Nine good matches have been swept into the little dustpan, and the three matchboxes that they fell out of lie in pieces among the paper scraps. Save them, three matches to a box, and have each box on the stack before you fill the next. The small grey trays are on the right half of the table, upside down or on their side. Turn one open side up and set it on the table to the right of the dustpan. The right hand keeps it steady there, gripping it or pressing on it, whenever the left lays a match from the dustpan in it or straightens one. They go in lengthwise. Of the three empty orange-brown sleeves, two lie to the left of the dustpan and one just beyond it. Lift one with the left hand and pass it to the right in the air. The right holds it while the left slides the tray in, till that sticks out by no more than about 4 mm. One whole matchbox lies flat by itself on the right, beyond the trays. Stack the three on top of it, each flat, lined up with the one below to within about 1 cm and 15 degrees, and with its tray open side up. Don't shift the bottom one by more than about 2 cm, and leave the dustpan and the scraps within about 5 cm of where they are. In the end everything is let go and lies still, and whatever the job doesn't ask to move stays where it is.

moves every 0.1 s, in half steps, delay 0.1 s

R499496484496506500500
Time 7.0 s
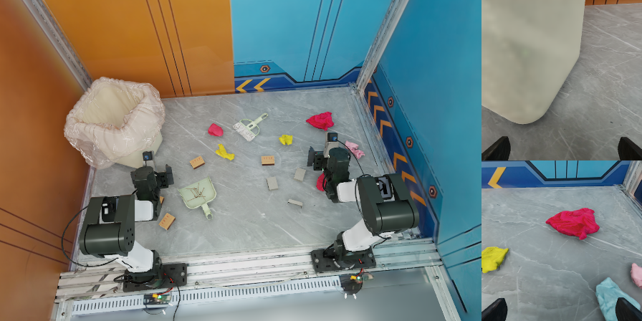C560 R573729394501542591600497500092 L415734378480548586598509518093

R499492468492512499500
R493484441490522499500
R491478425490530501500
R497488423490534501500
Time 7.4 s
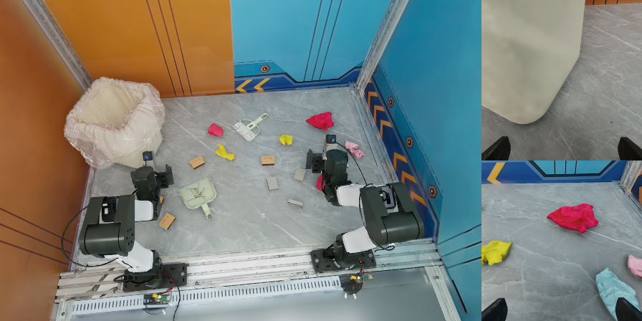C560 R571727390504544590600496498092 L415734378480548586598509518093

R502506418488536501493
R500520414486536499493
R496520411488532499500
R496512411492534501495
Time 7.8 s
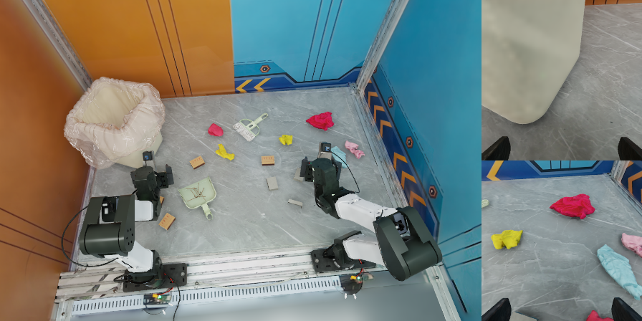C560 R565725378511547588599497489086 L415734378480548586598509518093

R498508409494534501495
R500508412496534502500
R498500415498534502495
R493486423504534504495
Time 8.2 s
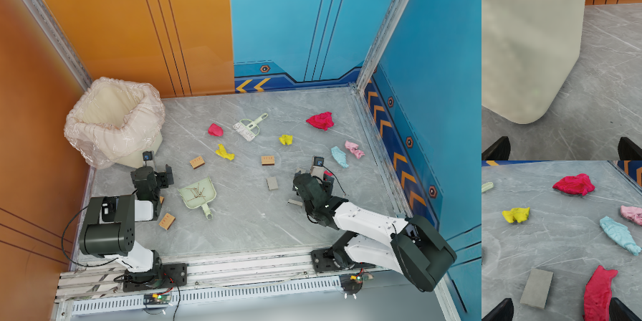C560 R558728363516552584598497483079 L415734378480548586598509518093

R488474431507532507500
R490482439506528503500
R495488447506526499500
R498490458507520495500
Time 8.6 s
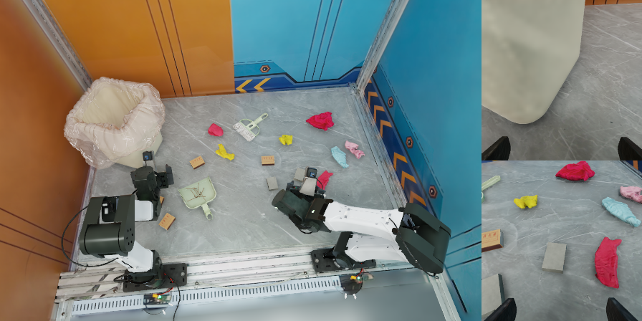C560 R550726354518554582597501478077 L415734378480548586598509518093

R501488466509518495500
R504484474511514495500
R509482487511512495500
R509482491511508493500
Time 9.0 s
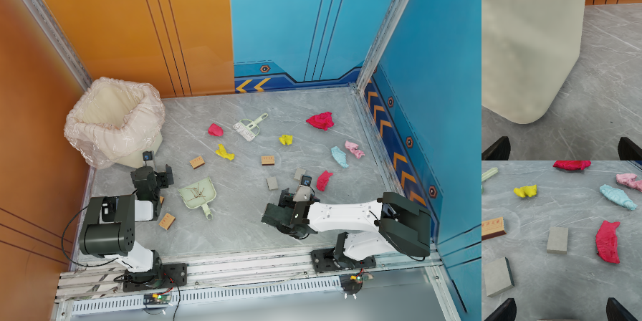C560 R546728348522555581596502472077 L415735378480548586598509518093

R507482493509506493500
R501484492509502491500
R501486494509502489500
R501486494509502489500
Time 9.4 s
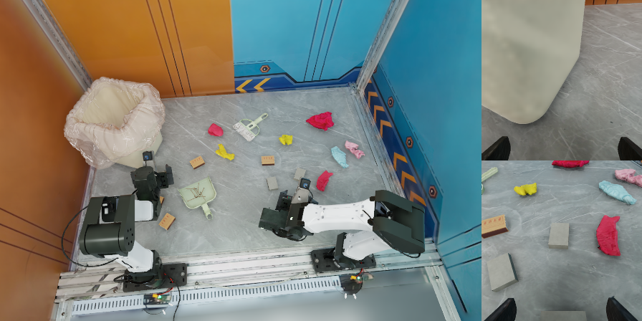C560 R545728346522555581596503471077 L415735378480548586598509518093

R501486494509502489500
R504482496509502491500
R510482499509502491500
R514480503509502489500
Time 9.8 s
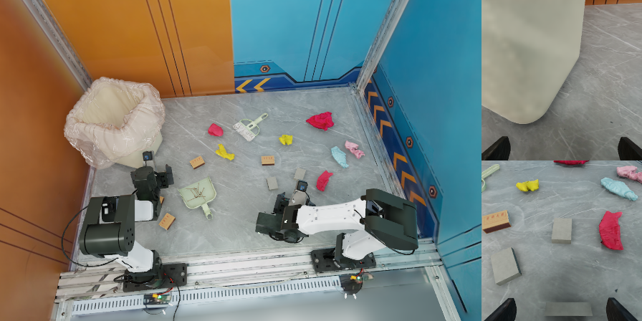C560 R543729345523555580596503471077 L415735378480548586598509518093

R512480503509500489500
R512480503507500489500
R512480503507500489500
R510484505507500489500
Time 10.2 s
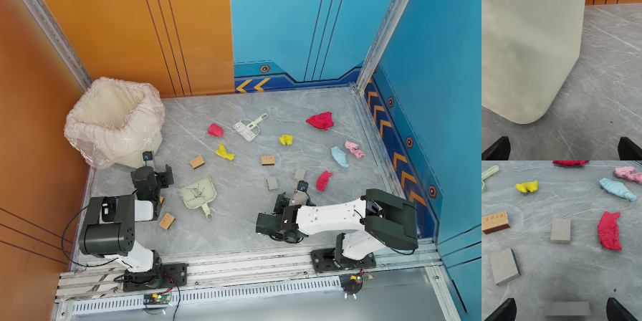C560 R543728345523554581596503471077 L415735378480548586598509518093

R510488503507500491500
R506494501505500492500
R504496500
hold
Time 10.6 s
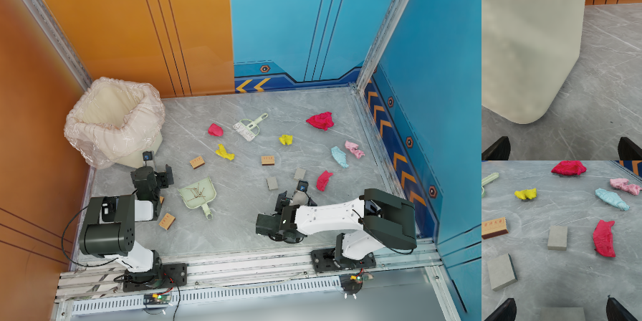C560 R545726345526550583596499471077 L415735378480548586598509518093

hold
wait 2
R496520498500500504500
R492538495499500506500
R490554495499500506500
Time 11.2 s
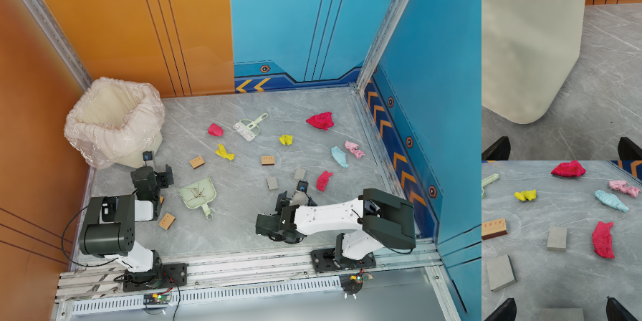C560 R544727345526550583596499471077 L415735378480548586598509518093

R495558493
R497552494499500508500
R497544494499500508500
R499538494499500506500
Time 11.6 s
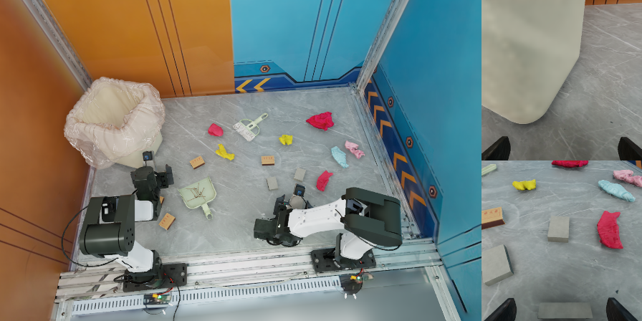C560 R543734344526550583596500471077 L415735378480548586598509518093

R500534496
R502530496
R507528495498500502500
R509528495498498500500
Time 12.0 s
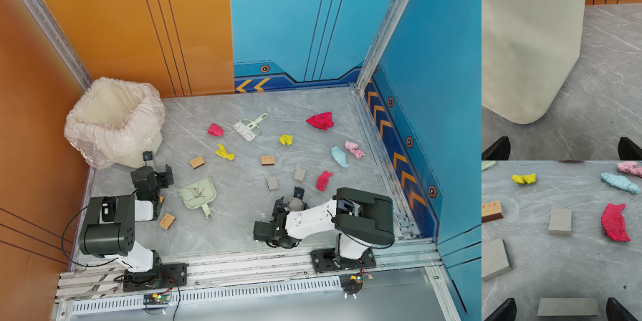C560 R543737344525550583596501471077 L415735378480548586598509518093

R511530495496498498500
R511524495
R506518497
R506514497
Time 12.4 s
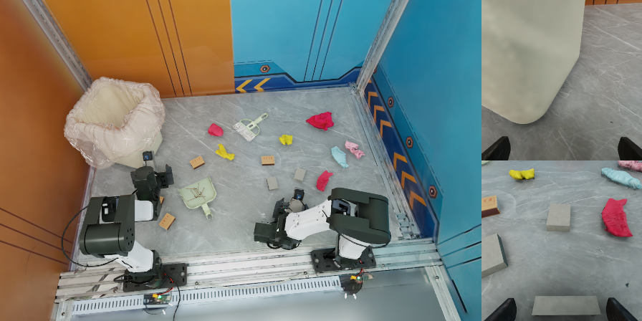C560 R543740344525550583596501471077 L415735378480548586598509518093

R509512495
R511512495
R511512495496500496500
R509510495
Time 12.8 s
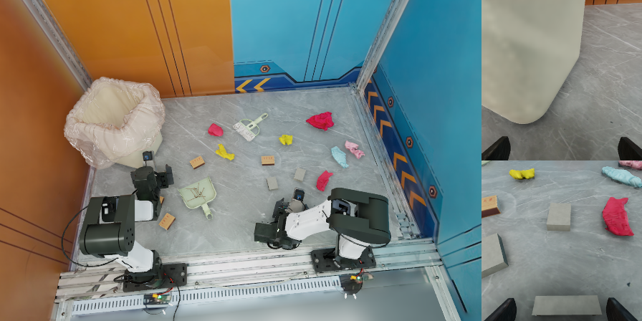C560 R544740344525550583596501471077 L415735378480548586598509518093

R502508496496500498466
R502506498498500500466
R500504498498500500481
R500504498498500500495
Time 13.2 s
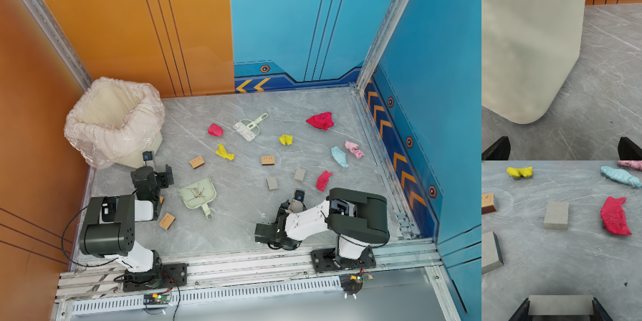C560 R544741344525550583596500471048 L415735378480548586598509518093

R500504498498500500495
R500504498498500500495
R500504498498500500505
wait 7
R496488498490498499500
R494474495482496496500
R480466500468494503500
R465458505457492508500
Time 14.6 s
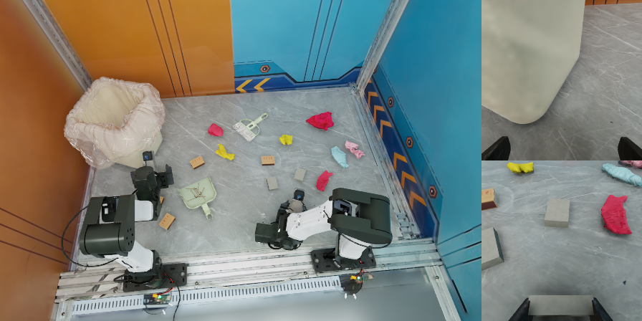C560 R543740343524556579596497473048 L415735378480548586598509518093

R457458514453492512500
R455466514451488512500
R455478512449488509500
R455484510449486509500
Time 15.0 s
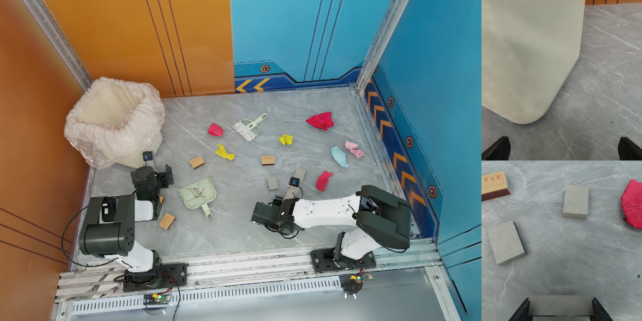C560 R537736345518573566597499475048 L415735378480548586598509518093

R453484512449486511500
R453490512449488511500
R455492510447488511500
R453490508447488513500
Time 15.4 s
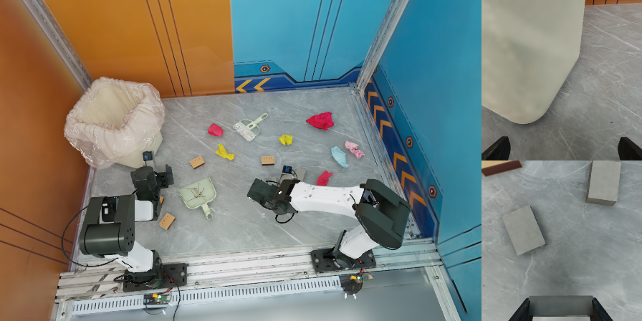C560 R530736347512590541598497479048 L415735378480548586598509518093

R455486508449488513500
R455484508449488513500
R457484508449488511500
R457484508447490511500
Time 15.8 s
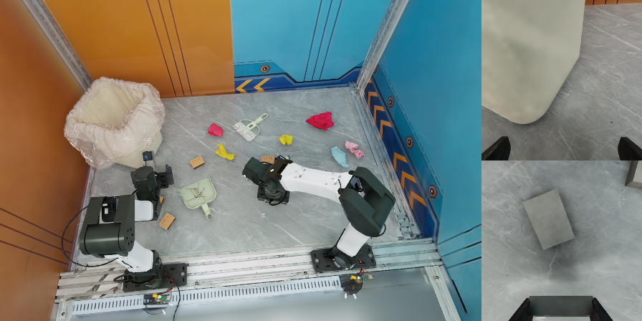C560 R524736349506598519598497483048 L415735378480548586598509518093

R459482506447490511500
R461480504445490511500
R466478503445490509500
R468476501445492509500
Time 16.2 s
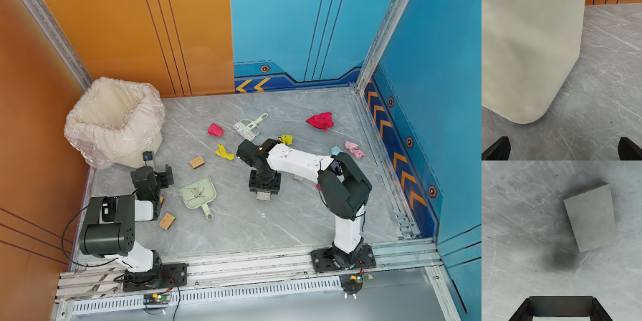C560 R516736352501600492599498487048 L415735378480548586598509518093

R468480501445492509500
R468482499443490509500
R474500502451492508500
R482512500461494506500
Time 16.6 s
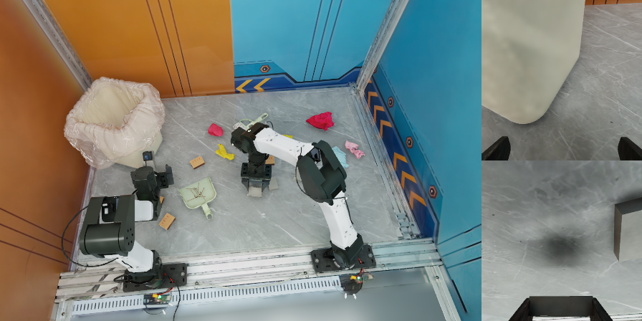C560 R507738356497594465600500491048 L415735378480548586598509518093

R492514497470496503500
R494506501478498502500
R495500506486500503500
R502500504490500503500
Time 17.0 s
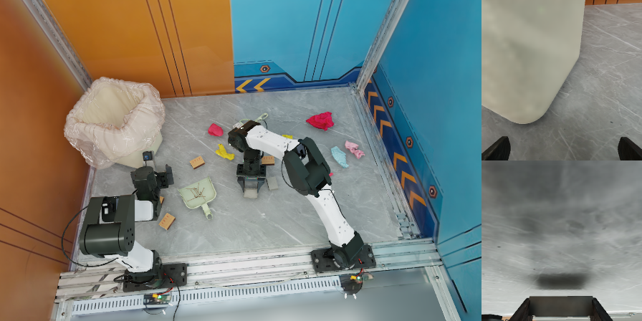C560 R505743356497589455600500494048 L415735378480548586598509518093

R506498503492502501500
R506500505494502501500
R503500506
R505500507496502500500
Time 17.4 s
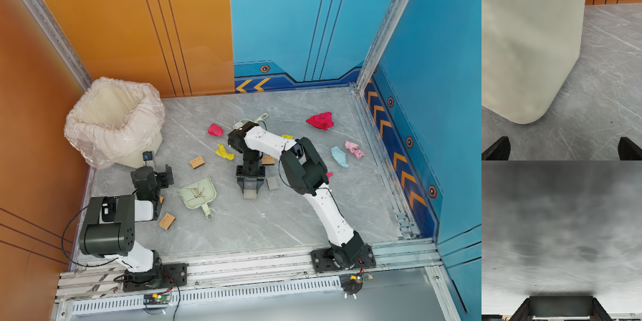C560 R504746356497588452600500494048 L415735378480548586598509518093

R506506505
R508508505
R508508505
R508508505
R508508505
R508508505
R506508505
R508508505
R508508505
R506508505
R508508505
R506508505
R508508505
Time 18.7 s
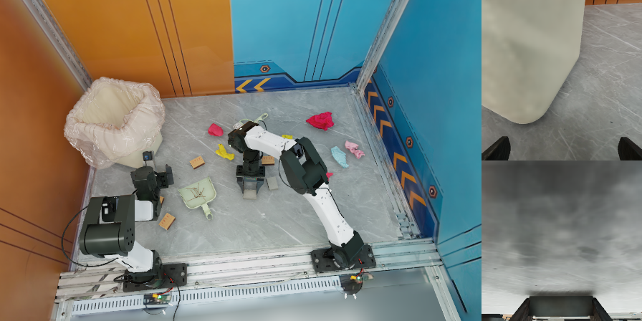C560 R504745356496587451600500494048 L415735378480548586598509518093

R506508505
R508508505
R508510503
R508510503498500498532
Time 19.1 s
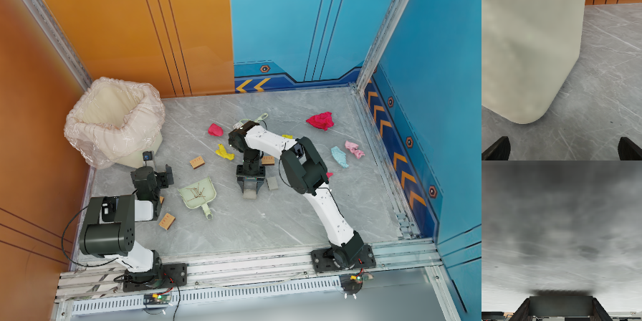C560 R504745356496587451600501493048 L415735378480548586598509518093

R508510505498500498532
R508510505498500498520
R506510505
R506510505
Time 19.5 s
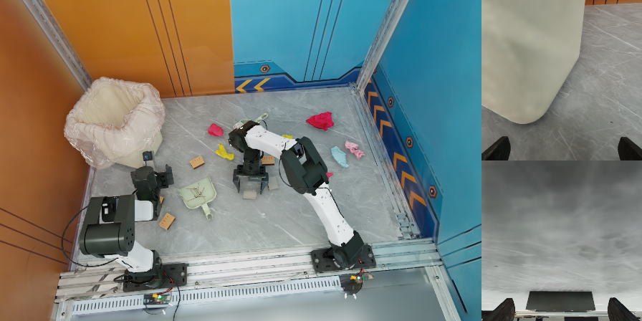C560 R504745356496587450600501494079 L415735378480548586598509518093

R506510505
R506510503
R506510505
R505504509509502495500
R505498513519502494500
R503486514535504493500
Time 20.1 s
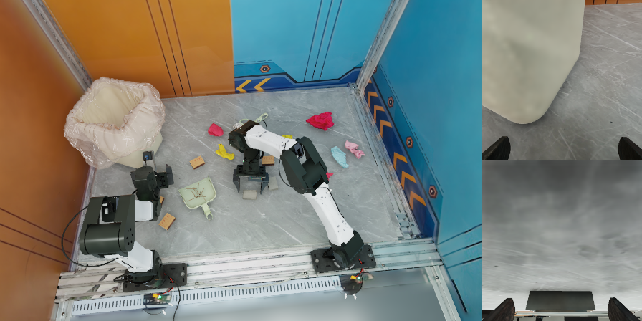C560 R504745356496587451600501494079 L415735378480548586598509518093

R503474516551504493500
R500466518563504494500
R492460525571504496500
R488458525575504497500
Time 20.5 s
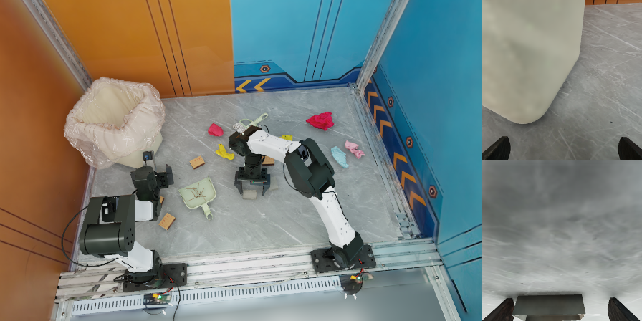C560 R507746355500595468600498494079 L415735378480548586598509518093

R485456531574506499500
R485454533574506501500
R483450535576506503500
R483446535576508505500
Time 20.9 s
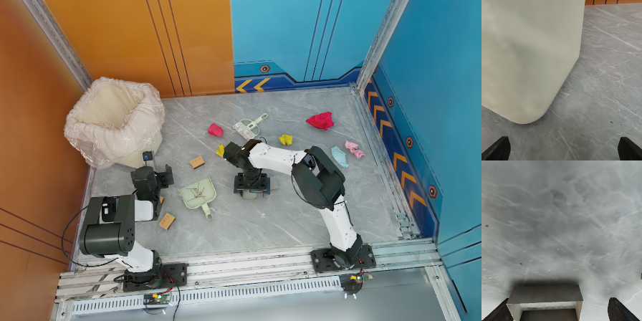C560 R507746353505600494600495495079 L415735378480548586598509518093

R483444535578508507500
R481440534577508509500
R481438536577508509500
R481436536577508509500
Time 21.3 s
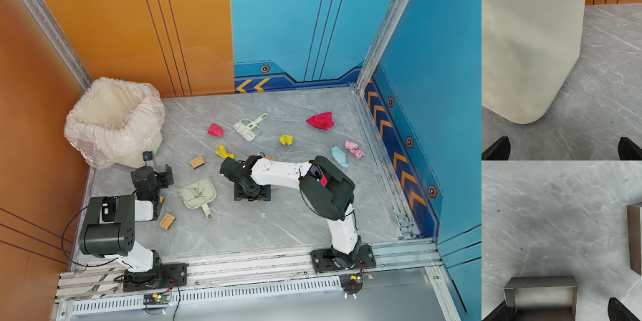C560 R508746352507598517600493496079 L415735378480548586598509518093

R479434536579508511500
R481432534579510511500
R481428532579510513500
R479426532579510515500
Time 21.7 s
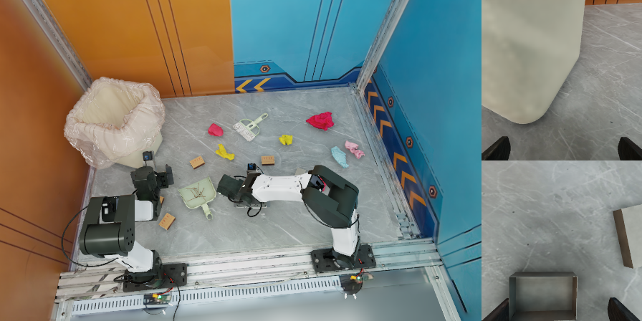C560 R507745352510588546600491496079 L415735378480548586598509518093

R479424530581508517500
R479422530583508520500
R477420528582508522500
R478426526574508521500
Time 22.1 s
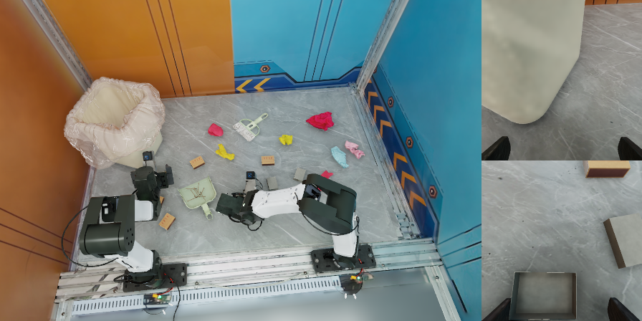C560 R507744352510574567599490496079 L415735378480548586598509518093

R480436522564508520500
R484450517555508515500
R489458513545508512500
R491462507539506512500
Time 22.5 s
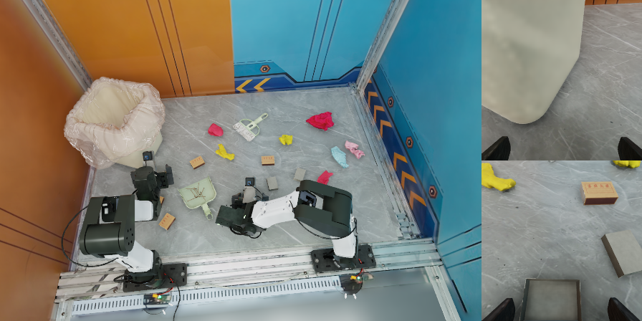C560 R506743353508557582600492495079 L415735378480548586598509518093

R491462505535504511500
R491462505531504511500
R491460507527504513500
R491458507525504514500
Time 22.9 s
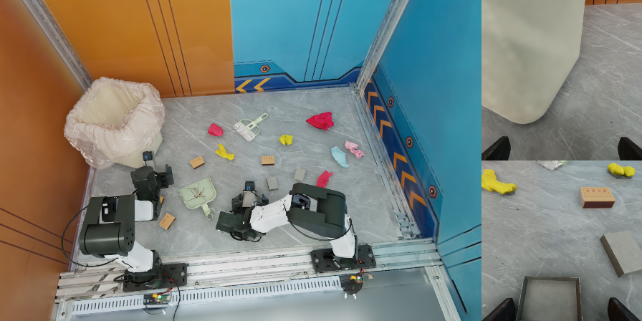C560 R506744352508552585600492495079 L415735378480548586598509518093

R491456507523504514500
R489456507521504514500
R487456507521504514500
R489458505517504512500
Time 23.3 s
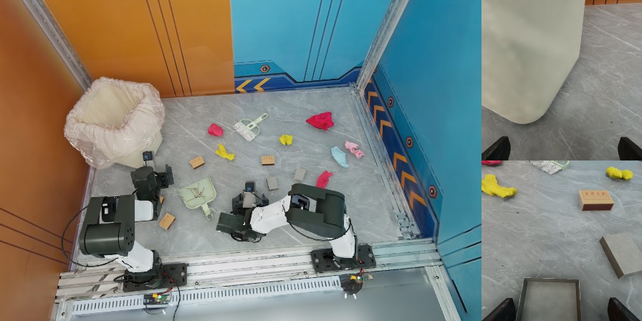C560 R506743353508548587600493495079 L415735378480548586598509518093

R493464505513504509500
R495470506509502509500
R495476506505502507500
R494484503
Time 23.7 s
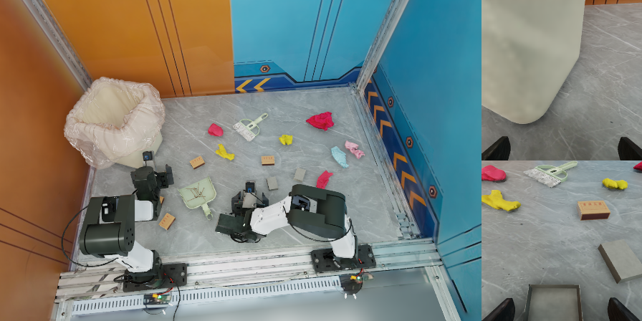C560 R505740353508544590600497493079 L415735378480548586598509518093

R498494502
hold
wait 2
R496512498498498498496
R494522495
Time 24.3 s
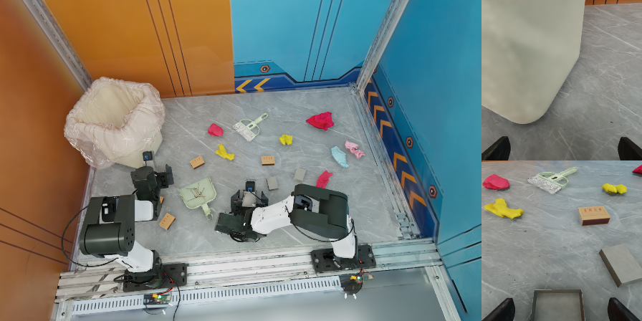C560 R505738353507543590600499493078 L415735378480548586598509518093

R494522495
R494528495
R494536495
R496542496
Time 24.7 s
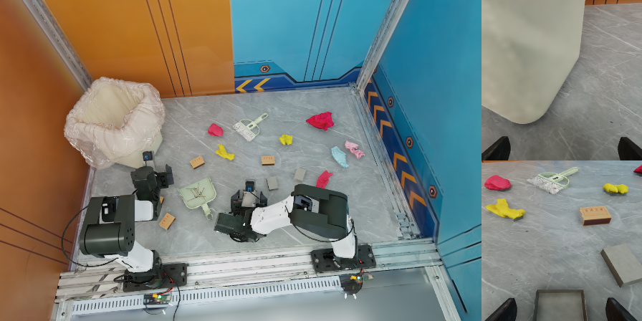C560 R504738353507543590600499493076 L415735378480548586598509518093

R496538496
R496534496
R498534496
R498536496
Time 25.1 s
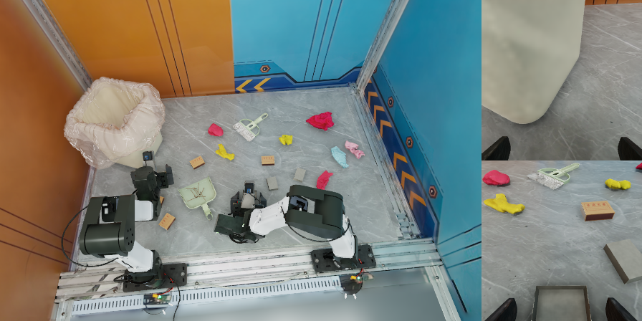C560 R504741353507543590600499493076 L415735378480548586598509518093

R500532496
R502528496
R502524496
R502524496
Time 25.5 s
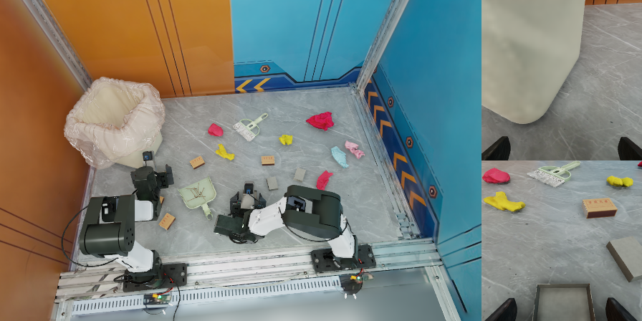C560 R503742353506543590600500493076 L415735378480548586598509518093

R505524494
R505522494
R504516496498498498467
R504508498500498500467
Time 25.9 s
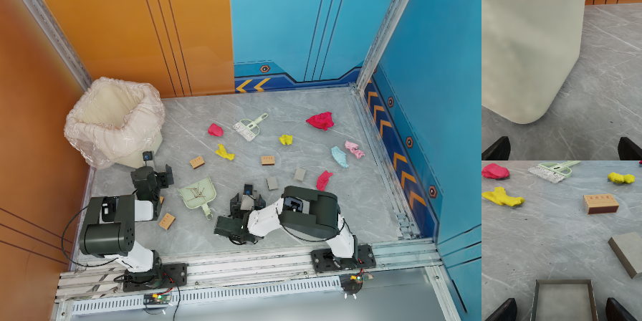C560 R503744353507543590600499493061 L415735378480548586598509518093

R504506498500500500482
R504504498498500498495
R504504498498500496495
R504504498498500496495
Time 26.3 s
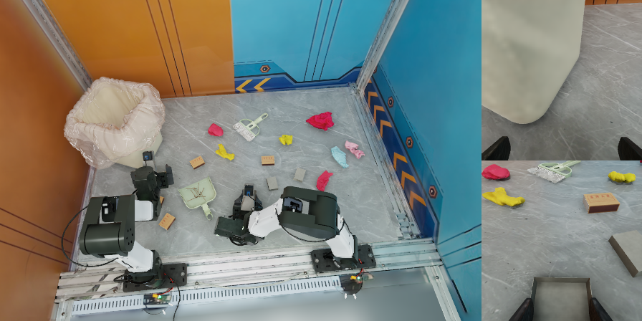C560 R503744353506542590600500493048 L415735378480548586598509518093

R504504498498500496505
R504504500
R504504500
R502504500
R502504500
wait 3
R490486501498492502500
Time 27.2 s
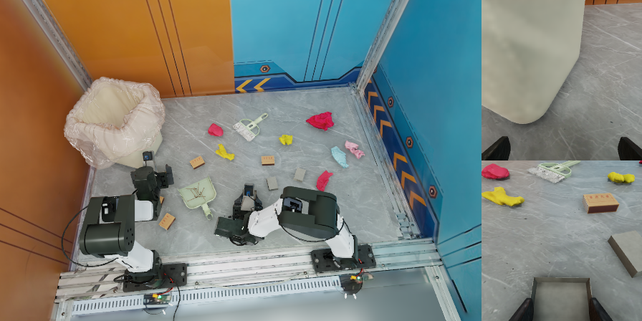C560 R504744353506542590600499493048 L415735378480548586598509518093

R480468502498486504500
R474462504498470504500
R465458505497456508500
R459456506499446512500
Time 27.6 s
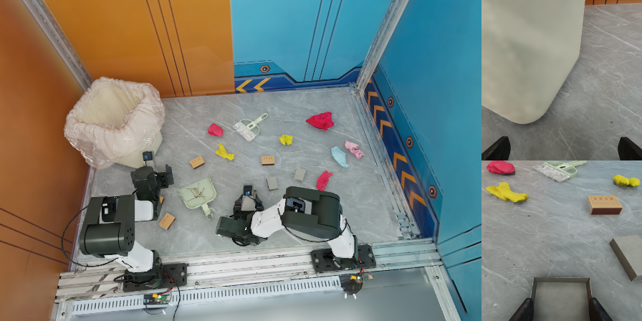C560 R504744352502543590600494501048 L415735378480548586598509518093

R451452514501442516500
R447452513502440518500
R443454511504438520500
R441454509504436520500
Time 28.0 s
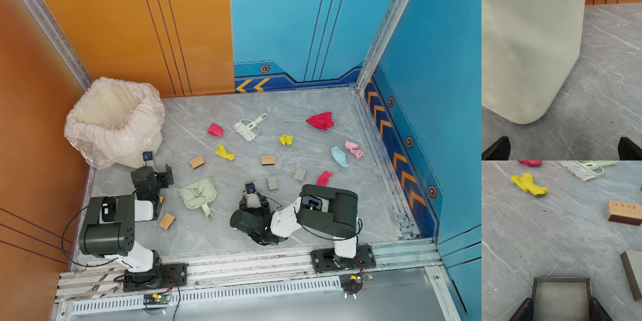C560 R505744354480547586596492527048 L415735378480548586598509518093

R439454504504434520500
R440456500502430520500
R442458497504428518500
R444458493504428518500
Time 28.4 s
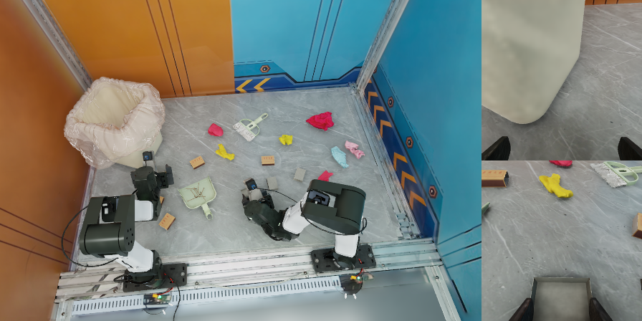C560 R503744356462548579588494546048 L415735378480548586598509518093

R445460489505428516500
R445462483505424514500
R448462477505422514500
R454464476505422514500 L509498485484500499460
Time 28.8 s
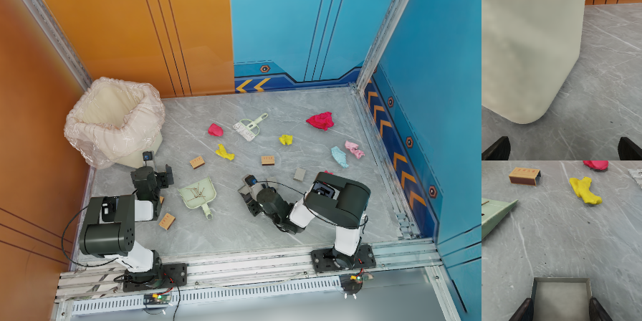C560 R501744358442550565573497568048 L415735378480548586598509518093

R458466474505424514500 L517496469470498497460
R462468474505426513500 L536474461458498496460
R462470474503428512500 L548456458452498494460
R462470474505442513500 L534478459456496494466
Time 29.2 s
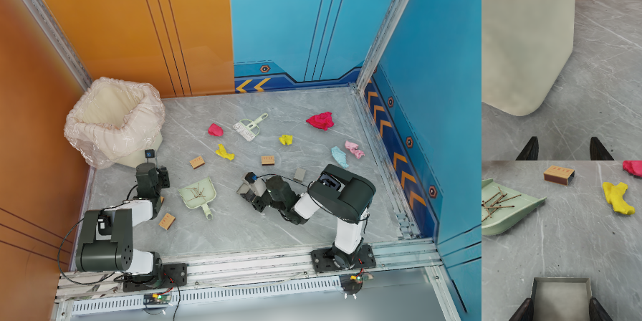C560 R499744358426550545552500585048 L419730376482555581598510515035

R468472477505444513500 L532514441444494495485
R474474481505442513500 L537542425434494494500
R475474488503438512500 L551534426432494494500
R479476490503436510500 L558516435436496492500
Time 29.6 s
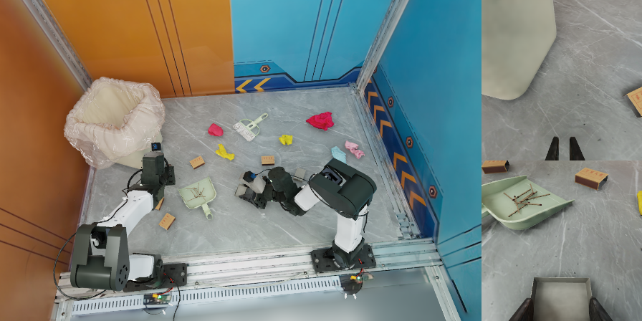C560 R497744358416549523528503596048 L429726371486574566599509511011

R481476484503436510500 L554516435434494492500
R486478483503434510500 L551520428432492492500
R488478483503436512500 L553518425432494492500
R489480485503436512500 L557516423433494490500
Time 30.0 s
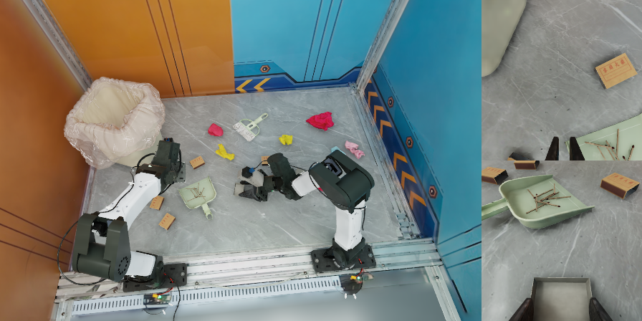C560 R495744359413549503506504600048 L438726368490587549599507509011

R486480495505444514500 L559512427435494488500
R484480501506450517500 L556510433439494488500
R488480499506464517500 L540510441451494491500
R495486493505474514500 L531516445456494494500
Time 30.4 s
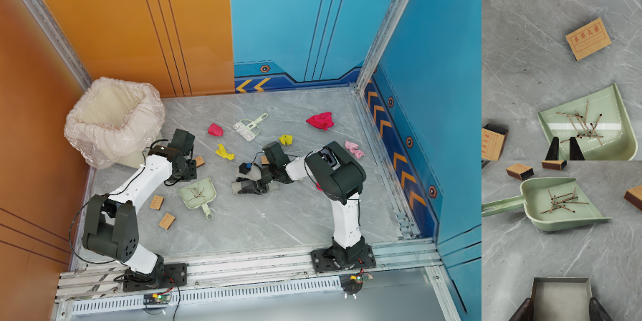C560 R493744362414547482481503598048 L449726363497597524600502508011

R497490492503482512500 L523522448462494497500
R497492494501486510500 L522524454464496497500
R496494496501490510500 L520520460468498499500
R496498496501492508500 L515514463472498499500
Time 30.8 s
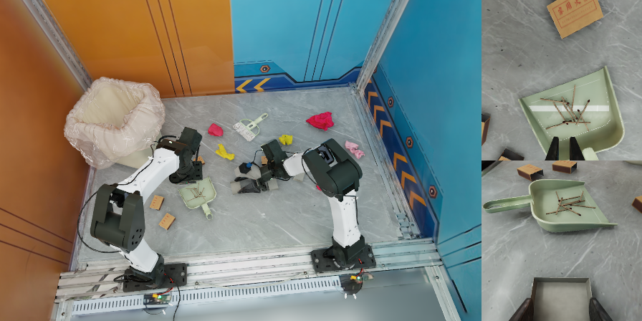C560 R492744361414545478475501597048 L453729360499599512600500509011

R498500496499494506500 L513512467476498500500
R498504496500494504500 L511514467478498500500
R498508496 L509514469478498502500
R500512496 L509516469478498502500
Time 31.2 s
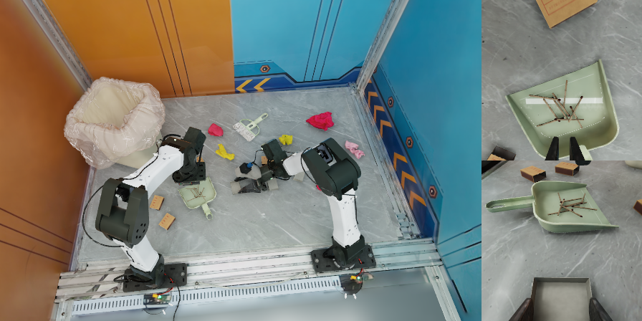C560 R492744361413543476473500596048 L456731359501600507600499508011

R500512496 L505510472480498502500
R502510498 L501506472484498503500
R502510498 L497500472486498503500
R502510498 L496500474486498503500
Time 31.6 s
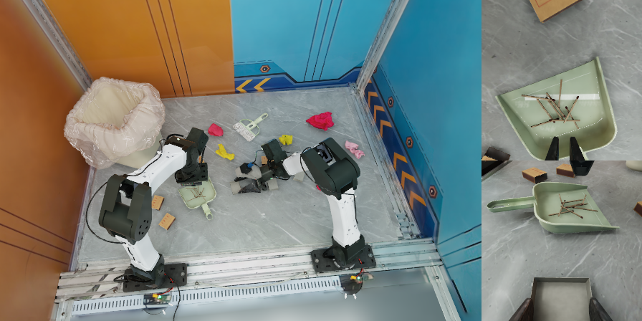C560 R492744361413542476473500596048 L457733359501600504600498509011

R502510498 L494500473486498503500
R502510498 L494500473486498505500
R502510498 L494500475487498505500
R502510498 L496502480490498503500
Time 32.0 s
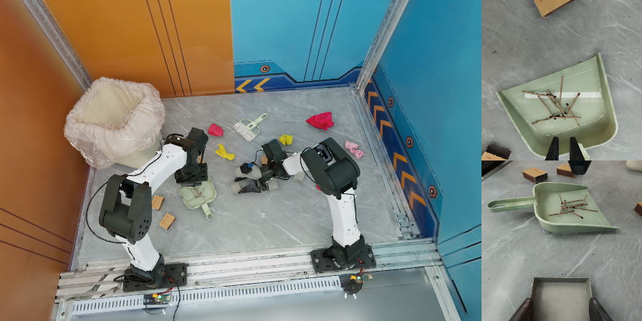C560 R492744361413542475473499596048 L457732357500600501600500509011

R502510498 L495502486494500501500
R502510498 L497500494
R502510498 L498500498
R502510498
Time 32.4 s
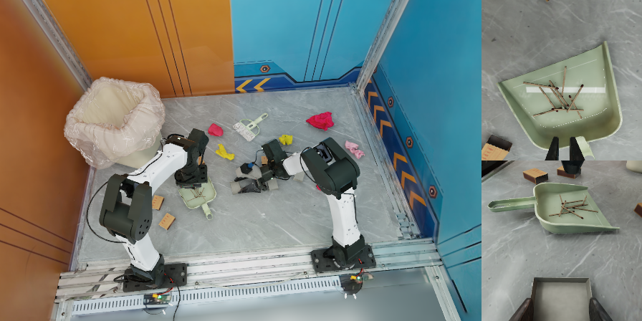C560 R492744361413542475472499596048 L457732355500600498600500510011

R502510498
R502510498
R502508498 L500510518502506500500
R502506498 L501518534502512500500
R502506498 L502528544504516500500
R502506498 L502530548506516499500
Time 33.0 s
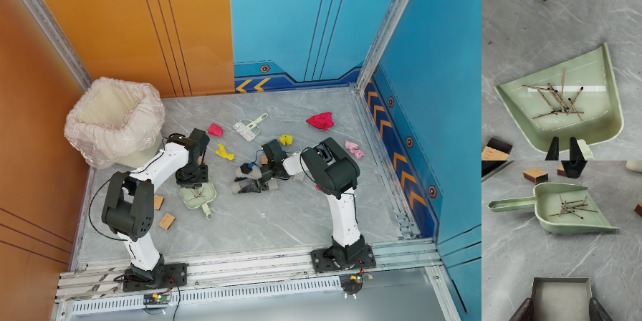C560 R492744361413542475472499596048 L457735357499600497600501506011

R502506498 L498526544506512497500
R502506498 L498520542508510497500
R502506498 L498516538508508497500
R502506498 L499510530508506499500
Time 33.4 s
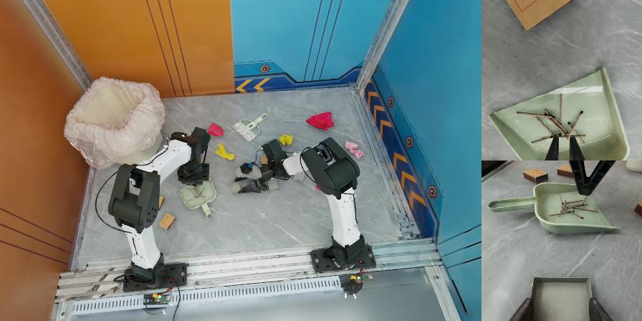C560 R492744361413542475472499596048 L457739361499600497600501501011

R502506498 L500510524506504499500
R502506498 L498512518
R502506498 L497516514504502498500
R502504498 L495518510502502500500
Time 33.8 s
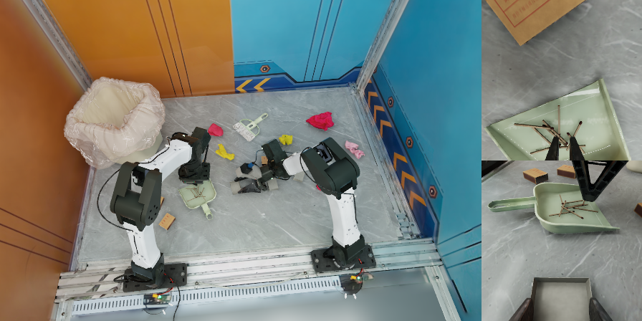C560 R492744361413542475472499596048 L457741363500600498600500499011

R500504498 L493518507
L494516503
L494512503
L494510503
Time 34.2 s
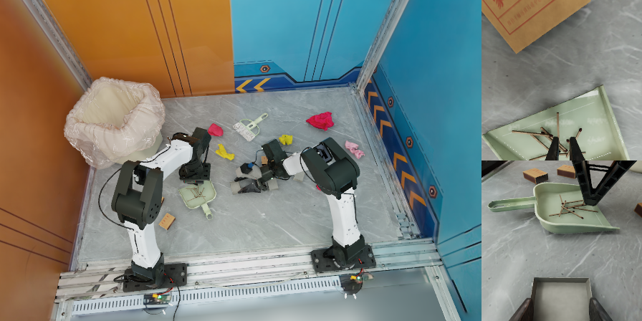C560 R492744361413542475472499596048 L457742363500600498600500499011

L494508503
L494508501
L494508499
L496508498
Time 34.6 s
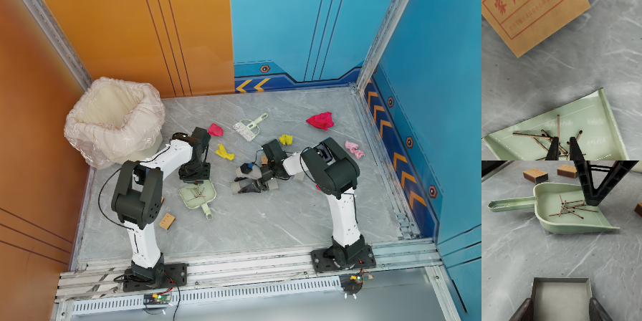C560 R492744361413542475472499596048 L457742364500600499600500499011

L496506498
hold
hold
hold
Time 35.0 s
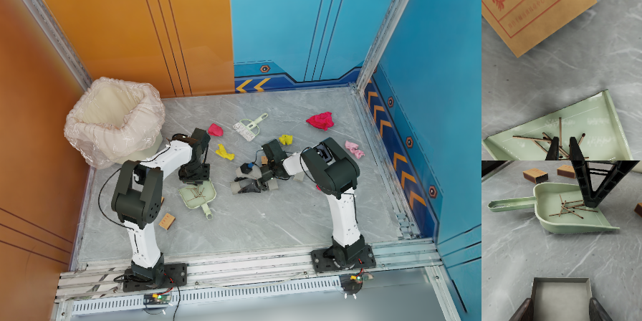C560 R492744361413542475472499596048 L457743364500600498600500499011

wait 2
L498506502
L495512506
L495514506
L498516504
L500514502
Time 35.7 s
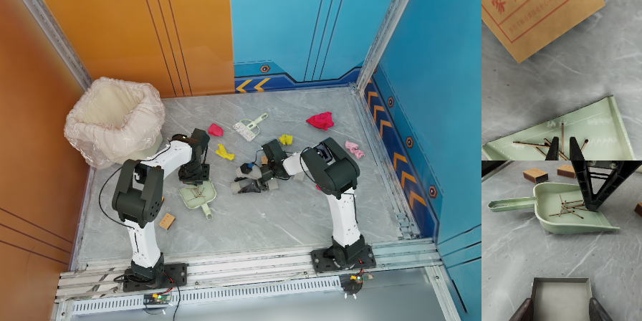C560 R492744361413542475472499596048 L456745364500600498600500499011

L502514502
L502514502
L502512502
L502510502
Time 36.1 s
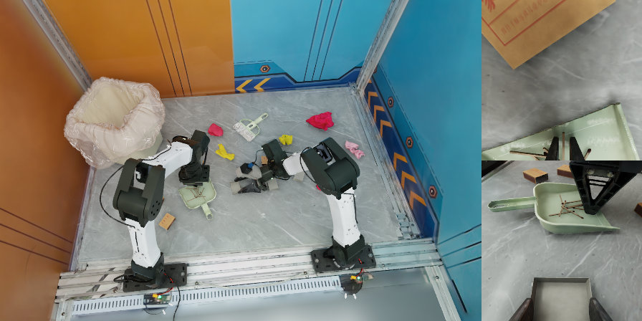C560 R492744361413542475472499596048 L456747364500600498600500499011

L502510502
L502512502
L502512502
L502512502
L502512502
L502512502
L502510502
L502510502
L502510502
L502510502
L502510502
L502510502
L502510502
L502510502
L502510502
L502510502
L500510502
L502510502
L502510502
L502510502
L502510502
R500506498 L502508502500498500490
R500508498 L502504502500498500490
R500508498 L500498500502498500500
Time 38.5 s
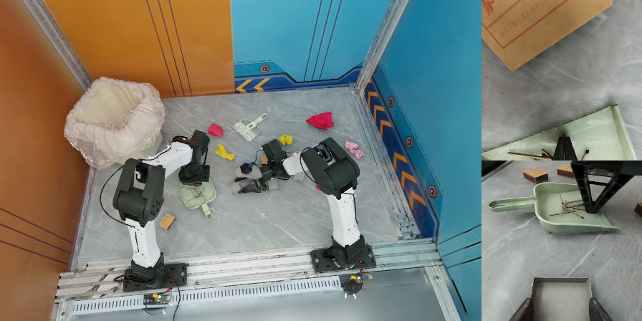C560 R492744361413542475472499596048 L456747365500600499600500499000

R500508498 L498492500
R500508498 L500482500506500499500
R500510496 L500472500508500497500
R502510498 L500448500516498495500
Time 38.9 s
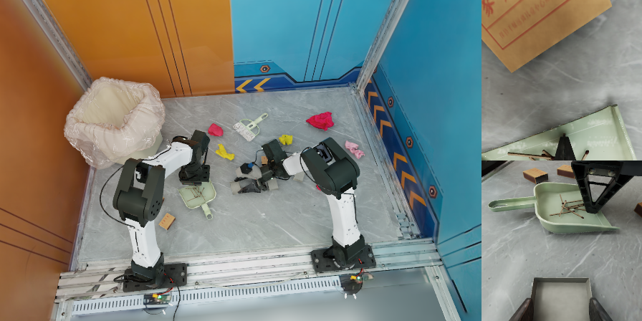C560 R492744361413542475472499596048 L456747365500600499600500499000

R502508498 L500422500523498494500
R502510498 L518404502520494484500
R500508498 L539396508514490475500
R500508498 L564414506505486464500
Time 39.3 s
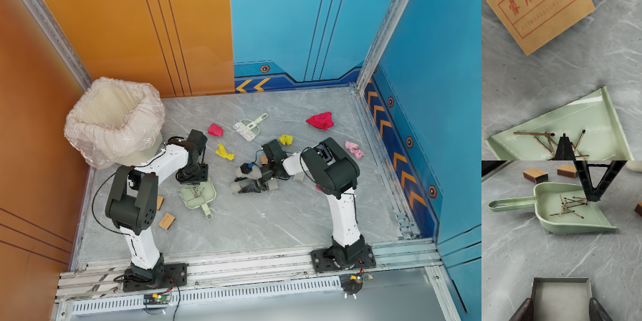C560 R492744361413542475472499596048 L456740364503600506600497500000

R500508498 L584426506500482454500
R500508498 L594438505499480446500
R500508498 L602442505501478442500
R500508498 L607440514506478438500
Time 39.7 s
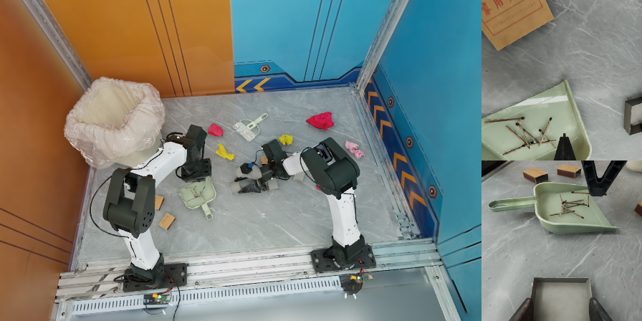C560 R492744361413542475472499596048 L465736365520598505598480509000

R500508496 L609438516510476435500
R500508498 L603444512512478439500
R502510498 L597446511513480443500
R502510498 L587458510512486455500
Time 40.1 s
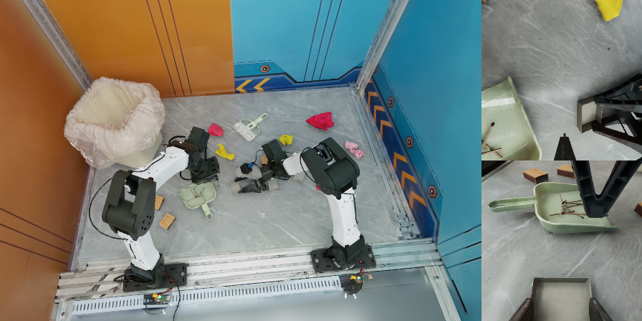C560 R492744361413542475472499596048 L478735365543590510587456521000

R500508498 L573468511513492465500
R500508498 L561474512511494473500
R500508498 L549476511510498479500
R500508498 L541478510508500483500
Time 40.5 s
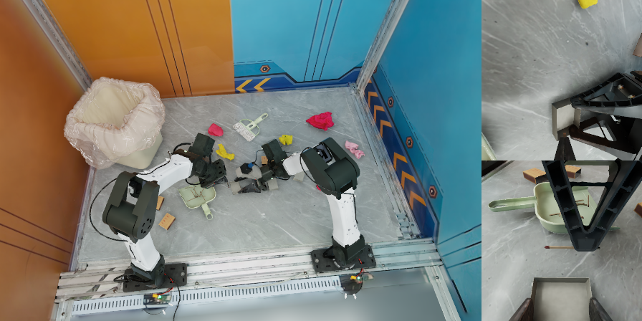C560 R492744361413542475472499596048 L485736364551585514581447524001

R500508498 L536482505507500487500
R500508498 L532488501503502488500
R500508498 L530494499501502490500
R500510498 L528494499501504492500
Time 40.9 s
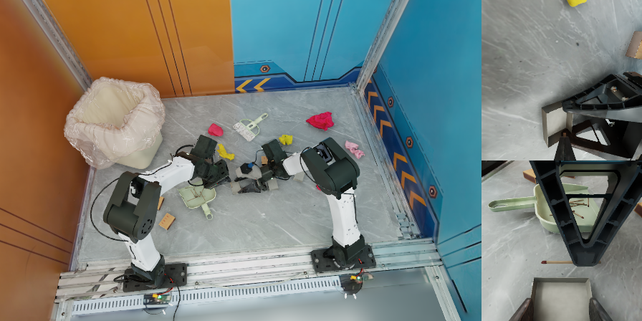C560 R492744361413542475472499596048 L487737365552584515580445524000

R500508498 L526494498503504492500
R500508498 L524488498503504492500
R500508498 L522484500503502492500
R502510498 L520482502503502492500
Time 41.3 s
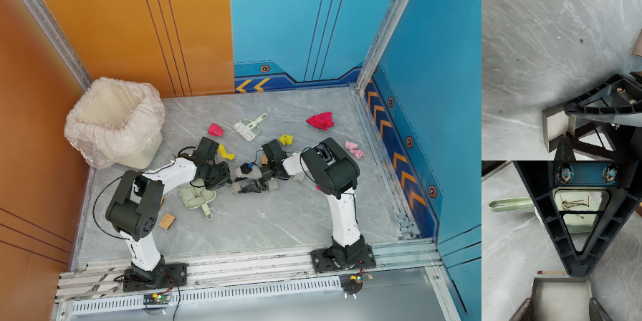C560 R492744361413542475472499596048 L488739364552584514580446524000

R502508498 L520480504503502492500
R500508498 L520482502503502492500
R500508498 L520480502503502492500
R500508498 L518482504503502492500
R500508498 L514482503503502492500
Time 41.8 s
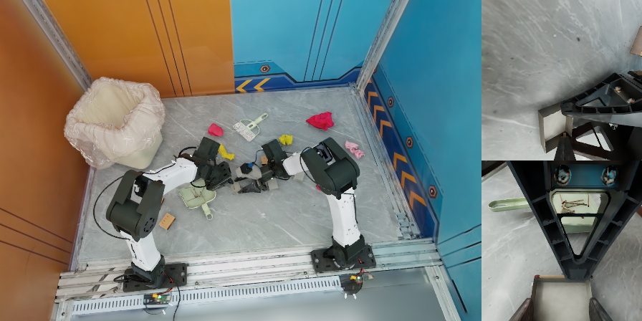C560 R492744361413542475472499596048 L489739364554583514580445524001

R500508498 L507484507505502494500
R500508498 L505486507
R500508498 L503488506
R500508498 L501490506
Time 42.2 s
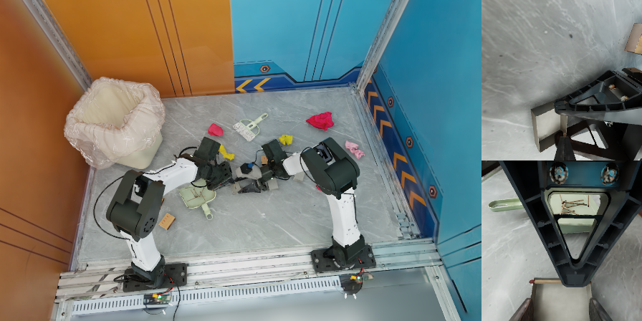C560 R492744361413542475472499596048 L490738364555582513579443524000

R500508498 L502490504
R500508498 L502490504
R500508498 L502490504
R500508498 L502490504
R500508498 L502492504
R500508498 L500494502
R502508498
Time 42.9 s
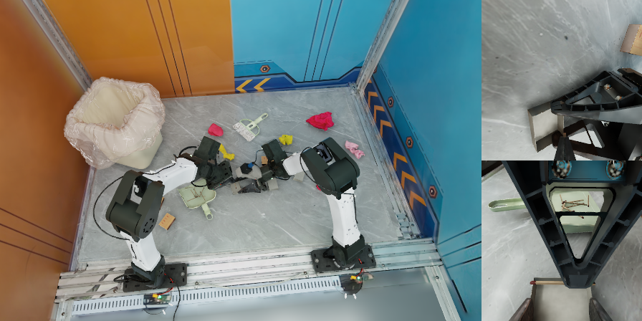C560 R492744361413542475472499596048 L490737364556582514579443523001

R500508498
R500508498
R500508498
R500508498
R500508498 L502512500
R500508498 L504522500
R502508498 L504532500
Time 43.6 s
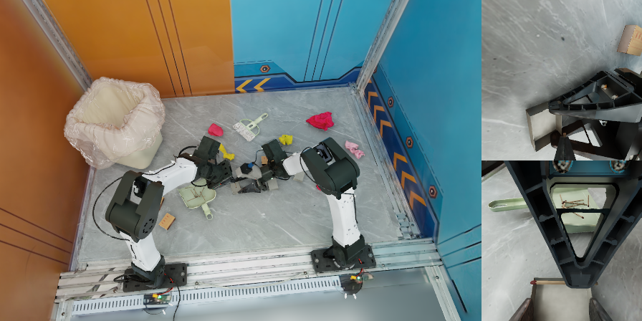C560 R492744361413542475472499596048 L490737365556581515578442522001

R500508498 L504542496
R500508498 L501548492494498503500
R500508498 L497556488489498505500
R500508498 L495560486487498507500
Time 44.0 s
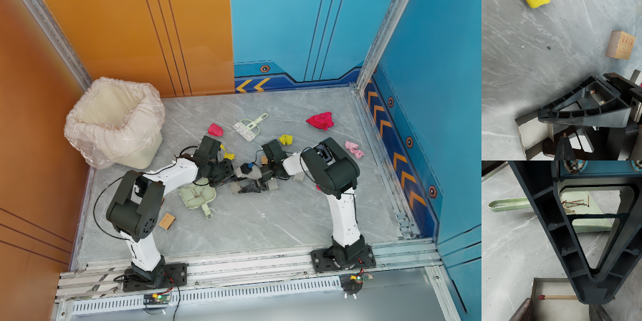C560 R492744361413542475472499596048 L492736367558579518577439519001

R500508498 L495558486487498507500
R500508498 L495558484489498505500
R500508498 L495558484489496505500
R500508498 L494554483489496505500
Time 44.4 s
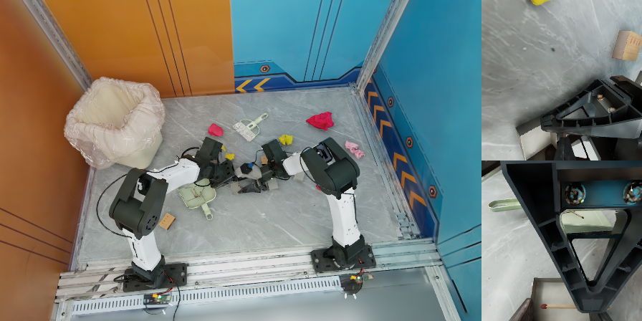C560 R492744361413542475472499596048 L493739367558580518577440519000

R500508498 L493548485489496507500
R500508498 L491544485489496507500
R500508498 L491544485489496507500
R500508498 L491544485489496507500
R502508498 L491544485489496507500
R500508498 L491542485489498507500
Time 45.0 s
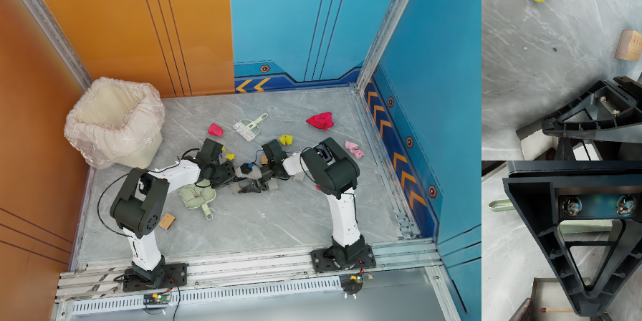C560 R492744361413542475472499596048 L493740367558579518577439519001

R500508498 L491542485489498507500
R500508498 L491542485489498507500
R500508498 L491542485489498507500
R500508498 L491542485489498507500
R500508498 L491542485489498507500
R500508498 L491542485489498507500
R500508498 L491542485491498507500
R500508498 L491542485491498507500
R500508498 L491542485491498507500
R500508498 L491542485491500507500
R500508498 L500500500500500500500
R500508498
R500508498
R500508498
R500508496
R500508498 L500500500
R500508498
R500508496
R500508496
R502508498
R500508496
R500508496
R500508498
R500508498
R500508496
R500508496
R500508498
R502508498
R502508498
R500508496
R500508498
R500508498 L500500500500500500514
R500508498 L500500500500500500510
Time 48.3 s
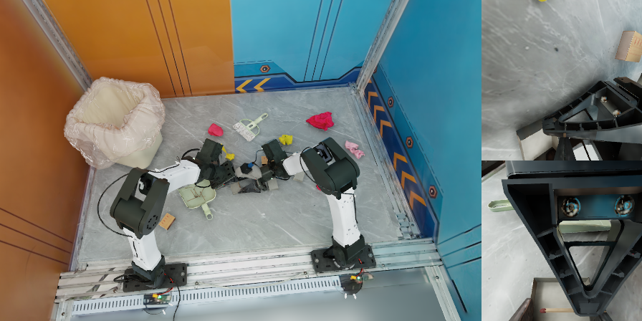C560 R492745361413542475473500596048 L493740367558579518577439520002

R500508498 L500498500500500500507
R500508498 L502496502
R500508498 L502496502
R500508498 L500496502
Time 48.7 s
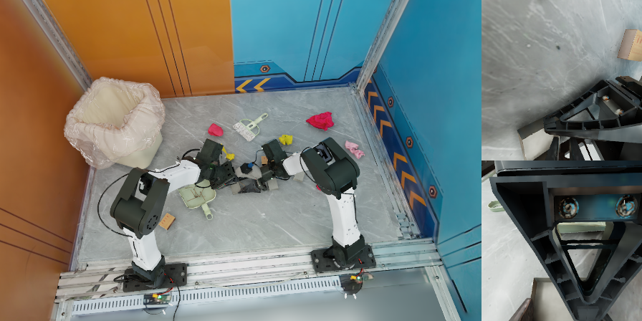C560 R492745361413542475473500596048 L493741366558580517577440520011

R500508498 L500498502
R500508496 L500498502
R500508498 L500496502
R502508498 L489486493500504500500
R500508496 L478474482498506504500
R500508498 L461464470495522510500
R500508498 L445452461495534516500
R500508498 L439450466496544518500
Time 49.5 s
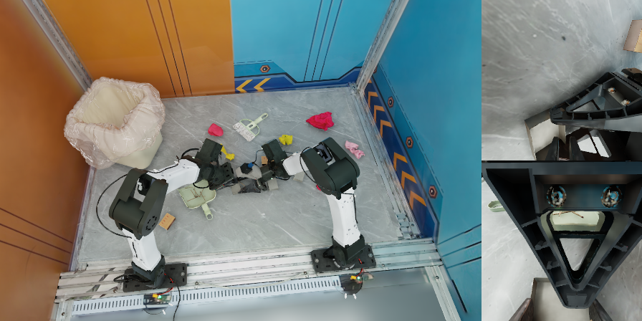C560 R492745361413542475473500596048 L491739364556582513580442517011

R500508498 L439460462496550520500
R500508498 L442478454494554524500
R500508498 L440492450492556525500
R500508498 L438504450491556527500
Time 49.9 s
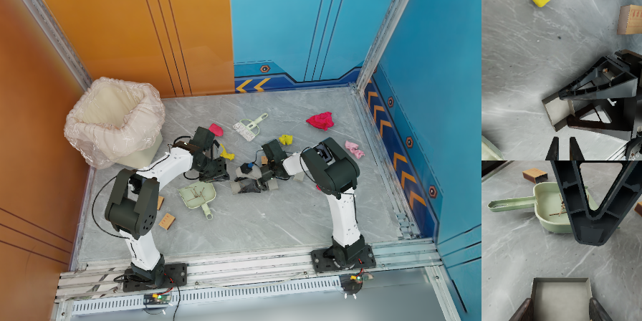C560 R492745361413542475473500596048 L484732364551586505586449498011

R500508498 L434516452491554529500
R500508498 L430518453493554531500
R500508498 L430516455495554532500
R500508498 L431512460497554532500
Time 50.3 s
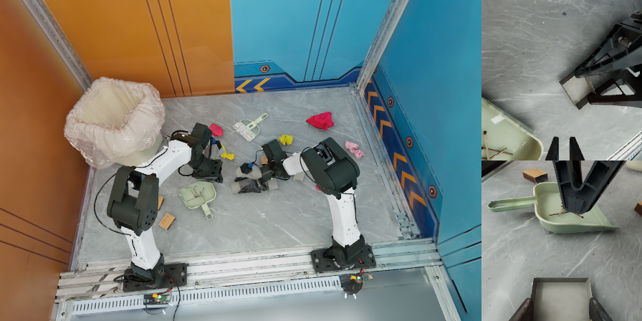C560 R492745361413542475473500596048 L477732361541591494588459475011

R500508498 L431512462499554532500
R500508496 L431510464501552530500
R500508496 L429510465501552530500
R500508498 L429508465503552530500
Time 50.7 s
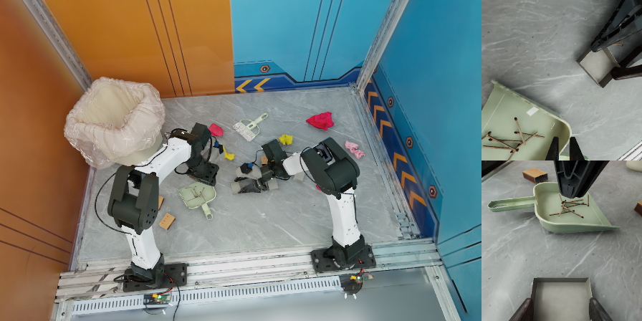C560 R492745361413542475473500596048 L471733359528595490582471451011

R502508496 L429506465505554529500
R500508496 L429504465508554527500
R500508496 L429500461510554527500
R500508498 L431498465514550525500
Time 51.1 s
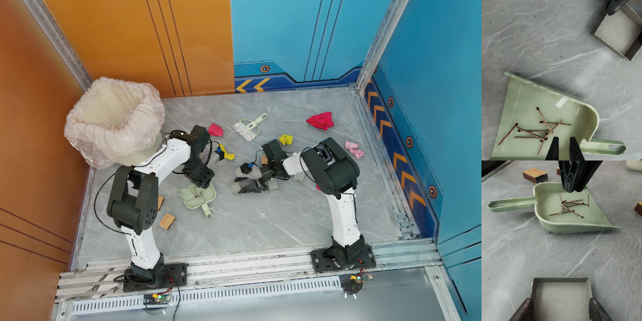C560 R492745361413542475473500596048 L463735357513599491568484428011

R500508496 L436500474518548522500
R500508498 L444514477514540517500
R500508498 L452522479511532515500
R500508496 L458526480507524513500
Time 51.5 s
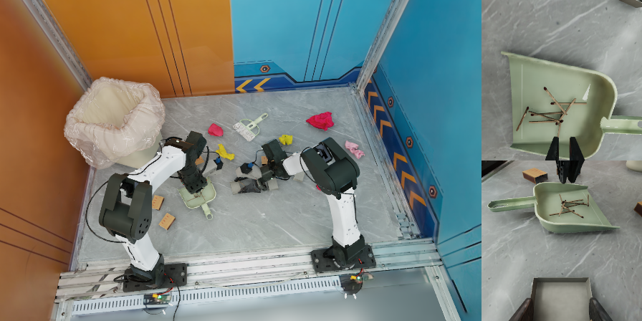C560 R492745361413542475473500596048 L457737354505600497552495415011

R500508496 L465520483505518511500
R500508498 L469514483503512508500
R500508496 L473510483501510508500
R500508498 L474510480499506508500
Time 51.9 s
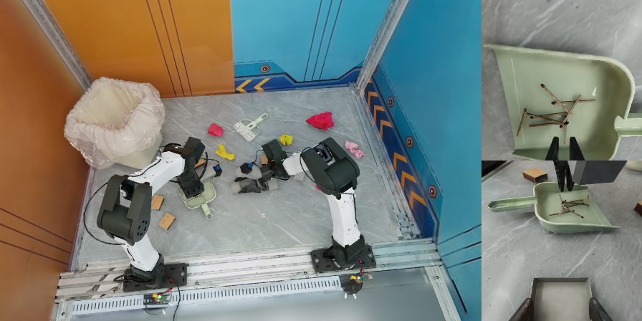C560 R492745361413542475473500596048 L455740353503600499546498411011

R500508498 L474510476497506508500
R502508498 L472510473497504506500
R500508498 L474506476497504506500
R500508498 L476502478497502506500
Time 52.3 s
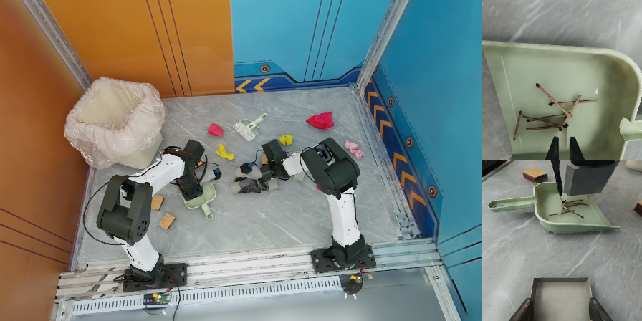C560 R492745361413542475473500596048 L453742352502600499543499410011

R500508498 L480498482497500506500
R500508498 L482498482497500506500
R500508498 L482498480495500506500
R500508496 L482498478495500506500
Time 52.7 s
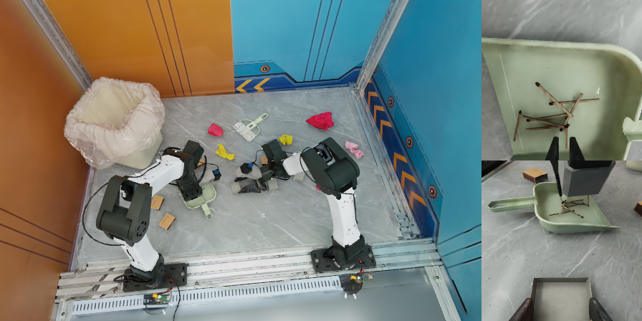C560 R492745361413542475473500596048 L453743352501600500542500409011

R500508496 L484498480496500504500
R500508496 L487498485496498504500
R502508496 L491500489
R500508496 L497502492
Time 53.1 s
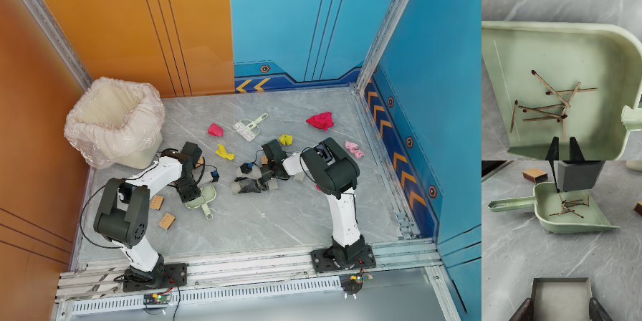C560 R492745361413542475473500596048 L451742350499600500542500409011

R500508496 L499502494
R500508496
R500508498
R500508496
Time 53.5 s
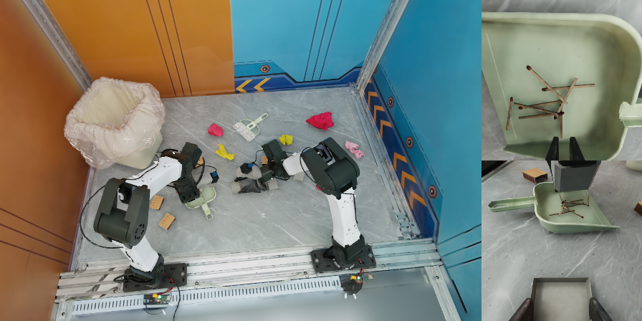C560 R492745361413542475473500596048 L451742350499600499542499409011

R500508496
R502496496496500498500 L504484496496490500500
R503482494 L509466493494478501500
R503470494 L520440500496466502500
R505460492496500498500 L531416515502460500500
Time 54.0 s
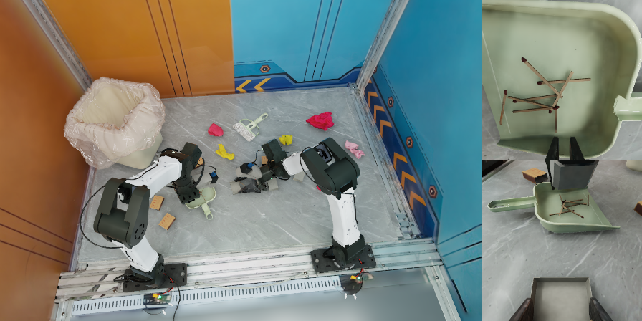C560 R492745361413542475473500596048 L450741348498600496547497412011

R505454492 L533416517504462498500
R507442491498496502500 L537430513504456498500
R507426491501492506500 L537446509502450498500
R530426501505490511500 L543466510500444500500
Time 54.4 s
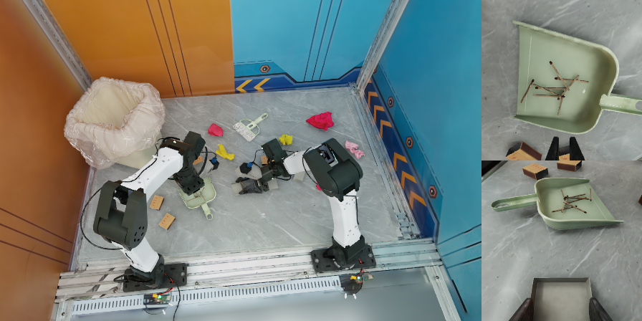C560 R494744359416547474474508596048 L455729352499600499565500424011

R553428513509492515500 L547480512500442500500
R567428530512494519500 L547494514498440500500
R577428541514496523500 L545506514496438500500
R562426544516496526500 L545506516496438500500
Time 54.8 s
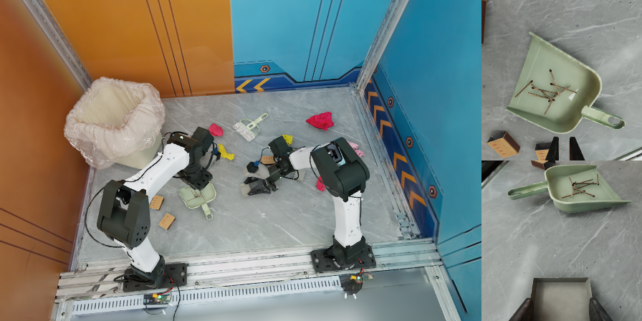C560 R505743360418550472475512596048 L461726353499600499583500444011

R548428545520496526500 L547504518498438500500
R519428534520494528500 L550502519500438500500
R498432526520492528500 L551502517500440500500
R486436519518492528500 L549502517498438500500
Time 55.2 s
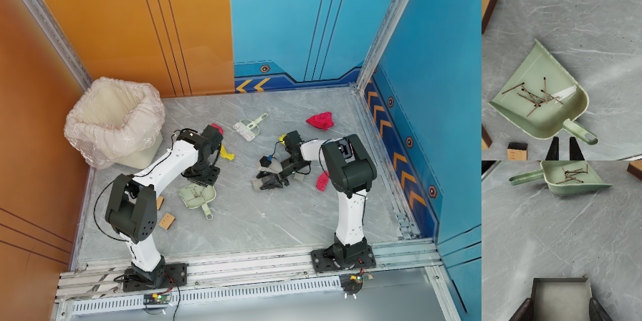C560 R513742364419552473476511596048 L468726355499600499595501470011

R484438521517494530500 L549504517498438500500
R482438524517496530500 L549504517498438500500
R482438524517496530500 L549506515498438500500
R482440522514498527500 L549506515498440500500
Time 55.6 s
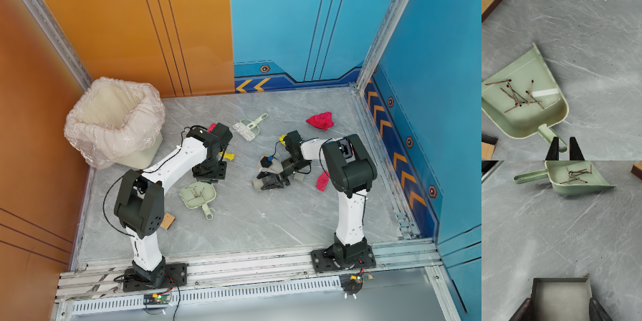C560 R513741364419551473474509596048 L473725357499600499600501494011

R484446519510498525500 L549506515498438500500
R487454511506500521500 L549506513496438500500
R489464505505500516500 L549506513496438500500
R494476499501500510500 L549506511496440500500
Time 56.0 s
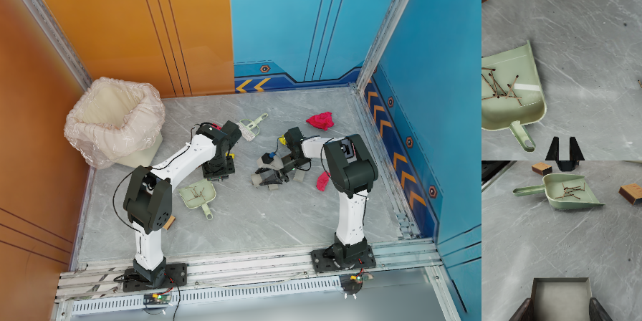C560 R512735366414545475472501596048 L480725360499600500597501526011

R498490496 L549508511496440500500
R501502494 L551510513498440500500
R503508494 L553512515498440498500
R502508496 L551530515498444498500
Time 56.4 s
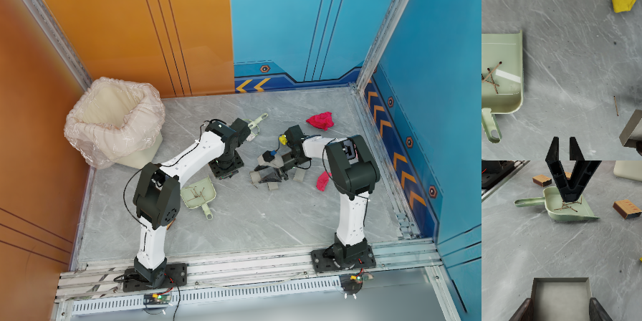C560 R511733367413542475472499596048 L486725362500600501587500549011

R502508496 L547546512498446498500
R502508496 L541560508496452500500
R502508496 L541564512498458498500
R502508496 L533550511500470498500
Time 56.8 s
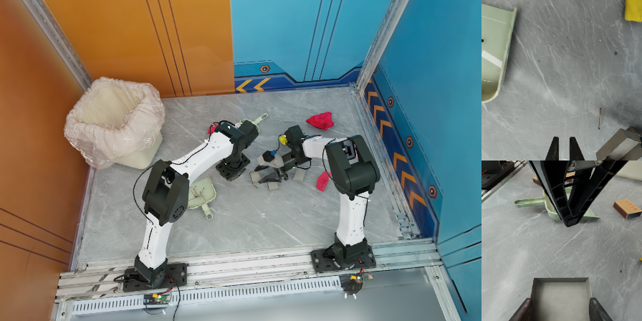C560 R511733366413542475472500596048 L491730364499600500573501569011

R502506498 L529546509500476498500
R502506498 L526544504498480498500
R502504500 L524548500498482500500
R502504500 L522550498496484502500
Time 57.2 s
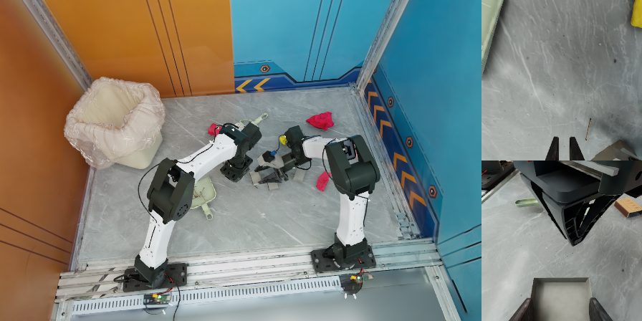C560 R511734366413542475472501596048 L494735366500600501563499578011

R500504500 L518542496496490502500
R500504502 L516538495496492502500
R500504502 L514536495496494502500
R500504500 L514540495496494502500
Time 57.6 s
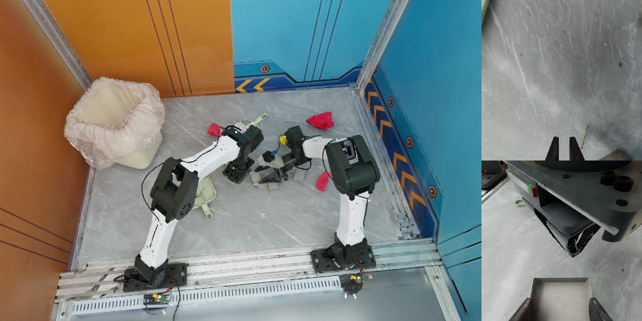C560 R511734366413542475473501596048 L495738366500600501559499581011

L515544493494494503500
R500504500 L513542491494494503500
L511534491494496503500
L511526493
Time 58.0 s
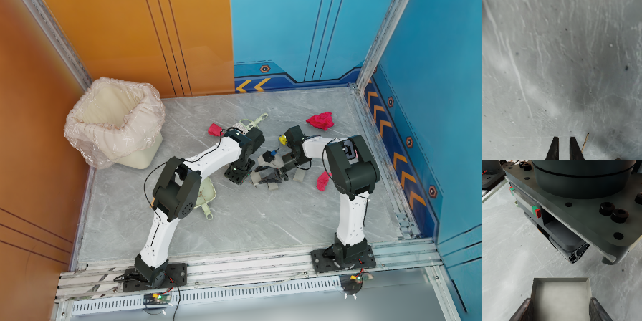C560 R511734366413542475473501596048 L496740366500600500557500582011

L509522493
L509522493
L509522493
L509520495
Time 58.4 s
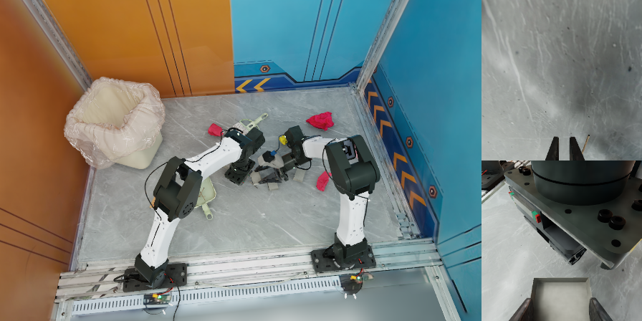C560 R511734366413542475473501596048 L496741365499600500556501583011

L506512497
L506502501
L504496502
L502496502
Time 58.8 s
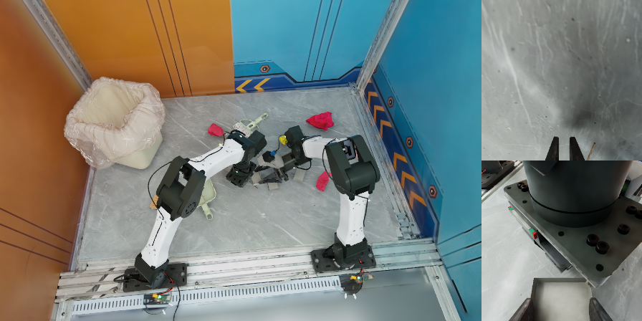C560 R511734366413543475473501596048 L497744365498600498556503583011

L502496502
L502496502
L502496502
L502496502
L502496502
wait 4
L514498501500504498500
L528498501500508498500
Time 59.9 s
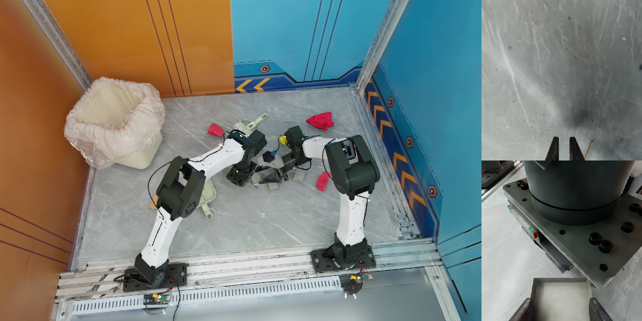C560 R511734366413543475473501596048 L497743365499600499556502583011

L526500500500508500500
L515508493498506502500
L505512492
R500496502 L503510492
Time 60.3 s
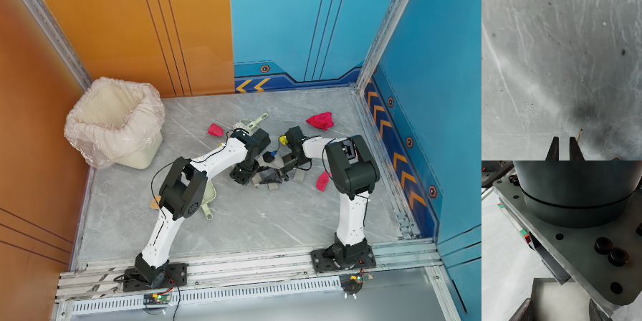C560 R512735366414544475473502596048 L500742366500600500557501582011

R498494502 L503510494
R498496502 L503510494
R498496502 L503510494
R498494502 L503510494
R498494502 L503508494
R498492502 L500506496
R498492504 L500504496
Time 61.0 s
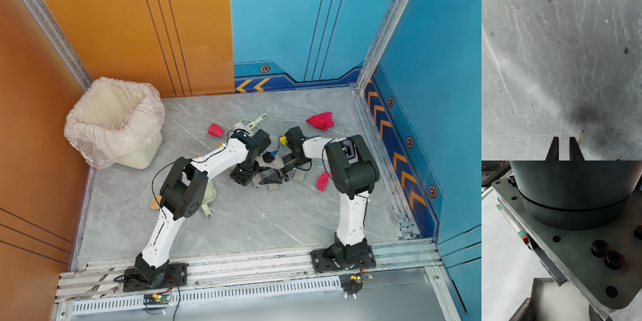C560 R512735366414544475473503596048 L500743365499600499558501581011

R498492502 L500504498
R498492502 L500504498
R498492502 L500504498
R498492502 L500504498
R498492502 L500504498
R498492502
R498494502
R498494502
R498494502
R498494502 L500500500
R498494502 L500498502
R498494502
R498494502
R498494502
R498494502
R498494502
R498494502
R498494502
R498494502
R498494502
R498496502
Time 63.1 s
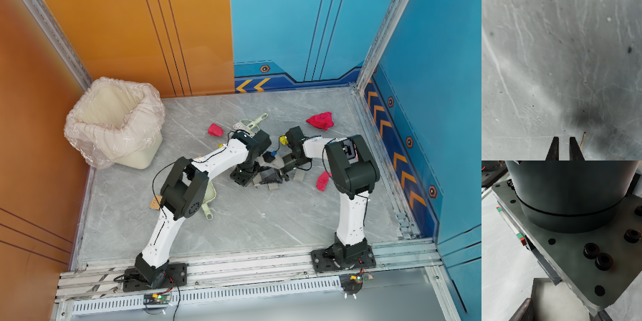C560 R512735366414544475473503596048 L500744365499600499559502581011

hold
L502498502
hold
L502498502
R516498503502502500500 L502498502
R531498507502504500500
R559500511500510500500 L512498501502504498500
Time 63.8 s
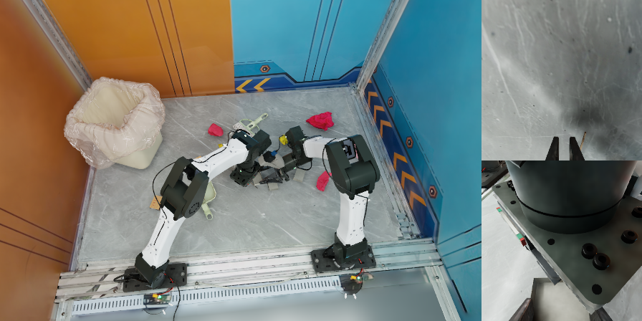C560 R512734367413543475473501596048 L500743365499600498559502581011

R577502511498514498500 L518500502502506500500
R572514501495512491500 L516496501502506502500
R567522492493510485500 L514492501502506502500
R558528485490508483500 L508490501502506504500
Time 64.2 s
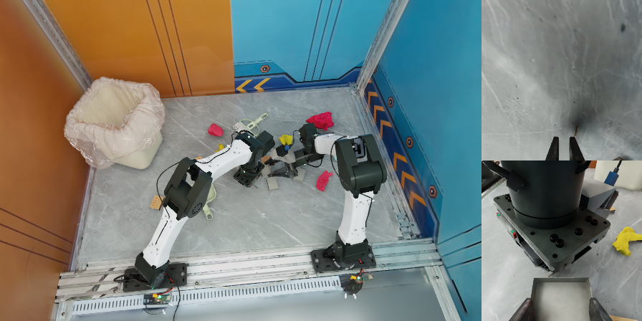C560 R522730373408537484481495598048 L505745365501600499561500579011

R555530487490510483500 L504490500502506504500
R553530487488510483500 L500490498499504506500
R548530484488508483500 L494492495499504506500
R540532480486506483500 L492492495499504506500
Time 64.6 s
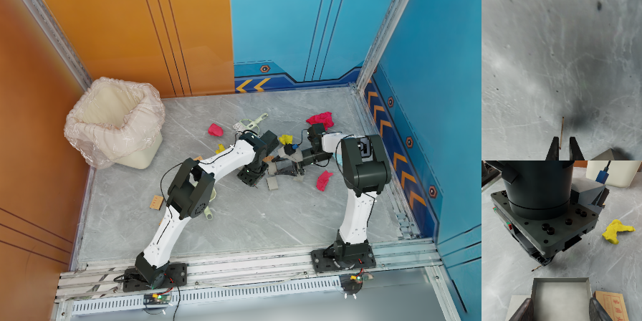C560 R527730374408537488485494599048 L508745366502600499563499577011

R534532479486504483500 L492492495499504506500
R534532481486504483500 L494492495499504506500
R534532481486506483500 L496492496499504506500
R534532483486506483500 L496492496499504508500
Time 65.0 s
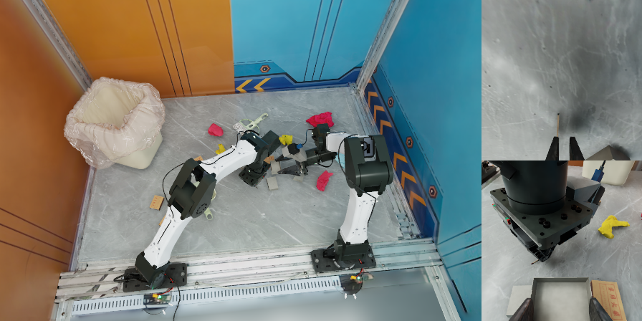C560 R530730375407537490487494599048 L509745366503600499565499576011

R530532483486504483500 L494490495499502508500
R524532478486502483500 L488490495499500508500
R520532476486502483500 L482490494499500508500
R518532476484502482500 L480490496499500508500
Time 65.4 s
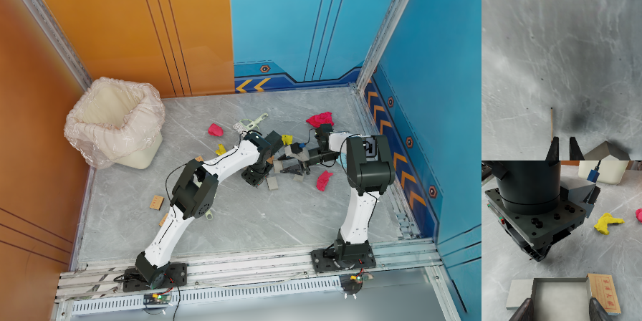C560 R532730376407537492489493599048 L511745365502600499566499575011

R518532478484502482500 L482490498499500506500
R518532478484502482500 L482490498499498506500
R516532477486500483500 L484490501
R514532481489500485500 L488490501
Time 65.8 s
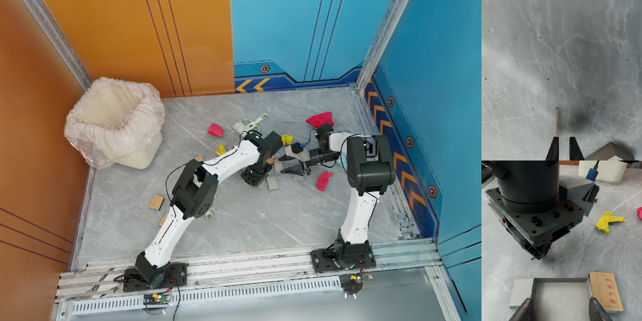C560 R532730375408537492490497599048 L510745364501600497567502575011

R510528483491500485500 L492490503
R509524489495500487500 L496492504
R506516497499500492500 L500492504
R502508500 L502492504
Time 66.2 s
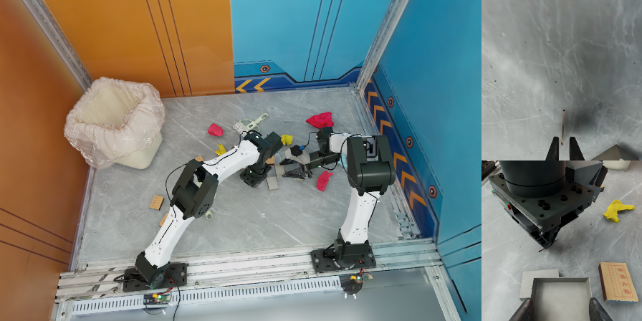C560 R534733373410542490489501599048 L509745364499600497567503575011

L502492502
L502492502
L502492502
R498498504 L502492502
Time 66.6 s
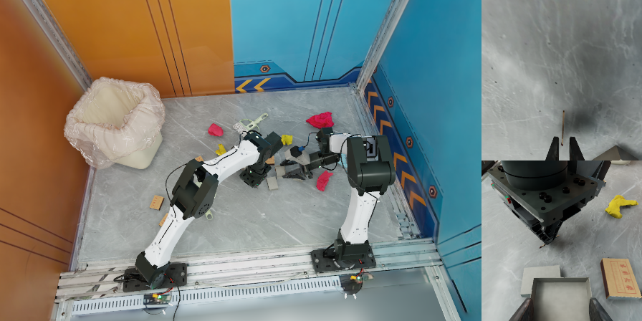C560 R534734373410543490489501599048 L509745364499600498567503575011

R498498504 L502492502
L502492502
L502492502
L502494502
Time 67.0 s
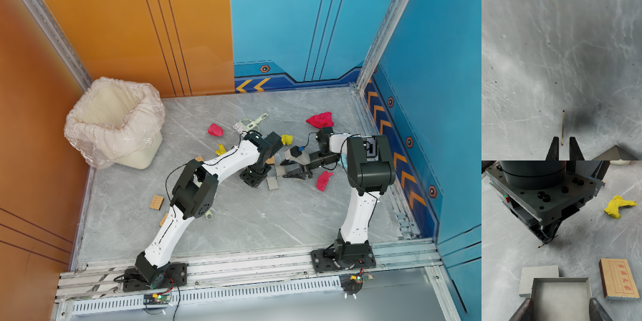C560 R534734373410543490489500599048 L509745364499600498567503575011

L502494502
hold
hold
hold
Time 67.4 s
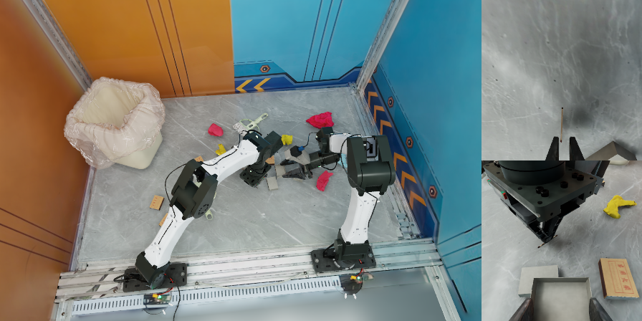C560 R534734373410543490490500599048 L509744365499600499567502575011

hold
L498502498500504500500
L496506498500508500500
L496506498500508500500
L496506496500508500500
L494510495500506502500
L495512493
L496518496
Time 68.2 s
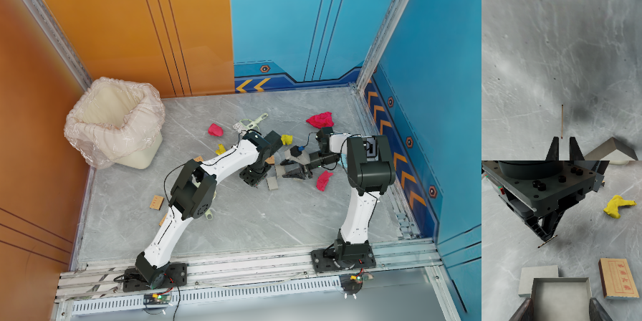C560 R534734373410543490490500599048 L509743364499600498568502573011

L498518500
L500518500
L502518502
L502520502
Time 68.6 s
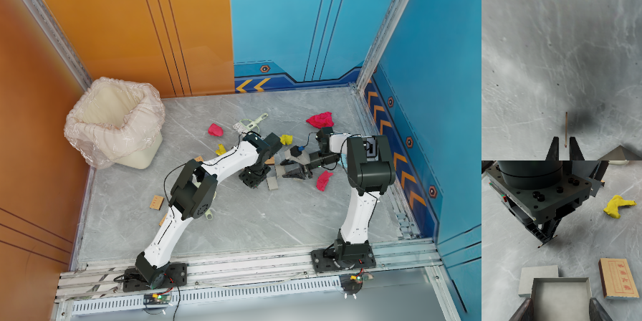C560 R534734373410543490490500599048 L508746364499600498569502573011

L502518502
L502520500
L500520500
L498520498
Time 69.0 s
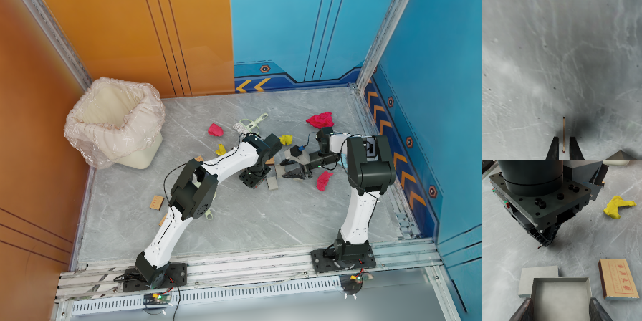C560 R534734373410543490490500599048 L509747364500600499569501572011

L498518498
L498516498
L498514498
L498514498
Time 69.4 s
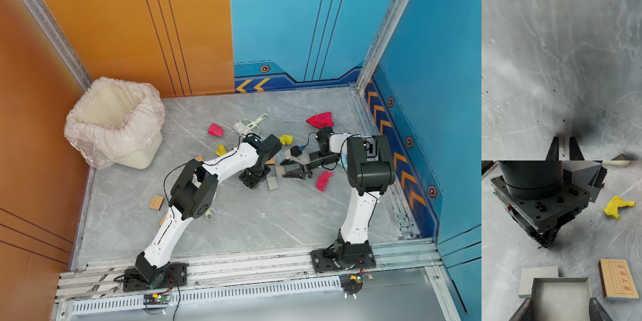C560 R534734373410543490490500599048 L509747364500600499569501572011

L498514498
L498514498
L498514498
L498514498
L498514500
L498514500498500502490
L498512500498500502490
L498512498
L498512496
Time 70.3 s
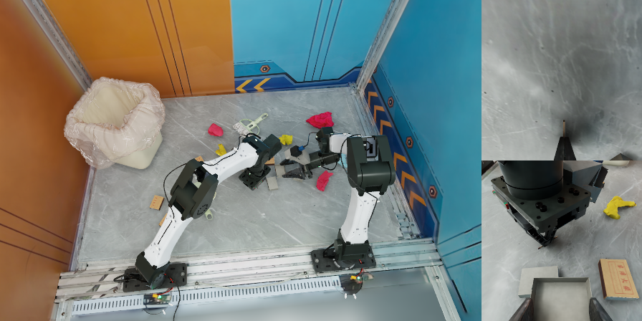C560 R534734373410543490490500599048 L509747364500600500569500572001

L498512496
L498512496
L498508498
L498504498
L498496498500500500500
L498488498
L498474498502500496500
L498460498505500494500
L500444502509506491500
L501428508513512485500
L483424506522522476500
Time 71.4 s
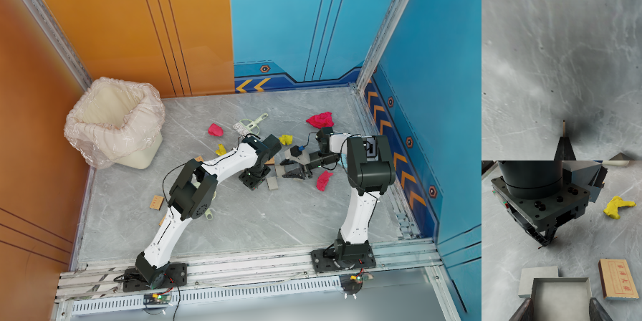C560 R534734373410543490490500599048 L509747364501600500570499571001

L469418507529530469500
L459414510534536459500
L466412521537538451500
R482500498 L474420524537542447500
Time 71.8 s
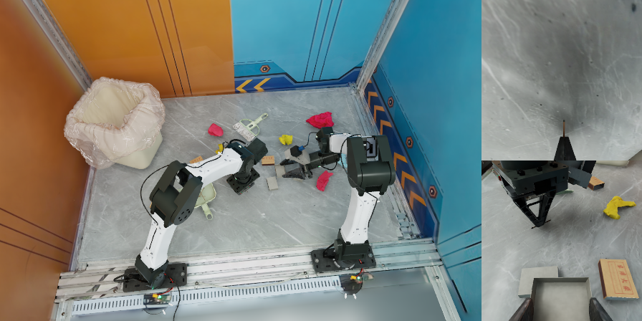C560 R534734373410543490490500599048 L497744360510599506579489560001

R462500497500498500500 L476426520535544447500
R436500492502496500500 L478428518533546445500
R417498484502494500500 L478426516533546445500
R411494482502494500500 L478424516533544445500
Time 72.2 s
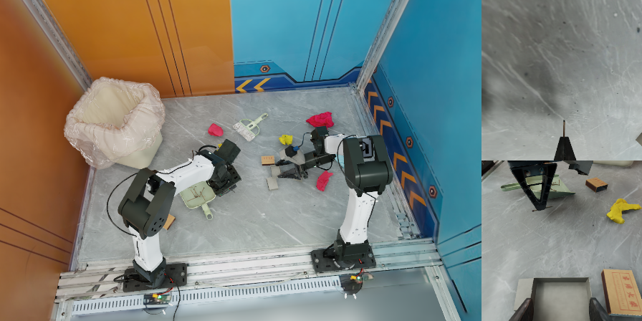C560 R528735372410543488487502599048 L487742358527596510584472547001

R413490486504496500500 L479424514533544445500
R442492497 L497428516528534456500
R442494495506500501500 L504434518525526464500
R436496494506498499500 L506438519523520470500
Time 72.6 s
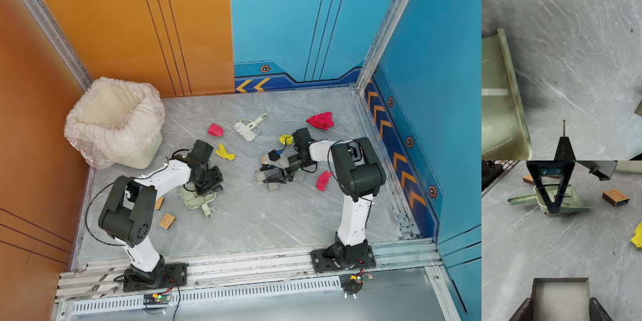C560 R515734368411542482482504598048 L479739358544589510583455534001

R452496496506498499500 L509442515520516474500
R441498491508496497500 L508444517518510480500
R436500494508498497500 L516444518520508482500
R423502491510496497500 L520444518518506484500
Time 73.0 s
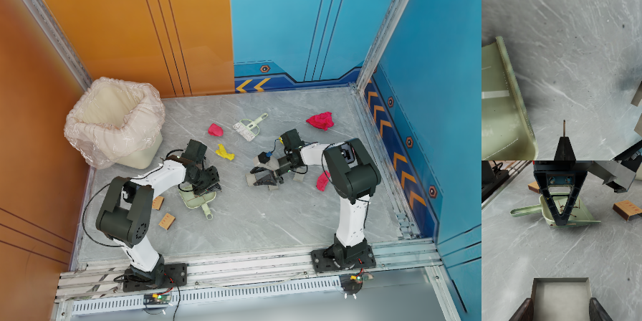C560 R505733364411540477477505597048 L478739358550586509582450528001

R415504488512494497500 L518444518518504484500
R438506500512498497500 L518446518517504486500
R459522514510504497500 L516452518515504487500
R474538520508506497500 L511468515511502491500
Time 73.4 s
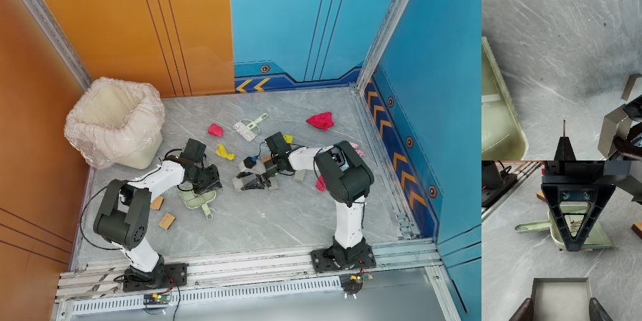C560 R495732359413540472470503595048 L479735358553584512580446525001

R484550521508506497500 L507484511505500494500
R490554519510506497500 L503492508
R493548515510506497500 L501494508
R495542512508504497500 L499494508
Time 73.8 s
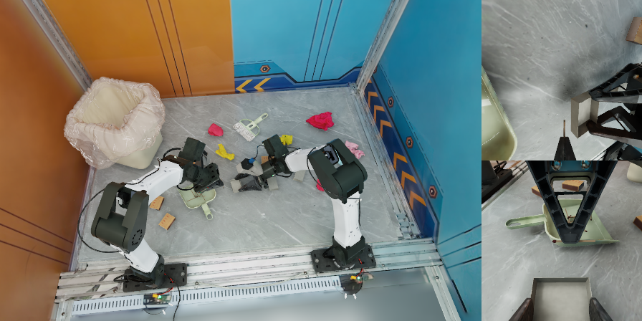C560 R493738360413540472471503596048 L480733359556582513579443523001

R497540508507504495500 L499496506
R499536506507504495500 L500498504
R499528506509504495500
R499522506508504497500
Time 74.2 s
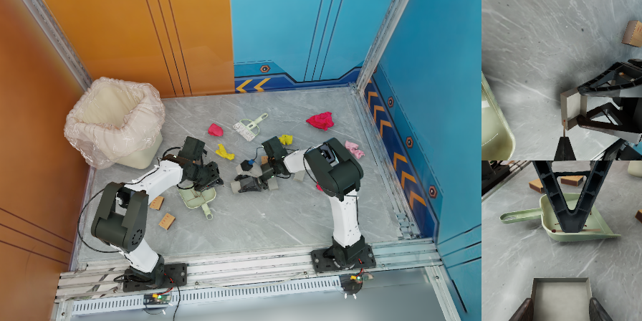C560 R493740360413540472471504596048 L480732360556582514578442522001

R499522506509504495500
R500522504507504495500
R500524504507504495500
R500520504506504497500
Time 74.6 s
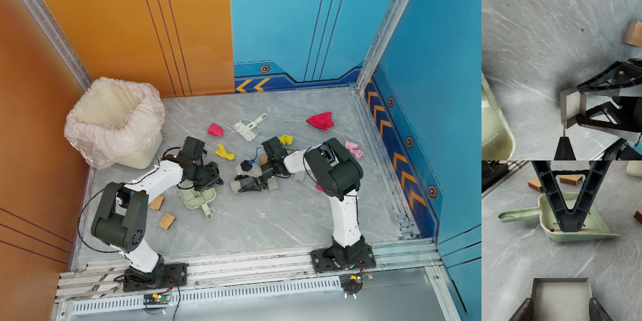C560 R493741361413541473472503596048 L480732360556582514578442522001

R500520504
R500514504
R498512504
R500510502
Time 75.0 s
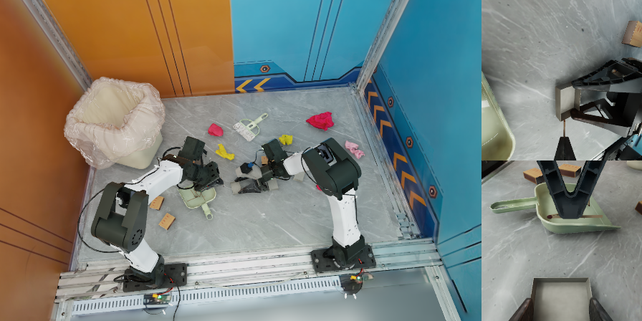C560 R493744361413543475473501596048 L480732360556582514578442523001

R500510500
R500514498
R500512498
R502512498
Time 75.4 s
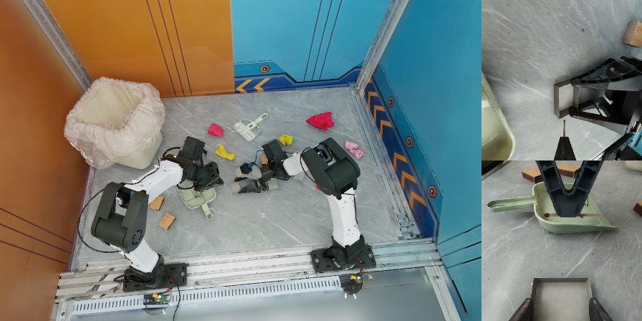C560 R492744362413542476473499596048 L480732360556582514578442523001

R502512496
R502512496
R502512496
R504512496
R504512496
R504512496
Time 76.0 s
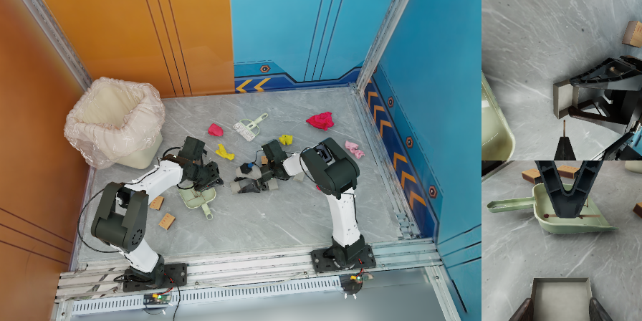C560 R492744362412541476473499596048 L480732360556582514578442523001

R504512496
R504512496
R504512496
R504512496496500496500
R504512496
R504512496496500496500 L514508503
R504512496497502494500 L527518509502498500500
R504512496497502494500 L539524510
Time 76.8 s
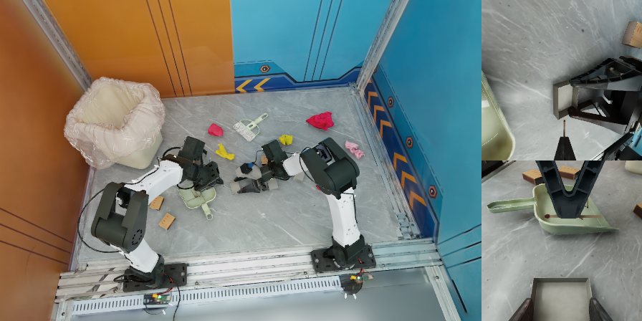C560 R492744362412541475473499596048 L480732360556581515578442523001

R504512496497502494500 L543532508
R504512496497500494500 L537532507
R504512498497500494500 L525526508
R504510496496502496500 L519520508
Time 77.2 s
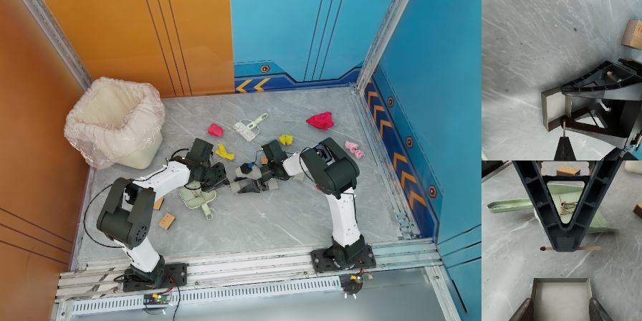C560 R492744362412541475473499596048 L486735361556581515578442523001

R504510496 L520518504
R504510496 L520520500
R504510498 L520524498498502502500
R504510496 L518526496
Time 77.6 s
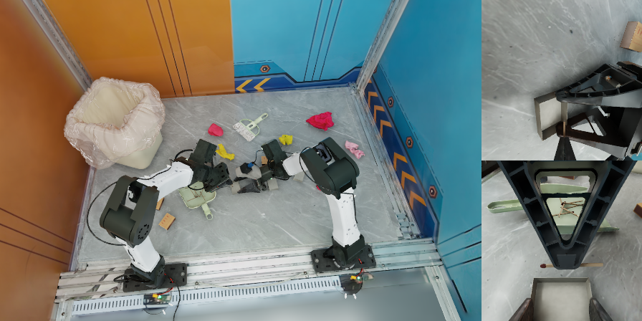C560 R492744362412541475473500596048 L488736362556581516578442523001

R504510496 L516524497
R504510496 L512518497
R504510496 L508512499
R504510496 L506512499
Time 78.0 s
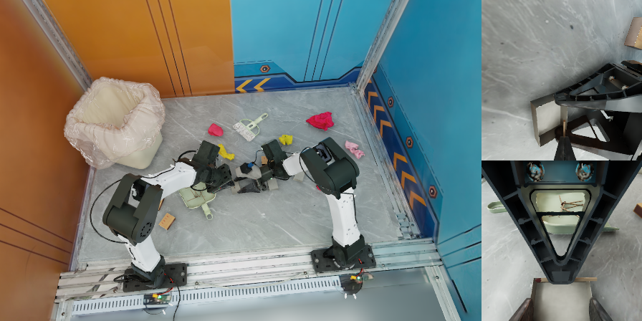C560 R492744362412541475473500596048 L490738362556582516578442523001

R504510496 L506512499
R504510496 L504512498
R504510496 L504510498
R504510496 L502506498
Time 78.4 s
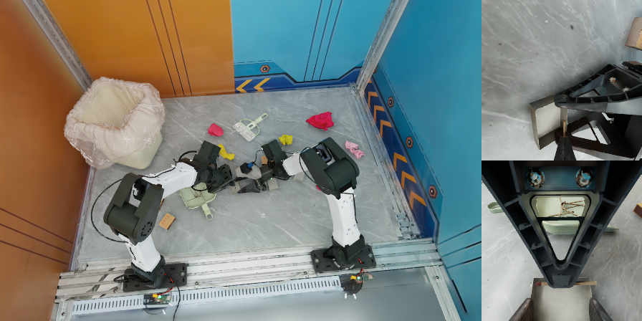C560 R492744362412541475473500596048 L490739362555582515579443523001

R504510496
R504510496
R504510496
R504510496
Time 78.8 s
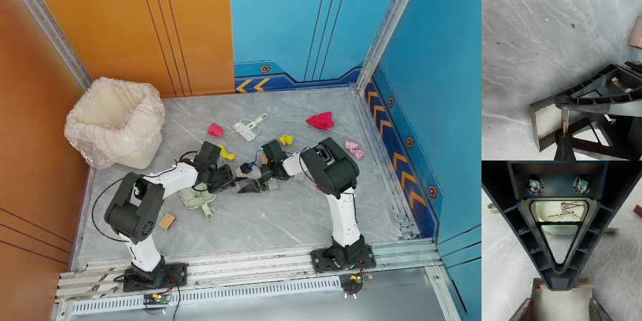C560 R492744362412541475473500596048 L491740362555582515579442523001

R504510496
R504510496
R504510496 L502510498
R504510496 L506518499
R504510496 L506520499
R504510496 L504522496
R504510496 L502520496
R504510496 L501522494
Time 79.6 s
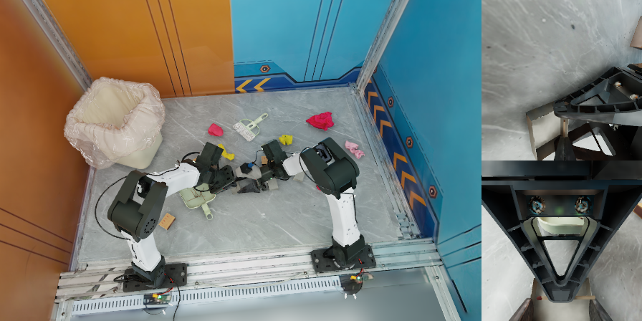C560 R492744362412541475473500596048 L492742362556581516578442522001

R504510496 L501524492
R504510496 L499528492
R504510496 L499528490
R504510496 L499528492
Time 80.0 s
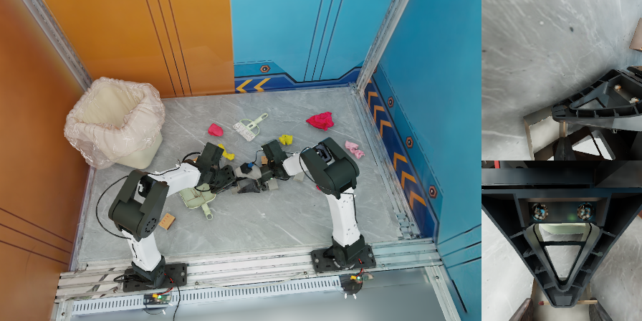C560 R492745362412541475473500596048 L492742363556581516578442523001

R504510496 L499528492
R504510496 L499528490
R504510496 L499528492
R504510496 L499528492
R504510496 L499528490
R504510496 L499528490
R504510496 L499528490
R504510496 L499528490
R504510496 L499528490
R504510496 L499528490
R504510496 L499528490
R504510496 L499528492
R504510496 L499528490
R504510496 L499528490
R504510496 L499528490
R504510496 L499528490
R504510496 L499528490
R504510496 L499528490
R504510496 L499528490
R504510496 L499528490
R504510496 L499528490
R504510496 L499528490
R504510496 L499528490
R504510496 L499528490
R504510496 L499528490
R504510496 L499528490
R504510496 L499528490
R504510496 L499528490
R504510496 L499528490
R504510496 L499528490
R504510496 L499526490
R504510496 L499528490
R504510498 L497520490
R504510496 L495512489
R504510496 L495504489
R504510496 L493498489
R504510496 L493498489
R504510496 L493498489
R504510496 L493498489
R504510496 L493498489
R504510496 L493498489
R504510496 L495498489
R504510496 L495498491
R504510496 L497496494
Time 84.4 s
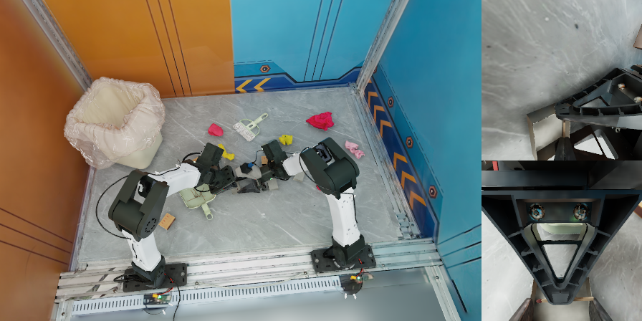C560 R492745362412541475473500596048 L492742362555582515579443524001

R504510496 L498496498
R504510496
R504510496
R504510496
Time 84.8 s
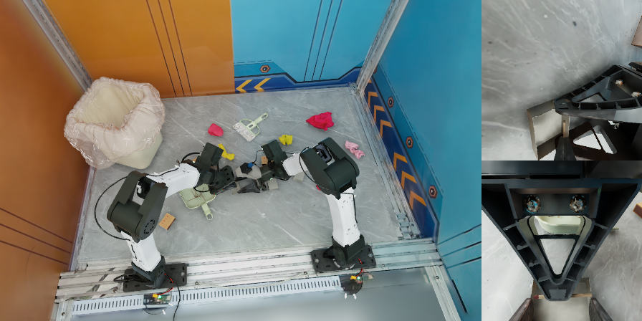C560 R492745362412541475473500596048 L492741361555582515579443523001

R504510496
R504510496
R504510496
R504510496 L502506502
R504510496 L504512502498500500500
R504510496 L504516502
R504510496 L506520505
R504510496 L506526505
R504510496 L506530503496500502500
R504510496 L504528500
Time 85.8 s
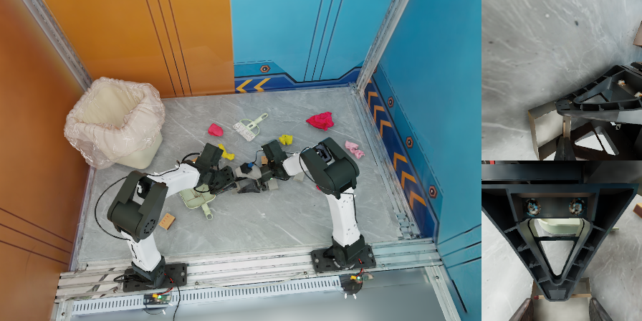C560 R492745362412541475473500596048 L492742361555582515579443523001

R504510496 L504524500
R504510496 L504518502
R504510496 L506516503
R504510496 L506516503
R504510496 L504516502
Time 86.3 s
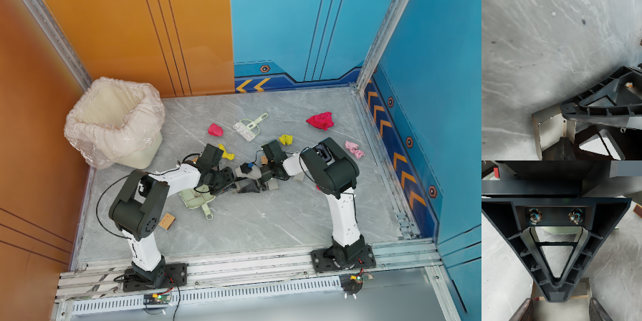C560 R492745362412541475473500596048 L492744361555582514579443523001

R504510496 L506514503
R504510496 L506504505
R504510496 L505498507
R504510496 L503494506
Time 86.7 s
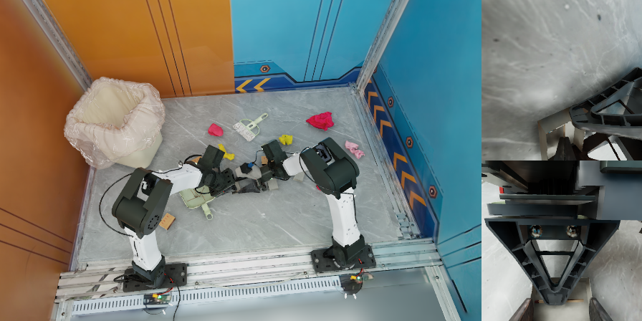C560 R492745362412541475473500596048 L492746361554583513580444524001

R504510496 L503496506
R504510496 L502496504
R504510496 L502496504
R504510496
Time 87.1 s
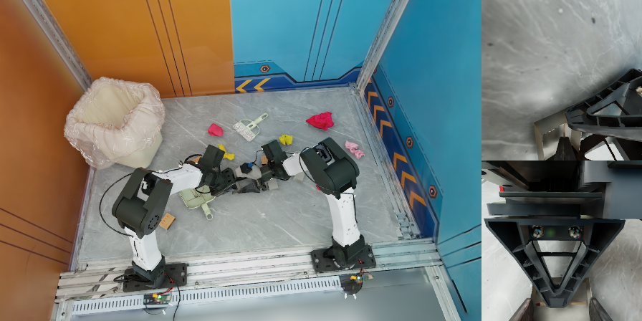C560 R492745362412541475473500596048 L492746361555583513579444524001

R504510496
R504510496
R504510496
R504510496
R504510496 L498500500500500500514
R504510496 L500500500500500500510
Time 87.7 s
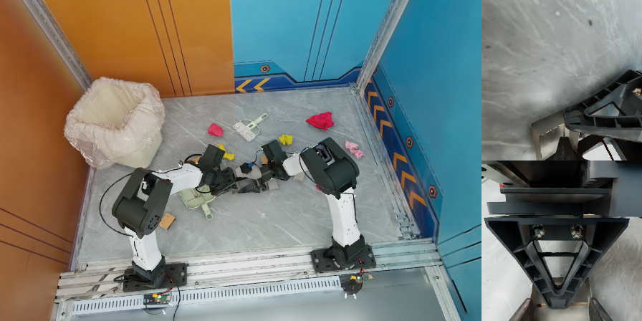C560 R492745362412541475473500596048 L492745361555583513579444524003

R504510496 L498500498500500500507
R504510496 L498500500
R504510496 L500500500
R504510496
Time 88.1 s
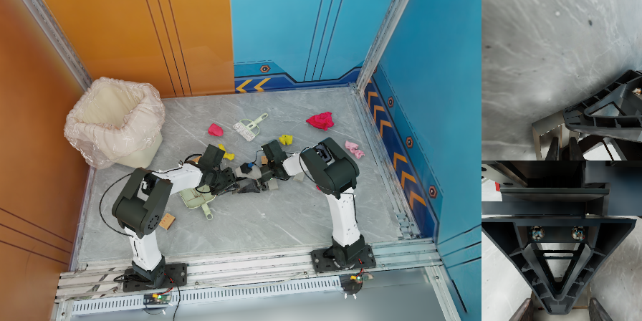C560 R492745362412541475473500596048 L492745361555583513579444524011

R504510496 L500500498
R504510496
R504510496
R504510496 L487488489498504502500
R504510496 L476476480496506504500
R504510496 L459456468493522509500
R504510496 L445434461493534515500
R504510496 L441426468496544518500
R504510496 L444432471498552518500
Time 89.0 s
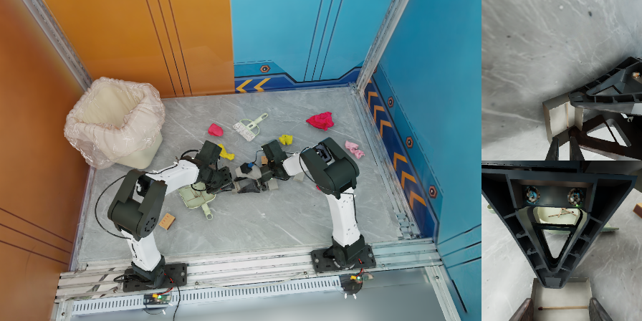C560 R492745362412541475473500596048 L487739360551586507584449516011

R504510496 L445456463496556520500
R504510496 L444478459494558522500
R504510496 L440496456494558526500
R504510496 L438508458493556528500
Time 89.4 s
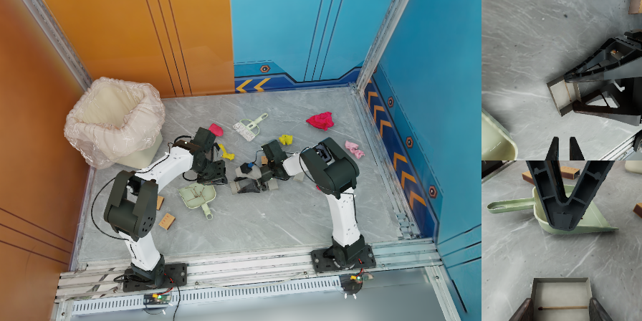C560 R492745362412541475473500596048 L482732360546589500589454495011

R504510498 L435514462495556530500
R504510496 L435512464497556528500
R504510496 L434510470499556528500
R504510496 L434508472501556528500
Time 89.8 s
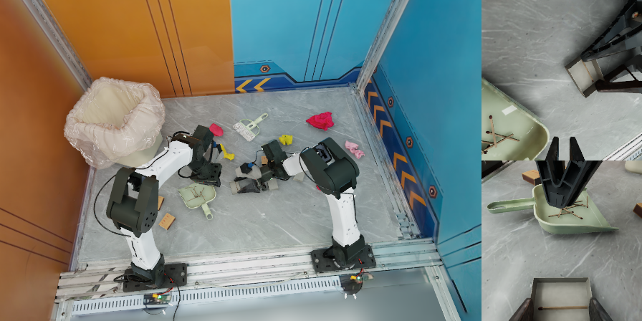C560 R492745362412541475473500596048 L475732357534593491589465471011

R504510496 L434508472504556526500
R504510496 L434508474504556526500
R504510496 L434506474506556527500
R504510496 L434504474506556525500
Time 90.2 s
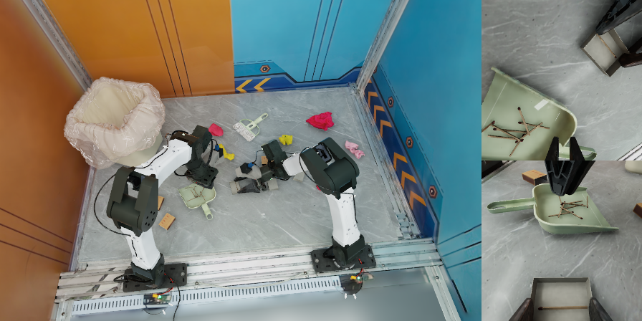C560 R492745362412541475473500596048 L468733356520597489580477445011

R504510496 L434502474508556525500
R504510496 L432500472510556523500
R504510496 L434500474514554521500
R504510496 L440498480518552518500
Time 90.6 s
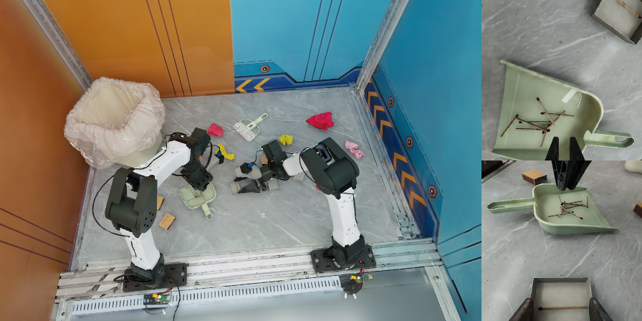C560 R492745362412541475473500596048 L461735354509599492565488425011

R504510496 L449510485517544514500
R504510496 L457520486511534511500
R504510496 L463526487507526511500
R504510496 L471522489505520509500
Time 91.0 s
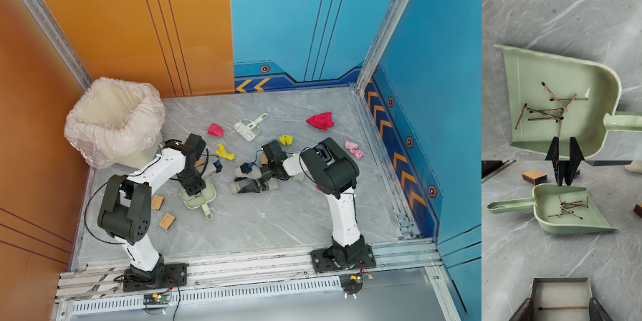C560 R492745362412541475473500596048 L456738353503600497550496414011

R504510496 L475514488503514506500
R504510496 L477508488503510506500
R504510496 L477506484501508506500
R504510496 L478508480499508506500
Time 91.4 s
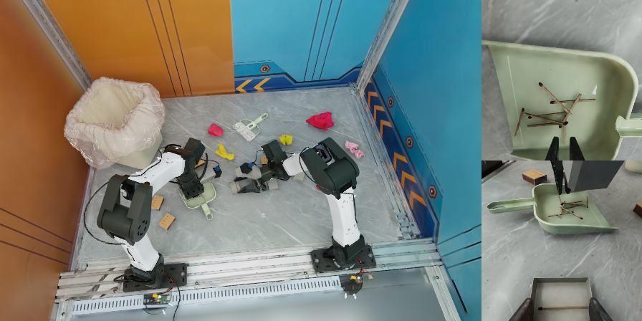C560 R492745362412541475473500596048 L454741353502600499545498411011

R504510496 L478508480499506506500
R504510496 L478506480498506504500
R504510496 L481502484
R504510496 L483498486
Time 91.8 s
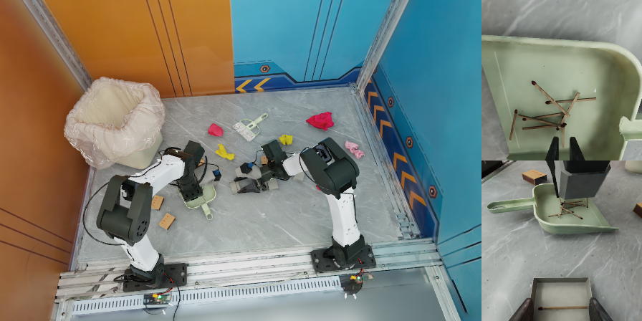C560 R492745362412541475473500596048 L453743351501600499543499410011

R504510496 L485496487
R504510496 L485496485
R504510496 L486496483
R504510496 L486496483
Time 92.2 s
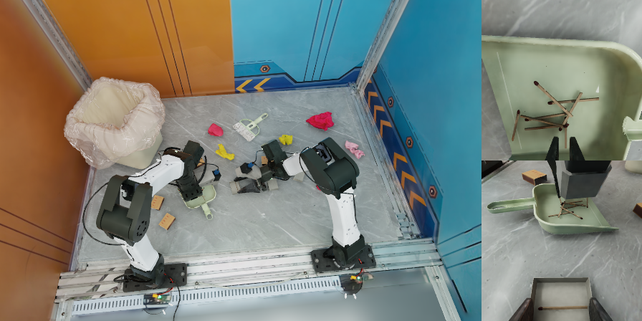C560 R492745362412541475473500596048 L453743352501600499542499409011

R504510496 L487496485
R504510496 L489498487
R504510496 L493500489
R504510496 L495500491
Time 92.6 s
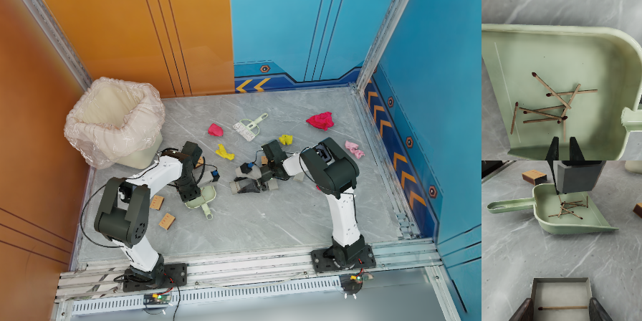C560 R492745362412541475473500596048 L451742350500600499542499409011

R504510496 L499500494
R504510496
R504510496
R504510496
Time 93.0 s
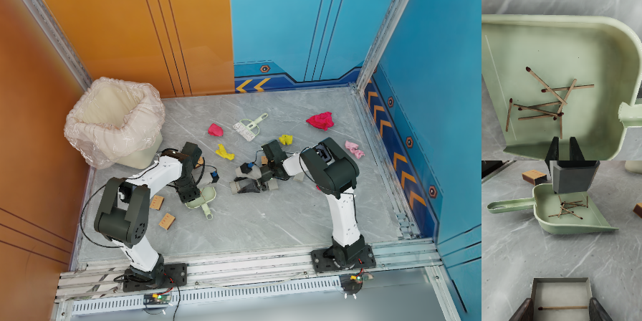C560 R492745362412541475473500596048 L451742350499600498542498409011

R504510496
R504508496 L498508502
R504506496 L496514502
R504506496 L498514504
R504506496 L499516508
R504506496 L503518510
R504506496 L501522508
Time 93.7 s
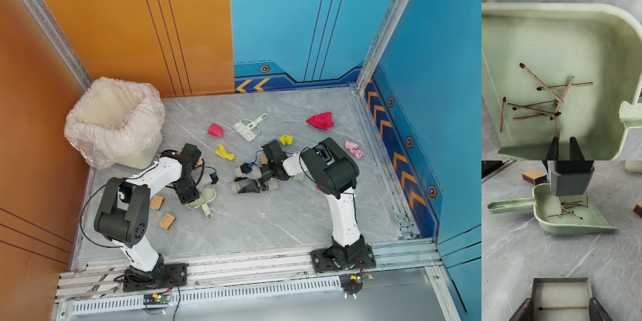C560 R492745362412541475473500596048 L450743349499600497542498409011

R504506496 L501524508
R504504496 L501522510
R504504496 L503522510
R504504496 L501522508
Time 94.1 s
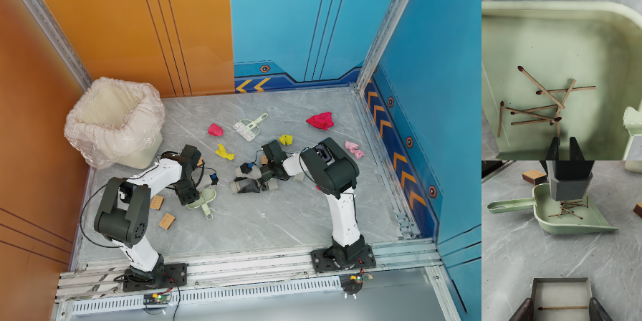C560 R492745362412541475473500596048 L450745349500600498542499409011

R504504496 L501522506
R504504498 L502520504
R504504496 L501518506
R502504498 L502516504
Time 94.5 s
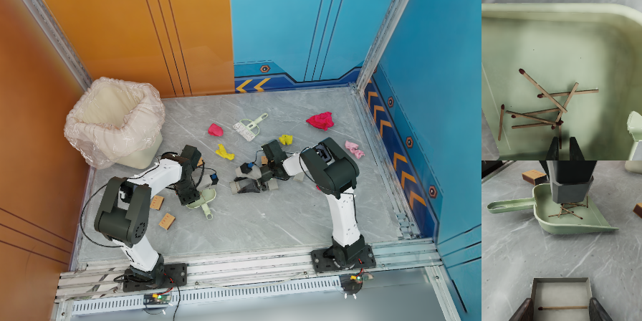C560 R492745362412541475473500596048 L450745349500600499542499409011

R502504498 L502516504
R502504498 L502514504
R502504496 L502508504
R502504498 L500506504
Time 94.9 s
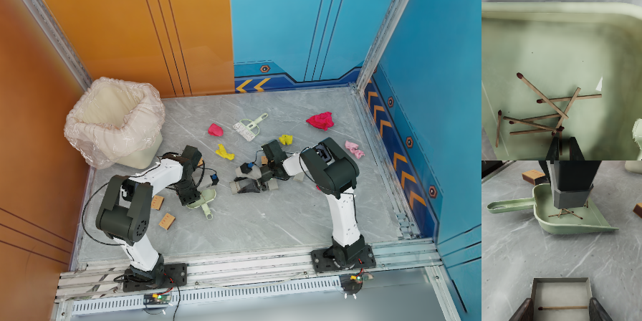C560 R492745362412541475473500596048 L450747349499600498542499409011

R504504498 L500506504
R502504496 L500506504
R502504496 L500506504
R502504496 L502506504
R504504498 L502506504
R502504498 L500506504
R502502496 L502506504
R502504496 L500506504
R502504498 L502506504
R502504496 L502506504
R502504498 L502506504
R502504496 L500506504
R502504498 L500504502500500500490
R502504496 L502504504500500500490
R502504496 L502498500502500500500
R502504498 L502492498504500498500
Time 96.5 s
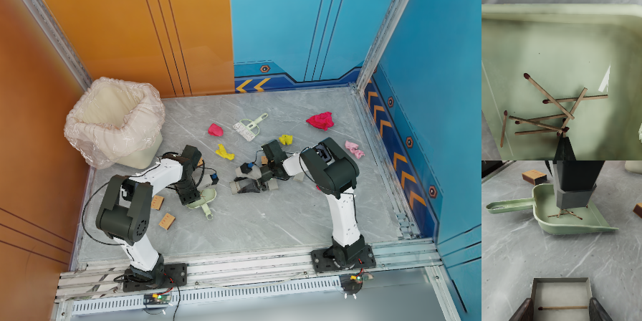C560 R492745362412541475473500596048 L450747350499600499542500409001

R502504498 L502482498506500497500
R502504496 L502472498510500497500
R502504496 L502454498517500494500
R502504496 L502438500523500492500
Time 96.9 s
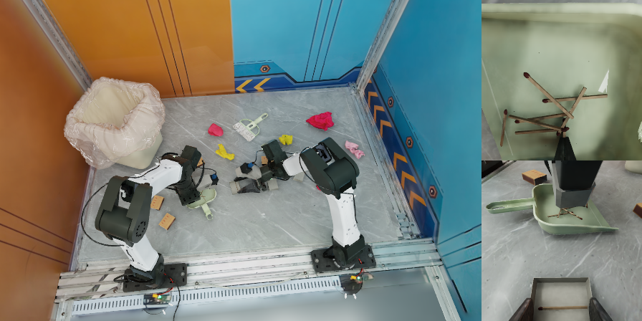C560 R492745362412541475473500596048 L450746350500600500542501409001

R504504498 L512432501515488491500
R504504498 L520436498501476492500
R502504496 L534442499487464489500
R502504496 L546438504483454486500
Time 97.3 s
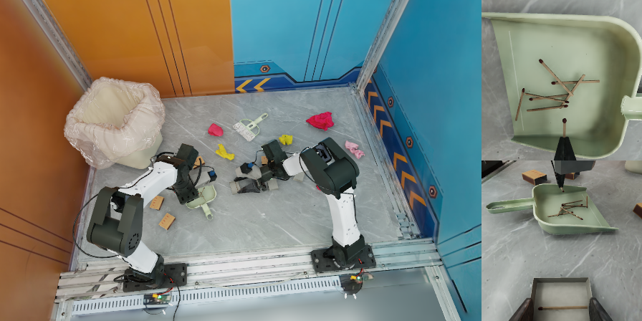C560 R492745362412541475473500596048 L451738351502600506549504413001

R502504498 L554452501478450482500
R502504496 L555468491474446480500
R502504496 L551478487472446479500
R502504496 L553480489474446478500
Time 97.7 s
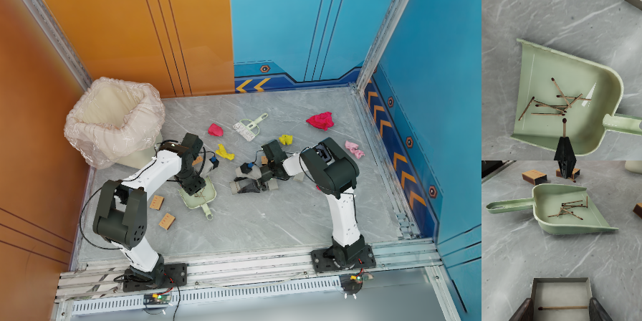C560 R492745362412541475473500596048 L457734354509600499568493427001

R502504496 L557478495478446476500
R504504498 L558476499480446474500
R502504498 L558474501482446472500
R502504496 L560474506483446470500
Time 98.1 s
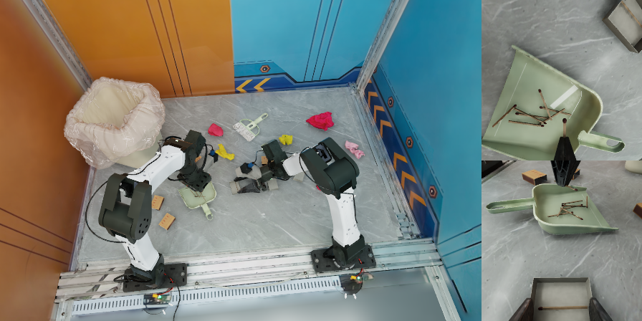C560 R492745362412541475473500596048 L463734354518598494581482445001

R502504498 L561474510485446468500
R502504496 L563472516489446469500
R502502498 L562472520491446467500
R502504498 L562472520493448467500
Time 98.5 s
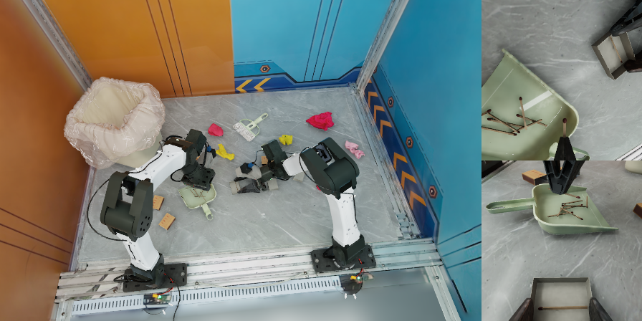C560 R492745362412541475473500596048 L469734356532595494591468472001

R502504496 L563474516495448465500
R502504498 L561476512495448465500
R502504498 L561468514499448464500
R502504498 L562456522505446462500
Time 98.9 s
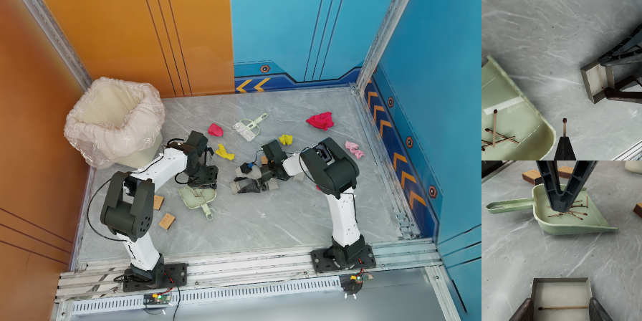C560 R492745362412541475473500596048 L474736357541591498591459494001

R502504496 L564448528512448461500
R502504498 L566448530516450459500
R504504498 L564464526513464467500
R504504498 L560476522511476473500
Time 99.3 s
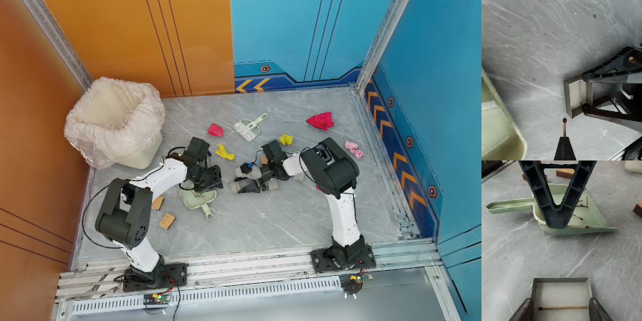C560 R492745362412541475473500596048 L481736358551585512583448518001

R502504496 L554482521510486479500
R502504496 L545486516510490483500
R502504496 L535494509505494488500
R502502498 L530498507503498492500
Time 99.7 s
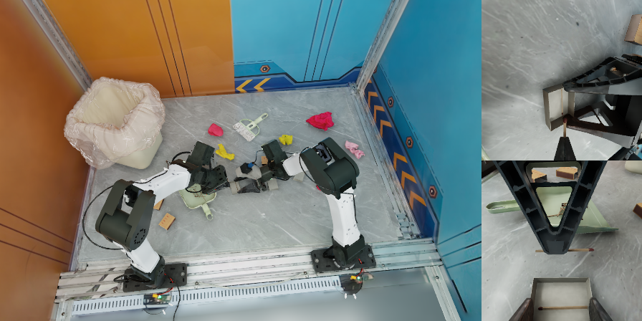C560 R492745362412541475473500596048 L487736359555582517579442521001

R502502498 L526498506503500494500
R502504496 L524498504505500494500
R502504496 L524496504505502494500
R502502498 L524496504505502494500
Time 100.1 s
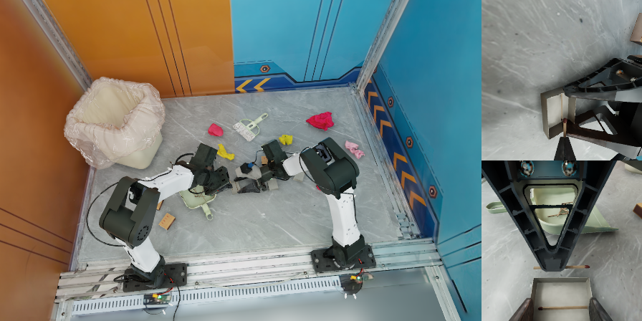C560 R492745362412541475473500596048 L488739359555582516579442522001

R502502498 L520494504505502494500
R502504496 L518488504505500494500
R502504496 L516484503507500495500
R502504498 L516484503505500494500
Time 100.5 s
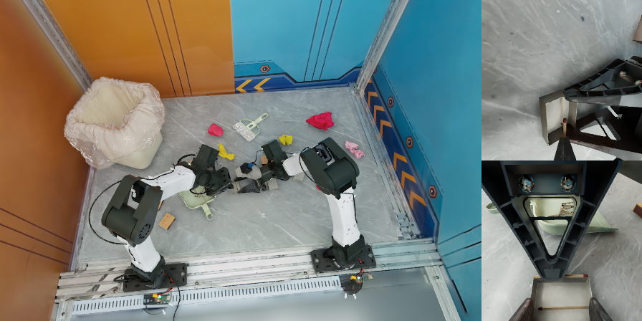C560 R492745362412541475473500596048 L489740360556582516578442522001

R502502498 L514484501504502496500
R504504498 L514484503504502496500
R502502498 L514484503504502496500
R502504496 L510484505504500496500
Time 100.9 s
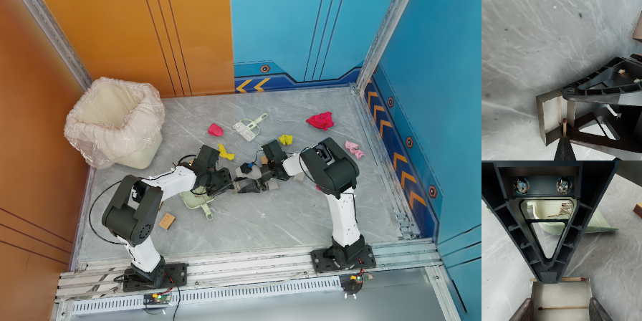C560 R492745362412541475473500596048 L490740359556581516578442522001

R502504498 L505484507
R504502498 L505486507
R502504496 L503486506
R502504496 L504488504
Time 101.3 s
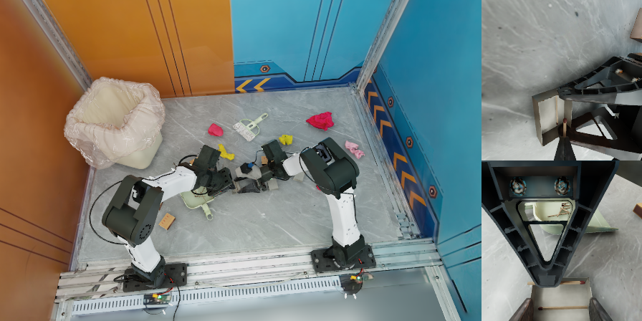C560 R492745362412541475473500596048 L490740359556581516578441522001

R502504496 L504488504
R502504498 L504488504
R502504498 L502492504
R502502498 L502494504
R502502498
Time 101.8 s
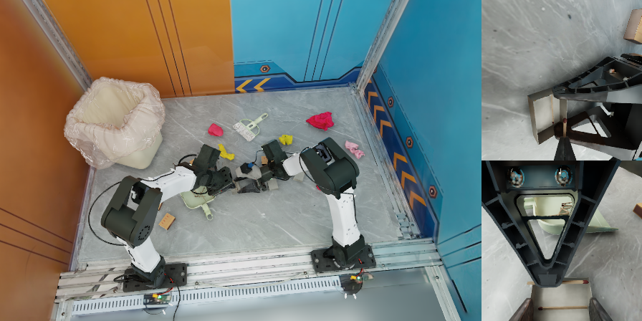C560 R492745362412541475473500596048 L491739360557580517578441521001

R502502498
R502502498
R502504496
R502502498
R502504498 L500514500
R502502496 L500524500498500502500
R502502496 L500526500
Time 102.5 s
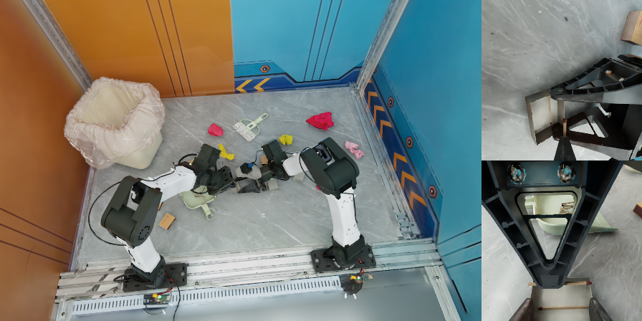C560 R492745362412541475473500596048 L491738360557580518577440521001

R502504496 L500534498494500503500
R502504498 L498542496494500503500
R502502498 L498546496491500505500
R502504496 L500540496494500503500
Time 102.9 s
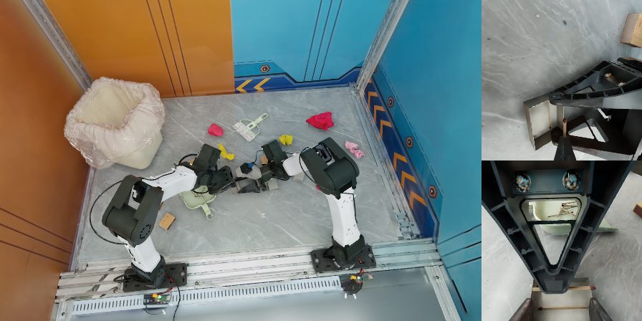C560 R492745362412541475473500596048 L491740361557580518577440521001

R502504496 L501540494492500503500
R504504498 L500540496494500503500
R502502496 L501540494491500505500
R502502496 L501536494494500503500
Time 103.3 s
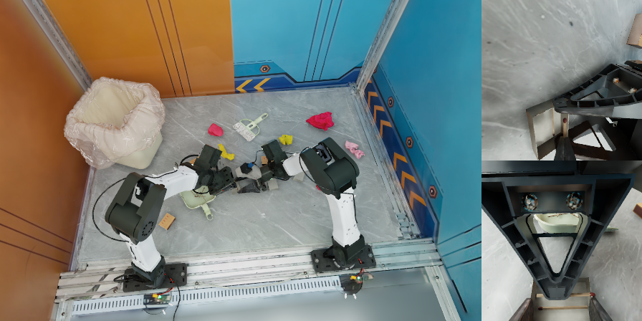C560 R492745362412541475473500596048 L492742361557580517577440521001

R502502498 L501530494494500503500
R502504498 L498526496
R502502498 L499526494494500503500
R502502496 L499526494494500503500
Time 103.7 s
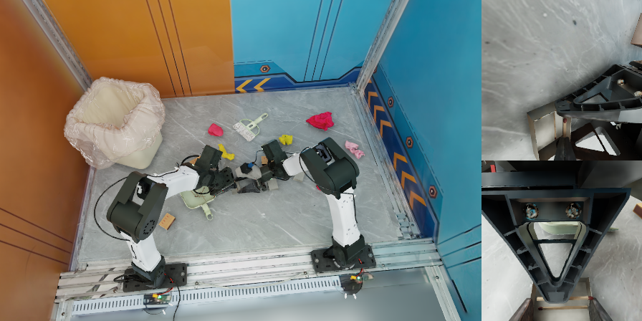C560 R492745362412541475473500596048 L492742361557580517578441521001

R502502496 L499526494494500503500
R504504498 L499522494496500504500
R502504498 L498512496
R502504496 L498504498
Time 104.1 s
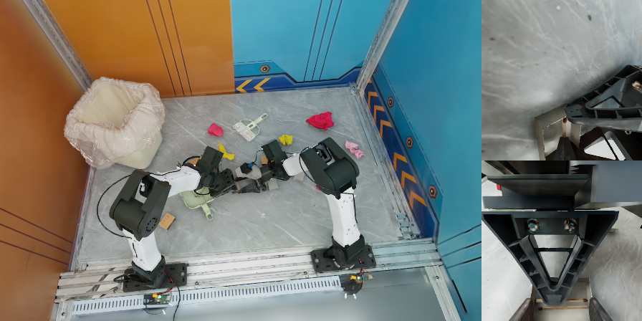C560 R492745362412541475473500596048 L492745361556581515578442522001

R502502496 L498504500
R502502498 L496504498
R502502498 L496504498
R502504496 L496504498
R502504496 L498504496
R502502498 L498504496
R504504496 L498504496
R502504496 L498504496
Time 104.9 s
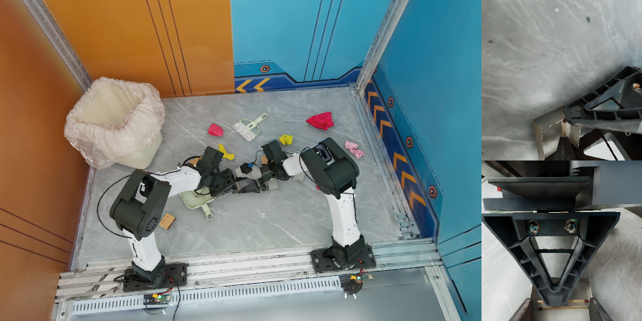C560 R492745362412541475473500596048 L492745361556582516579442522001

R502502496 L498502496
R502504498 L498502496498500500514
R502504498 L498502498498500500510
R504504498 L500502498498500500507
R502502498
R502504496
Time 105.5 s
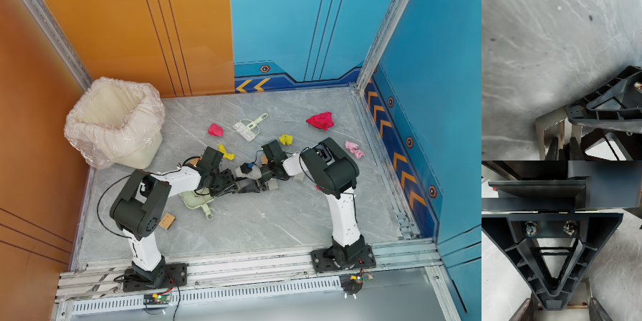C560 R492745362412541475473500596048 L492745361556582515579442522011

R502502498
R504502498
R502504496
R502502496
R502502498 L487488489496502502500
R502504496 L476478478493504505500
R502504498 L457454470491514515500
R502502498 L437428464490524523500
R502502498 L428424479491530531500
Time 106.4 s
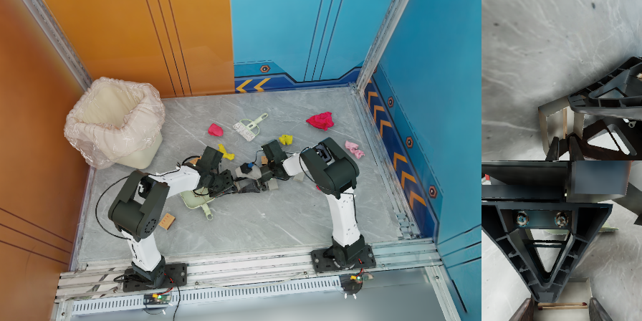C560 R492745362412541475473500596048 L489742358553584510582446520011

R502502498 L428430493497536534500
R502504496 L430456494498540538500
R502502498 L427482489496542542500
R502502498 L423502487494542546500
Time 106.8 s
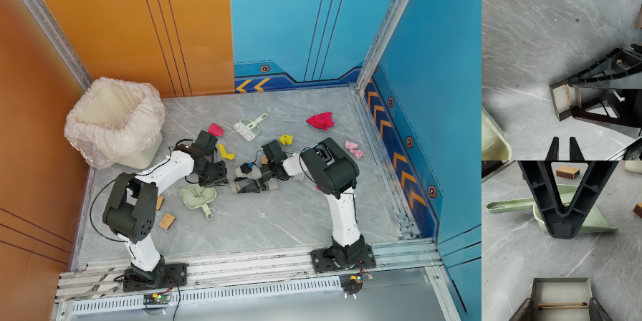C560 R492745362412541475473500596048 L481732360542591504590458506011

R502502496 L421510489494542546500
R502502498 L420504493500542544500
R502504496 L422498497504542545500
R502502496 L427496505508540543500
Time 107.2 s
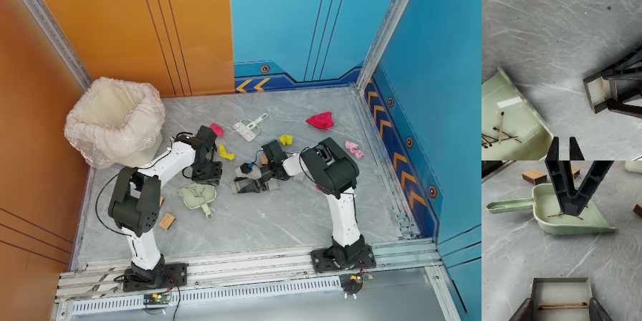C560 R492745362412541475473500596048 L473734360524597497596476488011

R502502496 L432498514510540541500
R504504498 L443510511509532533500
R502502498 L451520506506526527500
R502504496 L458524502504520522500
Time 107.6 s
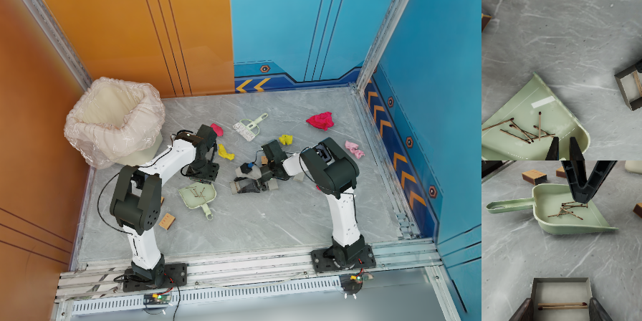C560 R492745362412541475473500596048 L467735362511599499596489473011

R502502496 L464526499502514518500
R502502496 L470524495501510516500
R502504498 L474520496499506512500
R502504498 L478518496499506510500
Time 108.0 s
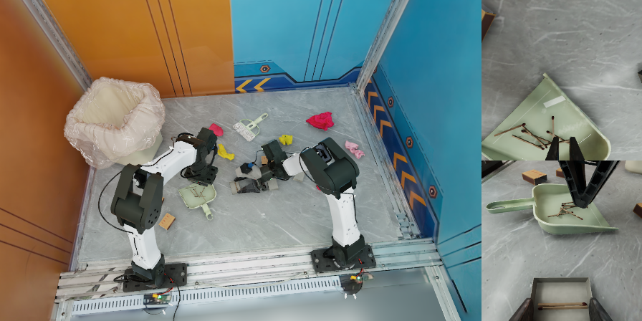C560 R492745362412541475473500596048 L464739362504600500594496466011

R502504496 L478518494497504510500
R502504498 L478520494497504510500
R502502498 L478516494497504510500
R502502496 L480512494497504508500
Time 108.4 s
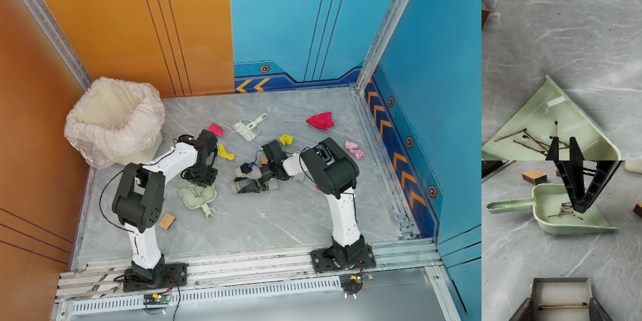C560 R492745362412541475473500596048 L463742361502600499594497465011

R502502498 L482506494499502506500
R502504496 L484502497499502506500
R502502498 L484502497499500506500
R502502498 L484498497499500506500
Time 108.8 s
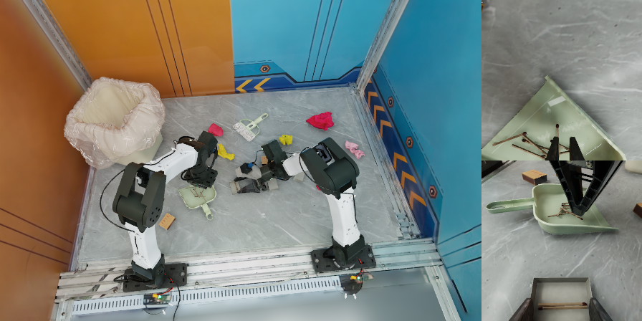C560 R492745362412541475473500596048 L463743361502600499593498464011

R502502496 L484498497499500506500
R502502498 L486498497
R502504496 L488498497
R502502498 L492498495
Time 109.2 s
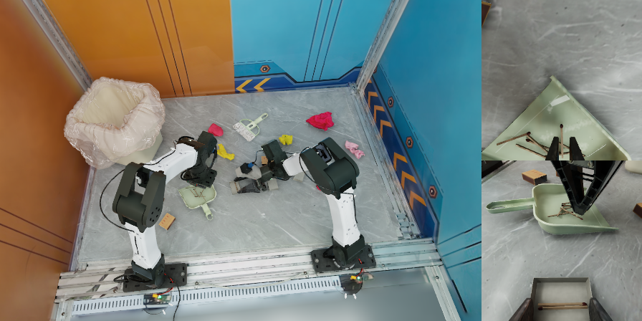C560 R492745362412541475473500596048 L462743361501600499593499464011

R502502496 L495498493
R502502498 L497498494
R502504498 L498498496
R502502498
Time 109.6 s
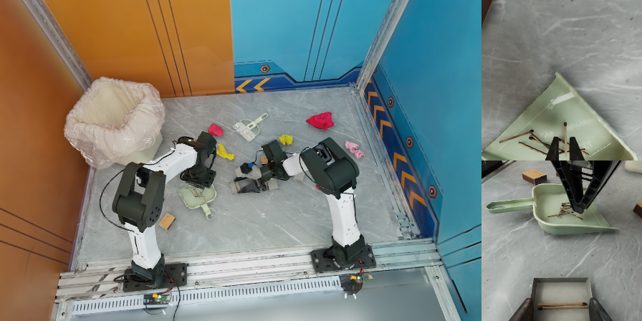C560 R492745362412541475473500596048 L461743360499600498593500464011

R502502496
R502502498 L502496502
R502504496
R502502498 L502496502
R502502496 L502496502
R502502496 L502496502
R502504498 L502496502
R502502498 L502496502
R502506498 L504504502500498500500
R502508496 L504512502500494500500
R502508496 L504518502
R502508498 L504524502
R502508498 L504526502
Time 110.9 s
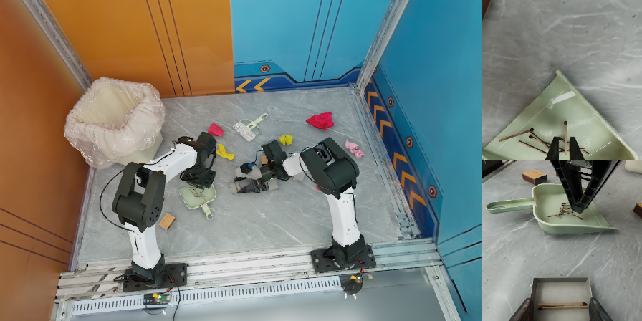C560 R492745362412541475473500596048 L461743360499600498594500465011

R502508498 L504530500
R502508498 L504528500
R502508496 L504530500
R502508496 L504528500
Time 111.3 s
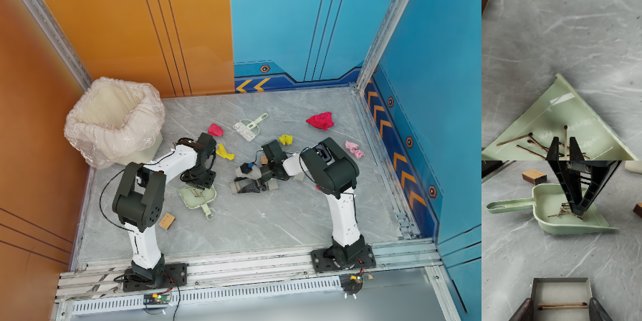C560 R492745362412541475473500596048 L461744360500600499594500465011

R502508496 L504528500
R502508498 L504526500
R502508496 L502526498
R502508496 L502526498
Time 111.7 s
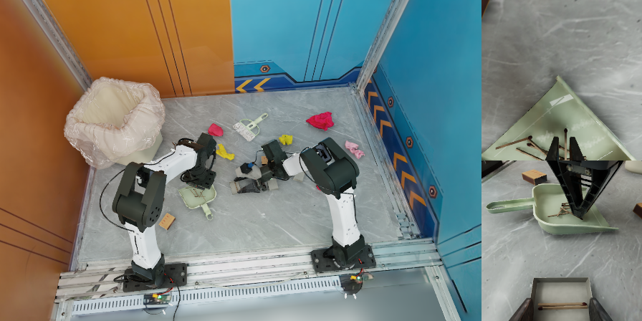C560 R492745362412541475473500596048 L461745361500600500594500465011

R502508496 L502524498
R502508496 L502522498
R502508498 L502512498
R502508496 L502508500500500500490
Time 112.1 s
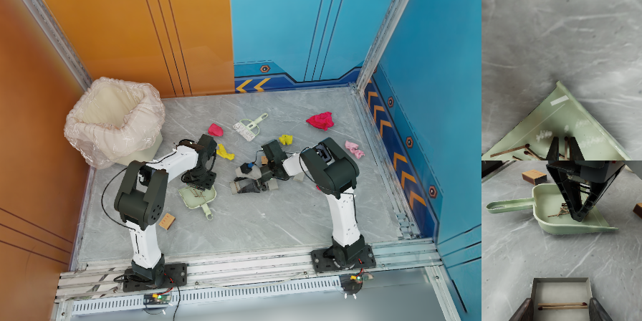C560 R492745362412541475473500596048 L461747361499600498594500466011

R502508498 L502508500500500500490
R502508498 L500508498
R502508498 L500508498
R502508498 L500508498
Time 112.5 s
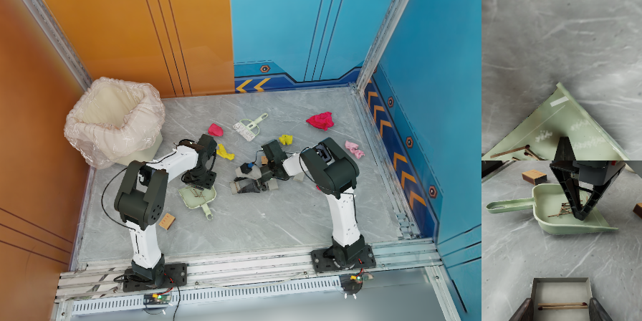C560 R492745362412541475473500596048 L461747361499600499594500467000

R502508496 L500508498
R502508496 L500504498
R502508496 L500500498502500498500
R502508498 L500492498
R502508498 L500484498506500497500
R502508496 L500470498509500495500
R502508496 L500456500513500493500
R502508498 L514438499507492487500
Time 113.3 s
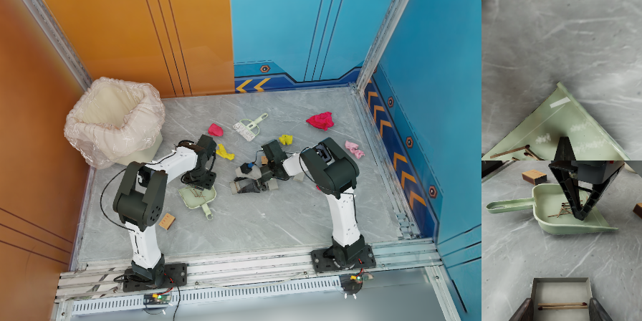C560 R492745362412541475473500596048 L461747361500600501594500467001

R502508498 L528418501502486480500
R502508498 L547414508501476470500
R502508496 L559412515500468460500
R502508498 L565424516498464454500
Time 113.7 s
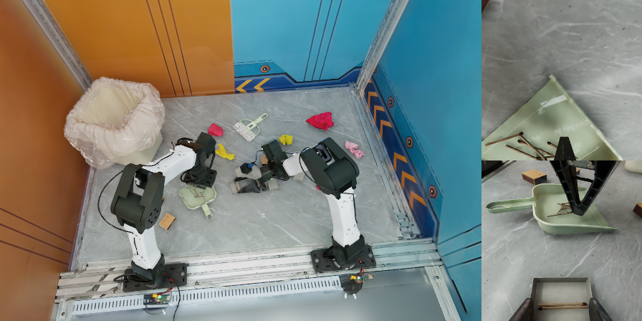C560 R492745362412541475473500596048 L465742361509600500597491476001

R502508498 L565434514496462451500
R502508496 L565440518501460450500
R502508498 L566440526505460450500
R502508496 L566440530509460449500
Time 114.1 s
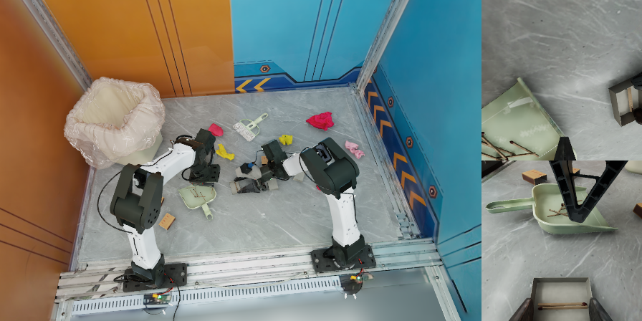C560 R492745362412541476473500596048 L473740362527596499596473495000

R502508496 L564442528509460449500
R502508498 L563438532513460447500
R502508496 L565434538519460446500
R502508496 L563446534518468453500
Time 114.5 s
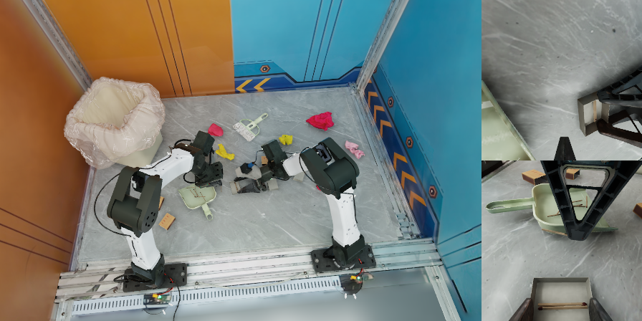C560 R492745362412541476473500596048 L480740363544590506588456515001

R502508496 L560456528518478461500
R502508498 L554464525517486469500
R502508496 L547462518516494477500
R502508496 L539464518514498481500
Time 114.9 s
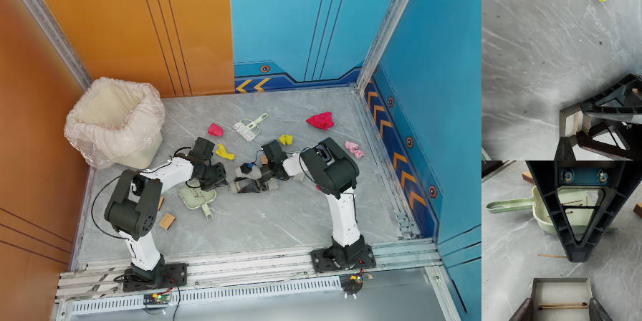C560 R492745362412541476473500596048 L484741363551585513582447524001

R502508498 L530464519513500485500
R502508498 L527472515511502487500
R502508498 L525478508509504491500
R502508498 L526484506507504491500
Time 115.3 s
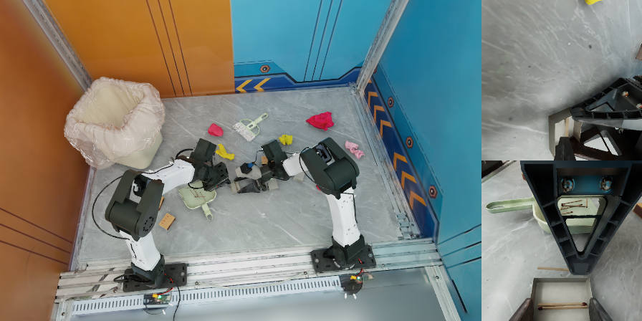C560 R492745362412541476473500596048 L486741364554583516579444525001

R502508498 L524488504505506492500
R502508498 L520486506507504493500
R502508498 L517480508507504493500
R502508498 L517474508509504493500
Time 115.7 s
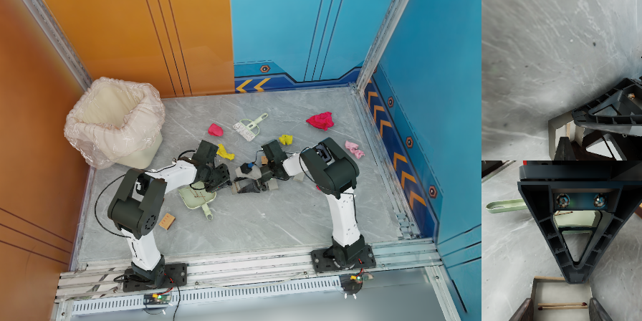C560 R492745362412541476473500596048 L487743364554583515579445525001

R502508496 L517472510509504493500
R502508496 L517472510509504493500
R502508498 L515472509509504493500
R502508498 L513474509507504493500
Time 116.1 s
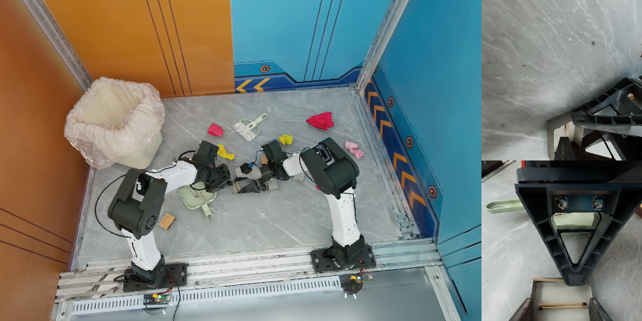C560 R492745362412541476473500596048 L488743364554583515579444524000

R502508498 L511474509507504495500
R502508498 L509476509507504495500
R502508496 L507478509506502497500
R502508496 L507478509506502497500
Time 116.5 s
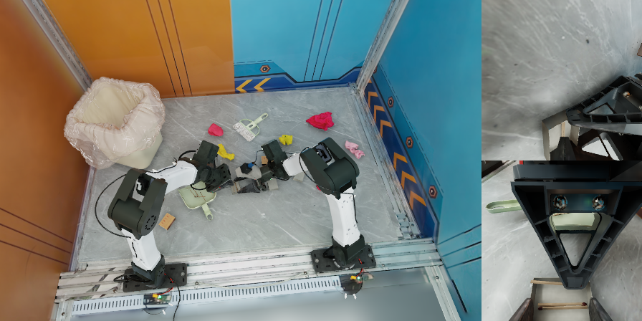C560 R492745362412541476473500596048 L489742364555582515578443524000

R502508498 L505482509506502497500
R502508498 L503488506
R502508498
R502508498
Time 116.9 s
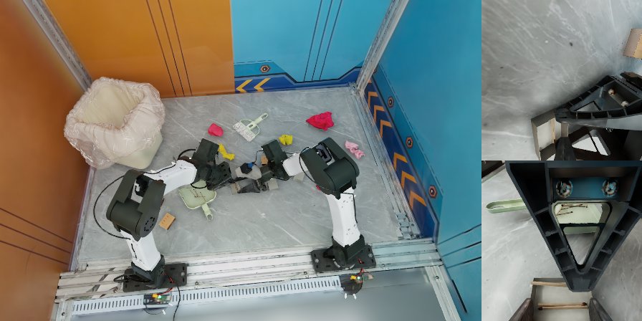C560 R492745362412541476473500596048 L490740365557581516578441521000

R502508498
R502508496 L496508500498500502500
R502508498 L494514501
R502508498 L494520501496498502500
R502508498 L494520501
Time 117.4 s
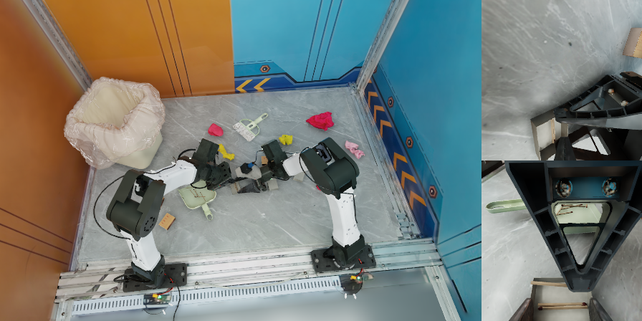C560 R492745362412541476473500596048 L490740365557581517578441521000

R502508498 L498526500494500503500
R502508498 L498532498494500503500
R502508498 L498534498494500503500
R502508496 L496534496492498503500
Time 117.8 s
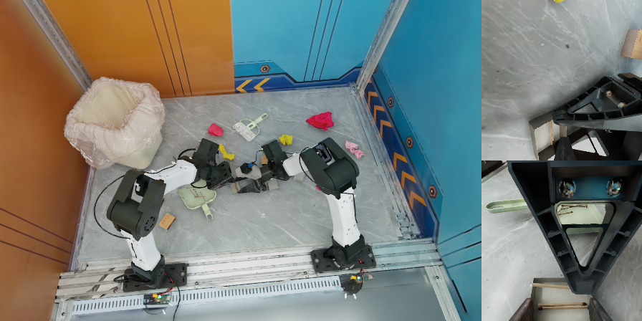C560 R492745362412541476473500596048 L490740366557580517578440520000

R502508498 L494532495492498503500
R502508498 L494530495492498503500
R502508496 L494530495492498503500
R502508498 L495530493492498503500
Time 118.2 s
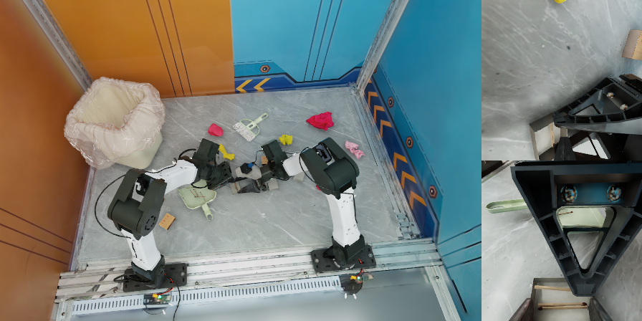C560 R492745362412541476473500596048 L490741366557580517578441520000

R502508498 L496524496494498503500
R502508498 L498514496
R502508496 L498506498
R502508496 L496504498
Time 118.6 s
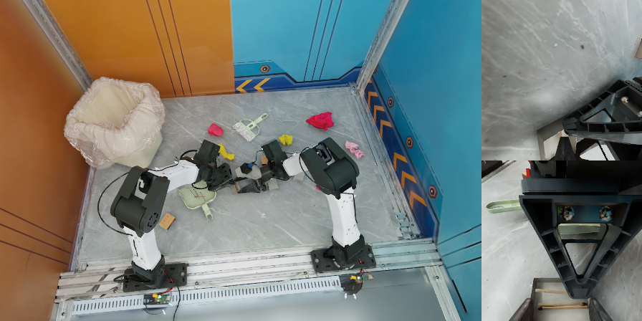C560 R492745362412541476473500596048 L490743365556581515578442522000

R502508498 L496504498
R502508498 L496504498
R502508496 L498504498
R502508498 L496504498
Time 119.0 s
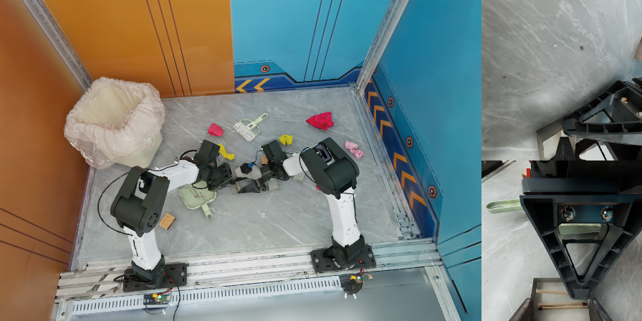C560 R492745362412541476473500596048 L490743365556581515578442522001

R502508498 L498504496
R502508498 L496504498
R502508498 L498504498
R502508496 L496504498
R502508498 L498504498500500502514
R502508496 L496504498500500502510
R502508498 L498502500500500500507
R502508498
R502508496
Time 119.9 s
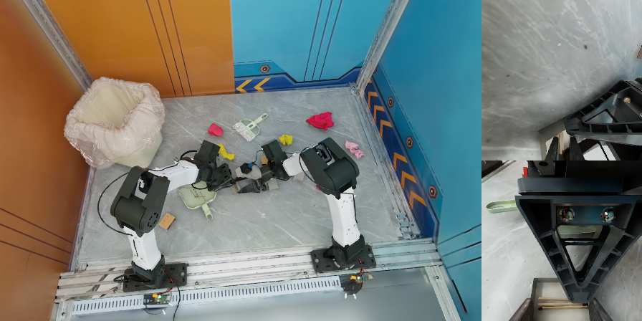C560 R492745362412541476473500596048 L490744365556582515578442523011

R502508496
R502508498
R502508496
R502508496
R502508498 L491490489498504502500
R502508498 L480478480494506503500
R502508498 L462458474489518511500
R502508498 L448438473487530515500
R502508498 L443426491488538521507
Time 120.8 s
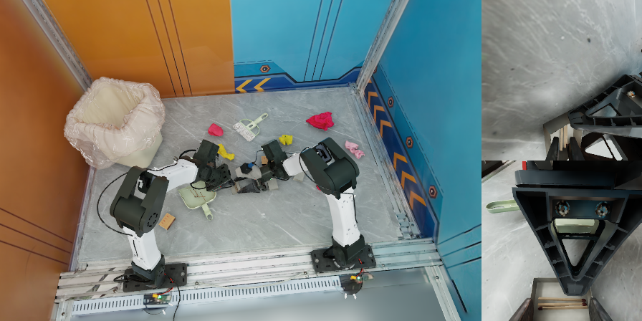C560 R492745362412541476473500596048 L486742364553584509582446520011

R502508496 L451422506492544519507
R502508496 L459444508492550521509
R502508498 L458478502488552525505
R502508498 L449502491483552531508
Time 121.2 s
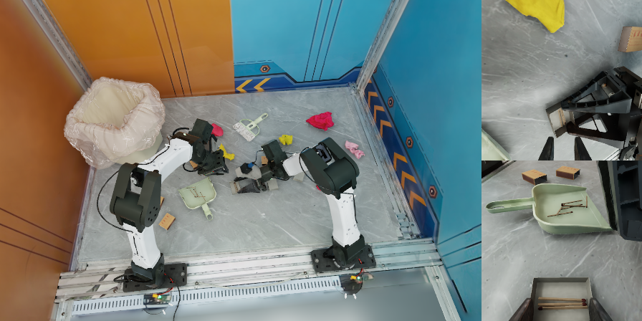C560 R492745362412541476473500596048 L482731371548588501588452501021

R502508498 L447504491485550533505
R502508498 L446496497491550531507
R502508498 L447492503495550530505
R502508496 L445492505495550530507
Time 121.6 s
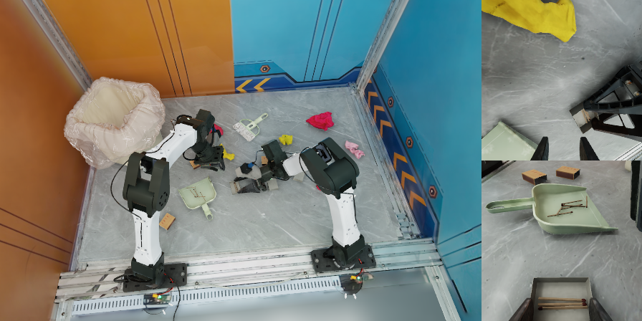C560 R492745362412541476473500596048 L477733375536593491591463483029

R502508498 L445494507497550530505
R502508498 L443494507497550530507
R502508498 L445494507499550530505
R502508496 L445492511501550530507
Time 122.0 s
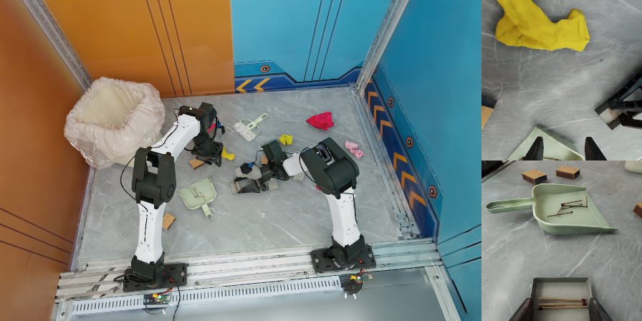C560 R492745362412541476473500596048 L472733380522597487589475461038

R502508498 L445492513503550528505
R502508498 L444492515503550528507
R502508498 L446492517505550529505
R502508496 L446494517505550529508
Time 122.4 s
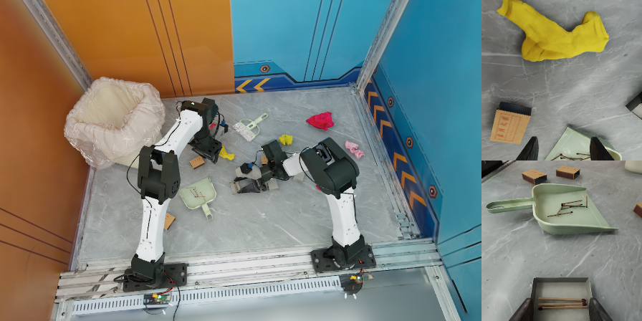C560 R492745362412541476473500596048 L467733385508599490579488440046

R502508496 L445496513505548529505
R502508498 L455494504500534522500
R502508498 L464500503498528518505
R502508498 L468506503495522516505
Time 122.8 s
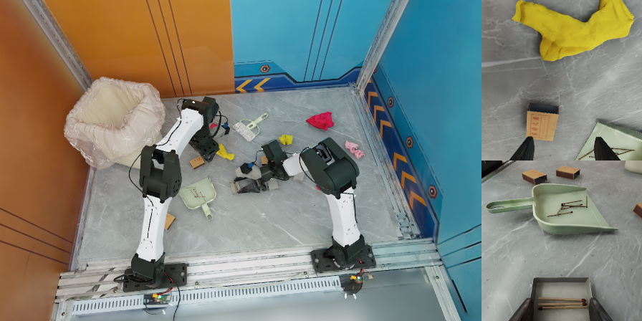C560 R492745362412541476473500596048 L463734388496600494565498424053

R502508498 L472510503495518514500
R502508496 L474510504495516514500
R502508498 L476504502495512512500
R502508496 L478502502495512510500
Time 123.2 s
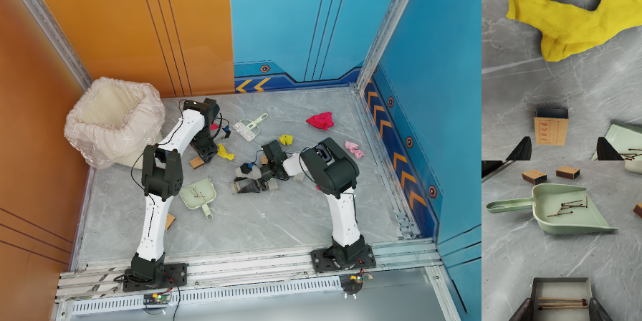C560 R492745362412541476473500596048 L460738390491599494557500418057

R502508498 L480502502495510510500
R502508498 L480504500495510510500
R502508496 L480500498495506508500
R502508496 L482496496495504506500
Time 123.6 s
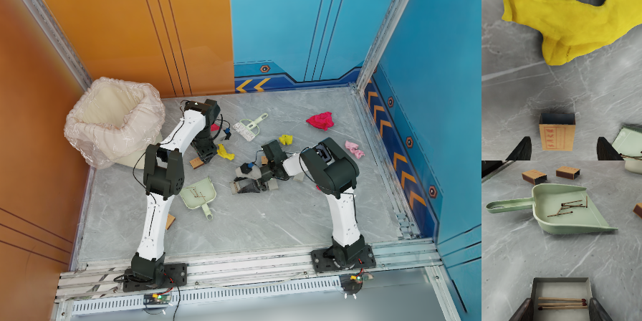C560 R492745362412541476473500596048 L459739391488599494554501416057

R502508498 L484492497497500506500
R502508498 L486490497
R502508498 L486490497
R502508496 L488492495
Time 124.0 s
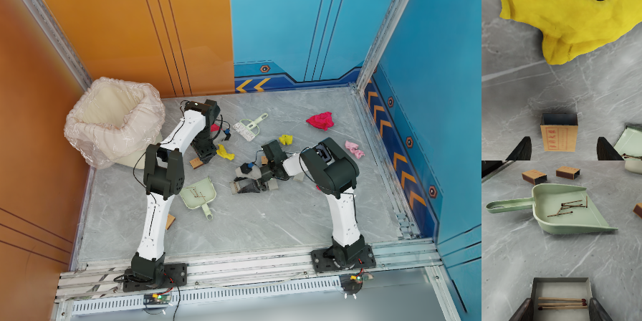C560 R492745362412541476473500596048 L459739391487599494553502415057

R502508496 L488492495
R502508498 L491494493
R502508496 L495498493
R502508498 L499500494
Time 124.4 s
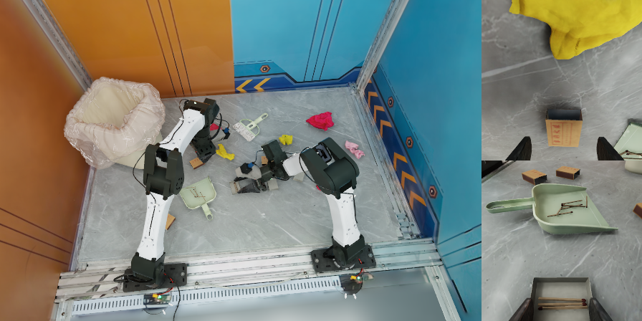C560 R492745362412541476473500596048 L458738391486599494553502415057

R502508498 L501500494
R502508498
R502508498
R502508498
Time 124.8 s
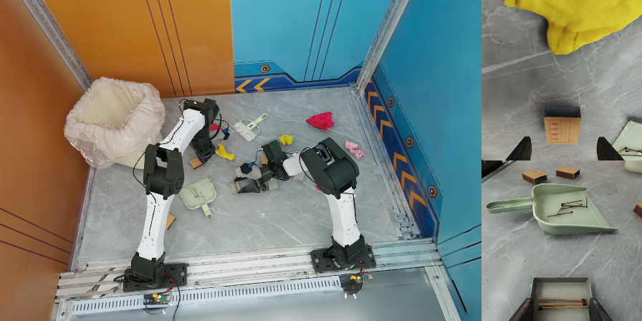C560 R492745362412541476473500596048 L457738391486599493553502415057

R502508496
R502508496498500496525 L498512500498500500500
R502506498498500496525 L494526499494500499500
R502498496498498498516 L492536499494500501500
R502494496 L492544499494500501500
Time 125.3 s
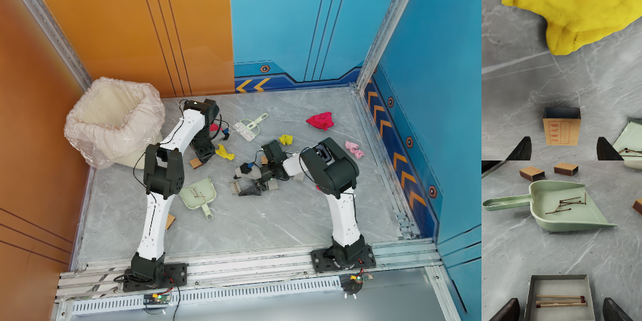C560 R492745362412542476474500597071 L457740390485599492553501415057

R503482494 L494540501
R503472494 L496538502
R503458494496498498500 L496528502
R502446496 L498522502
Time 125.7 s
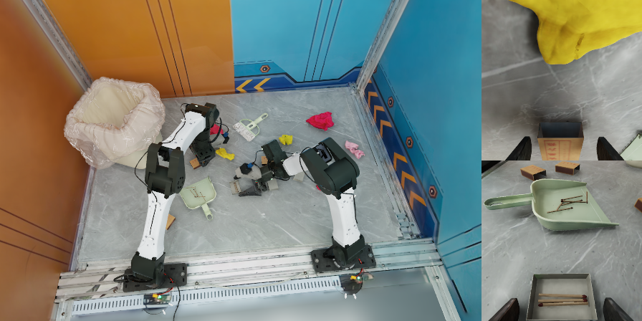C560 R493745361413543476473501596072 L457744390485598489553499415057

R495426512500506502500 L498514504
R485408529505512509500 L498512502
R490400523509524511500 L496512502
R497390516513534515500 L496512500
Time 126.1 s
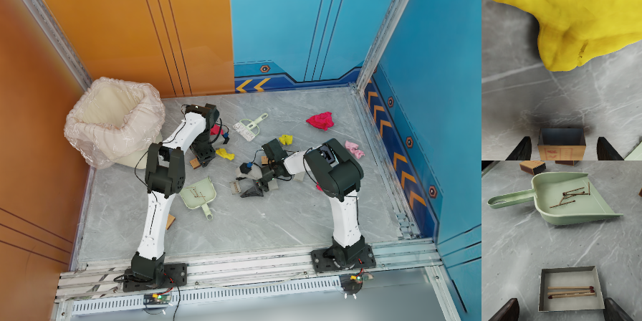C560 R495745360416549477478508597072 L457745390485598490553500415057

R504386504516542520500 L496510500498502500474
R499380510520548524500 L498508500498502500474
R496378520524552526495 L502484498500496498485
R494374526527554529494 L505460494500490498494
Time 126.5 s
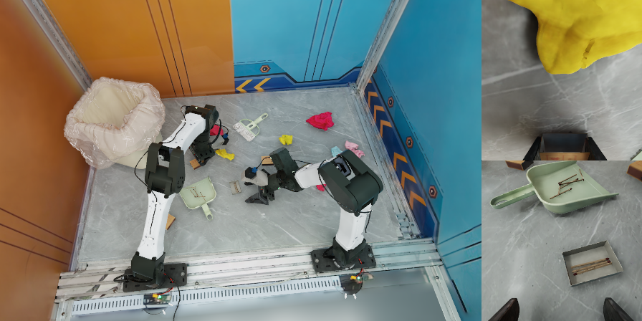C560 R501742354417556493500511599071 L456746390485598489553499415037

R493382528529556529494 L517438486504474496495
R498392526527556529500 L528418478509460495495
R500402524525558528500 L539410469511448493505
R502406524525558528500 L547396466517442494500
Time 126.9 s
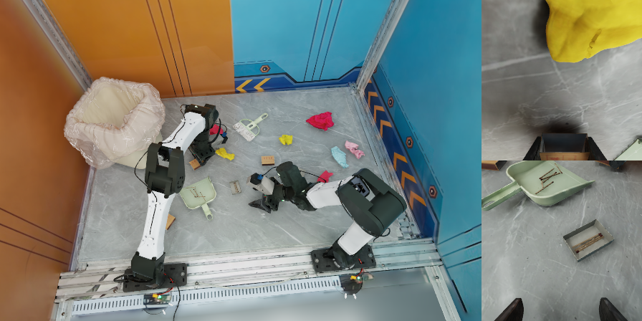C560 R507741349422560517526506596065 L456744389485598487562499422037

R500404522527558531500 L556404461515440493500
R500402522527558533500 L558424457511440495500
R492400517527554537494 L554450455504438496500
R485398511525548538494 L549466452500438496500
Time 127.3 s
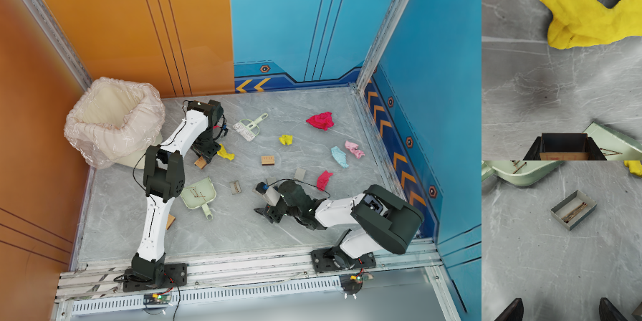C560 R513742344434564539550499587064 L463735385489599490580503440037

R473396510522536540500 L549466452500438496500
R467396513520526542500 L550460454502438496500
R466404519516518542500 L552454459505438494500
R464412521512510539500 L552454457505438494500
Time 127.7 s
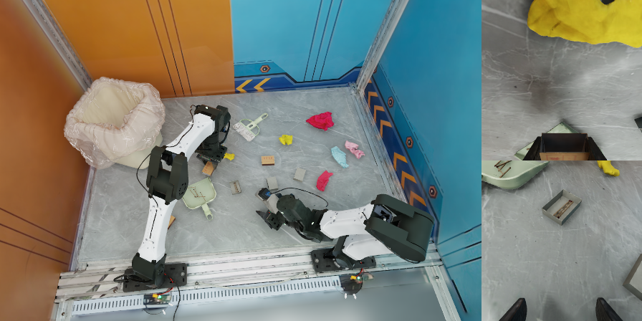C560 R515740341441560554563492577059 L470737378491598485594504467037

R460414520510506539500 L552454459505438494500
R454412518510500539500 L554458461505436494500
R452412516512498539500 L556460463505436494500
R451412514512496539500 L556460463505436492500
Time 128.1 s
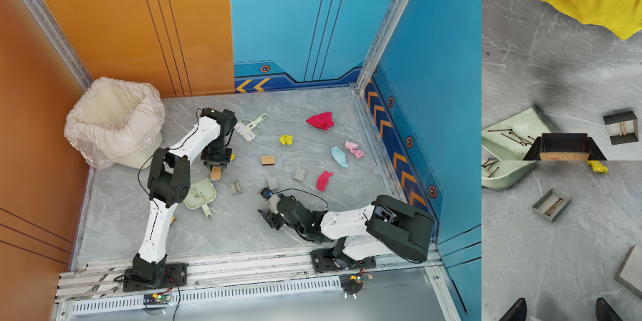C560 R517740342443560556566492575059 L475736373494598482600504491037

R453416514511496537500 L555460465505438492500
R457428512509496533500 L555458465507438493500
R463444509508496525500 L555458465507438493500
R473460508506498519500 L556460463507438493500
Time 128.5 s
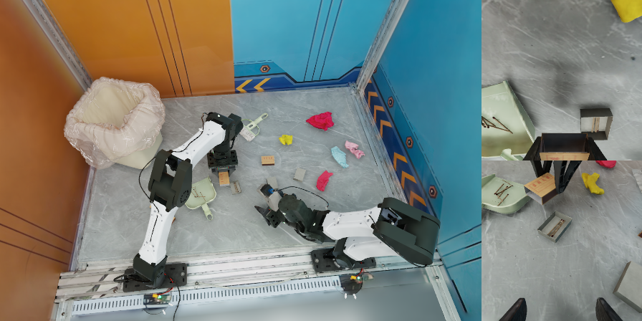C560 R513734343438552558566497575059 L481736368499598481598505519037

R484474505505498511500 L555462465505438490500
R492486503503498506500 L555462467505436490500
R496494502 L555464469507436491500
L555464471507438491500
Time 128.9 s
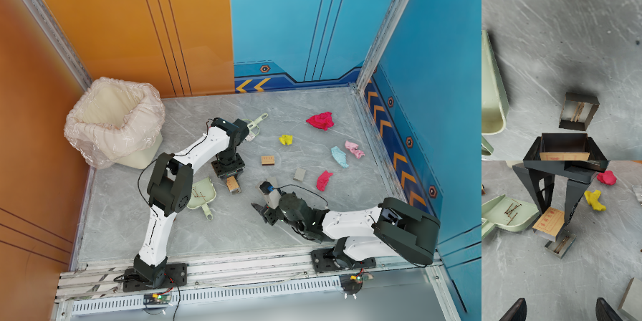C560 R510729344433546558566500575059 L488736362504598482588505548037

L546464478507452491500
R504504500 L540466482507460493500
R504506500 L532466483505468492500
R504506500 L528468478505472492500
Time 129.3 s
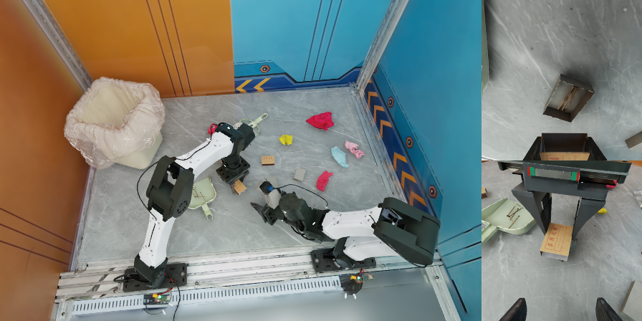C560 R510729344433546558566500576059 L493736359507599485576504565037

R504506500 L526466478505476492500
R502506500 L526464480505480492500
R502506498 L526464482505484492500
R502504498 L524466480505486492500
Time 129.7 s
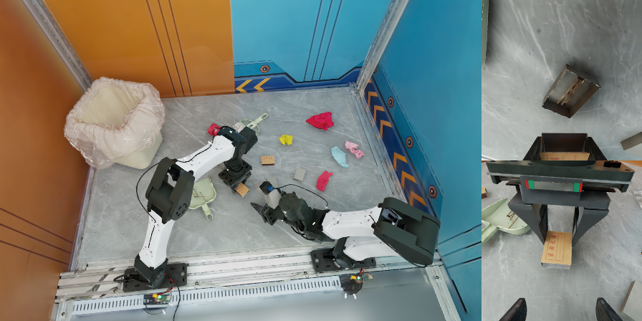C560 R510729344433546558566500576059 L495736357508599486570504571037

R502504500 L522466480503488492500
R502504500 L518464484503490492500
R502504498 L515464489503494492500
R502504498 L513464489505496492500
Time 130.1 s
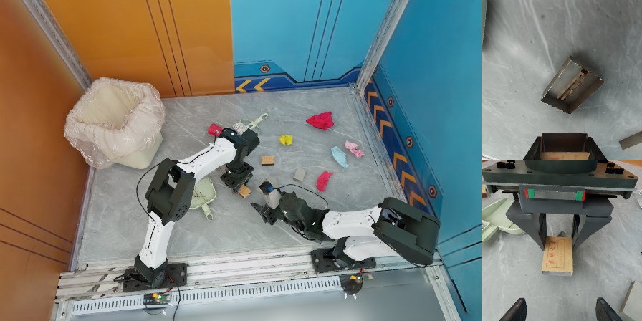C560 R510729344433546558565500576059 L496737356509599486567505574037

R502504500 L513464489505498492500
R502506500 L513464489505498492500
R502504498 L513466491503498494500
R502504498 L507480495
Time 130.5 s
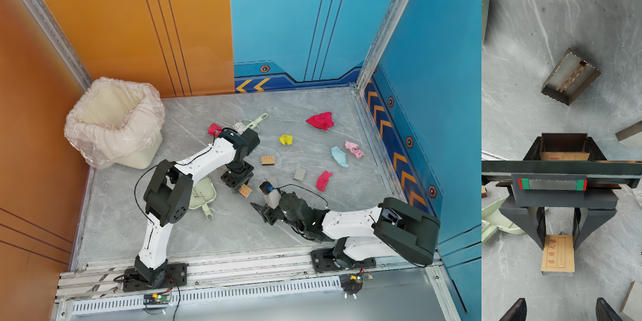C560 R510729344433546558565500576059 L497734355511599488566502575037

R502504498 L500494496
hold
hold
hold
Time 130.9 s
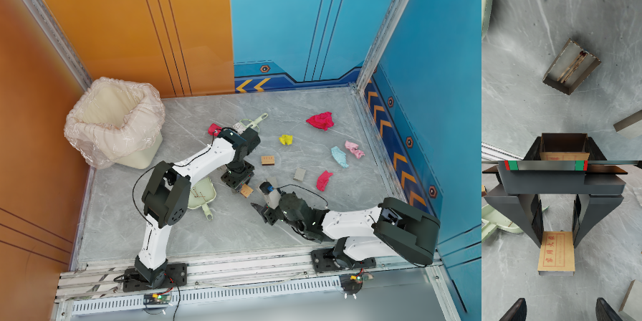C560 R510730344433546558565500576059 L497732354512599488566502575037

hold
hold
hold
L500504502
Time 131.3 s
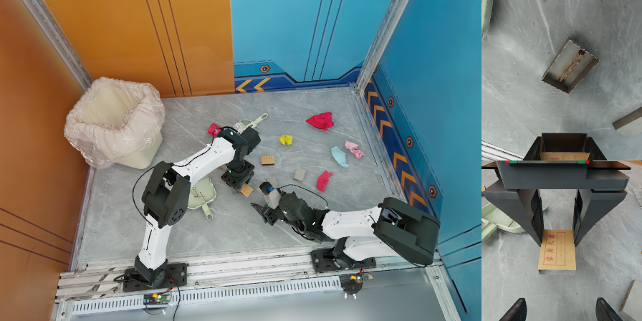C560 R510730344433547558565500576059 L497732355512599488566501575037

L500504500
L500506500
L500506500
L500506500
R487500509 L500506500
R476500516 L500506500
R474498518 L500506500
R464480521503500506500 L500506500
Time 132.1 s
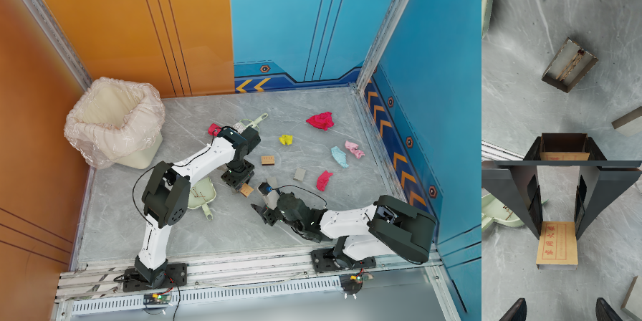C560 R510733344435550557565499576059 L497731355512599488566501575037

R462470525505500511500 L498506500
R462470525505500511500
R466472523505500511500
R474472520505500509500
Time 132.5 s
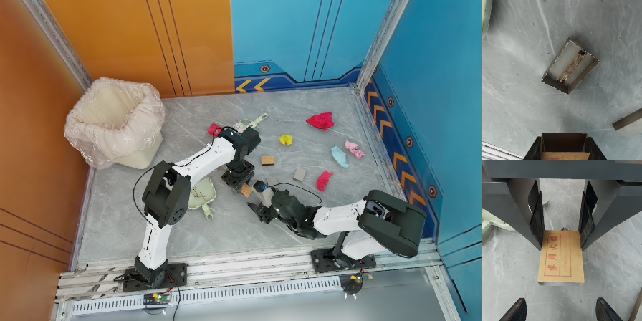C560 R506733346435551557565499576059 L497732355512599488566502575037

R474474520505500509500
R474474522505500509500
R472478522505500509500
R474478522505500509500
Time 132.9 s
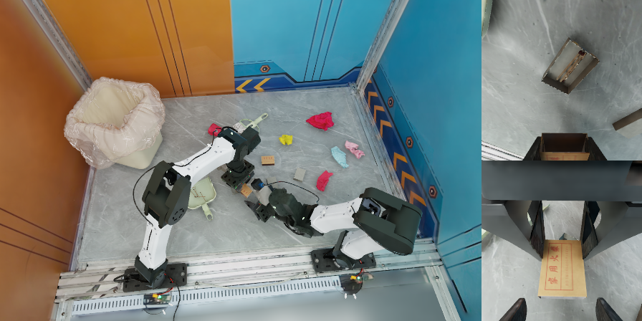C560 R505733347435551557565499576059 L497732355512599488566502575037

R478476518505500509500
R481474514505500509500
R483474512505500509500
R483476512505500509500
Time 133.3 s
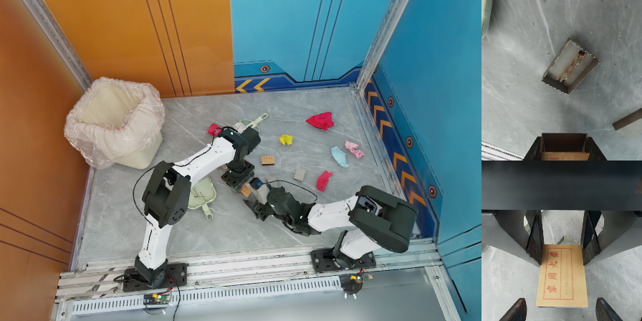C560 R504733348435551557565499576059 L497732355512599488566502575037

R485476513505500509500
R487478511505500507500
R491486507504500504469
R496494502502500502469
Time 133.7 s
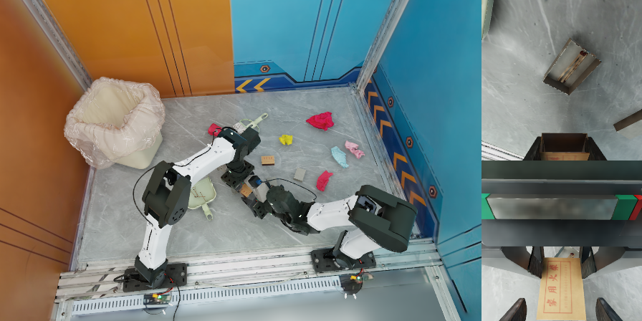C560 R502730350433547558565500576046 L497732354512598487566502575037

R500498500500500500483
R500500500500500500493
R500500500500500500493
R500500500500500500493
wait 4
L500498500500500500523
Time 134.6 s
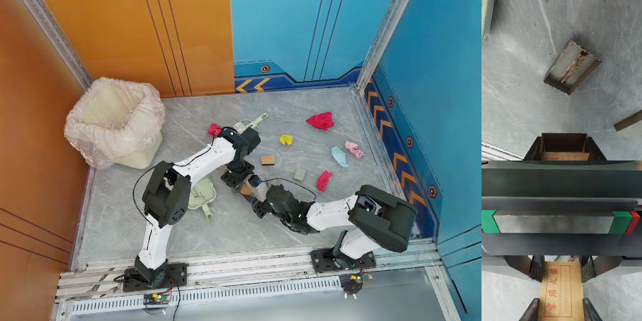C560 R502730350433547558565500576036 L497732354512599487566502575037

L500500500500500500523
L500500500500500498515
hold
hold
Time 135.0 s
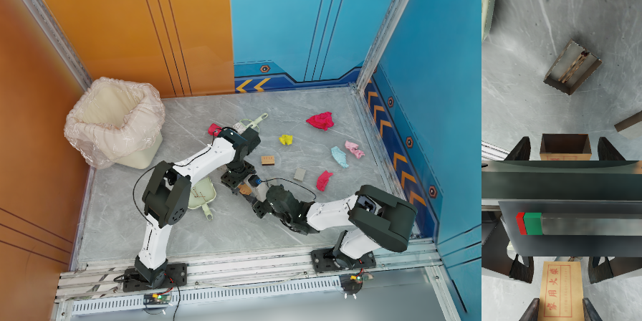C560 R502730350433547558565500576036 L497732354511598487566503575058

L504494502
L504494502
L504494502
L489492513502506498500
L472490525502510498500
L465494533500526498500
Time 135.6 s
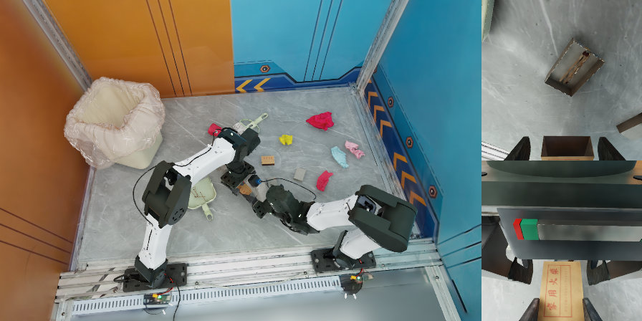C560 R502730350433547558565500576036 L497733354511598487567502574059

L464498541500538498500
L473504534498550498500
L480512520496556500500
L483516512494560501500
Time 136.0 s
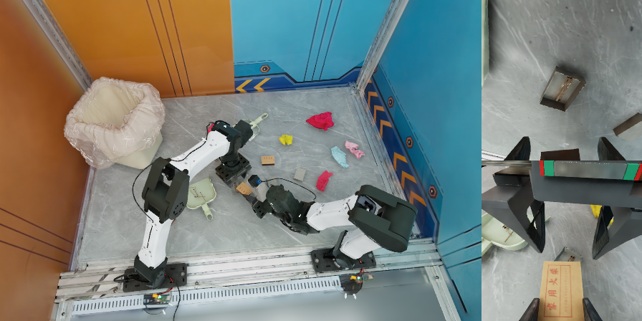C560 R502730350433547558565500576036 L492733361511598486580499560059

L483512512494562501500
L486514521496554500500
L488514525498544500500
L488514523500532502500
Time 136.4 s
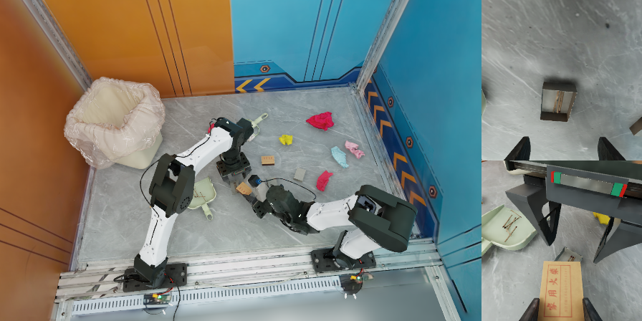C560 R502730350433547558565500576036 L492735364509598482592499539059

L487516513500522502500
L486516503498514504500
L484518501497508506500
L484524499495504506500
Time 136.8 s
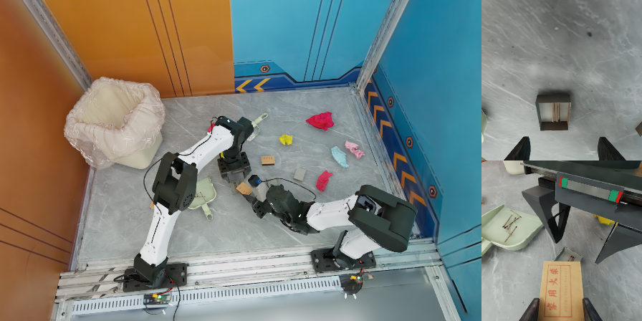C560 R502730350433547558565500576036 L492736365508598481596497528059

L482530498495502508500
L482532496495502508500
L484526501497500506500
L486520503
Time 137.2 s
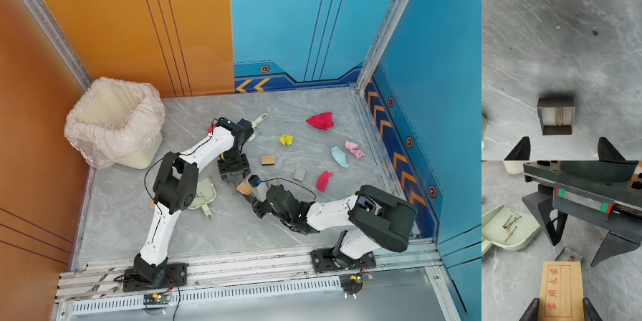C560 R502730350433547558565500576036 L492739364507598479597498526059

L487514505
L487512505
L488512503
L486512503497500506500
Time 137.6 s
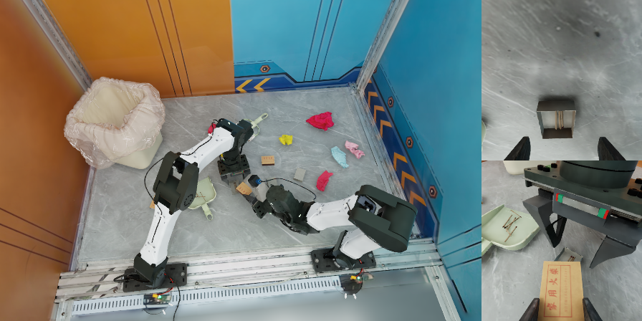C560 R502730350433547558565500576036 L492739365507598480597498526059

L488510503
L490508501
L494502499
L498494500
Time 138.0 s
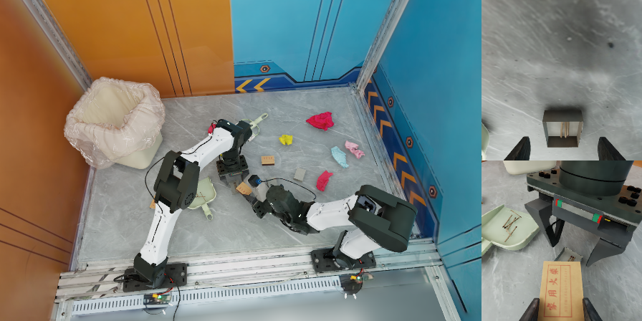C560 R502730350433547558565500576036 L490742365505598479597501526059

L500494498
L500494500
L502494500
L504494502
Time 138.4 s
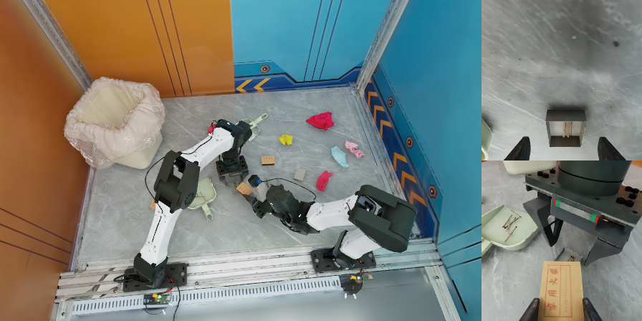C560 R502730350433547558565500576036 L490741365505597478597501526059

L504496502
hold
hold
hold
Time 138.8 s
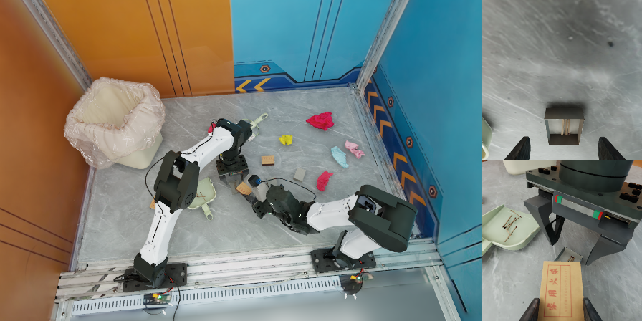C560 R502730350433547558565500576036 L490741365505598479597501526059

hold
L500512498
L502520498
L502522496
L500528496500498500500
L501530494
L502532496
L502530498
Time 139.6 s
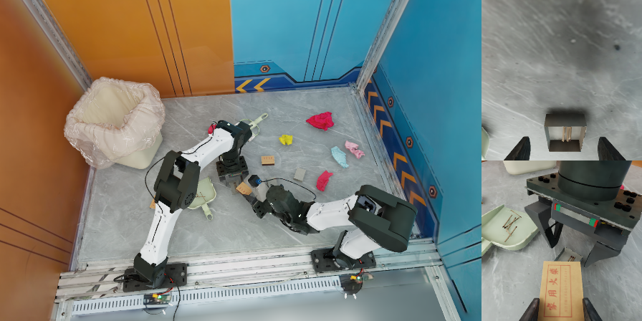C560 R502730350433547558565500576036 L490743365505598479597501526059

L502532498
L502528496
L502524496
L502518496
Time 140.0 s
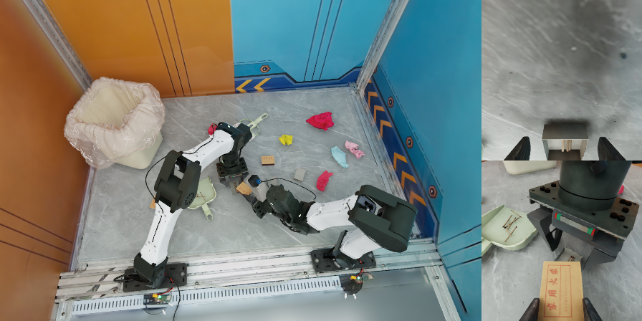C560 R502730350433547558565500576036 L490745365505598479597501526059

L502516496
L500514496
L501514494
L500512496
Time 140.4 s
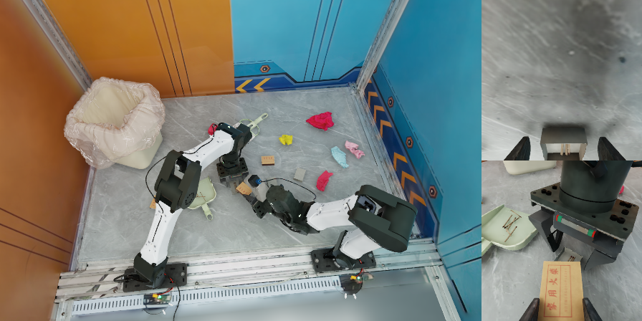C560 R502730350433547558565500576036 L490746365505598479597500526059

L500508498500498500465
L500504500500498500465
L498502498500500500480
L498502498500500502493
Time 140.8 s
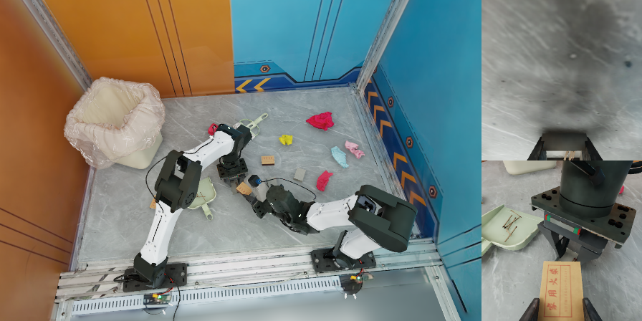C560 R502730350433547558565500576036 L490747365506598479596500527032

L498502498500500502493
L496502498500500502493
L496502498
L496502498
L496502498
L496502498
L496502498
L496502498
L496502498
L496502498
L496502498
L496502498
L496502498
L496502498
L496502498
L492486503500496502490
L489470509502490502490
L485464509506474503490
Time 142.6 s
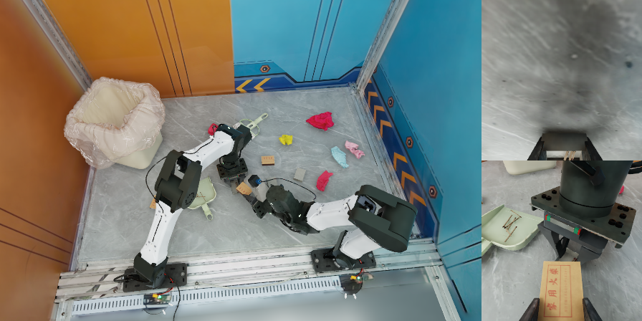C560 R502730350433547558565500576036 L490747365506598479596500528031

L481456508510460505490
L477450510514450505490
L477442514518444504490
L482436522522442502490
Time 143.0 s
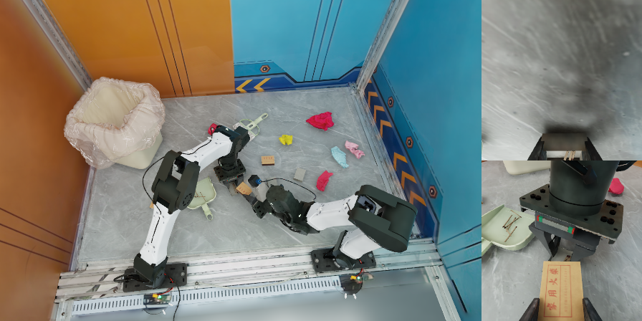C560 R502730350433547558565500576036 L487746363504598480590505543031

L486432525524442502490
L488434525522442502490
L486438521522442504490
L484440519520442504490
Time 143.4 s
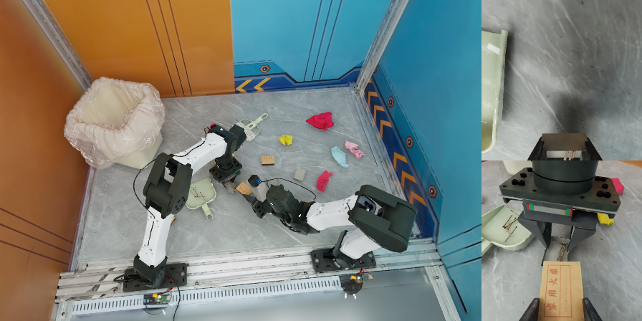C560 R502730350433547558565500576036 L484741364503599488573506568031

L482440516520442506490
L484438517518446504490
L487438515518450504490
L497438508516460501490
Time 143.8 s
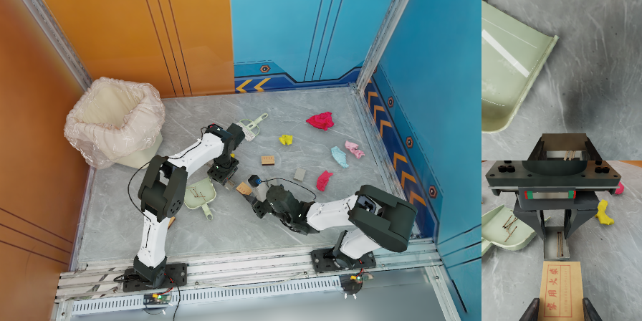C560 R502730350433547558565500576036 L481738365500600495553505585031

L506438499512470501490
L513444493510482499490
L517450492508492497490
L521450492509498495490
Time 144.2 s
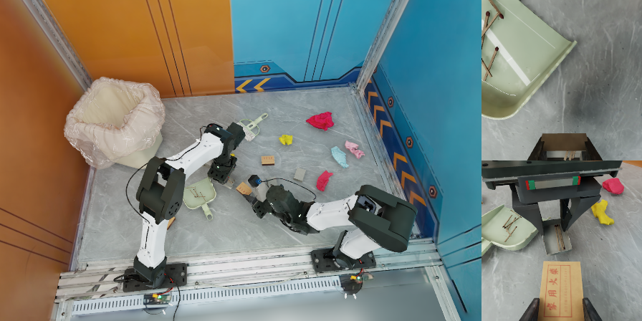C560 R502730350433547558565500576036 L481736364497600496542505590031

L516452497509500495490
L512452501509500495490
L508454505509500495490
L507454507509500493490
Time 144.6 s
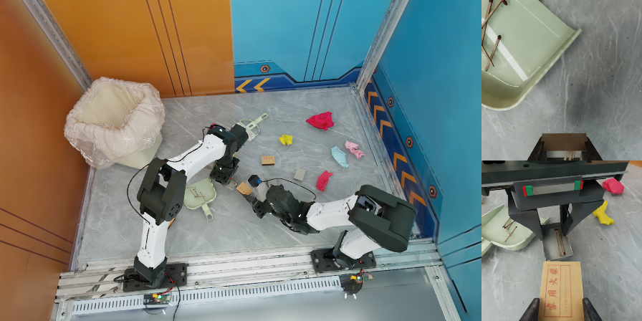C560 R502730350433547558565500576036 L482735363497600496542505591031

L507454507509500493490
L507454507509500493490
L507458507509500493490
L508472505507500495490
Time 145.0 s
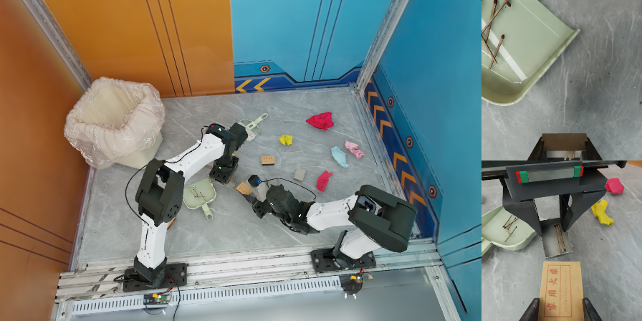C560 R502730350433547558565500576036 L483732363498600498542502591031

L504488502
hold
L502506500
L504506500
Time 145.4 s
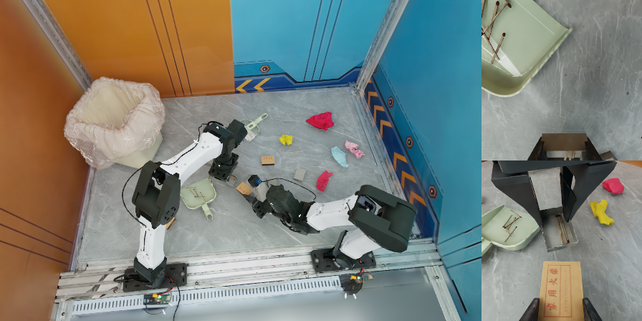C560 R502730350433547558565500576036 L483729364500600501542499591031

L504506500
L504506500
L502504500
L502504502
L502506502
L502504502
L500506500
L500506500
L508512497498500502490
L515518493496500502490
L515518493
L511514495
L506508497
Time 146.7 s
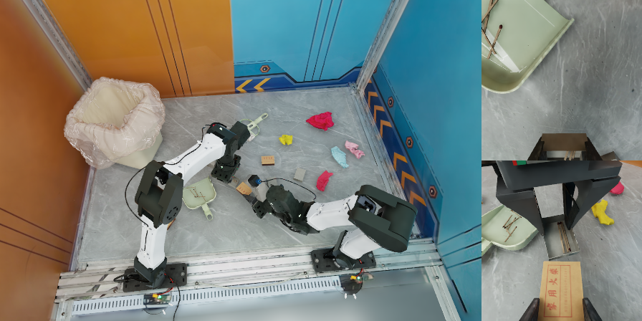C560 R502730350433547558565500576036 L485731362499600499542501591031

L509504495
L511504491
L513504491
L509504493
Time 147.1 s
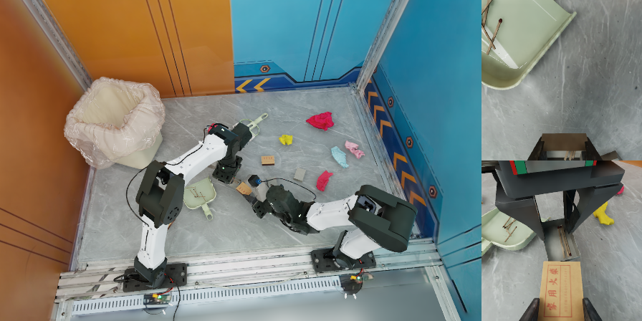C560 R502730350433547558565500576036 L486731362499600499542501591031

L507504495
L507498495
L507494495
L507488495
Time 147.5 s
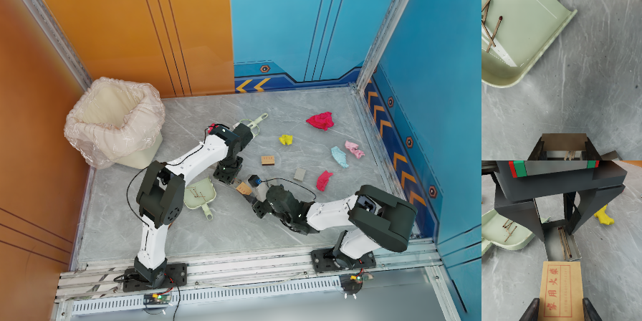C560 R502730350433547558565499576036 L486731362499600499542501591031

L506486497
L505486492
L501488490
L501490488
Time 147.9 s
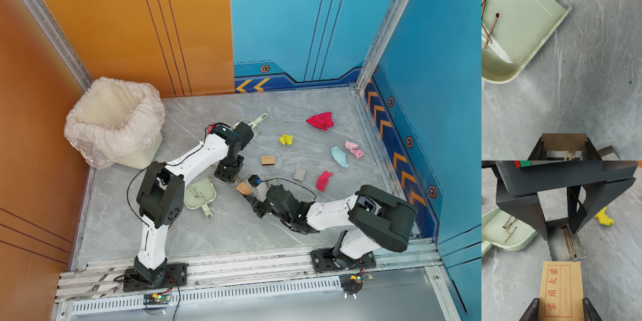C560 R502730350433547558565500576036 L487729362500600501542500591031

L503492486
L503496486
L503502484
L503502486
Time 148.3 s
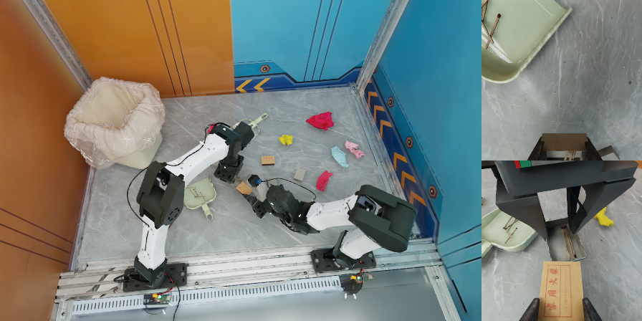C560 R502729350433546558565500576036 L487729362499600501541500591031

L501502486
L501502488
L501502488
L501502488
L501502488
L501500488
L499500490
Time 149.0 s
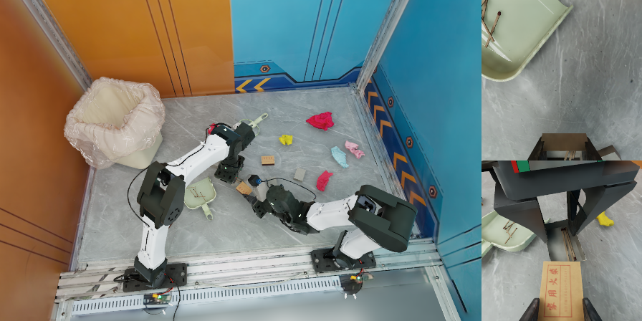C560 R502729350433547558565500576036 L488730361499600500542500591031

L497498494
L498498496
L498496498
L498494498
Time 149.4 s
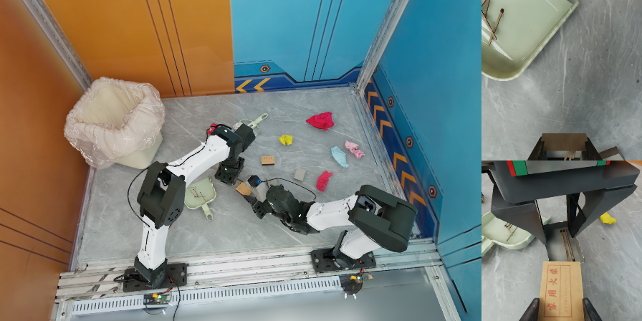C560 R502730349433547557565500576036 L488730360499600499542501591031

L498494498
L500494500
L500494500
L500494500
L500494500
L500494500
L498498496497498492490
L499504494492498483490
L497506492488500479490
L499510490486504475490
L499510492486512479490
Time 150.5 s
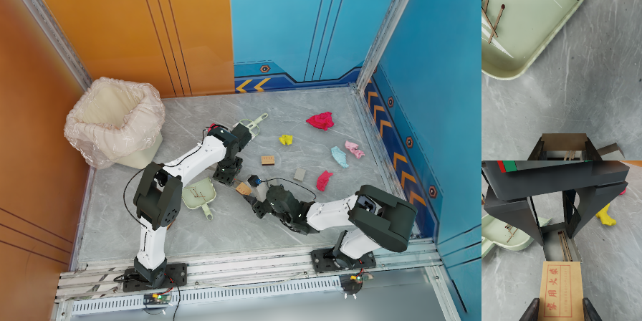C560 R501730349432547557565500576036 L487730360504600497541501591031

L496508496490516481490
L496508498491520487490
R502504500 L496508498491522491490
R502504500 L496508498493524493490
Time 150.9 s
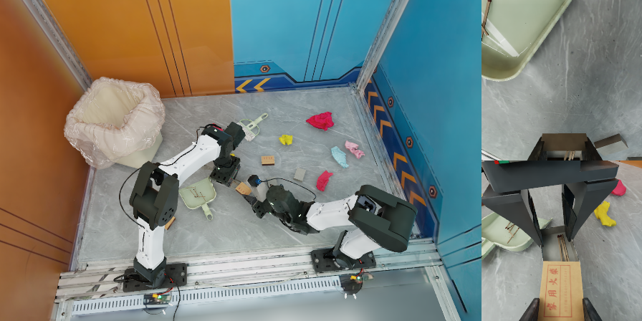C560 R501729349432546557564500576036 L487730360513599493547499588031

R504504500 L500508496492524495490
R504504500 L504510496490524495490
R506506501 L511510495488526495490
R506506501 L517512494488524497490
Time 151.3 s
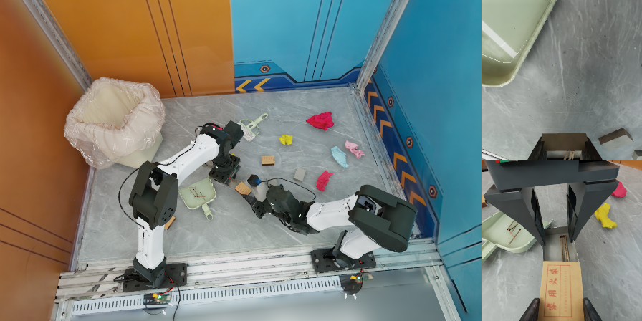C560 R501729349432545557564500577036 L487730360514599493555498584031

R506510501 L521514492486522497490
R506510499 L521516490486518497490
R506510499 L525516486488516497490
R504510496 L528516482488514497490
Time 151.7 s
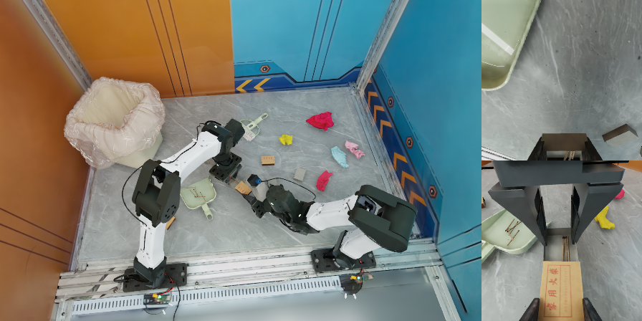C560 R501729350432545558565499576036 L488730361514599491561499579031

R504508496 L528514482488512497490
R504508498 L524514484488508497490
R502506498 L519512488490506497490
R502506498 L515512489490506497490
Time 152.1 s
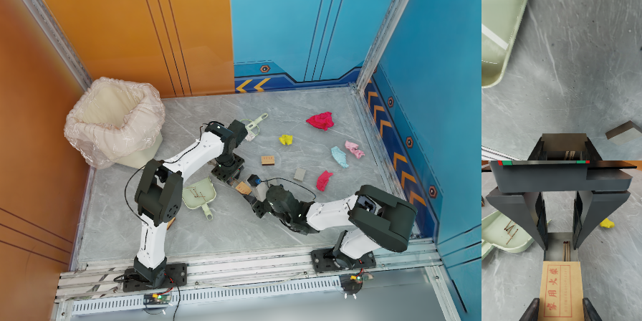C560 R501729350433546558565499576036 L490730360514599490564499577031

R502506496 L515512489490504497490
R502506498 L515512489490504497490
R502504498 L513510489490504497490
L511506491492504497490
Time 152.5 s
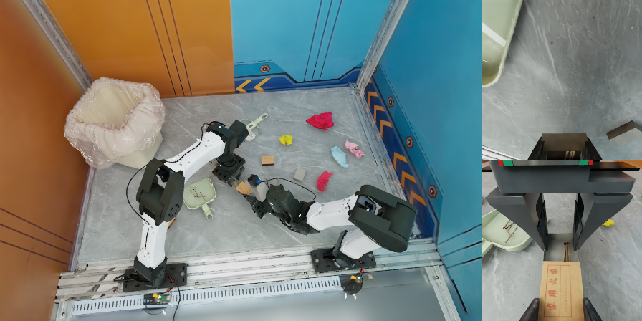C560 R502730350433547558565499576036 L491731360514598488565500576031

L505504494
hold
hold
hold
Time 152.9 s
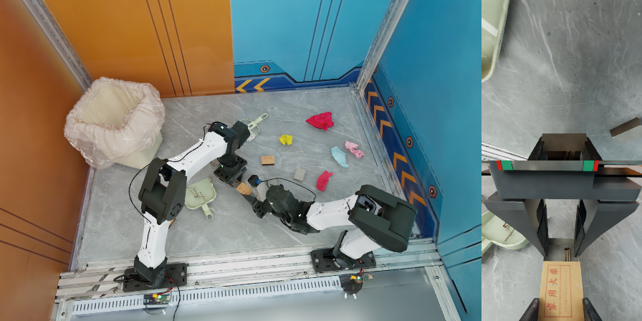C560 R502730350433547557565500576036 L492732358515598485566502575031

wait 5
L498500502500498500518
L498500502500498500518
R496496500 L498500504502498502514
R492486503504500504490 L495502514508498503500
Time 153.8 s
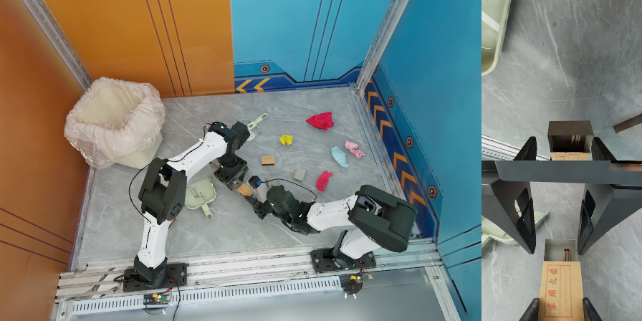C560 R503731349434549557565499576036 L492731357516597481566503575048

R490484503503500506490 L495504516510498503500
R490484503503500506490 L497504516508498503500
R490484503503500506490 L497504514508500503500
R490486503503500506490 L495502510506498503500
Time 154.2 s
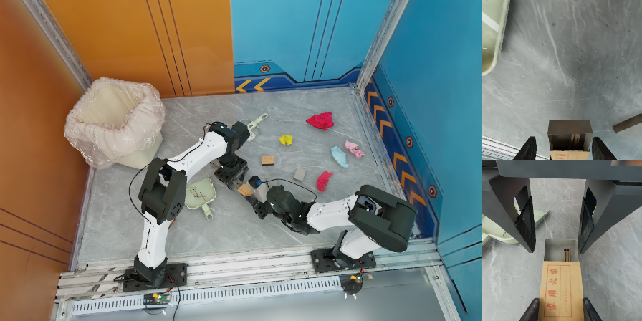C560 R503731349434549557565499576036 L492731357516597483566503575049

R492486503504500504490 L484504517504494502500
R494488503 L474506524502490500500
R496492504 L463508527500488500500
R496494504 L455510530500484500500
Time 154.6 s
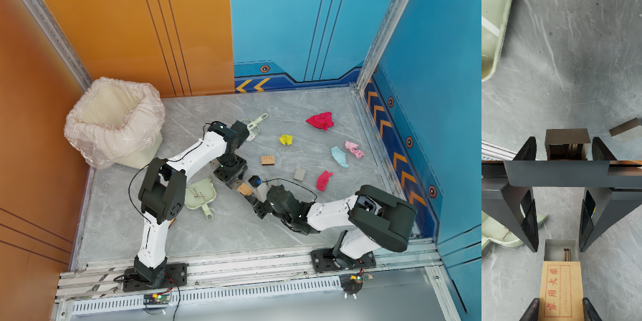C560 R503731350434548558565499576036 L491732359516598485565502576048

R496494502 L464510519498488502500
R496496500 L481508506498494502500
L494504497498498500470
R500500500500500500504 L496504496498500500470
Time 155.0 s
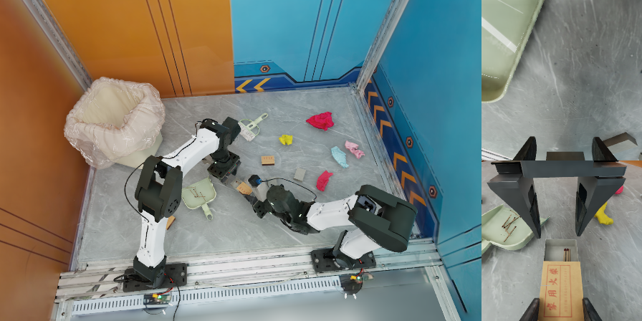C560 R502730350433547558565499576036 L486732363516598487560501580042

R500500500500498500490 L498504496498500500483
R500500500500498500493 L497504494
R500500500500498500493 L496502496
R498500498500498500493 L498502496
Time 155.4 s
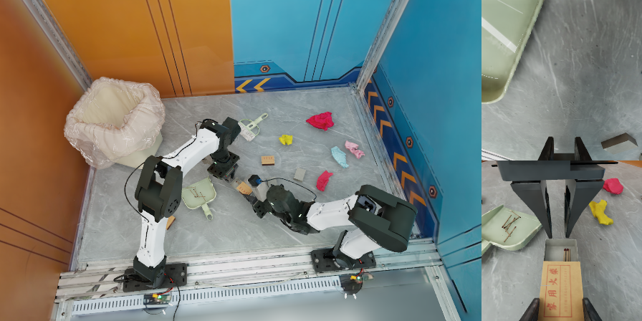C560 R502730350433547558565499576036 L486733363515598486560502580019

R498500496 L509498491498504500500
R498500498 L520498484498508500500
L528498478500510498500
L534498477500512498500
L528498480500510498500
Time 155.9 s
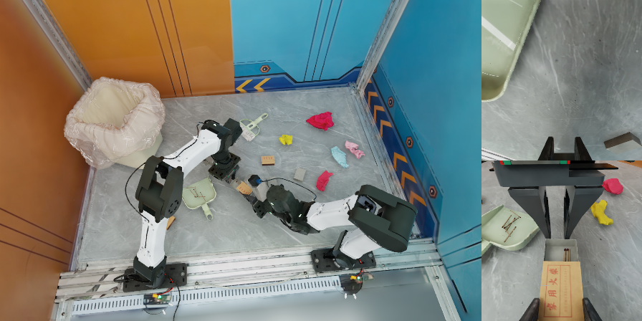C560 R502730350433547558565500576036 L487733362515598486562502579019

L524498482500508498500
L519498486500508498500
L520498484500508498500
L520496484500508498500
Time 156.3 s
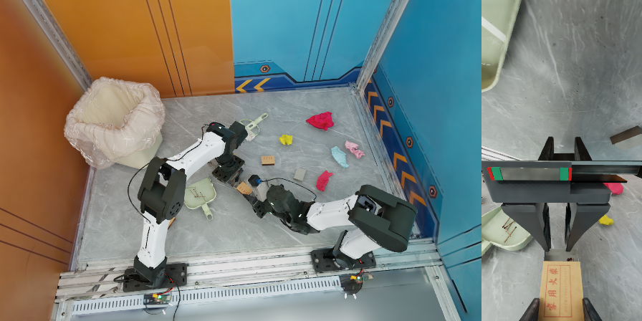C560 R502730350433547558565500576036 L491733359514598485565502576019

L519496486500506498500
L517496488500506498500
L517496488500506498500
L515496487
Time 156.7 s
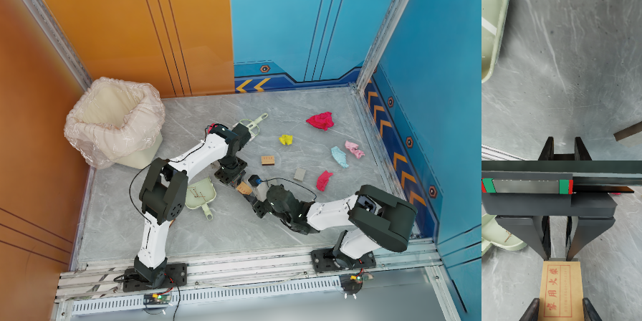C560 R502730350433547558565500576036 L492733357514598484567502575019

L513496491
L511496493
L511496491
L511496493
L511496493
L511496493
L511496493
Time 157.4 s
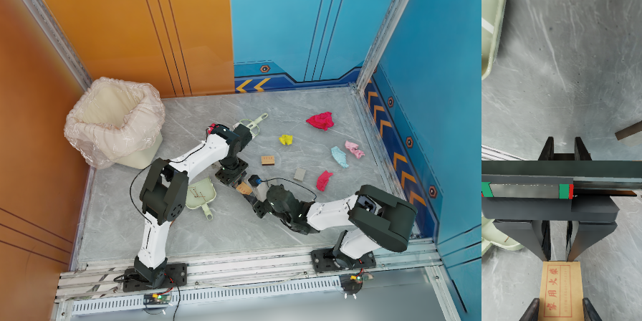C560 R502730350433547558565500576036 L493734357513598485567502574019

L511496493
L511494493
L511494493
L509494493
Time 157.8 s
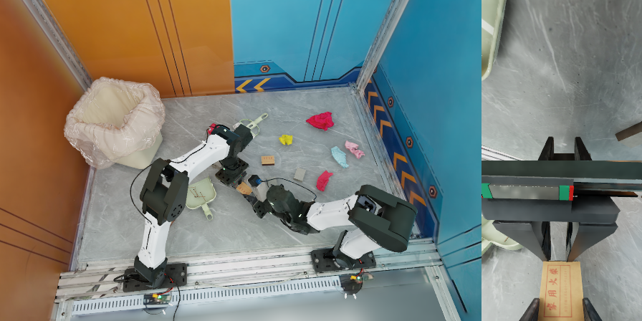C560 R502730350433547558565499576036 L493733357513598486567502574019

L511496495
L511496495
L509496495
L509496495
L509496495
L509496495
L507496495
L507496495
L506496497
L506496497
L506496497
L506496497
L506496497
L506496497
L506498497
L504498496
L504498496
L504498496
L504498496
L504498496
L504498496
L504498496
L504498496
L504498496
L487490507498506500500
L470484517498510500500
L444470519500526502500
L418460521501538506500
L398458519507548513500
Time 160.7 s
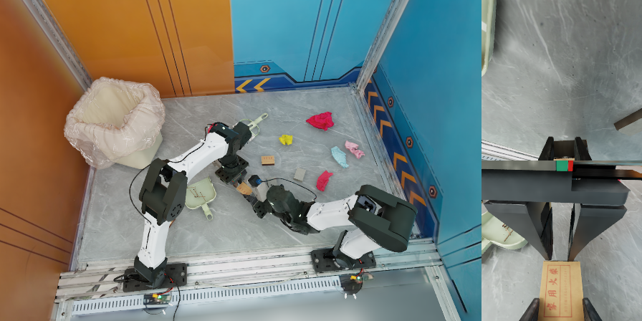C560 R502729350433546558565500576036 L493730357517597482575499566019

L382458521512552517500
R502508498 L371470528520552522500
R504510498 L362482535524552526500
R506510499498486496490 L354502535523552530500
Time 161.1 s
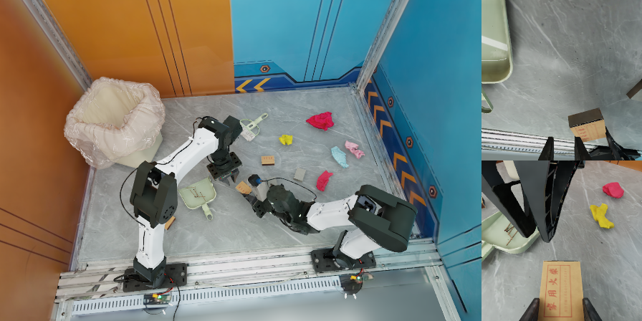C560 R501729350432545558565500576036 L486721356519597483589490544019

R510510499497472494490 L351518530521554534500
R529510511497458494490 L351528530521554534500
R543510516497446494490 L351528530523554534500
R553508515497436494490 L352524533525554532500
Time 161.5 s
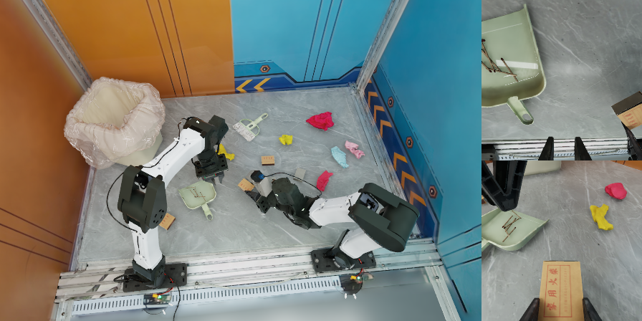C560 R506729356427546551557499582036 L474722354514598483598489518019

R552508505497428494490 L356520537527554531500
R544504500496422498504 L356518539527554529500
R542506500496420500500 L356520537527554529500
R547530492492424499490 L356522533525552528500
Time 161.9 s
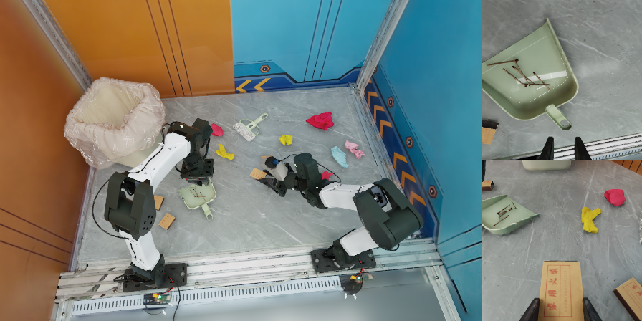C560 R517727367418547533535495593036 L463722354513599489599486491019

R548546482486430499490 L361520531523548528500
R532542463484446501490 L381518531519534530500
R523534464482454502490 L397518531515522532500
R521524470484464505504 L407518528513512531500
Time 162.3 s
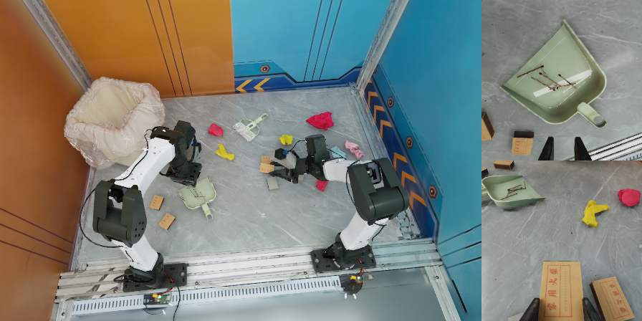C560 R523731372414549514512492599036 L455723354513599494594486470019

R522522484483470506500 L407518524511506531500
R526522484481476506490 L405516523509500533500
R515518469477482506490 L411514524509498533500
R509512469477486506490 L417516525507496533500
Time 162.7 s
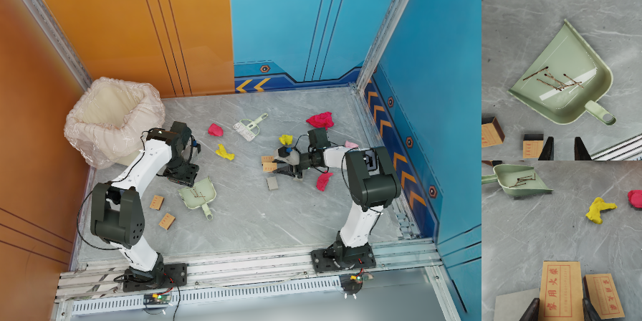C560 R526733376413549506502490600036 L453723354513599495592486464019

R507508469477488506504 L420516523507494533500
R508508479477490506500 L420516523507492533500
R508510481477492506490 L420516523507490533500
R508510479477494506490 L420516523507490533500
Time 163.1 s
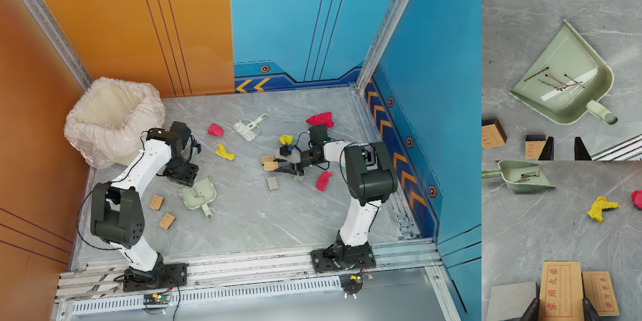C560 R528734378413550503497489599036 L452723354513599496592487463019

R506510476477494508490 L428514519505492531500
R506508476475496508490 L444510515504496526500
R503506472475496508490 L459510510504498524500
R501504468475498508504 L467508507502500520500
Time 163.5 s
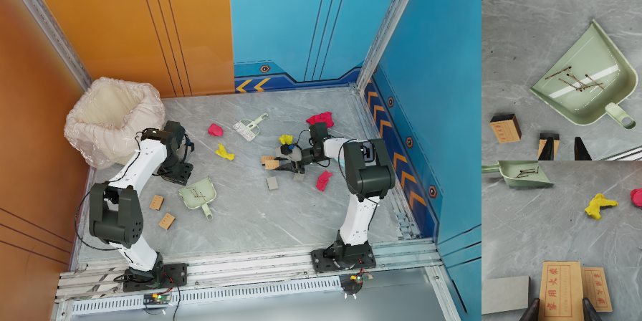C560 R529735380413550501495489599036 L446724356506600498594493466019

R501502466475498508500 L475508506501500516500
R501502466475498508490 L482506502499500512500
R501502466475498508490 L488506501499500508500
R501504470477498506490 L494504499
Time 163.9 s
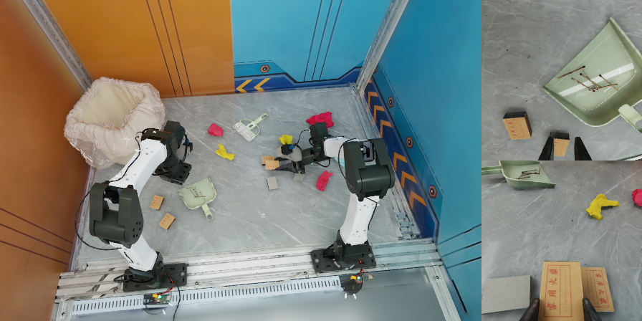C560 R529735379413548499494491599036 L443725357500600499594499466019

R500502476482500504490
R499502484488500501490
R501500490492500499504
R501500494
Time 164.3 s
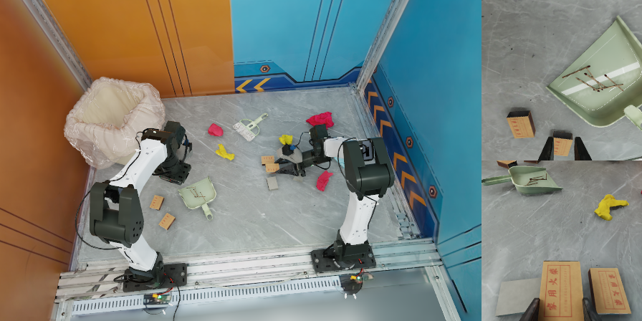C560 R528735376412547496494498600036 L443725357499600499594501466019

R500500498498500500490
hold
hold
hold
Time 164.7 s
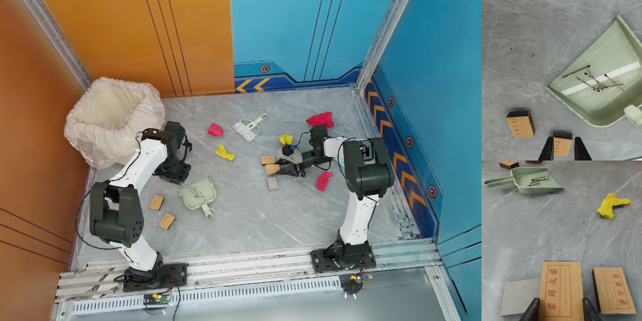C560 R529735375412547495494499600036 L442725357499600499594501466019

hold
R496500520502500500504
R493500535
R487502553502500502490
R487502555
R486504547
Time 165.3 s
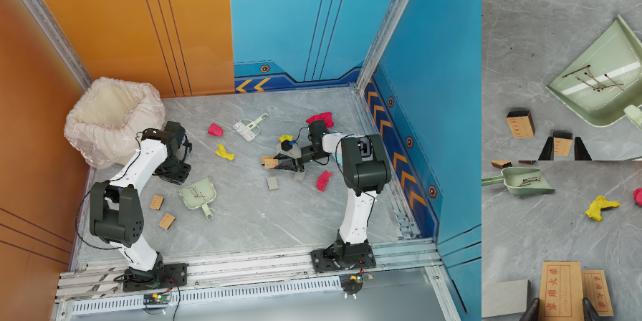C560 R528735382411546496494497600036 L442725357499600499594501466019

R487502533494500501490
R490508521494500501490
R491514515492502501504
R491516511492502501500
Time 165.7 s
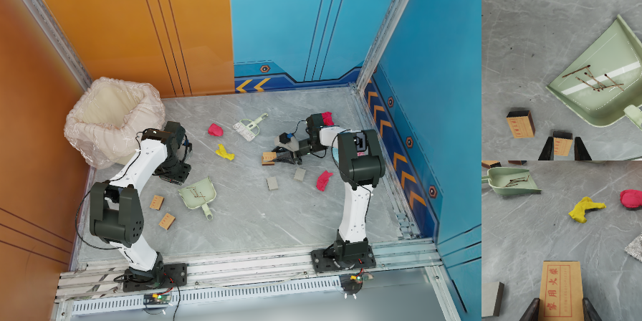C560 R526736389411546497494496600036 L442725357499600499594501466019

R493512505494500501490
R493504505
R494500501
R494500497
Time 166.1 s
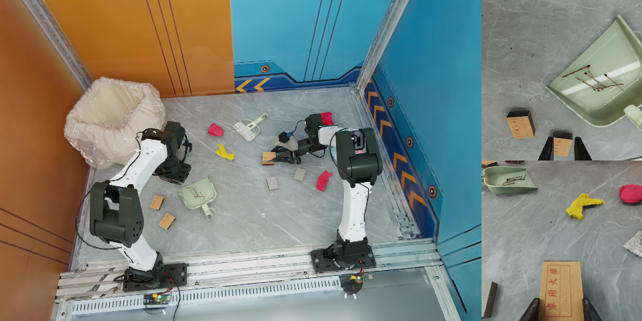C560 R526737391411545496495498600036 L442725357499600499594501466019

R496506498498500500504
R496510498
R496516498498500500490
R496520498
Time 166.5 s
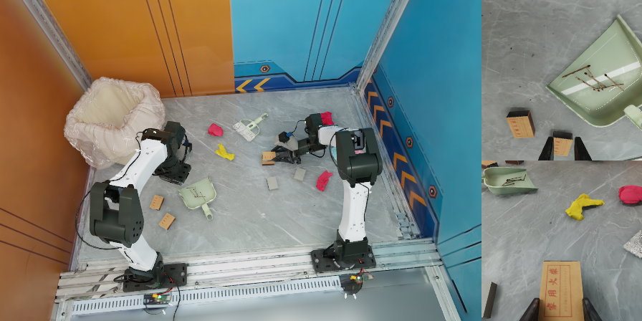C560 R526737391411545496495498600036 L442725357499600499594501466019

R496520498
R498520498498500500504
R498516496498500500490
R498514496498500500493
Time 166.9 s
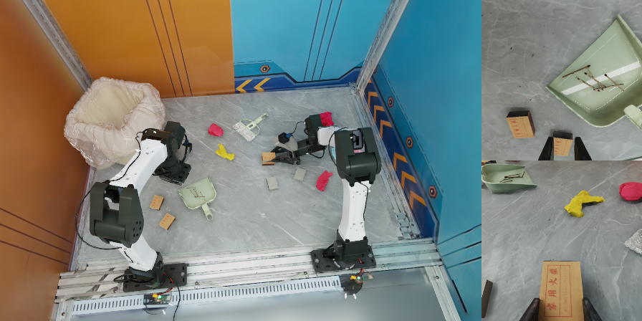C560 R526740391411545496495499600036 L442725357499600499594500466019

R496510496500500500493
R496508496500500500493
R499508494
R499508492
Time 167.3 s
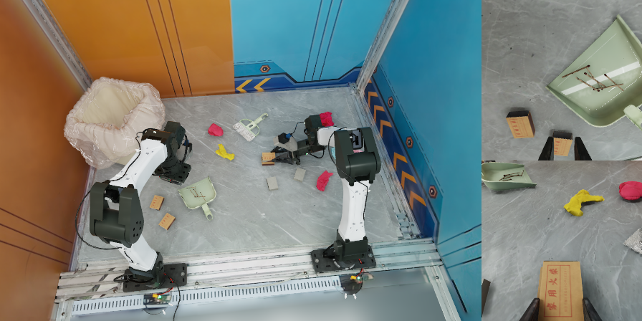C560 R526740391411545496495498600036 L443725357499600499594500466019

R499508492
R499506494
R498502496
R498502496
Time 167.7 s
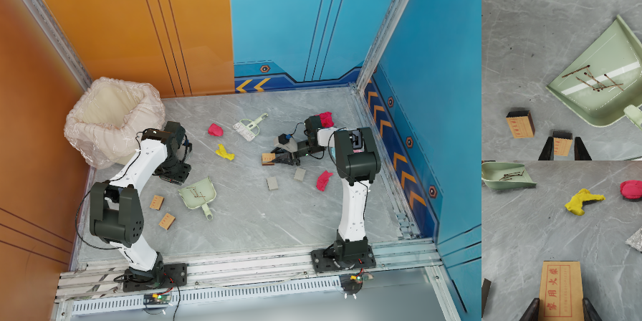C560 R526740391411545496495498600036 L443725357499600499594500466019

R498504496
R500504496
R500502498
hold
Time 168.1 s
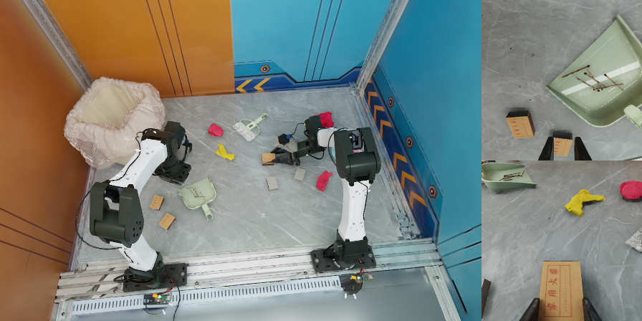C560 R526740391410544497495498600036 L443725357499600499594500466019

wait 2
R500502498498500498514
R500502500500500498509
R500502500500500500505
hold
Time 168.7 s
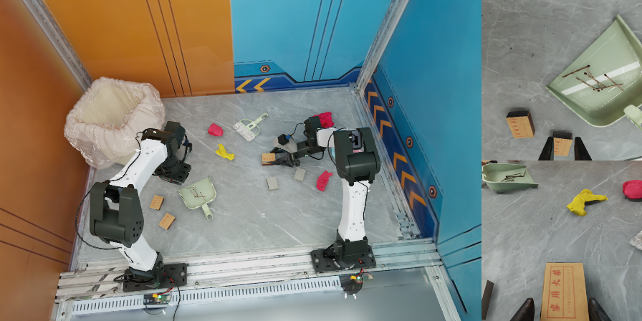C560 R525741390411544495494499600045 L443725357499600499594500466019

R504502504
R504502504
R504502504
R502498504500502500512
R502494502500500500512
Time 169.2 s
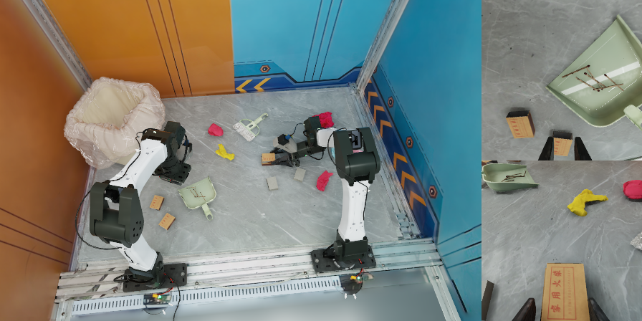C560 R525741390411544495494499600047 L443725357499600499594500466019

R516492499498500498507
R533490495
R547474490495500487500
R561454492492500479500
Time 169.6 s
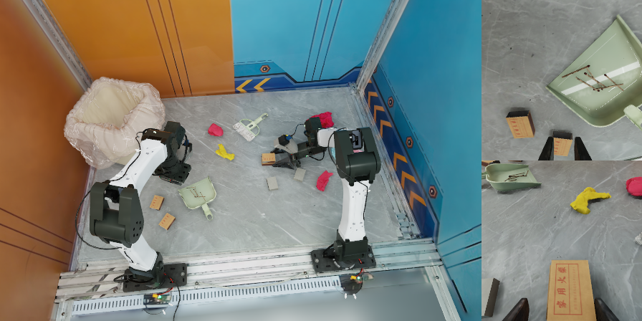C560 R527741389411545494495502600056 L443725357499600499594500466019

R543414494503498466500
R521380492514496459500
R504390480519492451505
R494420473517492447505
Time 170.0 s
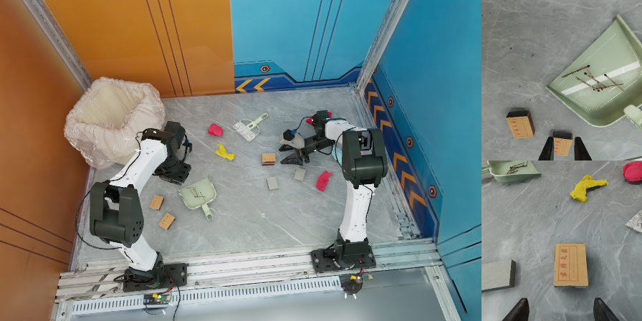C560 R533729389420559495495501600058 L443725357499600499594500466019

R496466461507494442500
R502496458502498440500
R507496465504500438500
R509486471509502441500
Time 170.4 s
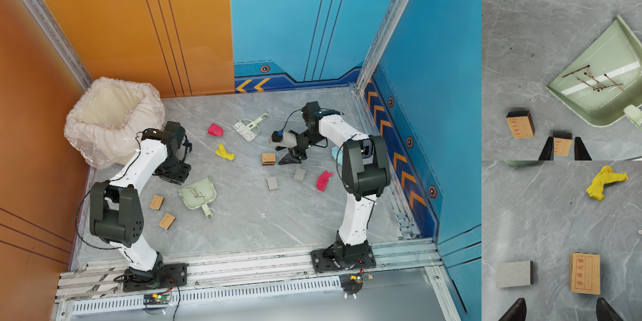C560 R530728381438578491490503599060 L443725357499600499594500466019

R509478473511502441506
R508474477515502441506
R508472479515500441505
R510472479515500441500
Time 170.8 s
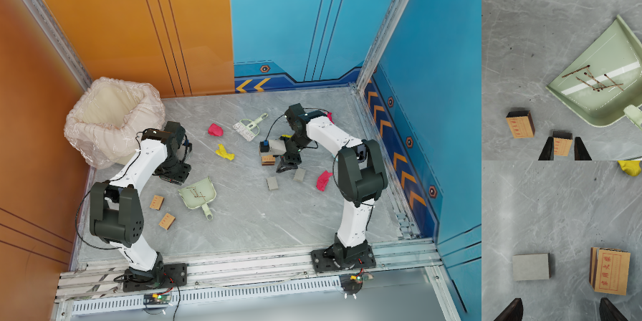C560 R528729375463592491487504599066 L443725357499600499594500466019

R512472479515502443500
R512472479517502443500
R508476483519502446500
R501478488521502448500
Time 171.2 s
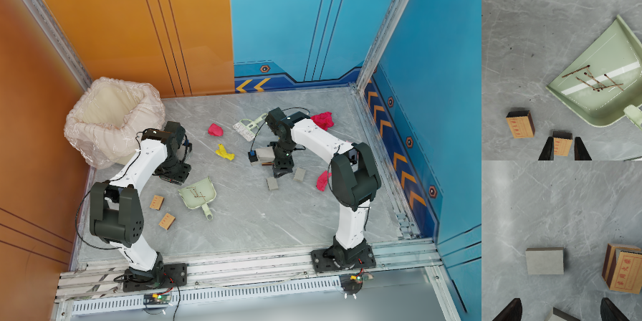C560 R526728370488599495484503599067 L443725357499600499594500466019

R501498492518502453506
R505518492512502459506
R511528493509504465500
R510522497509502473500
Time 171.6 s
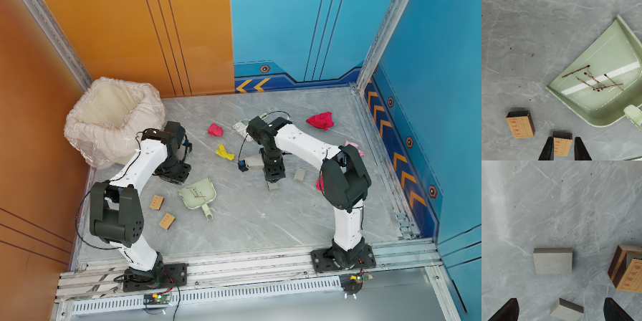C560 R523731367507600500483501599073 L443725357499600499594500466019

R508510501508502481500
R508506499505500484500
R508508499505500486500
R506510497503498486500
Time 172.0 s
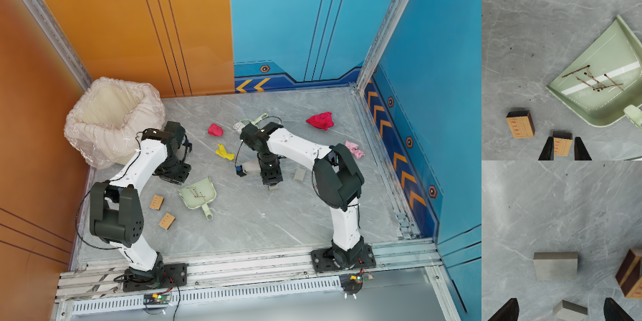C560 R523734366514599501484501599073 L443725357499600499594500466019

R505510494503498486500
R507512495501498486500
R507512495503498488500
R508506499503498490500
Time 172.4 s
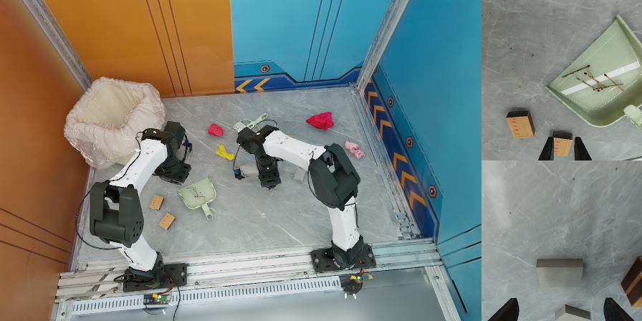C560 R522736365517599501484502599073 L443725357499600499594500466019

R508500501503498492500
R508498503503498494500
R508496503503498494500
R508496503503498494500
R508496503503498494500
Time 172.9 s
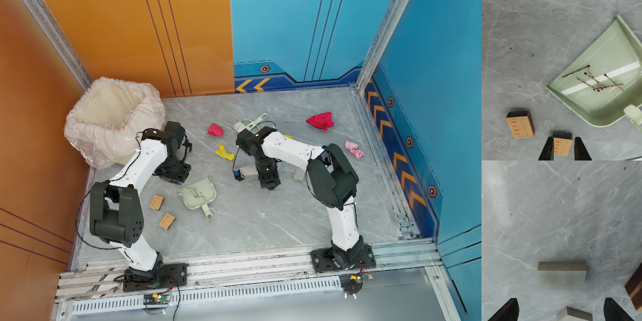C560 R523737365518598501484502599073 L443725357499600499594500466019

R508496503503498494500
R506496501
R502496498
hold
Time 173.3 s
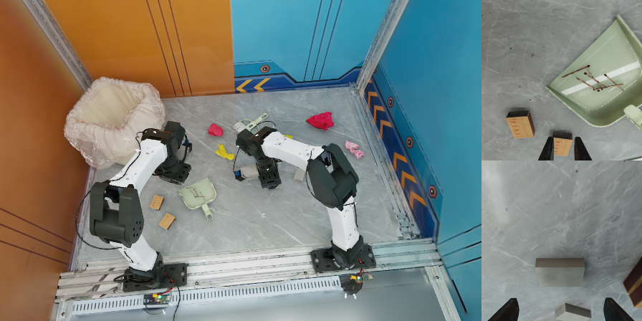C560 R523736365520598502483501599073 L443725357499600499594500466019

hold
hold
hold
hold
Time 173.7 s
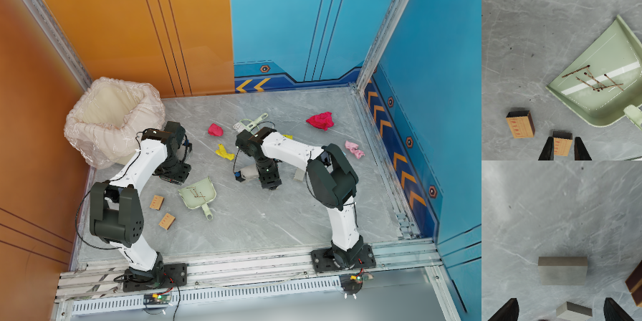C560 R524736364521598502483502598073 L443725357499600499594500466019

hold
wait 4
R500516502
R498530502502498502500
R498532504
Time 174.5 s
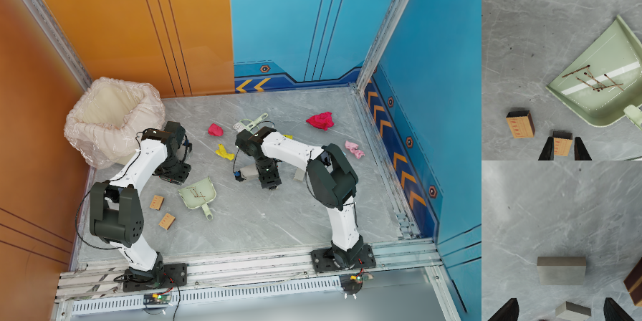C560 R523737365521598502483501598073 L443725357499600499594500466019

R500536502
R500534502
R502534500
R502532500
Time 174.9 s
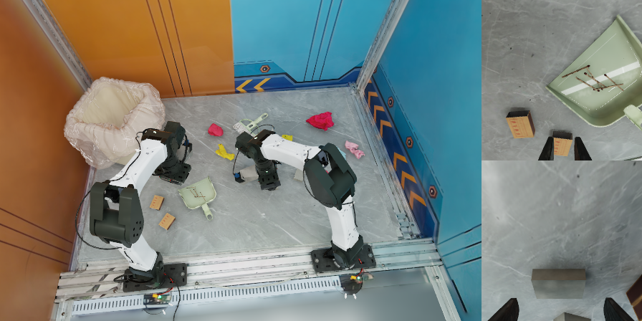C560 R523741365520598503483501598073 L443725357499600499594500466019

R502530498
R504528496
R507528495
R506522497498500500500
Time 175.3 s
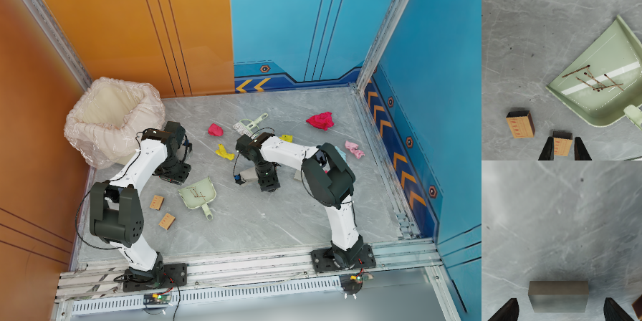C560 R523744365520598503483501598073 L443725357499600499594500466019

R502516498
R502512498
R502508500
R502506500
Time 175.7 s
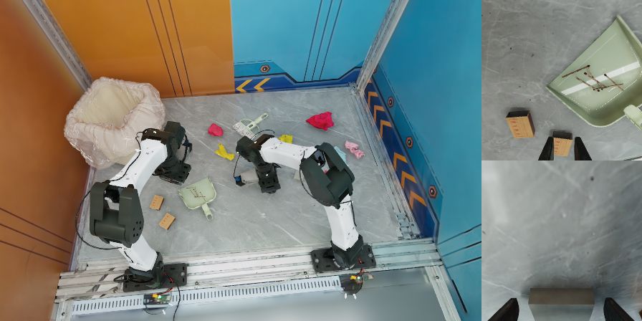C560 R524745365521598502483501598073 L443725357499600499594500466019

R502506500
R502506498
R504506498500498500470
R504504498500498498470
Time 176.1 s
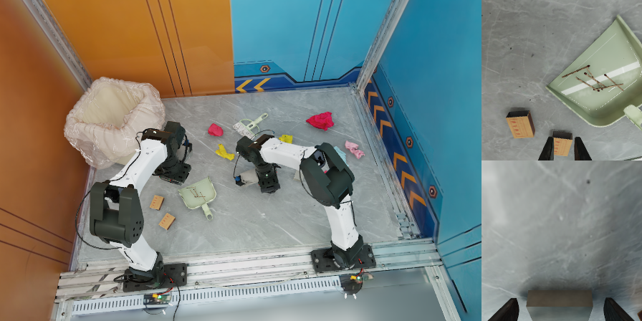C560 R524746365520598503483501598066 L443725357499600499594500466019

R502500500500498500483
R500500500500498500495
R500500500500500500495
R500498500500500500495
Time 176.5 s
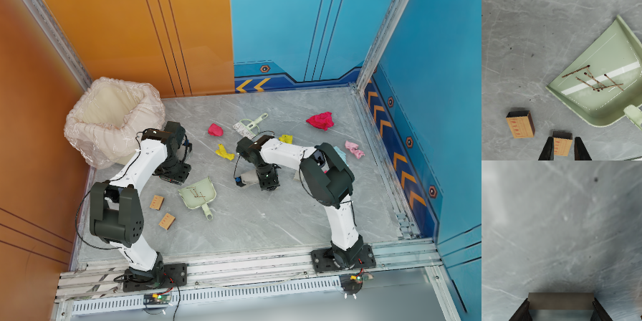C560 R524746365521598503482501598048 L443725357499600499594500466019

R500500500500500500505
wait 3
R496480496497500506500
R493460493495500510500
R485436491494500526500
R475412486492500541500
R469406489495502556500
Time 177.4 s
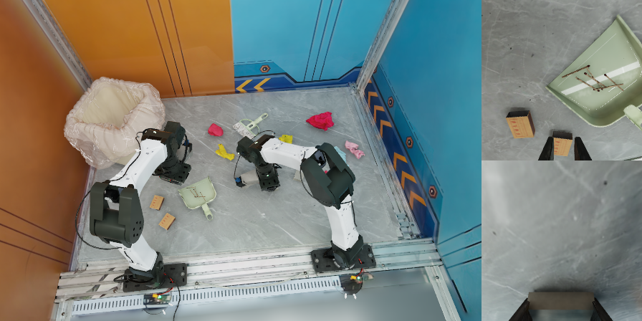C560 R523744363517599500481503598048 L443725357499600499594500466019

R469414489494502562500
R468446481490502561500
R459468482490500563500
R455478484492500566500
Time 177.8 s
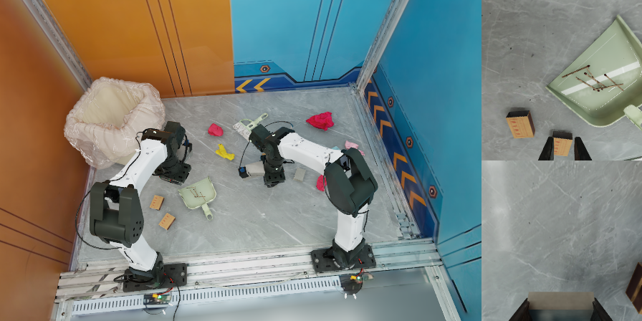C560 R522734362492600497484501599048 L443725357499600499594500466019

R453472488494500568500
R450464495497500572500
R448460499499500572500
R448458499501500572500
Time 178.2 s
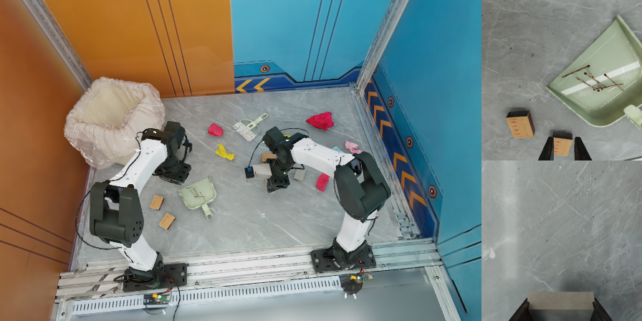C560 R520735358467594491486504599048 L443725357499600499594500466019

R448456499501498572500
R448452501503498575500
R449450503503500575500
R449446503505500575500
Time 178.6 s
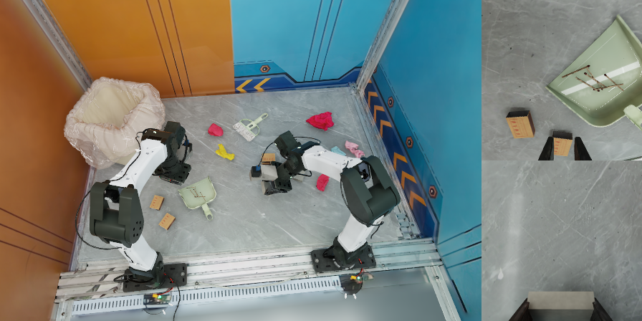C560 R517736356443582489487504599048 L443725357499600499594500466019

R451442506505500577500
R453438506505500577500
R457436508505500575500
R457434508509500575500
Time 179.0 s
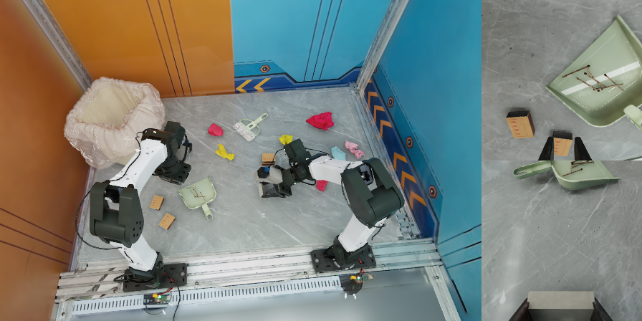C560 R514736353421560489489503599048 L443725357499600499594500466019

R459432510511498577500
R465458505509498571500
R472480503506496561500
R478486502506494549500
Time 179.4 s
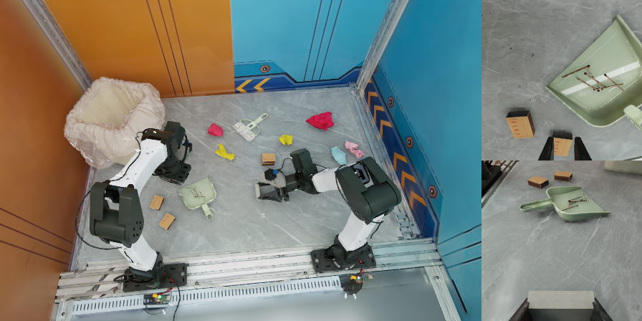C560 R511738351408537492492502600048 L443725357499600499594500466019

R481478506508494539500
R485470511511494531500
R489474507510494523500
R492482503506494519500
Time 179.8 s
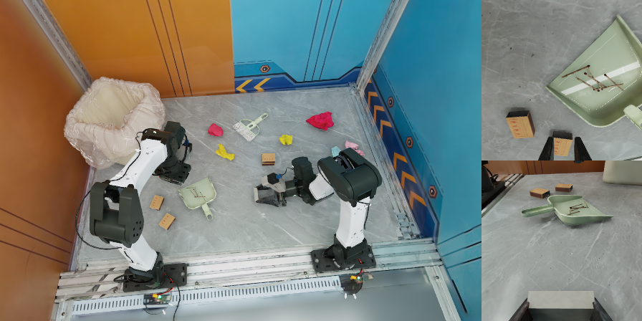C560 R510740351404528492492502600048 L443725357499600499594500466019

R494488499505496514500
R496488500503496512500
R496488500503496510500
R496492500501494508500
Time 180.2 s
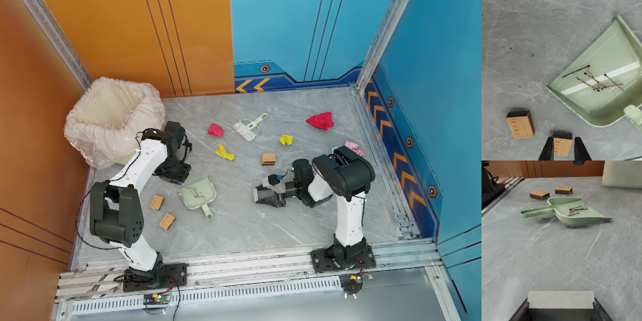C560 R509741351403525492492501600048 L443725357499600499594500466019

R498498498499494508500
R498498498499494508500
R498498498497496506500
hold
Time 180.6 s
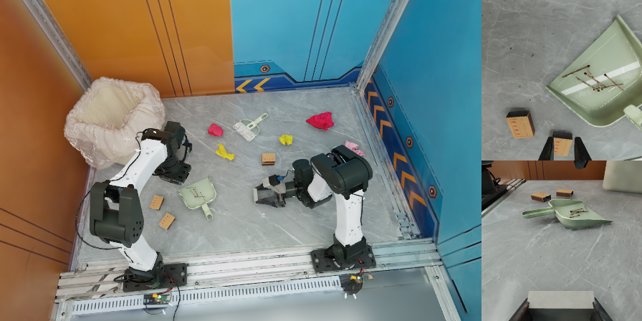C560 R509741351403523491491499600048 L443725357499600499594500466019

hold
hold
R498498500496498502533
R498498500496498502533
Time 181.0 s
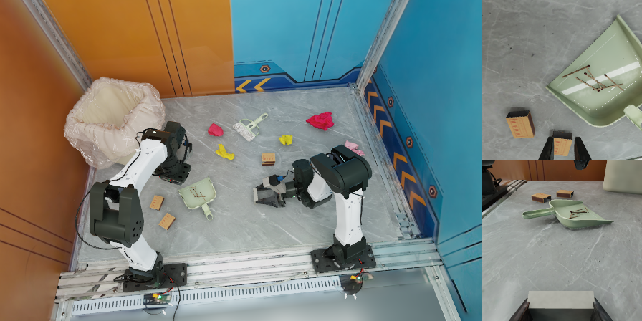C560 R509742351403523491491500600060 L443725357499600499594500466019

R498496500498498502520
R498492502
R498490502
R498492502
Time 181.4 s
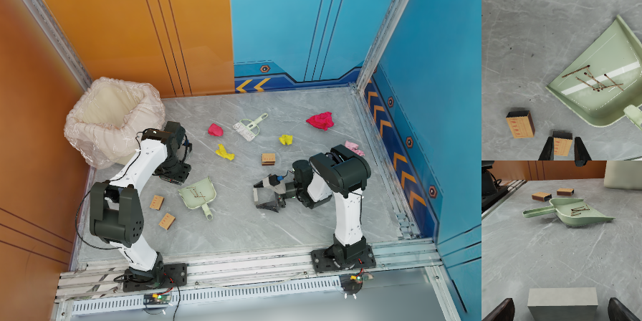C560 R509742351403523490491502600080 L443725357499600499594500466019

R498492502
R498494502
R502492496497500490500
R507490491492500475500
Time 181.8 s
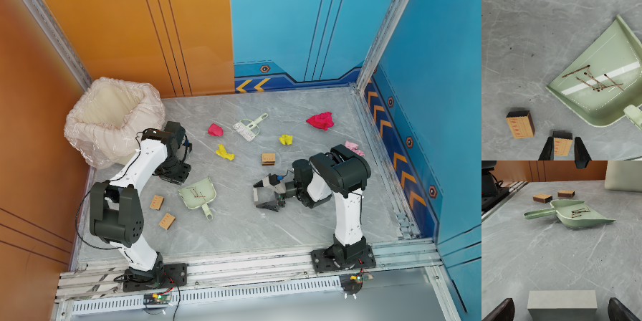C560 R509742351403523489490504599080 L443725357499600499594500466019

R509462493498502462500
R510446499505502450500
R511470495506502440500
R515506485500502432500
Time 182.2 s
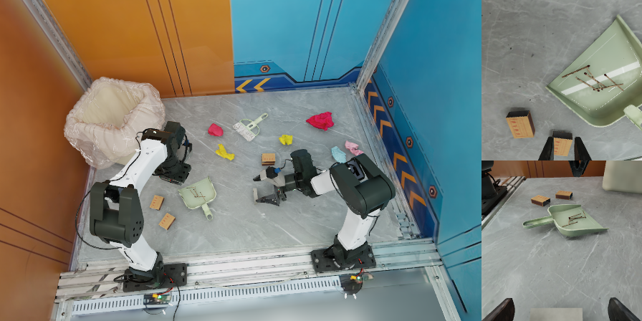C560 R508730353406533491490500600080 L443725357499600499594500466019

R524544476493504425500
R528550477495504425500
R530536485501504428500
R527520492506502430500
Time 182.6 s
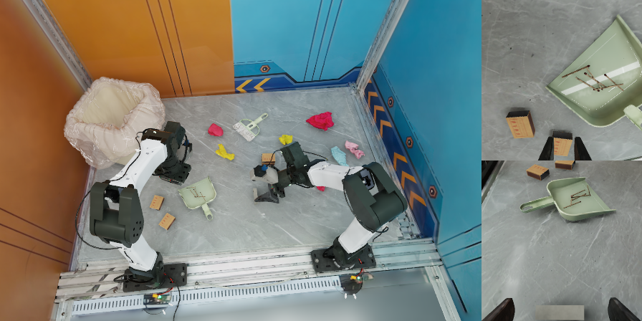C560 R508731351419558490491504599080 L443725357499600499594500466019

R526514496510502433500
R528512497510500433500
R531514495510500433500
R533516495508500432500
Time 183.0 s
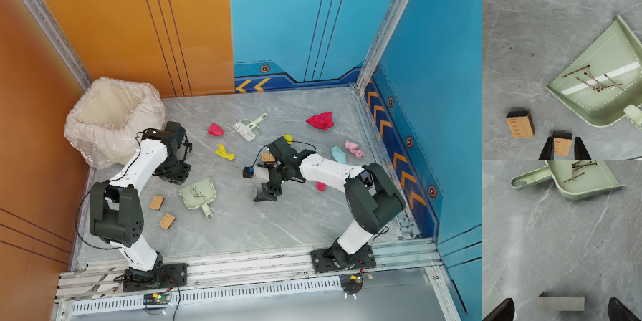C560 R507730351438578492491503600080 L443725357499600499594500466019

R535522495506502430500
R539522494505502428500
R539518496507504428500
R541514496507504428500
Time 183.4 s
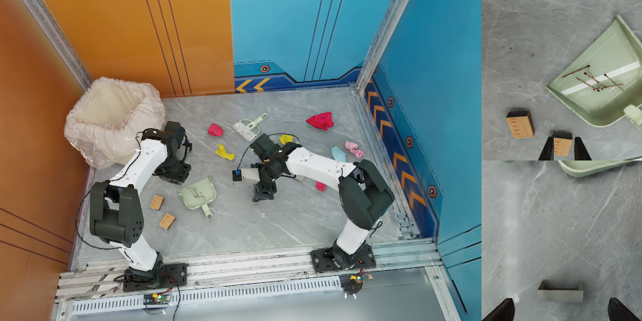C560 R507730351462592494490502599080 L443725357499600499594500466019

R541512496507504428500
R543508496507502428500
R547506496507502428500
R549502496507502426500
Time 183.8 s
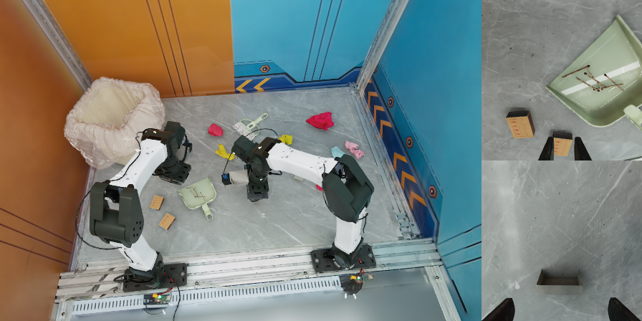C560 R506731351488599497490502600080 L443725357499600499594500466019

R549504496509502426500
R547506496509500428500
R545510494508500434500
R541510496505498444500
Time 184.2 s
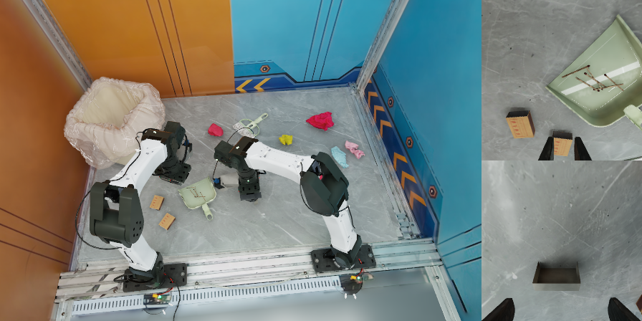C560 R505733352517599500492501600080 L443725357499600499594500466019

R538508498504498452500
R536504497504496458500
R532502497503496464500
R526502496503494466500
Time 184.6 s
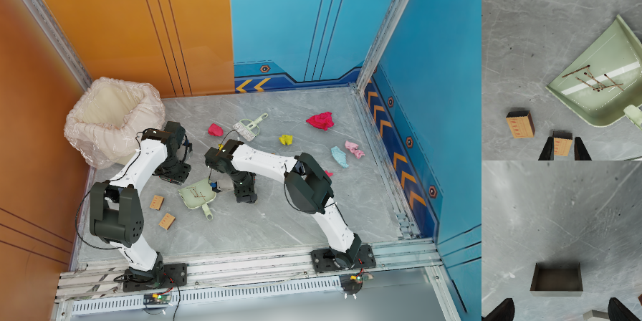C560 R506735352530595501493502600080 L443725357499600499594500466019

R524502498503494470500
R526500496502494474500
R530496497502494476500
R532492497502494478500
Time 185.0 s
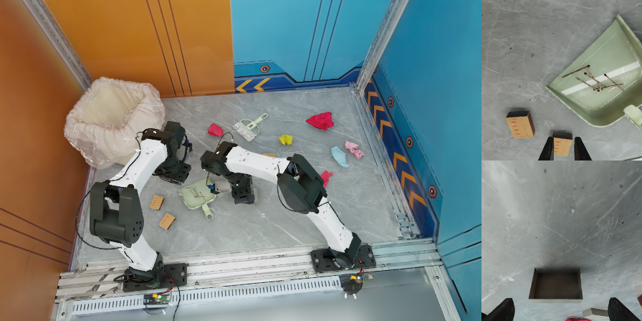C560 R505737352534594501493501600080 L443725357499600499594500466019

R530492497502494480500
R528494497502494480500
R528494497502492482500
R524496496499494484500
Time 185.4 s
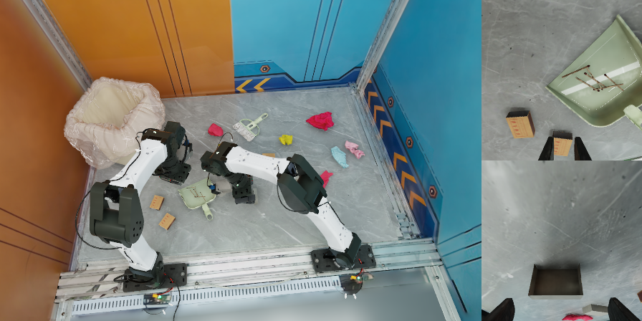C560 R506736352538593503492500600080 L443725357499600499594500466019

R518498498499496488500
R512500499499496492500
R506500499
hold
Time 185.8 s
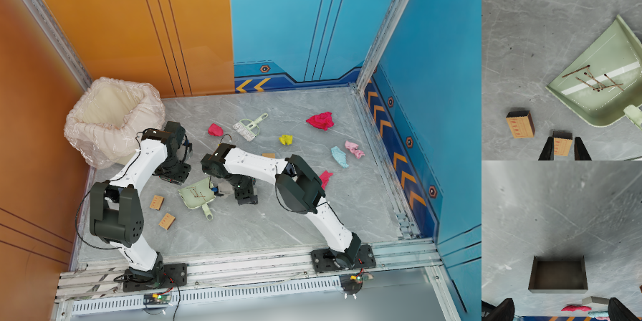C560 R509736352543590503491501600080 L443725357499600499594500466019

hold
hold
R498508498500500502494
R498516496500500502495
R499522494
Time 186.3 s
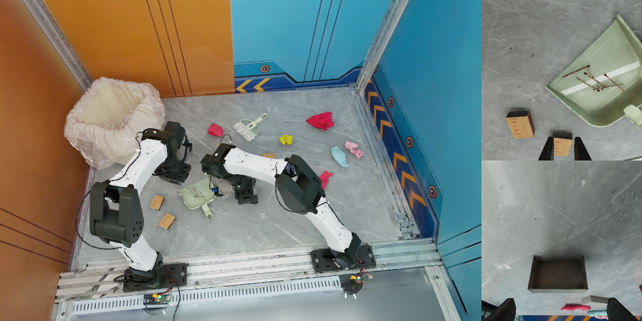C560 R509736351543590503490501600075 L443725357499600499594500466019

R497522494
R494522497
R494522501
R494526501
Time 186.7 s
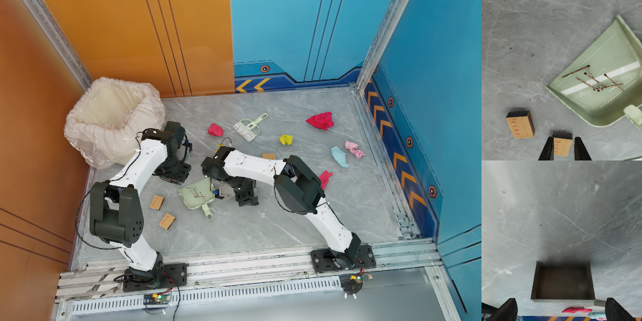C560 R509738351544590503490501599075 L443725357499600499594500466019

R494526501
R496522502
R496518500
R498516500
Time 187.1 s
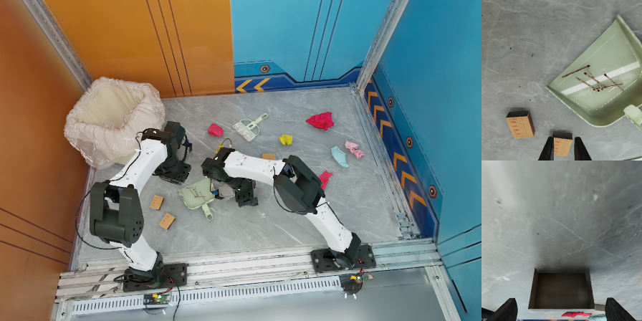C560 R509740351543590504490501599075 L443725357499600499594500466019

R498516500
R498516500
R498512498
R498508500498504502468
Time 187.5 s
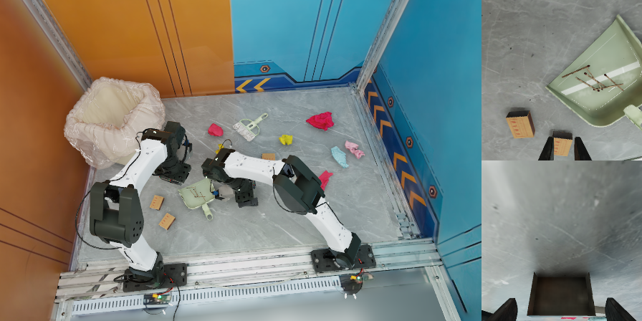C560 R509741351543590504490501599075 L443725357499600499594500466019

R498504498498504502468
R498502498498502500482
R500500500500502500495
R500500500500502500495
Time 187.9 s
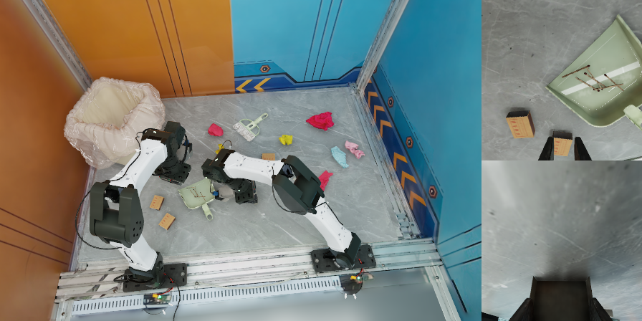C560 R509742351543590504490501599048 L443725357499600499594500466019

R500500500500502500495
R500500500500502500505
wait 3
R494484499497500506500
R490466501497498512500
R480452504495496528500
R473438510496492542500
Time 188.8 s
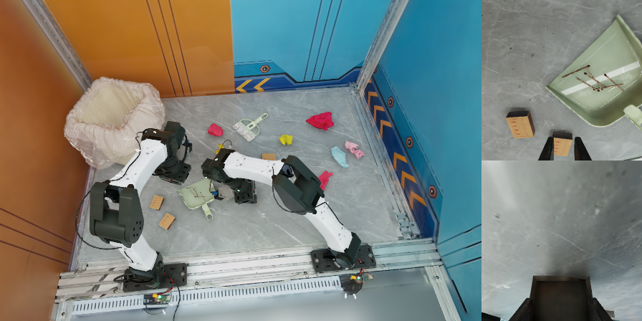C560 R508742350541591502491502600048 L443725357499600499594500466019

R468428515497490556500
R466424521500488562500
R460440522500486566500
R456460520498486566500
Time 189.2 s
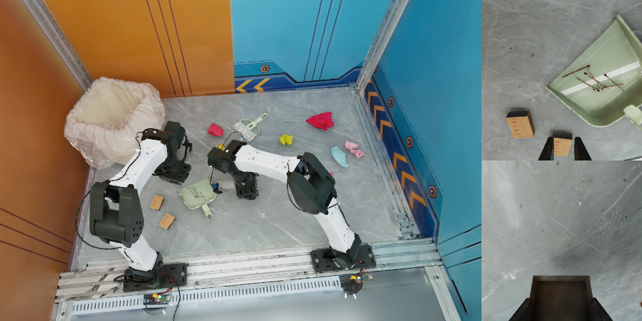C560 R506735352522598499490503599048 L443725357499600499594500466019

R456472518498484566500
R454472520500486566500
R450464521502486568500
R448458523503486573500
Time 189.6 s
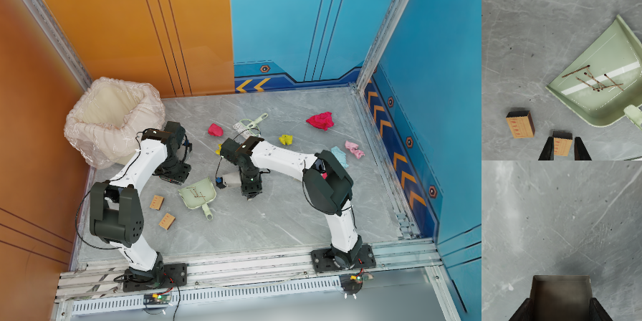C560 R504735353498600494487506599048 L443725357499600499594500466019

R448456523503486573500 L502500502500510500492
R450454523503486573500 L504500504500520500492
R445452525503484573500 L505502507500534500495
R448448523503484575500 L507502511500546500500
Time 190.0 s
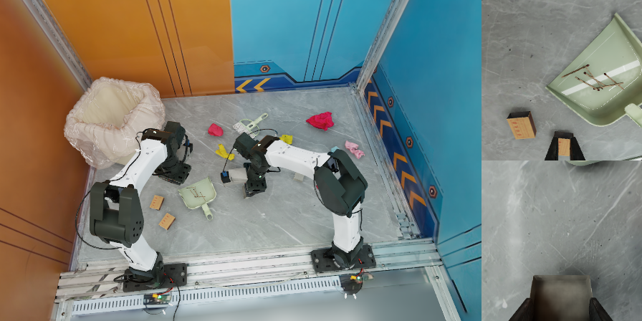C560 R502735354473595488484508598048 L443725357499600499593500462011

R448446523505486575500 L509502515500554500500
R450442521505486575500 L512500517500560500500
R450438523507486575500 L514498519502562498500
R449436525507486577500 L516496520502562498500
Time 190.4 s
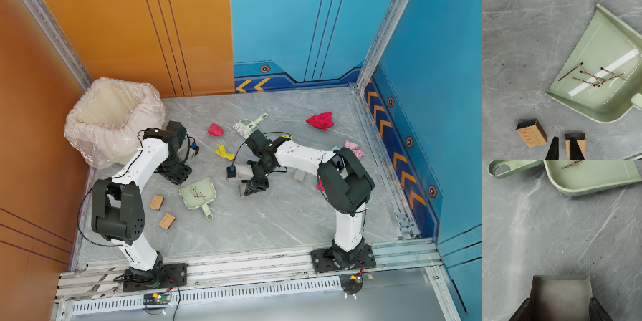C560 R499736356450584482481509598048 L443726358499600498581499442011

R451434528509486577500 L514498517502562498500
R451434530511486577500 L516498520502562498500
R457460528511488571500 L516498520502562498500
R464488525508488565500 L516498522502562498500
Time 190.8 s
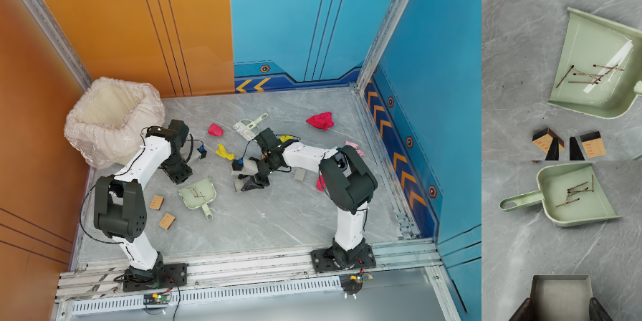C560 R495733359426564480477505597048 L445726360499600498559499419011

R474526516503490553500 L519502530506560499500
R481542510502492544500 L521506536510558497500
R483518510505494535500 L517504534510544497500
R481496512509494529500 L514526527508536499500
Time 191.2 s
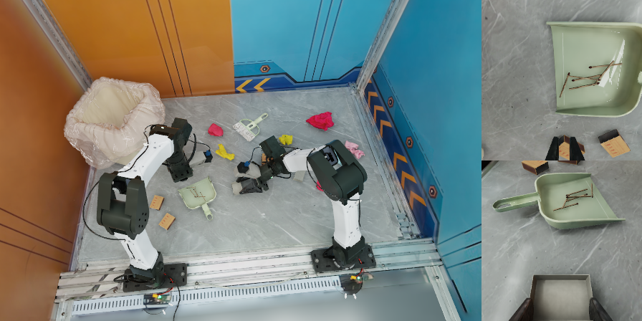C560 R494744359417550474475507596048 L447727362499600499536499407011

R483482514512496523500 L512542519506530499500
R487488509510496519500 L511554513504526498500
R491492505506496517500 L510556505500522500500
R495494506507498513500 L509546507500518500500
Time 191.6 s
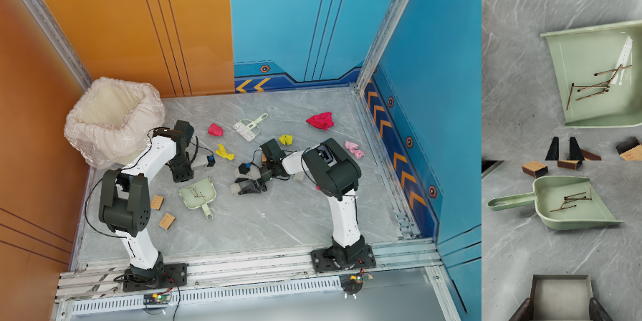C560 R492745360415546475473504596048 L447734363499600500525500403011

R498496504505498511500 L509536509502514500500
R500498502505500507500 L506532505500512500500
R500500502503500506500 L504528500500510500500
R500502502 L502528498498508500500
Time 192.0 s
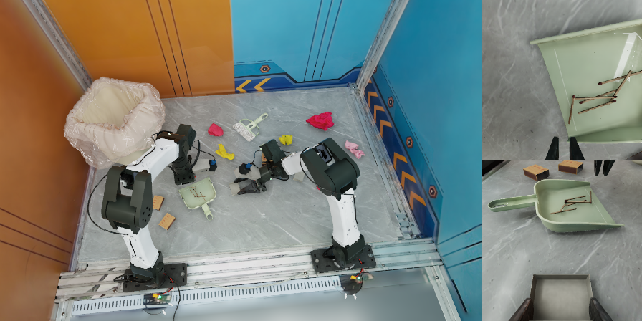C560 R492745360414544474472502596048 L448738364499600500520500402011

R502504502 L502526496498508500500
R502506502 L502526496498508500500
R502508500 L502524496498506500500
R504508500 L504518496
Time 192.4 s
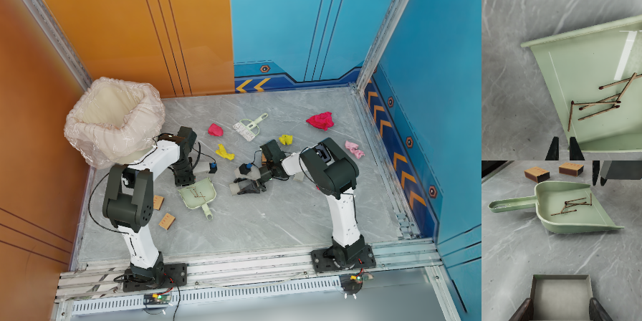C560 R492745360413543474472502596048 L448740364499600499518499402011

R504508500 L504514498
R504508500 L504510498
R504508500 L504510498
R504508500 L502510496
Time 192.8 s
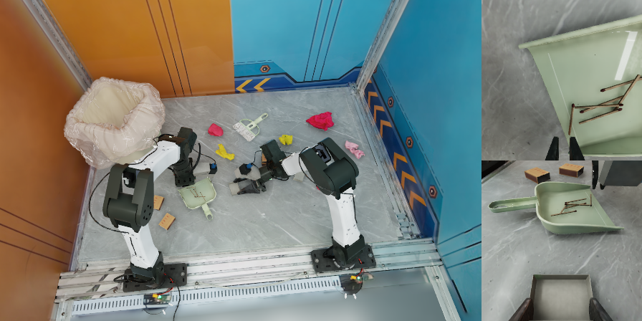C560 R492745360413542474472501596048 L448741364499600500517500401011

R504506500 L502510496
R504506500 L502508496
R504506500 L502506498
R504506500
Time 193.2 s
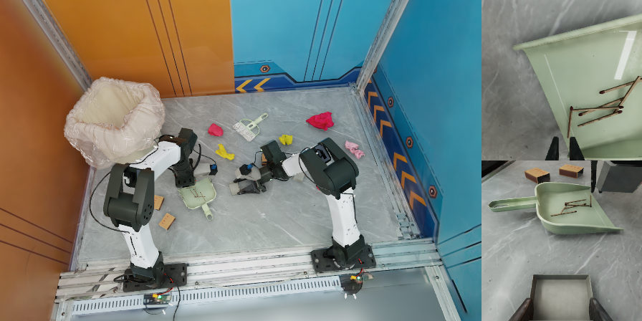C560 R492745360413542474472499596048 L448742363499600499516499401011

R504506500
R504506500
R504506500
R504506500
R504506500
R504506500
R504504500
R502504500 L500498498498490500500
R504504500 L500496496498480500500
R504504500 L503492494498464500500
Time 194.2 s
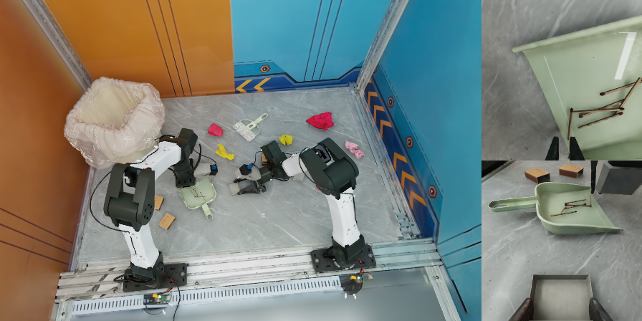C560 R492745360413542474472499596048 L448742363499600499517499401011

R502504500 L503488492498452500500
R502504500 L503484490498444500500
R502504502 L501482490500440500500
R502504502 L501478492500438500500
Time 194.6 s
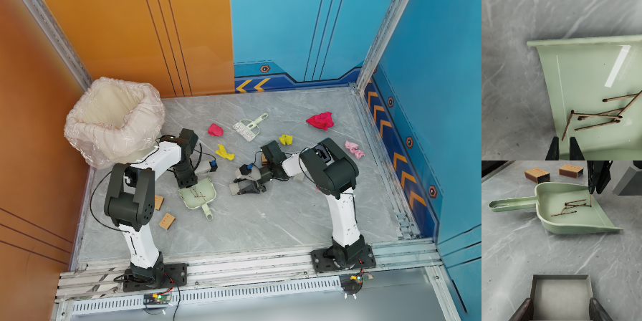C560 R492745360413542474472499596048 L448742363499600498536498407011

R502504500 L501474492502438500500
L501470492502438500500
R502504500 L503466494504436500500
L503464494504436500500
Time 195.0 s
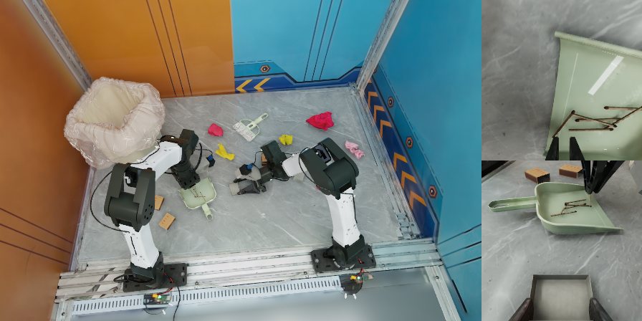C560 R492745360413542474472499596048 L448742361499600496560497420011

L502462496504436500500
L500460498506436501500
L500460498506436501500
L502458502508436501500
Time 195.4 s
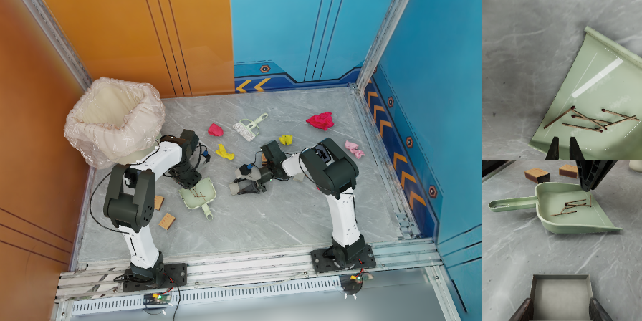C560 R492745360413542475472499596048 L449741360499600495582498443011

L504460504508438499500
L504466504508438501500
L502472504508436501500
L502476504508436501500
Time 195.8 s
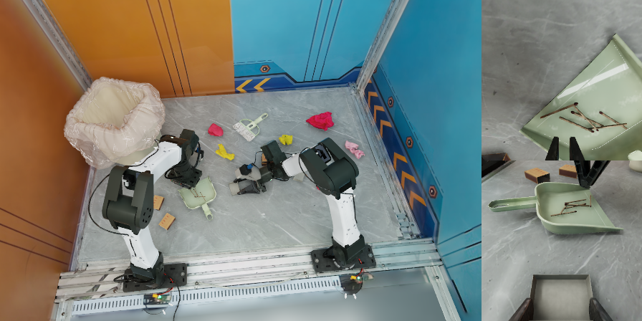C560 R492745360413541475472499596048 L449740359499600495594499465011

L502480502508436501500
L500484500508436501500
L500488500508436501500
L500490500510436501500
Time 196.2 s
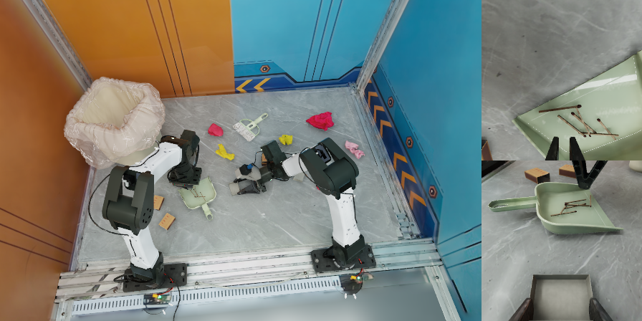C560 R492745360413541475472499596048 L449740358499600494600501496011

L502490504510436501500
L502490504510438501500
L501488506510438501500
L500490504510436501500
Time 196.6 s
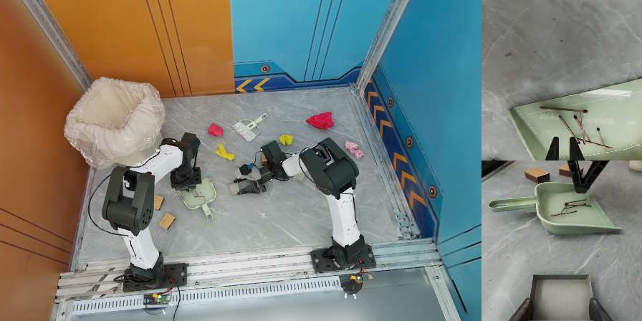C560 R492745360413541475472499596048 L450742357499600495598502520011

L500490504510434501500
L500490504508438501500
L502490504508440501500
L500488504508452501500
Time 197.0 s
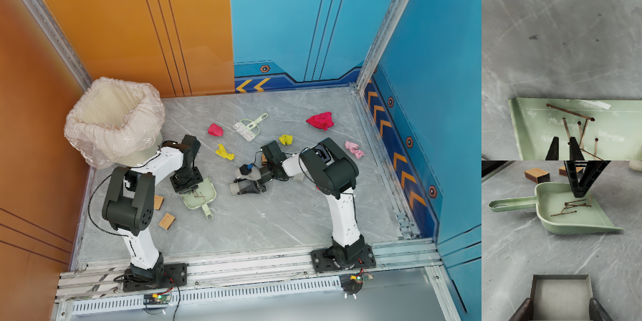C560 R492745360413541475472499596048 L450744356500600495587502550011

L500488502508462503500
L498486504508476503500
L497482506508484501500
L495482506508490501500
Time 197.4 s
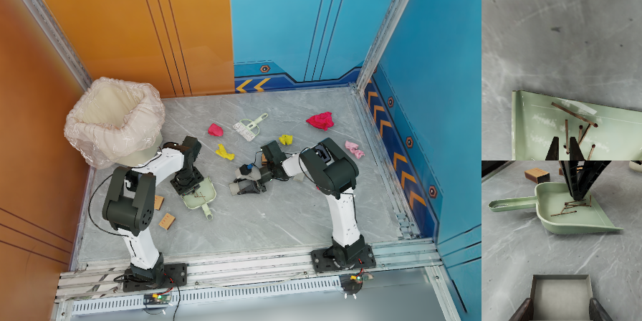C560 R492745360413541475472499596048 L451745356500600495580503560011

L495480506506494501500
L495480506506494501500
L495482506506496503500
L496488504
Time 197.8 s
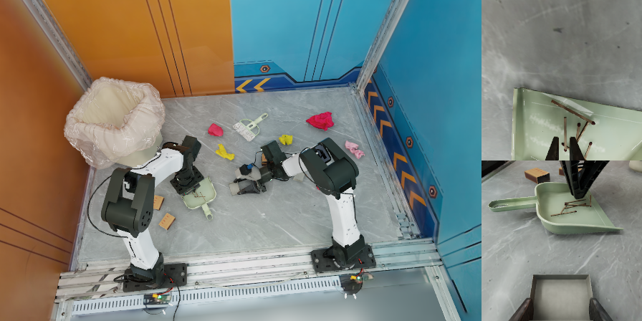C560 R492745360413541475472499596048 L451743356501600497578501562011

L494494501
L494498499
L496498502
L498498502
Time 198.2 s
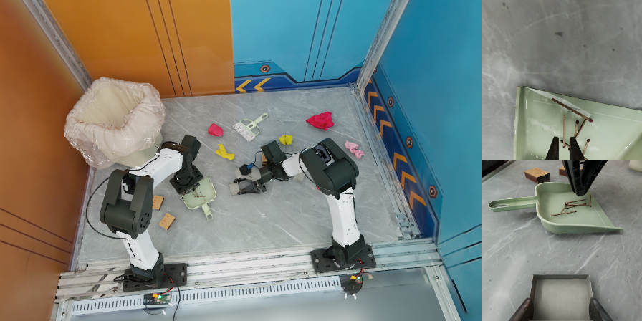C560 R492745360413541475472499596048 L451743357500600499577501563011

hold
hold
L502498504
L502500504
hold
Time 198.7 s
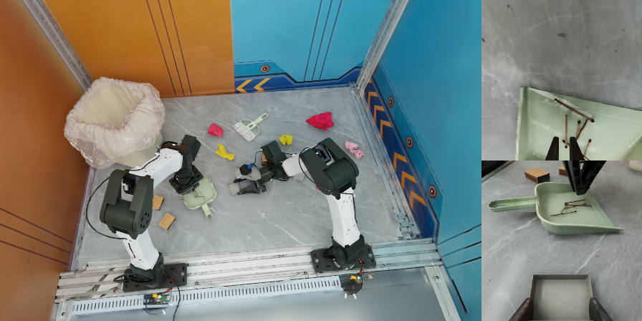C560 R492745360413541475472499596048 L450742357499600499577501563011

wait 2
R500504500 L500508500
R500508500 L498516500
R500508500 L498522498
R500508500 L498528498
R500508500 L498530496
R500508500 L499534492
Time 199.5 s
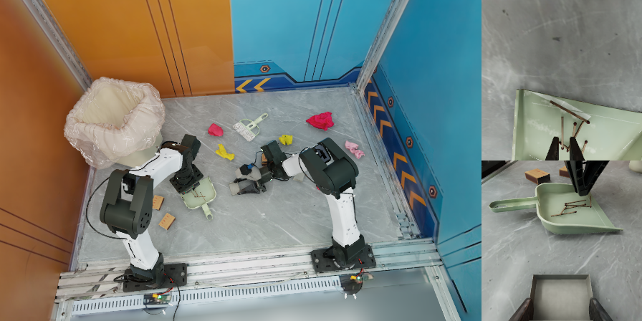C560 R492745360412541474472500596048 L450742358500600500577500563011

R500508500 L499534492
R500508500 L497536490
R500508500 L497534490
R500508500 L497532488
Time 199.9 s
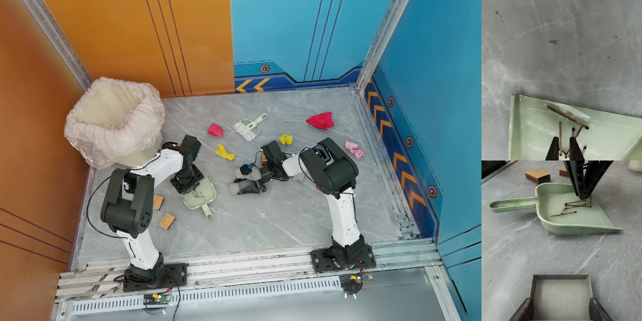C560 R492745360412541474472500596048 L451744358500600501577499563011

R500508500 L497528490
R500508500 L497526488
R500508500 L497526488494500501500
R500508500 L497526488494500501500
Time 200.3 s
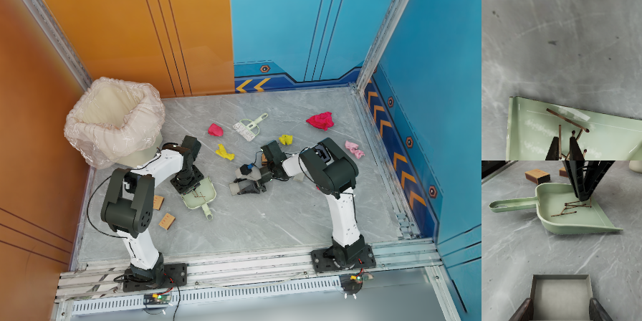C560 R492745360412541474472500596048 L451745358500600501577499563011

R500508500 L497522490
R500508500 L499512494
R500508500 L498508496498500500490
R500508500 L498508496498500500490
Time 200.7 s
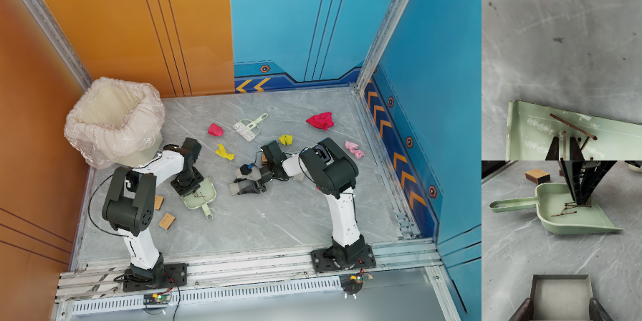C560 R492745360412541474472500596048 L450747357500600500577500563002

R500508500 L499508494
R500508500 L499508492
R500508500 L499506492
R500508500 L499506492
R500508500 L499502492498500500500
R500508500 L499498494
R500508500 L499492494502500498500
R500508500 L499484494504500498500
R500508500 L499470494510500497500
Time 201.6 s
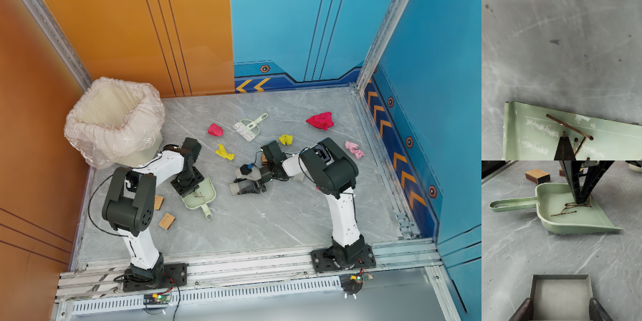C560 R492745360412541474472500596048 L450747358500600501577499563001

R500508500 L499456494513500495500
R500506500 L514438499515504489500
R500508500 L535422513520510484500
R500508500 L562420522524518474500
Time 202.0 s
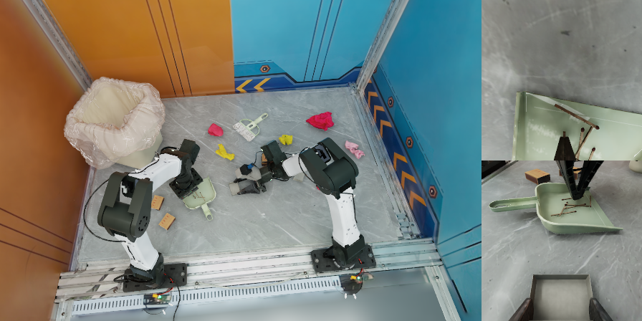C560 R492745360412541474472500596048 L451743356502600505578495563001

R500508500 L582424526527526466500
R500508500 L594432531530532459500
R500508500 L597440535532534455500
R500508500 L597448533532534453500
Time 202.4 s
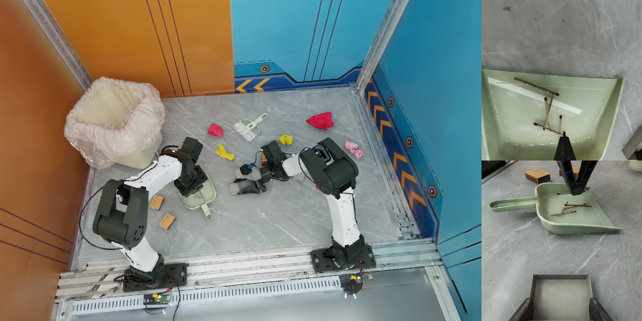C560 R492745360412541474472500596048 L460738358517598512583480552001

R500508500 L598454527530536453500
R500508500 L600452527528536452500
R500508500 L602446531531534451500
R500508500 L599448535531532451500
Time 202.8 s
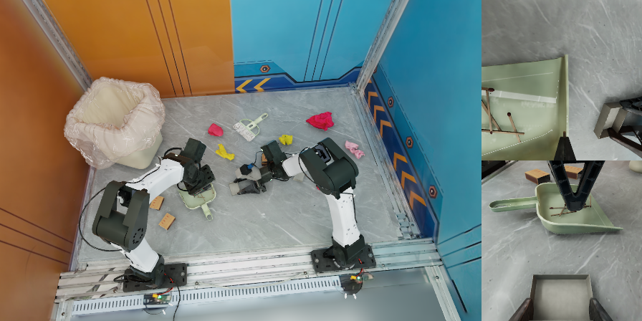C560 R492745360412541474472500596048 L472737359536592515584461538001

R500508500 L593456535528528454500
R500508500 L571462531521522464500
R500508500 L562476526517516473500
R500508500 L554486519514512481500
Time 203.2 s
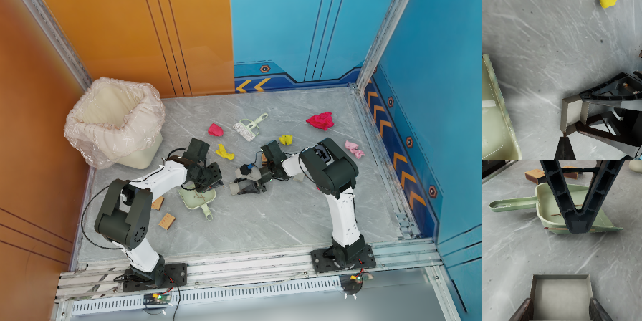C560 R492745360412541474472500596048 L480737362550585517580447528001

R500508500 L551490517512512483500
R500508500 L547492514511510485500
R500508500 L535482517511506485500
R500508500 L533480515509504487500
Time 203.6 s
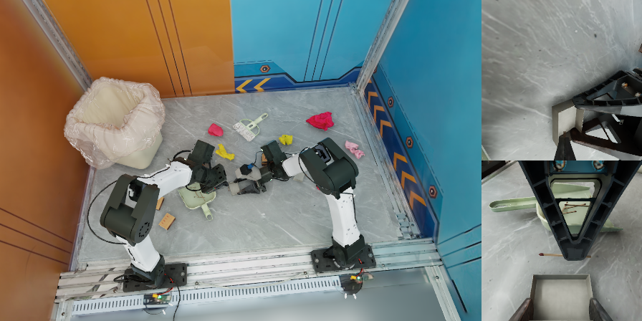C560 R492745360412541474472500596048 L484740362552584515580446525001

R500508500 L531480515509504487500
R500508500 L533484513507504489500
R500508500 L533486511507504489500
R500508500 L531486511507504489500
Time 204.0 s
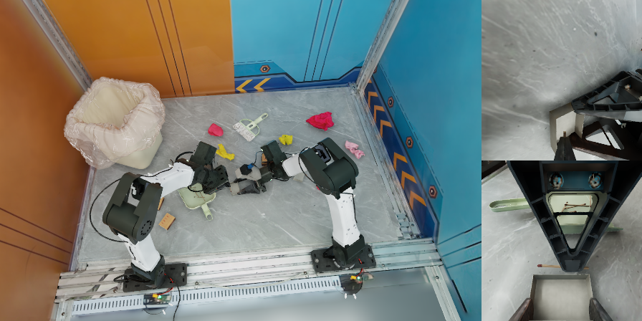C560 R492745360412541474472500596048 L486742361552584515580445524001

R500508500 L529482513507504489500
R500508500 L525478514507502489500
R500508500 L523474514509502489500
R500508500 L523472514509502489500
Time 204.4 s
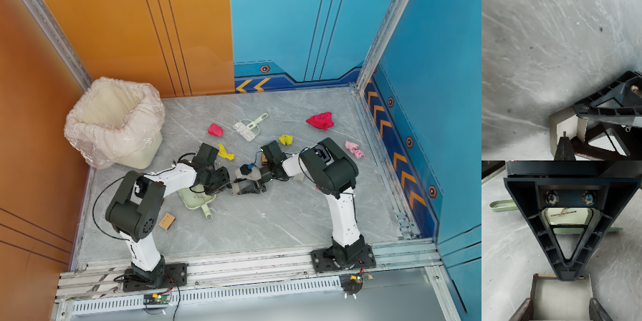C560 R492745361412541474472500596048 L487743361553584514580446525001

R500506500 L521472514509504489500
R500508500 L521470514509504491500
R500508500 L519472514507504491500
R500508500 L515474513507502493500
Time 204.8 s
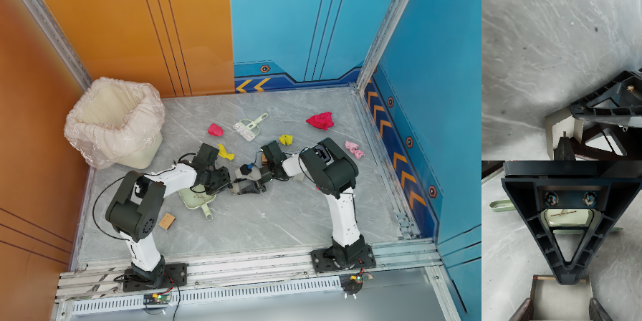C560 R492745360412541474472500596048 L488743361554583515579444524001

R500508500 L513476513507502493500
R500506500 L509478513507500495500
R500508500 L505484509
R500508500 L501488506
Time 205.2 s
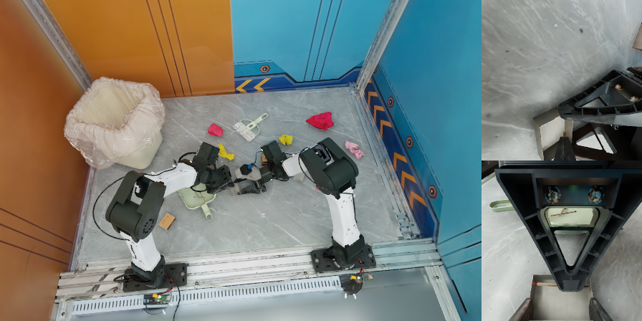C560 R492745360412541474472500596048 L490741362556581515578442522001

R500508500 L502490504
R500506500 L500492504
R500508500 L500494502
R500508500
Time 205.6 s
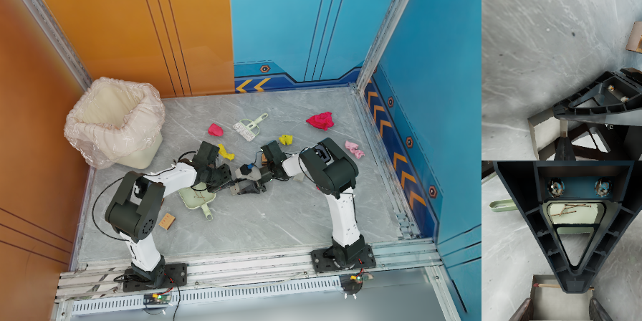C560 R492745360412541474472500596048 L490740363557581517578441522001

R500508500
R500508500
R500508500
R500508500 L500512498
R500508500 L502518498498500502500
R500508500 L504522498
R500508500 L504528496496500504500
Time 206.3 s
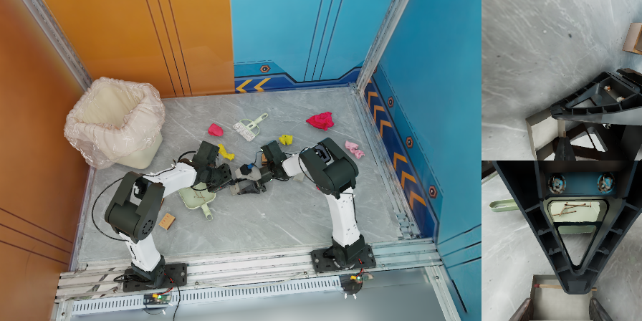C560 R492745360412541474472500596048 L490740363557580517577440521001

R500506500 L502534496494500503500
R500506500 L502538498493500505500
R500508500 L500544498493500505500
R500508500 L502542498493500505500
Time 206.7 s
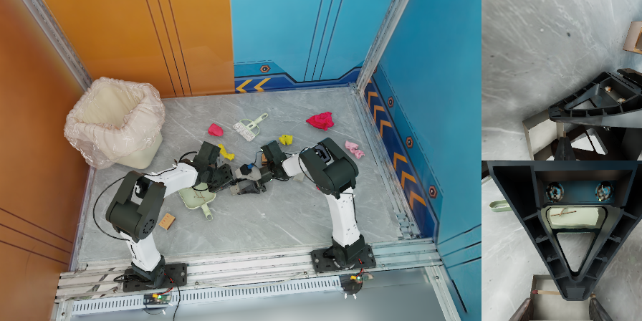C560 R492745360412541474472500596048 L491741363557580517577440521001

R500508500 L500536498495500506500
R500508500 L500532498496500504500
R500508500 L498528500
R500508500 L496528500496498504500
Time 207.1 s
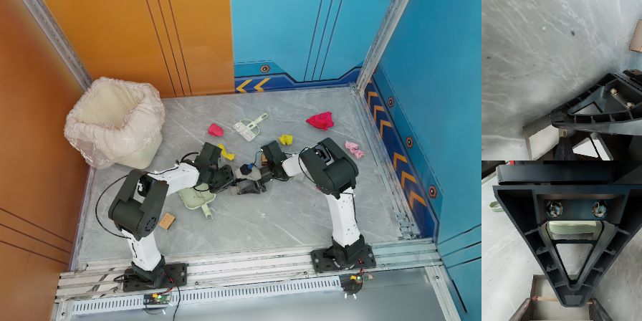C560 R492745360412541474472500596048 L492742363557580516577440521001

R500508500 L496530498493500505500
R500508500 L496530498493500505500
R500508500 L496524496495500506500
R500506500 L496514496
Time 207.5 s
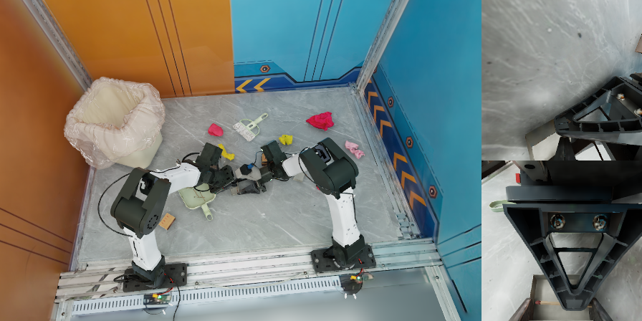C560 R492745360412541474472500596048 L492745363556581514578442523001

R500508500 L496504498
R500508500 L496504498
R500508500 L498502498
R500506500 L498502498
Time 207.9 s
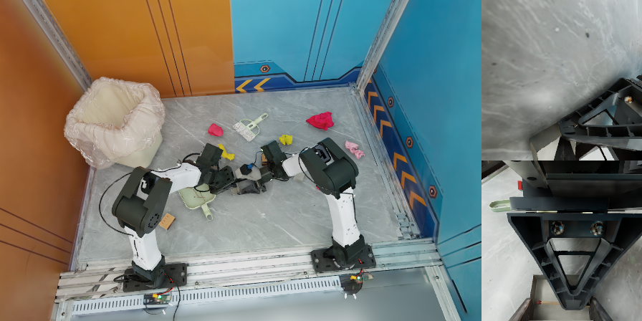C560 R492745360412541474472500596048 L491745363556582515578442523001

R500508500
R500508500
R500508500
R500508500
R500508500
R500508500
R500506500
R500508500 L498502498500500500514
R500508500 L498502498498500500510
R500508500 L498502498498500500507
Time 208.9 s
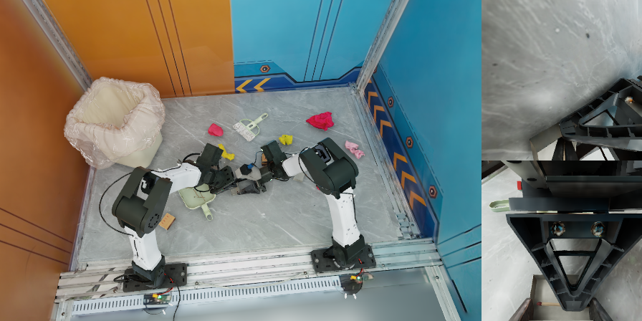C560 R492745360412541474472500596048 L491745363555582515579443523012

R500508500
R500508500
R500508500
R500508500
R500506500
R500508500
R500508500 L489490487496502502500
R500508500 L480480478496506504500
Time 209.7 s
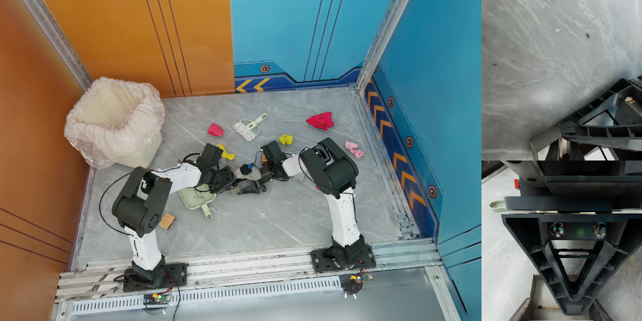C560 R492745361412541474472500596048 L491745363555582515579443522011

R500508500 L465460469493518507500
R500508500 L451442465493530511500
R500508500 L448432479495540514500
R500508500 L451432489497546516500
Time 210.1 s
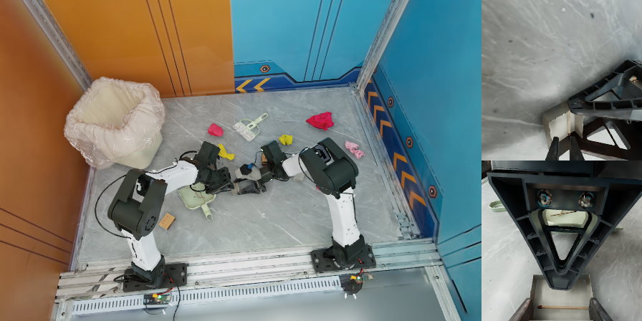C560 R492745361412541474472500596048 L487742360553584507583446517011

R500508500 L459442490499550514500
R500508500 L461460486499554514500
R500506500 L456486480494554518500
R500508500 L454502480494554520500
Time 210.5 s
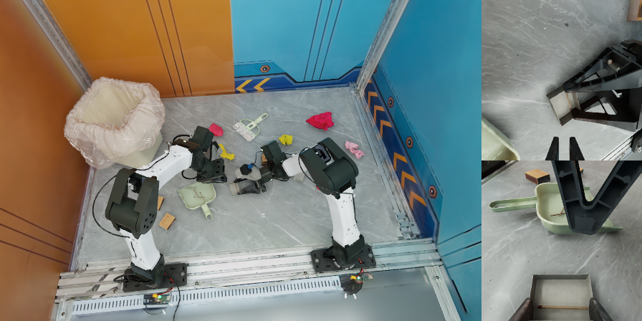C560 R492745361412541474472500596048 L481733362547588497588453493011

R500506500 L451502481496552520500
R500508500 L451500487500552520500
R500508500 L451498491502552520500
R500508500 L448498495504552520500
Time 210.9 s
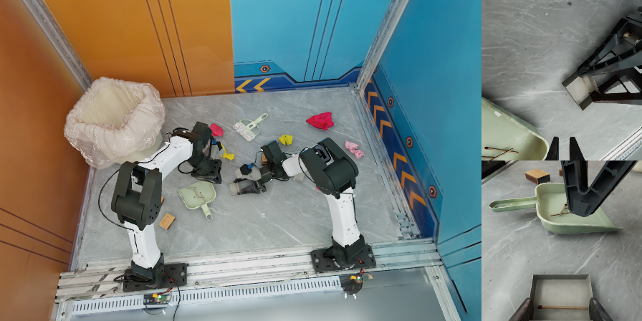C560 R492745361412541474472500596048 L477733361540591488587458473011

R500508500 L448500493504552520500
R500508500 L446500495506552521500
R500508500 L446500495506552521500
R500506500 L446500497508552521500
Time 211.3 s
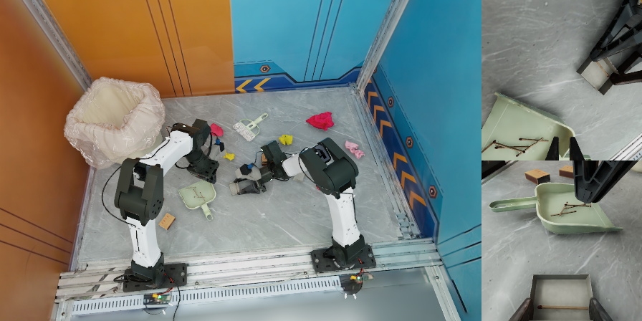C560 R492745361412541474472500596048 L470733362528595483579468448011

R500508500 L448500499508552519500
R500508500 L448500501510552519500
R500508500 L447498503510550519500
R500506500 L447498503510550517500
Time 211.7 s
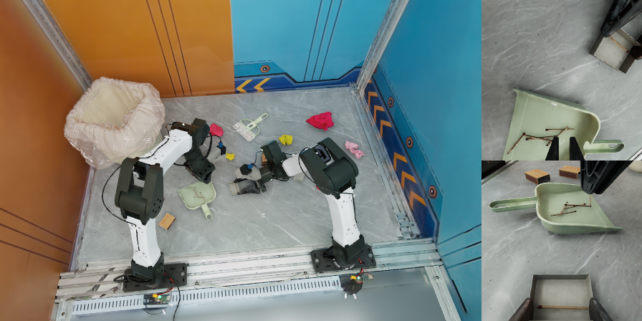C560 R492745361412541474472500596048 L465734362518597484567476430011

R500508500 L447498503512550517500
R500508500 L448496501513552515500
R500508500 L450496501515552513500
R500508500 L449490503519552512500
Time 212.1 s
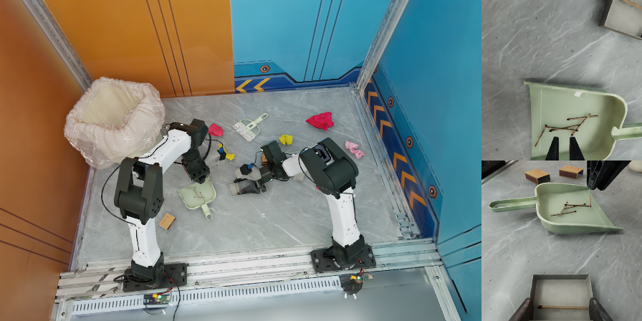C560 R492745361412541474472500596048 L460736363509599485548483414011

R500506500 L453490510523550510500
R500508500 L454492516527548509500
R500508500 L463504513524540506500
R500508500 L467510509518530506500
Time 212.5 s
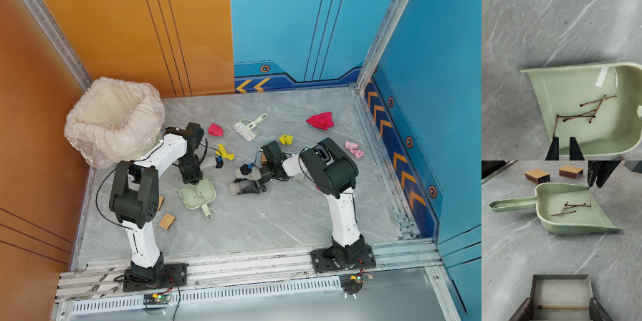C560 R492745361412541474472500596048 L453738362502600492524492403011

R500508500 L473510510514522505500
R500506500 L479506510512516503500
R500508500 L483498510512510503500
R500508500 L486494505510508503500
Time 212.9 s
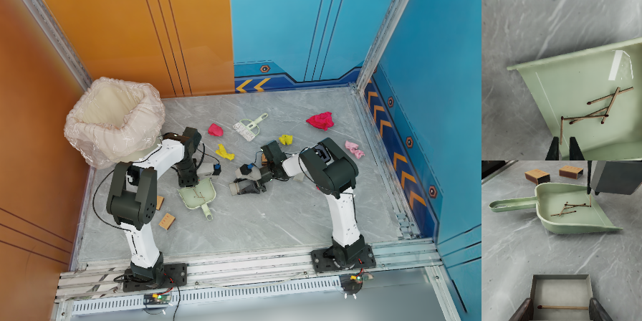C560 R492745361412541474472500596048 L451742362501600495514495401011

R500508500 L484494503508506503500
R500506500 L482494498506504503500
R500506500 L482496498506504503500
R500508500 L484494499506502503500
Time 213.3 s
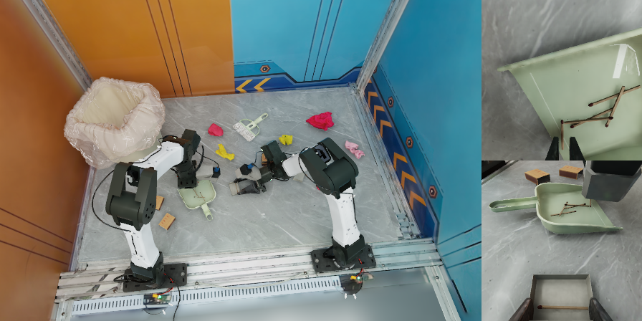C560 R492745361412541474472500596048 L450744362501600496510496401011

R500506500 L486490501506500503500
R500508500 L488484503506498503500
R500508500 L489482505506498503500
R500508500 L490482503
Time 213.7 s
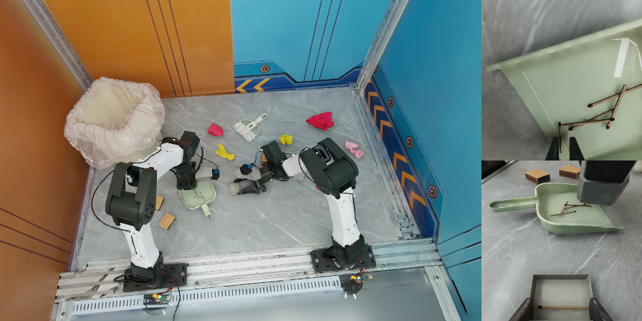C560 R492745361412541474472500596048 L450745361500600496509496400011

R500506500 L490484503
R500508500 L490484503
R500508500 L492486501
R500506500 L494492499
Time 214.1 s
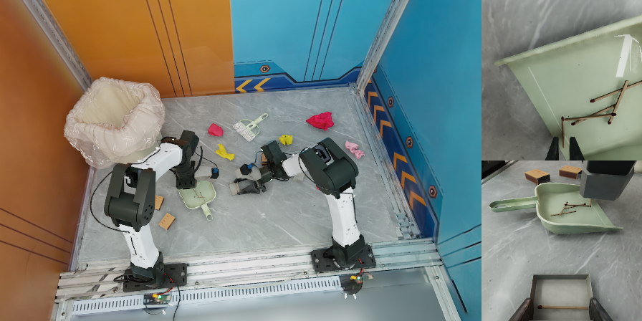C560 R492745361412541474472500596048 L449743362500600499509499400011

R500506500 L496498496
R500508500 L497502494
R500508500 L499502494
R500508500 L498500496
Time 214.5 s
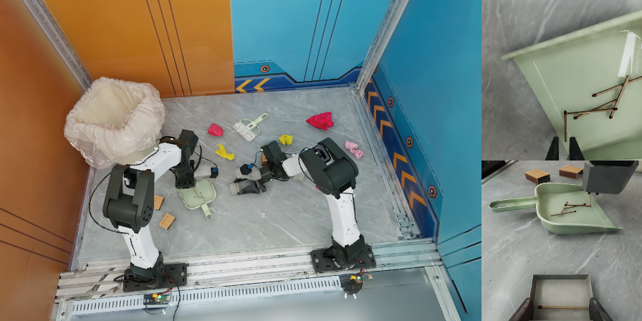C560 R492745361412541474472500596048 L448742362499600499510499400011

R500508500
R500508500
R500508500
R500506500
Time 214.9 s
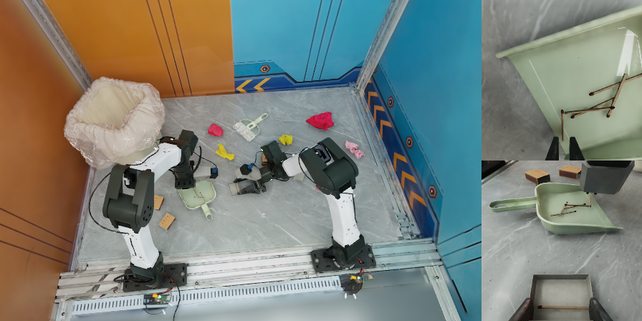C560 R492745361412541474472500596048 L448742362499600498510498400011

R500506500
R500506500 L498502502500498500500
R500508500 L494504501500496500500
R500506500 L494504501
R500506500 L496504502
R500508500 L498510500
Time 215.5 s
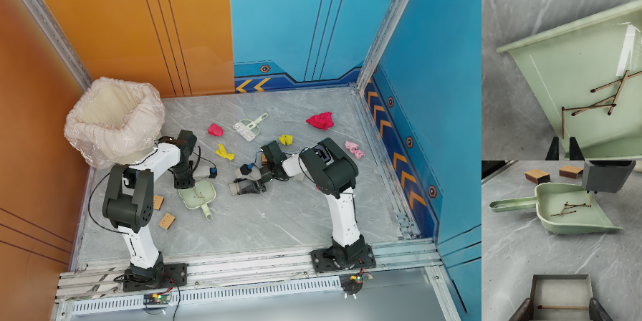C560 R492745361412541474472500596048 L447742362499600498511498401011

R500506500 L500514500
R500506500 L500520500
R500506500 L502524504
R500508500 L502524504
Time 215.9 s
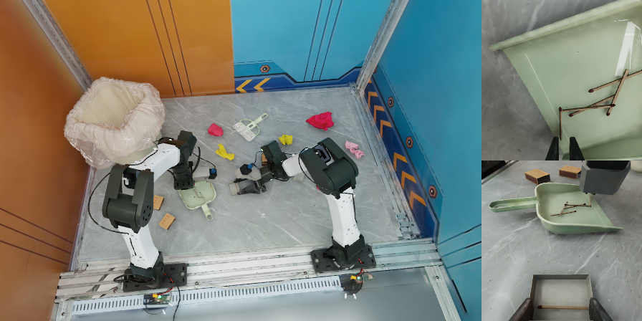C560 R492745361412541474472500596048 L447744361499600498511498401011

R500508500 L501526506
R500508500 L502526504
R500506500 L502526504
R500506500 L502526504
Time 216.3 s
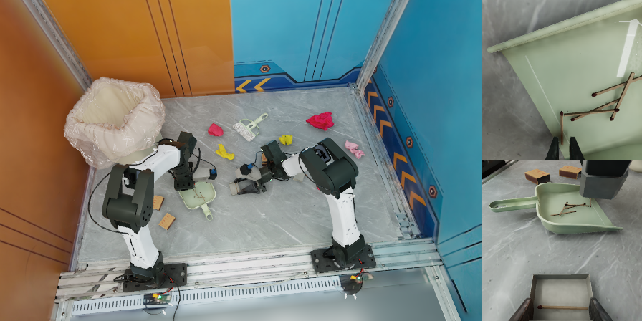C560 R492745361412541474472500596048 L447745362499600499511499401011

R500508500 L502524502
R500506500 L502524502
R500508500 L500524500
R500508500 L500524500
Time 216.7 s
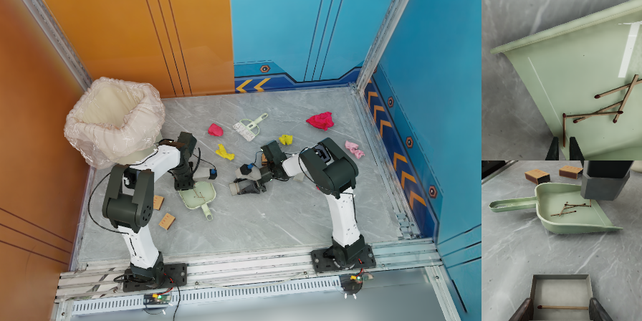C560 R492745361412541474472500596048 L447745362500600500511500401011

R500508500 L500524498
R500506500 L500520498
R500508500 L500510500
R500506500 L500508500500500500490
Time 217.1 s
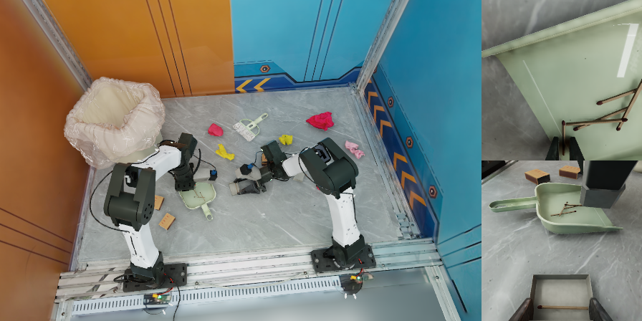C560 R492745361412541474472500596048 L447747362499600499511499401011

R500506500 L500508500500500500490
R500506500 L500508502
R500508500 L500508502
R500508500 L500508502
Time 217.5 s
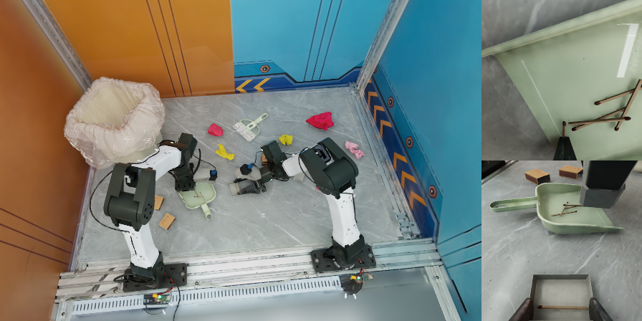C560 R492745361412541474472500596048 L447747362499600499511499401001

R500508500 L500506502
R500506500 L500502502
R500506500 L500498502502500500500
R500508500 L500490502504500498500
R500508500 L500482502508500499500
R500506500 L500470502512500497500
R500506500 L502456502516500495500
R500508500 L508446497506488497500
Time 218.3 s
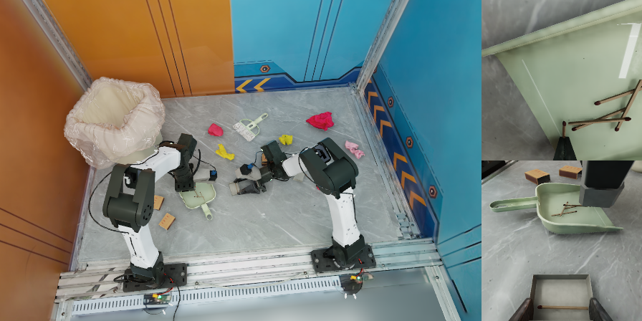C560 R492745361412541474472500596048 L447747362500600501511501401001

R500508500 L515438491498476498500
R500508500 L529426495492462495500
R500508500 L540418500489454493500
R500506500 L549430494485450491500
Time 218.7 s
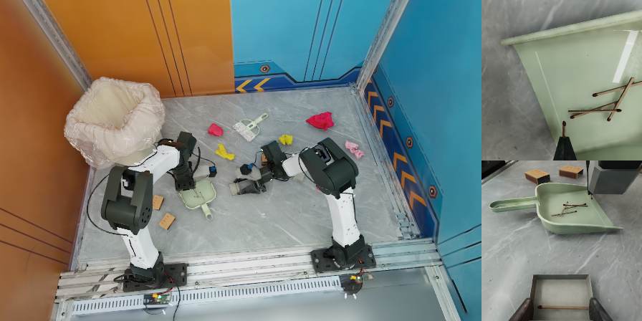C560 R492745361412541474472500596048 L448742362500600500524500403001

R500506500 L552450485479448488500
R500508500 L549470474473446487500
R500506500 L548476476473446487500
R500506500 L550472483477446484500
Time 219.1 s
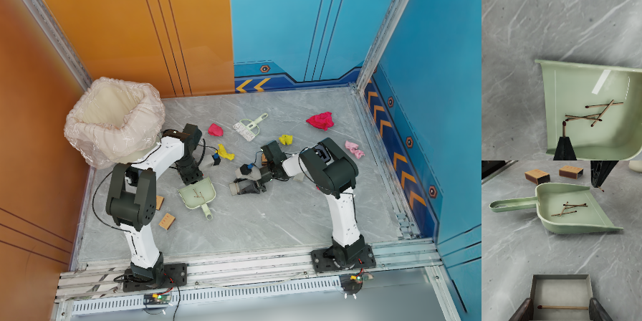C560 R492745361412541474472500596048 L455738362505600492550491414001

R500506500 L551468487480446482500
R500508500 L553468489482446480500
R500506500 L555468491482446480500
R500508500 L555468491484448478500
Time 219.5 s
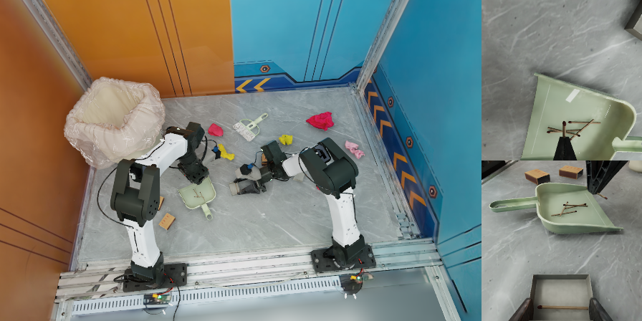C560 R492745361412541474472500596048 L459737362513598488568482429001

R500506500 L557468493486448477500
R500506500 L557466495488448475500
R500506500 L559468495488448475500
R500508500 L559468495490448473500
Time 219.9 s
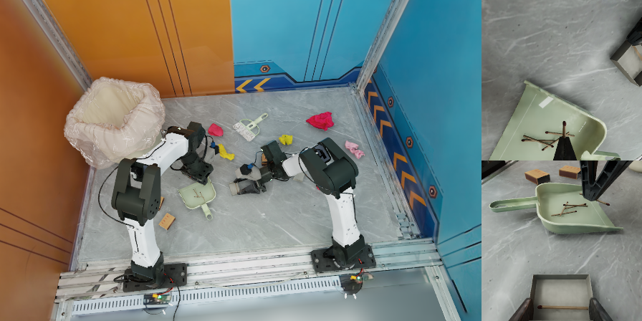C560 R492745361412541474472500596048 L465737362524596486582472451001

R500508500 L558466497492448473500
R500506500 L558462499497448472500
R500506500 L560452506501448470500
R500508500 L559446509505448468500
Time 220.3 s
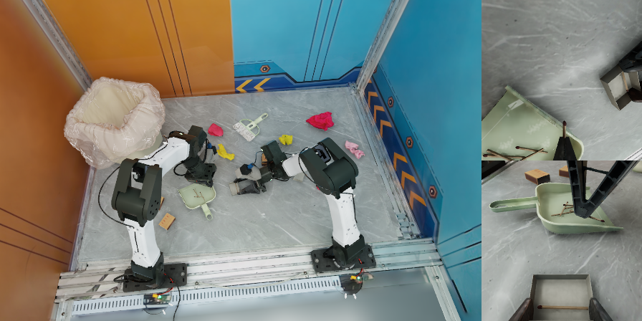C560 R492745361412541474472500596048 L471739360536593488590462480001

R500508500 L561444514507448467500
R500508500 L561446516509448467500
R500508500 L561446518511448467500
R500506500 L560442522515448465500
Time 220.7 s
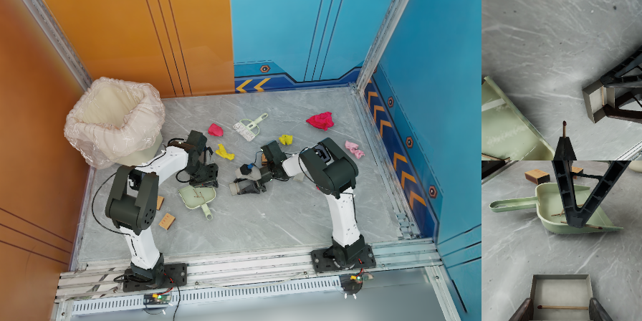C560 R492745361412541474472500596048 L475739360545589497589455501001

R500506500 L560440526519448466500
R500508500 L562452522519462472500
R500508500 L560462520516476475500
R500506500 L554472519516486481500
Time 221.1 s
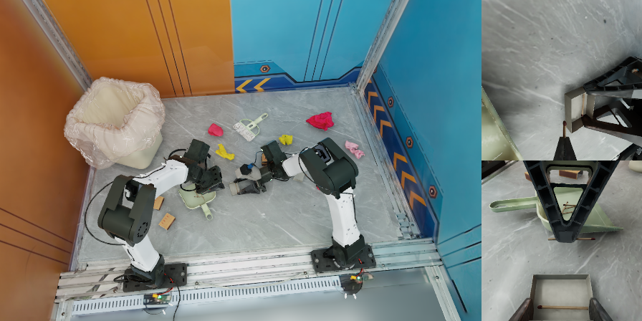C560 R492745361412541474472500596048 L482739359552585510582447521001

R500506500 L543474516515490487500
R500506500 L535476515513494491500
R500508500 L531476513513498493500
R500508500 L527480513511502493500
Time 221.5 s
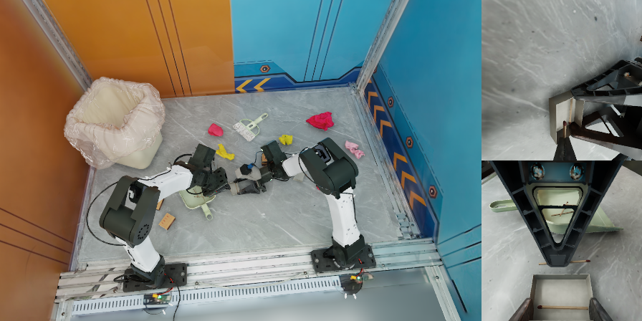C560 R492745361412541474472500596048 L487740359555582515578443524001

R500506500 L524486506509502495500
R500506500 L524492504506504497500
R500508500 L524492502506504497500
R500506500 L522488504506504497500
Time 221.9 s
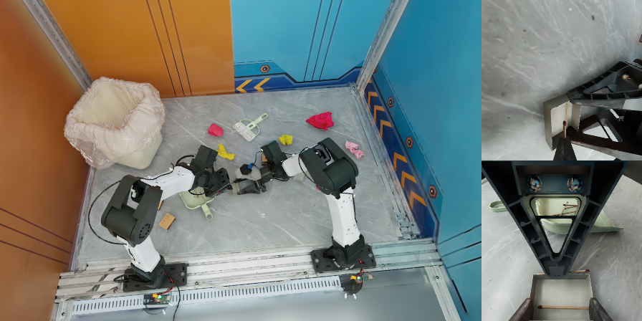C560 R492745361412541474472500596048 L488742359555582515578443525001

R500508500 L518482506508504497500
R500508500 L515478507509504495500
R500508500 L515478507508504497500
R500506500 L515478507508504497500
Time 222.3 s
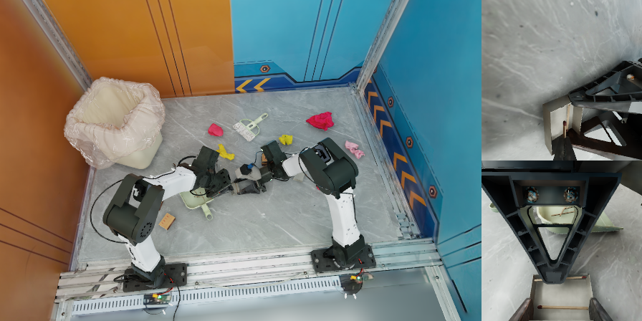C560 R492745361412541474472500596048 L489742359555582515578443525001

R500506500 L513478507508504497500
R500506500 L513478507508504497500
R500506500 L509478509508502497500
R500508500 L507480511508502497500
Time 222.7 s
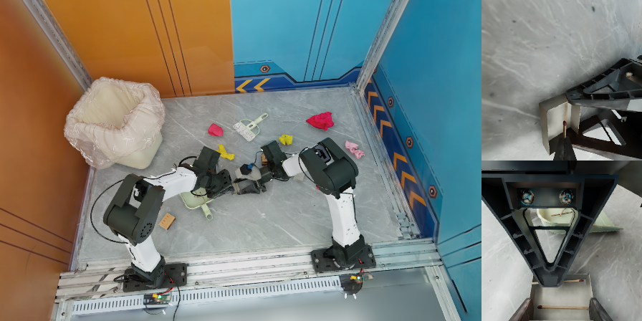C560 R492745361412541474472500596048 L489742358555582514579443524001

R500506500 L507480511506502497500
R500506500 L505480511506502497500
R500508500 L505482509506502497500
R500506500 L502486504
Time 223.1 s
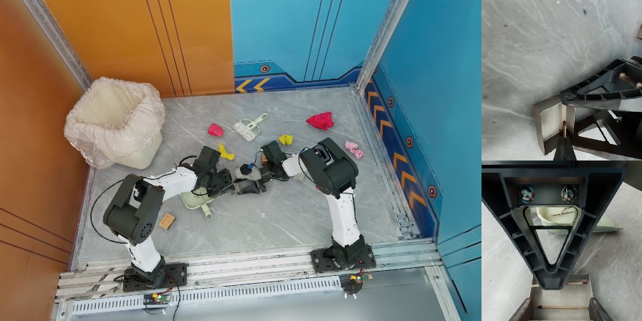C560 R492745361412541474472500596048 L490741359556581516578442522001

R500506500 L502494502
R500506500
R500508500
R500508500
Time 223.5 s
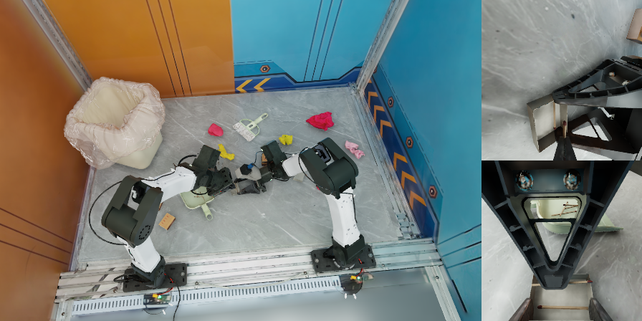C560 R492745361412541474472500596048 L490740359557581517578441521001

R500506500 L500512500496500502500
R500506500 L500520498
R500508500 L500522498
R500508500 L500530496494500503500
R500506500 L501536494492500503500
R500508500 L501538494490500503500
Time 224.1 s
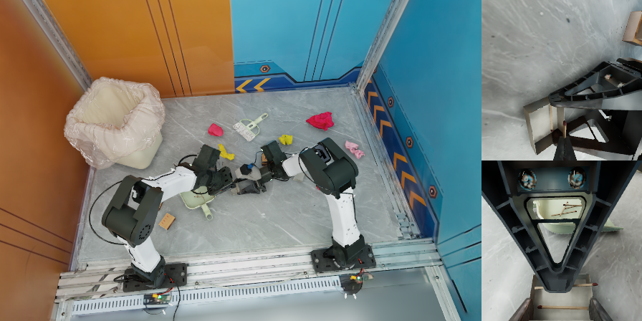C560 R492745361412541474472500596048 L491740360557580518578440520001

R500506500 L501538494492500503500
R500506500 L503536494492500503500
R500506500 L503530494494500503500
R500508500 L503528494494500503500
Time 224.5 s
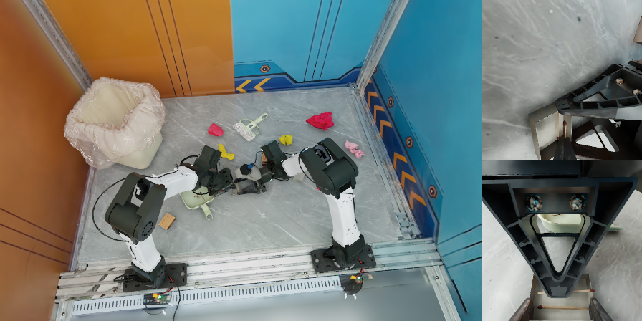C560 R492745361412541474472500596048 L491743360556581516578441521001

R500508500 L503522494494498501500
R500506500 L501522494494498503500
R500506500 L499522492494498503500
R500506500 L499524492492498503500
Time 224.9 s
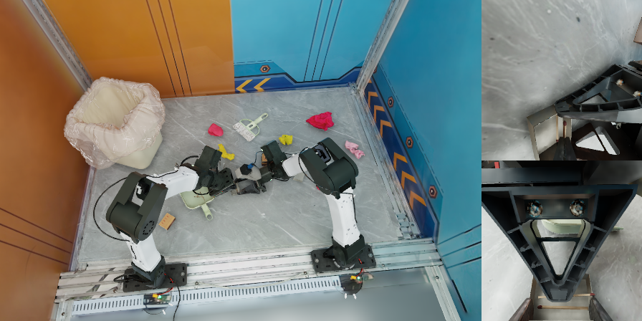C560 R492745361412541474472500596048 L491743360557581516578441521001

R500508500 L497520494494498503500
R500506500 L496514496494498501500
R500508500 L498506498
R500508500
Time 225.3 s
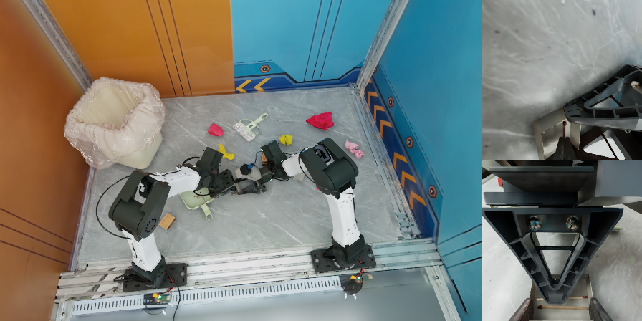C560 R492745361412541474472500596048 L491745360556582515579442523001

R500506500
R500506500
R500506500
R500506500
R500506500
R500506500
R500508500
R500506500 L500500498500500500514
R500506500 L500500498500500500510
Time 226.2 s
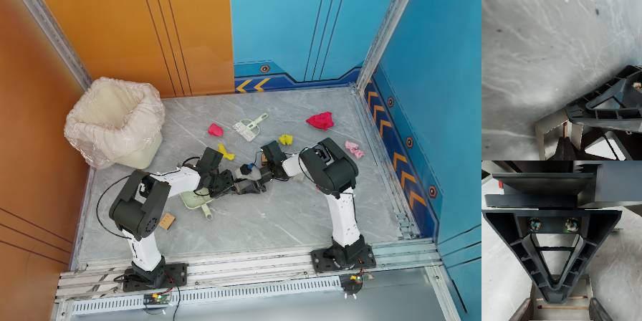C560 R492745361412541474472500596048 L491746360556582514579443523003

R500506500 L500500498500500500507
R500506500
R500506500
R500506500
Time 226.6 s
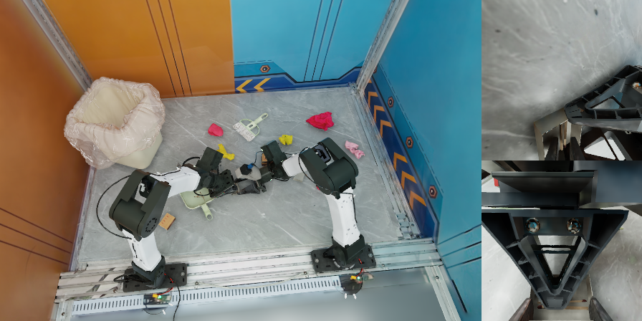C560 R492745361412541474472500596048 L491746360556582514578443523011

R500506500
R500506500
R500506500
R500506500 L485490489498500504500
R500508500 L470478479493502507500
R500506500 L442450473490502519500
R500506500 L421424469489502531500
R500506500 L399430481488500543500
R500506500 L389446488487500551500
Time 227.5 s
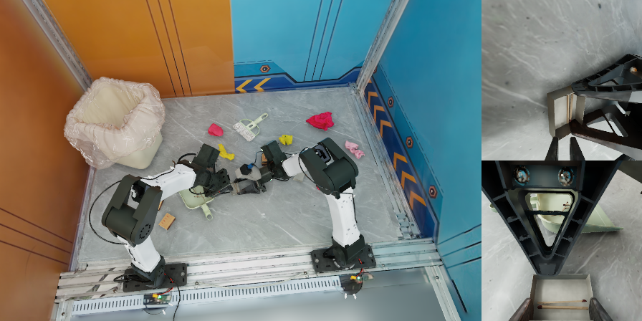C560 R492745361412541474472500596048 L484737358548587512583450525011

R500506500 L413478482488500541500
R500506500 L406496473484500545500
R500506500 L400500473483502549500
R500506500 L394494492487500551500
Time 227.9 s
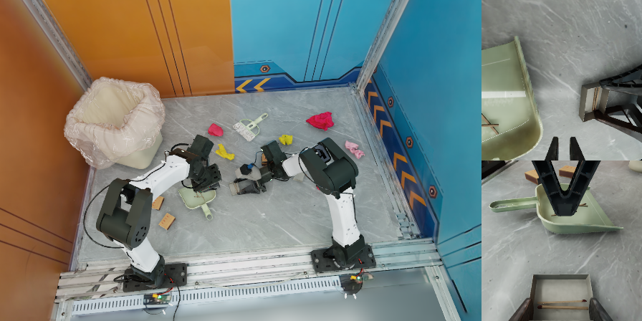C560 R492745361412541474472500596048 L474735357532594508590467528011

R500508500 L399492505491500549500
R500506500 L422500501490500539500
R500506500 L435518490489500533500
R500506500 L447526487487500527500
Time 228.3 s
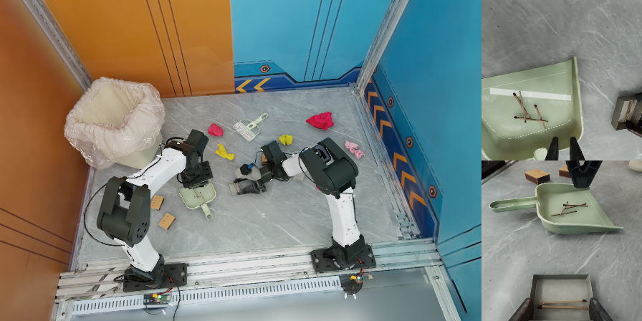C560 R492745361412541474472500596048 L462734359513599506595486529011

R500506500 L451530489490500523500
R500506500 L457528490490500521500
R500506500 L461526486490500517500
R500506500 L467526485491500515500
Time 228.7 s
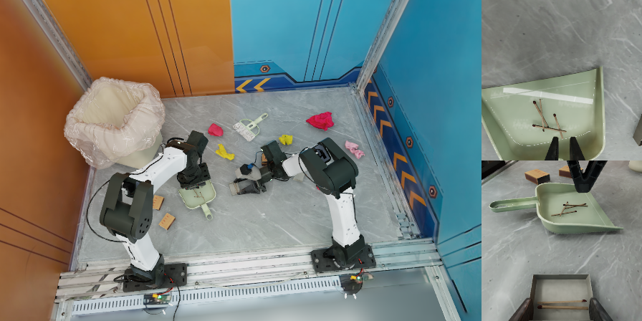C560 R492745361412541474472500596048 L459737359507600504595492530011

R500506500 L470526481489500513500
R500506500 L471526483491500511500
R500508500 L473526483491500511500
R500506500 L475524486491500509500
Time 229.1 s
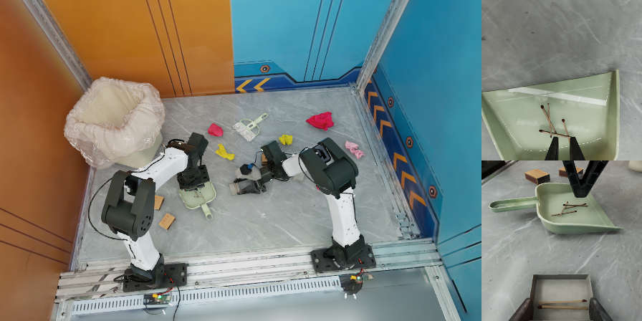C560 R492745361412541474472500596048 L457740358504600502595496530011

R500506500 L477518488491500509500
R500506500 L479514488493500507500
R500506500 L479510488493500507500
R500506500 L481508488493502507500
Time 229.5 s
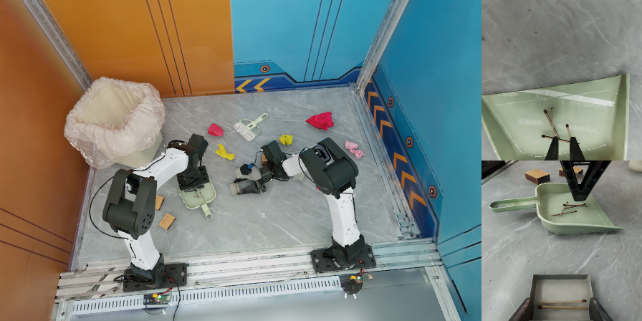C560 R492745361412541474472500596048 L457741358503600501595497530011

R500508500 L481508486493502507500
R500506500 L481508486493500507500
R500506500 L483508486493500507500
R500506500 L487506487493500505500
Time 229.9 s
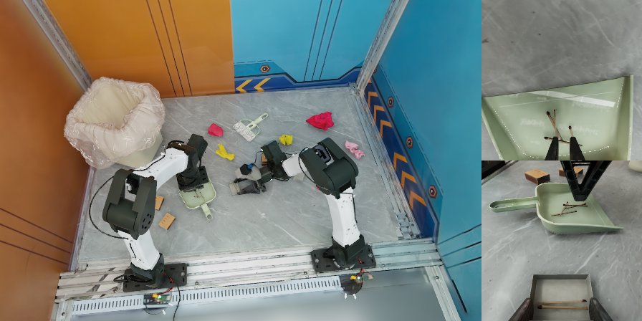C560 R492745361412541474472500596048 L456742358502600501595498530011

R500506500 L491504489
R500506500 L495500491
R500508500 L498500496
R500506500
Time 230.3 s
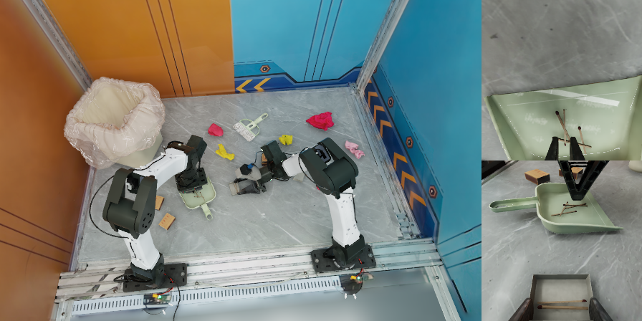C560 R492745361412541474472500596048 L454742356500600498595501530011

R500506500
R500506500
R500506500
R500506500 L502508502502496500500
R500506500 L504516502502492500500
R500506500 L504520502502492500500
R500506500 L506520505502494498500
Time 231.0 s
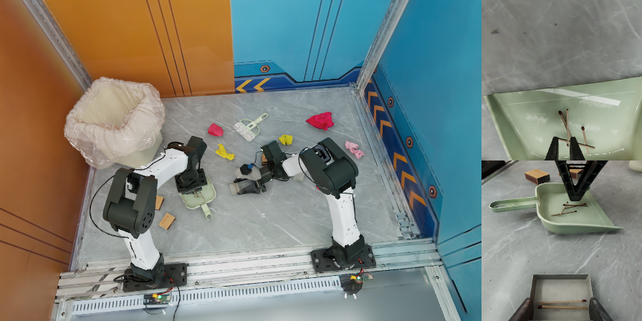C560 R492745361412541474472500596048 L454744355499600497595502531011

R500506500 L505516509504496498500
R500506500 L507514511504496498500
R500506500 L507512511504498498500
R500508500 L507514509504498498500
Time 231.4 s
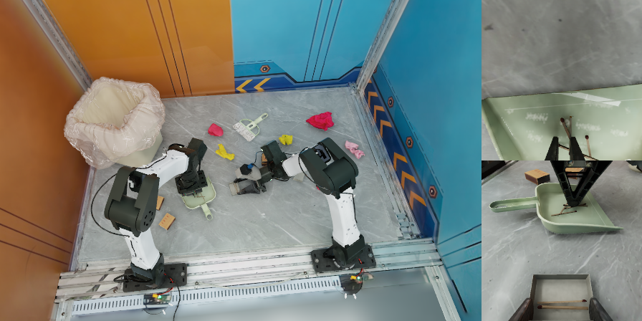C560 R492745361412541474472500596048 L454746355499600496595502532011

R500506500 L507514509504498498500
R500506500 L507516509504498498500
R500506500 L507514509504498498500
R500506500 L507514509504498498500
R500506500 L507514509504498498500
R500506500 L507514509504498498500
R500506500 L505514511504498498500
R500506500 L505514511
R500506500 L505514511504498498490
R500506500 L507514509504498498490
R500506500 L501514506
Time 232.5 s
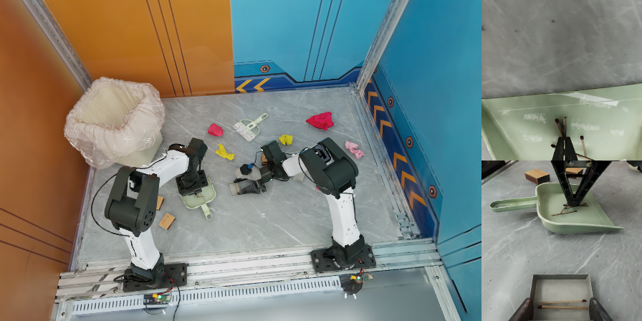C560 R492745361412541474472500596048 L455746356500600497595501532000

R500506500 L497514506
R500506500 L497514506
R500506500 L497514506
R500506500 L497510506504498500500
R500506500 L497506506506498501500
R500506500 L497498506508498499500
R500506500 L499490506510498499500
R500506500 L499476506514498497500
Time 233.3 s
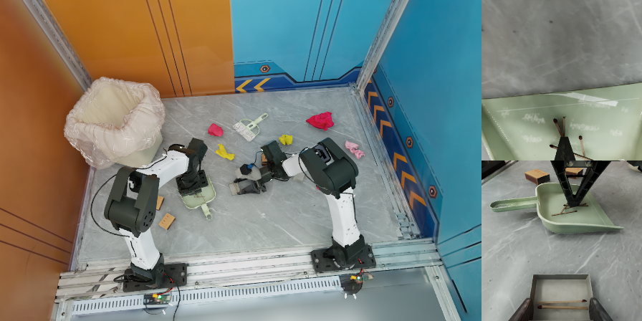C560 R492745361412541474472500596048 L455746356501600498595500532000

R500506500 L499464506516498495500
R500506500 L499464506516498497500
R500506500 L501466510514498497500
R500508500 L503472512512498497500
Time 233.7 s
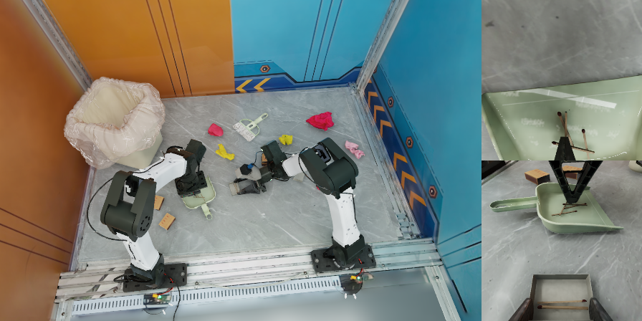C560 R492745361412541474472500596048 L454744355501600501595499532000

R500506500 L503478512510498497500
R500506500 L503478510508498497500
R500506500 L503478510508498497500
R500506500 L503480510508498497500
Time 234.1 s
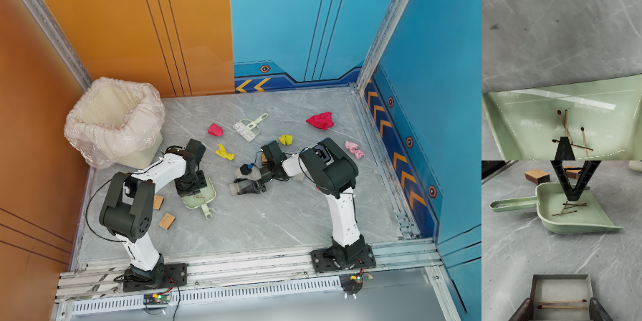C560 R492745361412541474472500596048 L454743355501600503595498532000

R500506500 L503484508506498499500
R500506500 L501492506
R500506500 L502498504
R500508500
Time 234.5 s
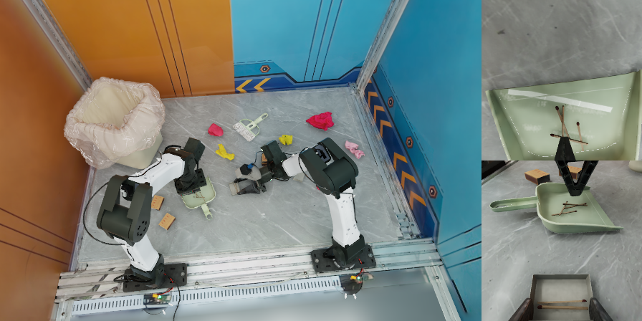C560 R492745361412541474472500596048 L454741356502600505594496533000

R500506500
R500506500
R500506500
R500506500
R500508500
R500506500
R500506500
R500506500
R500506500
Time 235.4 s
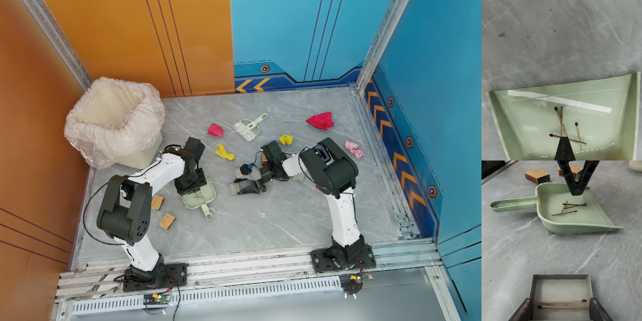C560 R492745361412541474472500596048 L454741357502600506594496533000

R500506500
R500506500 L500502500500500500514
R500506500 L500502500500500500510
R500506500 L500502500500500500507
R500506500
R500508500
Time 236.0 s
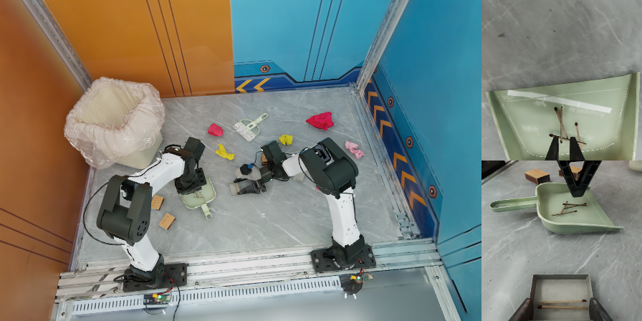C560 R492745361412541474472500596048 L454741357502600506594496533011

R500506500
R500506500
R500506500 L502500496496492500500
R500506500 L507498493492482501500
R500506500 L511500493490476501500
R500506500 L513504489488474503500
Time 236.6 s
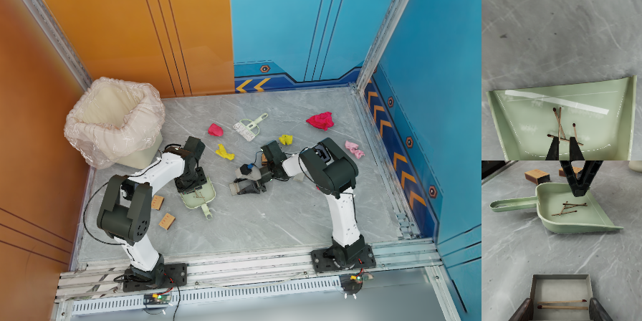C560 R492745361412541474472500596048 L455740358502600507592495539011

R500506500 L516510483486472505500
R500506500 L510510483486478505500
R500506500 L507510485486482503500
R500506500 L505512486488484503500
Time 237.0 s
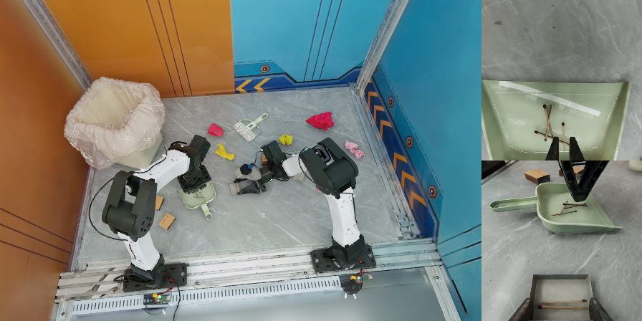C560 R492745361412541474472500596048 L458741358501600503587498549011

R500508500 L503510484490490503500
R500506500 L503508484490494503500
R500506500 L501504484492498501500
R500506500 L499504486492498501500
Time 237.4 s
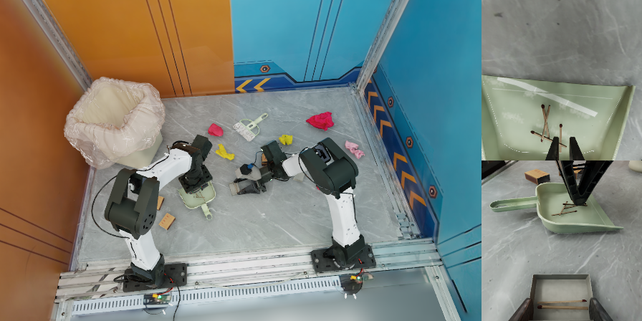C560 R492745361412541474472500596048 L458742358500600502585499553011

R500508500 L499504486492500501500
R500506500 L499504486492500501500
R500506500 L499504488494500501500
R500506500 L501504490
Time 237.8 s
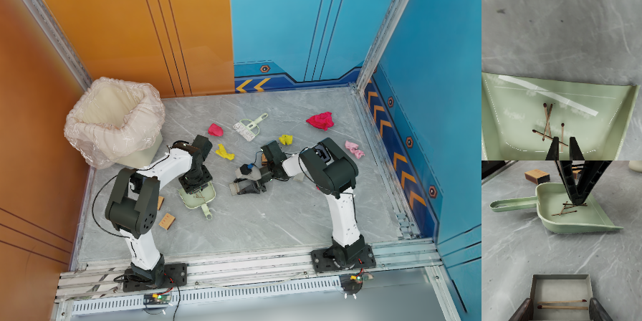C560 R492745361412541474472500596048 L458742357500600500585500553011

R500506500 L503502494
R500506500 L502502496
R500506500
R500506500
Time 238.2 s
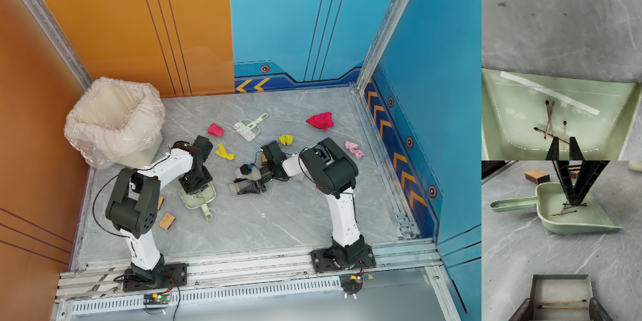C560 R492745361412541474472500596048 L458742356499600499585501553011

R500506500
R500506500 L502508498500502500500
R500506500 L502516498
R500508500 L502516498500504500500
R500508500 L502518500
R500506500 L500520498
R500506500 L500522498
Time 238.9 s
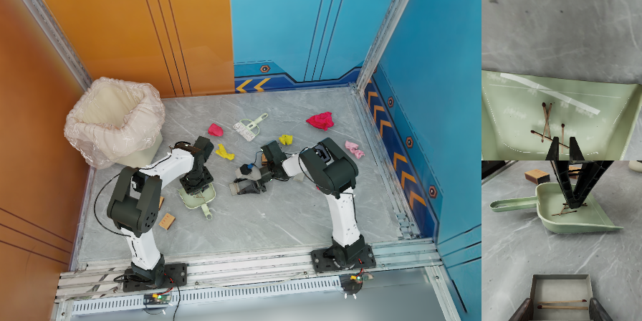C560 R492745361412541474472500596048 L459743356499600498585501553011

R500506500 L498524496
R500506500 L500520498
R500508500 L500518498
R500508500 L500516500
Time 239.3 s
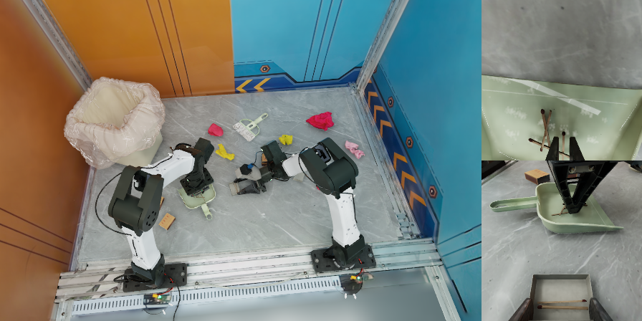C560 R492745361412541474472500596048 L459746356499600498585502553011

R500506500 L498514498
R500506500 L498512498
R500506500 L498510496
R500506500 L498510496
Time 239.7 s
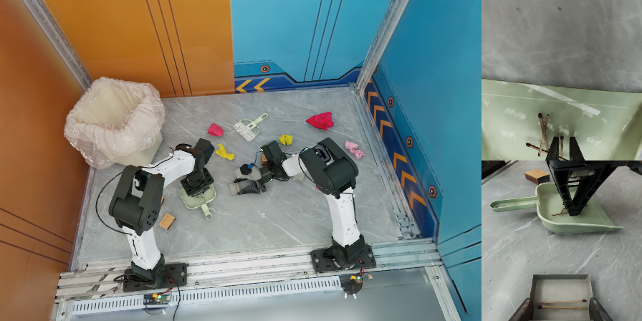C560 R492745361412541474472500596048 L459746356499600499585501552011

R500506500 L498510496
R500506500 L498508496
R500508500 L498508496
R500506500 L498508496
R500506500 L498508496
R500506500 L498508496
R500506500 L498508496
R500506500 L498508496
R500506500 L498508496
R500506500 L498508496
R500506500 L498508496
R500506500 L498508496
R500506500 L498508496
R500506500 L498508496
R500506500 L498508496
R500506500 L498508496
R500506500 L498506496500502500490
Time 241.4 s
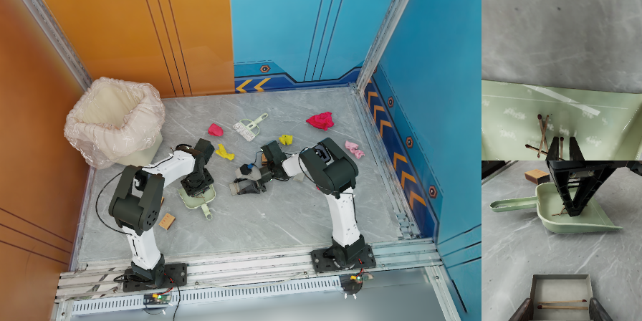C560 R492745361412541474472500596048 L459747356500600499585501552011

R500506500 L498504496500502500490
R500506500 L497498494
R500506500 L497492494502502500500
R500506500 L497482494504502498500
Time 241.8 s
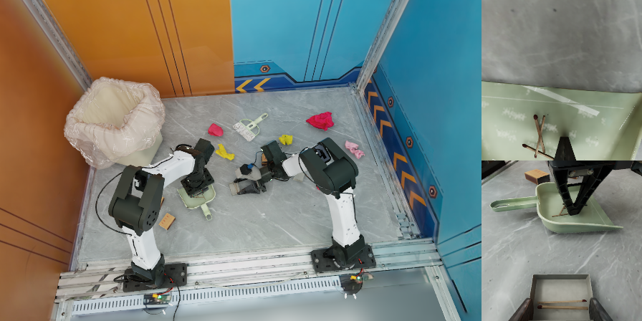C560 R492745361412541474472500596048 L459747357500600500585500552000

R500506500 L496472496508500497500
R500506500 L496452496513500495500
R500506500 L498432502519500492500
R500506500 L517416514524504484500
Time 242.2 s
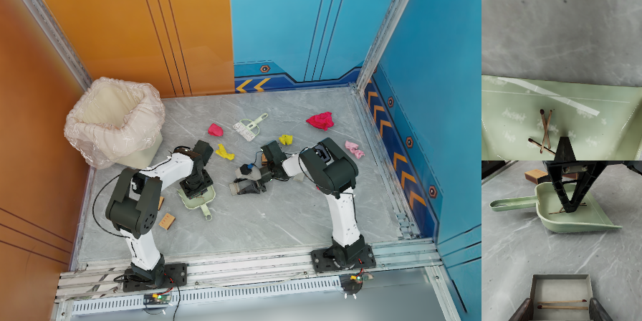C560 R492745361412541474472500596048 L459745355501600502585498552000

R500506500 L535410517522510478500
R500506500 L552426519519516470500
R500506500 L568436524522522462500
R500506500 L579444531524526456500
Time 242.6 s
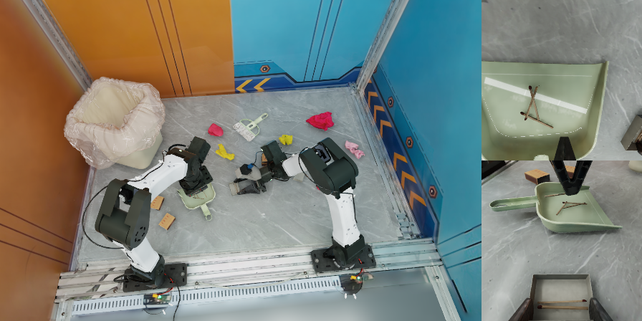C560 R492745361412541474472500596048 L463737356512599509587485547000

R500506500 L587446538529526450500
R500506500 L589450536529528446500
R500506500 L589454534529528444500
R500506500 L587452540529526446500
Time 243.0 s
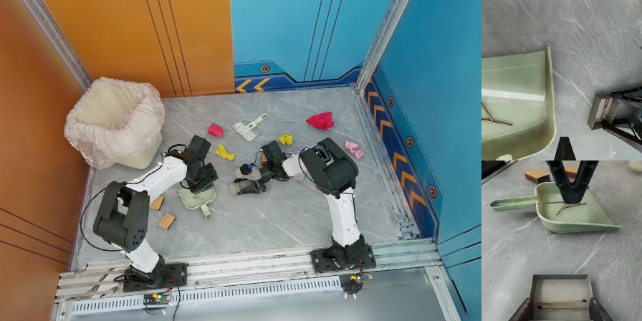C560 R492745361412541474472500596048 L472735358531594513586466537000

R500506500 L584448546531522449500
R500506500 L572464543528518458500
R500506500 L559486534521512470500
R500506500 L548500527514510479500
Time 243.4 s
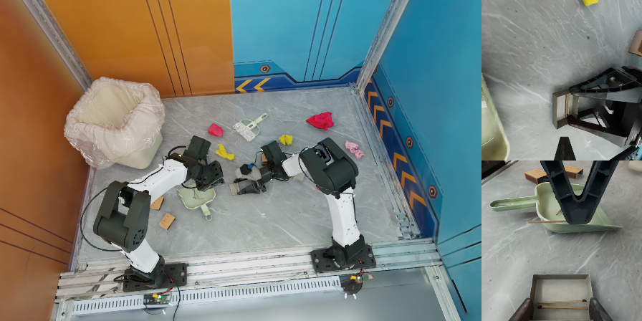C560 R492745361412541474472500596048 L482733361550585517581447526000

R500506500 L540502524511508485500
R500506500 L534496523511506487500
R500506500 L528492521511504489500
R500506500 L525492516509502491500
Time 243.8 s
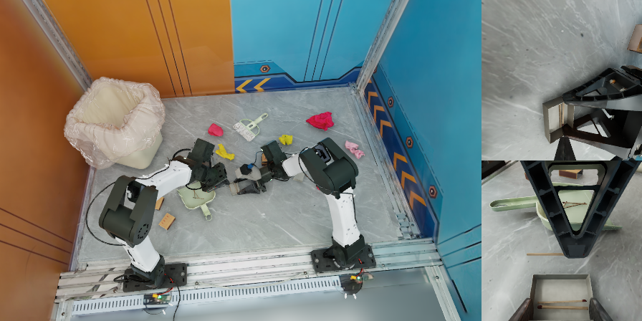C560 R492745361412541474472500596048 L486737362554583516579444523000

R500506500 L523494514507502491500
R500506500 L521496514507502493500
R500506500 L521496516507500493500
R500506500 L519490516507500493500
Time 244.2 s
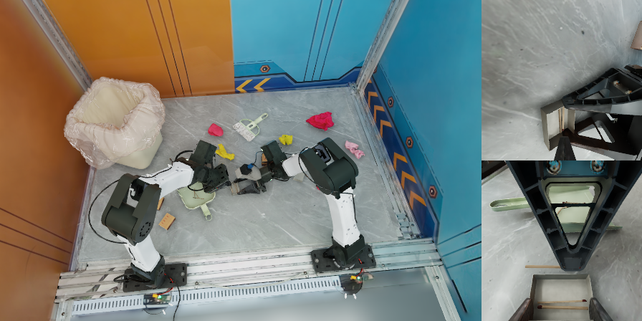C560 R492745361412541474472500596048 L487740362554583515580444522000

R500506500 L516484518507500493500
R500506500 L512482517507500493500
R500506500 L512480517507500493500
R500506500 L512480519509500493500
R500506500 L512480519507500493500
R500506500 L512482517507500493500
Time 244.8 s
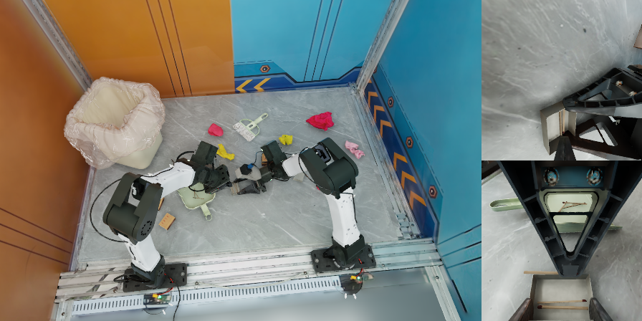C560 R492745361412541474472500596048 L488740362555582515579443522000

R500506500 L511482515507500493500
R500506500 L509484513505500494500
R500506500 L505488511
R500506500 L503490508
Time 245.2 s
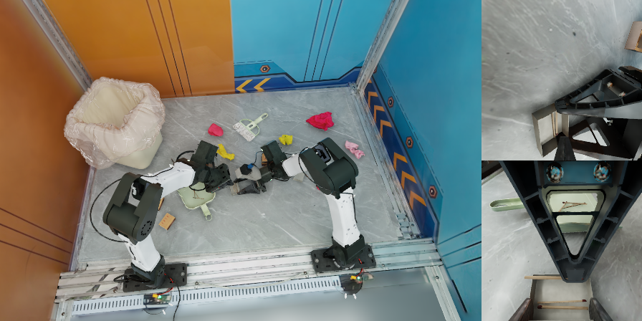C560 R492745361412541474472500596048 L489739363557581517578441521000

R500506500 L502494504
R500506500
R500506500
R500506500
R500506500 L496510500
R500506500 L494518501498500502500
R500506500 L492520501
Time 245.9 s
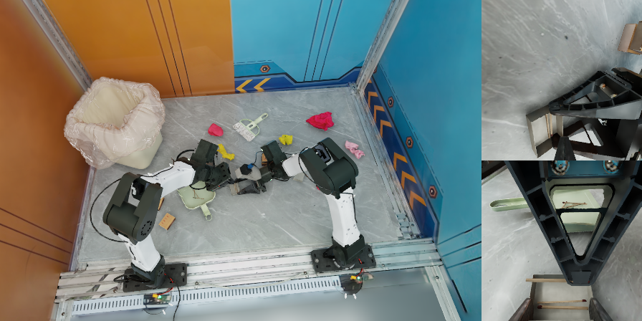C560 R492745361412541474472500596048 L489738364558580517577440520000

R500506500 L492526499496500504500
R500506500 L494526499
R500506500 L494524501496500504500
R500506500 L496524502
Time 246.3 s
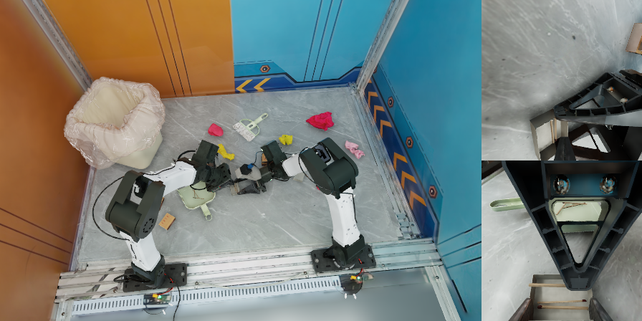C560 R492745361412541474472500596048 L489741364557581516578441522001

R500506500 L496524502
R500506500 L496518502
R500506500 L496512502
R500506500 L496508502
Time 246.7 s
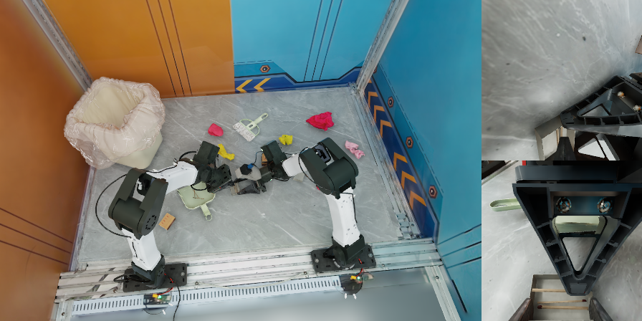C560 R492745361412541474472500596048 L489743364557581515578442522001

R500506500 L496510500
R500506500 L494510499
R500506500 L494510497
R500506500 L494506497
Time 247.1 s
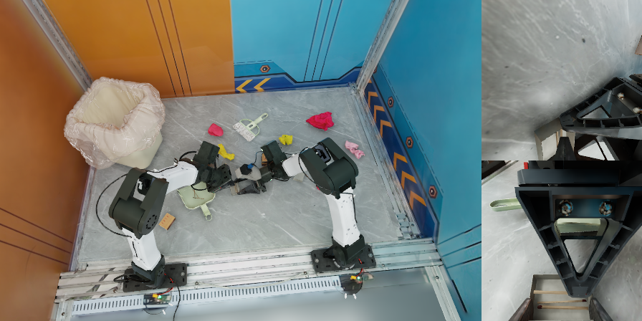C560 R492745361412541474472500596048 L490743364557581515578442522001

R500506500 L494506497
R500506500 L494506497
R500506500 L496504498
R500506500 L496506496
R500506500 L496506496
R500506500 L496504496
R500506500 L498504498
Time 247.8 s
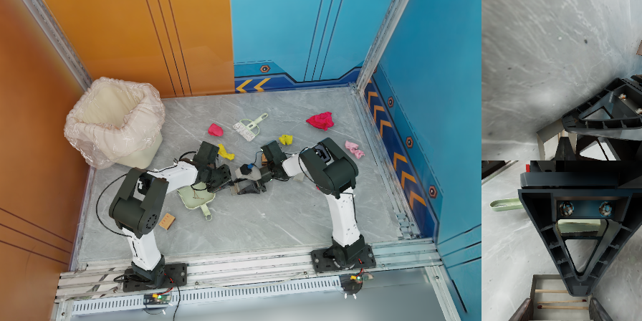C560 R492745361412541474472500596048 L489744364556581515578442522001

R500506500
R500506500
R500506500
R500506500
R500506500
R500506500 L500500500500500500514
R500506500 L500500500500500500510
R500506500 L500500500500500500507
R500506500
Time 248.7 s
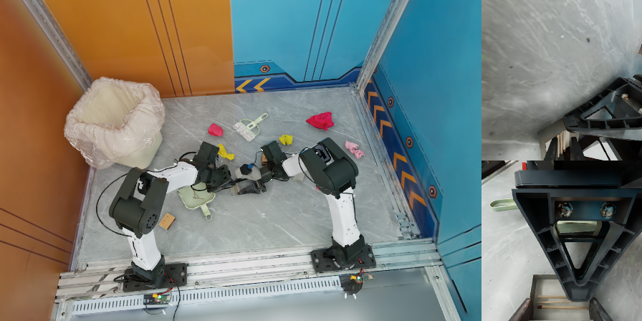C560 R492745361412541474472500596048 L489744364556581515578442522011

R500506500
R500506500
R500506500
R500506500
R500506500
R500506500 L487488489496502504500
R500506500 L476478478493504505500
R500506500 L452456459489514513500
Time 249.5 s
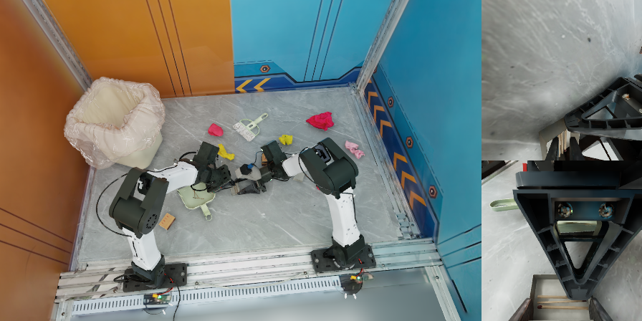C560 R492745361412541474472500596048 L489744363556582514579442522011

R500506500 L429432441484524519500
R500506500 L412428436484532525510
R500506500 L415426440487540527510
R500506500 L442446450490534519506
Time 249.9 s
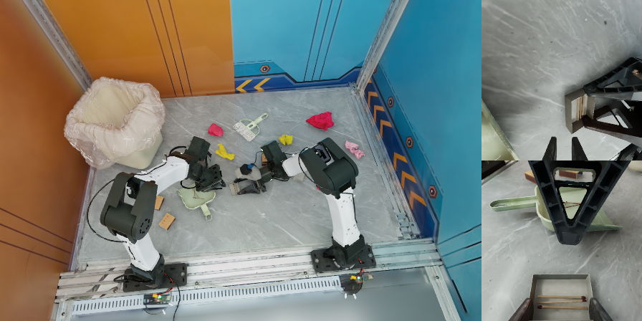C560 R492745361412541474472500596048 L479737359550586505585450517017

R500506500 L439466444488536521507
R500506500 L429476437488538525507
R500506500 L417478438489542529510
R500506500 L413476442491546531507
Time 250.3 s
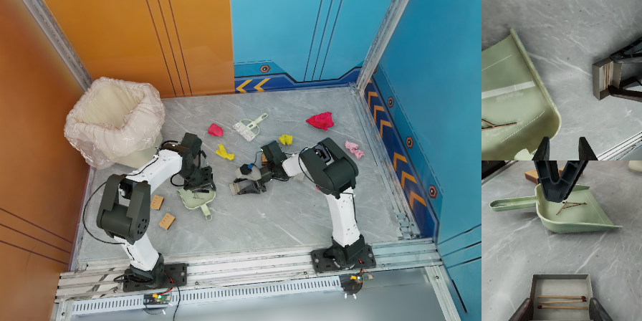C560 R492745361412541474472500596048 L469735353540591493592460505028

R500506500 L411476442493548531510
R500506500 L409474439493548531507
R500506500 L409474439495548534510
R500506500 L409474439497548534507
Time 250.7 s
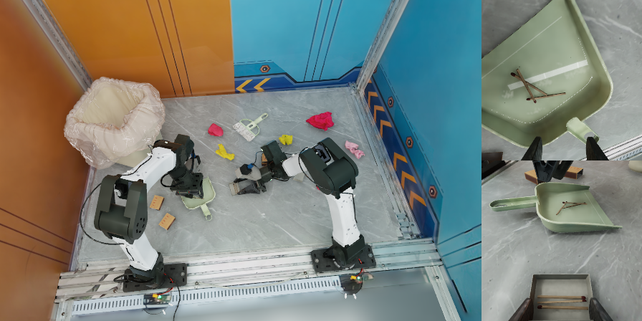C560 R492745361412541474472500596048 L456735347523596484596474486040

R500506500 L409480439499548534510
R500506500 L411486440497546532506
R500506500 L434488452498534526500
R500506500 L448496457496528520505
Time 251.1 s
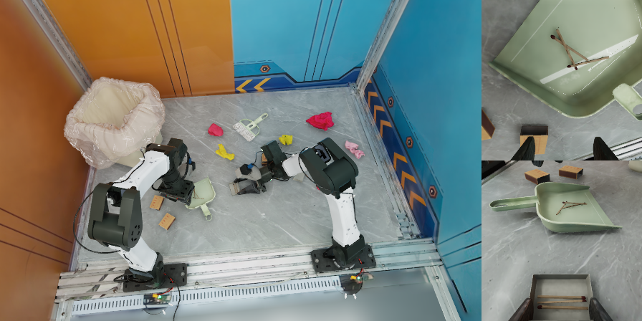C560 R492745361412541474472500596048 L443734341504599483593490463051

R500506500 L458500460496522518505
R500506500 L459504462497518516500
R500506500 L465502471499514512500
R500506500 L476496480499510508500
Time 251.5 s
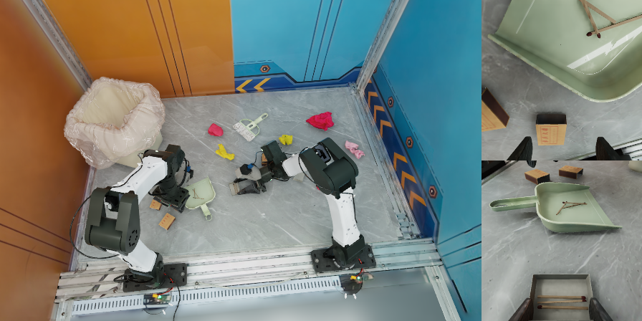C560 R492745361412541474472500596048 L438736337495598482589496455055

R500506500 L482496482499508506500
R500506500 L486496481499506506500
R500506500 L484498476497504506500
R500506500 L484496474497504506500
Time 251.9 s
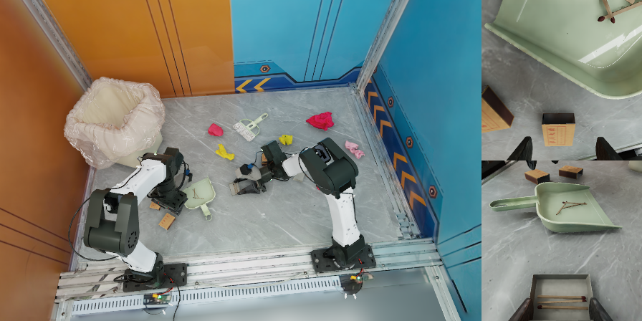C560 R492745361412541474472500596048 L436738336493598482587497452055

R500506500 L484496476497504506500
R500506500 L488494479497504506500
R500506500 L490492483
R500506500 L493490485
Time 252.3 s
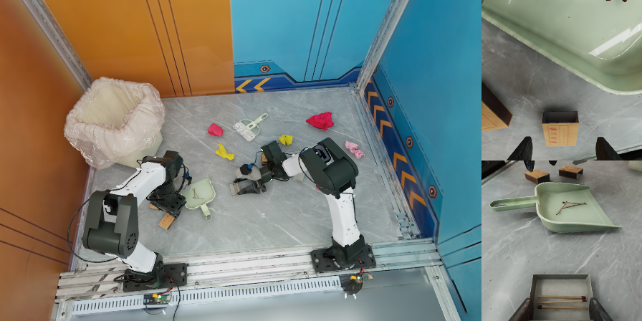C560 R492745361412541474472500596048 L435739334490598482586499450055

R500506500 L495488486
R500506500 L495488486
R500506500 L495488486
R500506500 L495490486
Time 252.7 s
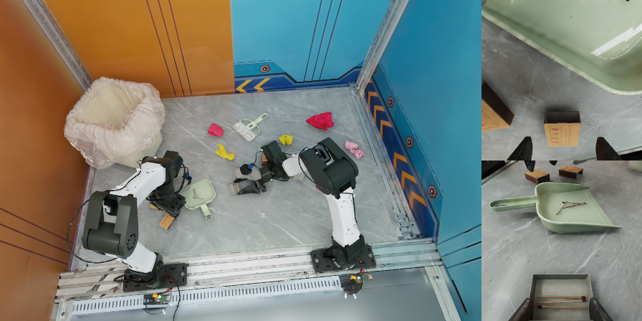C560 R492745361412541474472500596048 L435739334490598482586500449055

R500506500 L497494486
R500506500 L497496488
R500506500 L499498492
R500506500 L500500496
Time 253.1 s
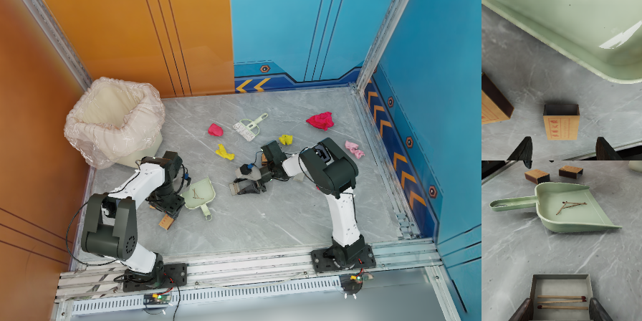C560 R492745361412541474472500596048 L434738333489598481586500449055

R500506500 L500500498
R500506500
R500506500
R500506500
R500506500
R500506500500500498525 L498514502502498498500
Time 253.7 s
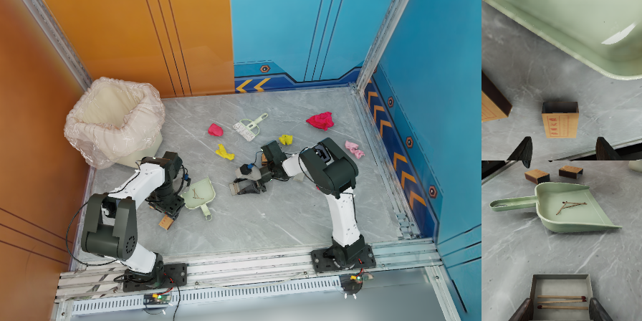C560 R492745361412541474472500596048 L434738332489597481586500449055

R500504500500500498525 L496526500
R498500500502500498516 L496538504
R496496502 L497540510504496498500
R498484502 L499540516
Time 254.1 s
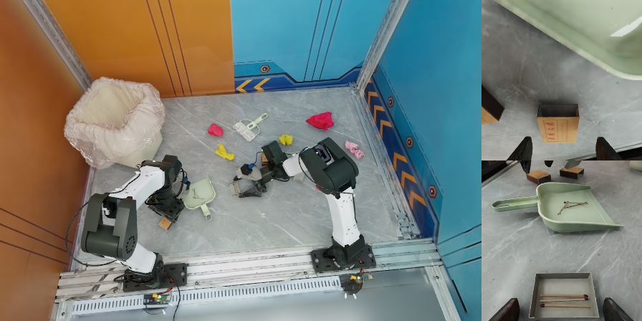C560 R492745360412540473472502596072 L433741330489597480587499450055

R498474500502500496500 L501540516
R498460500 L501530514
R498448500500500496500 L501520514
R491430513504506500500 L501514512
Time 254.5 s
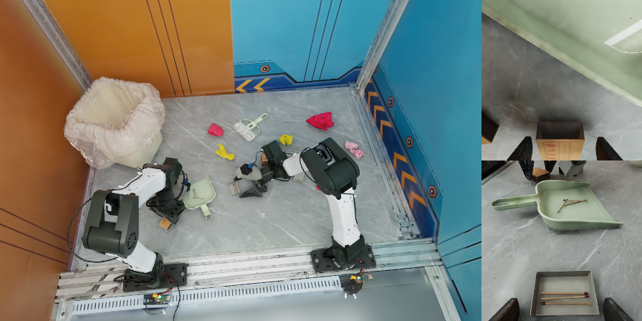C560 R493745360413543474473503596072 L433745331489598480587500450055

R481412526510510505500 L501512508
R488402519511522509500 L499512506
R495394506515530513500 L499512506
R501388492518538518500 L500510504498500500475
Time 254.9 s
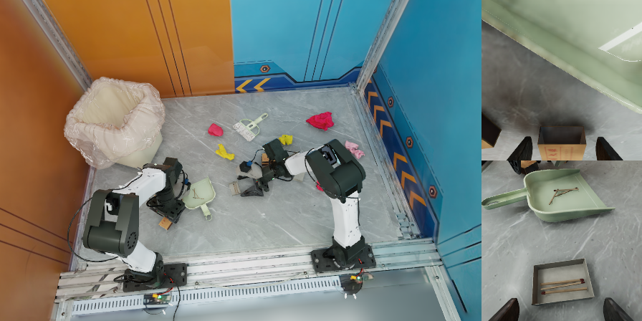C560 R496744360416551481484511598072 L433745332490598481587500451055

R495380493524540522500 L500506504500500500475
R488374503530542527495 L504478496498494500486
R479368506533542529495 L509456491496488500495
R477376510533538531494 L528434501496476500495
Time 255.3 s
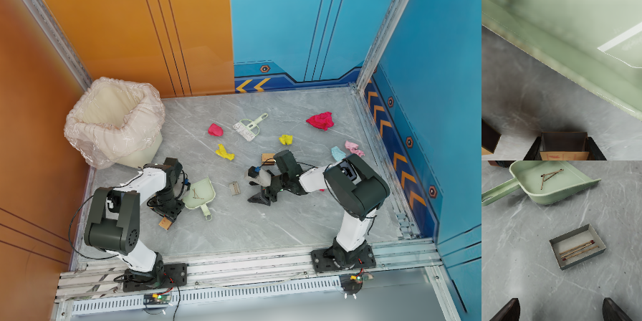C560 R505742354419559502512513598069 L433746332489597480587500451037

R475384512533534531500 L547418514500468500495
R473394514531530531500 L556414519502462498505
R477400506531532531500 L569428514500456498500
R480398502533536531500 L575442509498448498500
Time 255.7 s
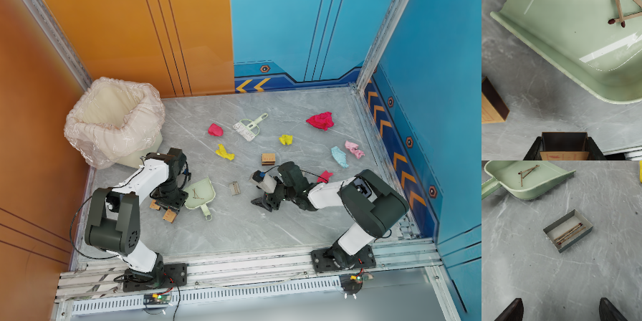C560 R510742351426563525537508592065 L440735337492598481594501466037

R471394507533524533500 L560462502496458500500
R469392511533528533500 L566478504494454499500
R471394509531532533500 L570488508492448501500
R471398487531530535494 L585490518494444499500
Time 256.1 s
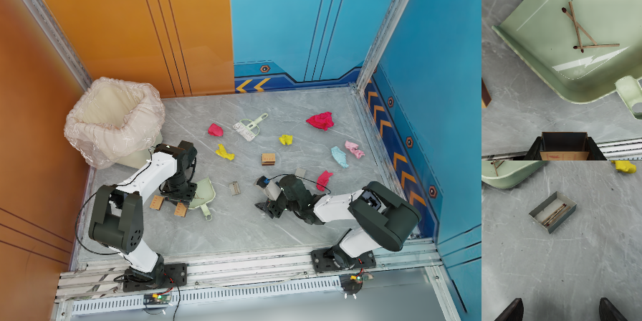C560 R515743348436565541555500584065 L449732339496598480599501486037

R470396481529528537494 L594488523498440500500
R461398486525520538500 L592488521498438498500
R453398492523514538500 L592486523498436498500
R450404501519506538500 L592488525498434498500
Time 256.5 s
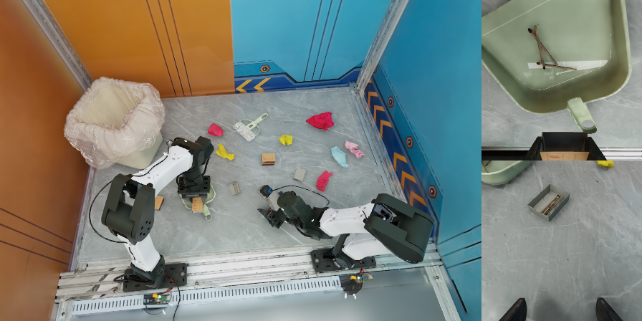C560 R517741343443563553565495576060 L461732343500598479600501508037

R450410501517498538500 L596490527498434500500
R447414503515492538500 L596490527498436500500
R444412501515488538500 L598490527498436498500
R438410500515486538500 L594490527500436498500
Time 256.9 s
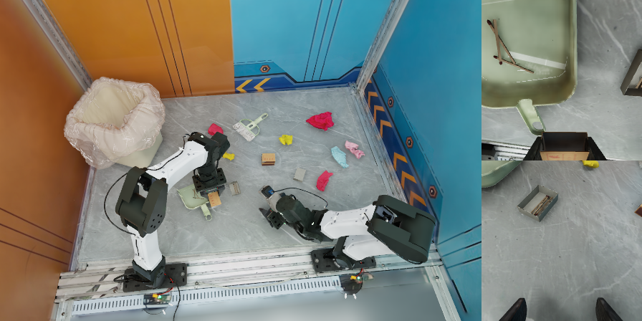C560 R518741343447562558570492571060 L476732348506598480592502539036

R438410498514486539500 L588490524500440498500
R440414500513486537500 L571490519500452498500
R446426501511488533500 L561492516498460498500
R457442504508490525500 L553494513498466498500
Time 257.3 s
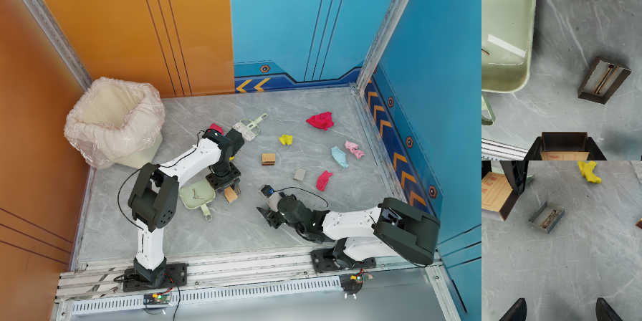C560 R515736343441556558568496573060 L486732351510598483581502558036

R467456505506494519500 L549494511498470496500
R480470504507496513500 L546494506498476496500
R489482505505500507500 L540494506500480496500
R498492504 L534492505500486496500
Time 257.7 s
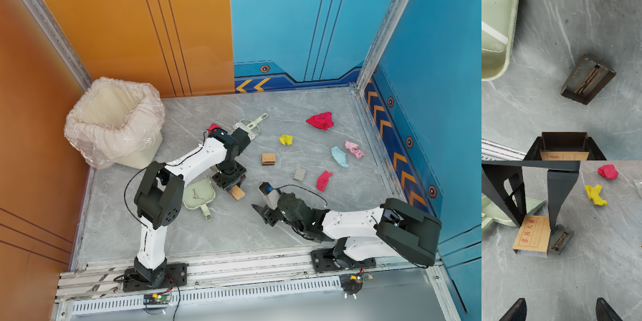C560 R511730343435549557566500575060 L491733353512598484573503569036

L532492503500488496500
L532492503500490496500
L534492503500492496500
L536492503500492496500
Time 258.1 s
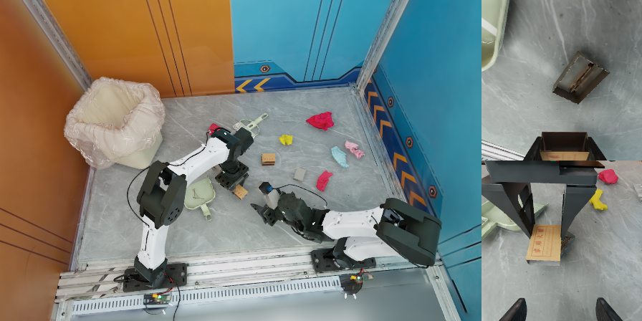C560 R510730343434548558566500575060 L493733354512598485568503573036

L530492503500494496500
L524492500
L518492498
L518490498
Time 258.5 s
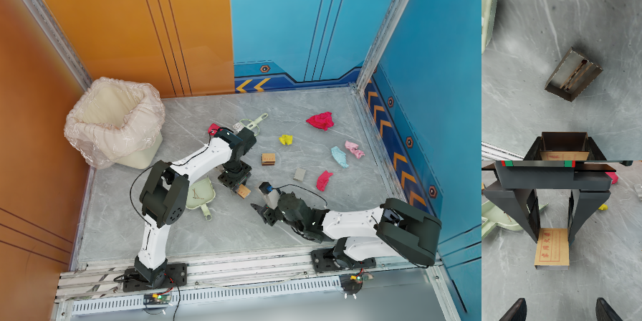C560 R510730343434548558566500575060 L495733354513598486566502575036

L516490497
L516490497
L514492497
L510496497
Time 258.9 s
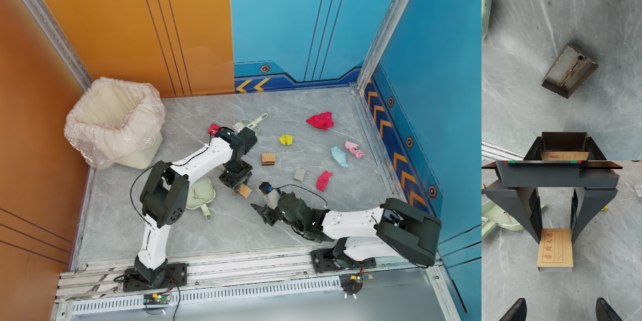C560 R510730343434548558566500575060 L497732354514598486566501575036

L504498498
hold
hold
hold
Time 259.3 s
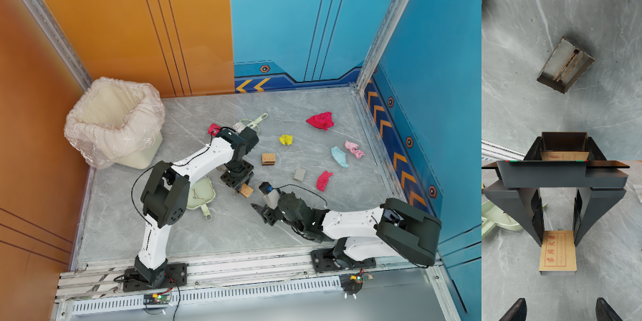C560 R510730344434548558566499575059 L498732354515598486566500575036

hold
R487502509
R476504516
R476504516
R476504516
R478500516
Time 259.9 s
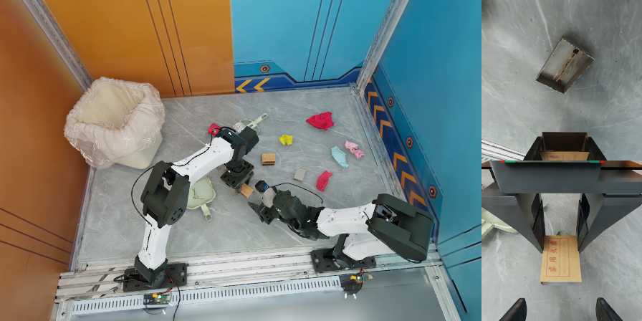C560 R508731345435550558566499575059 L498732354515598486566500575036

R476498516
R478498516
R485496511
R485496513
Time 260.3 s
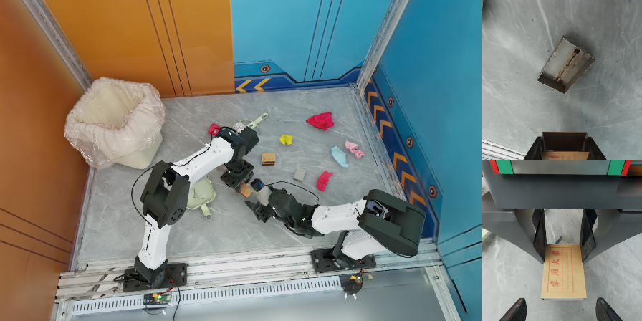C560 R504731347435550558566498575059 L497732354515598486566501575036

R485498513
R485500515
R487502513
R491500509
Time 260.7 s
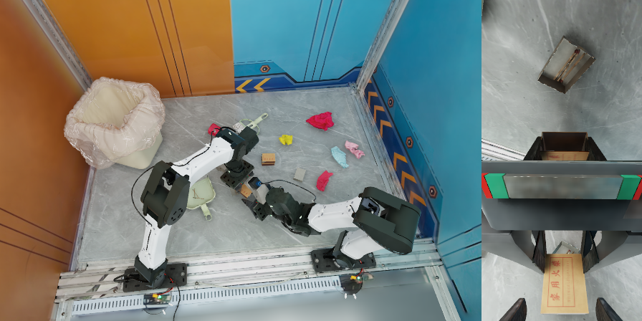C560 R503731348436550558566498575059 L497732354515598486566501575036

R493500505
R496500504
R496500504
R496500504
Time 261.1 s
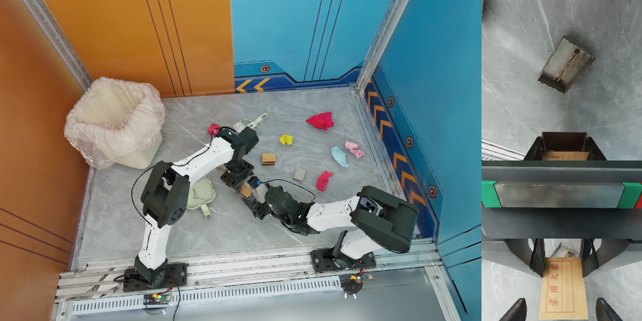C560 R502731349436549559566498575059 L497732354515598486566501575036

R496500502
R496500500500498504469
R498500500500498502469
R500500500500498502483
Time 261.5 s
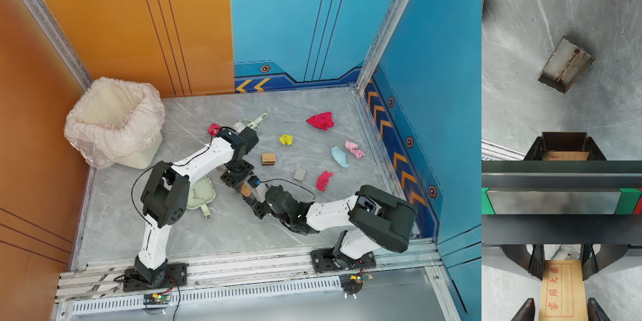C560 R502730349435549558566499575041 L497732354515598486566501575036

R500502498498498500493
R500502498498500500493
R500502498498500500493
hold
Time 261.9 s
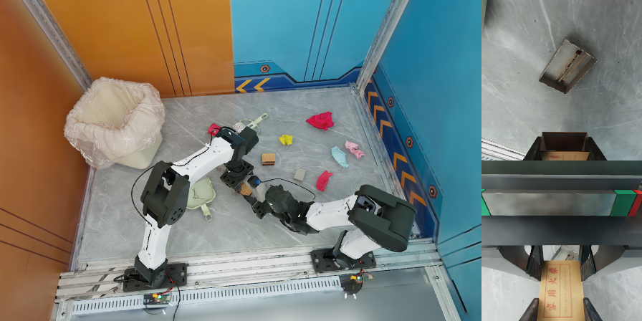C560 R502730349434548558566499575036 L497732354514598486566501575037

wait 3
L500500500500502500523
L500500500500502500523
L500500500500500500515
hold
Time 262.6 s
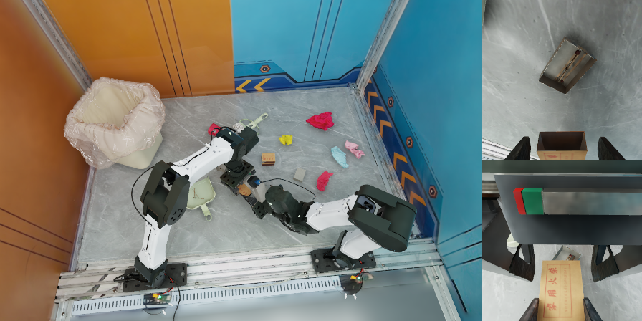C560 R502731349434548557565500576036 L497732354515598486566501575058

hold
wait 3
L483500510498504500500
L468498523498508500500
L463500531498526500500
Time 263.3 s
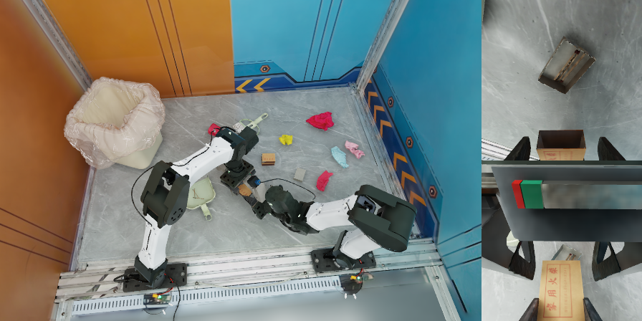C560 R502731349434549557565500576036 L497732355515598486568500574058

L459506532498540502500
L468512523498552504500
L473516512498558504500
L475516508497560506500
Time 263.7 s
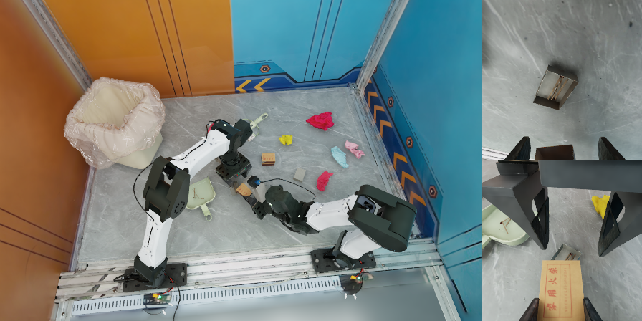C560 R502731349434549557565500576036 L494732361514598484578499562058

L473516512498560504500
L476518520500554504500
L480518522502546504500
L482516518502534504500
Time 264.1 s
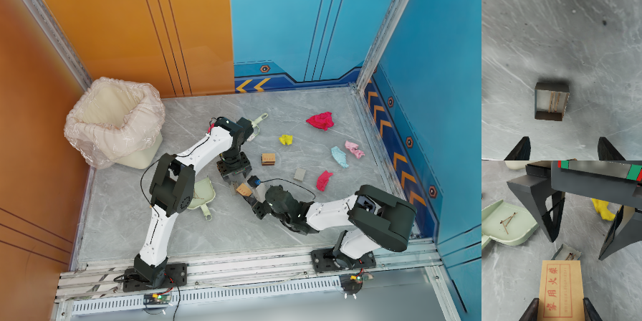C560 R502731349434549557565500576036 L493735364510598481593498537058

L483516506502522504500
L480518500499514506500
L480520496497508506500
L478526496497504508500
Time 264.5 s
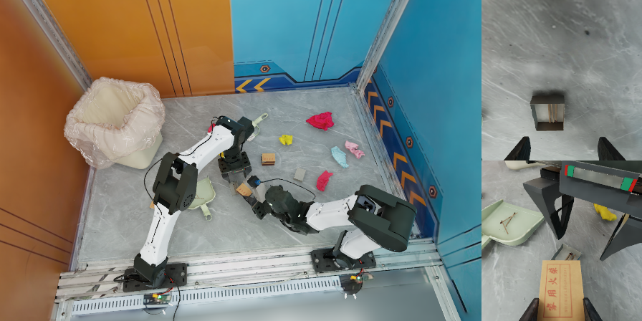C560 R502731349434549557565500576036 L493736365509598481596497528058

L478532494495504508500
L478534494495502508500
L480528496495502508500
L482522498497500506500
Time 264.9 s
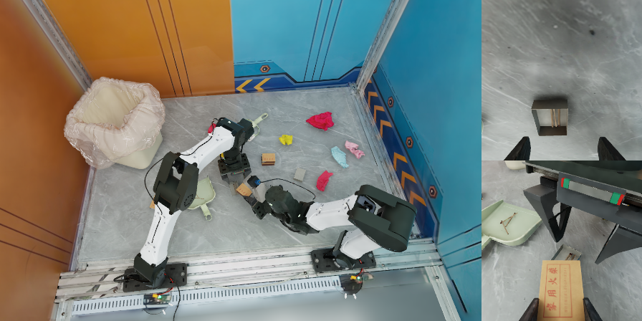C560 R502731349434549557565500576036 L492739365507598480596498527059

L482516500
L484514499
L482512498
L482512498497500506500
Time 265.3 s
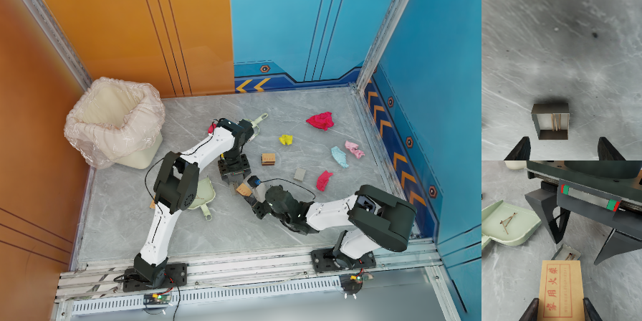C560 R502731349434549557565500576036 L492739365507598479596498527058

L486508499
L490506499
L494506497
L496504496
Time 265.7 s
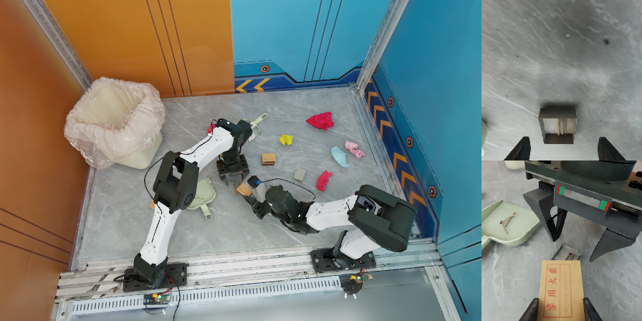C560 R502731349434549557565500576036 L490740365506598479596500527058

L498502496
hold
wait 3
L498510496
L499518494500498500500
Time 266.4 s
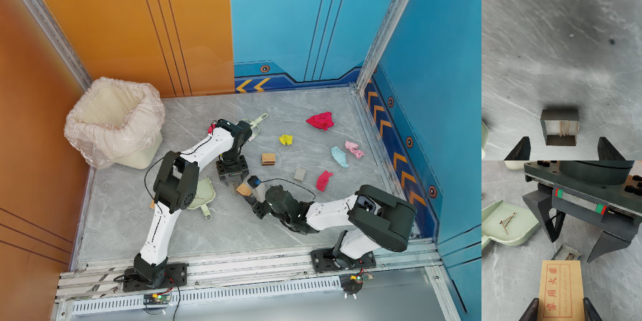C560 R502731349434549557565500576036 L490741364505598479596501527059

L499518494
L504514502
L507510509506496497500
L509510509506496497500
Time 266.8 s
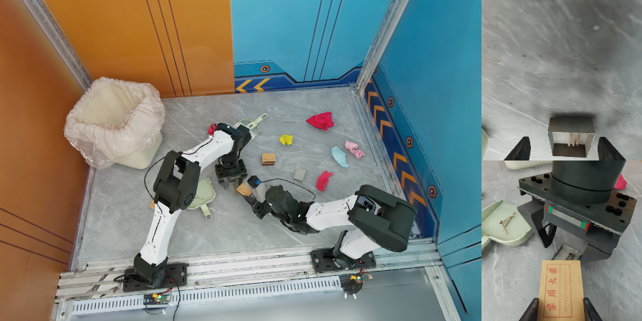C560 R502731349434549557565500576036 L489745362504597476596503527059

L507506509506496497500
L507506509506496497500
L509510509506496497500
L507506509504496496500
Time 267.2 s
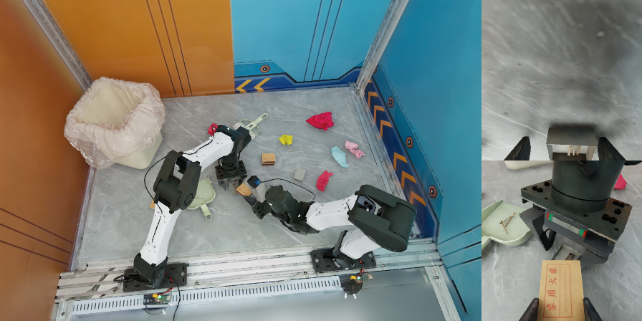C560 R502731349434549557565500576036 L488747362504597477596503527059

L507504509504496496500
L507504507
L507504507
L507504507
L507504507
L507504507
L507504507504498498465
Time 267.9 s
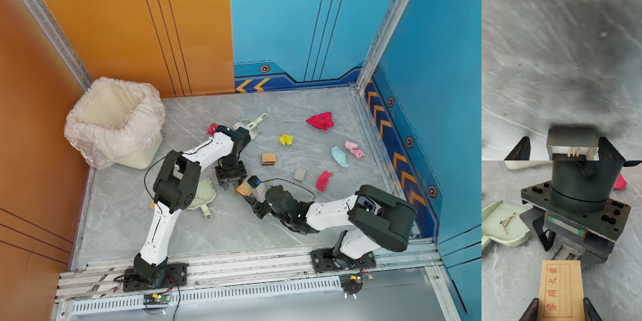C560 R502731349434549557565500576036 L488747362504597476596503528059

L507504507504498498465
L500502504504500500480
L498502500502500502493
L496502500502500502493
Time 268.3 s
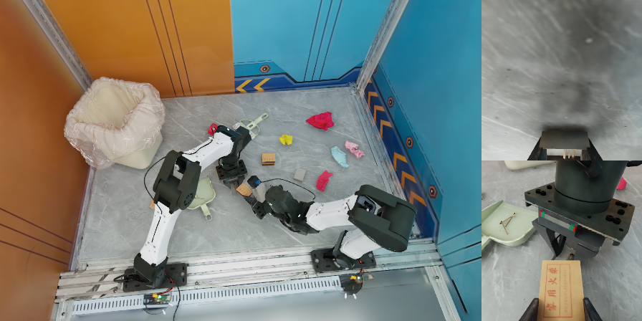C560 R502731349434549557565500576036 L490747363507597478596500529032

L496502500502502502493
L496502500
hold
L496502500
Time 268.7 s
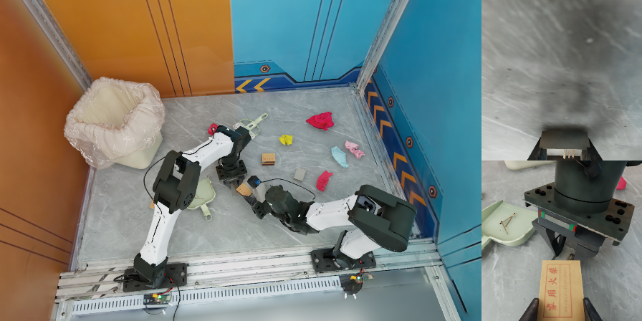C560 R502731349434549557565500576036 L490747363507597478596500529032

L496502500
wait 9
L493486505502496504490
L489470509504490504490
L487464513508476505490
L482458516512462505490
L478452516516450505490
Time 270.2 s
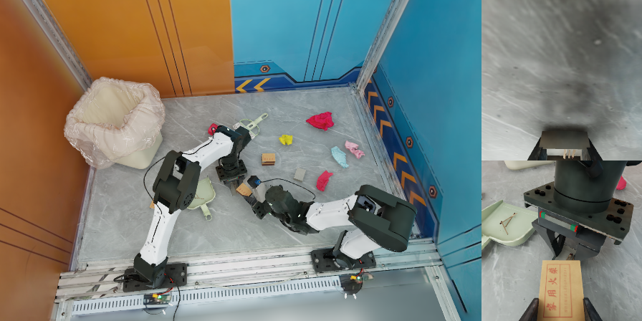C560 R502731349434549557565500576036 L489747363506597478594501534032

L478446518518444506490
L484442521520442504490
L490440519520444502490
L488440517518444502490
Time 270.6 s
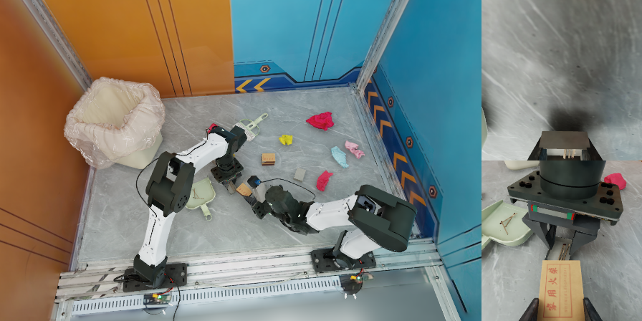C560 R502731349434549557565500576036 L485744364505599486580504560032

L487442515518444504490
L487442515518444504490
L485444513518444506490
L485444511516448505490
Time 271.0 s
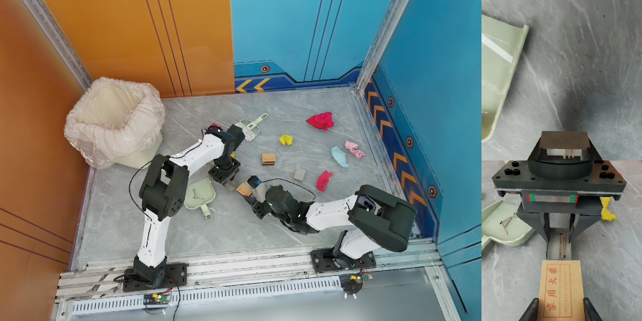C560 R502731349434549557565500576036 L483740364504600492564504576032

L487444509514450505490
L500444502512462503490
L511442495510472501490
L515446489508484499490
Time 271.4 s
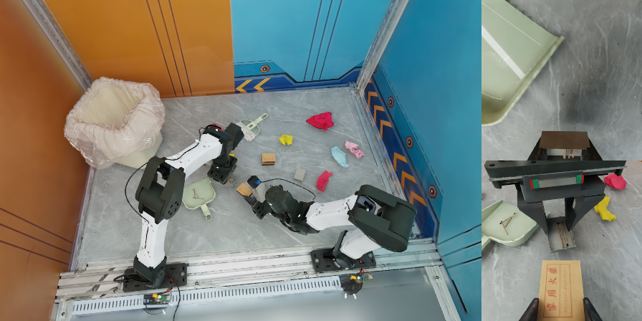C560 R502731349434549557565500576036 L481737365501600497544502590032

L519448486508494497490
L521452488508500497490
L515456491506500497490
L509460495506500497490
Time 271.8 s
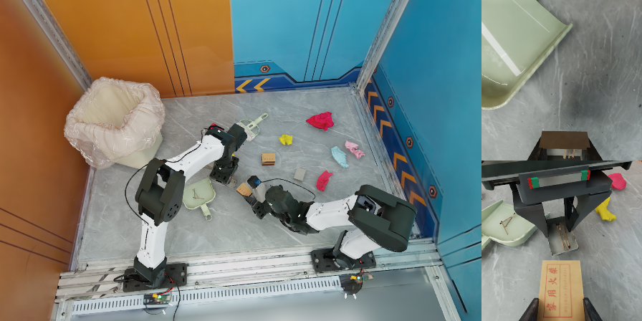C560 R502731349434549557565500576036 L484736364501600499541501591032

L504462496
L504462498
L504462496504502496490
L504462496504502496490
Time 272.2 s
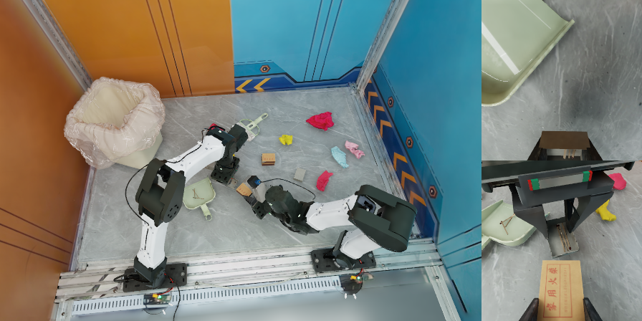C560 R502731349434549557565500576036 L484735363501600499540501592032

L504464498
L506474501
L506486503
L504496502
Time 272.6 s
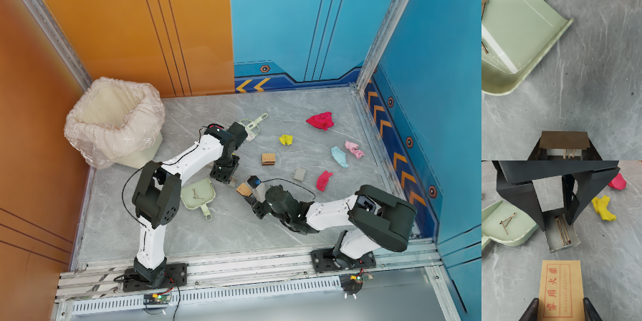C560 R502731349434549557565500576036 L484731363502600501541499591032

hold
hold
hold
hold
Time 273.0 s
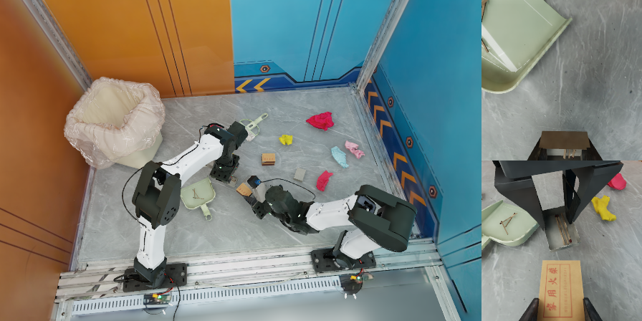C560 R502731349434549557565500576036 L484731363502600501541499591032

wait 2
L507508495496500500490
L513512487492498501490
L513512487492498501490
L509516489492498501490
L505522486492498501490
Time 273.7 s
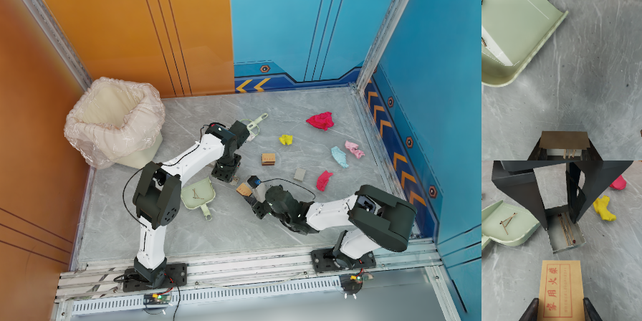C560 R502731349434549557565500576036 L486729363503600501541498591032

L505524484492498503490
L510524483492498503490
L510524481492498503490
L506524482492498503490
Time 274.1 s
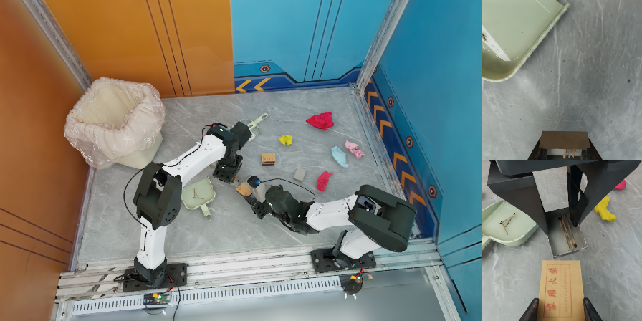C560 R502731349434549557565500576036 L487729362503600501542498591032

L503524486492496503490
L501518488492498501490
L501514488492498501490
L501510486492498501490
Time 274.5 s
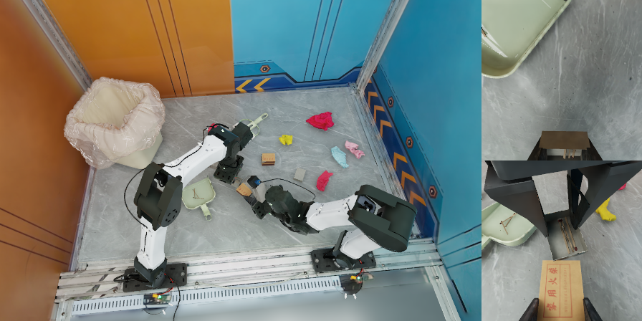C560 R502731349434549557565500576036 L488729361502600501541498591032

L499506486492498501490
L501502486492498501490
L501500486492498501490
L503502484492498501490
L505506484494498501490
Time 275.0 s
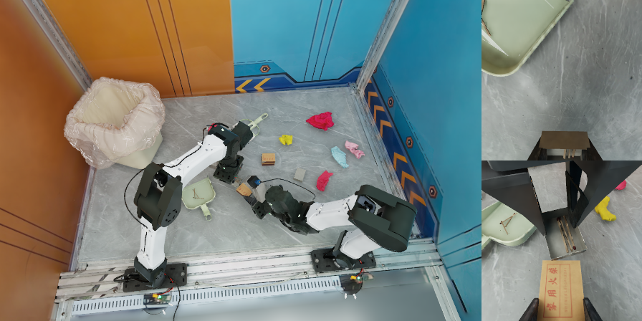C560 R502731349434549557565500576036 L488728361502600500541499591032

L505514484494498501490
L505518484494500501490
L505518484494500501490
L503518484494500499490
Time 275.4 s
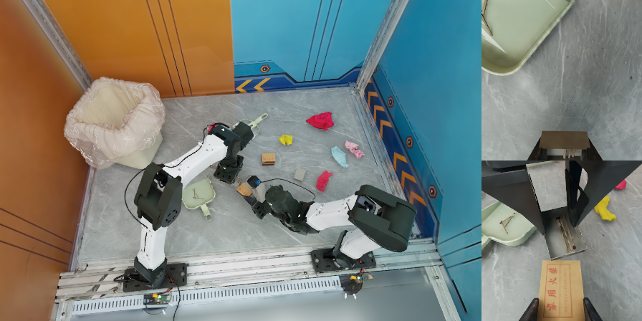C560 R502731349434549557565500576036 L488728361501600501541499591032

L503518484494500499490
L503518484492500499490
L503518484492500501490
L503518484492500499490
L503518486494500499490
L503516486494500499490
R498494502 L503510488
R498492502 L505506490
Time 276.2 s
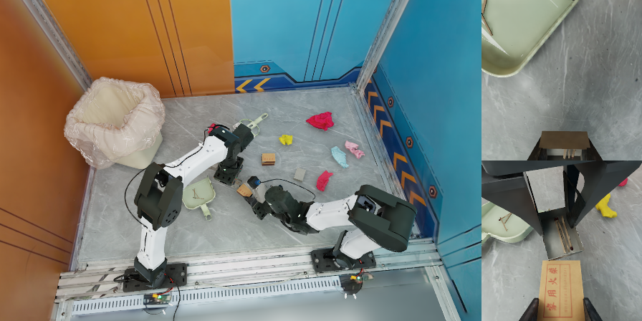C560 R502732349435551556565499576036 L488730360501600500540500592032

R498492504 L505504492
R498492504 L503504492
R498492502 L503504492
R498492502 L503504492
R498492502 L503504492
R498492502 L503502492
R498492504 L503502494
R498492504 L503502494
R498492504 L503502494
R498492504 L503502494
R498492502 L503502494
R498492504 L503502494
R498492504 L503502494
R496492504 L503502494
R496492504 L503502494
R496492504 L502502496
R498492504 L502502496
R498492504 L502502496
R496492504 L502502496
R496492504
R496492504
R496492504
R496492504
R498492504 L496498502
R496492504 L489496507
R496492504 L485496513
R498494504 L482494516
R498494504 L480492520
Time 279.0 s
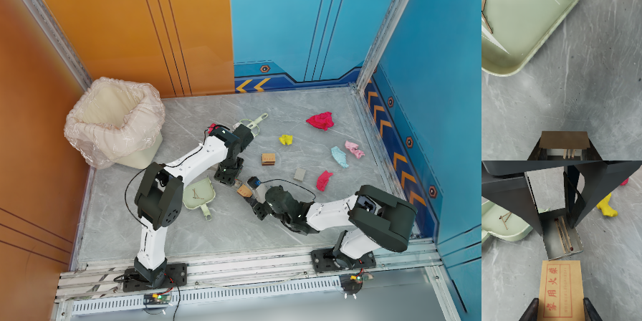C560 R502732348434551556565499576036 L488730360502600498540501592032

R498494502 L480496520
R498496502 L480502520
L480508518506500505490
L480512518506500505490
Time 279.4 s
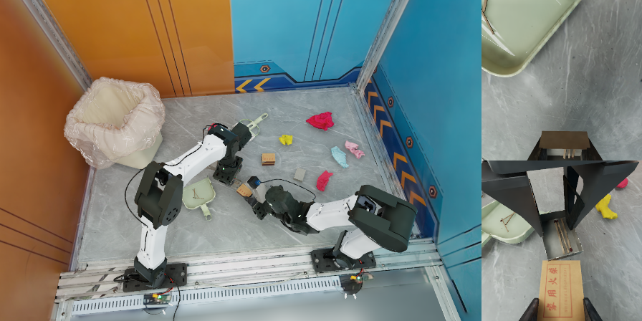C560 R502731349434550556565500576036 L487730360503600496540502591032

L480512518506498505490
L480512518506498505490
L480510518506498505490
R498496502 L480508518505498507490
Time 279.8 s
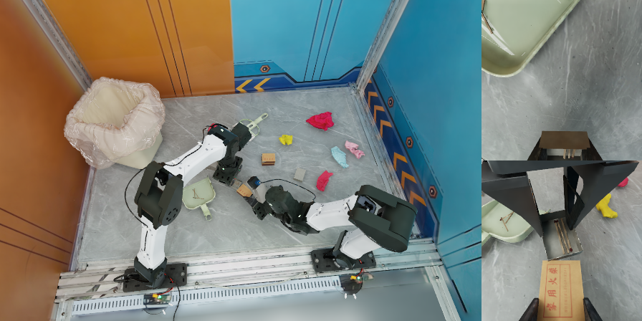C560 R502732349434550556565499576036 L487730360503600496541502591032

R498496502 L480508518505498507490
R498496502 L480508518505498507490
R498496502 L480508518505500507490
R498496502 L482508518505500507490
R502508496 L490498517508500503490
R507516493496498496490 L497492514508500501490
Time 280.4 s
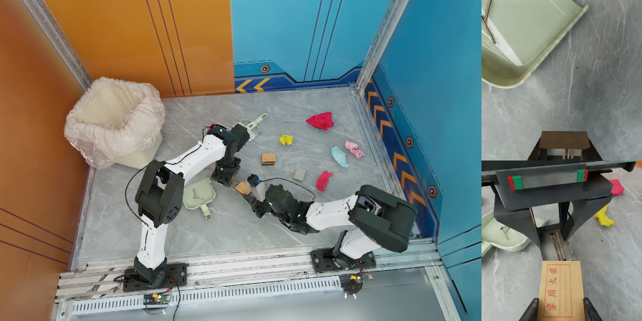C560 R500727351432544559566500575036 L485733360501600494540505591032

R520550482490496483490 L496486520512500501490
R530578475482496472490 L496484522512498501490
R530578475482496472490 L496484522512498501490
R528574477484496474490 L496484520510498501490
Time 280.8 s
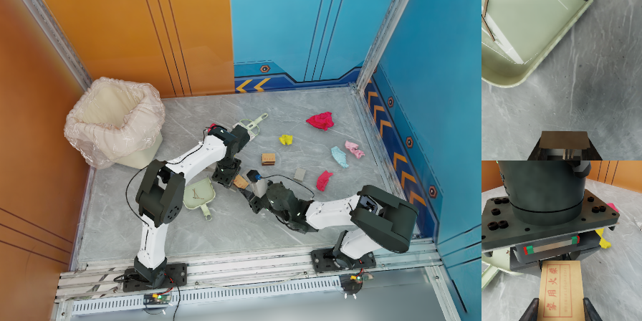C560 R499723352431538561566501575036 L485733360501600494541505591031

R524564480486496477490 L499484516510498499490
R515550485490496483490 L501484512508498499490
R511536489491498487490 L503484508506500499490
R507526493493498489490 L501486506
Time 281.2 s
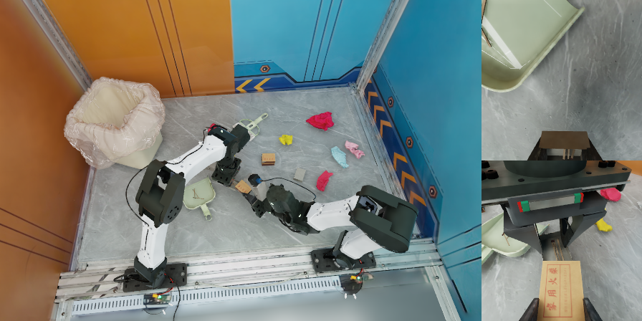C560 R501728350433545559566500575036 L485733361500600496541503591031

R504516496497500494490 L502488504
R502506498 L500492500
hold
R498496502
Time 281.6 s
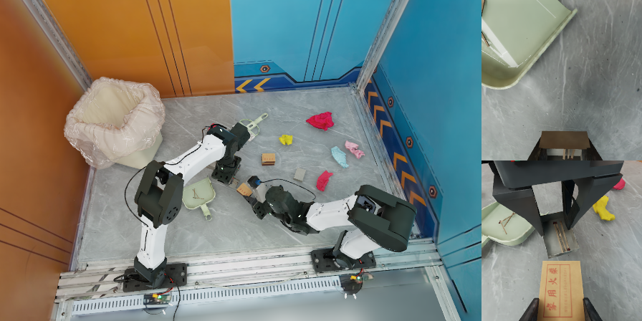C560 R502731349434549557566499576036 L485731362501600498541501591032

R498496502
R498496502
R498496500
R498496500
R498496500
R498496502
R498496502
R498496500
R498496500 L509506495498500498490
R498496500 L515510491497500494490
R498496502 L517508490497500494490
L519508490
L515508489
L513508491
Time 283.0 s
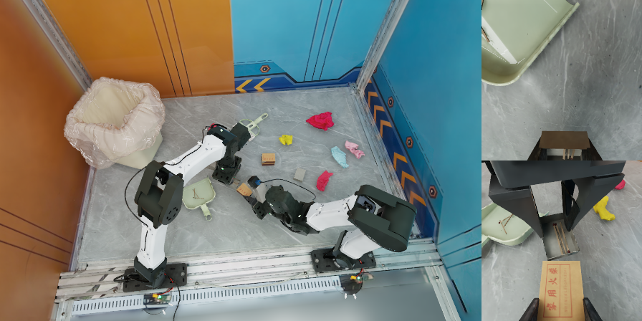C560 R502731349434549557566499576036 L487731361502600497541502591031

L511504495
L509500495
L506496497
L506492497
L507490495
L507488495
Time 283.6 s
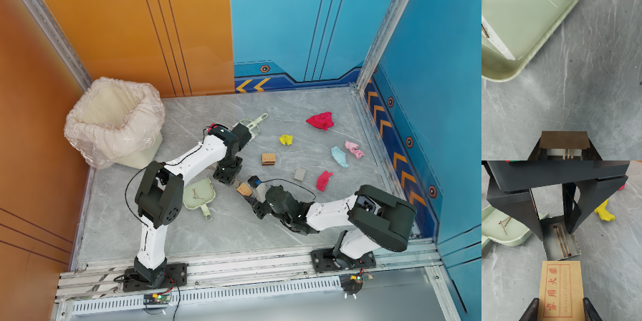C560 R502731349434549558566499576036 L487731361503600497541501591031

L509490491
L509492489
L511498489
L509504489
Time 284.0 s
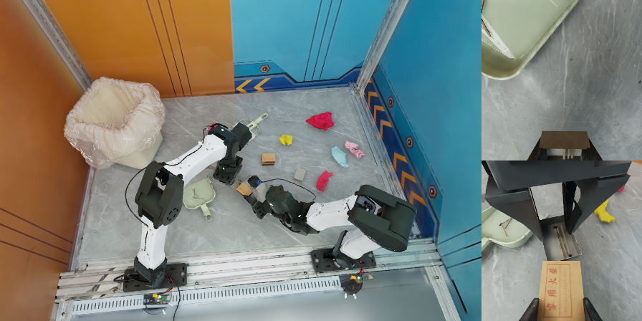C560 R502730349434548558566500575036 L487730360502600497541502591031

L509504489
L507504491
L507504491
L507504491
L507504491
L507504491
L505504492
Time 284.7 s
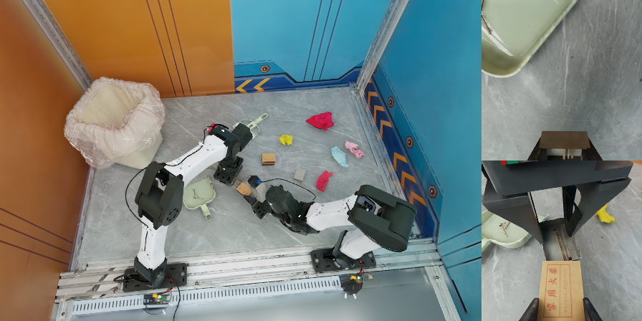C560 R502730349434548558566500575036 L488730360503600497541501591031

R502504500 L502504496
R502504500
hold
hold
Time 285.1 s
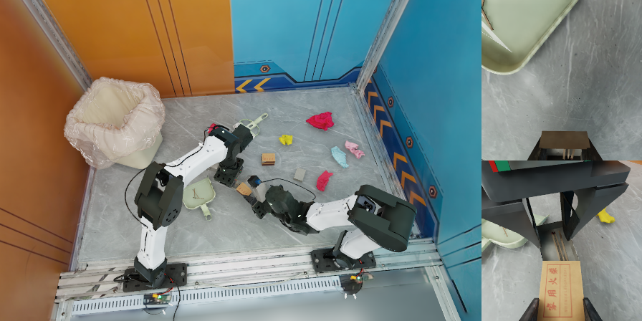C560 R502730349434548558566500575036 L488731359503600497541502591032

L498500500496500496490
L496502498493500489490
L494502495492502483490
L495504493490504479490
L492502495490512479490
L490502495490518483490
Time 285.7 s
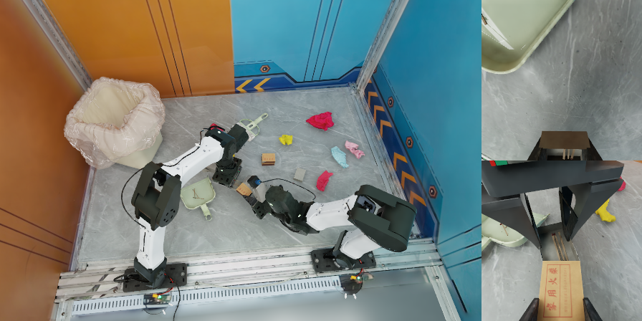C560 R502731349434548557565500576036 L488731359511599494540501591032

L490502497491522489490
L490502499495524493490
R504502500 L494502497494526495490
R504504500 L496504496494526497490
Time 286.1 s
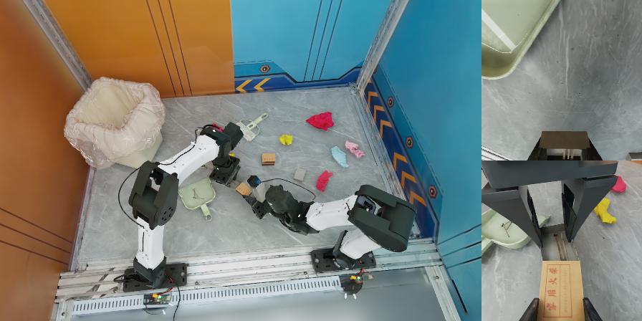C560 R501730349433548557565500576036 L488731359517598491548500588032

R504504500 L503504494492526497490
R504504500 L509504495490528497490
R506506501 L513506493488526499490
R506508499 L517510490488522499490
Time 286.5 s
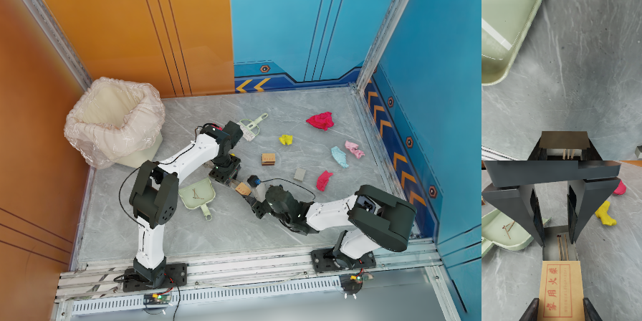C560 R501730349433547557565500576036 L488731360517598490557498582032

R504508498 L517510488488518497490
R504508496 L519510486490516497490
R504508496 L524510484490514499490
R504506498 L524508484490512499490
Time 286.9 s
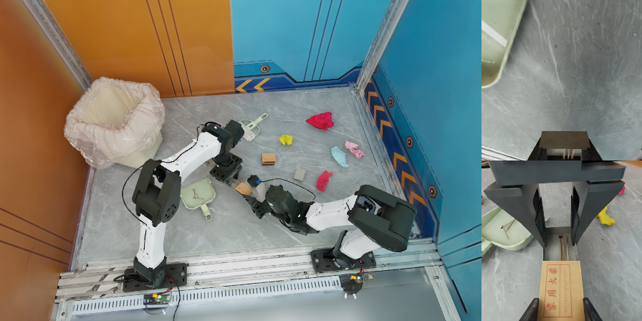C560 R501730349433547558566500576036 L489731360517598489562498579031

R502506496 L519508486490510499490
R502506496 L513506489490508499490
R502504496 L509506491492506499490
R502504498 L509506491492506499490
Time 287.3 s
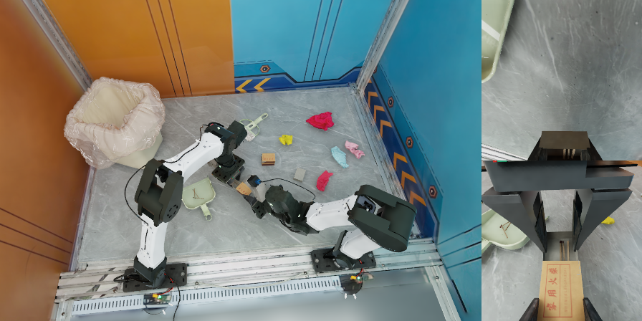C560 R501730350434547558566499575036 L491731359517598487564499577031

R502504498 L509506491492506499490
R500504496 L509506491492504499490
L507504493494504499490
L505502494
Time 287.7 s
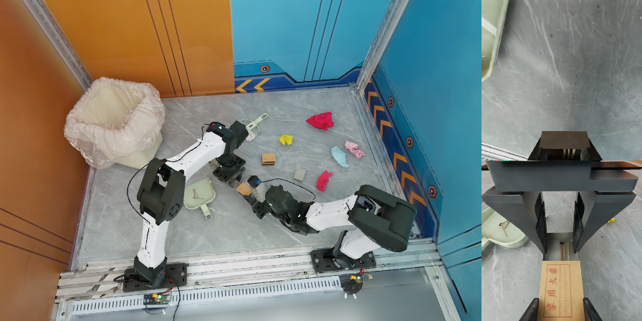C560 R502730349434548558566499575036 L491732359516598485565501576031

hold
hold
hold
L500500498498498500518
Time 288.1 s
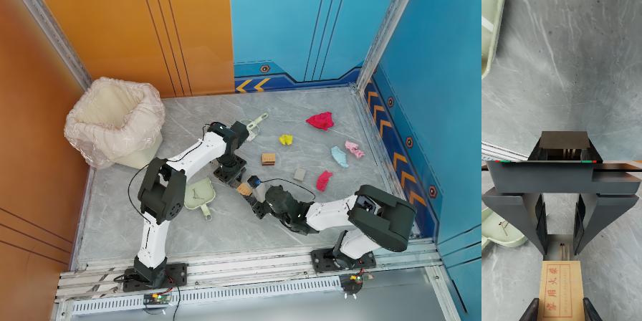C560 R502731349434548558566499575036 L492732358516597484566501575031

L500500498498498500518
L498500500500498500514
R494488503 L493504507
R491484505503500506490 L491506511506498505500
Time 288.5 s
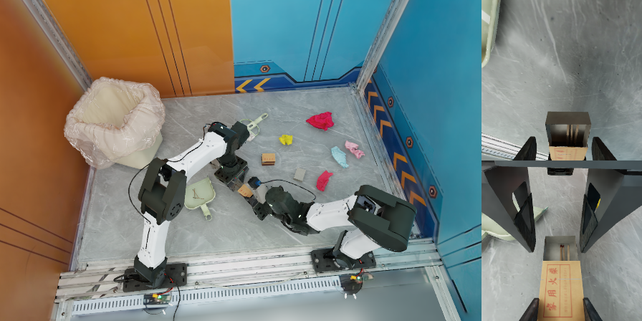C560 R503732349435551557566499575036 L493731357518596481566502575048

R491486505503500506490 L491506511506498505500
R491486505503498506490 L491506511506498505500
R491486505503498506490 L493506509
R494488503 L482506516502494502500
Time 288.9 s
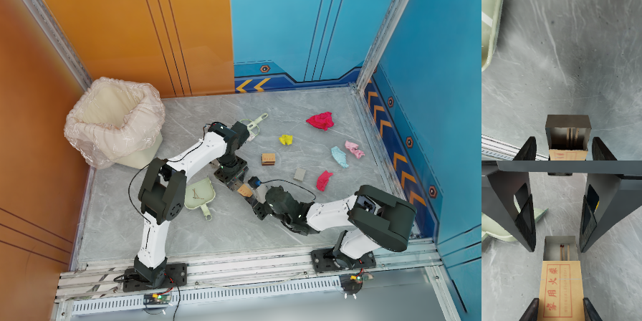C560 R503732349435550557566499575036 L493731357517597482566502575049

R496492504 L472508523502490500500
R498494502 L461510529500486500500
L453512532500484500500
L468506523500488500500
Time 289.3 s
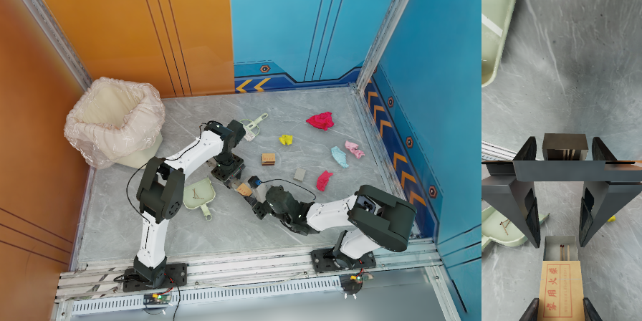C560 R502731349434548557565500576036 L489732360517597484563502578049

L483504510500494500500
L496502502498498500470
L500502498498500500470
L500502498498500500483
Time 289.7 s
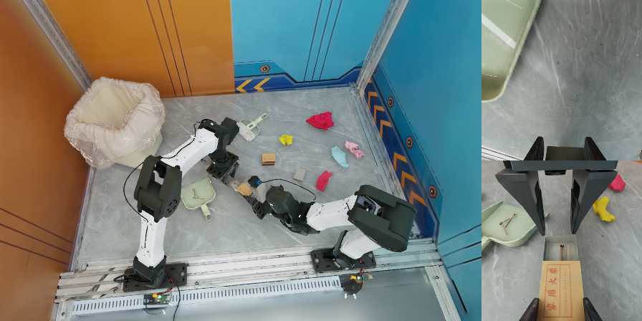C560 R502731349434548557565500576036 L486733363518597485560502580019

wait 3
L511502493500502498500
L521502486500506498500
L530502477498510500500
L533502471498512500500
L526502476498510500500
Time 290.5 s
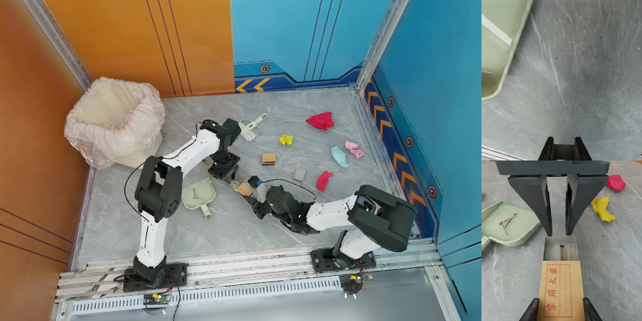C560 R502731349434548557565499576036 L488733361517597485562501579019

L522502482498508500500
L517502486
L517502486498506500500
L520502484500506500500
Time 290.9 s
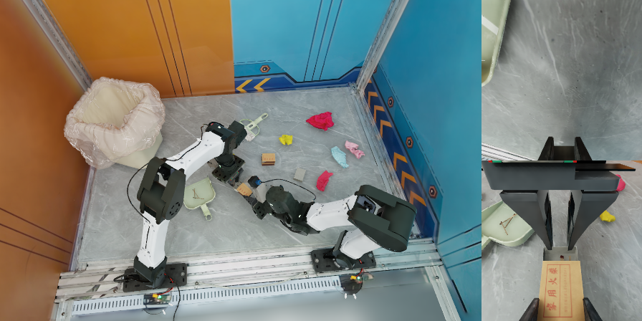C560 R502731349434548557565499576036 L491733359517597484565501576019

L517502486
L515502487498504500500
L511500487498504500500
L511502487
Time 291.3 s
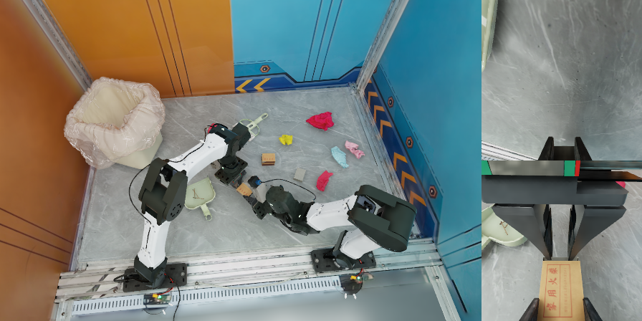C560 R502731349434548557565499576036 L493733357516597483567502574019

L511500491
L509500493
L507500493
L507500493
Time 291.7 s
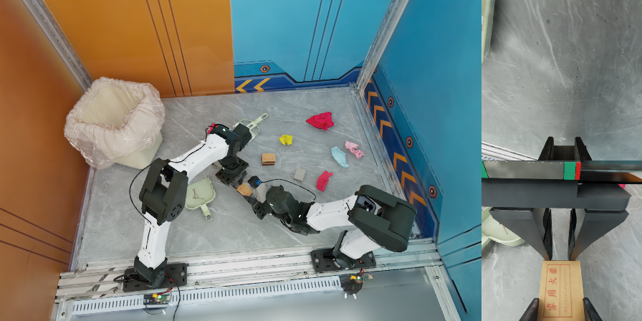C560 R502731349434549557565499576036 L494733357516597483567502574019

L507502493
L507500493
L507500495
L507500495
L507500495
L505500494
R498496502 L505500494
R498496502 L505500494
R498498502 L504500496
R498498502 L504500496
R498498502 L504500496
R498498502 L504500496
R498496502 L504500496
R498496502 L504500496
L504500496
R498498502 L504500496
L485492507498506500500
L468484515498510500500
R498496502 L444470517502526502500
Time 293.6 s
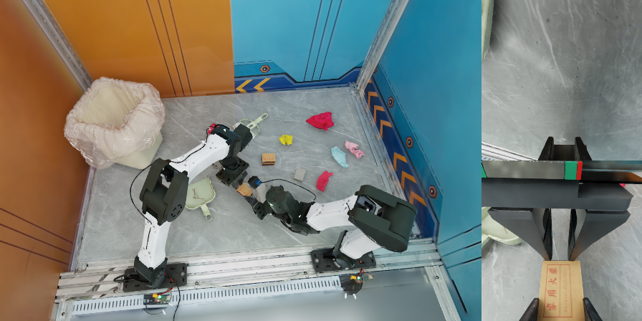C560 R502731349434549557565499576036 L494733357515597483569502573019

L420456517504538504500
L407450511509548507500
R504510498 L398442513515552509500
R509516495497502494490 L396442517521554510500
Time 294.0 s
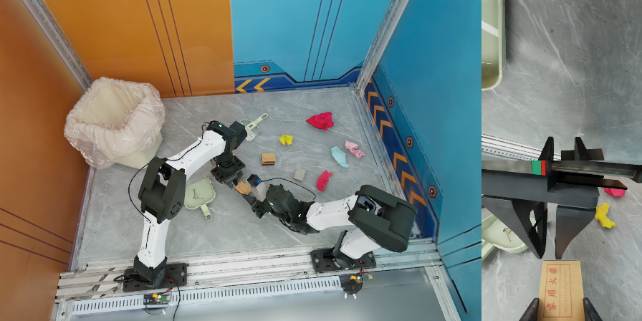C560 R501729350432545558565500576036 L487730356513596477582502557019

R509518495497502494490 L394444518525556510500
R511516495497488492490 L388462514525556512500
R514518497497474492490 L382478511523556514500
R531516509497458492490 L382486511525556514500
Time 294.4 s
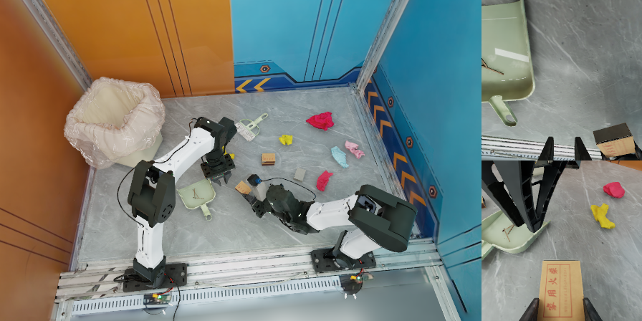C560 R502729351432546557564500577036 L478725355510598480595497532019

R543514514497446494490 L386488516527556513500
R551512511496436496490 L390486520529556511500
R548510500494426497490 L393486522531558509500
R543506494494420499490 L393488524531558509500
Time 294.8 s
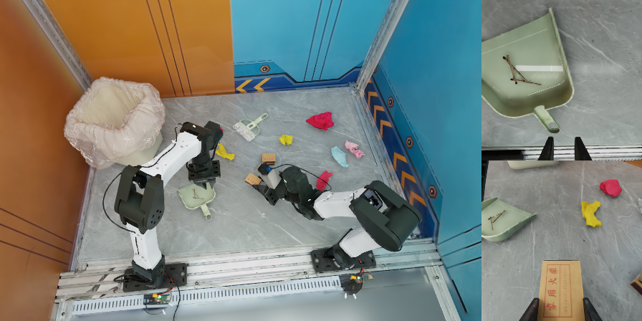C560 R511730360426548547553499585036 L468726352506598482600496509019

R537504493494418501490 L393488522531558509500
R541516488492420501490 L395488522529554509500
R544526480486424503490 L397488523529550509500
R530524461484442505490 L417488525525536510500
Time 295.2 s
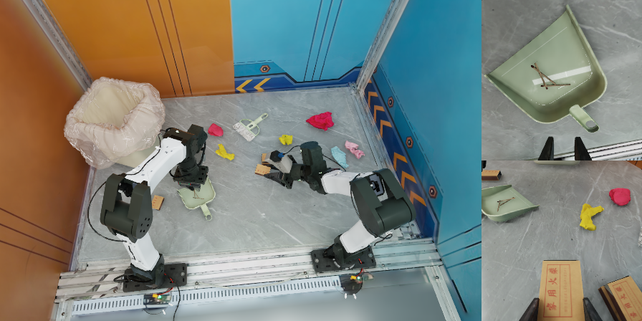C560 R520729370417549526527495596036 L457726351505599487598493482019

R522518462483454506490 L432488522523524512500
R517512463483462508490 L442488523521514512500
R516508481483468508490 L444490519519508512500
R519506488483474508490 L442486521519504512500
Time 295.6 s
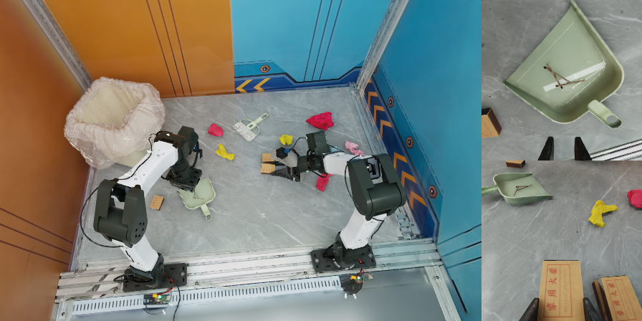C560 R525731375413549509506494600036 L452727351505599491594492467019

R513504473481480508490 L448486521517502512500
R507504469479484508490 L452486522517498514500
R503504468479486508490 L456486520517496514500
R502502474479490508490 L456486520515496513500
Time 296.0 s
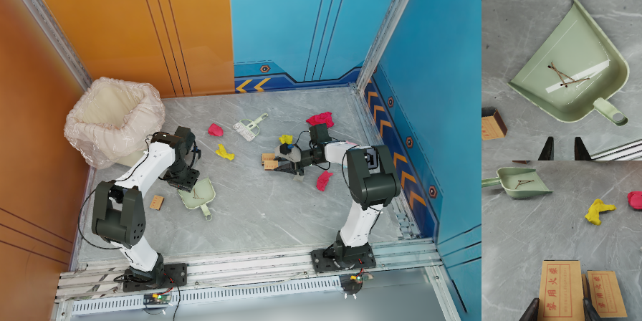C560 R527731377413549504500492600036 L451726351505600492593492465019

R504502478479490508490 L456486520515496513500
R504500478479492508490 L456486520515494513500
R504500480479492508490 L462488519513494511500
R502500474479494508490 L473492514509496511500
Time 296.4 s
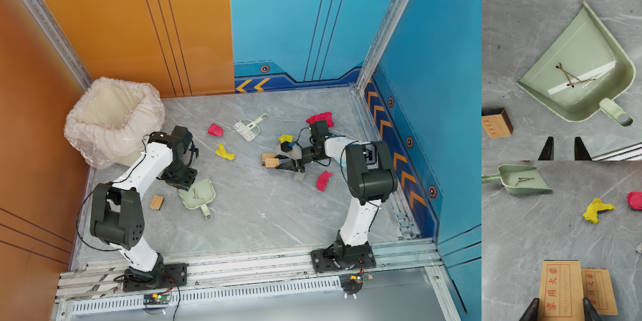C560 R528732380413550502497491600036 L448725352503600495594495466019

R499500470477494510490 L485500507505500509500
R497500466477496510490 L492502503
R495500465477496510490
R495498467477498508490
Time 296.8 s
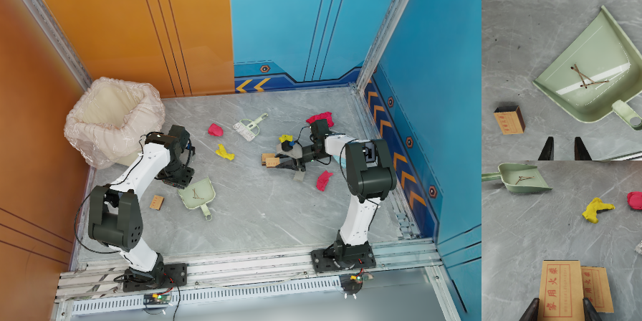C560 R529732380413550501496491600036 L445725353499600498594500466019

R497498468477498508490
R497500470479498508490
R498502476483498506490
R500502482488500503490
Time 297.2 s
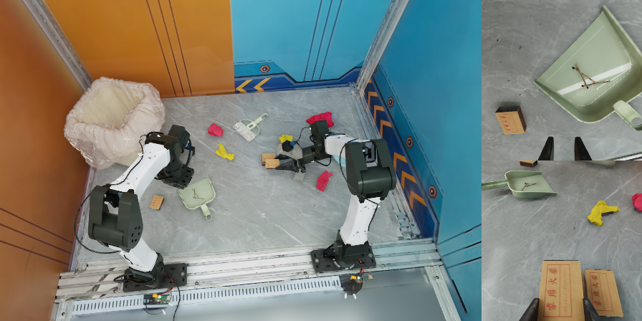C560 R528731378412547497495496600036 L445725353499600498594500466019

R501502488492500501490
R501502492
R502504496
R502504498
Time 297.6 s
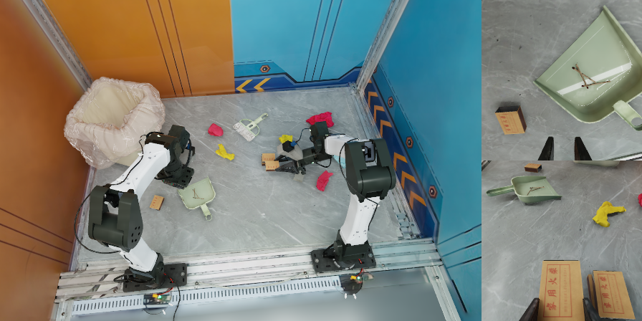C560 R528731376411545495495501600036 L445725353499600498594500466019

hold
hold
hold
hold
hold
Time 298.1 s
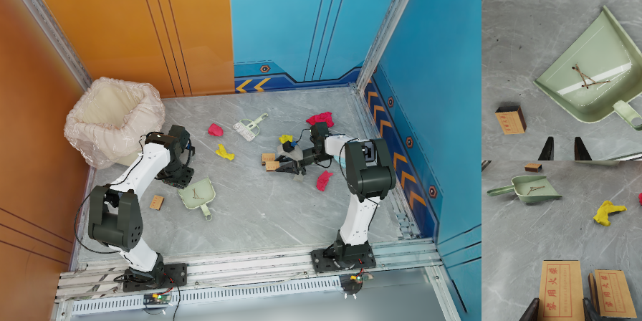C560 R528731376411545495495501600036 L445725353499600498594500466019

R496500518500502498490
R495500536500504498490
R491498557502506498490
R487494571504508500490
R487492571506508501490
R488492561504506498490
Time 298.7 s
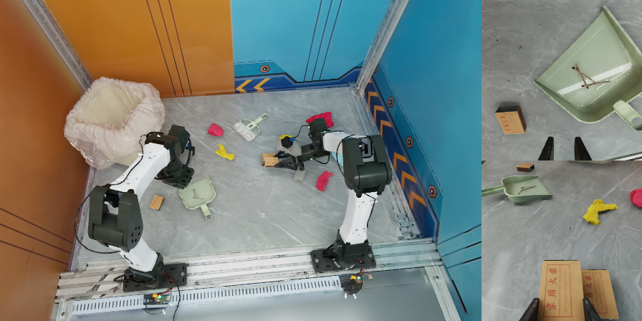C560 R527732382411545497497502600036 L445725353499600498594500466019

R489498549502506498490
R492502539
R493506530
R494502524
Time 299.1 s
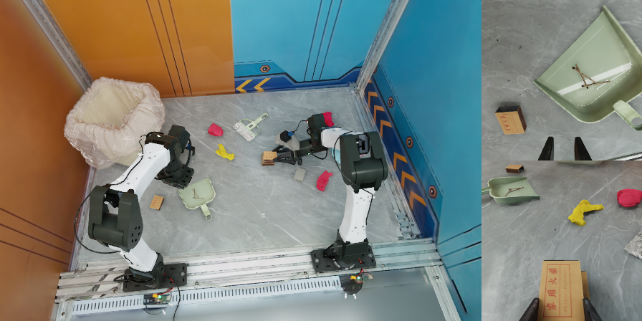C560 R527734388411545498499503600036 L445725353499600498594500466019

R494496522
R494492520506502499490
R494492520506502499490
R494498518506502499490
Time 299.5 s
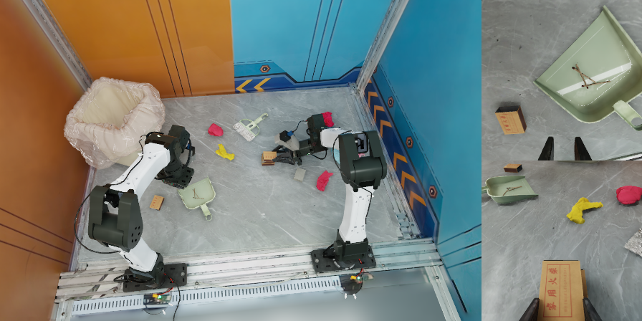C560 R526734388411545498500503600036 L445725353499600498594500466019

R494502518
R497508516
R499512512
R497514512
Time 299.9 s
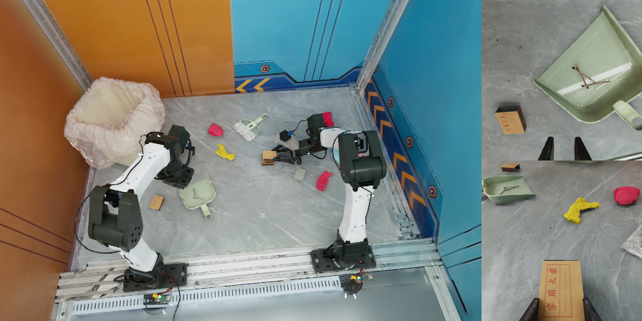C560 R526735390410544499500502600036 L445725353499600498594500466019

R497514510
R497510508
R499506506
R499504506
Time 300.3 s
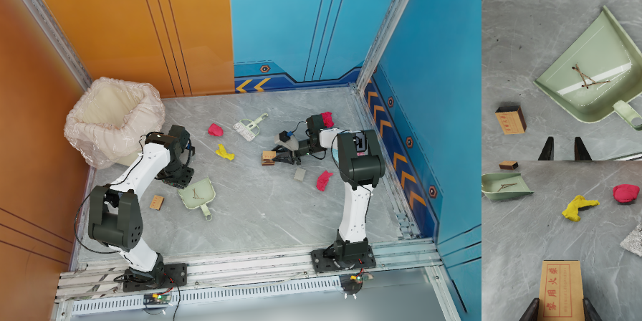C560 R526736390410544500500501600036 L445725353499600498594500466019

R500504504
R498504504
R498504504
R500504504
R502504504
R502504502
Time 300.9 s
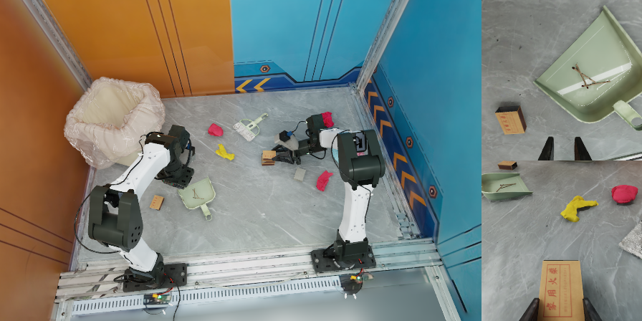C560 R526736391410544500501501600036 L445725353499600498594500466019

R500504502
hold
hold
hold
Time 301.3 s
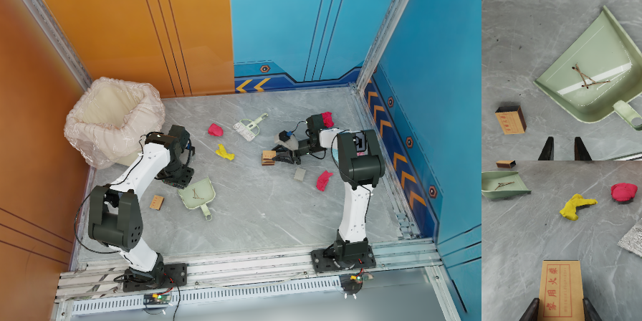C560 R526737391411545501501501600036 L445725353499600498594500466019

hold
R500500500500498500514
R500500500500498500509
R500500500500498500506
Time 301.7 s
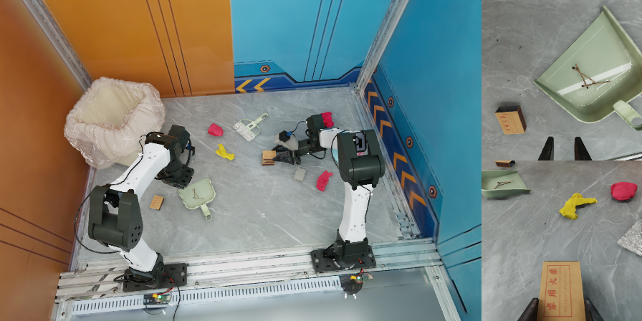C560 R526737391411545501501501600042 L445725353499600498594500466019

R500496500
R498494500
R500496500
hold
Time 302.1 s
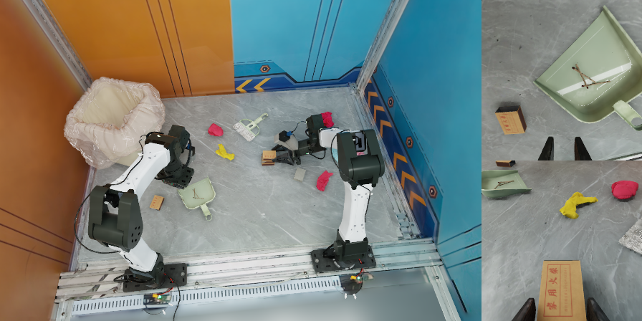C560 R526737391411545500501502600045 L445725353499600498594500466019

R500494500502500500512
R500490500502500500512
R514490495498500498507
R531488491
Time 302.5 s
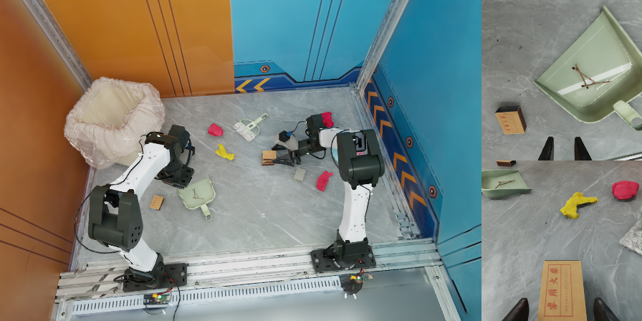C560 R526737391411546500500501600056 L445725353499600498594500466019

R551472487491504487500
R568456484488508479500
R561416490495512467500
R547378492506512458500
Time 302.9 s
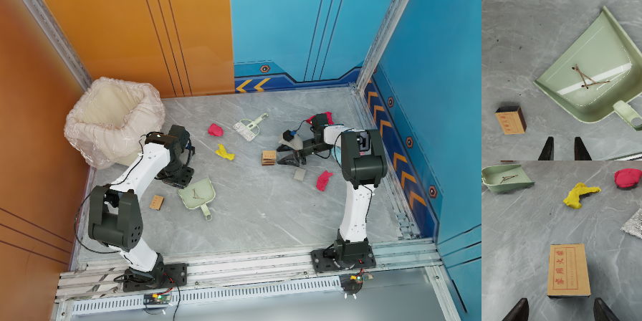C560 R533736390414551499502507600056 L445725353499600498594500466019

R536396485507512450500
R534434477501514446500
R533486465489518445506
R536514461483520442506
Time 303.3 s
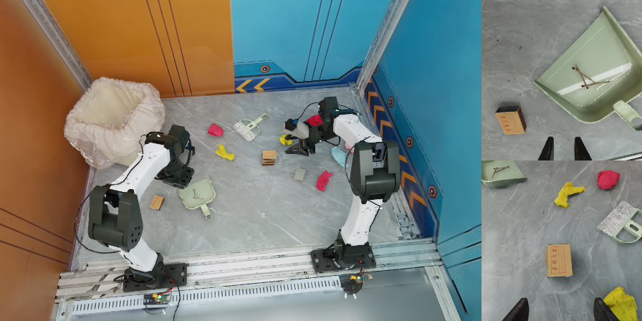C560 R537720390427568506507498600057 L445725353499600498594500466019

R539512467485522440506
R539500469491522441500
R541490474493524441500
R540486476495524443500
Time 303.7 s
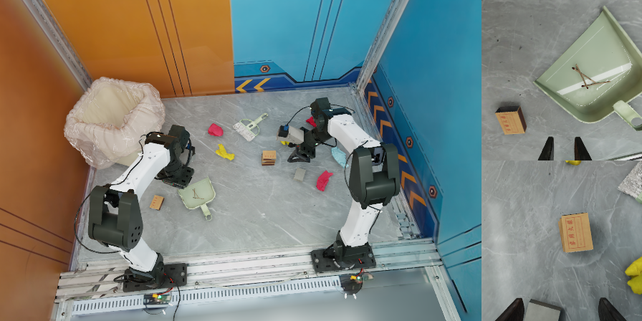C560 R541723384448586503513504599064 L445725353499600498594500466019

R542486478493524443500
R542488476493524443500
R544488476491524443506
R545490474491524443506
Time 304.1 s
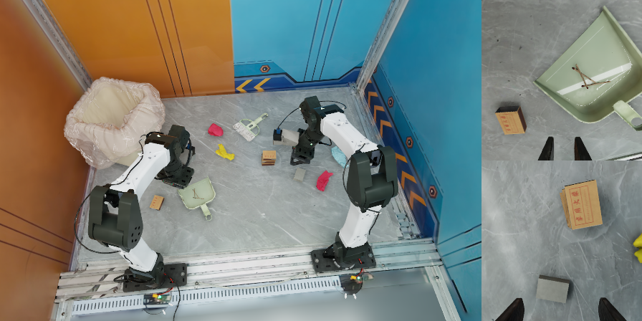C560 R544723381473596502521504598065 L445725353499600498594500466019

R540494484493524445505
R535504491495524447500
R533530491492522453500
R531546487490520459500
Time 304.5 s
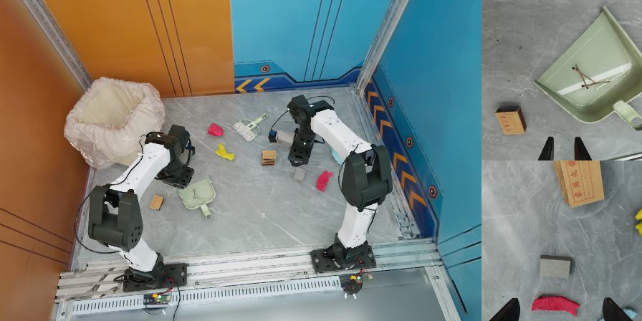C560 R546722379496600501528500596071 L445725353499600498594500466019

R530550485491516467500
R525546486492514473500
R521536486496510480500
R517532488495508484500
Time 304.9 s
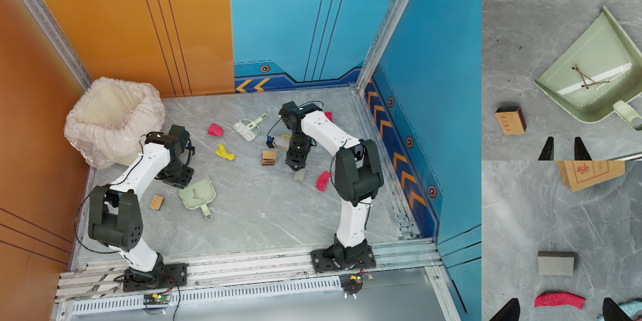C560 R548729378510599496533500594071 L445725353499600498594500466019

R515530487495506486500
R513530489495506487500
R513530487495506487500
R513528487495504487500
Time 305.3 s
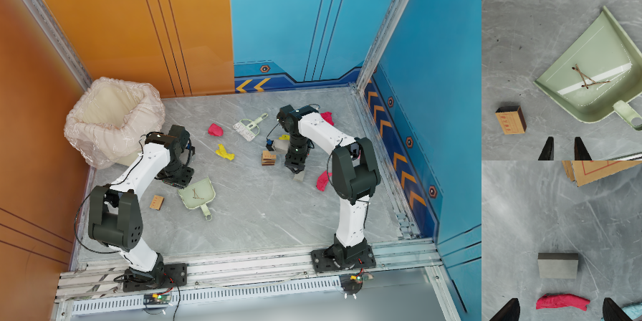C560 R548732377514599494534501594071 L445725353499600498594500466019

R513528487495504487500
R511526489497504490500
R511520489497504490500
R511514491499504492500
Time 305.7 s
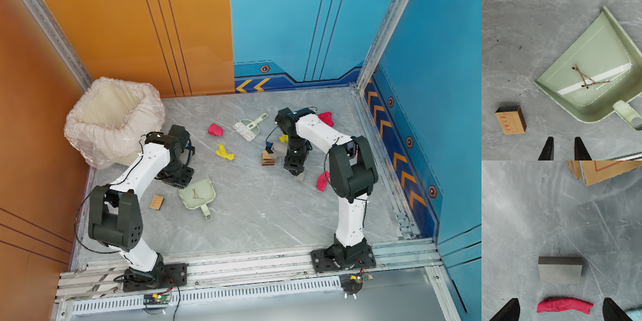C560 R549734376516598492535502594071 L445725353499600498594500466019

R511512491499504492500
R511510491499504494500
R511510491499504494500
R511508493499502494500
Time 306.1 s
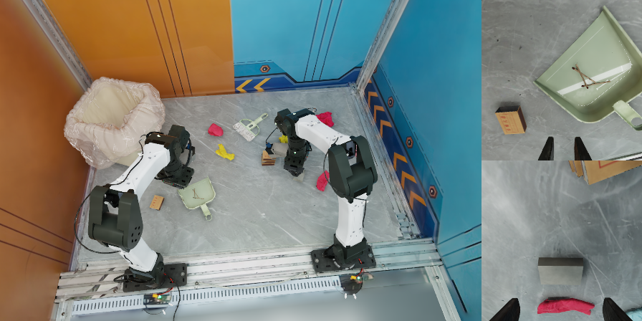C560 R549735375517598492536502593071 L445725353499600498594500466019

R506504497
R504502498
hold
hold
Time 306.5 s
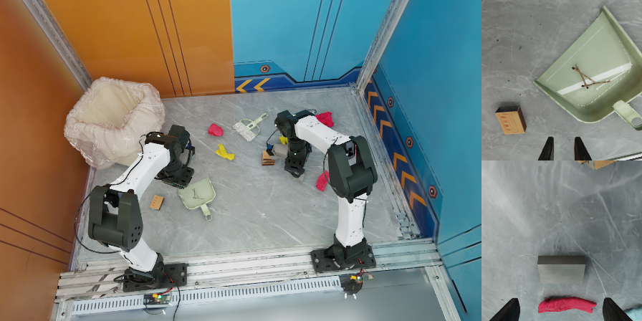C560 R550735375519598492536501593071 L445725353499600498594500466019

hold
hold
R493506505503500510500
R489510509508498519500
R489514511513498531500
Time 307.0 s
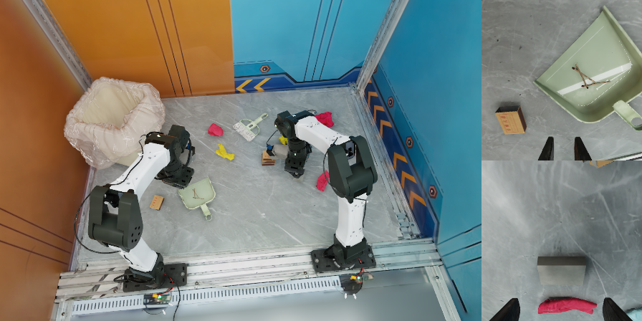C560 R550737375519598492536501593071 L445725353499600498594500466019

R487510515520496544500
R490502519522498542500
R490498525523498536500
R481492526520496528500
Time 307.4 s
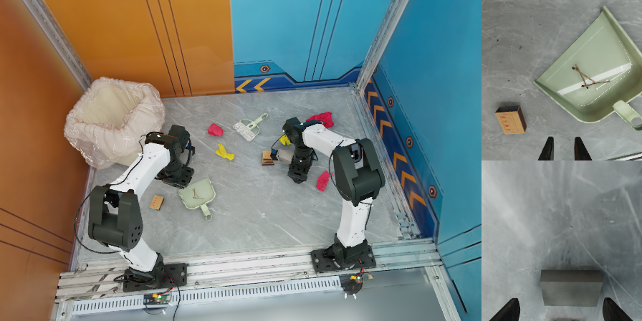C560 R552742373507600494537503593071 L445725353499600498594500466019

R482498522514496519500
R486496519513496515500
R488496517511496513500
R491498513509498511500
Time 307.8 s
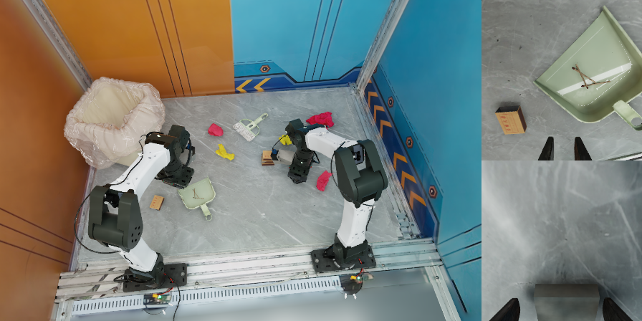C560 R551745374502600498537502593071 L445725353499600498594500466019

R493496511507498511500
R493500509505498511500
R493498507503498508500
R495496508503498508500
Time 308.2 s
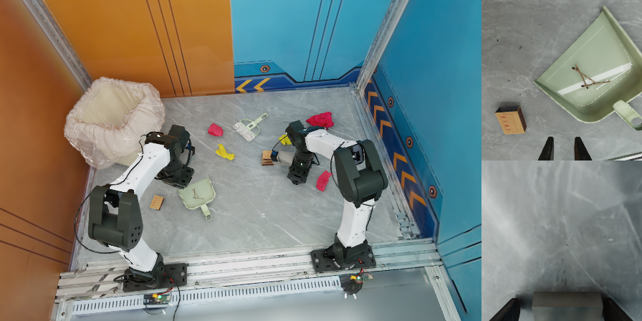C560 R550747374501600499536501593071 L445725353499600498594500466019

R495494506503498508500
R495494506503498508500
R495496506503498508500
R495494506503498508500
R495496506503498508500
R495496506501498506472
R495496506502498504472
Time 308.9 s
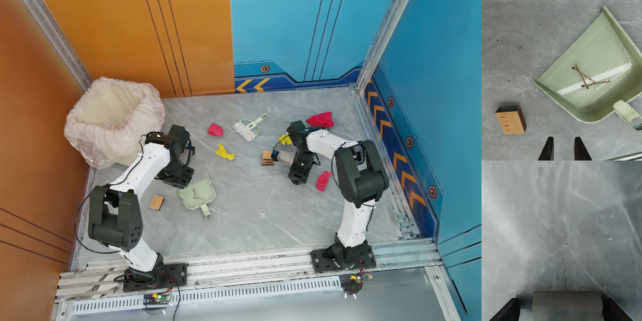C560 R550747374499600499536501593065 L445725353499600498594500466019

R496496502500500502484
R498496498500500500495
R498496498500500500495
R498496498500500500495
R498496500500500500505
R498496500
R498496500
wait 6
R502496502
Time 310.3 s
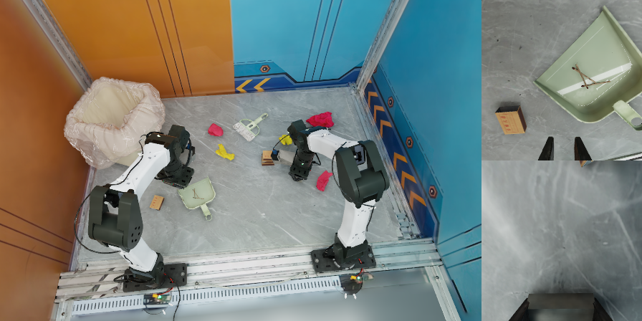C560 R550746375497600500535501594048 L445725353499600498594500466019

R502498502
R502498504
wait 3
R497492490
R496486476
R498488476
R497496466
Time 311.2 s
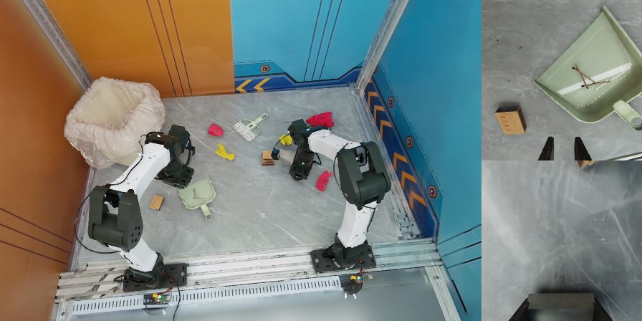C560 R550744374496600502535500594048 L445725353499600498594500466019

R497508464
R498514462494502497500
R499512470
R498510476
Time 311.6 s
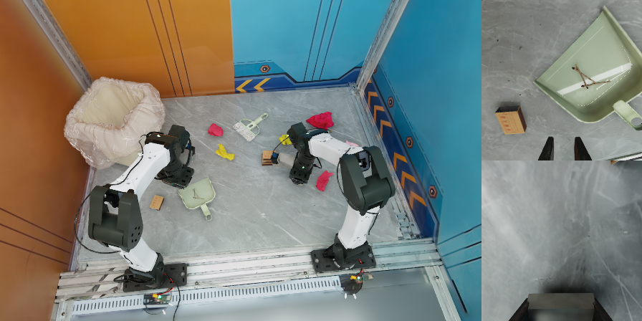C560 R549744370496600501535500594048 L445725353499600498594500466019

R498512478
R498516478
R498518480
R497516486
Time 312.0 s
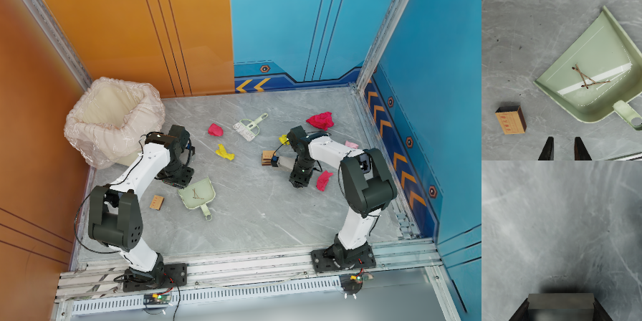C560 R549744366497600500535501594048 L445725353499600498594500466019

R497512490
R498508496
R498508496
R498508496
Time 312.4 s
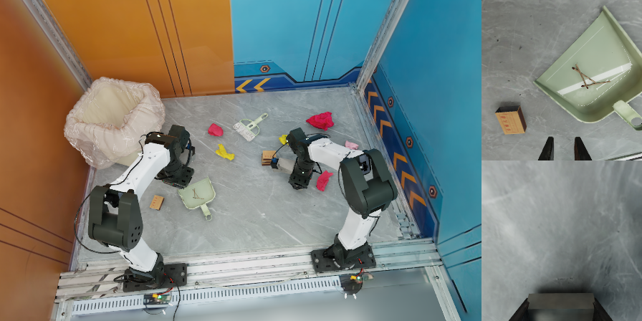C560 R549745365497600500535501594048 L445725353499600498594500466019

R499508494
R500506496
R500504498
hold
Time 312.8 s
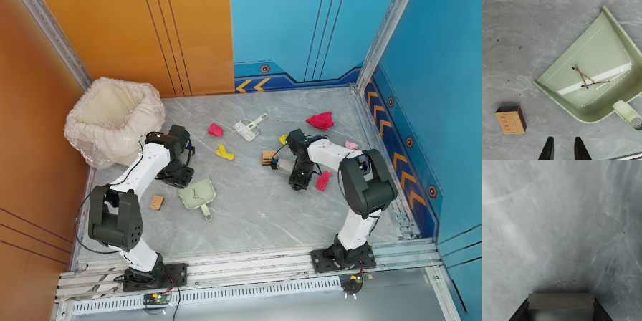C560 R549746365497600500535501593048 L445725353499600498594500466019

hold
hold
hold
R502502498500500498515
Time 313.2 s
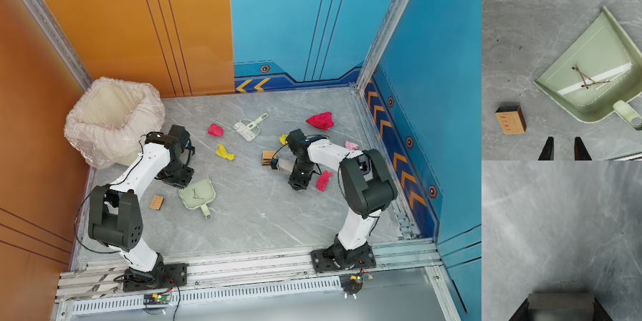C560 R549746365497600500536501593048 L445725353499600498594500466019

R502502498500500498515
R502500498500500498510
hold
hold
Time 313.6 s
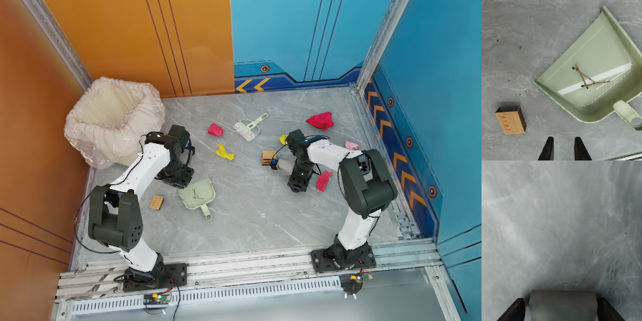C560 R549746365497600500536501593062 L445725353499600498594500466019

hold
R506500499497502492500
R511498495492502481500
R508498497489502471500
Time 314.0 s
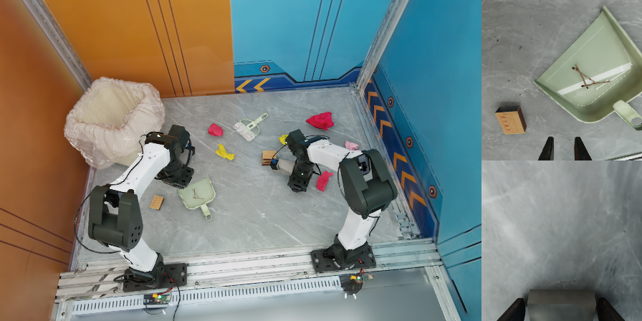C560 R549746364500600500536500593062 L445725353499600498594500466019

R506498499483502462500
R504506498483502464500
R507510495485502470500
R513508491488502479500
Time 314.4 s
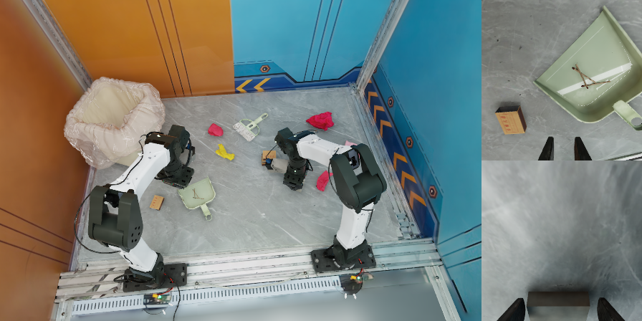C560 R547745366513599496535499594062 L445725353499600498594500466019

R513504493489502487500
R511504495491502491500
R508506497493500493500
R506508497493500493500
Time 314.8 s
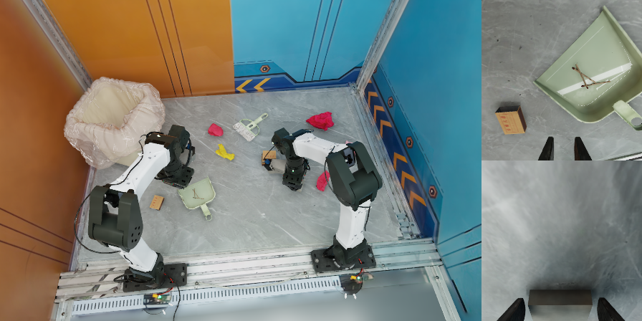C560 R548745366517598494536499593062 L445725353499600498594500466019

R507508495492500495500
R504508496494500495481
R504504496496500498481
R502500500498500500489
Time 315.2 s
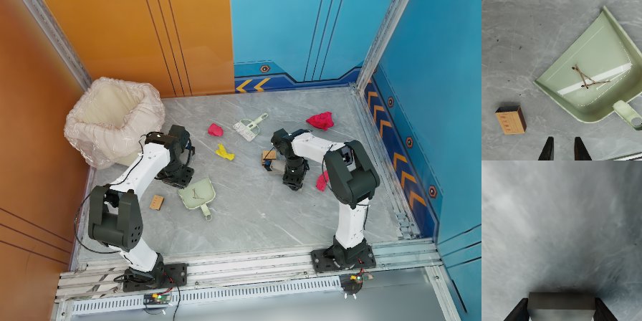C560 R548746365519598492536501593051 L445725353499600498594500466019

R500500500500500500495
R500500500500500500495
R500500500500500500495
R500500500500500500505
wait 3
R496480500500498504500
R492462497499496508500
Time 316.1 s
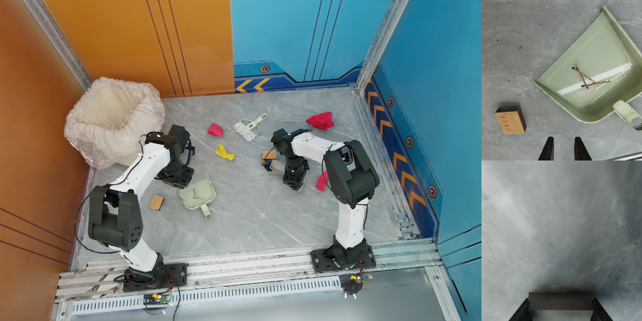C560 R549746365519598491536501593048 L445725353499600498594500466019

R480434498506492523500
R470412499513488535500
R456402502518484548500
R451408504519482554500
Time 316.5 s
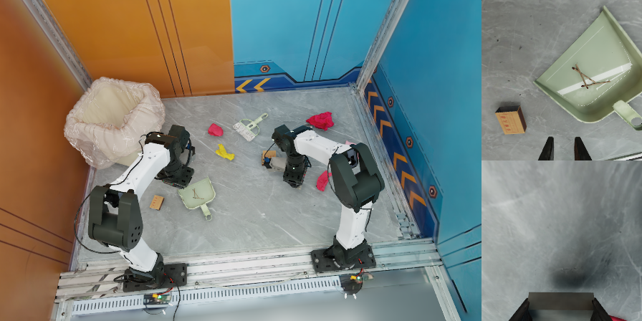C560 R546736365509600497532500595048 L445725353499600498594500466019

R452442502517480558500
R448470499515480558500
R446486497515478560500
R439486504518476564500
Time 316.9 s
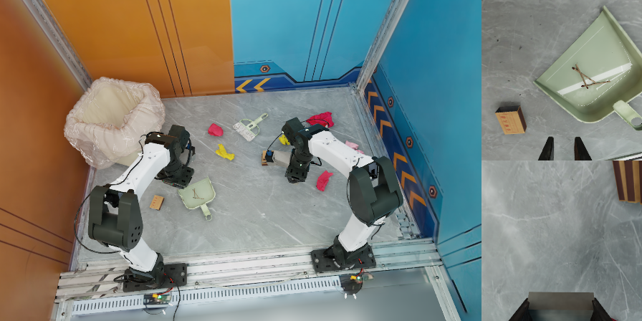C560 R542731364487599501526503596048 L445725353499600498594500466019

R435478510522476566500
R430470514524476570500
R430466516524476570500
R432466514524476570500
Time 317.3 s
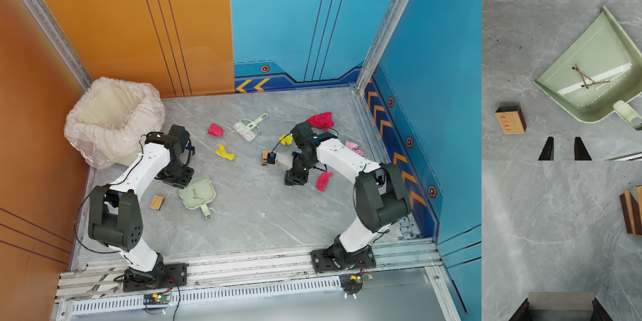C560 R536731363462592503518505598048 L445725353499600498594500466019

R437464512522478568500
R437462510522478568500
R439458510524478570500
R441456511524478570500
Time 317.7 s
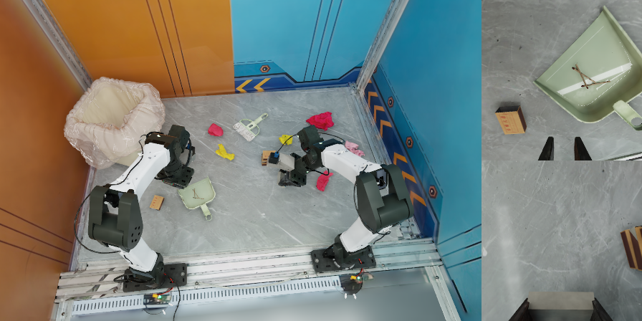C560 R531731363442581502512506599048 L445725353499600498594500466019

R443456509522478570500
R443456509520476570500
R445460509518476570500
R447462509518476570500
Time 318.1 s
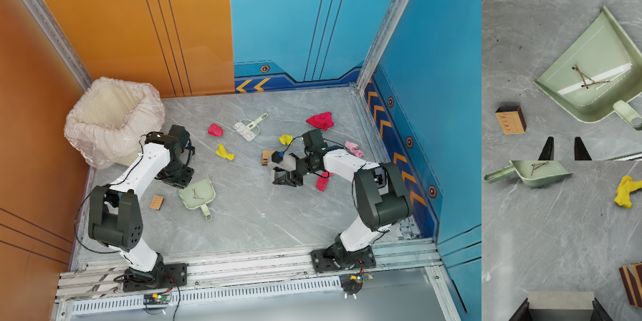C560 R525729364422563501505504600048 L445725353499600498594500466019

R451468508520478568500
R453472508522478568500
R464494501515482558500
R472506497510484547500
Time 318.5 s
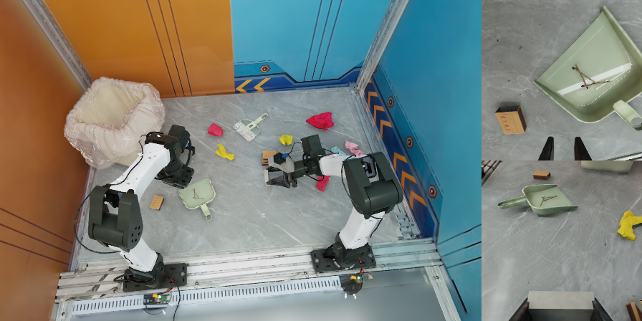C560 R518732365408539496497501600048 L445725353499600498594500466019

R479508492506486539500
R485500493509486531500
R487494491510488527500
R491490491510490521500
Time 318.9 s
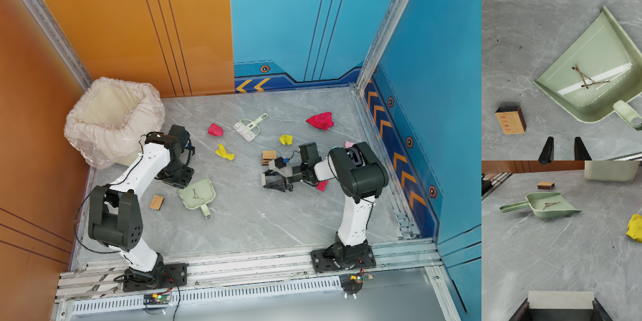C560 R517738365405530494494503600048 L445725353499600498594500466019

R493494487506490519500
R495496487505492516500
R495494487505492514500
R497494486503492512500
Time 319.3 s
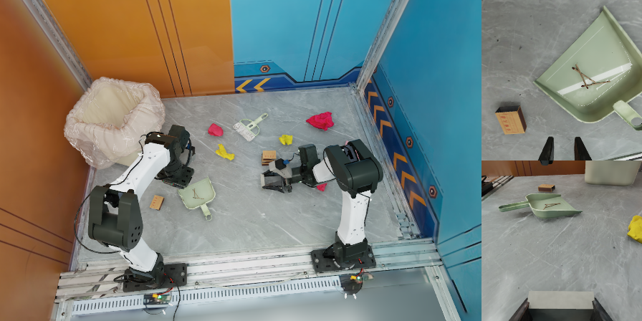C560 R516741365404526493494503600048 L445725353499600498594500466019

R497496486503492512500
R499500486501492510500
R499500486501494508500
R499498486499496506500
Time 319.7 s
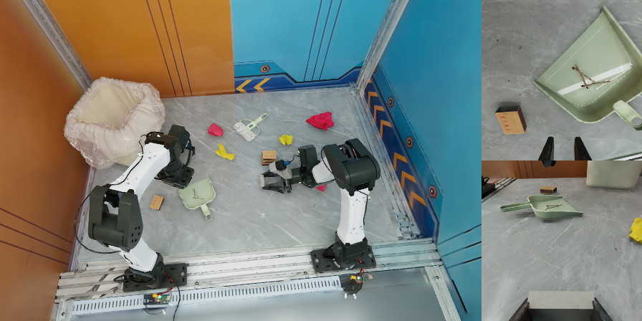C560 R516741365403524492492501600048 L445725353499600498594500466019

R499498486499496506500
R501498488499496506500
R501498488499496506500
R501498486
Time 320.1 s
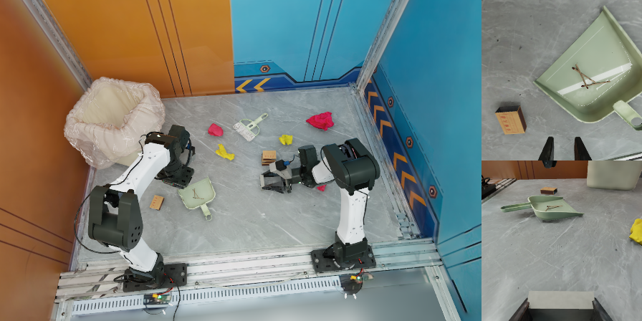C560 R516741365403523492492500600048 L445725353499600498594500466019

R501498486
R501498490
R501498494
hold
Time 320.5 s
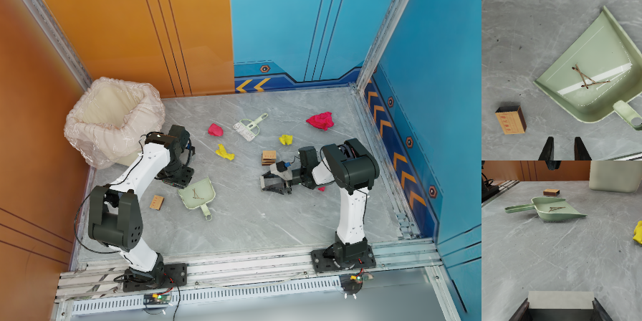C560 R516741363403522491491500600048 L445725353499600498594500466019

hold
hold
hold
hold
R500498500500500500533
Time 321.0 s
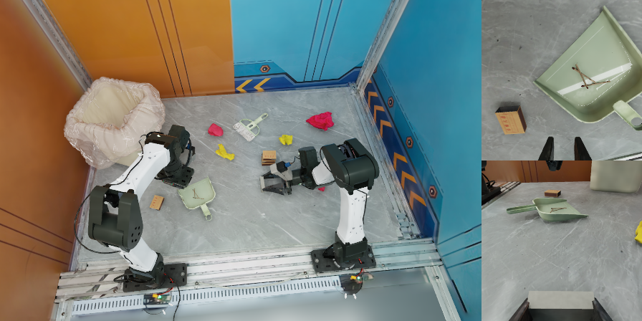C560 R516741363403521490490501600048 L445725353499600498594500466019

R500498500500500500533
R500498500500500500520
hold
hold
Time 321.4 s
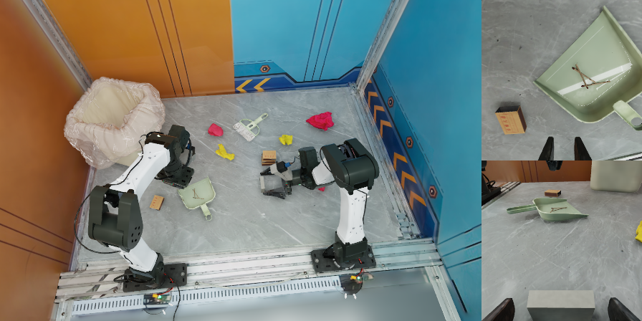C560 R516741363403521490490502600080 L445725353499600498594500466019

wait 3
R500498498499500488500
R503498492496500478500
R504484498502502462500
R501472506509502451500
R501478506511500443500
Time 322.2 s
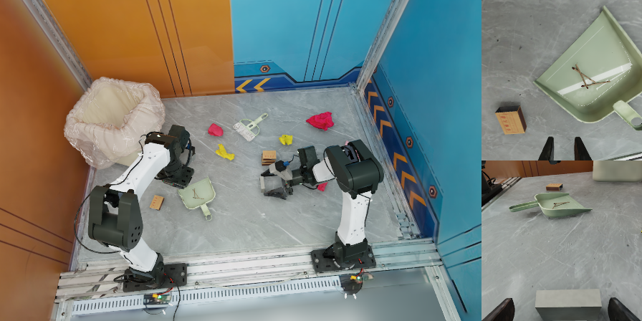C560 R516738362406531489491506599080 L445725353499600498594500466019

R506494503512500439500
R512512497506500434500
R516518495506502432500
R516510499508502432500
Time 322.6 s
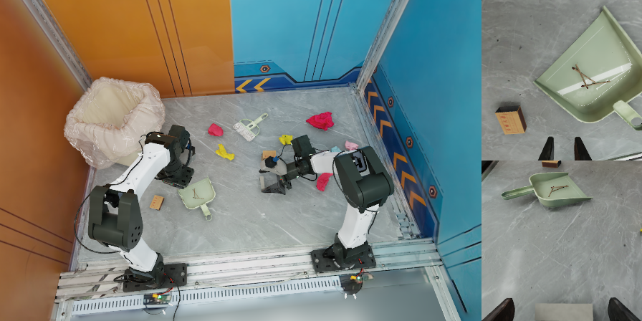C560 R515736362415552489491505599080 L445725353499600498594500466019

R518502504512500435500
R519498508514500435500
R521498510514500435500
R521496508514500435500
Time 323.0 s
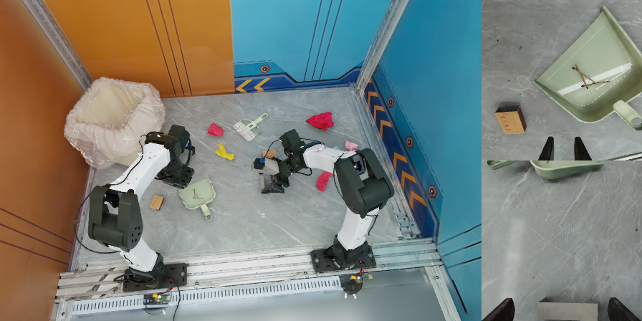C560 R514737362436576489490506599080 L445725353499600498594500466019

R523492508514502435500
R525492508512502435500
R527496509512504433500
R531502507510504431500
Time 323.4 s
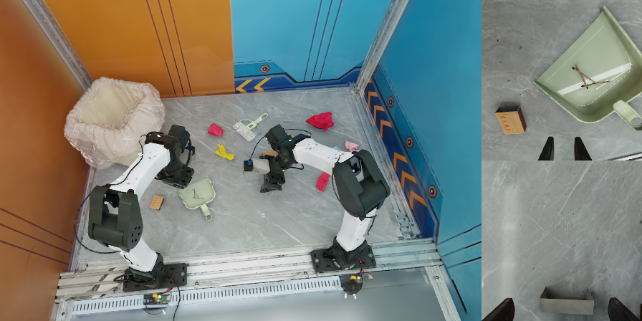C560 R513734362458590493489503599080 L445725353499600498594500466019

R536506503509506428500
R538504503509506428500
R536498505508504430500
R537494507510504431500
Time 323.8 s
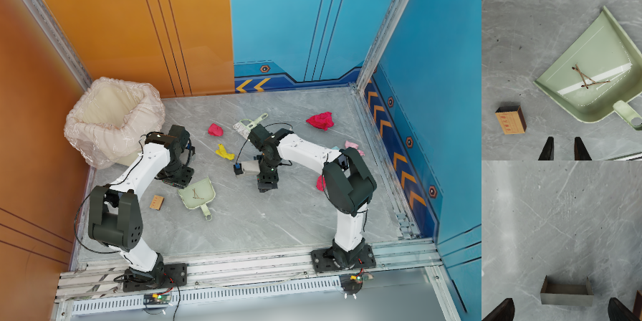C560 R514735362482598494490504599080 L445725353499600498594500466019

R540490506511504429500
R540490504511502429500
R538490503511500429500
R534494505510500437500
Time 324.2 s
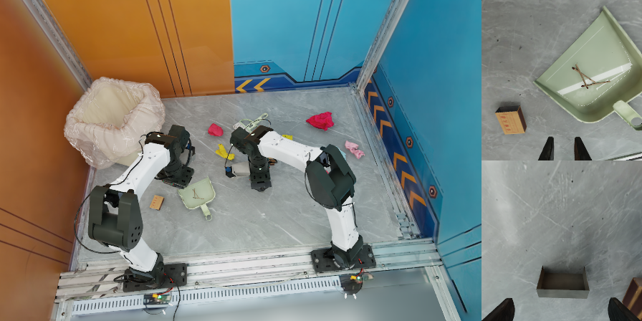C560 R513734363510600498491503600080 L445725353499600498594500466019

R530496505509498445500
R528496505508498453500
R524494506508496461500
R517494508507496467500
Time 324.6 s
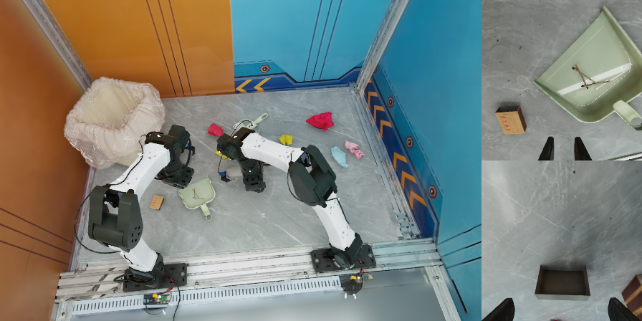C560 R513736363529596499492503600080 L445725353499600498594500466019

R517494508507496472500
R520492506506496476500
R522490504506494480500
R522488506505494484500
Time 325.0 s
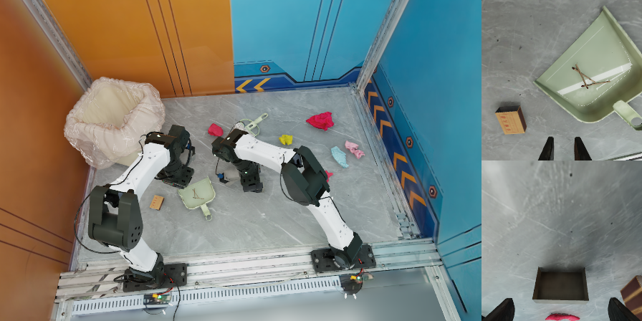C560 R512737363536593500493503600080 L445725353499600498594500466019

R520488506505494486500
R518488506503494486500
R516490505503494488500
R510492505503496492500
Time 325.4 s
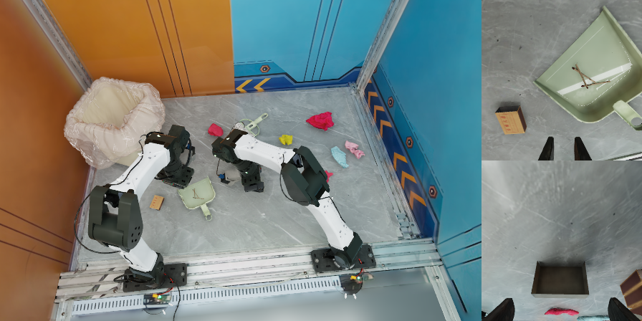C560 R514736363540592502492501600080 L445725353499600498594500466019

R506498501501496494500
hold
hold
hold
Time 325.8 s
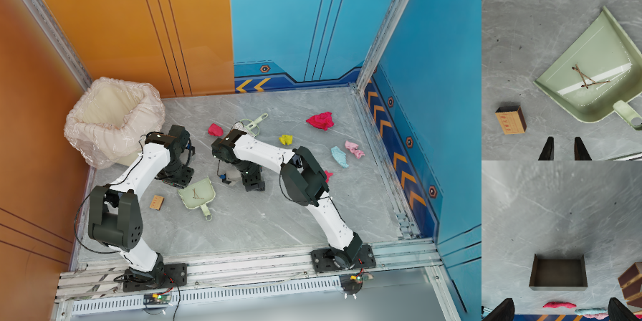C560 R515736363543590503490501600080 L445725353499600498594500466019

hold
hold
R500508498500502502495
R500516496500506502495
R501518494
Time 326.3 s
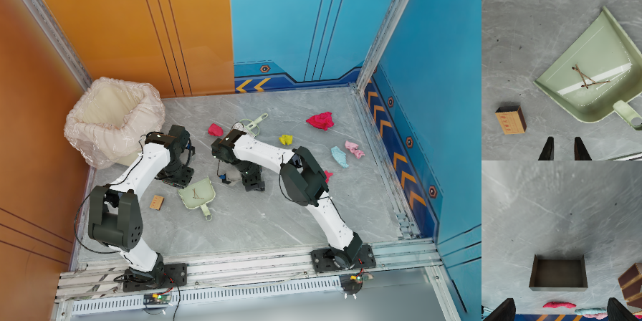C560 R515736363543590503490501600077 L445725353499600498594500466019

R501524494
R501526494
R498530496
R498526496
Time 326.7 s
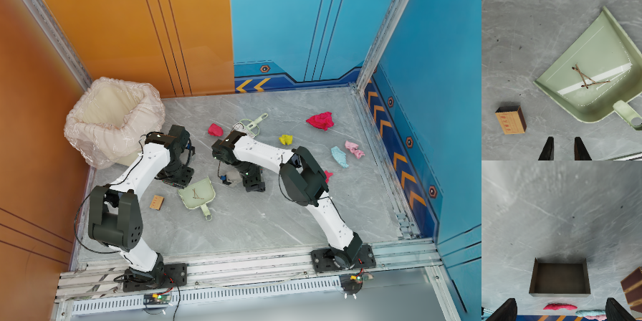C560 R515737363543590503491501600076 L445725353499600498594500466019

R498526496
R498528496
R496526496
R498522496
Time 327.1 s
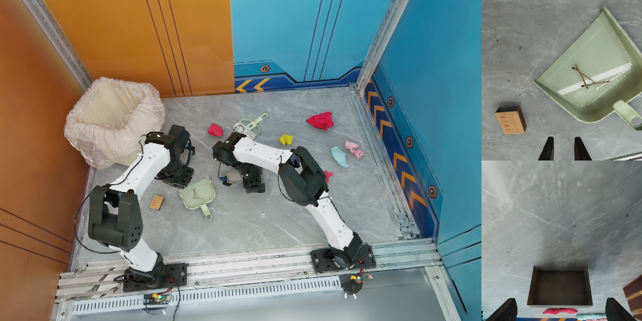C560 R515740363543590503491501600076 L445725353499600498594500466019

R498518496
R498514496
R498512496
R498512496
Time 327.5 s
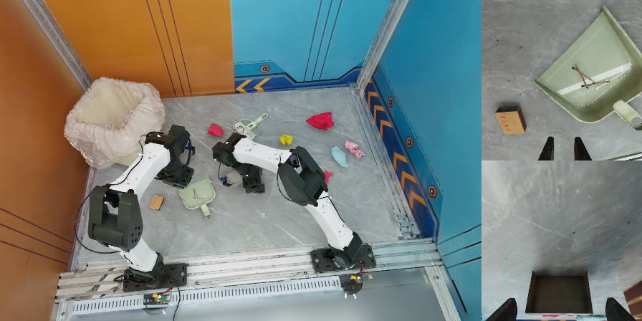C560 R515740363543590503491501600076 L445725353499600498594500466019

R498510496
R498508496498504500467
R498504498498502500467
R498502498500502500482
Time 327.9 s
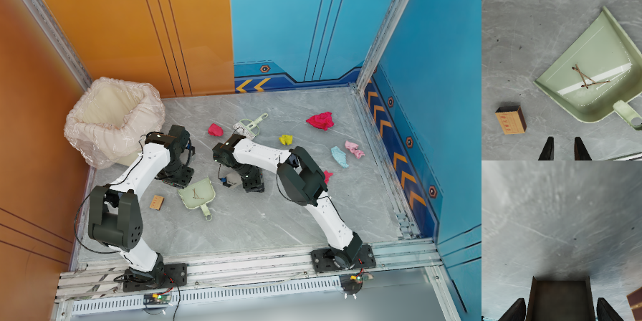C560 R515742363543590502492501600054 L445725353499600498594500466019

R500500498500500500495
R500500500500500500495
R500500500500500500495
R500500500500500500505
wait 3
R496482500499498506500
R490462497497498510500
R480442498496494526500
R470420499496494542500
R463410505499490556500
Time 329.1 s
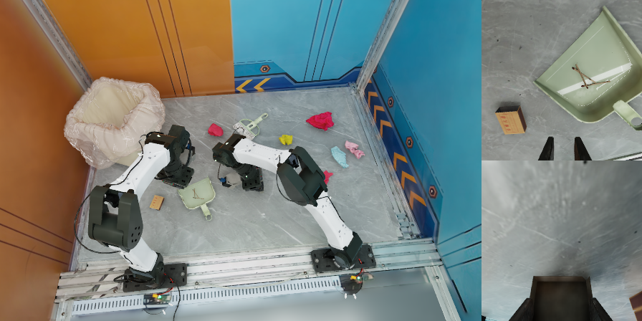C560 R514741362540592500492503600048 L445725353499600498594500466019

R459408508500490564500
R461432510500490566500
R457458512498488566500
R455474508496488564500
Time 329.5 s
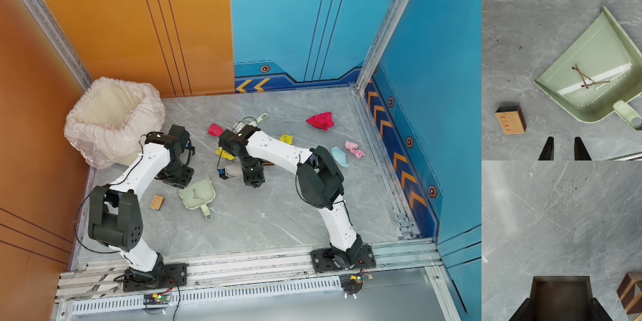C560 R510731361512599498489503599048 L445725353499600498594500466019

R449472511498486566500
R447464513502488570500 L504500500500510500492
R446456515503488573500 L508502499500518500492
R444452515503488575500 L512502499500534498495
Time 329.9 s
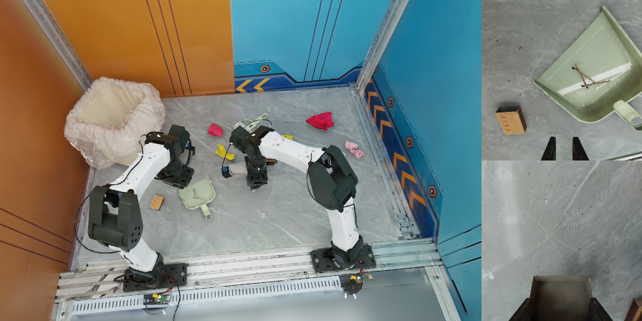C560 R507733360488599491486507599048 L445725353499600498593500464012

R442452517503488575500 L518502500500546500500
R440452519503488575500 L524504500500556500500
R442450517503488575500 L526504500500560500500
R442444517505488575500 L526504502500560500500
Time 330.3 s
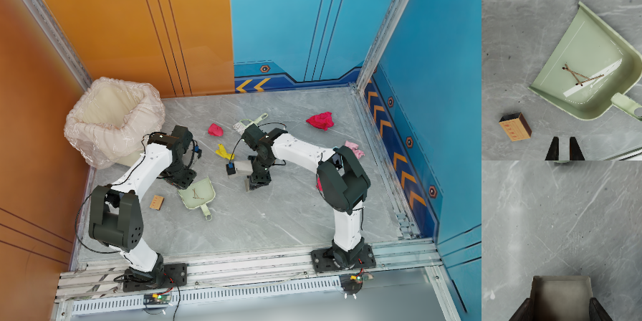C560 R504734359463592486483509598048 L448725353499600498583500444011

R444440517505488575500 L524506504500560500500
R444434519507488577500 L526506504500560500500
R444432519507488577500 L526506506500560500500
R446432523509488579500 L527506509500560498500
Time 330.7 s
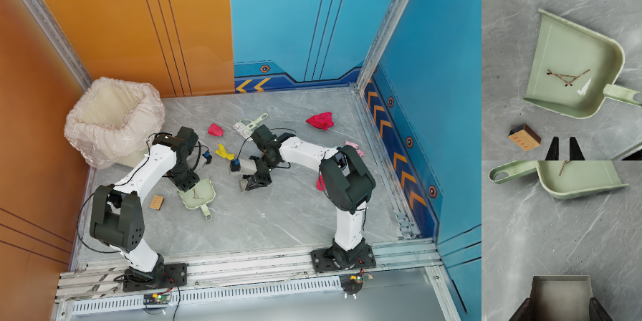C560 R499734359441578480480509598048 L451725352499600498564500423011

R443428527513488580500 L527506509500560498500
R450456523511488573500 L527508511500558498500
R458488520510490565500 L529508511502560498500
R469524513503492553500 L534512521506558497500
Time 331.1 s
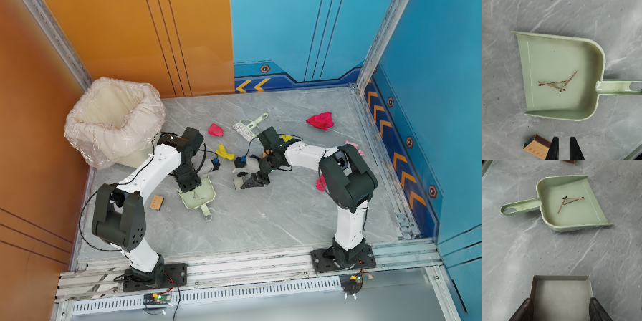C560 R494733360422559478475503597048 L454725352499600498541499409011

R479544510500494542500 L539516532513556495500
R483520514503496534500 L533516531511542495500
R482494518509496529500 L526536522506536497500
R484478521512496525500 L517554510502528500500
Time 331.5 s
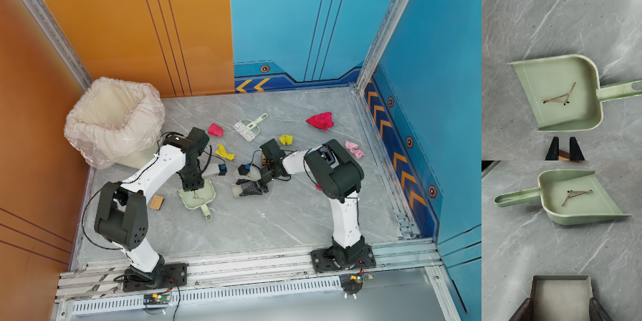C560 R494744359417550474474506596048 L458726354500600502521502402011

R489486515508498519500 L514566501498526502500
R493492511505498516500 L513566495496522502500
R495492510505498514500 L510556499498518502500
R497494510503498512500 L508546501498514500500
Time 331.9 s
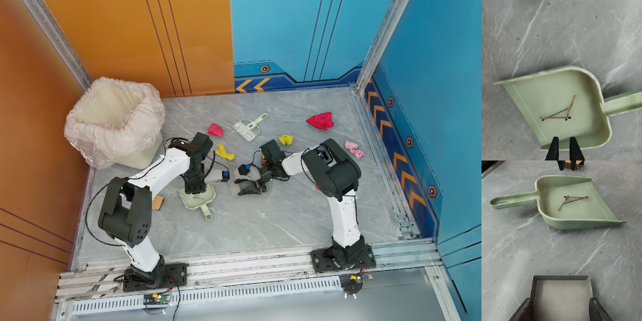C560 R492745360415546475473503596048 L459733354500600501510501401011

R499496508503500508500 L506540499498512500500
R501498508503500506500 L504538496496510502500
R501500508501502506500 L505536492496508502500
R501502508 L505536492496508502500
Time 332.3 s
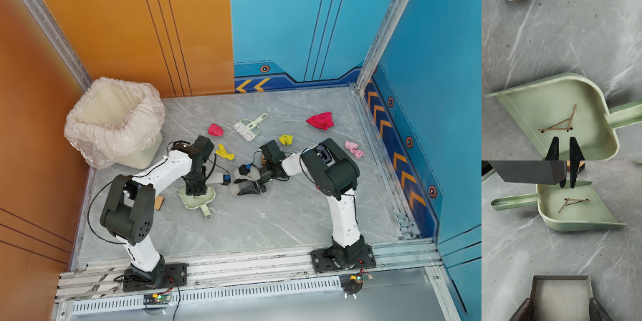C560 R492745360414544474472502596048 L460738354500600501505501400011

R503504506 L503536490496508502500
R503504506 L503532492496506502500
R505504507 L503526494496506502500
R505504507 L503522494
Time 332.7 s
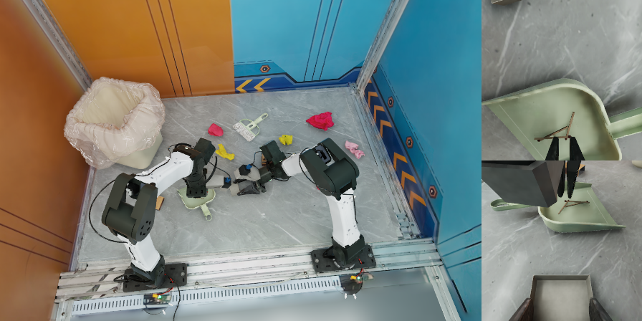C560 R492745360414543474472501596048 L460740353499600500504500400011

R505504507 L501520494
R505504507 L501518494
R505504507 L501518492
R505504507 L501516494
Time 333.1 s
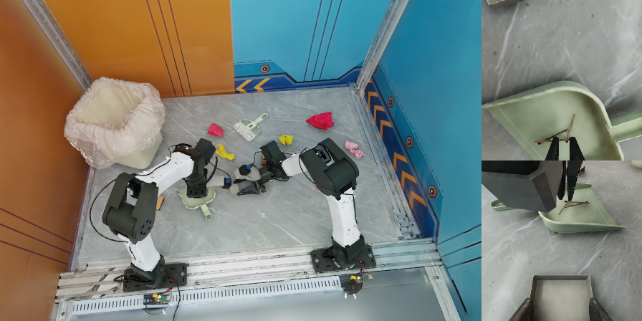C560 R492745360413542474472501596048 L460741353499600500502500400011

R505504507 L500510496
R503504506
R504504504
R504504504
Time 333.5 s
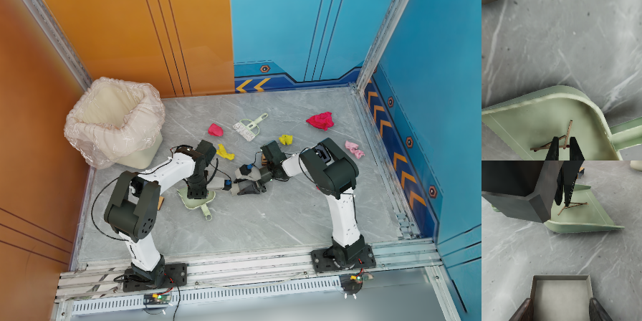C560 R492745360413541474472501596048 L460742352499600499501499400011

R502504504
R502504502
R502504502
R502504502
R502504502
R502504502
R502504502
R502504502
R502504502
R502504502
hold
R502506500 L500500496500508500500
R502508500 L501502494500516500500
R502508500 L501502494500524500500
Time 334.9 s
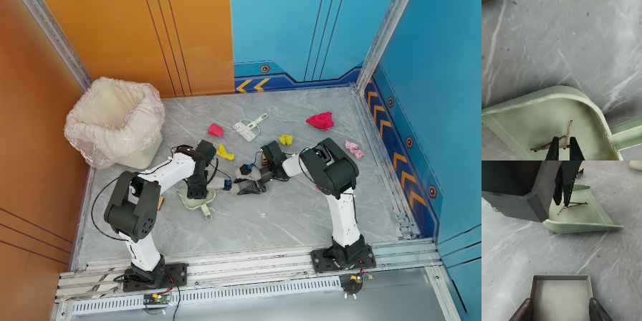C560 R492745360413541474472501596048 L460743352499600499500499400011

R502508500 L501500494500528498500
R502508500 L502498500502520498500
R502508500 L504496500502514498500
R502508500 L506500505504508498500
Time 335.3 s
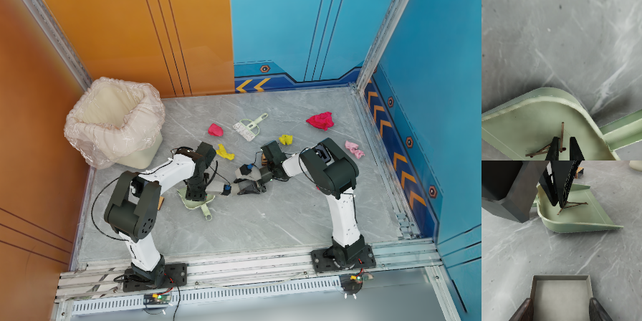C560 R492745360413541474472501596048 L460744351498600497489497401011

R500506500 L506506505
R500506500 L504510504
R500506500 L504512504
R500506500 L503512506
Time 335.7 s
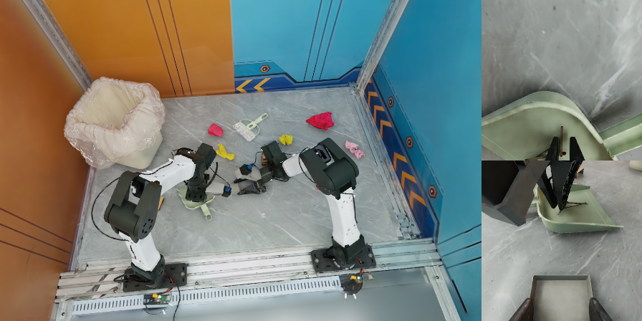C560 R492745360413541474472501596048 L460745351498600498488497401011

R500506500 L503514506
R500506500 L504514504
R500506500 L504512504
R502506500 L504508504
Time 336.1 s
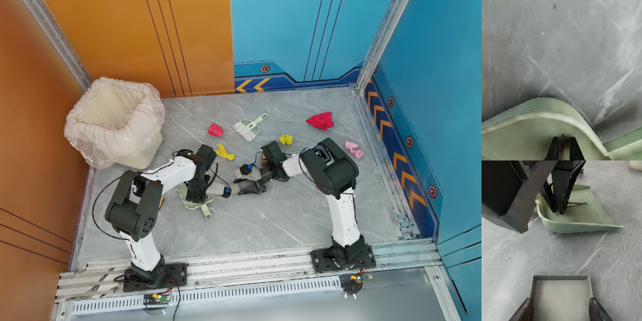C560 R492745360413541474472501596048 L460747351498600498487498401011

R500506500 L504508504
R500506500 L504508504
R502506500 L504508504
R500506500 L504508504
R500506500 L504508504
R500506500 L504506504
R500506500 L504506504
R500506500 L502506504500500498490
R502506500 L502506504500500498490
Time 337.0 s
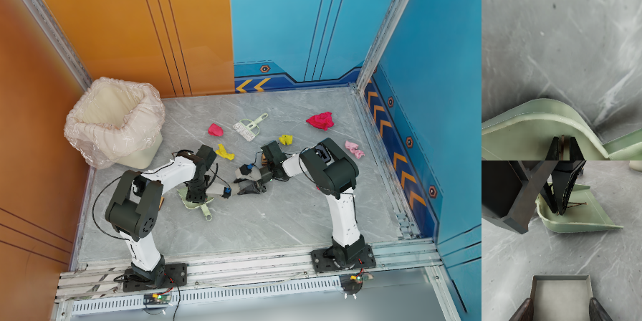C560 R492745360413541474472501596048 L460747351499600499487499401002

R500506500 L502506500
R500506500 L500506498
R500506500 L500506498
R500506500 L500506498
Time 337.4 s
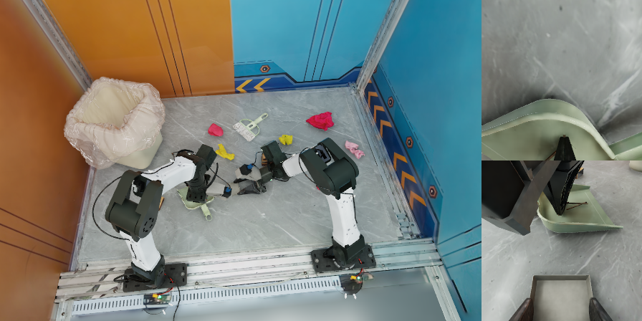C560 R492745360413541474472501596048 L460747351499600499487499401001

R500506500 L500502498500500500500
R500506500 L500498498
R502506500 L500490498504500496500
R502506500 L500482500506500497500
R500506500 L500470500511500495500
R500506500 L502456500513500493500
R502506500 L504448496507488495500
R500506500 L507442495500478496500
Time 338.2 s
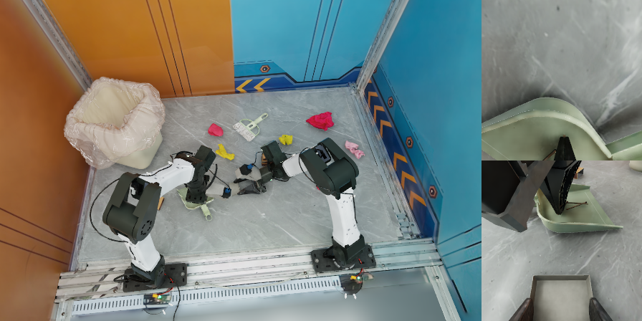C560 R492745360413541474472501596048 L460745351500600503487503401001

R500506500 L512434499492462497500
R502506500 L520426504488450497500
R502506500 L523432508484444497500
R500506500 L522450498478440498500
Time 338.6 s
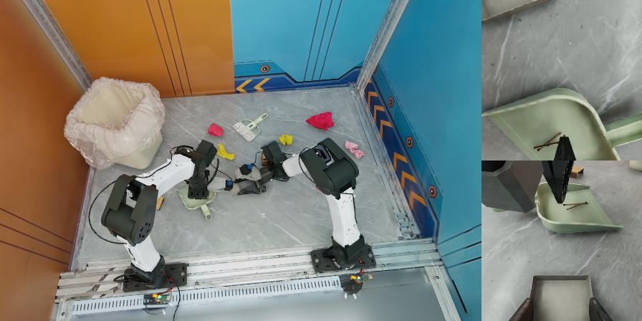C560 R492745360413541474472501596048 L463739353502600502502502400001

R500506500 L515468487474440498500
R500506500 L515474487474440498500
R502506500 L517472492476442494500
R502506500 L520472498479442492500
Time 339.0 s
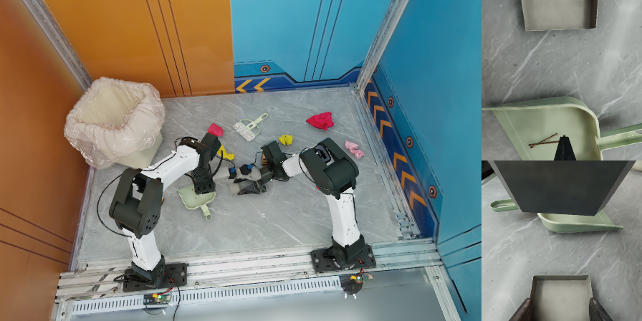C560 R492745360413541474472501596048 L467737354504600492530491405001

R500506500 L520470500479440490500
R498508498 L524472506481440490500
R496506496 L525472514485438487500
R497506494 L528474521487438485500
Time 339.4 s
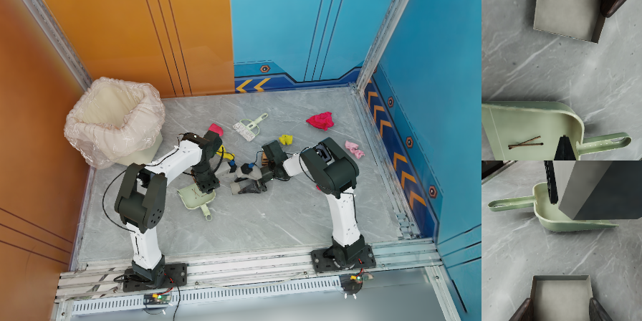C560 R492745361412541475473501596048 L470737353509598483552481417001

R497506494 L526472519487438485500
R497506494 L524470518487438485500
R498506496 L524470520488440483500
R498506496 L524470520490440481500
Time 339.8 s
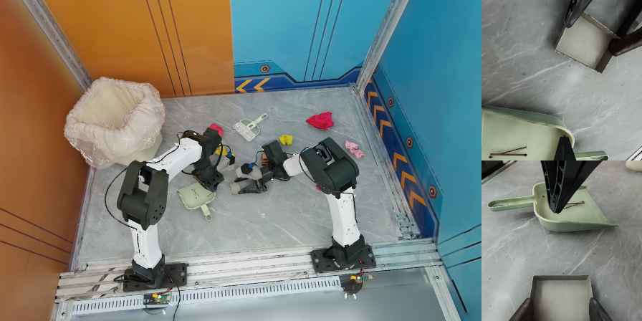C560 R492745361412541475473501596048 L473737355519597482568474432001

R498506496 L524470522490440481500
R498506496 L524472522490440479500
R498506496 L522472520490440479500
R498506496 L520472518490440479500
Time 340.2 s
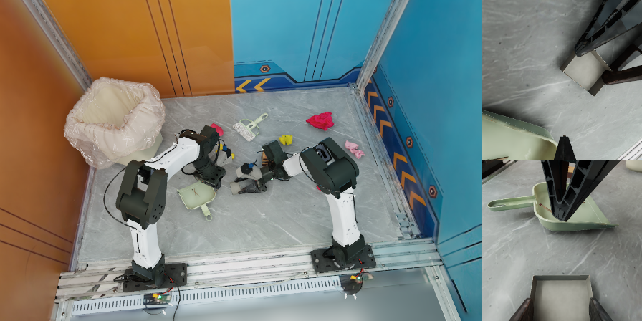C560 R492745361412541475473501596048 L477737357532593484582464456001

R499506494 L520468520494440477500
R498506496 L522460524498440476500
R498506496 L524454526502438474500
R498506496 L525446534504438474500
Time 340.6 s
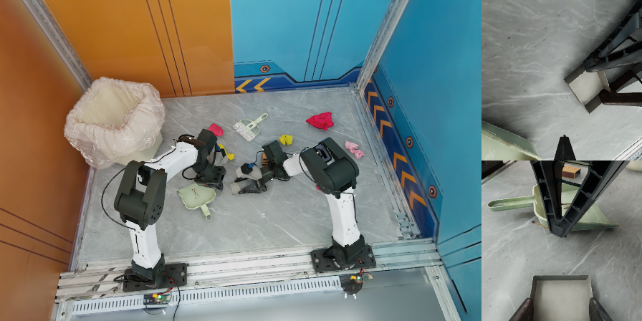C560 R492745361412541475473501596048 L479739357540591487588458478000

R499506494 L525446536507440472500
R499506494 L525446538509440473500
R498506496 L525448536511442473500
R499506494 L527446539513444471500
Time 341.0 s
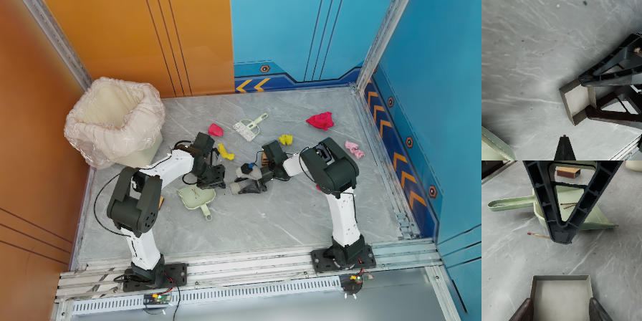C560 R492745361412541475473501596048 L482738359549587499587451502001

R499506494 L531458537514454475500
R499506494 L533468531514466479500
R498506496 L531476529512476483500
R498506496 L522470528513482487500
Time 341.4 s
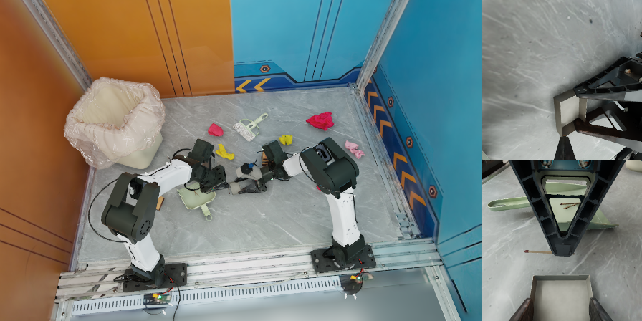C560 R492745361412541475473501596048 L485740360554583510581445519001

R498506496 L515472530513486491500
R499506494 L512476525511492495500
R499506494 L512482523508494497500
R499506494 L510488519506496497500
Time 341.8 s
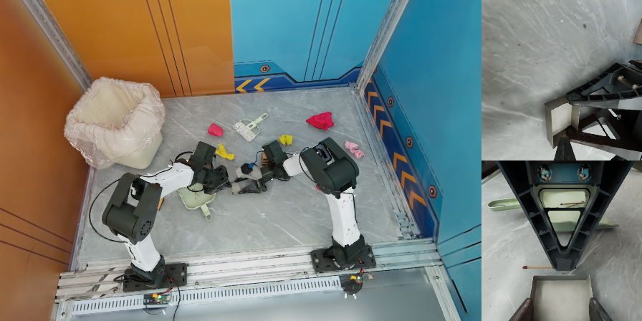C560 R492745361412541475473501596048 L487740361556581514579442521001

R498506496 L508494519506496499500
R498506496 L508494517504496498500
R498506496 L506488517506496499500
R499506494 L505484516506496499500
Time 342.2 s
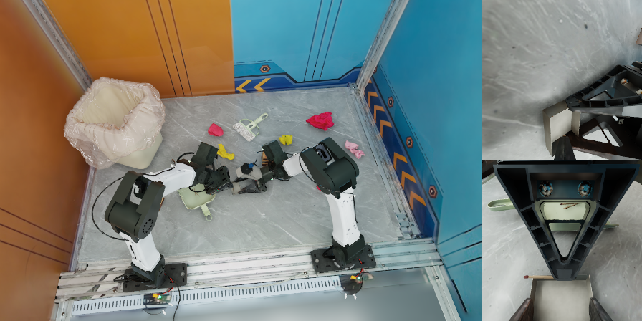C560 R492745361412541475473501596048 L488742361557581513579442521001

R499506494 L503480516506496499500
R499506494 L501480516506496499500
R498506496 L501480516506496499500
R498506496 L501480516506496499500
R498506496 L501482514506496499500
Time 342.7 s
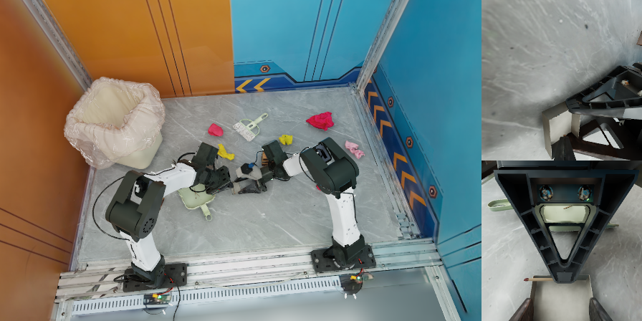C560 R492745361412541475473501596048 L489742361557581514578442522001

R499506494 L501480514506496499500
R499506494 L503482514506498499500
R498506496 L503482512
R498506496 L503480510
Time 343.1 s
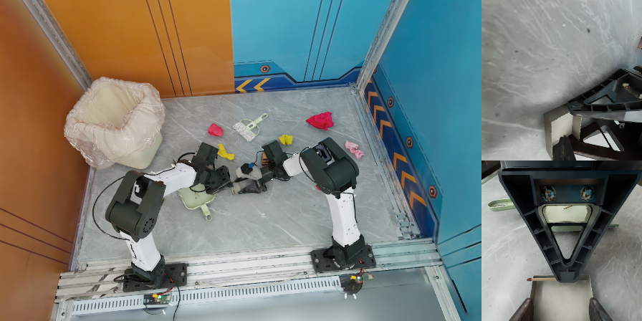C560 R492745361412541475473501596048 L488742362556582515579442523001

R498506496 L503484508
R499506494 L502488504
R498506496 L502494502
R498506496
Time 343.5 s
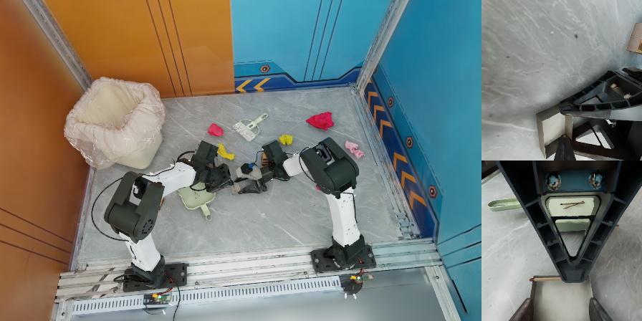C560 R492745361412541475473501596048 L489740363557581517578441521001

R498506496
R499506494
R499506494 L504508502
R499506494 L510516505
R498506496 L510518505
R498506496 L512524505
R498506496 L510532501
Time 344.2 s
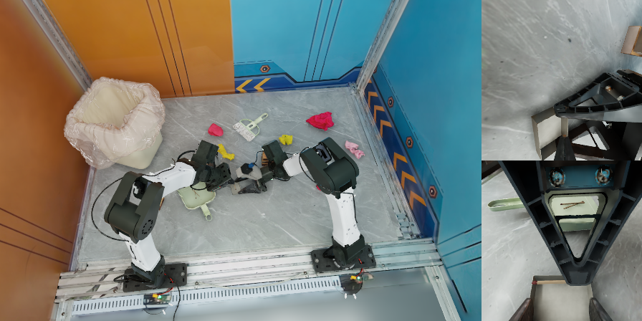C560 R492745361412541475473501596048 L490739364557580518577440520001

R499506494 L508538501
R499506494 L508542499494500503500
R498506496 L506542499494500503500
R498506496 L506538497494500503500
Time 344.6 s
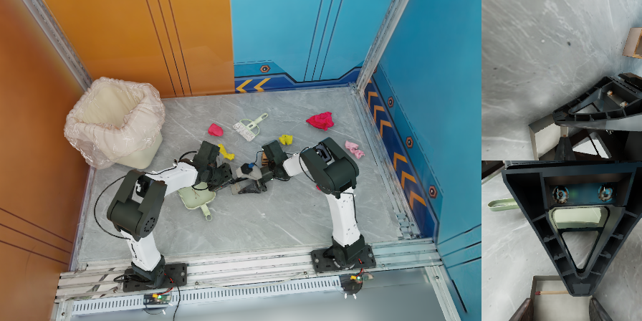C560 R492745361412541475473501596048 L491741365557580518577440520001

R498506496 L504530496
R499506494 L502526496
R499506494 L502524496
R499506494 L502524496
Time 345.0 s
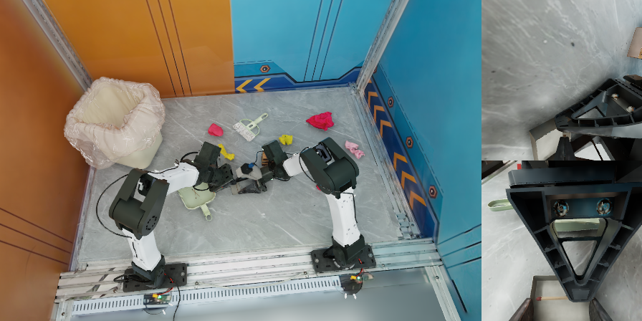C560 R492745361412541475473501596048 L491742365557580518578440520001

R498506496 L500526496
R498506496 L501522494
R498506496 L500514496
R499506494 L498510496
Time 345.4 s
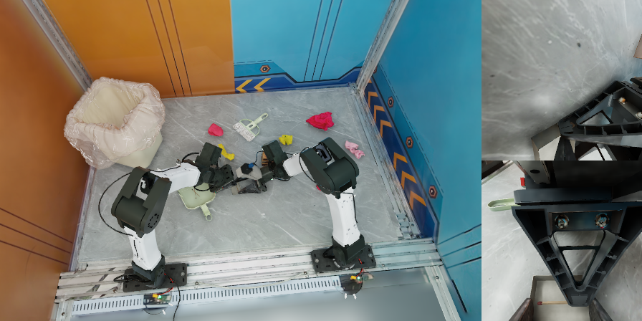C560 R492745361412541475473501596048 L492744365557581517578441521001

R499506494 L498510496
R499506494 L497508494
R499506494 L497508494
R498506496 L497508494
R498506496 L497508494
R498506496 L497508494
R499506494 L497508494
R499506494 L497508494
R499506494 L497508494
R498506496 L499508494498500502514
R498506496 L498508496498500500510
R498506496 L496506496498500500507
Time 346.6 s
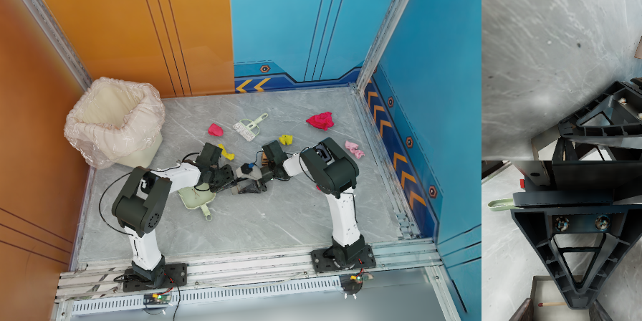C560 R492745361412541475473501596048 L492746364557581515578441521012

R499506494 L494498501
R499506494 L496496502
R499506494 L496496500
R498506496 L496496500
R498506496 L496498500
R499506494 L496496500
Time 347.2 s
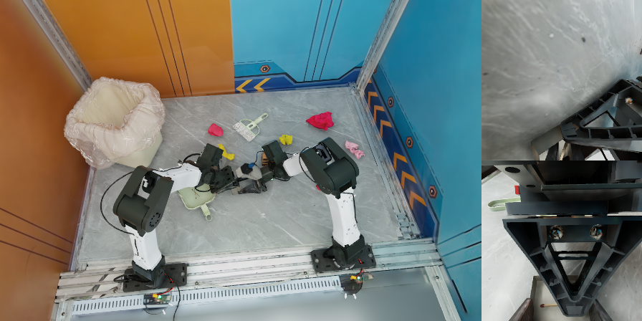C560 R492745361412541475473501596048 L492746364557581516578441521011

R499506494 L487486493498500504500
R498506496 L475478484493500505500
R498506496 L450456473491498515500
R499506494 L433436468488496525500
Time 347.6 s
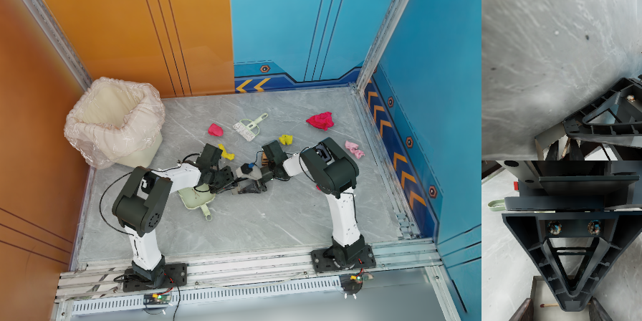C560 R492745361412541475473501596048 L490745363556582514579443522011

R499506494 L418430470487494535500
R499506494 L415430480488494539500
R498506496 L419444486490494541500
R498506496 L415460482490496543500
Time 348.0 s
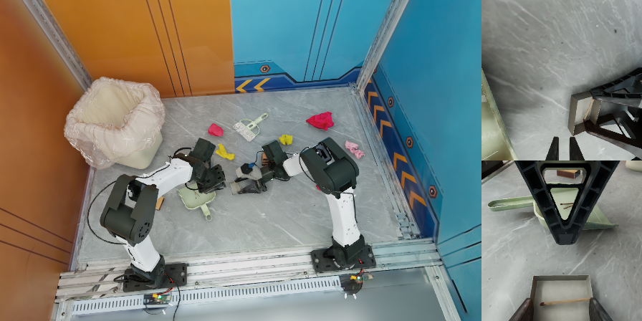C560 R492745361412541475473501596048 L479738359541590511586457529011

R499506494 L414472478488494545500
R499506494 L412476478488494545500
R498506496 L421474489490494541500
R498506496 L426476499495494538500
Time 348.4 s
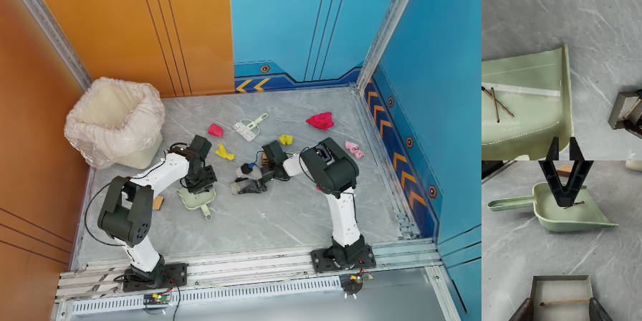C560 R492745361412541475473501596048 L466737355517598504592482535011

R499506494 L451476506498496526500
R499506494 L464494503498498518500
R498506496 L474506502497500514500
R498506496 L478514500495500512500
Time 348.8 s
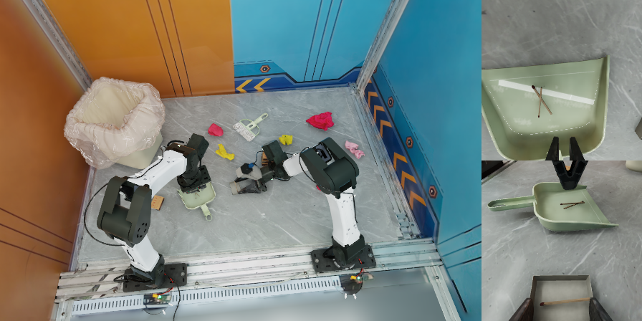C560 R492745361412541475473501596048 L459736355507600503592492537011

R499506494 L480520498493500509500
R499506494 L484518495493500507500
R499506494 L488516495495500506500
R498506496 L490512497
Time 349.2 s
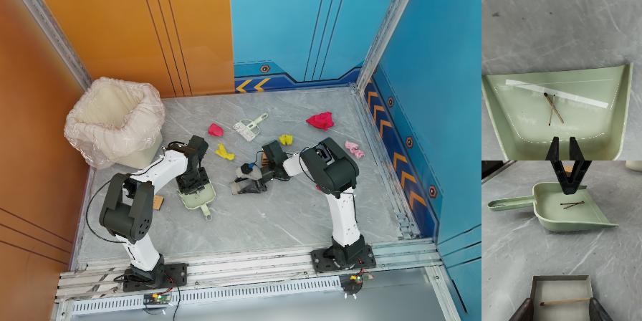C560 R492745361412541475473501596048 L457740354502600500592498538011

R499506494 L492512499498500504500
R498506496 L492514501
R499506494 L494510503
R498506496 L496506504
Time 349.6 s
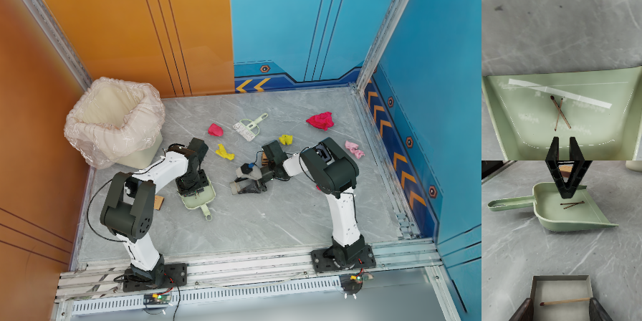C560 R492745361412541475473501596048 L456742354501600499592500538011

R499506494 L497500506
R498506496 L499498506
R499506494 L500498504
R499506494 L500496504
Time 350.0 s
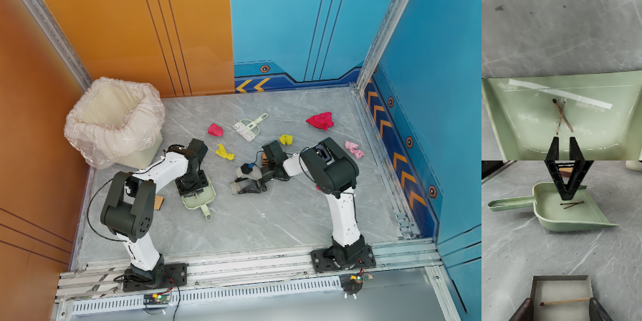C560 R492745361412541475473501596048 L455743354500600499592500538011

R499506494 L500496504
R498506496 L502496504
R498506496 L502496504
R498506496 L502494504
R499506494 L502494504
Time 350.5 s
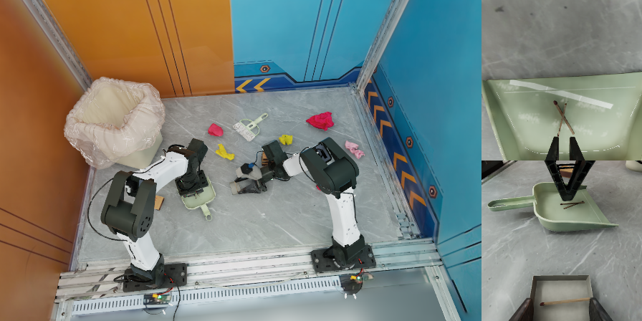C560 R492745361412541475473501596048 L455743354500600499592500538011

R498506496 L500496500
R499506494
R498506496
R499506494
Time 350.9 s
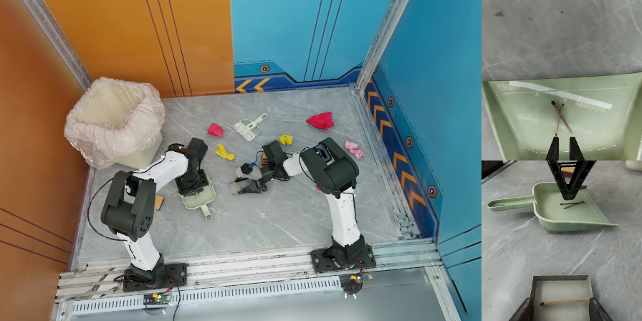C560 R492745361412541475473501596048 L455742354500600499592500538011

R499506494
R499506494
R498506496 L498500502500506502500
R498506496 L497500506500512502500
R498506496 L493500511500522502500
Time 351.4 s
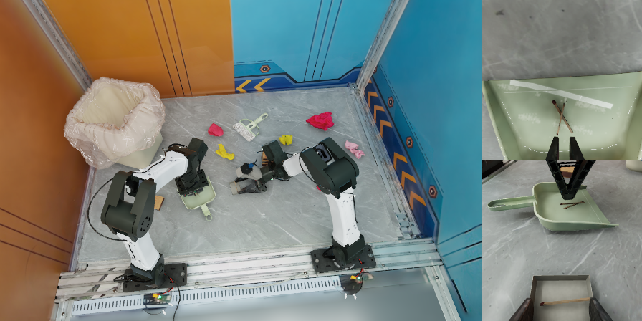C560 R492745361412541475473501596048 L455742354500600499593501537011

R499506494 L490500517500528500500
R499506494 L490502517500524500500
R499506494 L493504515498520500500
R498506496 L497502510498512500500
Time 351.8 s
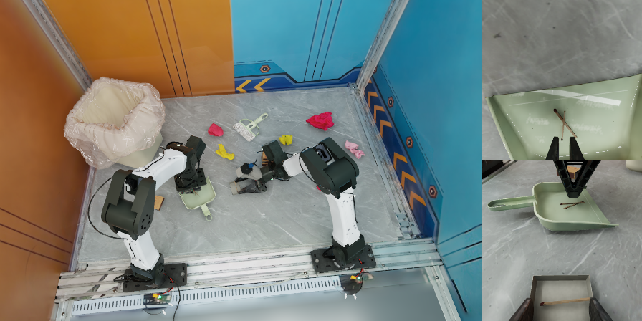C560 R492745361412541475473501596048 L453742356500600499597501526011

R498506496 L499502506500508500500
R498506496
R499506494
R499506494 L502506500
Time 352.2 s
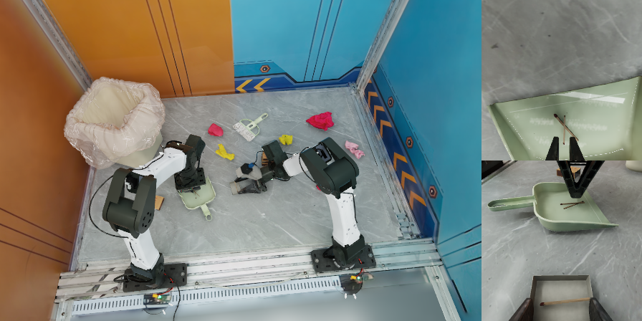C560 R492745361412541475473501596048 L453742357500600498597501523011

R499506494 L502512500
R498506496 L502518500
R498506496 L502522500
R498506496 L502526500
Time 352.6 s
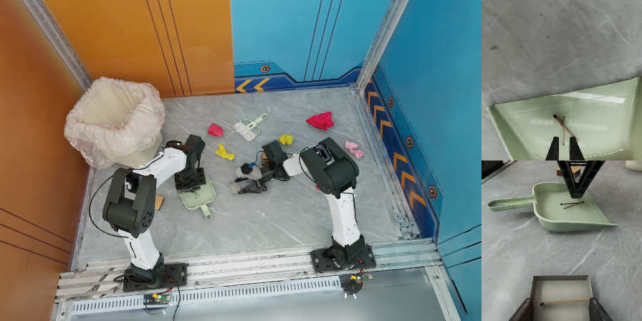C560 R492745361412541475473501596048 L453743357500600499597501523011

R498506496 L500526498
R499506494 L500524498
R499506494 L500522496
R499506494 L500520496
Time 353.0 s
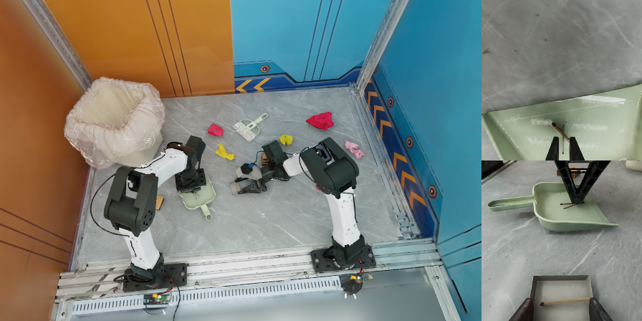C560 R492745361412541475473501596048 L453745357500600499597501523011

R498506496 L500518496
R498506496 L500516498
R499506494 L500514498
R499506494 L500514496
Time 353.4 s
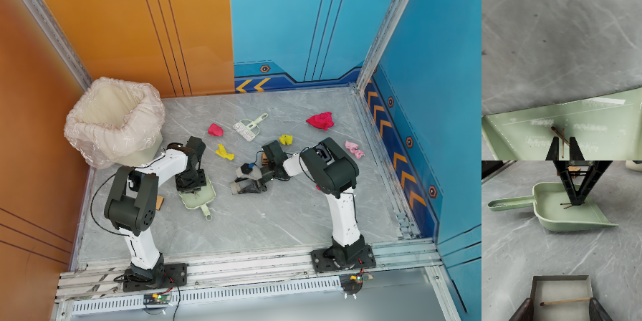C560 R492745361412541475473501596048 L453746358500600499597501523011

R499506494 L500514496
R498506496 L500512496
R498506496 L500506498
R498506496 L500506498498500500490
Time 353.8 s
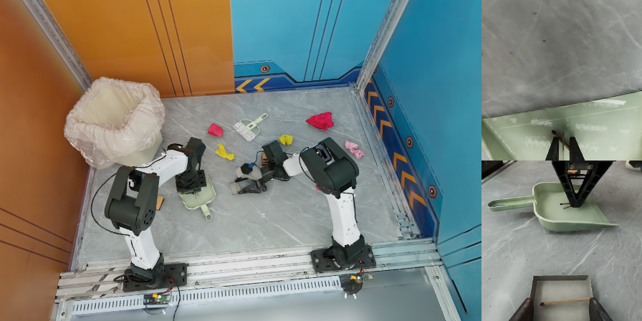C560 R492745361412541475473501596048 L453747357500600499597501523011

R499506494 L500504498498500500490
R499506494 L500504496
R499506494 L500504496
R498506496 L500504496
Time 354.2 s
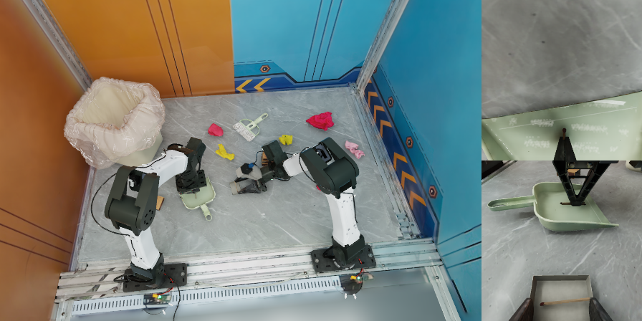C560 R492745361412541475473501596048 L453747357500600499597500523001

R498506496 L500504496
R498506496 L500500496
R499506494 L500496498500500500500
R499506494 L500488498504500498500
R498506496 L500480498506500497500
R498506496 L500466498511500495500
R499506494 L500454498514500495500
R499506494 L502454500513500495500
R499506494 L503456508513500495500
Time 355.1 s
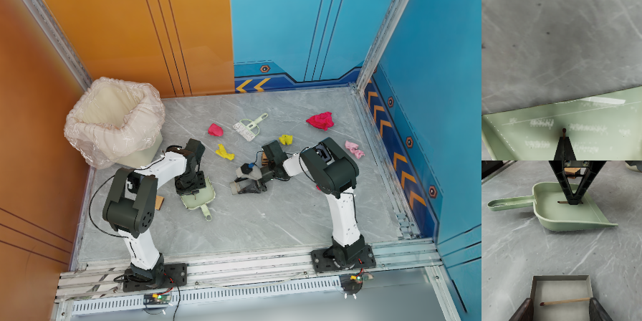C560 R492745361412541475473501596048 L453746356500600501597500523001

R499506494 L503464508510500497500
R499506494 L503470506508500497500
R498506496 L503468506508500497500
R498506496 L503470506508500497500
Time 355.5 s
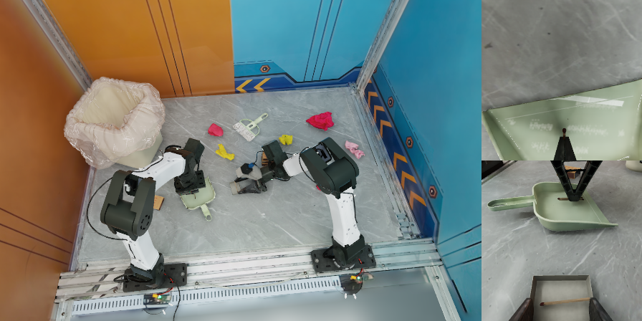C560 R492745361412541475473501596048 L453745356501600502597499523001

R498506496 L503472506508500497500
R499506494 L504480504506500499500
R498506496 L502492502
R499506494
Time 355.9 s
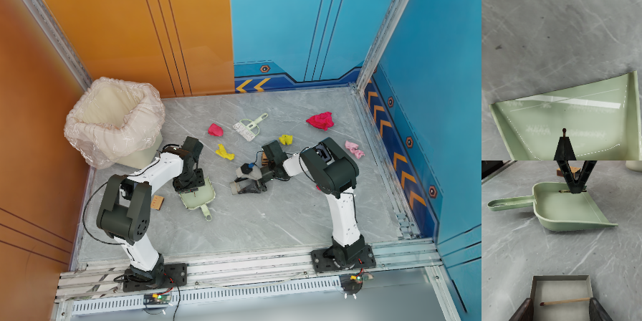C560 R492745361412541475473501596048 L453741357502600506597497523001

R499506494
R498506496
R498506496
R498506496 L518482506501500490500
R499506494 L535462509502500482500
R499506494 L563452516507500467500
R499506494 L584450522510498455500
R498506496 L573464515510498461500
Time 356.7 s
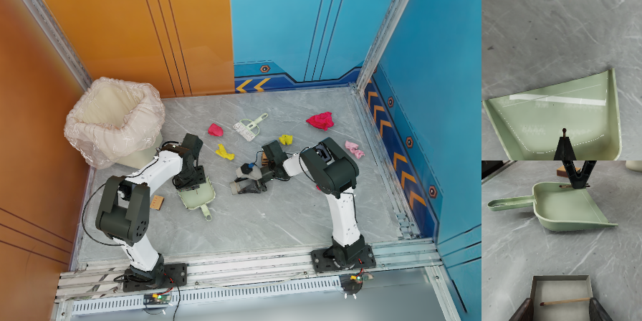C560 R492745361412541475473501596048 L458736358511599507596487523001

R498506496 L583474520510498457500
R498506496 L590476526513498451500
R499506494 L602476529515498445500
R499506494 L606478528515500441500
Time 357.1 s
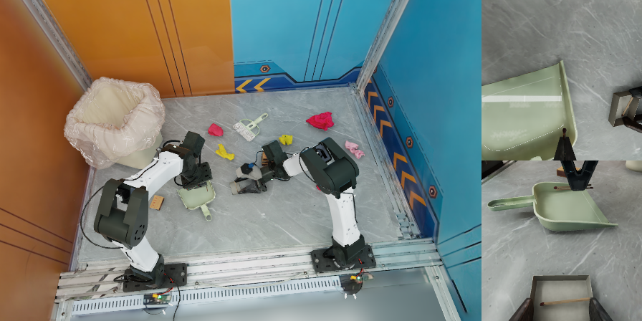C560 R492745361412541475473501596048 L467734360527596511593472524001

R499506494 L600482523515500443500
R499506494 L596482523517498445500
R498506496 L572482521514498459500
R498506496 L564490520513500469500
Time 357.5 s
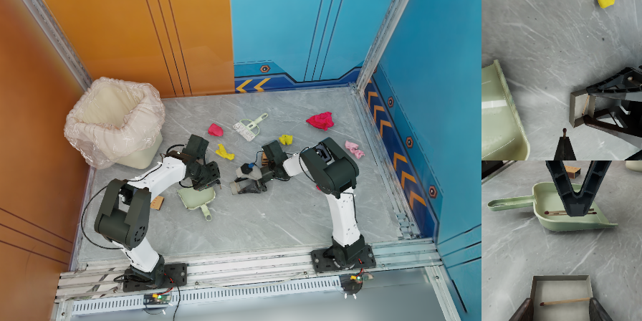C560 R492745361412541475473501596048 L479735361548587515583450524001

R498506496 L554498519510502477500
R498506496 L549510513508502481500
R499506494 L544520506503504484500
R499506494 L534520505501502488500
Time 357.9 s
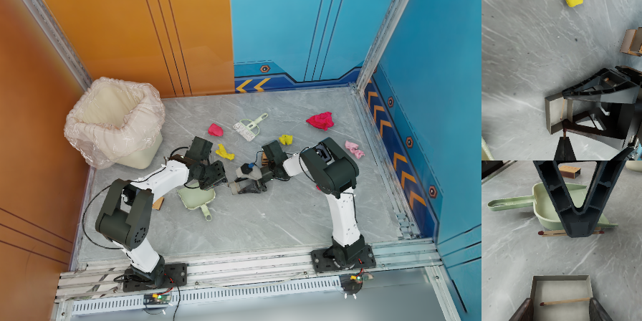C560 R492745361412541475473501596048 L484734363553583519580444522001

R499506494 L528522505501504490500
R499506494 L526520502501504492500
R498506496 L524524500499504492500
R498506496 L524526498499504494500
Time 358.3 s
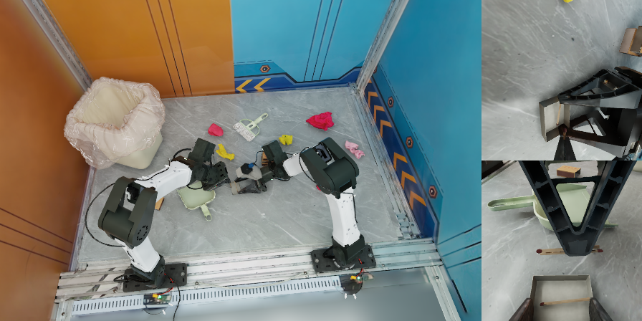C560 R492745361412541475473501596048 L487736363554582519579443522001

R498506496 L524528498499504494500
R499506494 L522524498499504494500
R499506494 L520520500499502494500
R499506494 L516516501501502494500
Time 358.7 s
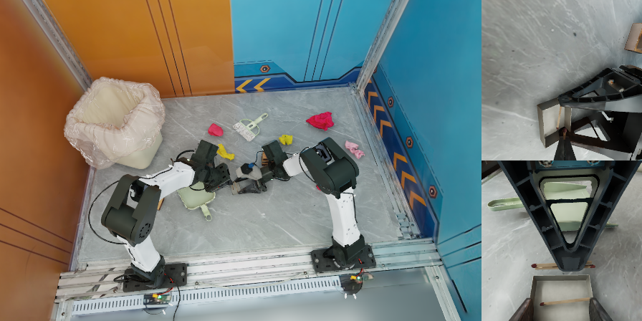C560 R492745361412541475473501596048 L488738362554582517579443522001

R498506496 L514512501501502494500
R498506496 L512512501501502494500
R499506494 L512512501501504494500
R499506494 L512512501501504494500
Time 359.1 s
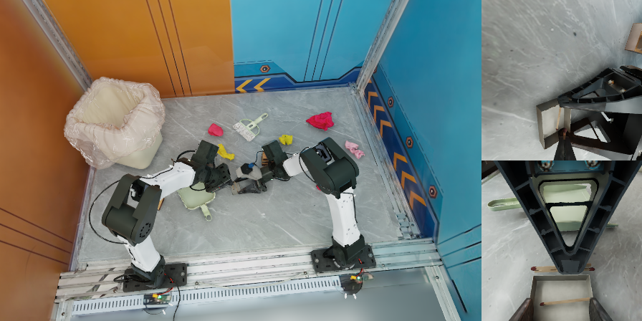C560 R492745361412541475473501596048 L488738362554582518579443522001

R499506494 L512510501501504494500
R498506496 L510506499
R498506496 L508500501
R498506496 L504498500
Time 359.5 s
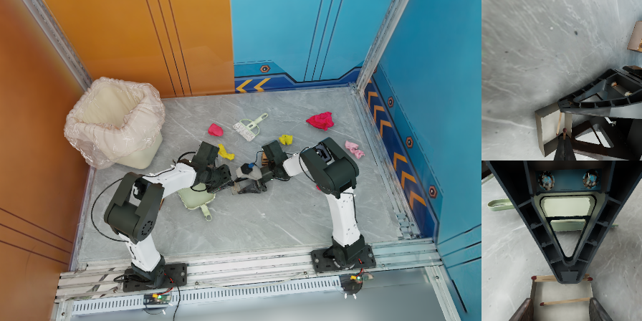C560 R492745361412541475473501596048 L489740362556581517578441522001

R498506496
R499506494
R499506494
R499506494
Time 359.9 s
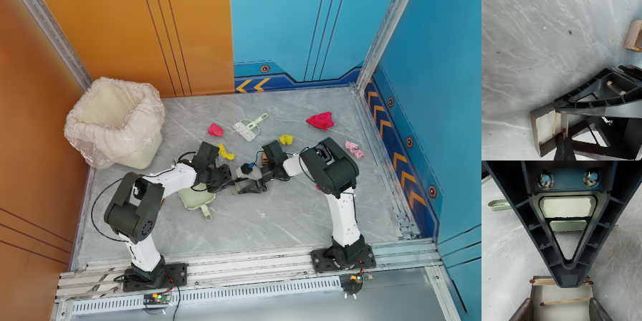C560 R492745361412541475473501596048 L490740363557580517578440521001

R498506496 L500510500498500502500
R498506496 L500518500
R498506496 L502520500496500504500
R499506494 L504516500
R499506494 L506514503
R499506494 L506510505
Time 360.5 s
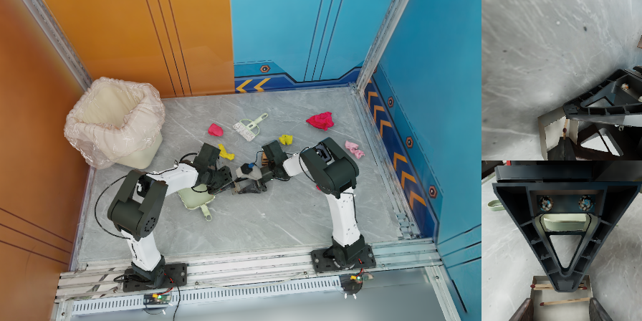C560 R492745361412541475473501596048 L490743362556582514578442522001

R498506496 L505510507
R498506496 L503512506500498502500
R498506496 L502510504
R499506494 L500506504
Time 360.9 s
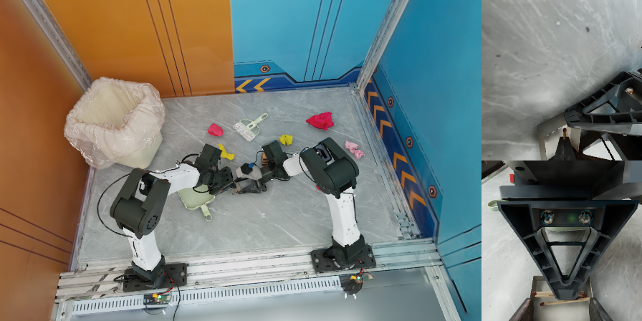C560 R492745361412541475473501596048 L491745362556582514579442522001

R499506494 L500500504
R499506494 L500498504
R498506496 L500498504
R498506496 L500498504
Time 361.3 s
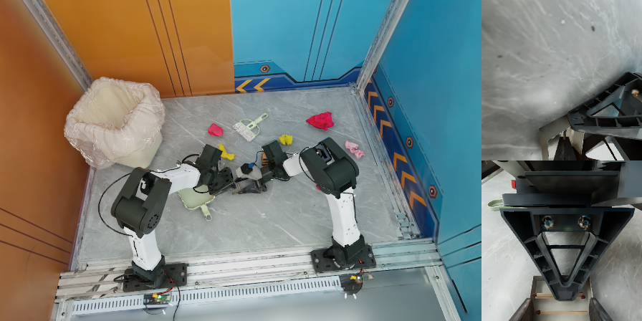C560 R492745361412541475473501596048 L491746362556582514579442522001

R498506496 L500498504
R499506494 L500500504
R499506494 L500498504
R499506494 L500498504
R498506496 L500498504
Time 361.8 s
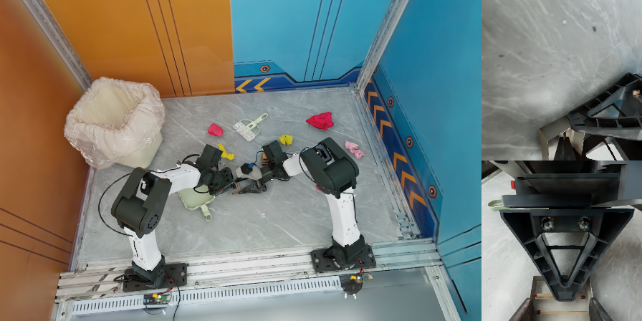C560 R492745361412541475473501596048 L491746362556582514579443523001

R498506496 L502498504
R498506496
R499506494 L502498502
R499506494 L502498504
R499506494 L502498502
R498506496 L502498502
R498506496
R498506496
R499506494 L500498502500500498514
R499506494 L500500502500500498510
R499506494 L500500500500500500507
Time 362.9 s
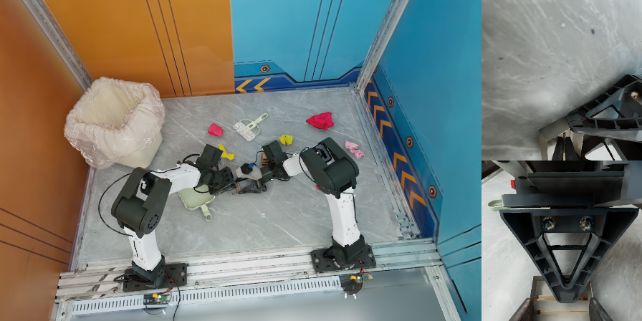C560 R492745361412541475473501596048 L491745363556582515579442522012

R498506496
R498506496
R498506496
R498506496
R499506494
R499506494
R498506496 L487492493496500502500
R498506496 L475480486493498505500
R498506496 L456456480491492513500
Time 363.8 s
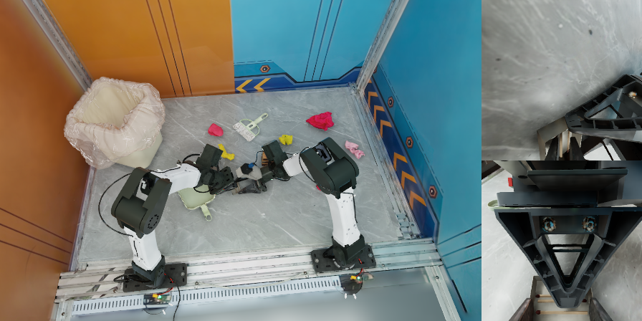C560 R492745361412541475473501596048 L491745363555582515579443523011

R499506494 L436434474488484521500
R498506496 L421428481489476529500
R499506494 L417434486489470533500
R499506494 L417462484485468535500
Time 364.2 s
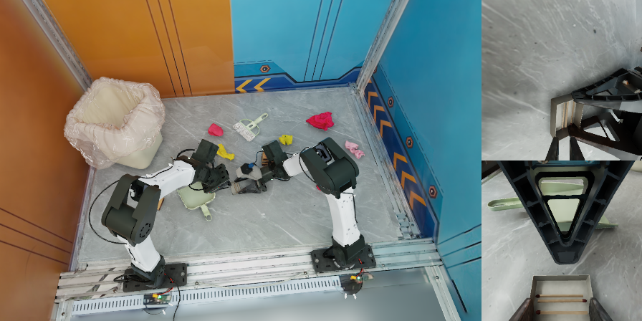C560 R492745361412541475473501596048 L483736361546588516582452531011

R499506494 L414484476480466538500
R498506496 L410496474478464538500
R498506496 L410494474478464538500
R498506496 L412490478479464536500
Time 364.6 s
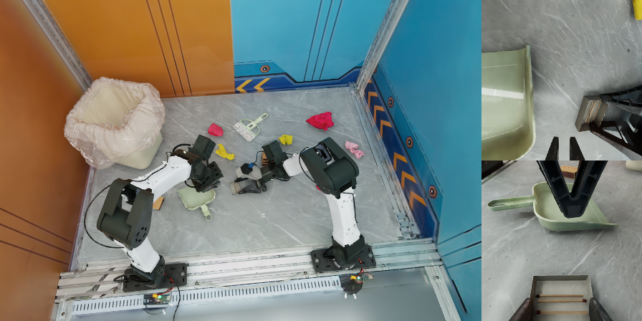C560 R492745361412541475473501596048 L474735359530595513583467545011

R499506494 L413488480479464536500
R499506494 L419494484479464532500
R499506494 L423502489479464530500
R498506496 L433522486480470526500
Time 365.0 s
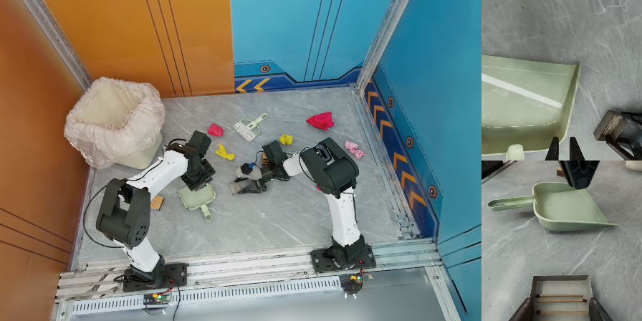C560 R492745361412541475473501596048 L465733360514598511578482560011

R498506496 L446530481480478520500
R498506496 L458532480484484517500
R498506496 L466528481487488513500
R499506494 L470526479487490511500
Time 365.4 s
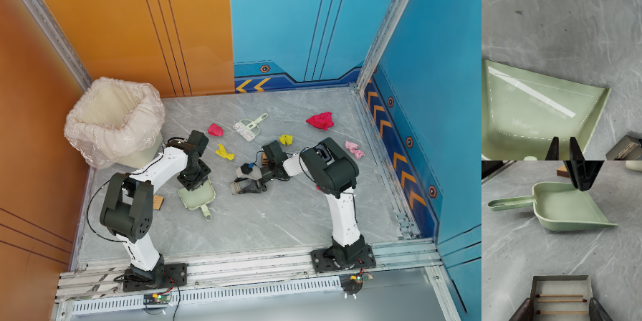C560 R492745361412541475473501596048 L459737360506600506573492568011

R499506494 L472524479487492509500
R499506494 L472526477487492509500
R498506496 L474526476487494509500
R498506496 L474528476487494509500
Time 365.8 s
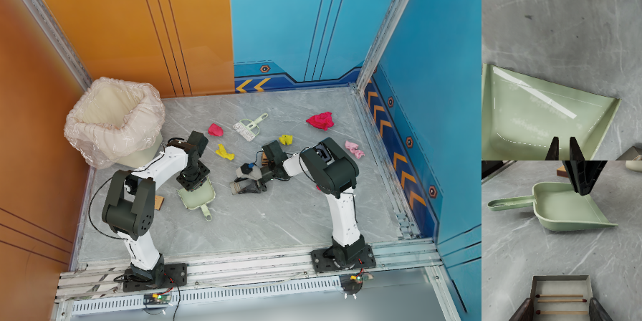C560 R492745361412541475473501596048 L457739360504600503571495570011

R498506496 L476524476489494509500
R499506494 L478520478491494507500
R499506494 L480514478491496507500
R499506494 L482512480491496505500
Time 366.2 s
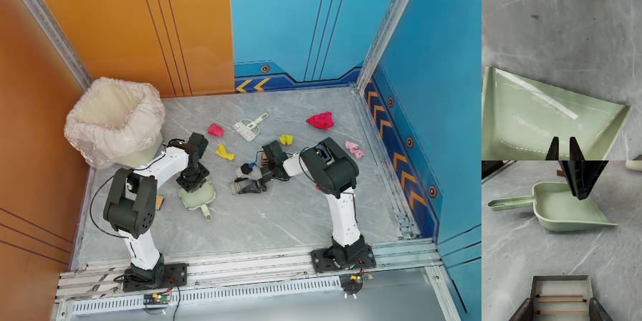C560 R492745361412541475473501596048 L457741359502600502570497571011

R498506496 L482510480491496505500
R498506496 L482510480491496505500
R498506496 L484510480493498505500
R499506494 L488508483493498505500
R499506494 L493504487
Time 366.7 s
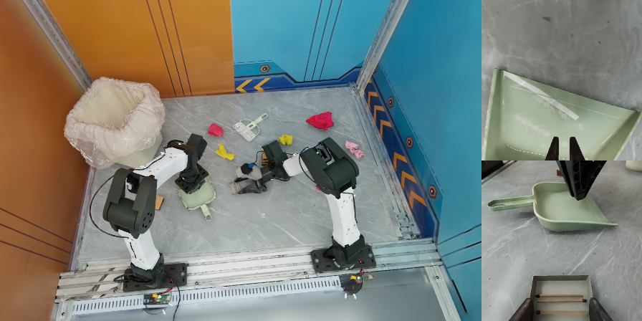C560 R492745361412541475473501596048 L455742357500600500569500572011

R499506494 L497500494
R498506496
R498506496
R498506496
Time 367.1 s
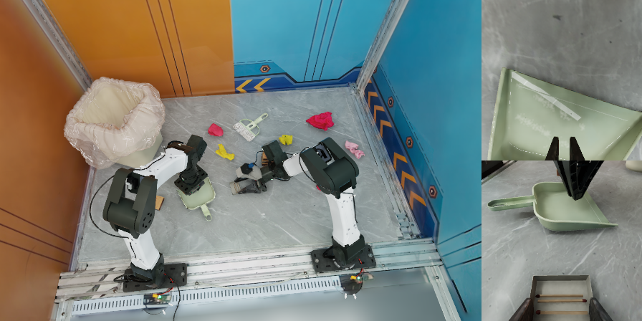C560 R492745361412541475473501596048 L454742357500600499569501572011

R499506494
R499506494
R499506494 L494480495496510498506
R498506496 L487462489494520497506
R498506496 L473436491494536495509
R498506496 L466412499499548490506
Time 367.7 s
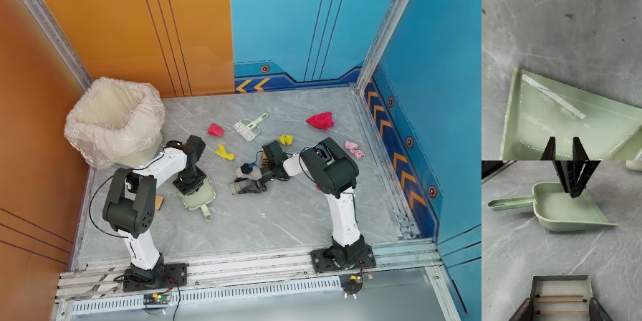C560 R492745361412541475473501596048 L452741355498600494573506569019

R498506496 L462422500499556488509
R498506496 L458442494499560486506
R499506494 L459468486495564487509
R499506494 L457480484493566489506
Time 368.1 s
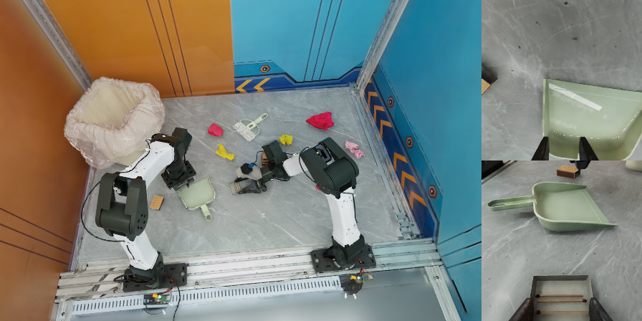C560 R492745361412541475473501596048 L443734355500600491586504550030

R499506494 L459482488493568489510
R499506494 L459482488495568489507
R498506496 L457484492495568489509
R498506496 L454486494495566491506
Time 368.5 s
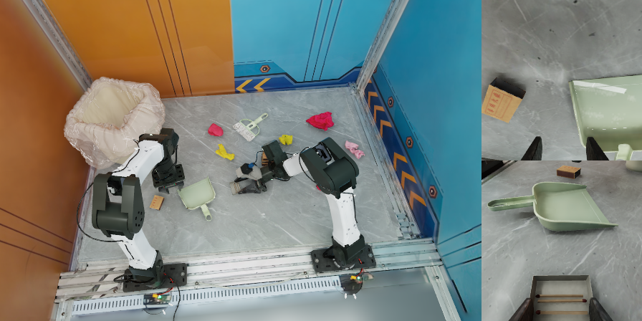C560 R492745361412541475473501596048 L436733353501599486596503528040

R498506496 L452488500497566494509
R499506494 L451490506496566496507
R499506494 L465492509498552498500
R498506496 L471502507498544498506
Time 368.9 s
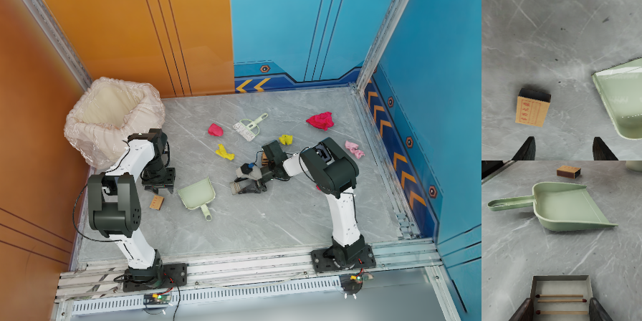C560 R492745361412541475473501596048 L428733351499598482600501498051

R498506496 L477506506500536498506
R498506496 L478510504498530498500
R499506494 L480512504500524500500
R499506494 L486512505500518498500
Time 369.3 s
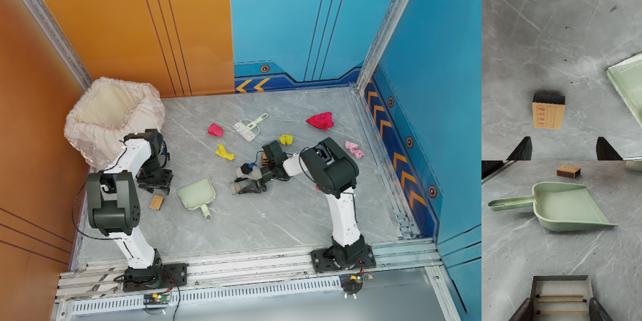C560 R492745361412541475473501596048 L424734351496598480599500484056

R499506494 L490512503500516498500
R498506496 L492514501500512498500
R498506496 L492518499500512498500
R498506496 L490518499500510498500
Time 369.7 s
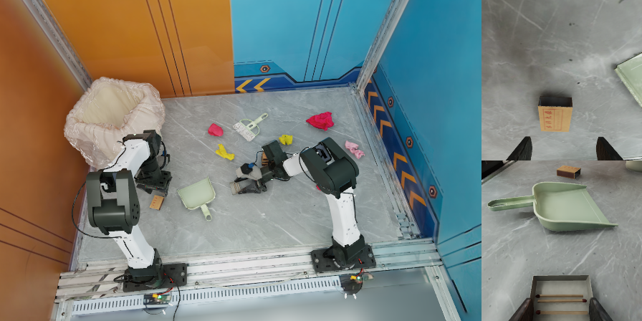C560 R492745361412541475473501596048 L423736351496598479598500480056

R499506494 L492516501500510500500
R499506494 L495510506502508500500
R499506494 L499506506502506498500
R498506496 L499504506
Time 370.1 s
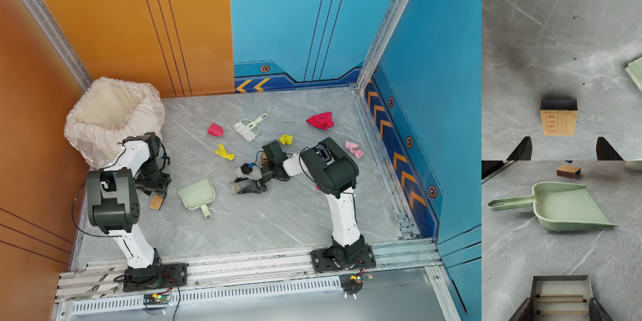C560 R492745361412541475473501596048 L422737350495597478597500477056

R498506496 L501502506
R498506496 L501502506
R499506494 L502502504
R499506494 L502502504
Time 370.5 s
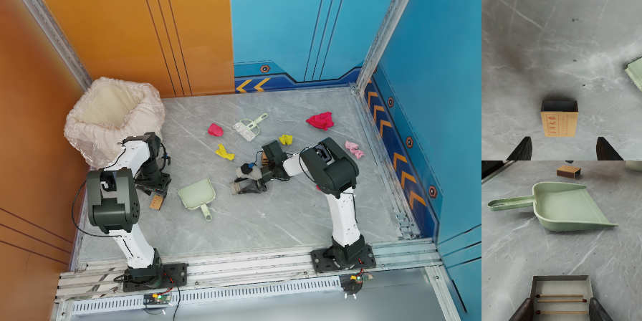C560 R492745361412541475473501596048 L422738350495597478597500475056

R499506494
R498506496
R498506496
R498506496
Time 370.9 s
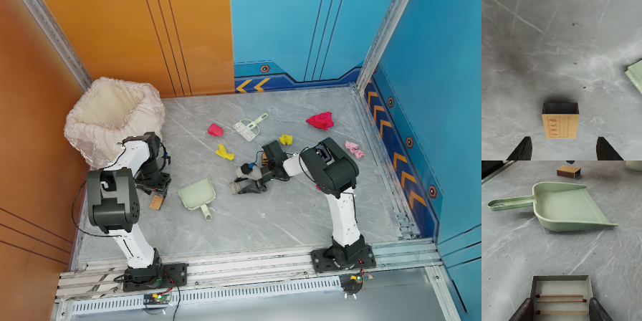C560 R492745361412541475473501596048 L421738351495598479597500475056

R498506496
R499506494
R499504494500498496525 L498514498
R499504494500498496525 L496526498
R499498494500498498516 L496536498
R498494496 L496540502
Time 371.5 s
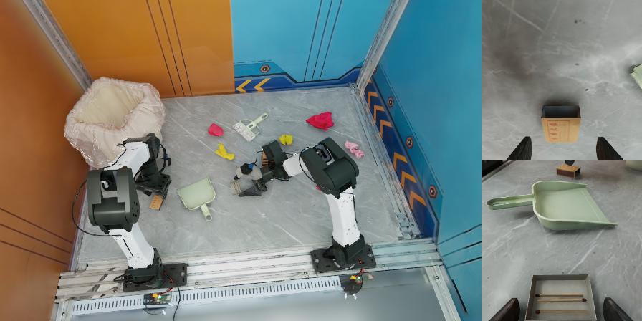C560 R492745361412541475473500596072 L421740350495597478597500475056

R500482496 L497534506
R501470494498498496500 L499530508
R501458494 L499518510
R501446492496498496500 L499510508
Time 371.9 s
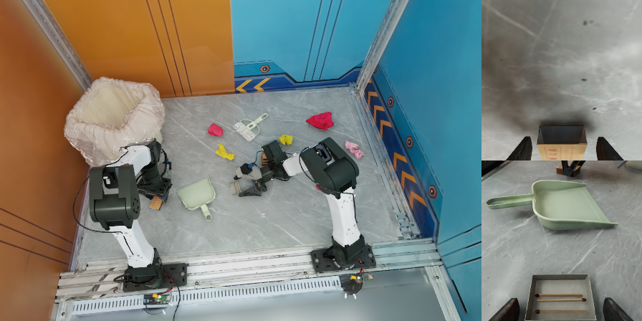C560 R493745361413543476474501596072 L421746349495597477597499475056

R493428505500504502500 L499502506
R486408517503508508500
R491400509505520511500
R498392498509530515500
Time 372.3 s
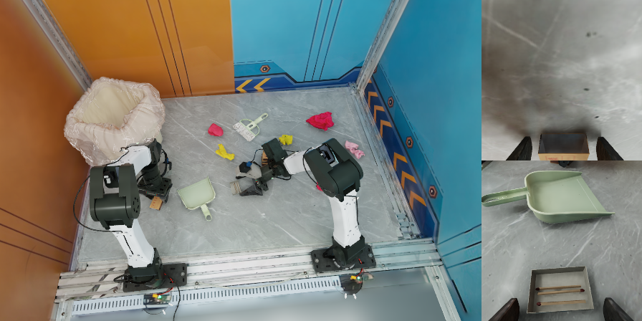C560 R494745362416550480480506598072 L421746350495598478597500475056

R505386484510536519500 L500500502500498500475
R501380490516542524500 L500500500500498500475
R495378493522542526495 L506480497498494500485
R492378497523544528495 L511460491496490500495
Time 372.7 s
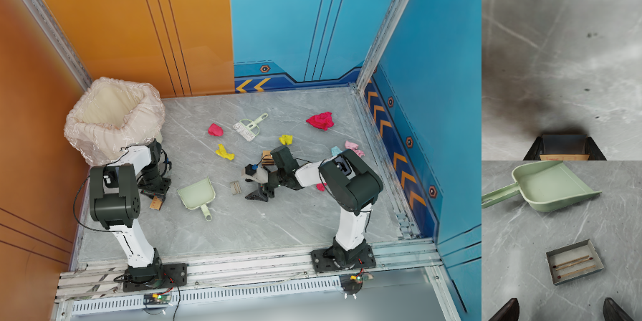C560 R502742356418557501507509599070 L421746350495598479597500475036

R490386503523540528494 L531438491496478502495
R487396505523536528500 L550420499500468502495
R486406505522532528500 L562412504502464502505
R488412501522530528500 L578420507504460500500
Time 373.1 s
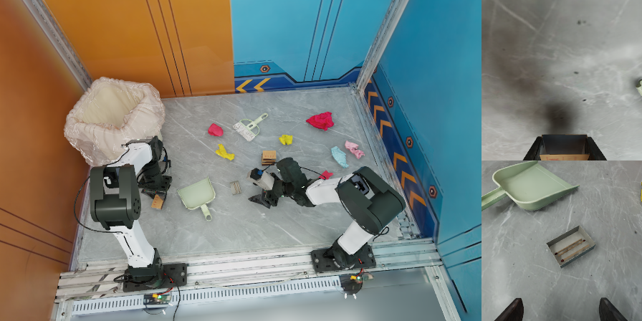C560 R507739354422560520528505596065 L424741349496597476599500484036

R488412499522530528500 L584434506504456500500
R484410501521528530500 L580446503502458500500
R482410500521528530500 L586458502502456500500
R484412499521530530500 L590466504502454500500
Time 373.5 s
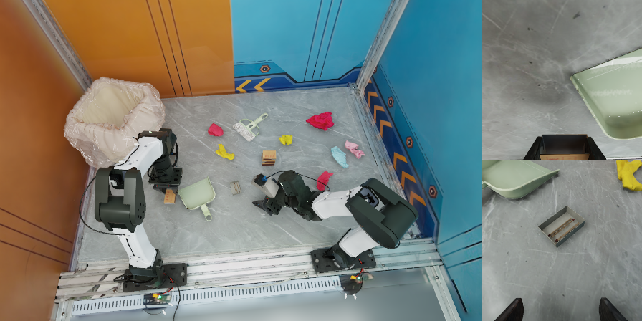C560 R512740350431562537548501588065 L437734351500597477600500502036

R482414498521526532500 L582474504502458500500
R478412494521524534494 L586480504502456500500
R473412489519520534494 L588484504500454502500
R467410489519516536500 L582488506500456502500
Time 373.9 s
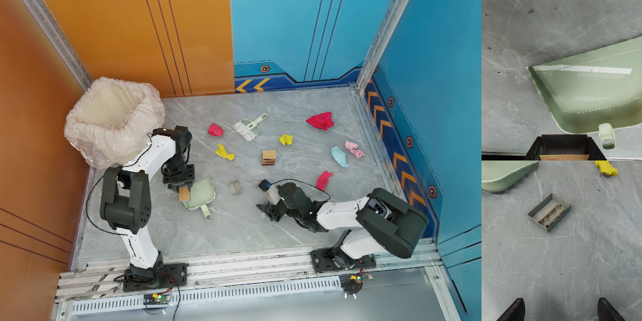C560 R516741346440562550561495579059 L450731352504598479598501520036

R463412491517510536500 L588492506498456500500
R463420491513504533500 L588492508498454500500
R461426488509500533500 L581492512500458500500
R459426492509496533500 L589492512502456500500
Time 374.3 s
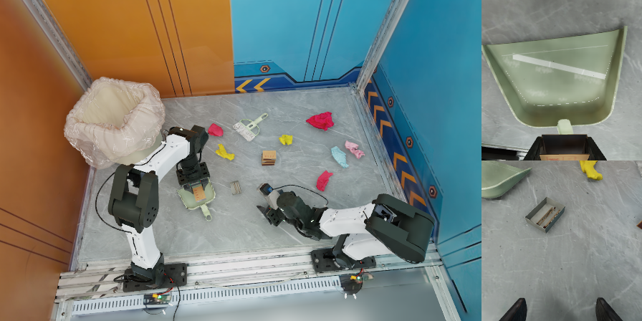C560 R516739345444559558567492573059 L462732352507598479593502537036

R456428494507492533500 L593492511502454500500
R456430496507490533500 L585492510502458500500
R454430494507488533500 L589492512502458498500
R452428494507486533500 L591492512500456498500
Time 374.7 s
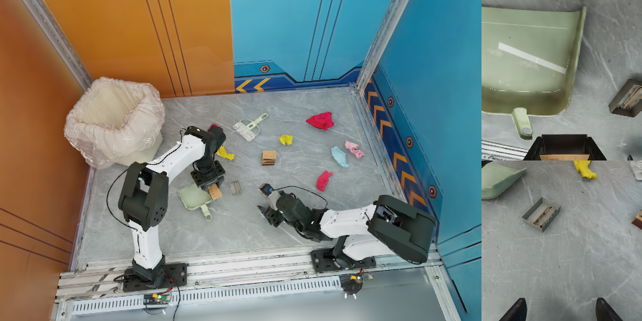C560 R517739345445559559569492571059 L475732353509598481585502553036

R450428493509486533500 L585492514502458498500
R452434494507486531500 L581494510502464498500
R458448494506486525500 L570496506500470498500
R468462497504490518500 L562496508500474498500
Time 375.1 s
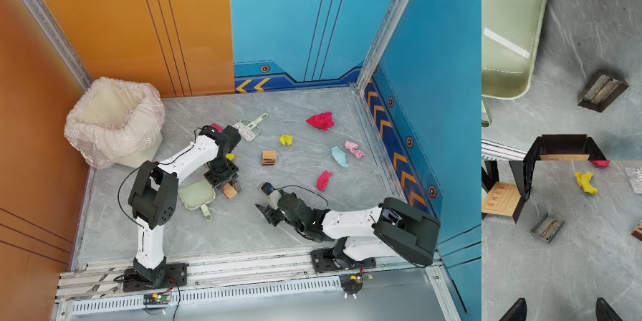C560 R514733344439553559568496574059 L486732354512598483576502565036

R478472500503494512500 L556496507500478498500
R484478503503496508500 L548494504502482498500
R490486503 L538492503502486498500
R496490504 L532492503502490498500
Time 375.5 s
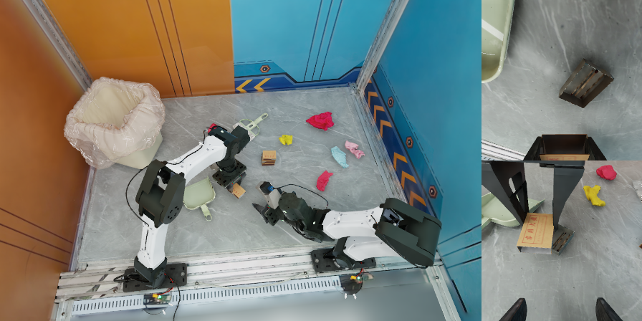C560 R511731344435549558566499575059 L491733354513598484570503571036

R500498502 L532492503502492498500
L532494503502492498500
R504502502 L534494501502494498500
L534494503502494496500
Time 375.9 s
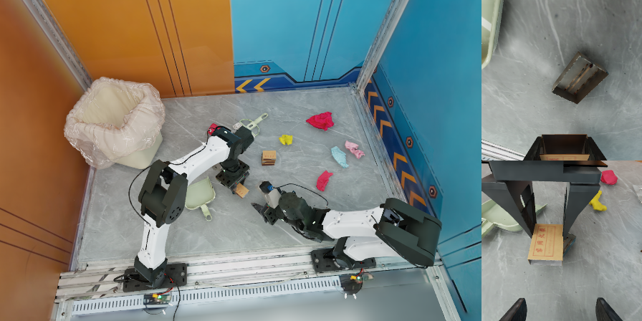C560 R511730344434548557565500576059 L494733355513598484568503573036

L530494503
L524494504
L520492502
L518492502
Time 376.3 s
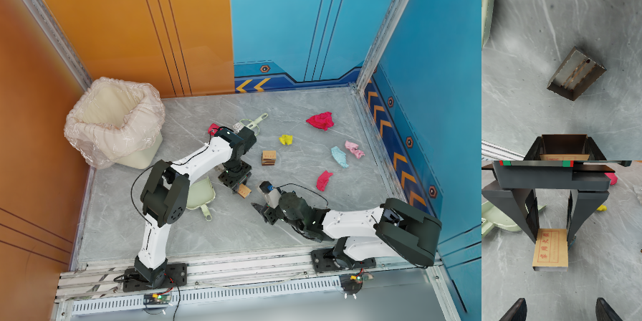C560 R511730344434548558565500576059 L495733354513598485567503575036

L518492502
L518492502
L516494499
L508496499
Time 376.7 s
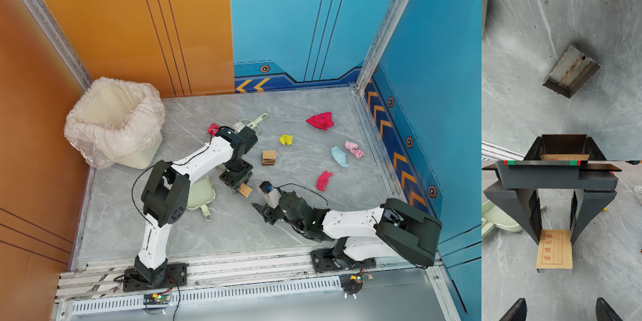C560 R511729344434548558565500576059 L497732355514598486566501575036

hold
hold
hold
hold
hold
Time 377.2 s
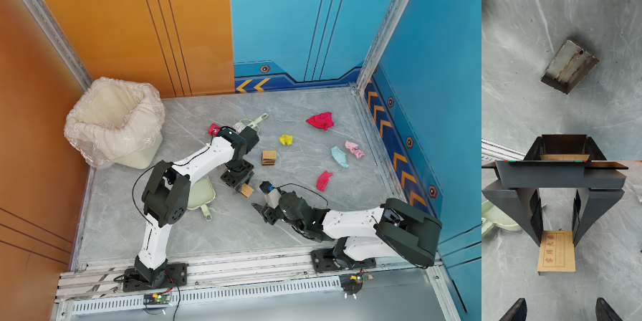C560 R511730344434548557565499576059 L498732354515598485566501575036

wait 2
R485500509
R474502516
R474502516
R474502516
R477496514
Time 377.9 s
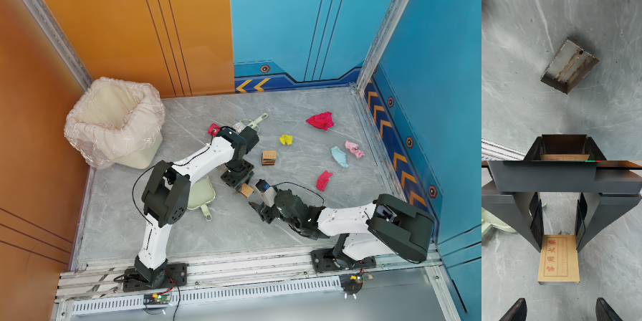C560 R508731346435550557565499576059 L498732354515598485566501575036

R474494516
R476494516
R478496516
R480498516
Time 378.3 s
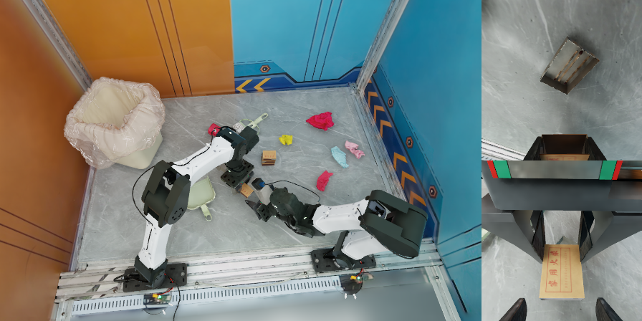C560 R505731347435550557565499576059 L498732354515598485566501575036

R480498518
R484498517
R489496511
R493496507
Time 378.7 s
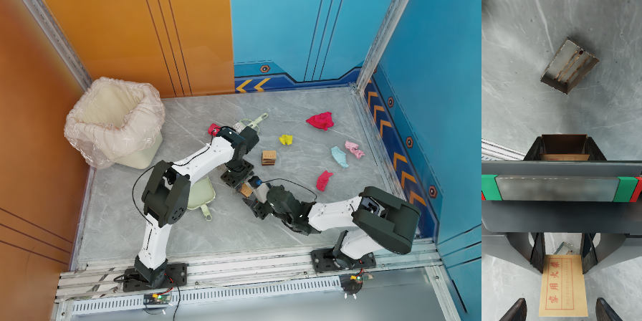C560 R503731349435550557565499576059 L498732354515598485566501575036

R495498506
R495498506
R495498506
R495498506
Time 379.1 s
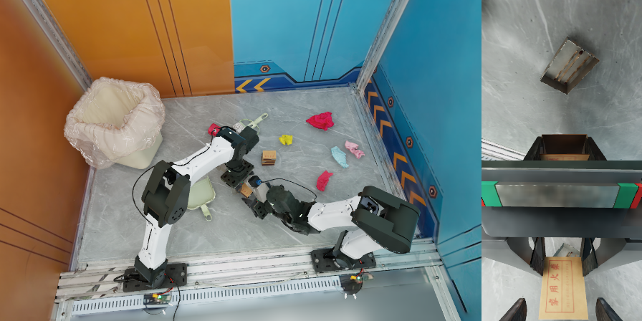C560 R503731349434549557565499576059 L498732354515598485566501575036

R498498504500502502469
R498498502500502502469
R500500502500500502483
R500500500500500502493
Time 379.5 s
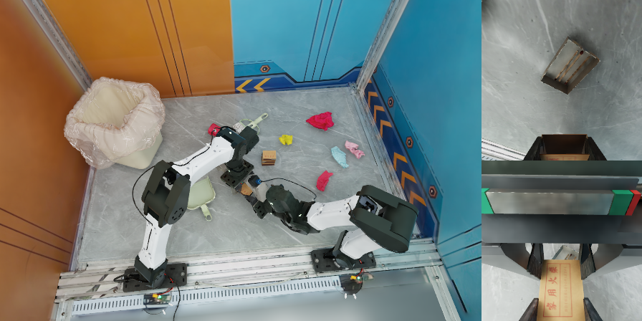C560 R502730350434549558565499576036 L498732354515598485566501575036

R500500500500500500493
R500498500500500500493
hold
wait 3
L502500500500500500523
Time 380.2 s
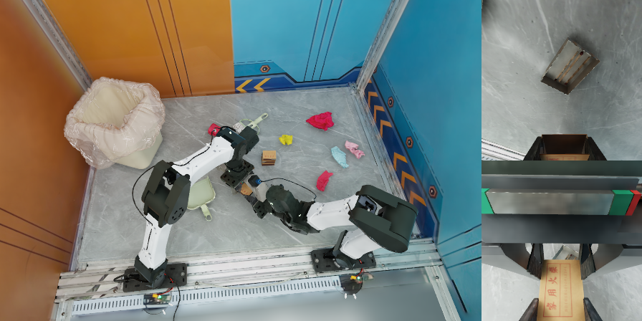C560 R502730350434549558565499576036 L497732354514598485566501575036

L502500500500500500523
L500500500500500500515
hold
hold
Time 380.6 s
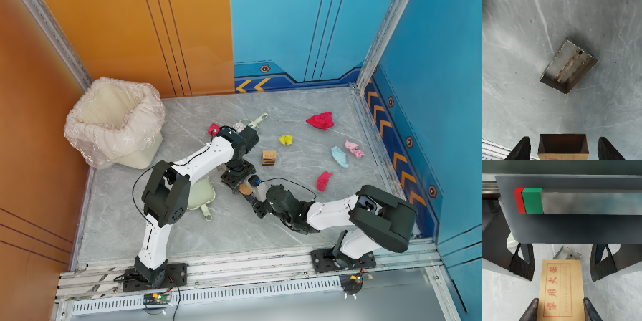C560 R502730350434548558565499576036 L498732355515598486566501575058

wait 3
L483500512498504502500
L468498523498508502500
L463500531498526502500
L457502530498540502500
L466508523498552502500
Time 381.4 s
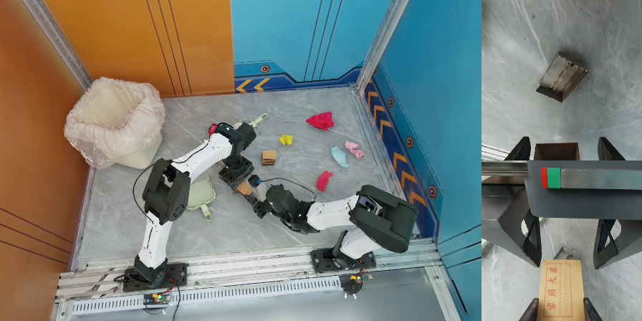C560 R502730350434548558565499576036 L495732360515598485572500570058

L473512514498558504500
L475512510498562504500
L475512512500562504500
L476512518502554502500
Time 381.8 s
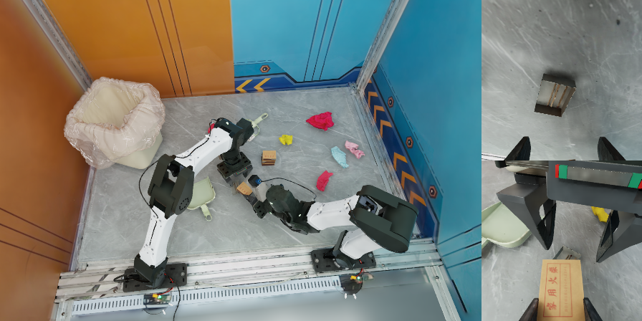C560 R502730350434548558565499576036 L494734362512598481586499551058

L480514522504546502500
L482512520504534502500
L483514510502524504500
L482514502499514506500
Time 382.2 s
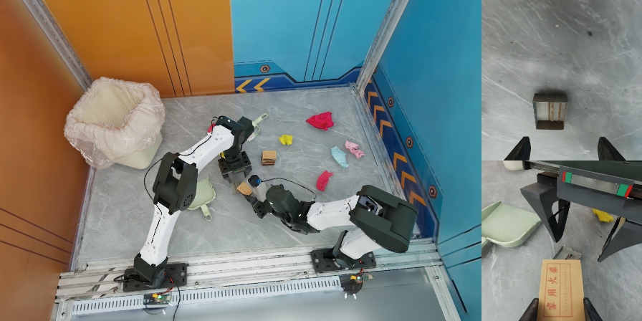C560 R502730350434549557565499576036 L493736365510598481595497532058

L482516500497508506500
L482518498497506508500
L480522498497504508500
L480522498497504508500
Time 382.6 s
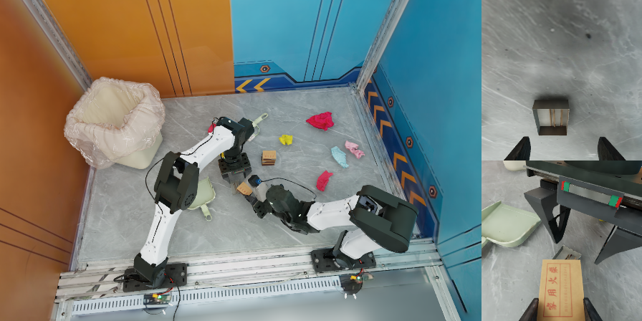C560 R502730350434549557565499576036 L493739365508598480596498527058

L482518498497502506500
L482516498499502506500
L482514498499502506500
L482512498499500506500
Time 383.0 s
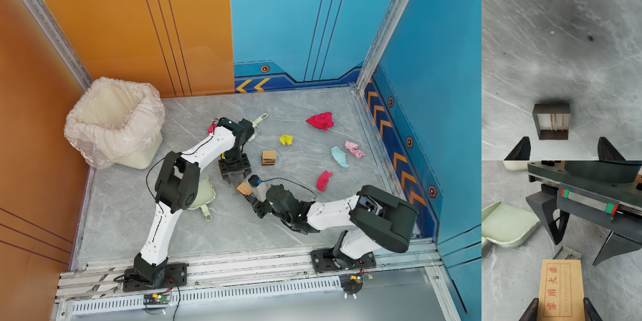C560 R502730350434549557565499576036 L493740365507598479596498527058

L484508499
L482508498
L484506499
L490502501
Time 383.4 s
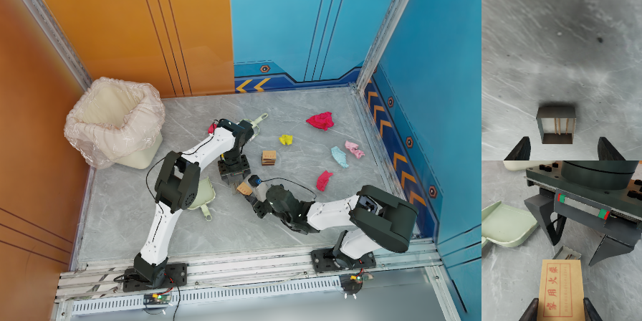C560 R502730350434549557565499576036 L491741365506598479596500527058

L496498502
hold
hold
hold
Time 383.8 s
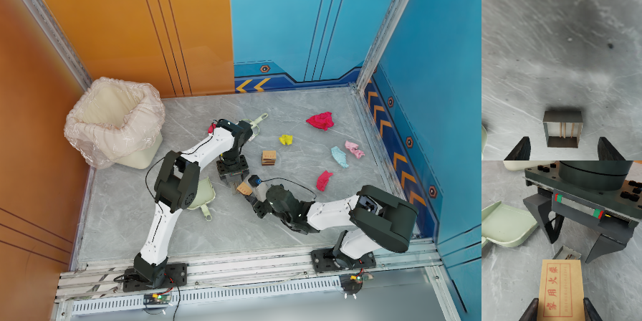C560 R502730350434549558565499576036 L490741365505598479596501527058

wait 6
L502508496
L501516494
L501516494
L504512498
L508508503
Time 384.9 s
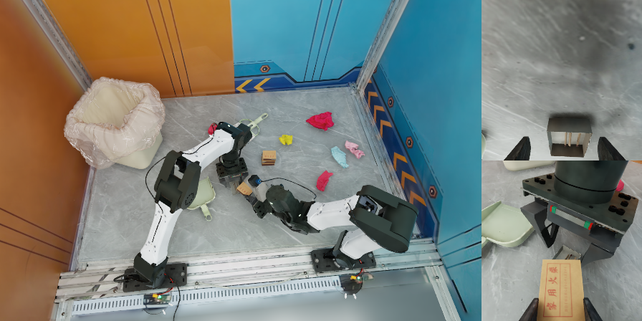C560 R502730350434549558565499576036 L489744364504597478596502527058

L508510503
L506506503
L506508503
L506512501
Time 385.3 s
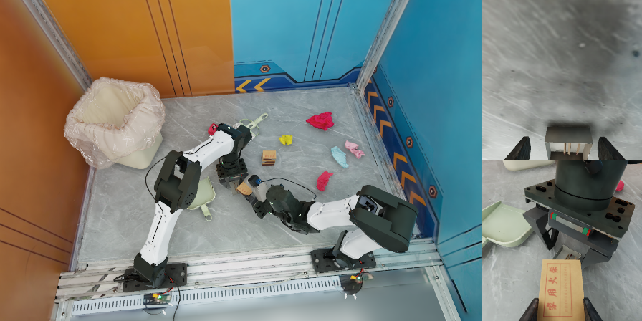C560 R502730350434549558565499576036 L490746364505598479596501527058

L506510501
L504506500
L504504500
L504504500
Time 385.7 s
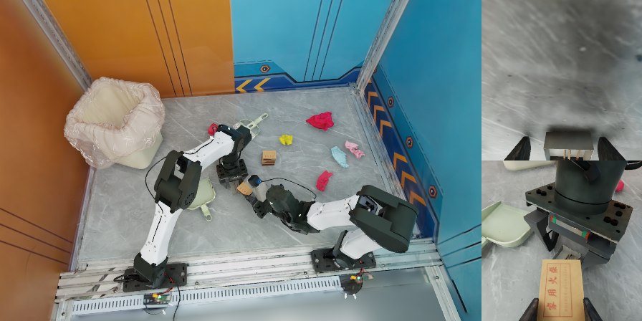C560 R502730350434549558565499576036 L489747364505598479596501527058

L506504501
L504504500
L504504500
L502504500500498500465
L502502500500498500465
L498502498498498502480
L496502498498498502493
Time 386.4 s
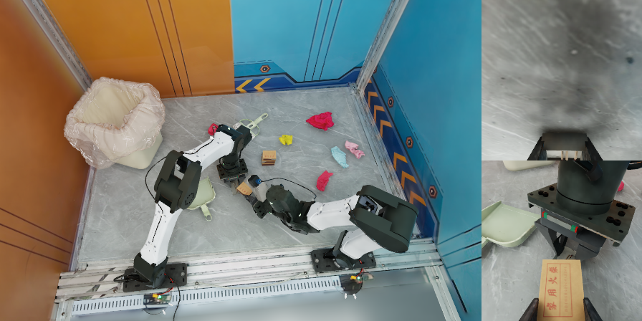C560 R502730350434549558565499576036 L490747365506598479596500527032

L498502498498498502493
L498502498498498502493
L498502498
hold
hold
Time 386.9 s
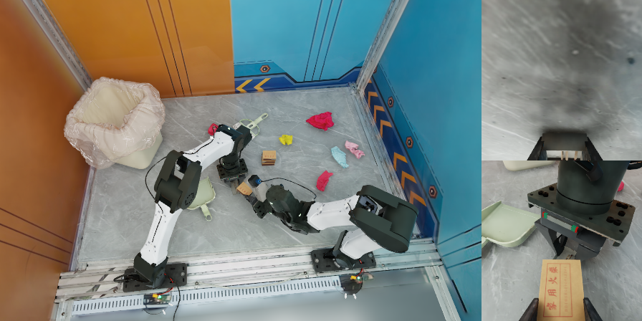C560 R502730350434549558565499576036 L490747365506598480596500528032

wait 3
L496486504500496502490
L491470509502490502490
L489464511506474503490
L489462513512460503490
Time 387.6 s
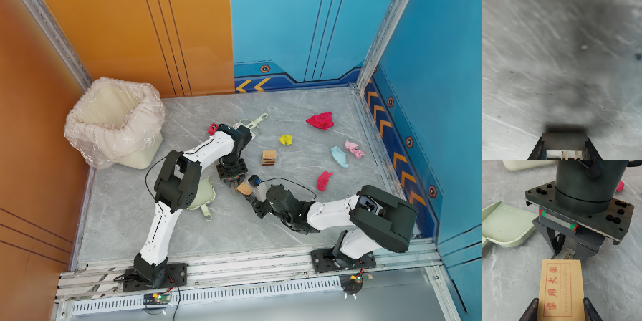C560 R502730350434549558565499576036 L490746364505598479595502531032

L485458513516450503490
L484452517520444504490
L488444523524442502490
L490444525524442502490
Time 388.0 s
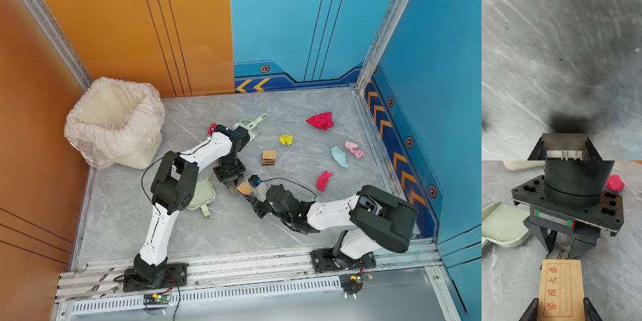C560 R502730350434549558565499576036 L487744363503598482585506552032

L488448521522442502490
L486452519522442504490
L484452517520442506490
L484450517520442506490
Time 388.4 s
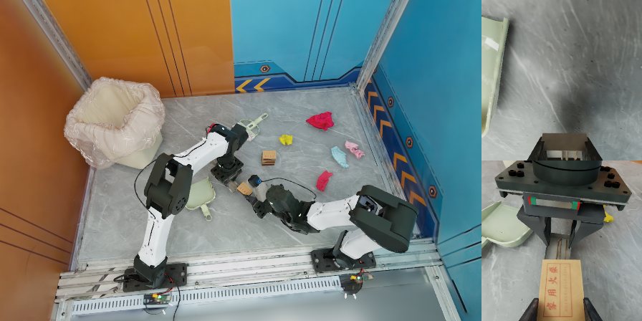C560 R502730350434549558565499576036 L485740364502599489568507573032

L486450517520446506490
L487450511518448506490
L498450504516460503490
L506450497514470501490
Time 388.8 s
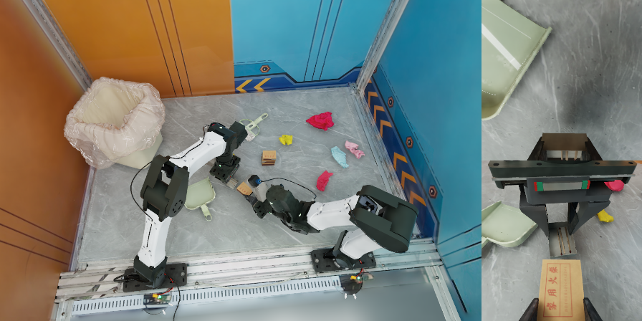C560 R502730350434549558565499576036 L483737366499600495547505588032

L513454493512484499490
L519458490510492497490
L519462492511498495490
L512464497511498495490
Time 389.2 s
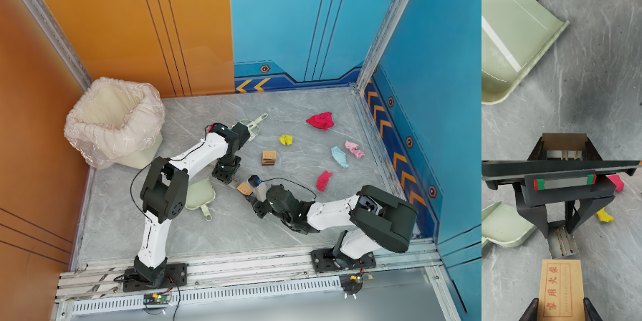C560 R502730350434549558565499576036 L485735364498600496542505591032

L508464501511500495490
L504466502509500495490
L504468502509500495490
L504468502509500495490
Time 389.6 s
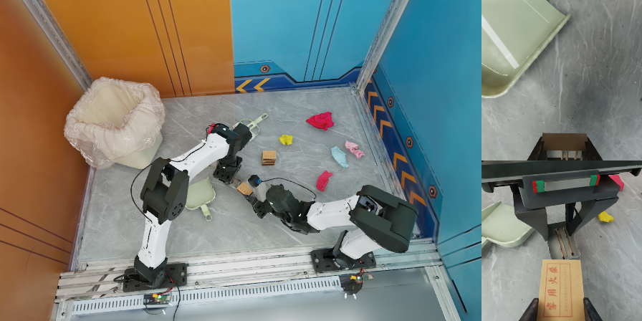C560 R502730350434549558565499576036 L485735363498600496541505591032

L504468502509500495490
L504472502508500497490
L502482500
hold
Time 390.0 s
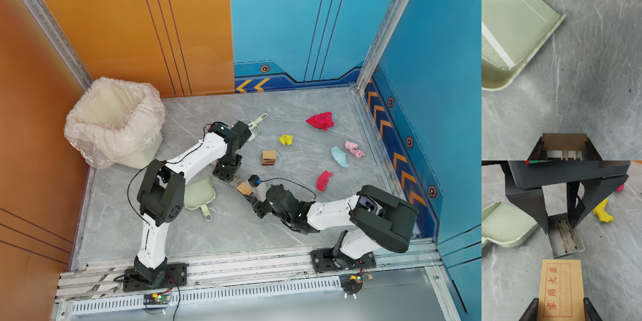C560 R502730350434549558565499576036 L486731364500600500541500591032

L498504500
L498504500
L498506500
L498504500
L498504500
L498504500
L500504500
L498504500
L498504500
L503506492496500500490
L505510484
L508508483
L512506483
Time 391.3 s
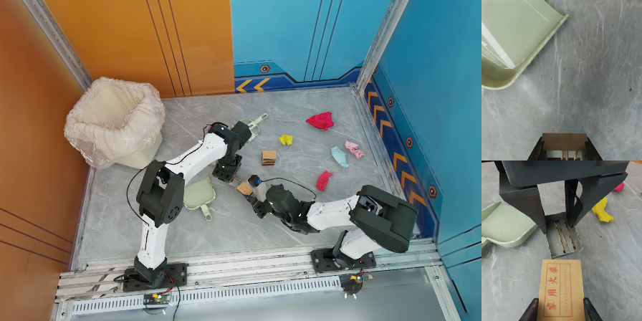C560 R502730350434549558565499576036 L486731363499600499541501591032

L517498494
L514496497
L512490499
L512484499
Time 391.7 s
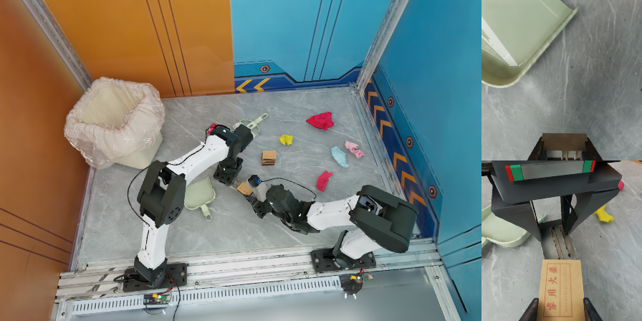C560 R502730350434549558565499576036 L486732361498600498541503591032

L512480499
L512476499
L512474499
L514472499
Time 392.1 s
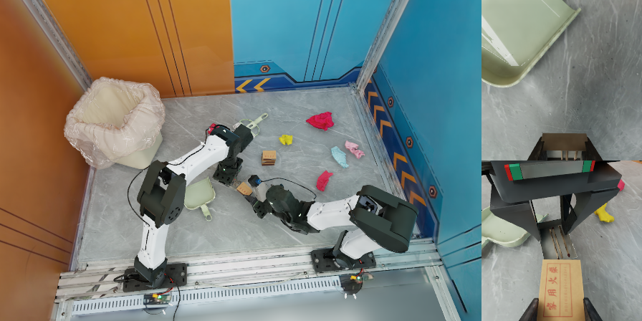C560 R502730350434549557565499576036 L486732361497600498541503591032

L516474499
L518476498
L518482498503500494490
L518486498503500494490
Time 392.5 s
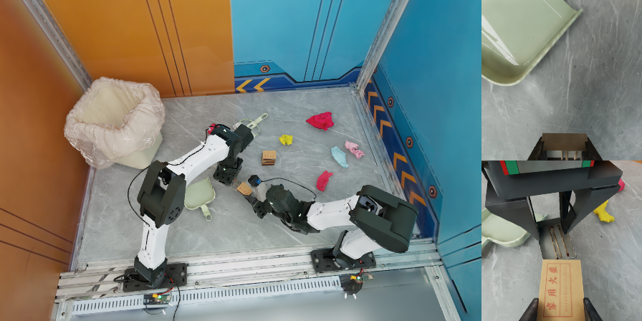C560 R502730350434549557565499576036 L486731360496600498540504591032

L518486498503502494490
L518486498501502492490
L518486498501502492490
L518486498501502492490
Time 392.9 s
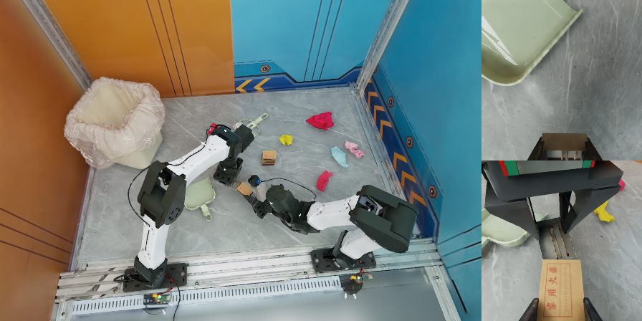C560 R502730350434549557565499576036 L486731360496600498540504591032

L518486498501502492490
L516486497501502492490
L516486497501502492490
L516486499501502494490
L514486499501502494490
L514488499501500494490
L508496497
hold
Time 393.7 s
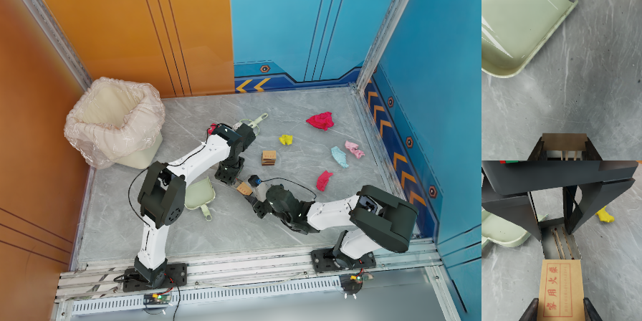C560 R502730350434549557565499576036 L488730360498600498541502591032

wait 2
L500500500499498492490
L500502498495498486490
L496506496492500479490
R502506498 L497512494488504477490
R502508498 L495514493490512479490
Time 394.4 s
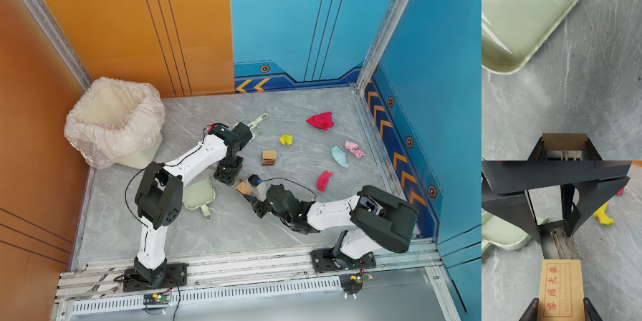C560 R502729350433547558565499576036 L488729360504600497540501592032

R502508498 L493514493490520481490
R502508498 L492512495493524487490
R502508498 L494512497493526491490
R504510498 L496512498494526495490
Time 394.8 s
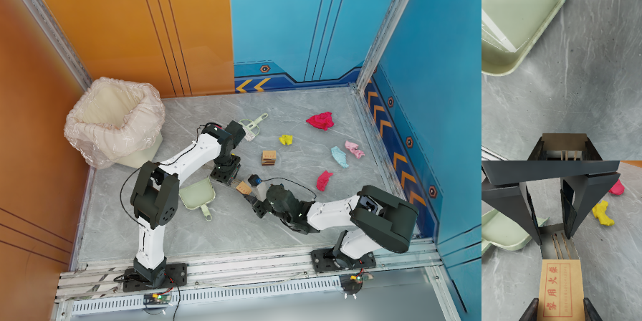C560 R502729350433547557565500576036 L488730360513599493545501589032

R504510498 L498512496494526497490
R506510499 L504512496492526497490
R506512499 L508514497490528497490
R508514499496502496490 L513518495490524499490
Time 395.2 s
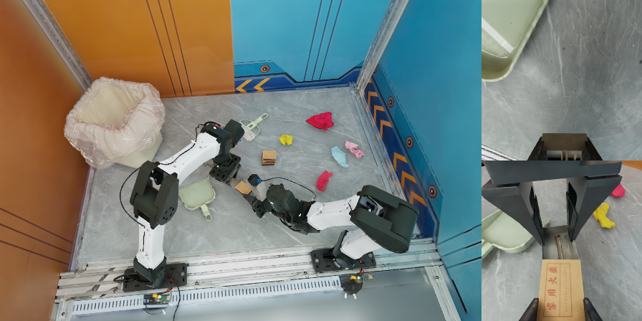C560 R501728350432546557565500576036 L488729360514599492555499583032

R508516497497502494490 L517520494490522499490
R506516497497500494490 L517520492490518499490
R507516495496500496490 L519520490490516499490
R505514494 L521518486492514499490
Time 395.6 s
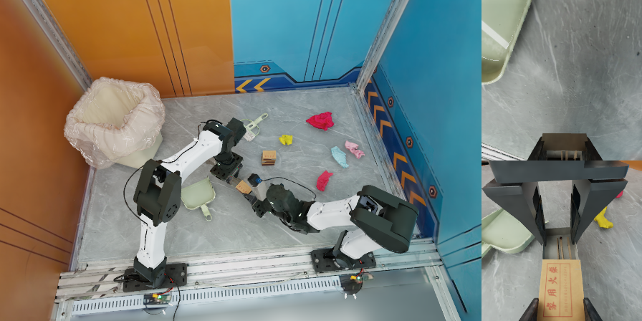C560 R501728350433546558565500576036 L489729361514598490561500580032

R505512494 L521516486492512499490
R505512494 L517516490492510499490
R504512496 L513516491492508499490
R504510496 L511514493494506499490
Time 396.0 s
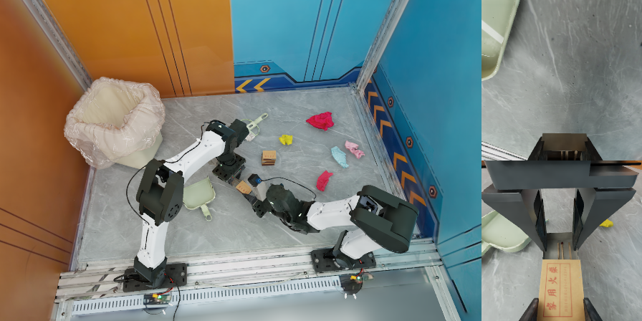C560 R502729350433547558565499576036 L491730360514598488563500577032

R504510496 L511514495494506499490
R504510496 L509514495494506499490
R504508498 L509514495494506499490
R502504498 L507508495
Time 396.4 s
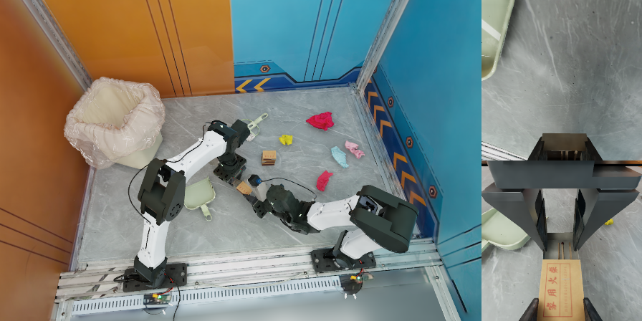C560 R502730350434548558565499576036 L492731359513598486565502576032

L502502496
R498496500
R498496502
R498496502
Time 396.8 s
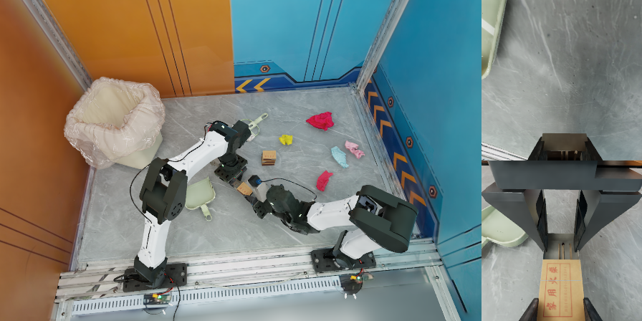C560 R502730350434548558565499576036 L492731359513598486566502575032

R498496502
R498496502
R498496500
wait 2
L500500498500498500518
L500500500500500500518
R498494502 L496502502500500502513
R489480505505500507490 L485506511505498507500
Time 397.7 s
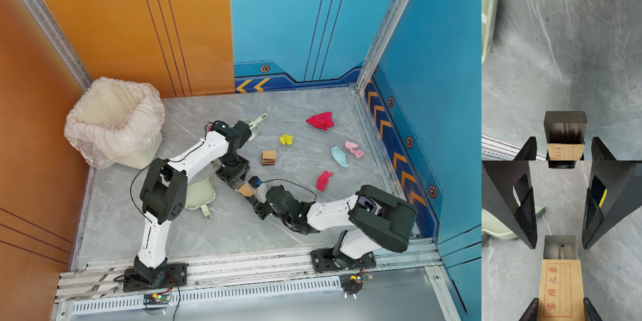C560 R504733349436552556565499576036 L494730357517597482566502575048

R487472507507500511490 L481510514507498509500
R487472507507500511490 L483510512507498509500
R487474507507500511490 L487510511505498507500
R487476507505500509490 L489508507504498504500
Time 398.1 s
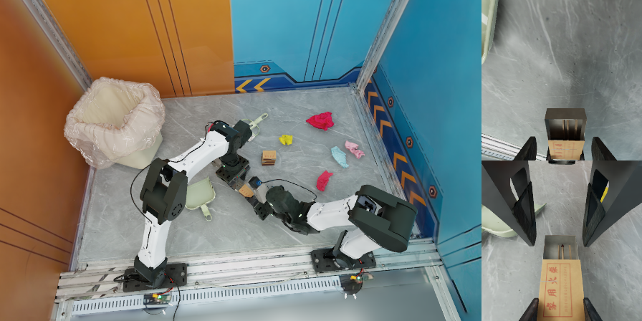C560 R504733349436552556565499576036 L494730358516597483566502575048

R491480505503500506490 L481510514502494502500
R494486503 L470510521502490502500
R494488503 L463508531502486500500
R494488503 L459506534500484500500
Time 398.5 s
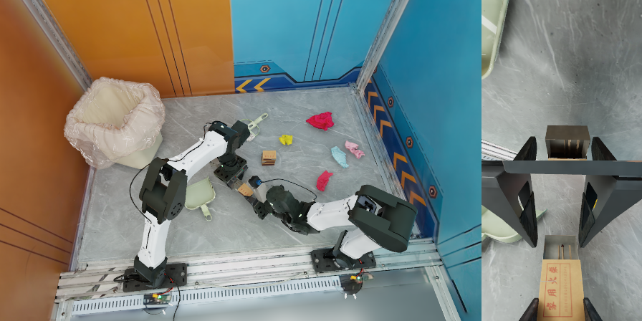C560 R503732349435550557565499576036 L490732360514598485564503577048

R496488504 L474502524500490498500
R496490502 L487502511
R498494500 L500502502500498498471
L502502498500500498471
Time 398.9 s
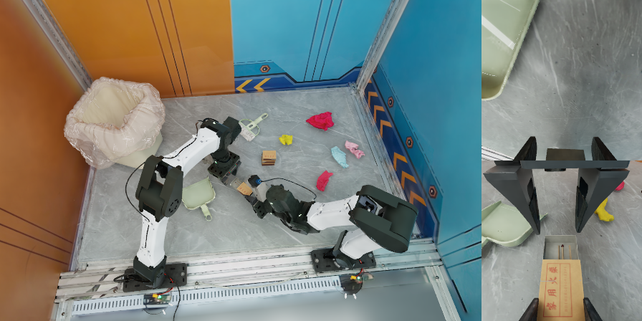C560 R502730350434548557565500576036 L486732363515598486560503580036

L502500500500500498483
hold
L502498500
hold
L513498493500504500500
L522498484500506500500
L528498478500510500500
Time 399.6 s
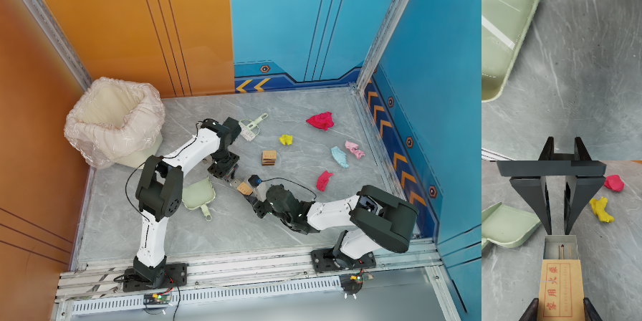C560 R502730350434548557565500576036 L486733363515598486560503580019

L534498475500512500500
L526498480500508500500
L522498484500508500500
L517498488
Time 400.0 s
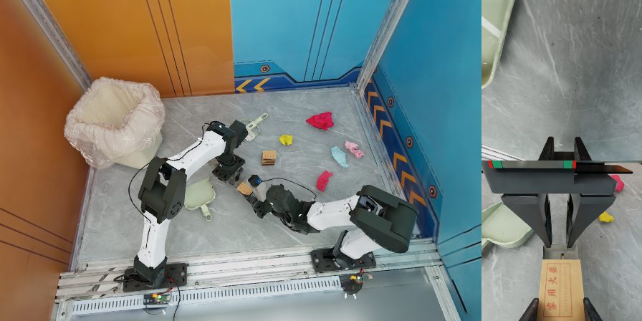C560 R502730350434548557566500576036 L490733360514598485564503577019

L517498488500506500500
L519498488500506500500
L517498490
L515498491500504500500
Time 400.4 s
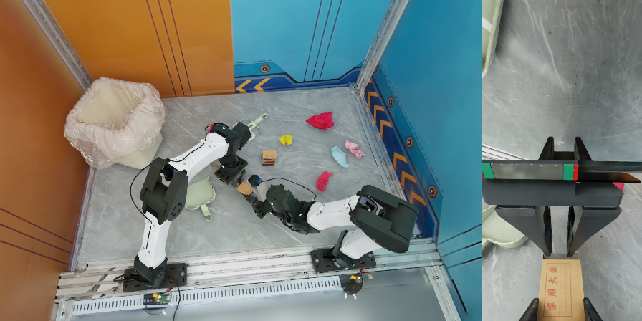C560 R502730350434548557566500576036 L493733358514598485566503575019

L515498491500504500500
L515498491
L513498493
L511498495
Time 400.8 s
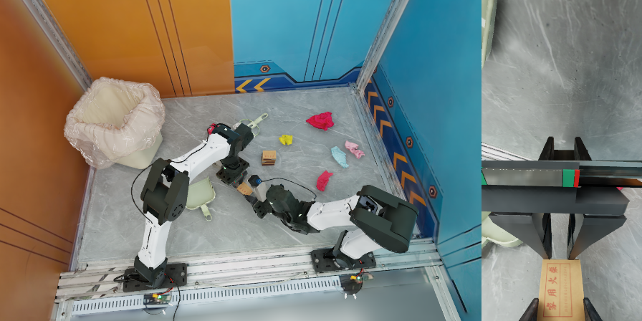C560 R502730350434549557566500576036 L493733357513598485567503574019

L511496495
L511496495
L511496495
L511496495
L509496495
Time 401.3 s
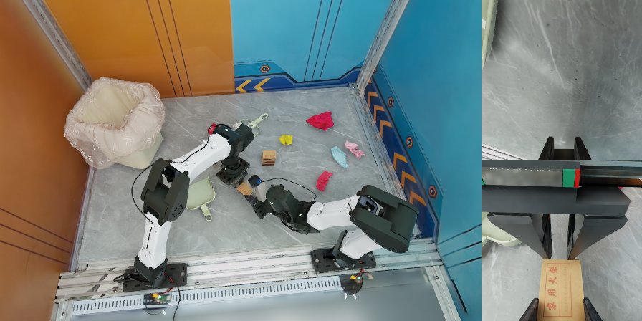C560 R503731350434549557566500576036 L494733357512598485567503574019

L509496495
L509498495
L509498495
L507500495
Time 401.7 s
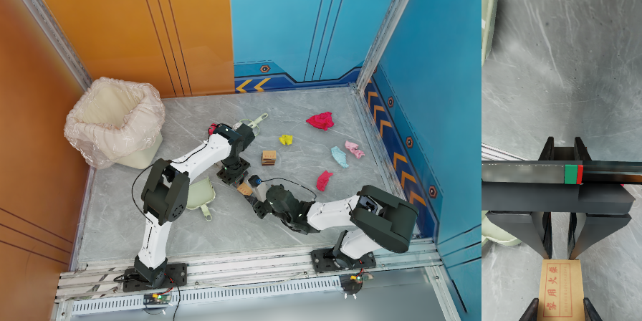C560 R503731349434549557566500575036 L494733357512598486567503574019

L507500495
L506500497
L504500496
L504500496
L504502496
L504502496
L504502496
L504502496
L504502496
L504502496
L485494507498506498500
L468484517498508500500
L442472519502516502500
L416464520505520507500
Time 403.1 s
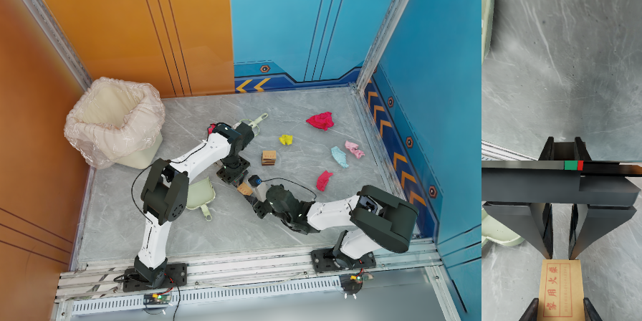C560 R502730350434549557566500575036 L494730358515598484570501571019

L392464520511522513500
R502504500 L372460520518522518500
R502506500 L358460519522522520500
R502508498 L352468516526524522500
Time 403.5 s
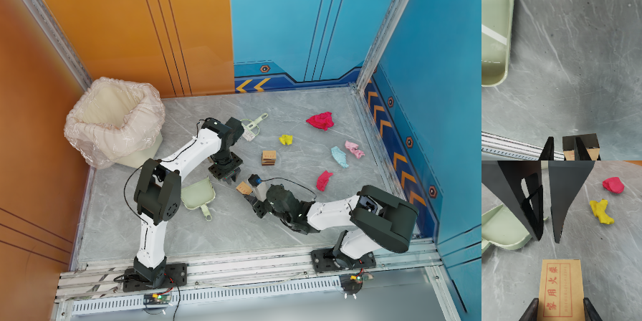C560 R502729350433548557565500576036 L487726358517597483577498564019

R502508498 L350484516526524524500
R502508498 L348496514524524526500
R504508500 L350504516525524528500
R504508498 L378504521524520526500
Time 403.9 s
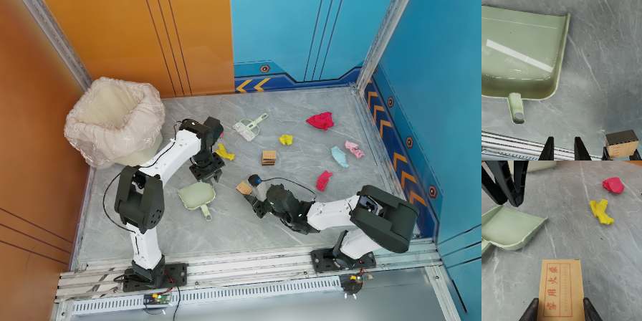C560 R502729350433547557565500576036 L472724355514598485584496554019

R506508499498492496490 L378502519524516526500
R508508499498482496490 L374502518524514524500
R510506499498476496490 L358504511522512526500
R507504495500478496490 L376500515520508526500
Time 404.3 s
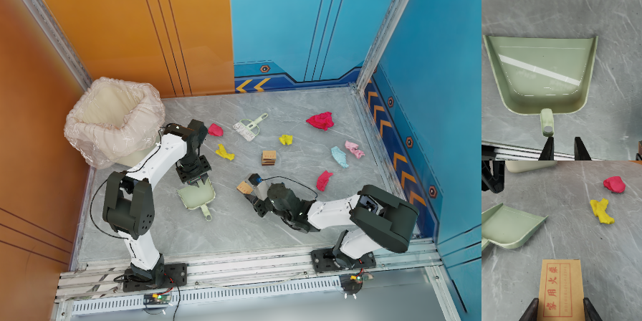C560 R503730351432548555563500578036 L458725354511599490588495546019

R520500502500466496490 L388500514520508526500
R537498513498456496490 L393502510518506526500
R554496527498448496490 L405504505516502526500
R552494519498436496490 L417500510514498525500
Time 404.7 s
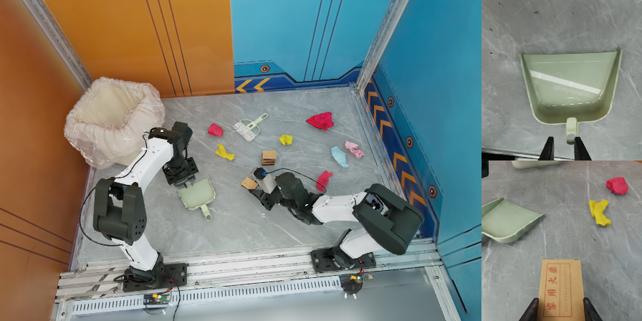C560 R510730358427550547555500584036 L449725354510599493590494543019

R543492510500428498490 L436498514512500523500
R542494504498424500490 L443500513512498523500
R545512496494426499490 L443500513510496523500
R545524490488430499490 L443500513510494523500
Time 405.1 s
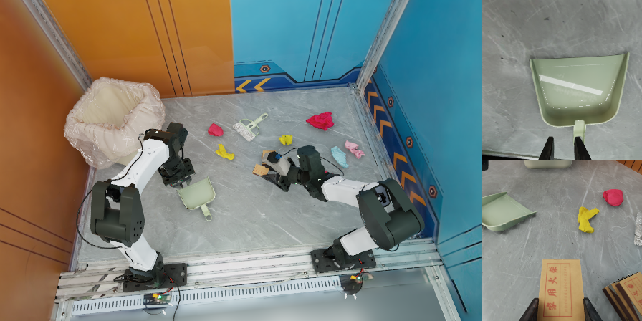C560 R519725369418549530532495595036 L448725354510599494591494541019

R531526471486446501490 L447498511508496523500
R523522470486456505490 L457498508508498521500
R519516472487464507490 L469500505505498516500
R519512488487470507490 L478500502503500512500
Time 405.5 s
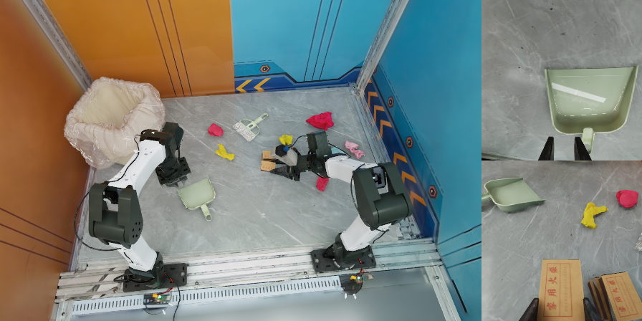C560 R524727372415551515514495599036 L444725355504600497590497542019

R521510494487478507490 L486502503501500508500
R514510481485482507490 L492502501
R510510475483484506490
R508510477483488506490
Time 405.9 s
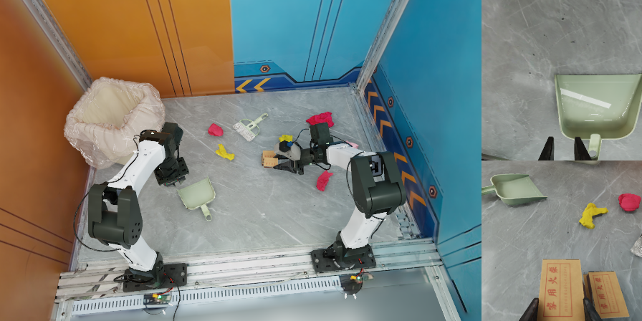C560 R527727377414551509506493600036 L441725356500600498591501542019

R508508483483490506490
R507508485483492506490
R505508484483492506490
R505508486483492506490
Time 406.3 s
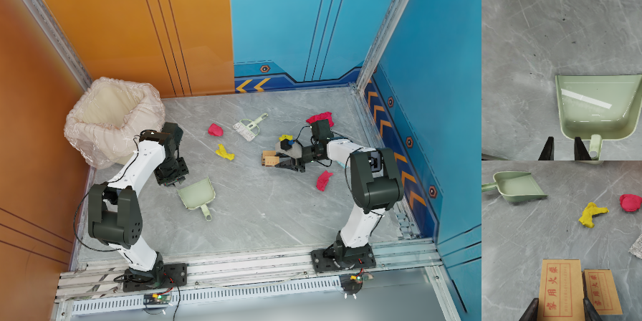C560 R528727379414551506503492600036 L441725356499600499591501542019

R504508480483494506490
R502508476481494506490
R501508470481496506490
R501508472481496508490
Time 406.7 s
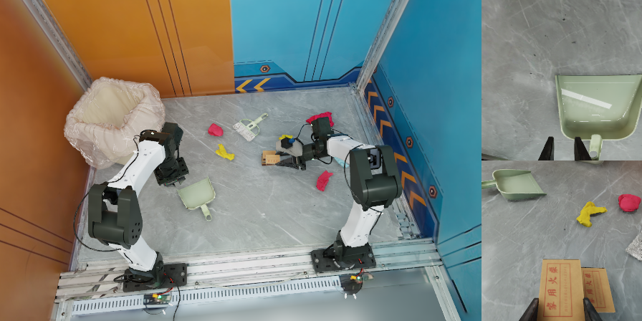C560 R528727380414551505501491600036 L441725356499600498591501542019

R501508472481498508490
R501508472481498508490
R500508476483498506490
R500508478487498505490
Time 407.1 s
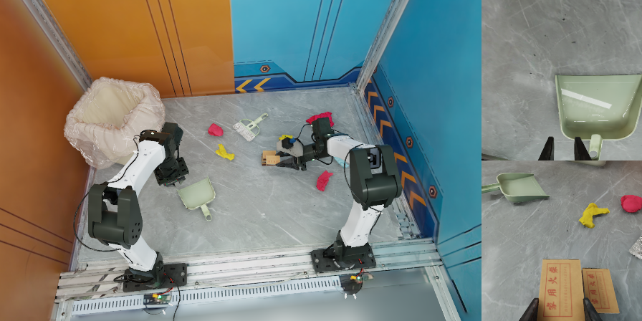C560 R528727379413549503500495600036 L441725356500600498591501542019

R499508484490498501490
R501506490
R501506494
hold
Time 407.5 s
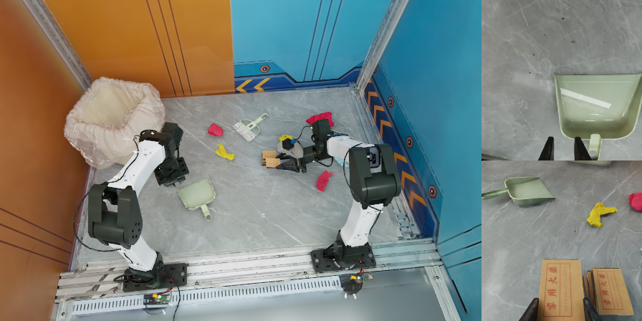C560 R528727377412548500500500600036 L441725356500600498591501542019

hold
hold
R498502518
R495502534502502500490
R493500558
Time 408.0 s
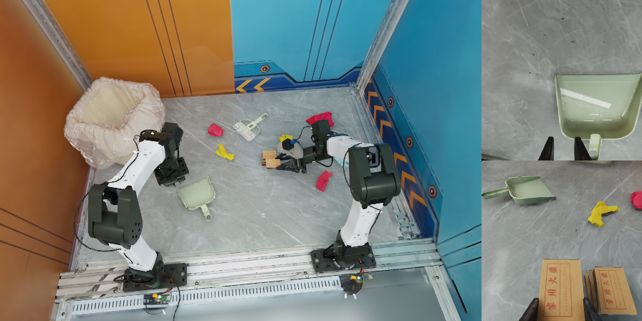C560 R528729377413549499500501600036 L442725356500600498591501542019

R492492570504504502490
R491486572506504503490
R493486554
R494494544
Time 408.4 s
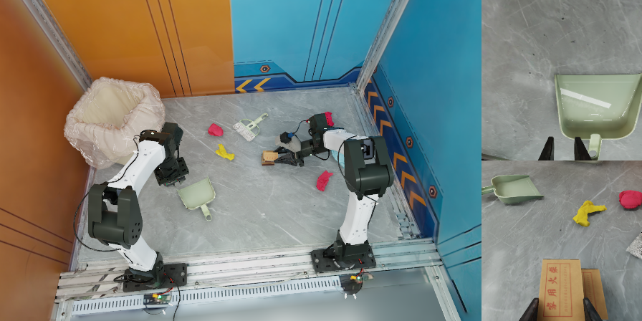C560 R527729385412548500500499600036 L442725356500600498591501542019

R495500536
R495502530
R498498522
R498492518
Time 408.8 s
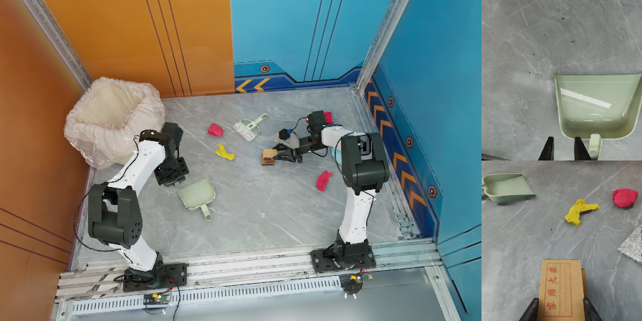C560 R527731389412548500500500600036 L442725356500600498591501542019

R499486516
R499486516
R499492516
R499496516
R499502514
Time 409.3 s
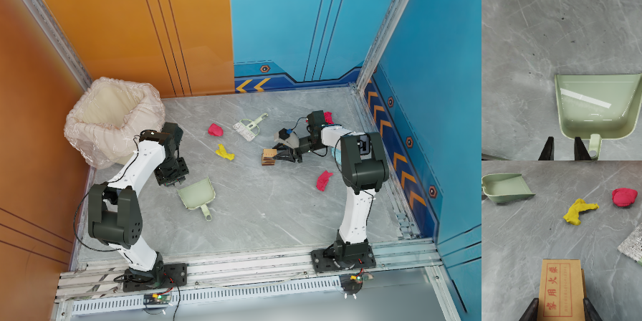C560 R527731389412548500500500600036 L442725356500600498591501542019

R499508512
R499510512
R499510510
R499506508
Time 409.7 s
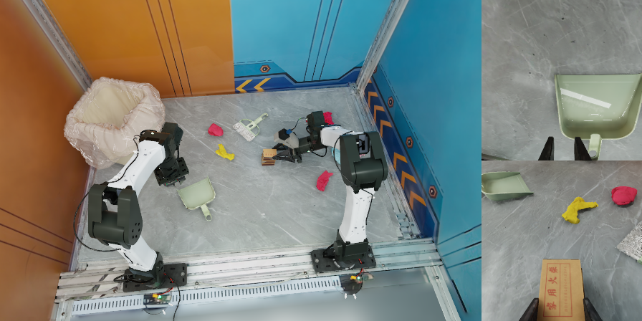C560 R526733390412548501501500600036 L442725356500600498591501542019

R499504506
R500502504
R500502504
hold
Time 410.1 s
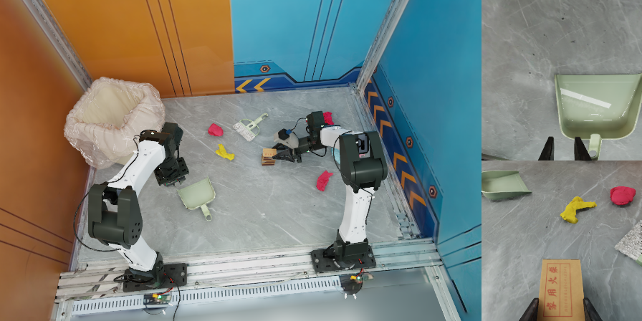C560 R526733391412548501501499600036 L442725356500600498591501542019

hold
hold
hold
hold
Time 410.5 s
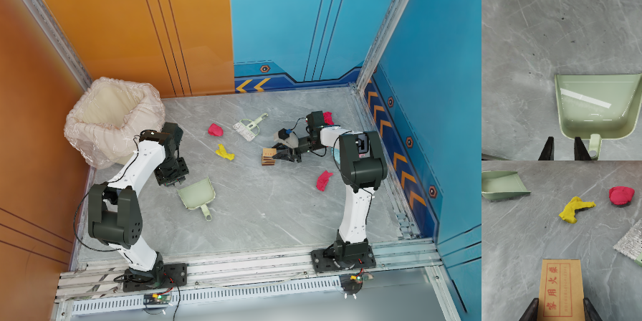C560 R526733391412548502501499600036 L442725356500600498591501542019

hold
hold
hold
R500502498500500500514
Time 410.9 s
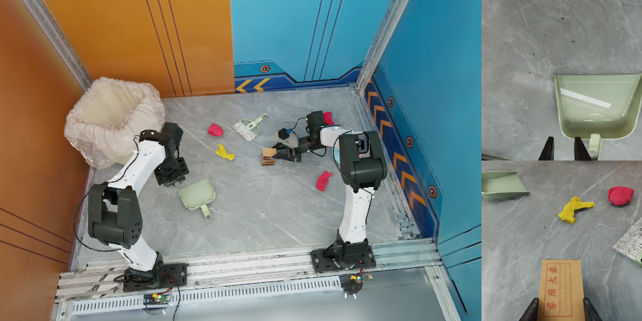C560 R526733391412548502501499600036 L442725356500600498591501542019

R500502498500500500509
R500500498500500500506
hold
hold
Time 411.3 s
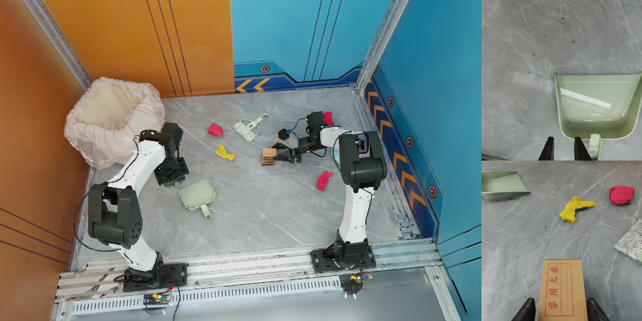C560 R526733391412548502501499600045 L442725356500600498591501542019

hold
hold
R500496500500500500511
R500492500500500500511
R516490495498498500507
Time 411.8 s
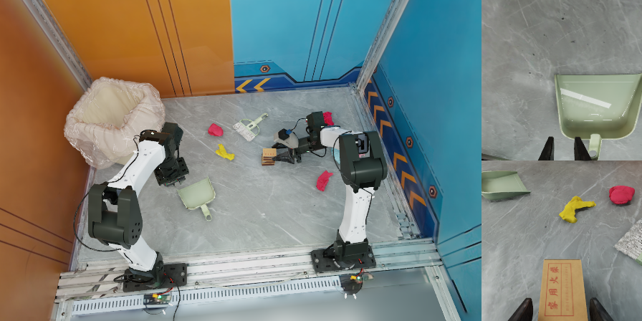C560 R526733391412548502501499600055 L442725356500600498591501542019

R533486489
R554472481494496499500
R566456476494492499500
R550452479498490502500
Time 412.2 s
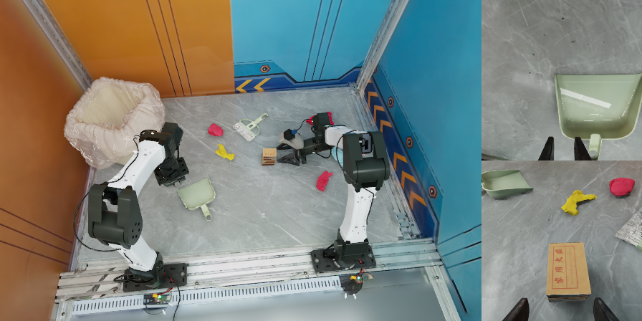C560 R532733390412548501503504600056 L442725356500600498591501542019

R559428487502492502500
R569410494504494502500
R570406506508496501500
R562418508508498501500
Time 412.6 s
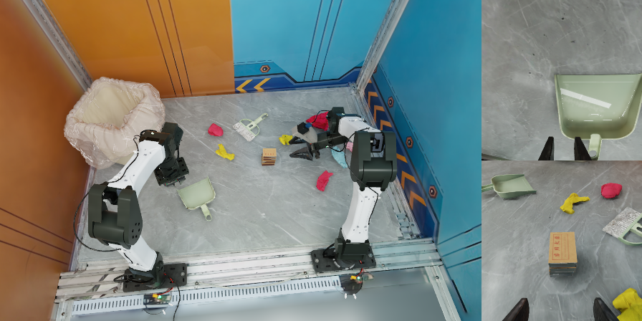C560 R546721393412548503503499600056 L442725356500600498591501542019

R529452491
R506476480496494502500
R494488481496494502500
R493492485496494502500
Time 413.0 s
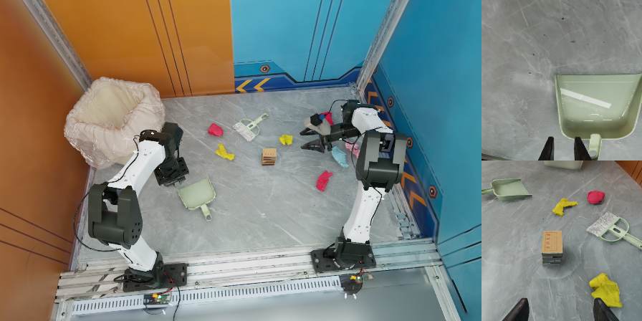C560 R551716394412547505504498600056 L442725356500600498591501542019

R493492489
R493492489
R494494495
R496496498
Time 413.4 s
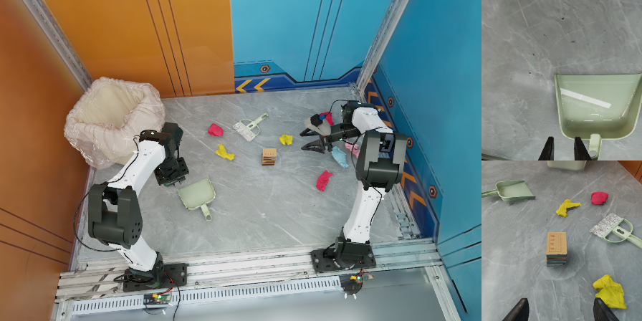C560 R550715392412547503503499600056 L442725356500600498591501542019

R496498500
R496500500
hold
hold
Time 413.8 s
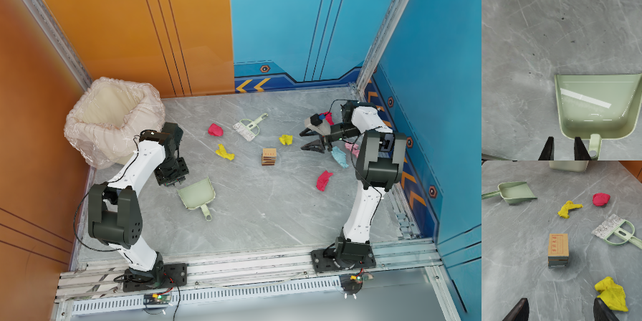C560 R550715392412547502502499600056 L442725356500600498591501542019

hold
hold
hold
hold
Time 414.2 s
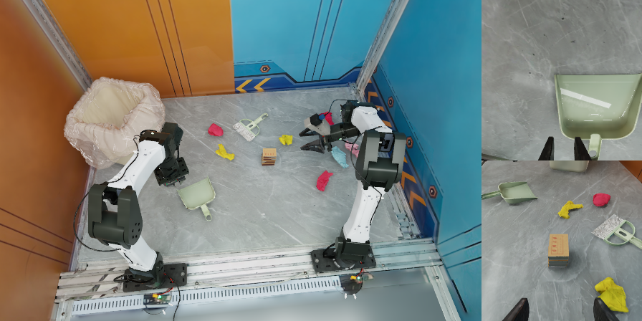C560 R550715392412547502502499600056 L442725356500600498591501542019

hold
hold
hold
hold
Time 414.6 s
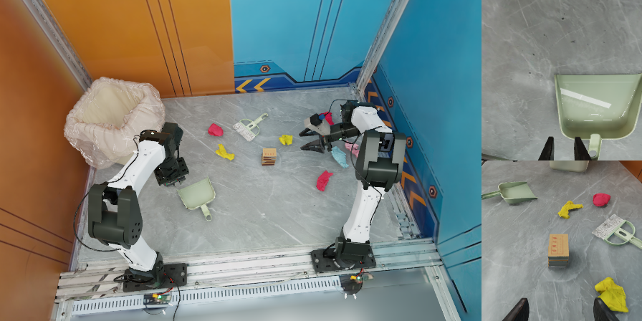C560 R550715392412547502502499600056 L442725356500600498591501542019

hold
hold
hold
hold
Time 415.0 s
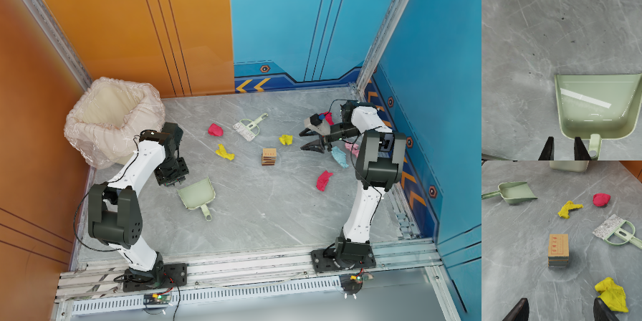C560 R550715392412547502502499600056 L442725356500600498591501542019

done
